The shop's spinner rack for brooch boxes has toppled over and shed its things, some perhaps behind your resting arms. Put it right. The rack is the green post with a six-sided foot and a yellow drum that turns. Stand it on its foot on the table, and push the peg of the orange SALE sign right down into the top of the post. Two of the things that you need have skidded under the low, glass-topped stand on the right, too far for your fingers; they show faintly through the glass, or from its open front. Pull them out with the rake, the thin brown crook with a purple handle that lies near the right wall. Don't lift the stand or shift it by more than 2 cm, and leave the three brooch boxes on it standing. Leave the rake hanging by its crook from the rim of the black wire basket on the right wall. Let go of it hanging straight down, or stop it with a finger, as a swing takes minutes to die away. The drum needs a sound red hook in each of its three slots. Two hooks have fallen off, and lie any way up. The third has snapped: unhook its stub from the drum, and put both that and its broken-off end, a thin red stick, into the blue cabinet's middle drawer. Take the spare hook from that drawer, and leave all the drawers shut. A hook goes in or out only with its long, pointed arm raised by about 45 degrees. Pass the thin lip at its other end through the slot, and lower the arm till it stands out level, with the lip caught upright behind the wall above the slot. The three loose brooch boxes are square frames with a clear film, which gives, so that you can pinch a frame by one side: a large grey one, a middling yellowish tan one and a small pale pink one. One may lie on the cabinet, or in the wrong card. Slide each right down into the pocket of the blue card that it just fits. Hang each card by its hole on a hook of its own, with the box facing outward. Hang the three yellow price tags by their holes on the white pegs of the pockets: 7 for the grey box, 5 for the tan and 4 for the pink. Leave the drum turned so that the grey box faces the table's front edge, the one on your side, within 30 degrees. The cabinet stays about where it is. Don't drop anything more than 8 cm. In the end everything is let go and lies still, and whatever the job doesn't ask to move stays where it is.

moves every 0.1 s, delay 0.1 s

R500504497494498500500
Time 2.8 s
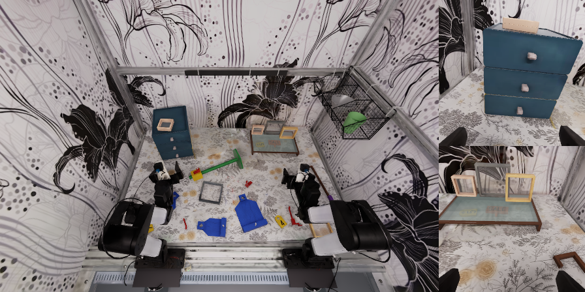C551 R595695369509524597600497492092 L436683369483508598598487518092

R501508495489497499500
R504494493487496499500
R507479494488496499500
R510467492487496499500
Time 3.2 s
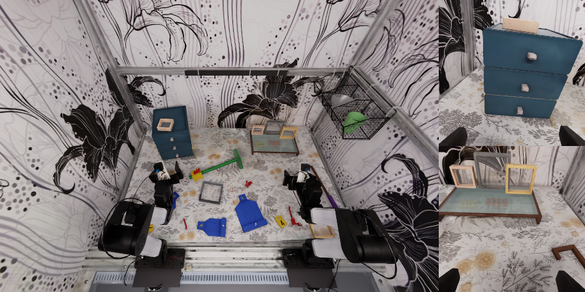C551 R596694367507531595600497493092 L436683369483508598598487518092

R510469488484495499500
R512475481478494499460
R513479476474493500460
R518484471470492500464
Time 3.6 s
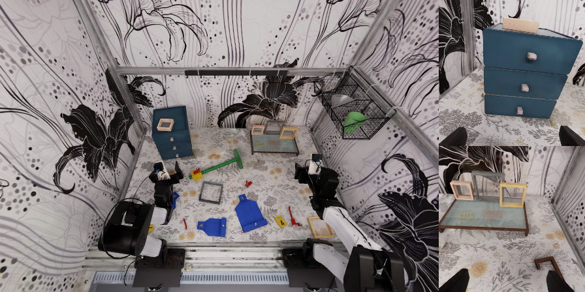C551 R602677366507537593600495495063 L436683369483508598598487518092

R520489468467492500485
R523500463464491500492
R523510461462490501500
R525522458460491501500
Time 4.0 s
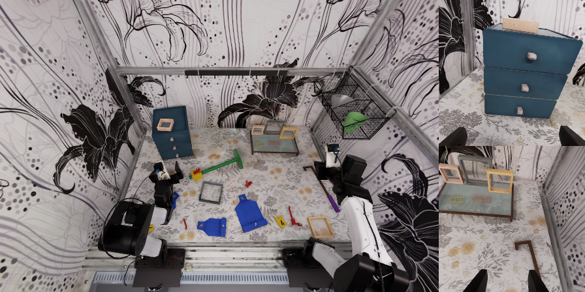C551 R614667361507558581600491497038 L436683369483508598598487518092

R526527456459492501500
R525530457461492501500
R525532458463492502500
R523536461467492501500
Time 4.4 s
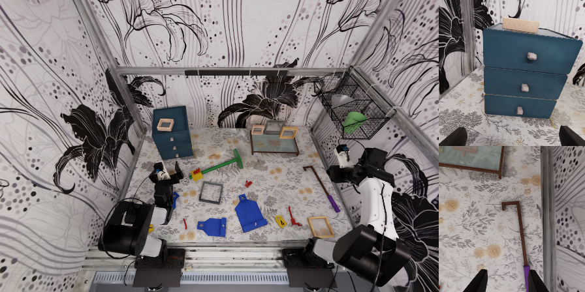C551 R627673352505583555600492503038 L436683369483508598598487518092

R522537464470492501500
R521540470474493500500
R522542477478494498500
R520543480481494498500
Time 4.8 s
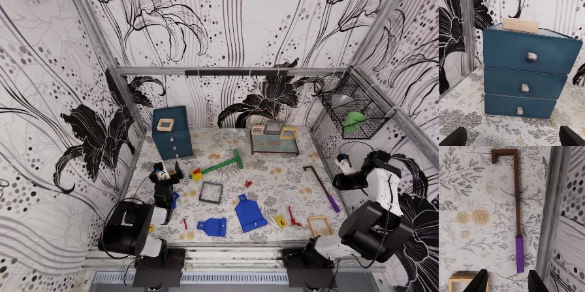C551 R635686343502596529599495510038 L436683369483508598598487518092

R518544481483495498500
R516546480484496500500
R514547480484497501500
R510537484487497501500
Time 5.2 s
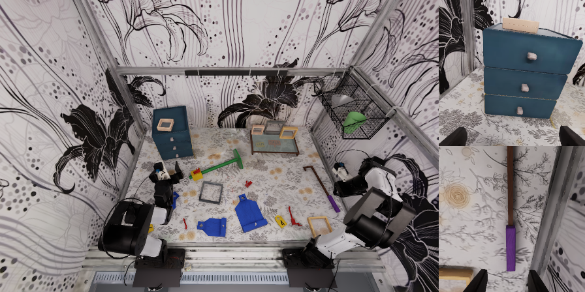C551 R641700339501599513599497514038 L436683369483508598598487518092

R507528487489497501500
R500514490493498501500
R496505492496499502500
R494502492497500503500
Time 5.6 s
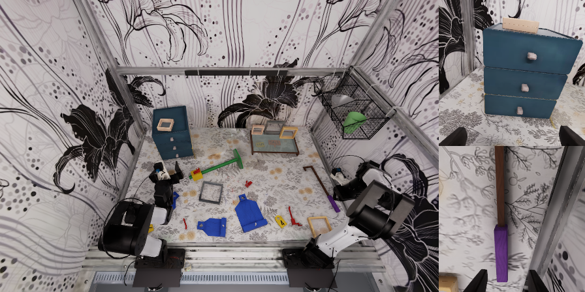C551 R644709337502600506599497515038 L436683369483508598598487518092

R494501492497500503500
R494501492497500503500
R494501492497500503500
R494501492497500503500
R494501492497500503500
R494501493497500503500
R494501494497499503500
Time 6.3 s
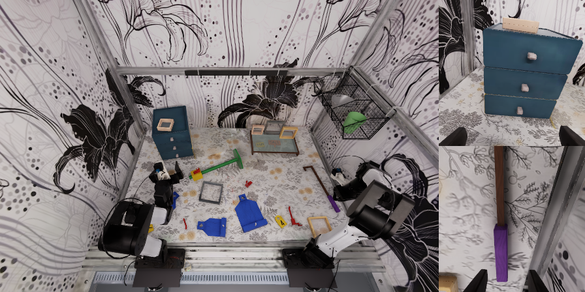C551 R644709336501600505599498515038 L436683369483508598598487518092

R495500495498499502500
R497500497
R498500499
hold
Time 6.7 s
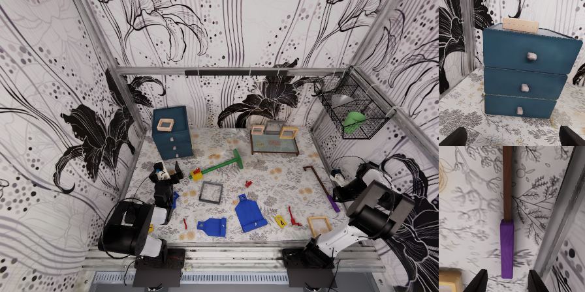C551 R643709335499600503599500516038 L436683369483508598598487518092

hold
hold
R501510505501500499500
R501520510502500498500
R500528511
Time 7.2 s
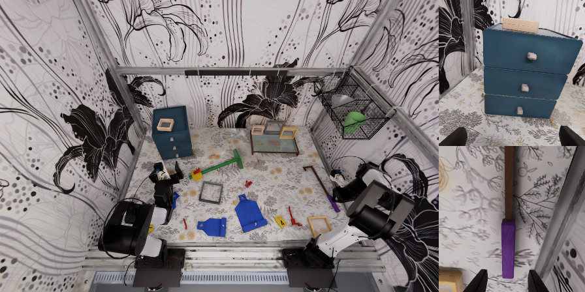C551 R643710335499600503599500516038 L436683369483508598598487518092

R501531511
R501527510501500499500
R503522509
R503513508
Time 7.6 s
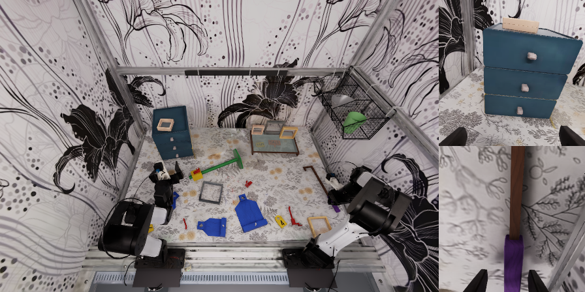C551 R641718335498600502599502517038 L436683369483508598598487518092

R502506506
R502502506501501499462
R502501506501501499462
R501501506501501499483
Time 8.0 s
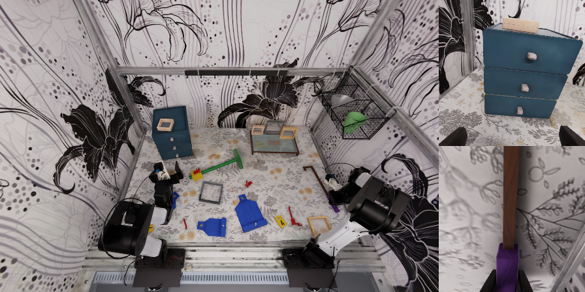C551 R642720335498600502599501517016 L436683369483508598598487518092

R501501506501501499485
R501501506501500499485
R501501506501500499485
R502501506
R503501505
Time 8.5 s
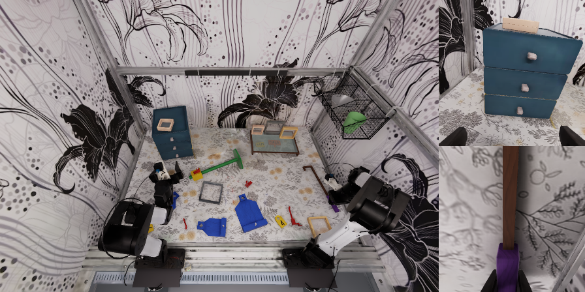C551 R641720336498600502599501517015 L436683369483508598598487518092

R503501504
R503501504
R502501503
R502501502
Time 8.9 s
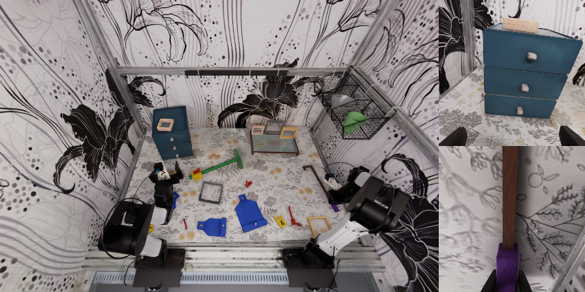C551 R641720336498600502599501516015 L436683369483508598598487518092

R501501501
hold
R500490499499502500490
R499479497498505500490
R485473498497508500490
R469470496496510500490
R449474499495512500490
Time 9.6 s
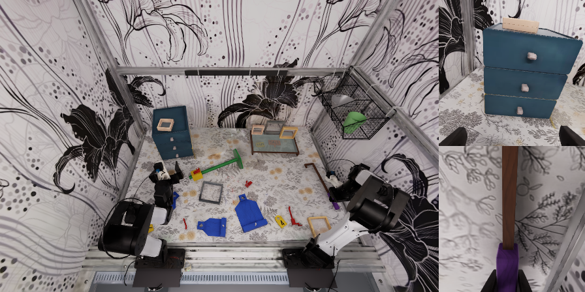C551 R641718338500600502599500513015 L436683369483508598598487518092

R440477502496514500490
R435485501496515500490
R435490500495516500490
R451494506498514500490
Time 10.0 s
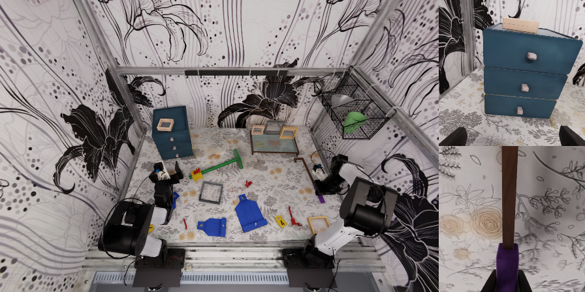C551 R622713344500600500600500507015 L436683369483508598598487518092

R467497514502513499490
R486501513502511499490
R497506513502508500490
R501508511501505500490
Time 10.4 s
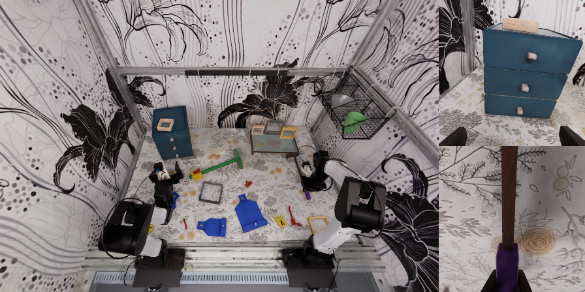C551 R610714349500600500600500499015 L436683369483508598598487518092

R501508510501503500490
R500502503500501500490
R500498498499500500490
R500495496
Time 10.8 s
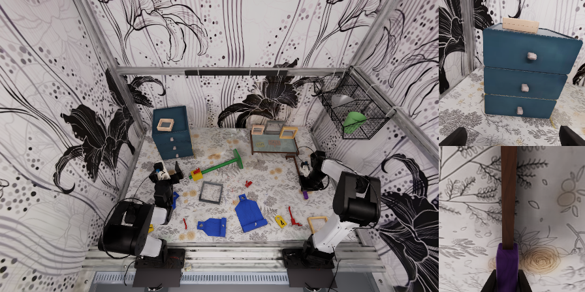C551 R610718351500600500600500497015 L436683369483508598598487518092

R500495496
R500495496
R500495496
R500495496
R500495496
R500495496
R500495496
R501495497
R501495499
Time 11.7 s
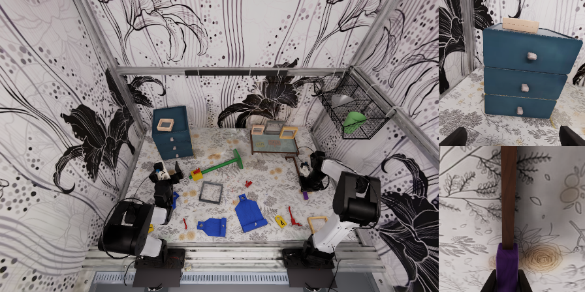C551 R610718350499600498600501497016 L436683369483508598598487518092

R501495499
R501496499
R501497501
R501498502
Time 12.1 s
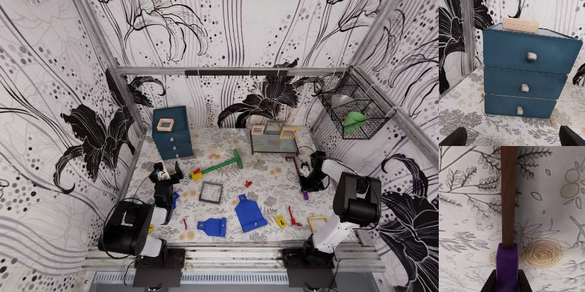C551 R610717350499600498600501497016 L436683369483508598598487518092

hold
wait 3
R501499509500501500490
R501497516
R501498528
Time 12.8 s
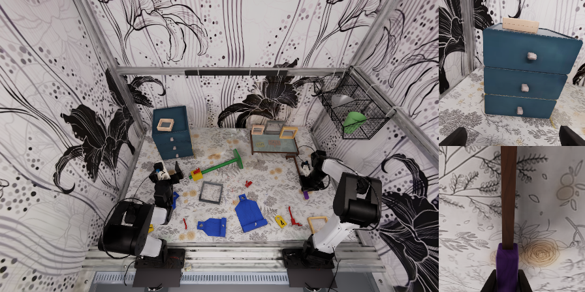C551 R610715352500600500600500497016 L436683369483508598598487518092

R499505532497502501490
R499509544
R498510553
R497509556503501500490
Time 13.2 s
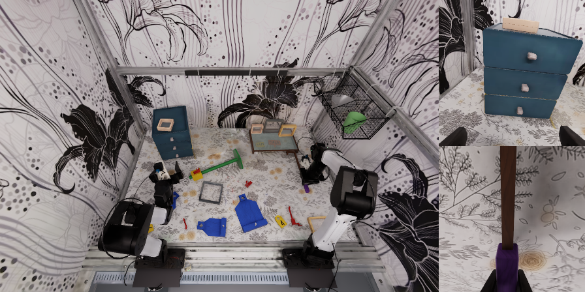C551 R612713360500600496600500496016 L436683369483508598598487518092

R497507551
R497506547
R497507546
R496509544
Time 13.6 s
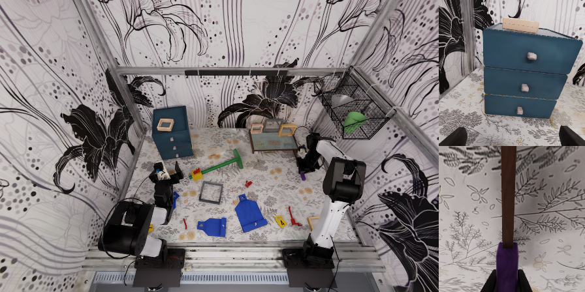C551 R612713376500600498600499496016 L436683369483508598598487518092

R494511541501501501490
R490513531
R488514522
R479513516
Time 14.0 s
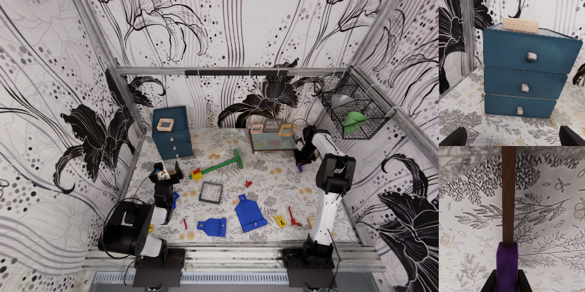C551 R612714388501600499600499495016 L436683369483508598598487518092

R472512513502501501490
R467512510
R465513507502500501490
R470513499502500502490
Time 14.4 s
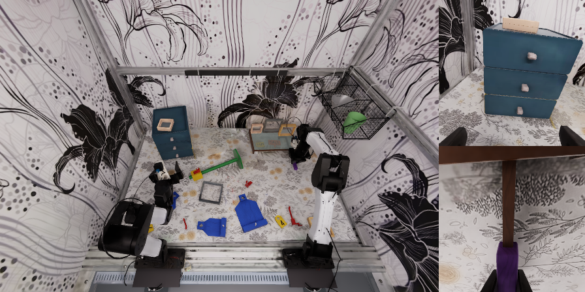C551 R605715392501600501600499495016 L436683369483508598598487518092

R476512492
R485508479
R490505470500500502490
R492504464
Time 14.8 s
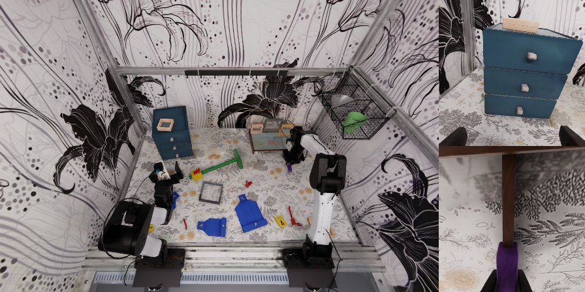C551 R599717389501600503600499495016 L436683369483508598598487518092

R493504464
R494505466500499501490
R494505466
R493506466
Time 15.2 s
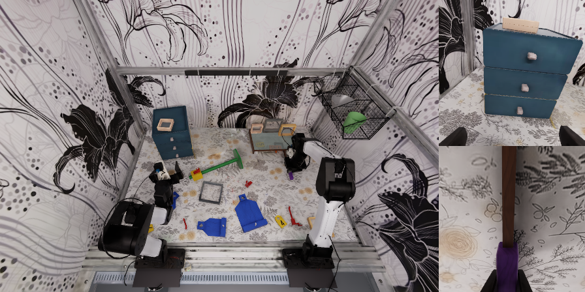C551 R598717376500600502600500495016 L436683369483508598598487518092

R493506465
R493505466
R493505466
R493505466500500501490
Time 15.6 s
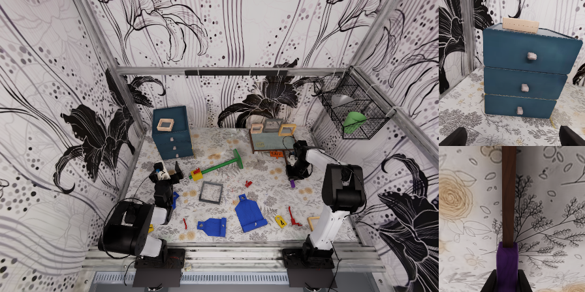C551 R597717365500600502600500496016 L436683369483508598598487518092

R494505465
R494506465
R494506464
R494506465
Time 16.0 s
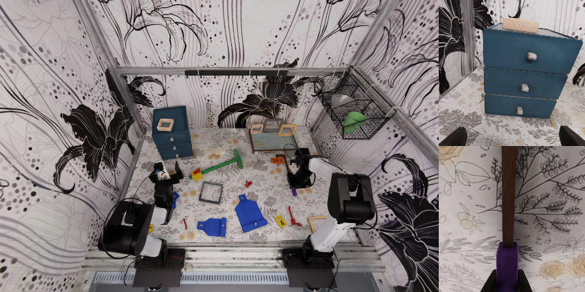C551 R596717353500600501600500496016 L436683369483508598598487518092

R493506465
R494506468498500501490
R495506470
R496506480
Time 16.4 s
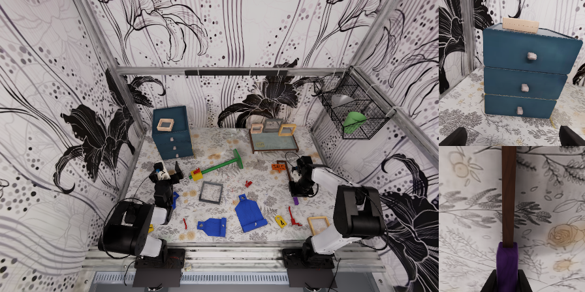C551 R595716343500600502600500496016 L436683369483508598598487518092

R496507485497500501490
R496506492
R496507493497500501490
R496507493497500501490
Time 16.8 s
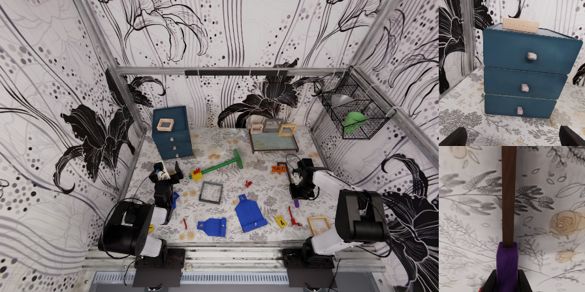C551 R595716340500600502600500496016 L436683369483508598598487518092

R496507493497500501490
R497506493
R498505495
R499505495
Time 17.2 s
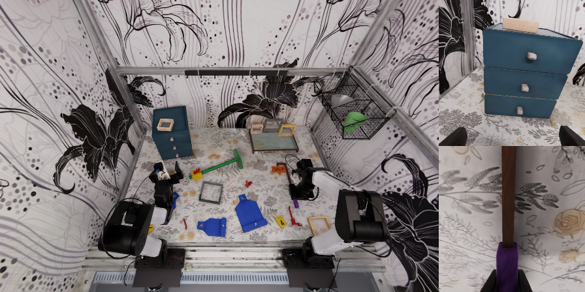C551 R594717339500600501600500496016 L436683369483508598598487518092

R499504495
R499504495
R499503495
R500503495
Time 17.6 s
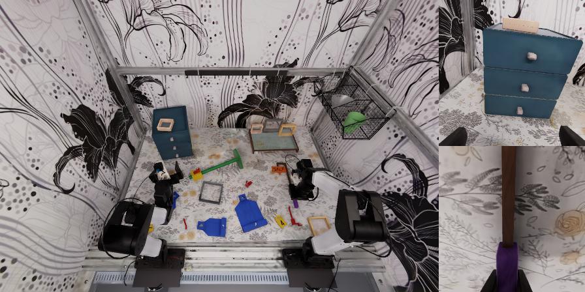C551 R594717340500600502600500496016 L436683369483508598598487518092

R500503495
R500503495
R500503495
R500502495
R500502495
R500501495
R500501495
R500501495
R500501496
R500501496
R500501496
R500500496
R500500496
R500500496
R500500496
R502493500
R505486505
R502485515498501500490
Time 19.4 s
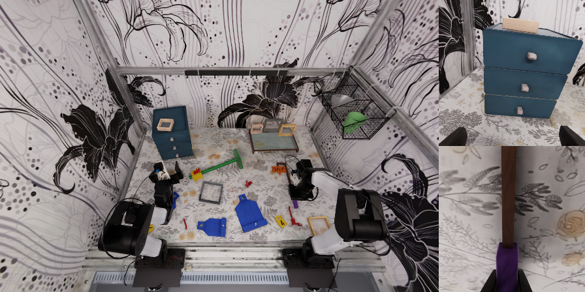C551 R594717339500600500600500496016 L436683369483508598598487518092

R498487526
R489492532503502499490
R482495536508502499490
R474495538511501499490
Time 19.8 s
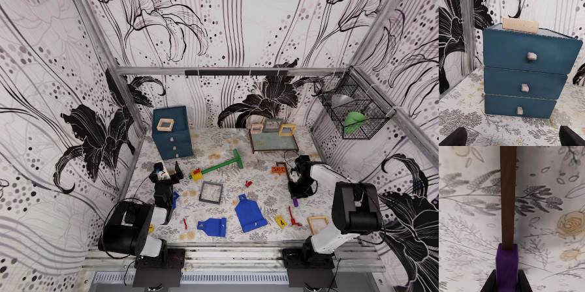C551 R593716341499600492600501495016 L436683369483508598598487518092

R471494540513500499490
R476496542513501500490
R483497544513501500490
R492496537512502500490
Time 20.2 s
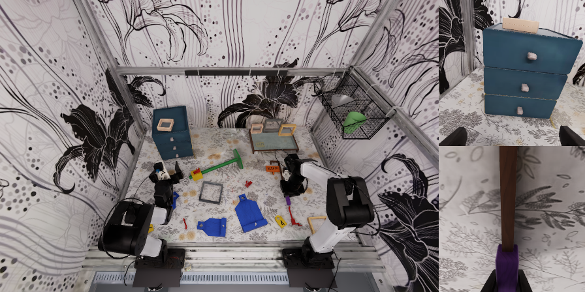C551 R585717343500599490600500497016 L436683369483508598598487518092

R495495530511501500490
R497494527512501500490
R497494527512501500490
R497494527512501500490
R497494527512501500490
R497494527512501500490
R497494526512500500490
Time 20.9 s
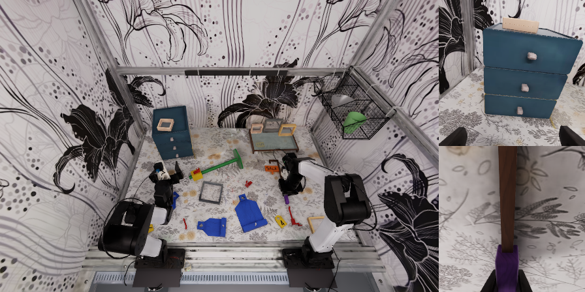C551 R584718345500599489600500497016 L436683369483508598598487518092

R497494526511500501490
R498494524511500501490
R499494520509501501490
R500495514506501500490
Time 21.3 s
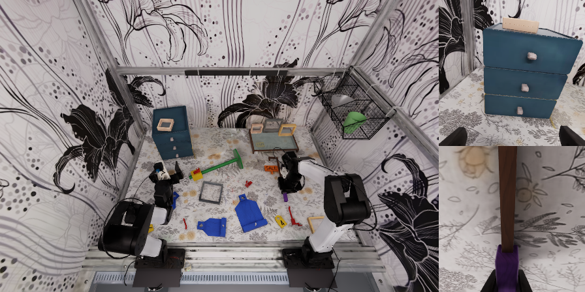C551 R583718348500600495600500497016 L436683369483508598598487518092

R500496508504500500490
R501496504
R501498500
R501498499
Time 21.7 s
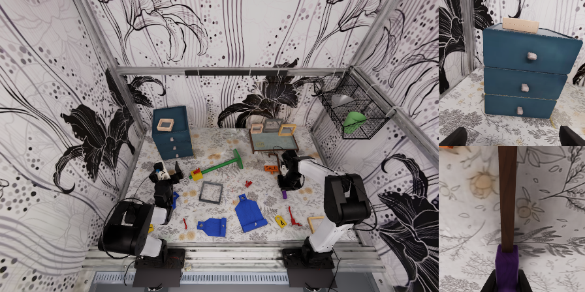C551 R583717351499600499600501496016 L436683369483508598598487518092

R501498498
R501498498
R501499498
R501500498
R501501497
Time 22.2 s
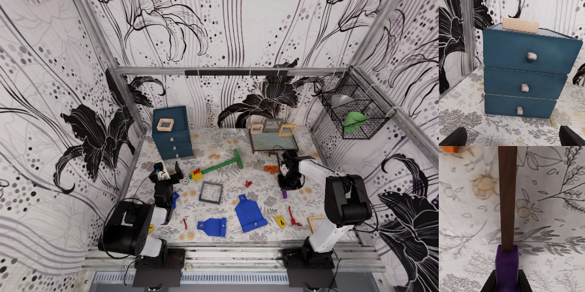C551 R583716352499600501600501496016 L436683369483508598598487518092

R501502497
R501502497
R501502497
R501501495494500501490
R501501493490500502490
R500501495489500502490
R499503499489500502490
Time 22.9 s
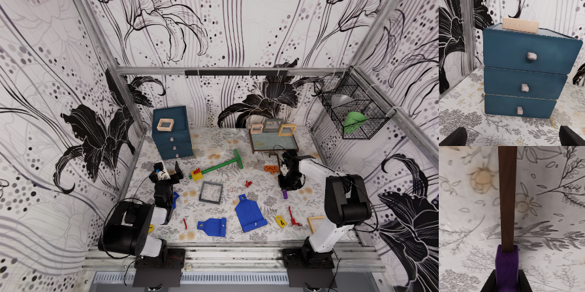C551 R584715351500600497600500496016 L436683369483508598598487518092

R499505498491500501490
R500506498494501500490
R500505497496501500490
R499505499497501501490
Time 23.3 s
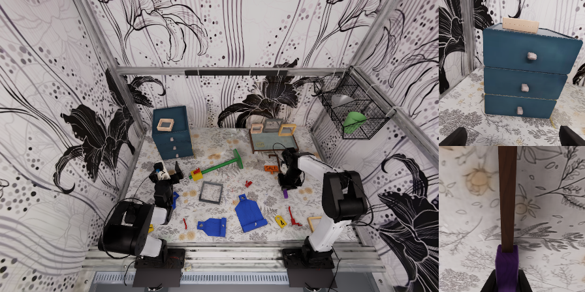C551 R584715351500600492600500496016 L436683369483508598598487518092

R499505499497501501490
R499505499497501501490
R499505499497501501490
R499505499497501501490
R499504499497500501490
R499502500
hold
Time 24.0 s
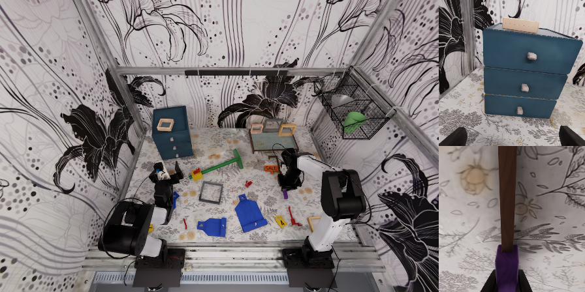C551 R584717351500600490600500496016 L436683369483508598598487518092

hold
hold
hold
hold
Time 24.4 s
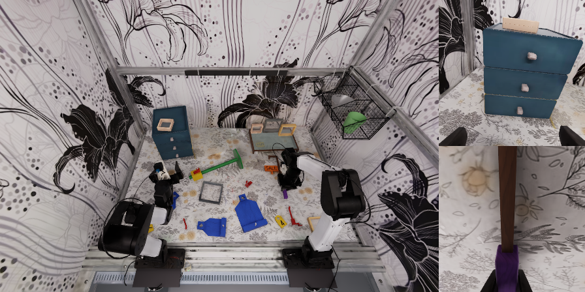C551 R584717351499599490600500496016 L436683369483508598598487518092

hold
R501498509
R502496518499499499490
R503496531
R503497537
R503498538
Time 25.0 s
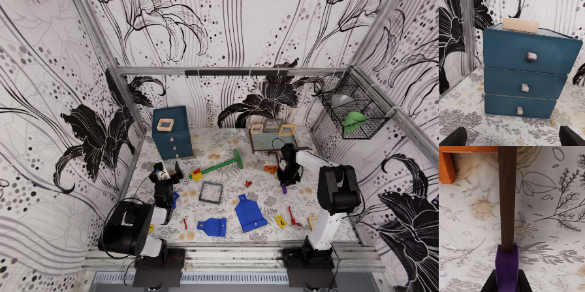C551 R584715359499599490600500496016 L436683369483508598598487518092

R503498538
R503498537
R503498537499499499490
R503499534
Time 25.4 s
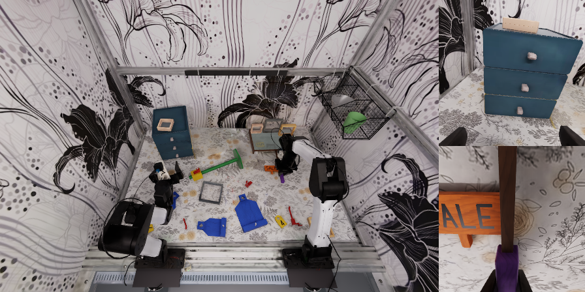C551 R584715374499600490600501496016 L436683369483508598598487518092

R503500532
R497501525498500500490
R491503518
R482504508
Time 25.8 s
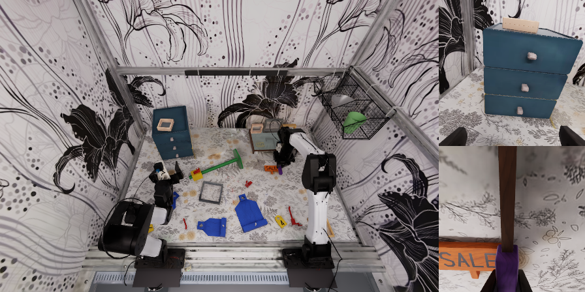C551 R584716386499600491600501495016 L436683369483508598598487518092

R475505502497501500490
R468505500499500501490
R465505501502500501490
R471504496
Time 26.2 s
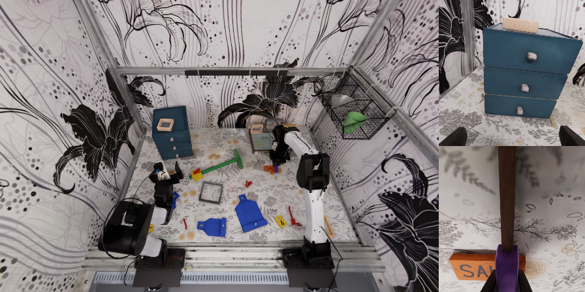C551 R578717388498599490600501496016 L436683369483508598598487518092

R477505492503501500490
R486503481
R489500471
R489500462
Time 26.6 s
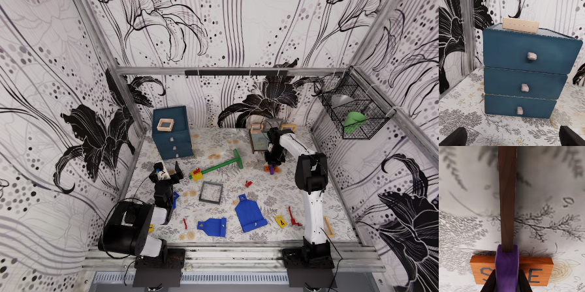C551 R573718385499600492600501495016 L436683369483508598598487518092

R490500461
R491500461
R491500460499500501490
R492500459
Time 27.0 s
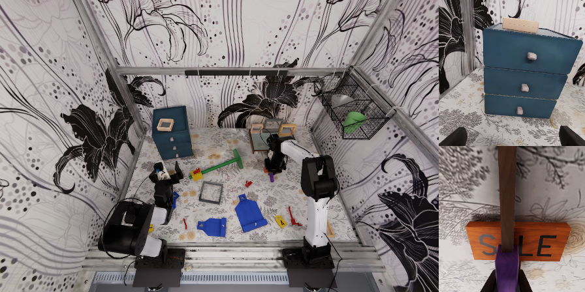C551 R571718374499600493600501495016 L436683369483508598598487518092

R492500458
R492500457
R493500456
R493500457
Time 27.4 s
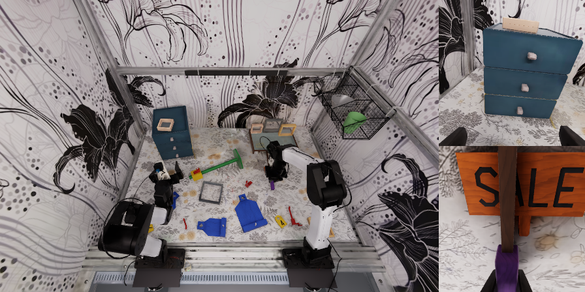C551 R570718362498600493600501495016 L436683369483508598598487518092

R494500456
R495500459497500500490
R497499461497500499490
R502492476496500498490
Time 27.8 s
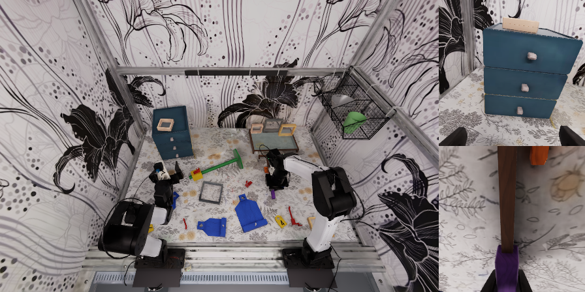C551 R569718351498600492600501496016 L436683369483508598598487518092

R507486485496499498490
R507477492496500498490
R505470495
R501463493500500500490
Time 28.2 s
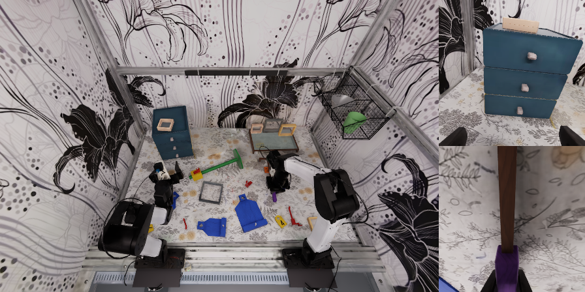C551 R569715347500599487600500496016 L436683369483508598598487518092

R498459487
R498456480
R498455477
R498463479502500500490
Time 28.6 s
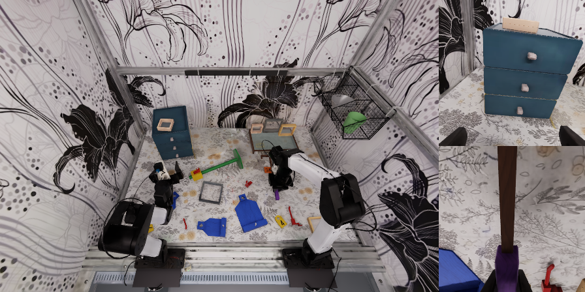C551 R569705345499599487600500495016 L436683369483508598598487518092

R498471482
R500484488
R500492494502499500490
R499495497
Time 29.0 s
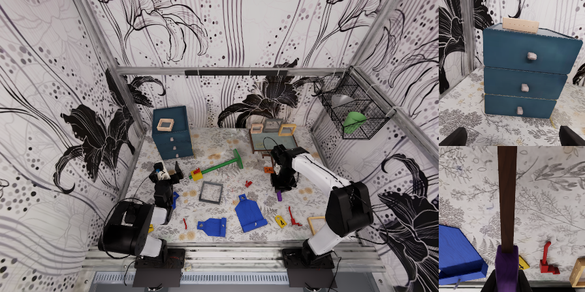C551 R569698341500599487600500495015 L436683369483508598598487518092

R499496498503499500490
R499496498
R499495498503499500490
R499495498
R499496498
R499496498
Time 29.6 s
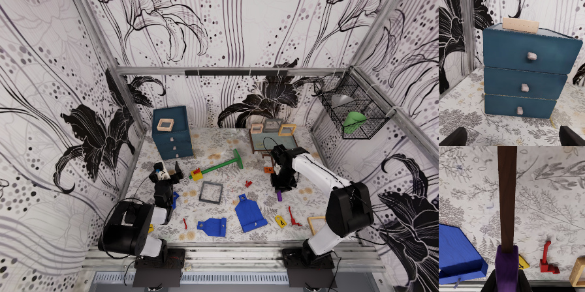C551 R569698340499599488600500495016 L436683369483508598598487518092

R499499498
hold
hold
hold
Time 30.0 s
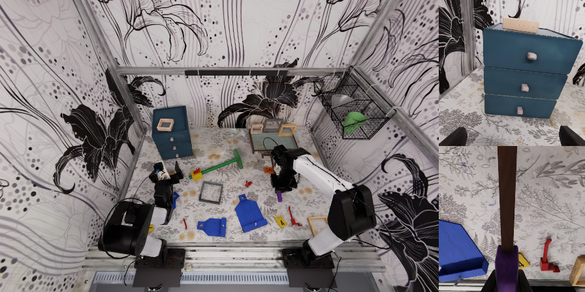C551 R569697339499599489600500496016 L436683369483508598598487518092

R500500502
hold
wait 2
R510507509502498499490
R520514517503496499490
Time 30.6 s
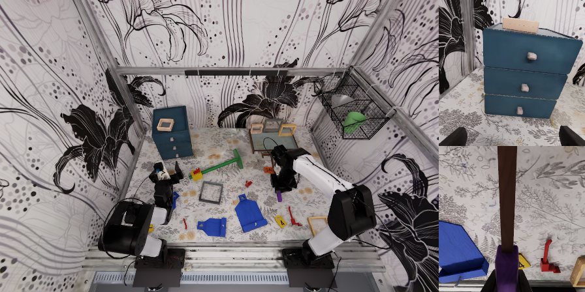C551 R569697340499599490600500496015 L436683369483508598598487518092

R532522521503495499490
R541528523502495498490
R543533523501495498490
R542535523501495498490
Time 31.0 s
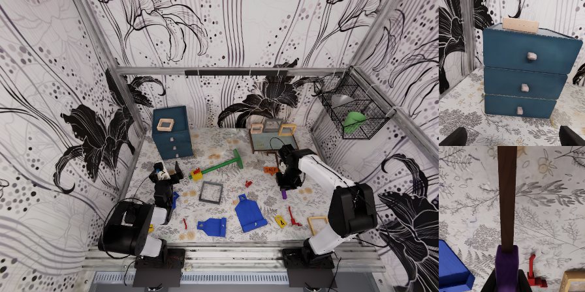C551 R578702345500600493600500496015 L436683369483508598598487518092

R532535518501495499490
R522535513501496500490
R510534507500496501490
R502533504499497501490
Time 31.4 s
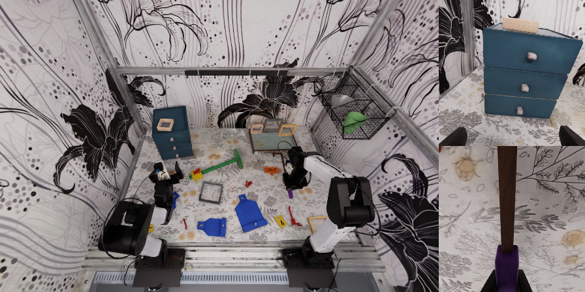C551 R588711349501600494600499497016 L436683369483508598598487518092

R500528502
R500524501
R501515500498499501490
R500509499
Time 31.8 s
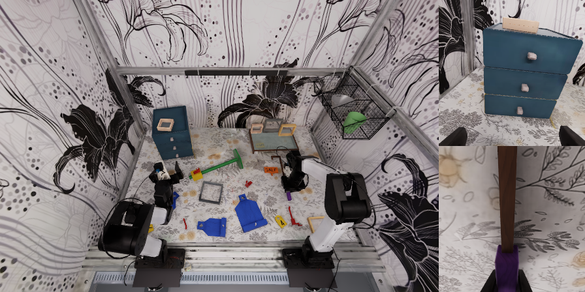C551 R588718349501600494600499498016 L436683369483508598598487518092

R501506499498499501523
R501506498498499501523
R501505499498499501519
R500505498497499501500
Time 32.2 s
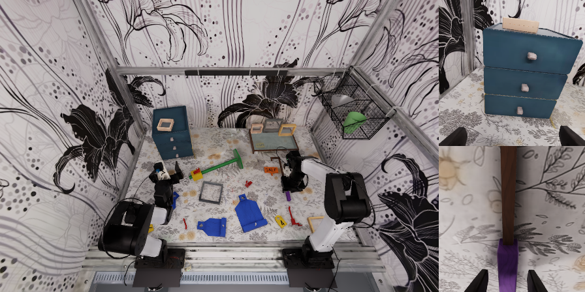C551 R588718350501600494600499498037 L436683369483508598598487518092

R501505498497499501500
R501506498497499501500
R500505498
R500503499
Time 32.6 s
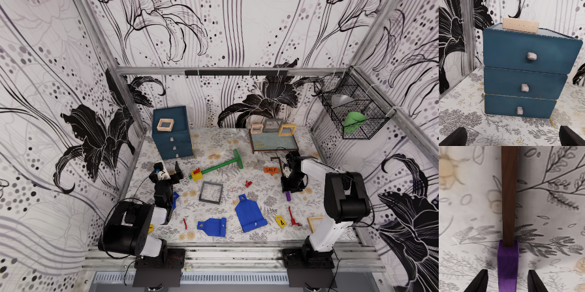C551 R588719349501600493600499499037 L436683369483508598598487518092

hold
hold
hold
hold
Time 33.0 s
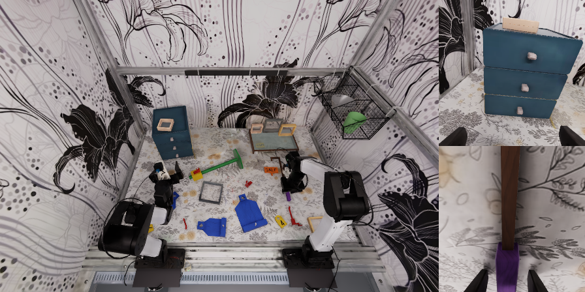C551 R588720349501600492600499499037 L436683369483508598598487518092

R500491498
R500483495498499500500
R501472502501499500500
R502462510506498500500
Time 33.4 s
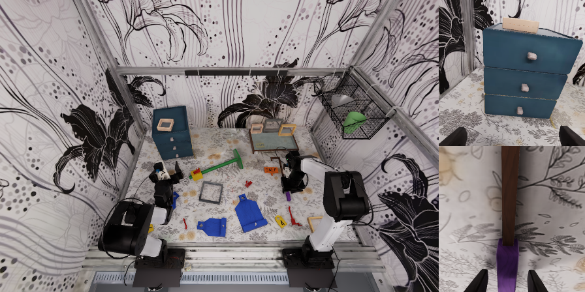C551 R588718349500600490600499500037 L436683369483508598598487518092

R506464526517498502500
R510469538525498503500
R519479550534498502500
R525486561541497502500
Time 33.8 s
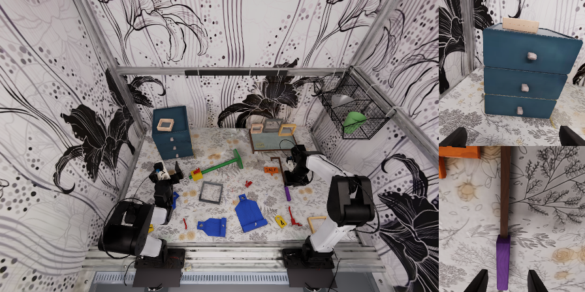C551 R591710356499600504600501500037 L436683369483508598598487518092

R529492566544497501500
R531491572547497500500
R530485577550496499500
R530480578552496499500
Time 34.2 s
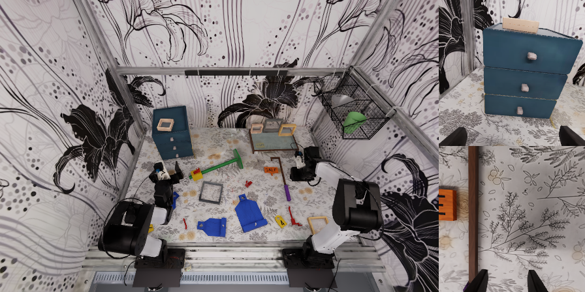C551 R601712369497593536600503500037 L436683369483508598598487518092

R529478576552496499500
R529480573550496498500
R527480569547497499500
R526475567547497499500
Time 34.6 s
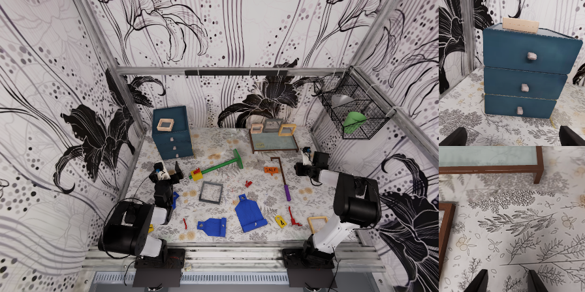C551 R612714387497573569600503501037 L436683369483508598598487518092

R522476558541497499500
R518477549535498498500
R510475542528499497500
R504474537522500496500
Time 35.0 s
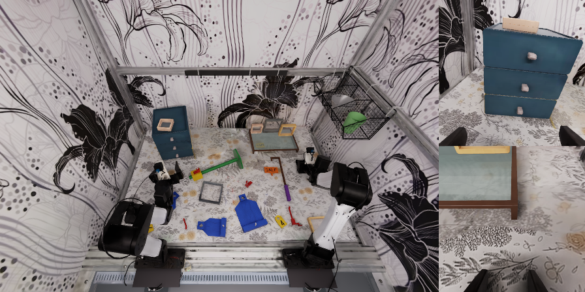C551 R619719400496553585600503502037 L436683369483508598598487518092

R501479531517500497500
R500486527513501498500
R498493523510500499500
R497496520508500499500
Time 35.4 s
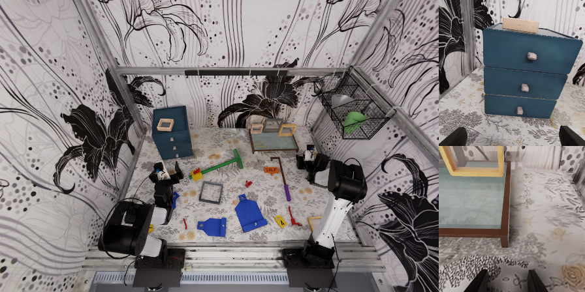C551 R621719408497544590600501503037 L436683369483508598598487518092

R496495513506500499500
R495495506504500500500
R495495502503500500500
R495495502503500500500
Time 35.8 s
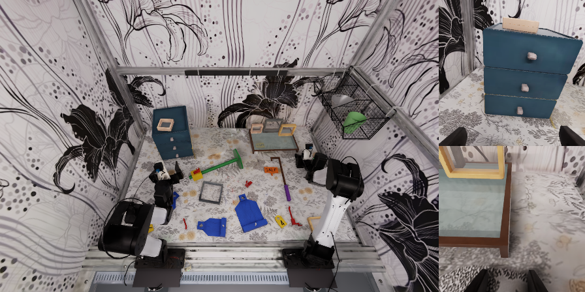C551 R621720410497542591600500503037 L436683369483508598598487518092

R495495502504500500500
R496495502503500500500
R496495502503500500500
R495495502504500500500
R496495502503500500500
R498496501503500500500
R500498500
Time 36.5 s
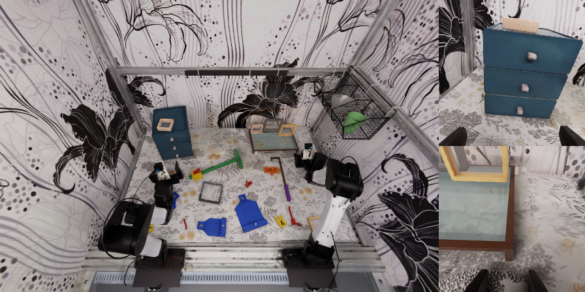C551 R620719411496541591600500504037 L436683369483508598598487518092

hold
hold
hold
hold
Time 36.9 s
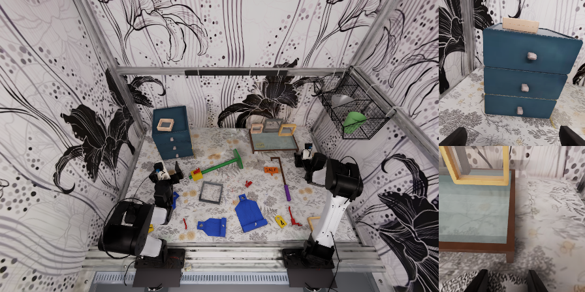C551 R620718411496539592600500504037 L436683369483508598598487518092

R502500505501501500500
R503499509503502500500
R503501512504501500500
R502499514504501500500
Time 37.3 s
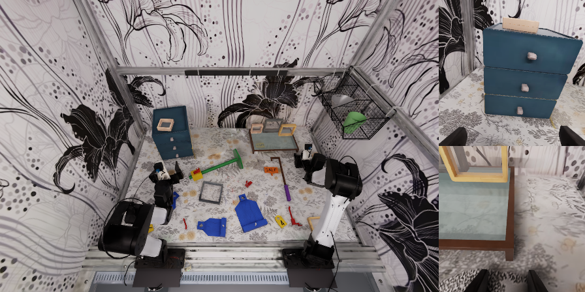C551 R620720411497539592600501503037 L436683369483508598598487518092

R500501509502500500500
R498503503499499500500
R497503501
R498503501
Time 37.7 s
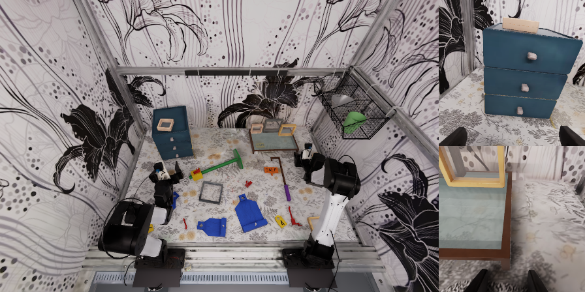C551 R621720413497536593600500503037 L436683369483508598598487518092

R498503501
R498503501
R498503501
R498503501
R498503501
R498503501
R498503501
R499503500
R500503499
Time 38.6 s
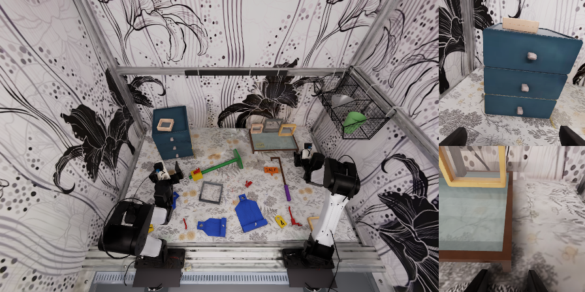C551 R620720414497537593600501503037 L436683369483508598598487518092

R500503499
R500503499
R500503499
R500503499
R500503499
R501504502498501500500
R501506504
R501506506
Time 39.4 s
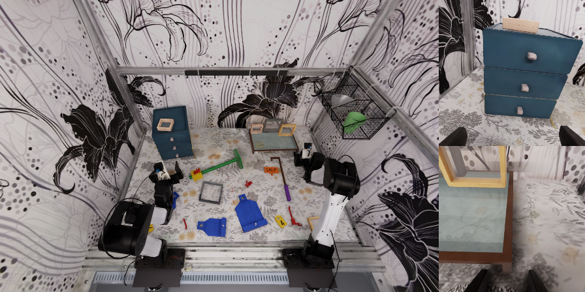C551 R620720414497537593600500503037 L436683369483508598598487518092

R500506506
R500506505
R500505505
R500504502
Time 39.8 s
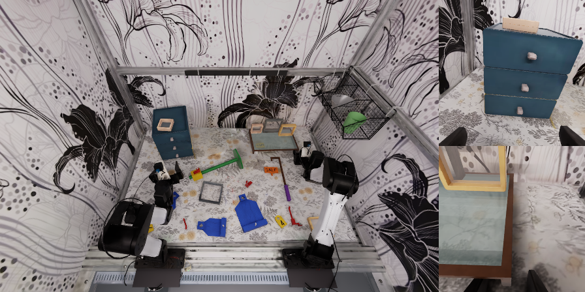C551 R620720417497537593600500504037 L436683369483508598598487518092

R499503499499500501500
R499503498499500501494
R499503498499500501494
R500503498499501501488
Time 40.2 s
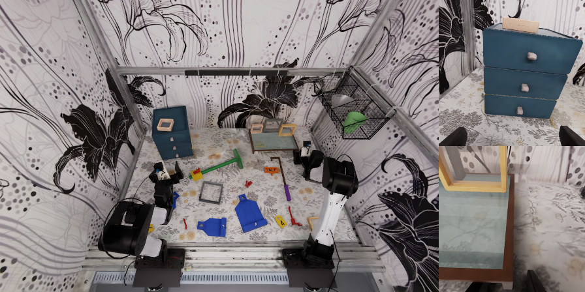C551 R620720418496537593600500504033 L436683369483508598598487518092

R501503498499501500488
R503503498499502500488
R505503498499502500488
R504503498499502500489
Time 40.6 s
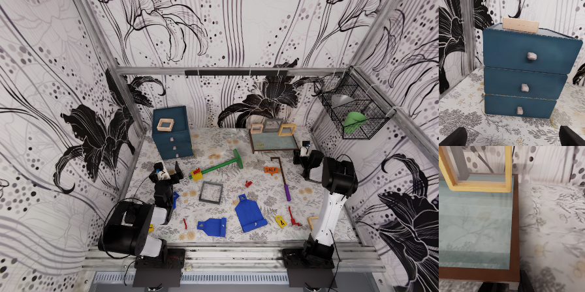C551 R619720418495537593600500505017 L436683369483508598598487518092

R502503498499501501492
R500503498499500501494
R499503498499499501495
R499503498499499501495
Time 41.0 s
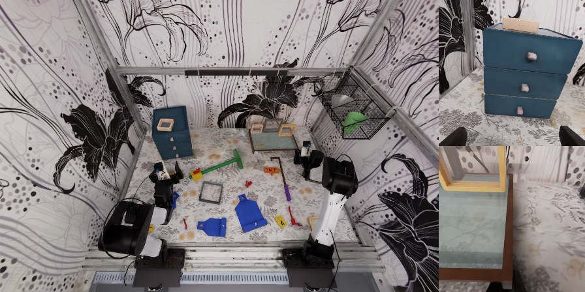C551 R620720418497537593600500503008 L436683369483508598598487518092

R498503498499499501495
R498503498499500500504
R498503498
R499503498
R500503498
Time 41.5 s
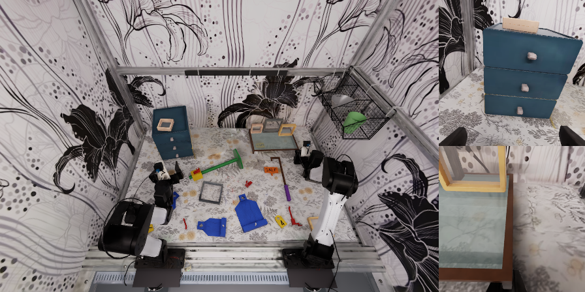C551 R620720418497537593600500503008 L436683369483508598598487518092

R500503498
R500503498
R500503498
R500503498
R500502498
R500503499
R499503499
R499502499
R500502499
R501500497500501500500
R501497496501503500500
R501497494501503500500
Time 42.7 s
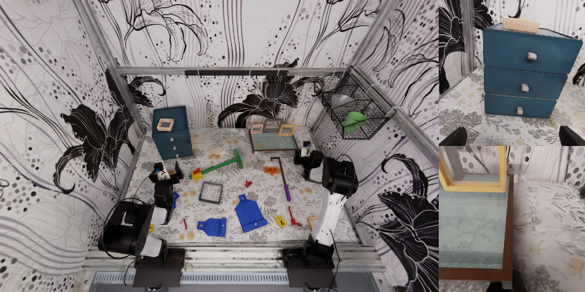C551 R620720417497536593600500503008 L436683369483508598598487518092

R501497493501503500500
R501498493501503500500
R501498492500503500500
R500498492500503500500
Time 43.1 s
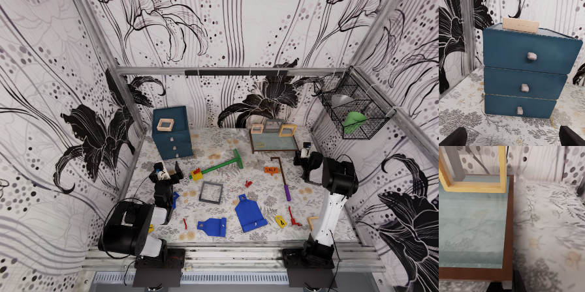C551 R620719415499536593600500501008 L436683369483508598598487518092

R500498492500503500500
R500497493500503500500
R500497493
R500497492500503500500
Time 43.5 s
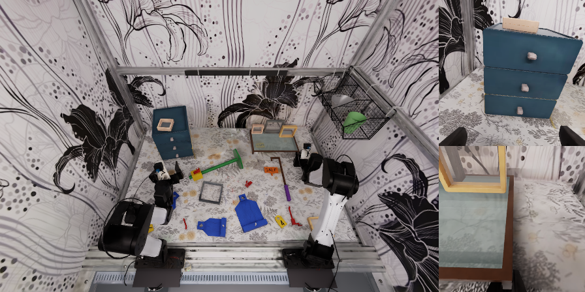C551 R619719413501536593600500499008 L436683369483508598598487518092

R500497492
R499497492
R499497493500502500500
R498500495
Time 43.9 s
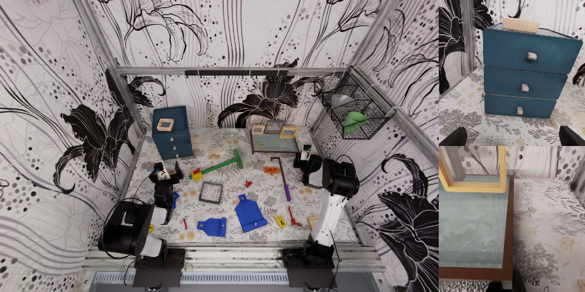C551 R619719411503536593600500497008 L436683369483508598598487518092

R497502497499499500500
R498502498
R498503498
R498502498
R498502498
R498502498
R498502498
R498502498
R499502498
R498502498
R498502498
R498502498
R498502498
R498502498
R498502498499500500530
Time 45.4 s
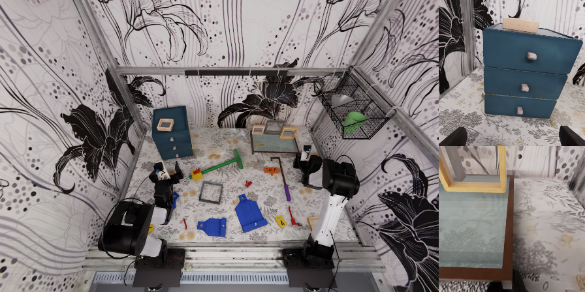C551 R619719411504536593600500496008 L436683369483508598598487518092

R498502498499500500530
R497502499498499500519
R500500500500500500500
hold
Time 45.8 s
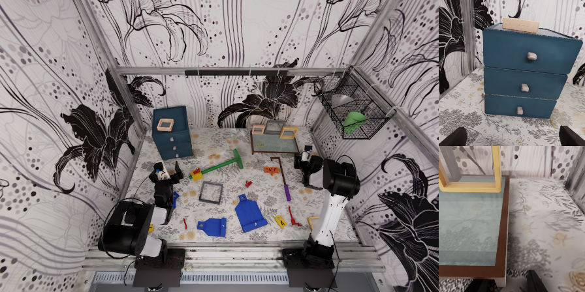C551 R620719410505535593600500495037 L436683369483508598598487518092

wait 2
R500497496500499500500
R501494492501499500500
R501491489
R500490488
R500490485500499500500
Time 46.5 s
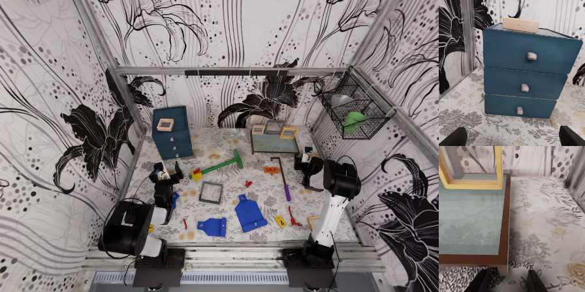C551 R620719407505535593600500495037 L436683369483508598598487518092

R499490482499499500500
R499486474496499500500
R500483469493500500500
R493480461487501500500
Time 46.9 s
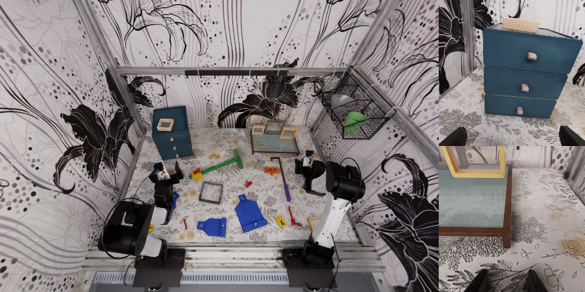C551 R619720399504540591600501495037 L436683369483508598598487518092

R486478457482501500500
R479474459478501499500
R476470464477501499500
R472469465476500499500
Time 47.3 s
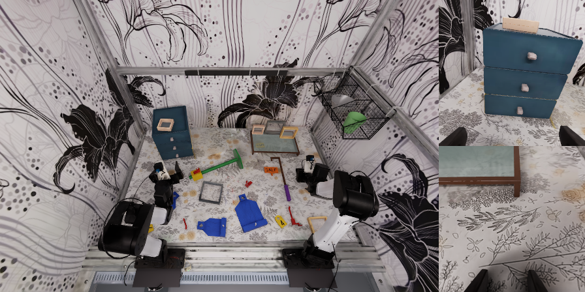C551 R614719382504563578600502494037 L436683369483508598598487518092

R472471462474501499500
R472470463473502499500
R471467463474502499500
R471469464475502499500
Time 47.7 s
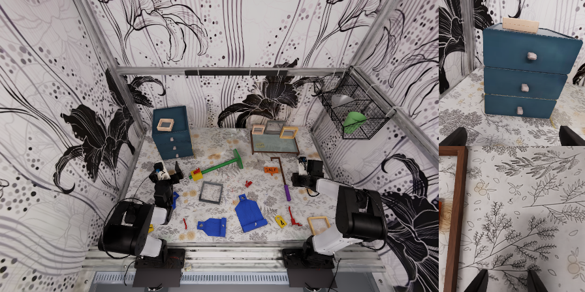C551 R602716366501586551600501497037 L436683369483508598598487518092

R472472464476502499500
R476474472480502499500
R480474480485503499500
R485476492492503500500
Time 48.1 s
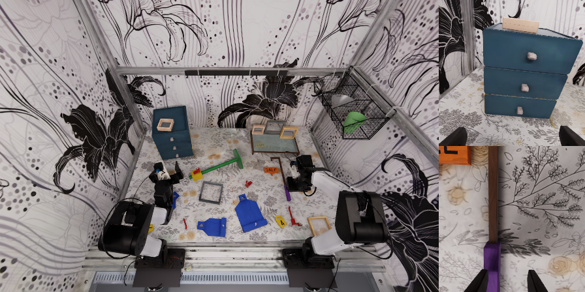C551 R592714352500598520600500499037 L436683369483508598598487518092

R487479501497503501500
R492482511503502501500
R495483519508501501500
R497482525511501501500
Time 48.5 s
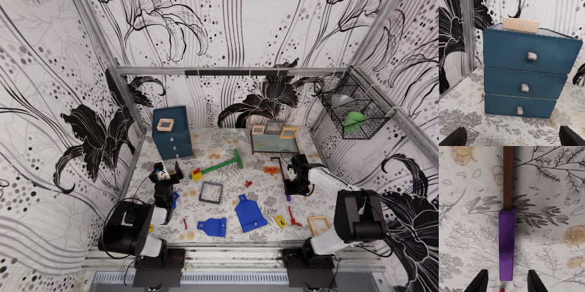C551 R589713344500600506600500498037 L436683369483508598598487518092

R497482527513501501500
R497482528513501501500
R497482528513501501500
R497482528513501501500
R497483527513501501500
R497485521511500500500
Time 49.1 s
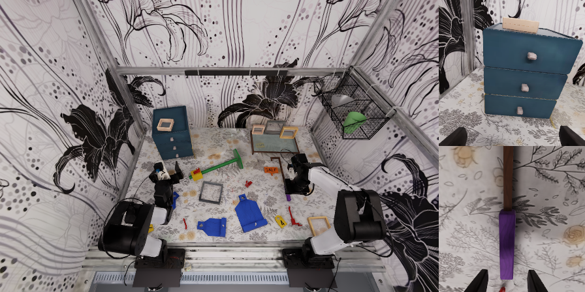C551 R589712346500600508600500498037 L436683369483508598598487518092

R498489514508500500500
R499493507504500500500
R500497503
R501499500
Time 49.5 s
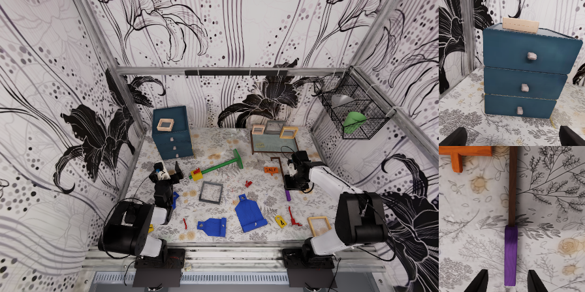C551 R588708351500599516600501498037 L436683369483508598598487518092

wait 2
R501508503501500500500
R501515506502501499500
R501524505
R502533500
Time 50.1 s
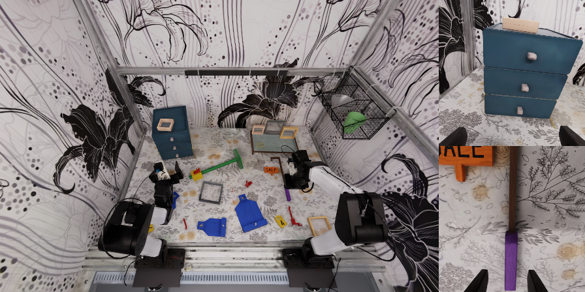C551 R588708353500598519600501497037 L436683369483508598598487518092

R501536496496500500500
R501533496496500500500
R500528496497500500500
R500526493497500500500
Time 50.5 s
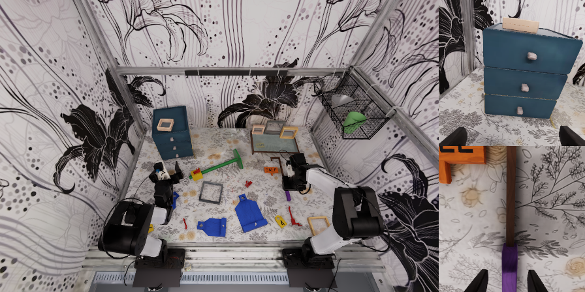C551 R588715354500598519600500497037 L436683369483508598598487518092

R501520491496500500500
R500515491496500500500
R500512491496500500462
R501512491496500500462
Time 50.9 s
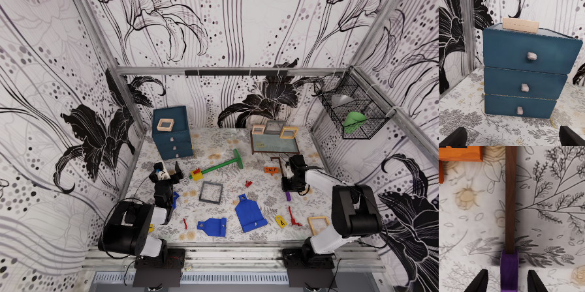C551 R588718354500598519600500497027 L436683369483508598598487518092

R500512491495500500483
R500512491495499500485
R500512491495499500485
R501511490495500500485
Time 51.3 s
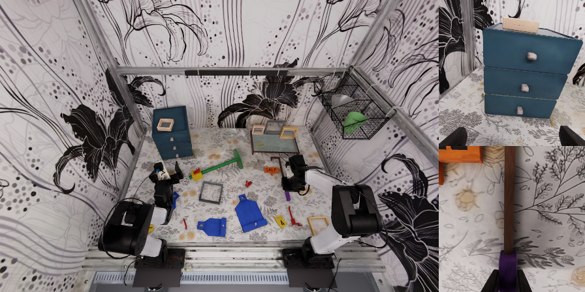C551 R588718354500598520600501497015 L436683369483508598598487518092

R500511490495500500490
R500511490495500500490
R501511490495500500490
R500511490495500500490
R500511491495499500490
R500511490495500500490
R501511490495500500490
R500511491495500500490
R500511491495500500490
R500511490495500500490
R500511490495500500490
R500511491495500500490
R500511491495500500490
R500511491495500500514
R500511491496500500511
R500511491496499500509
R500501497
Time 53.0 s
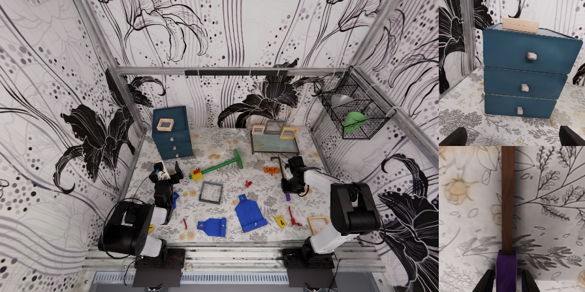C551 R588721352500599516600500497026 L436683369483508598598487518092

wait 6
R500497499
R500495498
R500496499
R500498499
R500497500500500500474
R500497499500500500474
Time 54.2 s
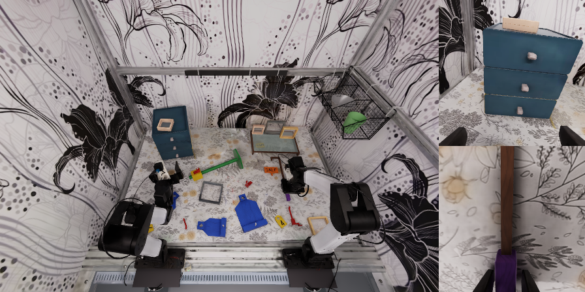C551 R588721352500599516600500497020 L436683369483508598598487518092

R500497499500500500485
R500497500500500500485
R500497500501500500485
R500497500
R500497500
R500498500
R500498500
R500498500
R500498500
R500498500
R500498501
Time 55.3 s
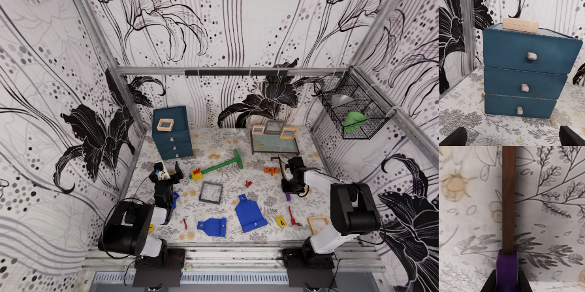C551 R588721351500599516600500497016 L436683369483508598598487518092

R500498502
R500498502
R500498502
R500498502
R500498502
R498495502497501501490
R496491502494502501490
R494490506494502501490
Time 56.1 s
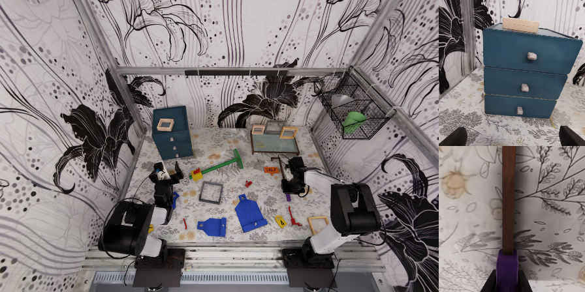C551 R588720351500599515600500497016 L436683369483508598598487518092

R494494508494502501490
R495502507494501500490
R496505506493501500490
R496505508495501500490
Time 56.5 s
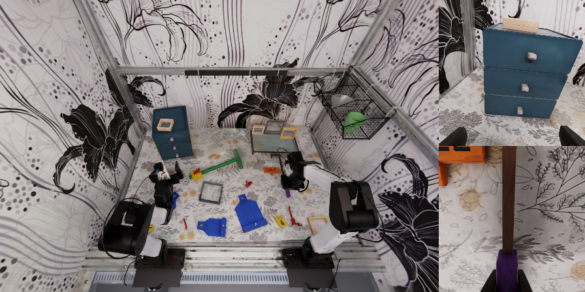C551 R587716354500599512600500496016 L436683369483508598598487518092

R496503512496501500490
R497504509498500500490
R498505506
R499506502
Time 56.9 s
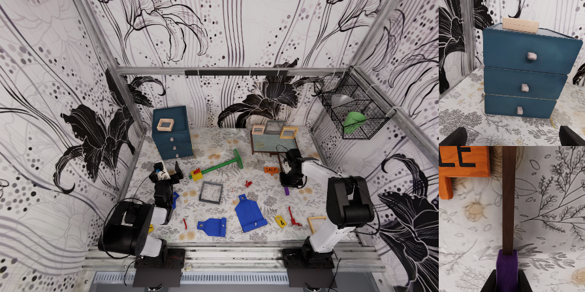C551 R586716357500599511600500495016 L436683369483508598598487518092

R499506502
R499506502
R499506502
R499505502
R499502502
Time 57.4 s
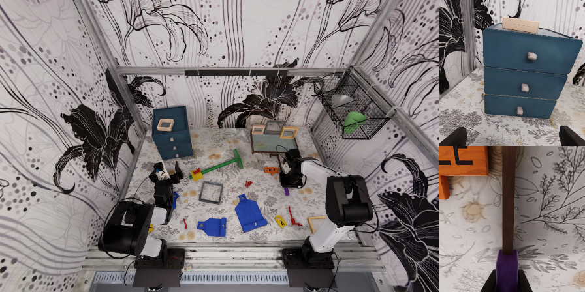C551 R586717357500600509600500496016 L436683369483508598598487518092

R499501501
hold
hold
R501500507
R502499513499500501490
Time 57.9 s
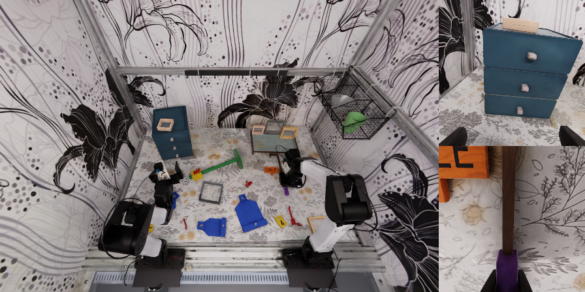C551 R586717358500600509600500496016 L436683369483508598598487518092

R502498518
R503498519
R503497518
R503498517
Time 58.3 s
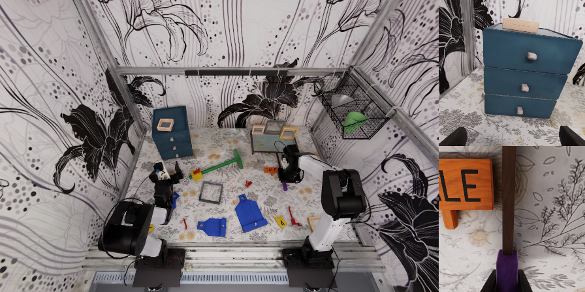C551 R586717364500600509600500496016 L436683369483508598598487518092

R504498517
R504498517498500500490
R505498518
R505498517
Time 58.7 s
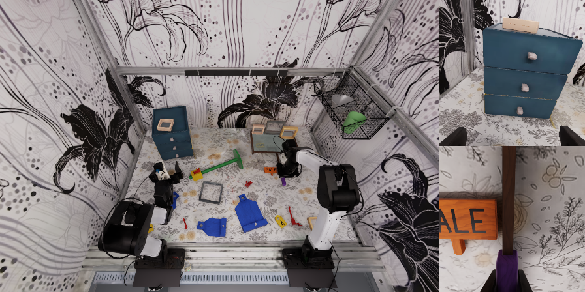C551 R586717371500600509600500496016 L436683369483508598598487518092

R505498516
R505498516
R505498517
R505499516
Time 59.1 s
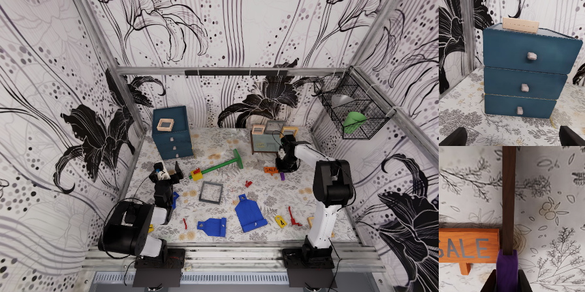C551 R586716379500600509600500496016 L436683369483508598598487518092

R506499516
R506499516497500500490
R503500516497501500490
R500501515
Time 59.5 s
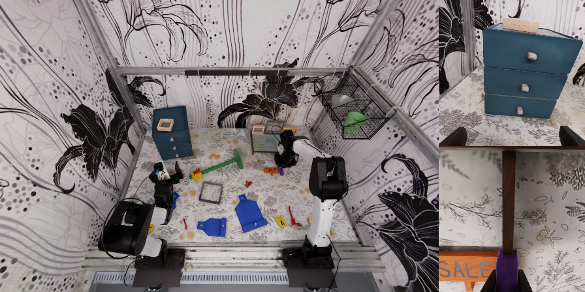C551 R586716386500600509600500495016 L436683369483508598598487518092

R495501508
R492500501498501499490
R488500497
R484500497
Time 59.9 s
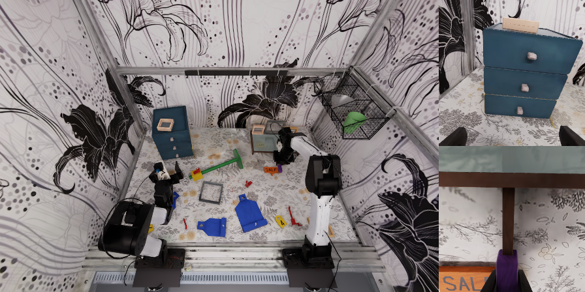C551 R584716389500600508600500495016 L436683369483508598598487518092

R484500499
R486501499
R487501499
R487501499
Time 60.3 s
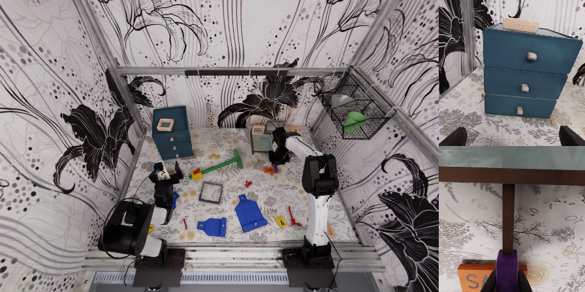C551 R578716389500600508600501496016 L436683369483508598598487518092

R486500500
R486500500
R492501500499501499490
R498501500500500499490
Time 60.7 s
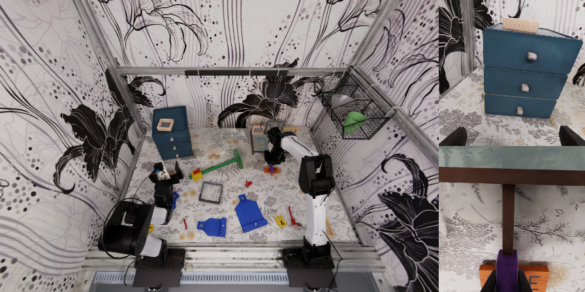C551 R572716390499600508600501496016 L436683369483508598598487518092

R503502499
R505501499
R505501499
R505501499
R505501499
R504501499
R503501499
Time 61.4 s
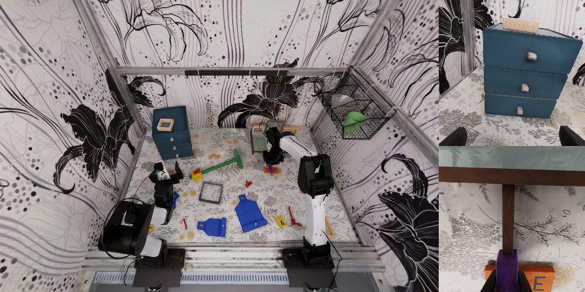C551 R571716390500600507600501496016 L436683369483508598598487518092

hold
hold
hold
hold
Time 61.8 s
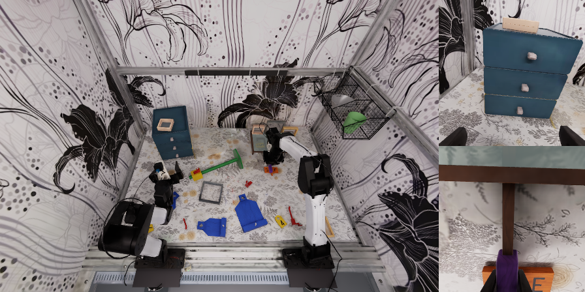C551 R571717390500600507600500496016 L436683369483508598598487518092

R499498496501501501490
R498498493502502501490
R498497487
R498495482
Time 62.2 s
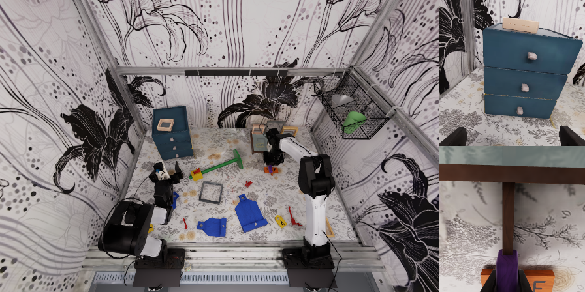C551 R572718389500600509600500496016 L436683369483508598598487518092

R498494479498501501490
R496493477
R495492476497501502490
R493492474497500502490
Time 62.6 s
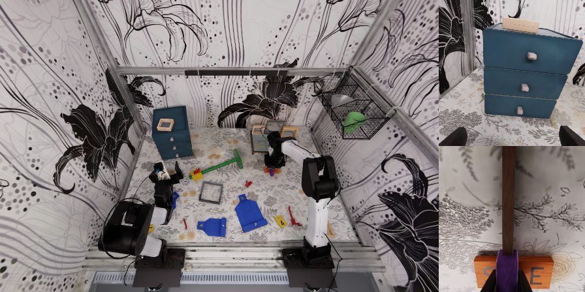C551 R573718384501600509600500495016 L436683369483508598598487518092

R492491472496500502490
R492491471496500502490
R493491468494500502490
R494491465493500501490
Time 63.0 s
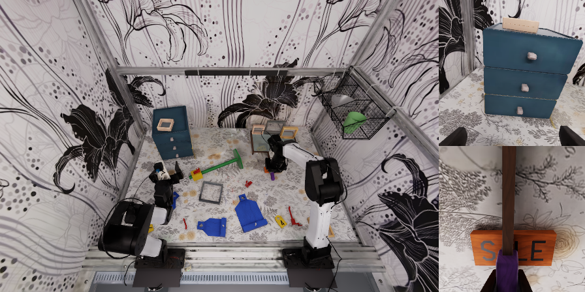C551 R572717377501600507600500495016 L436683369483508598598487518092

R494490466492500501490
R493489466492500501490
R494489467492500502490
R494489467492500502490
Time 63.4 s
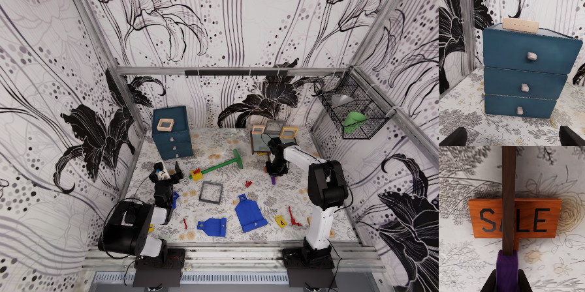C551 R572715370501600503600499494016 L436683369483508598598487518092

R494488467492500502490
R494488468492500501490
R494488468492500501490
R495488468492500502490
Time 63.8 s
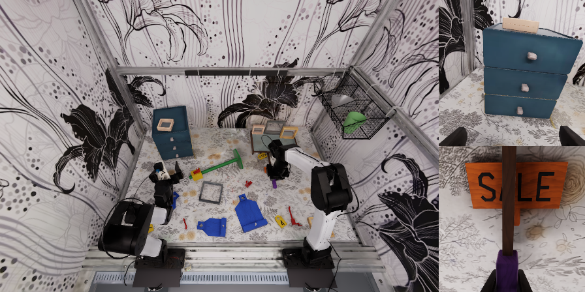C551 R571713364501600499600499494016 L436683369483508598598487518092

R495488468492500501490
R496488468492499501490
R498484479495499501490
R502481489497499501490
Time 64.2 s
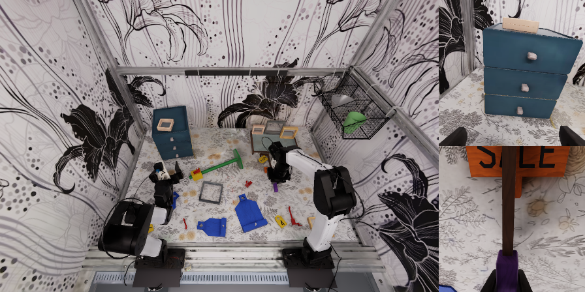C551 R571711357501600495600499495016 L436683369483508598598487518092

R503481489498500500490
R503482486
R500480484502500500490
R499479482505500500490
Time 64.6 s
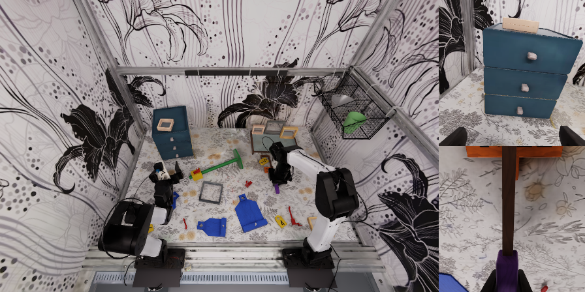C551 R572709354501600493600499495016 L436683369483508598598487518092

R500477473505500500490
R500476467504500499490
R500478469504500499490
R500480474504500499490
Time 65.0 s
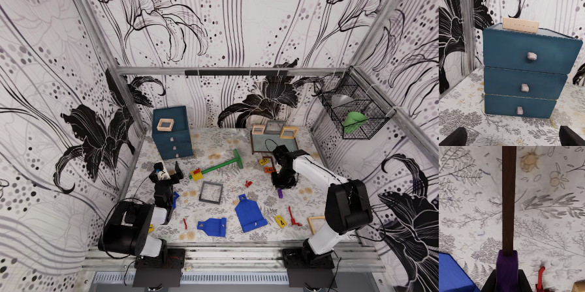C551 R572703346501600498600499495016 L436683369483508598598487518092

R498487485503500500490
R497492494502500501490
R496496499
R497497499
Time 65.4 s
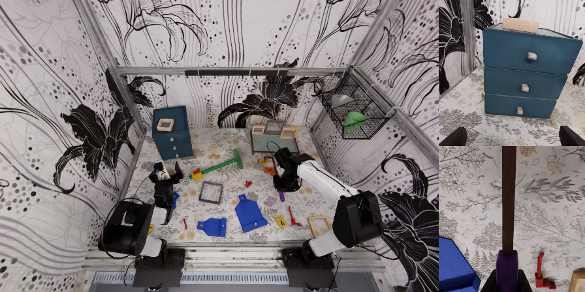C551 R572700342501600501600499495016 L436683369483508598598487518092

R497497499
R497497499
R497497500
R497497500
R497497500
R497497500
R498497500
R499497500
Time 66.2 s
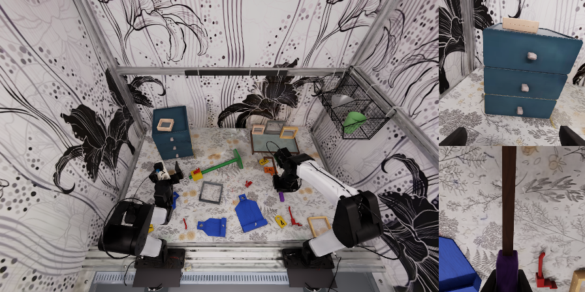C551 R572700342501600501600499495016 L436683369483508598598487518092

R499497500
R499498500
hold
hold
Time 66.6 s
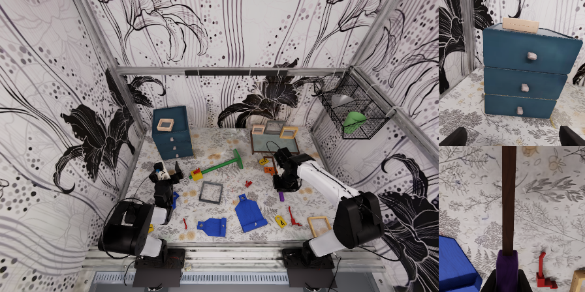C551 R572699342500600501600500495016 L436683369483508598598487518092

hold
R499489498498491501490 L507505499496504496500
R499478496497483502490 L515510498492507493500
R497460501499471503490 L525509493488512487500
R497449505500462504490 L533507490486515483500
R497447505501455503490 L543500485484520477500
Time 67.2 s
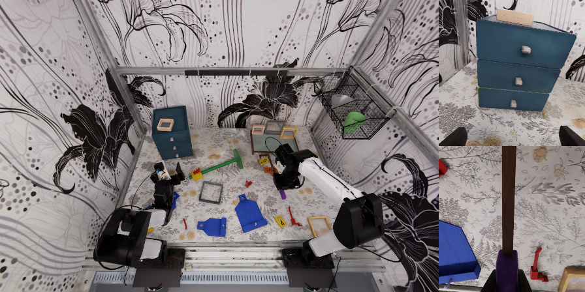C551 R570691343498600502599502511016 L439684368490514598597482513092

R497452502500450503490 L551498482482523473500
R498465499498448501490 L556499478478526471500
R499473499496447501490 L559501476476528470500
R498482501496446501490 L560503474474529469461
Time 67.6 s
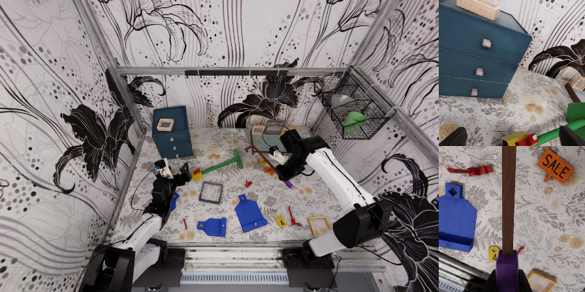C551 R568673346493599507584502554016 L453677363516522596591459494092

R497485502496446501490 L563501471474530467461
R496489503497445502490 L564494471476532466478
R495491504498445502490 L565484472479532465500
R495500505498447502490 L564478473480532466500
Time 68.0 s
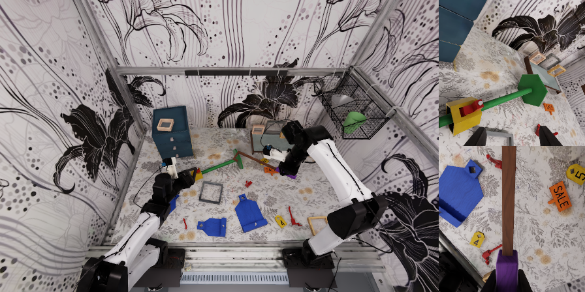C551 R567666349490599505547500588016 L470676357550531581570431483054

R495506504497448502490 L564476472481533466500
R496515502496455501490 L560477471481532467500
R496520503496460501490 L557477470482530467500
R498518502495470501490 L554476471484529468500
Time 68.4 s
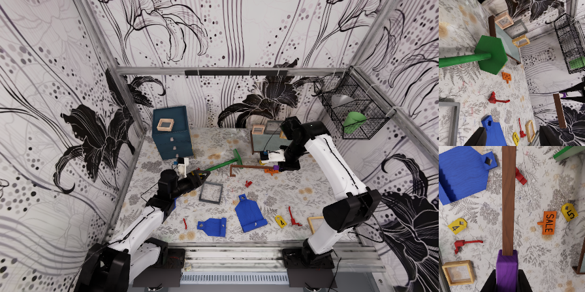C551 R565665352488599504503496600016 L488674349579526555540410485054

R499516501495478501490 L551476472485528470500
R501512499495487500490 L541480476488523475500
R502509497495494500490 L533481479491519479500
R502508497495497500490 L523481484495514484500
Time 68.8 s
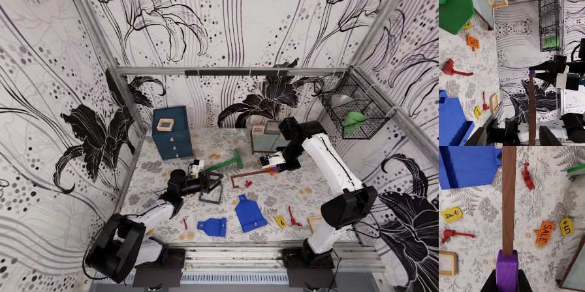C551 R565667353488599501482496598016 L503672343595511531513401497054

R502508497494498500490 L517483488497510488500
R502508497494499500490 L508487493499506492500
R502508497494499500490 L504492496500502496500
R502508497494499500490 L501495498
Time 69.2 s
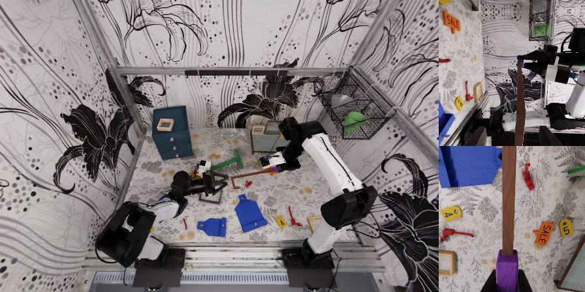C551 R565667353488599501481496598016 L508669340598503522502400501054

R502507496495499500490 L501497498
R501505495496500500490 L501497498
R501502494497500500490 L501497498
R501501494497500500490 L501497498
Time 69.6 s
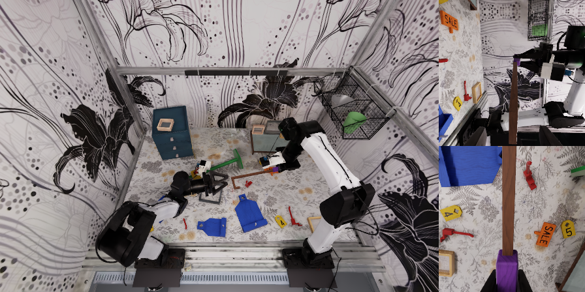C551 R565669354488599499480498598016 L508669340598502522502400501054

R501502494497500500490 L501497498
R501502494497500499490 L501497498
R502501494497500499490 L501498499
R502501494497500499490 L500498499
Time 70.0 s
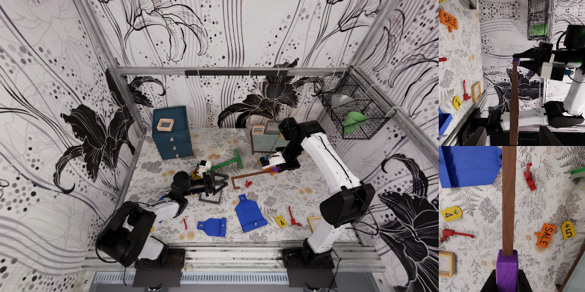C551 R565669354487599499480498598016 L508668340598502521501400502054

R502501494497500499490
R502501494
R502501495
R502501495
R502501495
R502500495
R502500495
R502500495
R502500495 L505497505502499499500
R501500494 L511494510503498498500
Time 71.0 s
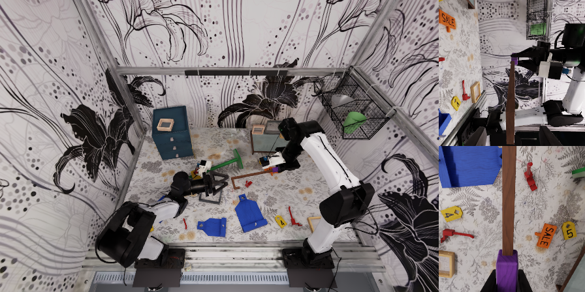C551 R565669354487599498480499598016 L508668340598501521501400501054

R501499494 L515494512503499498500
R501499494 L518495516502498498500
R501499494 L517495516502498498500
R501499494 L516496514502498499500
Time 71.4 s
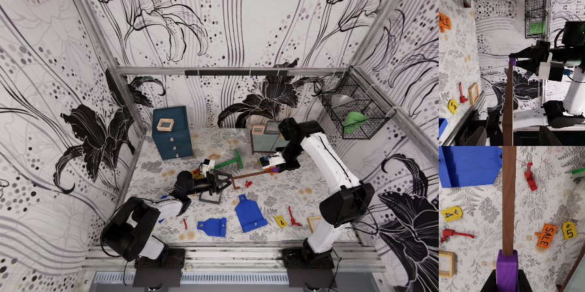C551 R565669354487599498480499598016 L512667341598499520500400499054

R501499494 L515499512
R502499494 L514500511
R502500495 L509504508500499500500
R502500495 L505505506499500501500
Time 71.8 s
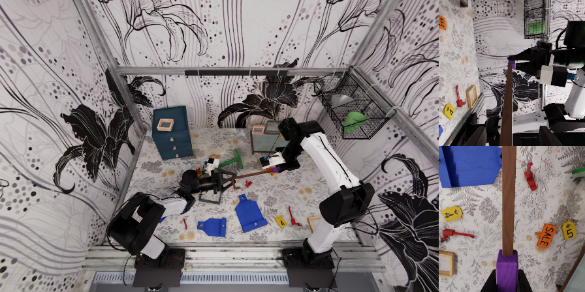C551 R565669354487599498480499598016 L517668342598499520499400499054

R502499494 L502503505499500501460
R502499494 L502502505500500501460
R502499494 L502502505500499500463
R502500494 L501501506500499500484
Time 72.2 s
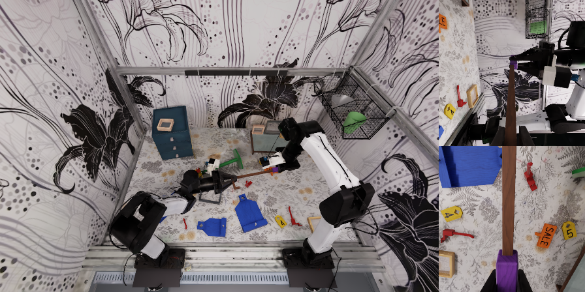C551 R565669354487599498480499598016 L517668342598500520500400500012

R502500495 L501501505500499500491
R502500495 L502501505500500500491
R502500494 L501501505500499500491
R502500494 L501500505
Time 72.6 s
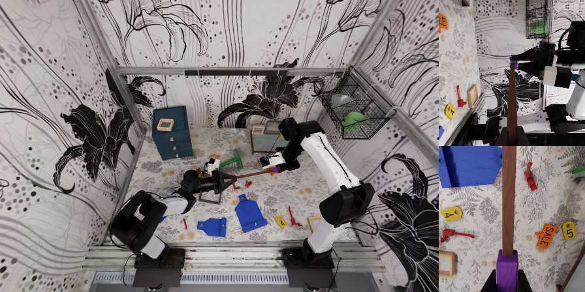C551 R565669354487599498480499598016 L517669342598499520500400499009

R501500494 L500500504
R501500494 L500500503
R501499494 L500500503
R501500494 L500500503
R501500494 L500500503
R501500494 L500500502
R500499494 L500500502
R501500494 L500500502
R501500494 L499500503
R501500494 L499500502
R500500494 L500500502
R500500494
R501500494
R501500494498500500527 L499500502
R501500494498500499527 L499500502
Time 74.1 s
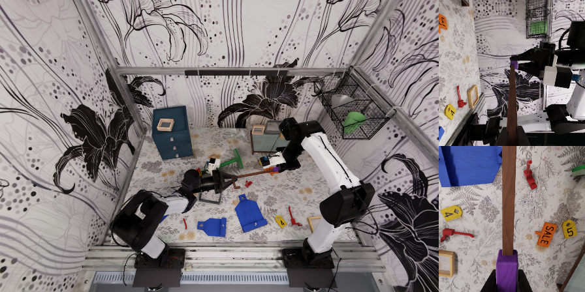C551 R565670354487599498481499598017 L518669343598499520500400499009

R500499494498500500522
R501498495 L500501496
R502498495 L500500495
R502498495 L500501496
R503502499501501494500 L500500496505503501491
R505506503503502488500 L500500496510502503491
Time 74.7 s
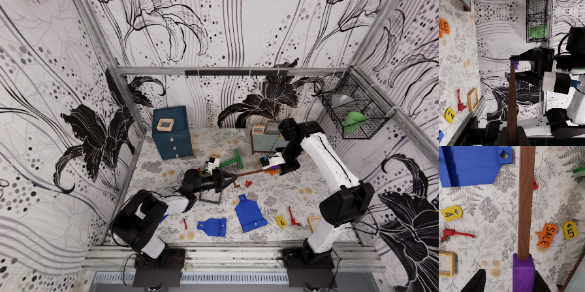C551 R565670354488599498480499598041 L518669344598500522500400500009

R506509504504502485500 L501500495522502505491
R507510507506502483500 L501500495531502507491
R506511509506502485500 L500499496547501510491
R505511510507502486500 L500498497560501512491
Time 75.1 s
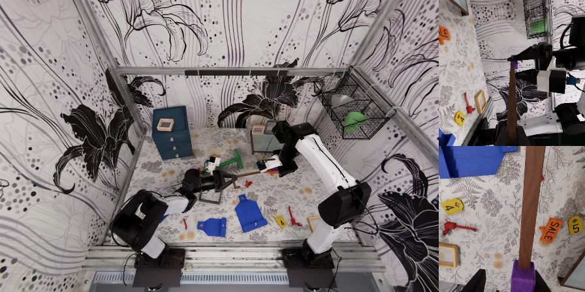C551 R565672352500600499479501598041 L518669343598501521504401483009

R504507510506501491500 L500497498571500514491
R503503510505501495500 L499497498577500516491
R502500512505501498500 L499497499581500516491
R501500512505501499500 L500497498583500517491
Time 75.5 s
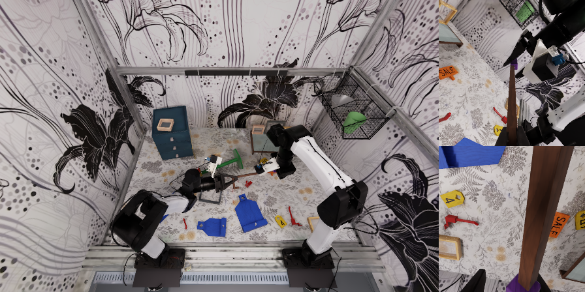C551 R566674351509600499479503598041 L518670343598501520515430430009

R501500511505501499500 L500497497583500517491
R501500511505501499500 L500497496583501517491
R501500511505501499500 L500497497583501517491
R501500511505501499500 L500497496584501518491
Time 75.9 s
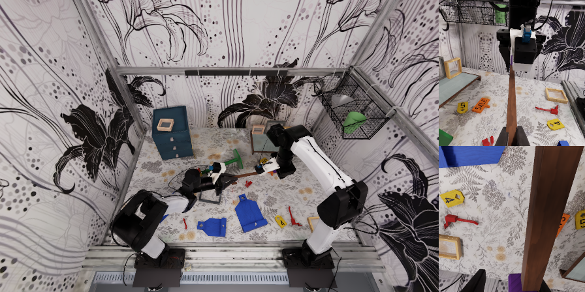C551 R566674351509600499479503598041 L518669344598501521521499402009

R500500511505501499500 L501497496583501518491
R499500511504500500500 L500497496582501518491
R498500510504500501500 L500498496577502517491
R497500510504500501500 L500498496573502516491
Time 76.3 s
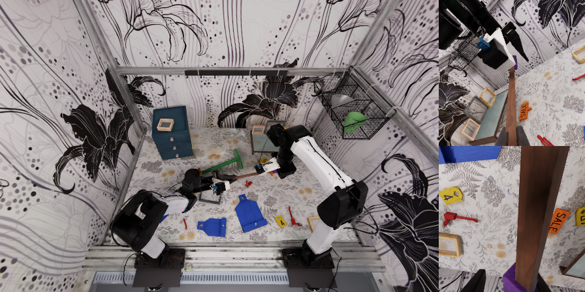C551 R567674351511599500480503598041 L518669344598500522515570430009

R497500510504500502500 L501498495563502513491
R496500510504500502500 L501498495554502511491
R496500509504500502500 L501498495540502508491
R496500509504500502500 L500499496530502506491
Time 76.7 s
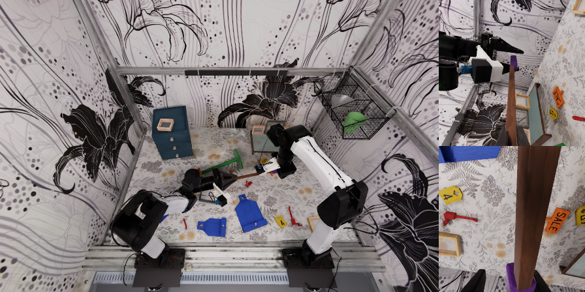C551 R567674352511599500480502598041 L518669344598500521504598480009

R496500509503500502500 L500500496518502504491
R497500507 L500500496510503502491
R498500505 L501500495506503501491
R498502502 L501500495503503501491
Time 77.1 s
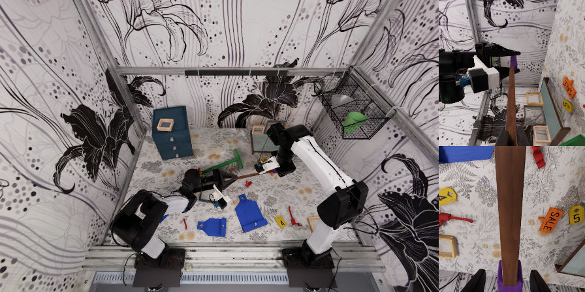C551 R566673354510599503480499598041 L518668344598500521501600498009

R499502500 L501500495503503501491
R499502499 L501500496
R499502499 L501500496
R499502499 L500500497
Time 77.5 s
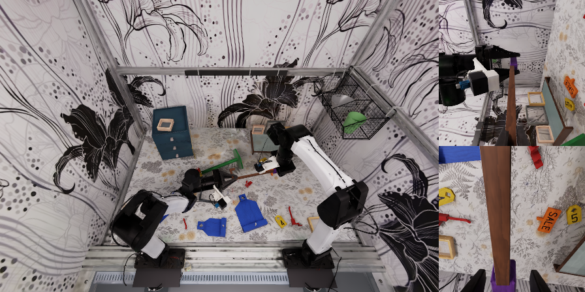C551 R566673354510599504480498598041 L518668344598500521500600501009

R499502499
hold
hold
hold
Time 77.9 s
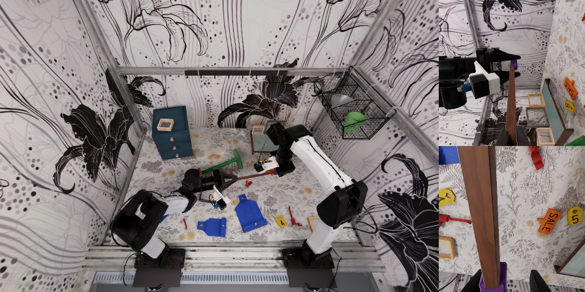C551 R566674354509600503480499598041 L518668343598500519500600501009

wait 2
R502497493499503499500
R504494487498506498500
R504495489499505499500
R502495493500503499500
R502495495501501500460
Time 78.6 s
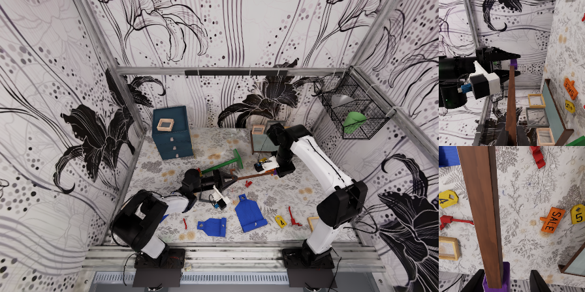C551 R566674353510600502483500599041 L518668343598500519500600501009

R502495495501501500460
R502495496501501500479
R502495497501501500484 L501500498
R502495497501501500485 L501500498
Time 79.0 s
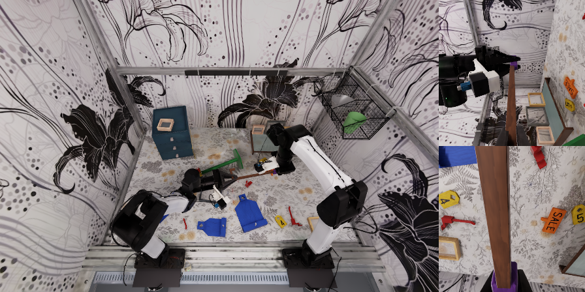C551 R566674353510600501483501598016 L518668344598500520500600501010

R502495497501501500485
R502495497
R502495497
R501496497
R501496498
R501498498
L500502501
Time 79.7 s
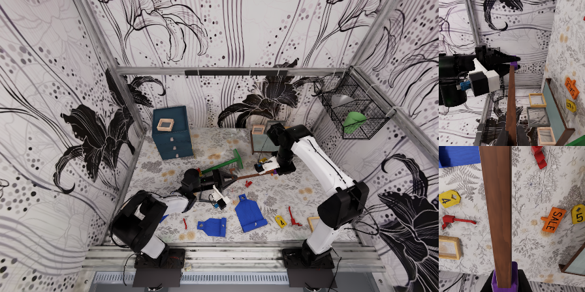C551 R566673352510600502483500598016 L518668343598499520500600502009

L500503501
L500503501
L500503501
L500503501
L500503501
L500503501
L500503501
L500503501499499500526
L500503501499500500526
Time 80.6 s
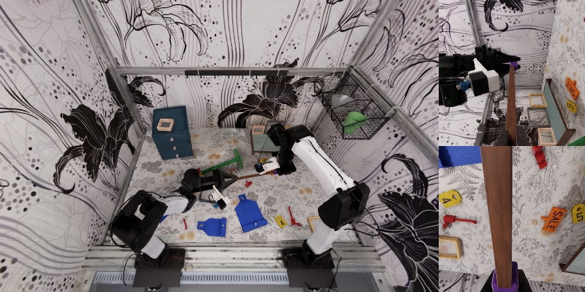C551 R566672352510600502483500599016 L518668343598499519500600502011

L500502501499500500521
hold
hold
hold
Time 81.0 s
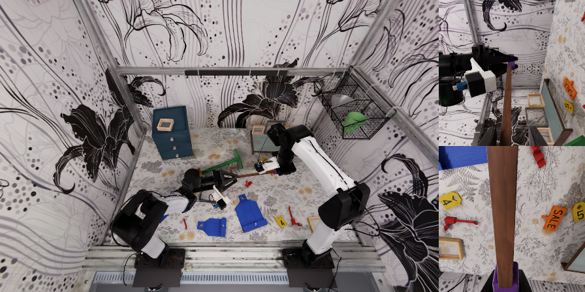C551 R566672352510600502485499599015 L518669343598500519500600501034

L492497496500501499500
L485496492501503499500
R499501506502501503490 L473496490501502499500
R498501511505503506490 L464492489
R499500519509507511490 L469491489502501498500
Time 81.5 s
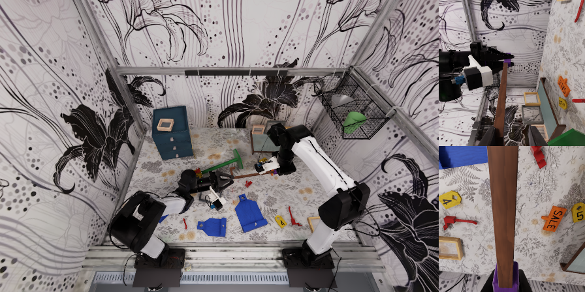C551 R567672352509600502485499599015 L512670343598501520499600499034

R501498525513510514490 L478493490502502498500
R507495534519516520490 L491494493502502499500
R511494541523520524490 L497495496
R515493548527524528490 L499494497
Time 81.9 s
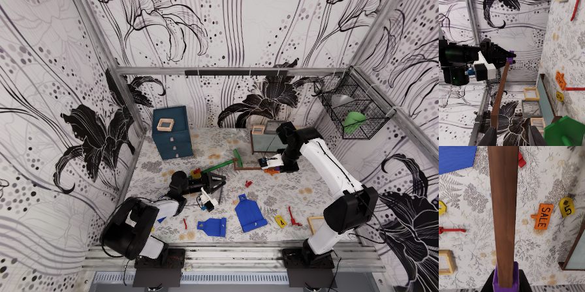C551 R570673357498599512497488599015 L506670342598501520499600498034

R515490554529525530490 L499494498
R515488557531526531490 L499494498
R515484561533526532490 L499493498
R516481561534526532490 L498494498
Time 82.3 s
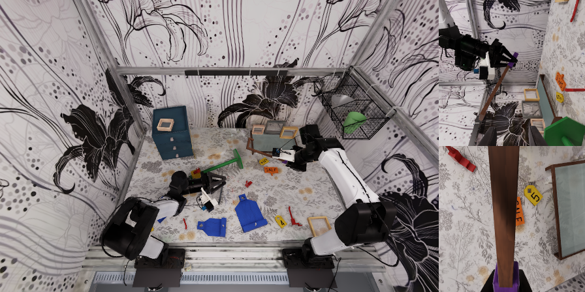C551 R580675366481591536530470591015 L506670342598501520499600498034

R518476562535525532490 L498494499
R519474562536525532490 L499494499
R521473562536526532490 L499494499
R525470560537527531490 L500495499
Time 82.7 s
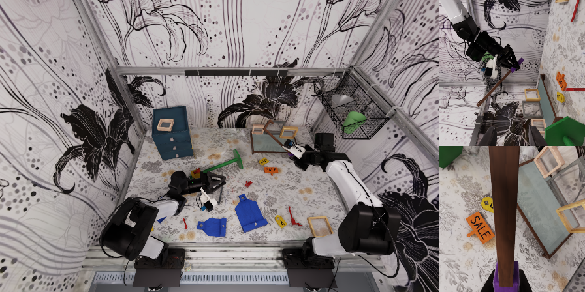C551 R588677378474573563562463569015 L505669342598501520500600499034

R530466559538529529490 L500497499
R531465557538529529490
R531469554537528529490
R527475549534526528490
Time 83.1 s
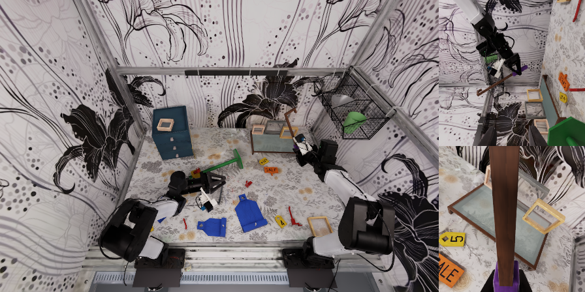C551 R596677391480547586587469538015 L505668341598500519500600501034

R525475544532524526490
R522469539530521522490
R521465534529518519490
R515467526524514514490
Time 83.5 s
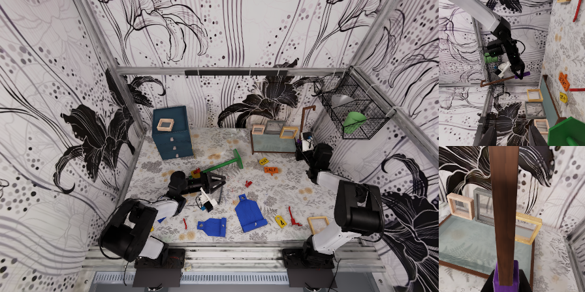C551 R603679402492527596598485512015 L505668341598500519500600501034

R510472520520510511490
R505477513515506506490
R502482509511503503490
R500484507509502502490
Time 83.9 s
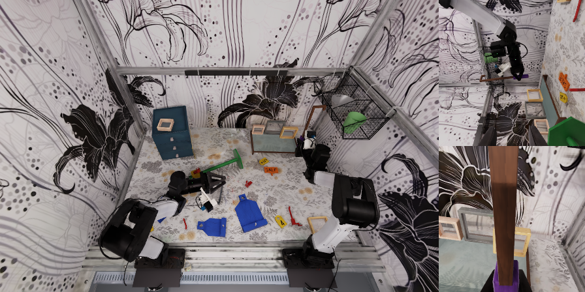C551 R606677405499517599600493502015 L505668341598500519500600501034

R500486507508502501490
R500487507507502501490
R500487507507501501490
R500488507507501501490
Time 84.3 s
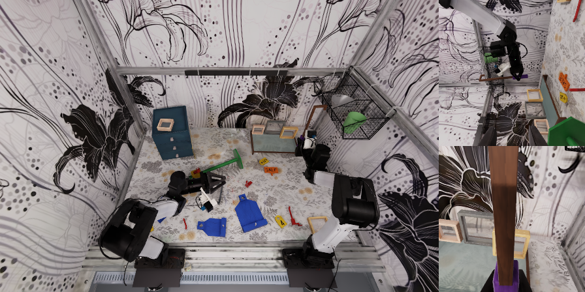C551 R606676405499516599600493502015 L505668341598500519500600501034

R500488507507501501490
R500488506507501501490
R500488505506501501490
R501488504505501500490
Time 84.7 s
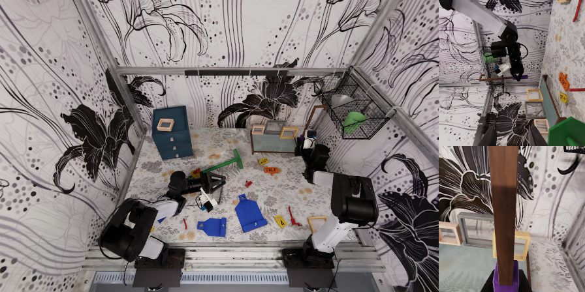C551 R606676406500513599600494501015 L505668341598500519500600501034

R501491503503501500490
R501496501
hold
R500503499
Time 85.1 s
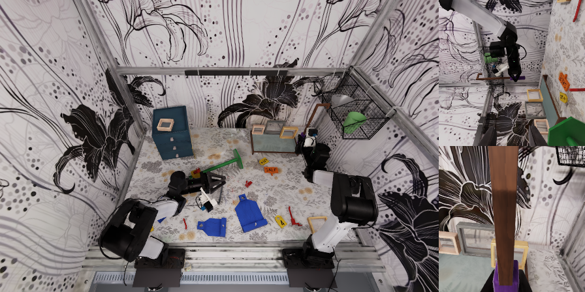C551 R606672407501509600600494500015 L505668341598500519500600501034

R499503499
R499503499
R499503499
R500503499
R500503499
R500503499
R500503499
R500502499
hold
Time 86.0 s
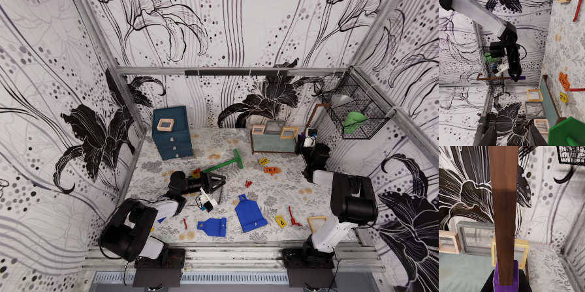C551 R606673407501509600600495500015 L505668341598500519500600501034

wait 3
R507499500500499499490
R514499501499498499490
R520498501
R525496502
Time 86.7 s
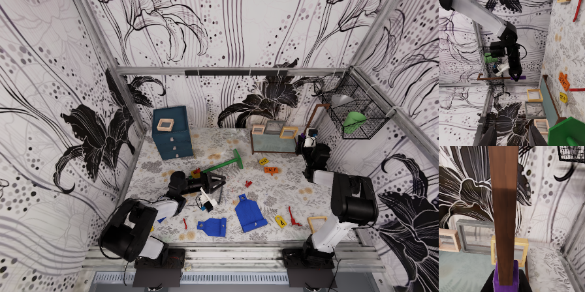C551 R608674407500511599600495500015 L505668341598500519500600501034

R526495503
R524496503501497499490
R525500503500497499490
R526502503500497499490
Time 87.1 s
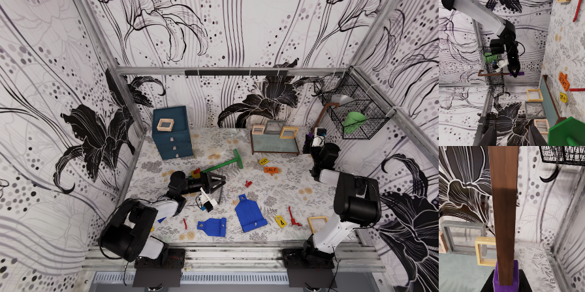C551 R617672407502510599600495499015 L505668341598500519500600501034

R527497503502497498490
R528492503504498497490
R518500502503498498490
R508510502502499499490
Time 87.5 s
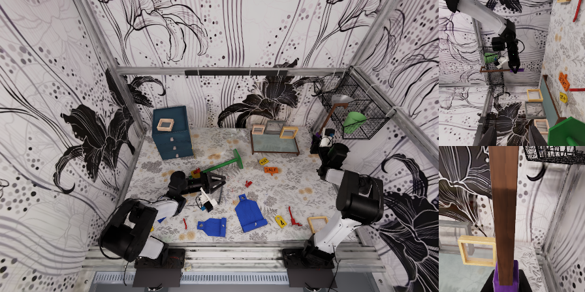C551 R626672407502510599600494498015 L505668341598500519500600501034

R499516502
R497519502
R496518500
R496516500
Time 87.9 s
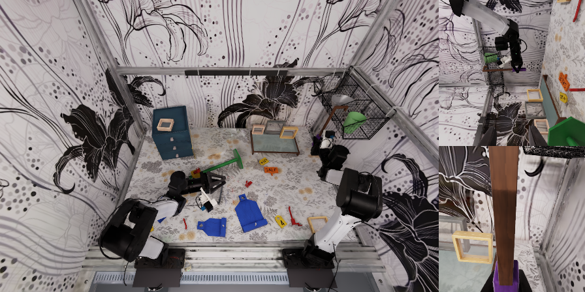C551 R627677407502510599600494499015 L505668341598500519500600501034

R497513500
R497512500501500500490
R497508500501499500514
R497508499
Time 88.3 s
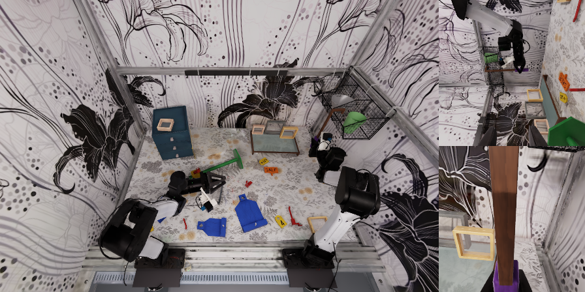C551 R626679407502509600600494499016 L505668341598500519500600501034

R498508499
R498508499499499501488
R498508499499499501491
R498508499
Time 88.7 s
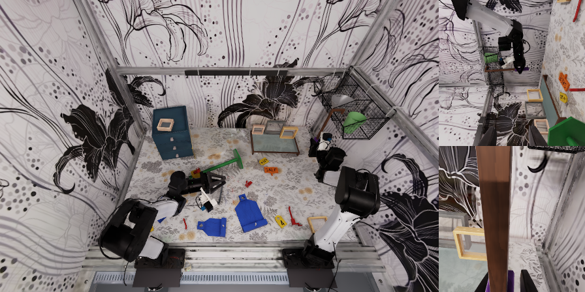C551 R626679407501509600600494499020 L505668341598500519500600501034

R498507499
R499505500
hold
hold
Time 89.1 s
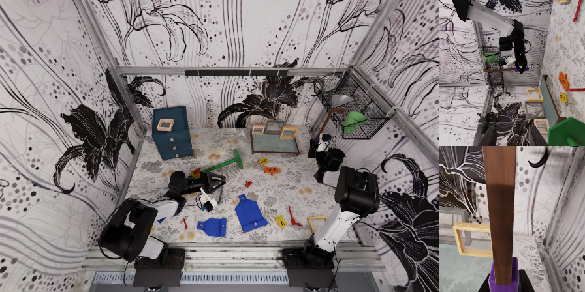C551 R626682407501510600600494499019 L505668341598500519500600501034

hold
hold
R500499500500499500506
R500499500500499500506
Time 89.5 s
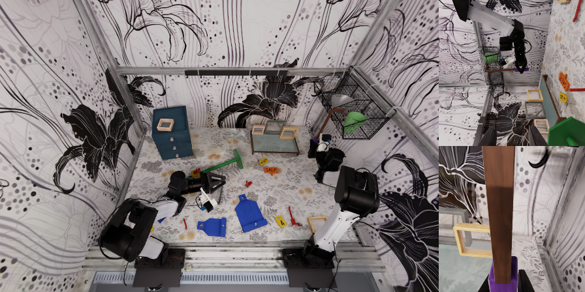C551 R626682407501509600600494499020 L505668341598500519500600501034

hold
hold
hold
hold
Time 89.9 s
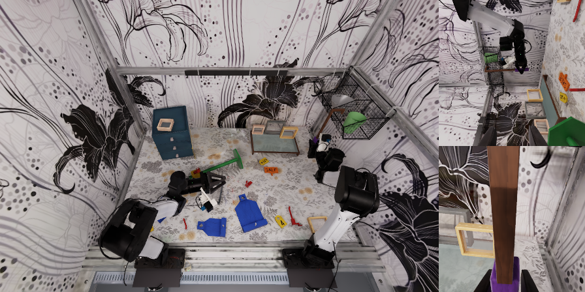C551 R625682407500509600600495501024 L505668341598500519500600501034

hold
hold
R501499500500501499506
R500499500500501499506
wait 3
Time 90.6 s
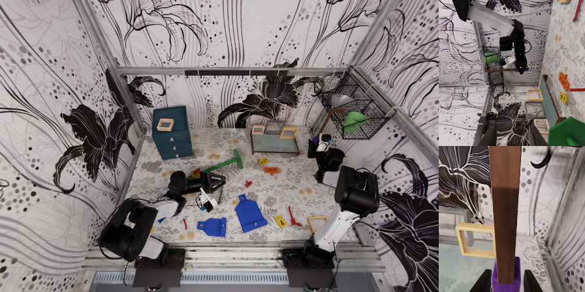C551 R625682407500509600600495501030 L505668341598500519500600501034

hold
hold
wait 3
R500499500500500500524
R500499500500499500524
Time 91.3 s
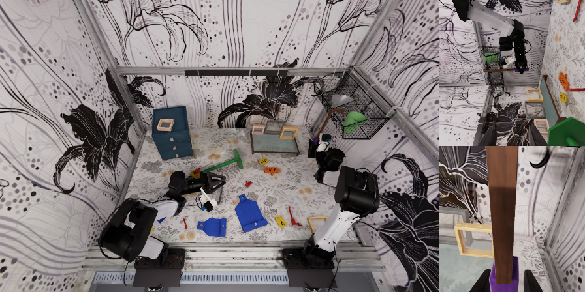C551 R626682407501509600600494500035 L505668341598500519500600501034

R500499500500499500513
hold
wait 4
R499499501
R499498501
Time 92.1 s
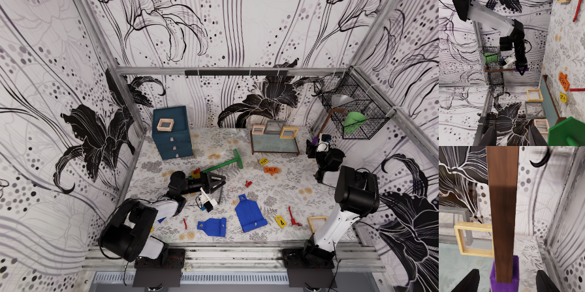C551 R626682407500510600600494500053 L505668341598500519500600501034

hold
hold
hold
hold
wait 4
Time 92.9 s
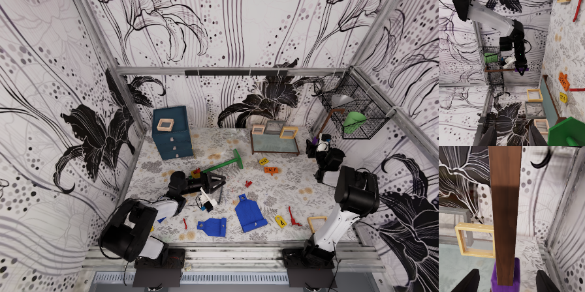C551 R625682407500510600600494501053 L505668341598500519500600501034

hold
R500497490501500500500 L502500503495498501500
R500494481502499499500 L503501505491497501500
R498502463497499500500 L504497506484495502500
R498509450493499501500 L505493508479493502500
R484509444488498501500 L509477509473491502500
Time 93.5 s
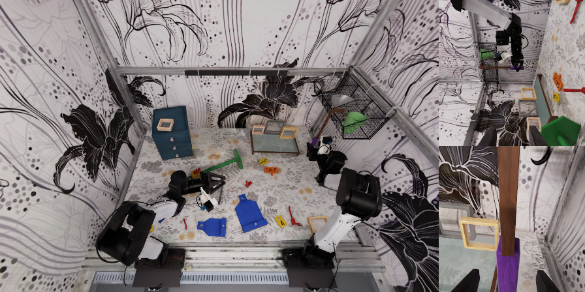C551 R625682401500512599600495501053 L505669342598503522499600491034

R470510444484495502500 L511468510468490502500
R461511443479495502492 L512464511462488502500
R458514441476495502492 L511468510456486503500
R455517440473495502495 L512483510451484505500
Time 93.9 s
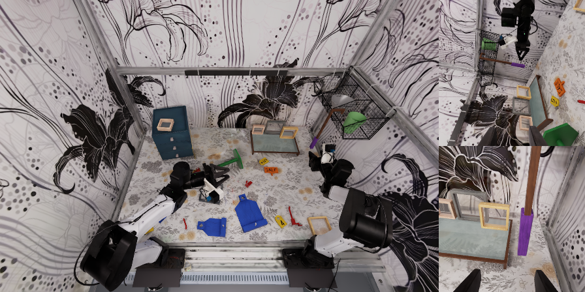C551 R619678384498522598600495504048 L509655343596508527501595468034

R455521438470496502500 L511494510448482507500
R456522441470496502500 L510505509448480508500
R458524443471496502500 L510511509449479509500
R466524450473498503500 L510519508451477510500
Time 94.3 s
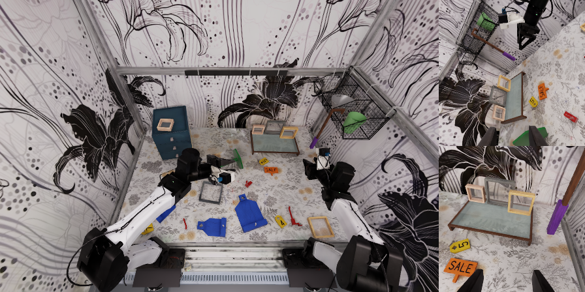C551 R603673368491537592599495512046 L514647346591526534505573432034

R473519458477499503500 L510523508453475511500
R482515469482500502500 L509526508456473512500
R487512476486500501500 L508527508459471513500
R492513485490500501500 L509533509462469514500
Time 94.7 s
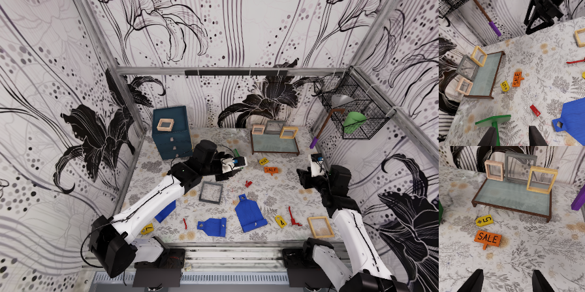C551 R594674357487552584599498517046 L519651348579550535516538409034

R496512491493500501500 L509538509464468514500
R498509496496501501500 L510550509467467516500
R499506498 L510559509470466517500
R499505499 L510568508475467518500
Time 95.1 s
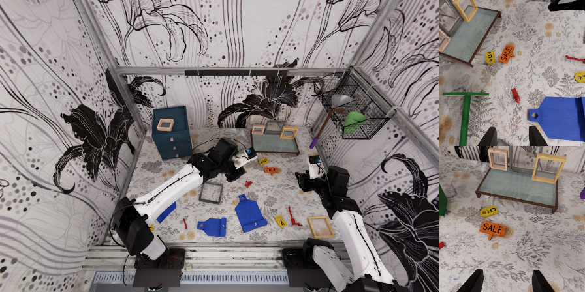C551 R592676354486557581598499518046 L525663350559573533539509408034

R500505499 L510572507479468519500
R500505499 L508563507484473516500
R500505499 L508551507489477514500
R500505499 L505532507494483509500
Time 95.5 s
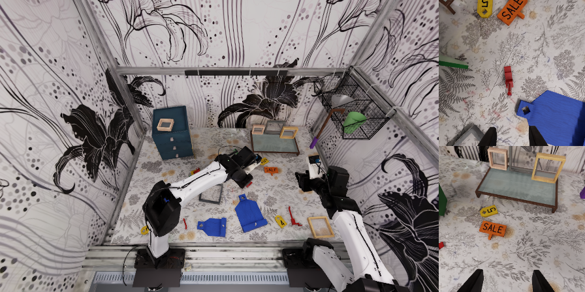C551 R592677354486557581598499517046 L529686351534590526562499421034

R500505499 L505519507497488506500
R500504499 L504508505499493502500
R499504499 L505503503500497500500
R499504499 L505501502
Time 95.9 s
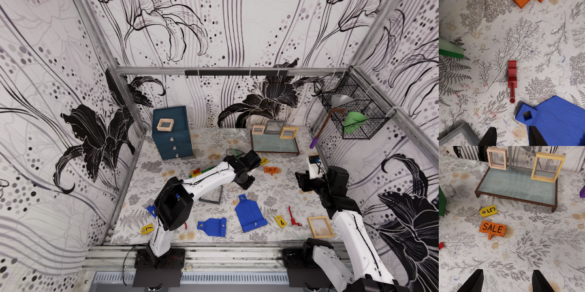C551 R592677354486557581599500517046 L529693352526593525571499429034

R500504499 L505501502
R500503499 L504501502
R500502500 L505501502
L505501502
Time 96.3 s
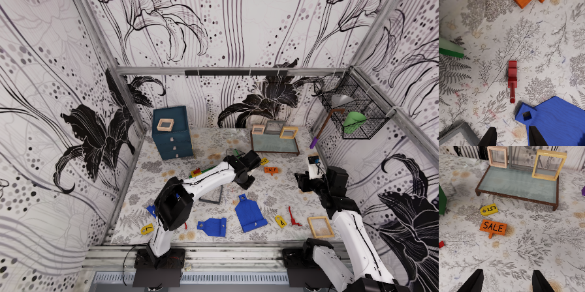C551 R592677354486558580599500517046 L529693352526593525571499430034

L505501502
L504501502
L502500502
L501499502
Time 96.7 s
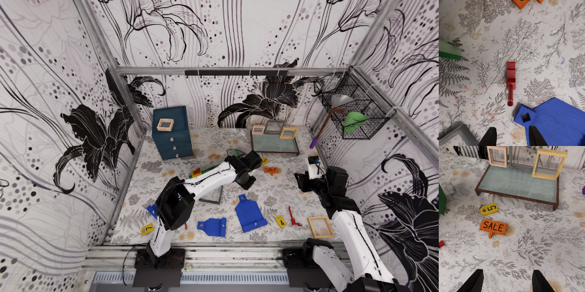C551 R592678354486558580599500517046 L530694352526593525571499429034

hold
hold
hold
hold
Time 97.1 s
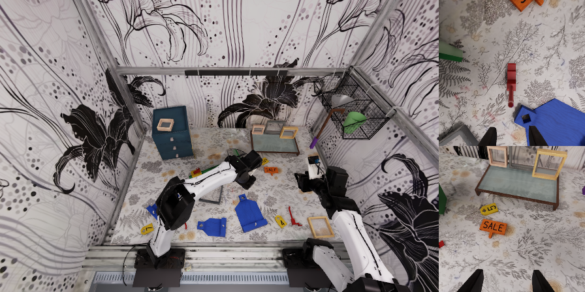C551 R592678354486558580599500517046 L531694352526593526571500430034

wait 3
L502508505
L504515510502501500500
L506522512
L506524512
L505525511501502500500
L503526510
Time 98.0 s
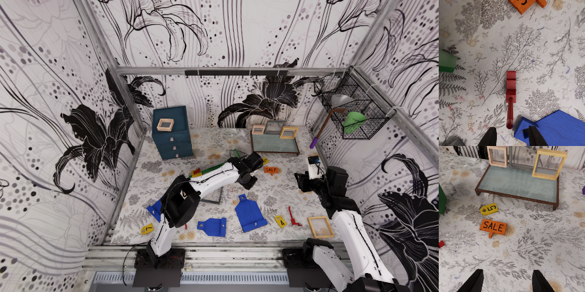C551 R592678354486558580599500517046 L534699355527593527571500429034

L502526508
L501525507
L499522505
L498521504499501502500
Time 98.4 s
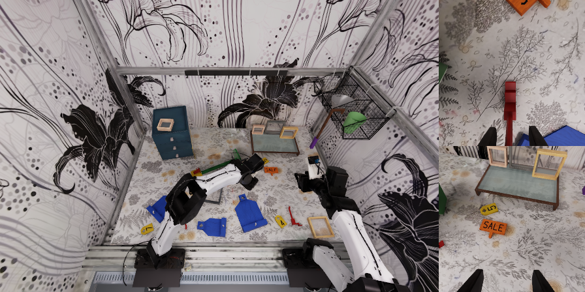C551 R592678354486558580599500517046 L536705357527592527570500429034

L495515501
L493510499498501503500
L493505499
L493504499
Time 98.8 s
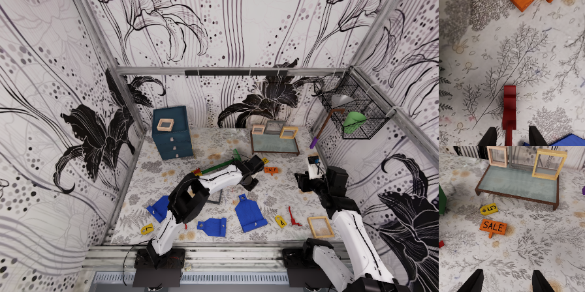C551 R592678354486558580599500517046 L537709357527593527570500429034

L493504499
L493505499
L493504499
L493504499
L493504499
L494504499
L496504498
L498503497
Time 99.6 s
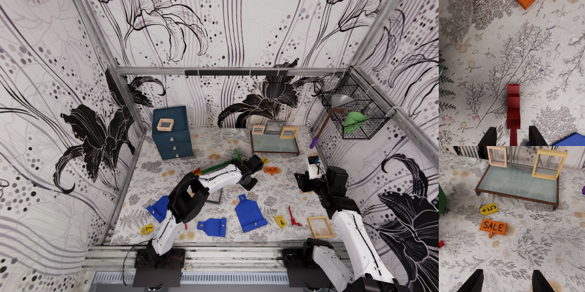C551 R592678354486558580599500517046 L536709358526593526570501428034

L499503497
L499503497
L500502498
hold
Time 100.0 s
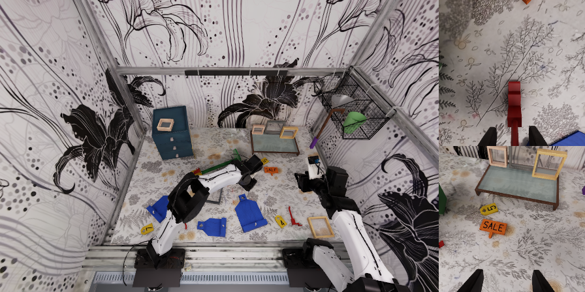C551 R592678354486558580599500517046 L535710357525594525570501428034

L502499500
hold
hold
L501499500501500499465
L501499501501500499465
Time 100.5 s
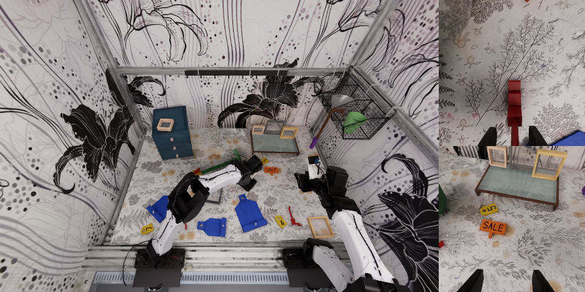C551 R592678354486558580599500517046 L535710357524594525570501428025

L501499501501500499484
L501499501500499499495
L501498501500500499495
L501498501500500499495
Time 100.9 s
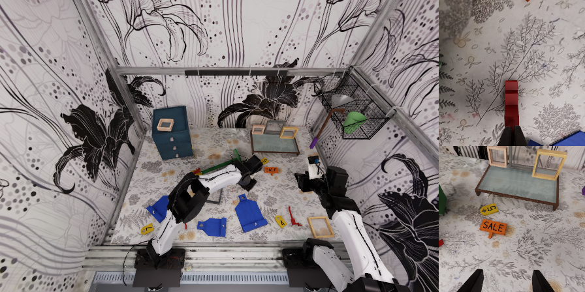C551 R592678354486558580599500517046 L535710357525594525570501428006

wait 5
R499497500498499497500 L498494497500500501495
R499494500497499495500 L495489494
R493481502497497491500 L489480490499499502495
R487468505497495488500 L484471488
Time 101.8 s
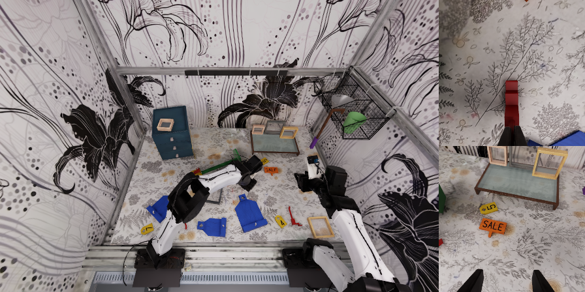C551 R592677354487559579598498517046 L534710357524594525570501428006

R477451509498492484500 L476459489501498501495
R470443511498490481500 L472450491504498499495
R465445511497488478500 L459447492507497496494
R464450510495487475500 L447447495509495495494
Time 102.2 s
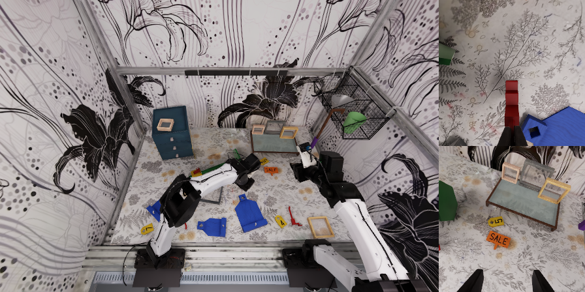C551 R581659360485559580594484529046 L529700353525593526570501429006

R463462511494486472500 L433452494509493494494
R461470512494485469500 L430453493509493492494
R454488515495482464500 L425458489508493493494
R448501518496479461500 L424462486507494495494
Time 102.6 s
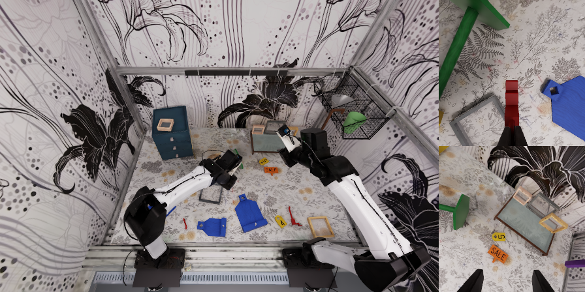C551 R564643367485562577581463546046 L507687351527590534576501435006

R443515522499478460500 L425463486507495495494
R441521527502477460500 L426465485506496496494
R443530527504478462500 L428466484506496495494
R444535528506478464500 L430467483506497495494
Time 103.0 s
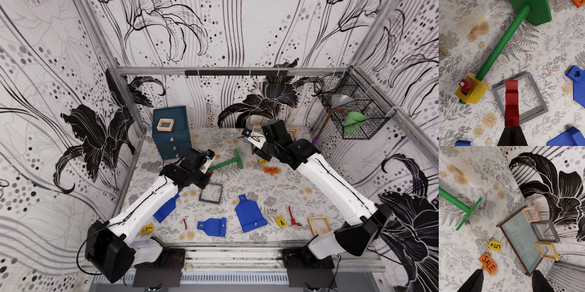C551 R541648375488568572547440564046 L481674349529584546583501445006

R451547526506479467500 L434467484507497495494
R454555525507480470500 L438465486508497496494
R459560523507482473500 L452472488506499496494
R462566521507483475500 L464475490505501497494
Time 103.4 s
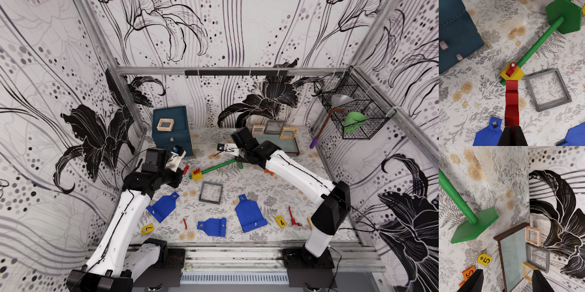C551 R523666381494569572510429570046 L455663347527578557590501457006

R465569518506484477500 L479479493504503497494
R467570517505485479500 L487481494504504498494
R471556516505488483500 L496487496504504499494
R473543515505490486500 L500491498503503500494
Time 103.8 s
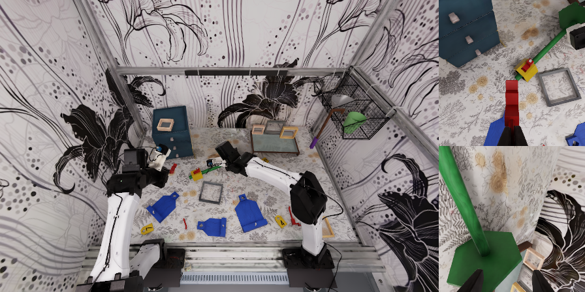C551 R512689386497569572482428567046 L445660346526576560592500460006

R481528512505493490500 L503492499503502500494
R485516510505495493500 L503492499502502500494
R492506506503497496500 L503492499502502499494
R497503503501499498500 L502492499502502500494
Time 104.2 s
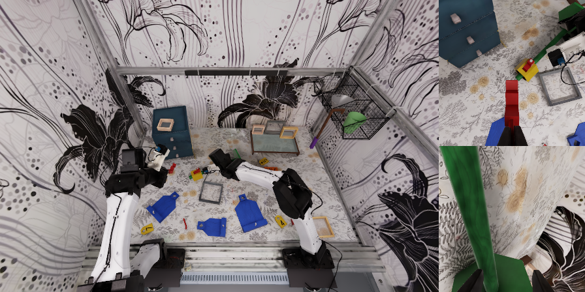C551 R507701388498568573470430564046 L445660346527576560591500459006

R499502501 L502492499502502500494
R499502501 L503492499502502500494
R500502500 L503492499
R500502500 L502494499
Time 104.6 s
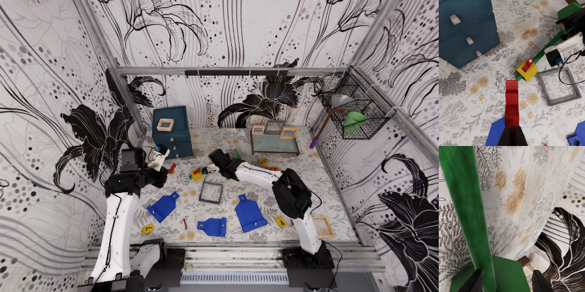C551 R506701388497567574469429563046 L445659346527575560591500459006

R500502501 L501496499
R500502500 L500498499
R500502500
R500502500
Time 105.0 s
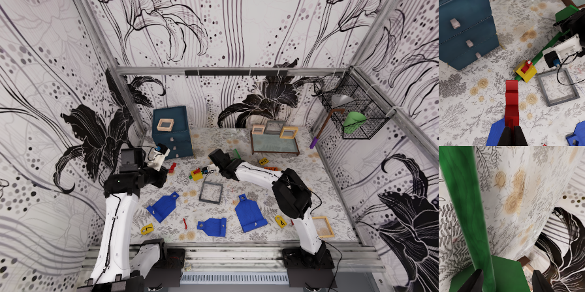C551 R506701388497567574469429563046 L445658346528575560591500458006

R500503500
R501503499
R501503498
R501502499
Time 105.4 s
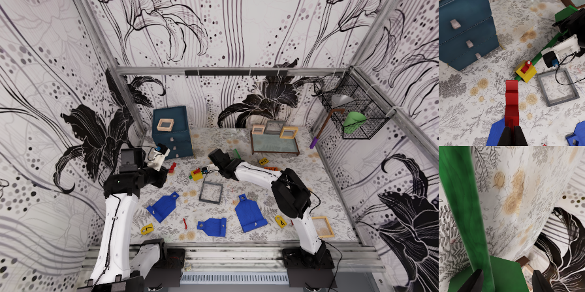C551 R506701389498567574469429563046 L445658346528575561591500458006

hold
hold
hold
hold
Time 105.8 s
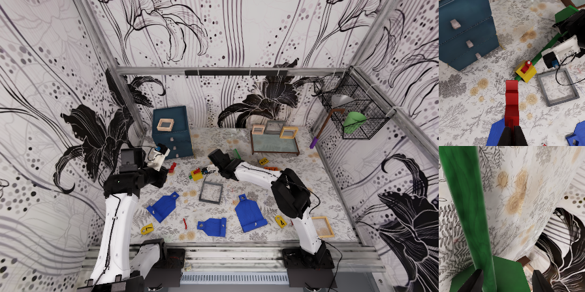C551 R506702388498568574468430564046 L445658346528575561591500458006

hold
R502508503
R504516507501500501500
R505523507
R507528506
R508532502499501500500
R510536499497501499500
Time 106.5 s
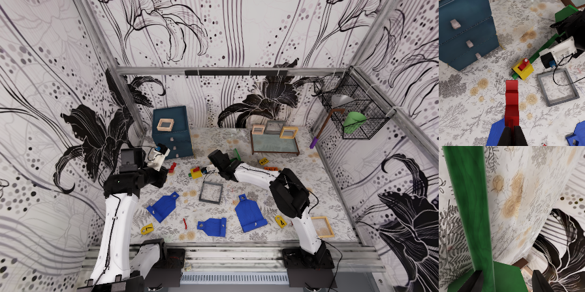C551 R505703390497565576469427561046 L445658346528575561591500458006

R511534497495501497500
R512530496494501497500
R509516498496501499460
R507505499498501501460
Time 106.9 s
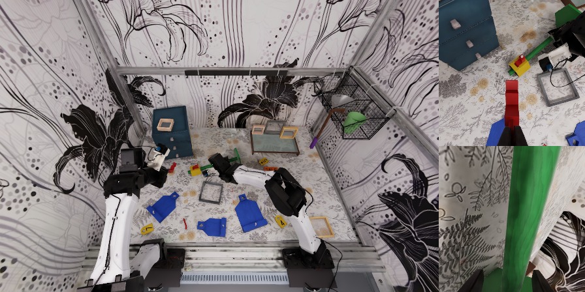C551 R506710390499566575468429562036 L445658346528575561591500458006

R506504499498501501474
R508507496496500499481
R508507496496500499481
R508507496497499498481
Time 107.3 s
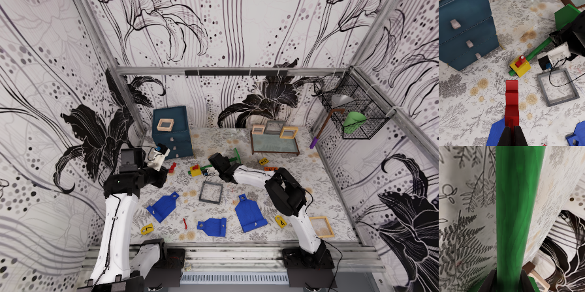C551 R506710390498565576470428562019 L445658346528575561591500458006

R508507496497500498490
R508507497497500498490
R506507497497500498490
R506506498498500498490
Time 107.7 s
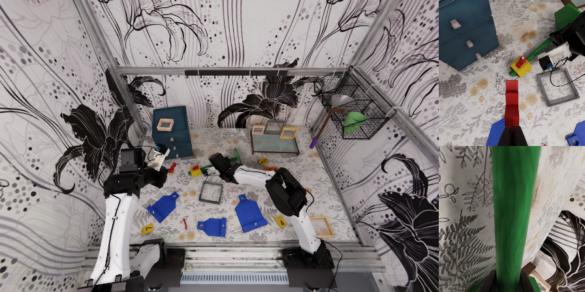C551 R506710390497566575470428562019 L445658346528575561591500458006

R506506498498500498490
R505506498
R505505498498500497490
R504505498499500497490
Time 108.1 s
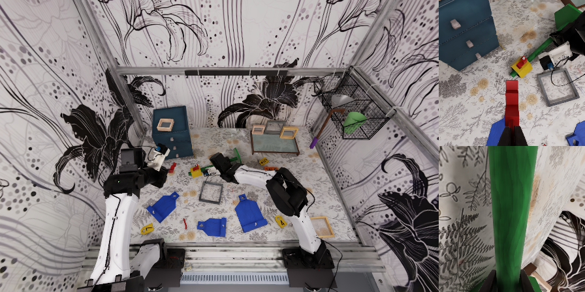C551 R506710390496566575471428562018 L445658346528575561591500458006

R504505498499500497490
R504505498499500497490
R504505498499500497490
R504505498499500497490
R504505499
R504505498
R504505498
R504505499
R504505499
R505496497498500497490
R506488496497500496490
R506476496497500496490
R505464496498500496490
R502451498
R497439501503500499490
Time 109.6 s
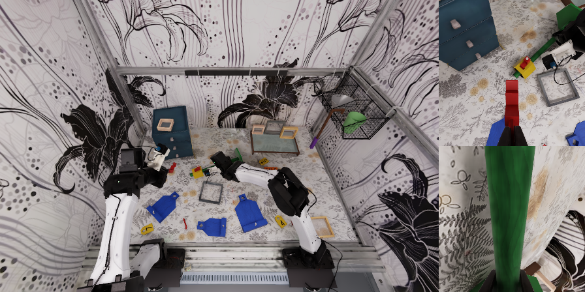C551 R509710389499571570469433567018 L445658346528575561591500458006

R493435504507499501490
R488430508511499504490
R485433512514499506490
R482435516516499508490
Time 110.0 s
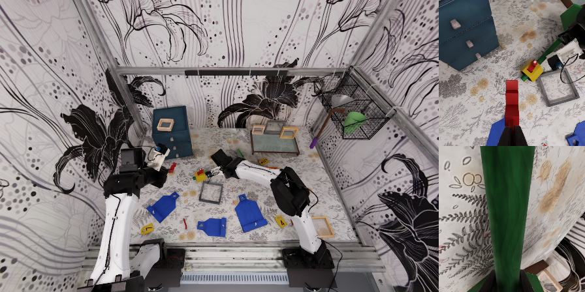C551 R512709385504578563465442574018 L445658346528575561591501458006

R481435518518500509514
R480435518518500509512
R480435518518500510511
R474437519518500514500
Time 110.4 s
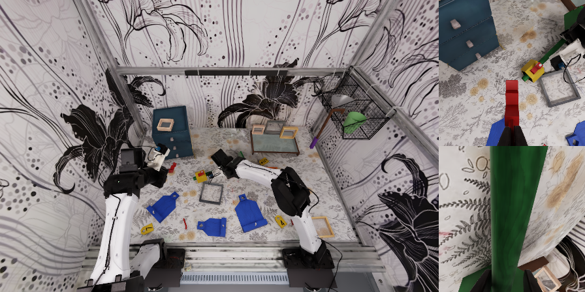C551 R515709384509578562460446574029 L445658346528575561591501458006

R471438520518500517500
R470438520518500518500
R470445522518501518500
R471457522517501517500
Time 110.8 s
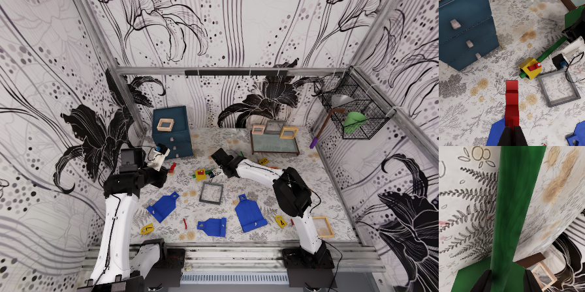C551 R515703386508576565460442572030 L445658346528575561591501458006

R476482516511500513500
R483509508505500508500
R486519505502499506500
R487524505502499505500
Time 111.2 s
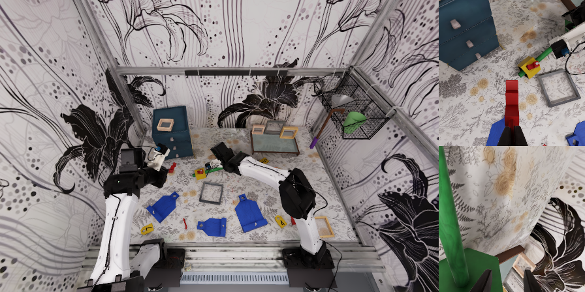C551 R511693390501568573467431564030 L445658346528575561591501458006

R488529504501499504500
R489532503500499504500
R489534503500499503500
R490537503
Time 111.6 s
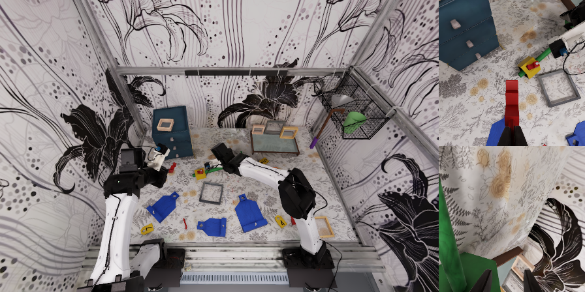C551 R510693391500566575469429563030 L445658346528575561591501458006

R490539503
R490541503
R491541503
R491540503
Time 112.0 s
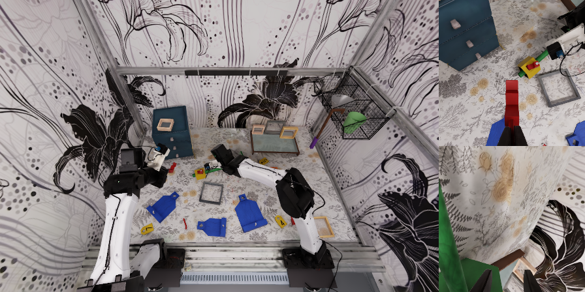C551 R509696391499566575469428562030 L445658346528575561591501458006

R492540503
R492540503
R492540503499499502500
R493540503
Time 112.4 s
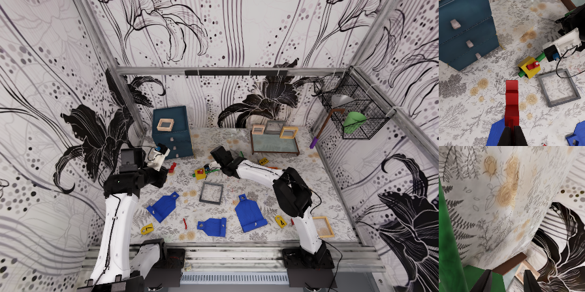C551 R509700392499566575469428562030 L445658346528575561591501458006

R493540503
R493540502
R493541502
R494541501
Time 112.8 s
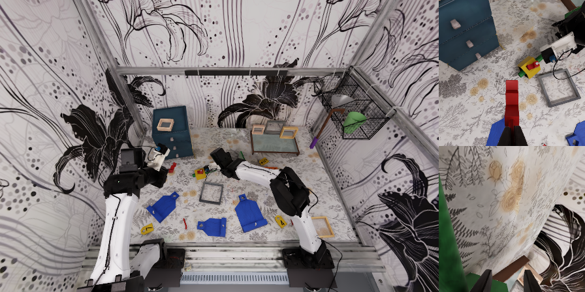C551 R508704393499565576469428562030 L445658346528575561591501458006

R496536501
R496531500
R496528500
R495527499
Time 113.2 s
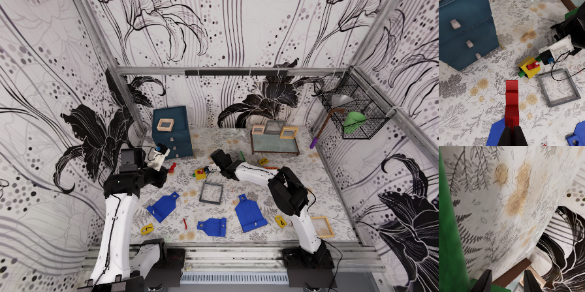C551 R508706393499565576469428562030 L445658346528575561591501458006

R495528499
R495527499
R496527499
R497527498
R499525496496499499500
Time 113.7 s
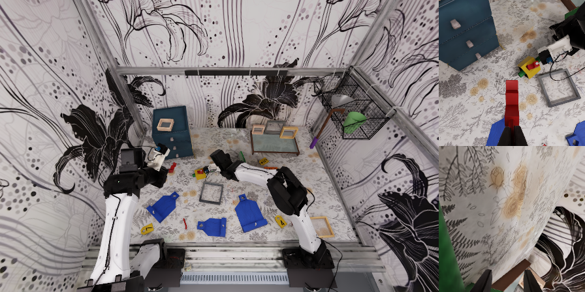C551 R507707394498563577471426560029 L445658346528575561591501458006

R501524494495499498500
R503523493494500497500
R504523492494500497500
R505522492493500496500
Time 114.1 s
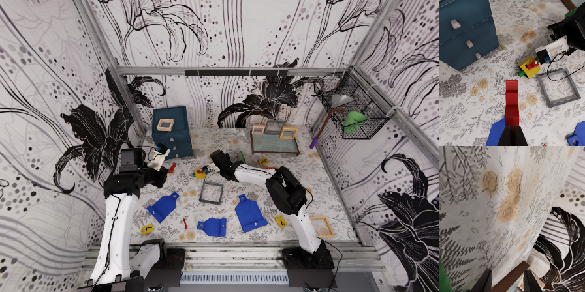C551 R506707395496562579473424559029 L445658346528575561591501458006

R505521492494499496500
R505520492493499496500
R505520492493499496500
R505520492494499496500
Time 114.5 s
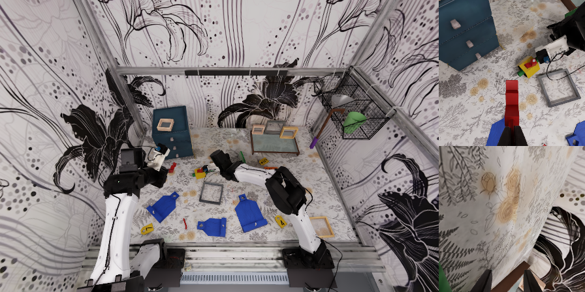C551 R506707395496561579474423559029 L445658346528575561591501458006

R504519491494499495500
R505519492494499495500
R505519492494499495500
R505519492494499495500
R505519491494499495500
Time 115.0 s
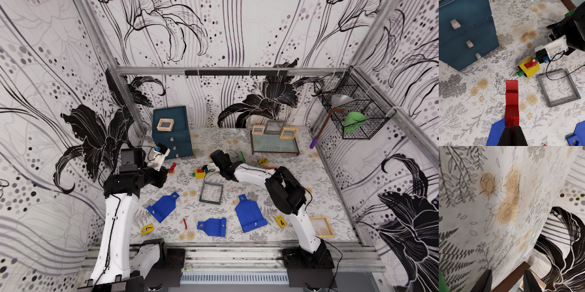C551 R506707395496561579475423559029 L445658346528575561591501458006

R506519491494499495500
R500500500500500500500
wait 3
R501491499
R503483498499501499500
R504475494498502498522
R505467490498503498522
R511470478495505496513
R517474466492506494500
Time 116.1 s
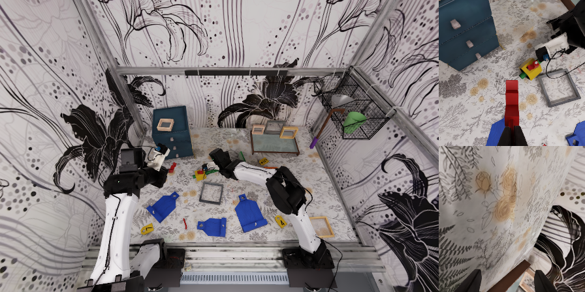C551 R506706395498564577475425562050 L445658346528575561591501458006

R518473462492507493500
R518471461493507494500
R515475468496507497500
R512479476498507499500
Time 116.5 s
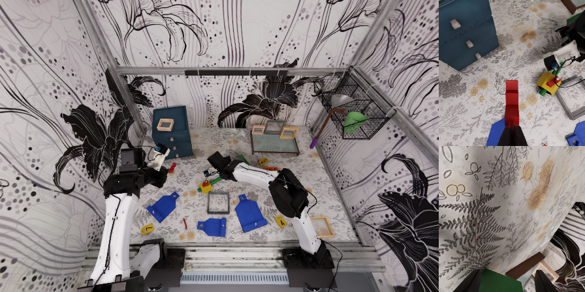C551 R510707384508573568471436572051 L445658346528575561591501458006

R507485490501505502500
R503491500503503504500
R503489502503502504500
R503487501503502504500
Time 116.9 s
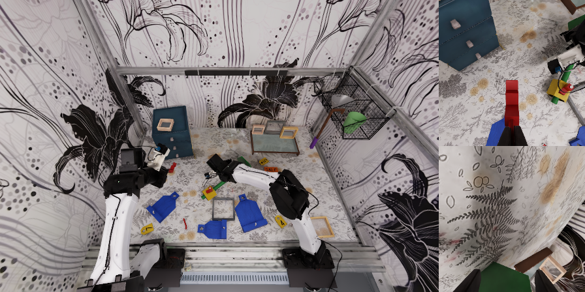C551 R512707381511574566472438574051 L445658346528575561591501458006

R502487499502501503500
R502486498502501503500
R502487498501501503500
R502487498501501503500
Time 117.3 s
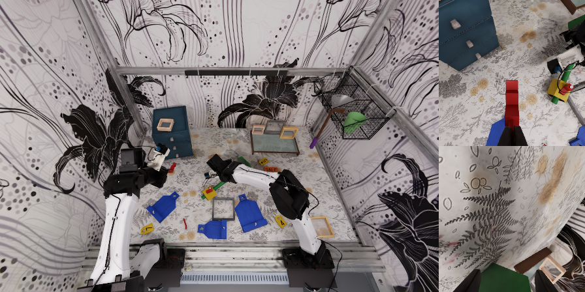C551 R512707381511573567473437573051 L445658346528575561591501458006

R502487498501501502500
R502486498501501502500
R502487499501501502500
R501487499
R501487501
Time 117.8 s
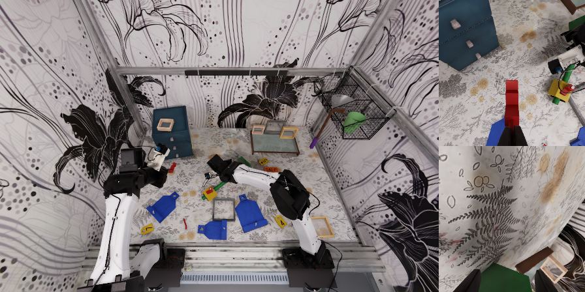C551 R512707380511574566474438574051 L445658346528575561591501458006

R499487503503501502500
R498488504503501502500
R497488505504500502500
R496489506504500502500
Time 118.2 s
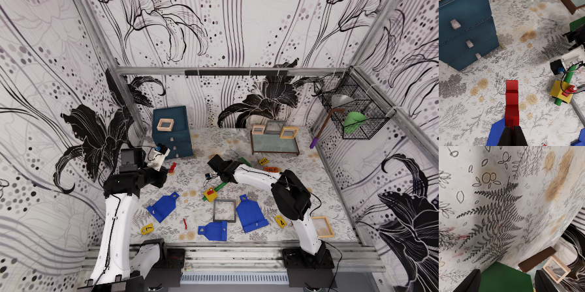C551 R513707379511575565474440575051 L445658346528575561591501458006

R496489506504500503500
R496491506504500502500
R496491506504500502500
R496492506504500502500
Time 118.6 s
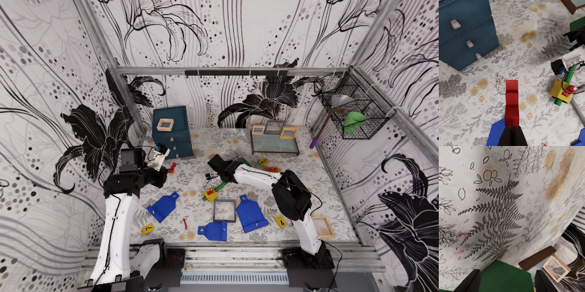C551 R514707378512576564474440575051 L445658346528575561591501458006

R496492506504500502500
R496493506503500502500
R497495505503500502500
R497497503
R498497502
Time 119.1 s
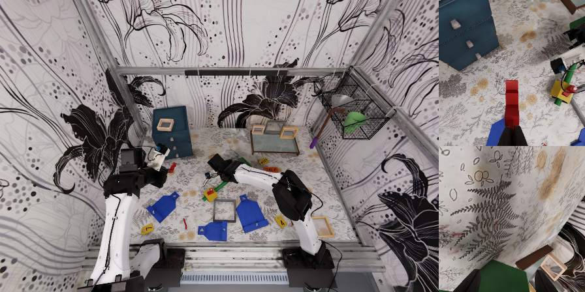C551 R513705380511574566474438574051 L445658346528575561591501458006

hold
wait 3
R501491498499500499500
R502481497
R502471497
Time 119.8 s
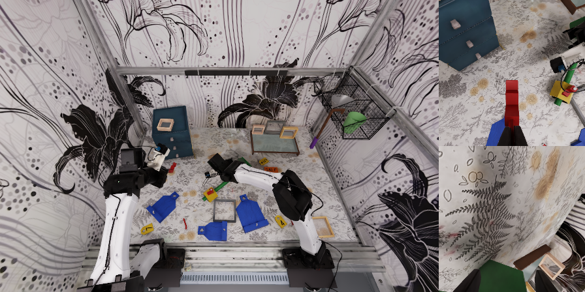C551 R513704380510574567475437573051 L445658346528575561591501458006

R501465498
R500466497497498499500
R500472495495497498500
R505485486491493495500
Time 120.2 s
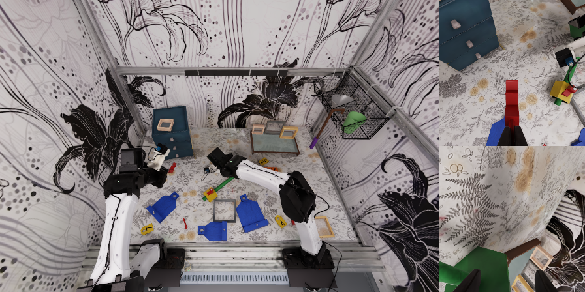C551 R512693381509572568476435572051 L445658346528575561591501458006

R510496478486490493500
R513505470483486491500
R514510466481484490500
R515515463479482490500
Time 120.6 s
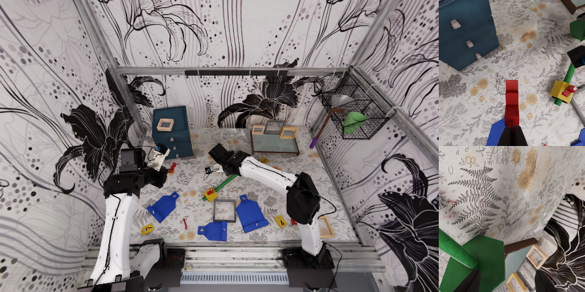C551 R514687377506577564467442574051 L445658346528575561591501458006

R515518462478481490500
R514518463479481491500
R513516464479482491500
R507521473483484494500
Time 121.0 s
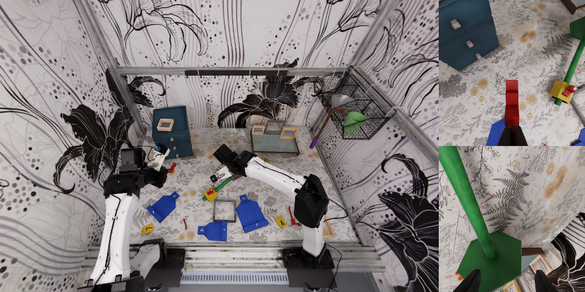C551 R518688368503585552451456575051 L445658346528575561591501458006

R503526482486487496500
R503533491489491497500
R501535499492494498500
R500536502494497498500
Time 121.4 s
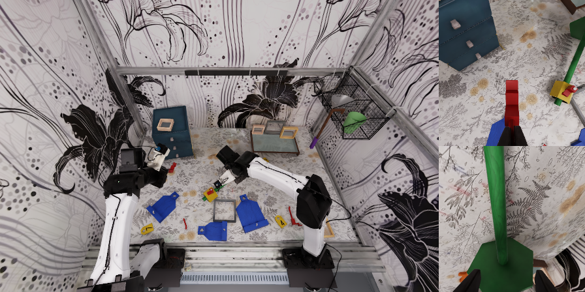C551 R519692365501590544442465573051 L445658346528575561591501458006

R501539503494498497500
R501535499494499497500
R502530496493499496500
R502524494493499496500
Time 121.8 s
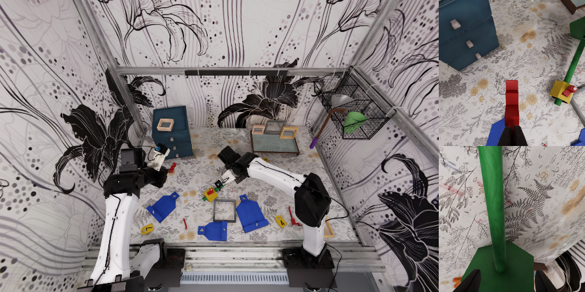C551 R520696367501589545441464572051 L445658346528575561591501458006

R501522494494499497500
R501522494494499497500
R500522493493499497500
R501522493493499497500
R501522493493499497500
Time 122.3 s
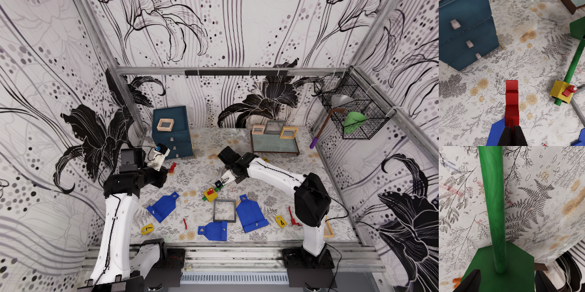C551 R520696367501589545441464572051 L445658346528575561591501458006

R501520493494500497500
R502515494495500497500
R502508495497500498500
R502503497
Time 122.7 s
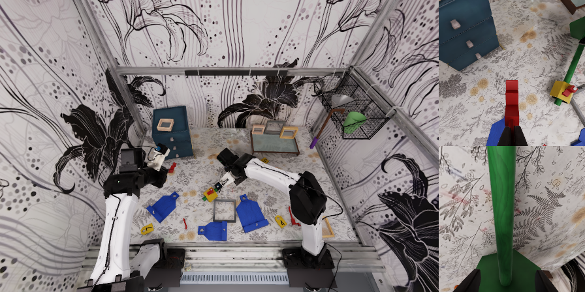C551 R520701366502591541440468573051 L445658346528575561591501458006

R501501498
hold
hold
hold
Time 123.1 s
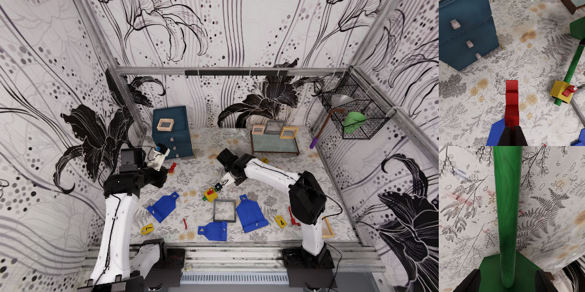C551 R520702366503591540440470574051 L445658346528575561591501458006

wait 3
R499507505500499501500
R497514508500498502500
R498520511
R498523513
R498521514
R497518514502499502500
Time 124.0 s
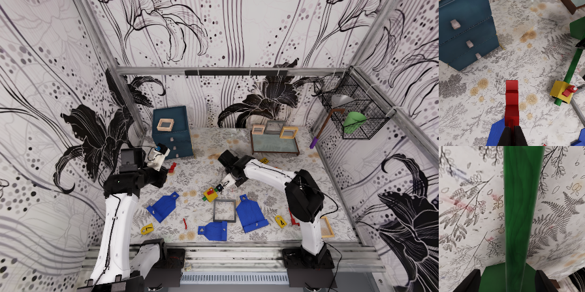C551 R522708367504592538439472574051 L445658346528575561591501458006

R496515513503499502500
R496513512503499501500
R497507508
R498501506502500500500
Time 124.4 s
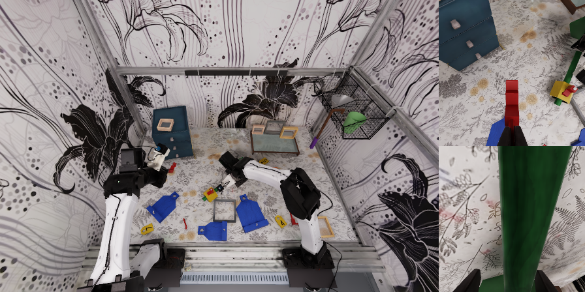C551 R522713369504592538439471574051 L445658346528575561591501458006

R498498505
R498497505
R498497505
R498497505
R498497505
R498497505
R498497505
R498497505
R498497505
R498497504
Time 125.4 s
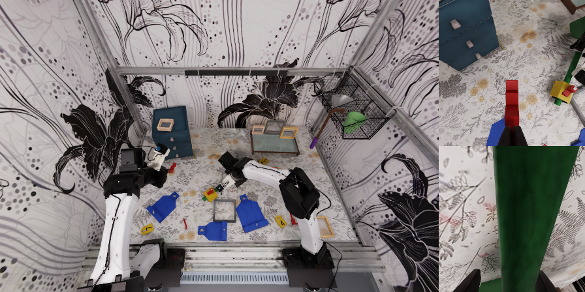C551 R522714370504592539439471574051 L445658346528575561591501458006

R499498502
hold
hold
hold
R499500500500500501460
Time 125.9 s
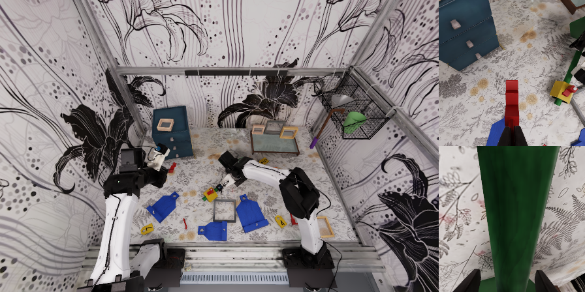C551 R521713370504592540439470574051 L445658346528575561591501458006

R500500500500500501460
R500500500500500501466
R501501498499500500481
R501501498499500500481
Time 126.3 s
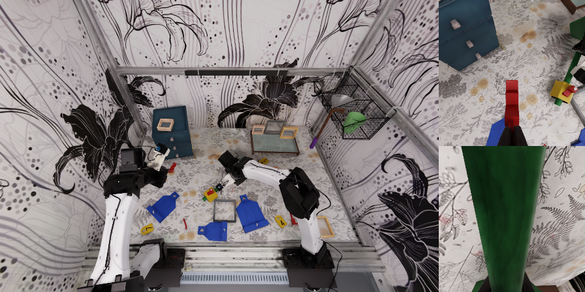C551 R521713371503591540439470574019 L445658346528575561591501458006

R501501498499500500481
R501501498
hold
R501501499
R501501499
R502501499
R501501499
hold
R503489498
R504477496498500499490
R503464496
R502452496
R498443499501501502490
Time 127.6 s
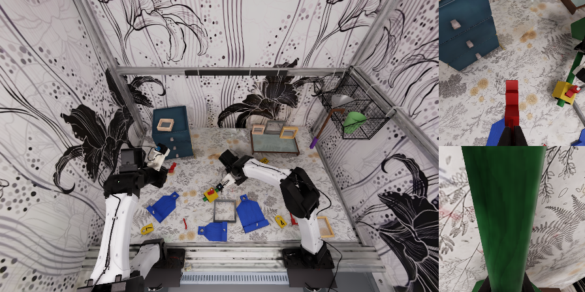C551 R522712369504594535439474575019 L445658346528575561591501458006

R494435505505501505490
R490431513508504513490
R488429518508507519490
R488432523508510525490
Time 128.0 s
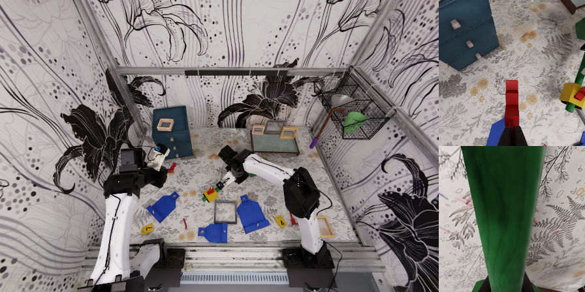C551 R521706366502597526440480578019 L445658346528575561591501458006

R486432526510512530490
R484432526510512532490
R480432526511511534490
R478435524510511534490
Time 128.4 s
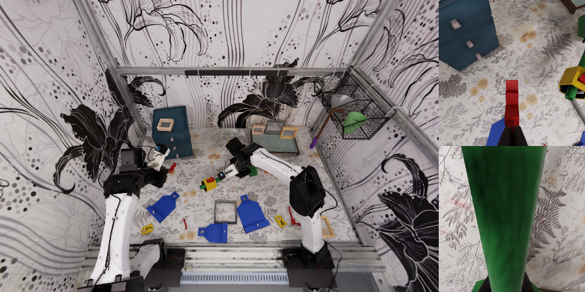C551 R522701370486597522456475586019 L445658346528575561591501458006

R478439522509511535490
R478440522509511535490
R478439524510510536490
R476436525511510537490
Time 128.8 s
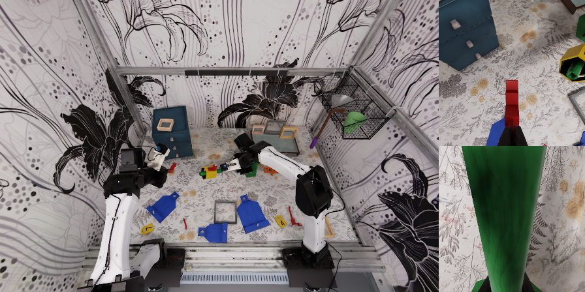C551 R521699372468593519475472593019 L445658346528575561591501458006

R475432527512510538490
R473430527513510538490
R472427528513509539490
R472426528514509540490
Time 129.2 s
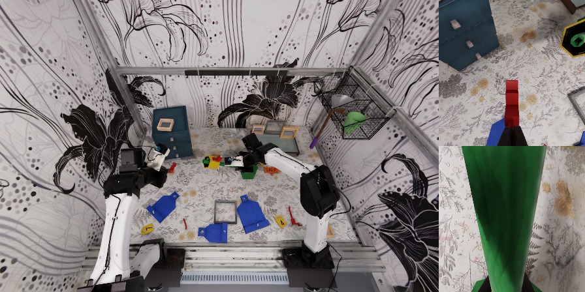C551 R521699375452585520496474597019 L445658346528575561591501458006

R472424527514508541490
R473424527515508541490
R472422528515508541490
R472421528516508542490
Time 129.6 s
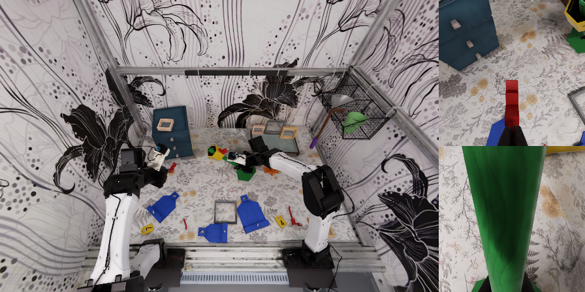C551 R520700378437574525516481597019 L445658346528575561591501458006

R473423527515507542490
R474424525515507542490
R476426523515507541490
R477429523516507540490
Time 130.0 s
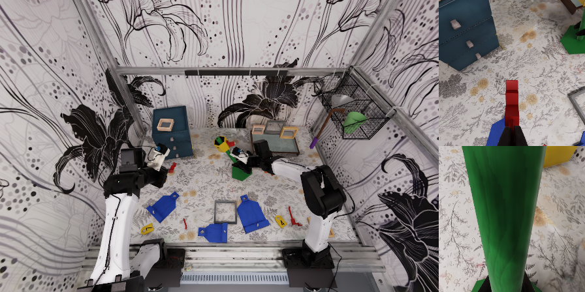C551 R518699382425557534535491593019 L445658346528575561591501458006

R478432523517507540490
R478443522517505537490
R478453519517505533490
R481461513517501525490
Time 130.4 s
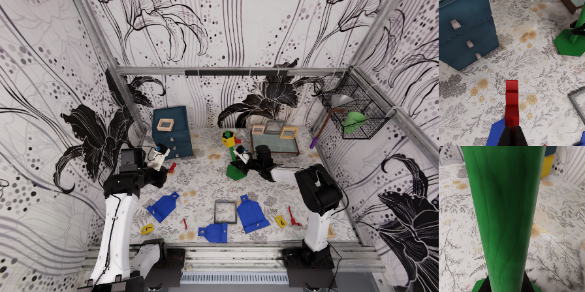C551 R516699385419539543548503588019 L445658346528575561591501458006

R485468509516499519490
R487466506515497513490
R488465504513497510490
R489465502512497509490
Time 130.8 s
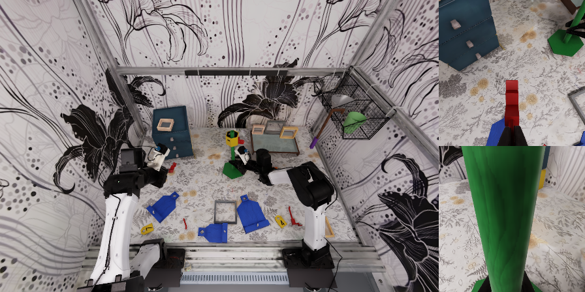C551 R515700388416528547550505586019 L445658346528575561591501458006

R489465502512497508490
R490465502512497508490
R490465502512497508490
R490465502512497508490
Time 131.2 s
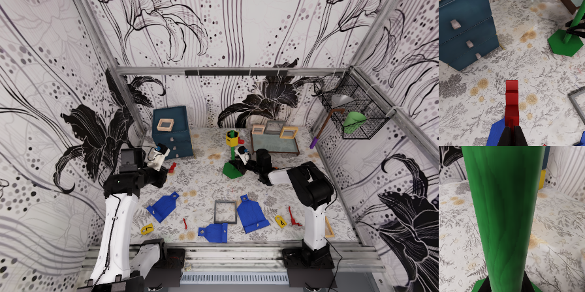C551 R515700388416528547550505586019 L445658346528575561591501458006

R490465502512497508490
R491466503513497507490
R493466505513498507490
R496468507513500506490
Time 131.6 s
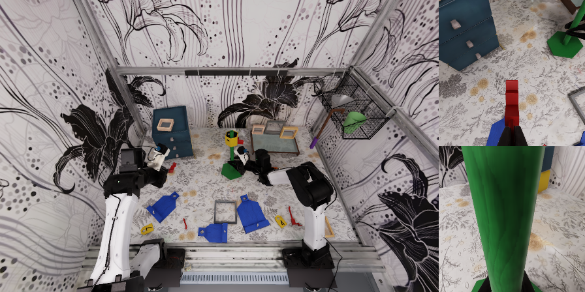C551 R513699386415527545548507587019 L445658346528575561591501458006

R498470508512501505490
R499474508511501504490
R499478507509501503490
R500482506507501502490
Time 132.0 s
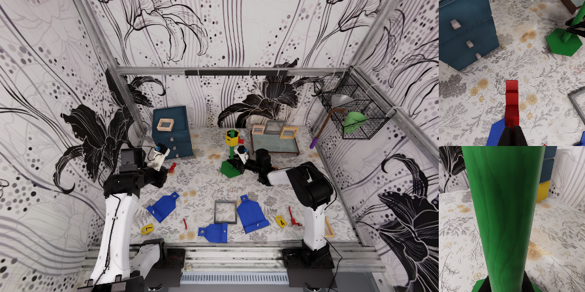C551 R512696387414522546547504588019 L445658346528575561591501458006

R500486505505501502490
R500489504504501501490
R501491504503501501490
R501493503
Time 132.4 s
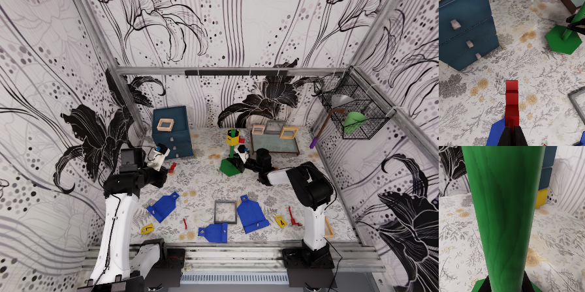C551 R512694388413518546547501588019 L445658346528575561591501458006

R501495502
R501496501
R501497501
R501497501
R501497501
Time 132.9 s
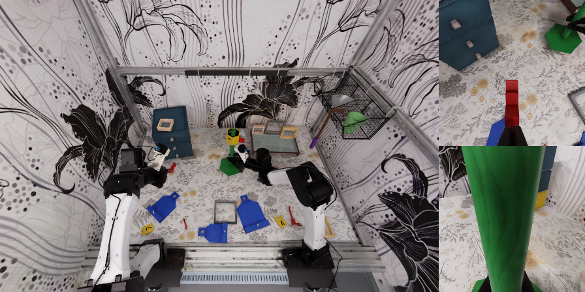C551 R512693388413518547547501588019 L445658346528575561591501458006

R501497501
R501497500
hold
hold
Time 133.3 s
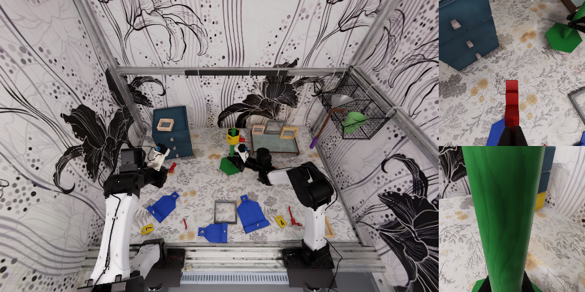C551 R512692388413517547548500588019 L445658346528575561591501458006

R500502500
R500503500
R500503500
R502506503500507500490
R503509507500514501490
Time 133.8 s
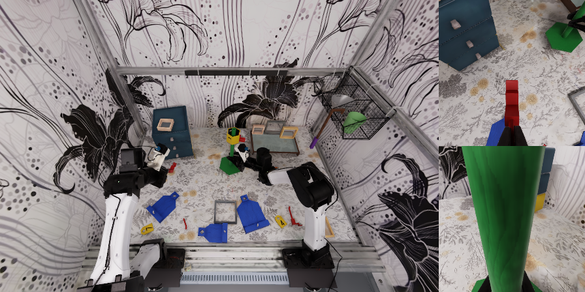C551 R512691389414517548548500588019 L445658346528575561591501458006

R503514506501518502490
R501520501500518502490
R500526497498515501490
R500531497497512501490
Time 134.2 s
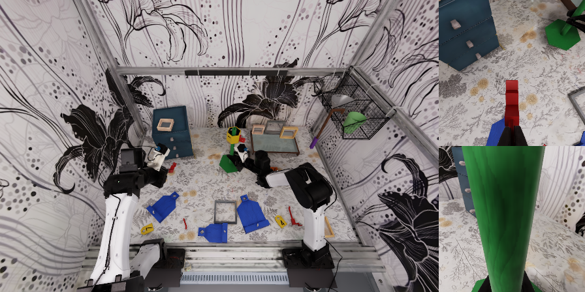C551 R512691391421514560560498580019 L445658346528575561591501458006

R503532498497509500490
R504534499498506499490
R505537498497503499490
R503538496496501499490
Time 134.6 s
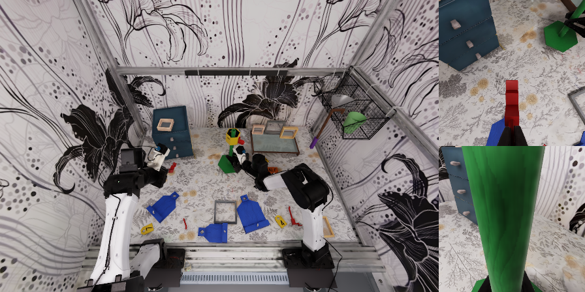C551 R511692391425512565566497575019 L445658346528575561591501458006

R502535495495501498490
R502531494495501498490
R503527494496501498490
R502527494496500498490
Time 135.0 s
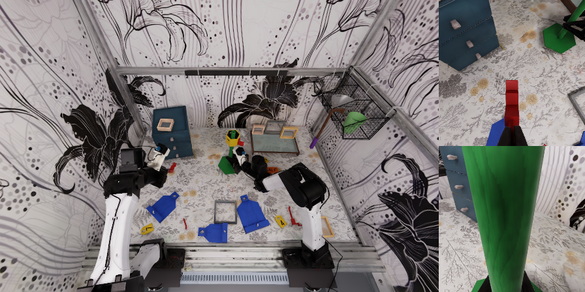C551 R511695391426513566566498575019 L445658346528575561591501458006

R502527494496500498490
R502526494496501498490
R502525495496501498490
R501519496496500499490
R500509498
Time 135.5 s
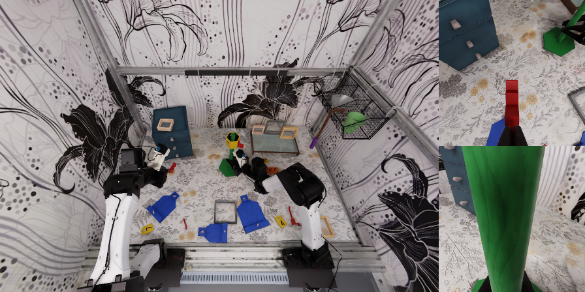C551 R512700390426516566567499575019 L445658346528575561591501458006

hold
hold
hold
R499500499500500500536
R499500499500500500536
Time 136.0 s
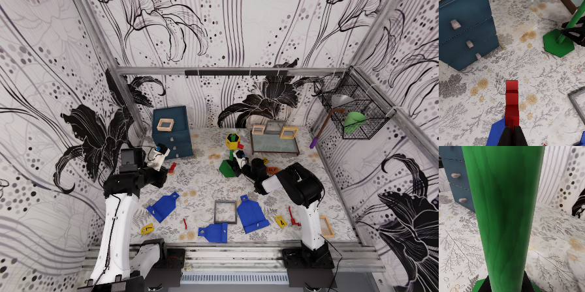C551 R512701390427515566567499574022 L445658346528575561591501458006

R500503499499500499529
R502522497491500495500
R503531497488500493500
R503532497487500492500
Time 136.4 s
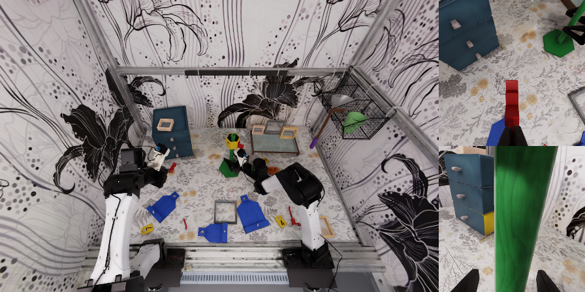C551 R511693391426503567567495574054 L445658346528575561591501458006

R503532497487500492500
R503531497488500493500
R502527497489500494500
R502522498491500495500
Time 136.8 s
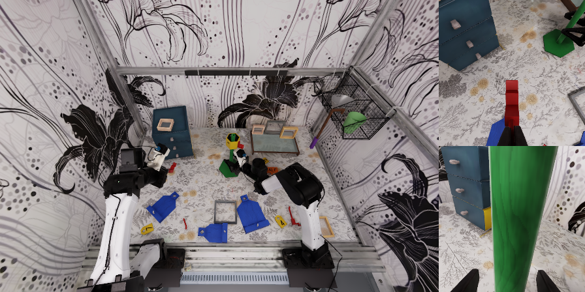C551 R511696390426508567567497575054 L445658346528575561591501458006

R502519498493500495500
R502514498495500497500
R502509499496500498500
R501505499
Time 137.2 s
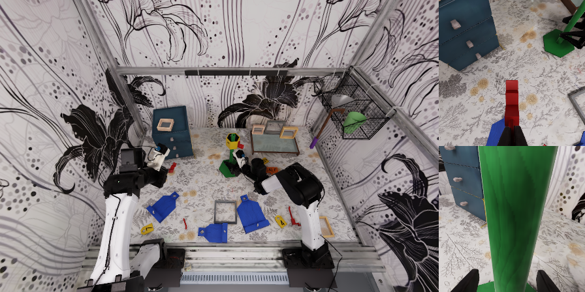C551 R512700390426514566566499575054 L445658346528575561591501458006

R501502499
hold
hold
R500497500
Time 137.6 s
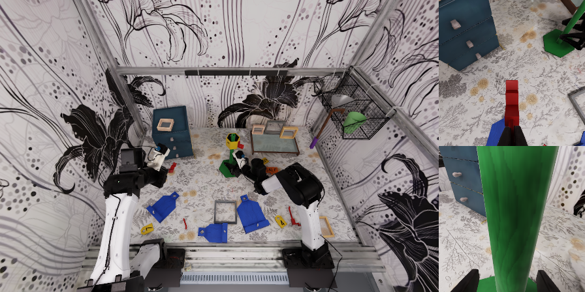C551 R512702389426517565566500575054 L445658346528575561591501458006

R500497500
R500498500
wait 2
R507494495502500501500 L503497504501500500494
R515488488504499501500 L505494509503500501494
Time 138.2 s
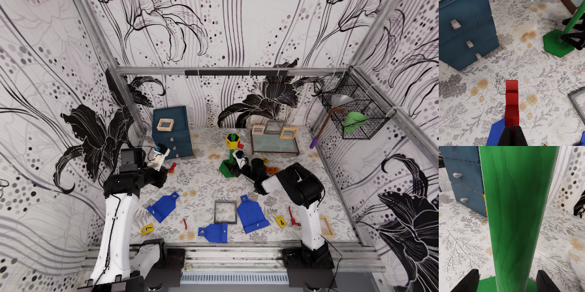C551 R512702389426517565566500575054 L445658346528575561591501458006

R521486483504499501500 L516491515503504501494
R524483483505499501500 L527488521503508500494
R523484482504499501500 L545484530503515500494
R522488480503498500500 L559481536503520501494
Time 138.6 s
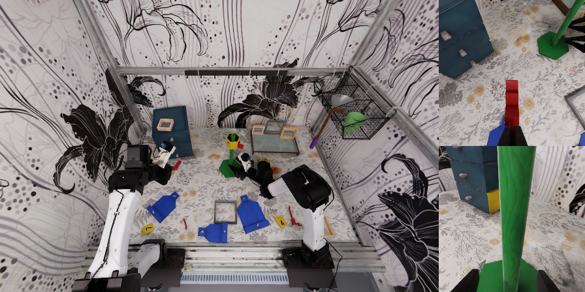C551 R519699383426516565566500575054 L452656349532574559587502451006

R526489476500498499500 L570482536500524500494
R531488473498498499500 L573485533498525499494
R535482472 L567489531498523500494
R535480473499499499500 L562493526497521500494
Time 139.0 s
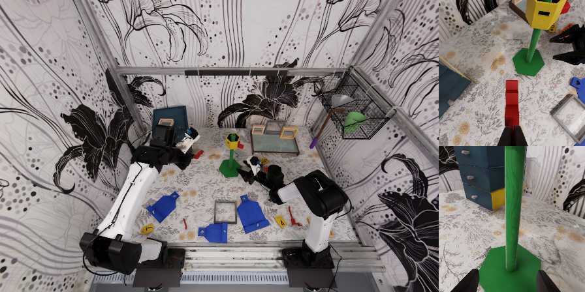C551 R529694375426516565566500575054 L474651362546574549572502430006

R528486479 L548499520496516501494
R520493484498499499500 L537504516496511501494
R510503492497500499500 L526506513498506501494
R504508497496500499500 L521504514500502501494
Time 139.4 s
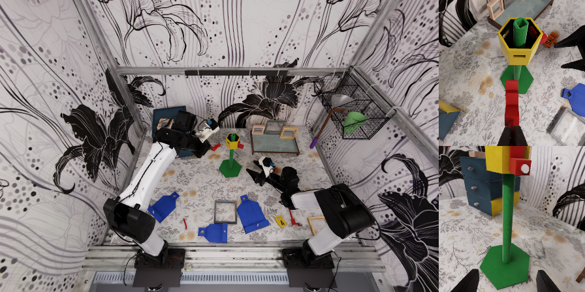C551 R538685369426513566567498575054 L490650371552575541560501420006

R500510500496500499500 L518503512
R500508501497500499500 L517501513
R500507502 L511503507499500500494
R500508502 L506505502498501500494
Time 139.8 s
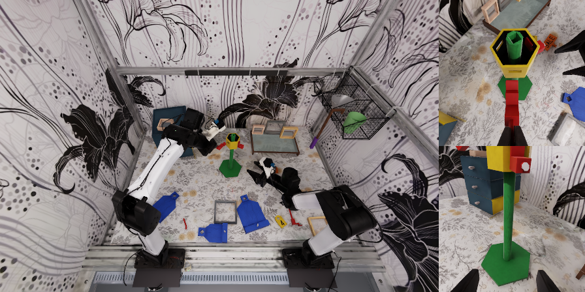C551 R539685368426514566566498575054 L495651373553575539558502419006

R500507502 L502504500
R500507502 L502503499
R500507502 L502503499
R500506502 L502503500
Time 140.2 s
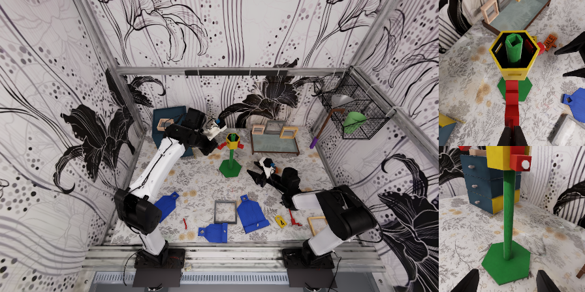C551 R539686368426514566566499575054 L496652374553576539558502419006

R500505502 L502503500
R500504502 L502503499
R500501502 L502503499
L502502499
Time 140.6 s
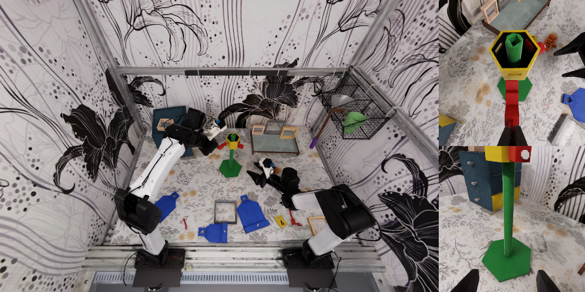C551 R539687368426516566566500575054 L496652374553576539558501419006

R500498501 L501501499
hold
hold
hold
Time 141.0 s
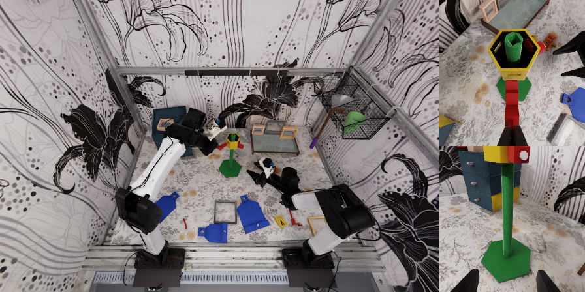C551 R539687369426516566566500575054 L496653374553576538558500418006

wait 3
L502498501502500499494
L504496502503501499494
L503498501
L502499501501500499494
hold
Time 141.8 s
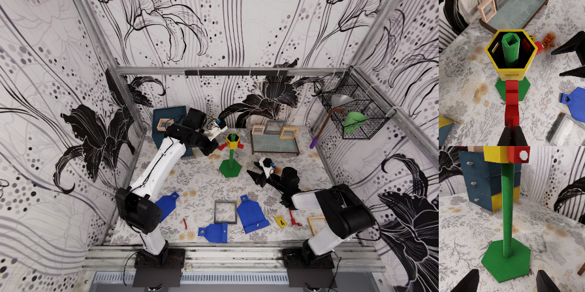C551 R539687369426516566566500575054 L497652374553576537557500418006

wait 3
L502499502
L504499502500500500494
L508495507501501498494
L512491512503501496494
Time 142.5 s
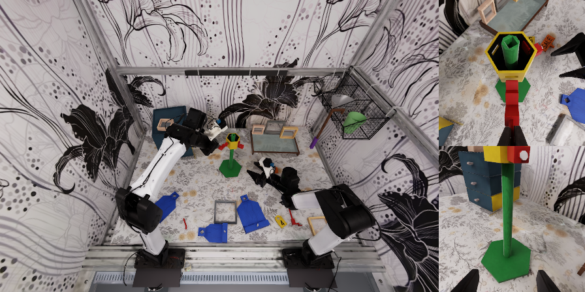C551 R539687369426516566566500575054 L497652374554576538557500418006

L509492511505500494494
L505494508506499492494
L503494506507499491494
L501493503507498490494
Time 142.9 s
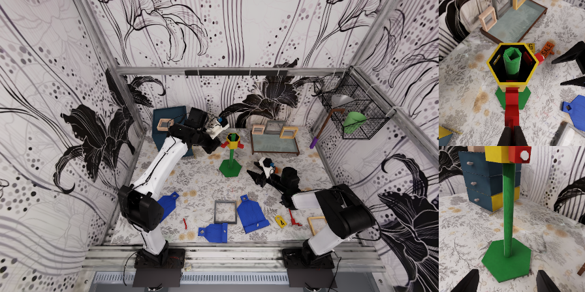C551 R539687369426516566566499575054 L500652376557572539557500418006

L501495501507498491494
L501497500506499491494
L500498500505499494494
L499499501503499497494
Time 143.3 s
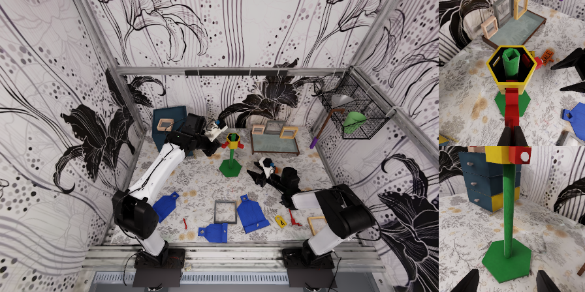C551 R539687369426516566566499575054 L500653376561566543558500419006

L499498501
L498498502
L497498502
L497499501
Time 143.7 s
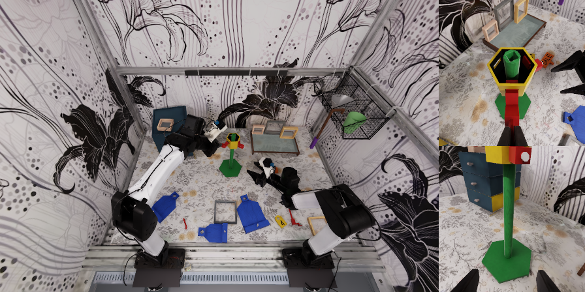C551 R539687369426516566566499575054 L500653376562564545558500419006

L497499501
L497499500
L498499500
L498499499
L499498499
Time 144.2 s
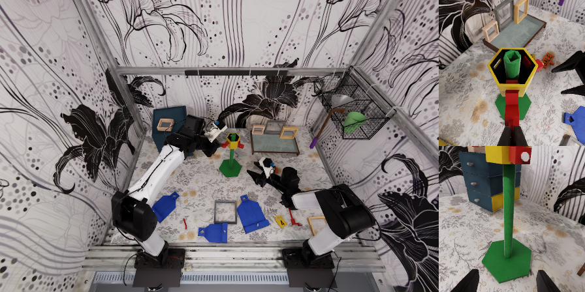C551 R539687369426516566566499575054 L500653376562564545558500419006

L499498499
L499498499
L499498499
L499498499
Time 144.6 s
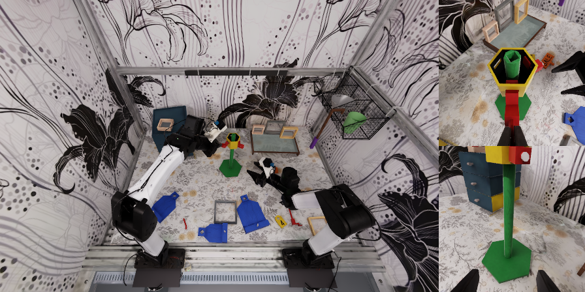C551 R539687369426516566566499575054 L500653376562564545558500419006

hold
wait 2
L502497501502501498494
L504494503504502494494
L504495504506502492494
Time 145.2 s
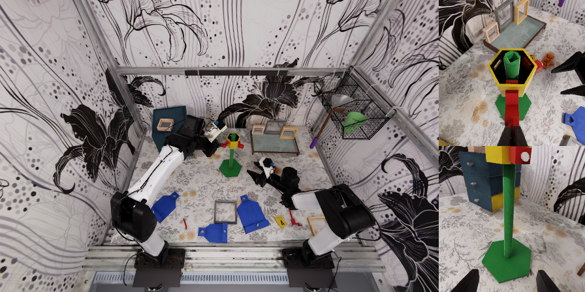C551 R539687369426516566566499575054 L500653376563563545558500419006

L504496505507502490494
L504496506508502489494
L505495507509503489494
L506493507511503488494
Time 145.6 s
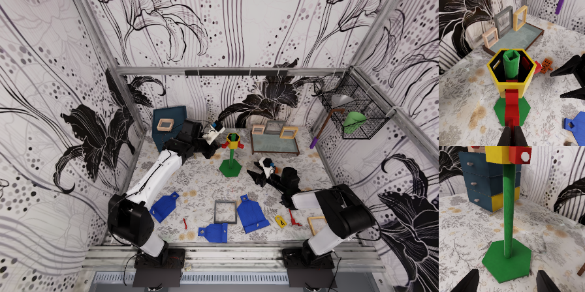C551 R539687369426516566566499575054 L500654376567557547558499418006

L506493507512502487494
L504494505514502485494
L503494504514501484494
L503494504515502483494
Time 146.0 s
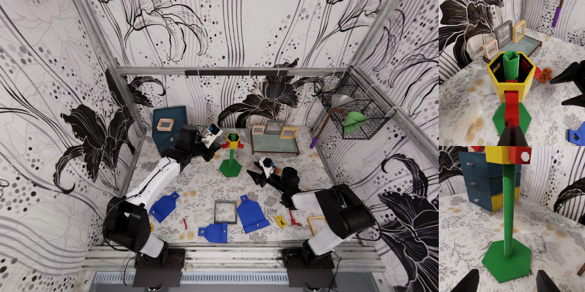C551 R539687369426516566566499575054 L500656376573545551557499418006

L502494503515502483494
L502496503514502483494
L503498503514501483494
L503497503514501483494
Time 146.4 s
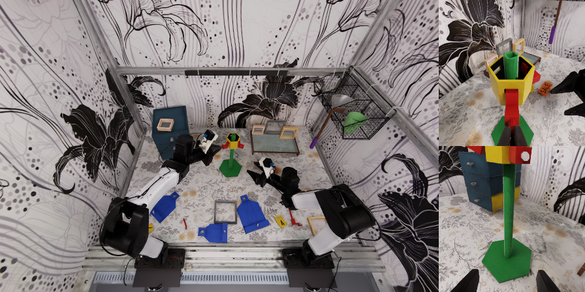C551 R539687369426516566566499575054 L500659376579528555557500418006

L502497503514501483494
L502498504514501483494
L501498505515500483494
L502500504514500484494
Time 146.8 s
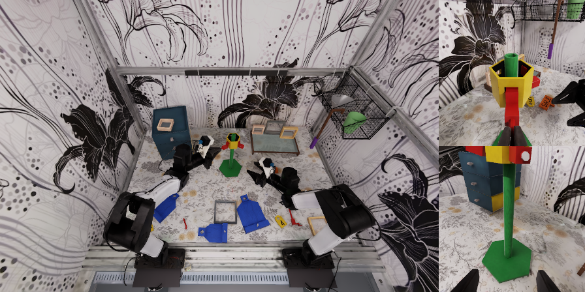C551 R539687369426516566566499575054 L500661376581510557557499418006

L503503503513500485494
L503505502510500487494
L502508502507499489494
L501506501504500494494
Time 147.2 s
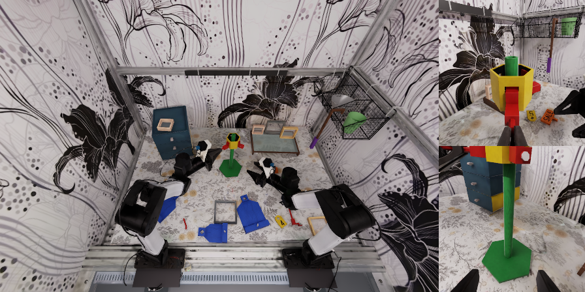C551 R539687369426516566566499575054 L501663377582494557557500418006

L501504501503500497494
L501504501
L501504501
L500505501
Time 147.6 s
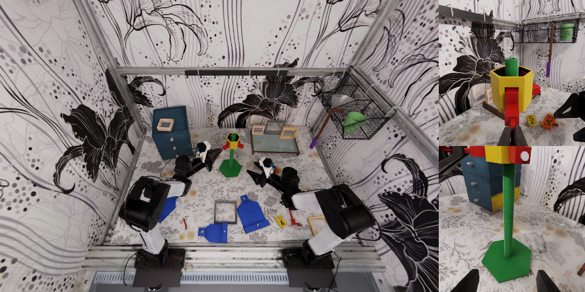C551 R539687369426516566566499575054 L501663377582490556557500418006

L500505501
L500505501
L500505501
L500505501
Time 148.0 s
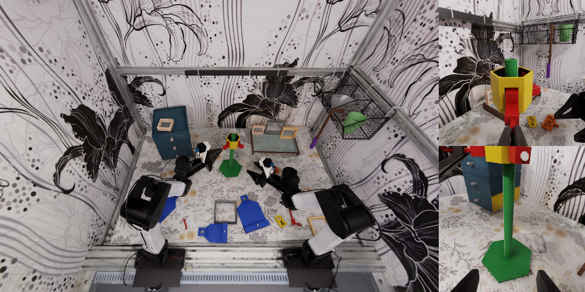C551 R539687369426516566566499575054 L501663377582488556556500417006

L500504500
L500504500
L500504500
L500503501
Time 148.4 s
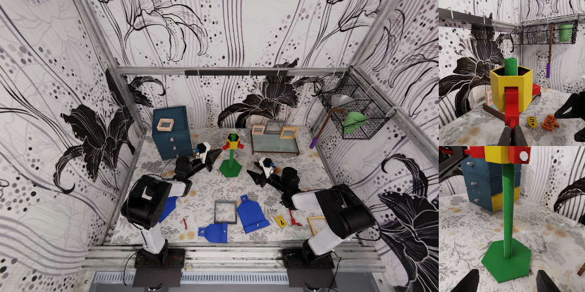C551 R539687369426516566566499575054 L501664377582488556556501417006

L500503501
L500502501
L500503501
L500502501
L500502501
L500502501
L500502501
L500502501
L500502501
L500502501499500500524
L500502501499500500524
L500502501499500500519
hold
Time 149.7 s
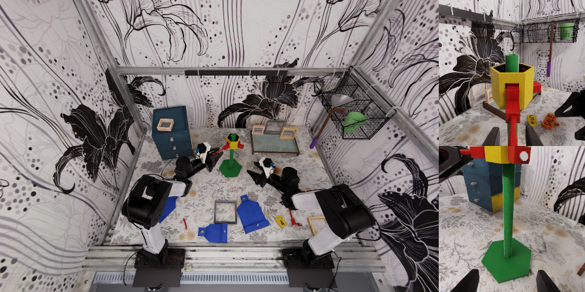C551 R539687369426516566566499575054 L501665377582489556557500418028

L500496499
L500496499
L500496499
L500496499
L500496499
L500496499
L500496499
L500496499
L500496499
L500496499
L500497499
L500497499
L500497499
L500498500
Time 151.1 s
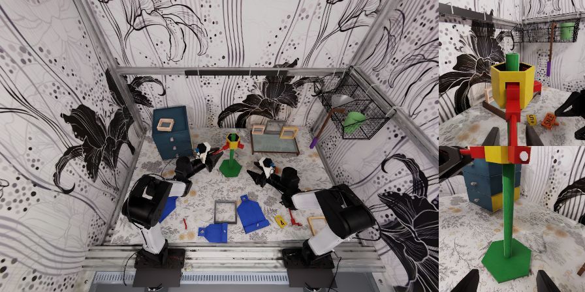C551 R539687369426516566566499575054 L501665377582489556557499418028

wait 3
R499502496498497498500 L494501495499501501500
R498504493496494496500 L489503491498501501500
R501496491495490494460 L483507487496502504500
R505484491496487494460 L480511486494502506500
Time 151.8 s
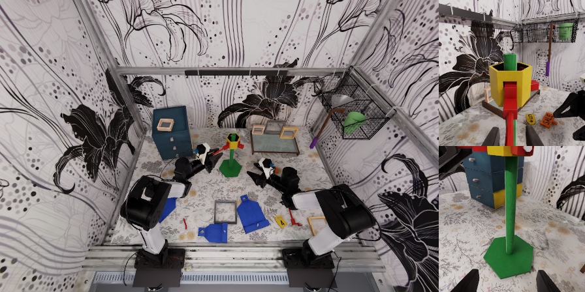C551 R539689367425519563564500576045 L500665375582489556556499417028

R506465498498483493463 L473507487494498508500
R504457503498480492484 L468503487493495510500
R500462506495479491500 L453512500493482509513
R499472503491479490500 L440525514491470508513
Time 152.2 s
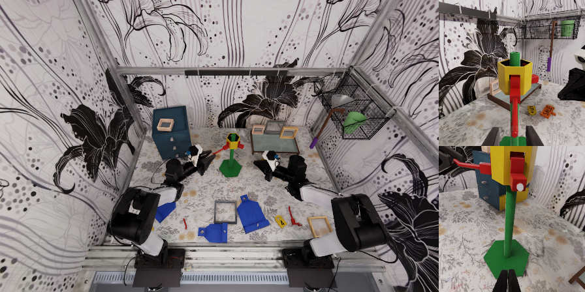C551 R542676371419523554555494584000 L490662371580494560560500420031

R497482502489480491500 L432544526488460505508
R495488504487481491500 L428550533488454503500
R494492508487482491500 L427546535490452502500
R493490509488483492500 L425542536492450502500
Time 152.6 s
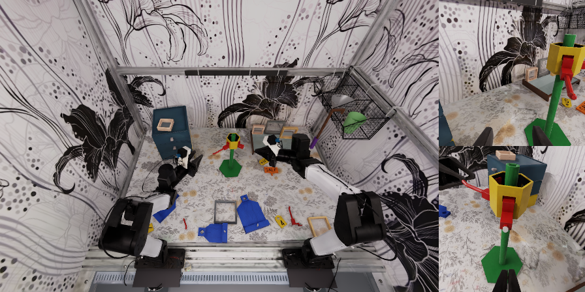C551 R542665378414531540539491592000 L473670376554503584584497446041

R491490508489484493500 L425539535494451502500
R488492507489485494500 L426536532495451502500
R488497505489488496500 L434531528496457502500
R490500505489490496500 L442522526497462501500
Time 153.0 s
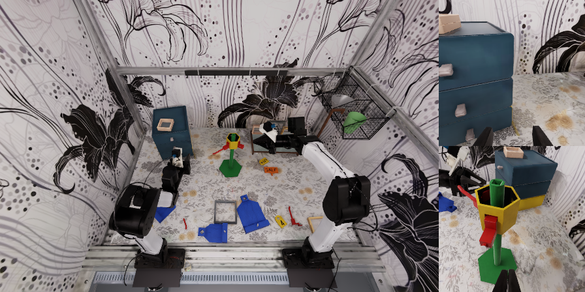C551 R540659387412539528527492596000 L454685386512513598599497488041

R491504500490492497500 L456515519499472501500
R492504499491493498500 L467514513498480501500
R493505493492495499500 L480511505498488501500
R494503492493497500500 L489507502498494501500
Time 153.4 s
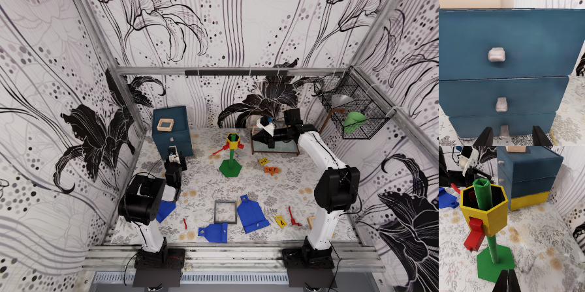C551 R539659391413543521522495598000 L443690391486516598599499514041

R495501491495497501500 L494504502499497501500
R494499492496497501500 L496505503
R494499493496497501500 L496505503
R494499493497498501500 L497505503
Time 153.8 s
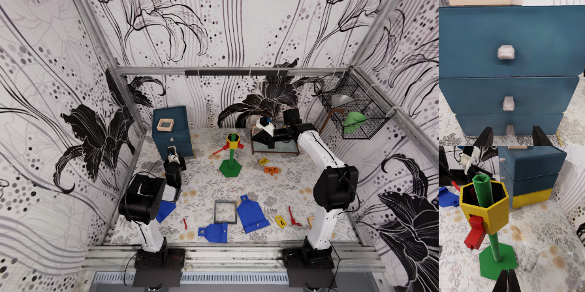C551 R539660391413544520521498598000 L441690391483516597599500517041

R495499494497498501500 L497505503
R496499496 L497504503
R498499497 L497503502
L498501501
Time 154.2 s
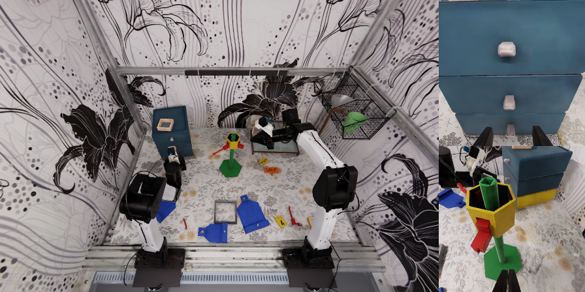C551 R537660389412545517519500598000 L441691392482516597598500518041

hold
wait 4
R495504505501501500500
R489509508501502499500
R484511509
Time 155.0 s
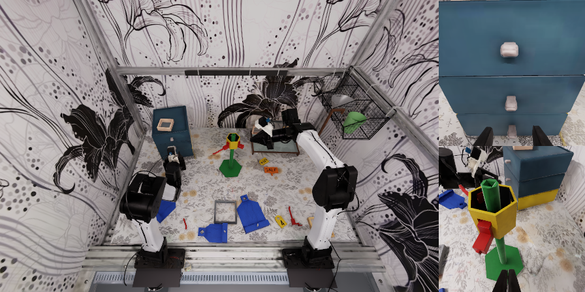C551 R536660389412544517519500598000 L441691392482516597598500518041

R482514509
R484514509501504499500
R486513511501505499500
R489511510502508499500
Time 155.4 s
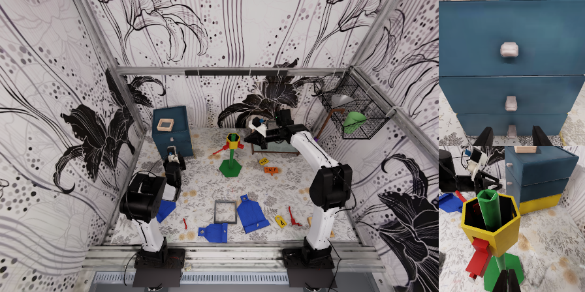C551 R530662390411543516518500598000 L441691392482516597598500518041

R491507510503510499500
R496505504502514498500
R500494500504518499500
R504482497506520500500
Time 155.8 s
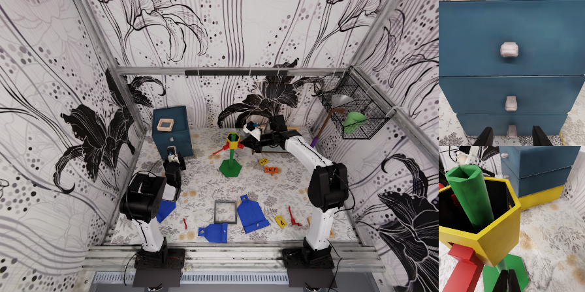C551 R526670390413545519524505597000 L441691392482516597598500518041

R505474498509522501500
R505473501509522501500
R506479502508523501500
R506483502507523501500
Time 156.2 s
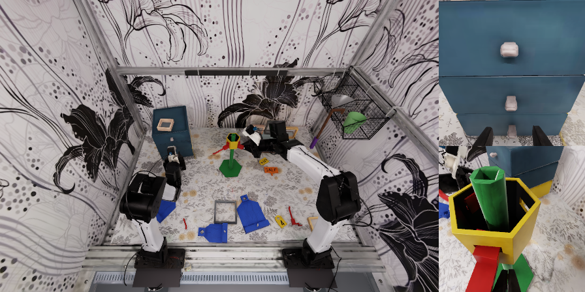C551 R525668386418546533539504592000 L441691392482516597598500518041

R505484500506523501500
R504483500506523502500
R504481500506523502500
R505481500507524502500
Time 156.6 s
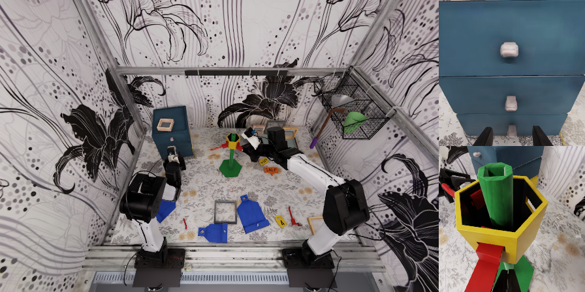C551 R524669383425547546554503584000 L441691392482516597598500518041

R505481500507524502500
R505481500507524503500
R505482500507523503500
R505482500506523503500
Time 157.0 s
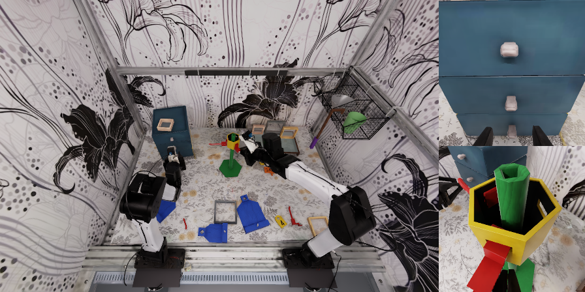C551 R522668380434548558567502574000 L441691392482516597598500518041

R504482500506523503500
R504483501506522503500
R504485501505522502500
R505485502505522502500
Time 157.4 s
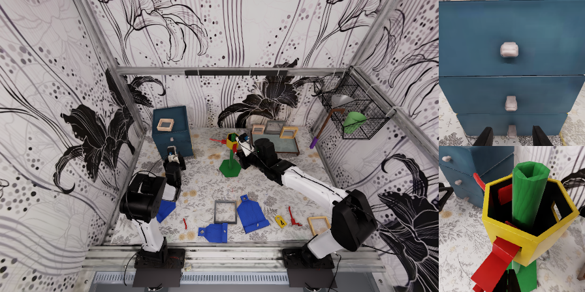C551 R519669377444549567578501563000 L441691392482516597598500518041

R505484502505522502500
R504484502505521502500
R505484504505522502500
R503483506506522502500
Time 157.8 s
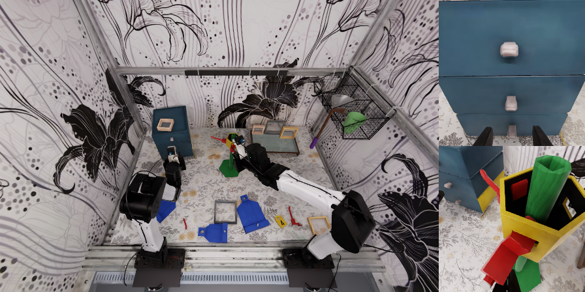C551 R516669375454549574585501552000 L441691392482516597598500518041

R502484508506522502500
R502485510506522502500
R502485510505522503500
R501485510505522503500
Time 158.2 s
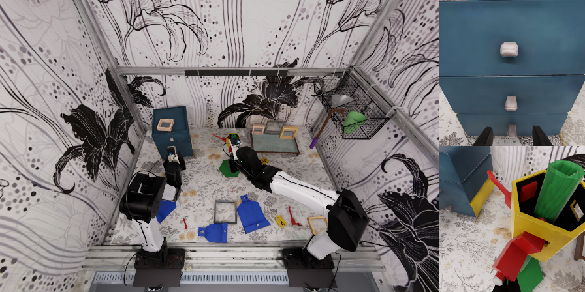C551 R513669374466549580592499540000 L440691392482517597598500518041

R501485510506521503500
R502485510506520502500
R503485510506520502500
R502486510506517503500
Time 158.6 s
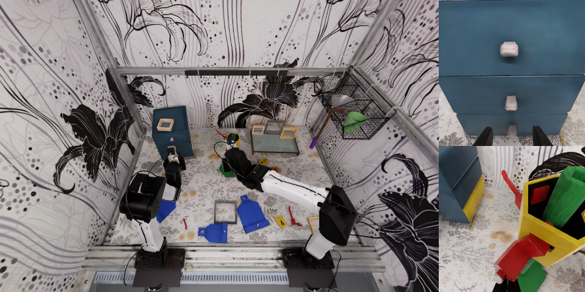C551 R510668375477549584596499527000 L440691392482517597598500518041

R501486510506515503500
R504487508505512503500
R506486507505510502500
R509487506505508502500
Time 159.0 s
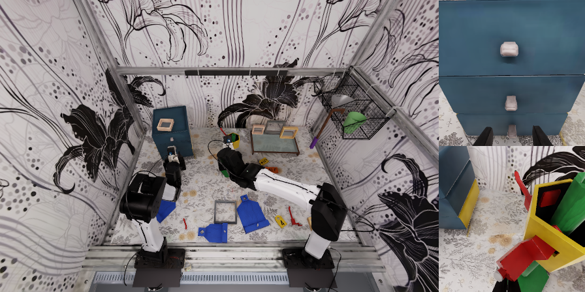C551 R507668377483548586598499520000 L440691392482517597598500518041

R509487506505507502500
R509487506506507502500
R509487506506507502500
R509487506505507501500
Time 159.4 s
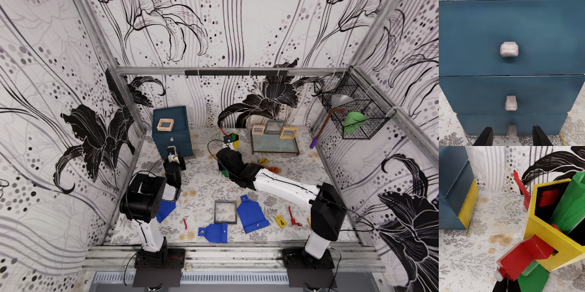C551 R507668377484548586598499518000 L440691392482517597598500518041

R507488505505505502500
R506489505504504502500
R504490504504503502500
R502491503503502502500
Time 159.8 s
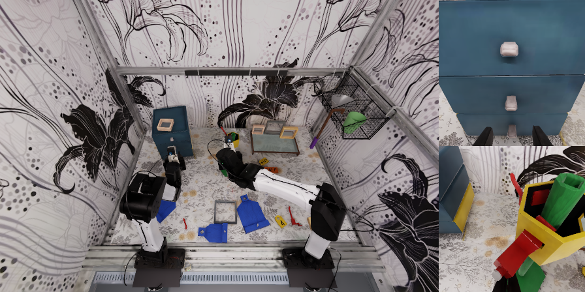C551 R508667377488546588599499515000 L440691392482517597598500518041

R501493502
R500496500
R499499499
R499500498
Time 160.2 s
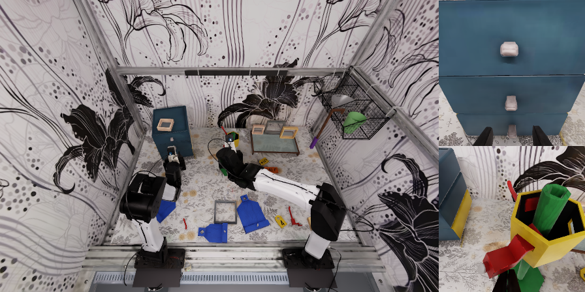C551 R509665378490543590599499512000 L440691392482517597598500518041

R499500498
R499500498
R499500498
R499500498
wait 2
R504500492499500499500
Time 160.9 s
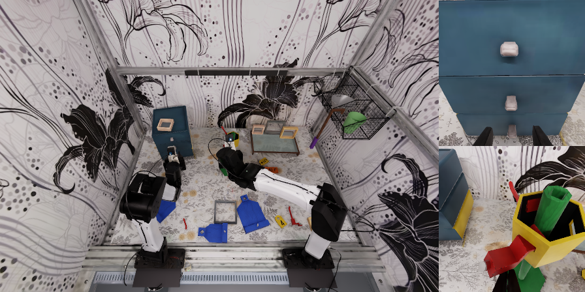C551 R509665378488543589599500513000 L440691392482517597598500518041

R508499485498500498500
R510497479498500497500
R511499476498499496500
R508503473498498495500
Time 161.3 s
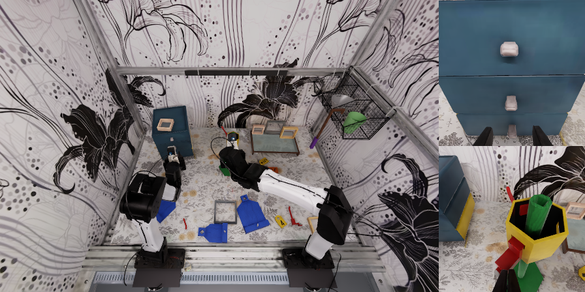C551 R511660375487542590599503513000 L440691392482517597598500518041

R508507473497498495500
R508507476497499495500
R508506478498500495500
R505508486498500495500
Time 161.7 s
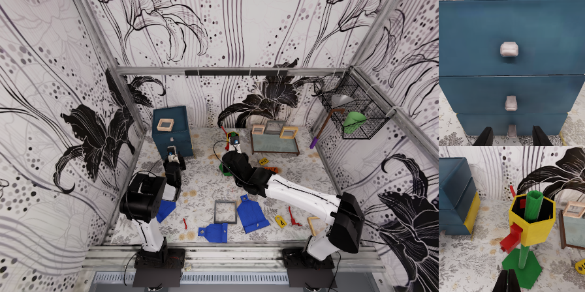C551 R512657368483542589599503517000 L440691392482517597598500518041

R501511492499499495500
R501514496498500495500
R501515497498500495500
R501514497498500495500
R501514497498500495500
R501514497498500495500
R501514497498500495500
R501514497498500495500
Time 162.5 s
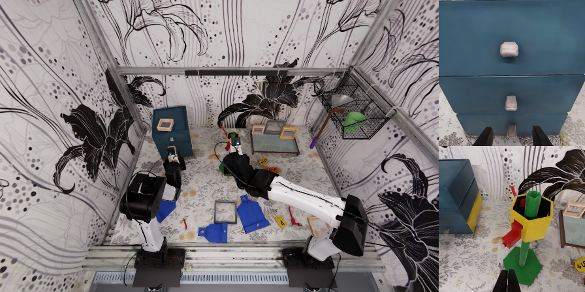C551 R512656366483542589598504518000 L440691392482517597598500518041

R501512498499500496500
R500508499499500497500
R500505500
R499502501
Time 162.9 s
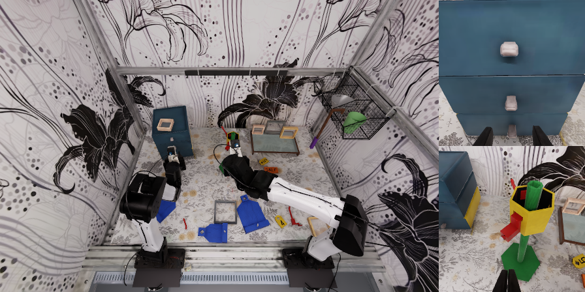C551 R513658365483544588598501518000 L440691392482517597598500518041

R499502501
R499502501
R499502501
hold
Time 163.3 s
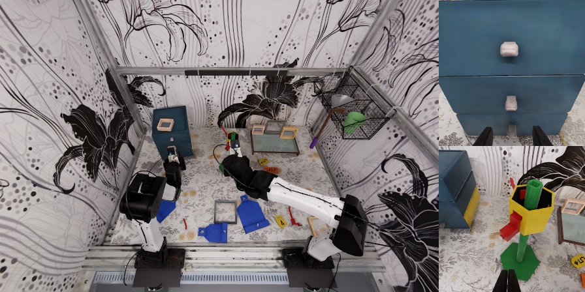C551 R513659365484544588598500518000 L440691392482517597598500518041

hold
hold
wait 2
R500500507501498501500
R501501513501496502500
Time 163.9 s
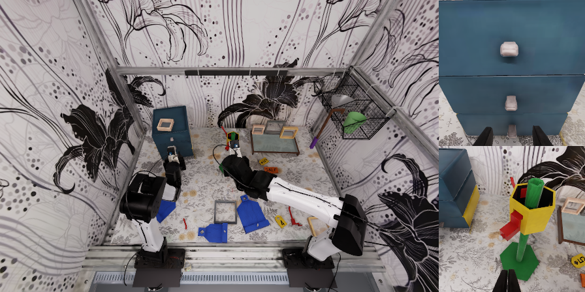C551 R512659365484544588598500518000 L440691392482517597598500518041

R503505519501494502500
R505510521500494501500
R505511520500494501500
R503510519501493502500
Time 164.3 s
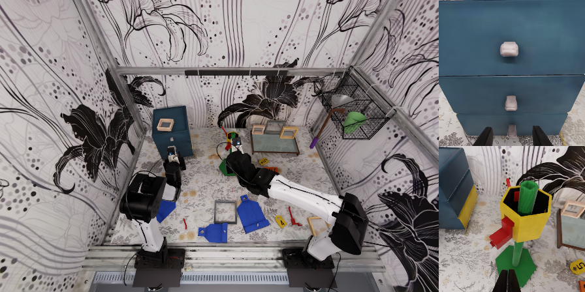C551 R515661370483544588598499520000 L440691392482517597598500518041

R499505518501494503500
R496500518502495504500
R492498516502496504500
R490498514502497504500
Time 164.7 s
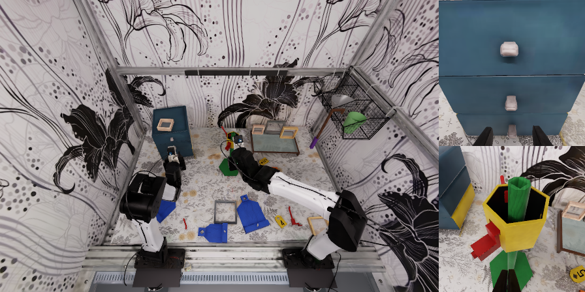C551 R517665375481545587597498523000 L440691392482517597598500518041

R494497509502498503500
R497495506501499503500
R499491504502499504500
R499490504502500504500
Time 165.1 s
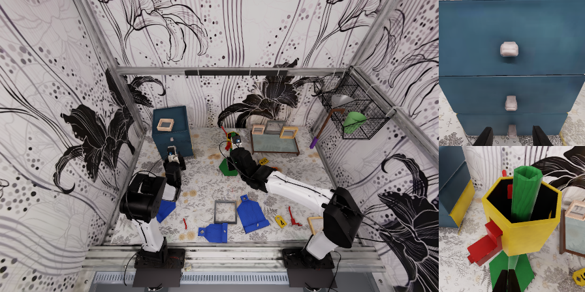C551 R516667377480546587597497524000 L440691392482517597598500518041

R498490503502499504500
R498491503502499504500
R498491503502499504500
R498491503502499504500
R498491503501499503500
R499493502
R499493501
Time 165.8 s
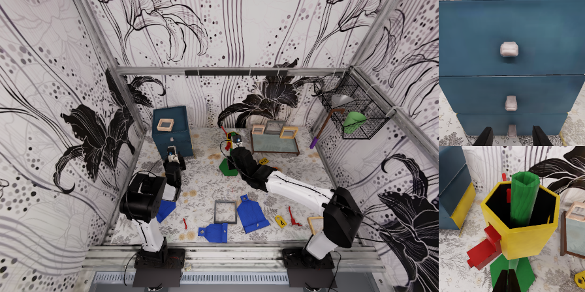C551 R516667378479545587597499524000 L440691392482517597598500518041

R499494500
R499494500
R500495500
R500496500
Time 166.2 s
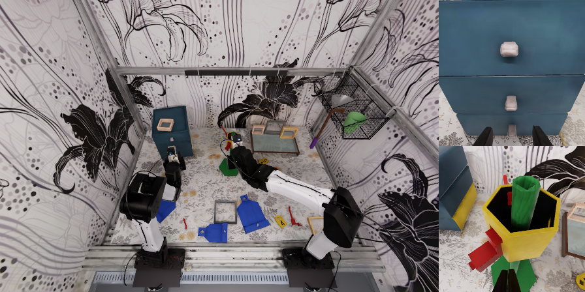C551 R516666378478545587597500525000 L440691392482517597598500518041

R501497500
R501498499
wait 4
R495498499501499500500
R489498500501498501500
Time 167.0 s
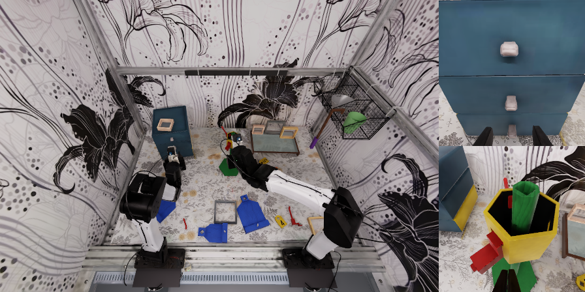C551 R516665378478544587597500525000 L440691392482517597598500518041

R487498501
R486500502
R485505501500498500500
R485511502499498498500
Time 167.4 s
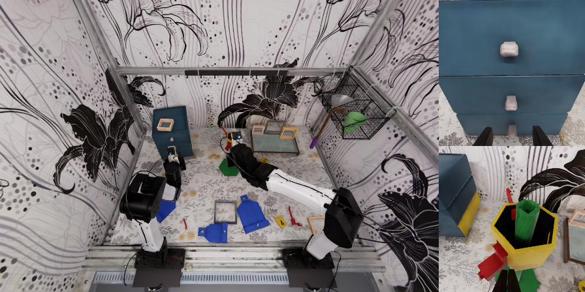C551 R514661379476541588597502525000 L440691392482517597598500518041

R486515503498498498500
R486516504498498498500
R486517504498498498500
R486516504498498498500
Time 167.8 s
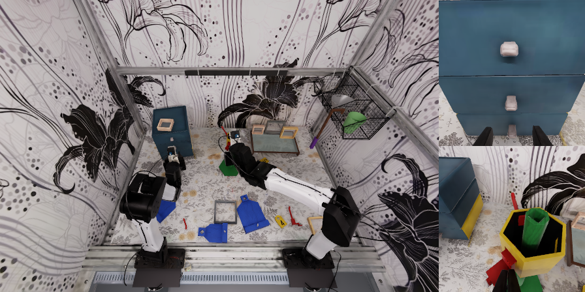C551 R512660379476541588597502526000 L440691392482517597598500518041

R488517502498498498500
R491518500498498497500
R492518500497499497500
R492518500497499497500
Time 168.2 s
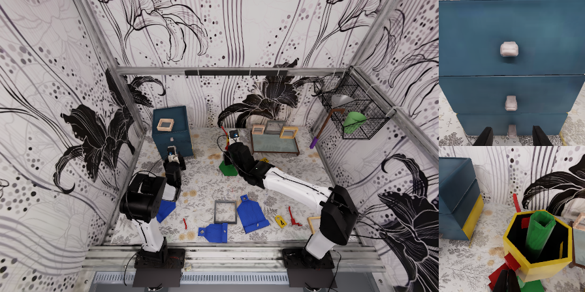C551 R511660380475541588597502526000 L440691392482517597598500518041

R492518500498499497500
R492518499497499497500
R493519499497499497500
R494517499497499497500
R497517499497499497500
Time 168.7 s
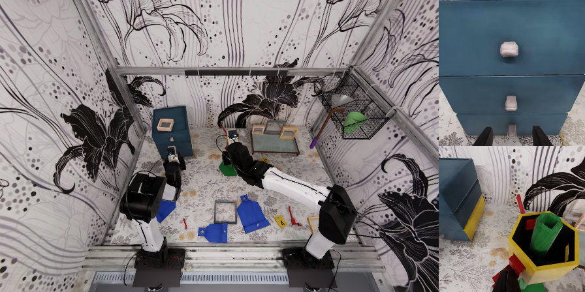C551 R510660380475540588596503526000 L440691392482517597598500518041

R499517498497499496500
R500517497496499496500
R501516497496499496500
R502516497496499496500
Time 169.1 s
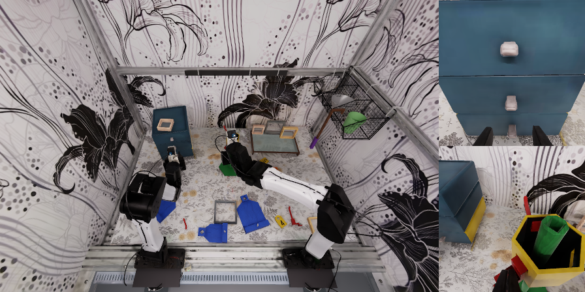C551 R509661381475539589596503526000 L440691392482517597598500518041

R502516497496499496500
R502515497496499496500
R502515497496499496500
R502514497497499497500
R502514498497499497500
R502513497497499497500
R502513497496499496500
R502513497496499496500
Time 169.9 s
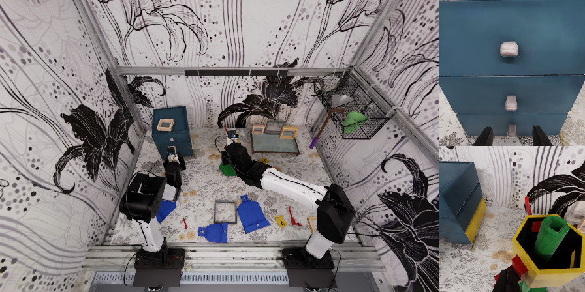C551 R509661381475538589596503526000 L440691392482517597598500518041

R502513497496499496500
R502513497496499496500
R502513497496499496500
R502513497496499496500
R502513497496499496500
R502504498498500498500 L500503508499501500500
R502494498501500500500 L499505517498502501500
R503489498502500501500 L497506524
R503483498503500502500 L495505527
R504481496503501503500 L495505523
R506478494504502504500 L496504520
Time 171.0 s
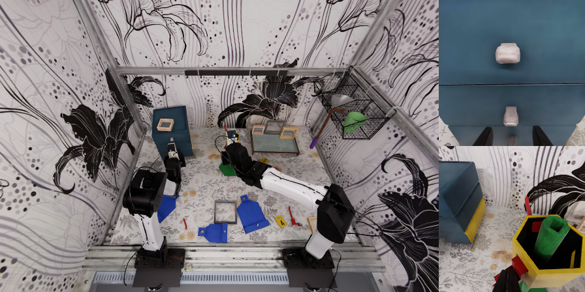C551 R509661381475538589596503526000 L439693398482517597598501518041

R509478488503502503500 L497504516
R512477482502502503500 L498502515500501500500
R512474476502501503500 L498500509501500500500
R512470472503501504500 L497498504
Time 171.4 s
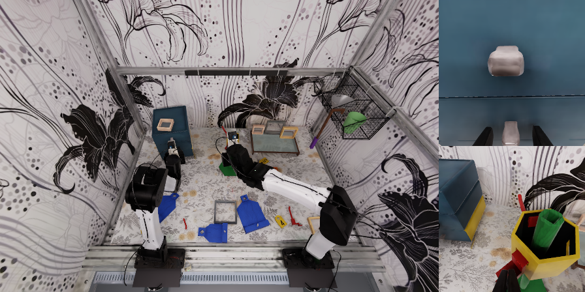C551 R510661378475540588596502527000 L438694403482518597598501518041

R509465471505497506533 L498498502
R506443475511495512533 L498498502
R512430478515491517522 L498498502501499500460
R517428478517488519500 L498498502501499500460
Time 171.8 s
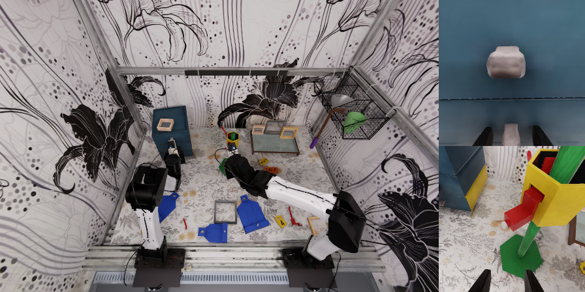C551 R512669367474551582594495533032 L438694403482518597598501518031

R526441475516482518500 L498498502501499500478
R531450474517478517500 L499498502501500500486
R536454475518476517500 L499498502501500500485
R533453474519475517500 L499498502501500500485
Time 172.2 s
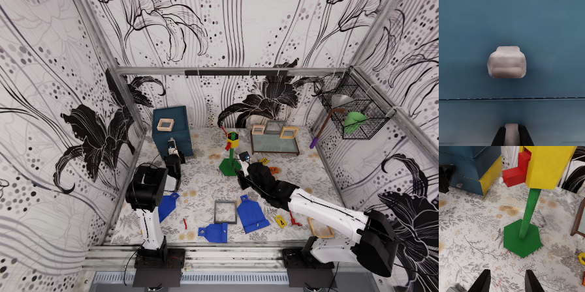C551 R524672355459553574587498549032 L438694403482518597598501518015

R526453477519477516500 L499498502
R522455480518479514500 L499498502
R513454488518483513500 L499498502
R509454493518488511500 L499498501
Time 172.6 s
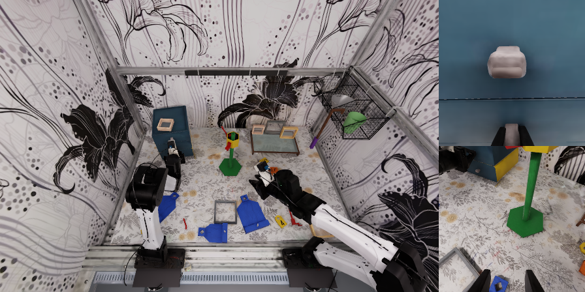C551 R538676346443551565576503564032 L438694403482518597598501518015

R500451501518492511500 L499498501
R496450507518497510500 L500498500
R496448511518499510500 L500498500
R497449512519501510500
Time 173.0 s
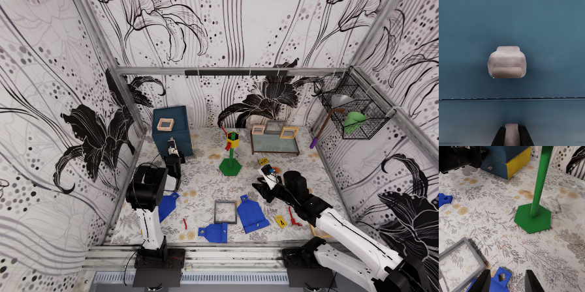C551 R539677343437550559570506571032 L438694404482518597598500518015

R498449513519502510500 L500498500
R498449513519502510500 L500498500
R499448514519502510500 L500498500
R498447514519502510500
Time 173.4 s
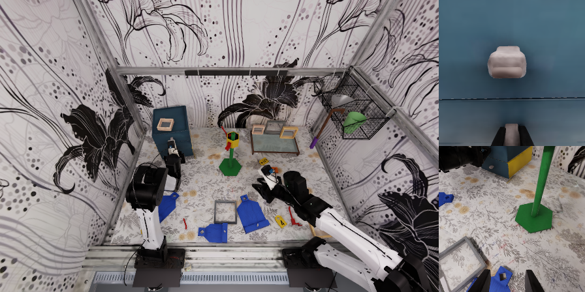C551 R539677343436550559570506571032 L438694404482518597598500518015

R498449513518502509500
R497454511516502508500
R497462511513501507500
R498474509509501505500
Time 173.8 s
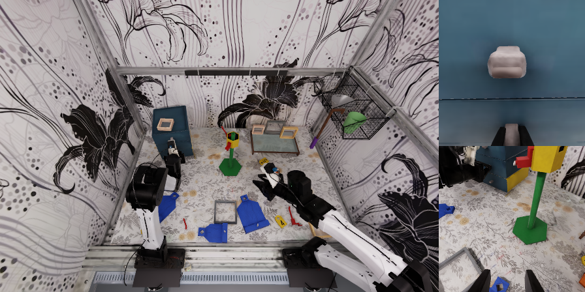C551 R539669344434541563570503571032 L438694404482518597598500518015

R499486506506501503500
R499494503503501501500
R499498501
hold
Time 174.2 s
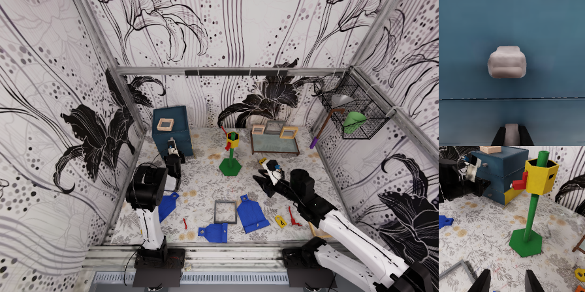C551 R539664346434534567571500571032 L438694404482518597598500518015

hold
hold
hold
R500502499
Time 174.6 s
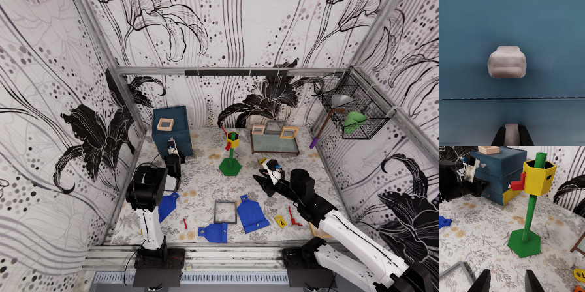C551 R539664347434534567571500570032 L438694404482518597598500518015

R500502499
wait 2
R500502499
L503495489502499499490
L505492478504498499490
L508493463504498499490
L507493453503497499490
L507494449503497498490
L507494449502497498490
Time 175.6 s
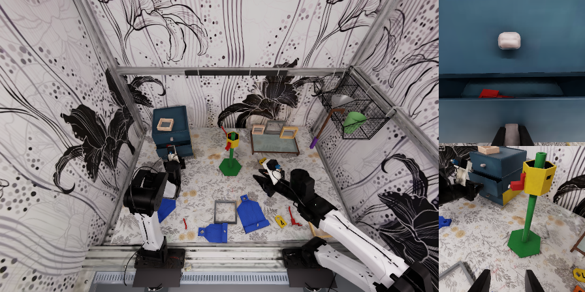C551 R539664347434534567571500570032 L440694393482517597598500518015

L506494449502497498490
L506495450502496499490
L507495450502497499490
L507496450502497499490
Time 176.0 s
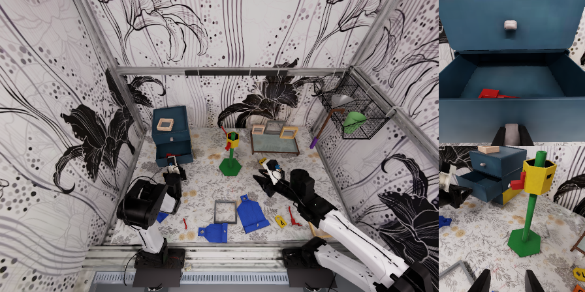C551 R539664347434534567571500570032 L443694377482517597598500518015

L506499457500498499490
L505502464499498500490
L503501479500499500490
L503499489
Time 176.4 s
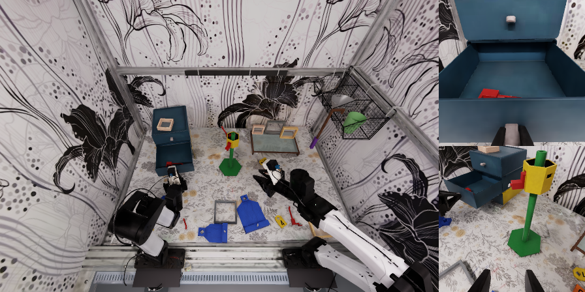C551 R539664347434534567571500570032 L445694365482518597598500518015

L501499495500500500521
L501499496500500500521
L501499496500500500518
L501504495
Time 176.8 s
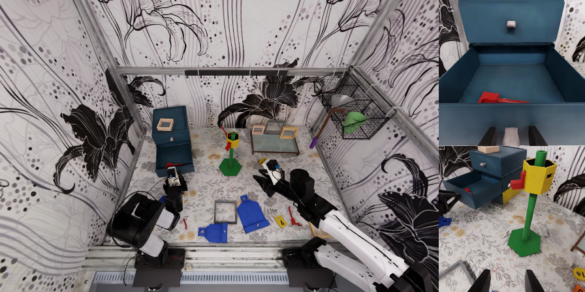C551 R539664347434534567571500570032 L445692364482515597598499518034

L501507495497500501500
L501508495497500501500
L501508495497500501500
L500508495497500501500
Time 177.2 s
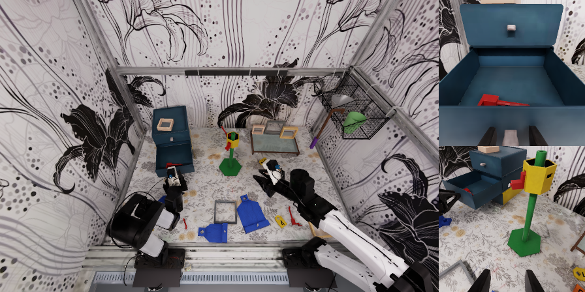C551 R539664347434534567571500570032 L446692364482515597598499518034

L499508496497500501500
L499506497
L500504499
L500504499
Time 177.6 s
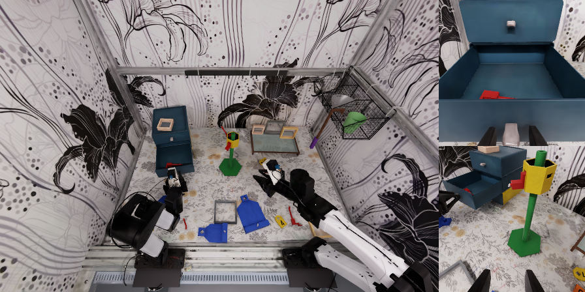C551 R539664347434534567571500570032 L446693363482516597598500518034

L500503500
hold
hold
L499507489495499501500
L498512478489498503500
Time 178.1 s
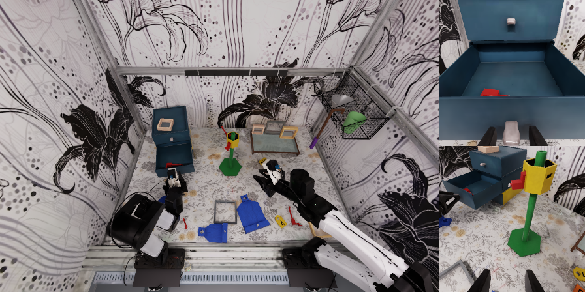C551 R539664347434534567571500570032 L445694363482517597598500518034

L498502476488498501500
L498492480489498499500
L499494481486499498500
L502500481482501498500
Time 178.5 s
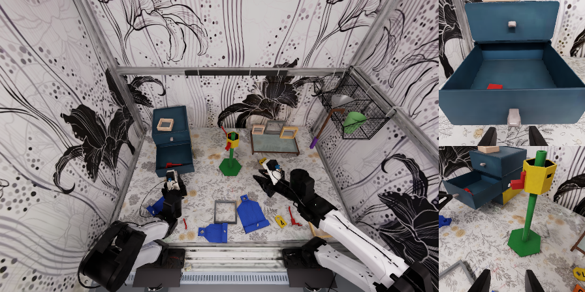C551 R539664347434534567571500570032 L446689356483521596598500518034

L500500483478501498495
L498498484475501497495
L498495489471501496500
L498493492468501495500
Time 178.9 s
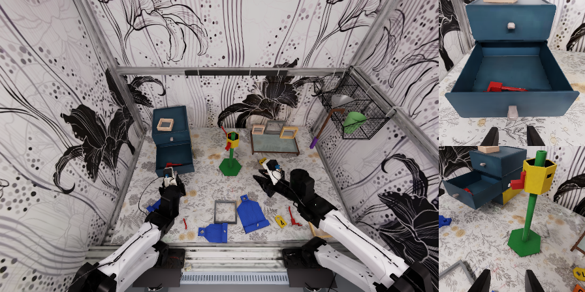C551 R539664347434534567571500570032 L447682353485533593599498516030

L497493499466501495500
L498494504465501494500
L499498511466502495500
L500498515468503495500
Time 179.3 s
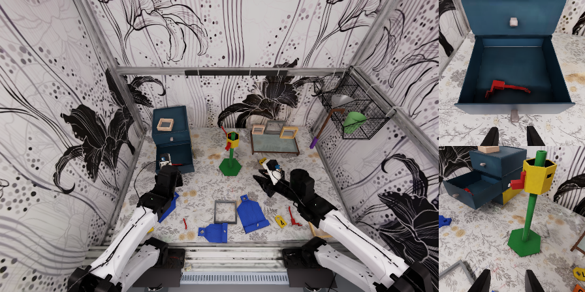C551 R539664347434534567571500570032 L445674357486558580598499518030

L501500514473503495500
L502499513479502495500
L502502508484502497500
L501503506487502498500
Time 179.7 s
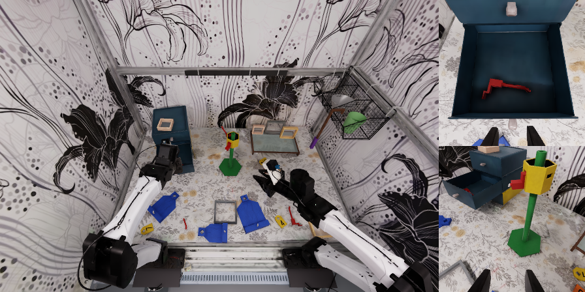C551 R539664347434534567571500570032 L445673364488577563598500518030

L499501503492501499500
L498498502497500499500
L498497501
L499496501
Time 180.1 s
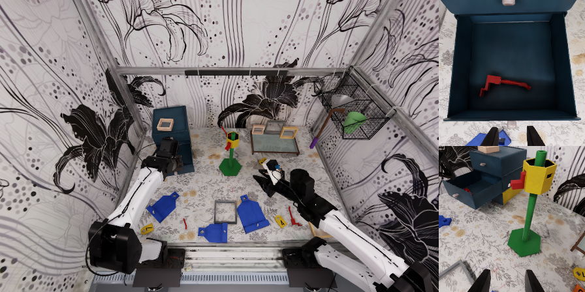C551 R539664347434534567571500570032 L445675365489582556598501518030

L499496502
L499496502
L499496502
L499495502
L499495502
L500497502
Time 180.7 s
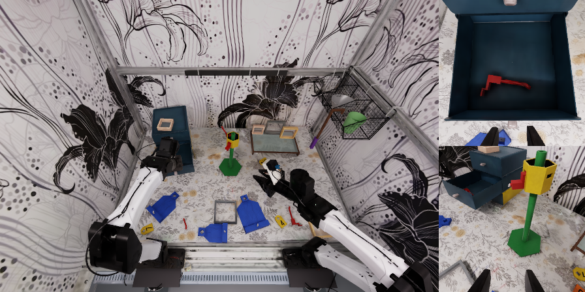C551 R539664347434534567571500570032 L445674365489582556598500518030

hold
hold
hold
L502500502499504501505
L505499504499509501505
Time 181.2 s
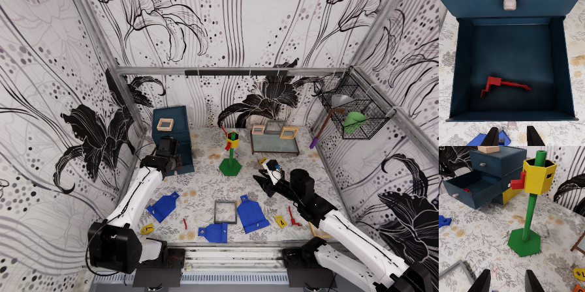C551 R539664347434534567571500570032 L445674365490582557598500518031

L504501503497516503500
L502503501495522504500
L499504503493531507500
L498504505492538509500
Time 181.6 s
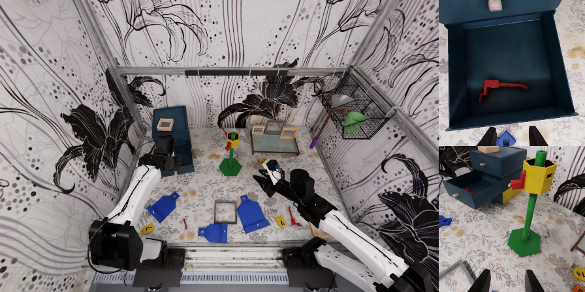C551 R539664347434534567571500570032 L445674366496583555600503504034

L497504508492544510500
L498504508492548510500
L499504507491551510500
L500504505491552510500
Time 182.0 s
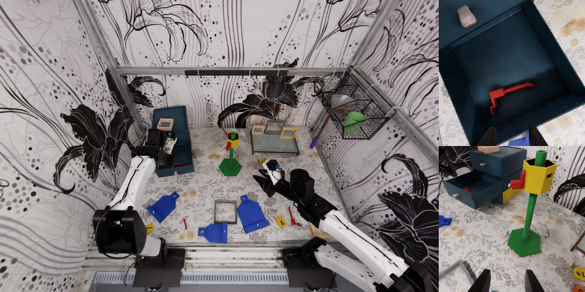C551 R539664347434534567571500570032 L441674371506588548594512467034

L501505503490552509500
L500506501490552509500
L499508500489552509500
L498508498488551509500
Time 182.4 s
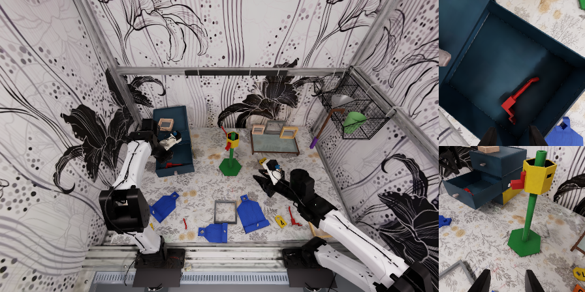C551 R539664347434534567571500570032 L438674377516592536566517427034

L496511496487549510500
L495513495486547510500
L497518493485541508500
L499521493486535507500
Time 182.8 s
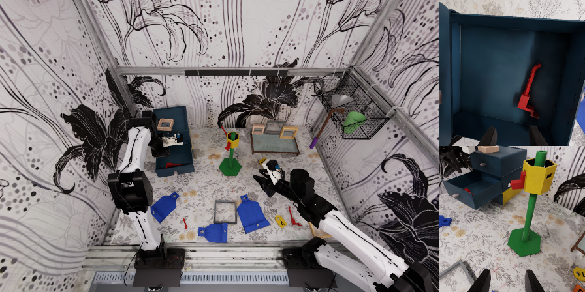C551 R539664347434534567571500570032 L436676382517596521525516404034

L501530490487523504500
L503536489488515502500
L503536488489507500500
L503537489489502499500
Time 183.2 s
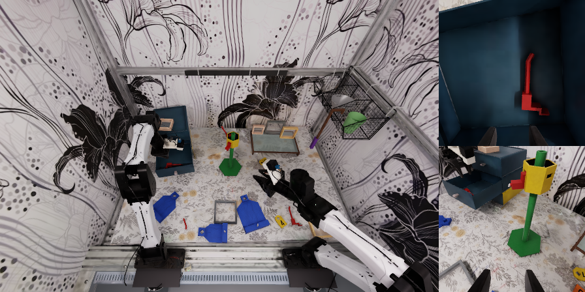C551 R539664347434534567571500570032 L434683383516598509502509400034

L504526490491501498500
L505515491493501498500
L505508492495501498500
L505506492495500498500
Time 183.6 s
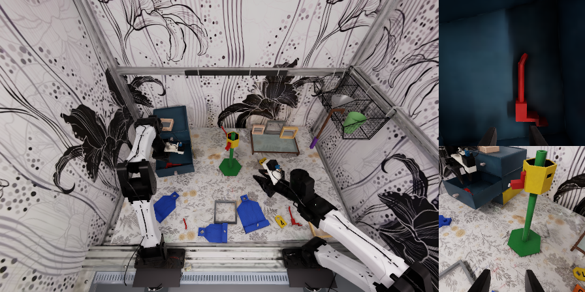C551 R539664346434534567571500570032 L434688382516599504501504400034

L505506492495500498500
L505506492495500498500
L505506492495500498500
L505506492495500498500
L505506492495500498500
L505505493496500498500
L504504494
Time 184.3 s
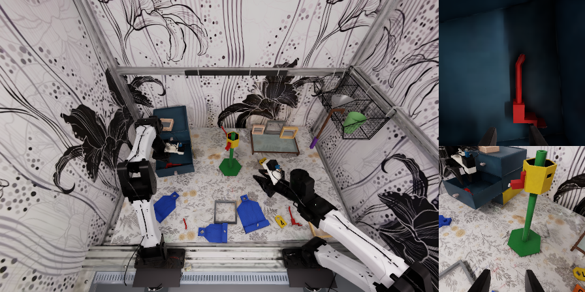C551 R539664346434534567571500570032 L434689381516599502500502400034

L504502496
L503501497
hold
hold
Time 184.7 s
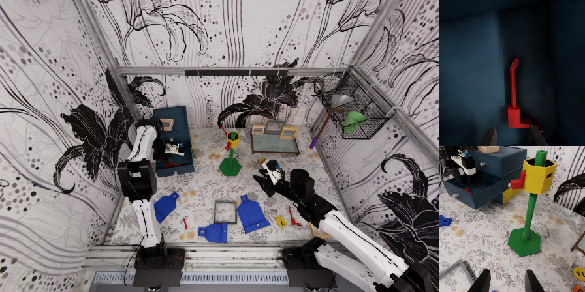C551 R539664346434534567571500570032 L435690380518598500500500400034

hold
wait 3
L500507503502499501500
L501514506504499500500
L501519507504499501500
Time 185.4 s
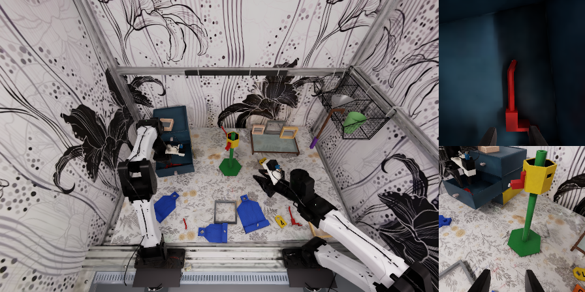C551 R539664346434534567571500570032 L436692379518598498500498400034

L500516510506499501500
L499512511507499501500
L498511509506499501500
L498502508505499501500
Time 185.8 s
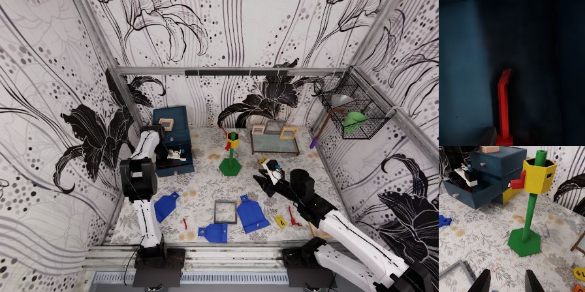C551 R539664346434534567571500570032 L436700378518598496500496400034

L498499506504500501500
L498499505
L498499505
L498499505
L499499505
L498499505
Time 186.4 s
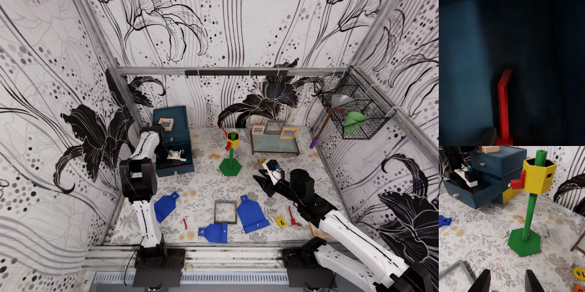C551 R539664346434534567571500570032 L436700378518598498500498400034

L498499505
L499499504
L499499502
L499499501
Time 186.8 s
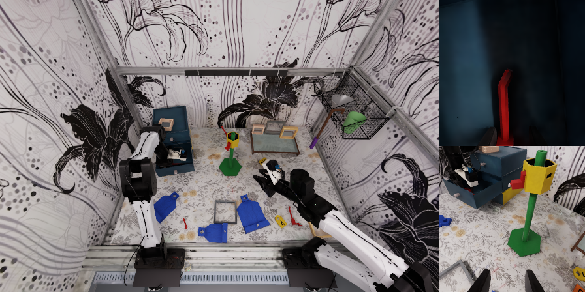C551 R539664346434534567571500570032 L436701379518598500500500400034

hold
hold
hold
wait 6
L499499500500499500465
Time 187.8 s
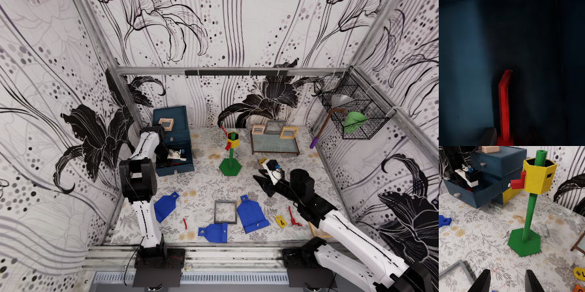C551 R539664346434534567571500570032 L436701380518598500500500400034

L499499500500499500465
L500499500500499500484
L500499500500500500488
L500499500500500500488
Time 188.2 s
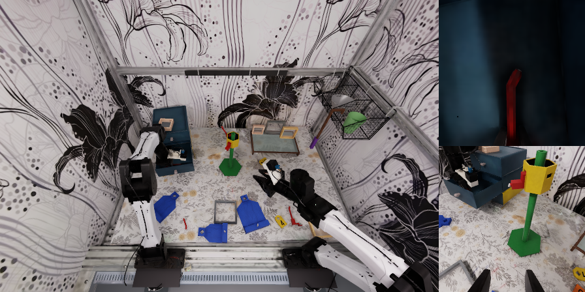C551 R539664346434534567571500570032 L436701380518598500500500400013

L500499500500500500488
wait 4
R496495499508496499511 L500485497499500500490
R492490499516491498511 L499471495498500499490
R489494497525486495506 L499455496501500499490
R486497496531482492500 L500448496503500498490
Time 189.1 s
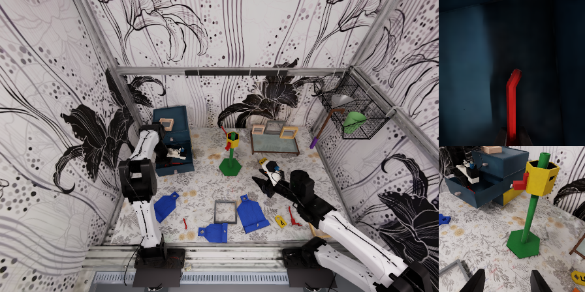C551 R538665346432531567569494572043 L436696380517598501500501400013

R486500494537479490500 L504448494505499498490
R486499493542478489500 L505446494508498498490
R485498492545477488500 L523456488509499497490
R484495490547476489500 L542465482509501496490
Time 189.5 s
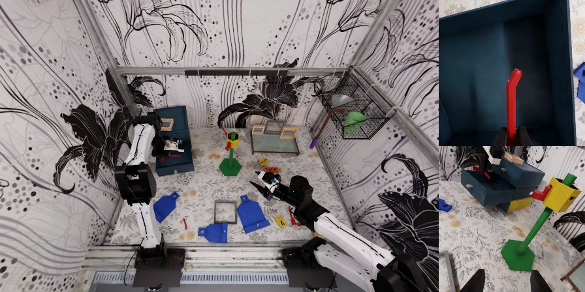C551 R536670345424521561552465578043 L436680381516598509501509400013

R484494490548475489500 L563485471505503496490
R486496489548475489500 L577499467502505496490
R486496489548475489500 L580508466501505496490
R486496488548475489500 L576510468501503496490
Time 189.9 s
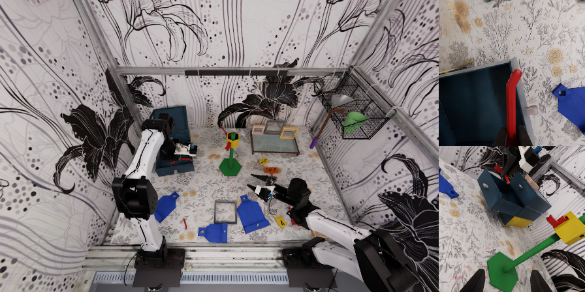C551 R532673343413510549529431566043 L455674368518598511495512401013

R486500487547475488500 L575509470501502496490
R487503487546475488500 L575507471502501496490
R487506489543475488500 L576509470501501496490
R488509492540476488500 L576511469500502496490
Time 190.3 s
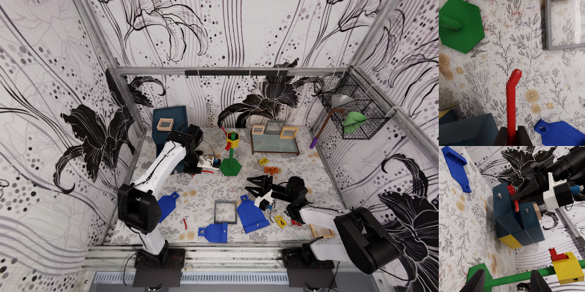C551 R529676341405506531506407537043 L480677354521597507486511402013

R489508493534479490500 L568508474501501495490
R491509493528482491500 L561504480502501495490
R494508494519486494500 L543504488501499496490
R495507495513489495500 L531505494500499497490
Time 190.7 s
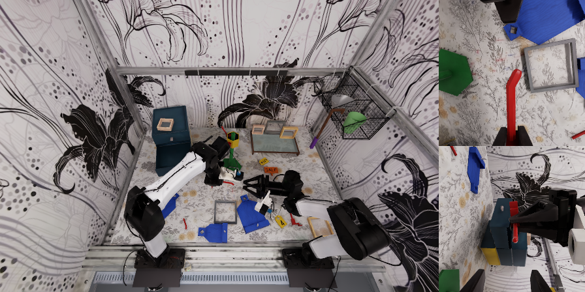C551 R526677339401507515493400502043 L502678343525597506480511403013

R497505497507494497500 L517507499499499498490
R499503500503497498500 L509507501498499499490
R499502501 L506506503
R499502501 L506506503
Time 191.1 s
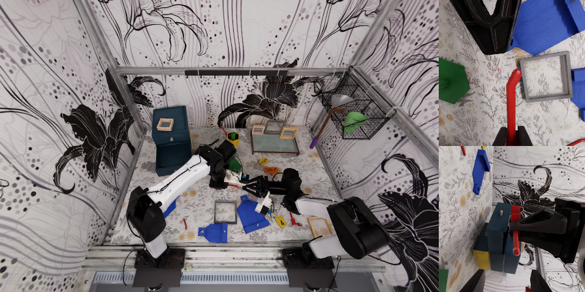C551 R525677339401508511491401491043 L505678340526597505481510402013

R499502501 L506506503
L506506503
L506506503
L506505503
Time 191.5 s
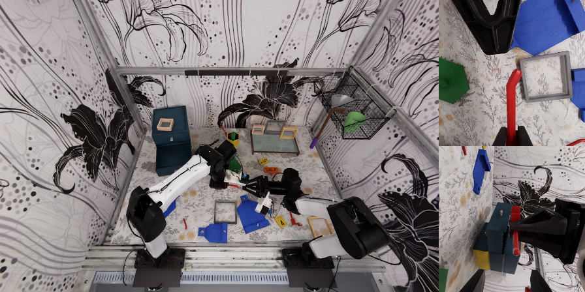C551 R525677339401508510491401490043 L505679340525597505481510402013

L505503503
L504500502
R500502500 L503499501
R500502500 L502499500
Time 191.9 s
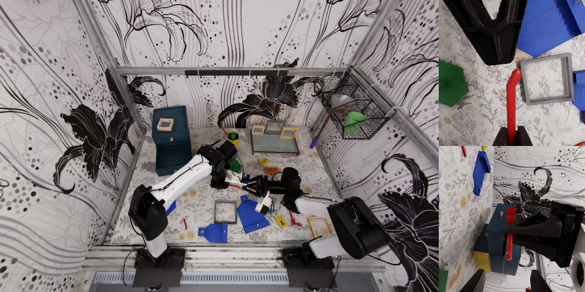C551 R525677339401509509491401491043 L506680341526597504481509402013

hold
hold
hold
hold
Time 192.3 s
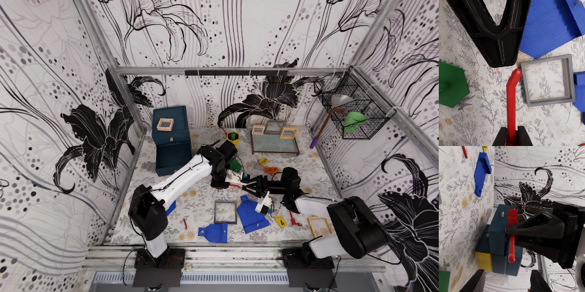C551 R525678339401509509490401493043 L507680341526596504481509402013

hold
R494500503500502500500
R487501506
R482500507499503500500
R479498505499503501500
R480496503500503501500
R480496504500503501500
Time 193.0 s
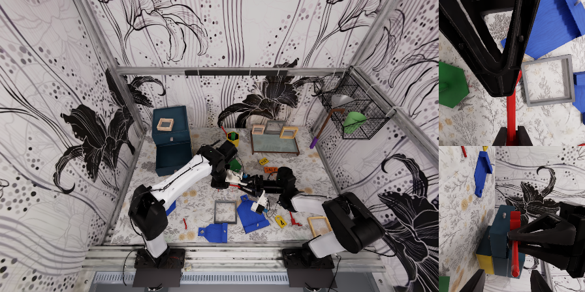C551 R520679340401510509489401494043 L507680341526596504481509402013

R482496505500503501500
R483496504500503501500
R485497503500503501500
R486497503
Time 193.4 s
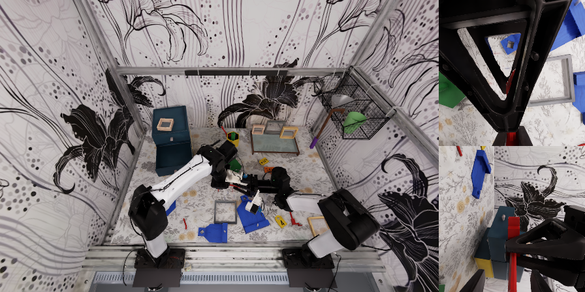C551 R515679340401510509489401495043 L507680341526596504481509402013

R491497501501501501500
R496496498
R498495498
R498495498
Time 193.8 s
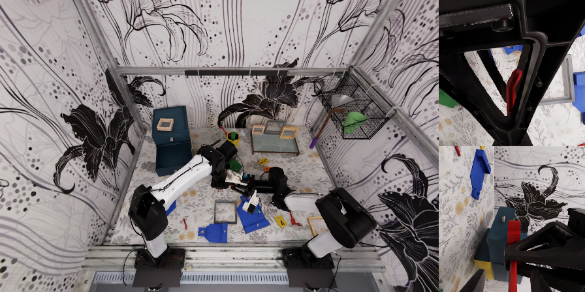C551 R513679340401511510489401495043 L507680341526596504481509402013

R498495498
R498495498
R498495498
R499495498
R500496499
R501496499
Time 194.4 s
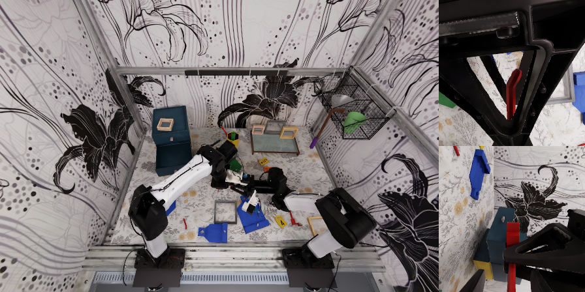C551 R512679340401510510489401495043 L507680341526596504481509402013

R501498498
hold
R500502498
R500502499
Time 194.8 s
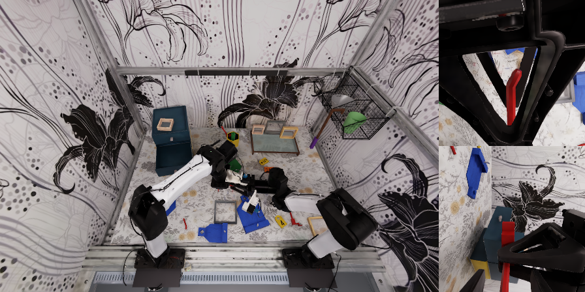C551 R512678340401509510490401494043 L507680341526596504481509402013

hold
hold
hold
R500501500500500500460
R500501500500500500460
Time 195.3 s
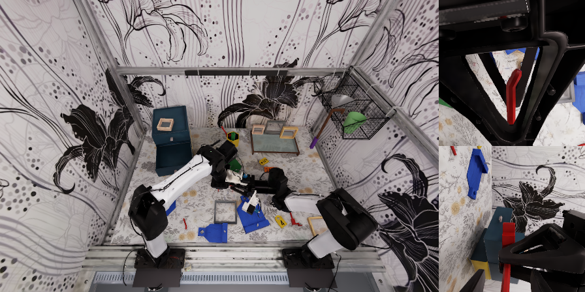C551 R512678340401509510490401494032 L507680341526596504481509402013

R500501500500500500478
R500500501500500500494
R500500501500500500494
R500500501500500500494
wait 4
L499500500500500500519
L499500500500500500519
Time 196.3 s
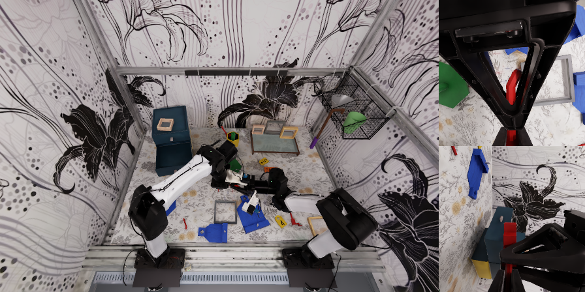C551 R512678340401510510490401494006 L507680341527596504481510402014

L499500500500500500516
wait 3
L497494498499501500500
L495489496
L494477498499501496540
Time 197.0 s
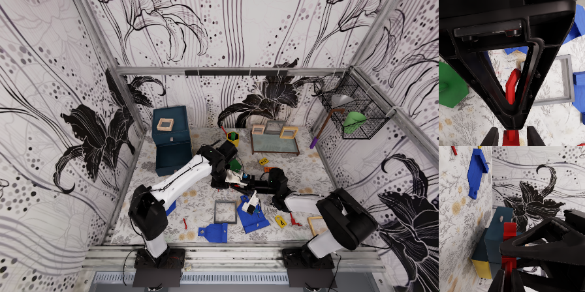C551 R512678340401510510490401494006 L507680341526596504481509402031

L496466502501500493540
R504499505494503499494 L500459512504498484529
R508498511488507498494 L503457520506495477508
R514495515479512497494 L503467527507493468505
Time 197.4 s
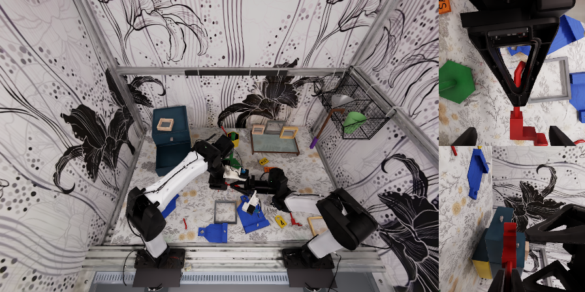C551 R512678340401510511489401496006 L505671342533594506484511402074

R520491517474516496494 L504475534508491461500
R525484520468520496494 L502484537507490457500
R529482523464522495494 L505483542509489454500
R532483524459524495494 L507479542511490454500
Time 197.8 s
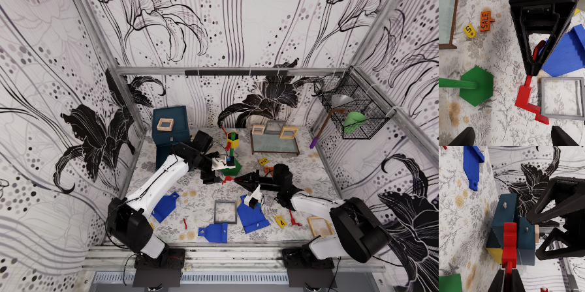C551 R518673345404515522489402519006 L501668351559579516504517402077

R534486523456525494494 L508474540512491455500
R534496522452525493494 L508470538513492458500
R535504521449525492494 L507469536513493461500
R536504519448526492494 L505469532513494464500
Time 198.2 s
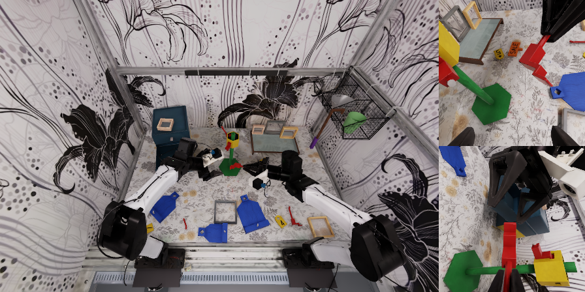C551 R527663356411528537495415553006 L499670361580552529525515404077

R536502516449526493494 L502469529513494466500
R536502513449525493494 L499472529513492468500
R536502510450525494494 L496476529512490470500
R535504507452524494494 L495479527511490471500
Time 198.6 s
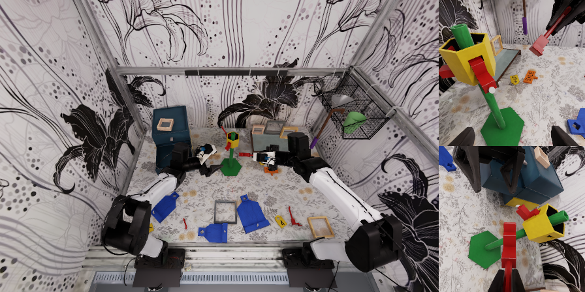C551 R537656366423547543510442581006 L499668369588525540539510408077

R533504503454523494494 L494479525511490472500
R530505500458521495494 L494480521510491475500
R528504500461519495494 L494481517509492478500
R523508496466516496494 L495481513509494482500
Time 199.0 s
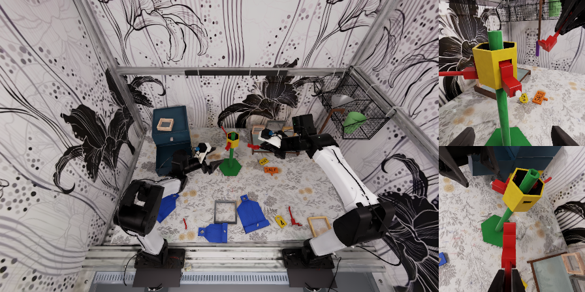C551 R546651373434564539528473592006 L499669375588504547547501412077

R519509494470513497494 L496483510508495485500
R514512490475509497494 L497488505507497490500
R511510491480506498494 L498491502506498495500
R506506490488503499494 L497493501505498497500
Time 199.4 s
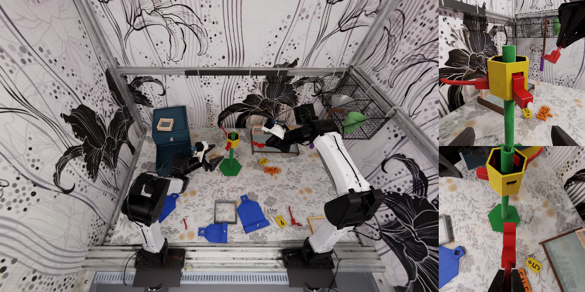C551 R551651376440573531540494592006 L499667378586492550550499413077

R502501489493501500494 L497496501504498498500
R500500489496500500494 L497497502503498498500
R500499491 L497498502503498498500
R501499492 L497498502502498499500
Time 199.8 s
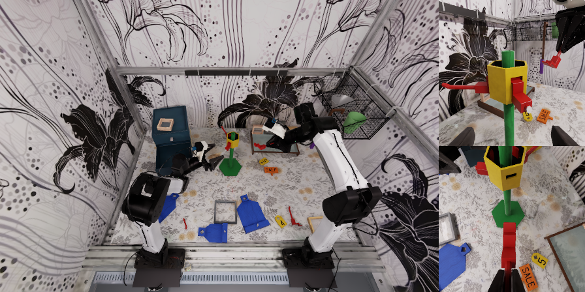C551 R552651375440575528541498591006 L499665378586490549550500413077

R501499492 L498500502
R501499492 L498502501
R501499492 L499502501
R500499493 L499502501
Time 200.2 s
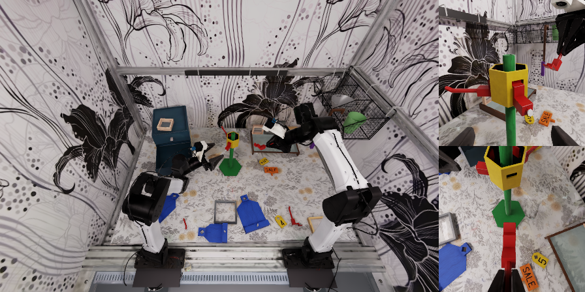C551 R552652374440575528541499591006 L498665378586488550551501414077

R500498494
R500497496
R500497497
R500497498
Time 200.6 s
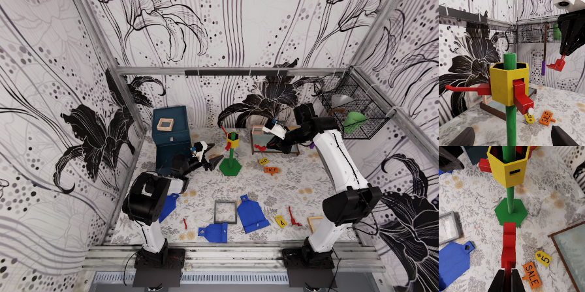C551 R553652373441576526541501591006 L498665378586489551551501414077

R499497499
hold
hold
hold
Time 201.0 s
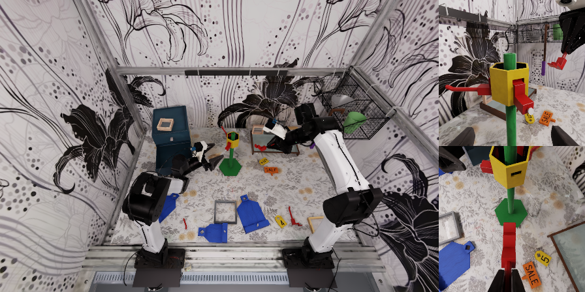C551 R553651373441576527541500591006 L498665378585489551551500414077

hold
L505501506500499501500
L510501513499498501500
L515499516
L518496517
L520495513
L519495511
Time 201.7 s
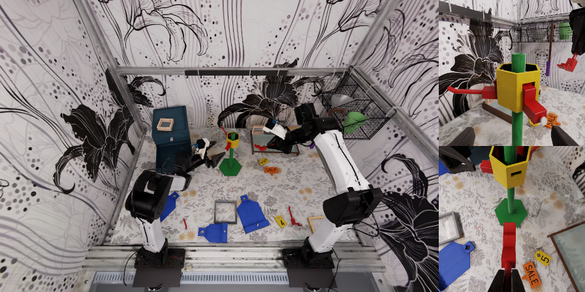C551 R553651373441576527541500591006 L501665382584489552553499415077

L516497510
L515497509
L511497504501501501489
L508496499501502501489
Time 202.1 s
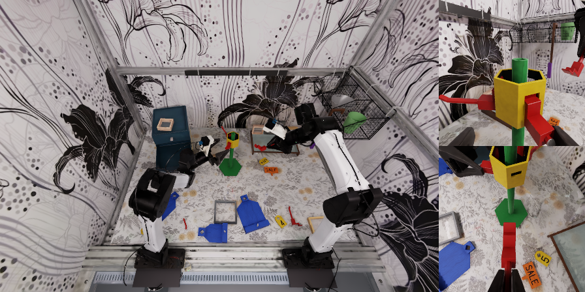C551 R553651373441576527541500591006 L505664385584490553553499415075

L505496498502502501492
L505496499
L504496499502501501489
L504496499501501501489
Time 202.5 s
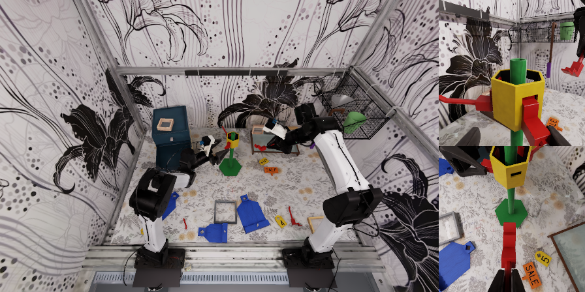C551 R553651373440576527541500591006 L506664385585490552552499415064

L504496499501501500494
L504496499
L504495499
L503495500
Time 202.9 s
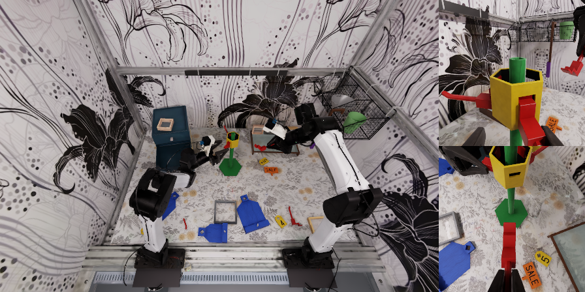C551 R553651373440576527541500591006 L506664385585490552552499415056

L502496500
L501497500
L501499499501500500491
L501499499501500500491
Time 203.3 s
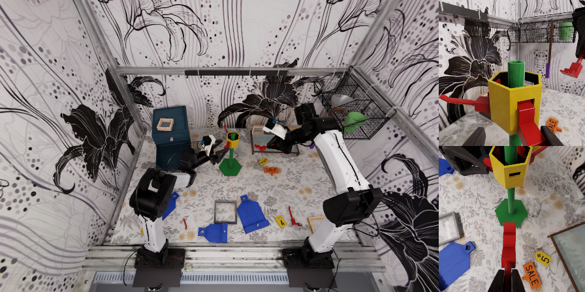C551 R553651373440576527541500591006 L507664385585490551552499414054

L500499499501500500494
hold
hold
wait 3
L499499500500500500490
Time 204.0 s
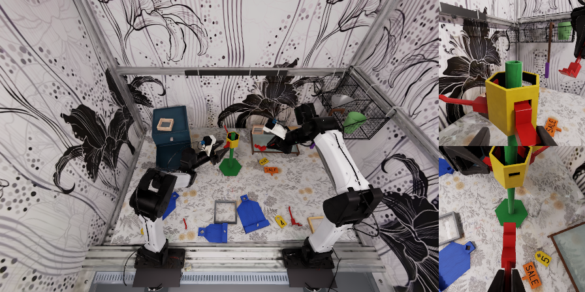C551 R553651373440576527541500591006 L507664385585490551551500414047

L499499500500500500490
L499499500500500500494
hold
hold
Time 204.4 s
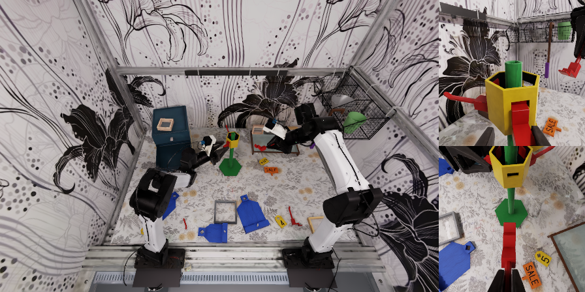C551 R553651373440576527541500591006 L507664385585490551551500414038

hold
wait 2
L500499499500500500490
L500499500500500500490
L500499500500500500494
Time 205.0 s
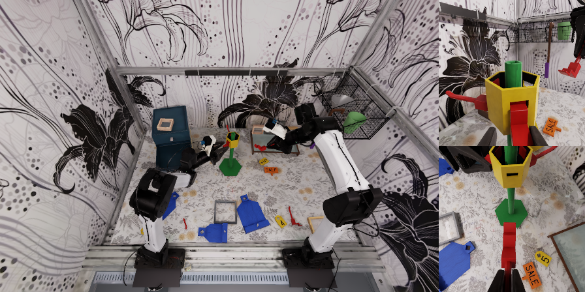C551 R553651373440576527541500591006 L507664384586490551551500414032

hold
hold
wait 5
L500500500500500500492
L500500500500500500492
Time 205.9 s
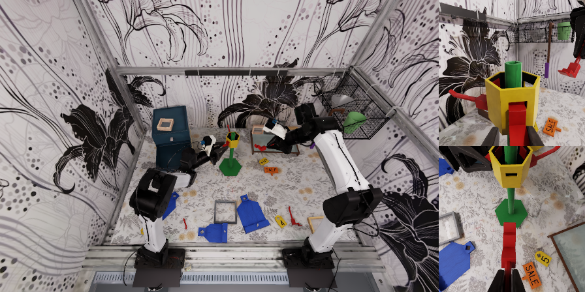C551 R553651373440576527541500591006 L507664384586490551551500414027

L500500500500500500495
hold
hold
hold
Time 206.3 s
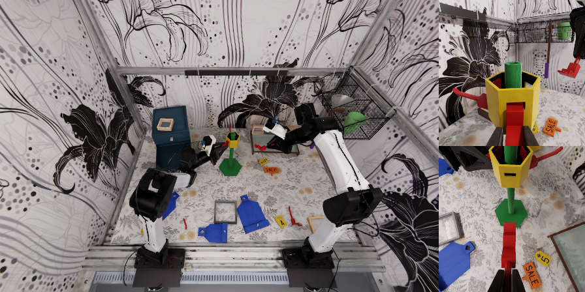C551 R552651373440576527541500591006 L507663384586490551551500414022

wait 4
L500498500502496499504
L499495500503492499500
L499495498503491499500
L501497495503491499500
L502502496501495499500
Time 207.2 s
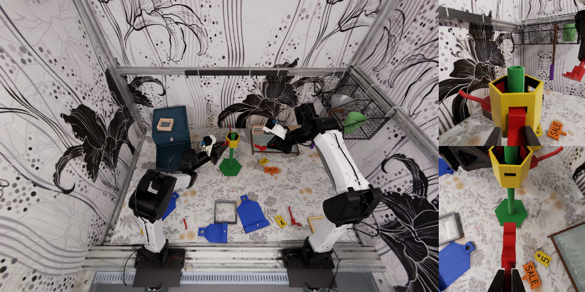C551 R552651373440576527541500591006 L507662384582488555556501417025

L501507498499497500500
L500507500
L499507499
L500507499
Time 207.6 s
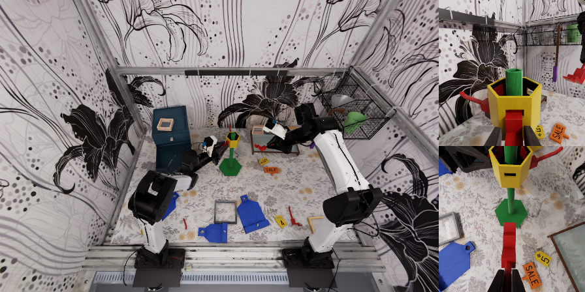C551 R552651373440576527541500591006 L507662384581488558558501419025

L500507498
L500507498
L500507498
L500506498
L501504499
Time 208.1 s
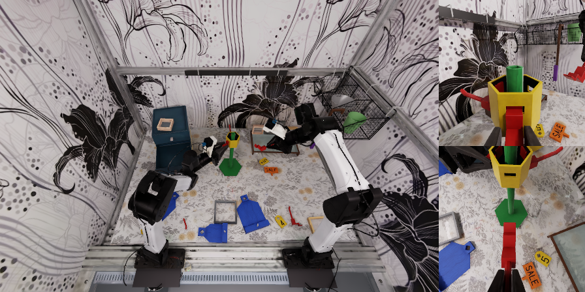C551 R552651373440576527541500591006 L507663384580489558559501419025

L501502499
hold
L501502500
L500502501
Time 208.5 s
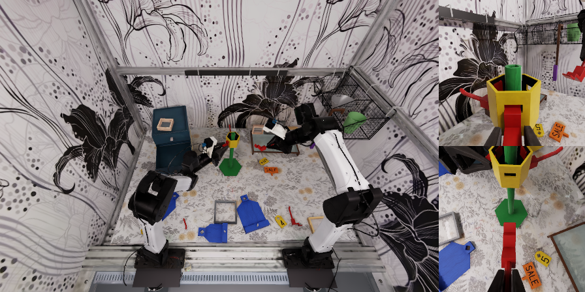C551 R552651373440576527541500591006 L507663384580488558559501419025

L500503501
L500503501
L500503501
L500503501
L500503501
L500502501
hold
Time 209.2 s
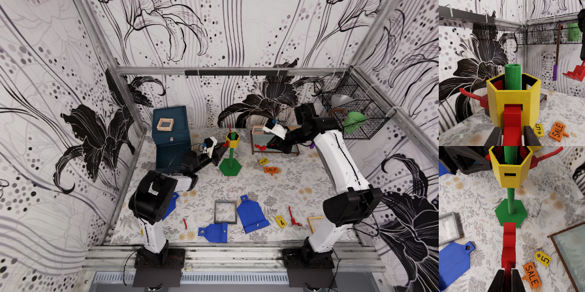C551 R552651373440576527541500591006 L507663384580488558559501419025

hold
hold
L500500500499500500495
L500500500499500500495
L500500500499500500490
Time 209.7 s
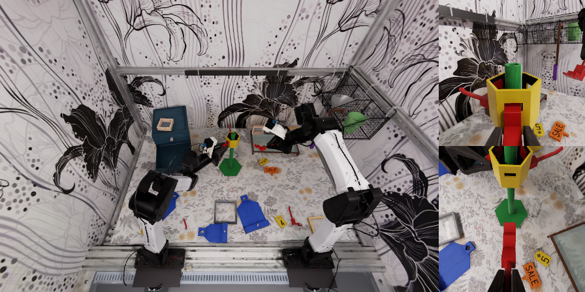C551 R552651373440576527541500591006 L507663384580488558559501419022

L500500500499500500490
L500500500500501500491
L500500500500500500492
L500500500499500500495
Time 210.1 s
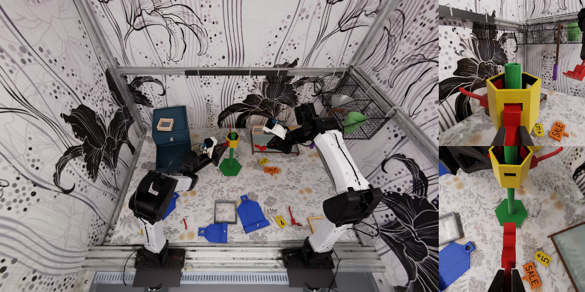C551 R552651373440576527541500591006 L507663384581488558559501419015

L500500500499500500495
L500500500500500500505
hold
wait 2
L501504501497501502490
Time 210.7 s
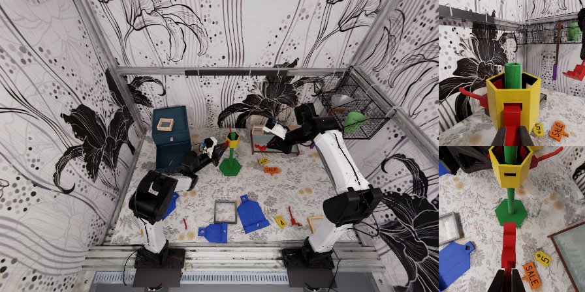C551 R552651373440576527541500591006 L507663384581489558559501419015

L501508502495501505490
L499507501491501510490
L498506500488501513490
L497505499486501516490
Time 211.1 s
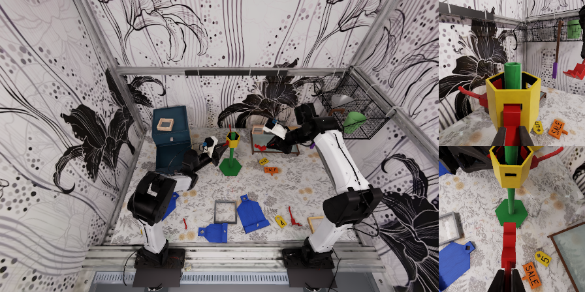C551 R552651373440576527541500591006 L508663384581493558558501419015

L498503498486501516490
L498501498487500516490
L497499499489499515490
L498500498490499514490
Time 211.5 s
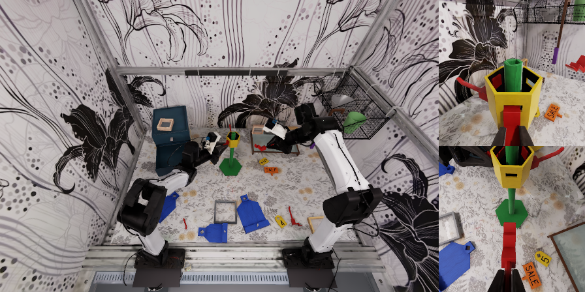C551 R552651373440576527541500591006 L507662383581512558558499419015

L498500497492499513490
L498499497493499512490
L497499498493499512490
L497500498493499512490
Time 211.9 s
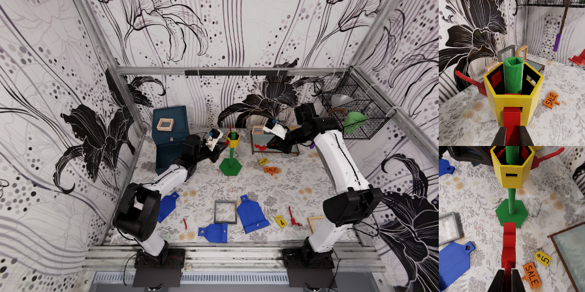C551 R552651373440576527541500591006 L507662383579525556558499419015

L497501498492499512490
L497501498493499512490
L497501497492499512490
L497501497493499512490
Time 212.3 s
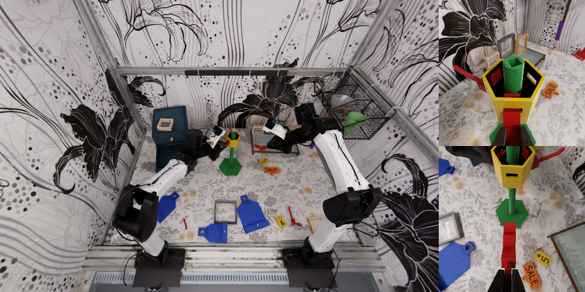C551 R552651373440576527541500591006 L507661383576537554558499419015

L496501497493499512490
L496501498493500512490
L497501499493500511490
L497501499493500511490
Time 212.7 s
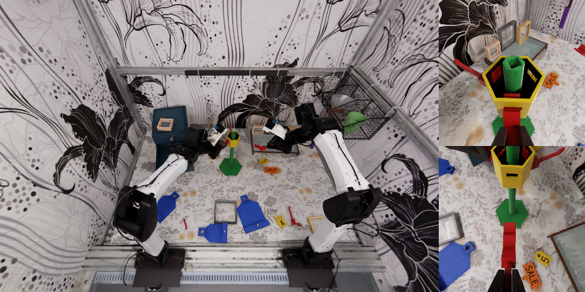C551 R552651373440576527541500591006 L506660382571548551559499419015

L497500498493500511490
L496499498493500511490
L496499497494500511490
L496500498495500510490
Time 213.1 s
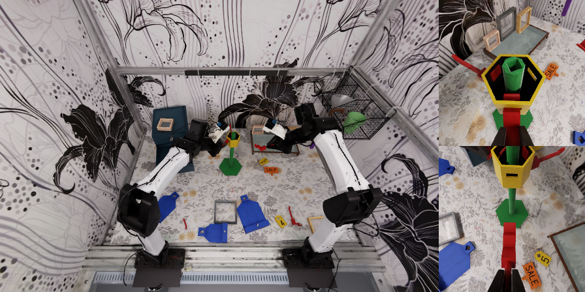C551 R552651373440576527541500591006 L505659382566558547559499419015

L496500499495500509490
L498499499497500506490
L499499499498500503490
hold
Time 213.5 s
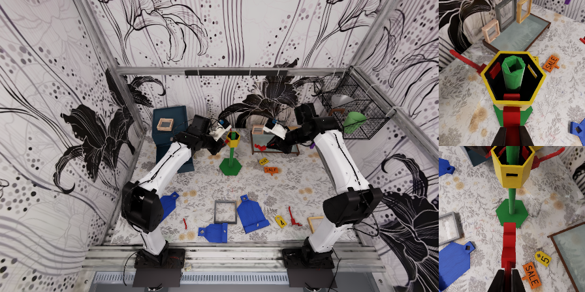C551 R552651373440576527541500591006 L505658382562565544559499419015

L500497500
L501496501
L502495502
L502495502
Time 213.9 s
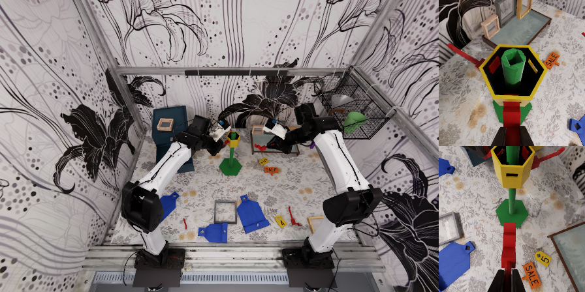C551 R552651373440576527541500591006 L504659381561566544559499420015

L502496502
L501497501
L501497501
L501497501
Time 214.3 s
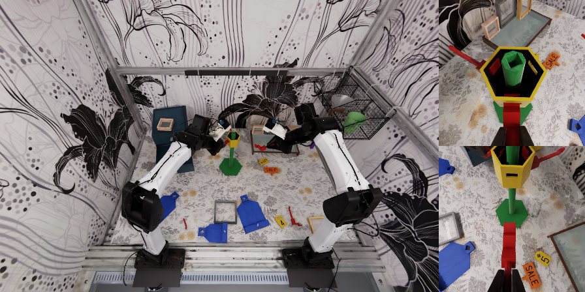C551 R552651373440576527541500591006 L504659382561566544559499419015

L501497501
L501497501
L501497501
L501498501
L501498500
L501498500
L501498500
L501498500
hold
L501498500
hold
L498500499498501503490
L496501497496501507490
L495501497494502510490
L494503496493502511490
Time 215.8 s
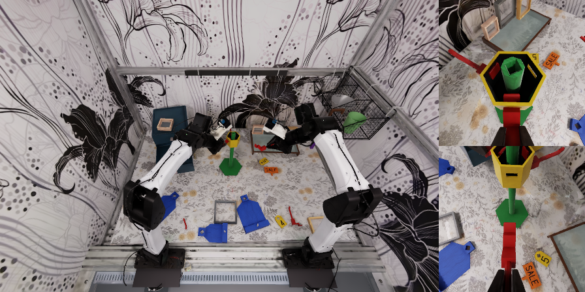C551 R552651373440576527541500591006 L505658382559568543558500419015

L492504495494501510490
L492505495495500509490
L490504495496500505490
L490503495498500501490
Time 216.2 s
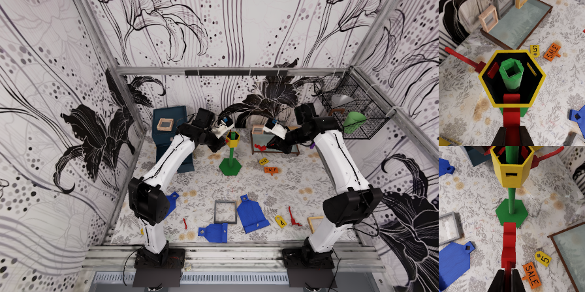C551 R552651373440576527541500591006 L504657382555574539557501418015

L489504494
L489504491
L487504489
L486503489497500500490
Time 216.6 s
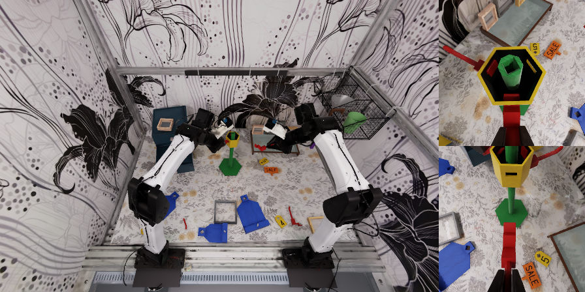C551 R552651373440576527541500591006 L504658381554574539556502417015

L488504490497500501490
L489504491496499502490
L489503491496499502490
L489503491496498501490
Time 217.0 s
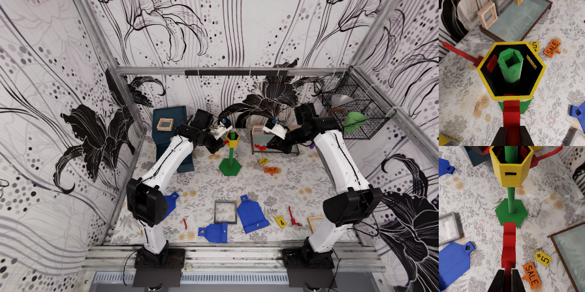C551 R552651373440576527541500591006 L503658381555574539556502417015

L489503491496498501490
L490503491496499502490
L490503491496499501490
L490503491496499501490
L493503494
L498504496
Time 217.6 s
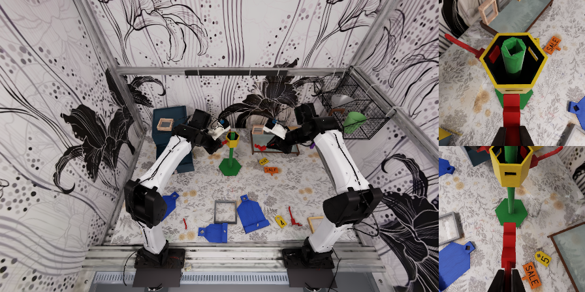C551 R552651373440576527541500591006 L500658379553575538557501418015

L502506498
L503506498
L503504499
L503504500
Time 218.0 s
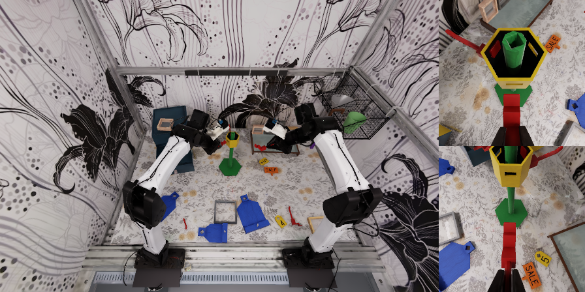C551 R552651373440576527541500591006 L499658379553576537558500418015

L502503501
L501503501
L501503502
L501503502
L501503502
L500503502
L500502502
L501502502
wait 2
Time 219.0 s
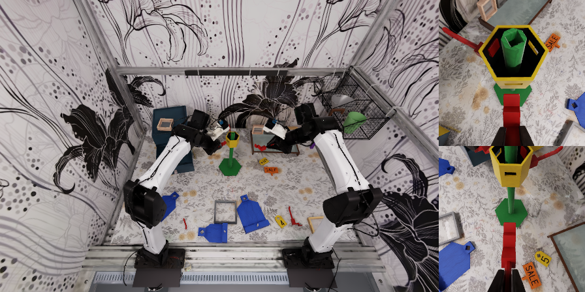C551 R552651373440576527541500591006 L499659379553577536557499418015

hold
L500498500
L500498500
L500498500
L500498501
L500498500
R493502506 L488500492501501503490
R486505512500502499494 L476502483501502507490
R480505514 L455506487503505516490
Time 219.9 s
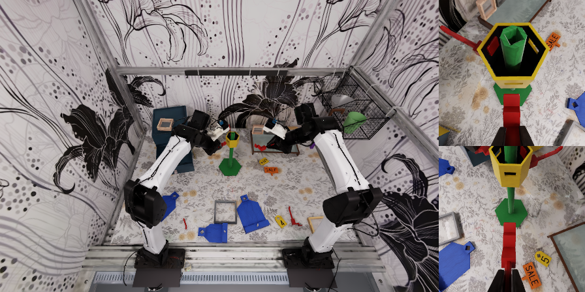C551 R552651373440576527541500591006 L499660378553577535557499418015

R476504513 L437503495506507525490
R477500511 L423506508508510534490
R479498512501503499494 L417512514508512541490
R483499511501503499494 L419519518507514544490
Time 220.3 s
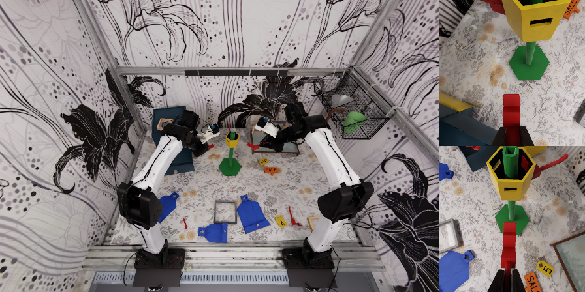C551 R544652376440576526541501591006 L482662379538584538550516415015

R485501510501503499494 L419530519505514546490
R488502509501503498494 L428529515503512542490
R488502510 L435523511502510537490
R487501510 L452515507501507527490
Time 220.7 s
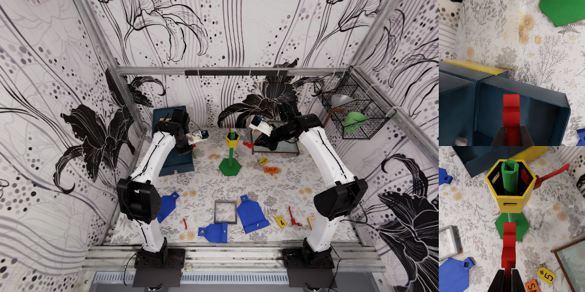C551 R540653378441576526542501591006 L460669385508591541529538412015

R487502509501501499494 L465510505501505520490
R491499504 L480507502500503512490
R496496499501500500494 L490506498498501507490
R499495498 L494503497498500504490
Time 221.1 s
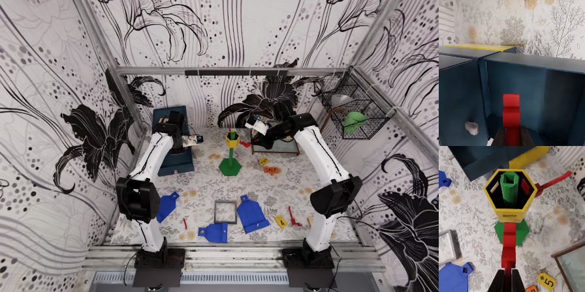C551 R536653380441576526542501591006 L451671387495590543517543411015

R500495498 L495503497498499503490
R500495498 L495503497498499502490
R500495498 L495503497498499502490
R500495498 L495503497498499502490
R500495498 L495503497498499502490
R500495498 L495503497498498502490
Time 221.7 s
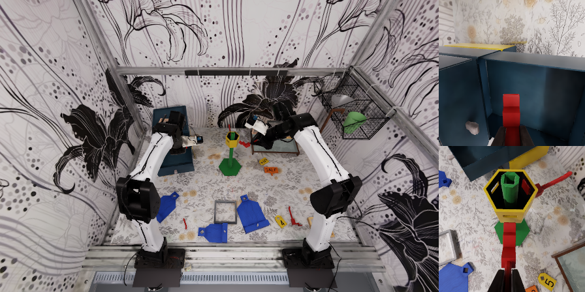C551 R536653380441576526542502591006 L451671387494590543516543411015

R500496498 L496503497
R500496498 L497503497
R500496499 L498502498
R500496499
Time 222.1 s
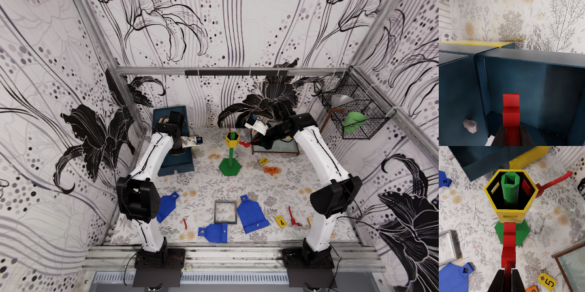C551 R536653380441576526542501591006 L450672387493591542516542411015

R501496499
R501496499
R500497499
hold
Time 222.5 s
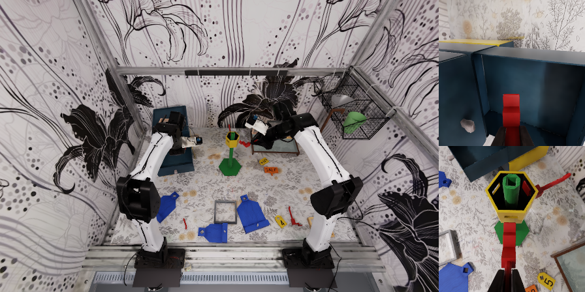C551 R536652379441576527542500591006 L450672386492591541516542411015

hold
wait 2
L502507504503500499490
L504514508505500499490
L504525507505500499490
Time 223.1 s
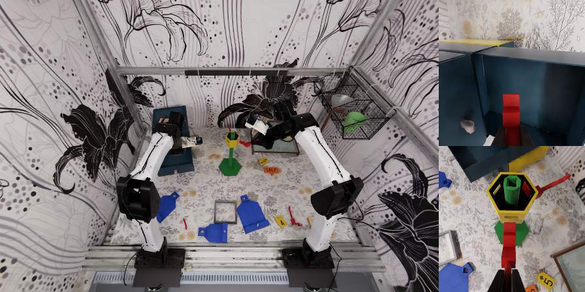C551 R536652379441576527542500591006 L450674386492591541516542411015

L504528507505501499490
L503528507505501500490
L503528507505500500490
L503523507505501499490
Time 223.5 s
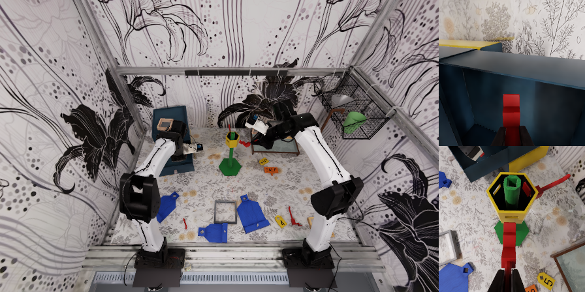C551 R536652379441576527542500591006 L449686386492592539516540410015

L503519507505501499490
L504516506505501499490
L504515505504501499490
L504510502
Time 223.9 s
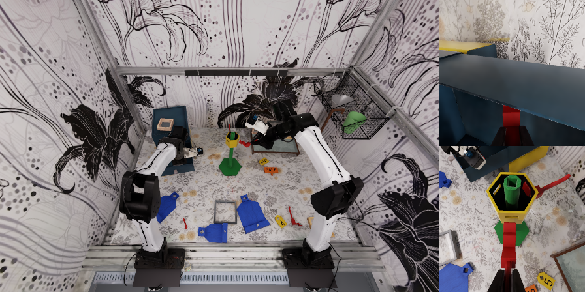C551 R536652379441576527542500591006 L449693386492591540517541410015

L504503502502501500490
L504500502501501500514
L504499501501501500513
L504499501501501500511
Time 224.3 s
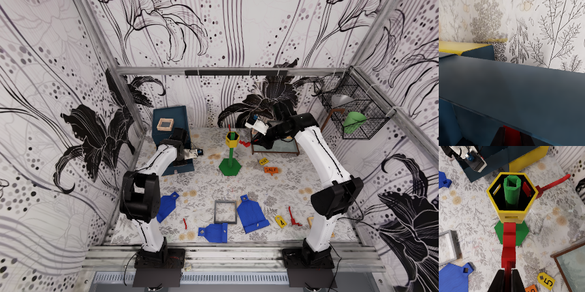C551 R536652379441576527542500591006 L449695386492591541517541410021

L504499501
L504499501
L504499501
L503499501
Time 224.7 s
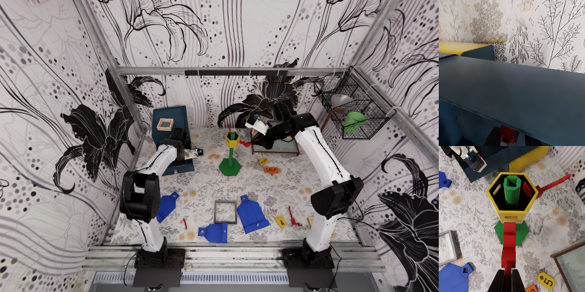C551 R536652379441576527542500591006 L449695386492591541517541410027

L502499501
hold
hold
hold
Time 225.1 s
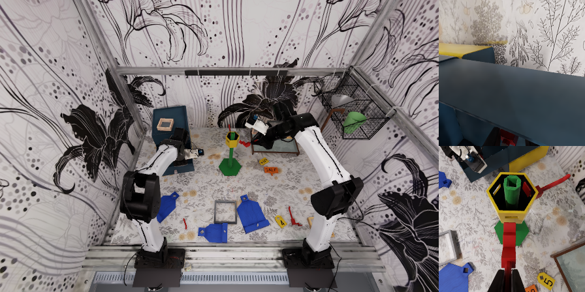C551 R536652379441576527542500591006 L450695386492591541516542411027

hold
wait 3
R498503504 L499496497499500500500
R496506508500499500494 L499492494498500500500
R495507508 L498479495
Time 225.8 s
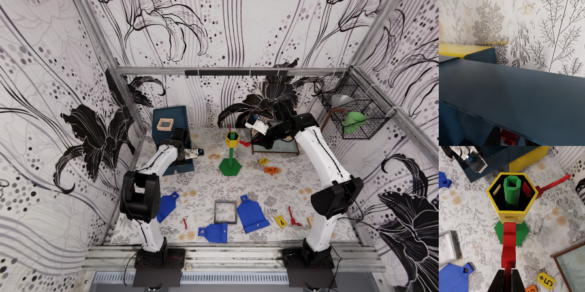C551 R536652379441576528542500591006 L450695386492591541516542411027

R495509507 L498467496
R498506502 L497454498500499499500
R500501499 L495450496500497499500
L496453487499493499500
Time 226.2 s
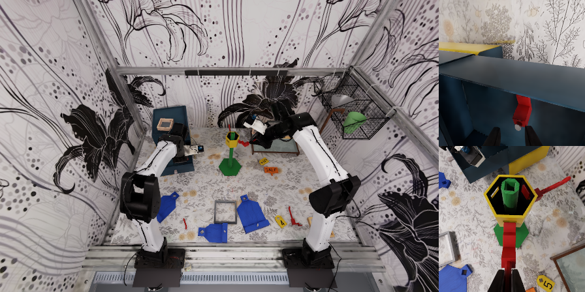C551 R535653380441576527542500591006 L450687387492591541516542411027

L498457479497489498500
L498467464495479496500
L499473452494471494500
L502482440495463491500
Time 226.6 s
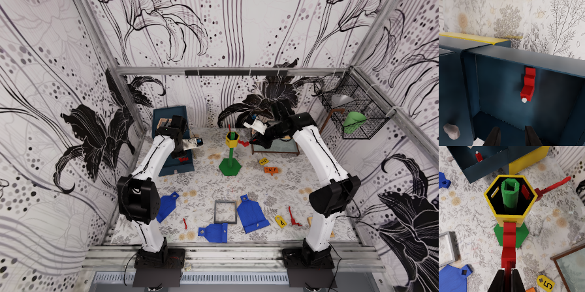C551 R535653380441576527542500591006 L450676384490591539528541413027

L503487435496456489500
L503501430495452487500
L504511430494450486500
L504521430493448485500
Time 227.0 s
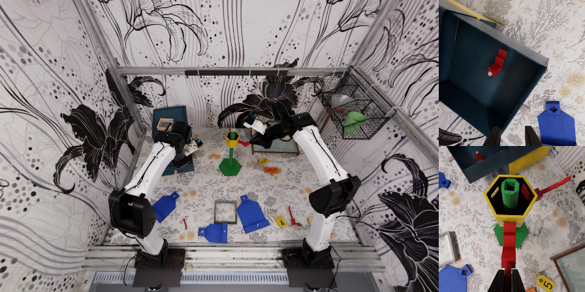C551 R535653380441576527542500591006 L453673366487594532562533429027

L506524431493448485500
L508526437495447484500
L511528441497447483500
L511533443497448484500
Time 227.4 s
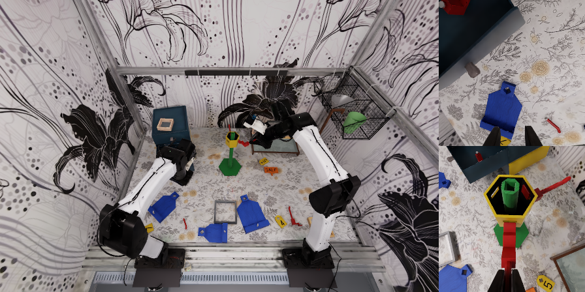C551 R535653380441576527542500591006 L456682345487597518591519464027

L511538443497448484500
L510542446497452486500
L509545448496455487500
L508540458497463489500
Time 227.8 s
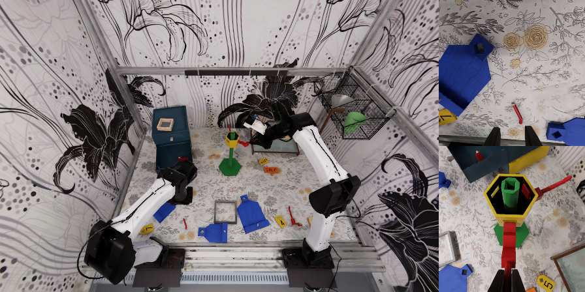C551 R535653380441576527542501591006 L458695325493599509600506508027

L507534466497468491500
L506523478498477493500
L504517484499483495500
L500508491499489498500
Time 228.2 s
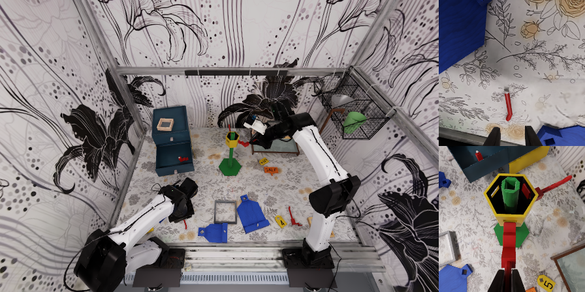C551 R535653380441576527542501591006 L459707314499600504594500535027

L497503494499494501500
L496500496498497502500
L496500496498498502500
L496500496
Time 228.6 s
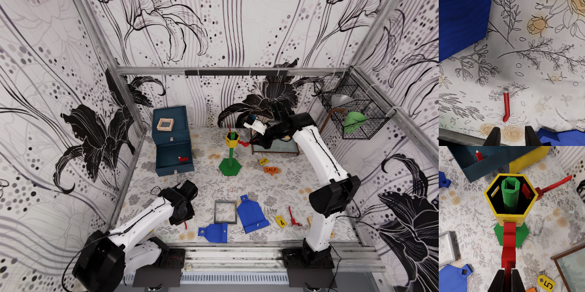C551 R535653380441576527542500591006 L460708313500600505591498541027

L496499496
L496500496
L496500496
L496500496
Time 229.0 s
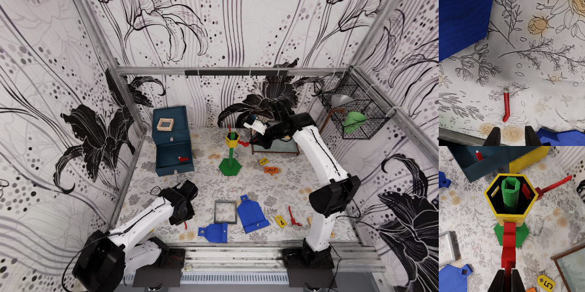C551 R535653380441576527542500591006 L460708313500600504591498541027

L496499497
L497499498
L498499499
hold
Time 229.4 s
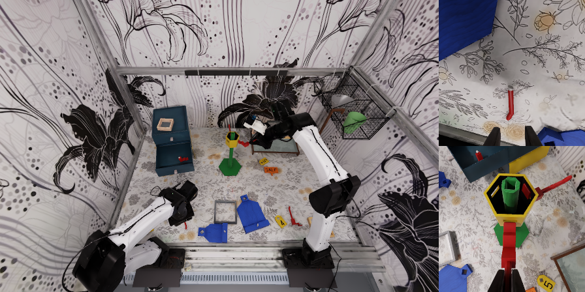C551 R535653380441576527542500591006 L459708312499600503591500541027

hold
L500499502
L501499502
hold
L501499501
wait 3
R500497501501500501494
R499495502502500501494
R498494503503500501494
R496494504504499501494
R495494505504499501494
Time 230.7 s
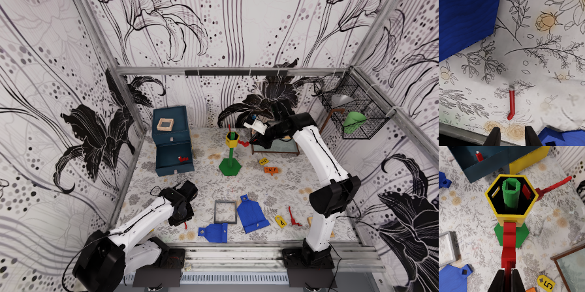C551 R535653380441576527541500591006 L459708312498600503591501542027

R494494506505499502494
R493494506505499502494
R491493506505499502494
R490494505505498502494
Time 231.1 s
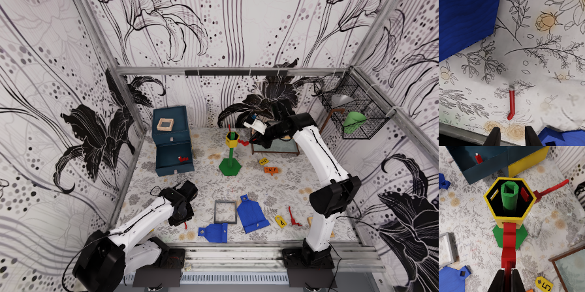C551 R534652381440575528541499591006 L459708312498600503591501542027

R490494505505498502494
R492496503504499501494
R495497502502499501494
R496498501
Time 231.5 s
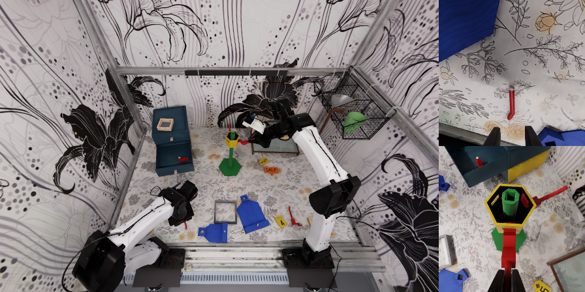C551 R533651381439574529540497591006 L459708312498600503591500542027

R497497501
R497498502
R497498502
R497497502
R497497501
R497498502
R497498502
R497498502
R498498502
R498499502
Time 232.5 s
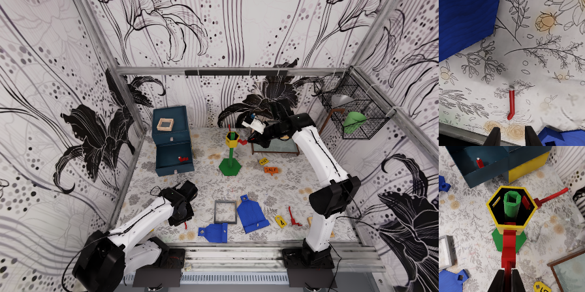C551 R533651381439574529540497592006 L459708312498600503591500542027

R498499502
R498499502
R499499502
R499499502
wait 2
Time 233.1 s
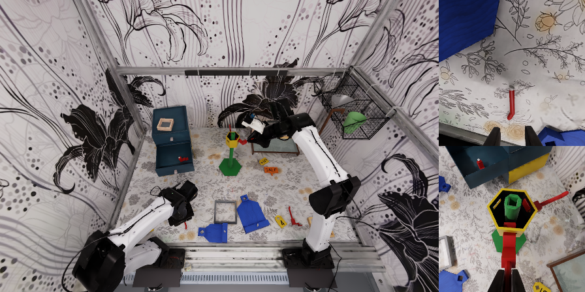C551 R532651381439573529540496592006 L459708312498600503591500542027

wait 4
R499496503502501503494
R498490504504501506494
R499492503504502509494
R500493502503503512494
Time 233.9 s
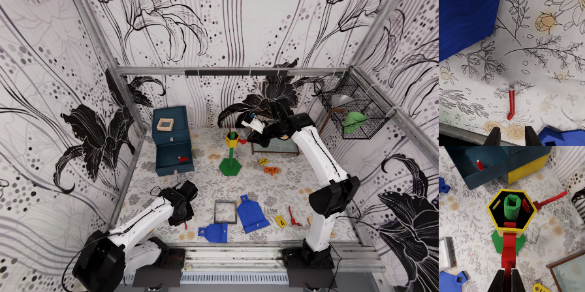C551 R532651382438572530540496592006 L459708312498600503591500542027

R500493497503503513494
R500490496503503513494
R500490496504502512494
R500491496505501512494
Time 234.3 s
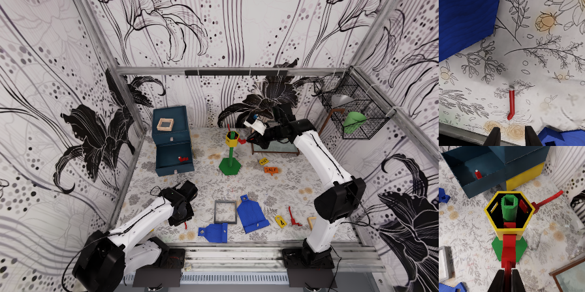C551 R532652383432566533543499590006 L459708312498600503591500542027

R500491496506500513494
R500491496507500513494
R500491496507499513494
R499492496507499512494
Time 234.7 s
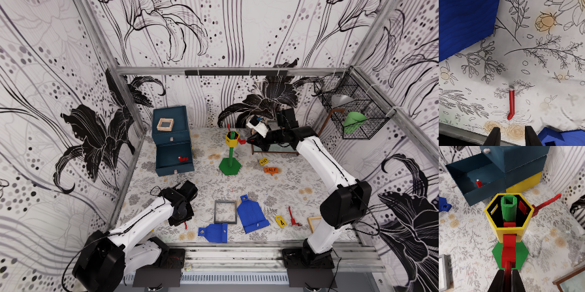C551 R532653382427558536544500590006 L459708312498600503591500542027

R500492496507499512494
R500492496507499512494
R501492496508500512494
R501492495508500512494
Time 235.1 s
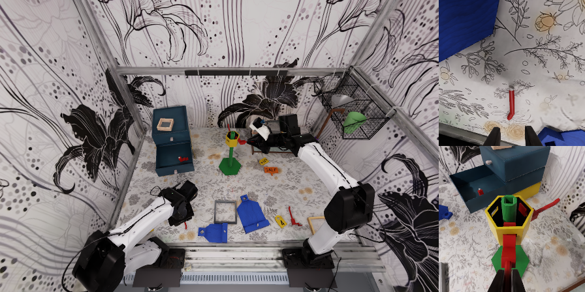C551 R532655382421549538543501590006 L459708312498600503591500542027

R502495494507500511494
R503498494505500510494
R502501495502500507494
R502504496500500503494
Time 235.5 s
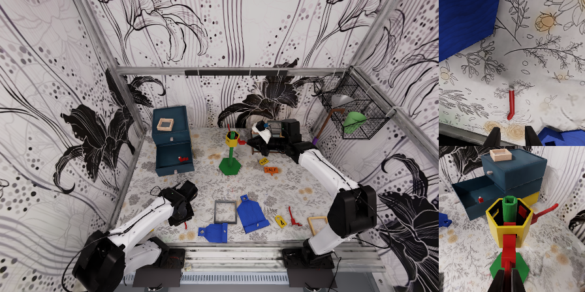C551 R532656382417539540543500590006 L459708312498600503591500542027

R502504496
R502503496
R503503496
R503503496
R503503496
R503503496
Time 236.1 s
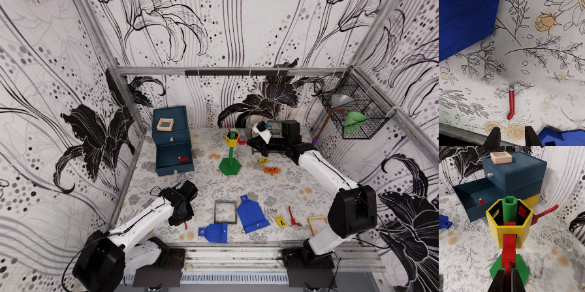C551 R532656382417538540543500590006 L459708312498600503591500542027

R502503496
R502502496
R502502496
R501501497
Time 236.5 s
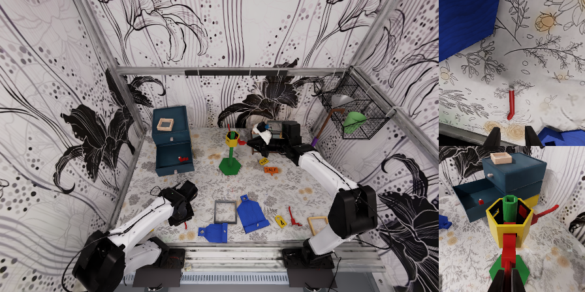C551 R532657382416537540543500590006 L459708312498600503591500542027

R501502497
R501502498
R501503499
R500503499
R500503499
R500503499
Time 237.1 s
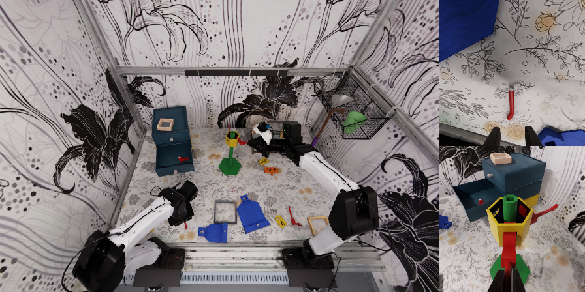C551 R533656382417537541544500590006 L459708312498600503591500542027

R500502499
hold
hold
hold
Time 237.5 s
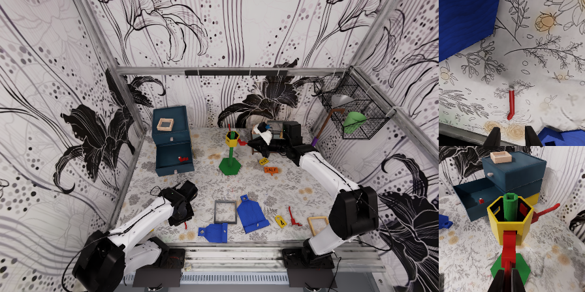C551 R533657382417538540544501590006 L459708312498600503591500542027

hold
R498501502500499502494
R497502504501498505494
R497503505502497507494
R496503506504495509494
R496504506505496511494
R496504506507496512494
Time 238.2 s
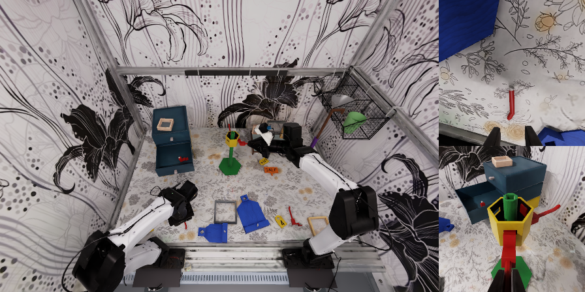C551 R533657382414533540543502590006 L459708312498600503591500542027

R496505506507496513494
R496505505507497513494
R496505505507497513494
R496505504507497513494
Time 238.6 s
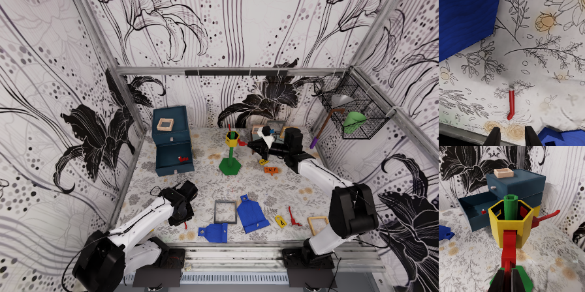C551 R533659382411521541542502591006 L459708312498600503591500542027

R496505504507497513494
R496505503507498513494
R496505503507499512494
R496505504507500512494
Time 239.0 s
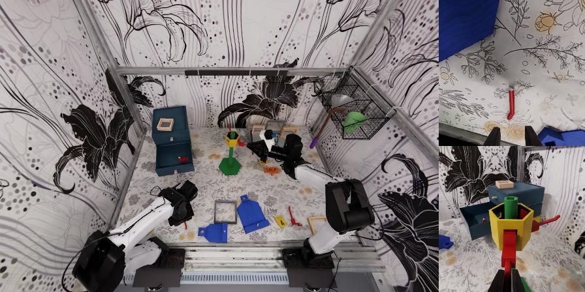C551 R533661382409508541541502591006 L459708312498600503591500542027

R496506504507500512494
R496508504506500512494
R496510503505500511494
R496512503503500509494
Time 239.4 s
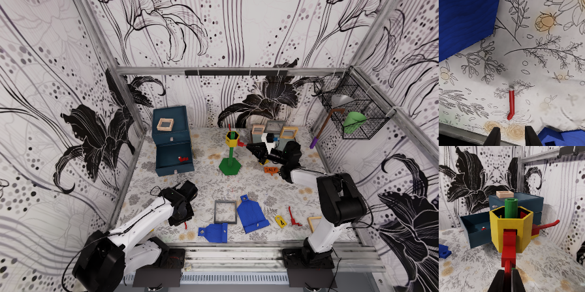C551 R532662382409496541541502591006 L459708312498600503591500542027

R497507502502500506494
R497503500502500503494
R497503500
R497503500
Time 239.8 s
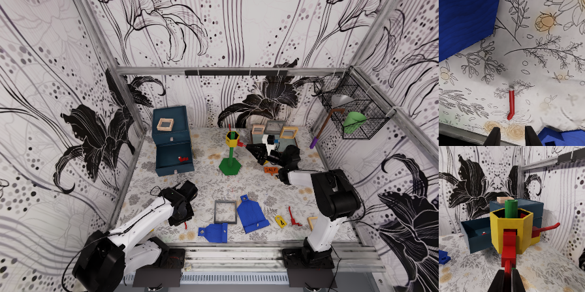C551 R532663382409491540540502592006 L459708312498600503591500542027

R497503501
R497503501
R497503501
R497503501
R497503501
R498503501
R498503501
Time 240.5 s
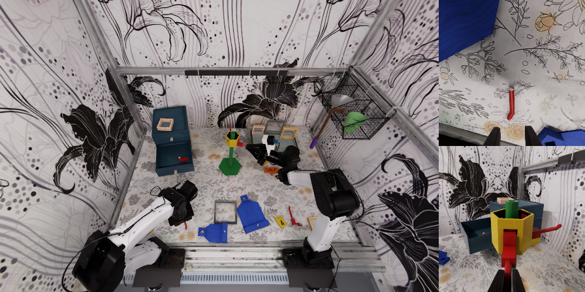C551 R532663382409490540540501592006 L459708312498600503591500542027

R498503500
R499502500
R499502500
R500502500
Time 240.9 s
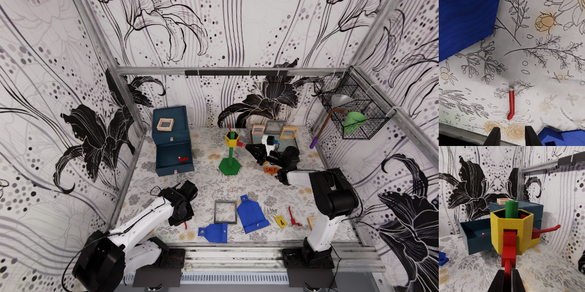C551 R531663382409489540540500591006 L459708312498600503591500542027

R500502500
R500502500
R500502500
R500502500
R500502500
R500502500
R500502500
R500502500499499500532
R500502500499499500532
R500501501499500500523
R503499503
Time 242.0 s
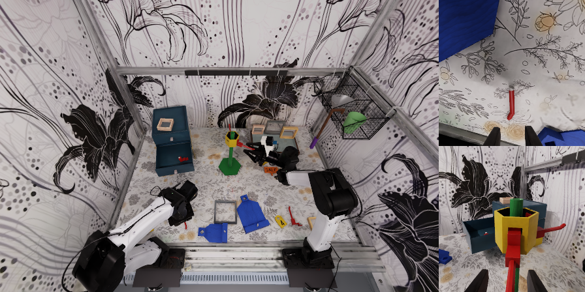C551 R530664381408490538538501592037 L459708312498600503591500542027

R504498503
R504497503
R504497503
R503497502
R502497502
R502497502
R502497502
R502497501
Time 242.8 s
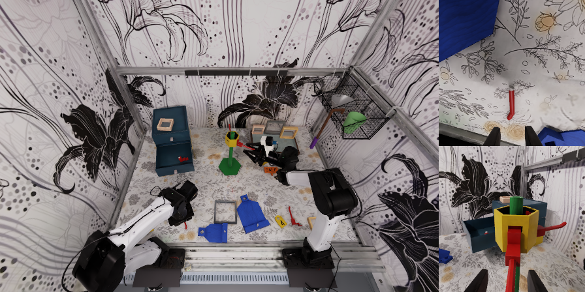C551 R530665382408490538538502592037 L459708312498600503591500542027

R501497501
R500498500
R500498500
R500498500
R500498500
R500498500
R500498500
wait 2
R509502494499499498500 L502508503501500499500
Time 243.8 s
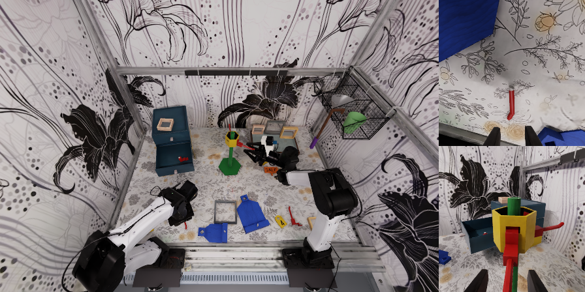C551 R531664382409490539539502592037 L459708312498600503591500542027

R519504488498498496500 L503515506503499499500
R530506482495498492500 L502523505
R535504478493499489500 L500528503
R534508472489503486500 L500525503500499500500
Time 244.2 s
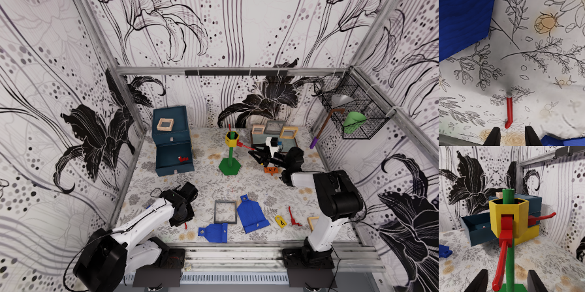C551 R538666381409494542541503591037 L459712312499600504591499541027

R532519467483508483500 L501522503
R529534460476511482500 L501518503
R529545457472513481500 L501517501500500500500
R532555452467516479500 L500511500
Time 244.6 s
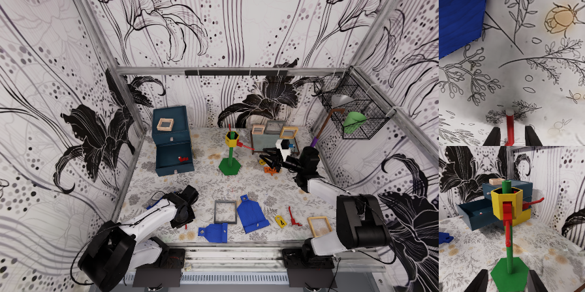C551 R549664372414511551551506586037 L459719312499600504591500541027

R535561448464519478500 L500505499
R537563440460521477500 L499502499
R537564433458523477500 L499502498
R540564430457525476500 L498502498
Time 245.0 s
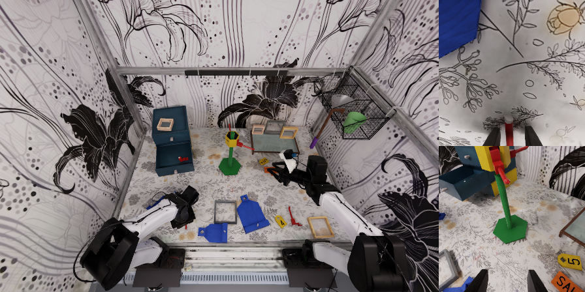C551 R559675358431541560570516569037 L459720312499600503591500541027

R543564427457526475500 L499502498
R544563426457526475500 L499502498
R544560425458526475500 L499502498
R543557426459525476500 L499502498
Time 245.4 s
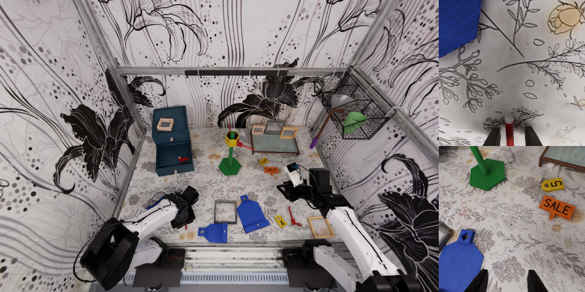C551 R571688341460573555589517542037 L459720312499600503591500541027

R542552428461525477500
R538547434464522479500
R533541439467518481500
R525530452474513485500
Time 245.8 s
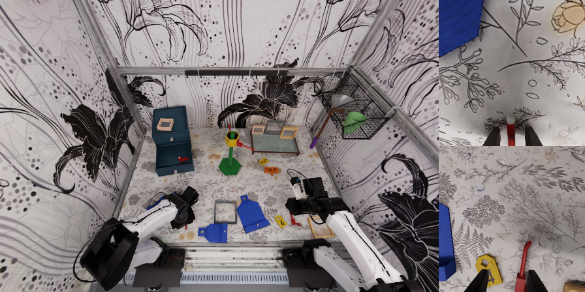C551 R582702324488594533599508515037 L459721312499600503591500542027

R518521462480509489500
R509510477489505495500
R502503487495501498500
R500502490
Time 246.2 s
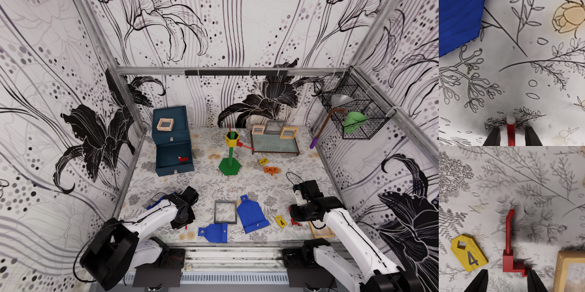C551 R587707317499598519600500505037 L459721312499600503591500542027

R499502490497499500500
R499502490497499500500
R499502490497499500500
R499503490496499500500
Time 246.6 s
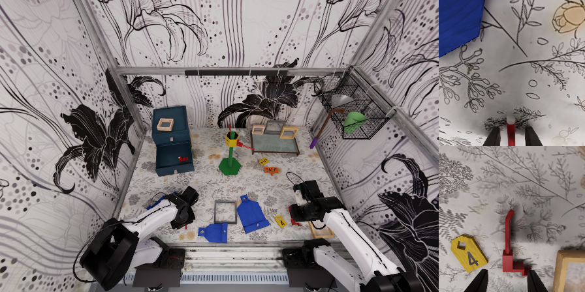C551 R587707317499598519600500504037 L459721312499600503591500542027

R499503490496499500500
R499503490496499500500
R500502492497499500500
R500501495
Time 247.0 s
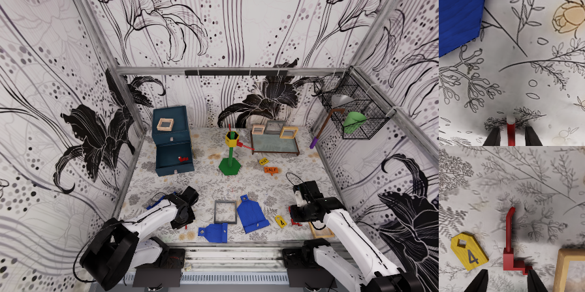C551 R587707316499598518600500505037 L459721312499600503591500542027

R500500497
R499500499
hold
hold
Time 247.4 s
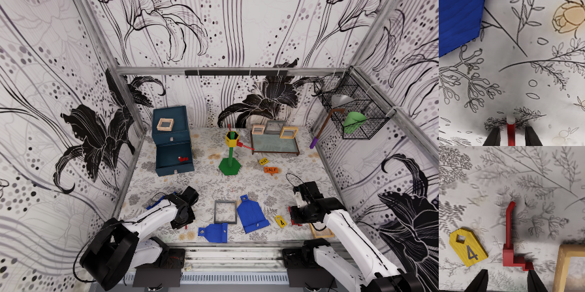C551 R587708314500599517600500505037 L459721312499600503591500542027

hold
R499509503 L499500500500500500473
R499518506502501500500 L499500500500500500473
R499525504 L500497500499500500488
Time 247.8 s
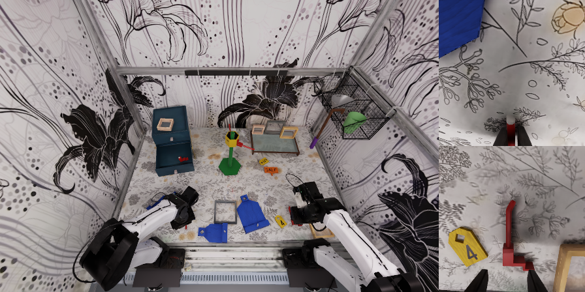C551 R587709314500599516600500505037 L459721312499600504591500542009

R499526506502501500500 L500497500499500500495
R499520508 L500497500499500500495
R499516510504500501500 L500497500499500500495
R499512510504500501500 L500497500
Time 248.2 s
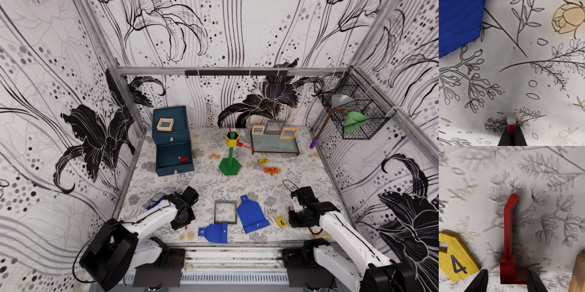C551 R587717312500599514600500505037 L459721312499600504591500542005

R499513506 L500497500
R500507505 L500497500
R500501506 L500497500
R500498506 L501497500
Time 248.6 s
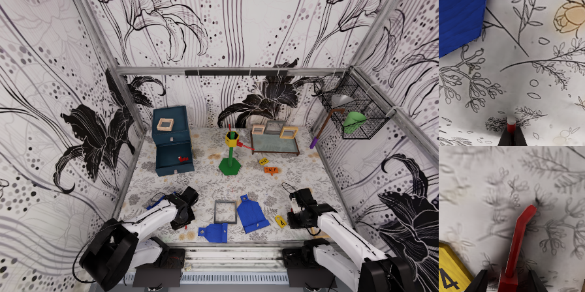C551 R587721312500599514600500505037 L458721312498600503591500542005

R500497506 L502497501
R500497506 L502498502
R500497507 L502499502
R500498506 L501499502
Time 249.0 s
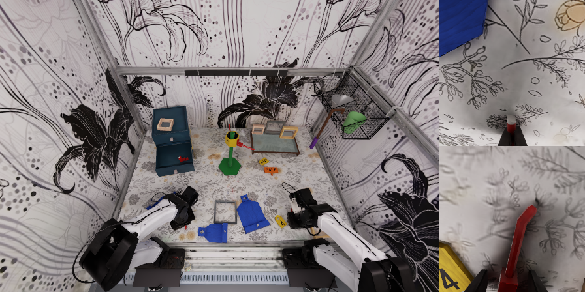C551 R587721312500599514600500505037 L458720312498600502591501542005

R500498506
R500498506
R500498505
R500498504
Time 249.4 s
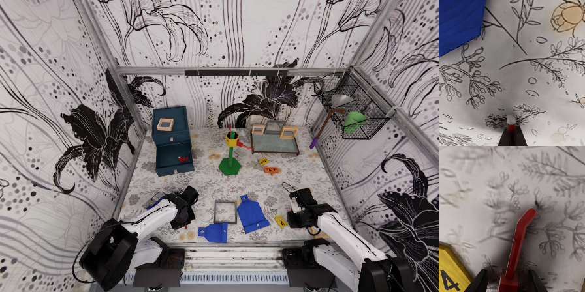C551 R587721313499599515600500505037 L459720312498600503591500542005

R500498503
R500499502
R500499502
R500499502
hold
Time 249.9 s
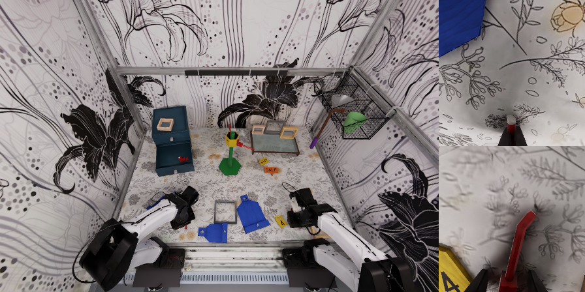C551 R587720314499599516600500506037 L459720312498600503591500542005

hold
hold
hold
hold
R500500499500500500462 L498494497499500501495
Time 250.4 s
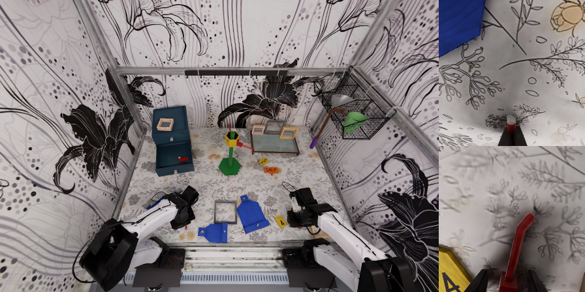C551 R587720314499599516600500506037 L459720312498600503591500542005

R499500500500500500463 L496487495497500502495
R499500500500500500484 L496472497498499501495
R500500499500500500487 L497461501499498500495
R500500499500500500487 L494447508500492499495
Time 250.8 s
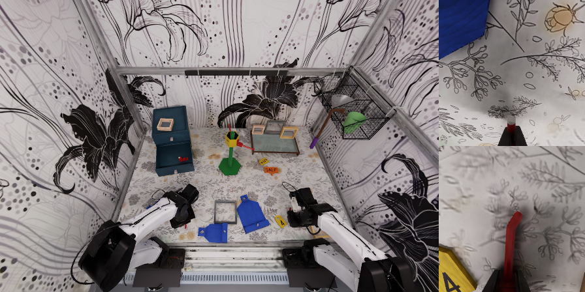C551 R587720314499599516600500506013 L459715313498600502591501542005

R500500500500500500487 L491441512499487499495
L485434521499479499495
L481431527500474498495
L476436535499468497495
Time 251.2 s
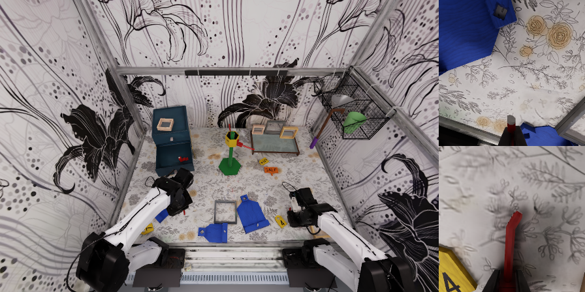C551 R587720314499599516600500506013 L458694323502600509584493554005

L474442539499465497495
L473452544499461496495
L473459548500458495495
L471470553501456496495
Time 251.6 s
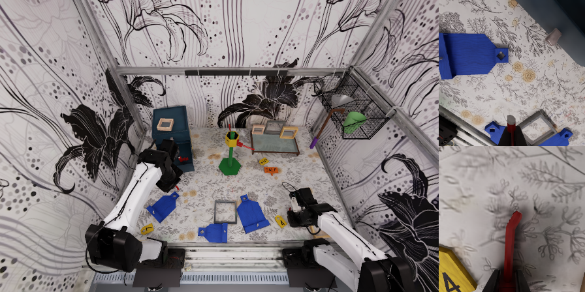C551 R587720314499599516600500506013 L450674341502599515559487580005

L469477556502455496495
L470492559504456496495
L470502563507456496495
L474516553505461497495
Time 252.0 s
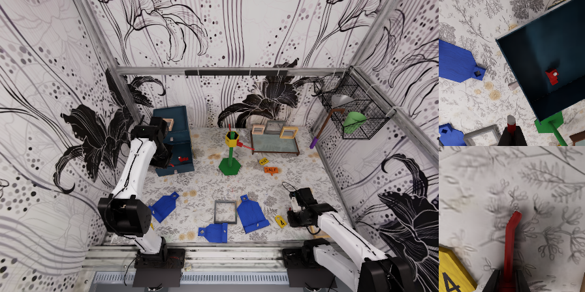C551 R587720314499599516600500506013 L441667361500598519520482596005

L477523548505466498495
L483521535504474498495
L487515527504480499495
L493506515503488499495
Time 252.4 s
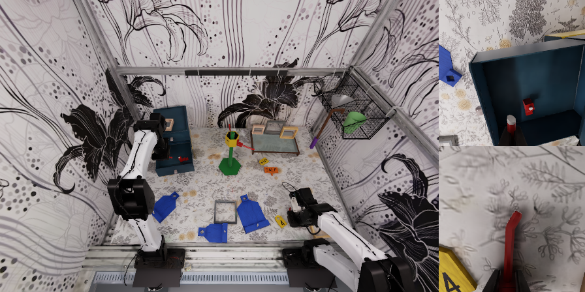C551 R587720314499599516600500506013 L436674374497598518491482598005

L496502505502493500495
L497500501501496500495
L497501500501496500495
L497501500501497500495
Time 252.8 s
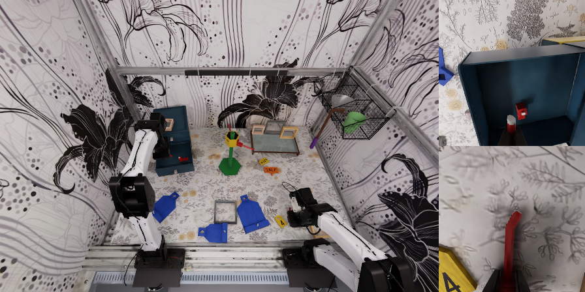C551 R587720314499599516600500506013 L435675376497598519485481597005

L497501500500497500495
L497501500500497500495
L497501500500497500495
L498501500
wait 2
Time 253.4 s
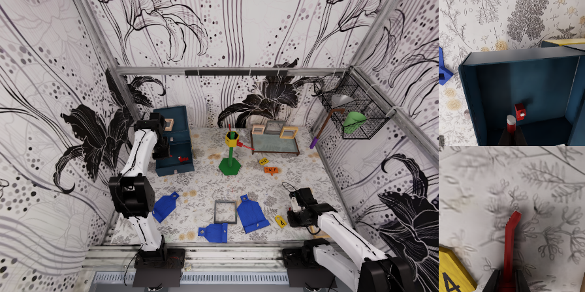C551 R587720314499599516600500506013 L435675376497598519483480597005

hold
L500509504502500501495
L501517508504500501495
L501526507504500501495
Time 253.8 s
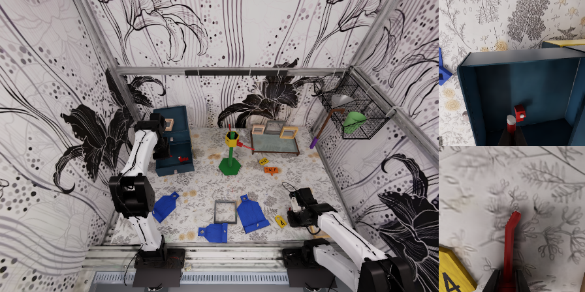C551 R587720314499599516600500506013 L435678376497598519482481597005

L502526508505501501495
L501526507505501501495
L501526507505501501495
L501520507505501501495
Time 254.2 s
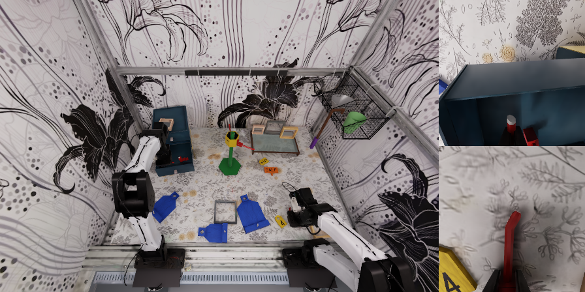C551 R587720314499599516600500506013 L434691376497599517481483597005

L501515508506501501495
L501510507505501501495
L502510505504501501495
L502503504503501501495
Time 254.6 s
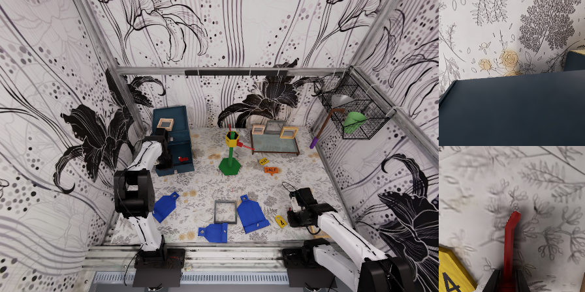C551 R587720314499599516600500506013 L434698376497598518481482597005

L502498502
L502494502502501501514
L502494501501501501513
L503495500501502501511
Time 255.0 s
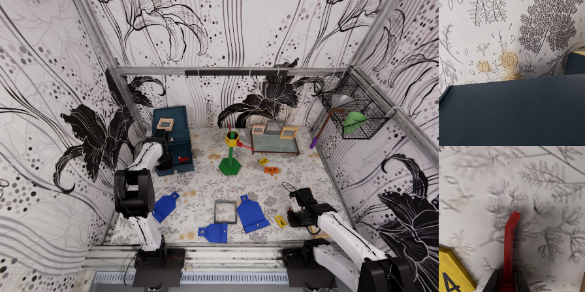C551 R587720314499599516600500506013 L434700376496598519481481596012

L503495500
L503495500
L503495500
L503495500
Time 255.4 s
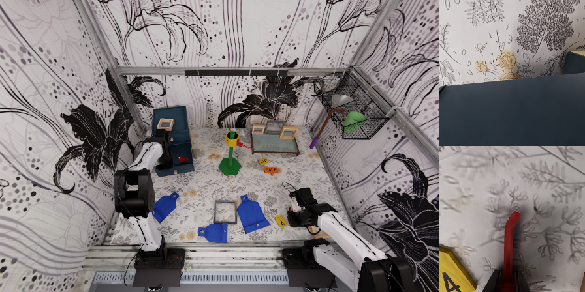C551 R587720314499599516600500506013 L434699377496598519481480596017

L502495500
L501495500
L500495500
L500497500
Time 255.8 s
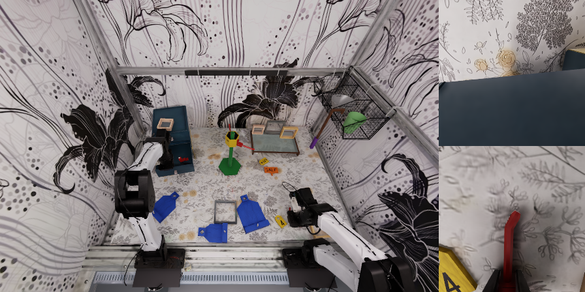C551 R587720314499599516600500506013 L434699376496598520482480596017

L500498500
hold
hold
hold
hold
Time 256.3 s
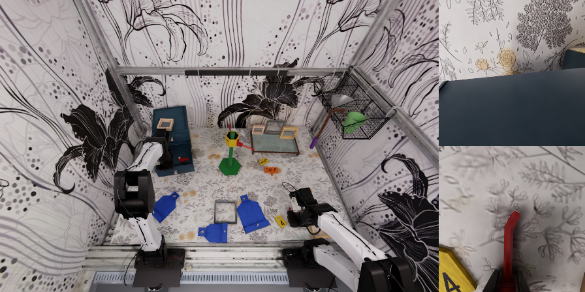C551 R587720314499599516600500506013 L434698376496598520483480596017

hold
R501491497499501499490 L500489498499500499500
R503482494498502499490 L499478496
R501468499501501498490 L499467496
R498460502504500498490 L498462494
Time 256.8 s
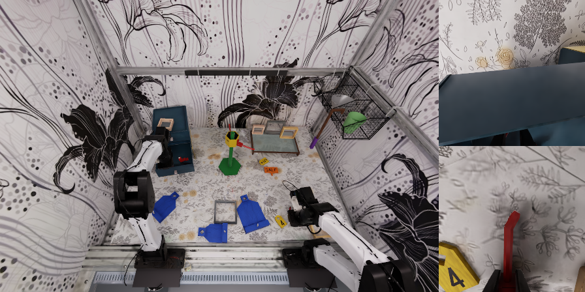C551 R586717315499598518600500506013 L435694377496598520483479596017

R488462510510495497490 L496462494498500501500
R479466516515491497490 L494464494497500503500
R464473518519483496490 L497469494501505509500
R453475522522479495490 L501472495504509515500
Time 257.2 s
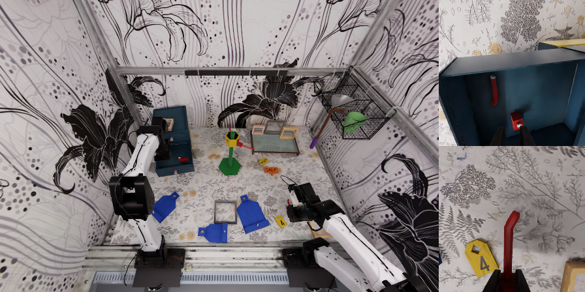C551 R580705319497595530599498516013 L434679378494597525485475596017

R444475527527474494490 L505477493508515522500
R440472533531473494490 L509476494512519526500
R437470536534472495490 L509484492514522531482
R434467537536470496490 L508488495517523534482
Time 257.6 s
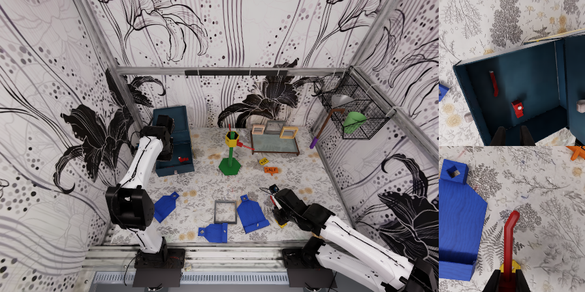C551 R562700323489587547587486547013 L438670374481592535507466594012

R431463537538469498490 L509496498519524536494
R429459537539468500490 L510499501521524536500
R429461533536468501490 L510501503522523535500
R430464528534468501490 L512500505523523535500
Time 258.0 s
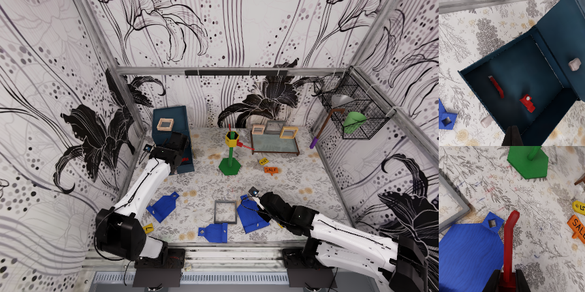C551 R542694331472571564565465567013 L444671367467577555545461581000

R441467525530473501490 L513500505524522533500
R449468523526477502490 L515501504524522532500
R461473518521483502490 L514503503524520529500
R470477514516487503490 L515503502524519527500
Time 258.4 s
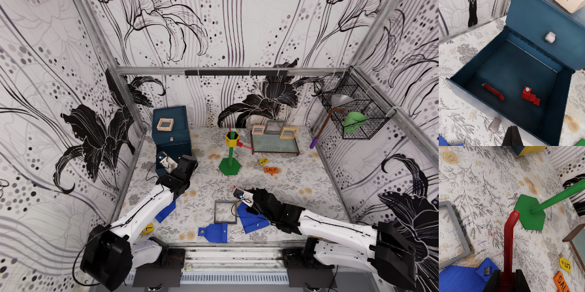C551 R527689337456557570545446571013 L448677362464554576576470557000

R481479509511493504490 L514506502523518524500
R490480506508497505490 L514507501521517522500
R494483505506499505490 L515506501520516517500
R495485505505500505490 L517506502518516514500
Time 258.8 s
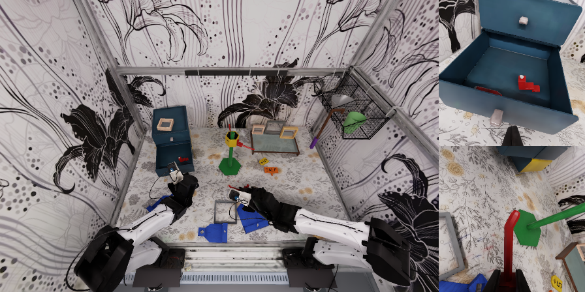C551 R522687339451552570538440570013 L452686359471535589593487535000

R496486504504500505490 L515506501516514511500
R496487504504500505490 L512506500514512509500
R496487504503500504490 L511502499512510506500
R496487504503500505490 L509499499510508503500
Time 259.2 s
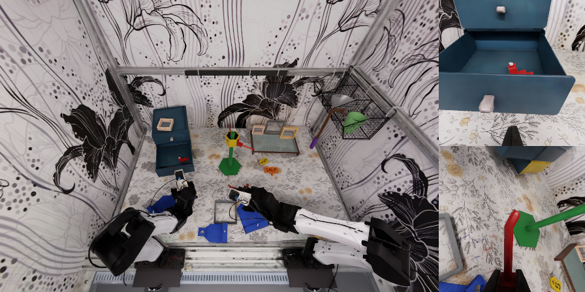C551 R522686339451551571538440570013 L454694358478525594597501523000

R497489503503500504490 L506492500509505499500
R497490503503500504490 L503491501507502497500
R498493502502500502490 L502493500505502497500
R499497501 L501497499504502498500
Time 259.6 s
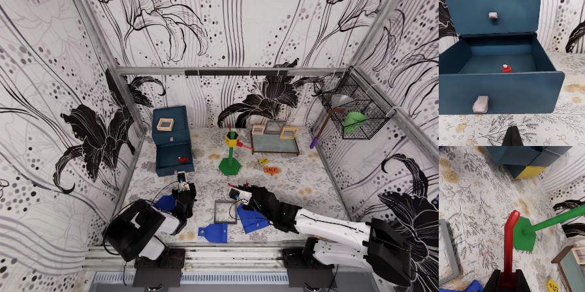C551 R521684340449547572540439568013 L456694358480519596598503519000

L501498499503501498500
L500499499502501498500
hold
L500501498
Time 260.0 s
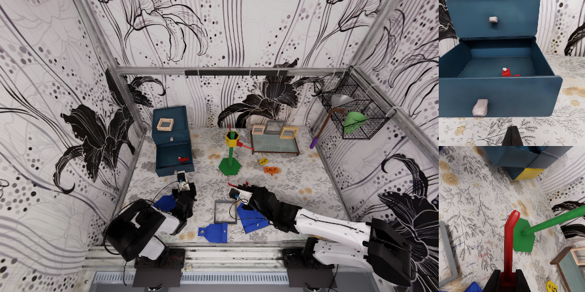C551 R521683340449547572540439568013 L456693358481518596598502519000

hold
hold
hold
hold
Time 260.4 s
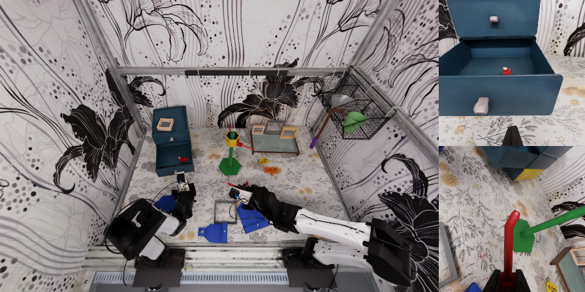C551 R521683340449546572541439568013 L456693358481517597598501519000

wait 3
L499502500
L499504500
L500504500
hold
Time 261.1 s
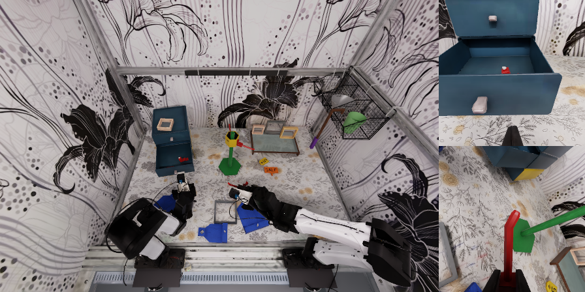C551 R521683340449547572541439568013 L456694358482518597598501518000

hold
L500497500
hold
hold
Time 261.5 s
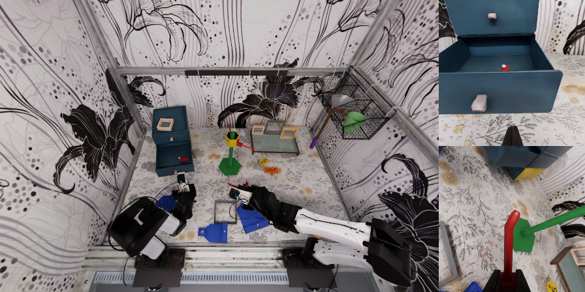C551 R521683340449547572540439568013 L456694358482518597598501518000

hold
L500497510502501499500
L500494519503502499500
L501494526502503499500
L501492530503503500500
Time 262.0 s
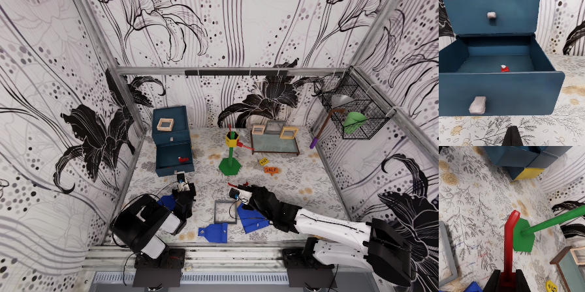C551 R521683340449547572540439568013 L455695360482518597598500518000

L501494534501504501500
L499500538499503503500
L497500543498503503500
L496501546498503503500
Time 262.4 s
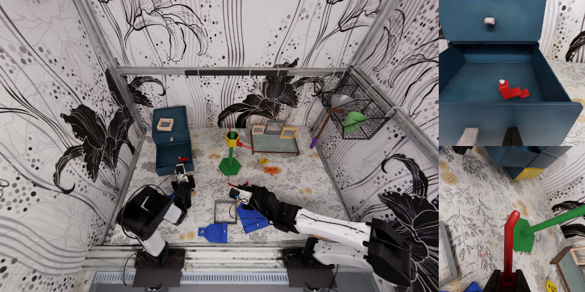C551 R521683340449547572540439568013 L454694370482517597598499518000

L495501548498503503500
L495502548498503503500
L495502548498503503500
L495502547498503503500
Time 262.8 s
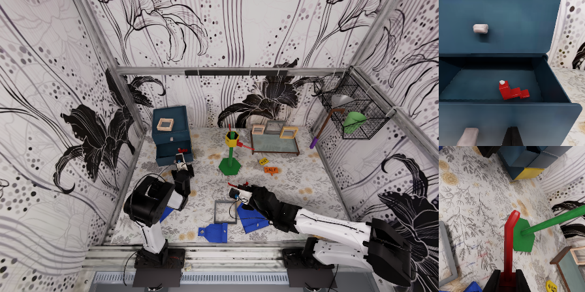C551 R521683340449547572540439568013 L451694385482516597598499519000

L494502546498503503500
L493503545498502503500
L494504535497502502500
L496505525497502502500
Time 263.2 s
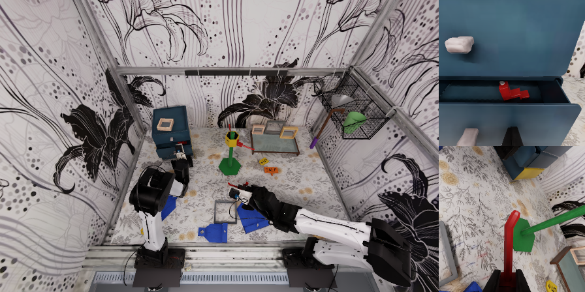C551 R521683340449547572540439568013 L448693399482516597598499519000

L497505518497502502500
L497505518497502502500
L496505519497501502500
L496504519498501502500
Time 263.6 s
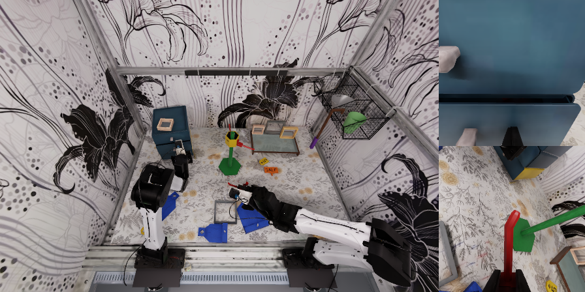C551 R521683340449547572540439568013 L447694404482516597598498518000

L496503513
L496502507499499502500
L496501505
L496502505
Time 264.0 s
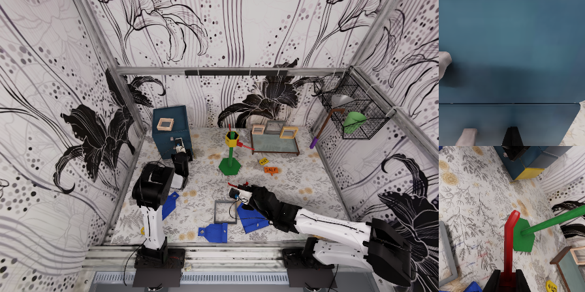C551 R521683340449547572540439568013 L447694407483516597598498518000

L497502505
L497502505
L497502505
L497502505
L497501503
L497501502
L497501500
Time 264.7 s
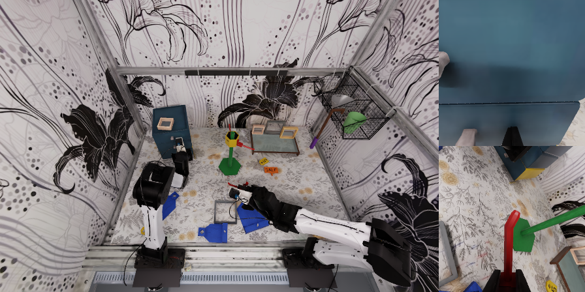C551 R521683340449547572540439568013 L447694408483516597598499518000

L497501500
L497501500
L498501500
hold
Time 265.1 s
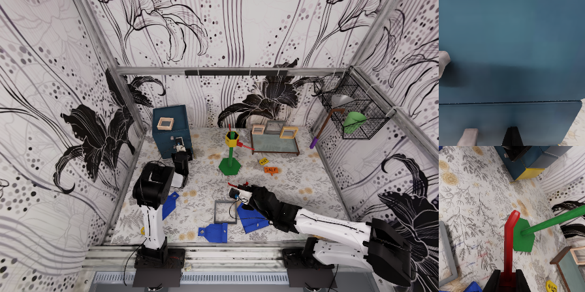C551 R521683340449547572540439568013 L447694408482517597598500518000

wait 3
L501497496501500499500
L503494491503499499500
L509498479500502498536
L516501468498505497536
L529503452493512496524
L540499443489518495500
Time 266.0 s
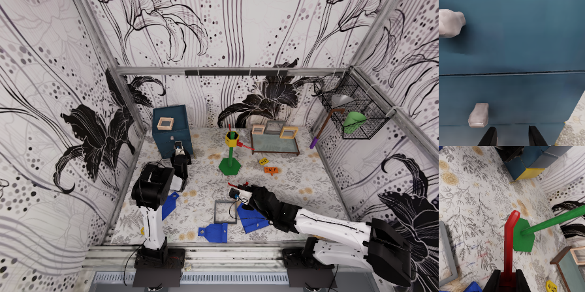C551 R521683340449547572540439568013 L446698402482522596598502518034

L554491439485528491500
L561487440482534488500
L567481440480540486500
L573482436477544486500
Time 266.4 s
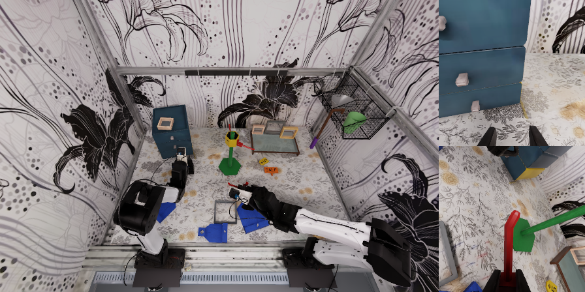C551 R521683340449547572540439568013 L458692386505532594600497496035

L575488429474547487500
L576490425472548488500
L575487425472548488500
L573484423473548488500
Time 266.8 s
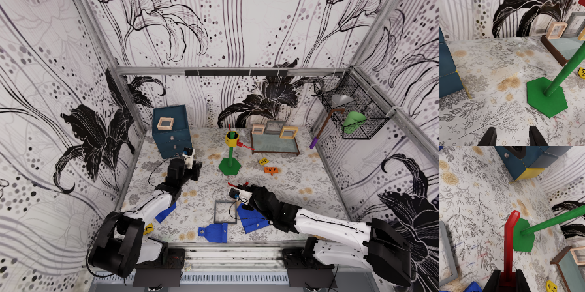C551 R521683340449547572540439568013 L476682370545545577589481459035

L569485423474547488500
L565487423474546488500
L556488429477541490500
L548489437479536491500
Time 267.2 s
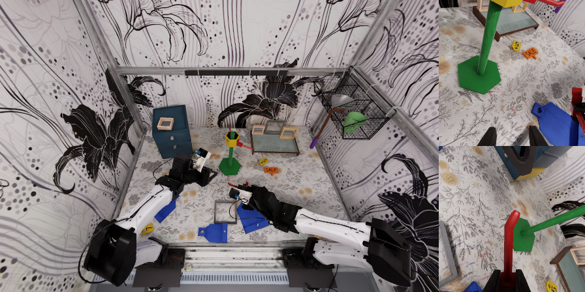C551 R521683340449547572540439568013 L495676353575552540563460433035

L535492449484527493500
L526492460489521494500
L515494472494513495500
L509495482497508496500
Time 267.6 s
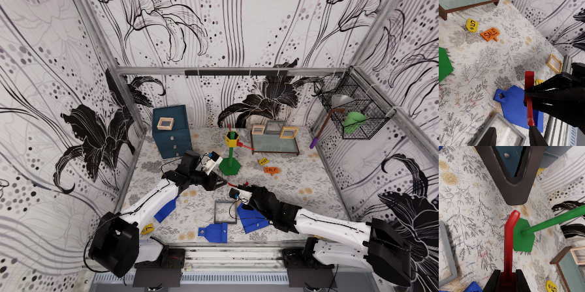C551 R521683340449547572540439568013 L505675342584552514545447428035

L506495486498506497500
L506495487499505497500
L506495487499505498500
L506495488499505497500
L506495488499505497500
L506495488499505497500
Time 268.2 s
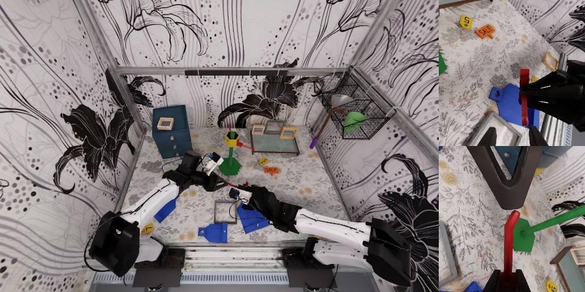C551 R521683340449547572540439568013 L505675341585552512543446428035

L505495489500504498500
L504496492500503498500
L501497495
L500498497
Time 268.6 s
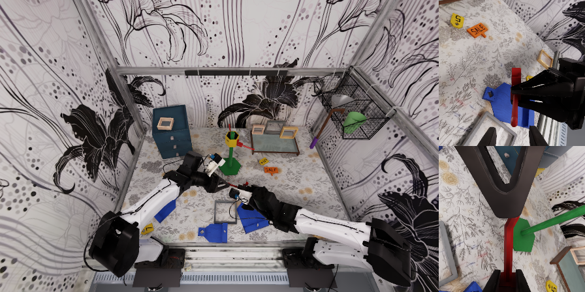C551 R521683340449547572540439568013 L507674339586550508539444427035

L499500498
L499501499
L499503499
L499503500
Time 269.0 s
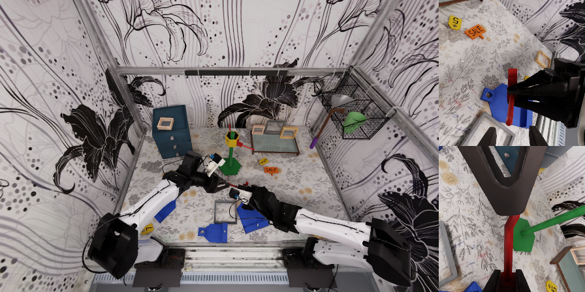C551 R521683340449547572540439568013 L507673338587549508538444426035

L499502500
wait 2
L506503504
L512506507502499499500
L518509507502500498500
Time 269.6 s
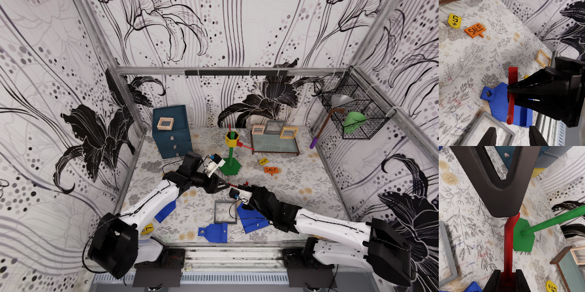C551 R521683340449547572540439568013 L507674338587549507538444426035

L520513509501499498500
L519514510
L517512510500498499500
L515510509
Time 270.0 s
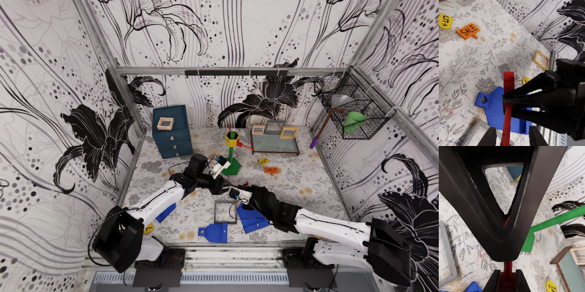C551 R521683340449547572540439568013 L513677338588548505535444425035

L513511508
L509508506500498500500
L505505505500499500500
L502503506
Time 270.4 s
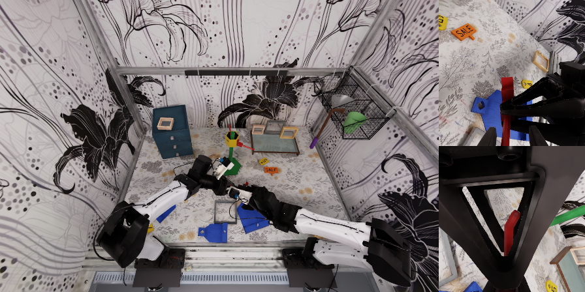C551 R521683340449547572540439568013 L516679338588547505534444425035

L501503505
L501503505
L501503505
L501503505
L501503505
L501503505
L501502504
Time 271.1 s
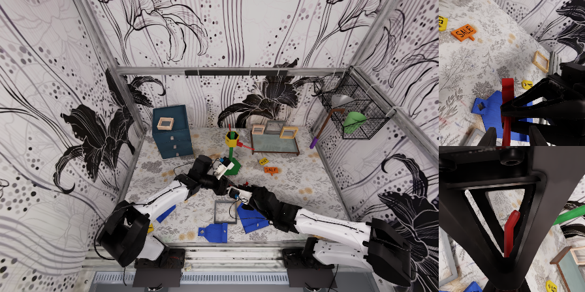C551 R521683340449547572540439568013 L517679338588547505534444425035

L501501504
L500499503
L500499502
L500499501
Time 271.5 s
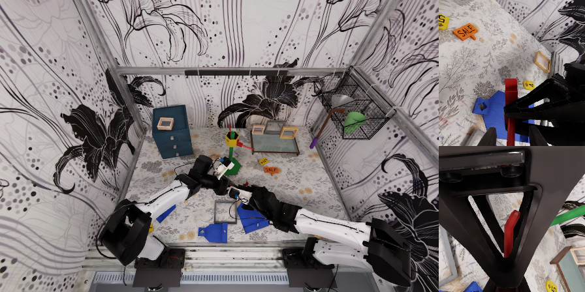C551 R521683340449547572540439568013 L517680339588547505535443425035

hold
hold
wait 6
L500499501500500500465
L500499500500500500465
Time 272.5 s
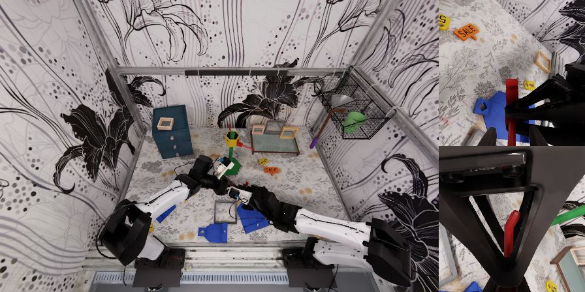C551 R521683340449547572540439568013 L517680339588547506535444425025

L500499500500500500484
L501499500500500500495
L500499500500500500495
L500499500500500500495
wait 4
R500500500500500500519
R500500500500500500519
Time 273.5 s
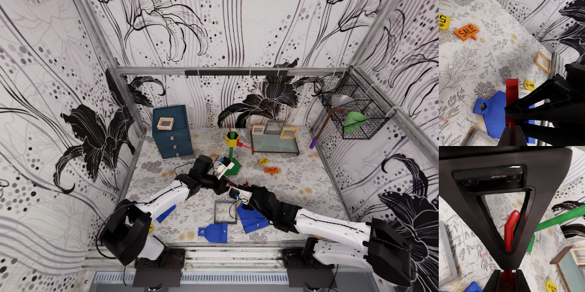C551 R521683340449547572540439568014 L517680339588547506535443425006

R500500500500500500516
hold
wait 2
R511499490498502499500
R522499480496504497500
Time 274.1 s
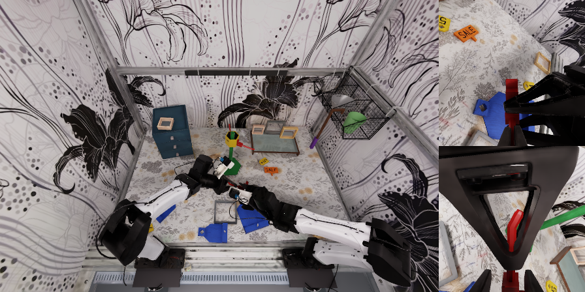C551 R521683340449547572540439568031 L517679339588547506535444425006

R537496469493507498500 L493499504501499504495
R547497461490508499500 L486497509503499508495
R566517463482514498500 L479487518508499512495
R580536467474520497500 L473480526511499515494
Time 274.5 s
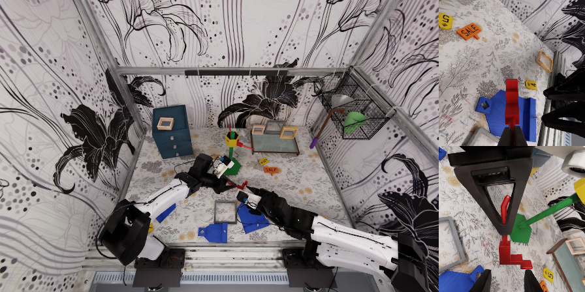C551 R529676332450546573546443568031 L516678341586550507537446425006

R589549471469525496500 L463470533515499519495
R592551472467527497500 L456466537516499523494
R583545472469523498500 L451469539515498526494
R572540472472518498500 L449475538514498528495
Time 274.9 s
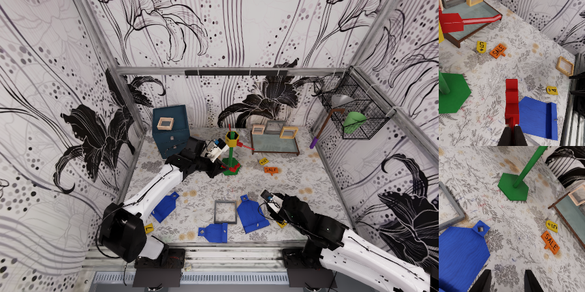C551 R554680326466560573565460564031 L506662355578558522547467418006

R558537472474514499500 L453485534510498527495
R547534472476510499500 L457489532508498526494
R537530473477506500500 L468497526505499521494
R530527475479503501500 L477502521503499517494
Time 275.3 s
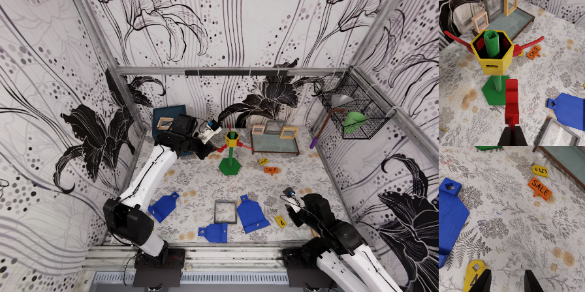C551 R577688323484574566582472551031 L494649370563568537556493417006

R527522478481502503500 L494509515501500511494
R525518480483502505500 L508510514500500506494
R527514482485503505500 L514511512499500503494
R526513484487503505500 L517510511
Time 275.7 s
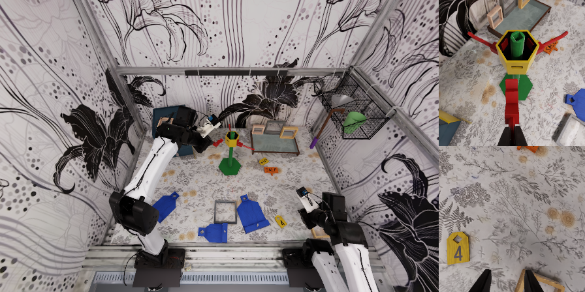C551 R592694318494584553590481539031 L491649376556573541557502418006

R536513485487505504500 L513508505498501501494
R546514487486509502500 L507507500498501500494
R553516485484512503500 L503505499
R553517484483513504500 L502505499
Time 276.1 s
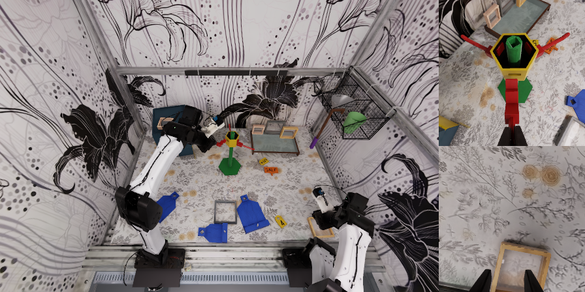C551 R609699314501592539597490523031 L495651377555574539556502417006

R547515486485512504500 L502505499
R540512488488511503500 L502505499
R526508490491507502500 L502505499
R517504492494505502500 L502505499
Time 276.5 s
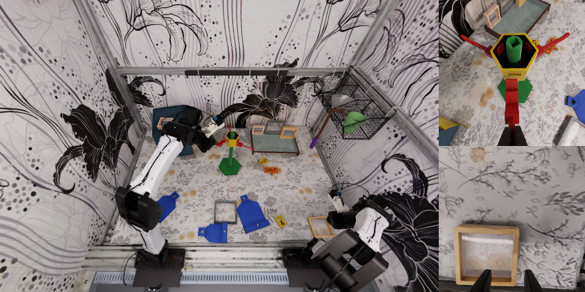C551 R625704310501597524600498507031 L495651377555574539556502417006

R504502493496502503500 L502505499
R494500494498500504500 L502505499
R489500496499498504500 L502505499
R489500496499498504500 L502504499
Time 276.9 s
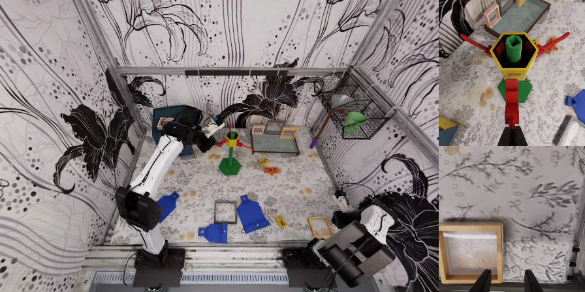C551 R629705309502598521600497504031 L495651377555574539556502417006

R489500496499499504500 L501502500
R489500496499499504500
R489500496499499504500
R489500495499499504500
R490500496499499504500
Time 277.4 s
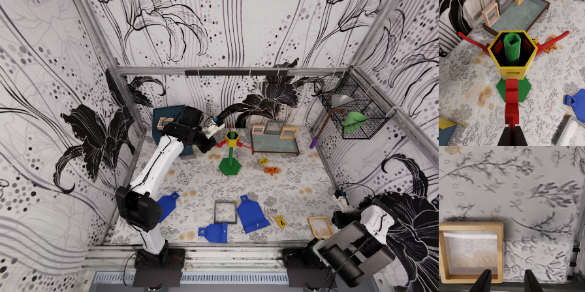C551 R629705309502598520600498504031 L495652377555574538556501417006

R491500497500499503500
R493500498
R495500499
R497501500
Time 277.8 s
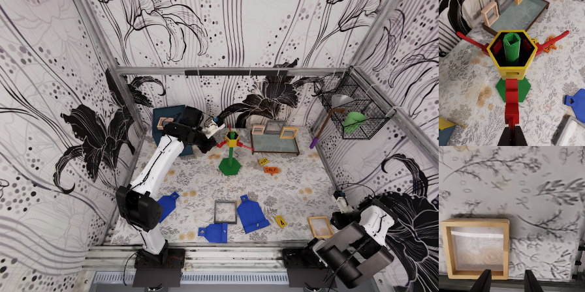C551 R627705308500598520600499505031 L495652377555574538556500417006

R498502500
R499502500
R499502500
R499502499
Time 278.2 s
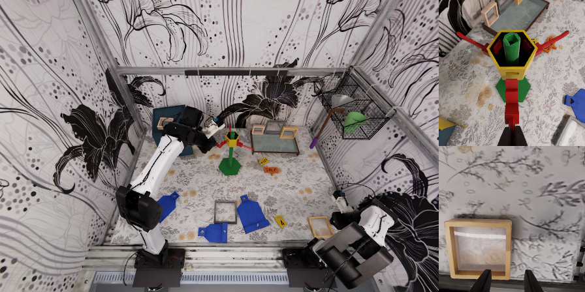C551 R627704308499598521600500505031 L495652377555574538556500417006

R500502499
hold
hold
hold
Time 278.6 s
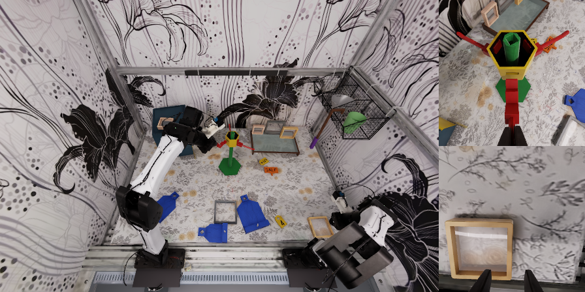C551 R626705308498598520600501505031 L495652377555574538556500417006

L502500501498501501494
L504500501497501501494
L505499501497501501494
L505500498497501501494
L507497500499502499494
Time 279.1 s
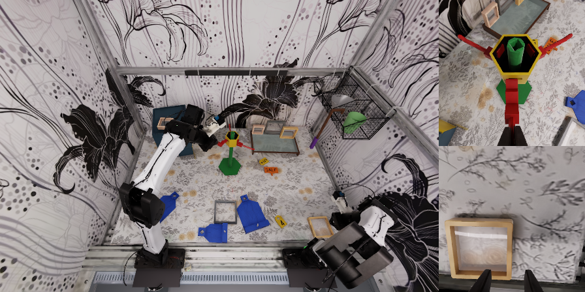C551 R626705308498598520600501505031 L496652379555575537556500417006

L511495504501502497494
L510493505504501494494
L507491504506501492494
L507492503508501490494
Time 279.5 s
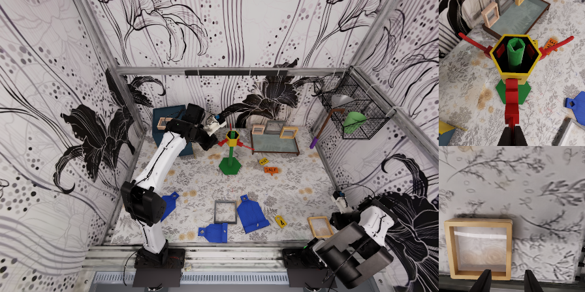C551 R627705308499598520600500505031 L497653380556574537556499417006

L505489501510501489494
L504490498509500490494
L503491497508500491494
L502492497506500494494
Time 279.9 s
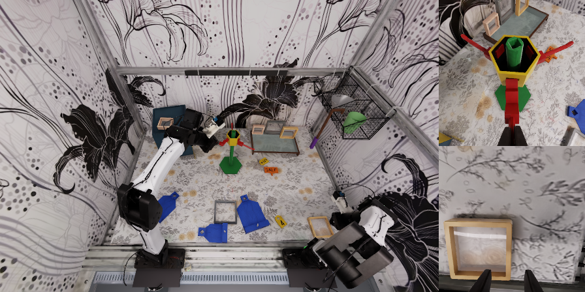C551 R627705308499598520600500505031 L497654380561568541556499417006

L501493498504500497494
L501492498503501499494
L501492498
L500493497
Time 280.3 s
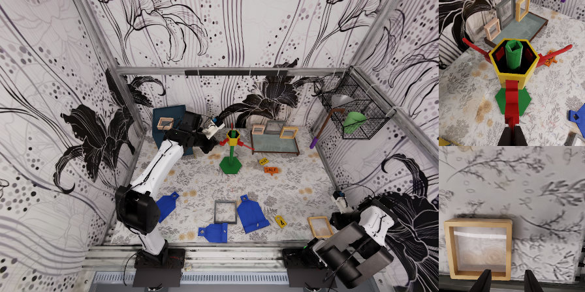C551 R627705308499598520600500505031 L498654380563565542556499417006

L500493497
L500493497
L500493497
L500493497
L500494497
L500494498
L500496499
L501496499
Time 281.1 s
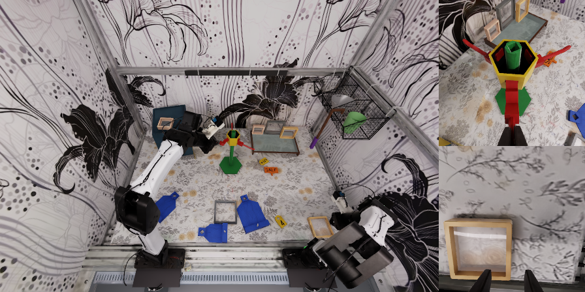C551 R627705308499598520600500505031 L498653380563565543556499417006

L500496499
L500496499
L500496499
L501497499
L501497499
L501497500
L501497500
L501497501
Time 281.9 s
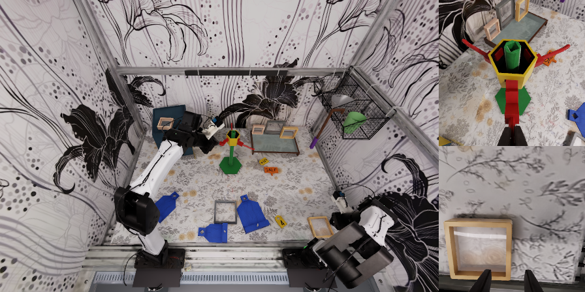C551 R627705308499598520600500505031 L497653380563565542556500417006

L501497501
L500499499500501501494
L498501498499501503494
L497499499498502505494
L497497500496503507494
L498497503495504508494
L500499509496505508494
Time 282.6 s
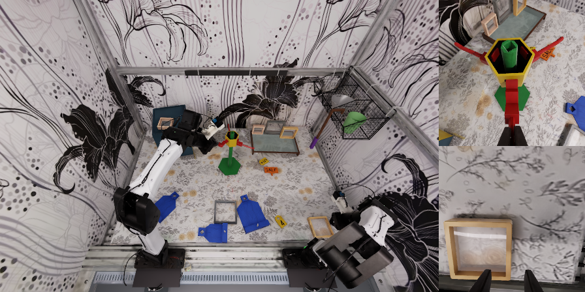C551 R627705308499598520600500505031 L496652378560570539555500416006

L501501511498504507494
L500502510498504506494
L500502508498503504494
L500501507499503502494
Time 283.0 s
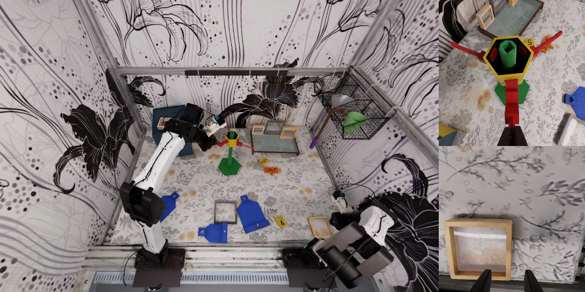C551 R627705308499598520600500505031 L496651378557575534551501414006

L499502506500502500494
L499501507501502498494
L499503507500501499494
L500504507
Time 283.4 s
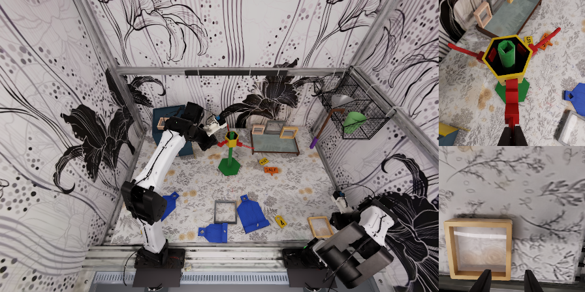C551 R627705308499598520600500505031 L496651378556576533549502413006

L500504506
L501504506
L501504506
L501504506
L501504506
L501504506
L501504506
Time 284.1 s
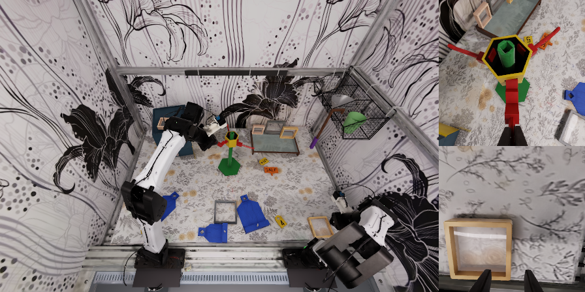C551 R627705308499598520600500505031 L496651378557576533548502412006

L501503506
L501503505
L500503504
L499503502
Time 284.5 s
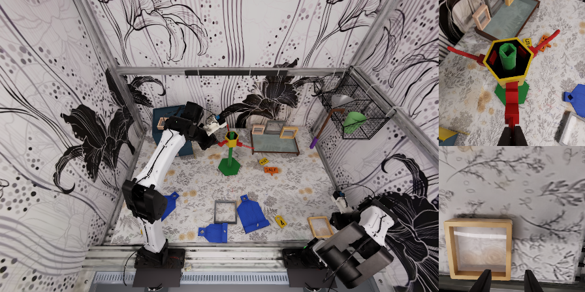C551 R627705308499598520600500505031 L496651379558575532548500412006

L499503501
L498502501
L498502501
L498503501
L498503500
L498503500
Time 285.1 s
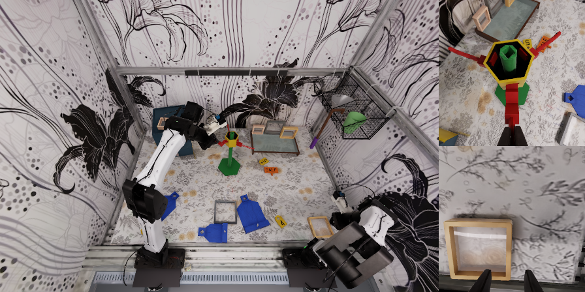C551 R627705308499598520600500505031 L497651379559574532547500412006

L498502500
L498503500
L498502500
L501500502502496499494
L504497503505493496494
L505498502505492494494
L502497499505491493494
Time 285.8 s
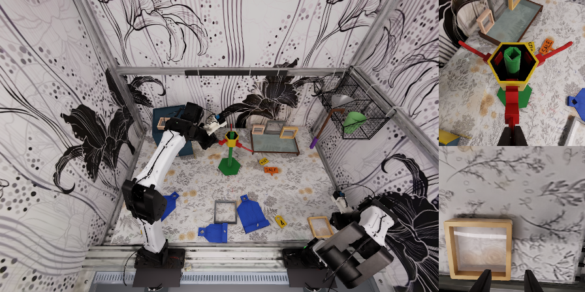C551 R627705308499598520600500505031 L497652381559572536550502413006

L503496498504491493494
L504495498505491493494
L505496496504492493494
L504498494503493493494
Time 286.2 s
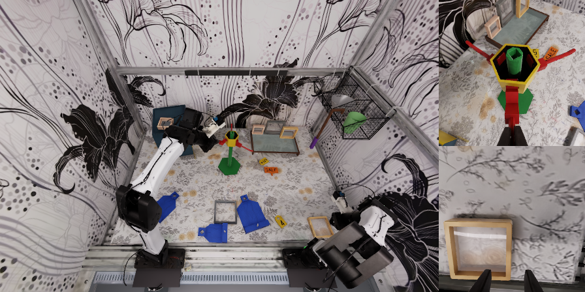C551 R627705308499598520600500505031 L497652380560567543556502417006

L504499494501496495494
L504499494500499497494
L503499494
L503499494
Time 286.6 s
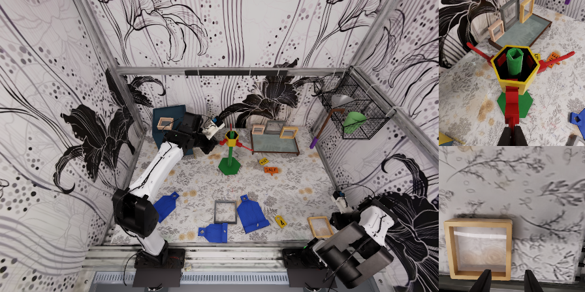C551 R627705308499598520600500505031 L498653380561565546559501419006

L503499494
L503499494
L503499494
L503499494
L503499495
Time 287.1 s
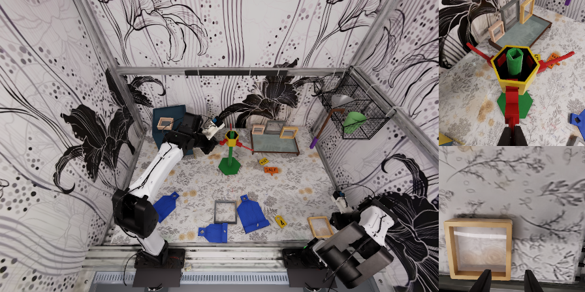C551 R627705308499598520600500505031 L498653380561564546560501420006

L502499495
L501499496
L499500496
L499501496
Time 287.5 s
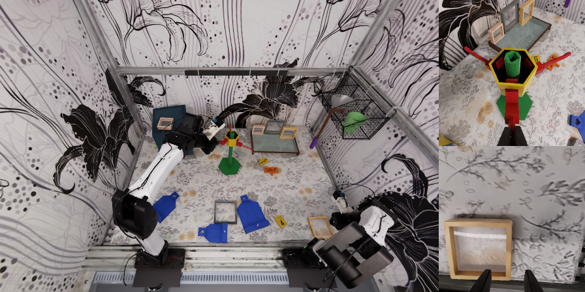C551 R627705308499598520600500505031 L498652379562563547560502420006

L499501496
L500501496
L500501496
L500501497
L500501497
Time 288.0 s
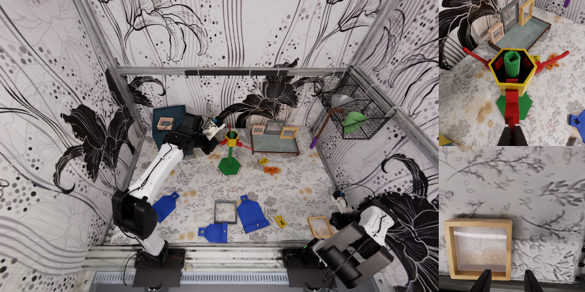C551 R627705308499598520600500505031 L498652379562563547560501420006

L500501498
hold
hold
hold
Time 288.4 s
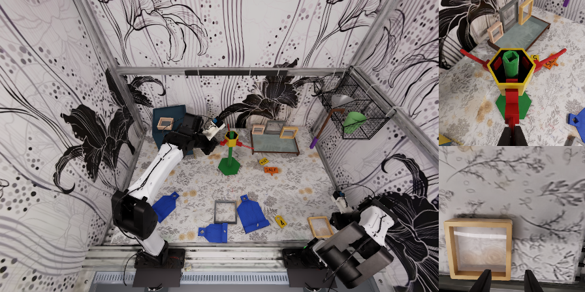C551 R627705308499598520600500505031 L498652378562564546559501420006

hold
L501497502502500497494
L501494505504501493494
L501496506506501491494
L501496507508502490494
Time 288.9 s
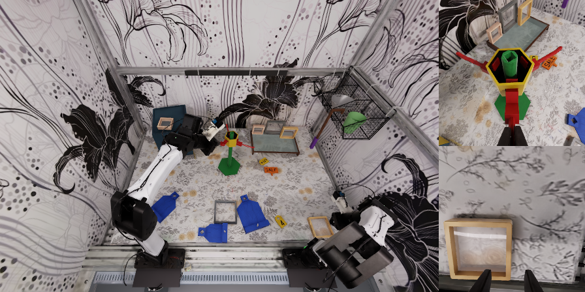C551 R627705308499598520600500505031 L498652378563562546559500419006

L503496508509502490494
L503496510510501489494
L504495510511501488494
L503494511513500487494
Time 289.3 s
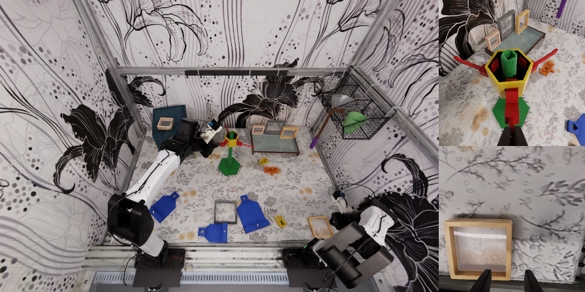C551 R627705308499598520600500505031 L498654378569555548558498419006

L502494510514500486494
L502495509515500485494
L501495508516500484494
L501495508516500483494
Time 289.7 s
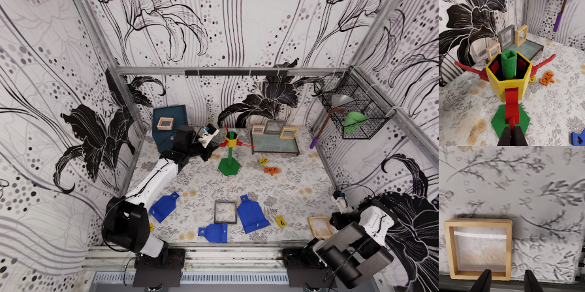C551 R627705308499598520600500505031 L498656378575541552558499418006

L501497508516500483494
L500499508515500483494
L500498507515500484494
L500498507515500483494
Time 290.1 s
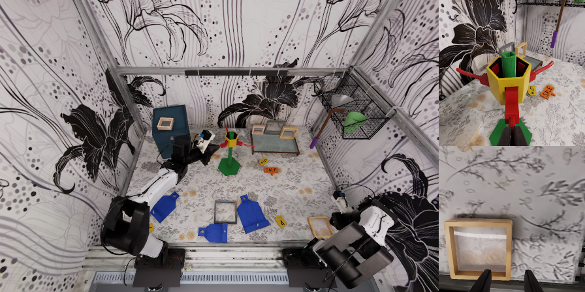C551 R627705308499598520600500505031 L498659377579524556558499418006

L500498508516499483494
L498498509516497483494
L499500508515497484494
L500503507514497484494
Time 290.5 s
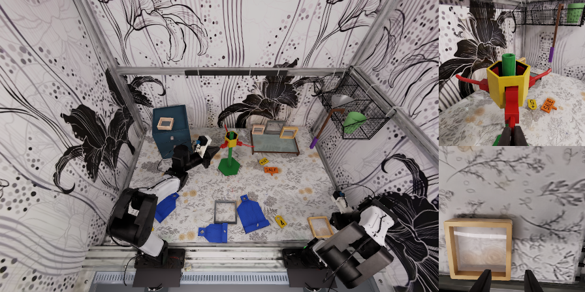C551 R627705308499598520600500505031 L498661378582506557557499418006

L499505507511497487494
L499507506508497489494
L499505504505497493494
L500504503503498496494
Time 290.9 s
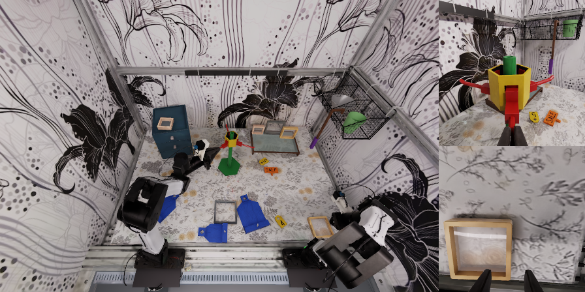C551 R627705308499598520600500505031 L499663379582492557557500418006

L500503503502498498494
L499503503502498498494
L499503503502498498494
L500503503502498498494
L500503503502498498494
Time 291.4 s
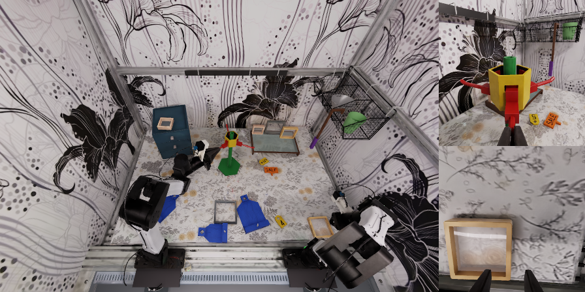C551 R627705308499598520600500505031 L499663379582490557557499418006

L499503503
L499502503
L499502502
L499502502
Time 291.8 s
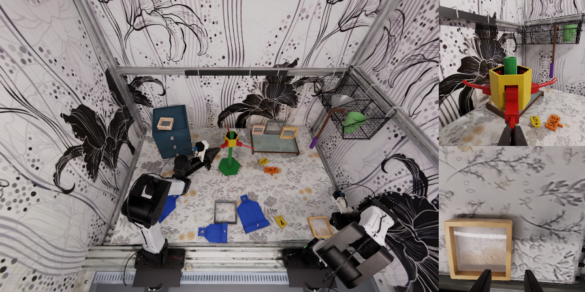C551 R627705308499598520600500505031 L499664379581488557558500418006

L500502501
L500502501
L500502501
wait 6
L500502501499500501524
L500502501499500501524
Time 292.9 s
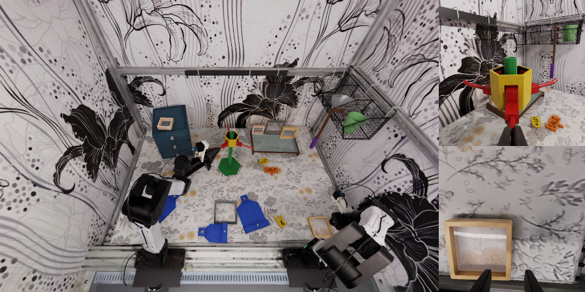C551 R627705308499598520600500505031 L499664379581488557558500418008

L500501501499500501519
L498499501
L498498501
L498497501
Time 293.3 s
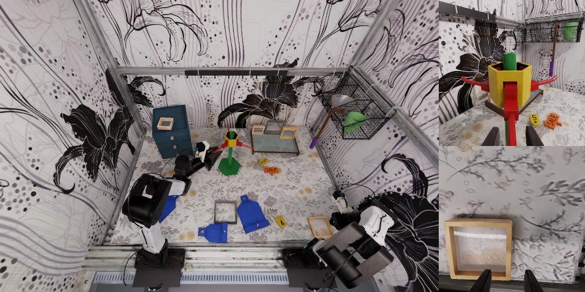C551 R627705308499598520600500505031 L500665379581490557558499418028

L498496501
L498496500
L499496500
L500496499
L500496499
L500496500
L500496500
L500496500
L500496500
L500496500
L500496500
L500496500
L500497500
L500498499
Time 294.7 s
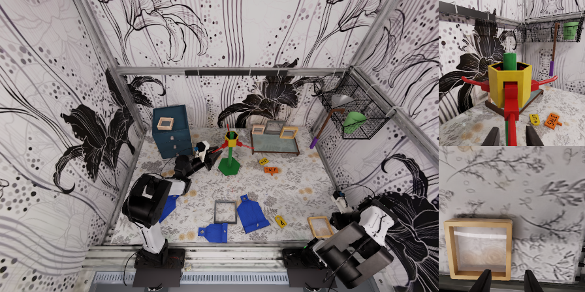C551 R627705308499598520600500505031 L500665379581489557558499418028

hold
hold
hold
hold
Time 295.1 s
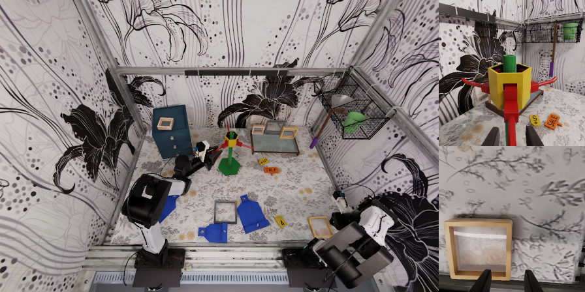C551 R627705308499598520600500505031 L500664379581489557558500418028

hold
L495504496499501501500
L491508492498501502500
L483512487494500505500
L476517484491499507500
L471521480485495510500
L469527478480491513500
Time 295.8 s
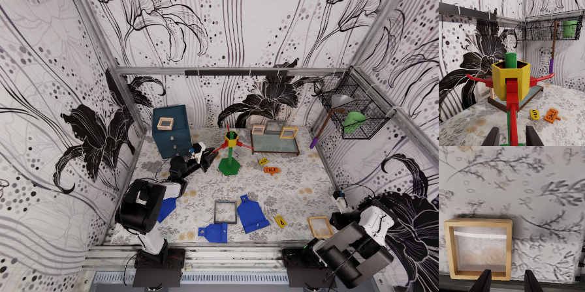C551 R627705308499598520600500505031 L494664376581493559559500419028

L477538472473487515500
L485548468468485517500
L492559466461480518500
L497567463456477518500
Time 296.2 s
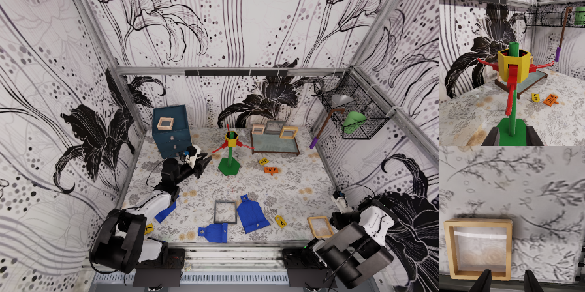C551 R627705308499598520600500505031 L488663366574510566567496426028

L496571460454474520500
L491571460453471521500
L489567461455470522500
L488563459456469523500
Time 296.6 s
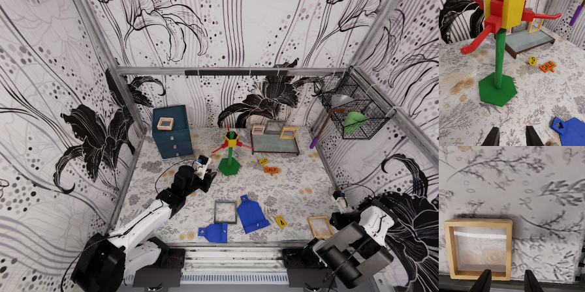C551 R627705308499598520600500505031 L493676352559546566579483441028

L487562457458469523500
L486561456458469524500
L486559454460471524500
L488554453461473523500
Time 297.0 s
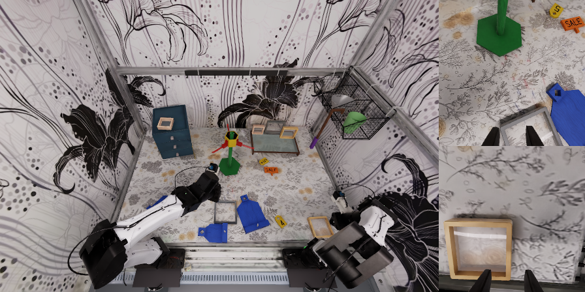C551 R627705308499598520600500505031 L497690340534579551592482466028

L487546457467476521500
L485540462472479519500
L484529471479483516500
L486522477484487513500
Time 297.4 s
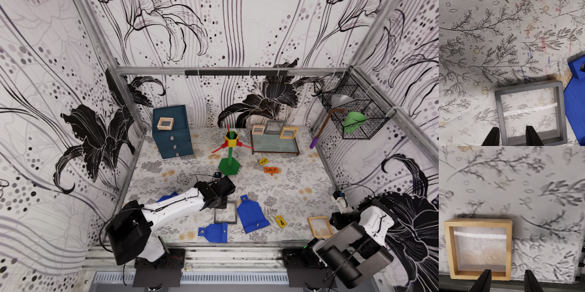C551 R627705308499598520600500505031 L498701330512595529599492487028

L487514485490491509500
L488511490495494507500
L488510493496496507500
L489509493496497507500
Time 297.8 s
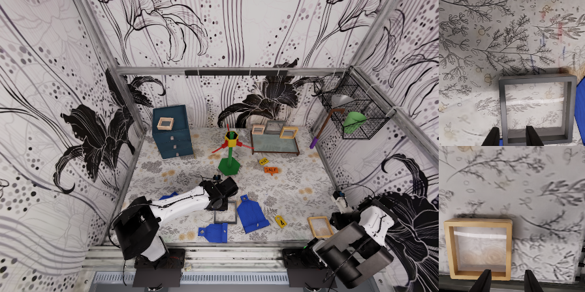C551 R627705308499598520600500505031 L497704327506597523600495494028

L489509493496497507500
L489509493497497507500
L490509494497498506500
L491508495497498506500
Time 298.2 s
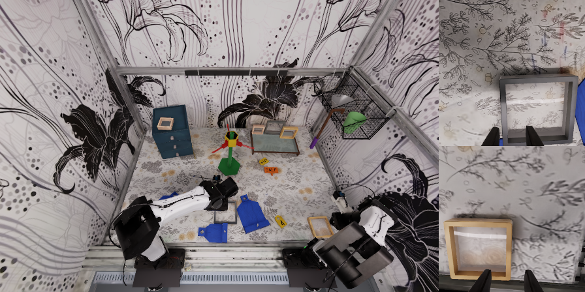C551 R627705308499598520600500505031 L497704327505597523600496495028

L492506497498499505500
L494503498499499503500
L497500500
hold
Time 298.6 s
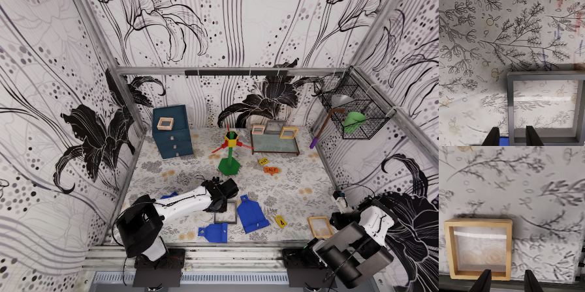C551 R627705308499598520600500505031 L495706326501598520600500497028

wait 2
L502508502501500499500
L505516503502500498500
L503525502
L502530501
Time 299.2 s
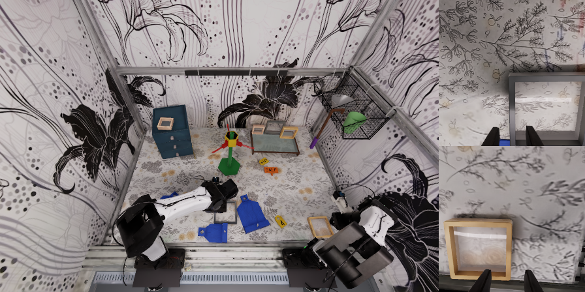C551 R627705308499598520600500505031 L494708326500598521600501497028

L503529501
L504525502
L505520502501500498500
L504518501
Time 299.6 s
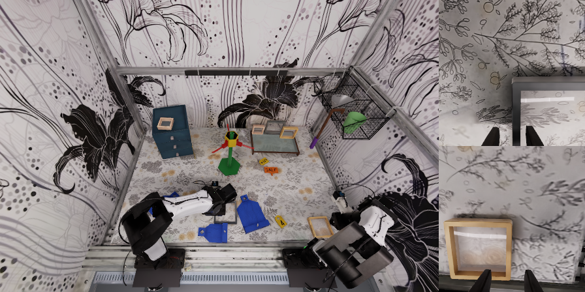C551 R627705308499598520600500505031 L493716325499598520600502497028

L503512501
L501507500500501499500
L501503500
L501503500
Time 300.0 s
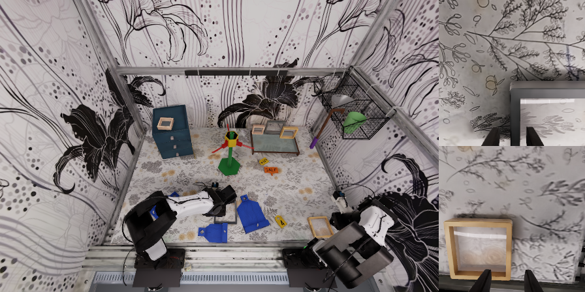C551 R627705308499598520600500505031 L493719325500598521600501497028

L501503500
L501503500
L501503500
L501503499
L500503499
L500502499
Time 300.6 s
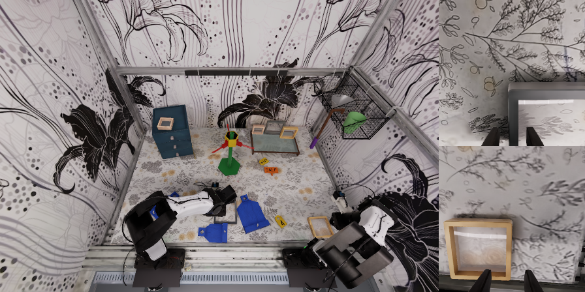C551 R627705308499598520600500505031 L494719325500598521600500497029

hold
hold
hold
hold
L500500499499500500471
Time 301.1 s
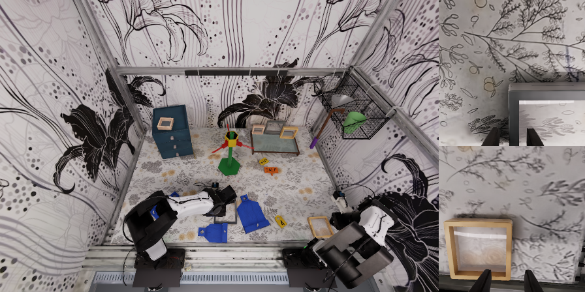C551 R627705308499598520600500505031 L494719325500598521600500497029

L500500499500500500471
L500500499500500500487
L500500500500500501493
L499500500500500501493
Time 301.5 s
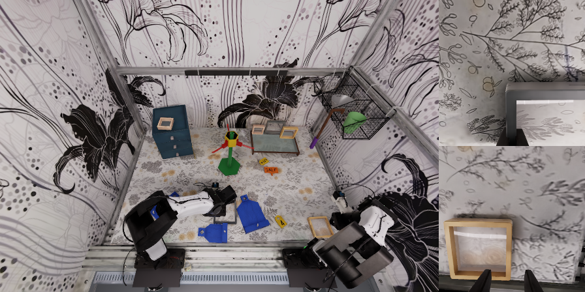C551 R627705308499598520600500505031 L494719325501598521600500497007

L500500500500500501493
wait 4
L498493499500499501493
L495487498499498502493
L497473499500496502493
L500461502502495501493
L513451505505490499493
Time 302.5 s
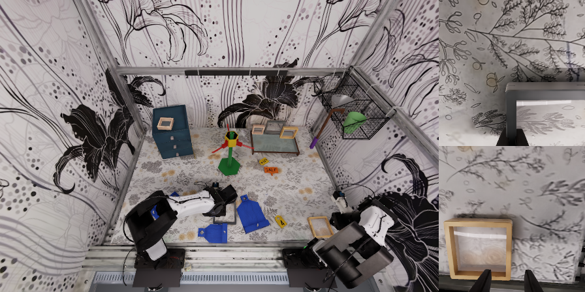C551 R627705308499598520600500505031 L494717325498598519600503497008

L522447505507487498493
L540454503508482498493
L551465501508478499493
L550488499507476501493
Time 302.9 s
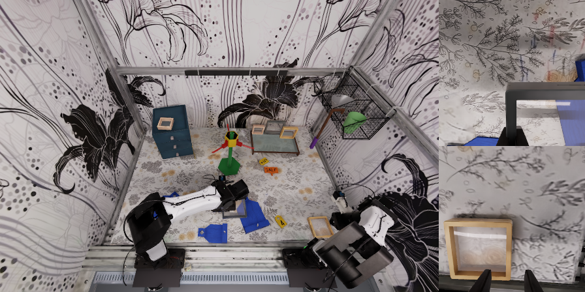C551 R627705308499598520600500505031 L506702326500597526600499505008

L543503498506476502493
L531516499505479501493
L527524501506482499493
L513527498504487499493
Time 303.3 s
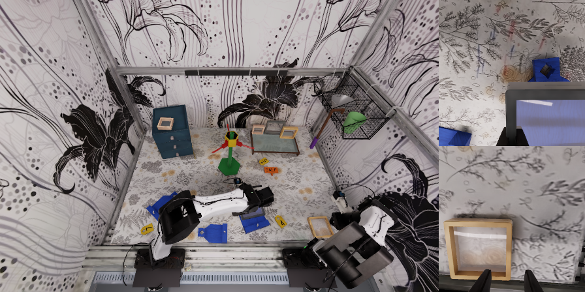C551 R627705308499598520600500505031 L523706324494596529598500521008

L504528496503491499493
L501520497502494498493
L498517497502496499493
L499508499502497499493
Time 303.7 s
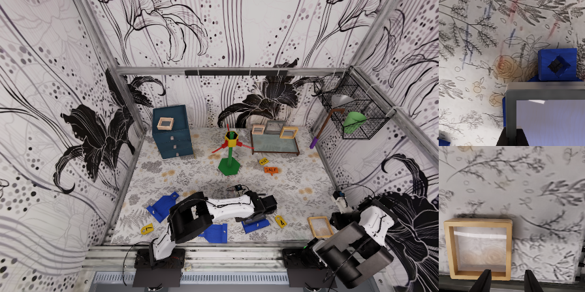C551 R627705308499598520600500505031 L525715322490595529596501528008

L498501500
L497498502
L496497503
L496497503
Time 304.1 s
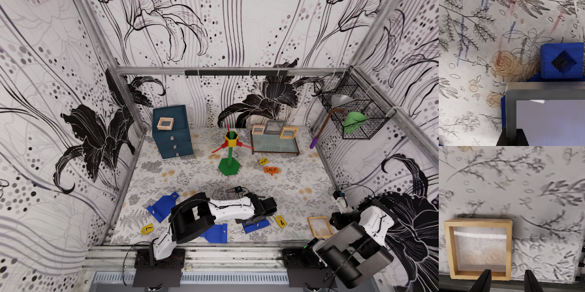C551 R627705308499598520600500505031 L525717321491595529596501528008

L497497503
L497497503
L497497503
L497497503
L498496502
L498496502
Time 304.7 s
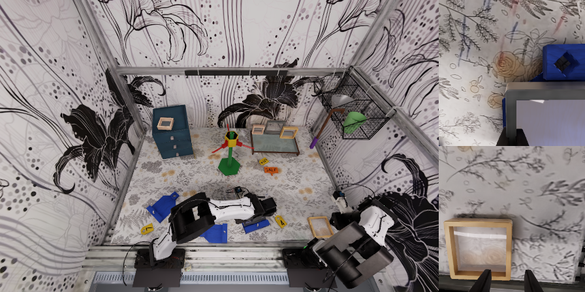C551 R627705308499598520600500505031 L525717321490595529596501529008

L498496502
L498496502
L499496501
L500497500
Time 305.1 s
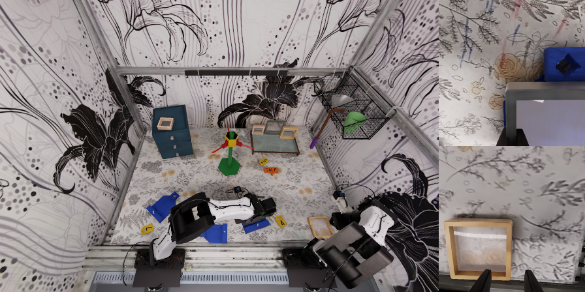C551 R627705308499598520600500505031 L525717322490595530595500530008

L500497499
L500498499
hold
hold
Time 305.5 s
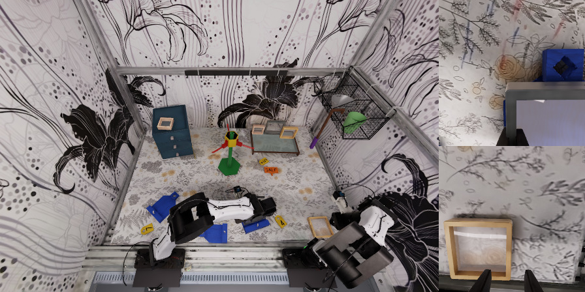C551 R627705308499598520600500505031 L525716322491595531595500530008

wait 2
L502502497500500499493
L504504495501499498493
L503504495500499498493
L504502497500500499493
L505501498500500498515
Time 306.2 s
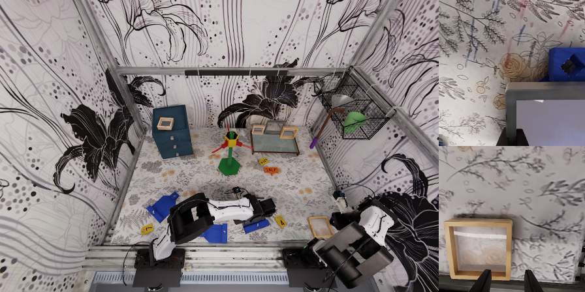C551 R627705308499598520600500505031 L524717321490595530595501531008

L505501498500500498515
L505501498500500498513
L505500498
L505500498
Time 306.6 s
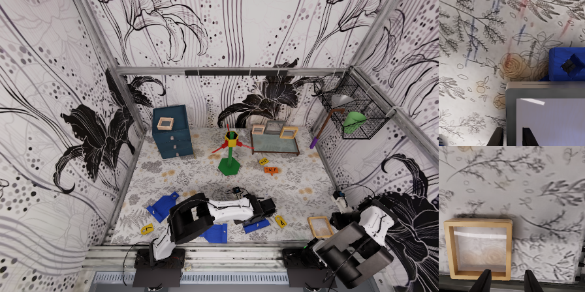C551 R627705308499598520600500505031 L524717321490595530595500531021

L505501498
L504500499
L502500500
L501501500
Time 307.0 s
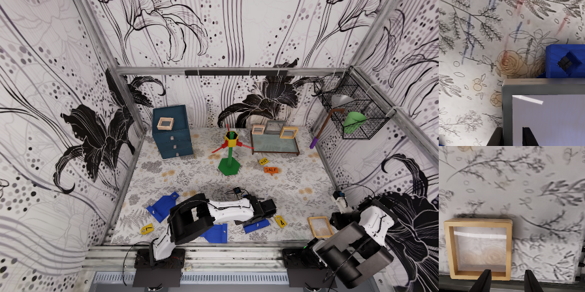C551 R627705308499598520600500505031 L525717321491595531595499531021

hold
hold
hold
hold
L499500500499500501478
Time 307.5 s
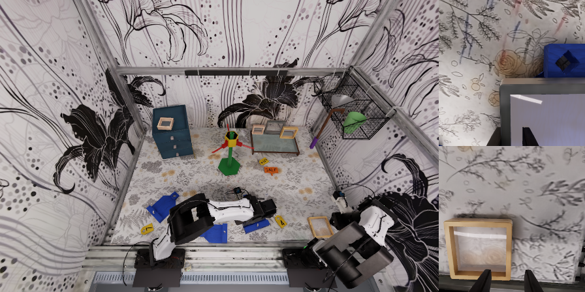C551 R627705308499598520600500505031 L525717321491595531595499531021

L499500500500500501478
L499500500500500501491
L499500500500500501493
L499500500500500501493
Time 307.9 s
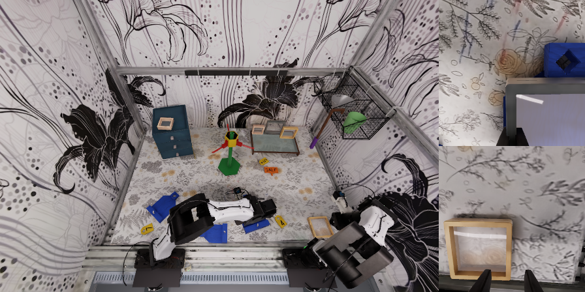C551 R627705308499598520600500505031 L525717321491595530595499531007

L499500500500500501493
L500498499501500502493
L501495498502500504493
L502496498502501503493
L503499499501501501493
L499504500501501502515
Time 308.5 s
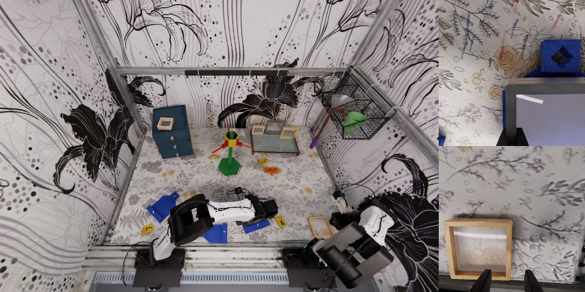C551 R627705308499598520600500505031 L526715320491595530595499530007

L498504501501500502515
L498504501501500502513
L498504501
L498504501
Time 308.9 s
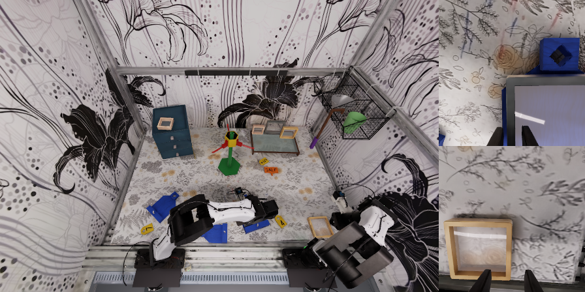C551 R627705308499598520600500505031 L526715319491595530595499530021

L498504501
L498504501
L498504500
L499504500
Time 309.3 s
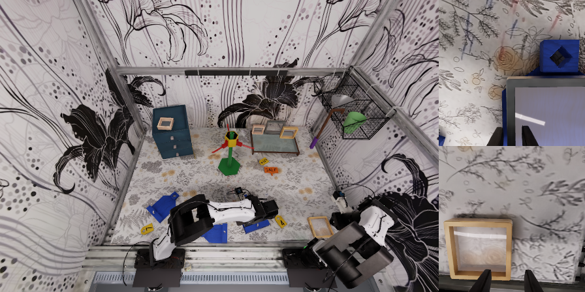C551 R627705308499598520600500505031 L526715320491595531595499530021

L499502500
hold
hold
hold
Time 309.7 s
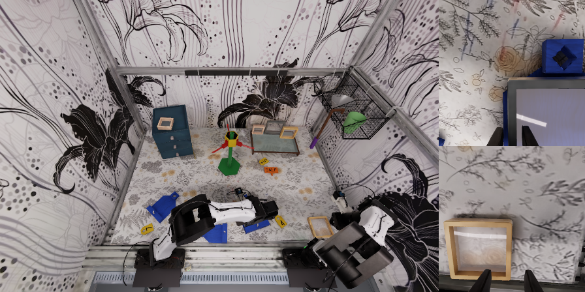C551 R627705308499598520600500505031 L525716320490594531595500530021

L500500500500500500478
L500500500500500500478
L500500500500500500491
L500500500500500500493
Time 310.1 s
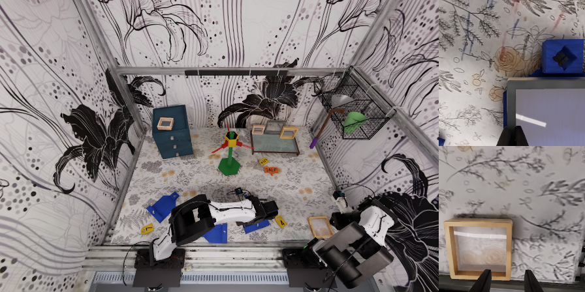C551 R627705308499598520600500505031 L525716320490594531595500530007

L500500500500500500493
L500500500500500500493
L499499503
L499498506501501499493
L498499505
L498499503500500500493
L499499502500500500515
L499499502500500500515
L499499502500500500513
L499499502
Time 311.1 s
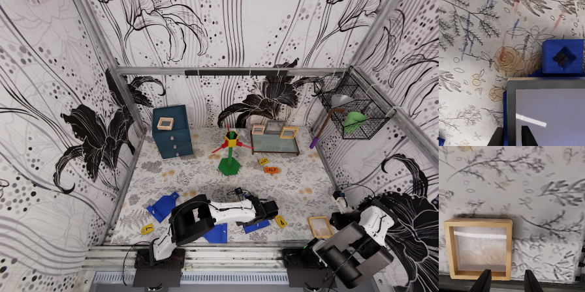C551 R627705308499598520600500505031 L525716320490594531595500530020

L498499502
L499499501
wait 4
L498491500499502501500
L497483499498503502500
L497474504497503500537
L501465511496503497537
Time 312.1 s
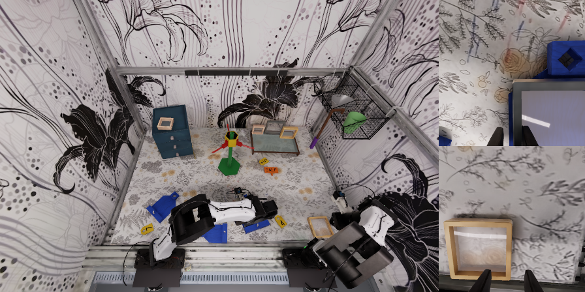C551 R627705308499598520600500505031 L524715320487594531596504529029

L506468520492502494520
L510475526487502492500
L515486532481502491500
L518498535476503490500
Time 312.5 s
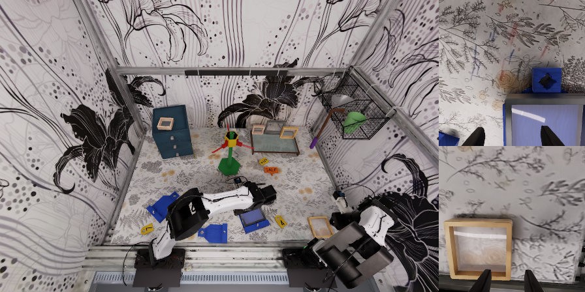C551 R627705308499598520600500505031 L525706329492596525595500530057

L519511531474504492500
L517517524474505492500
L516524514478504493500
L515528508481504493500
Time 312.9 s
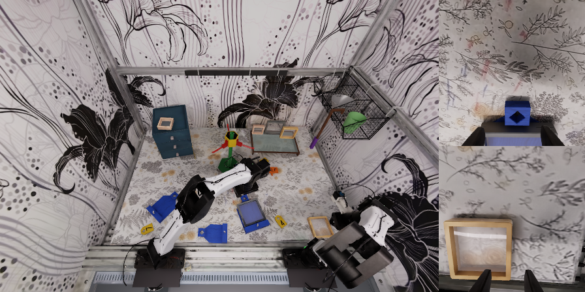C551 R627705308499598520600500505031 L529708345499600506595499532057

L515529494487503495500
L516527484492502496500
L516516478496501496500
L517509477498501495500
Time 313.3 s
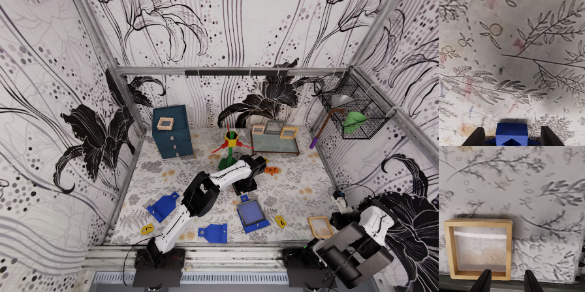C551 R627705308499598520600500505031 L530717346500600494595502531057

L516502480499500495500
L514495483500499494500
L510493484500499494500
L508493482500499495500
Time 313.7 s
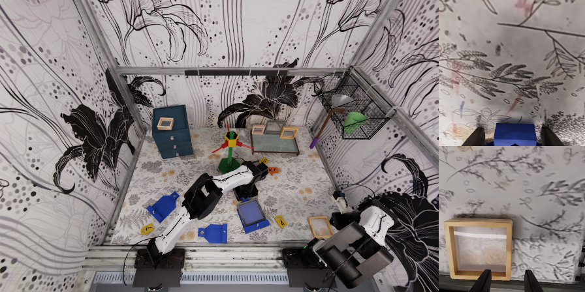C551 R627705308499598520600500505031 L531720341499600493595503530057

L511494482499499495500
L515495483499499495500
L516495481499499495500
L515494479499499495500
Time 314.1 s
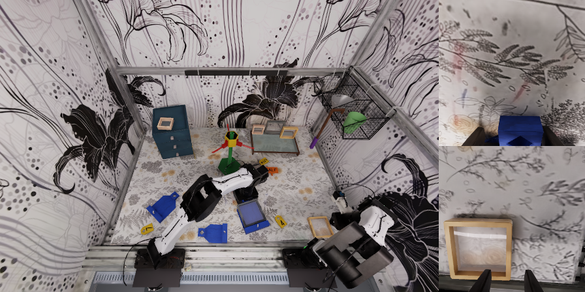C551 R627705308499598520600500505031 L531720338500600494595502530057

L511494480498500497500
L508495484497501498500
L507496488497500498500
L505496490497500498500
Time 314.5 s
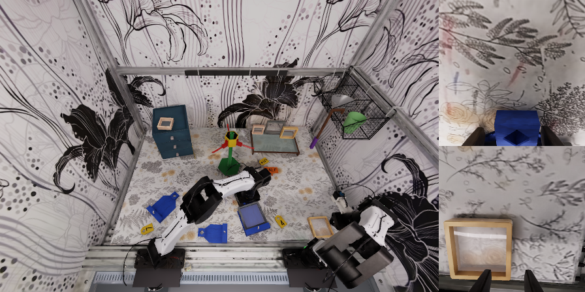C551 R627705308499598520600500505031 L532720335500600495596501529057

L506495491497500498500
L506496491497499497500
L506496491497499497500
L506496491497500497500
L506496492498500498500
L505496493
L503496496
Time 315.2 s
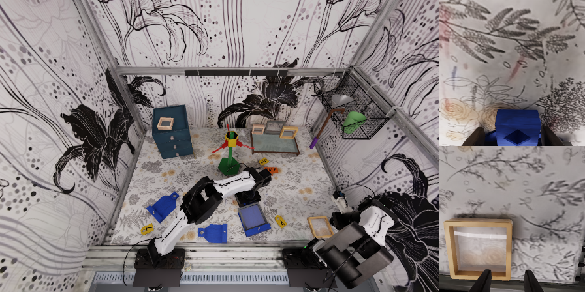C551 R627705308499598520600500505031 L533720333501600493596501529057

L502496499
L500496501
L500497502
L500497503
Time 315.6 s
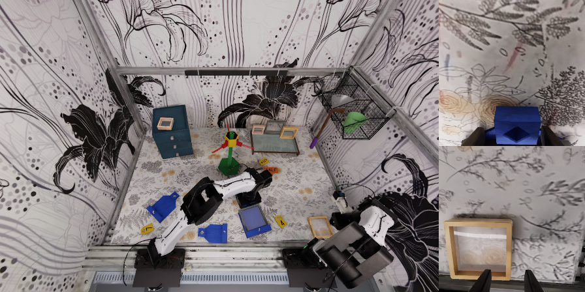C551 R627705308499598520600500505031 L534719332502600491596501529057

L500498503
L500499503
L500499503
L500499503
L500499502
L500499502
L500499502
L500499502
L500499502
hold
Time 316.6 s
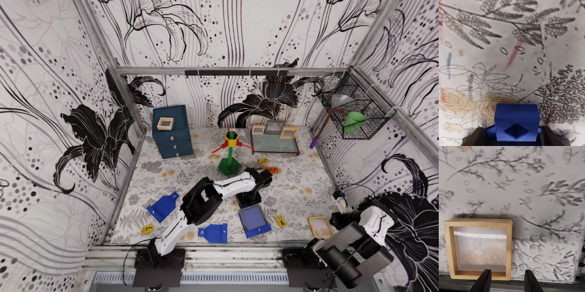C551 R627705308499598520600500505031 L534719332502600491596501529057

L504499497501499499500
L507499493501498498500
L507499490
L507501486
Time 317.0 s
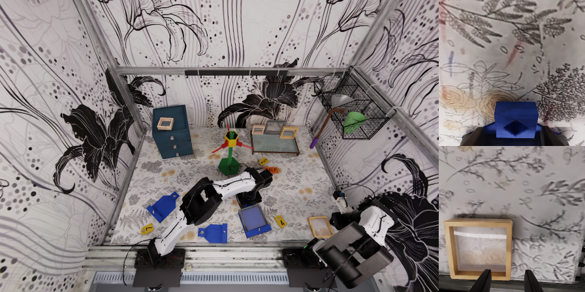C551 R627705308499598520600500505031 L534718332503600492595500530057

L503505488499501500500
L500507491
L499508494
L498508495
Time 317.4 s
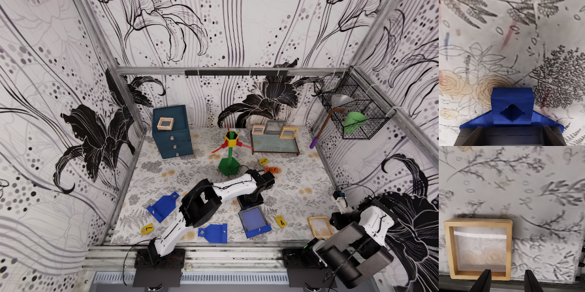C551 R627705308499598520600500505031 L535717329503600493595499530057

L499507495
L500506496
L501506496
L501505496
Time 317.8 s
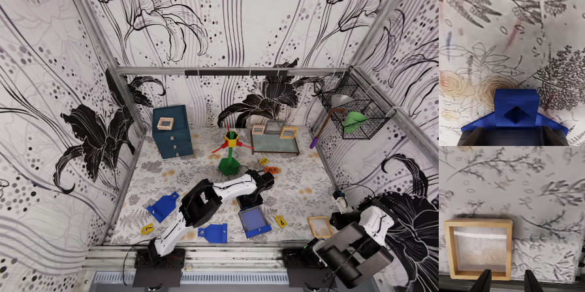C551 R627705308499598520600500505031 L535717329503600493595500530057

L501505496
L501503497
L502502497
L501501498
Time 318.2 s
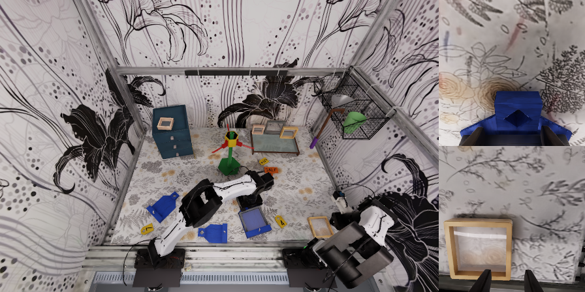C551 R627705308499598520600500505031 L535718329503600493595500530057

hold
hold
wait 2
R502509502 L496495501499500502500
R503518504500500499500 L493489502499501503500
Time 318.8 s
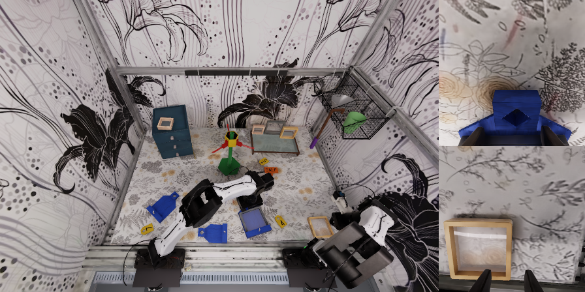C551 R627705308499598520600500505031 L535718328503600492595499530057

R502526503 L493477505
R501529502 L494467508500502501500
R502525502 L488464510501505501500
R504521503 L480465510502509501500
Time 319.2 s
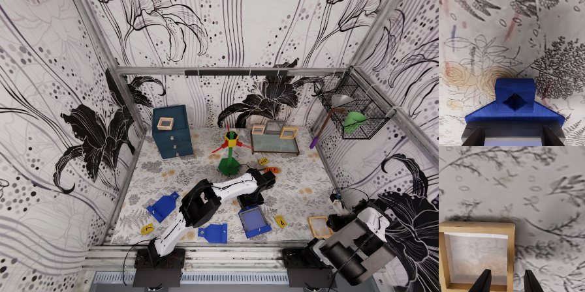C551 R626712308497598519600502505031 L535713328503600492596500528057

R504517503 L460472516503516500500
R504516503 L445479521506521499500
R502515502500499499500 L426491521506526500494
R501515501 L421498522506530500495
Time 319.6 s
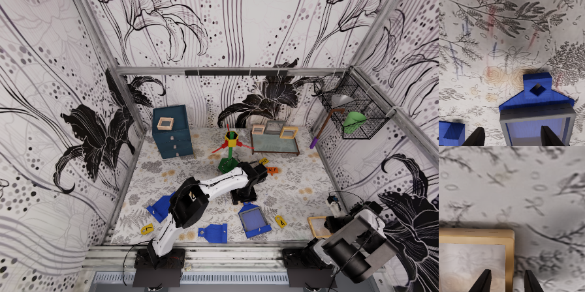C551 R626718308498598520600501505031 L523705331503600492599499516056

R501509501 L420503523506534500500
R500503501 L421504523507536500500
L420504522507537500500
L419504522507538501500
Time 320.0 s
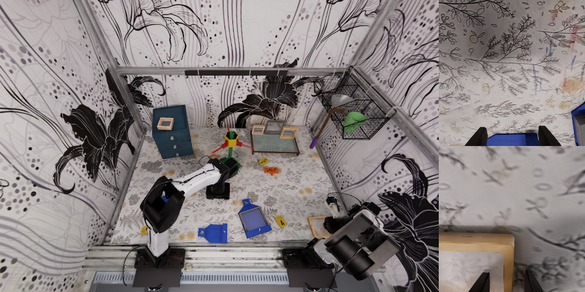C551 R626720308497598520600502505031 L495705335501600493600498491052

L419503522507538501500
L418504521506538501500
L421504519505536502500
L423504518505535502500
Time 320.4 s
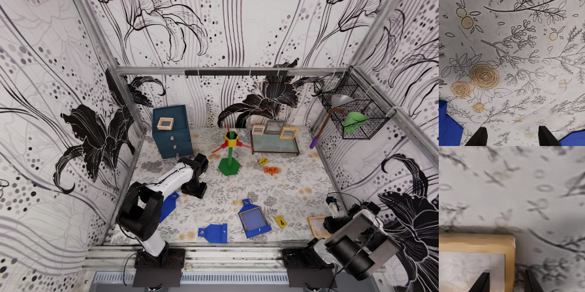C551 R626720308497598520600502506031 L467706340501600497593498464052

L436504515504531501500
L447504513504527500500
L464503511503521500500
L475502509502516500500
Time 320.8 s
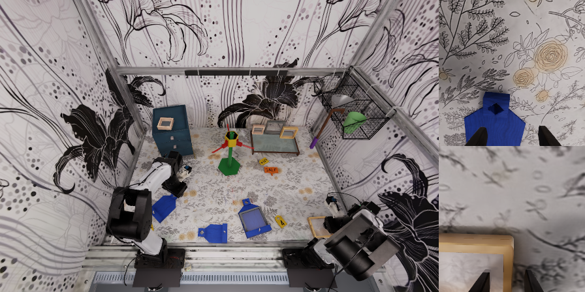C551 R626720308498598520600501506031 L446708344500600499583500445052

L487501506501511500500
L493500503500506500500
L496500502500504500500
L497500503
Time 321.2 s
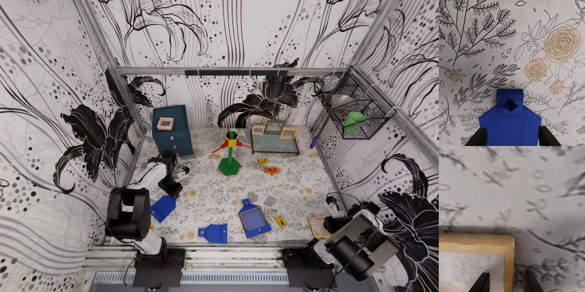C551 R626720308498598520600501506031 L442708344500600500577500436052

L497500502
L497500503
L497500502
L497500503
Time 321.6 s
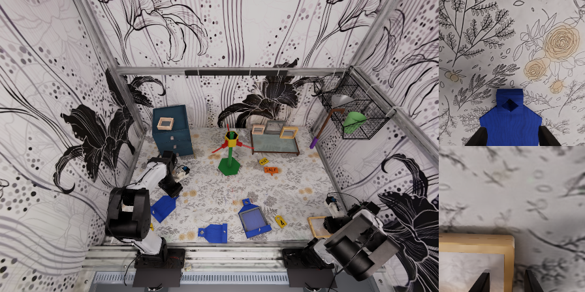C551 R626720308498598520600501506031 L442708344500600500576500435052

L497500503
L498500502
L499500502
L500500502
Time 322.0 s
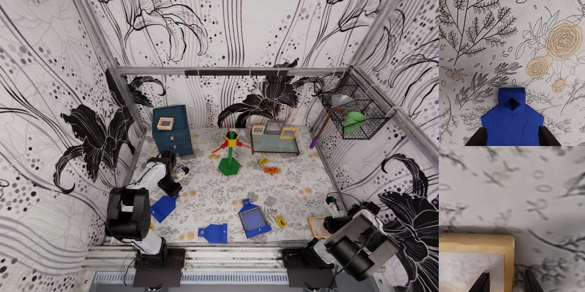C551 R626720308498598520600501506031 L441708344500600500576500435052

L500500502
hold
hold
hold
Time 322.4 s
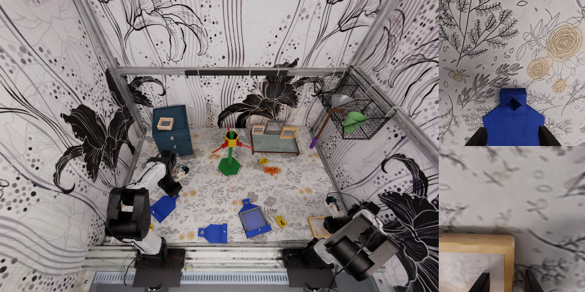C551 R626720308498598520600501506031 L441707345500600500576500435052

hold
hold
hold
R500500500500500500468 L501508503501500500500
R500500500500500500468 L502516506502500501500
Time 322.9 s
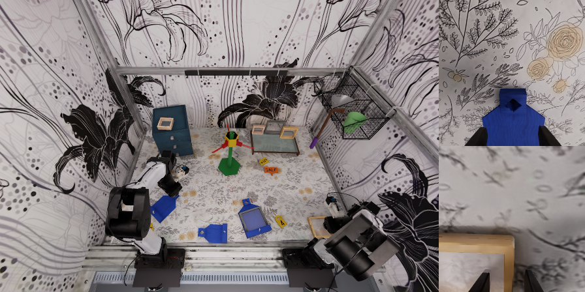C551 R626720308498598520600501506022 L441708345500600500576500435052

R500500500500500500487 L502524504
R500500500500500500493 L502529499
R500500500500500500493 L501528497
R500500500500500500493 L501524499
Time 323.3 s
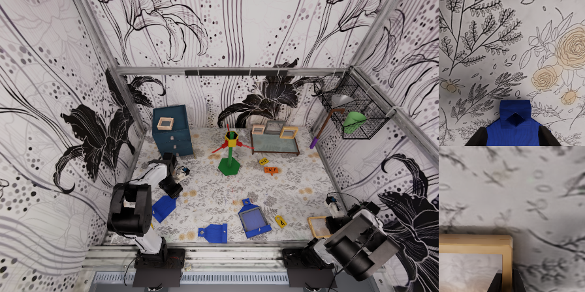C551 R626720308498598520600501506007 L441714345500600500576500435052

L501520500501500500500
L501518499
L501512497
L501507495499500500500
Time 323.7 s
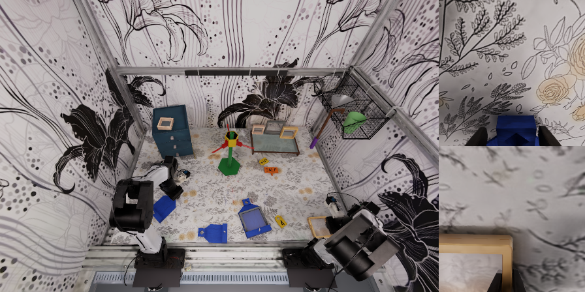C551 R626720308498598520600501506007 L441719346500600501576500435052

L501503495
L501503495
L502503495
L502503495
L501503495
L501503496
L501503495
L501503496
L501502497
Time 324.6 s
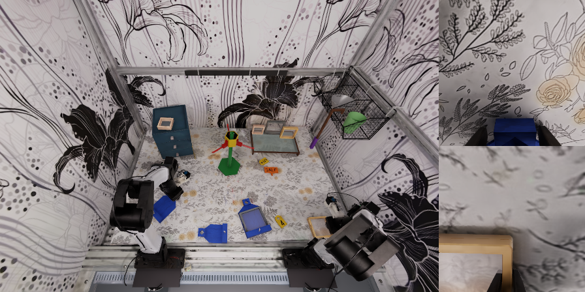C551 R626720308498598520600501506007 L441720345500600500576500435052

hold
hold
hold
L501500501501499500460
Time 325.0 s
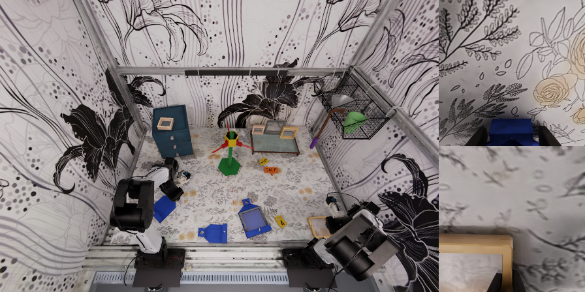C551 R626720308498598520600501506007 L441720344500600500575500434052

L500500500500499500460
L500500500500500500464
L500501500500500501467
L500501500500500501467
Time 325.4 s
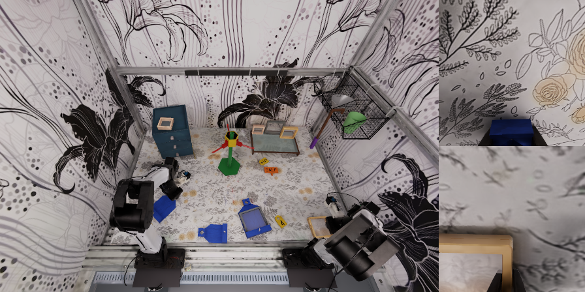C551 R626720308498598520600501506007 L442720344500600500576500434033

L500501500500500500467
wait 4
R497491498500500501493 L500488497499498500490
R495481496499501502493 L499475495497496500490
R496469496498503502493 L510464499499495500490
R499459497498505501493 L520454505502495500490
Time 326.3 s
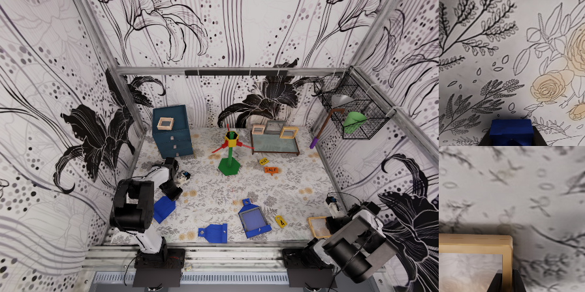C551 R625718308498598520600501506007 L442719343500600497577499436033

R491458502498508501493 L538463507503496500490
R479460504498510501493 L548477504501495501490
R463468509498511502493 L554488501499494501490
R457473513498513502493 L555493503498493501490
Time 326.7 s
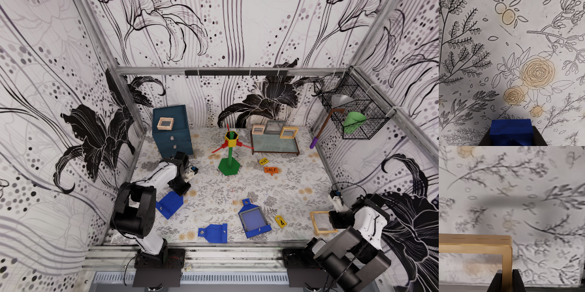C551 R623705311502598521600498502007 L455710346500600501577501436033

R454480517499515502493 L555493506499492501490
R455484519500518501493 L555492508500491501490
R456489524500520500493 L555491507501491500490
R458490529501522500493 L555491507501492500490
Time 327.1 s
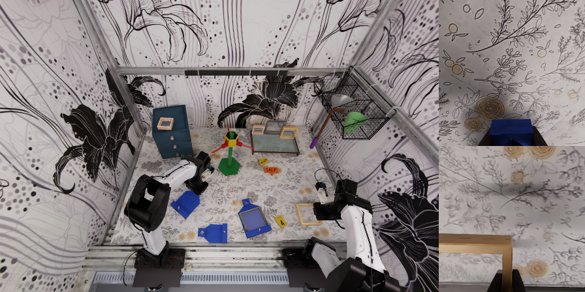C551 R605700317501598520600499500007 L475710347500600500578500437033

R455488533502522500493 L555492506500492501490
R451485536504522500493 L556492507500492501490
R448484537505521499493 L556495507500493501490
R448483537506521499493 L554497506501494500490
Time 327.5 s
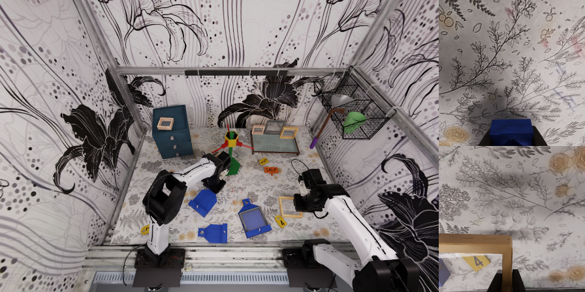C551 R586698324502599516600500492007 L495710349500600501580500440033

R454486532504519498493 L540505510501495500490
R460489526502517497493 L528511514502496499490
R471492521502514497493 L508518514501497500490
R480493517503511498493 L498520514500498500490
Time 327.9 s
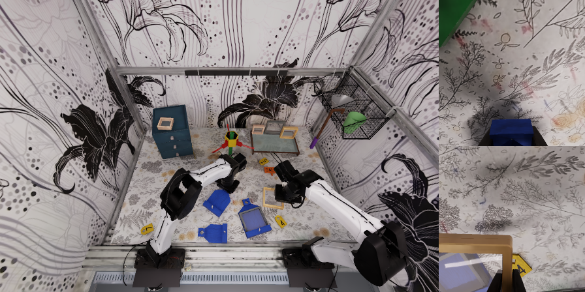C551 R569696332504599516598499481007 L509714350501600501581500442033

R491494512504508499493 L496516511
R497493509504505500493 L495514508500498501490
R500493508504503500493 L496507504
R500493508504501500493 L497501503
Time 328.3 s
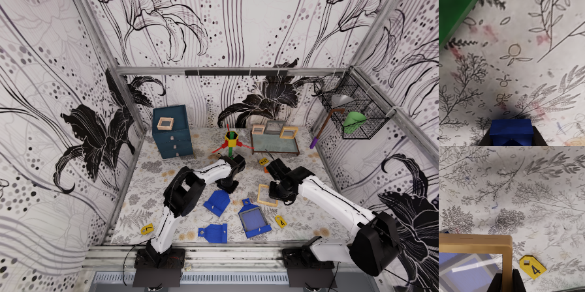C551 R565695334505599516597499475007 L509720352501600501582500443033

R500493508504501500493 L497498502500500501519
R500493508504501500493 L497498502500500501519
R500493508504501500493 L497498502500500500517
R500493508504501499493 L497498503
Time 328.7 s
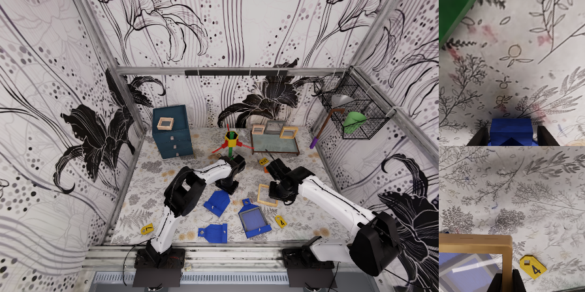C551 R565695334505599516597499475007 L509720352500600500582500443051

R500494508503500499493 L497499502
R500495507 L497498503
R501498504 L498498502
L498498502
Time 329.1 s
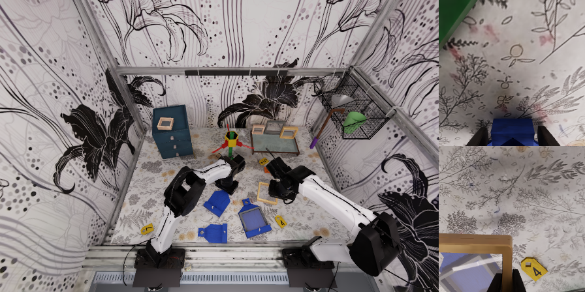C551 R565694335505598519597500474007 L508720352500600500583500444051

hold
hold
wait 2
R500501499499502498493 L501489497500500501500
R500500498498504497493 L501479494499500501500
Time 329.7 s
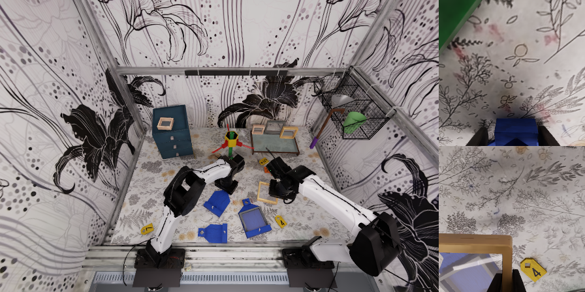C551 R565693336506598520597500474007 L508720352500600500583500444051

R492493500499506497493 L495470489
R484486500500507498493 L489463485500500501500
R470477503502508499493 L478456479502500501500
R462473505503510499493 L469454473
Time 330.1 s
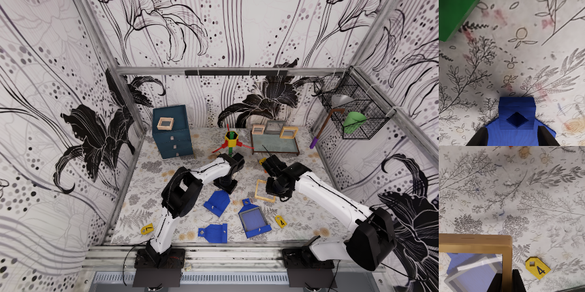C551 R561690337508598521596498471007 L506714350499600499583500444051

R458480502503511498493 L461458467
R460490498502513497493 L459461464501500502500
R470501492500513496493 L458463464
R477506492500513496493 L458464464502499502500
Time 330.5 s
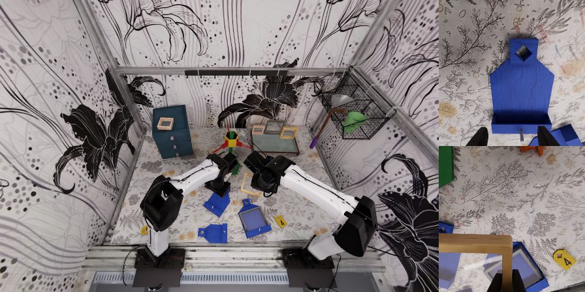C551 R545683340508597525594501467007 L495700340499600500583501444051

R481507493501512496493 L458464466
R480507494502511497493 L457464466503500502500
R478508494503511497493 L456459482506499500481
R478510493503510497493 L455455496508498498481
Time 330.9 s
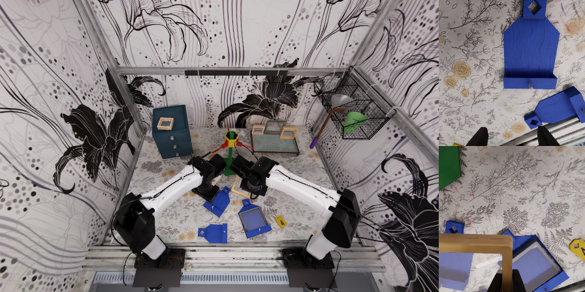C551 R536685338512596525591499459007 L483688330501600504583501445047

R478511493503510497493 L456454520511496496488
R479511494503510497493 L460453537513495494500
R479511496503510497493 L464452557518495493500
R479512496503509497493 L466451569521495492500
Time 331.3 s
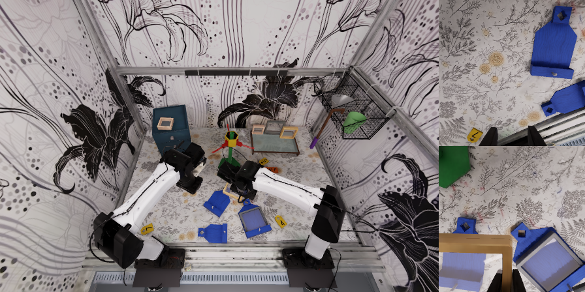C551 R527688337514595527588500453007 L468673337505599515588503453032

R477515498503509499493 L465452572521495493500
R475517500504508500493 L466454574521495494500
R477520501504507500493 L466454573521495494500
R478522502504506500493 L466452573522495494500
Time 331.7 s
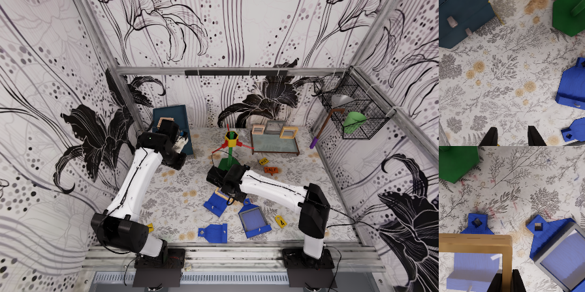C551 R518692337515595528585502448007 L454659358507594534594505465032

R484526502503506499493 L466453568520495494500
R488530503502505498493 L467456564518494494500
R490531503502504498493 L469460565518494494500
R490531503502504499493 L470465566518493493500
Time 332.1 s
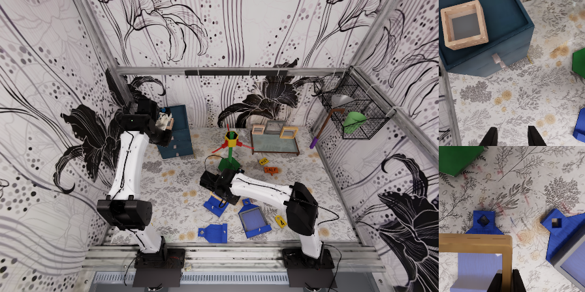C551 R513700338517594529583502444007 L440645380507585552597506476032

R492532500501503500493 L475476561517494494500
R494533497 L479484556515495494500
R498535494 L484498554513495494500
R501536491499501497493 L485505558514495494500
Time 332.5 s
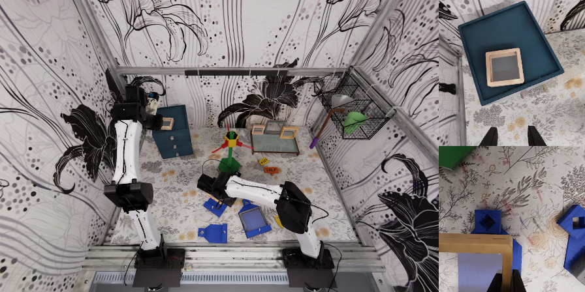C551 R509707339516594530582504443007 L430640397506578562599505484032

R502532490499501497493 L485512558514494495500
R503528490499501497493 L484513559515493497500
R504516492 L484514557515494497500
R505507494 L484515556515494497500
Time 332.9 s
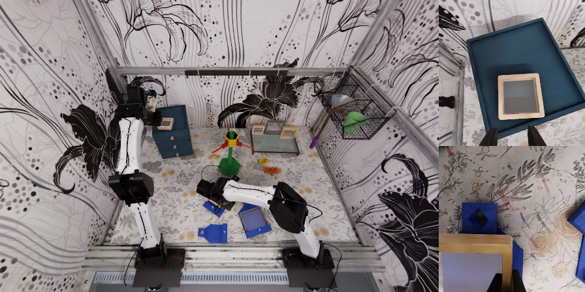C551 R508714337516594529582503443007 L426647410505574567599502490032

R507505495499500497493 L487508548514494498500
R507505495499500497493 L490501541513495498500
R507505495499500497493 L496496527510498499500
R507505495499500497493 L499492517508499499500
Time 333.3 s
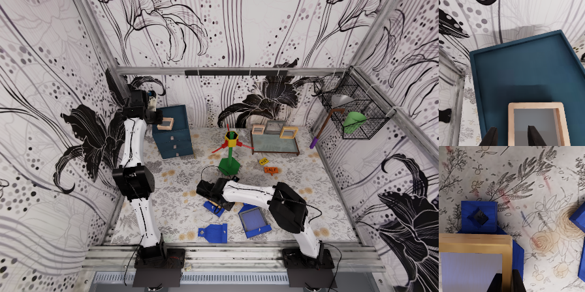C551 R508715337516594529582504443007 L423654421504570571600501494032

R507505495499500497493 L500488512508499500500
R506505495499500497493 L500487512508499500500
R505503496 L500487511507499500500
R503501497 L500488510507499499500
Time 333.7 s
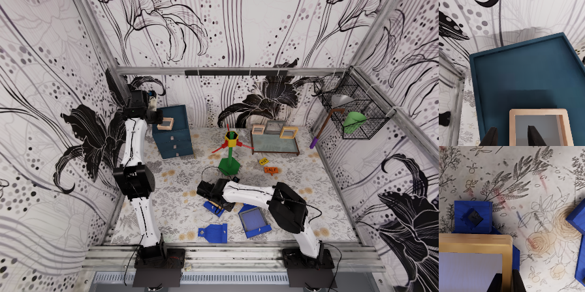C551 R509716336517594529582502443007 L422654422504570572600501494032

R503501498 L500488510507499499500
R503500499 L500489510507499499500
R502500500 L500490509506500500500
R502500500 L500492506504500500500
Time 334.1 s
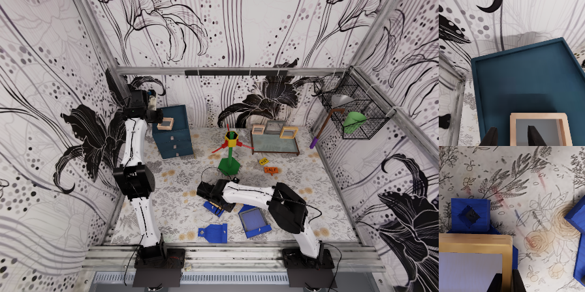C551 R509716336518594529582502443007 L422653423504567574600501494032

L501496503
L501498502
L501498501
hold
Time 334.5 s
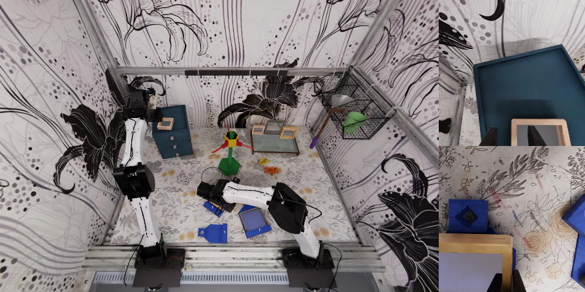C551 R510716336519594528582501443007 L422652425503566575600501495032

hold
R500503498499500499493 L502506502499501501500
R500506496499499497493 L504514504498501502500
R499507496499499497493 L503520504497501502500
R497507496499499497493 L501526503496500502500
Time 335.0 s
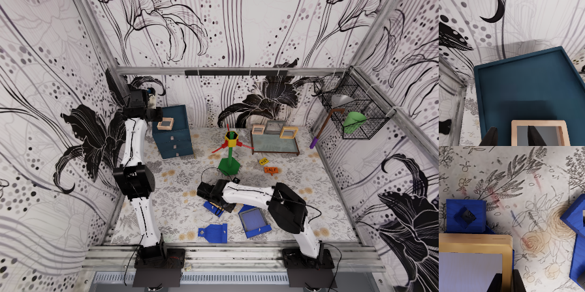C551 R510717335520594528582499443007 L422651425503565576600501495032

R495501499500499500493 L501527502496500501500
R494499501500499502493 L502523502497500500500
R495499500 L502517501
R495499500 L502515500499501501500
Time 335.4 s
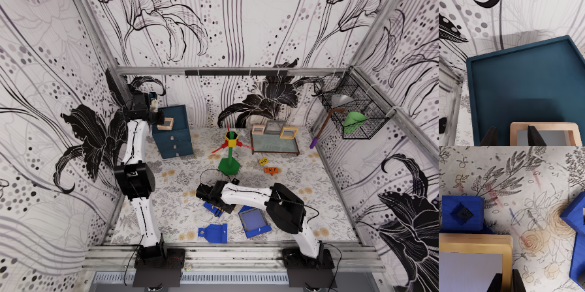C551 R510717335521594528582498443007 L422659426504567574600500495032

R495499500 L502512498498500501500
R495499500 L502506496498500501500
R495499501 L502500497
R495499500 L502501496
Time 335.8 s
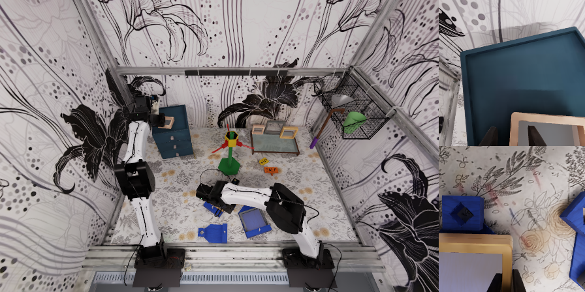C551 R510717335521594528582499443007 L422663426504569573600500495032

R495499500 L502500496
R495499500 L502500496
R496499500 L502500496
R497499500 L502500496
R498499500 L502500496
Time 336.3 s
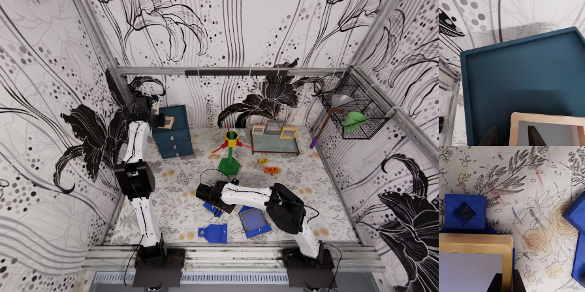C551 R509717335520594529583499444007 L422663426504569573600500495032

R498499500 L501500496
L501500496
L501500496
L501500497
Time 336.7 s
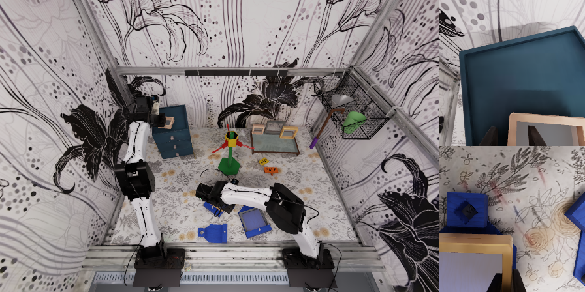C551 R509717335520594528583500444007 L423663426504569573600500495032

L501500498
hold
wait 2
R500500501500501500515 L500501499
R500500501500501500515 L500502500498501500500
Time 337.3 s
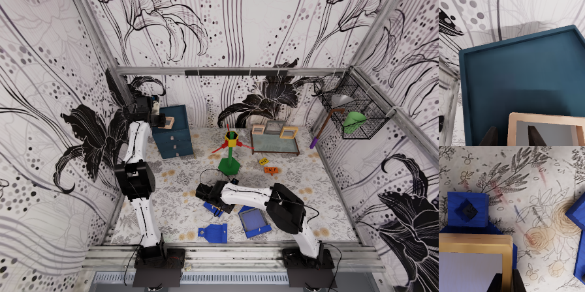C551 R509717335519594528583500444008 L423663426503569572600501495032

R501500500500500500513 L500501501
R502501499 L500501503
R503502499 L499501506501501500500
R503502499 L499504508
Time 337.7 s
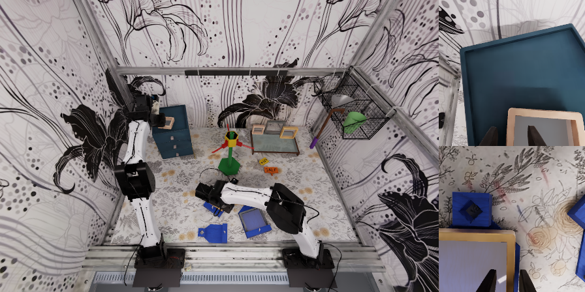C551 R508716335519594529583501444021 L423661424504570571600500495032

R503502499 L499507508501501500468
R503502499 L499507508501501500468
R503502499 L499507508501501500486
L498507508501501500494
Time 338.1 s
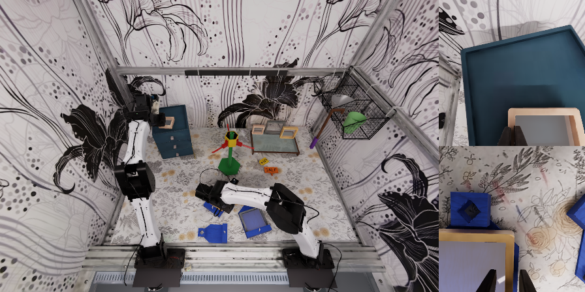C551 R509717335519594529583500444021 L423661424504570571600500495006

L498507508501501500495
L499506508501500500495
L498506506
L498507504
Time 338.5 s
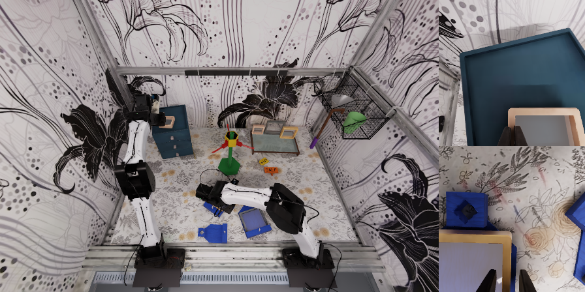C551 R509717335519594528583500444021 L423661426504569573600500494006

L498507501
L498507500
L498507499
L499507499
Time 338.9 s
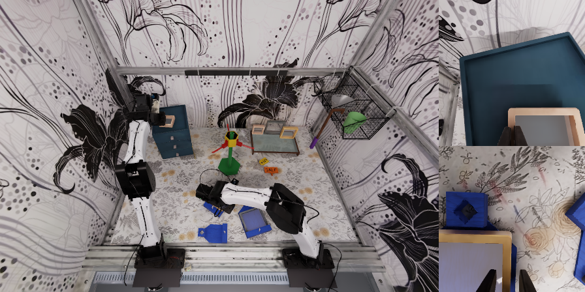C551 R509717335519594528583500444021 L423660427505568574600500494006

L499507498
L499507498
L499506498
L499506498
L499506498
L499506498
L500506498
L500506498
L499506498
L499506498
R501490499 L499505497497500500494
R503482498499500499500 L500504495496500499494
R503472496499499499530 L499498495497500499494
R503465495498497499530 L499492495
R508463490496492498516 L500486493499500499494
R516464486494487496500 L501480491501501499494
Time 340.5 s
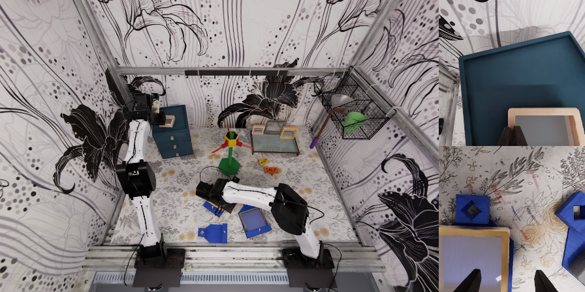C551 R510711334519594528584500445051 L423661427505569572600500494006

R528467484492478493500 L501473489504501499494
R538470485490470491500 L501467488507501500494
R541480499488462490500 L500469487506500500494
R537487515488456491500 L500472487504500500494
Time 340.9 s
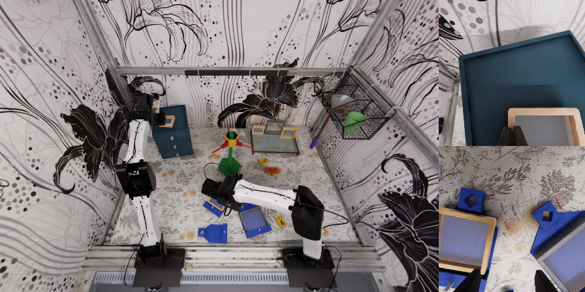C551 R517699330516595526593495464051 L423661426505569572600500494006

R538493524486453490500 L500471491504500500494
R540497523485450488500 L500471492505500500494
R536494522485447489500 L500471492505500500494
R533491522485446491500 L500471492505501500494
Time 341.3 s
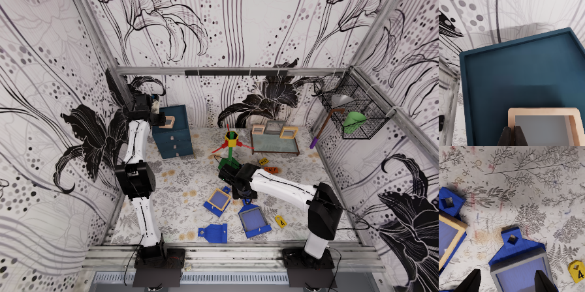C551 R531696338515597520599484504051 L423661425504569572600500494006

R533495523483446491500 L500471492505501500494
R533501523482446490500 L500471492505501500494
R530499525483446492500 L500472493505501500494
R528498526484445494500 L500473495505501500494
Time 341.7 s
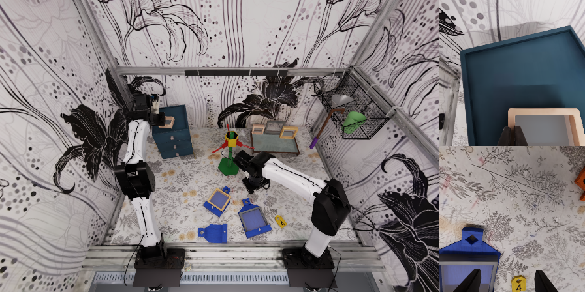C551 R544694346516598513584479550051 L423661424504571571600500495006

R528498527485444496500 L501473500507501501494
R530499526486444497500 L503474504508501501494
R530499526487444499500 L504477506508501501494
R529499526487444500500 L503482507507501501494
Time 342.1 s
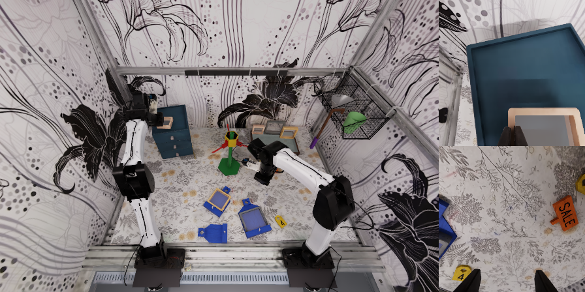C551 R556691355515598511549483585051 L422658422503571571600500495006

R529498527487444501500 L502489507505501500494
R528498527488444501500 L501495506503501500494
R528499527488445501500 L501500504
R528500526488446501500 L501503503
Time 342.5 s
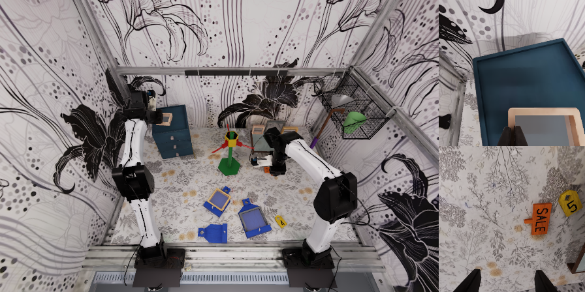C551 R569688365511599510503490599051 L422653423503567574600501495006

R523504527488452502500 L501505502
R520509526489457502500 L500506501
R508518526491467502500 L500506501
R498526527493475501500 L500506501
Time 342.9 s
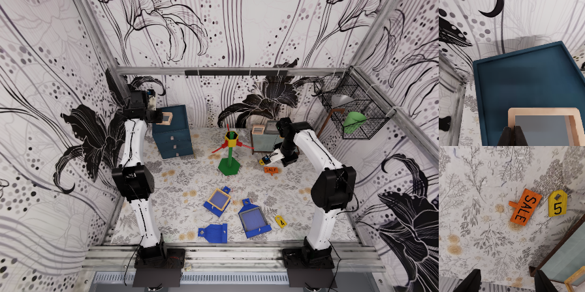C551 R579686376508599508462495593051 L422652423504566575600501495006

R489529524494483501500 L500506501
R484530521495489501500 L500506501
R482528517496494501500 L500506501
R481526517497497501500 L500506501
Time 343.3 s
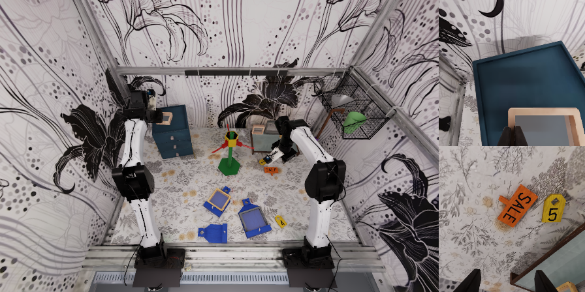C551 R579692384508600506448499586051 L422652423504566575600501495006

R482526518498498501500 L499506501
R484527518497499501500 L499505500
R485528515496500501500 L499505500
R486529512495500501500 L500504500
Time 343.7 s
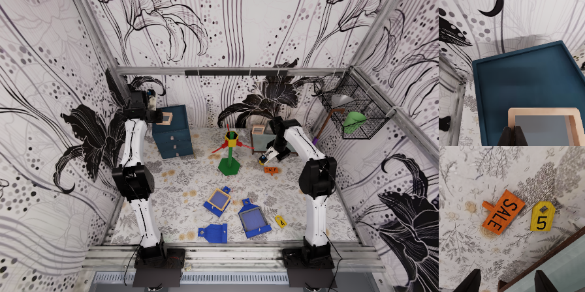C551 R575697389508600506446499584051 L422653423504566575600501495006

R485529511494500501500 L500503500
R485529511495501501500 L500503500
R484529512495501501500 L500502500
R485530509494501500500
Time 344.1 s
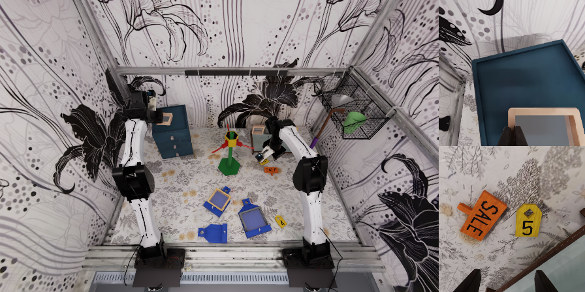C551 R572702395508600506445499584051 L422653423504567575600501495006

R486529508494500500500
R487530504494500500500
R491521500495500501500
R493513499497500501500
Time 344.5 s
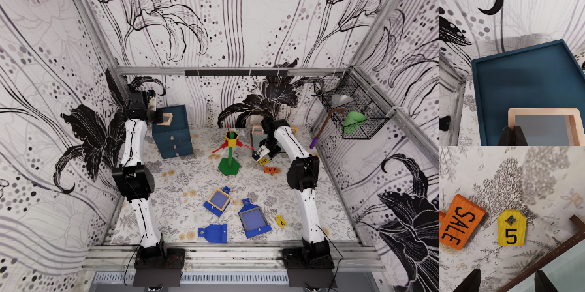C551 R569707399507600506445499583051 L422653423504567575600501495006

R495509498497500501500
R495509498497501501500
R495509498497501501500
R495510497496500501500
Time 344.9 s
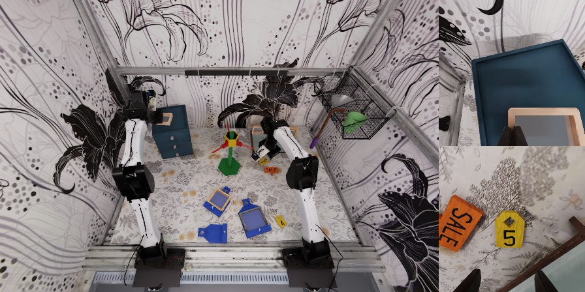C551 R568707400507600507445498583051 L422654423504567574600501495006

R495511496496500501500
R495512496496500501500
R496514495495500501500
R496513495496501501500
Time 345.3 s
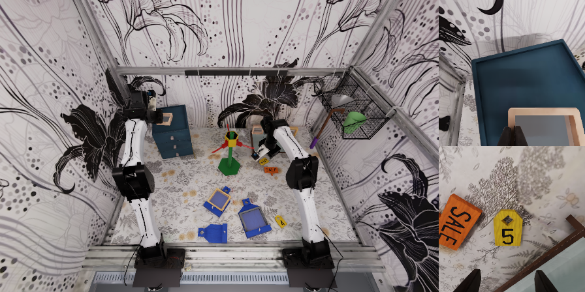C551 R568708400507600506444499583051 L422654423504567574600501495006

R497507497
R498500499
hold
hold
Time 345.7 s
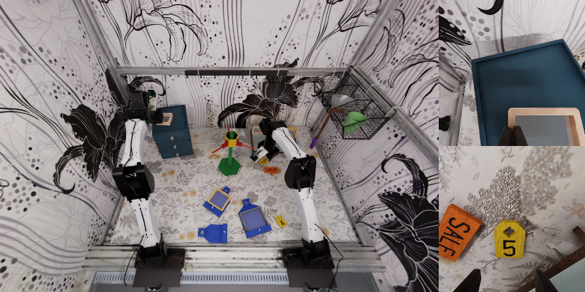C551 R567710399506600503445501584051 L422654423504567574600500495006

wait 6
R500498500
R500498500
R500497501
R500496502
R500496502
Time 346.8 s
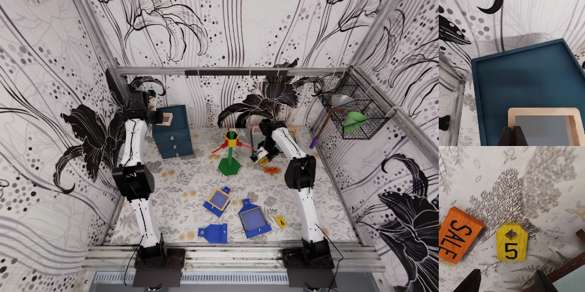C551 R567711398506600502445502584051 L422654423504567574600500494006

R500496502
R499498506503500500500 L505497494499503500494
R499500509506500501500 L510494489498506500494
R500506509505500501500 L518487479497510500494
R500510507505500501500 L523478470496513501494
R500511508504500501500 L529462457497517502494
R501513507503500500500 L535445445499520502494
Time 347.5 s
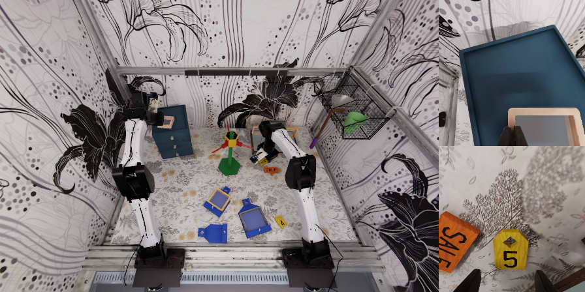C551 R567715398506600502445501584051 L425655419509572569599500487006

R501512508503500500500 L541436436500524503494
R501515505 L544436431500526503494
R502517502 L546453428497528503494
R502517502500500500500 L547473426493529502494
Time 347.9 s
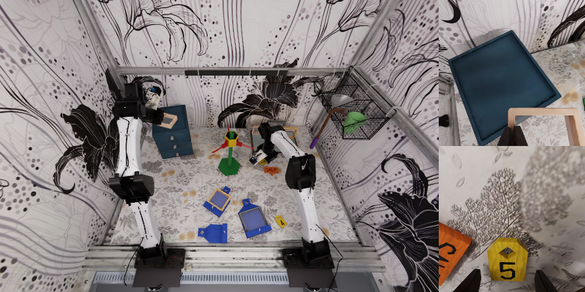C551 R567719399506600503445501584051 L435637405521570568594504467006

R502508503 L547491423491529502494
R501501504 L546494423493529502494
R502501504 L545497427497528502494
R502501504 L543496435502528502494
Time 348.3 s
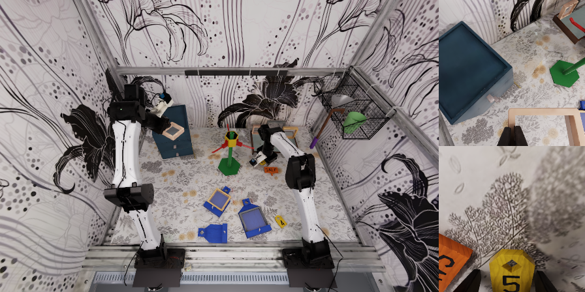C551 R567721398506600502445502584051 L447634385535576554582502443006

R502501504 L542507437502528502494
R501501504 L542515440502528501494
R501501504 L542523440501528501494
R501501502 L542526441502527500494
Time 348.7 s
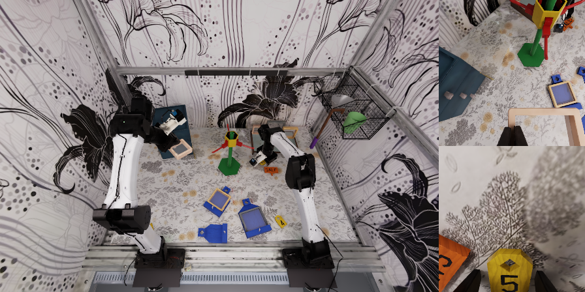C551 R567721399506600503445501584051 L459638365546579540564502423006

L540531443503526499494
L538535445503524499494
L535541450503522498494
L533545455503521498494
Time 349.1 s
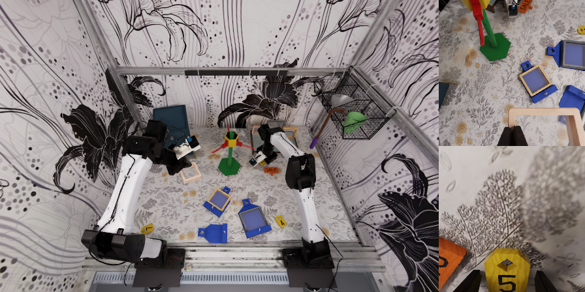C551 R567721399506600504445500584051 L471651346553581525542500409006

L530550459503518498494
L528553462502516498494
L527555465503515498494
L526556468503514497494
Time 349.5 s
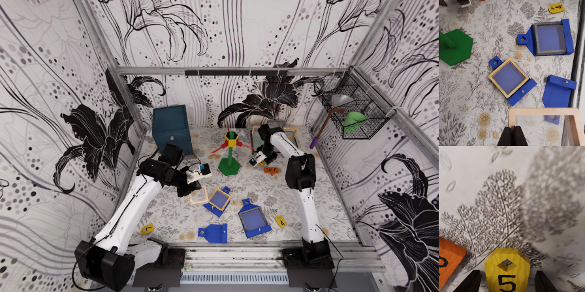C551 R567721399506600504445500584051 L480669330557582511522498403006

L526557470504513497494
L526558471503512497494
L525557472502511497494
L523557473501510497494
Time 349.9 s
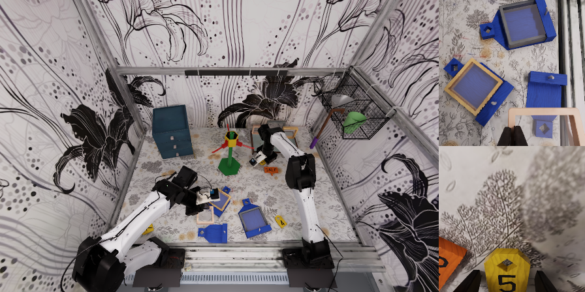C551 R567721399506600504445500584051 L488690317557582500504497400006

L519548482502506497494
L515541490502503497494
L512532499502499497494
L509528501502498498494
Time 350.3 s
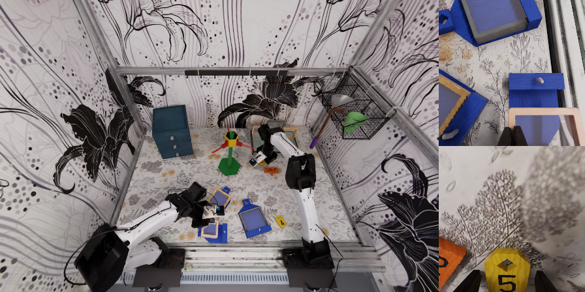C551 R567721399506600504445500584051 L493706310557582493494495400006

L507523500
L505520497500498499494
L502511496499499499494
L500505495
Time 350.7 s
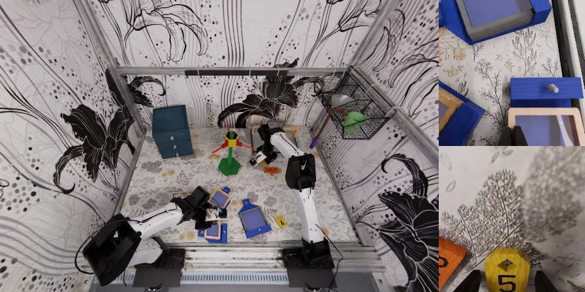C551 R567721399506600504445500584051 L495713310557582494494496400006

L499502495
L498502494
L497503494
L497503494
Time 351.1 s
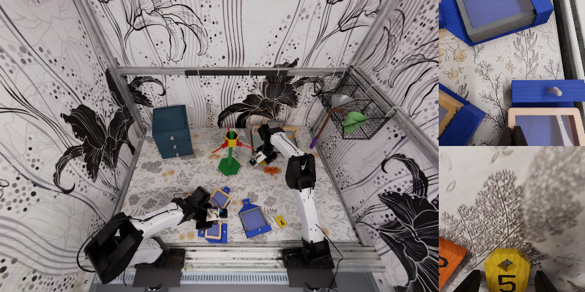C551 R567721399506600504445500584051 L496713310558581494494497400006

L497503494
L497502494
L498501495
L499499498
hold
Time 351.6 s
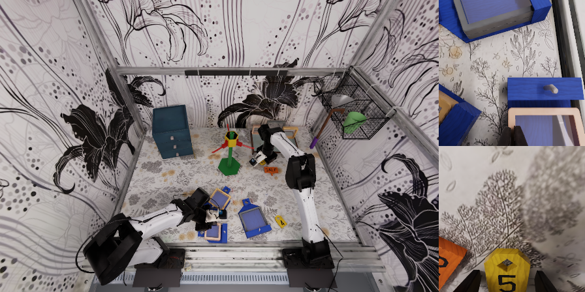C551 R567721399506600504445500584051 L495714309558581494495495400006

hold
hold
R500500500499500499460 L502501499500502499494
R501501500499500499460 L505502499
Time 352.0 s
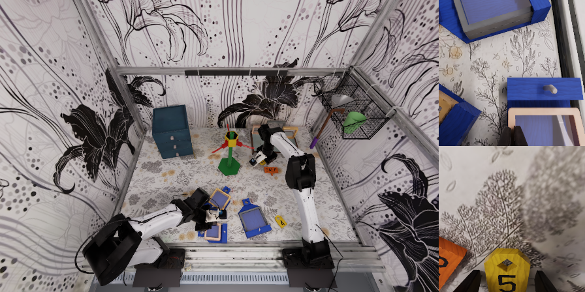C551 R567721399506600504445500584043 L495714309558581494495496400006

R501500500500500499466 L506503498500503499494
R501500501500500500465 L506504497500504499494
R501501501500500500465 L503504497
R500500501 L501503497499502500494
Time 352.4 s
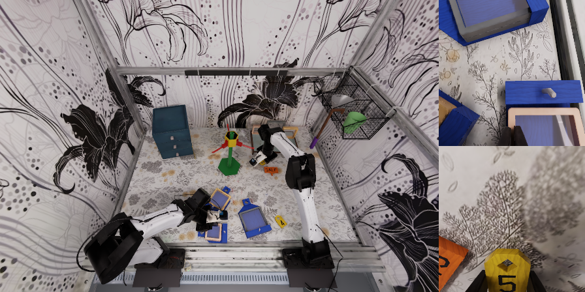C551 R567721399506600504445500584035 L496714309558581493494496400006

R500500501 L501502497
L501501498
L501501498
L501501498
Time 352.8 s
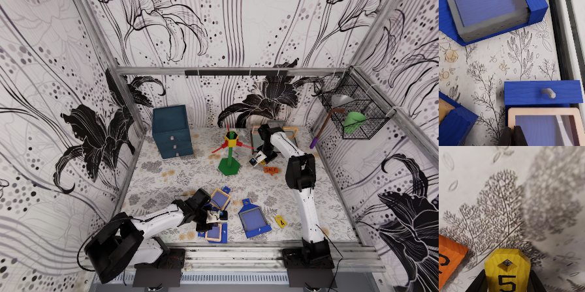C551 R567721399506600504445500583035 L496715308558581493493496400006

R500502500 L501501498
R500502500 L501501498
R500502499
R500502499
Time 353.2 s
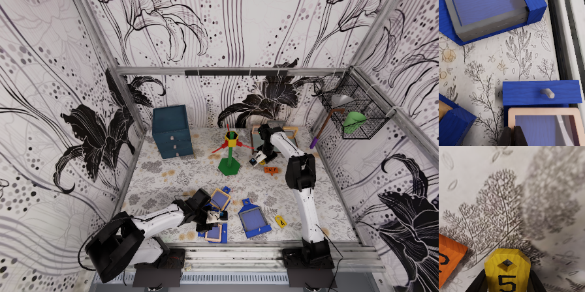C551 R567720399506600504445500583035 L496715308558581492493495400006

R500502499
R500502499
R500502499
R500502499
R501502499
R500502499 L500500501500500500516
R500502499 L500500501500500500516
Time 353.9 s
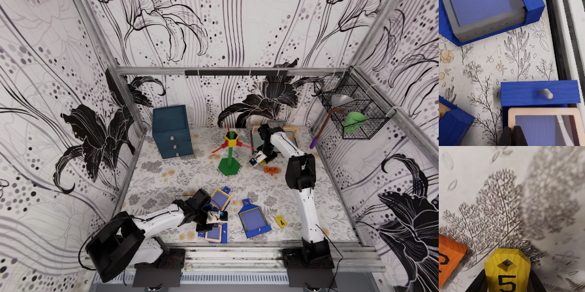C551 R567721399506600504445500583035 L496715308558581491492495400007

L500500501500500500514
hold
L500499502
L500499502
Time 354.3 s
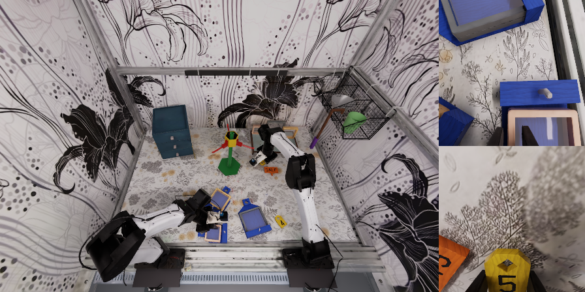C551 R567721399506600503445501583035 L496715308558581491492495400021

hold
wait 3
L498490496499501501500
L496479492497503501500
L481473498500500504536
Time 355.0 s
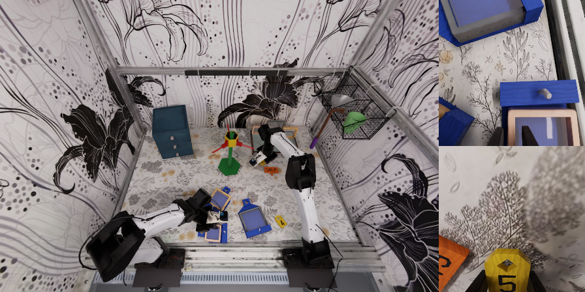C551 R567721399506600503445501583035 L496714307557581490491494401021

L467473504502496507536
L457488497502495518521
L455503486501496527500
L455514480501497535500
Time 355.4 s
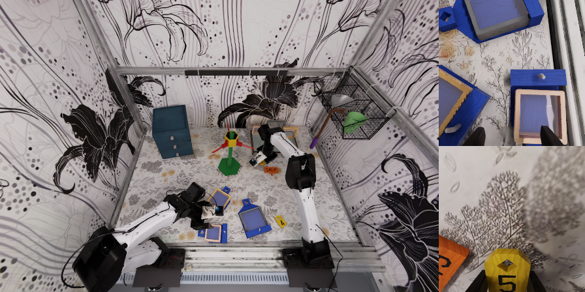C551 R567721399506600503445501583035 L490705309554584495495497400057

L453517480502497538500
L456516486505496537500
L460514490507495535500
L471523495507495527500
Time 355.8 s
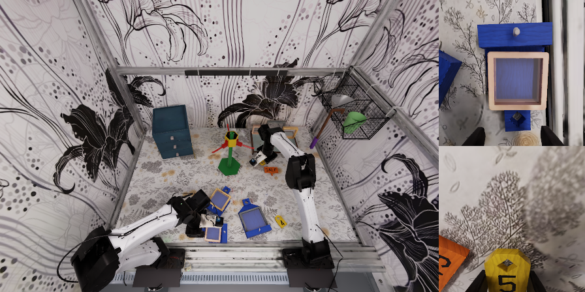C551 R567721399506600503445501583035 L481709302525597495492497400057

L480530500506494520500
L492529503505494512500
L501525503503494507500
L511514506504495502500
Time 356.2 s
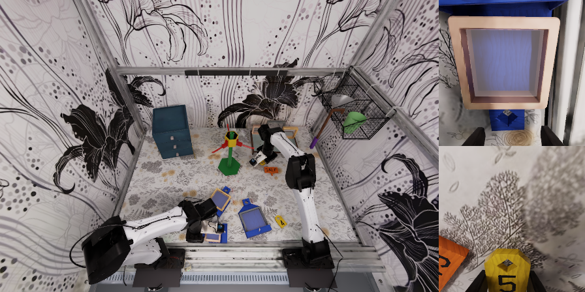C551 R567721399506600503445500583035 L477716300506600497493498400057

L515506508504496500500
L515502508504497500500
L515499508504497500500
L512500508504497501500
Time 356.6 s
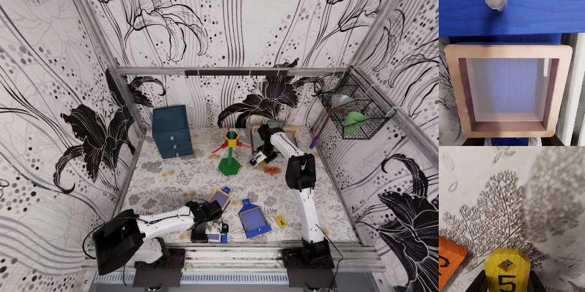C551 R567721399506600504445500583035 L481718301505600497493498400057

L510501508503496501500
L510501505503496501500
L510501502504497501500
L512500501503498501500
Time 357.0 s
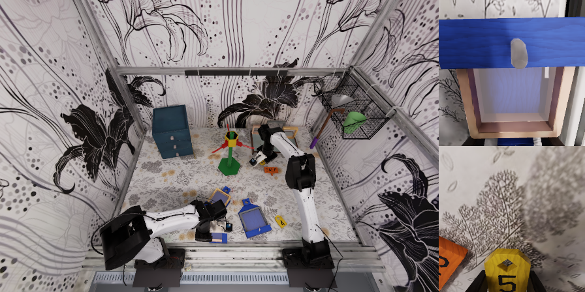C551 R567721399506600504445500583035 L485718302505600498494498400057

L512500503503498501500
L505501504502497502500
L497502501502498503500
L494502501502498503500
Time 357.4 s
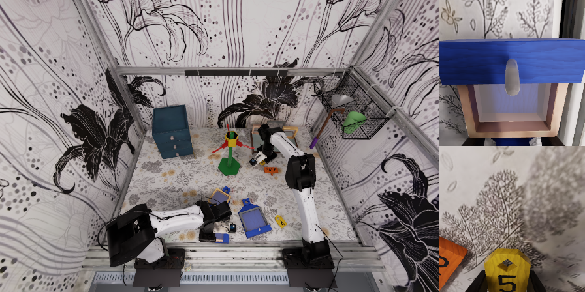C551 R567721399506600504445500583035 L489718301505600498493498400057

L494502501502498503500
L495502501502498502500
L495502502502498502500
L495502502502498502500
L495502502502498502500
L495502501502498502500
L496502501502499502500
L496502500
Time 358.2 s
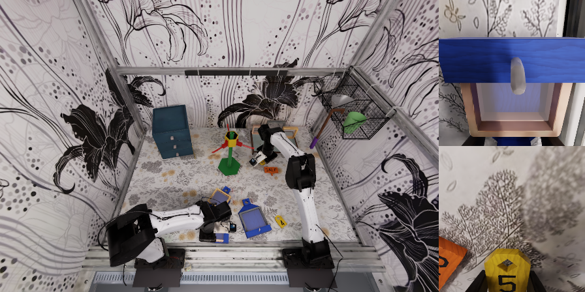C551 R567721399506600504445500583035 L489718302505600499495499400057

L497502500
L498501499
hold
hold
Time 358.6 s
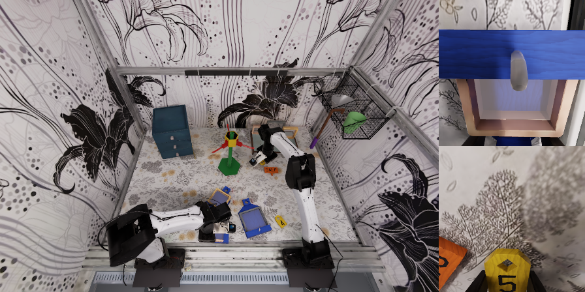C551 R567721399506600504445500583035 L488719302503600500495500400057

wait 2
L494488499499500501500
L487477498498500503500
L489459500498499502500
L495446502499497500500
L505445517500490499500
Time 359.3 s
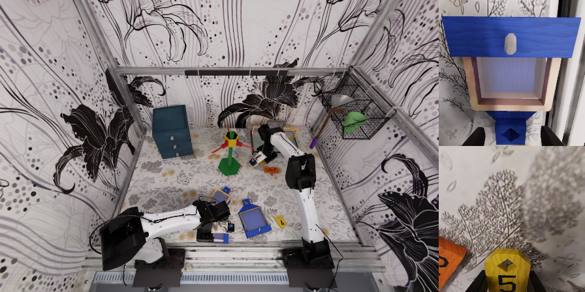C551 R567721399506600504445500583035 L486712301503600500496500400057

L508450528499484501500
L511462541498476503500
L513473548497472503500
L515486552497469503500
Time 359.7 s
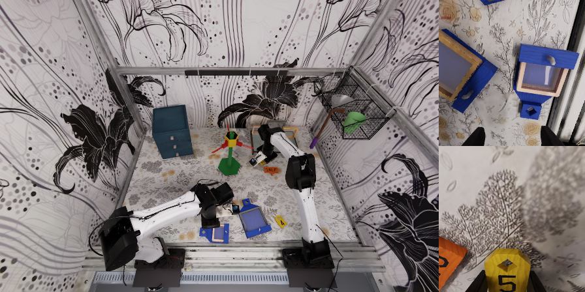C551 R567721399506600504445500583035 L492696312507600503513503401057

L516493554498468503500
L520500557499467501500
L524505561500466500500
L524512562501466499500
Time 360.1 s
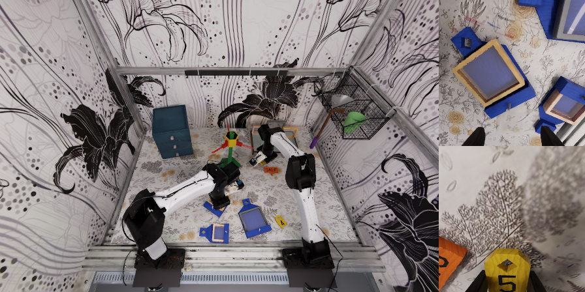C551 R567721399506600504445500583035 L499694330505600504543501410057

L525518562501467498500
L521528556501469498500
L520535553501471499500
L516540545501476499500
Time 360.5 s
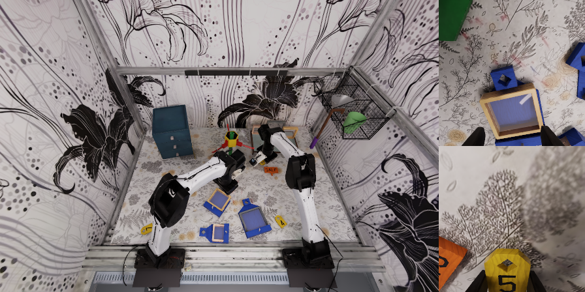C551 R567721399506600504445500583035 L507701348504600504569501428057

L515542540501480498500
L508538520501487499500
L503533505500493499500
L498521493500497499500
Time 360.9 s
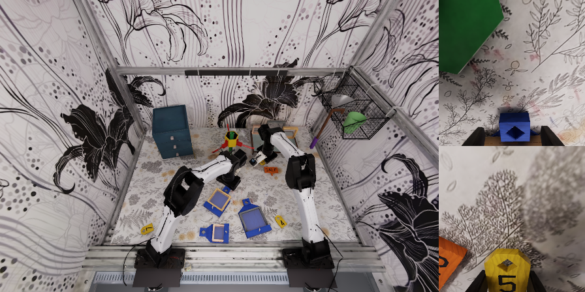C551 R567721399506600504445500583035 L511714356503600504581500441057

L494513489
L496504489
L501494491503499497500
L502494490502500498500
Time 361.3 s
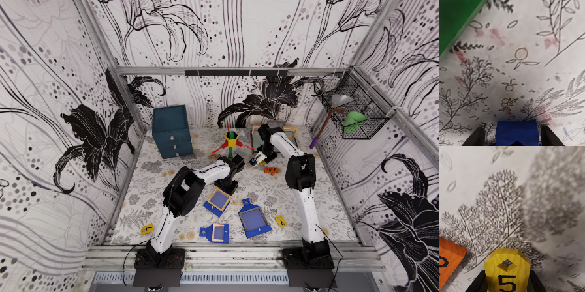C551 R567721399506600504445500583035 L508720352501600503582500443057

L502494490
L497494493
L492494495
L491494492
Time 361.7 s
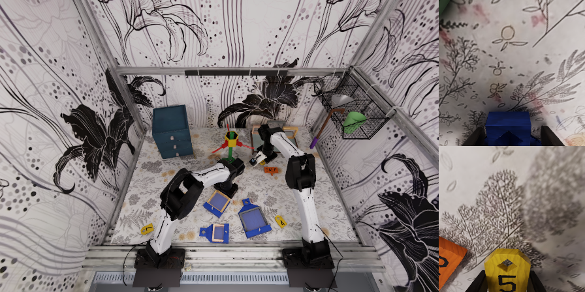C551 R567721399506600504445500583035 L507720349502600503582500443057

L493495489
L494497491500500500500
L496497494499500501500
L498498498
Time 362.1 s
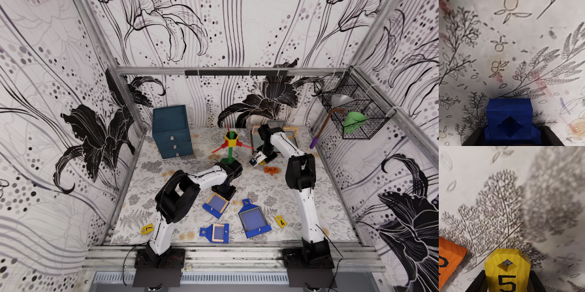C551 R567721399506600504445500583035 L505720346502600503582500443057

L499497499
L499497499
L499497499
L499497499
L499497499
L499497499
L499497499
L500497500
L501497502
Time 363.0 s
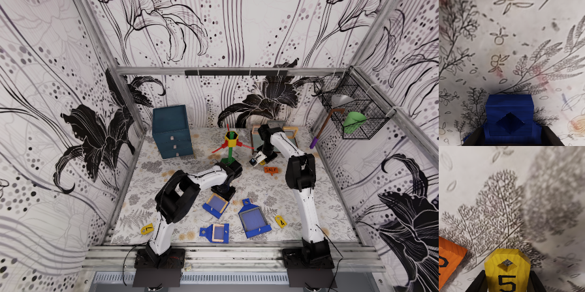C551 R567721399506600504445500583035 L504720345501600502582500443057

L502498502
L502498503
L502498503
L502498502
L502498502
L502499502
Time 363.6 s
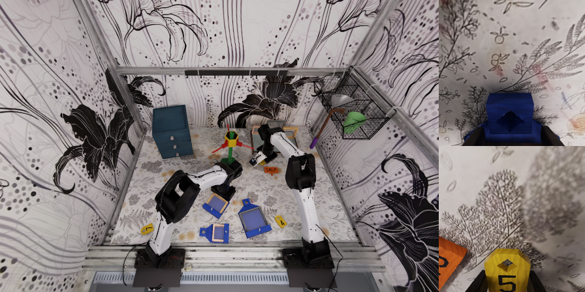C551 R567721399506600504445500583035 L504719345501600502582500443057

L501500502
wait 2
R500489498 L499495500499500500500
R500478495 L498490500
R500470494 L498479501499498500500
R500463498502501501490 L496471501499496501500
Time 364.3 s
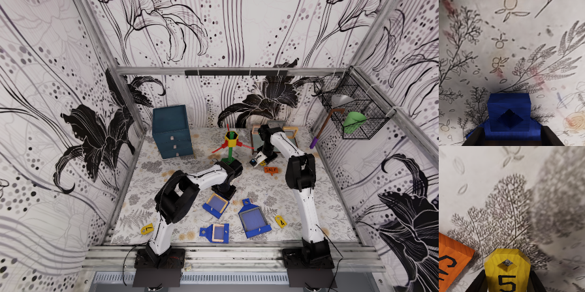C551 R567721397507600501445503583035 L505717346502600503582500443057

R502460502507502502490 L490469497498490501500
R503460503509503503490 L483472492498484502500
R507460490509504503490 L467484485498472501500
R510460482509505503490 L456495483498463500500
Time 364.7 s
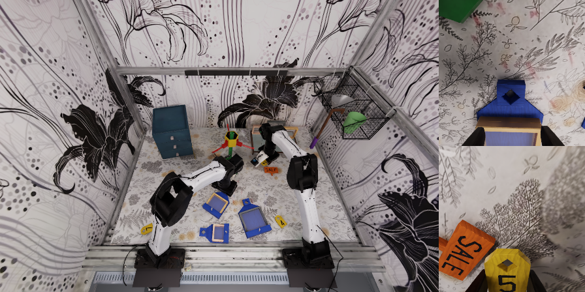C551 R568715394507600499445504584035 L505707346504600506586499450057

R515460468508506503490 L446504477497455501495
R516458465509506504490 L446508477497452501495
R518458457509507504490 L448509477497451500500
R520458453509508504490 L448509476497450500500
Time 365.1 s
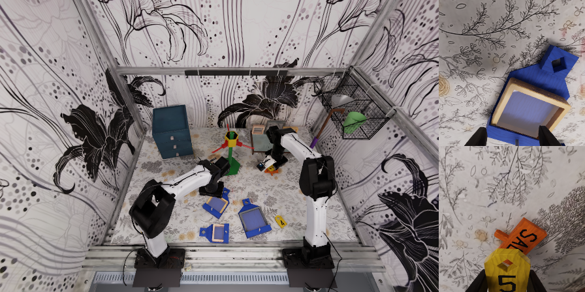C551 R575706378507600498450506586035 L489705339502600504599498488053

R519460443507512504490 L446508473496450501500
R518461436504515503490 L446508469495450502500
R500466437504524504490 L446508467494451502500
R484471439504532504490 L447509466494451502500
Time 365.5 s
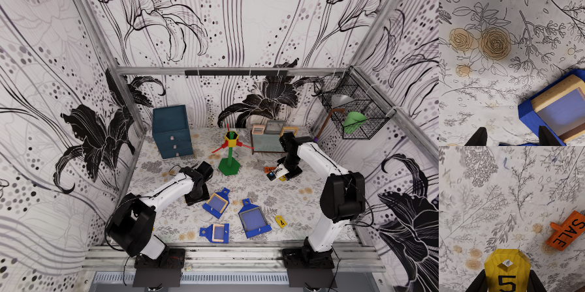C551 R582695357507600499460504592035 L473705332502600505593497536053

R463480445503541504490 L447509466493451502500
R447486449502547504490 L448510465493452502500
R438489455502553504490 L449510464492453501500
R436490458502557504490 L449510462492453501500
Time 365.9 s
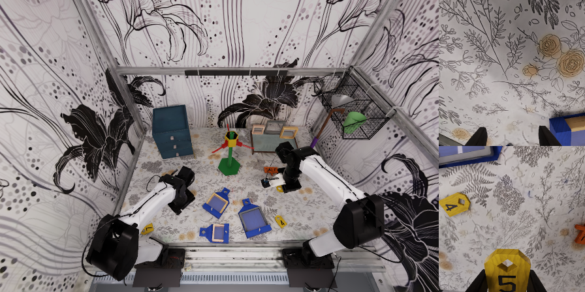C551 R571689339506600499491502600035 L457706325501600505565496575053

R435493460501559502490 L451509462492454500500
R435497461500560501490 L453509462492455500500
R432497466501558501490 L454509462491456499500
R428497472502555502490 L455510462491456498500
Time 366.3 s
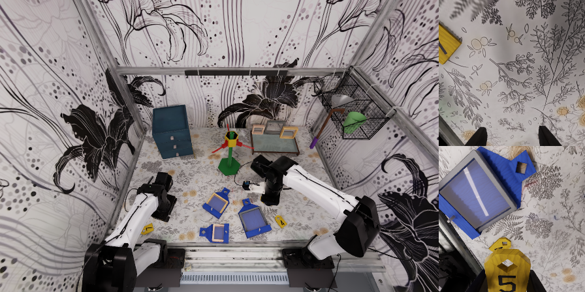C551 R551688325507600495537502593035 L440706318500600506521494598053

R425500484504547504490 L459510464492460497500
R424502492504541506490 L463509466492464497500
R429506501504534506490 L470508474494471497500
R433509505504528505490 L474507481496476498500
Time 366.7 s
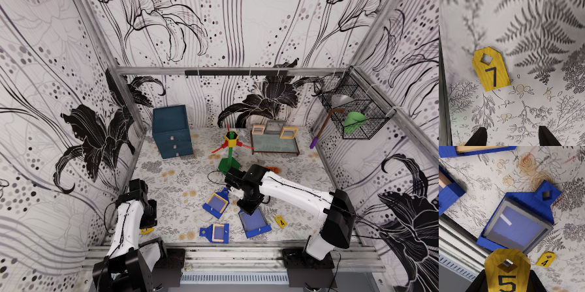C551 R529690317507600494570499572035 L424706312498600505476495597053

R436510507503523504490 L484507484496483497500
R438509507502520503490 L489507486495487497500
R439511506502517503490 L497508488495493497500
R443512505501516502490 L503508489495497497500
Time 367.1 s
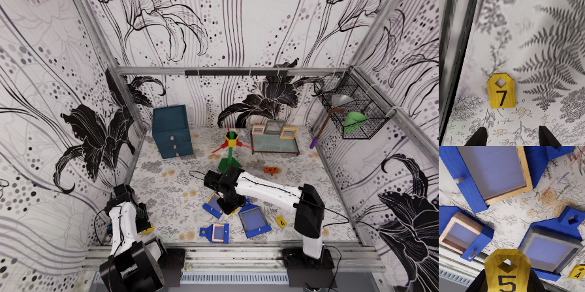C551 R511695319507600494583498556035 L417706308498600504457495590053

R453513503501513502490 L505507491495499497500
R461513503501510502490 L505507491495499497500
R471517503502508503490 L504507491495499497500
R474520504503505505490 L504507491495499497500
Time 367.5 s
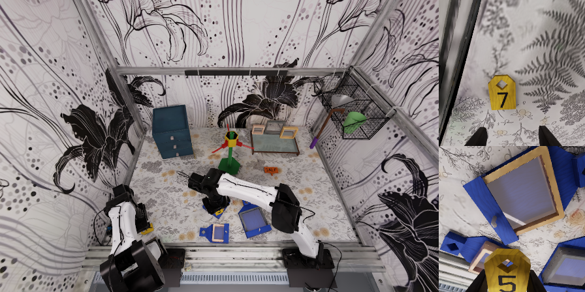C551 R497701320507600493589497546035 L417707308498600504456496590053

R481520504503503505490 L504507491495499497500
R484518504503501506490 L505506492496499497500
R489511503503500504490 L504505493496499498500
R490504502503500504490 L503503494497499498500
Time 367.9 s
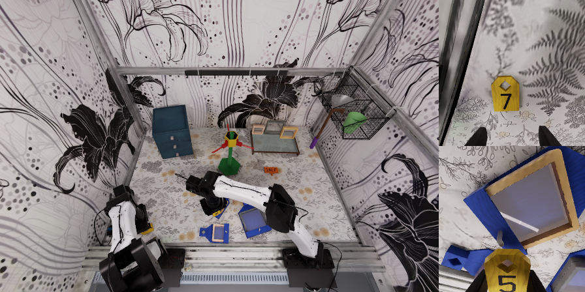C551 R495706321507600493590497544035 L418708307499600501456498590053

R489499502503500505490 L502501496
R489500502503500504490 L501501497
R489500502503500504490
R489499502503500504490
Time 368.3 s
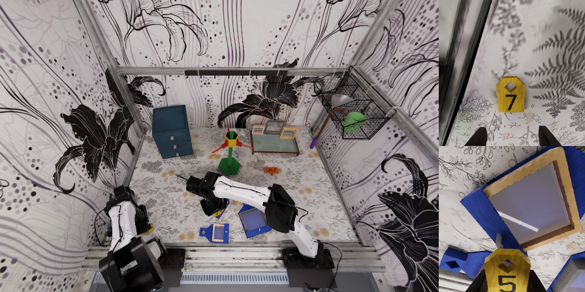C551 R495707321507600493590497543035 L418708306500600499455501589053

R489499502503500504490
R490499503503500504490
R491499503502500504490
R493499503502500503490
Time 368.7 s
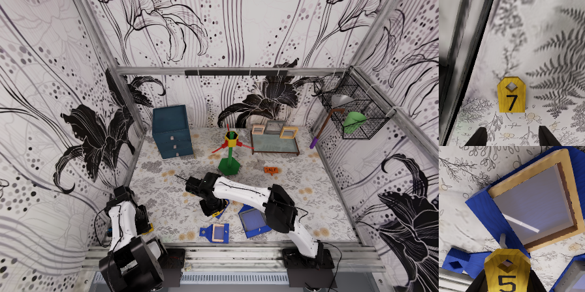C551 R494707320505600494590498544035 L418708306501600499455501589053

R496499503
R498499502
hold
hold
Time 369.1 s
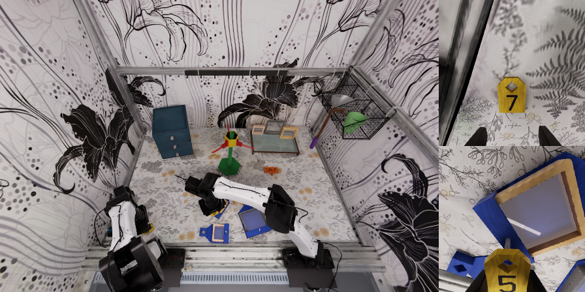C551 R493707321503600495590499543035 L418708306501600499455501589053

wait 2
R500496500500500501490 L498507503502500501500
R499493500501500503490 L496515506503500502500
R501496499500500501490 L496522506502501502500
R503499499 L495524507503501503500
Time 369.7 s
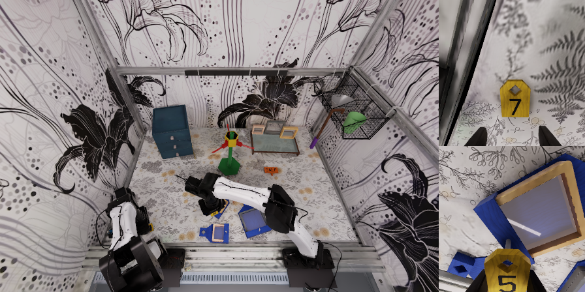C551 R492707321503600496590499543035 L419711305501600498455503589053

R503498499 L494521509504501503500
R503497499 L494518509504500503500
R501495499 L494514509504500503500
R501494499 L495512508503501503500
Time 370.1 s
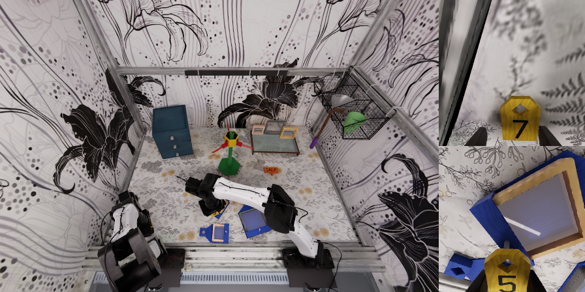C551 R493708321504600495590499543035 L419719304502600497455504589053

R501494499 L496507507503501502500
R501494499 L496502506503501502500
R501493500 L496501506503501502500
R500493500 L497501506503501502500
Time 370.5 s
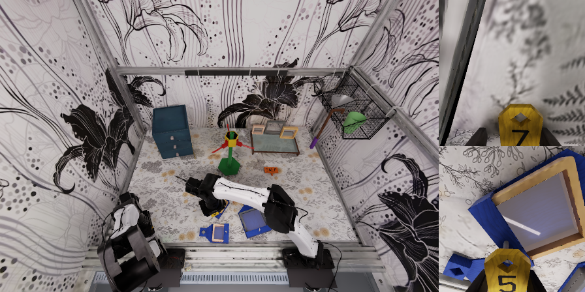C551 R493708321504600495590499543035 L419720304502600497455504589052

R500494500 L497501507502501502500
R500497500 L497501506502501502500
L496501506503501502500
L496501506503501502500
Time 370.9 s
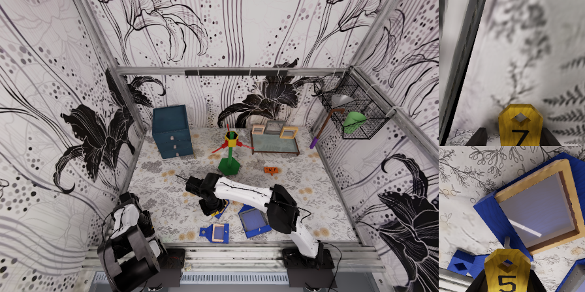C551 R493706321502600496590500543035 L419720304502600497455504589052

R500502499 L496501506502501502500
L497501505
L497501504
L497501504
L497500504
L497500505
L497501504
L497501504
L497500504
L497500504
L497501504
R501507499499500498490 L498501504
R502513498498500497490 L498500504
R502516498498500497490 L498500504
R502518499498500496490 L498500504
R499520499498500497490 L498500504
R496521500 L498500504
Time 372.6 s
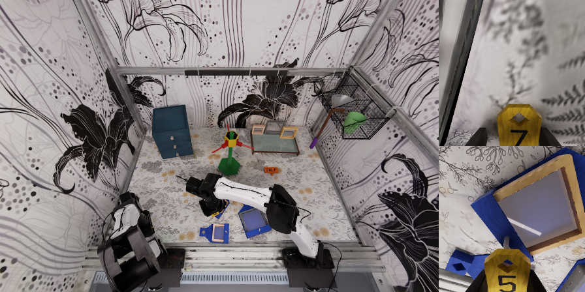C551 R493707320503600495590499543035 L419720304501600497455503589052

R495513499499501502490 L498500504
R494505498500501505490 L498500503
R498505498500500502490 L498500503
R498501501501500501490 L498500504
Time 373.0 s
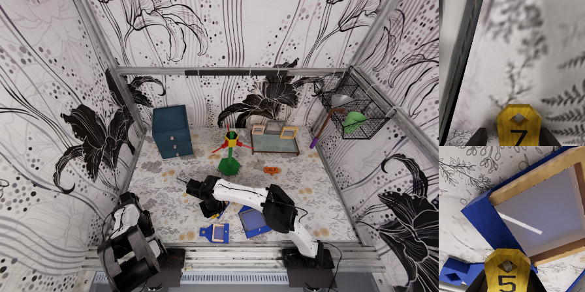C551 R494712320504600493590499543035 L419720304501600497455503589052

R497497502 L498500504
R497497502 L498500504
R497497502 L498500504
R497497502 L498500503
R497497502 L498500503
R497497502 L498500503
R498497502 L498500504
R498497502 L498500504
R498497501 L498500503
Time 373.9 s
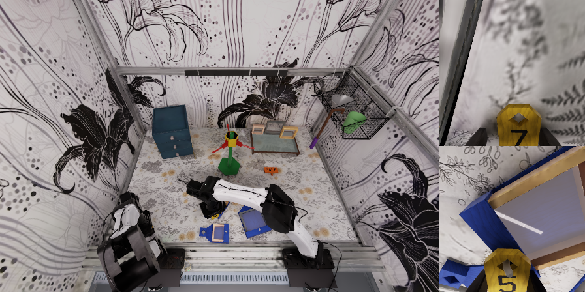C551 R493713320504600493590500543035 L419720304501600497455503589052

R499497501 L498500503
R499497501 L498500503
R499497501 L498500504
R499497501 L498500504
R499497501 L498500503
R499497501 L498500503
R499497501 L498500504
R499498501 L498500504
L498500503
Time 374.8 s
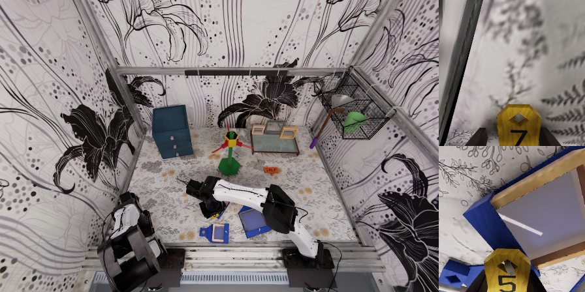C551 R493712320503600494590500543035 L419720304501600497455503589052

L498500503
L498500504
L498500504
R500506500 L498500503
R499511500 L498500503
R499513499 L498500504
R500514499 L498500504
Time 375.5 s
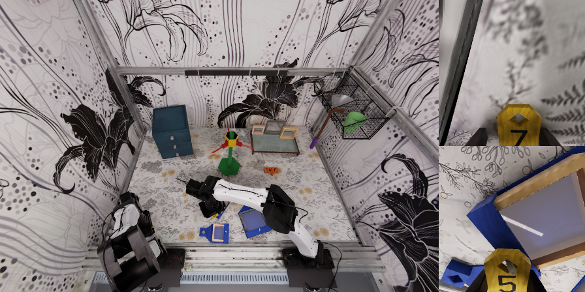C551 R492712320502600495590501543035 L419720304501600497455503589052

R502511498 L498500503
R504508497 L498500503
R505507497499499498514 L498500503
R505507497499499498513 L498500504
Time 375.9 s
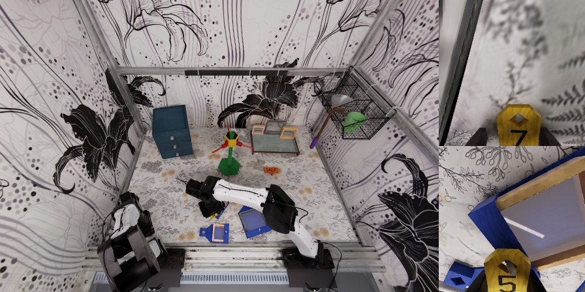C551 R492712321501600495590501543035 L419720304501600497455503589052

R505508497499499497512 L498500504
R505507497 L498500504
R505507497 L498500503
R504507497 L498500504
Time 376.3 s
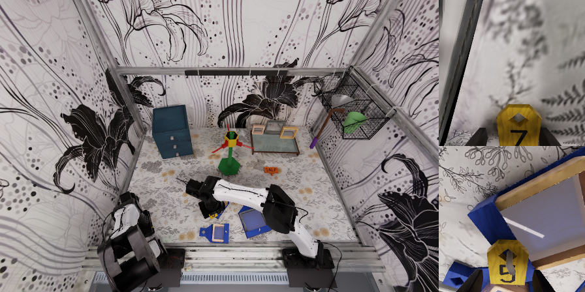C551 R492712320501600495590501543047 L419720304501600497455503589052

R503506497 L498500503
R503505498 L498500503
R503505498 L498500503
R502505499 L498500504
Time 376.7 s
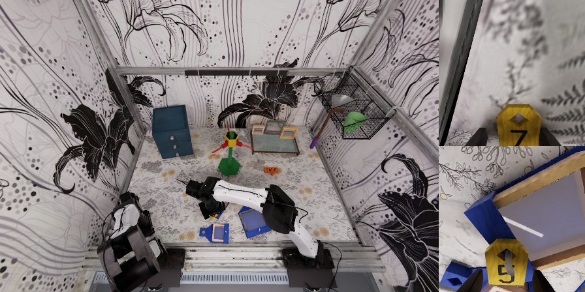C551 R492713320502600495590500543047 L419720304501600497455503589052

R501503500 L498500504
R500503500 L498500503
R500503500 L498500503
R500503500 L498500503
R500503500 L498500504
R500503500 L498500504
R500502500 L498500503
L498500503
L498500504
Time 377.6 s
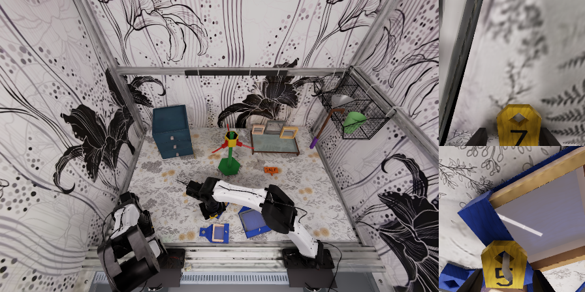C551 R493714320503600494590499543047 L419720304501600497455503589052

L498500503
L498500503
L498500504
L498500503
L498500503
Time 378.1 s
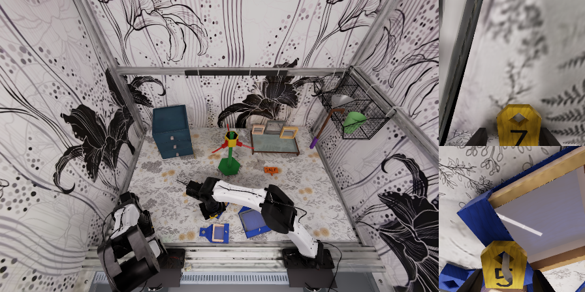C551 R493714320503600494590499543047 L419720304501600497455503589052

L498500504
L498500504
R502491499 L498500503502500501460
R505483498 L498500504502500501460
R505473499 L500500501500500500464
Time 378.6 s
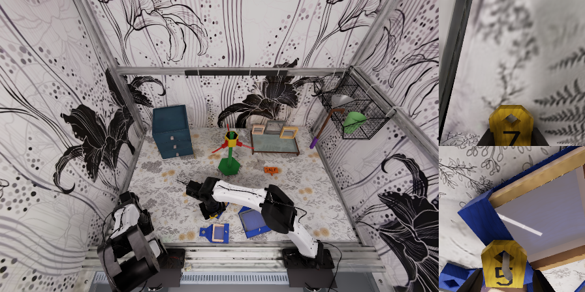C551 R493713320504600494590499543047 L418721305500600499455501589035

R505464500 L501500499500500500466
R512455502501499501500 L501500499500500500466
R521451502 L501500499500500500466
R541444499502498501500
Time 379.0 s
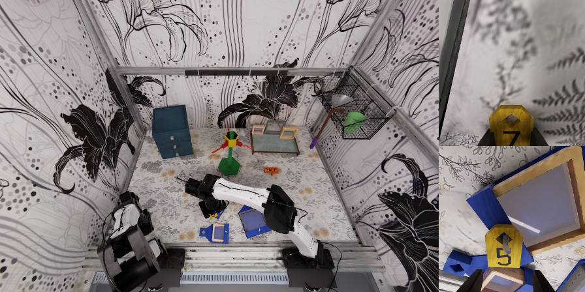C551 R494707319506600493590498544047 L418721306500600499455501589035

R555437498503497503500
R568442499504497504500
R571451500505496506500
R576472498505495505500
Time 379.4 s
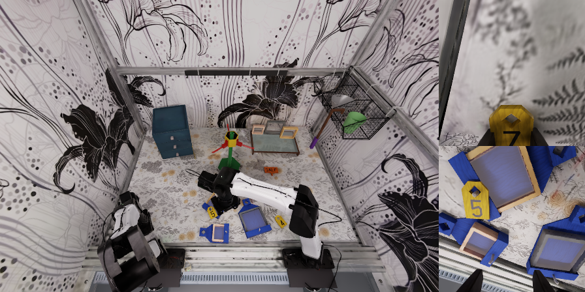C551 R510691318503600496588499547047 L418721306500600500455500589035

R580487496504494503500
R579501496504494503500
R575508498505494505500
R571519499505494505500
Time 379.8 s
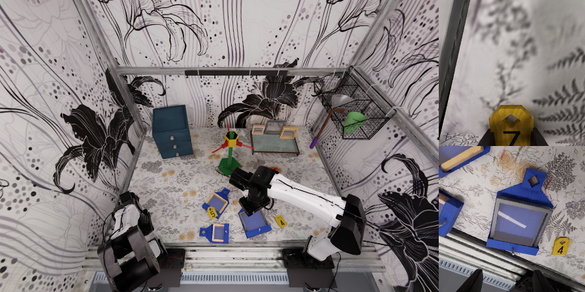C551 R537687316503600497587498549047 L418721306500600500455500589035

R567527500506493505500
R557535500505493505500
R549540500505493505500
R536538501505494505500
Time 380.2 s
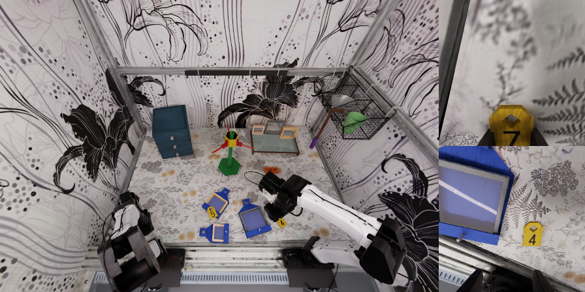C551 R561696313503600498587499550047 L418721306500600500455500590035

R527534502505495505500
R516524504505496504500
R510518505504497504500
R504510504503498503500
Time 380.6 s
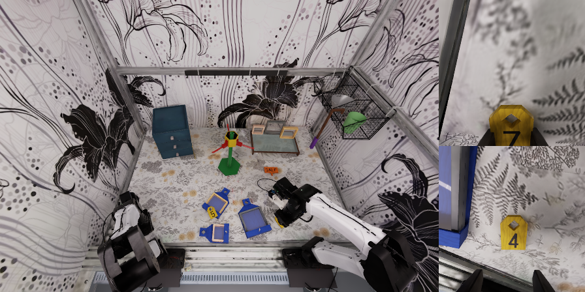C551 R572706311502600498585499552047 L418721306500600500455500590035

R502507501501499502500
R500504500
R500504499
R500504499
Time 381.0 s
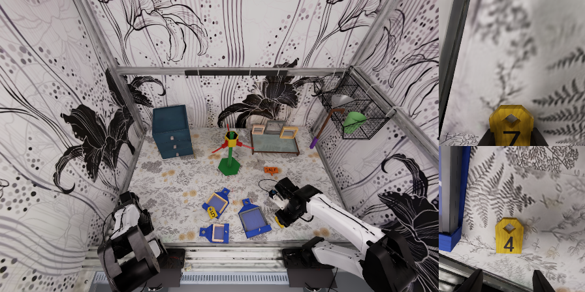C551 R573708312502600498584499553047 L418721306500600500455500590035

R500504499
R500504499
R500504499
R500503499
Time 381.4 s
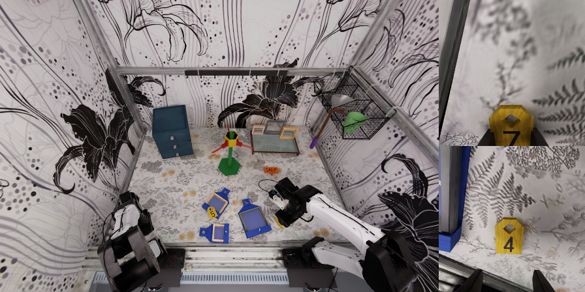C551 R573708312502600498584499554047 L418721306500600500455500590035

hold
R498499501
R498499501
hold
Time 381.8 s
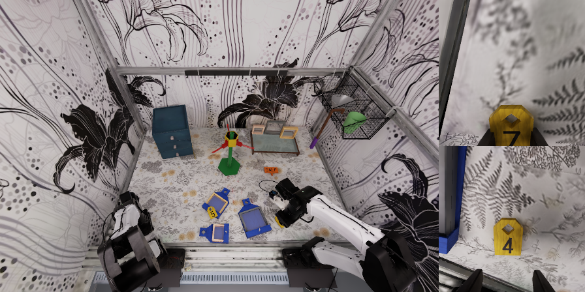C551 R574709312502600499585499553047 L418721306500600500455500590035

hold
hold
hold
R498508501501500501500
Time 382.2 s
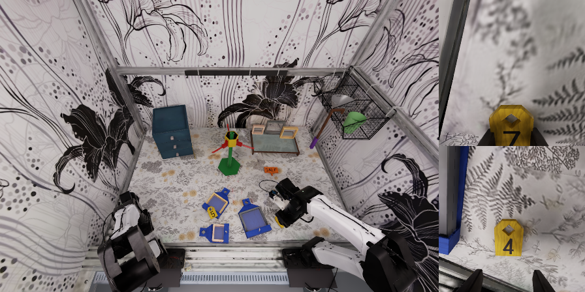C551 R573709312501600499585500553047 L418721306500600500455500590035

R497516503
R497521502
R497521503
R498520503
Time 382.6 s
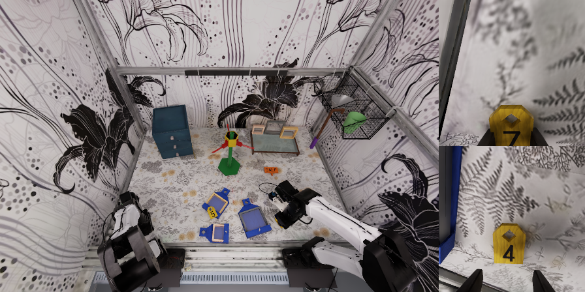C551 R573713311501600499585500553047 L418721305500600500455500590035

R498518503
R497515504
R497513504
R498512502500500500500
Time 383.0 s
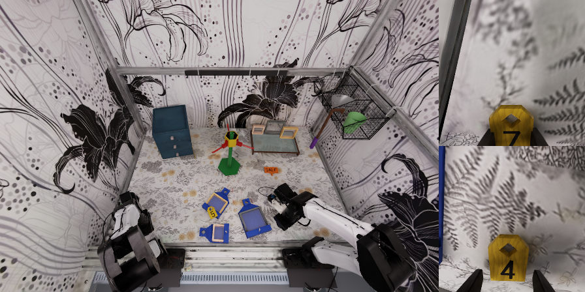C551 R573718311500600500585500553047 L418721305500600500455500590035

R499512500499500499500
R500507499
R499502500
hold
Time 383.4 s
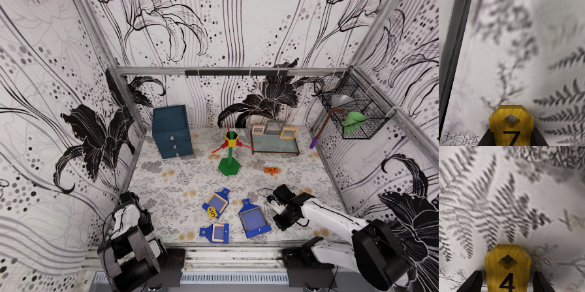C551 R573721311500600499585500553047 L418721305500600500455500590035

hold
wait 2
R499500501500500500460
R500500501500500500460
R500500501500500500465
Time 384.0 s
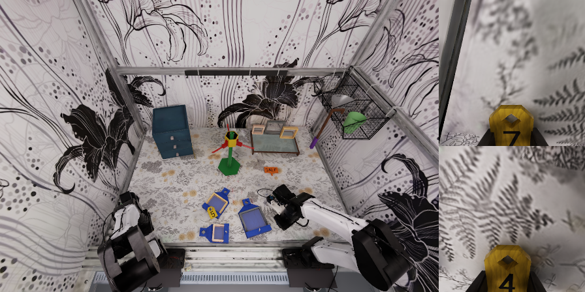C551 R573721311500600499585500553035 L418721305500600500455500590035

R501500501500500500466
R501500501500500500466
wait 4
R501487498499501499490
R502475495
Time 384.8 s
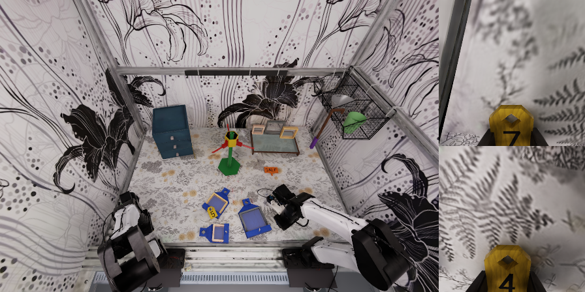C551 R573721311500600499585500553035 L418721305500600500455500590035

R501462495499503499490
R500455493499505499490
R489446489497506498490
R477441484495506496490
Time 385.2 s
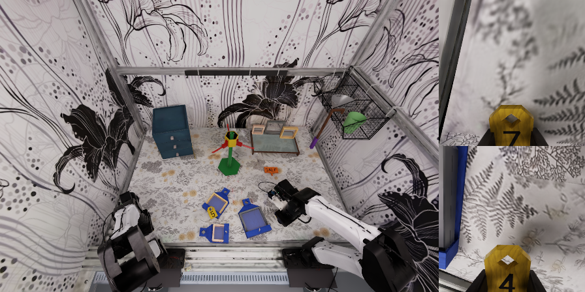C551 R571710313499600501586500552035 L418721305500600500455500590035

R462438480497506497490
R455441476497508497490
R447455472497510496490
R441466471497511496490
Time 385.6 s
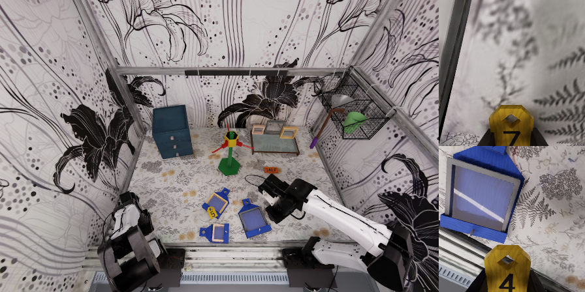C551 R554690310497600502584501554035 L418721305500600500455500590035

R431482473499512498490
R424492477501512501490
R424511479501512502490
R425525481502511502490
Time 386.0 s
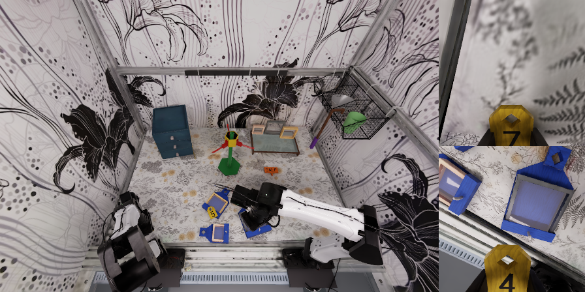C551 R530684301499600500585501552035 L418721305500600500455500589035

R439543483501509500490
R448553485502507500490
R466544492502506501490
R479532497502504503490
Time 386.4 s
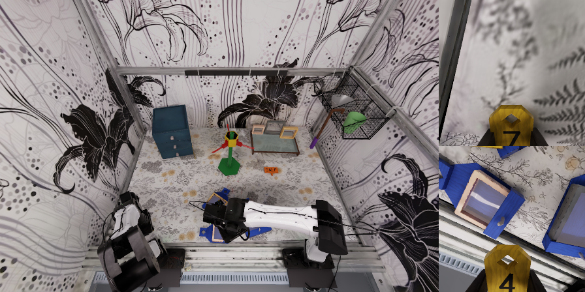C551 R511699295503600499588498548035 L418721305500600500455500589035

R492522501502503503490
R499520501
R502512500
R502504500
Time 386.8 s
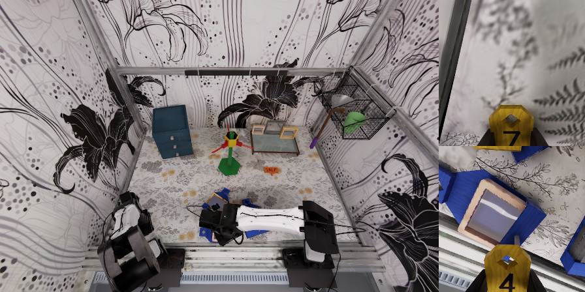C551 R508706294500600499589500546035 L418721305500600500455500589035

hold
R502499500
R502499500
R502499500
R502499500
R502499500
R502499500
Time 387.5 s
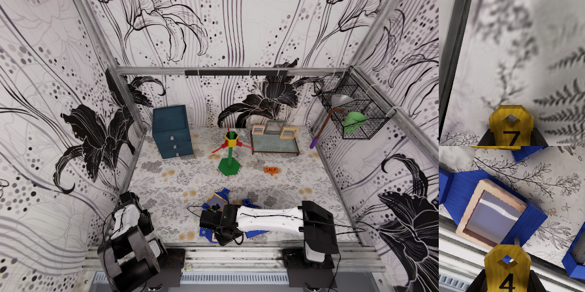C551 R508707294500600499589500545035 L418721305500600500455500589035

R502499500
R502499500
R502499500
R502499500
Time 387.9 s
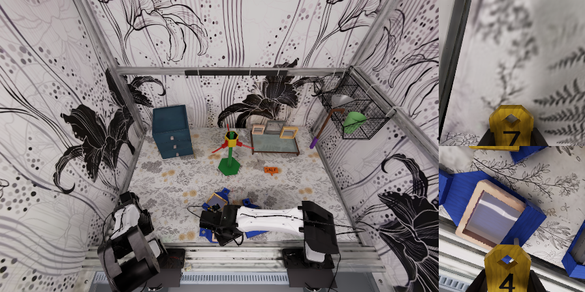C551 R508707294500600500589500545035 L418721305500600500455500589035

R502499500
R502499499
hold
hold
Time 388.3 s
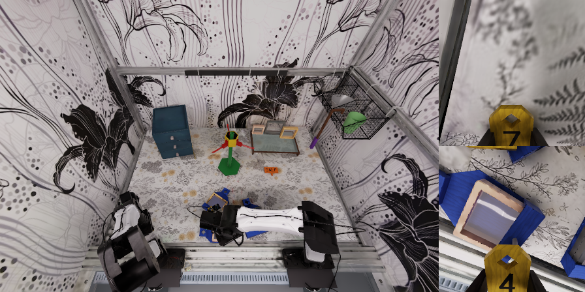C551 R508707294501600500589499545035 L418721305500600500455500589035

R500498500
R500498500
hold
hold
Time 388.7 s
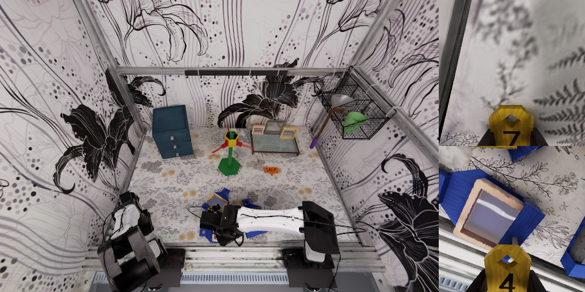C551 R508707294500600500589499545035 L418721305500600500455500589035

hold
R501498500
R501496501500500502490
R501498500500500501490
R501501500500500499490
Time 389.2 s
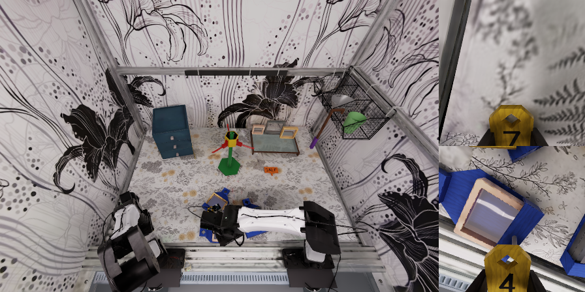C551 R509706294500600500589500545035 L418721305500600500455500589035

R499503501
R500503501
R499503501
R499503501
R499503501
R499503501
R499503501
R499503501
R498503501
R498503501
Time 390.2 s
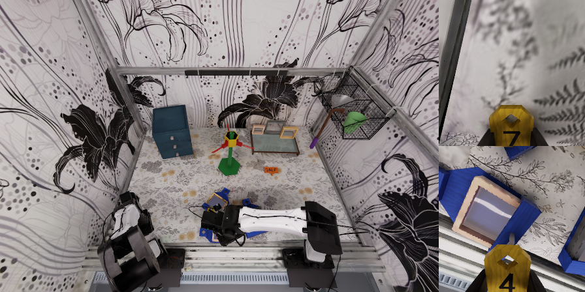C551 R509706294501600500589499545035 L418721305500600500455500589035

R498501501
hold
hold
hold
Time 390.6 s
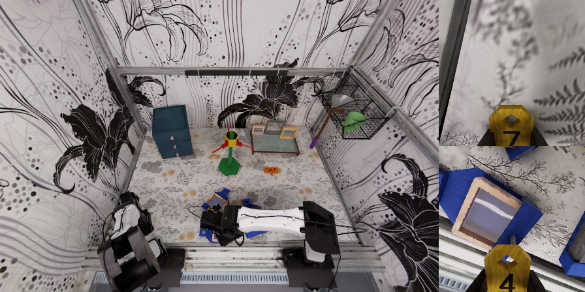C551 R509707294501600500589499545035 L418721305500600500455500589035

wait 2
R502506499499500498490
R504513499499500496490
R501516499499500497490
R497515499
R497507500499501504490
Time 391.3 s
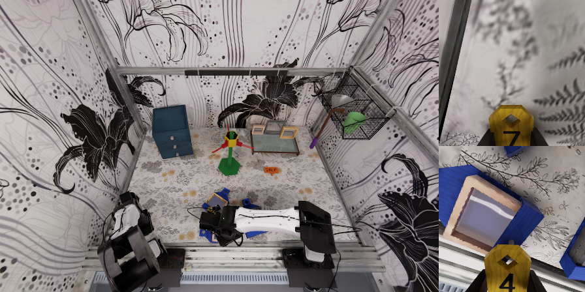C551 R509710294504600500589496545035 L418721305500600500455500589035

R498501501499502509490
R501501501500501507490
R502500501500501504490
R498496500500500504490
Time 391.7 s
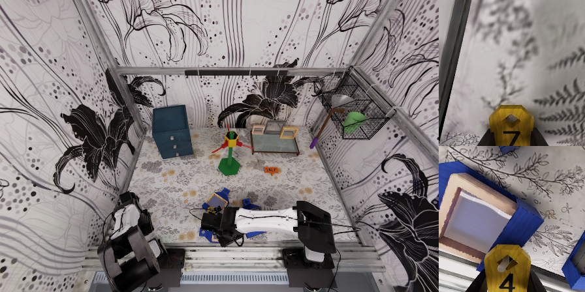C551 R510712294503600500589497545035 L418721305500600500455500589035

R499496500500500503490
R499496500500500503490
R499496500500500503490
R499496500500500503490
R499496500500500503490
R499496500
R500497500
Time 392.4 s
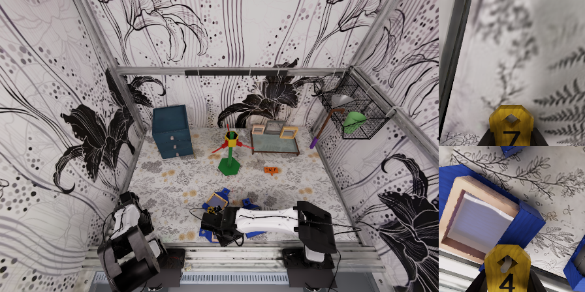C551 R510712295502600500589498545035 L418721305500600500455500589035

R500498499
hold
hold
hold
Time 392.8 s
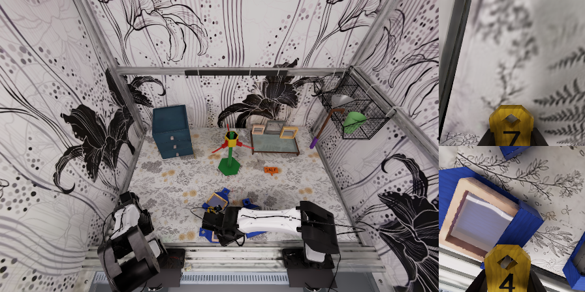C551 R510711295500600500590500544035 L418721305500600500455500589035

hold
R500505499
R499510500
R500511500
R500510500
R501506500
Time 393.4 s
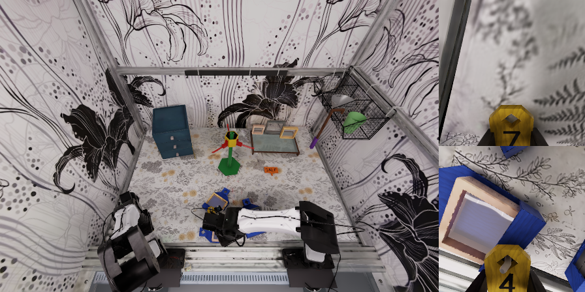C551 R510713295499600500590500544035 L418721305500600500455500589035

R501502500
R501501500500500499514
R501501500500500499513
R501501500500500499512
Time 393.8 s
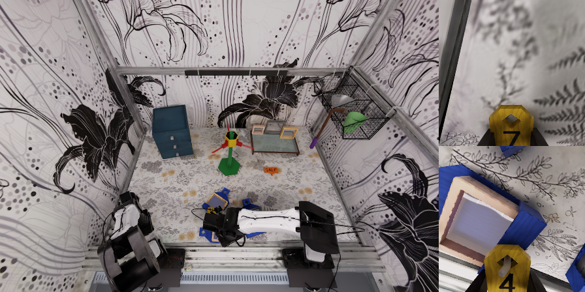C551 R510713294499600500590501544041 L418721305500600500455500589035

hold
hold
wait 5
R503486499499499498500
R506471498499497498500
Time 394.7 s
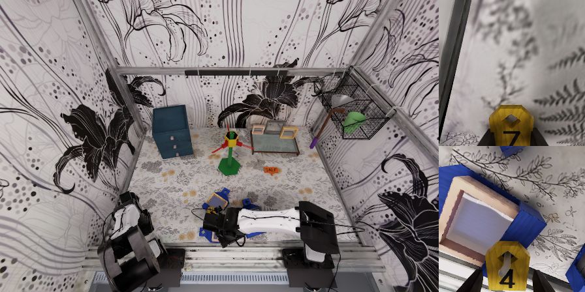C551 R510713294500600500590500544047 L418721305500600500455500589035

R499462500499491498500
R491457502500486499500
R477463505500473501500
R469473507500463501500
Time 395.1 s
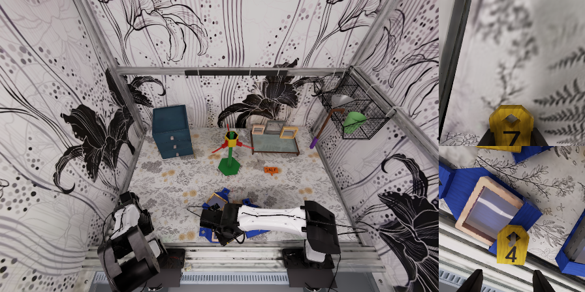C551 R508703295500600500585500552047 L418721305500600500455500589035

R465492508500455498500
R464507507499451497500
R462518508500450498500
R459521508500450500500
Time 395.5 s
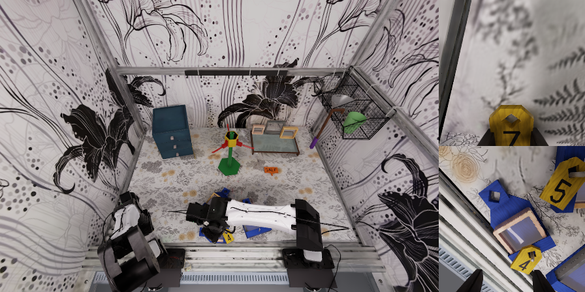C551 R495698298497600501558501582047 L418721305500600500455500589035

R461525508500456501500
R464528507500461502500
R475525506500471501500
R480520505500479502500
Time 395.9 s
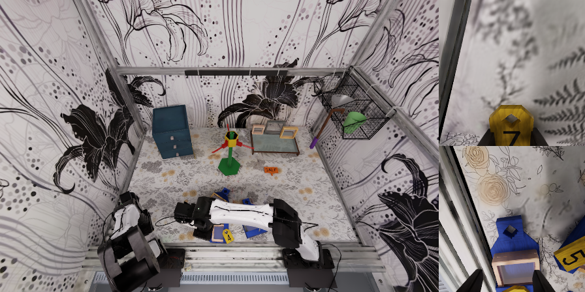C551 R484705301498600500520500598047 L418721305500600500455500589035

R487508503500488502500
R492500501500494502500
R494499501500497502500
R496500500
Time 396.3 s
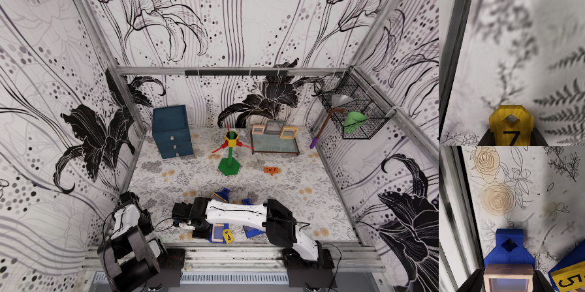C551 R482708302498600500508500600047 L418721305500600500455500589035

R496501500
R496501500
R496501500
R496501500
R496501500
R496501500
R496501500
R497501500
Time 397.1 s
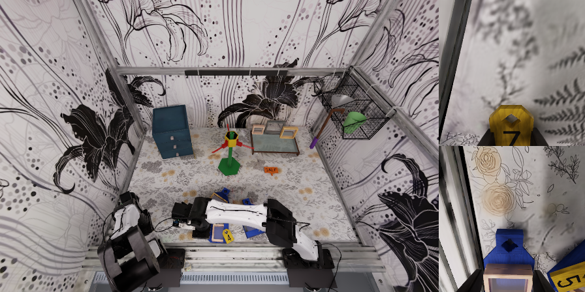C551 R482708302497600500507500600047 L418721305500600499455500589035

R498502500
R499503500
R499502499
R500502500
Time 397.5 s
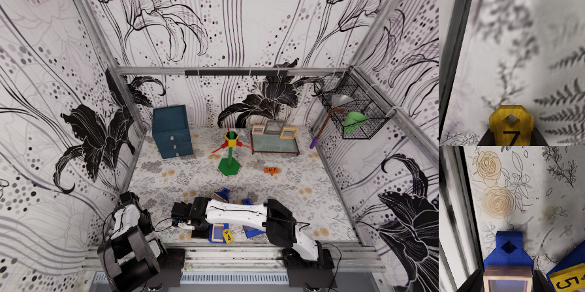C551 R481708302496600501506500600047 L418721305500600499455500589035

hold
hold
hold
R498511501
R496522501
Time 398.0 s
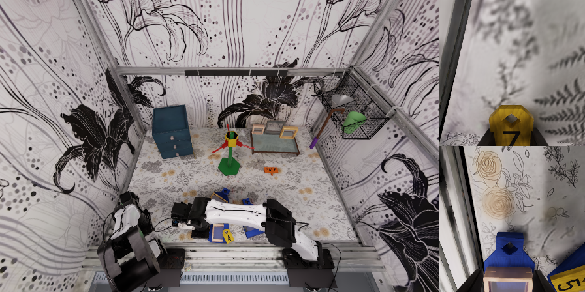C551 R481708302496600500506500600047 L418721305500600499455500589035

R498530500
R502534499
R505530499
R502525499
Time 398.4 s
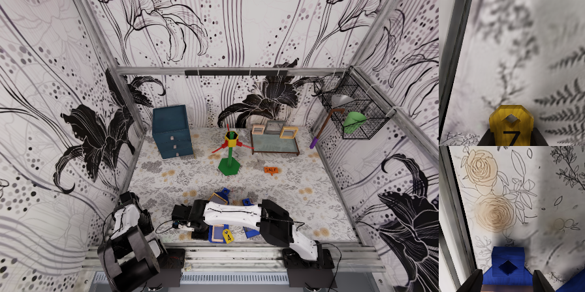C551 R480715302496600500506500600047 L418721305500600499455500589035

R502520499
R503519499
R505511499
R505502499
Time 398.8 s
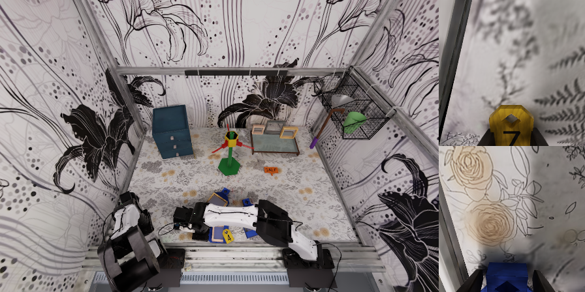C551 R480720302495600500506500600047 L418721305500600499455500589035

R505499499
R505500499
R505500499
R505499499
R505500499
R505500499
R505500499
R505500499
R504499499
R504499499
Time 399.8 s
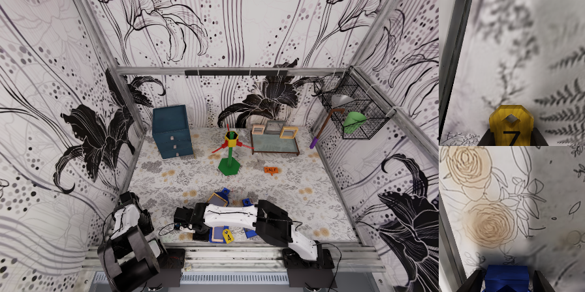C551 R480721302496600500506500600047 L418721305500600499455500589035

R504499499
R504499499
R503499500
R502499500
R502499500
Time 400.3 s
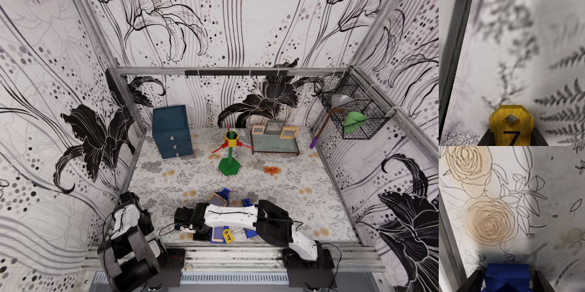C551 R481721302496600500506500600047 L418721305500600499455501589035

R502499500
hold
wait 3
R499499500500500500460
R499499500500500501460
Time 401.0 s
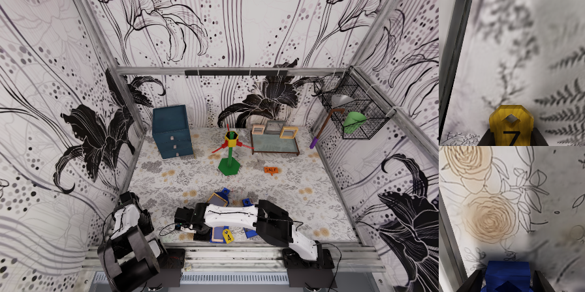C551 R482721302497600500506500600040 L418721305500600499455501589035

R498499500500500501467
R496499500500500501467
R497499500500500501467
R496499500
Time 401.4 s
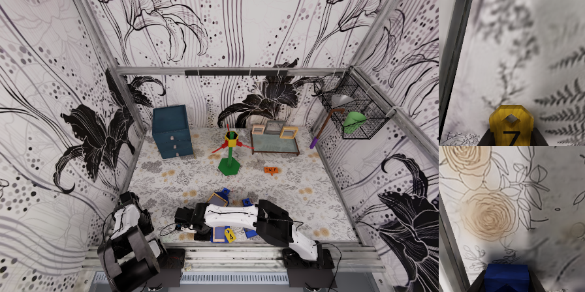C551 R482721302498600500506500600034 L418721305500600499455501589035

R497499500
R497499500
R497499500
R497499500
R497499500
R497499501
R497499501
R497499501
R498500500
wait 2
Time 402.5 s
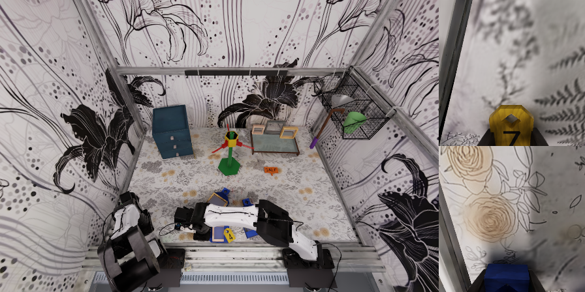C551 R481720302497600500506500600034 L418721305500600499455501589035

hold
R501488499499500502490 L501490498499500499490
R501474498499499503490 L503481495497500498490
R496460499499499510490 L505468495497501498490
R490446501501499517490 L505459497499502499490
R489435502502499523490 L516460495499508499490
R492436502502499525490 L528464491497514499490
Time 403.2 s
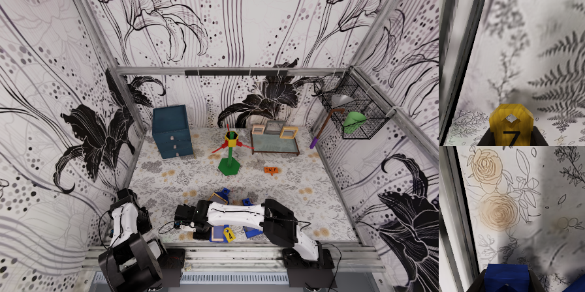C551 R480712301489599499506501600034 L418712306499600500456500590035

R494441502502498526490 L541469489496523499490
R493445503502498527490 L547470489496527500490
R501451513504499528490 L547472490497527500490
R509455522505500530490 L544474490497526501490
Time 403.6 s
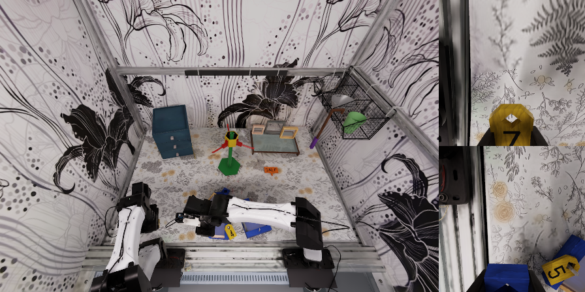C551 R481694302467594501506501600034 L432703306499600501486499599035

R521461534506501530490 L542477491497524501490
R525464541507502530490 L542480493498524501490
R526466544508501531490 L548481498500527500490
R526467543509500531490 L553481503503529499490
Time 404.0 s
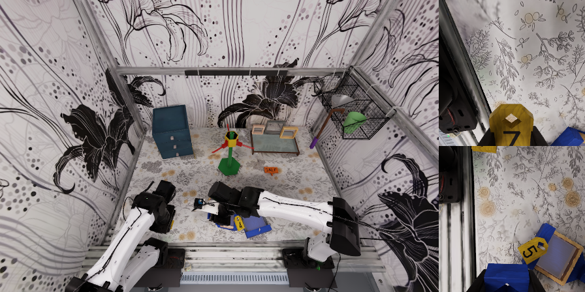C551 R493686312447585506512500599034 L448697304500600501524499597035

R527467542510499531490 L559482503503534498490
R527465541511499531490 L562483503503537498490
R527463541512498531490 L566485502503539498490
R528462540513498531490 L568486501503541497490
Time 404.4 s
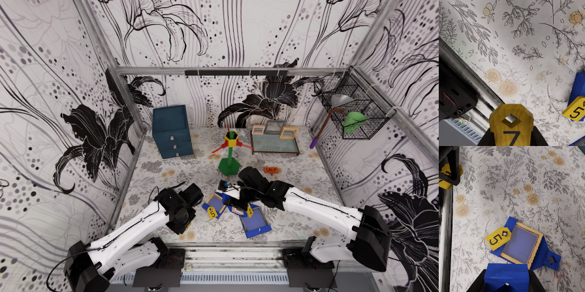C551 R507681327430569515520499598034 L467693303500600500562500579035

R529464540513498530490 L570487501503543496490
R530466539513497529490 L570487501503545496490
R530468540512498529490 L571490500503547496490
R531471540510498529490 L571493499502548497490
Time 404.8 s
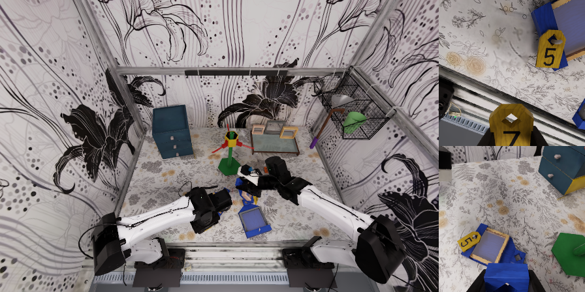C551 R521676343417550525528499596034 L488691301500600500590500544035

R533470539511498528490 L570496499502549497490
R534471539511498527490 L570497499502549497490
R535469536512498526490 L566501497501550498490
R536468534513499525490 L562503495500550500490
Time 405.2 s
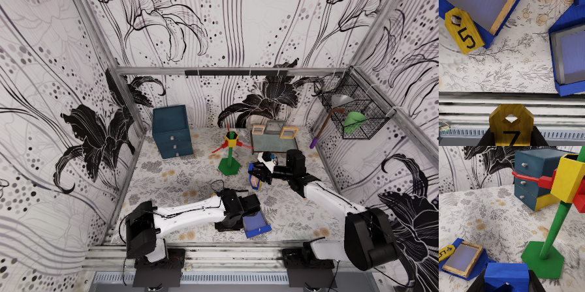C551 R536671359410527534535501593034 L510691300501600501600499497035

R531470530513499522490 L561507495500549500490
R527473528512499519490 L559510495500548501490
R520477523511500515490 L550512496500541501490
R516479520510501512490 L541513497500534500490
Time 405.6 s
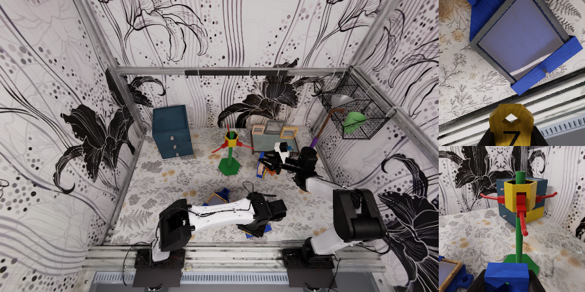C551 R548668372408506540540505592034 L531695299501600501588499452035

R501477515510501509490 L527518499500524500490
R489478512510500506490 L519522500501517499490
R483484509508500503490 L511523500500510499490
R479492508506500502490 L507522501500505499490
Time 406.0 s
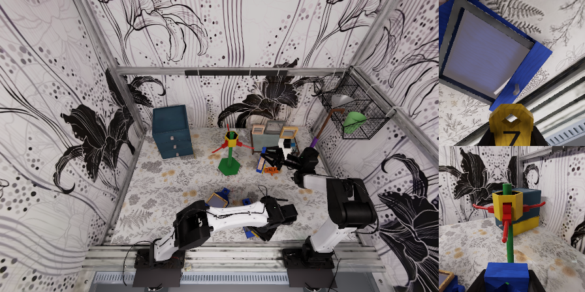C551 R549665377408498539539505592034 L539702298500600501575500434035

R486492504505501501490 L503515500
R494490501505501501490 L502507500
R499489501506502501490 L503502501
R500489501505502501490 L503501500
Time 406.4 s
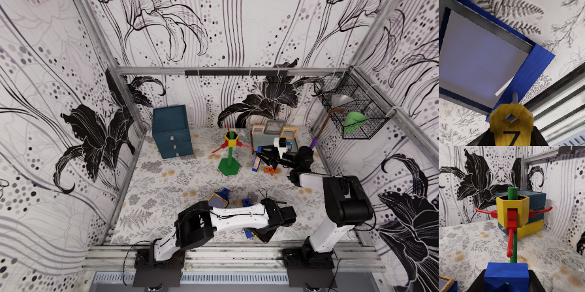C551 R544665377407497537537504593034 L539706298500600500573500432035

R500489501505502501490 L502501500
R500489501505502501490 L502501500
R500489501505502501490 L502501500
R500489501505502501490 L502501500
R500489501505502501490
R500490500505501501490
R499492500504501501490
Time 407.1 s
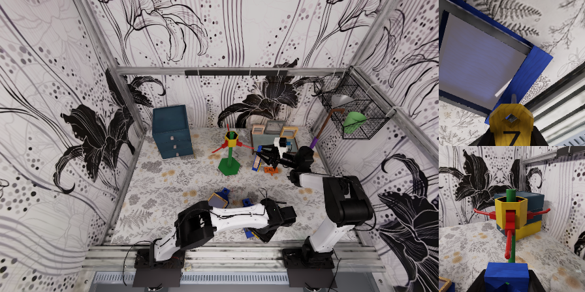C551 R544664378408496538538503592034 L540706298501600501573500431035

R499494499
R499496499
R500498499
hold
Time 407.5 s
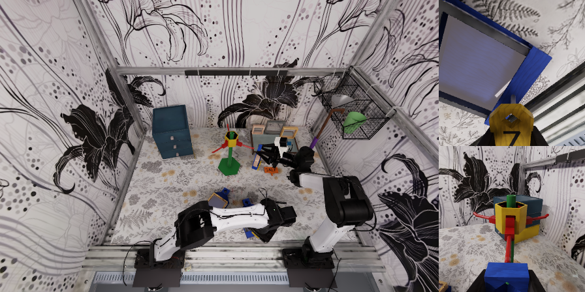C551 R544662377408494539539500592034 L540706298501600501572500431035

hold
R500502500
R500502500
R500502500
R500502500
R500502500
R500502500
R500502500
R496503502500499500490 L499504500500500501490
R493504504 L499507500500500502490
R490504505500497500490 L499510500
R489505507500497500490 L500512500499500502490
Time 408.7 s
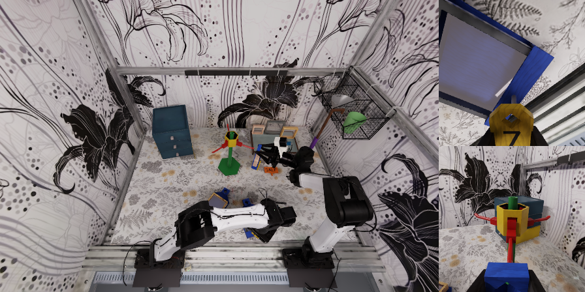C551 R543661377408494538538499592034 L540707298500600500572500431035

R494506506 L503509499499499500490
R497507503 L507507499499498498490
R500506503 L505505497499497496490
R500506503 L503505495499496495490
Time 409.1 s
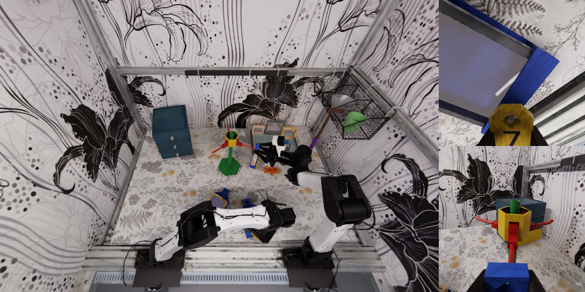C551 R541661378407493536536498593034 L540710298499600500572500431035

R500506503 L500503497500497497490
R500506503 L501496500501498497490
R500506503 L504490502501498496490
R500506503 L504490502501498496490
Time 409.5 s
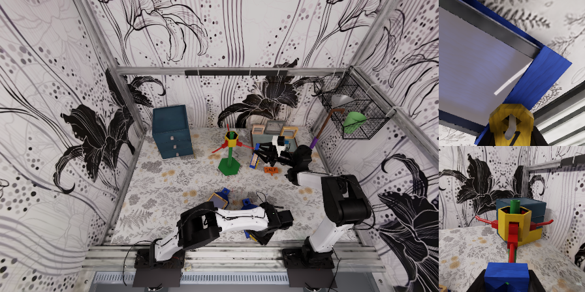C551 R541661378407493536536498593034 L539714297498600499573500432035

R500505502 L504490502501498496490
R500503501 L504490502501498496490
L504490502501498496490
L504490502501498496490
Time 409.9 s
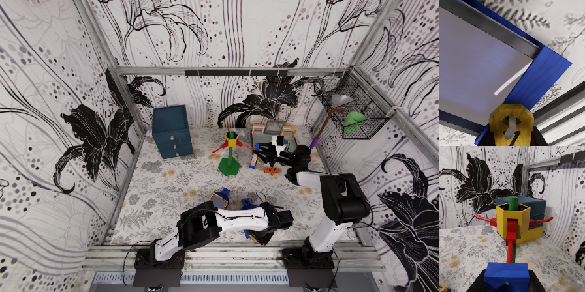C551 R541662379407494536536500593034 L539714297498600499573500432035

L503490502501498497490
L503491502501499497490
L501493502
L500496501
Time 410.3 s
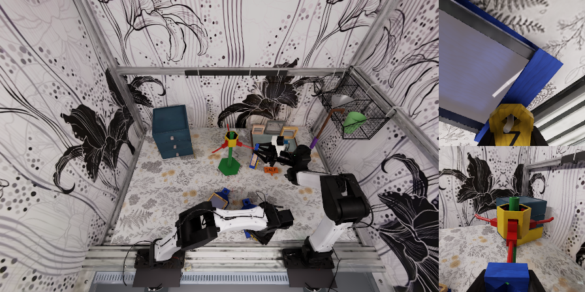C551 R541662378407494536536499593034 L540712297501600499574498432035

hold
L499501501
L499501501
L499501501
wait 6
L500505500
L502508500500500500490
L502510499
L501511499
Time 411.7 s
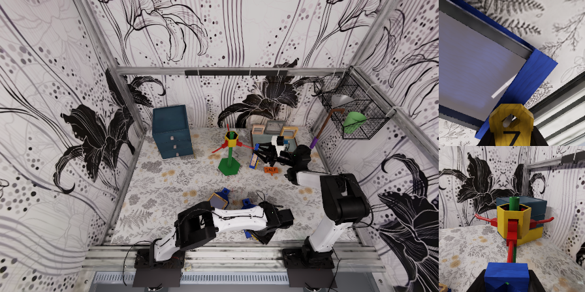C551 R541662378407494536536499593034 L540711297503600499574498433035

L500510500
L499507500500500501490
L500505500500500501514
L501504500500500501514
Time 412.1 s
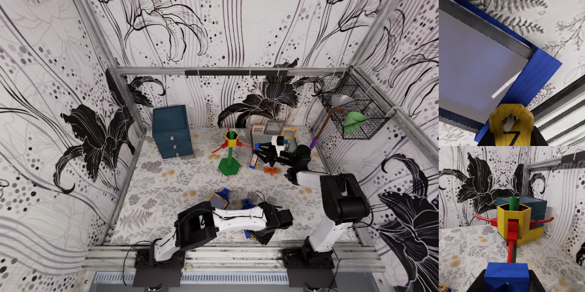C551 R541662378407494536536499593034 L540712297502600499574498433035

L501504500500500501513
L501504500
L501504500
L501504500
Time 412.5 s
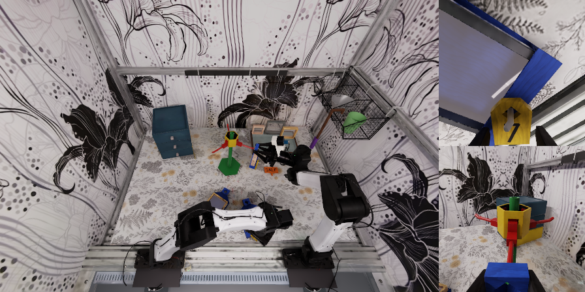C551 R541662378407494536536499593034 L540712297502600499574498433047

L501504500
L501504500
L501503500
L500502500
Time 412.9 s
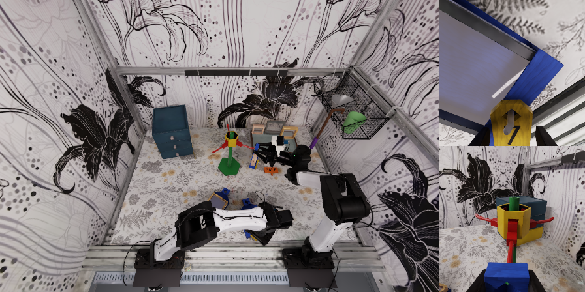C551 R541662378407494536536499593034 L540713297502600499574498433047

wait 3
R498502502
R495504504500499500490
R494504504
R493502503500498500490
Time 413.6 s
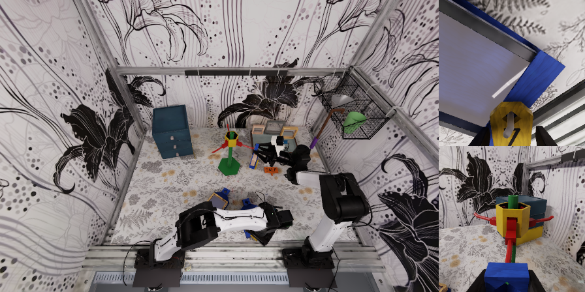C551 R541663379407494536536500593034 L540713297501600499574498433047

R494497500
R495495498502498500490
R496497497
R497498497
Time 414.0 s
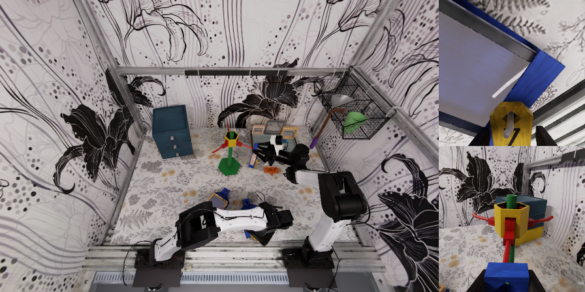C551 R540663380407494535535500594034 L540713297501600499574498433047

R497498497
R497498497
R497498497
R497498497
R497498498
R499498499
hold
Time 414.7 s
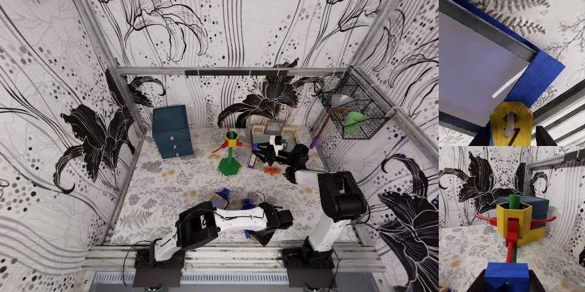C551 R539663379406494534534500594034 L540713297501600499574498433047

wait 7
R496500502 L497488499
R492502503500498500490 L495476499499500502500
R490503504 L492463500
R488506505499497500490 L493452501498501501500
R489510505498497500490 L474444509497501501500
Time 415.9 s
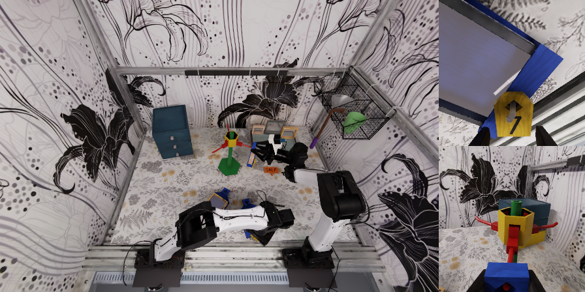C551 R537661380406493532532498595034 L539709297499600499574500433047

R489511505498497500490 L455438515496501503500
R489510505498497500490 L443437530496500502500
R489509504498497500490 L440440538496500501500
R491511503497498500490 L443463548495500503500
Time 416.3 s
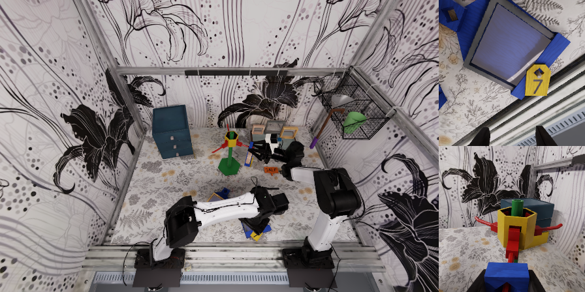C551 R534662381405493529530497595034 L529692305500600498576499435047

R493514502496498499490 L446482554494501505500
R496512501496499499490 L458504564496501504500
R498509501 L468517571498501502500
R498508500 L481535568498502502500
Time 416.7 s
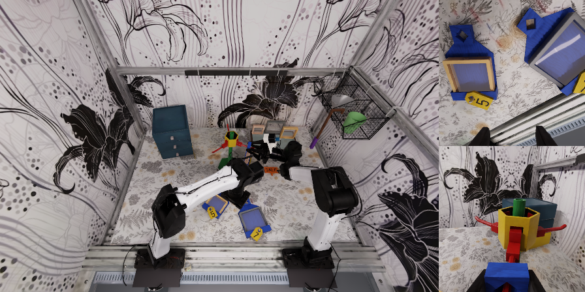C551 R533663382404493528528497596034 L512686325497600495581500441047

R498508500 L490548563498503503500
R498508501 L498548552498504502500
R498508501 L502542544499503500500
R498508501 L506527531500503498500
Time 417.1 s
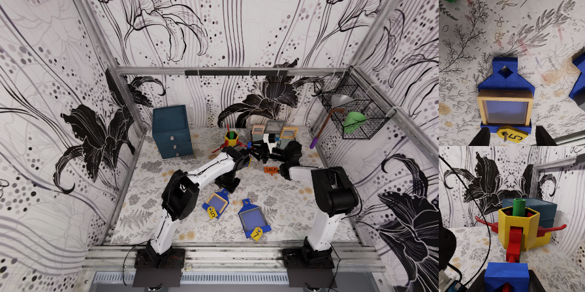C551 R533663382404493528528497596034 L506701345491599490583502444047

R498508500 L506516522501503497500
R499507501 L505506510500502498500
R500505501 L501502503499501499500
R500504501
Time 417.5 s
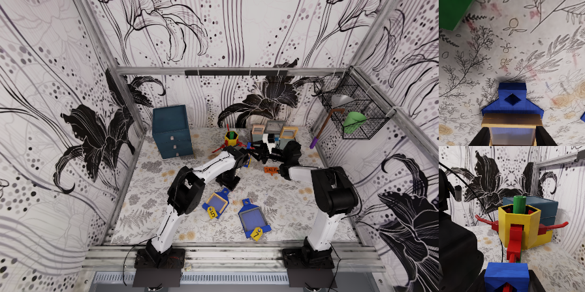C551 R532664382404494528528499596034 L507707349491599490582502443047

hold
hold
hold
hold
hold
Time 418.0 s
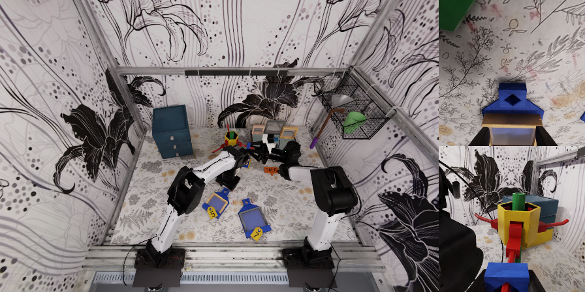C551 R532665382404494528528500596034 L507707350491599490582502443047

hold
hold
hold
hold
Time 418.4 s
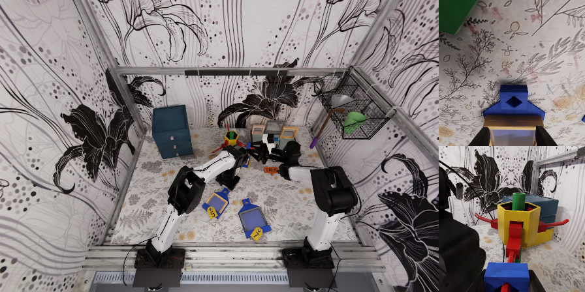C551 R532665382404494528528500596034 L507707350491599490582501442047

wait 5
L505502504504500498500
L509503509508500495500
L509508509511500493500
L508510507514500491500
L507506506517500489500
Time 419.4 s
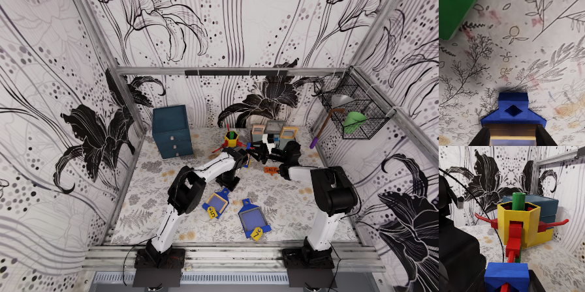C551 R532665382404494528528500596034 L507712350493599491582501442047

L510500509520500487500
L512498511519500487500
L512500512517500488500
L511505511513500491500
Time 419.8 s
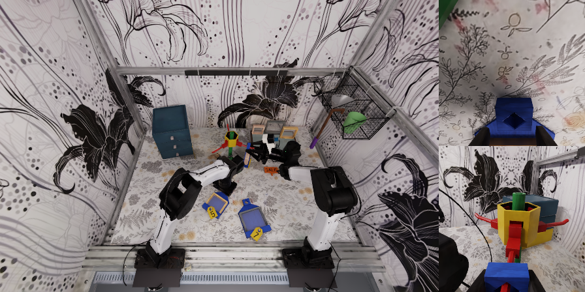C551 R532665382404494528528500596034 L506716348500600501581501441047

L510508509509500493500
L510506508507500494500
L509506506506500495500
L506503503505500497500
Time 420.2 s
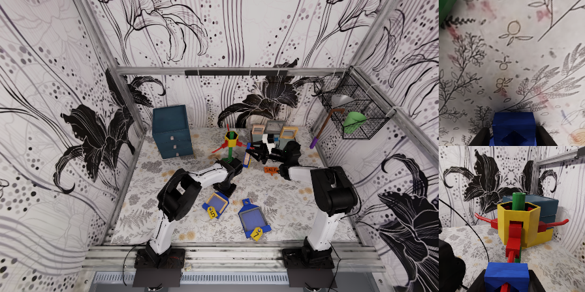C551 R532665382404494528528500596034 L506720349504600505581500441047

L504500501503500498500
L503499501503500498500
L504499501503500498500
L504499500503500498500
L504499500503500498500
L503499501503500498500
L503499501503500498500
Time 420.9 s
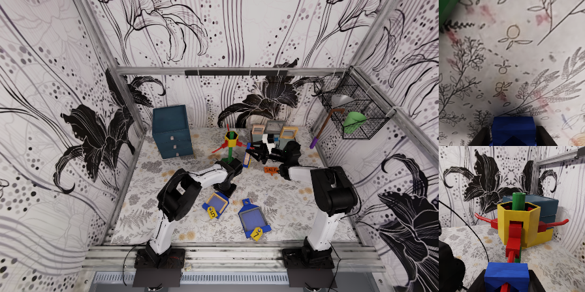C551 R532665382404494528528500596034 L507720350504600506581500441047

L503499501
L503499501
L503499501
hold
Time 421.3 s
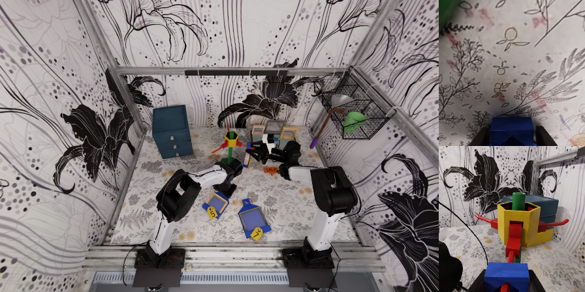C551 R532665382404494528528500596034 L507720350506600508581500441047

hold
hold
hold
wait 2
R500500499501500500517 L499500500499500501460
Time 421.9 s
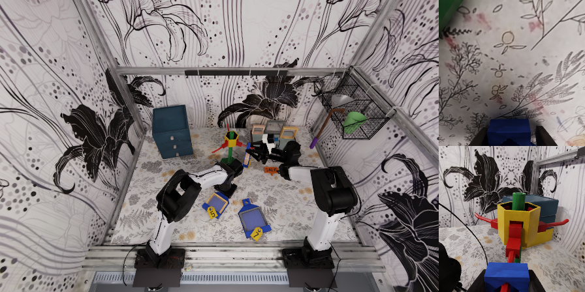C551 R532665382404494528528500596034 L508720350506599509581500441047

R500500499501500500517 L499500500499500501460
R500500500501500500515 L499500500499499501467
L499500500499500500467
L500499500500500500467
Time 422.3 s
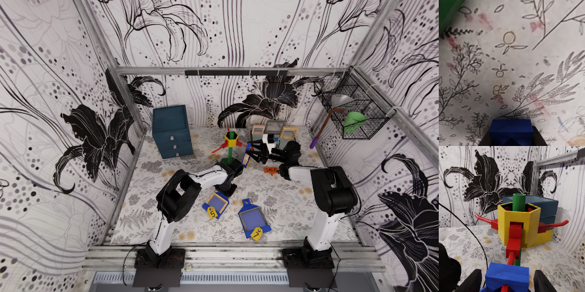C551 R532665382404494528528499596049 L508720350506599509581501441033

hold
hold
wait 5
R514499493500499500500 L500490501503499498490
R529497487501498500500 L500481503507499496490
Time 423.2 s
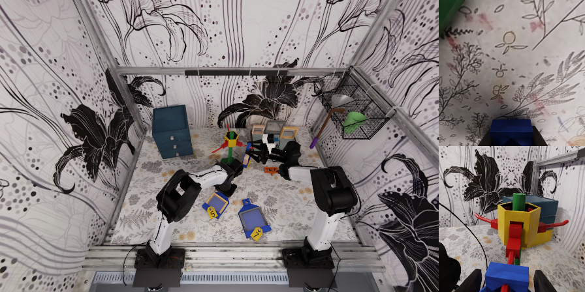C551 R532665382404494527527499596049 L508720350506599509581500441033

R540506485498500499540 L498468500511498493490
R547512486494502497540 L496456497515499491490
R542511488491506495524 L496449495518499488490
R538509491488509493500 L497448494521500487490
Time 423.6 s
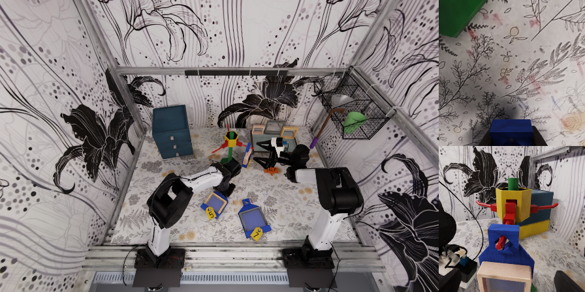C551 R545670380405497530530503595089 L506712348511598516582500442033

R528509494485512489500 L497450494522502485490
R520514496482513487500 L498450496524503484490
R514524497477515484500 L498451503525505480490
R512530498473516482500 L499451509526507477490
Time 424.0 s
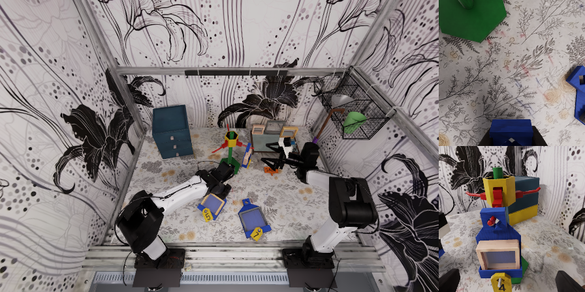C551 R553671379409509540541509591091 L503697344525591534581499441033

R515533499470519479500 L496454518527509475490
R518533496468521477500 L494456524529510474490
R521538495464523476500 L493456528531511474490
R523543494460525475500 L495453527532512474490
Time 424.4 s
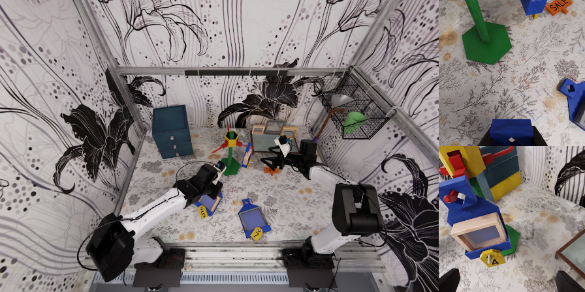C551 R557679382422537550560523577091 L497687346544575550578495438033

R525543492460526475500 L497448527534514473490
R526543491460527474500 L496443526536514473490
R527545488460527474500 L494443524537514472490
R528543487460528474500 L494442521537514472490
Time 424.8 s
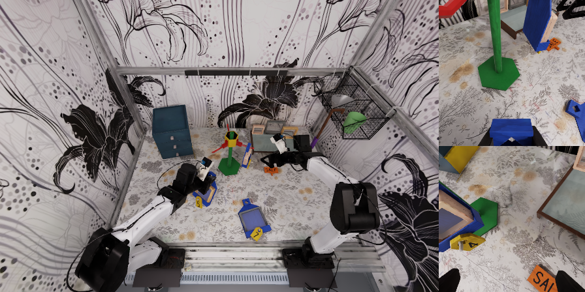C551 R562688383445569548580527553091 L490681354561551561574491433033

R529539486461528474500 L493442517537514474490
R529535485462527474500 L492442515537514476490
R527533484464526475500 L492447512534513478490
R526532482466524476500 L493450510533512480490
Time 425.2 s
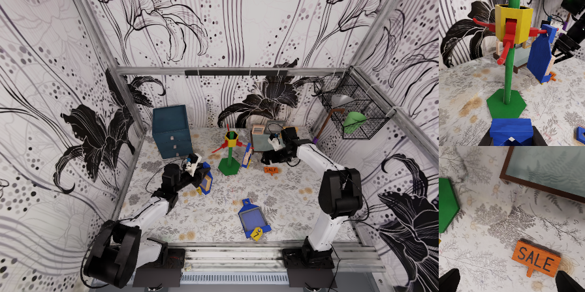C551 R567699386474592530595520524091 L485674362573521565568491427033

R523528479470520479500 L496454507529510483490
R520523477474517482500 L497457505527508486490
R517515478479513486500 L504460505523505490490
R514509480484510489500 L511464507521502493490
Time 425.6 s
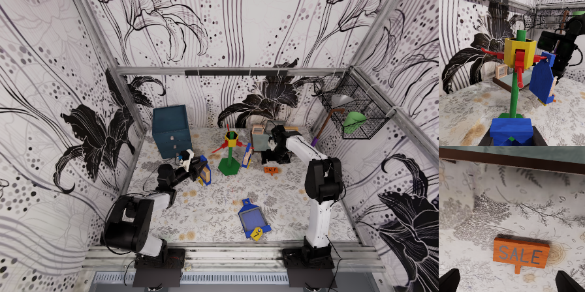C551 R571708386494599510600506504091 L482670368578500563563491423033

R509502484490506494500 L516469509516501496490
R505497486494503497500 L518478509512501498490
R503496488495502498500 L512483503509501499490
R502496490496502498500 L504486499508500499490
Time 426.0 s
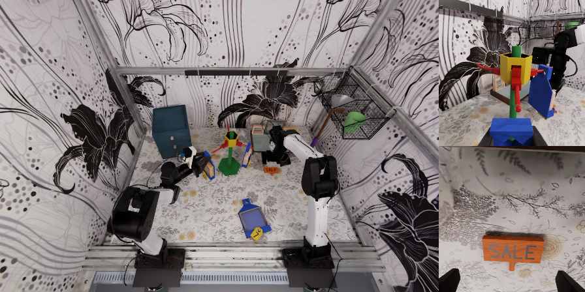C551 R573710384498600503600502499091 L487666371580493560560495420033

R502496490496502498500 L500487497508500499490
R502496490496502498500 L500487497508500499490
R502496490496501498500 L500487497508500499490
R502496491496501498500 L500487497508500499490
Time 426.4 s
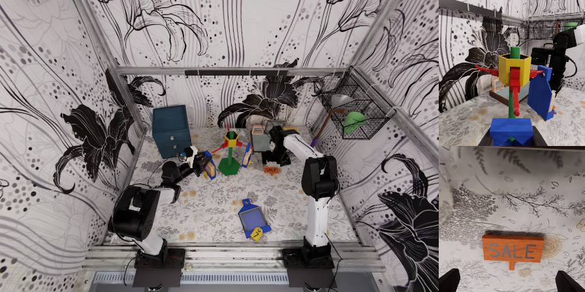C551 R573710384498600502600502498091 L487665371580493560560495420033

R502496492497501499500 L500487497508500499490
R502497494 L500488498507500499490
R502499496 L500490498506500499490
R501499498 L500493498504500499490
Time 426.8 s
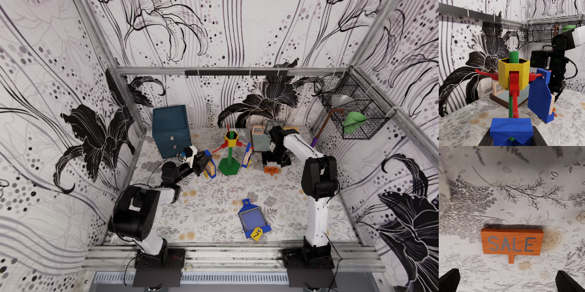C551 R573709382499600499600501497091 L487663371580490559560498420033

L500497499
hold
hold
L500503500
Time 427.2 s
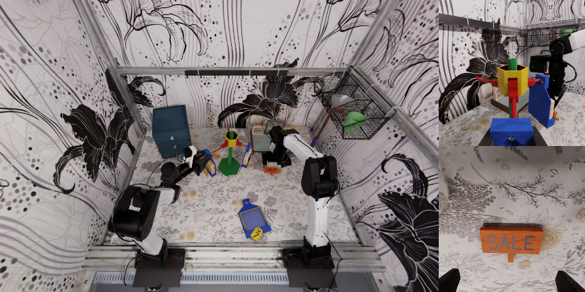C551 R573709382500600499600500497091 L487661371580487559559501420033

L500504500
L500504501
L500503500
L500503500
L500502500
R500498501 L500502500
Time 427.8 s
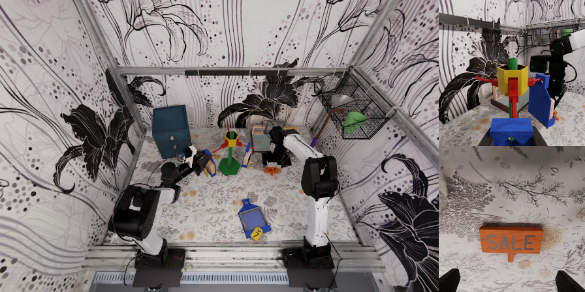C551 R573709381500600498600500497091 L487662371580487559559500420033

R500498501 L500502500
R500498501 L500502500
R500498501 L503500502500500500490
R500497502 L506499504501501500490
R500497502 L508499505501502500490
R500498502 L508498507
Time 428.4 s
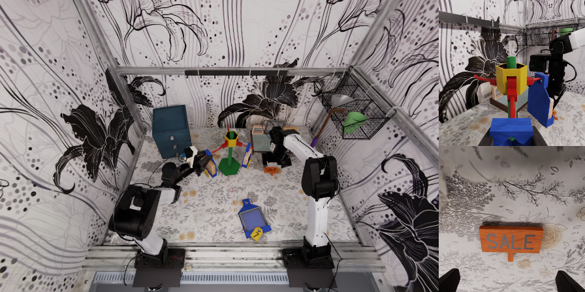C551 R573709381500600499600500497091 L489663371580488559559499419033

R500499501 L505494505
L502493503502501500490
L500493502
L500493502
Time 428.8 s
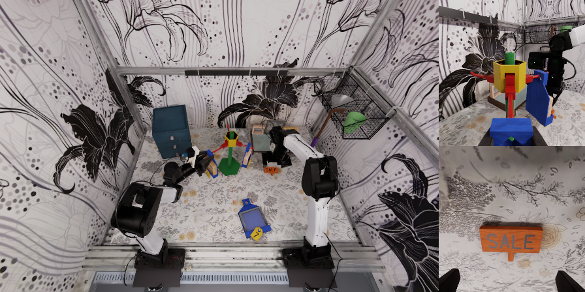C551 R573709381500600499600500497091 L490664371581489558558498419033

L500493502
L500492502
L500492502
L500493501
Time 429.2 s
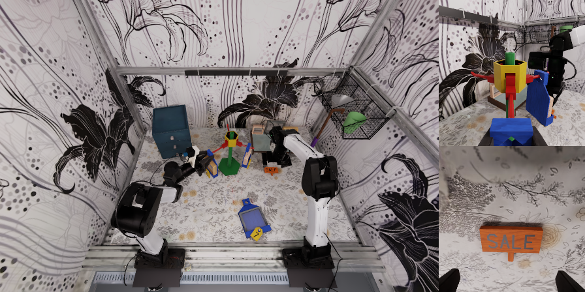C551 R573709381500600499600500497091 L490664372581489558558499419033

L500496500
L500498499
hold
hold
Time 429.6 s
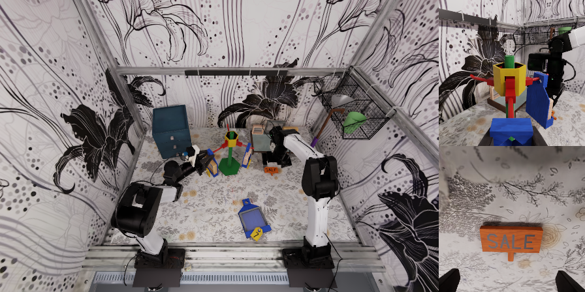C551 R573709381500600499600500497091 L490663372581488557557499418033

hold
hold
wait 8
L503499504
L506497508501501500490
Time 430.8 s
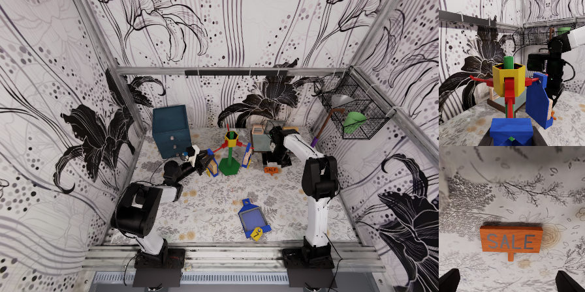C551 R573709381500600499600500497091 L490662372581488557557500418033

L505499507
L502505504
L501512502497500500490
L501513501496500500490
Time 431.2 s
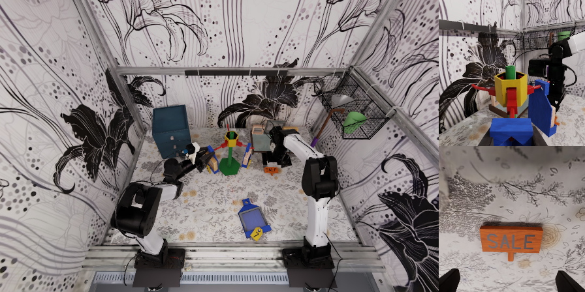C551 R573709381500600499600500497091 L491659373581485556557502418033

L501513501496500500490
L501513501496500500490
L501513501496500500490
L501511501497500500490
L500508500
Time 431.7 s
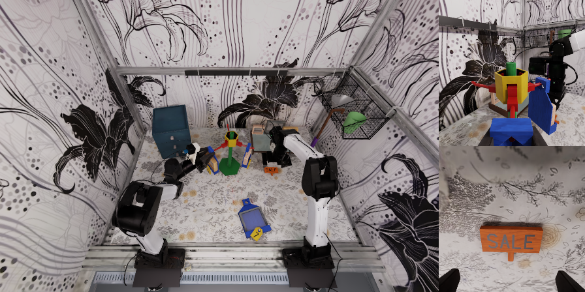C551 R573709381500600499600500497091 L491661374581487557557501418033

L500504499
L500501498
hold
hold
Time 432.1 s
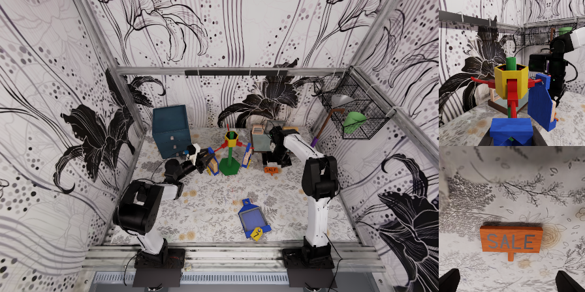C551 R573709381500600499600500497091 L491662374582488557557500418033

hold
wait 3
L504500503500501500490
L509500505500502500490
L512501507
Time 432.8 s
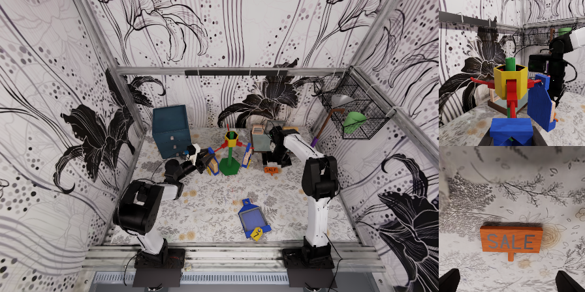C551 R573709382500600499600500497091 L491663373582487556557500418033

L514499510501503500490
L512496512502503500490
L511496512502502500490
L510499510501502500490
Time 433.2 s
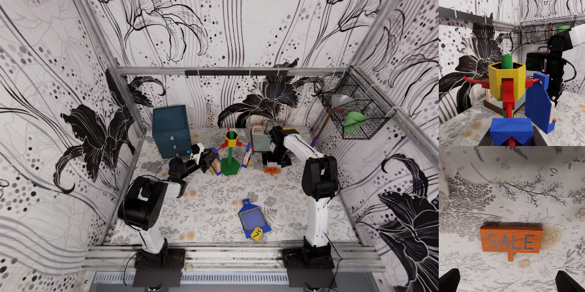C551 R573709382500600499600500497091 L495664376583488554555500416033

L509502508
L505502505500501500490
L502500503
L501500502
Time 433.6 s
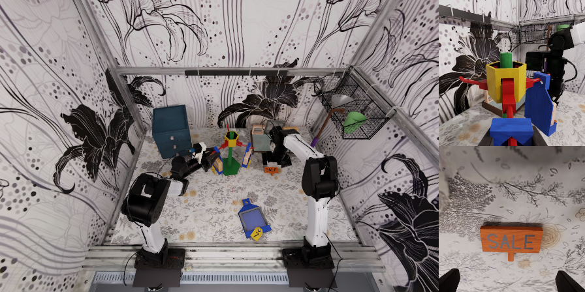C551 R573709382500600499600500497091 L497665377584488553553500415033

L501500502
L501500502
L501500502
L501500502
L501500502
L501500502
L501500502
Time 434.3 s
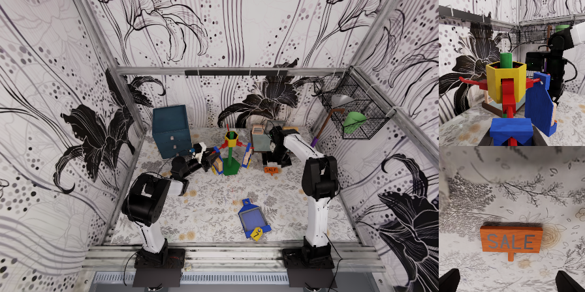C551 R573709382500600499600500497091 L497665377584488553553500415033

hold
hold
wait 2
L501500500499501501517
L500500500499501501517
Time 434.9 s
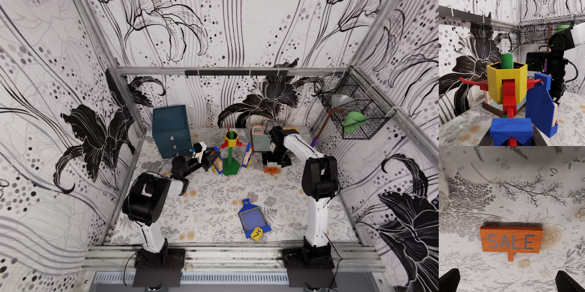C551 R573709382500600499600500497091 L497665378584488553553500415034

L500500500499500501516
hold
hold
hold
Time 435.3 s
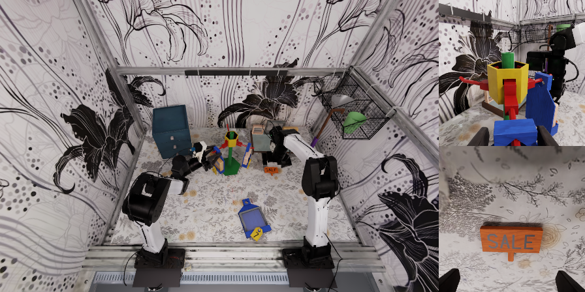C551 R573709382500600499600500497091 L498665378584489553553499415049

L500499498
L499498498
L499498498
L500498498
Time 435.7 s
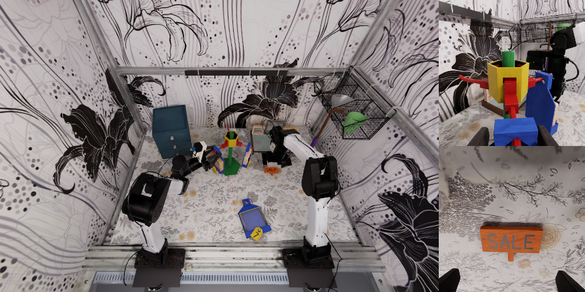C551 R573709382500600499600500497091 L498665378584489553553499415049

hold
L500502499
L500502499
L500502499
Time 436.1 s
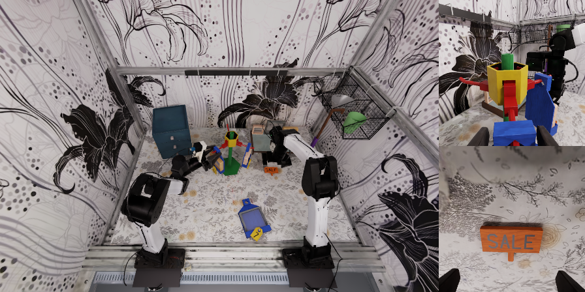C551 R573709382500600499600500497091 L498665378584489553553499415049

hold
hold
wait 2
L488501490501502499500
L475502480501503499500
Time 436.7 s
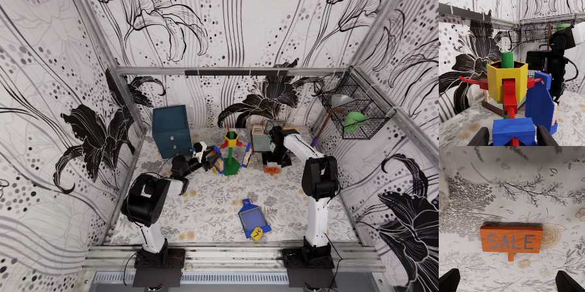C551 R573709382500600499600500497091 L497665377584489553553499415049

L465510478497501502460
L460513483494498504460
L469503494492495507467
L477498504490493510489
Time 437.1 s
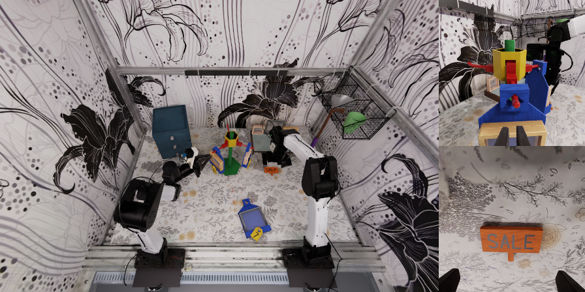C551 R573709382500600499600500497091 L487669371583493555555497416006

L488493510488493514500
L493493514486494516500
L496497517484494518500
L497504517481494520500
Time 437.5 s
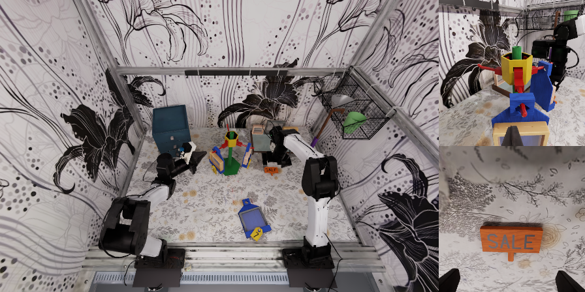C551 R573709382500600499600500497091 L484661372581505559559501419000

L497509518479494521500
L499510516479495522500
L499511512481497520500
L498515510482498519500
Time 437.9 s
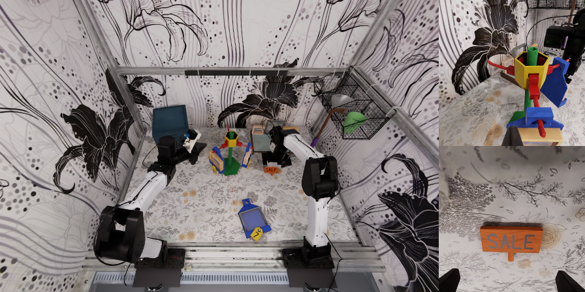C551 R573709382500600499600500497091 L484655379575526561562503422000

L497522508483498515500
L497522506485499513500
L498517502490499507500
L499511501494500503500
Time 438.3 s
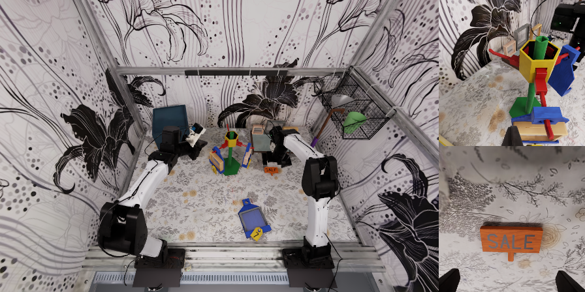C551 R573709382500600499600500497091 L484656381570543557563502422000

L499508501496500501500
L500505503
L500504503
L500503504
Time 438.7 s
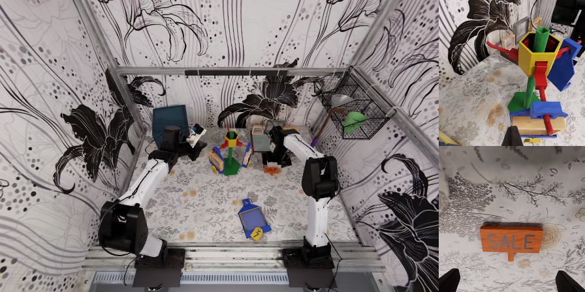C551 R573709382500600499600500497091 L484658380569546556562501422000

L500503504
L500502504
L500500504
L500497503
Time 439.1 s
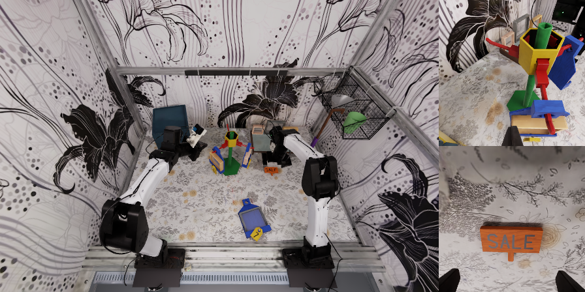C551 R573709382500600499600500497091 L484659380569547555562500422000

L500497502
hold
hold
hold
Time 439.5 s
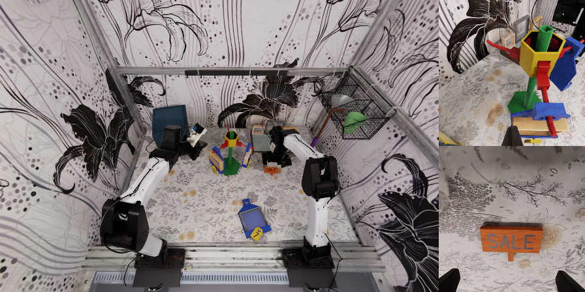C551 R573709382500600499600500497091 L484659381569547555562500422000

L505500507501499500500
L510500514503498500500
L514503518503498499500
L517505519503498499500
L515509518502496499500
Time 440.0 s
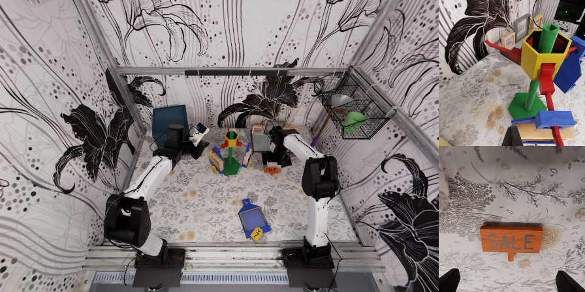C551 R573709382500600499600500497091 L487661384569547555562501422000

L514512518501495499500
L512504508502492499500
L509497499502489498500
L507493489503486498500
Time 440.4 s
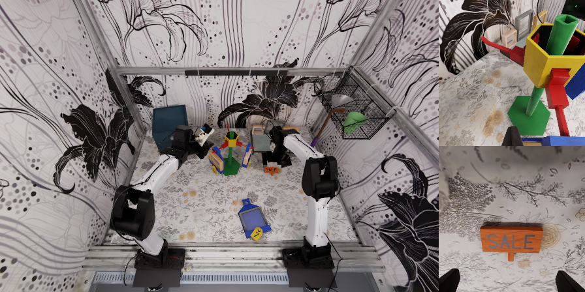C551 R573709382500600499600500497091 L492666387567548556564501423000

L504492483502485497500
L504489482503484497500
L504488484504483497500
L506491485503483497500
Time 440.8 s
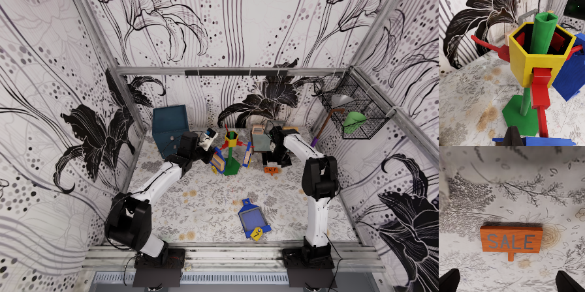C551 R573709382500600499600500497091 L495666381561549563572501430000

L507493485502483497500
L506495486501483497500
L506497486500483498500
L507497489501483498500
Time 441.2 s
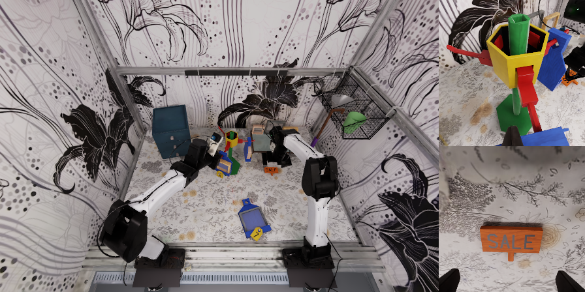C551 R573709382500600499600500497091 L500666375553549569579501439000

L509497490501483498500
L509498491500483498500
L509498492500482498500
L510498495500482498500
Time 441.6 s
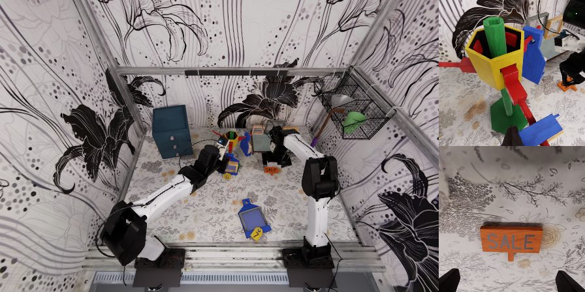C551 R573709382500600499600500497091 L507665371545548575585502447000

L512497498501482498500
L513497501501482498500
L513497502501482498500
L512496504501482498500
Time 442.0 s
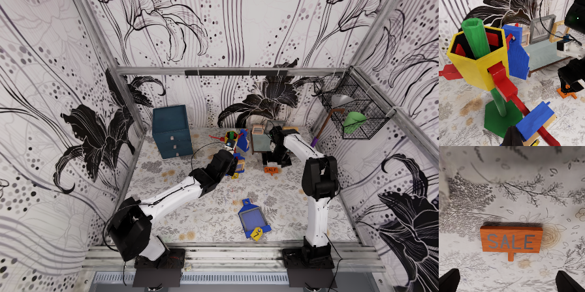C551 R573709382500600499600500497091 L514665369536548580591502458000

L512496504501482498500
L511496505501482498500
L511497506501482498500
L510498508501481499500
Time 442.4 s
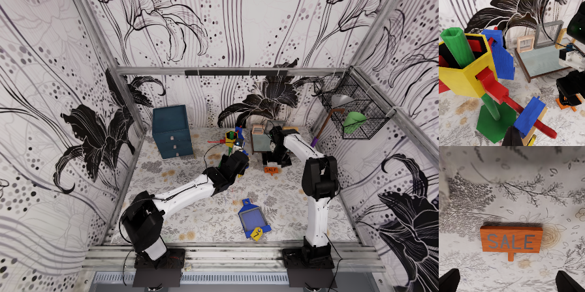C551 R573709382500600499600500497091 L521664370527547584595501469000

L510498509501481499500
L508499510501481500500
L507500511501481500500
L504502511501482501500
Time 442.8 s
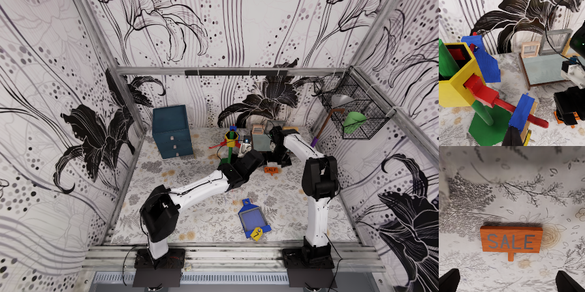C551 R573709382500600499600500497091 L528663373516547587598500482000

L503503511500483501500
L499504509500484502500
L497505507500486502500
L495506506500487503500
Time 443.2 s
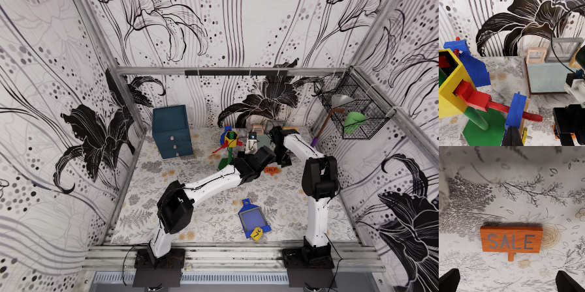C551 R573709382500600499600500497091 L533663377506547588600498494000

L496507505500488503500
L493503494501491504500
L489500482500494504500
L488495472500497504500
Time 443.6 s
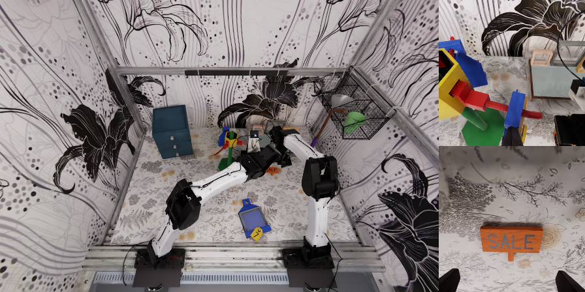C551 R573709382500600499600500497091 L534663378499547588600499502000

L487489466501498503500
L485480468502498501500
L485475472504498500500
L487480483504498499500
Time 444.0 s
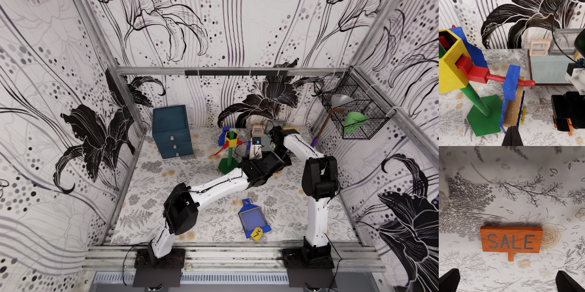C551 R573709382500600499600500497091 L535663369501549587600502499000

L489489492503497500500
L490495497502497501500
L490496498502497501500
L490496498502497501500
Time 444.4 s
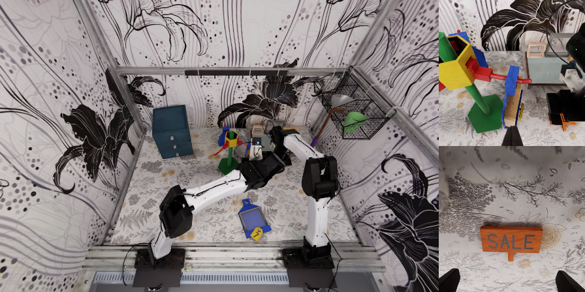C551 R573709382500600499600500497091 L534660367502548588600500497000

L490496498502497501500
L490496498502497501500
L490496498502497501500
L491495498502497500500
L493493499502497500500
L495493499
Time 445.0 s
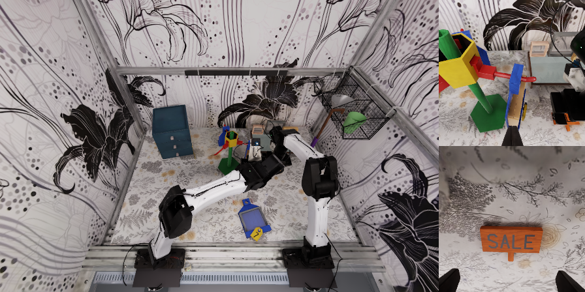C551 R573709382500600499600500497091 L533660367500548588600501499000

L497497499
hold
hold
hold
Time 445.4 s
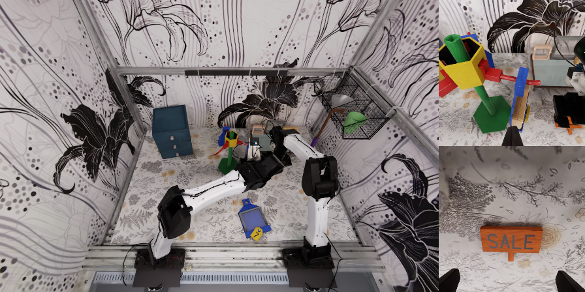C551 R573709382500600499600500497091 L531659366499547588600501501000

hold
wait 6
R501508498496500500500 L500504495496500499540
R502515495492499501500 L500510490492499499540
R502521495490499501500 L500516479486498498539
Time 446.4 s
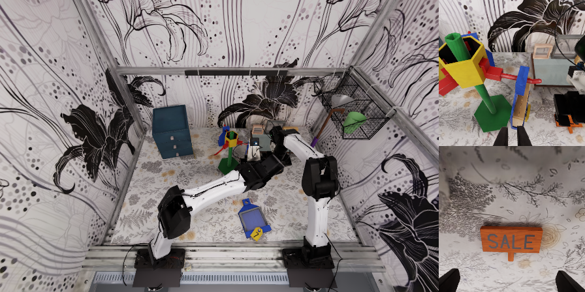C551 R573708382499600500600501497091 L531659366498548588600501501025

R503530493488499500500 L501524470481497497514
R503536494489499500500 L503539458472496497507
R502535497492499500500 L505554449464495497500
R502530497494500500500 L503571449457493498500
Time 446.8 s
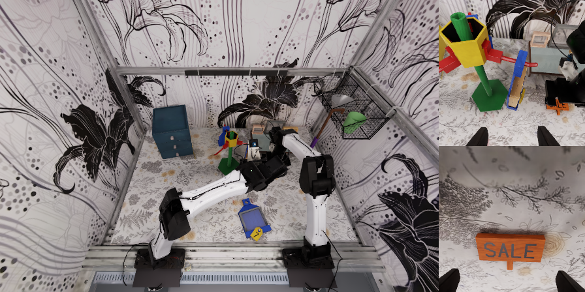C551 R574713382499600494600501497091 L532659357501560580600493504051

R502528498495500499500 L499582451452492499500
R502527496495500499500 L495588456450491500500
R502528494495500499500 L495589459450491500500
R502522493495500499500 L498585469453490498500
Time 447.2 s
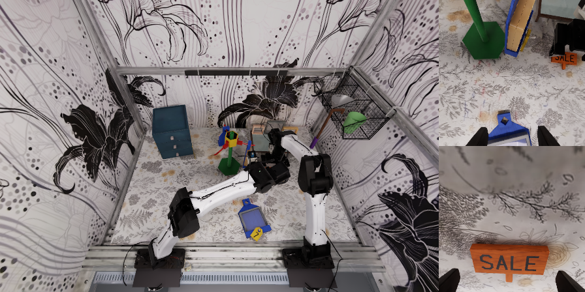C551 R574716383499600494600501497091 L534677344501586550599493512051

R503517491494500499500 L503581475455491496500
R502515492494500499500 L503573478460493497500
R502515491494500499500 L501566478464495498500
R503515492494500499500 L500550481472497499500
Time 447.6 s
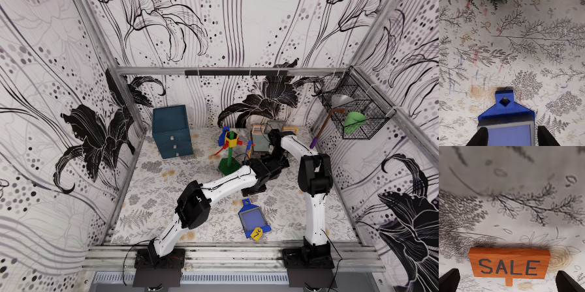C551 R574717383499600494600501497091 L535696340502599515597495523051

R502515492494500499500 L498539483479498500500
R502515492494500499500 L496527487486498501500
R503515492494500499500 L494521490490499503500
R502514492495500499500 L493519492492499504500
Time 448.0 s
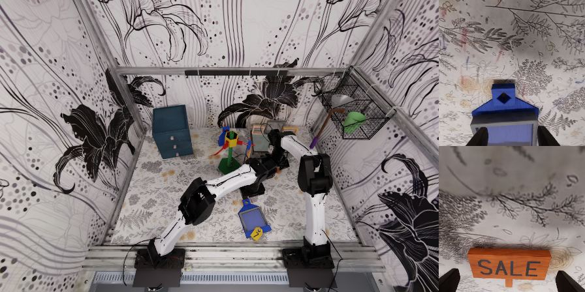C551 R574718383499600493600501497091 L536703337505600500597496525051

R502509494496500499500 L492518494493499504500
R501504496 L492518494494499504500
R501502497 L492518495494499504500
R501501498 L492518495494499504500
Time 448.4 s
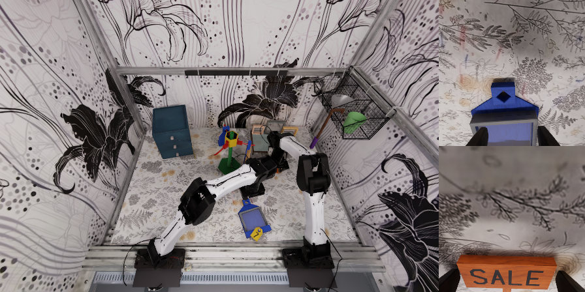C551 R574721381500599489600500497091 L536703336505600499597495525051

L493517495494499504500
L493516496494499504500
L494514496495499504500
L495508497497500503500
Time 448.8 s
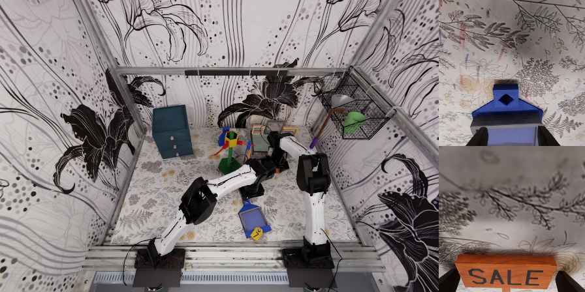C551 R574721381500599489600500497091 L535706336503600496596498526051

L496502497
L498498498
L499498499
L500498499
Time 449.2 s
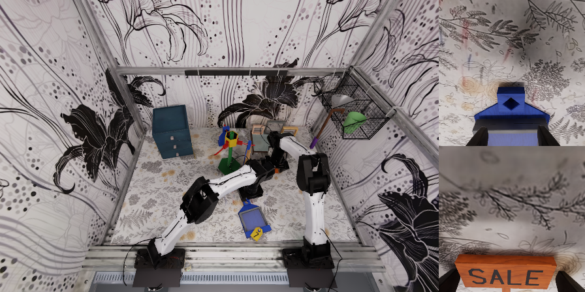C551 R574721381500599489600500497091 L534708335501600494596501527051

L500498500
L501498500
L501498500
L501498500
L501498501
L500498501
L501498501
L501498501
R500500499500500500460 L503507502501500499500
R500500500500500500460 L506516504502501498500
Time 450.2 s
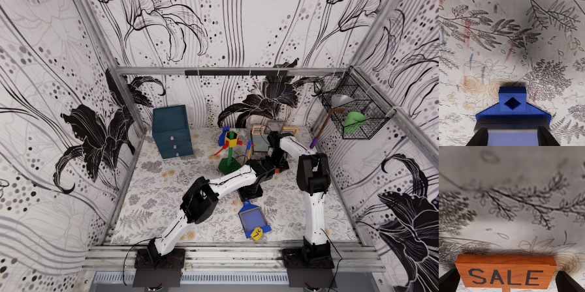C551 R574721381500599489600500497083 L534708335501600494596501527051

R500500500501500500460 L505524503
R500500500501500500460 L504529502
R500500500501500500460 L505527503
L506523504
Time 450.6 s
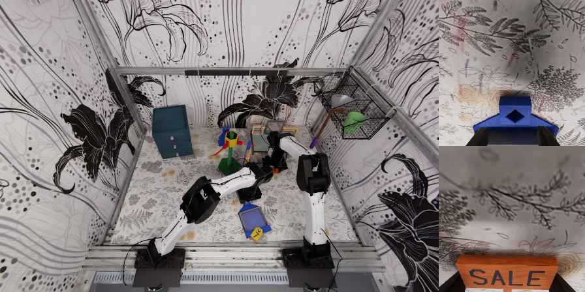C551 R574721381500599488600500497075 L533713335500600493596502527051

L507520504502500498500
L505520503
L503515502
L501511500500501501500
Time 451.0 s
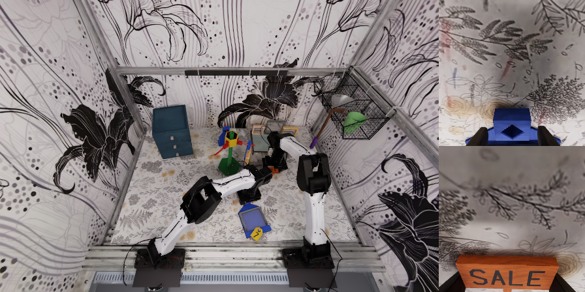C551 R574721381500599489600500497075 L534717335502600494596500526051

L501508500
L501508500
L501508500
L501508500
L501508500
L501508500
L501506500
L502504501
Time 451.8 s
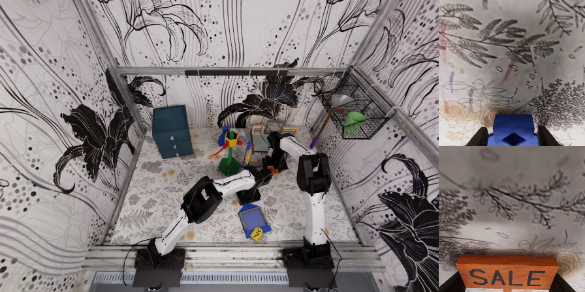C551 R574721381500599489600500497075 L533719335501600493596501526051

L502501501
L502499501
L502499501
hold
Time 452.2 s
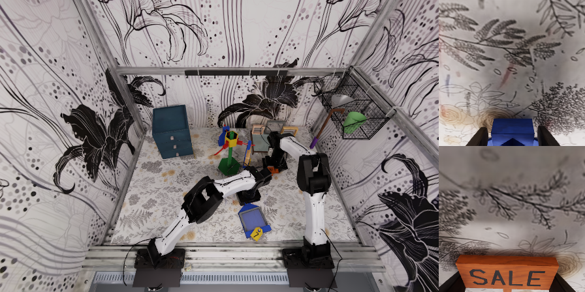C551 R574721381500599489600500497075 L533720335501600494596501526051

hold
hold
L501499500500500499460
L501499500500500499460
L500499500500500500466
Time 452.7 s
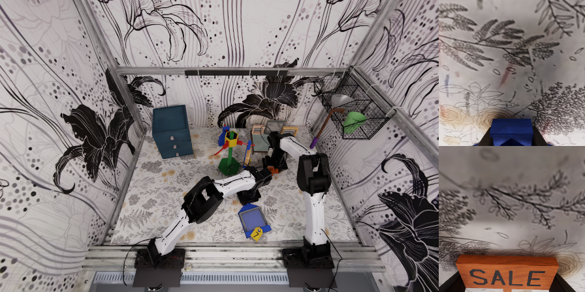C551 R574721381500599489600500497075 L534720335501600494597501526034

L500499500500499500467
L500499500500499500467
L500499500500499500467
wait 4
L498491501502499501490
L496483501503499503490
L494471502507498504490
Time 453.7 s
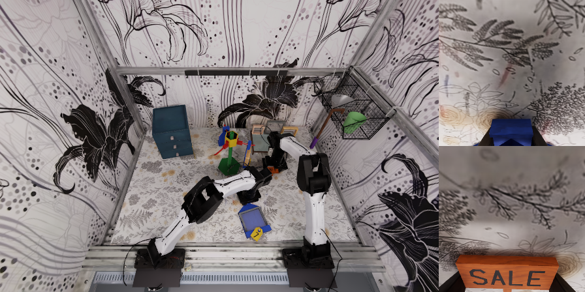C551 R574721381500599489600500497075 L534719335500600495597501526033

L492459502510498505490
L488449501513498505490
L486438501517499504490
L483434502520500504490
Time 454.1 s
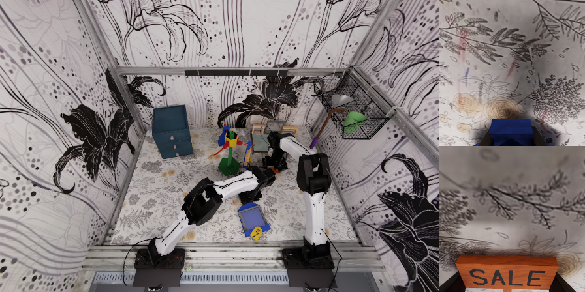C551 R574721381500599489600500497075 L532713336494600504596504526033

L481436503521500504490
L484441508523503501490
L487445513525505499490
L482449516527509497490
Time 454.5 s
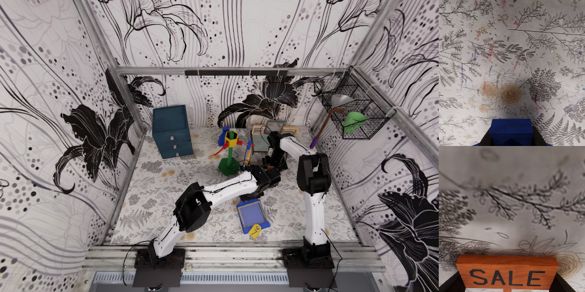C551 R574721381500599489600500497075 L530697336494597524597501524033

L480450519529512495490
L474452522530515494490
L474452526531517492490
L476453528532519490490
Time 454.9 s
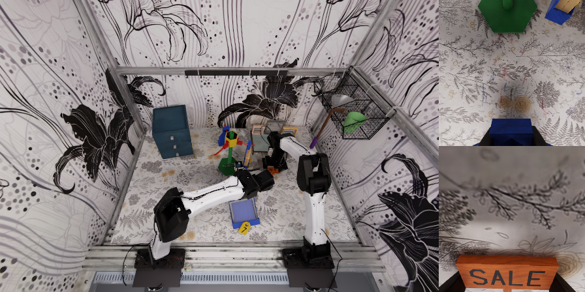C551 R574721381500599489600500497075 L521686338499589545599495512033

L479453528533521490490
L482453528533522488490
L487453526533523487490
L488453525534524487490
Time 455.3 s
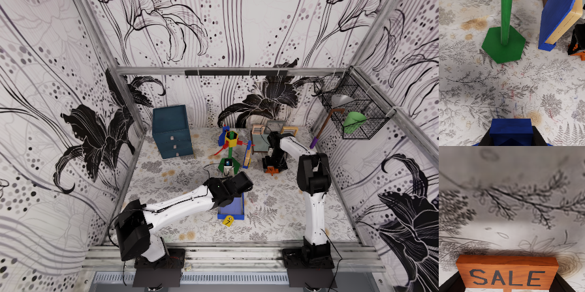C551 R574721381500599489600500497075 L510678342516575564599488489033

L489451525535525486490
L490451524537525486490
L491449522538526486490
L492448520540527486490
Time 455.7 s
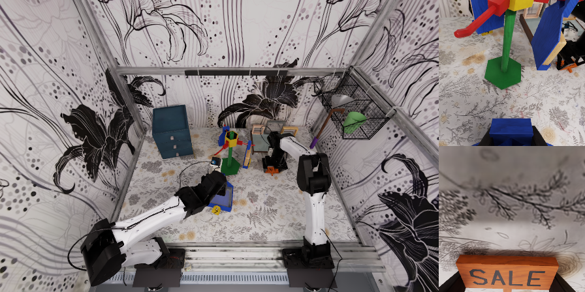C551 R574721381500599489600500497075 L500674348535556575593486467033

L491446519542528485490
L489450518542527487490
L488453517542527488490
L491456515538524490490
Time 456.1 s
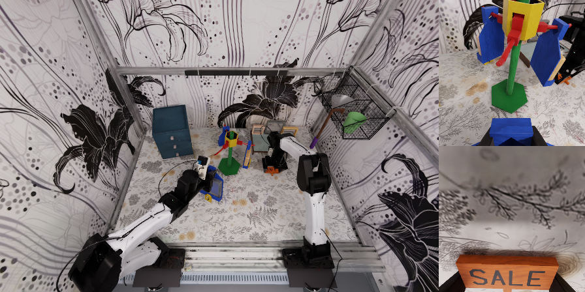C551 R574721381500599489600500497075 L490672356552534579585489449033

L494460513535521492490
L507457511530516493490
L516454512526512494490
L522455510522509494490
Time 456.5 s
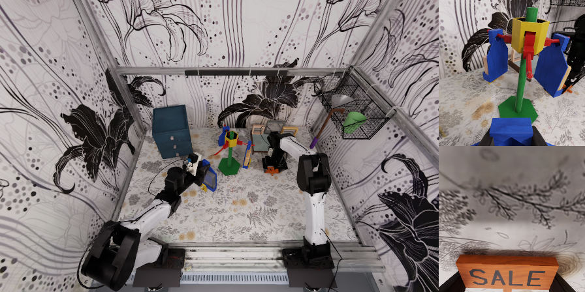C551 R574721381500599489600500497075 L485672364562519576578493438033

L522456511519506495490
L516461505516505495490
L509468499514505496490
L503471498513503497490
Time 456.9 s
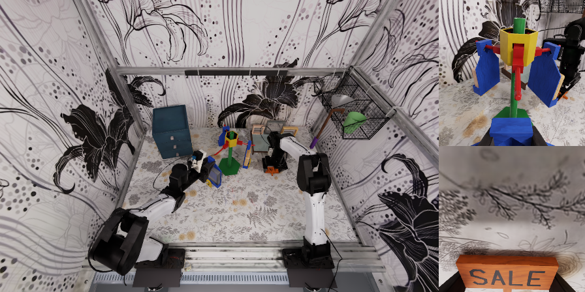C551 R574721381500599489600500497075 L491670367566514574575495434033

L503472498512503497490
L502472498512503497490
L502472498512503497490
L502472498512503497490
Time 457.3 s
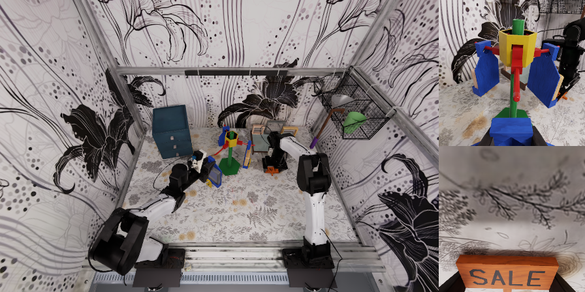C551 R574721381500599489600500497075 L491670367567514573574495433033

L502472498512503497490
L502473499511502497490
L502475499510501497490
L501479499508501497490
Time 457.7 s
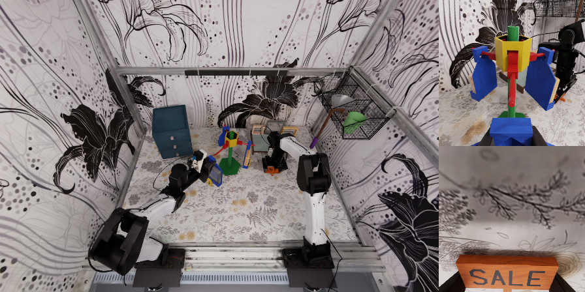C551 R574721381500599489600500497075 L492668366568510572573497432033

L500484500506500498490
L500491500503500499490
L500497501
hold
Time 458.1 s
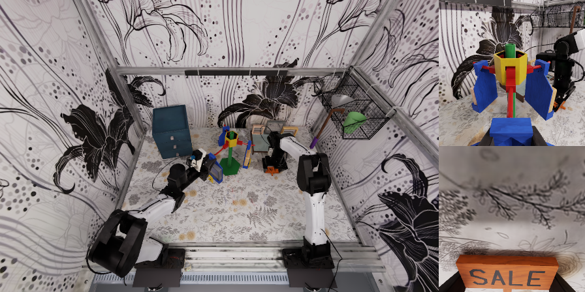C551 R574721381500599489600500497075 L492663366569504572572500431033

L500502501
L500503500
L500503500
L499503501
L499503501
L500503500
L500502500
L500503500
L500500506500499500490
L501496511
L501498510
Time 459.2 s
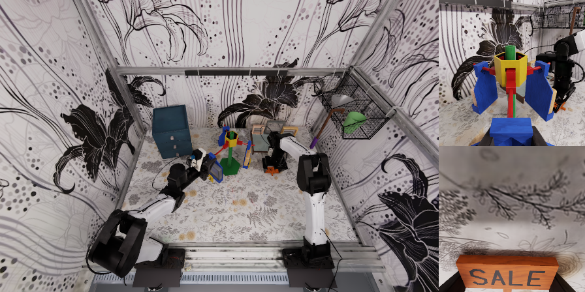C551 R574721381500599489600500497075 L492662367569503572572501431033

L500505506
L498511502
L498511501
L498510501
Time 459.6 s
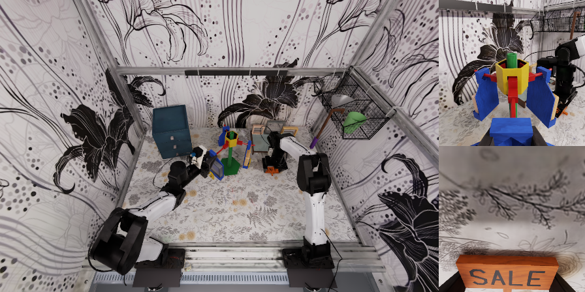C551 R574721381500599489600500497075 L493660368569502572572501431033

L498510501
L498510501
L498510501
L498509501
L499507500
L499505499
L500503499
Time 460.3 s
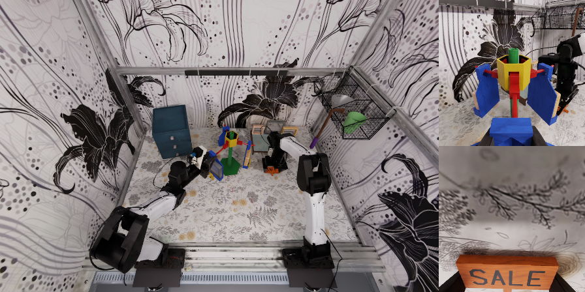C551 R574721381500599489600500497075 L492662369569504573573501431033

hold
hold
hold
hold
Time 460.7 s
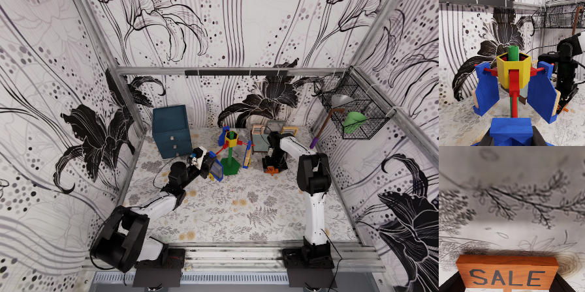C551 R574721381500599489600500497075 L492662368569504573573501431033

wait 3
L502502498
L504504496499501500490
L503503497
L502500499
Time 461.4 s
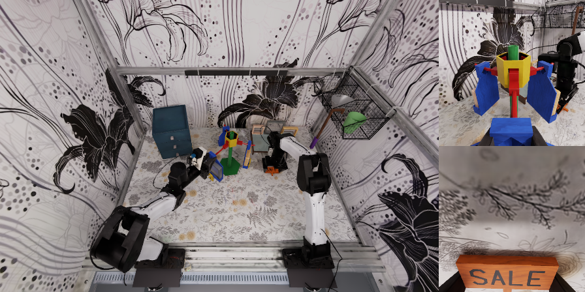C551 R574721381500599489600500497075 L492663368569504573573501431033

L502498500
L502498500
L502498500
L502498500
L502498500
L502498500
L502498500
L502498500
L501498500
hold
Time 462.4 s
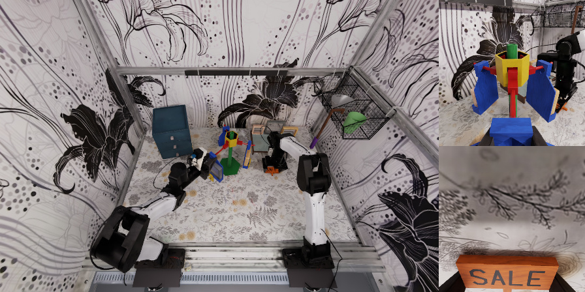C551 R574721381500599489600500497075 L493663368569504572572500431033

hold
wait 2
L502497503
L504496505
L505496506501501500490
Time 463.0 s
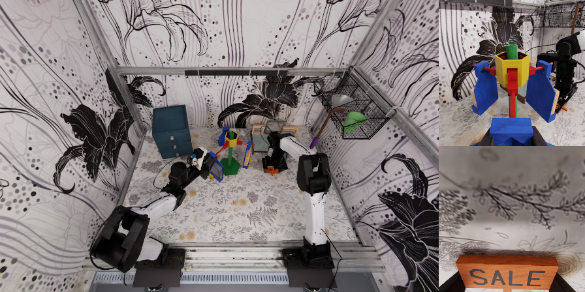C551 R574721381500599489600500497075 L493662368569504572572501431033

L505499506
L502504503
L500505500
L500504499
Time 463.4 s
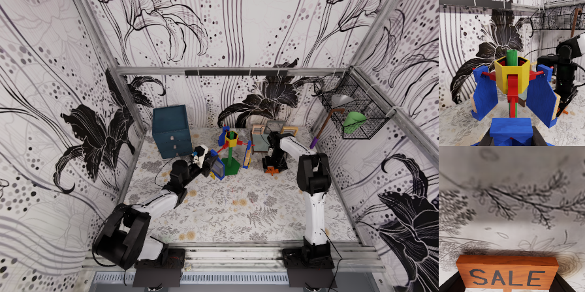C551 R574721381500599489600500497075 L494661370569503572572501430033

L500504500
L500504500
L500504499
L500504500
L500504500
L500504499
L500502499
hold
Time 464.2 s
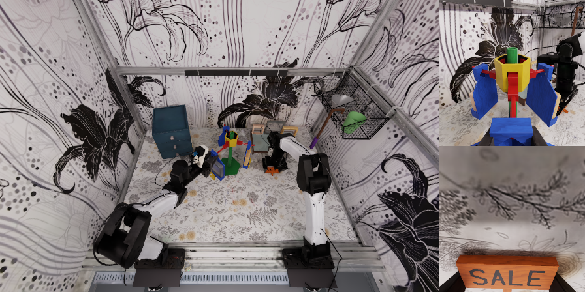C551 R574721381500599489600500497075 L494662370569504572572501430033

hold
hold
hold
hold
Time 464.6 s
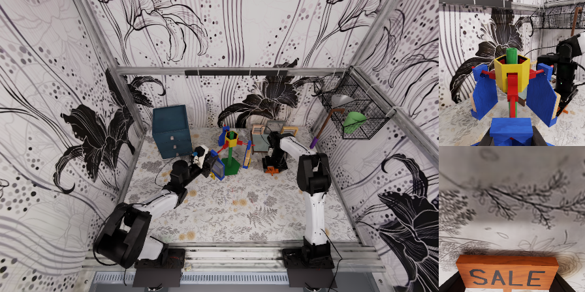C551 R574721381500599489600500497075 L494662370570504572572501430033

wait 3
L503501504499500500490
L507502508499501501490
L509503511498502501490
L511499513
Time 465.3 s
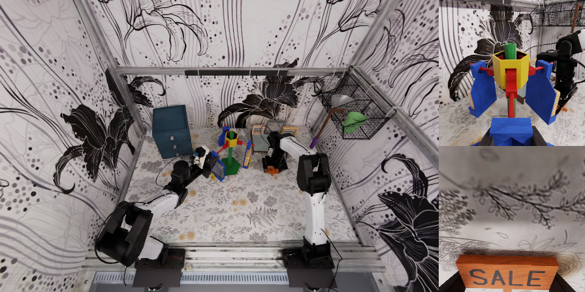C551 R574721381500599489600500497075 L495664370570505571571500430033

L511497513
L511498512499501500490
L509499511
L508501511499501501490
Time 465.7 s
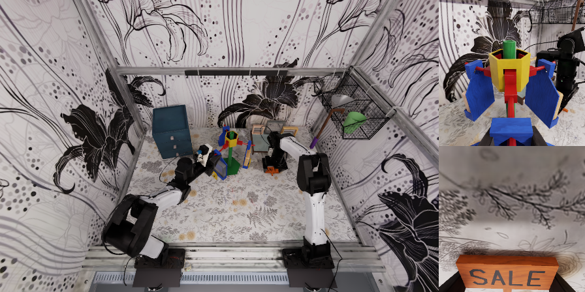C551 R574721381500599489600500497075 L498665373571506570570500429033

L505501507
L502503504
L501502503
L501502503
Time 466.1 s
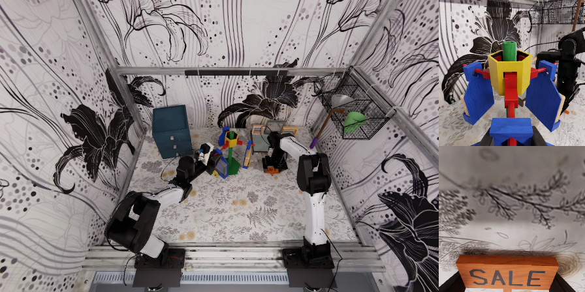C551 R574721381500599489600500497075 L499665375571506570570500429033

L500502503
L501502503
L501502503
L501502503
L500502502
L500502501
L499502501
L499502500
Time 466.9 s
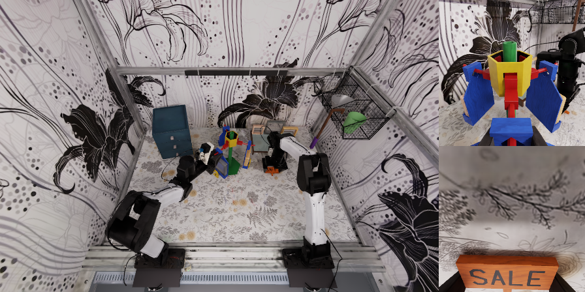C551 R574721381500599489600500497075 L499665375571507570570500428033

L499502500
L500502500
L500502500
L500502500
L499502500
L499502500
L500502500499500500517
L500502499499500500517
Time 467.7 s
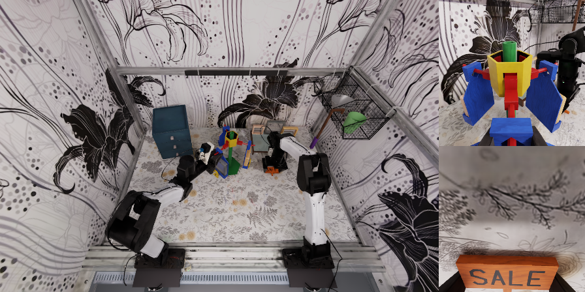C551 R574721381500599489600500497075 L500665375571507570570500428034

L500502499499500500516
hold
hold
hold
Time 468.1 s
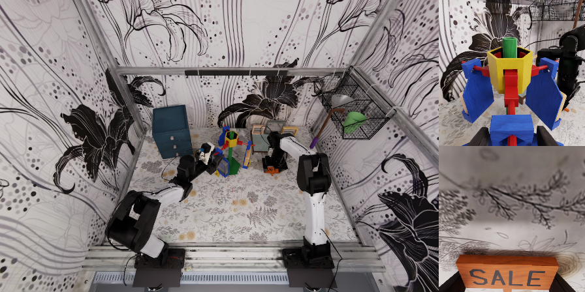C551 R574721381500599489600500497075 L499666375571508570570499428049

hold
hold
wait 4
L499500500499492499500
L498502499498484499500
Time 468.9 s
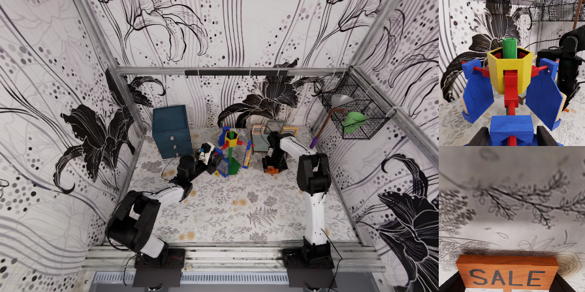C551 R574721381500599489600500497075 L499666375571508570570499429049

L500503497498481499500
L500501495498479499500
L500499498499479499500
L501497499499479499500
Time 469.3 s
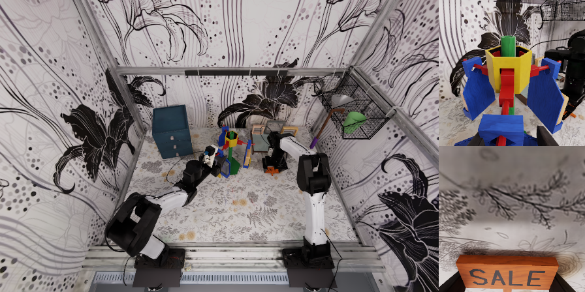C551 R574721381500599489600500497075 L502667373561508579579499439049

L501498499499479499500
L500499498499479499500
L500499499499479500500
L501499500499478500500
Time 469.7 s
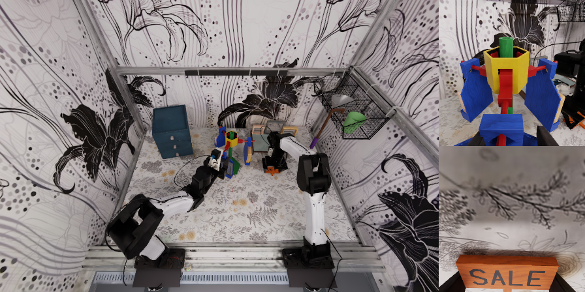C551 R574721381500599489600500497075 L506666371548508588588499452049

L502500502498478500500
L503503501498478500500
L503504501498479500500
L503504501498479501500
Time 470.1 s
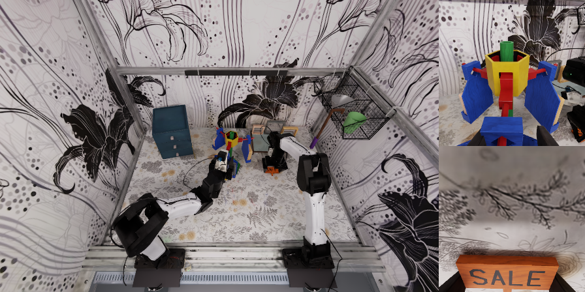C551 R574721381500599489600500497075 L509665370532507595595499468049

L504504501498480501500
L505504500498480501500
L504504500498481501500
L503505499498482501500
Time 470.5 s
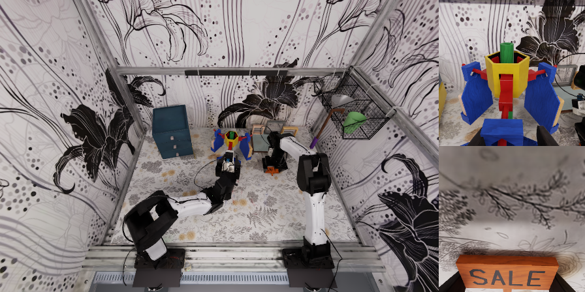C551 R574721381500599489600500497075 L513665369515507599599498485049

L503505499498484502500
L505506499498486502500
L503506499498491502500
L501506499498495503500
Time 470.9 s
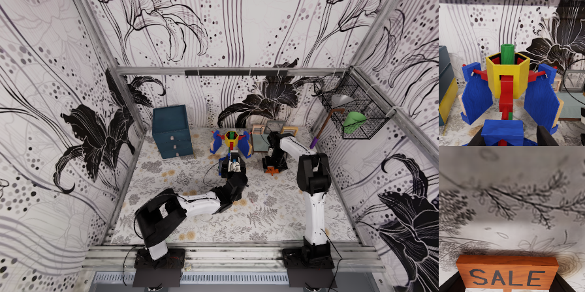C551 R574721381500599489600500497075 L515665369502506600600497498049

L498506499498497503500
L499506500498498503500
L499506500498498503500
L500506500498498503500
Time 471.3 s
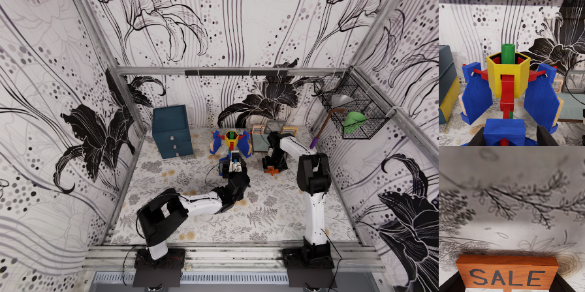C551 R574721381500599489600500497075 L515665369500506600600497500049

L500505500498499502500
L501504499
L501502499
hold
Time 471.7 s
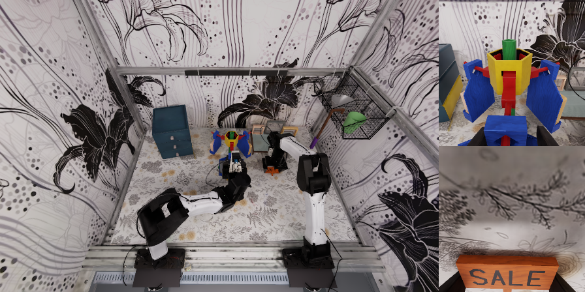C551 R574721381500599489600500497075 L515666369499508600600499501049

hold
hold
hold
R499490497499500500490 L500500500500500500522
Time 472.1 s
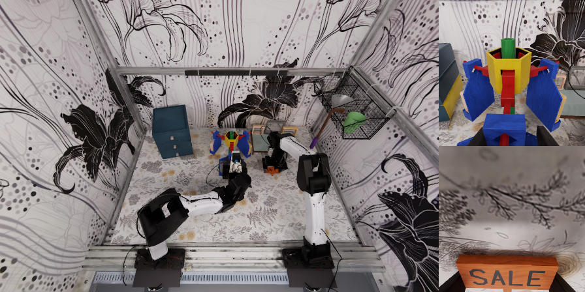C551 R574721381500599489600500497075 L515666369499508600600499501049

R498481494 L500500500500500500522
R496469493499499502490 L497501493500498500513
R493458495502497503490 L494501486500497501500
R489445496506495506490 L496501475499499501500
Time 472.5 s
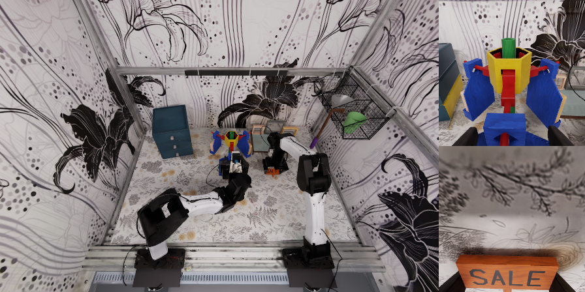C551 R575720378500599485600499497075 L515666368498508600600499502071

R486436495510494508490 L497499466
R479422495516490512490 L494498464498507502521
R473414494520488514490 L491496467498512503521
R467412493524484517490 L473499473496518504512
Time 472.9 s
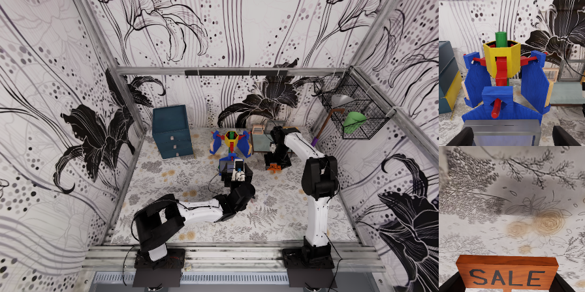C551 R572704377496600493600504502075 L517667358503510599600501497085

R464413494526483518490 L463500477495523504500
R460413497529480520490 L457502479494528505500
R457412502531479522490 L459502482494531505500
R452414505534477524490 L463504480494534505500
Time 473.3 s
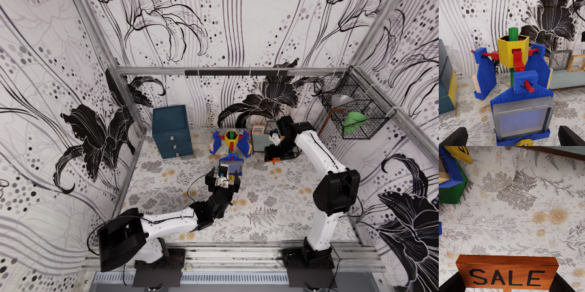C551 R564679374481597515597516519075 L503665351521514597598501479091

R449415507536475525490 L466508477494536506500
R446413510539474526490 L466508476495535506500
R445413511540473526490 L468508476495534506500
R444415513542472527490 L477508478496530506500
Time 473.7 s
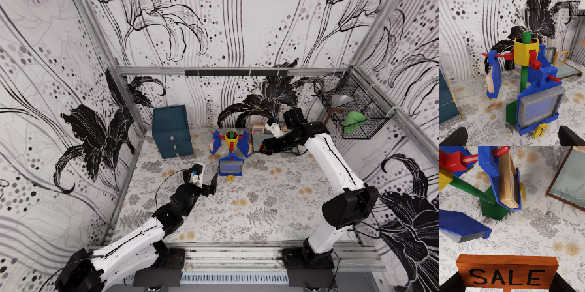C551 R552658375458584535586525544075 L484661349542515590591499458091

R443417513543472527490 L486508479496528505500
R441426517542472527490 L496509481497523505500
R439431519542473527490 L499508484498519504500
R439439520542474527490 L503504488500514502500
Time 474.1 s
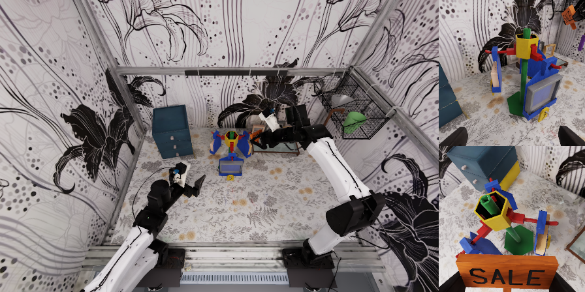C551 R538644380433559545568525569075 L474661347555519581583500444091

R439447520541474527490 L504501491501509501500
R444460519537477524490 L505499493502507500500
R450469519533479521490 L504497495503505500500
R462480513527484517490 L503497496503504500500
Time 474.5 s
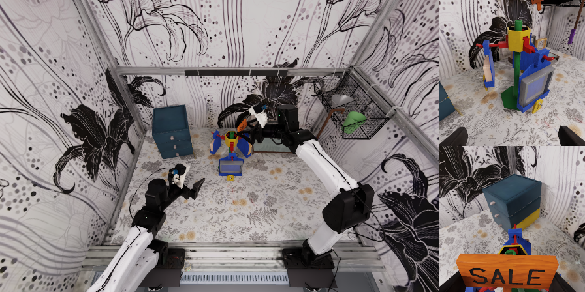C551 R522638387415531542548514587075 L475663345560522577579498438091

R472484507522487514490 L502496496504503501500
R483485501519491510490 L501496496504502501500
R490485498516495508490 L501496497504502501500
R493489496513496506490 L501498498503502501500
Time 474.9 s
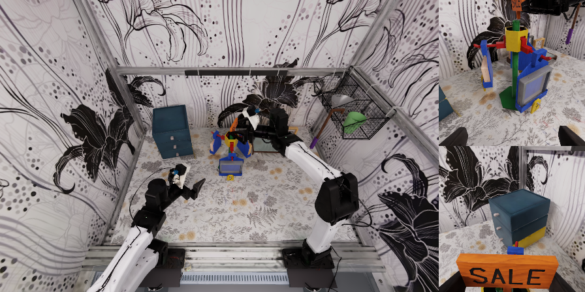C551 R515642392409519538539507592075 L475663345561522576578499437091

R494494495510496505490
R495491494508497504490
R495490493506497503490
R496490493504497502490
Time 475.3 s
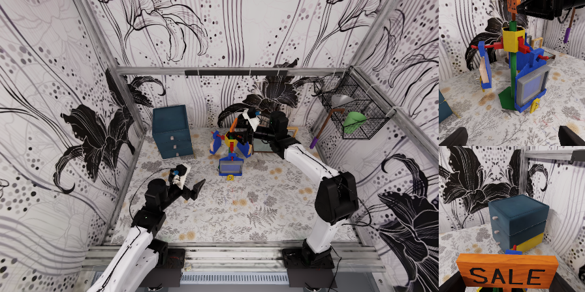C551 R515642392408514538538502592075 L475663345562521575577500436091

R496490493503497502490
R496490493503497502490
R496490493503497502490
R496490493503497502490
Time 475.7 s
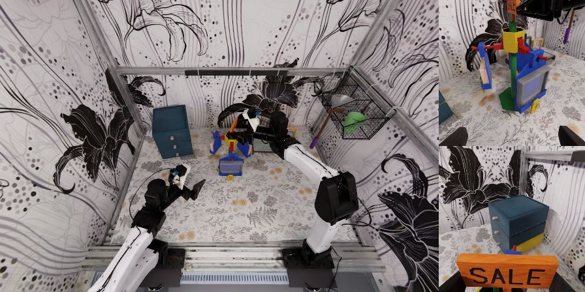C551 R515642392408514538538502592075 L475662345563521575577501436091

R496490493503497502490
R496490494503497502490
R496490494503498502490
R498490496503499502490
R500491498503500501490
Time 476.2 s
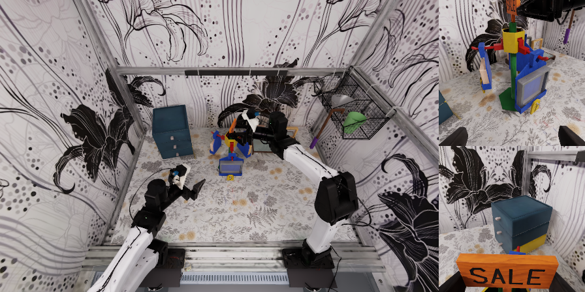C551 R514642391408513536536502593075 L475662345563520575577501436091

R502490500504500501490
R502490500503500501490
R502491500503500501490
R502492500
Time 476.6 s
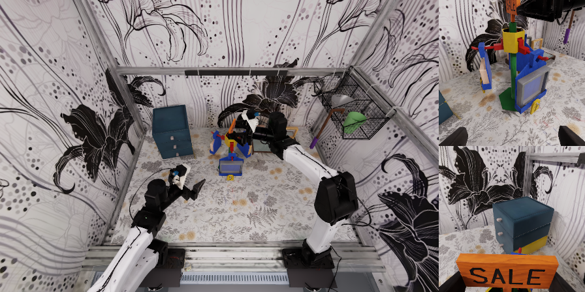C551 R513642390407512535535502593075 L475662345563520575577501436091

R502493500
R502494500
R501496501
R501498501
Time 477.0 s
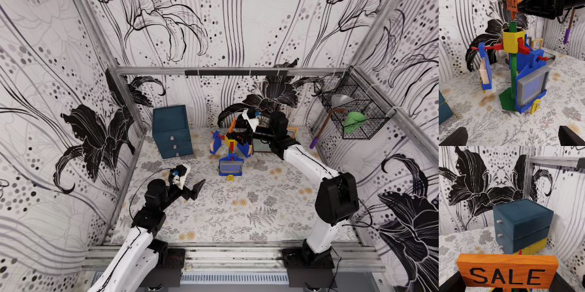C551 R514640390407511535535500594075 L475662345563520575577501436091

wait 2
R502499502501501500490
R504498503
R504499503
R503499503
R502499502
hold
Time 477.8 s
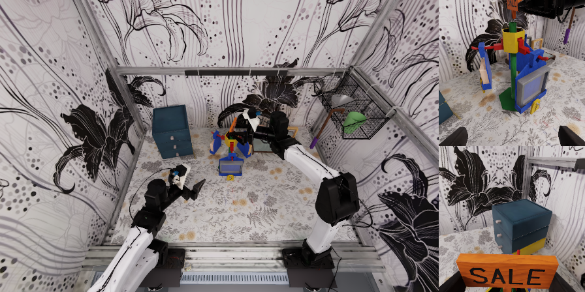C551 R514640390407511536536500593075 L475662345563520575577501436091

hold
hold
R499499500
R498500499
R498500499
R499500500
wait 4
R498507501498500499490
R497513501497500499490
R497509500
R498505499498500499490
R498506499
R498506499
R498506499
R498506499
R498506499
R498506499
R498506499
R498505499
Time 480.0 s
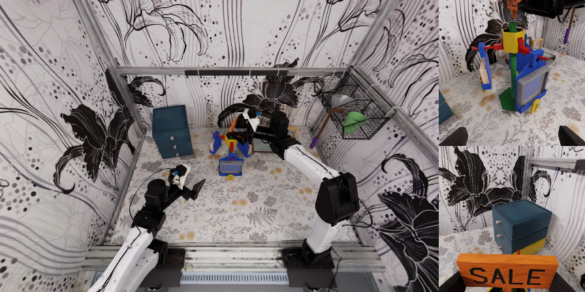C551 R514640390407511536536500593075 L475662345563520575577501436091

R499504500
R500504500
R500503501
R500502501
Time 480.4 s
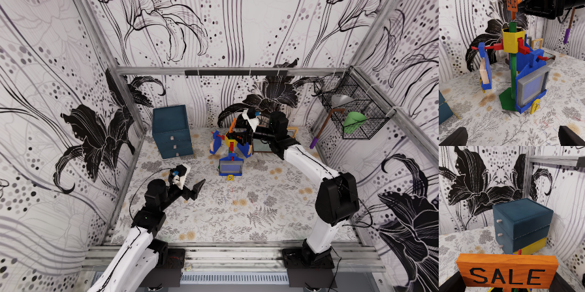C551 R514640390407512535536501593075 L475662345563520575577501436091

R500502501
R500502501
hold
R500502501
hold
R500502501
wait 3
R499507502
R499512504498500499490
R498514505
R498515506
R499513503499500500490
R500509500
R500507499
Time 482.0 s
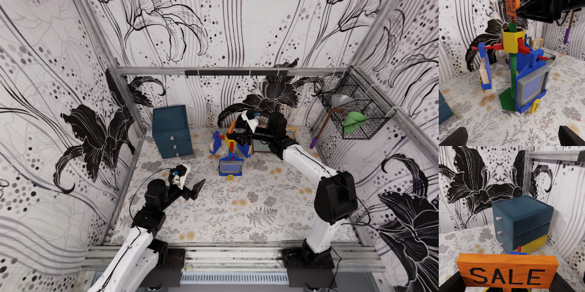C551 R513643391407513535536502593075 L475662345563520575577501436091

R500506500500500500490
R500503500
R500502500
R500502500
R500502500
R500502500
R500502500
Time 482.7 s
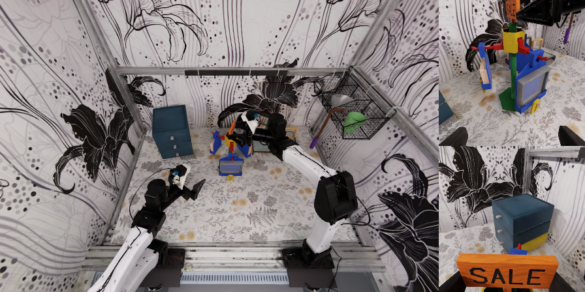C551 R514644391407513535536502593075 L475662345563520575577501436091

hold
hold
hold
hold
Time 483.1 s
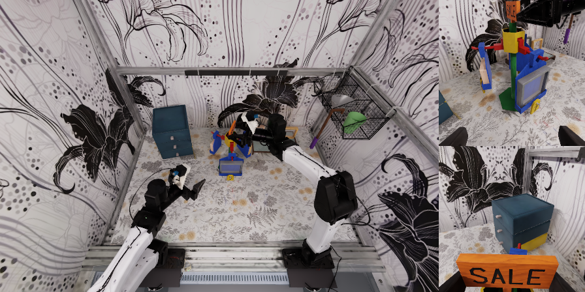C551 R514645391407513535536502593075 L475662345563520575577501436091

R501500501501501501490
R501499502503502502490
R501504502503502502490
R501506501503502502490
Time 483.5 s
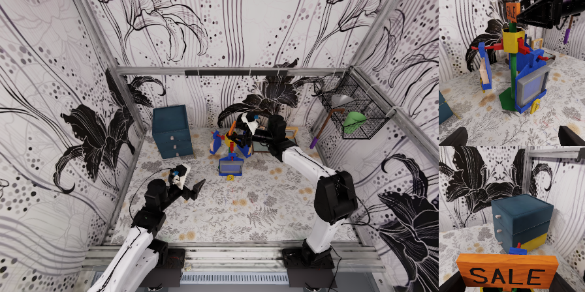C551 R514646391408512536536501593075 L475662345563520575577501436091

R500504500501501501490
R500503499
R500503499
R500503499
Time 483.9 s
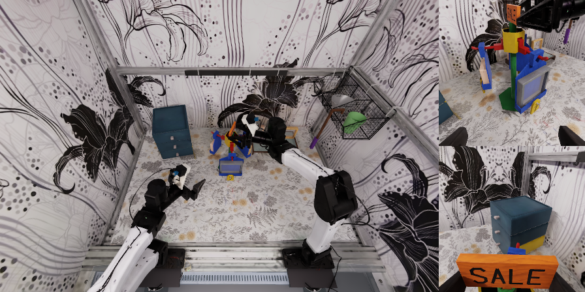C551 R514647391408510537537498593075 L475662345563520575577501436091

R500503500
R500503500
R500503500
R500503500
R500503500
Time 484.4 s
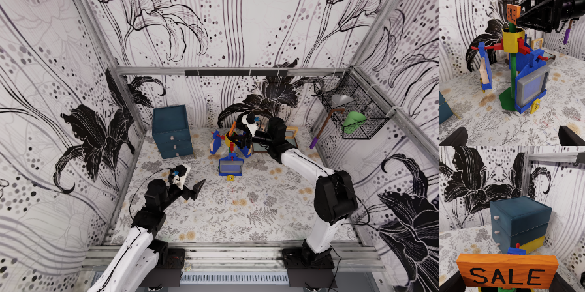C551 R514647391408509537537498593075 L475662345563520575577501436091

R500503500
R500503499
R500503499
R500503499
R500503499
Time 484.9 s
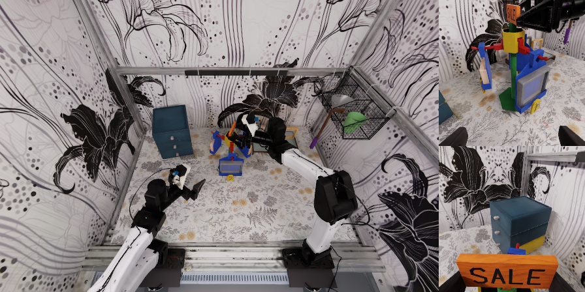C551 R514647391408510537537499593075 L475662345563520575577501436091

R500503499
R500503499499499499517
R500503499499499499517
R500502499499499499516
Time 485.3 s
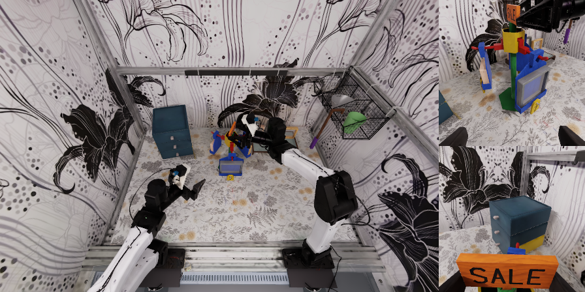C551 R514648390408511538538500593083 L475662345563520575577501436091

R500495500
R499491501504499502500
R499490501505499502500
R500490502505499502500
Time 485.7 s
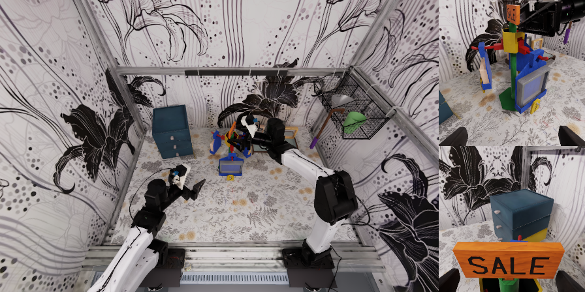C551 R514650390408514537538503593091 L475662345563520575577501436091

R500491502504499501500
R500493501503499501500
R500494501
R500494501
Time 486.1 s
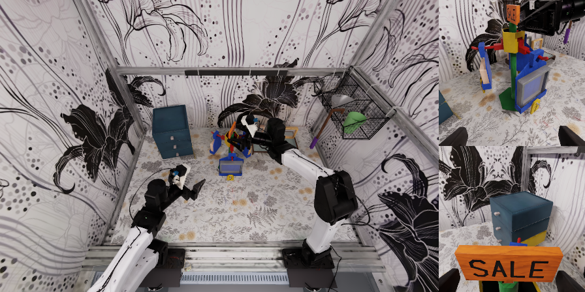C551 R514649390408512537538501593091 L475662345563520575577501436091

R500496501
R500498501
hold
R500502501
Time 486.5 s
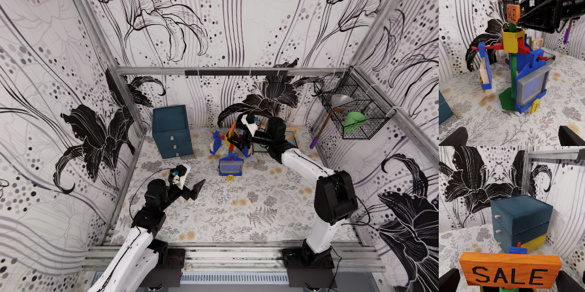C551 R513647390408511537537500593091 L475662345563520575577501436091

R500503501
R500503501
R500503501
R500503501
R500503501
R500503500
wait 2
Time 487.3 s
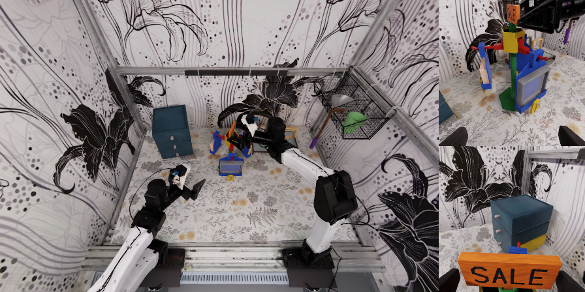C551 R513647390407511536537500593091 L475662345563520575577501436091

hold
R512500494
R522498488500498499500
R535497482
R543491478501500500500
R548483468503503501500
R549481461505505502500
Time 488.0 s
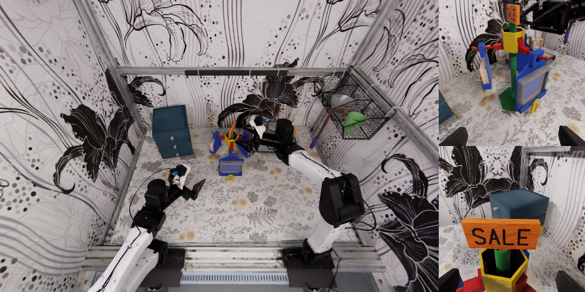C551 R524649388408513538538502592091 L475662345563520575577501436091

R552488453503507501500
R554495451500509501500
R554498450500510500500
R553500450500510500500
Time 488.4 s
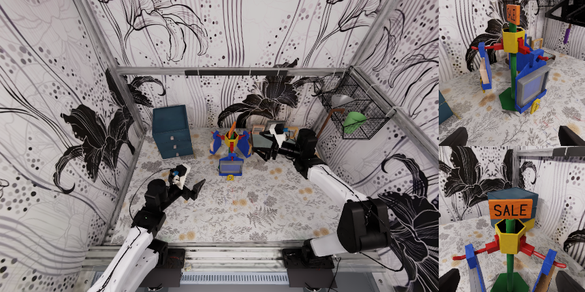C551 R542647375412512547547501588091 L475662345563520575577501436091

R552502451500511500500
R552504452499511500500
R545505458498510500500
R538506464498508500500
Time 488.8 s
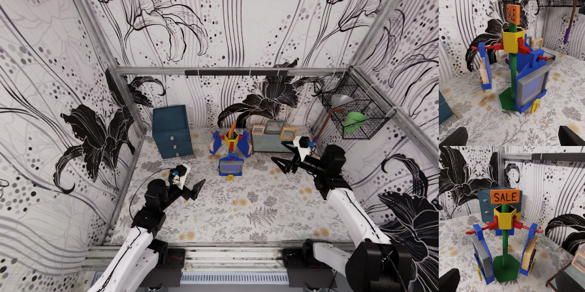C551 R561645362421510560560498580091 L475662345563520575577501436091

R524508473497504500500
R515511479496502501500
R506510488496501501500
R501509494497500501500
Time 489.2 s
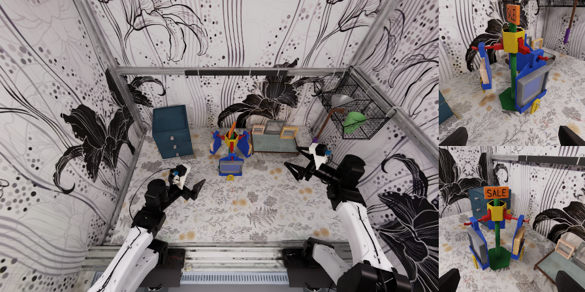C551 R571644355426510567567497574091 L475662345563520575577501436091

R499507496
R499506496
R499506496
R499506496
R499506496
R499506496
R499505496
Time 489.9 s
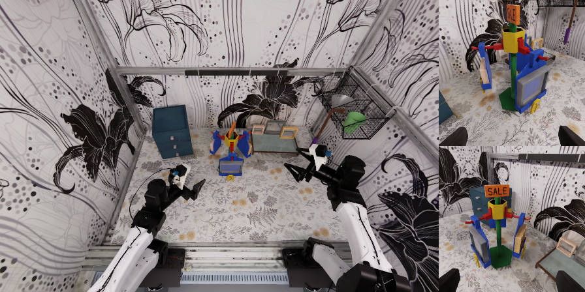C551 R571645355426511566567499575091 L475662345563520575577501436091

R499503497
R499501498
hold
hold
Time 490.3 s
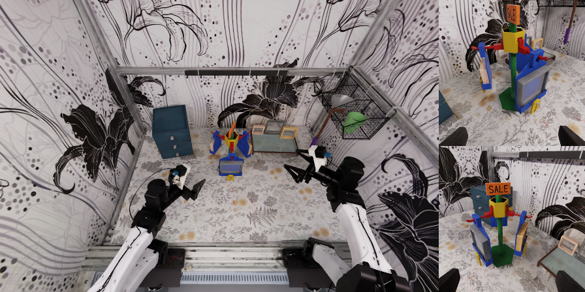C551 R571646354426511566567500575091 L475662345563520575577501436091

hold
hold
hold
hold
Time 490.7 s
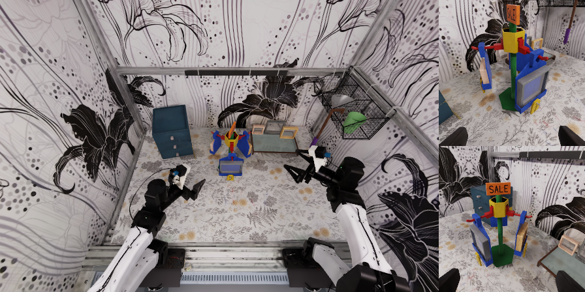C551 R571646354426511566567500575091 L475662345563520575577501436091

hold
hold
hold
hold
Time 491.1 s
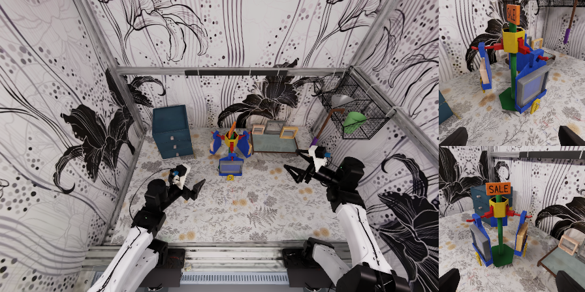C551 R571646354426511566567500575091 L475662345563520575577501436091

hold
hold
hold
hold
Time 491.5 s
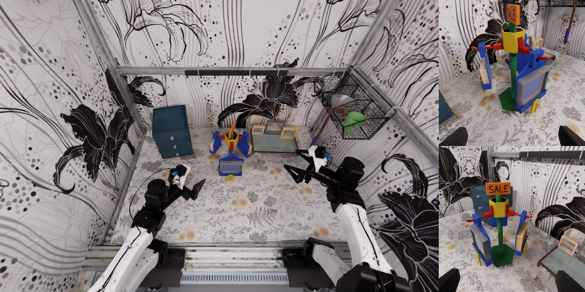C551 R571646354426511566567500575091 L475662345563520575577501436091

done
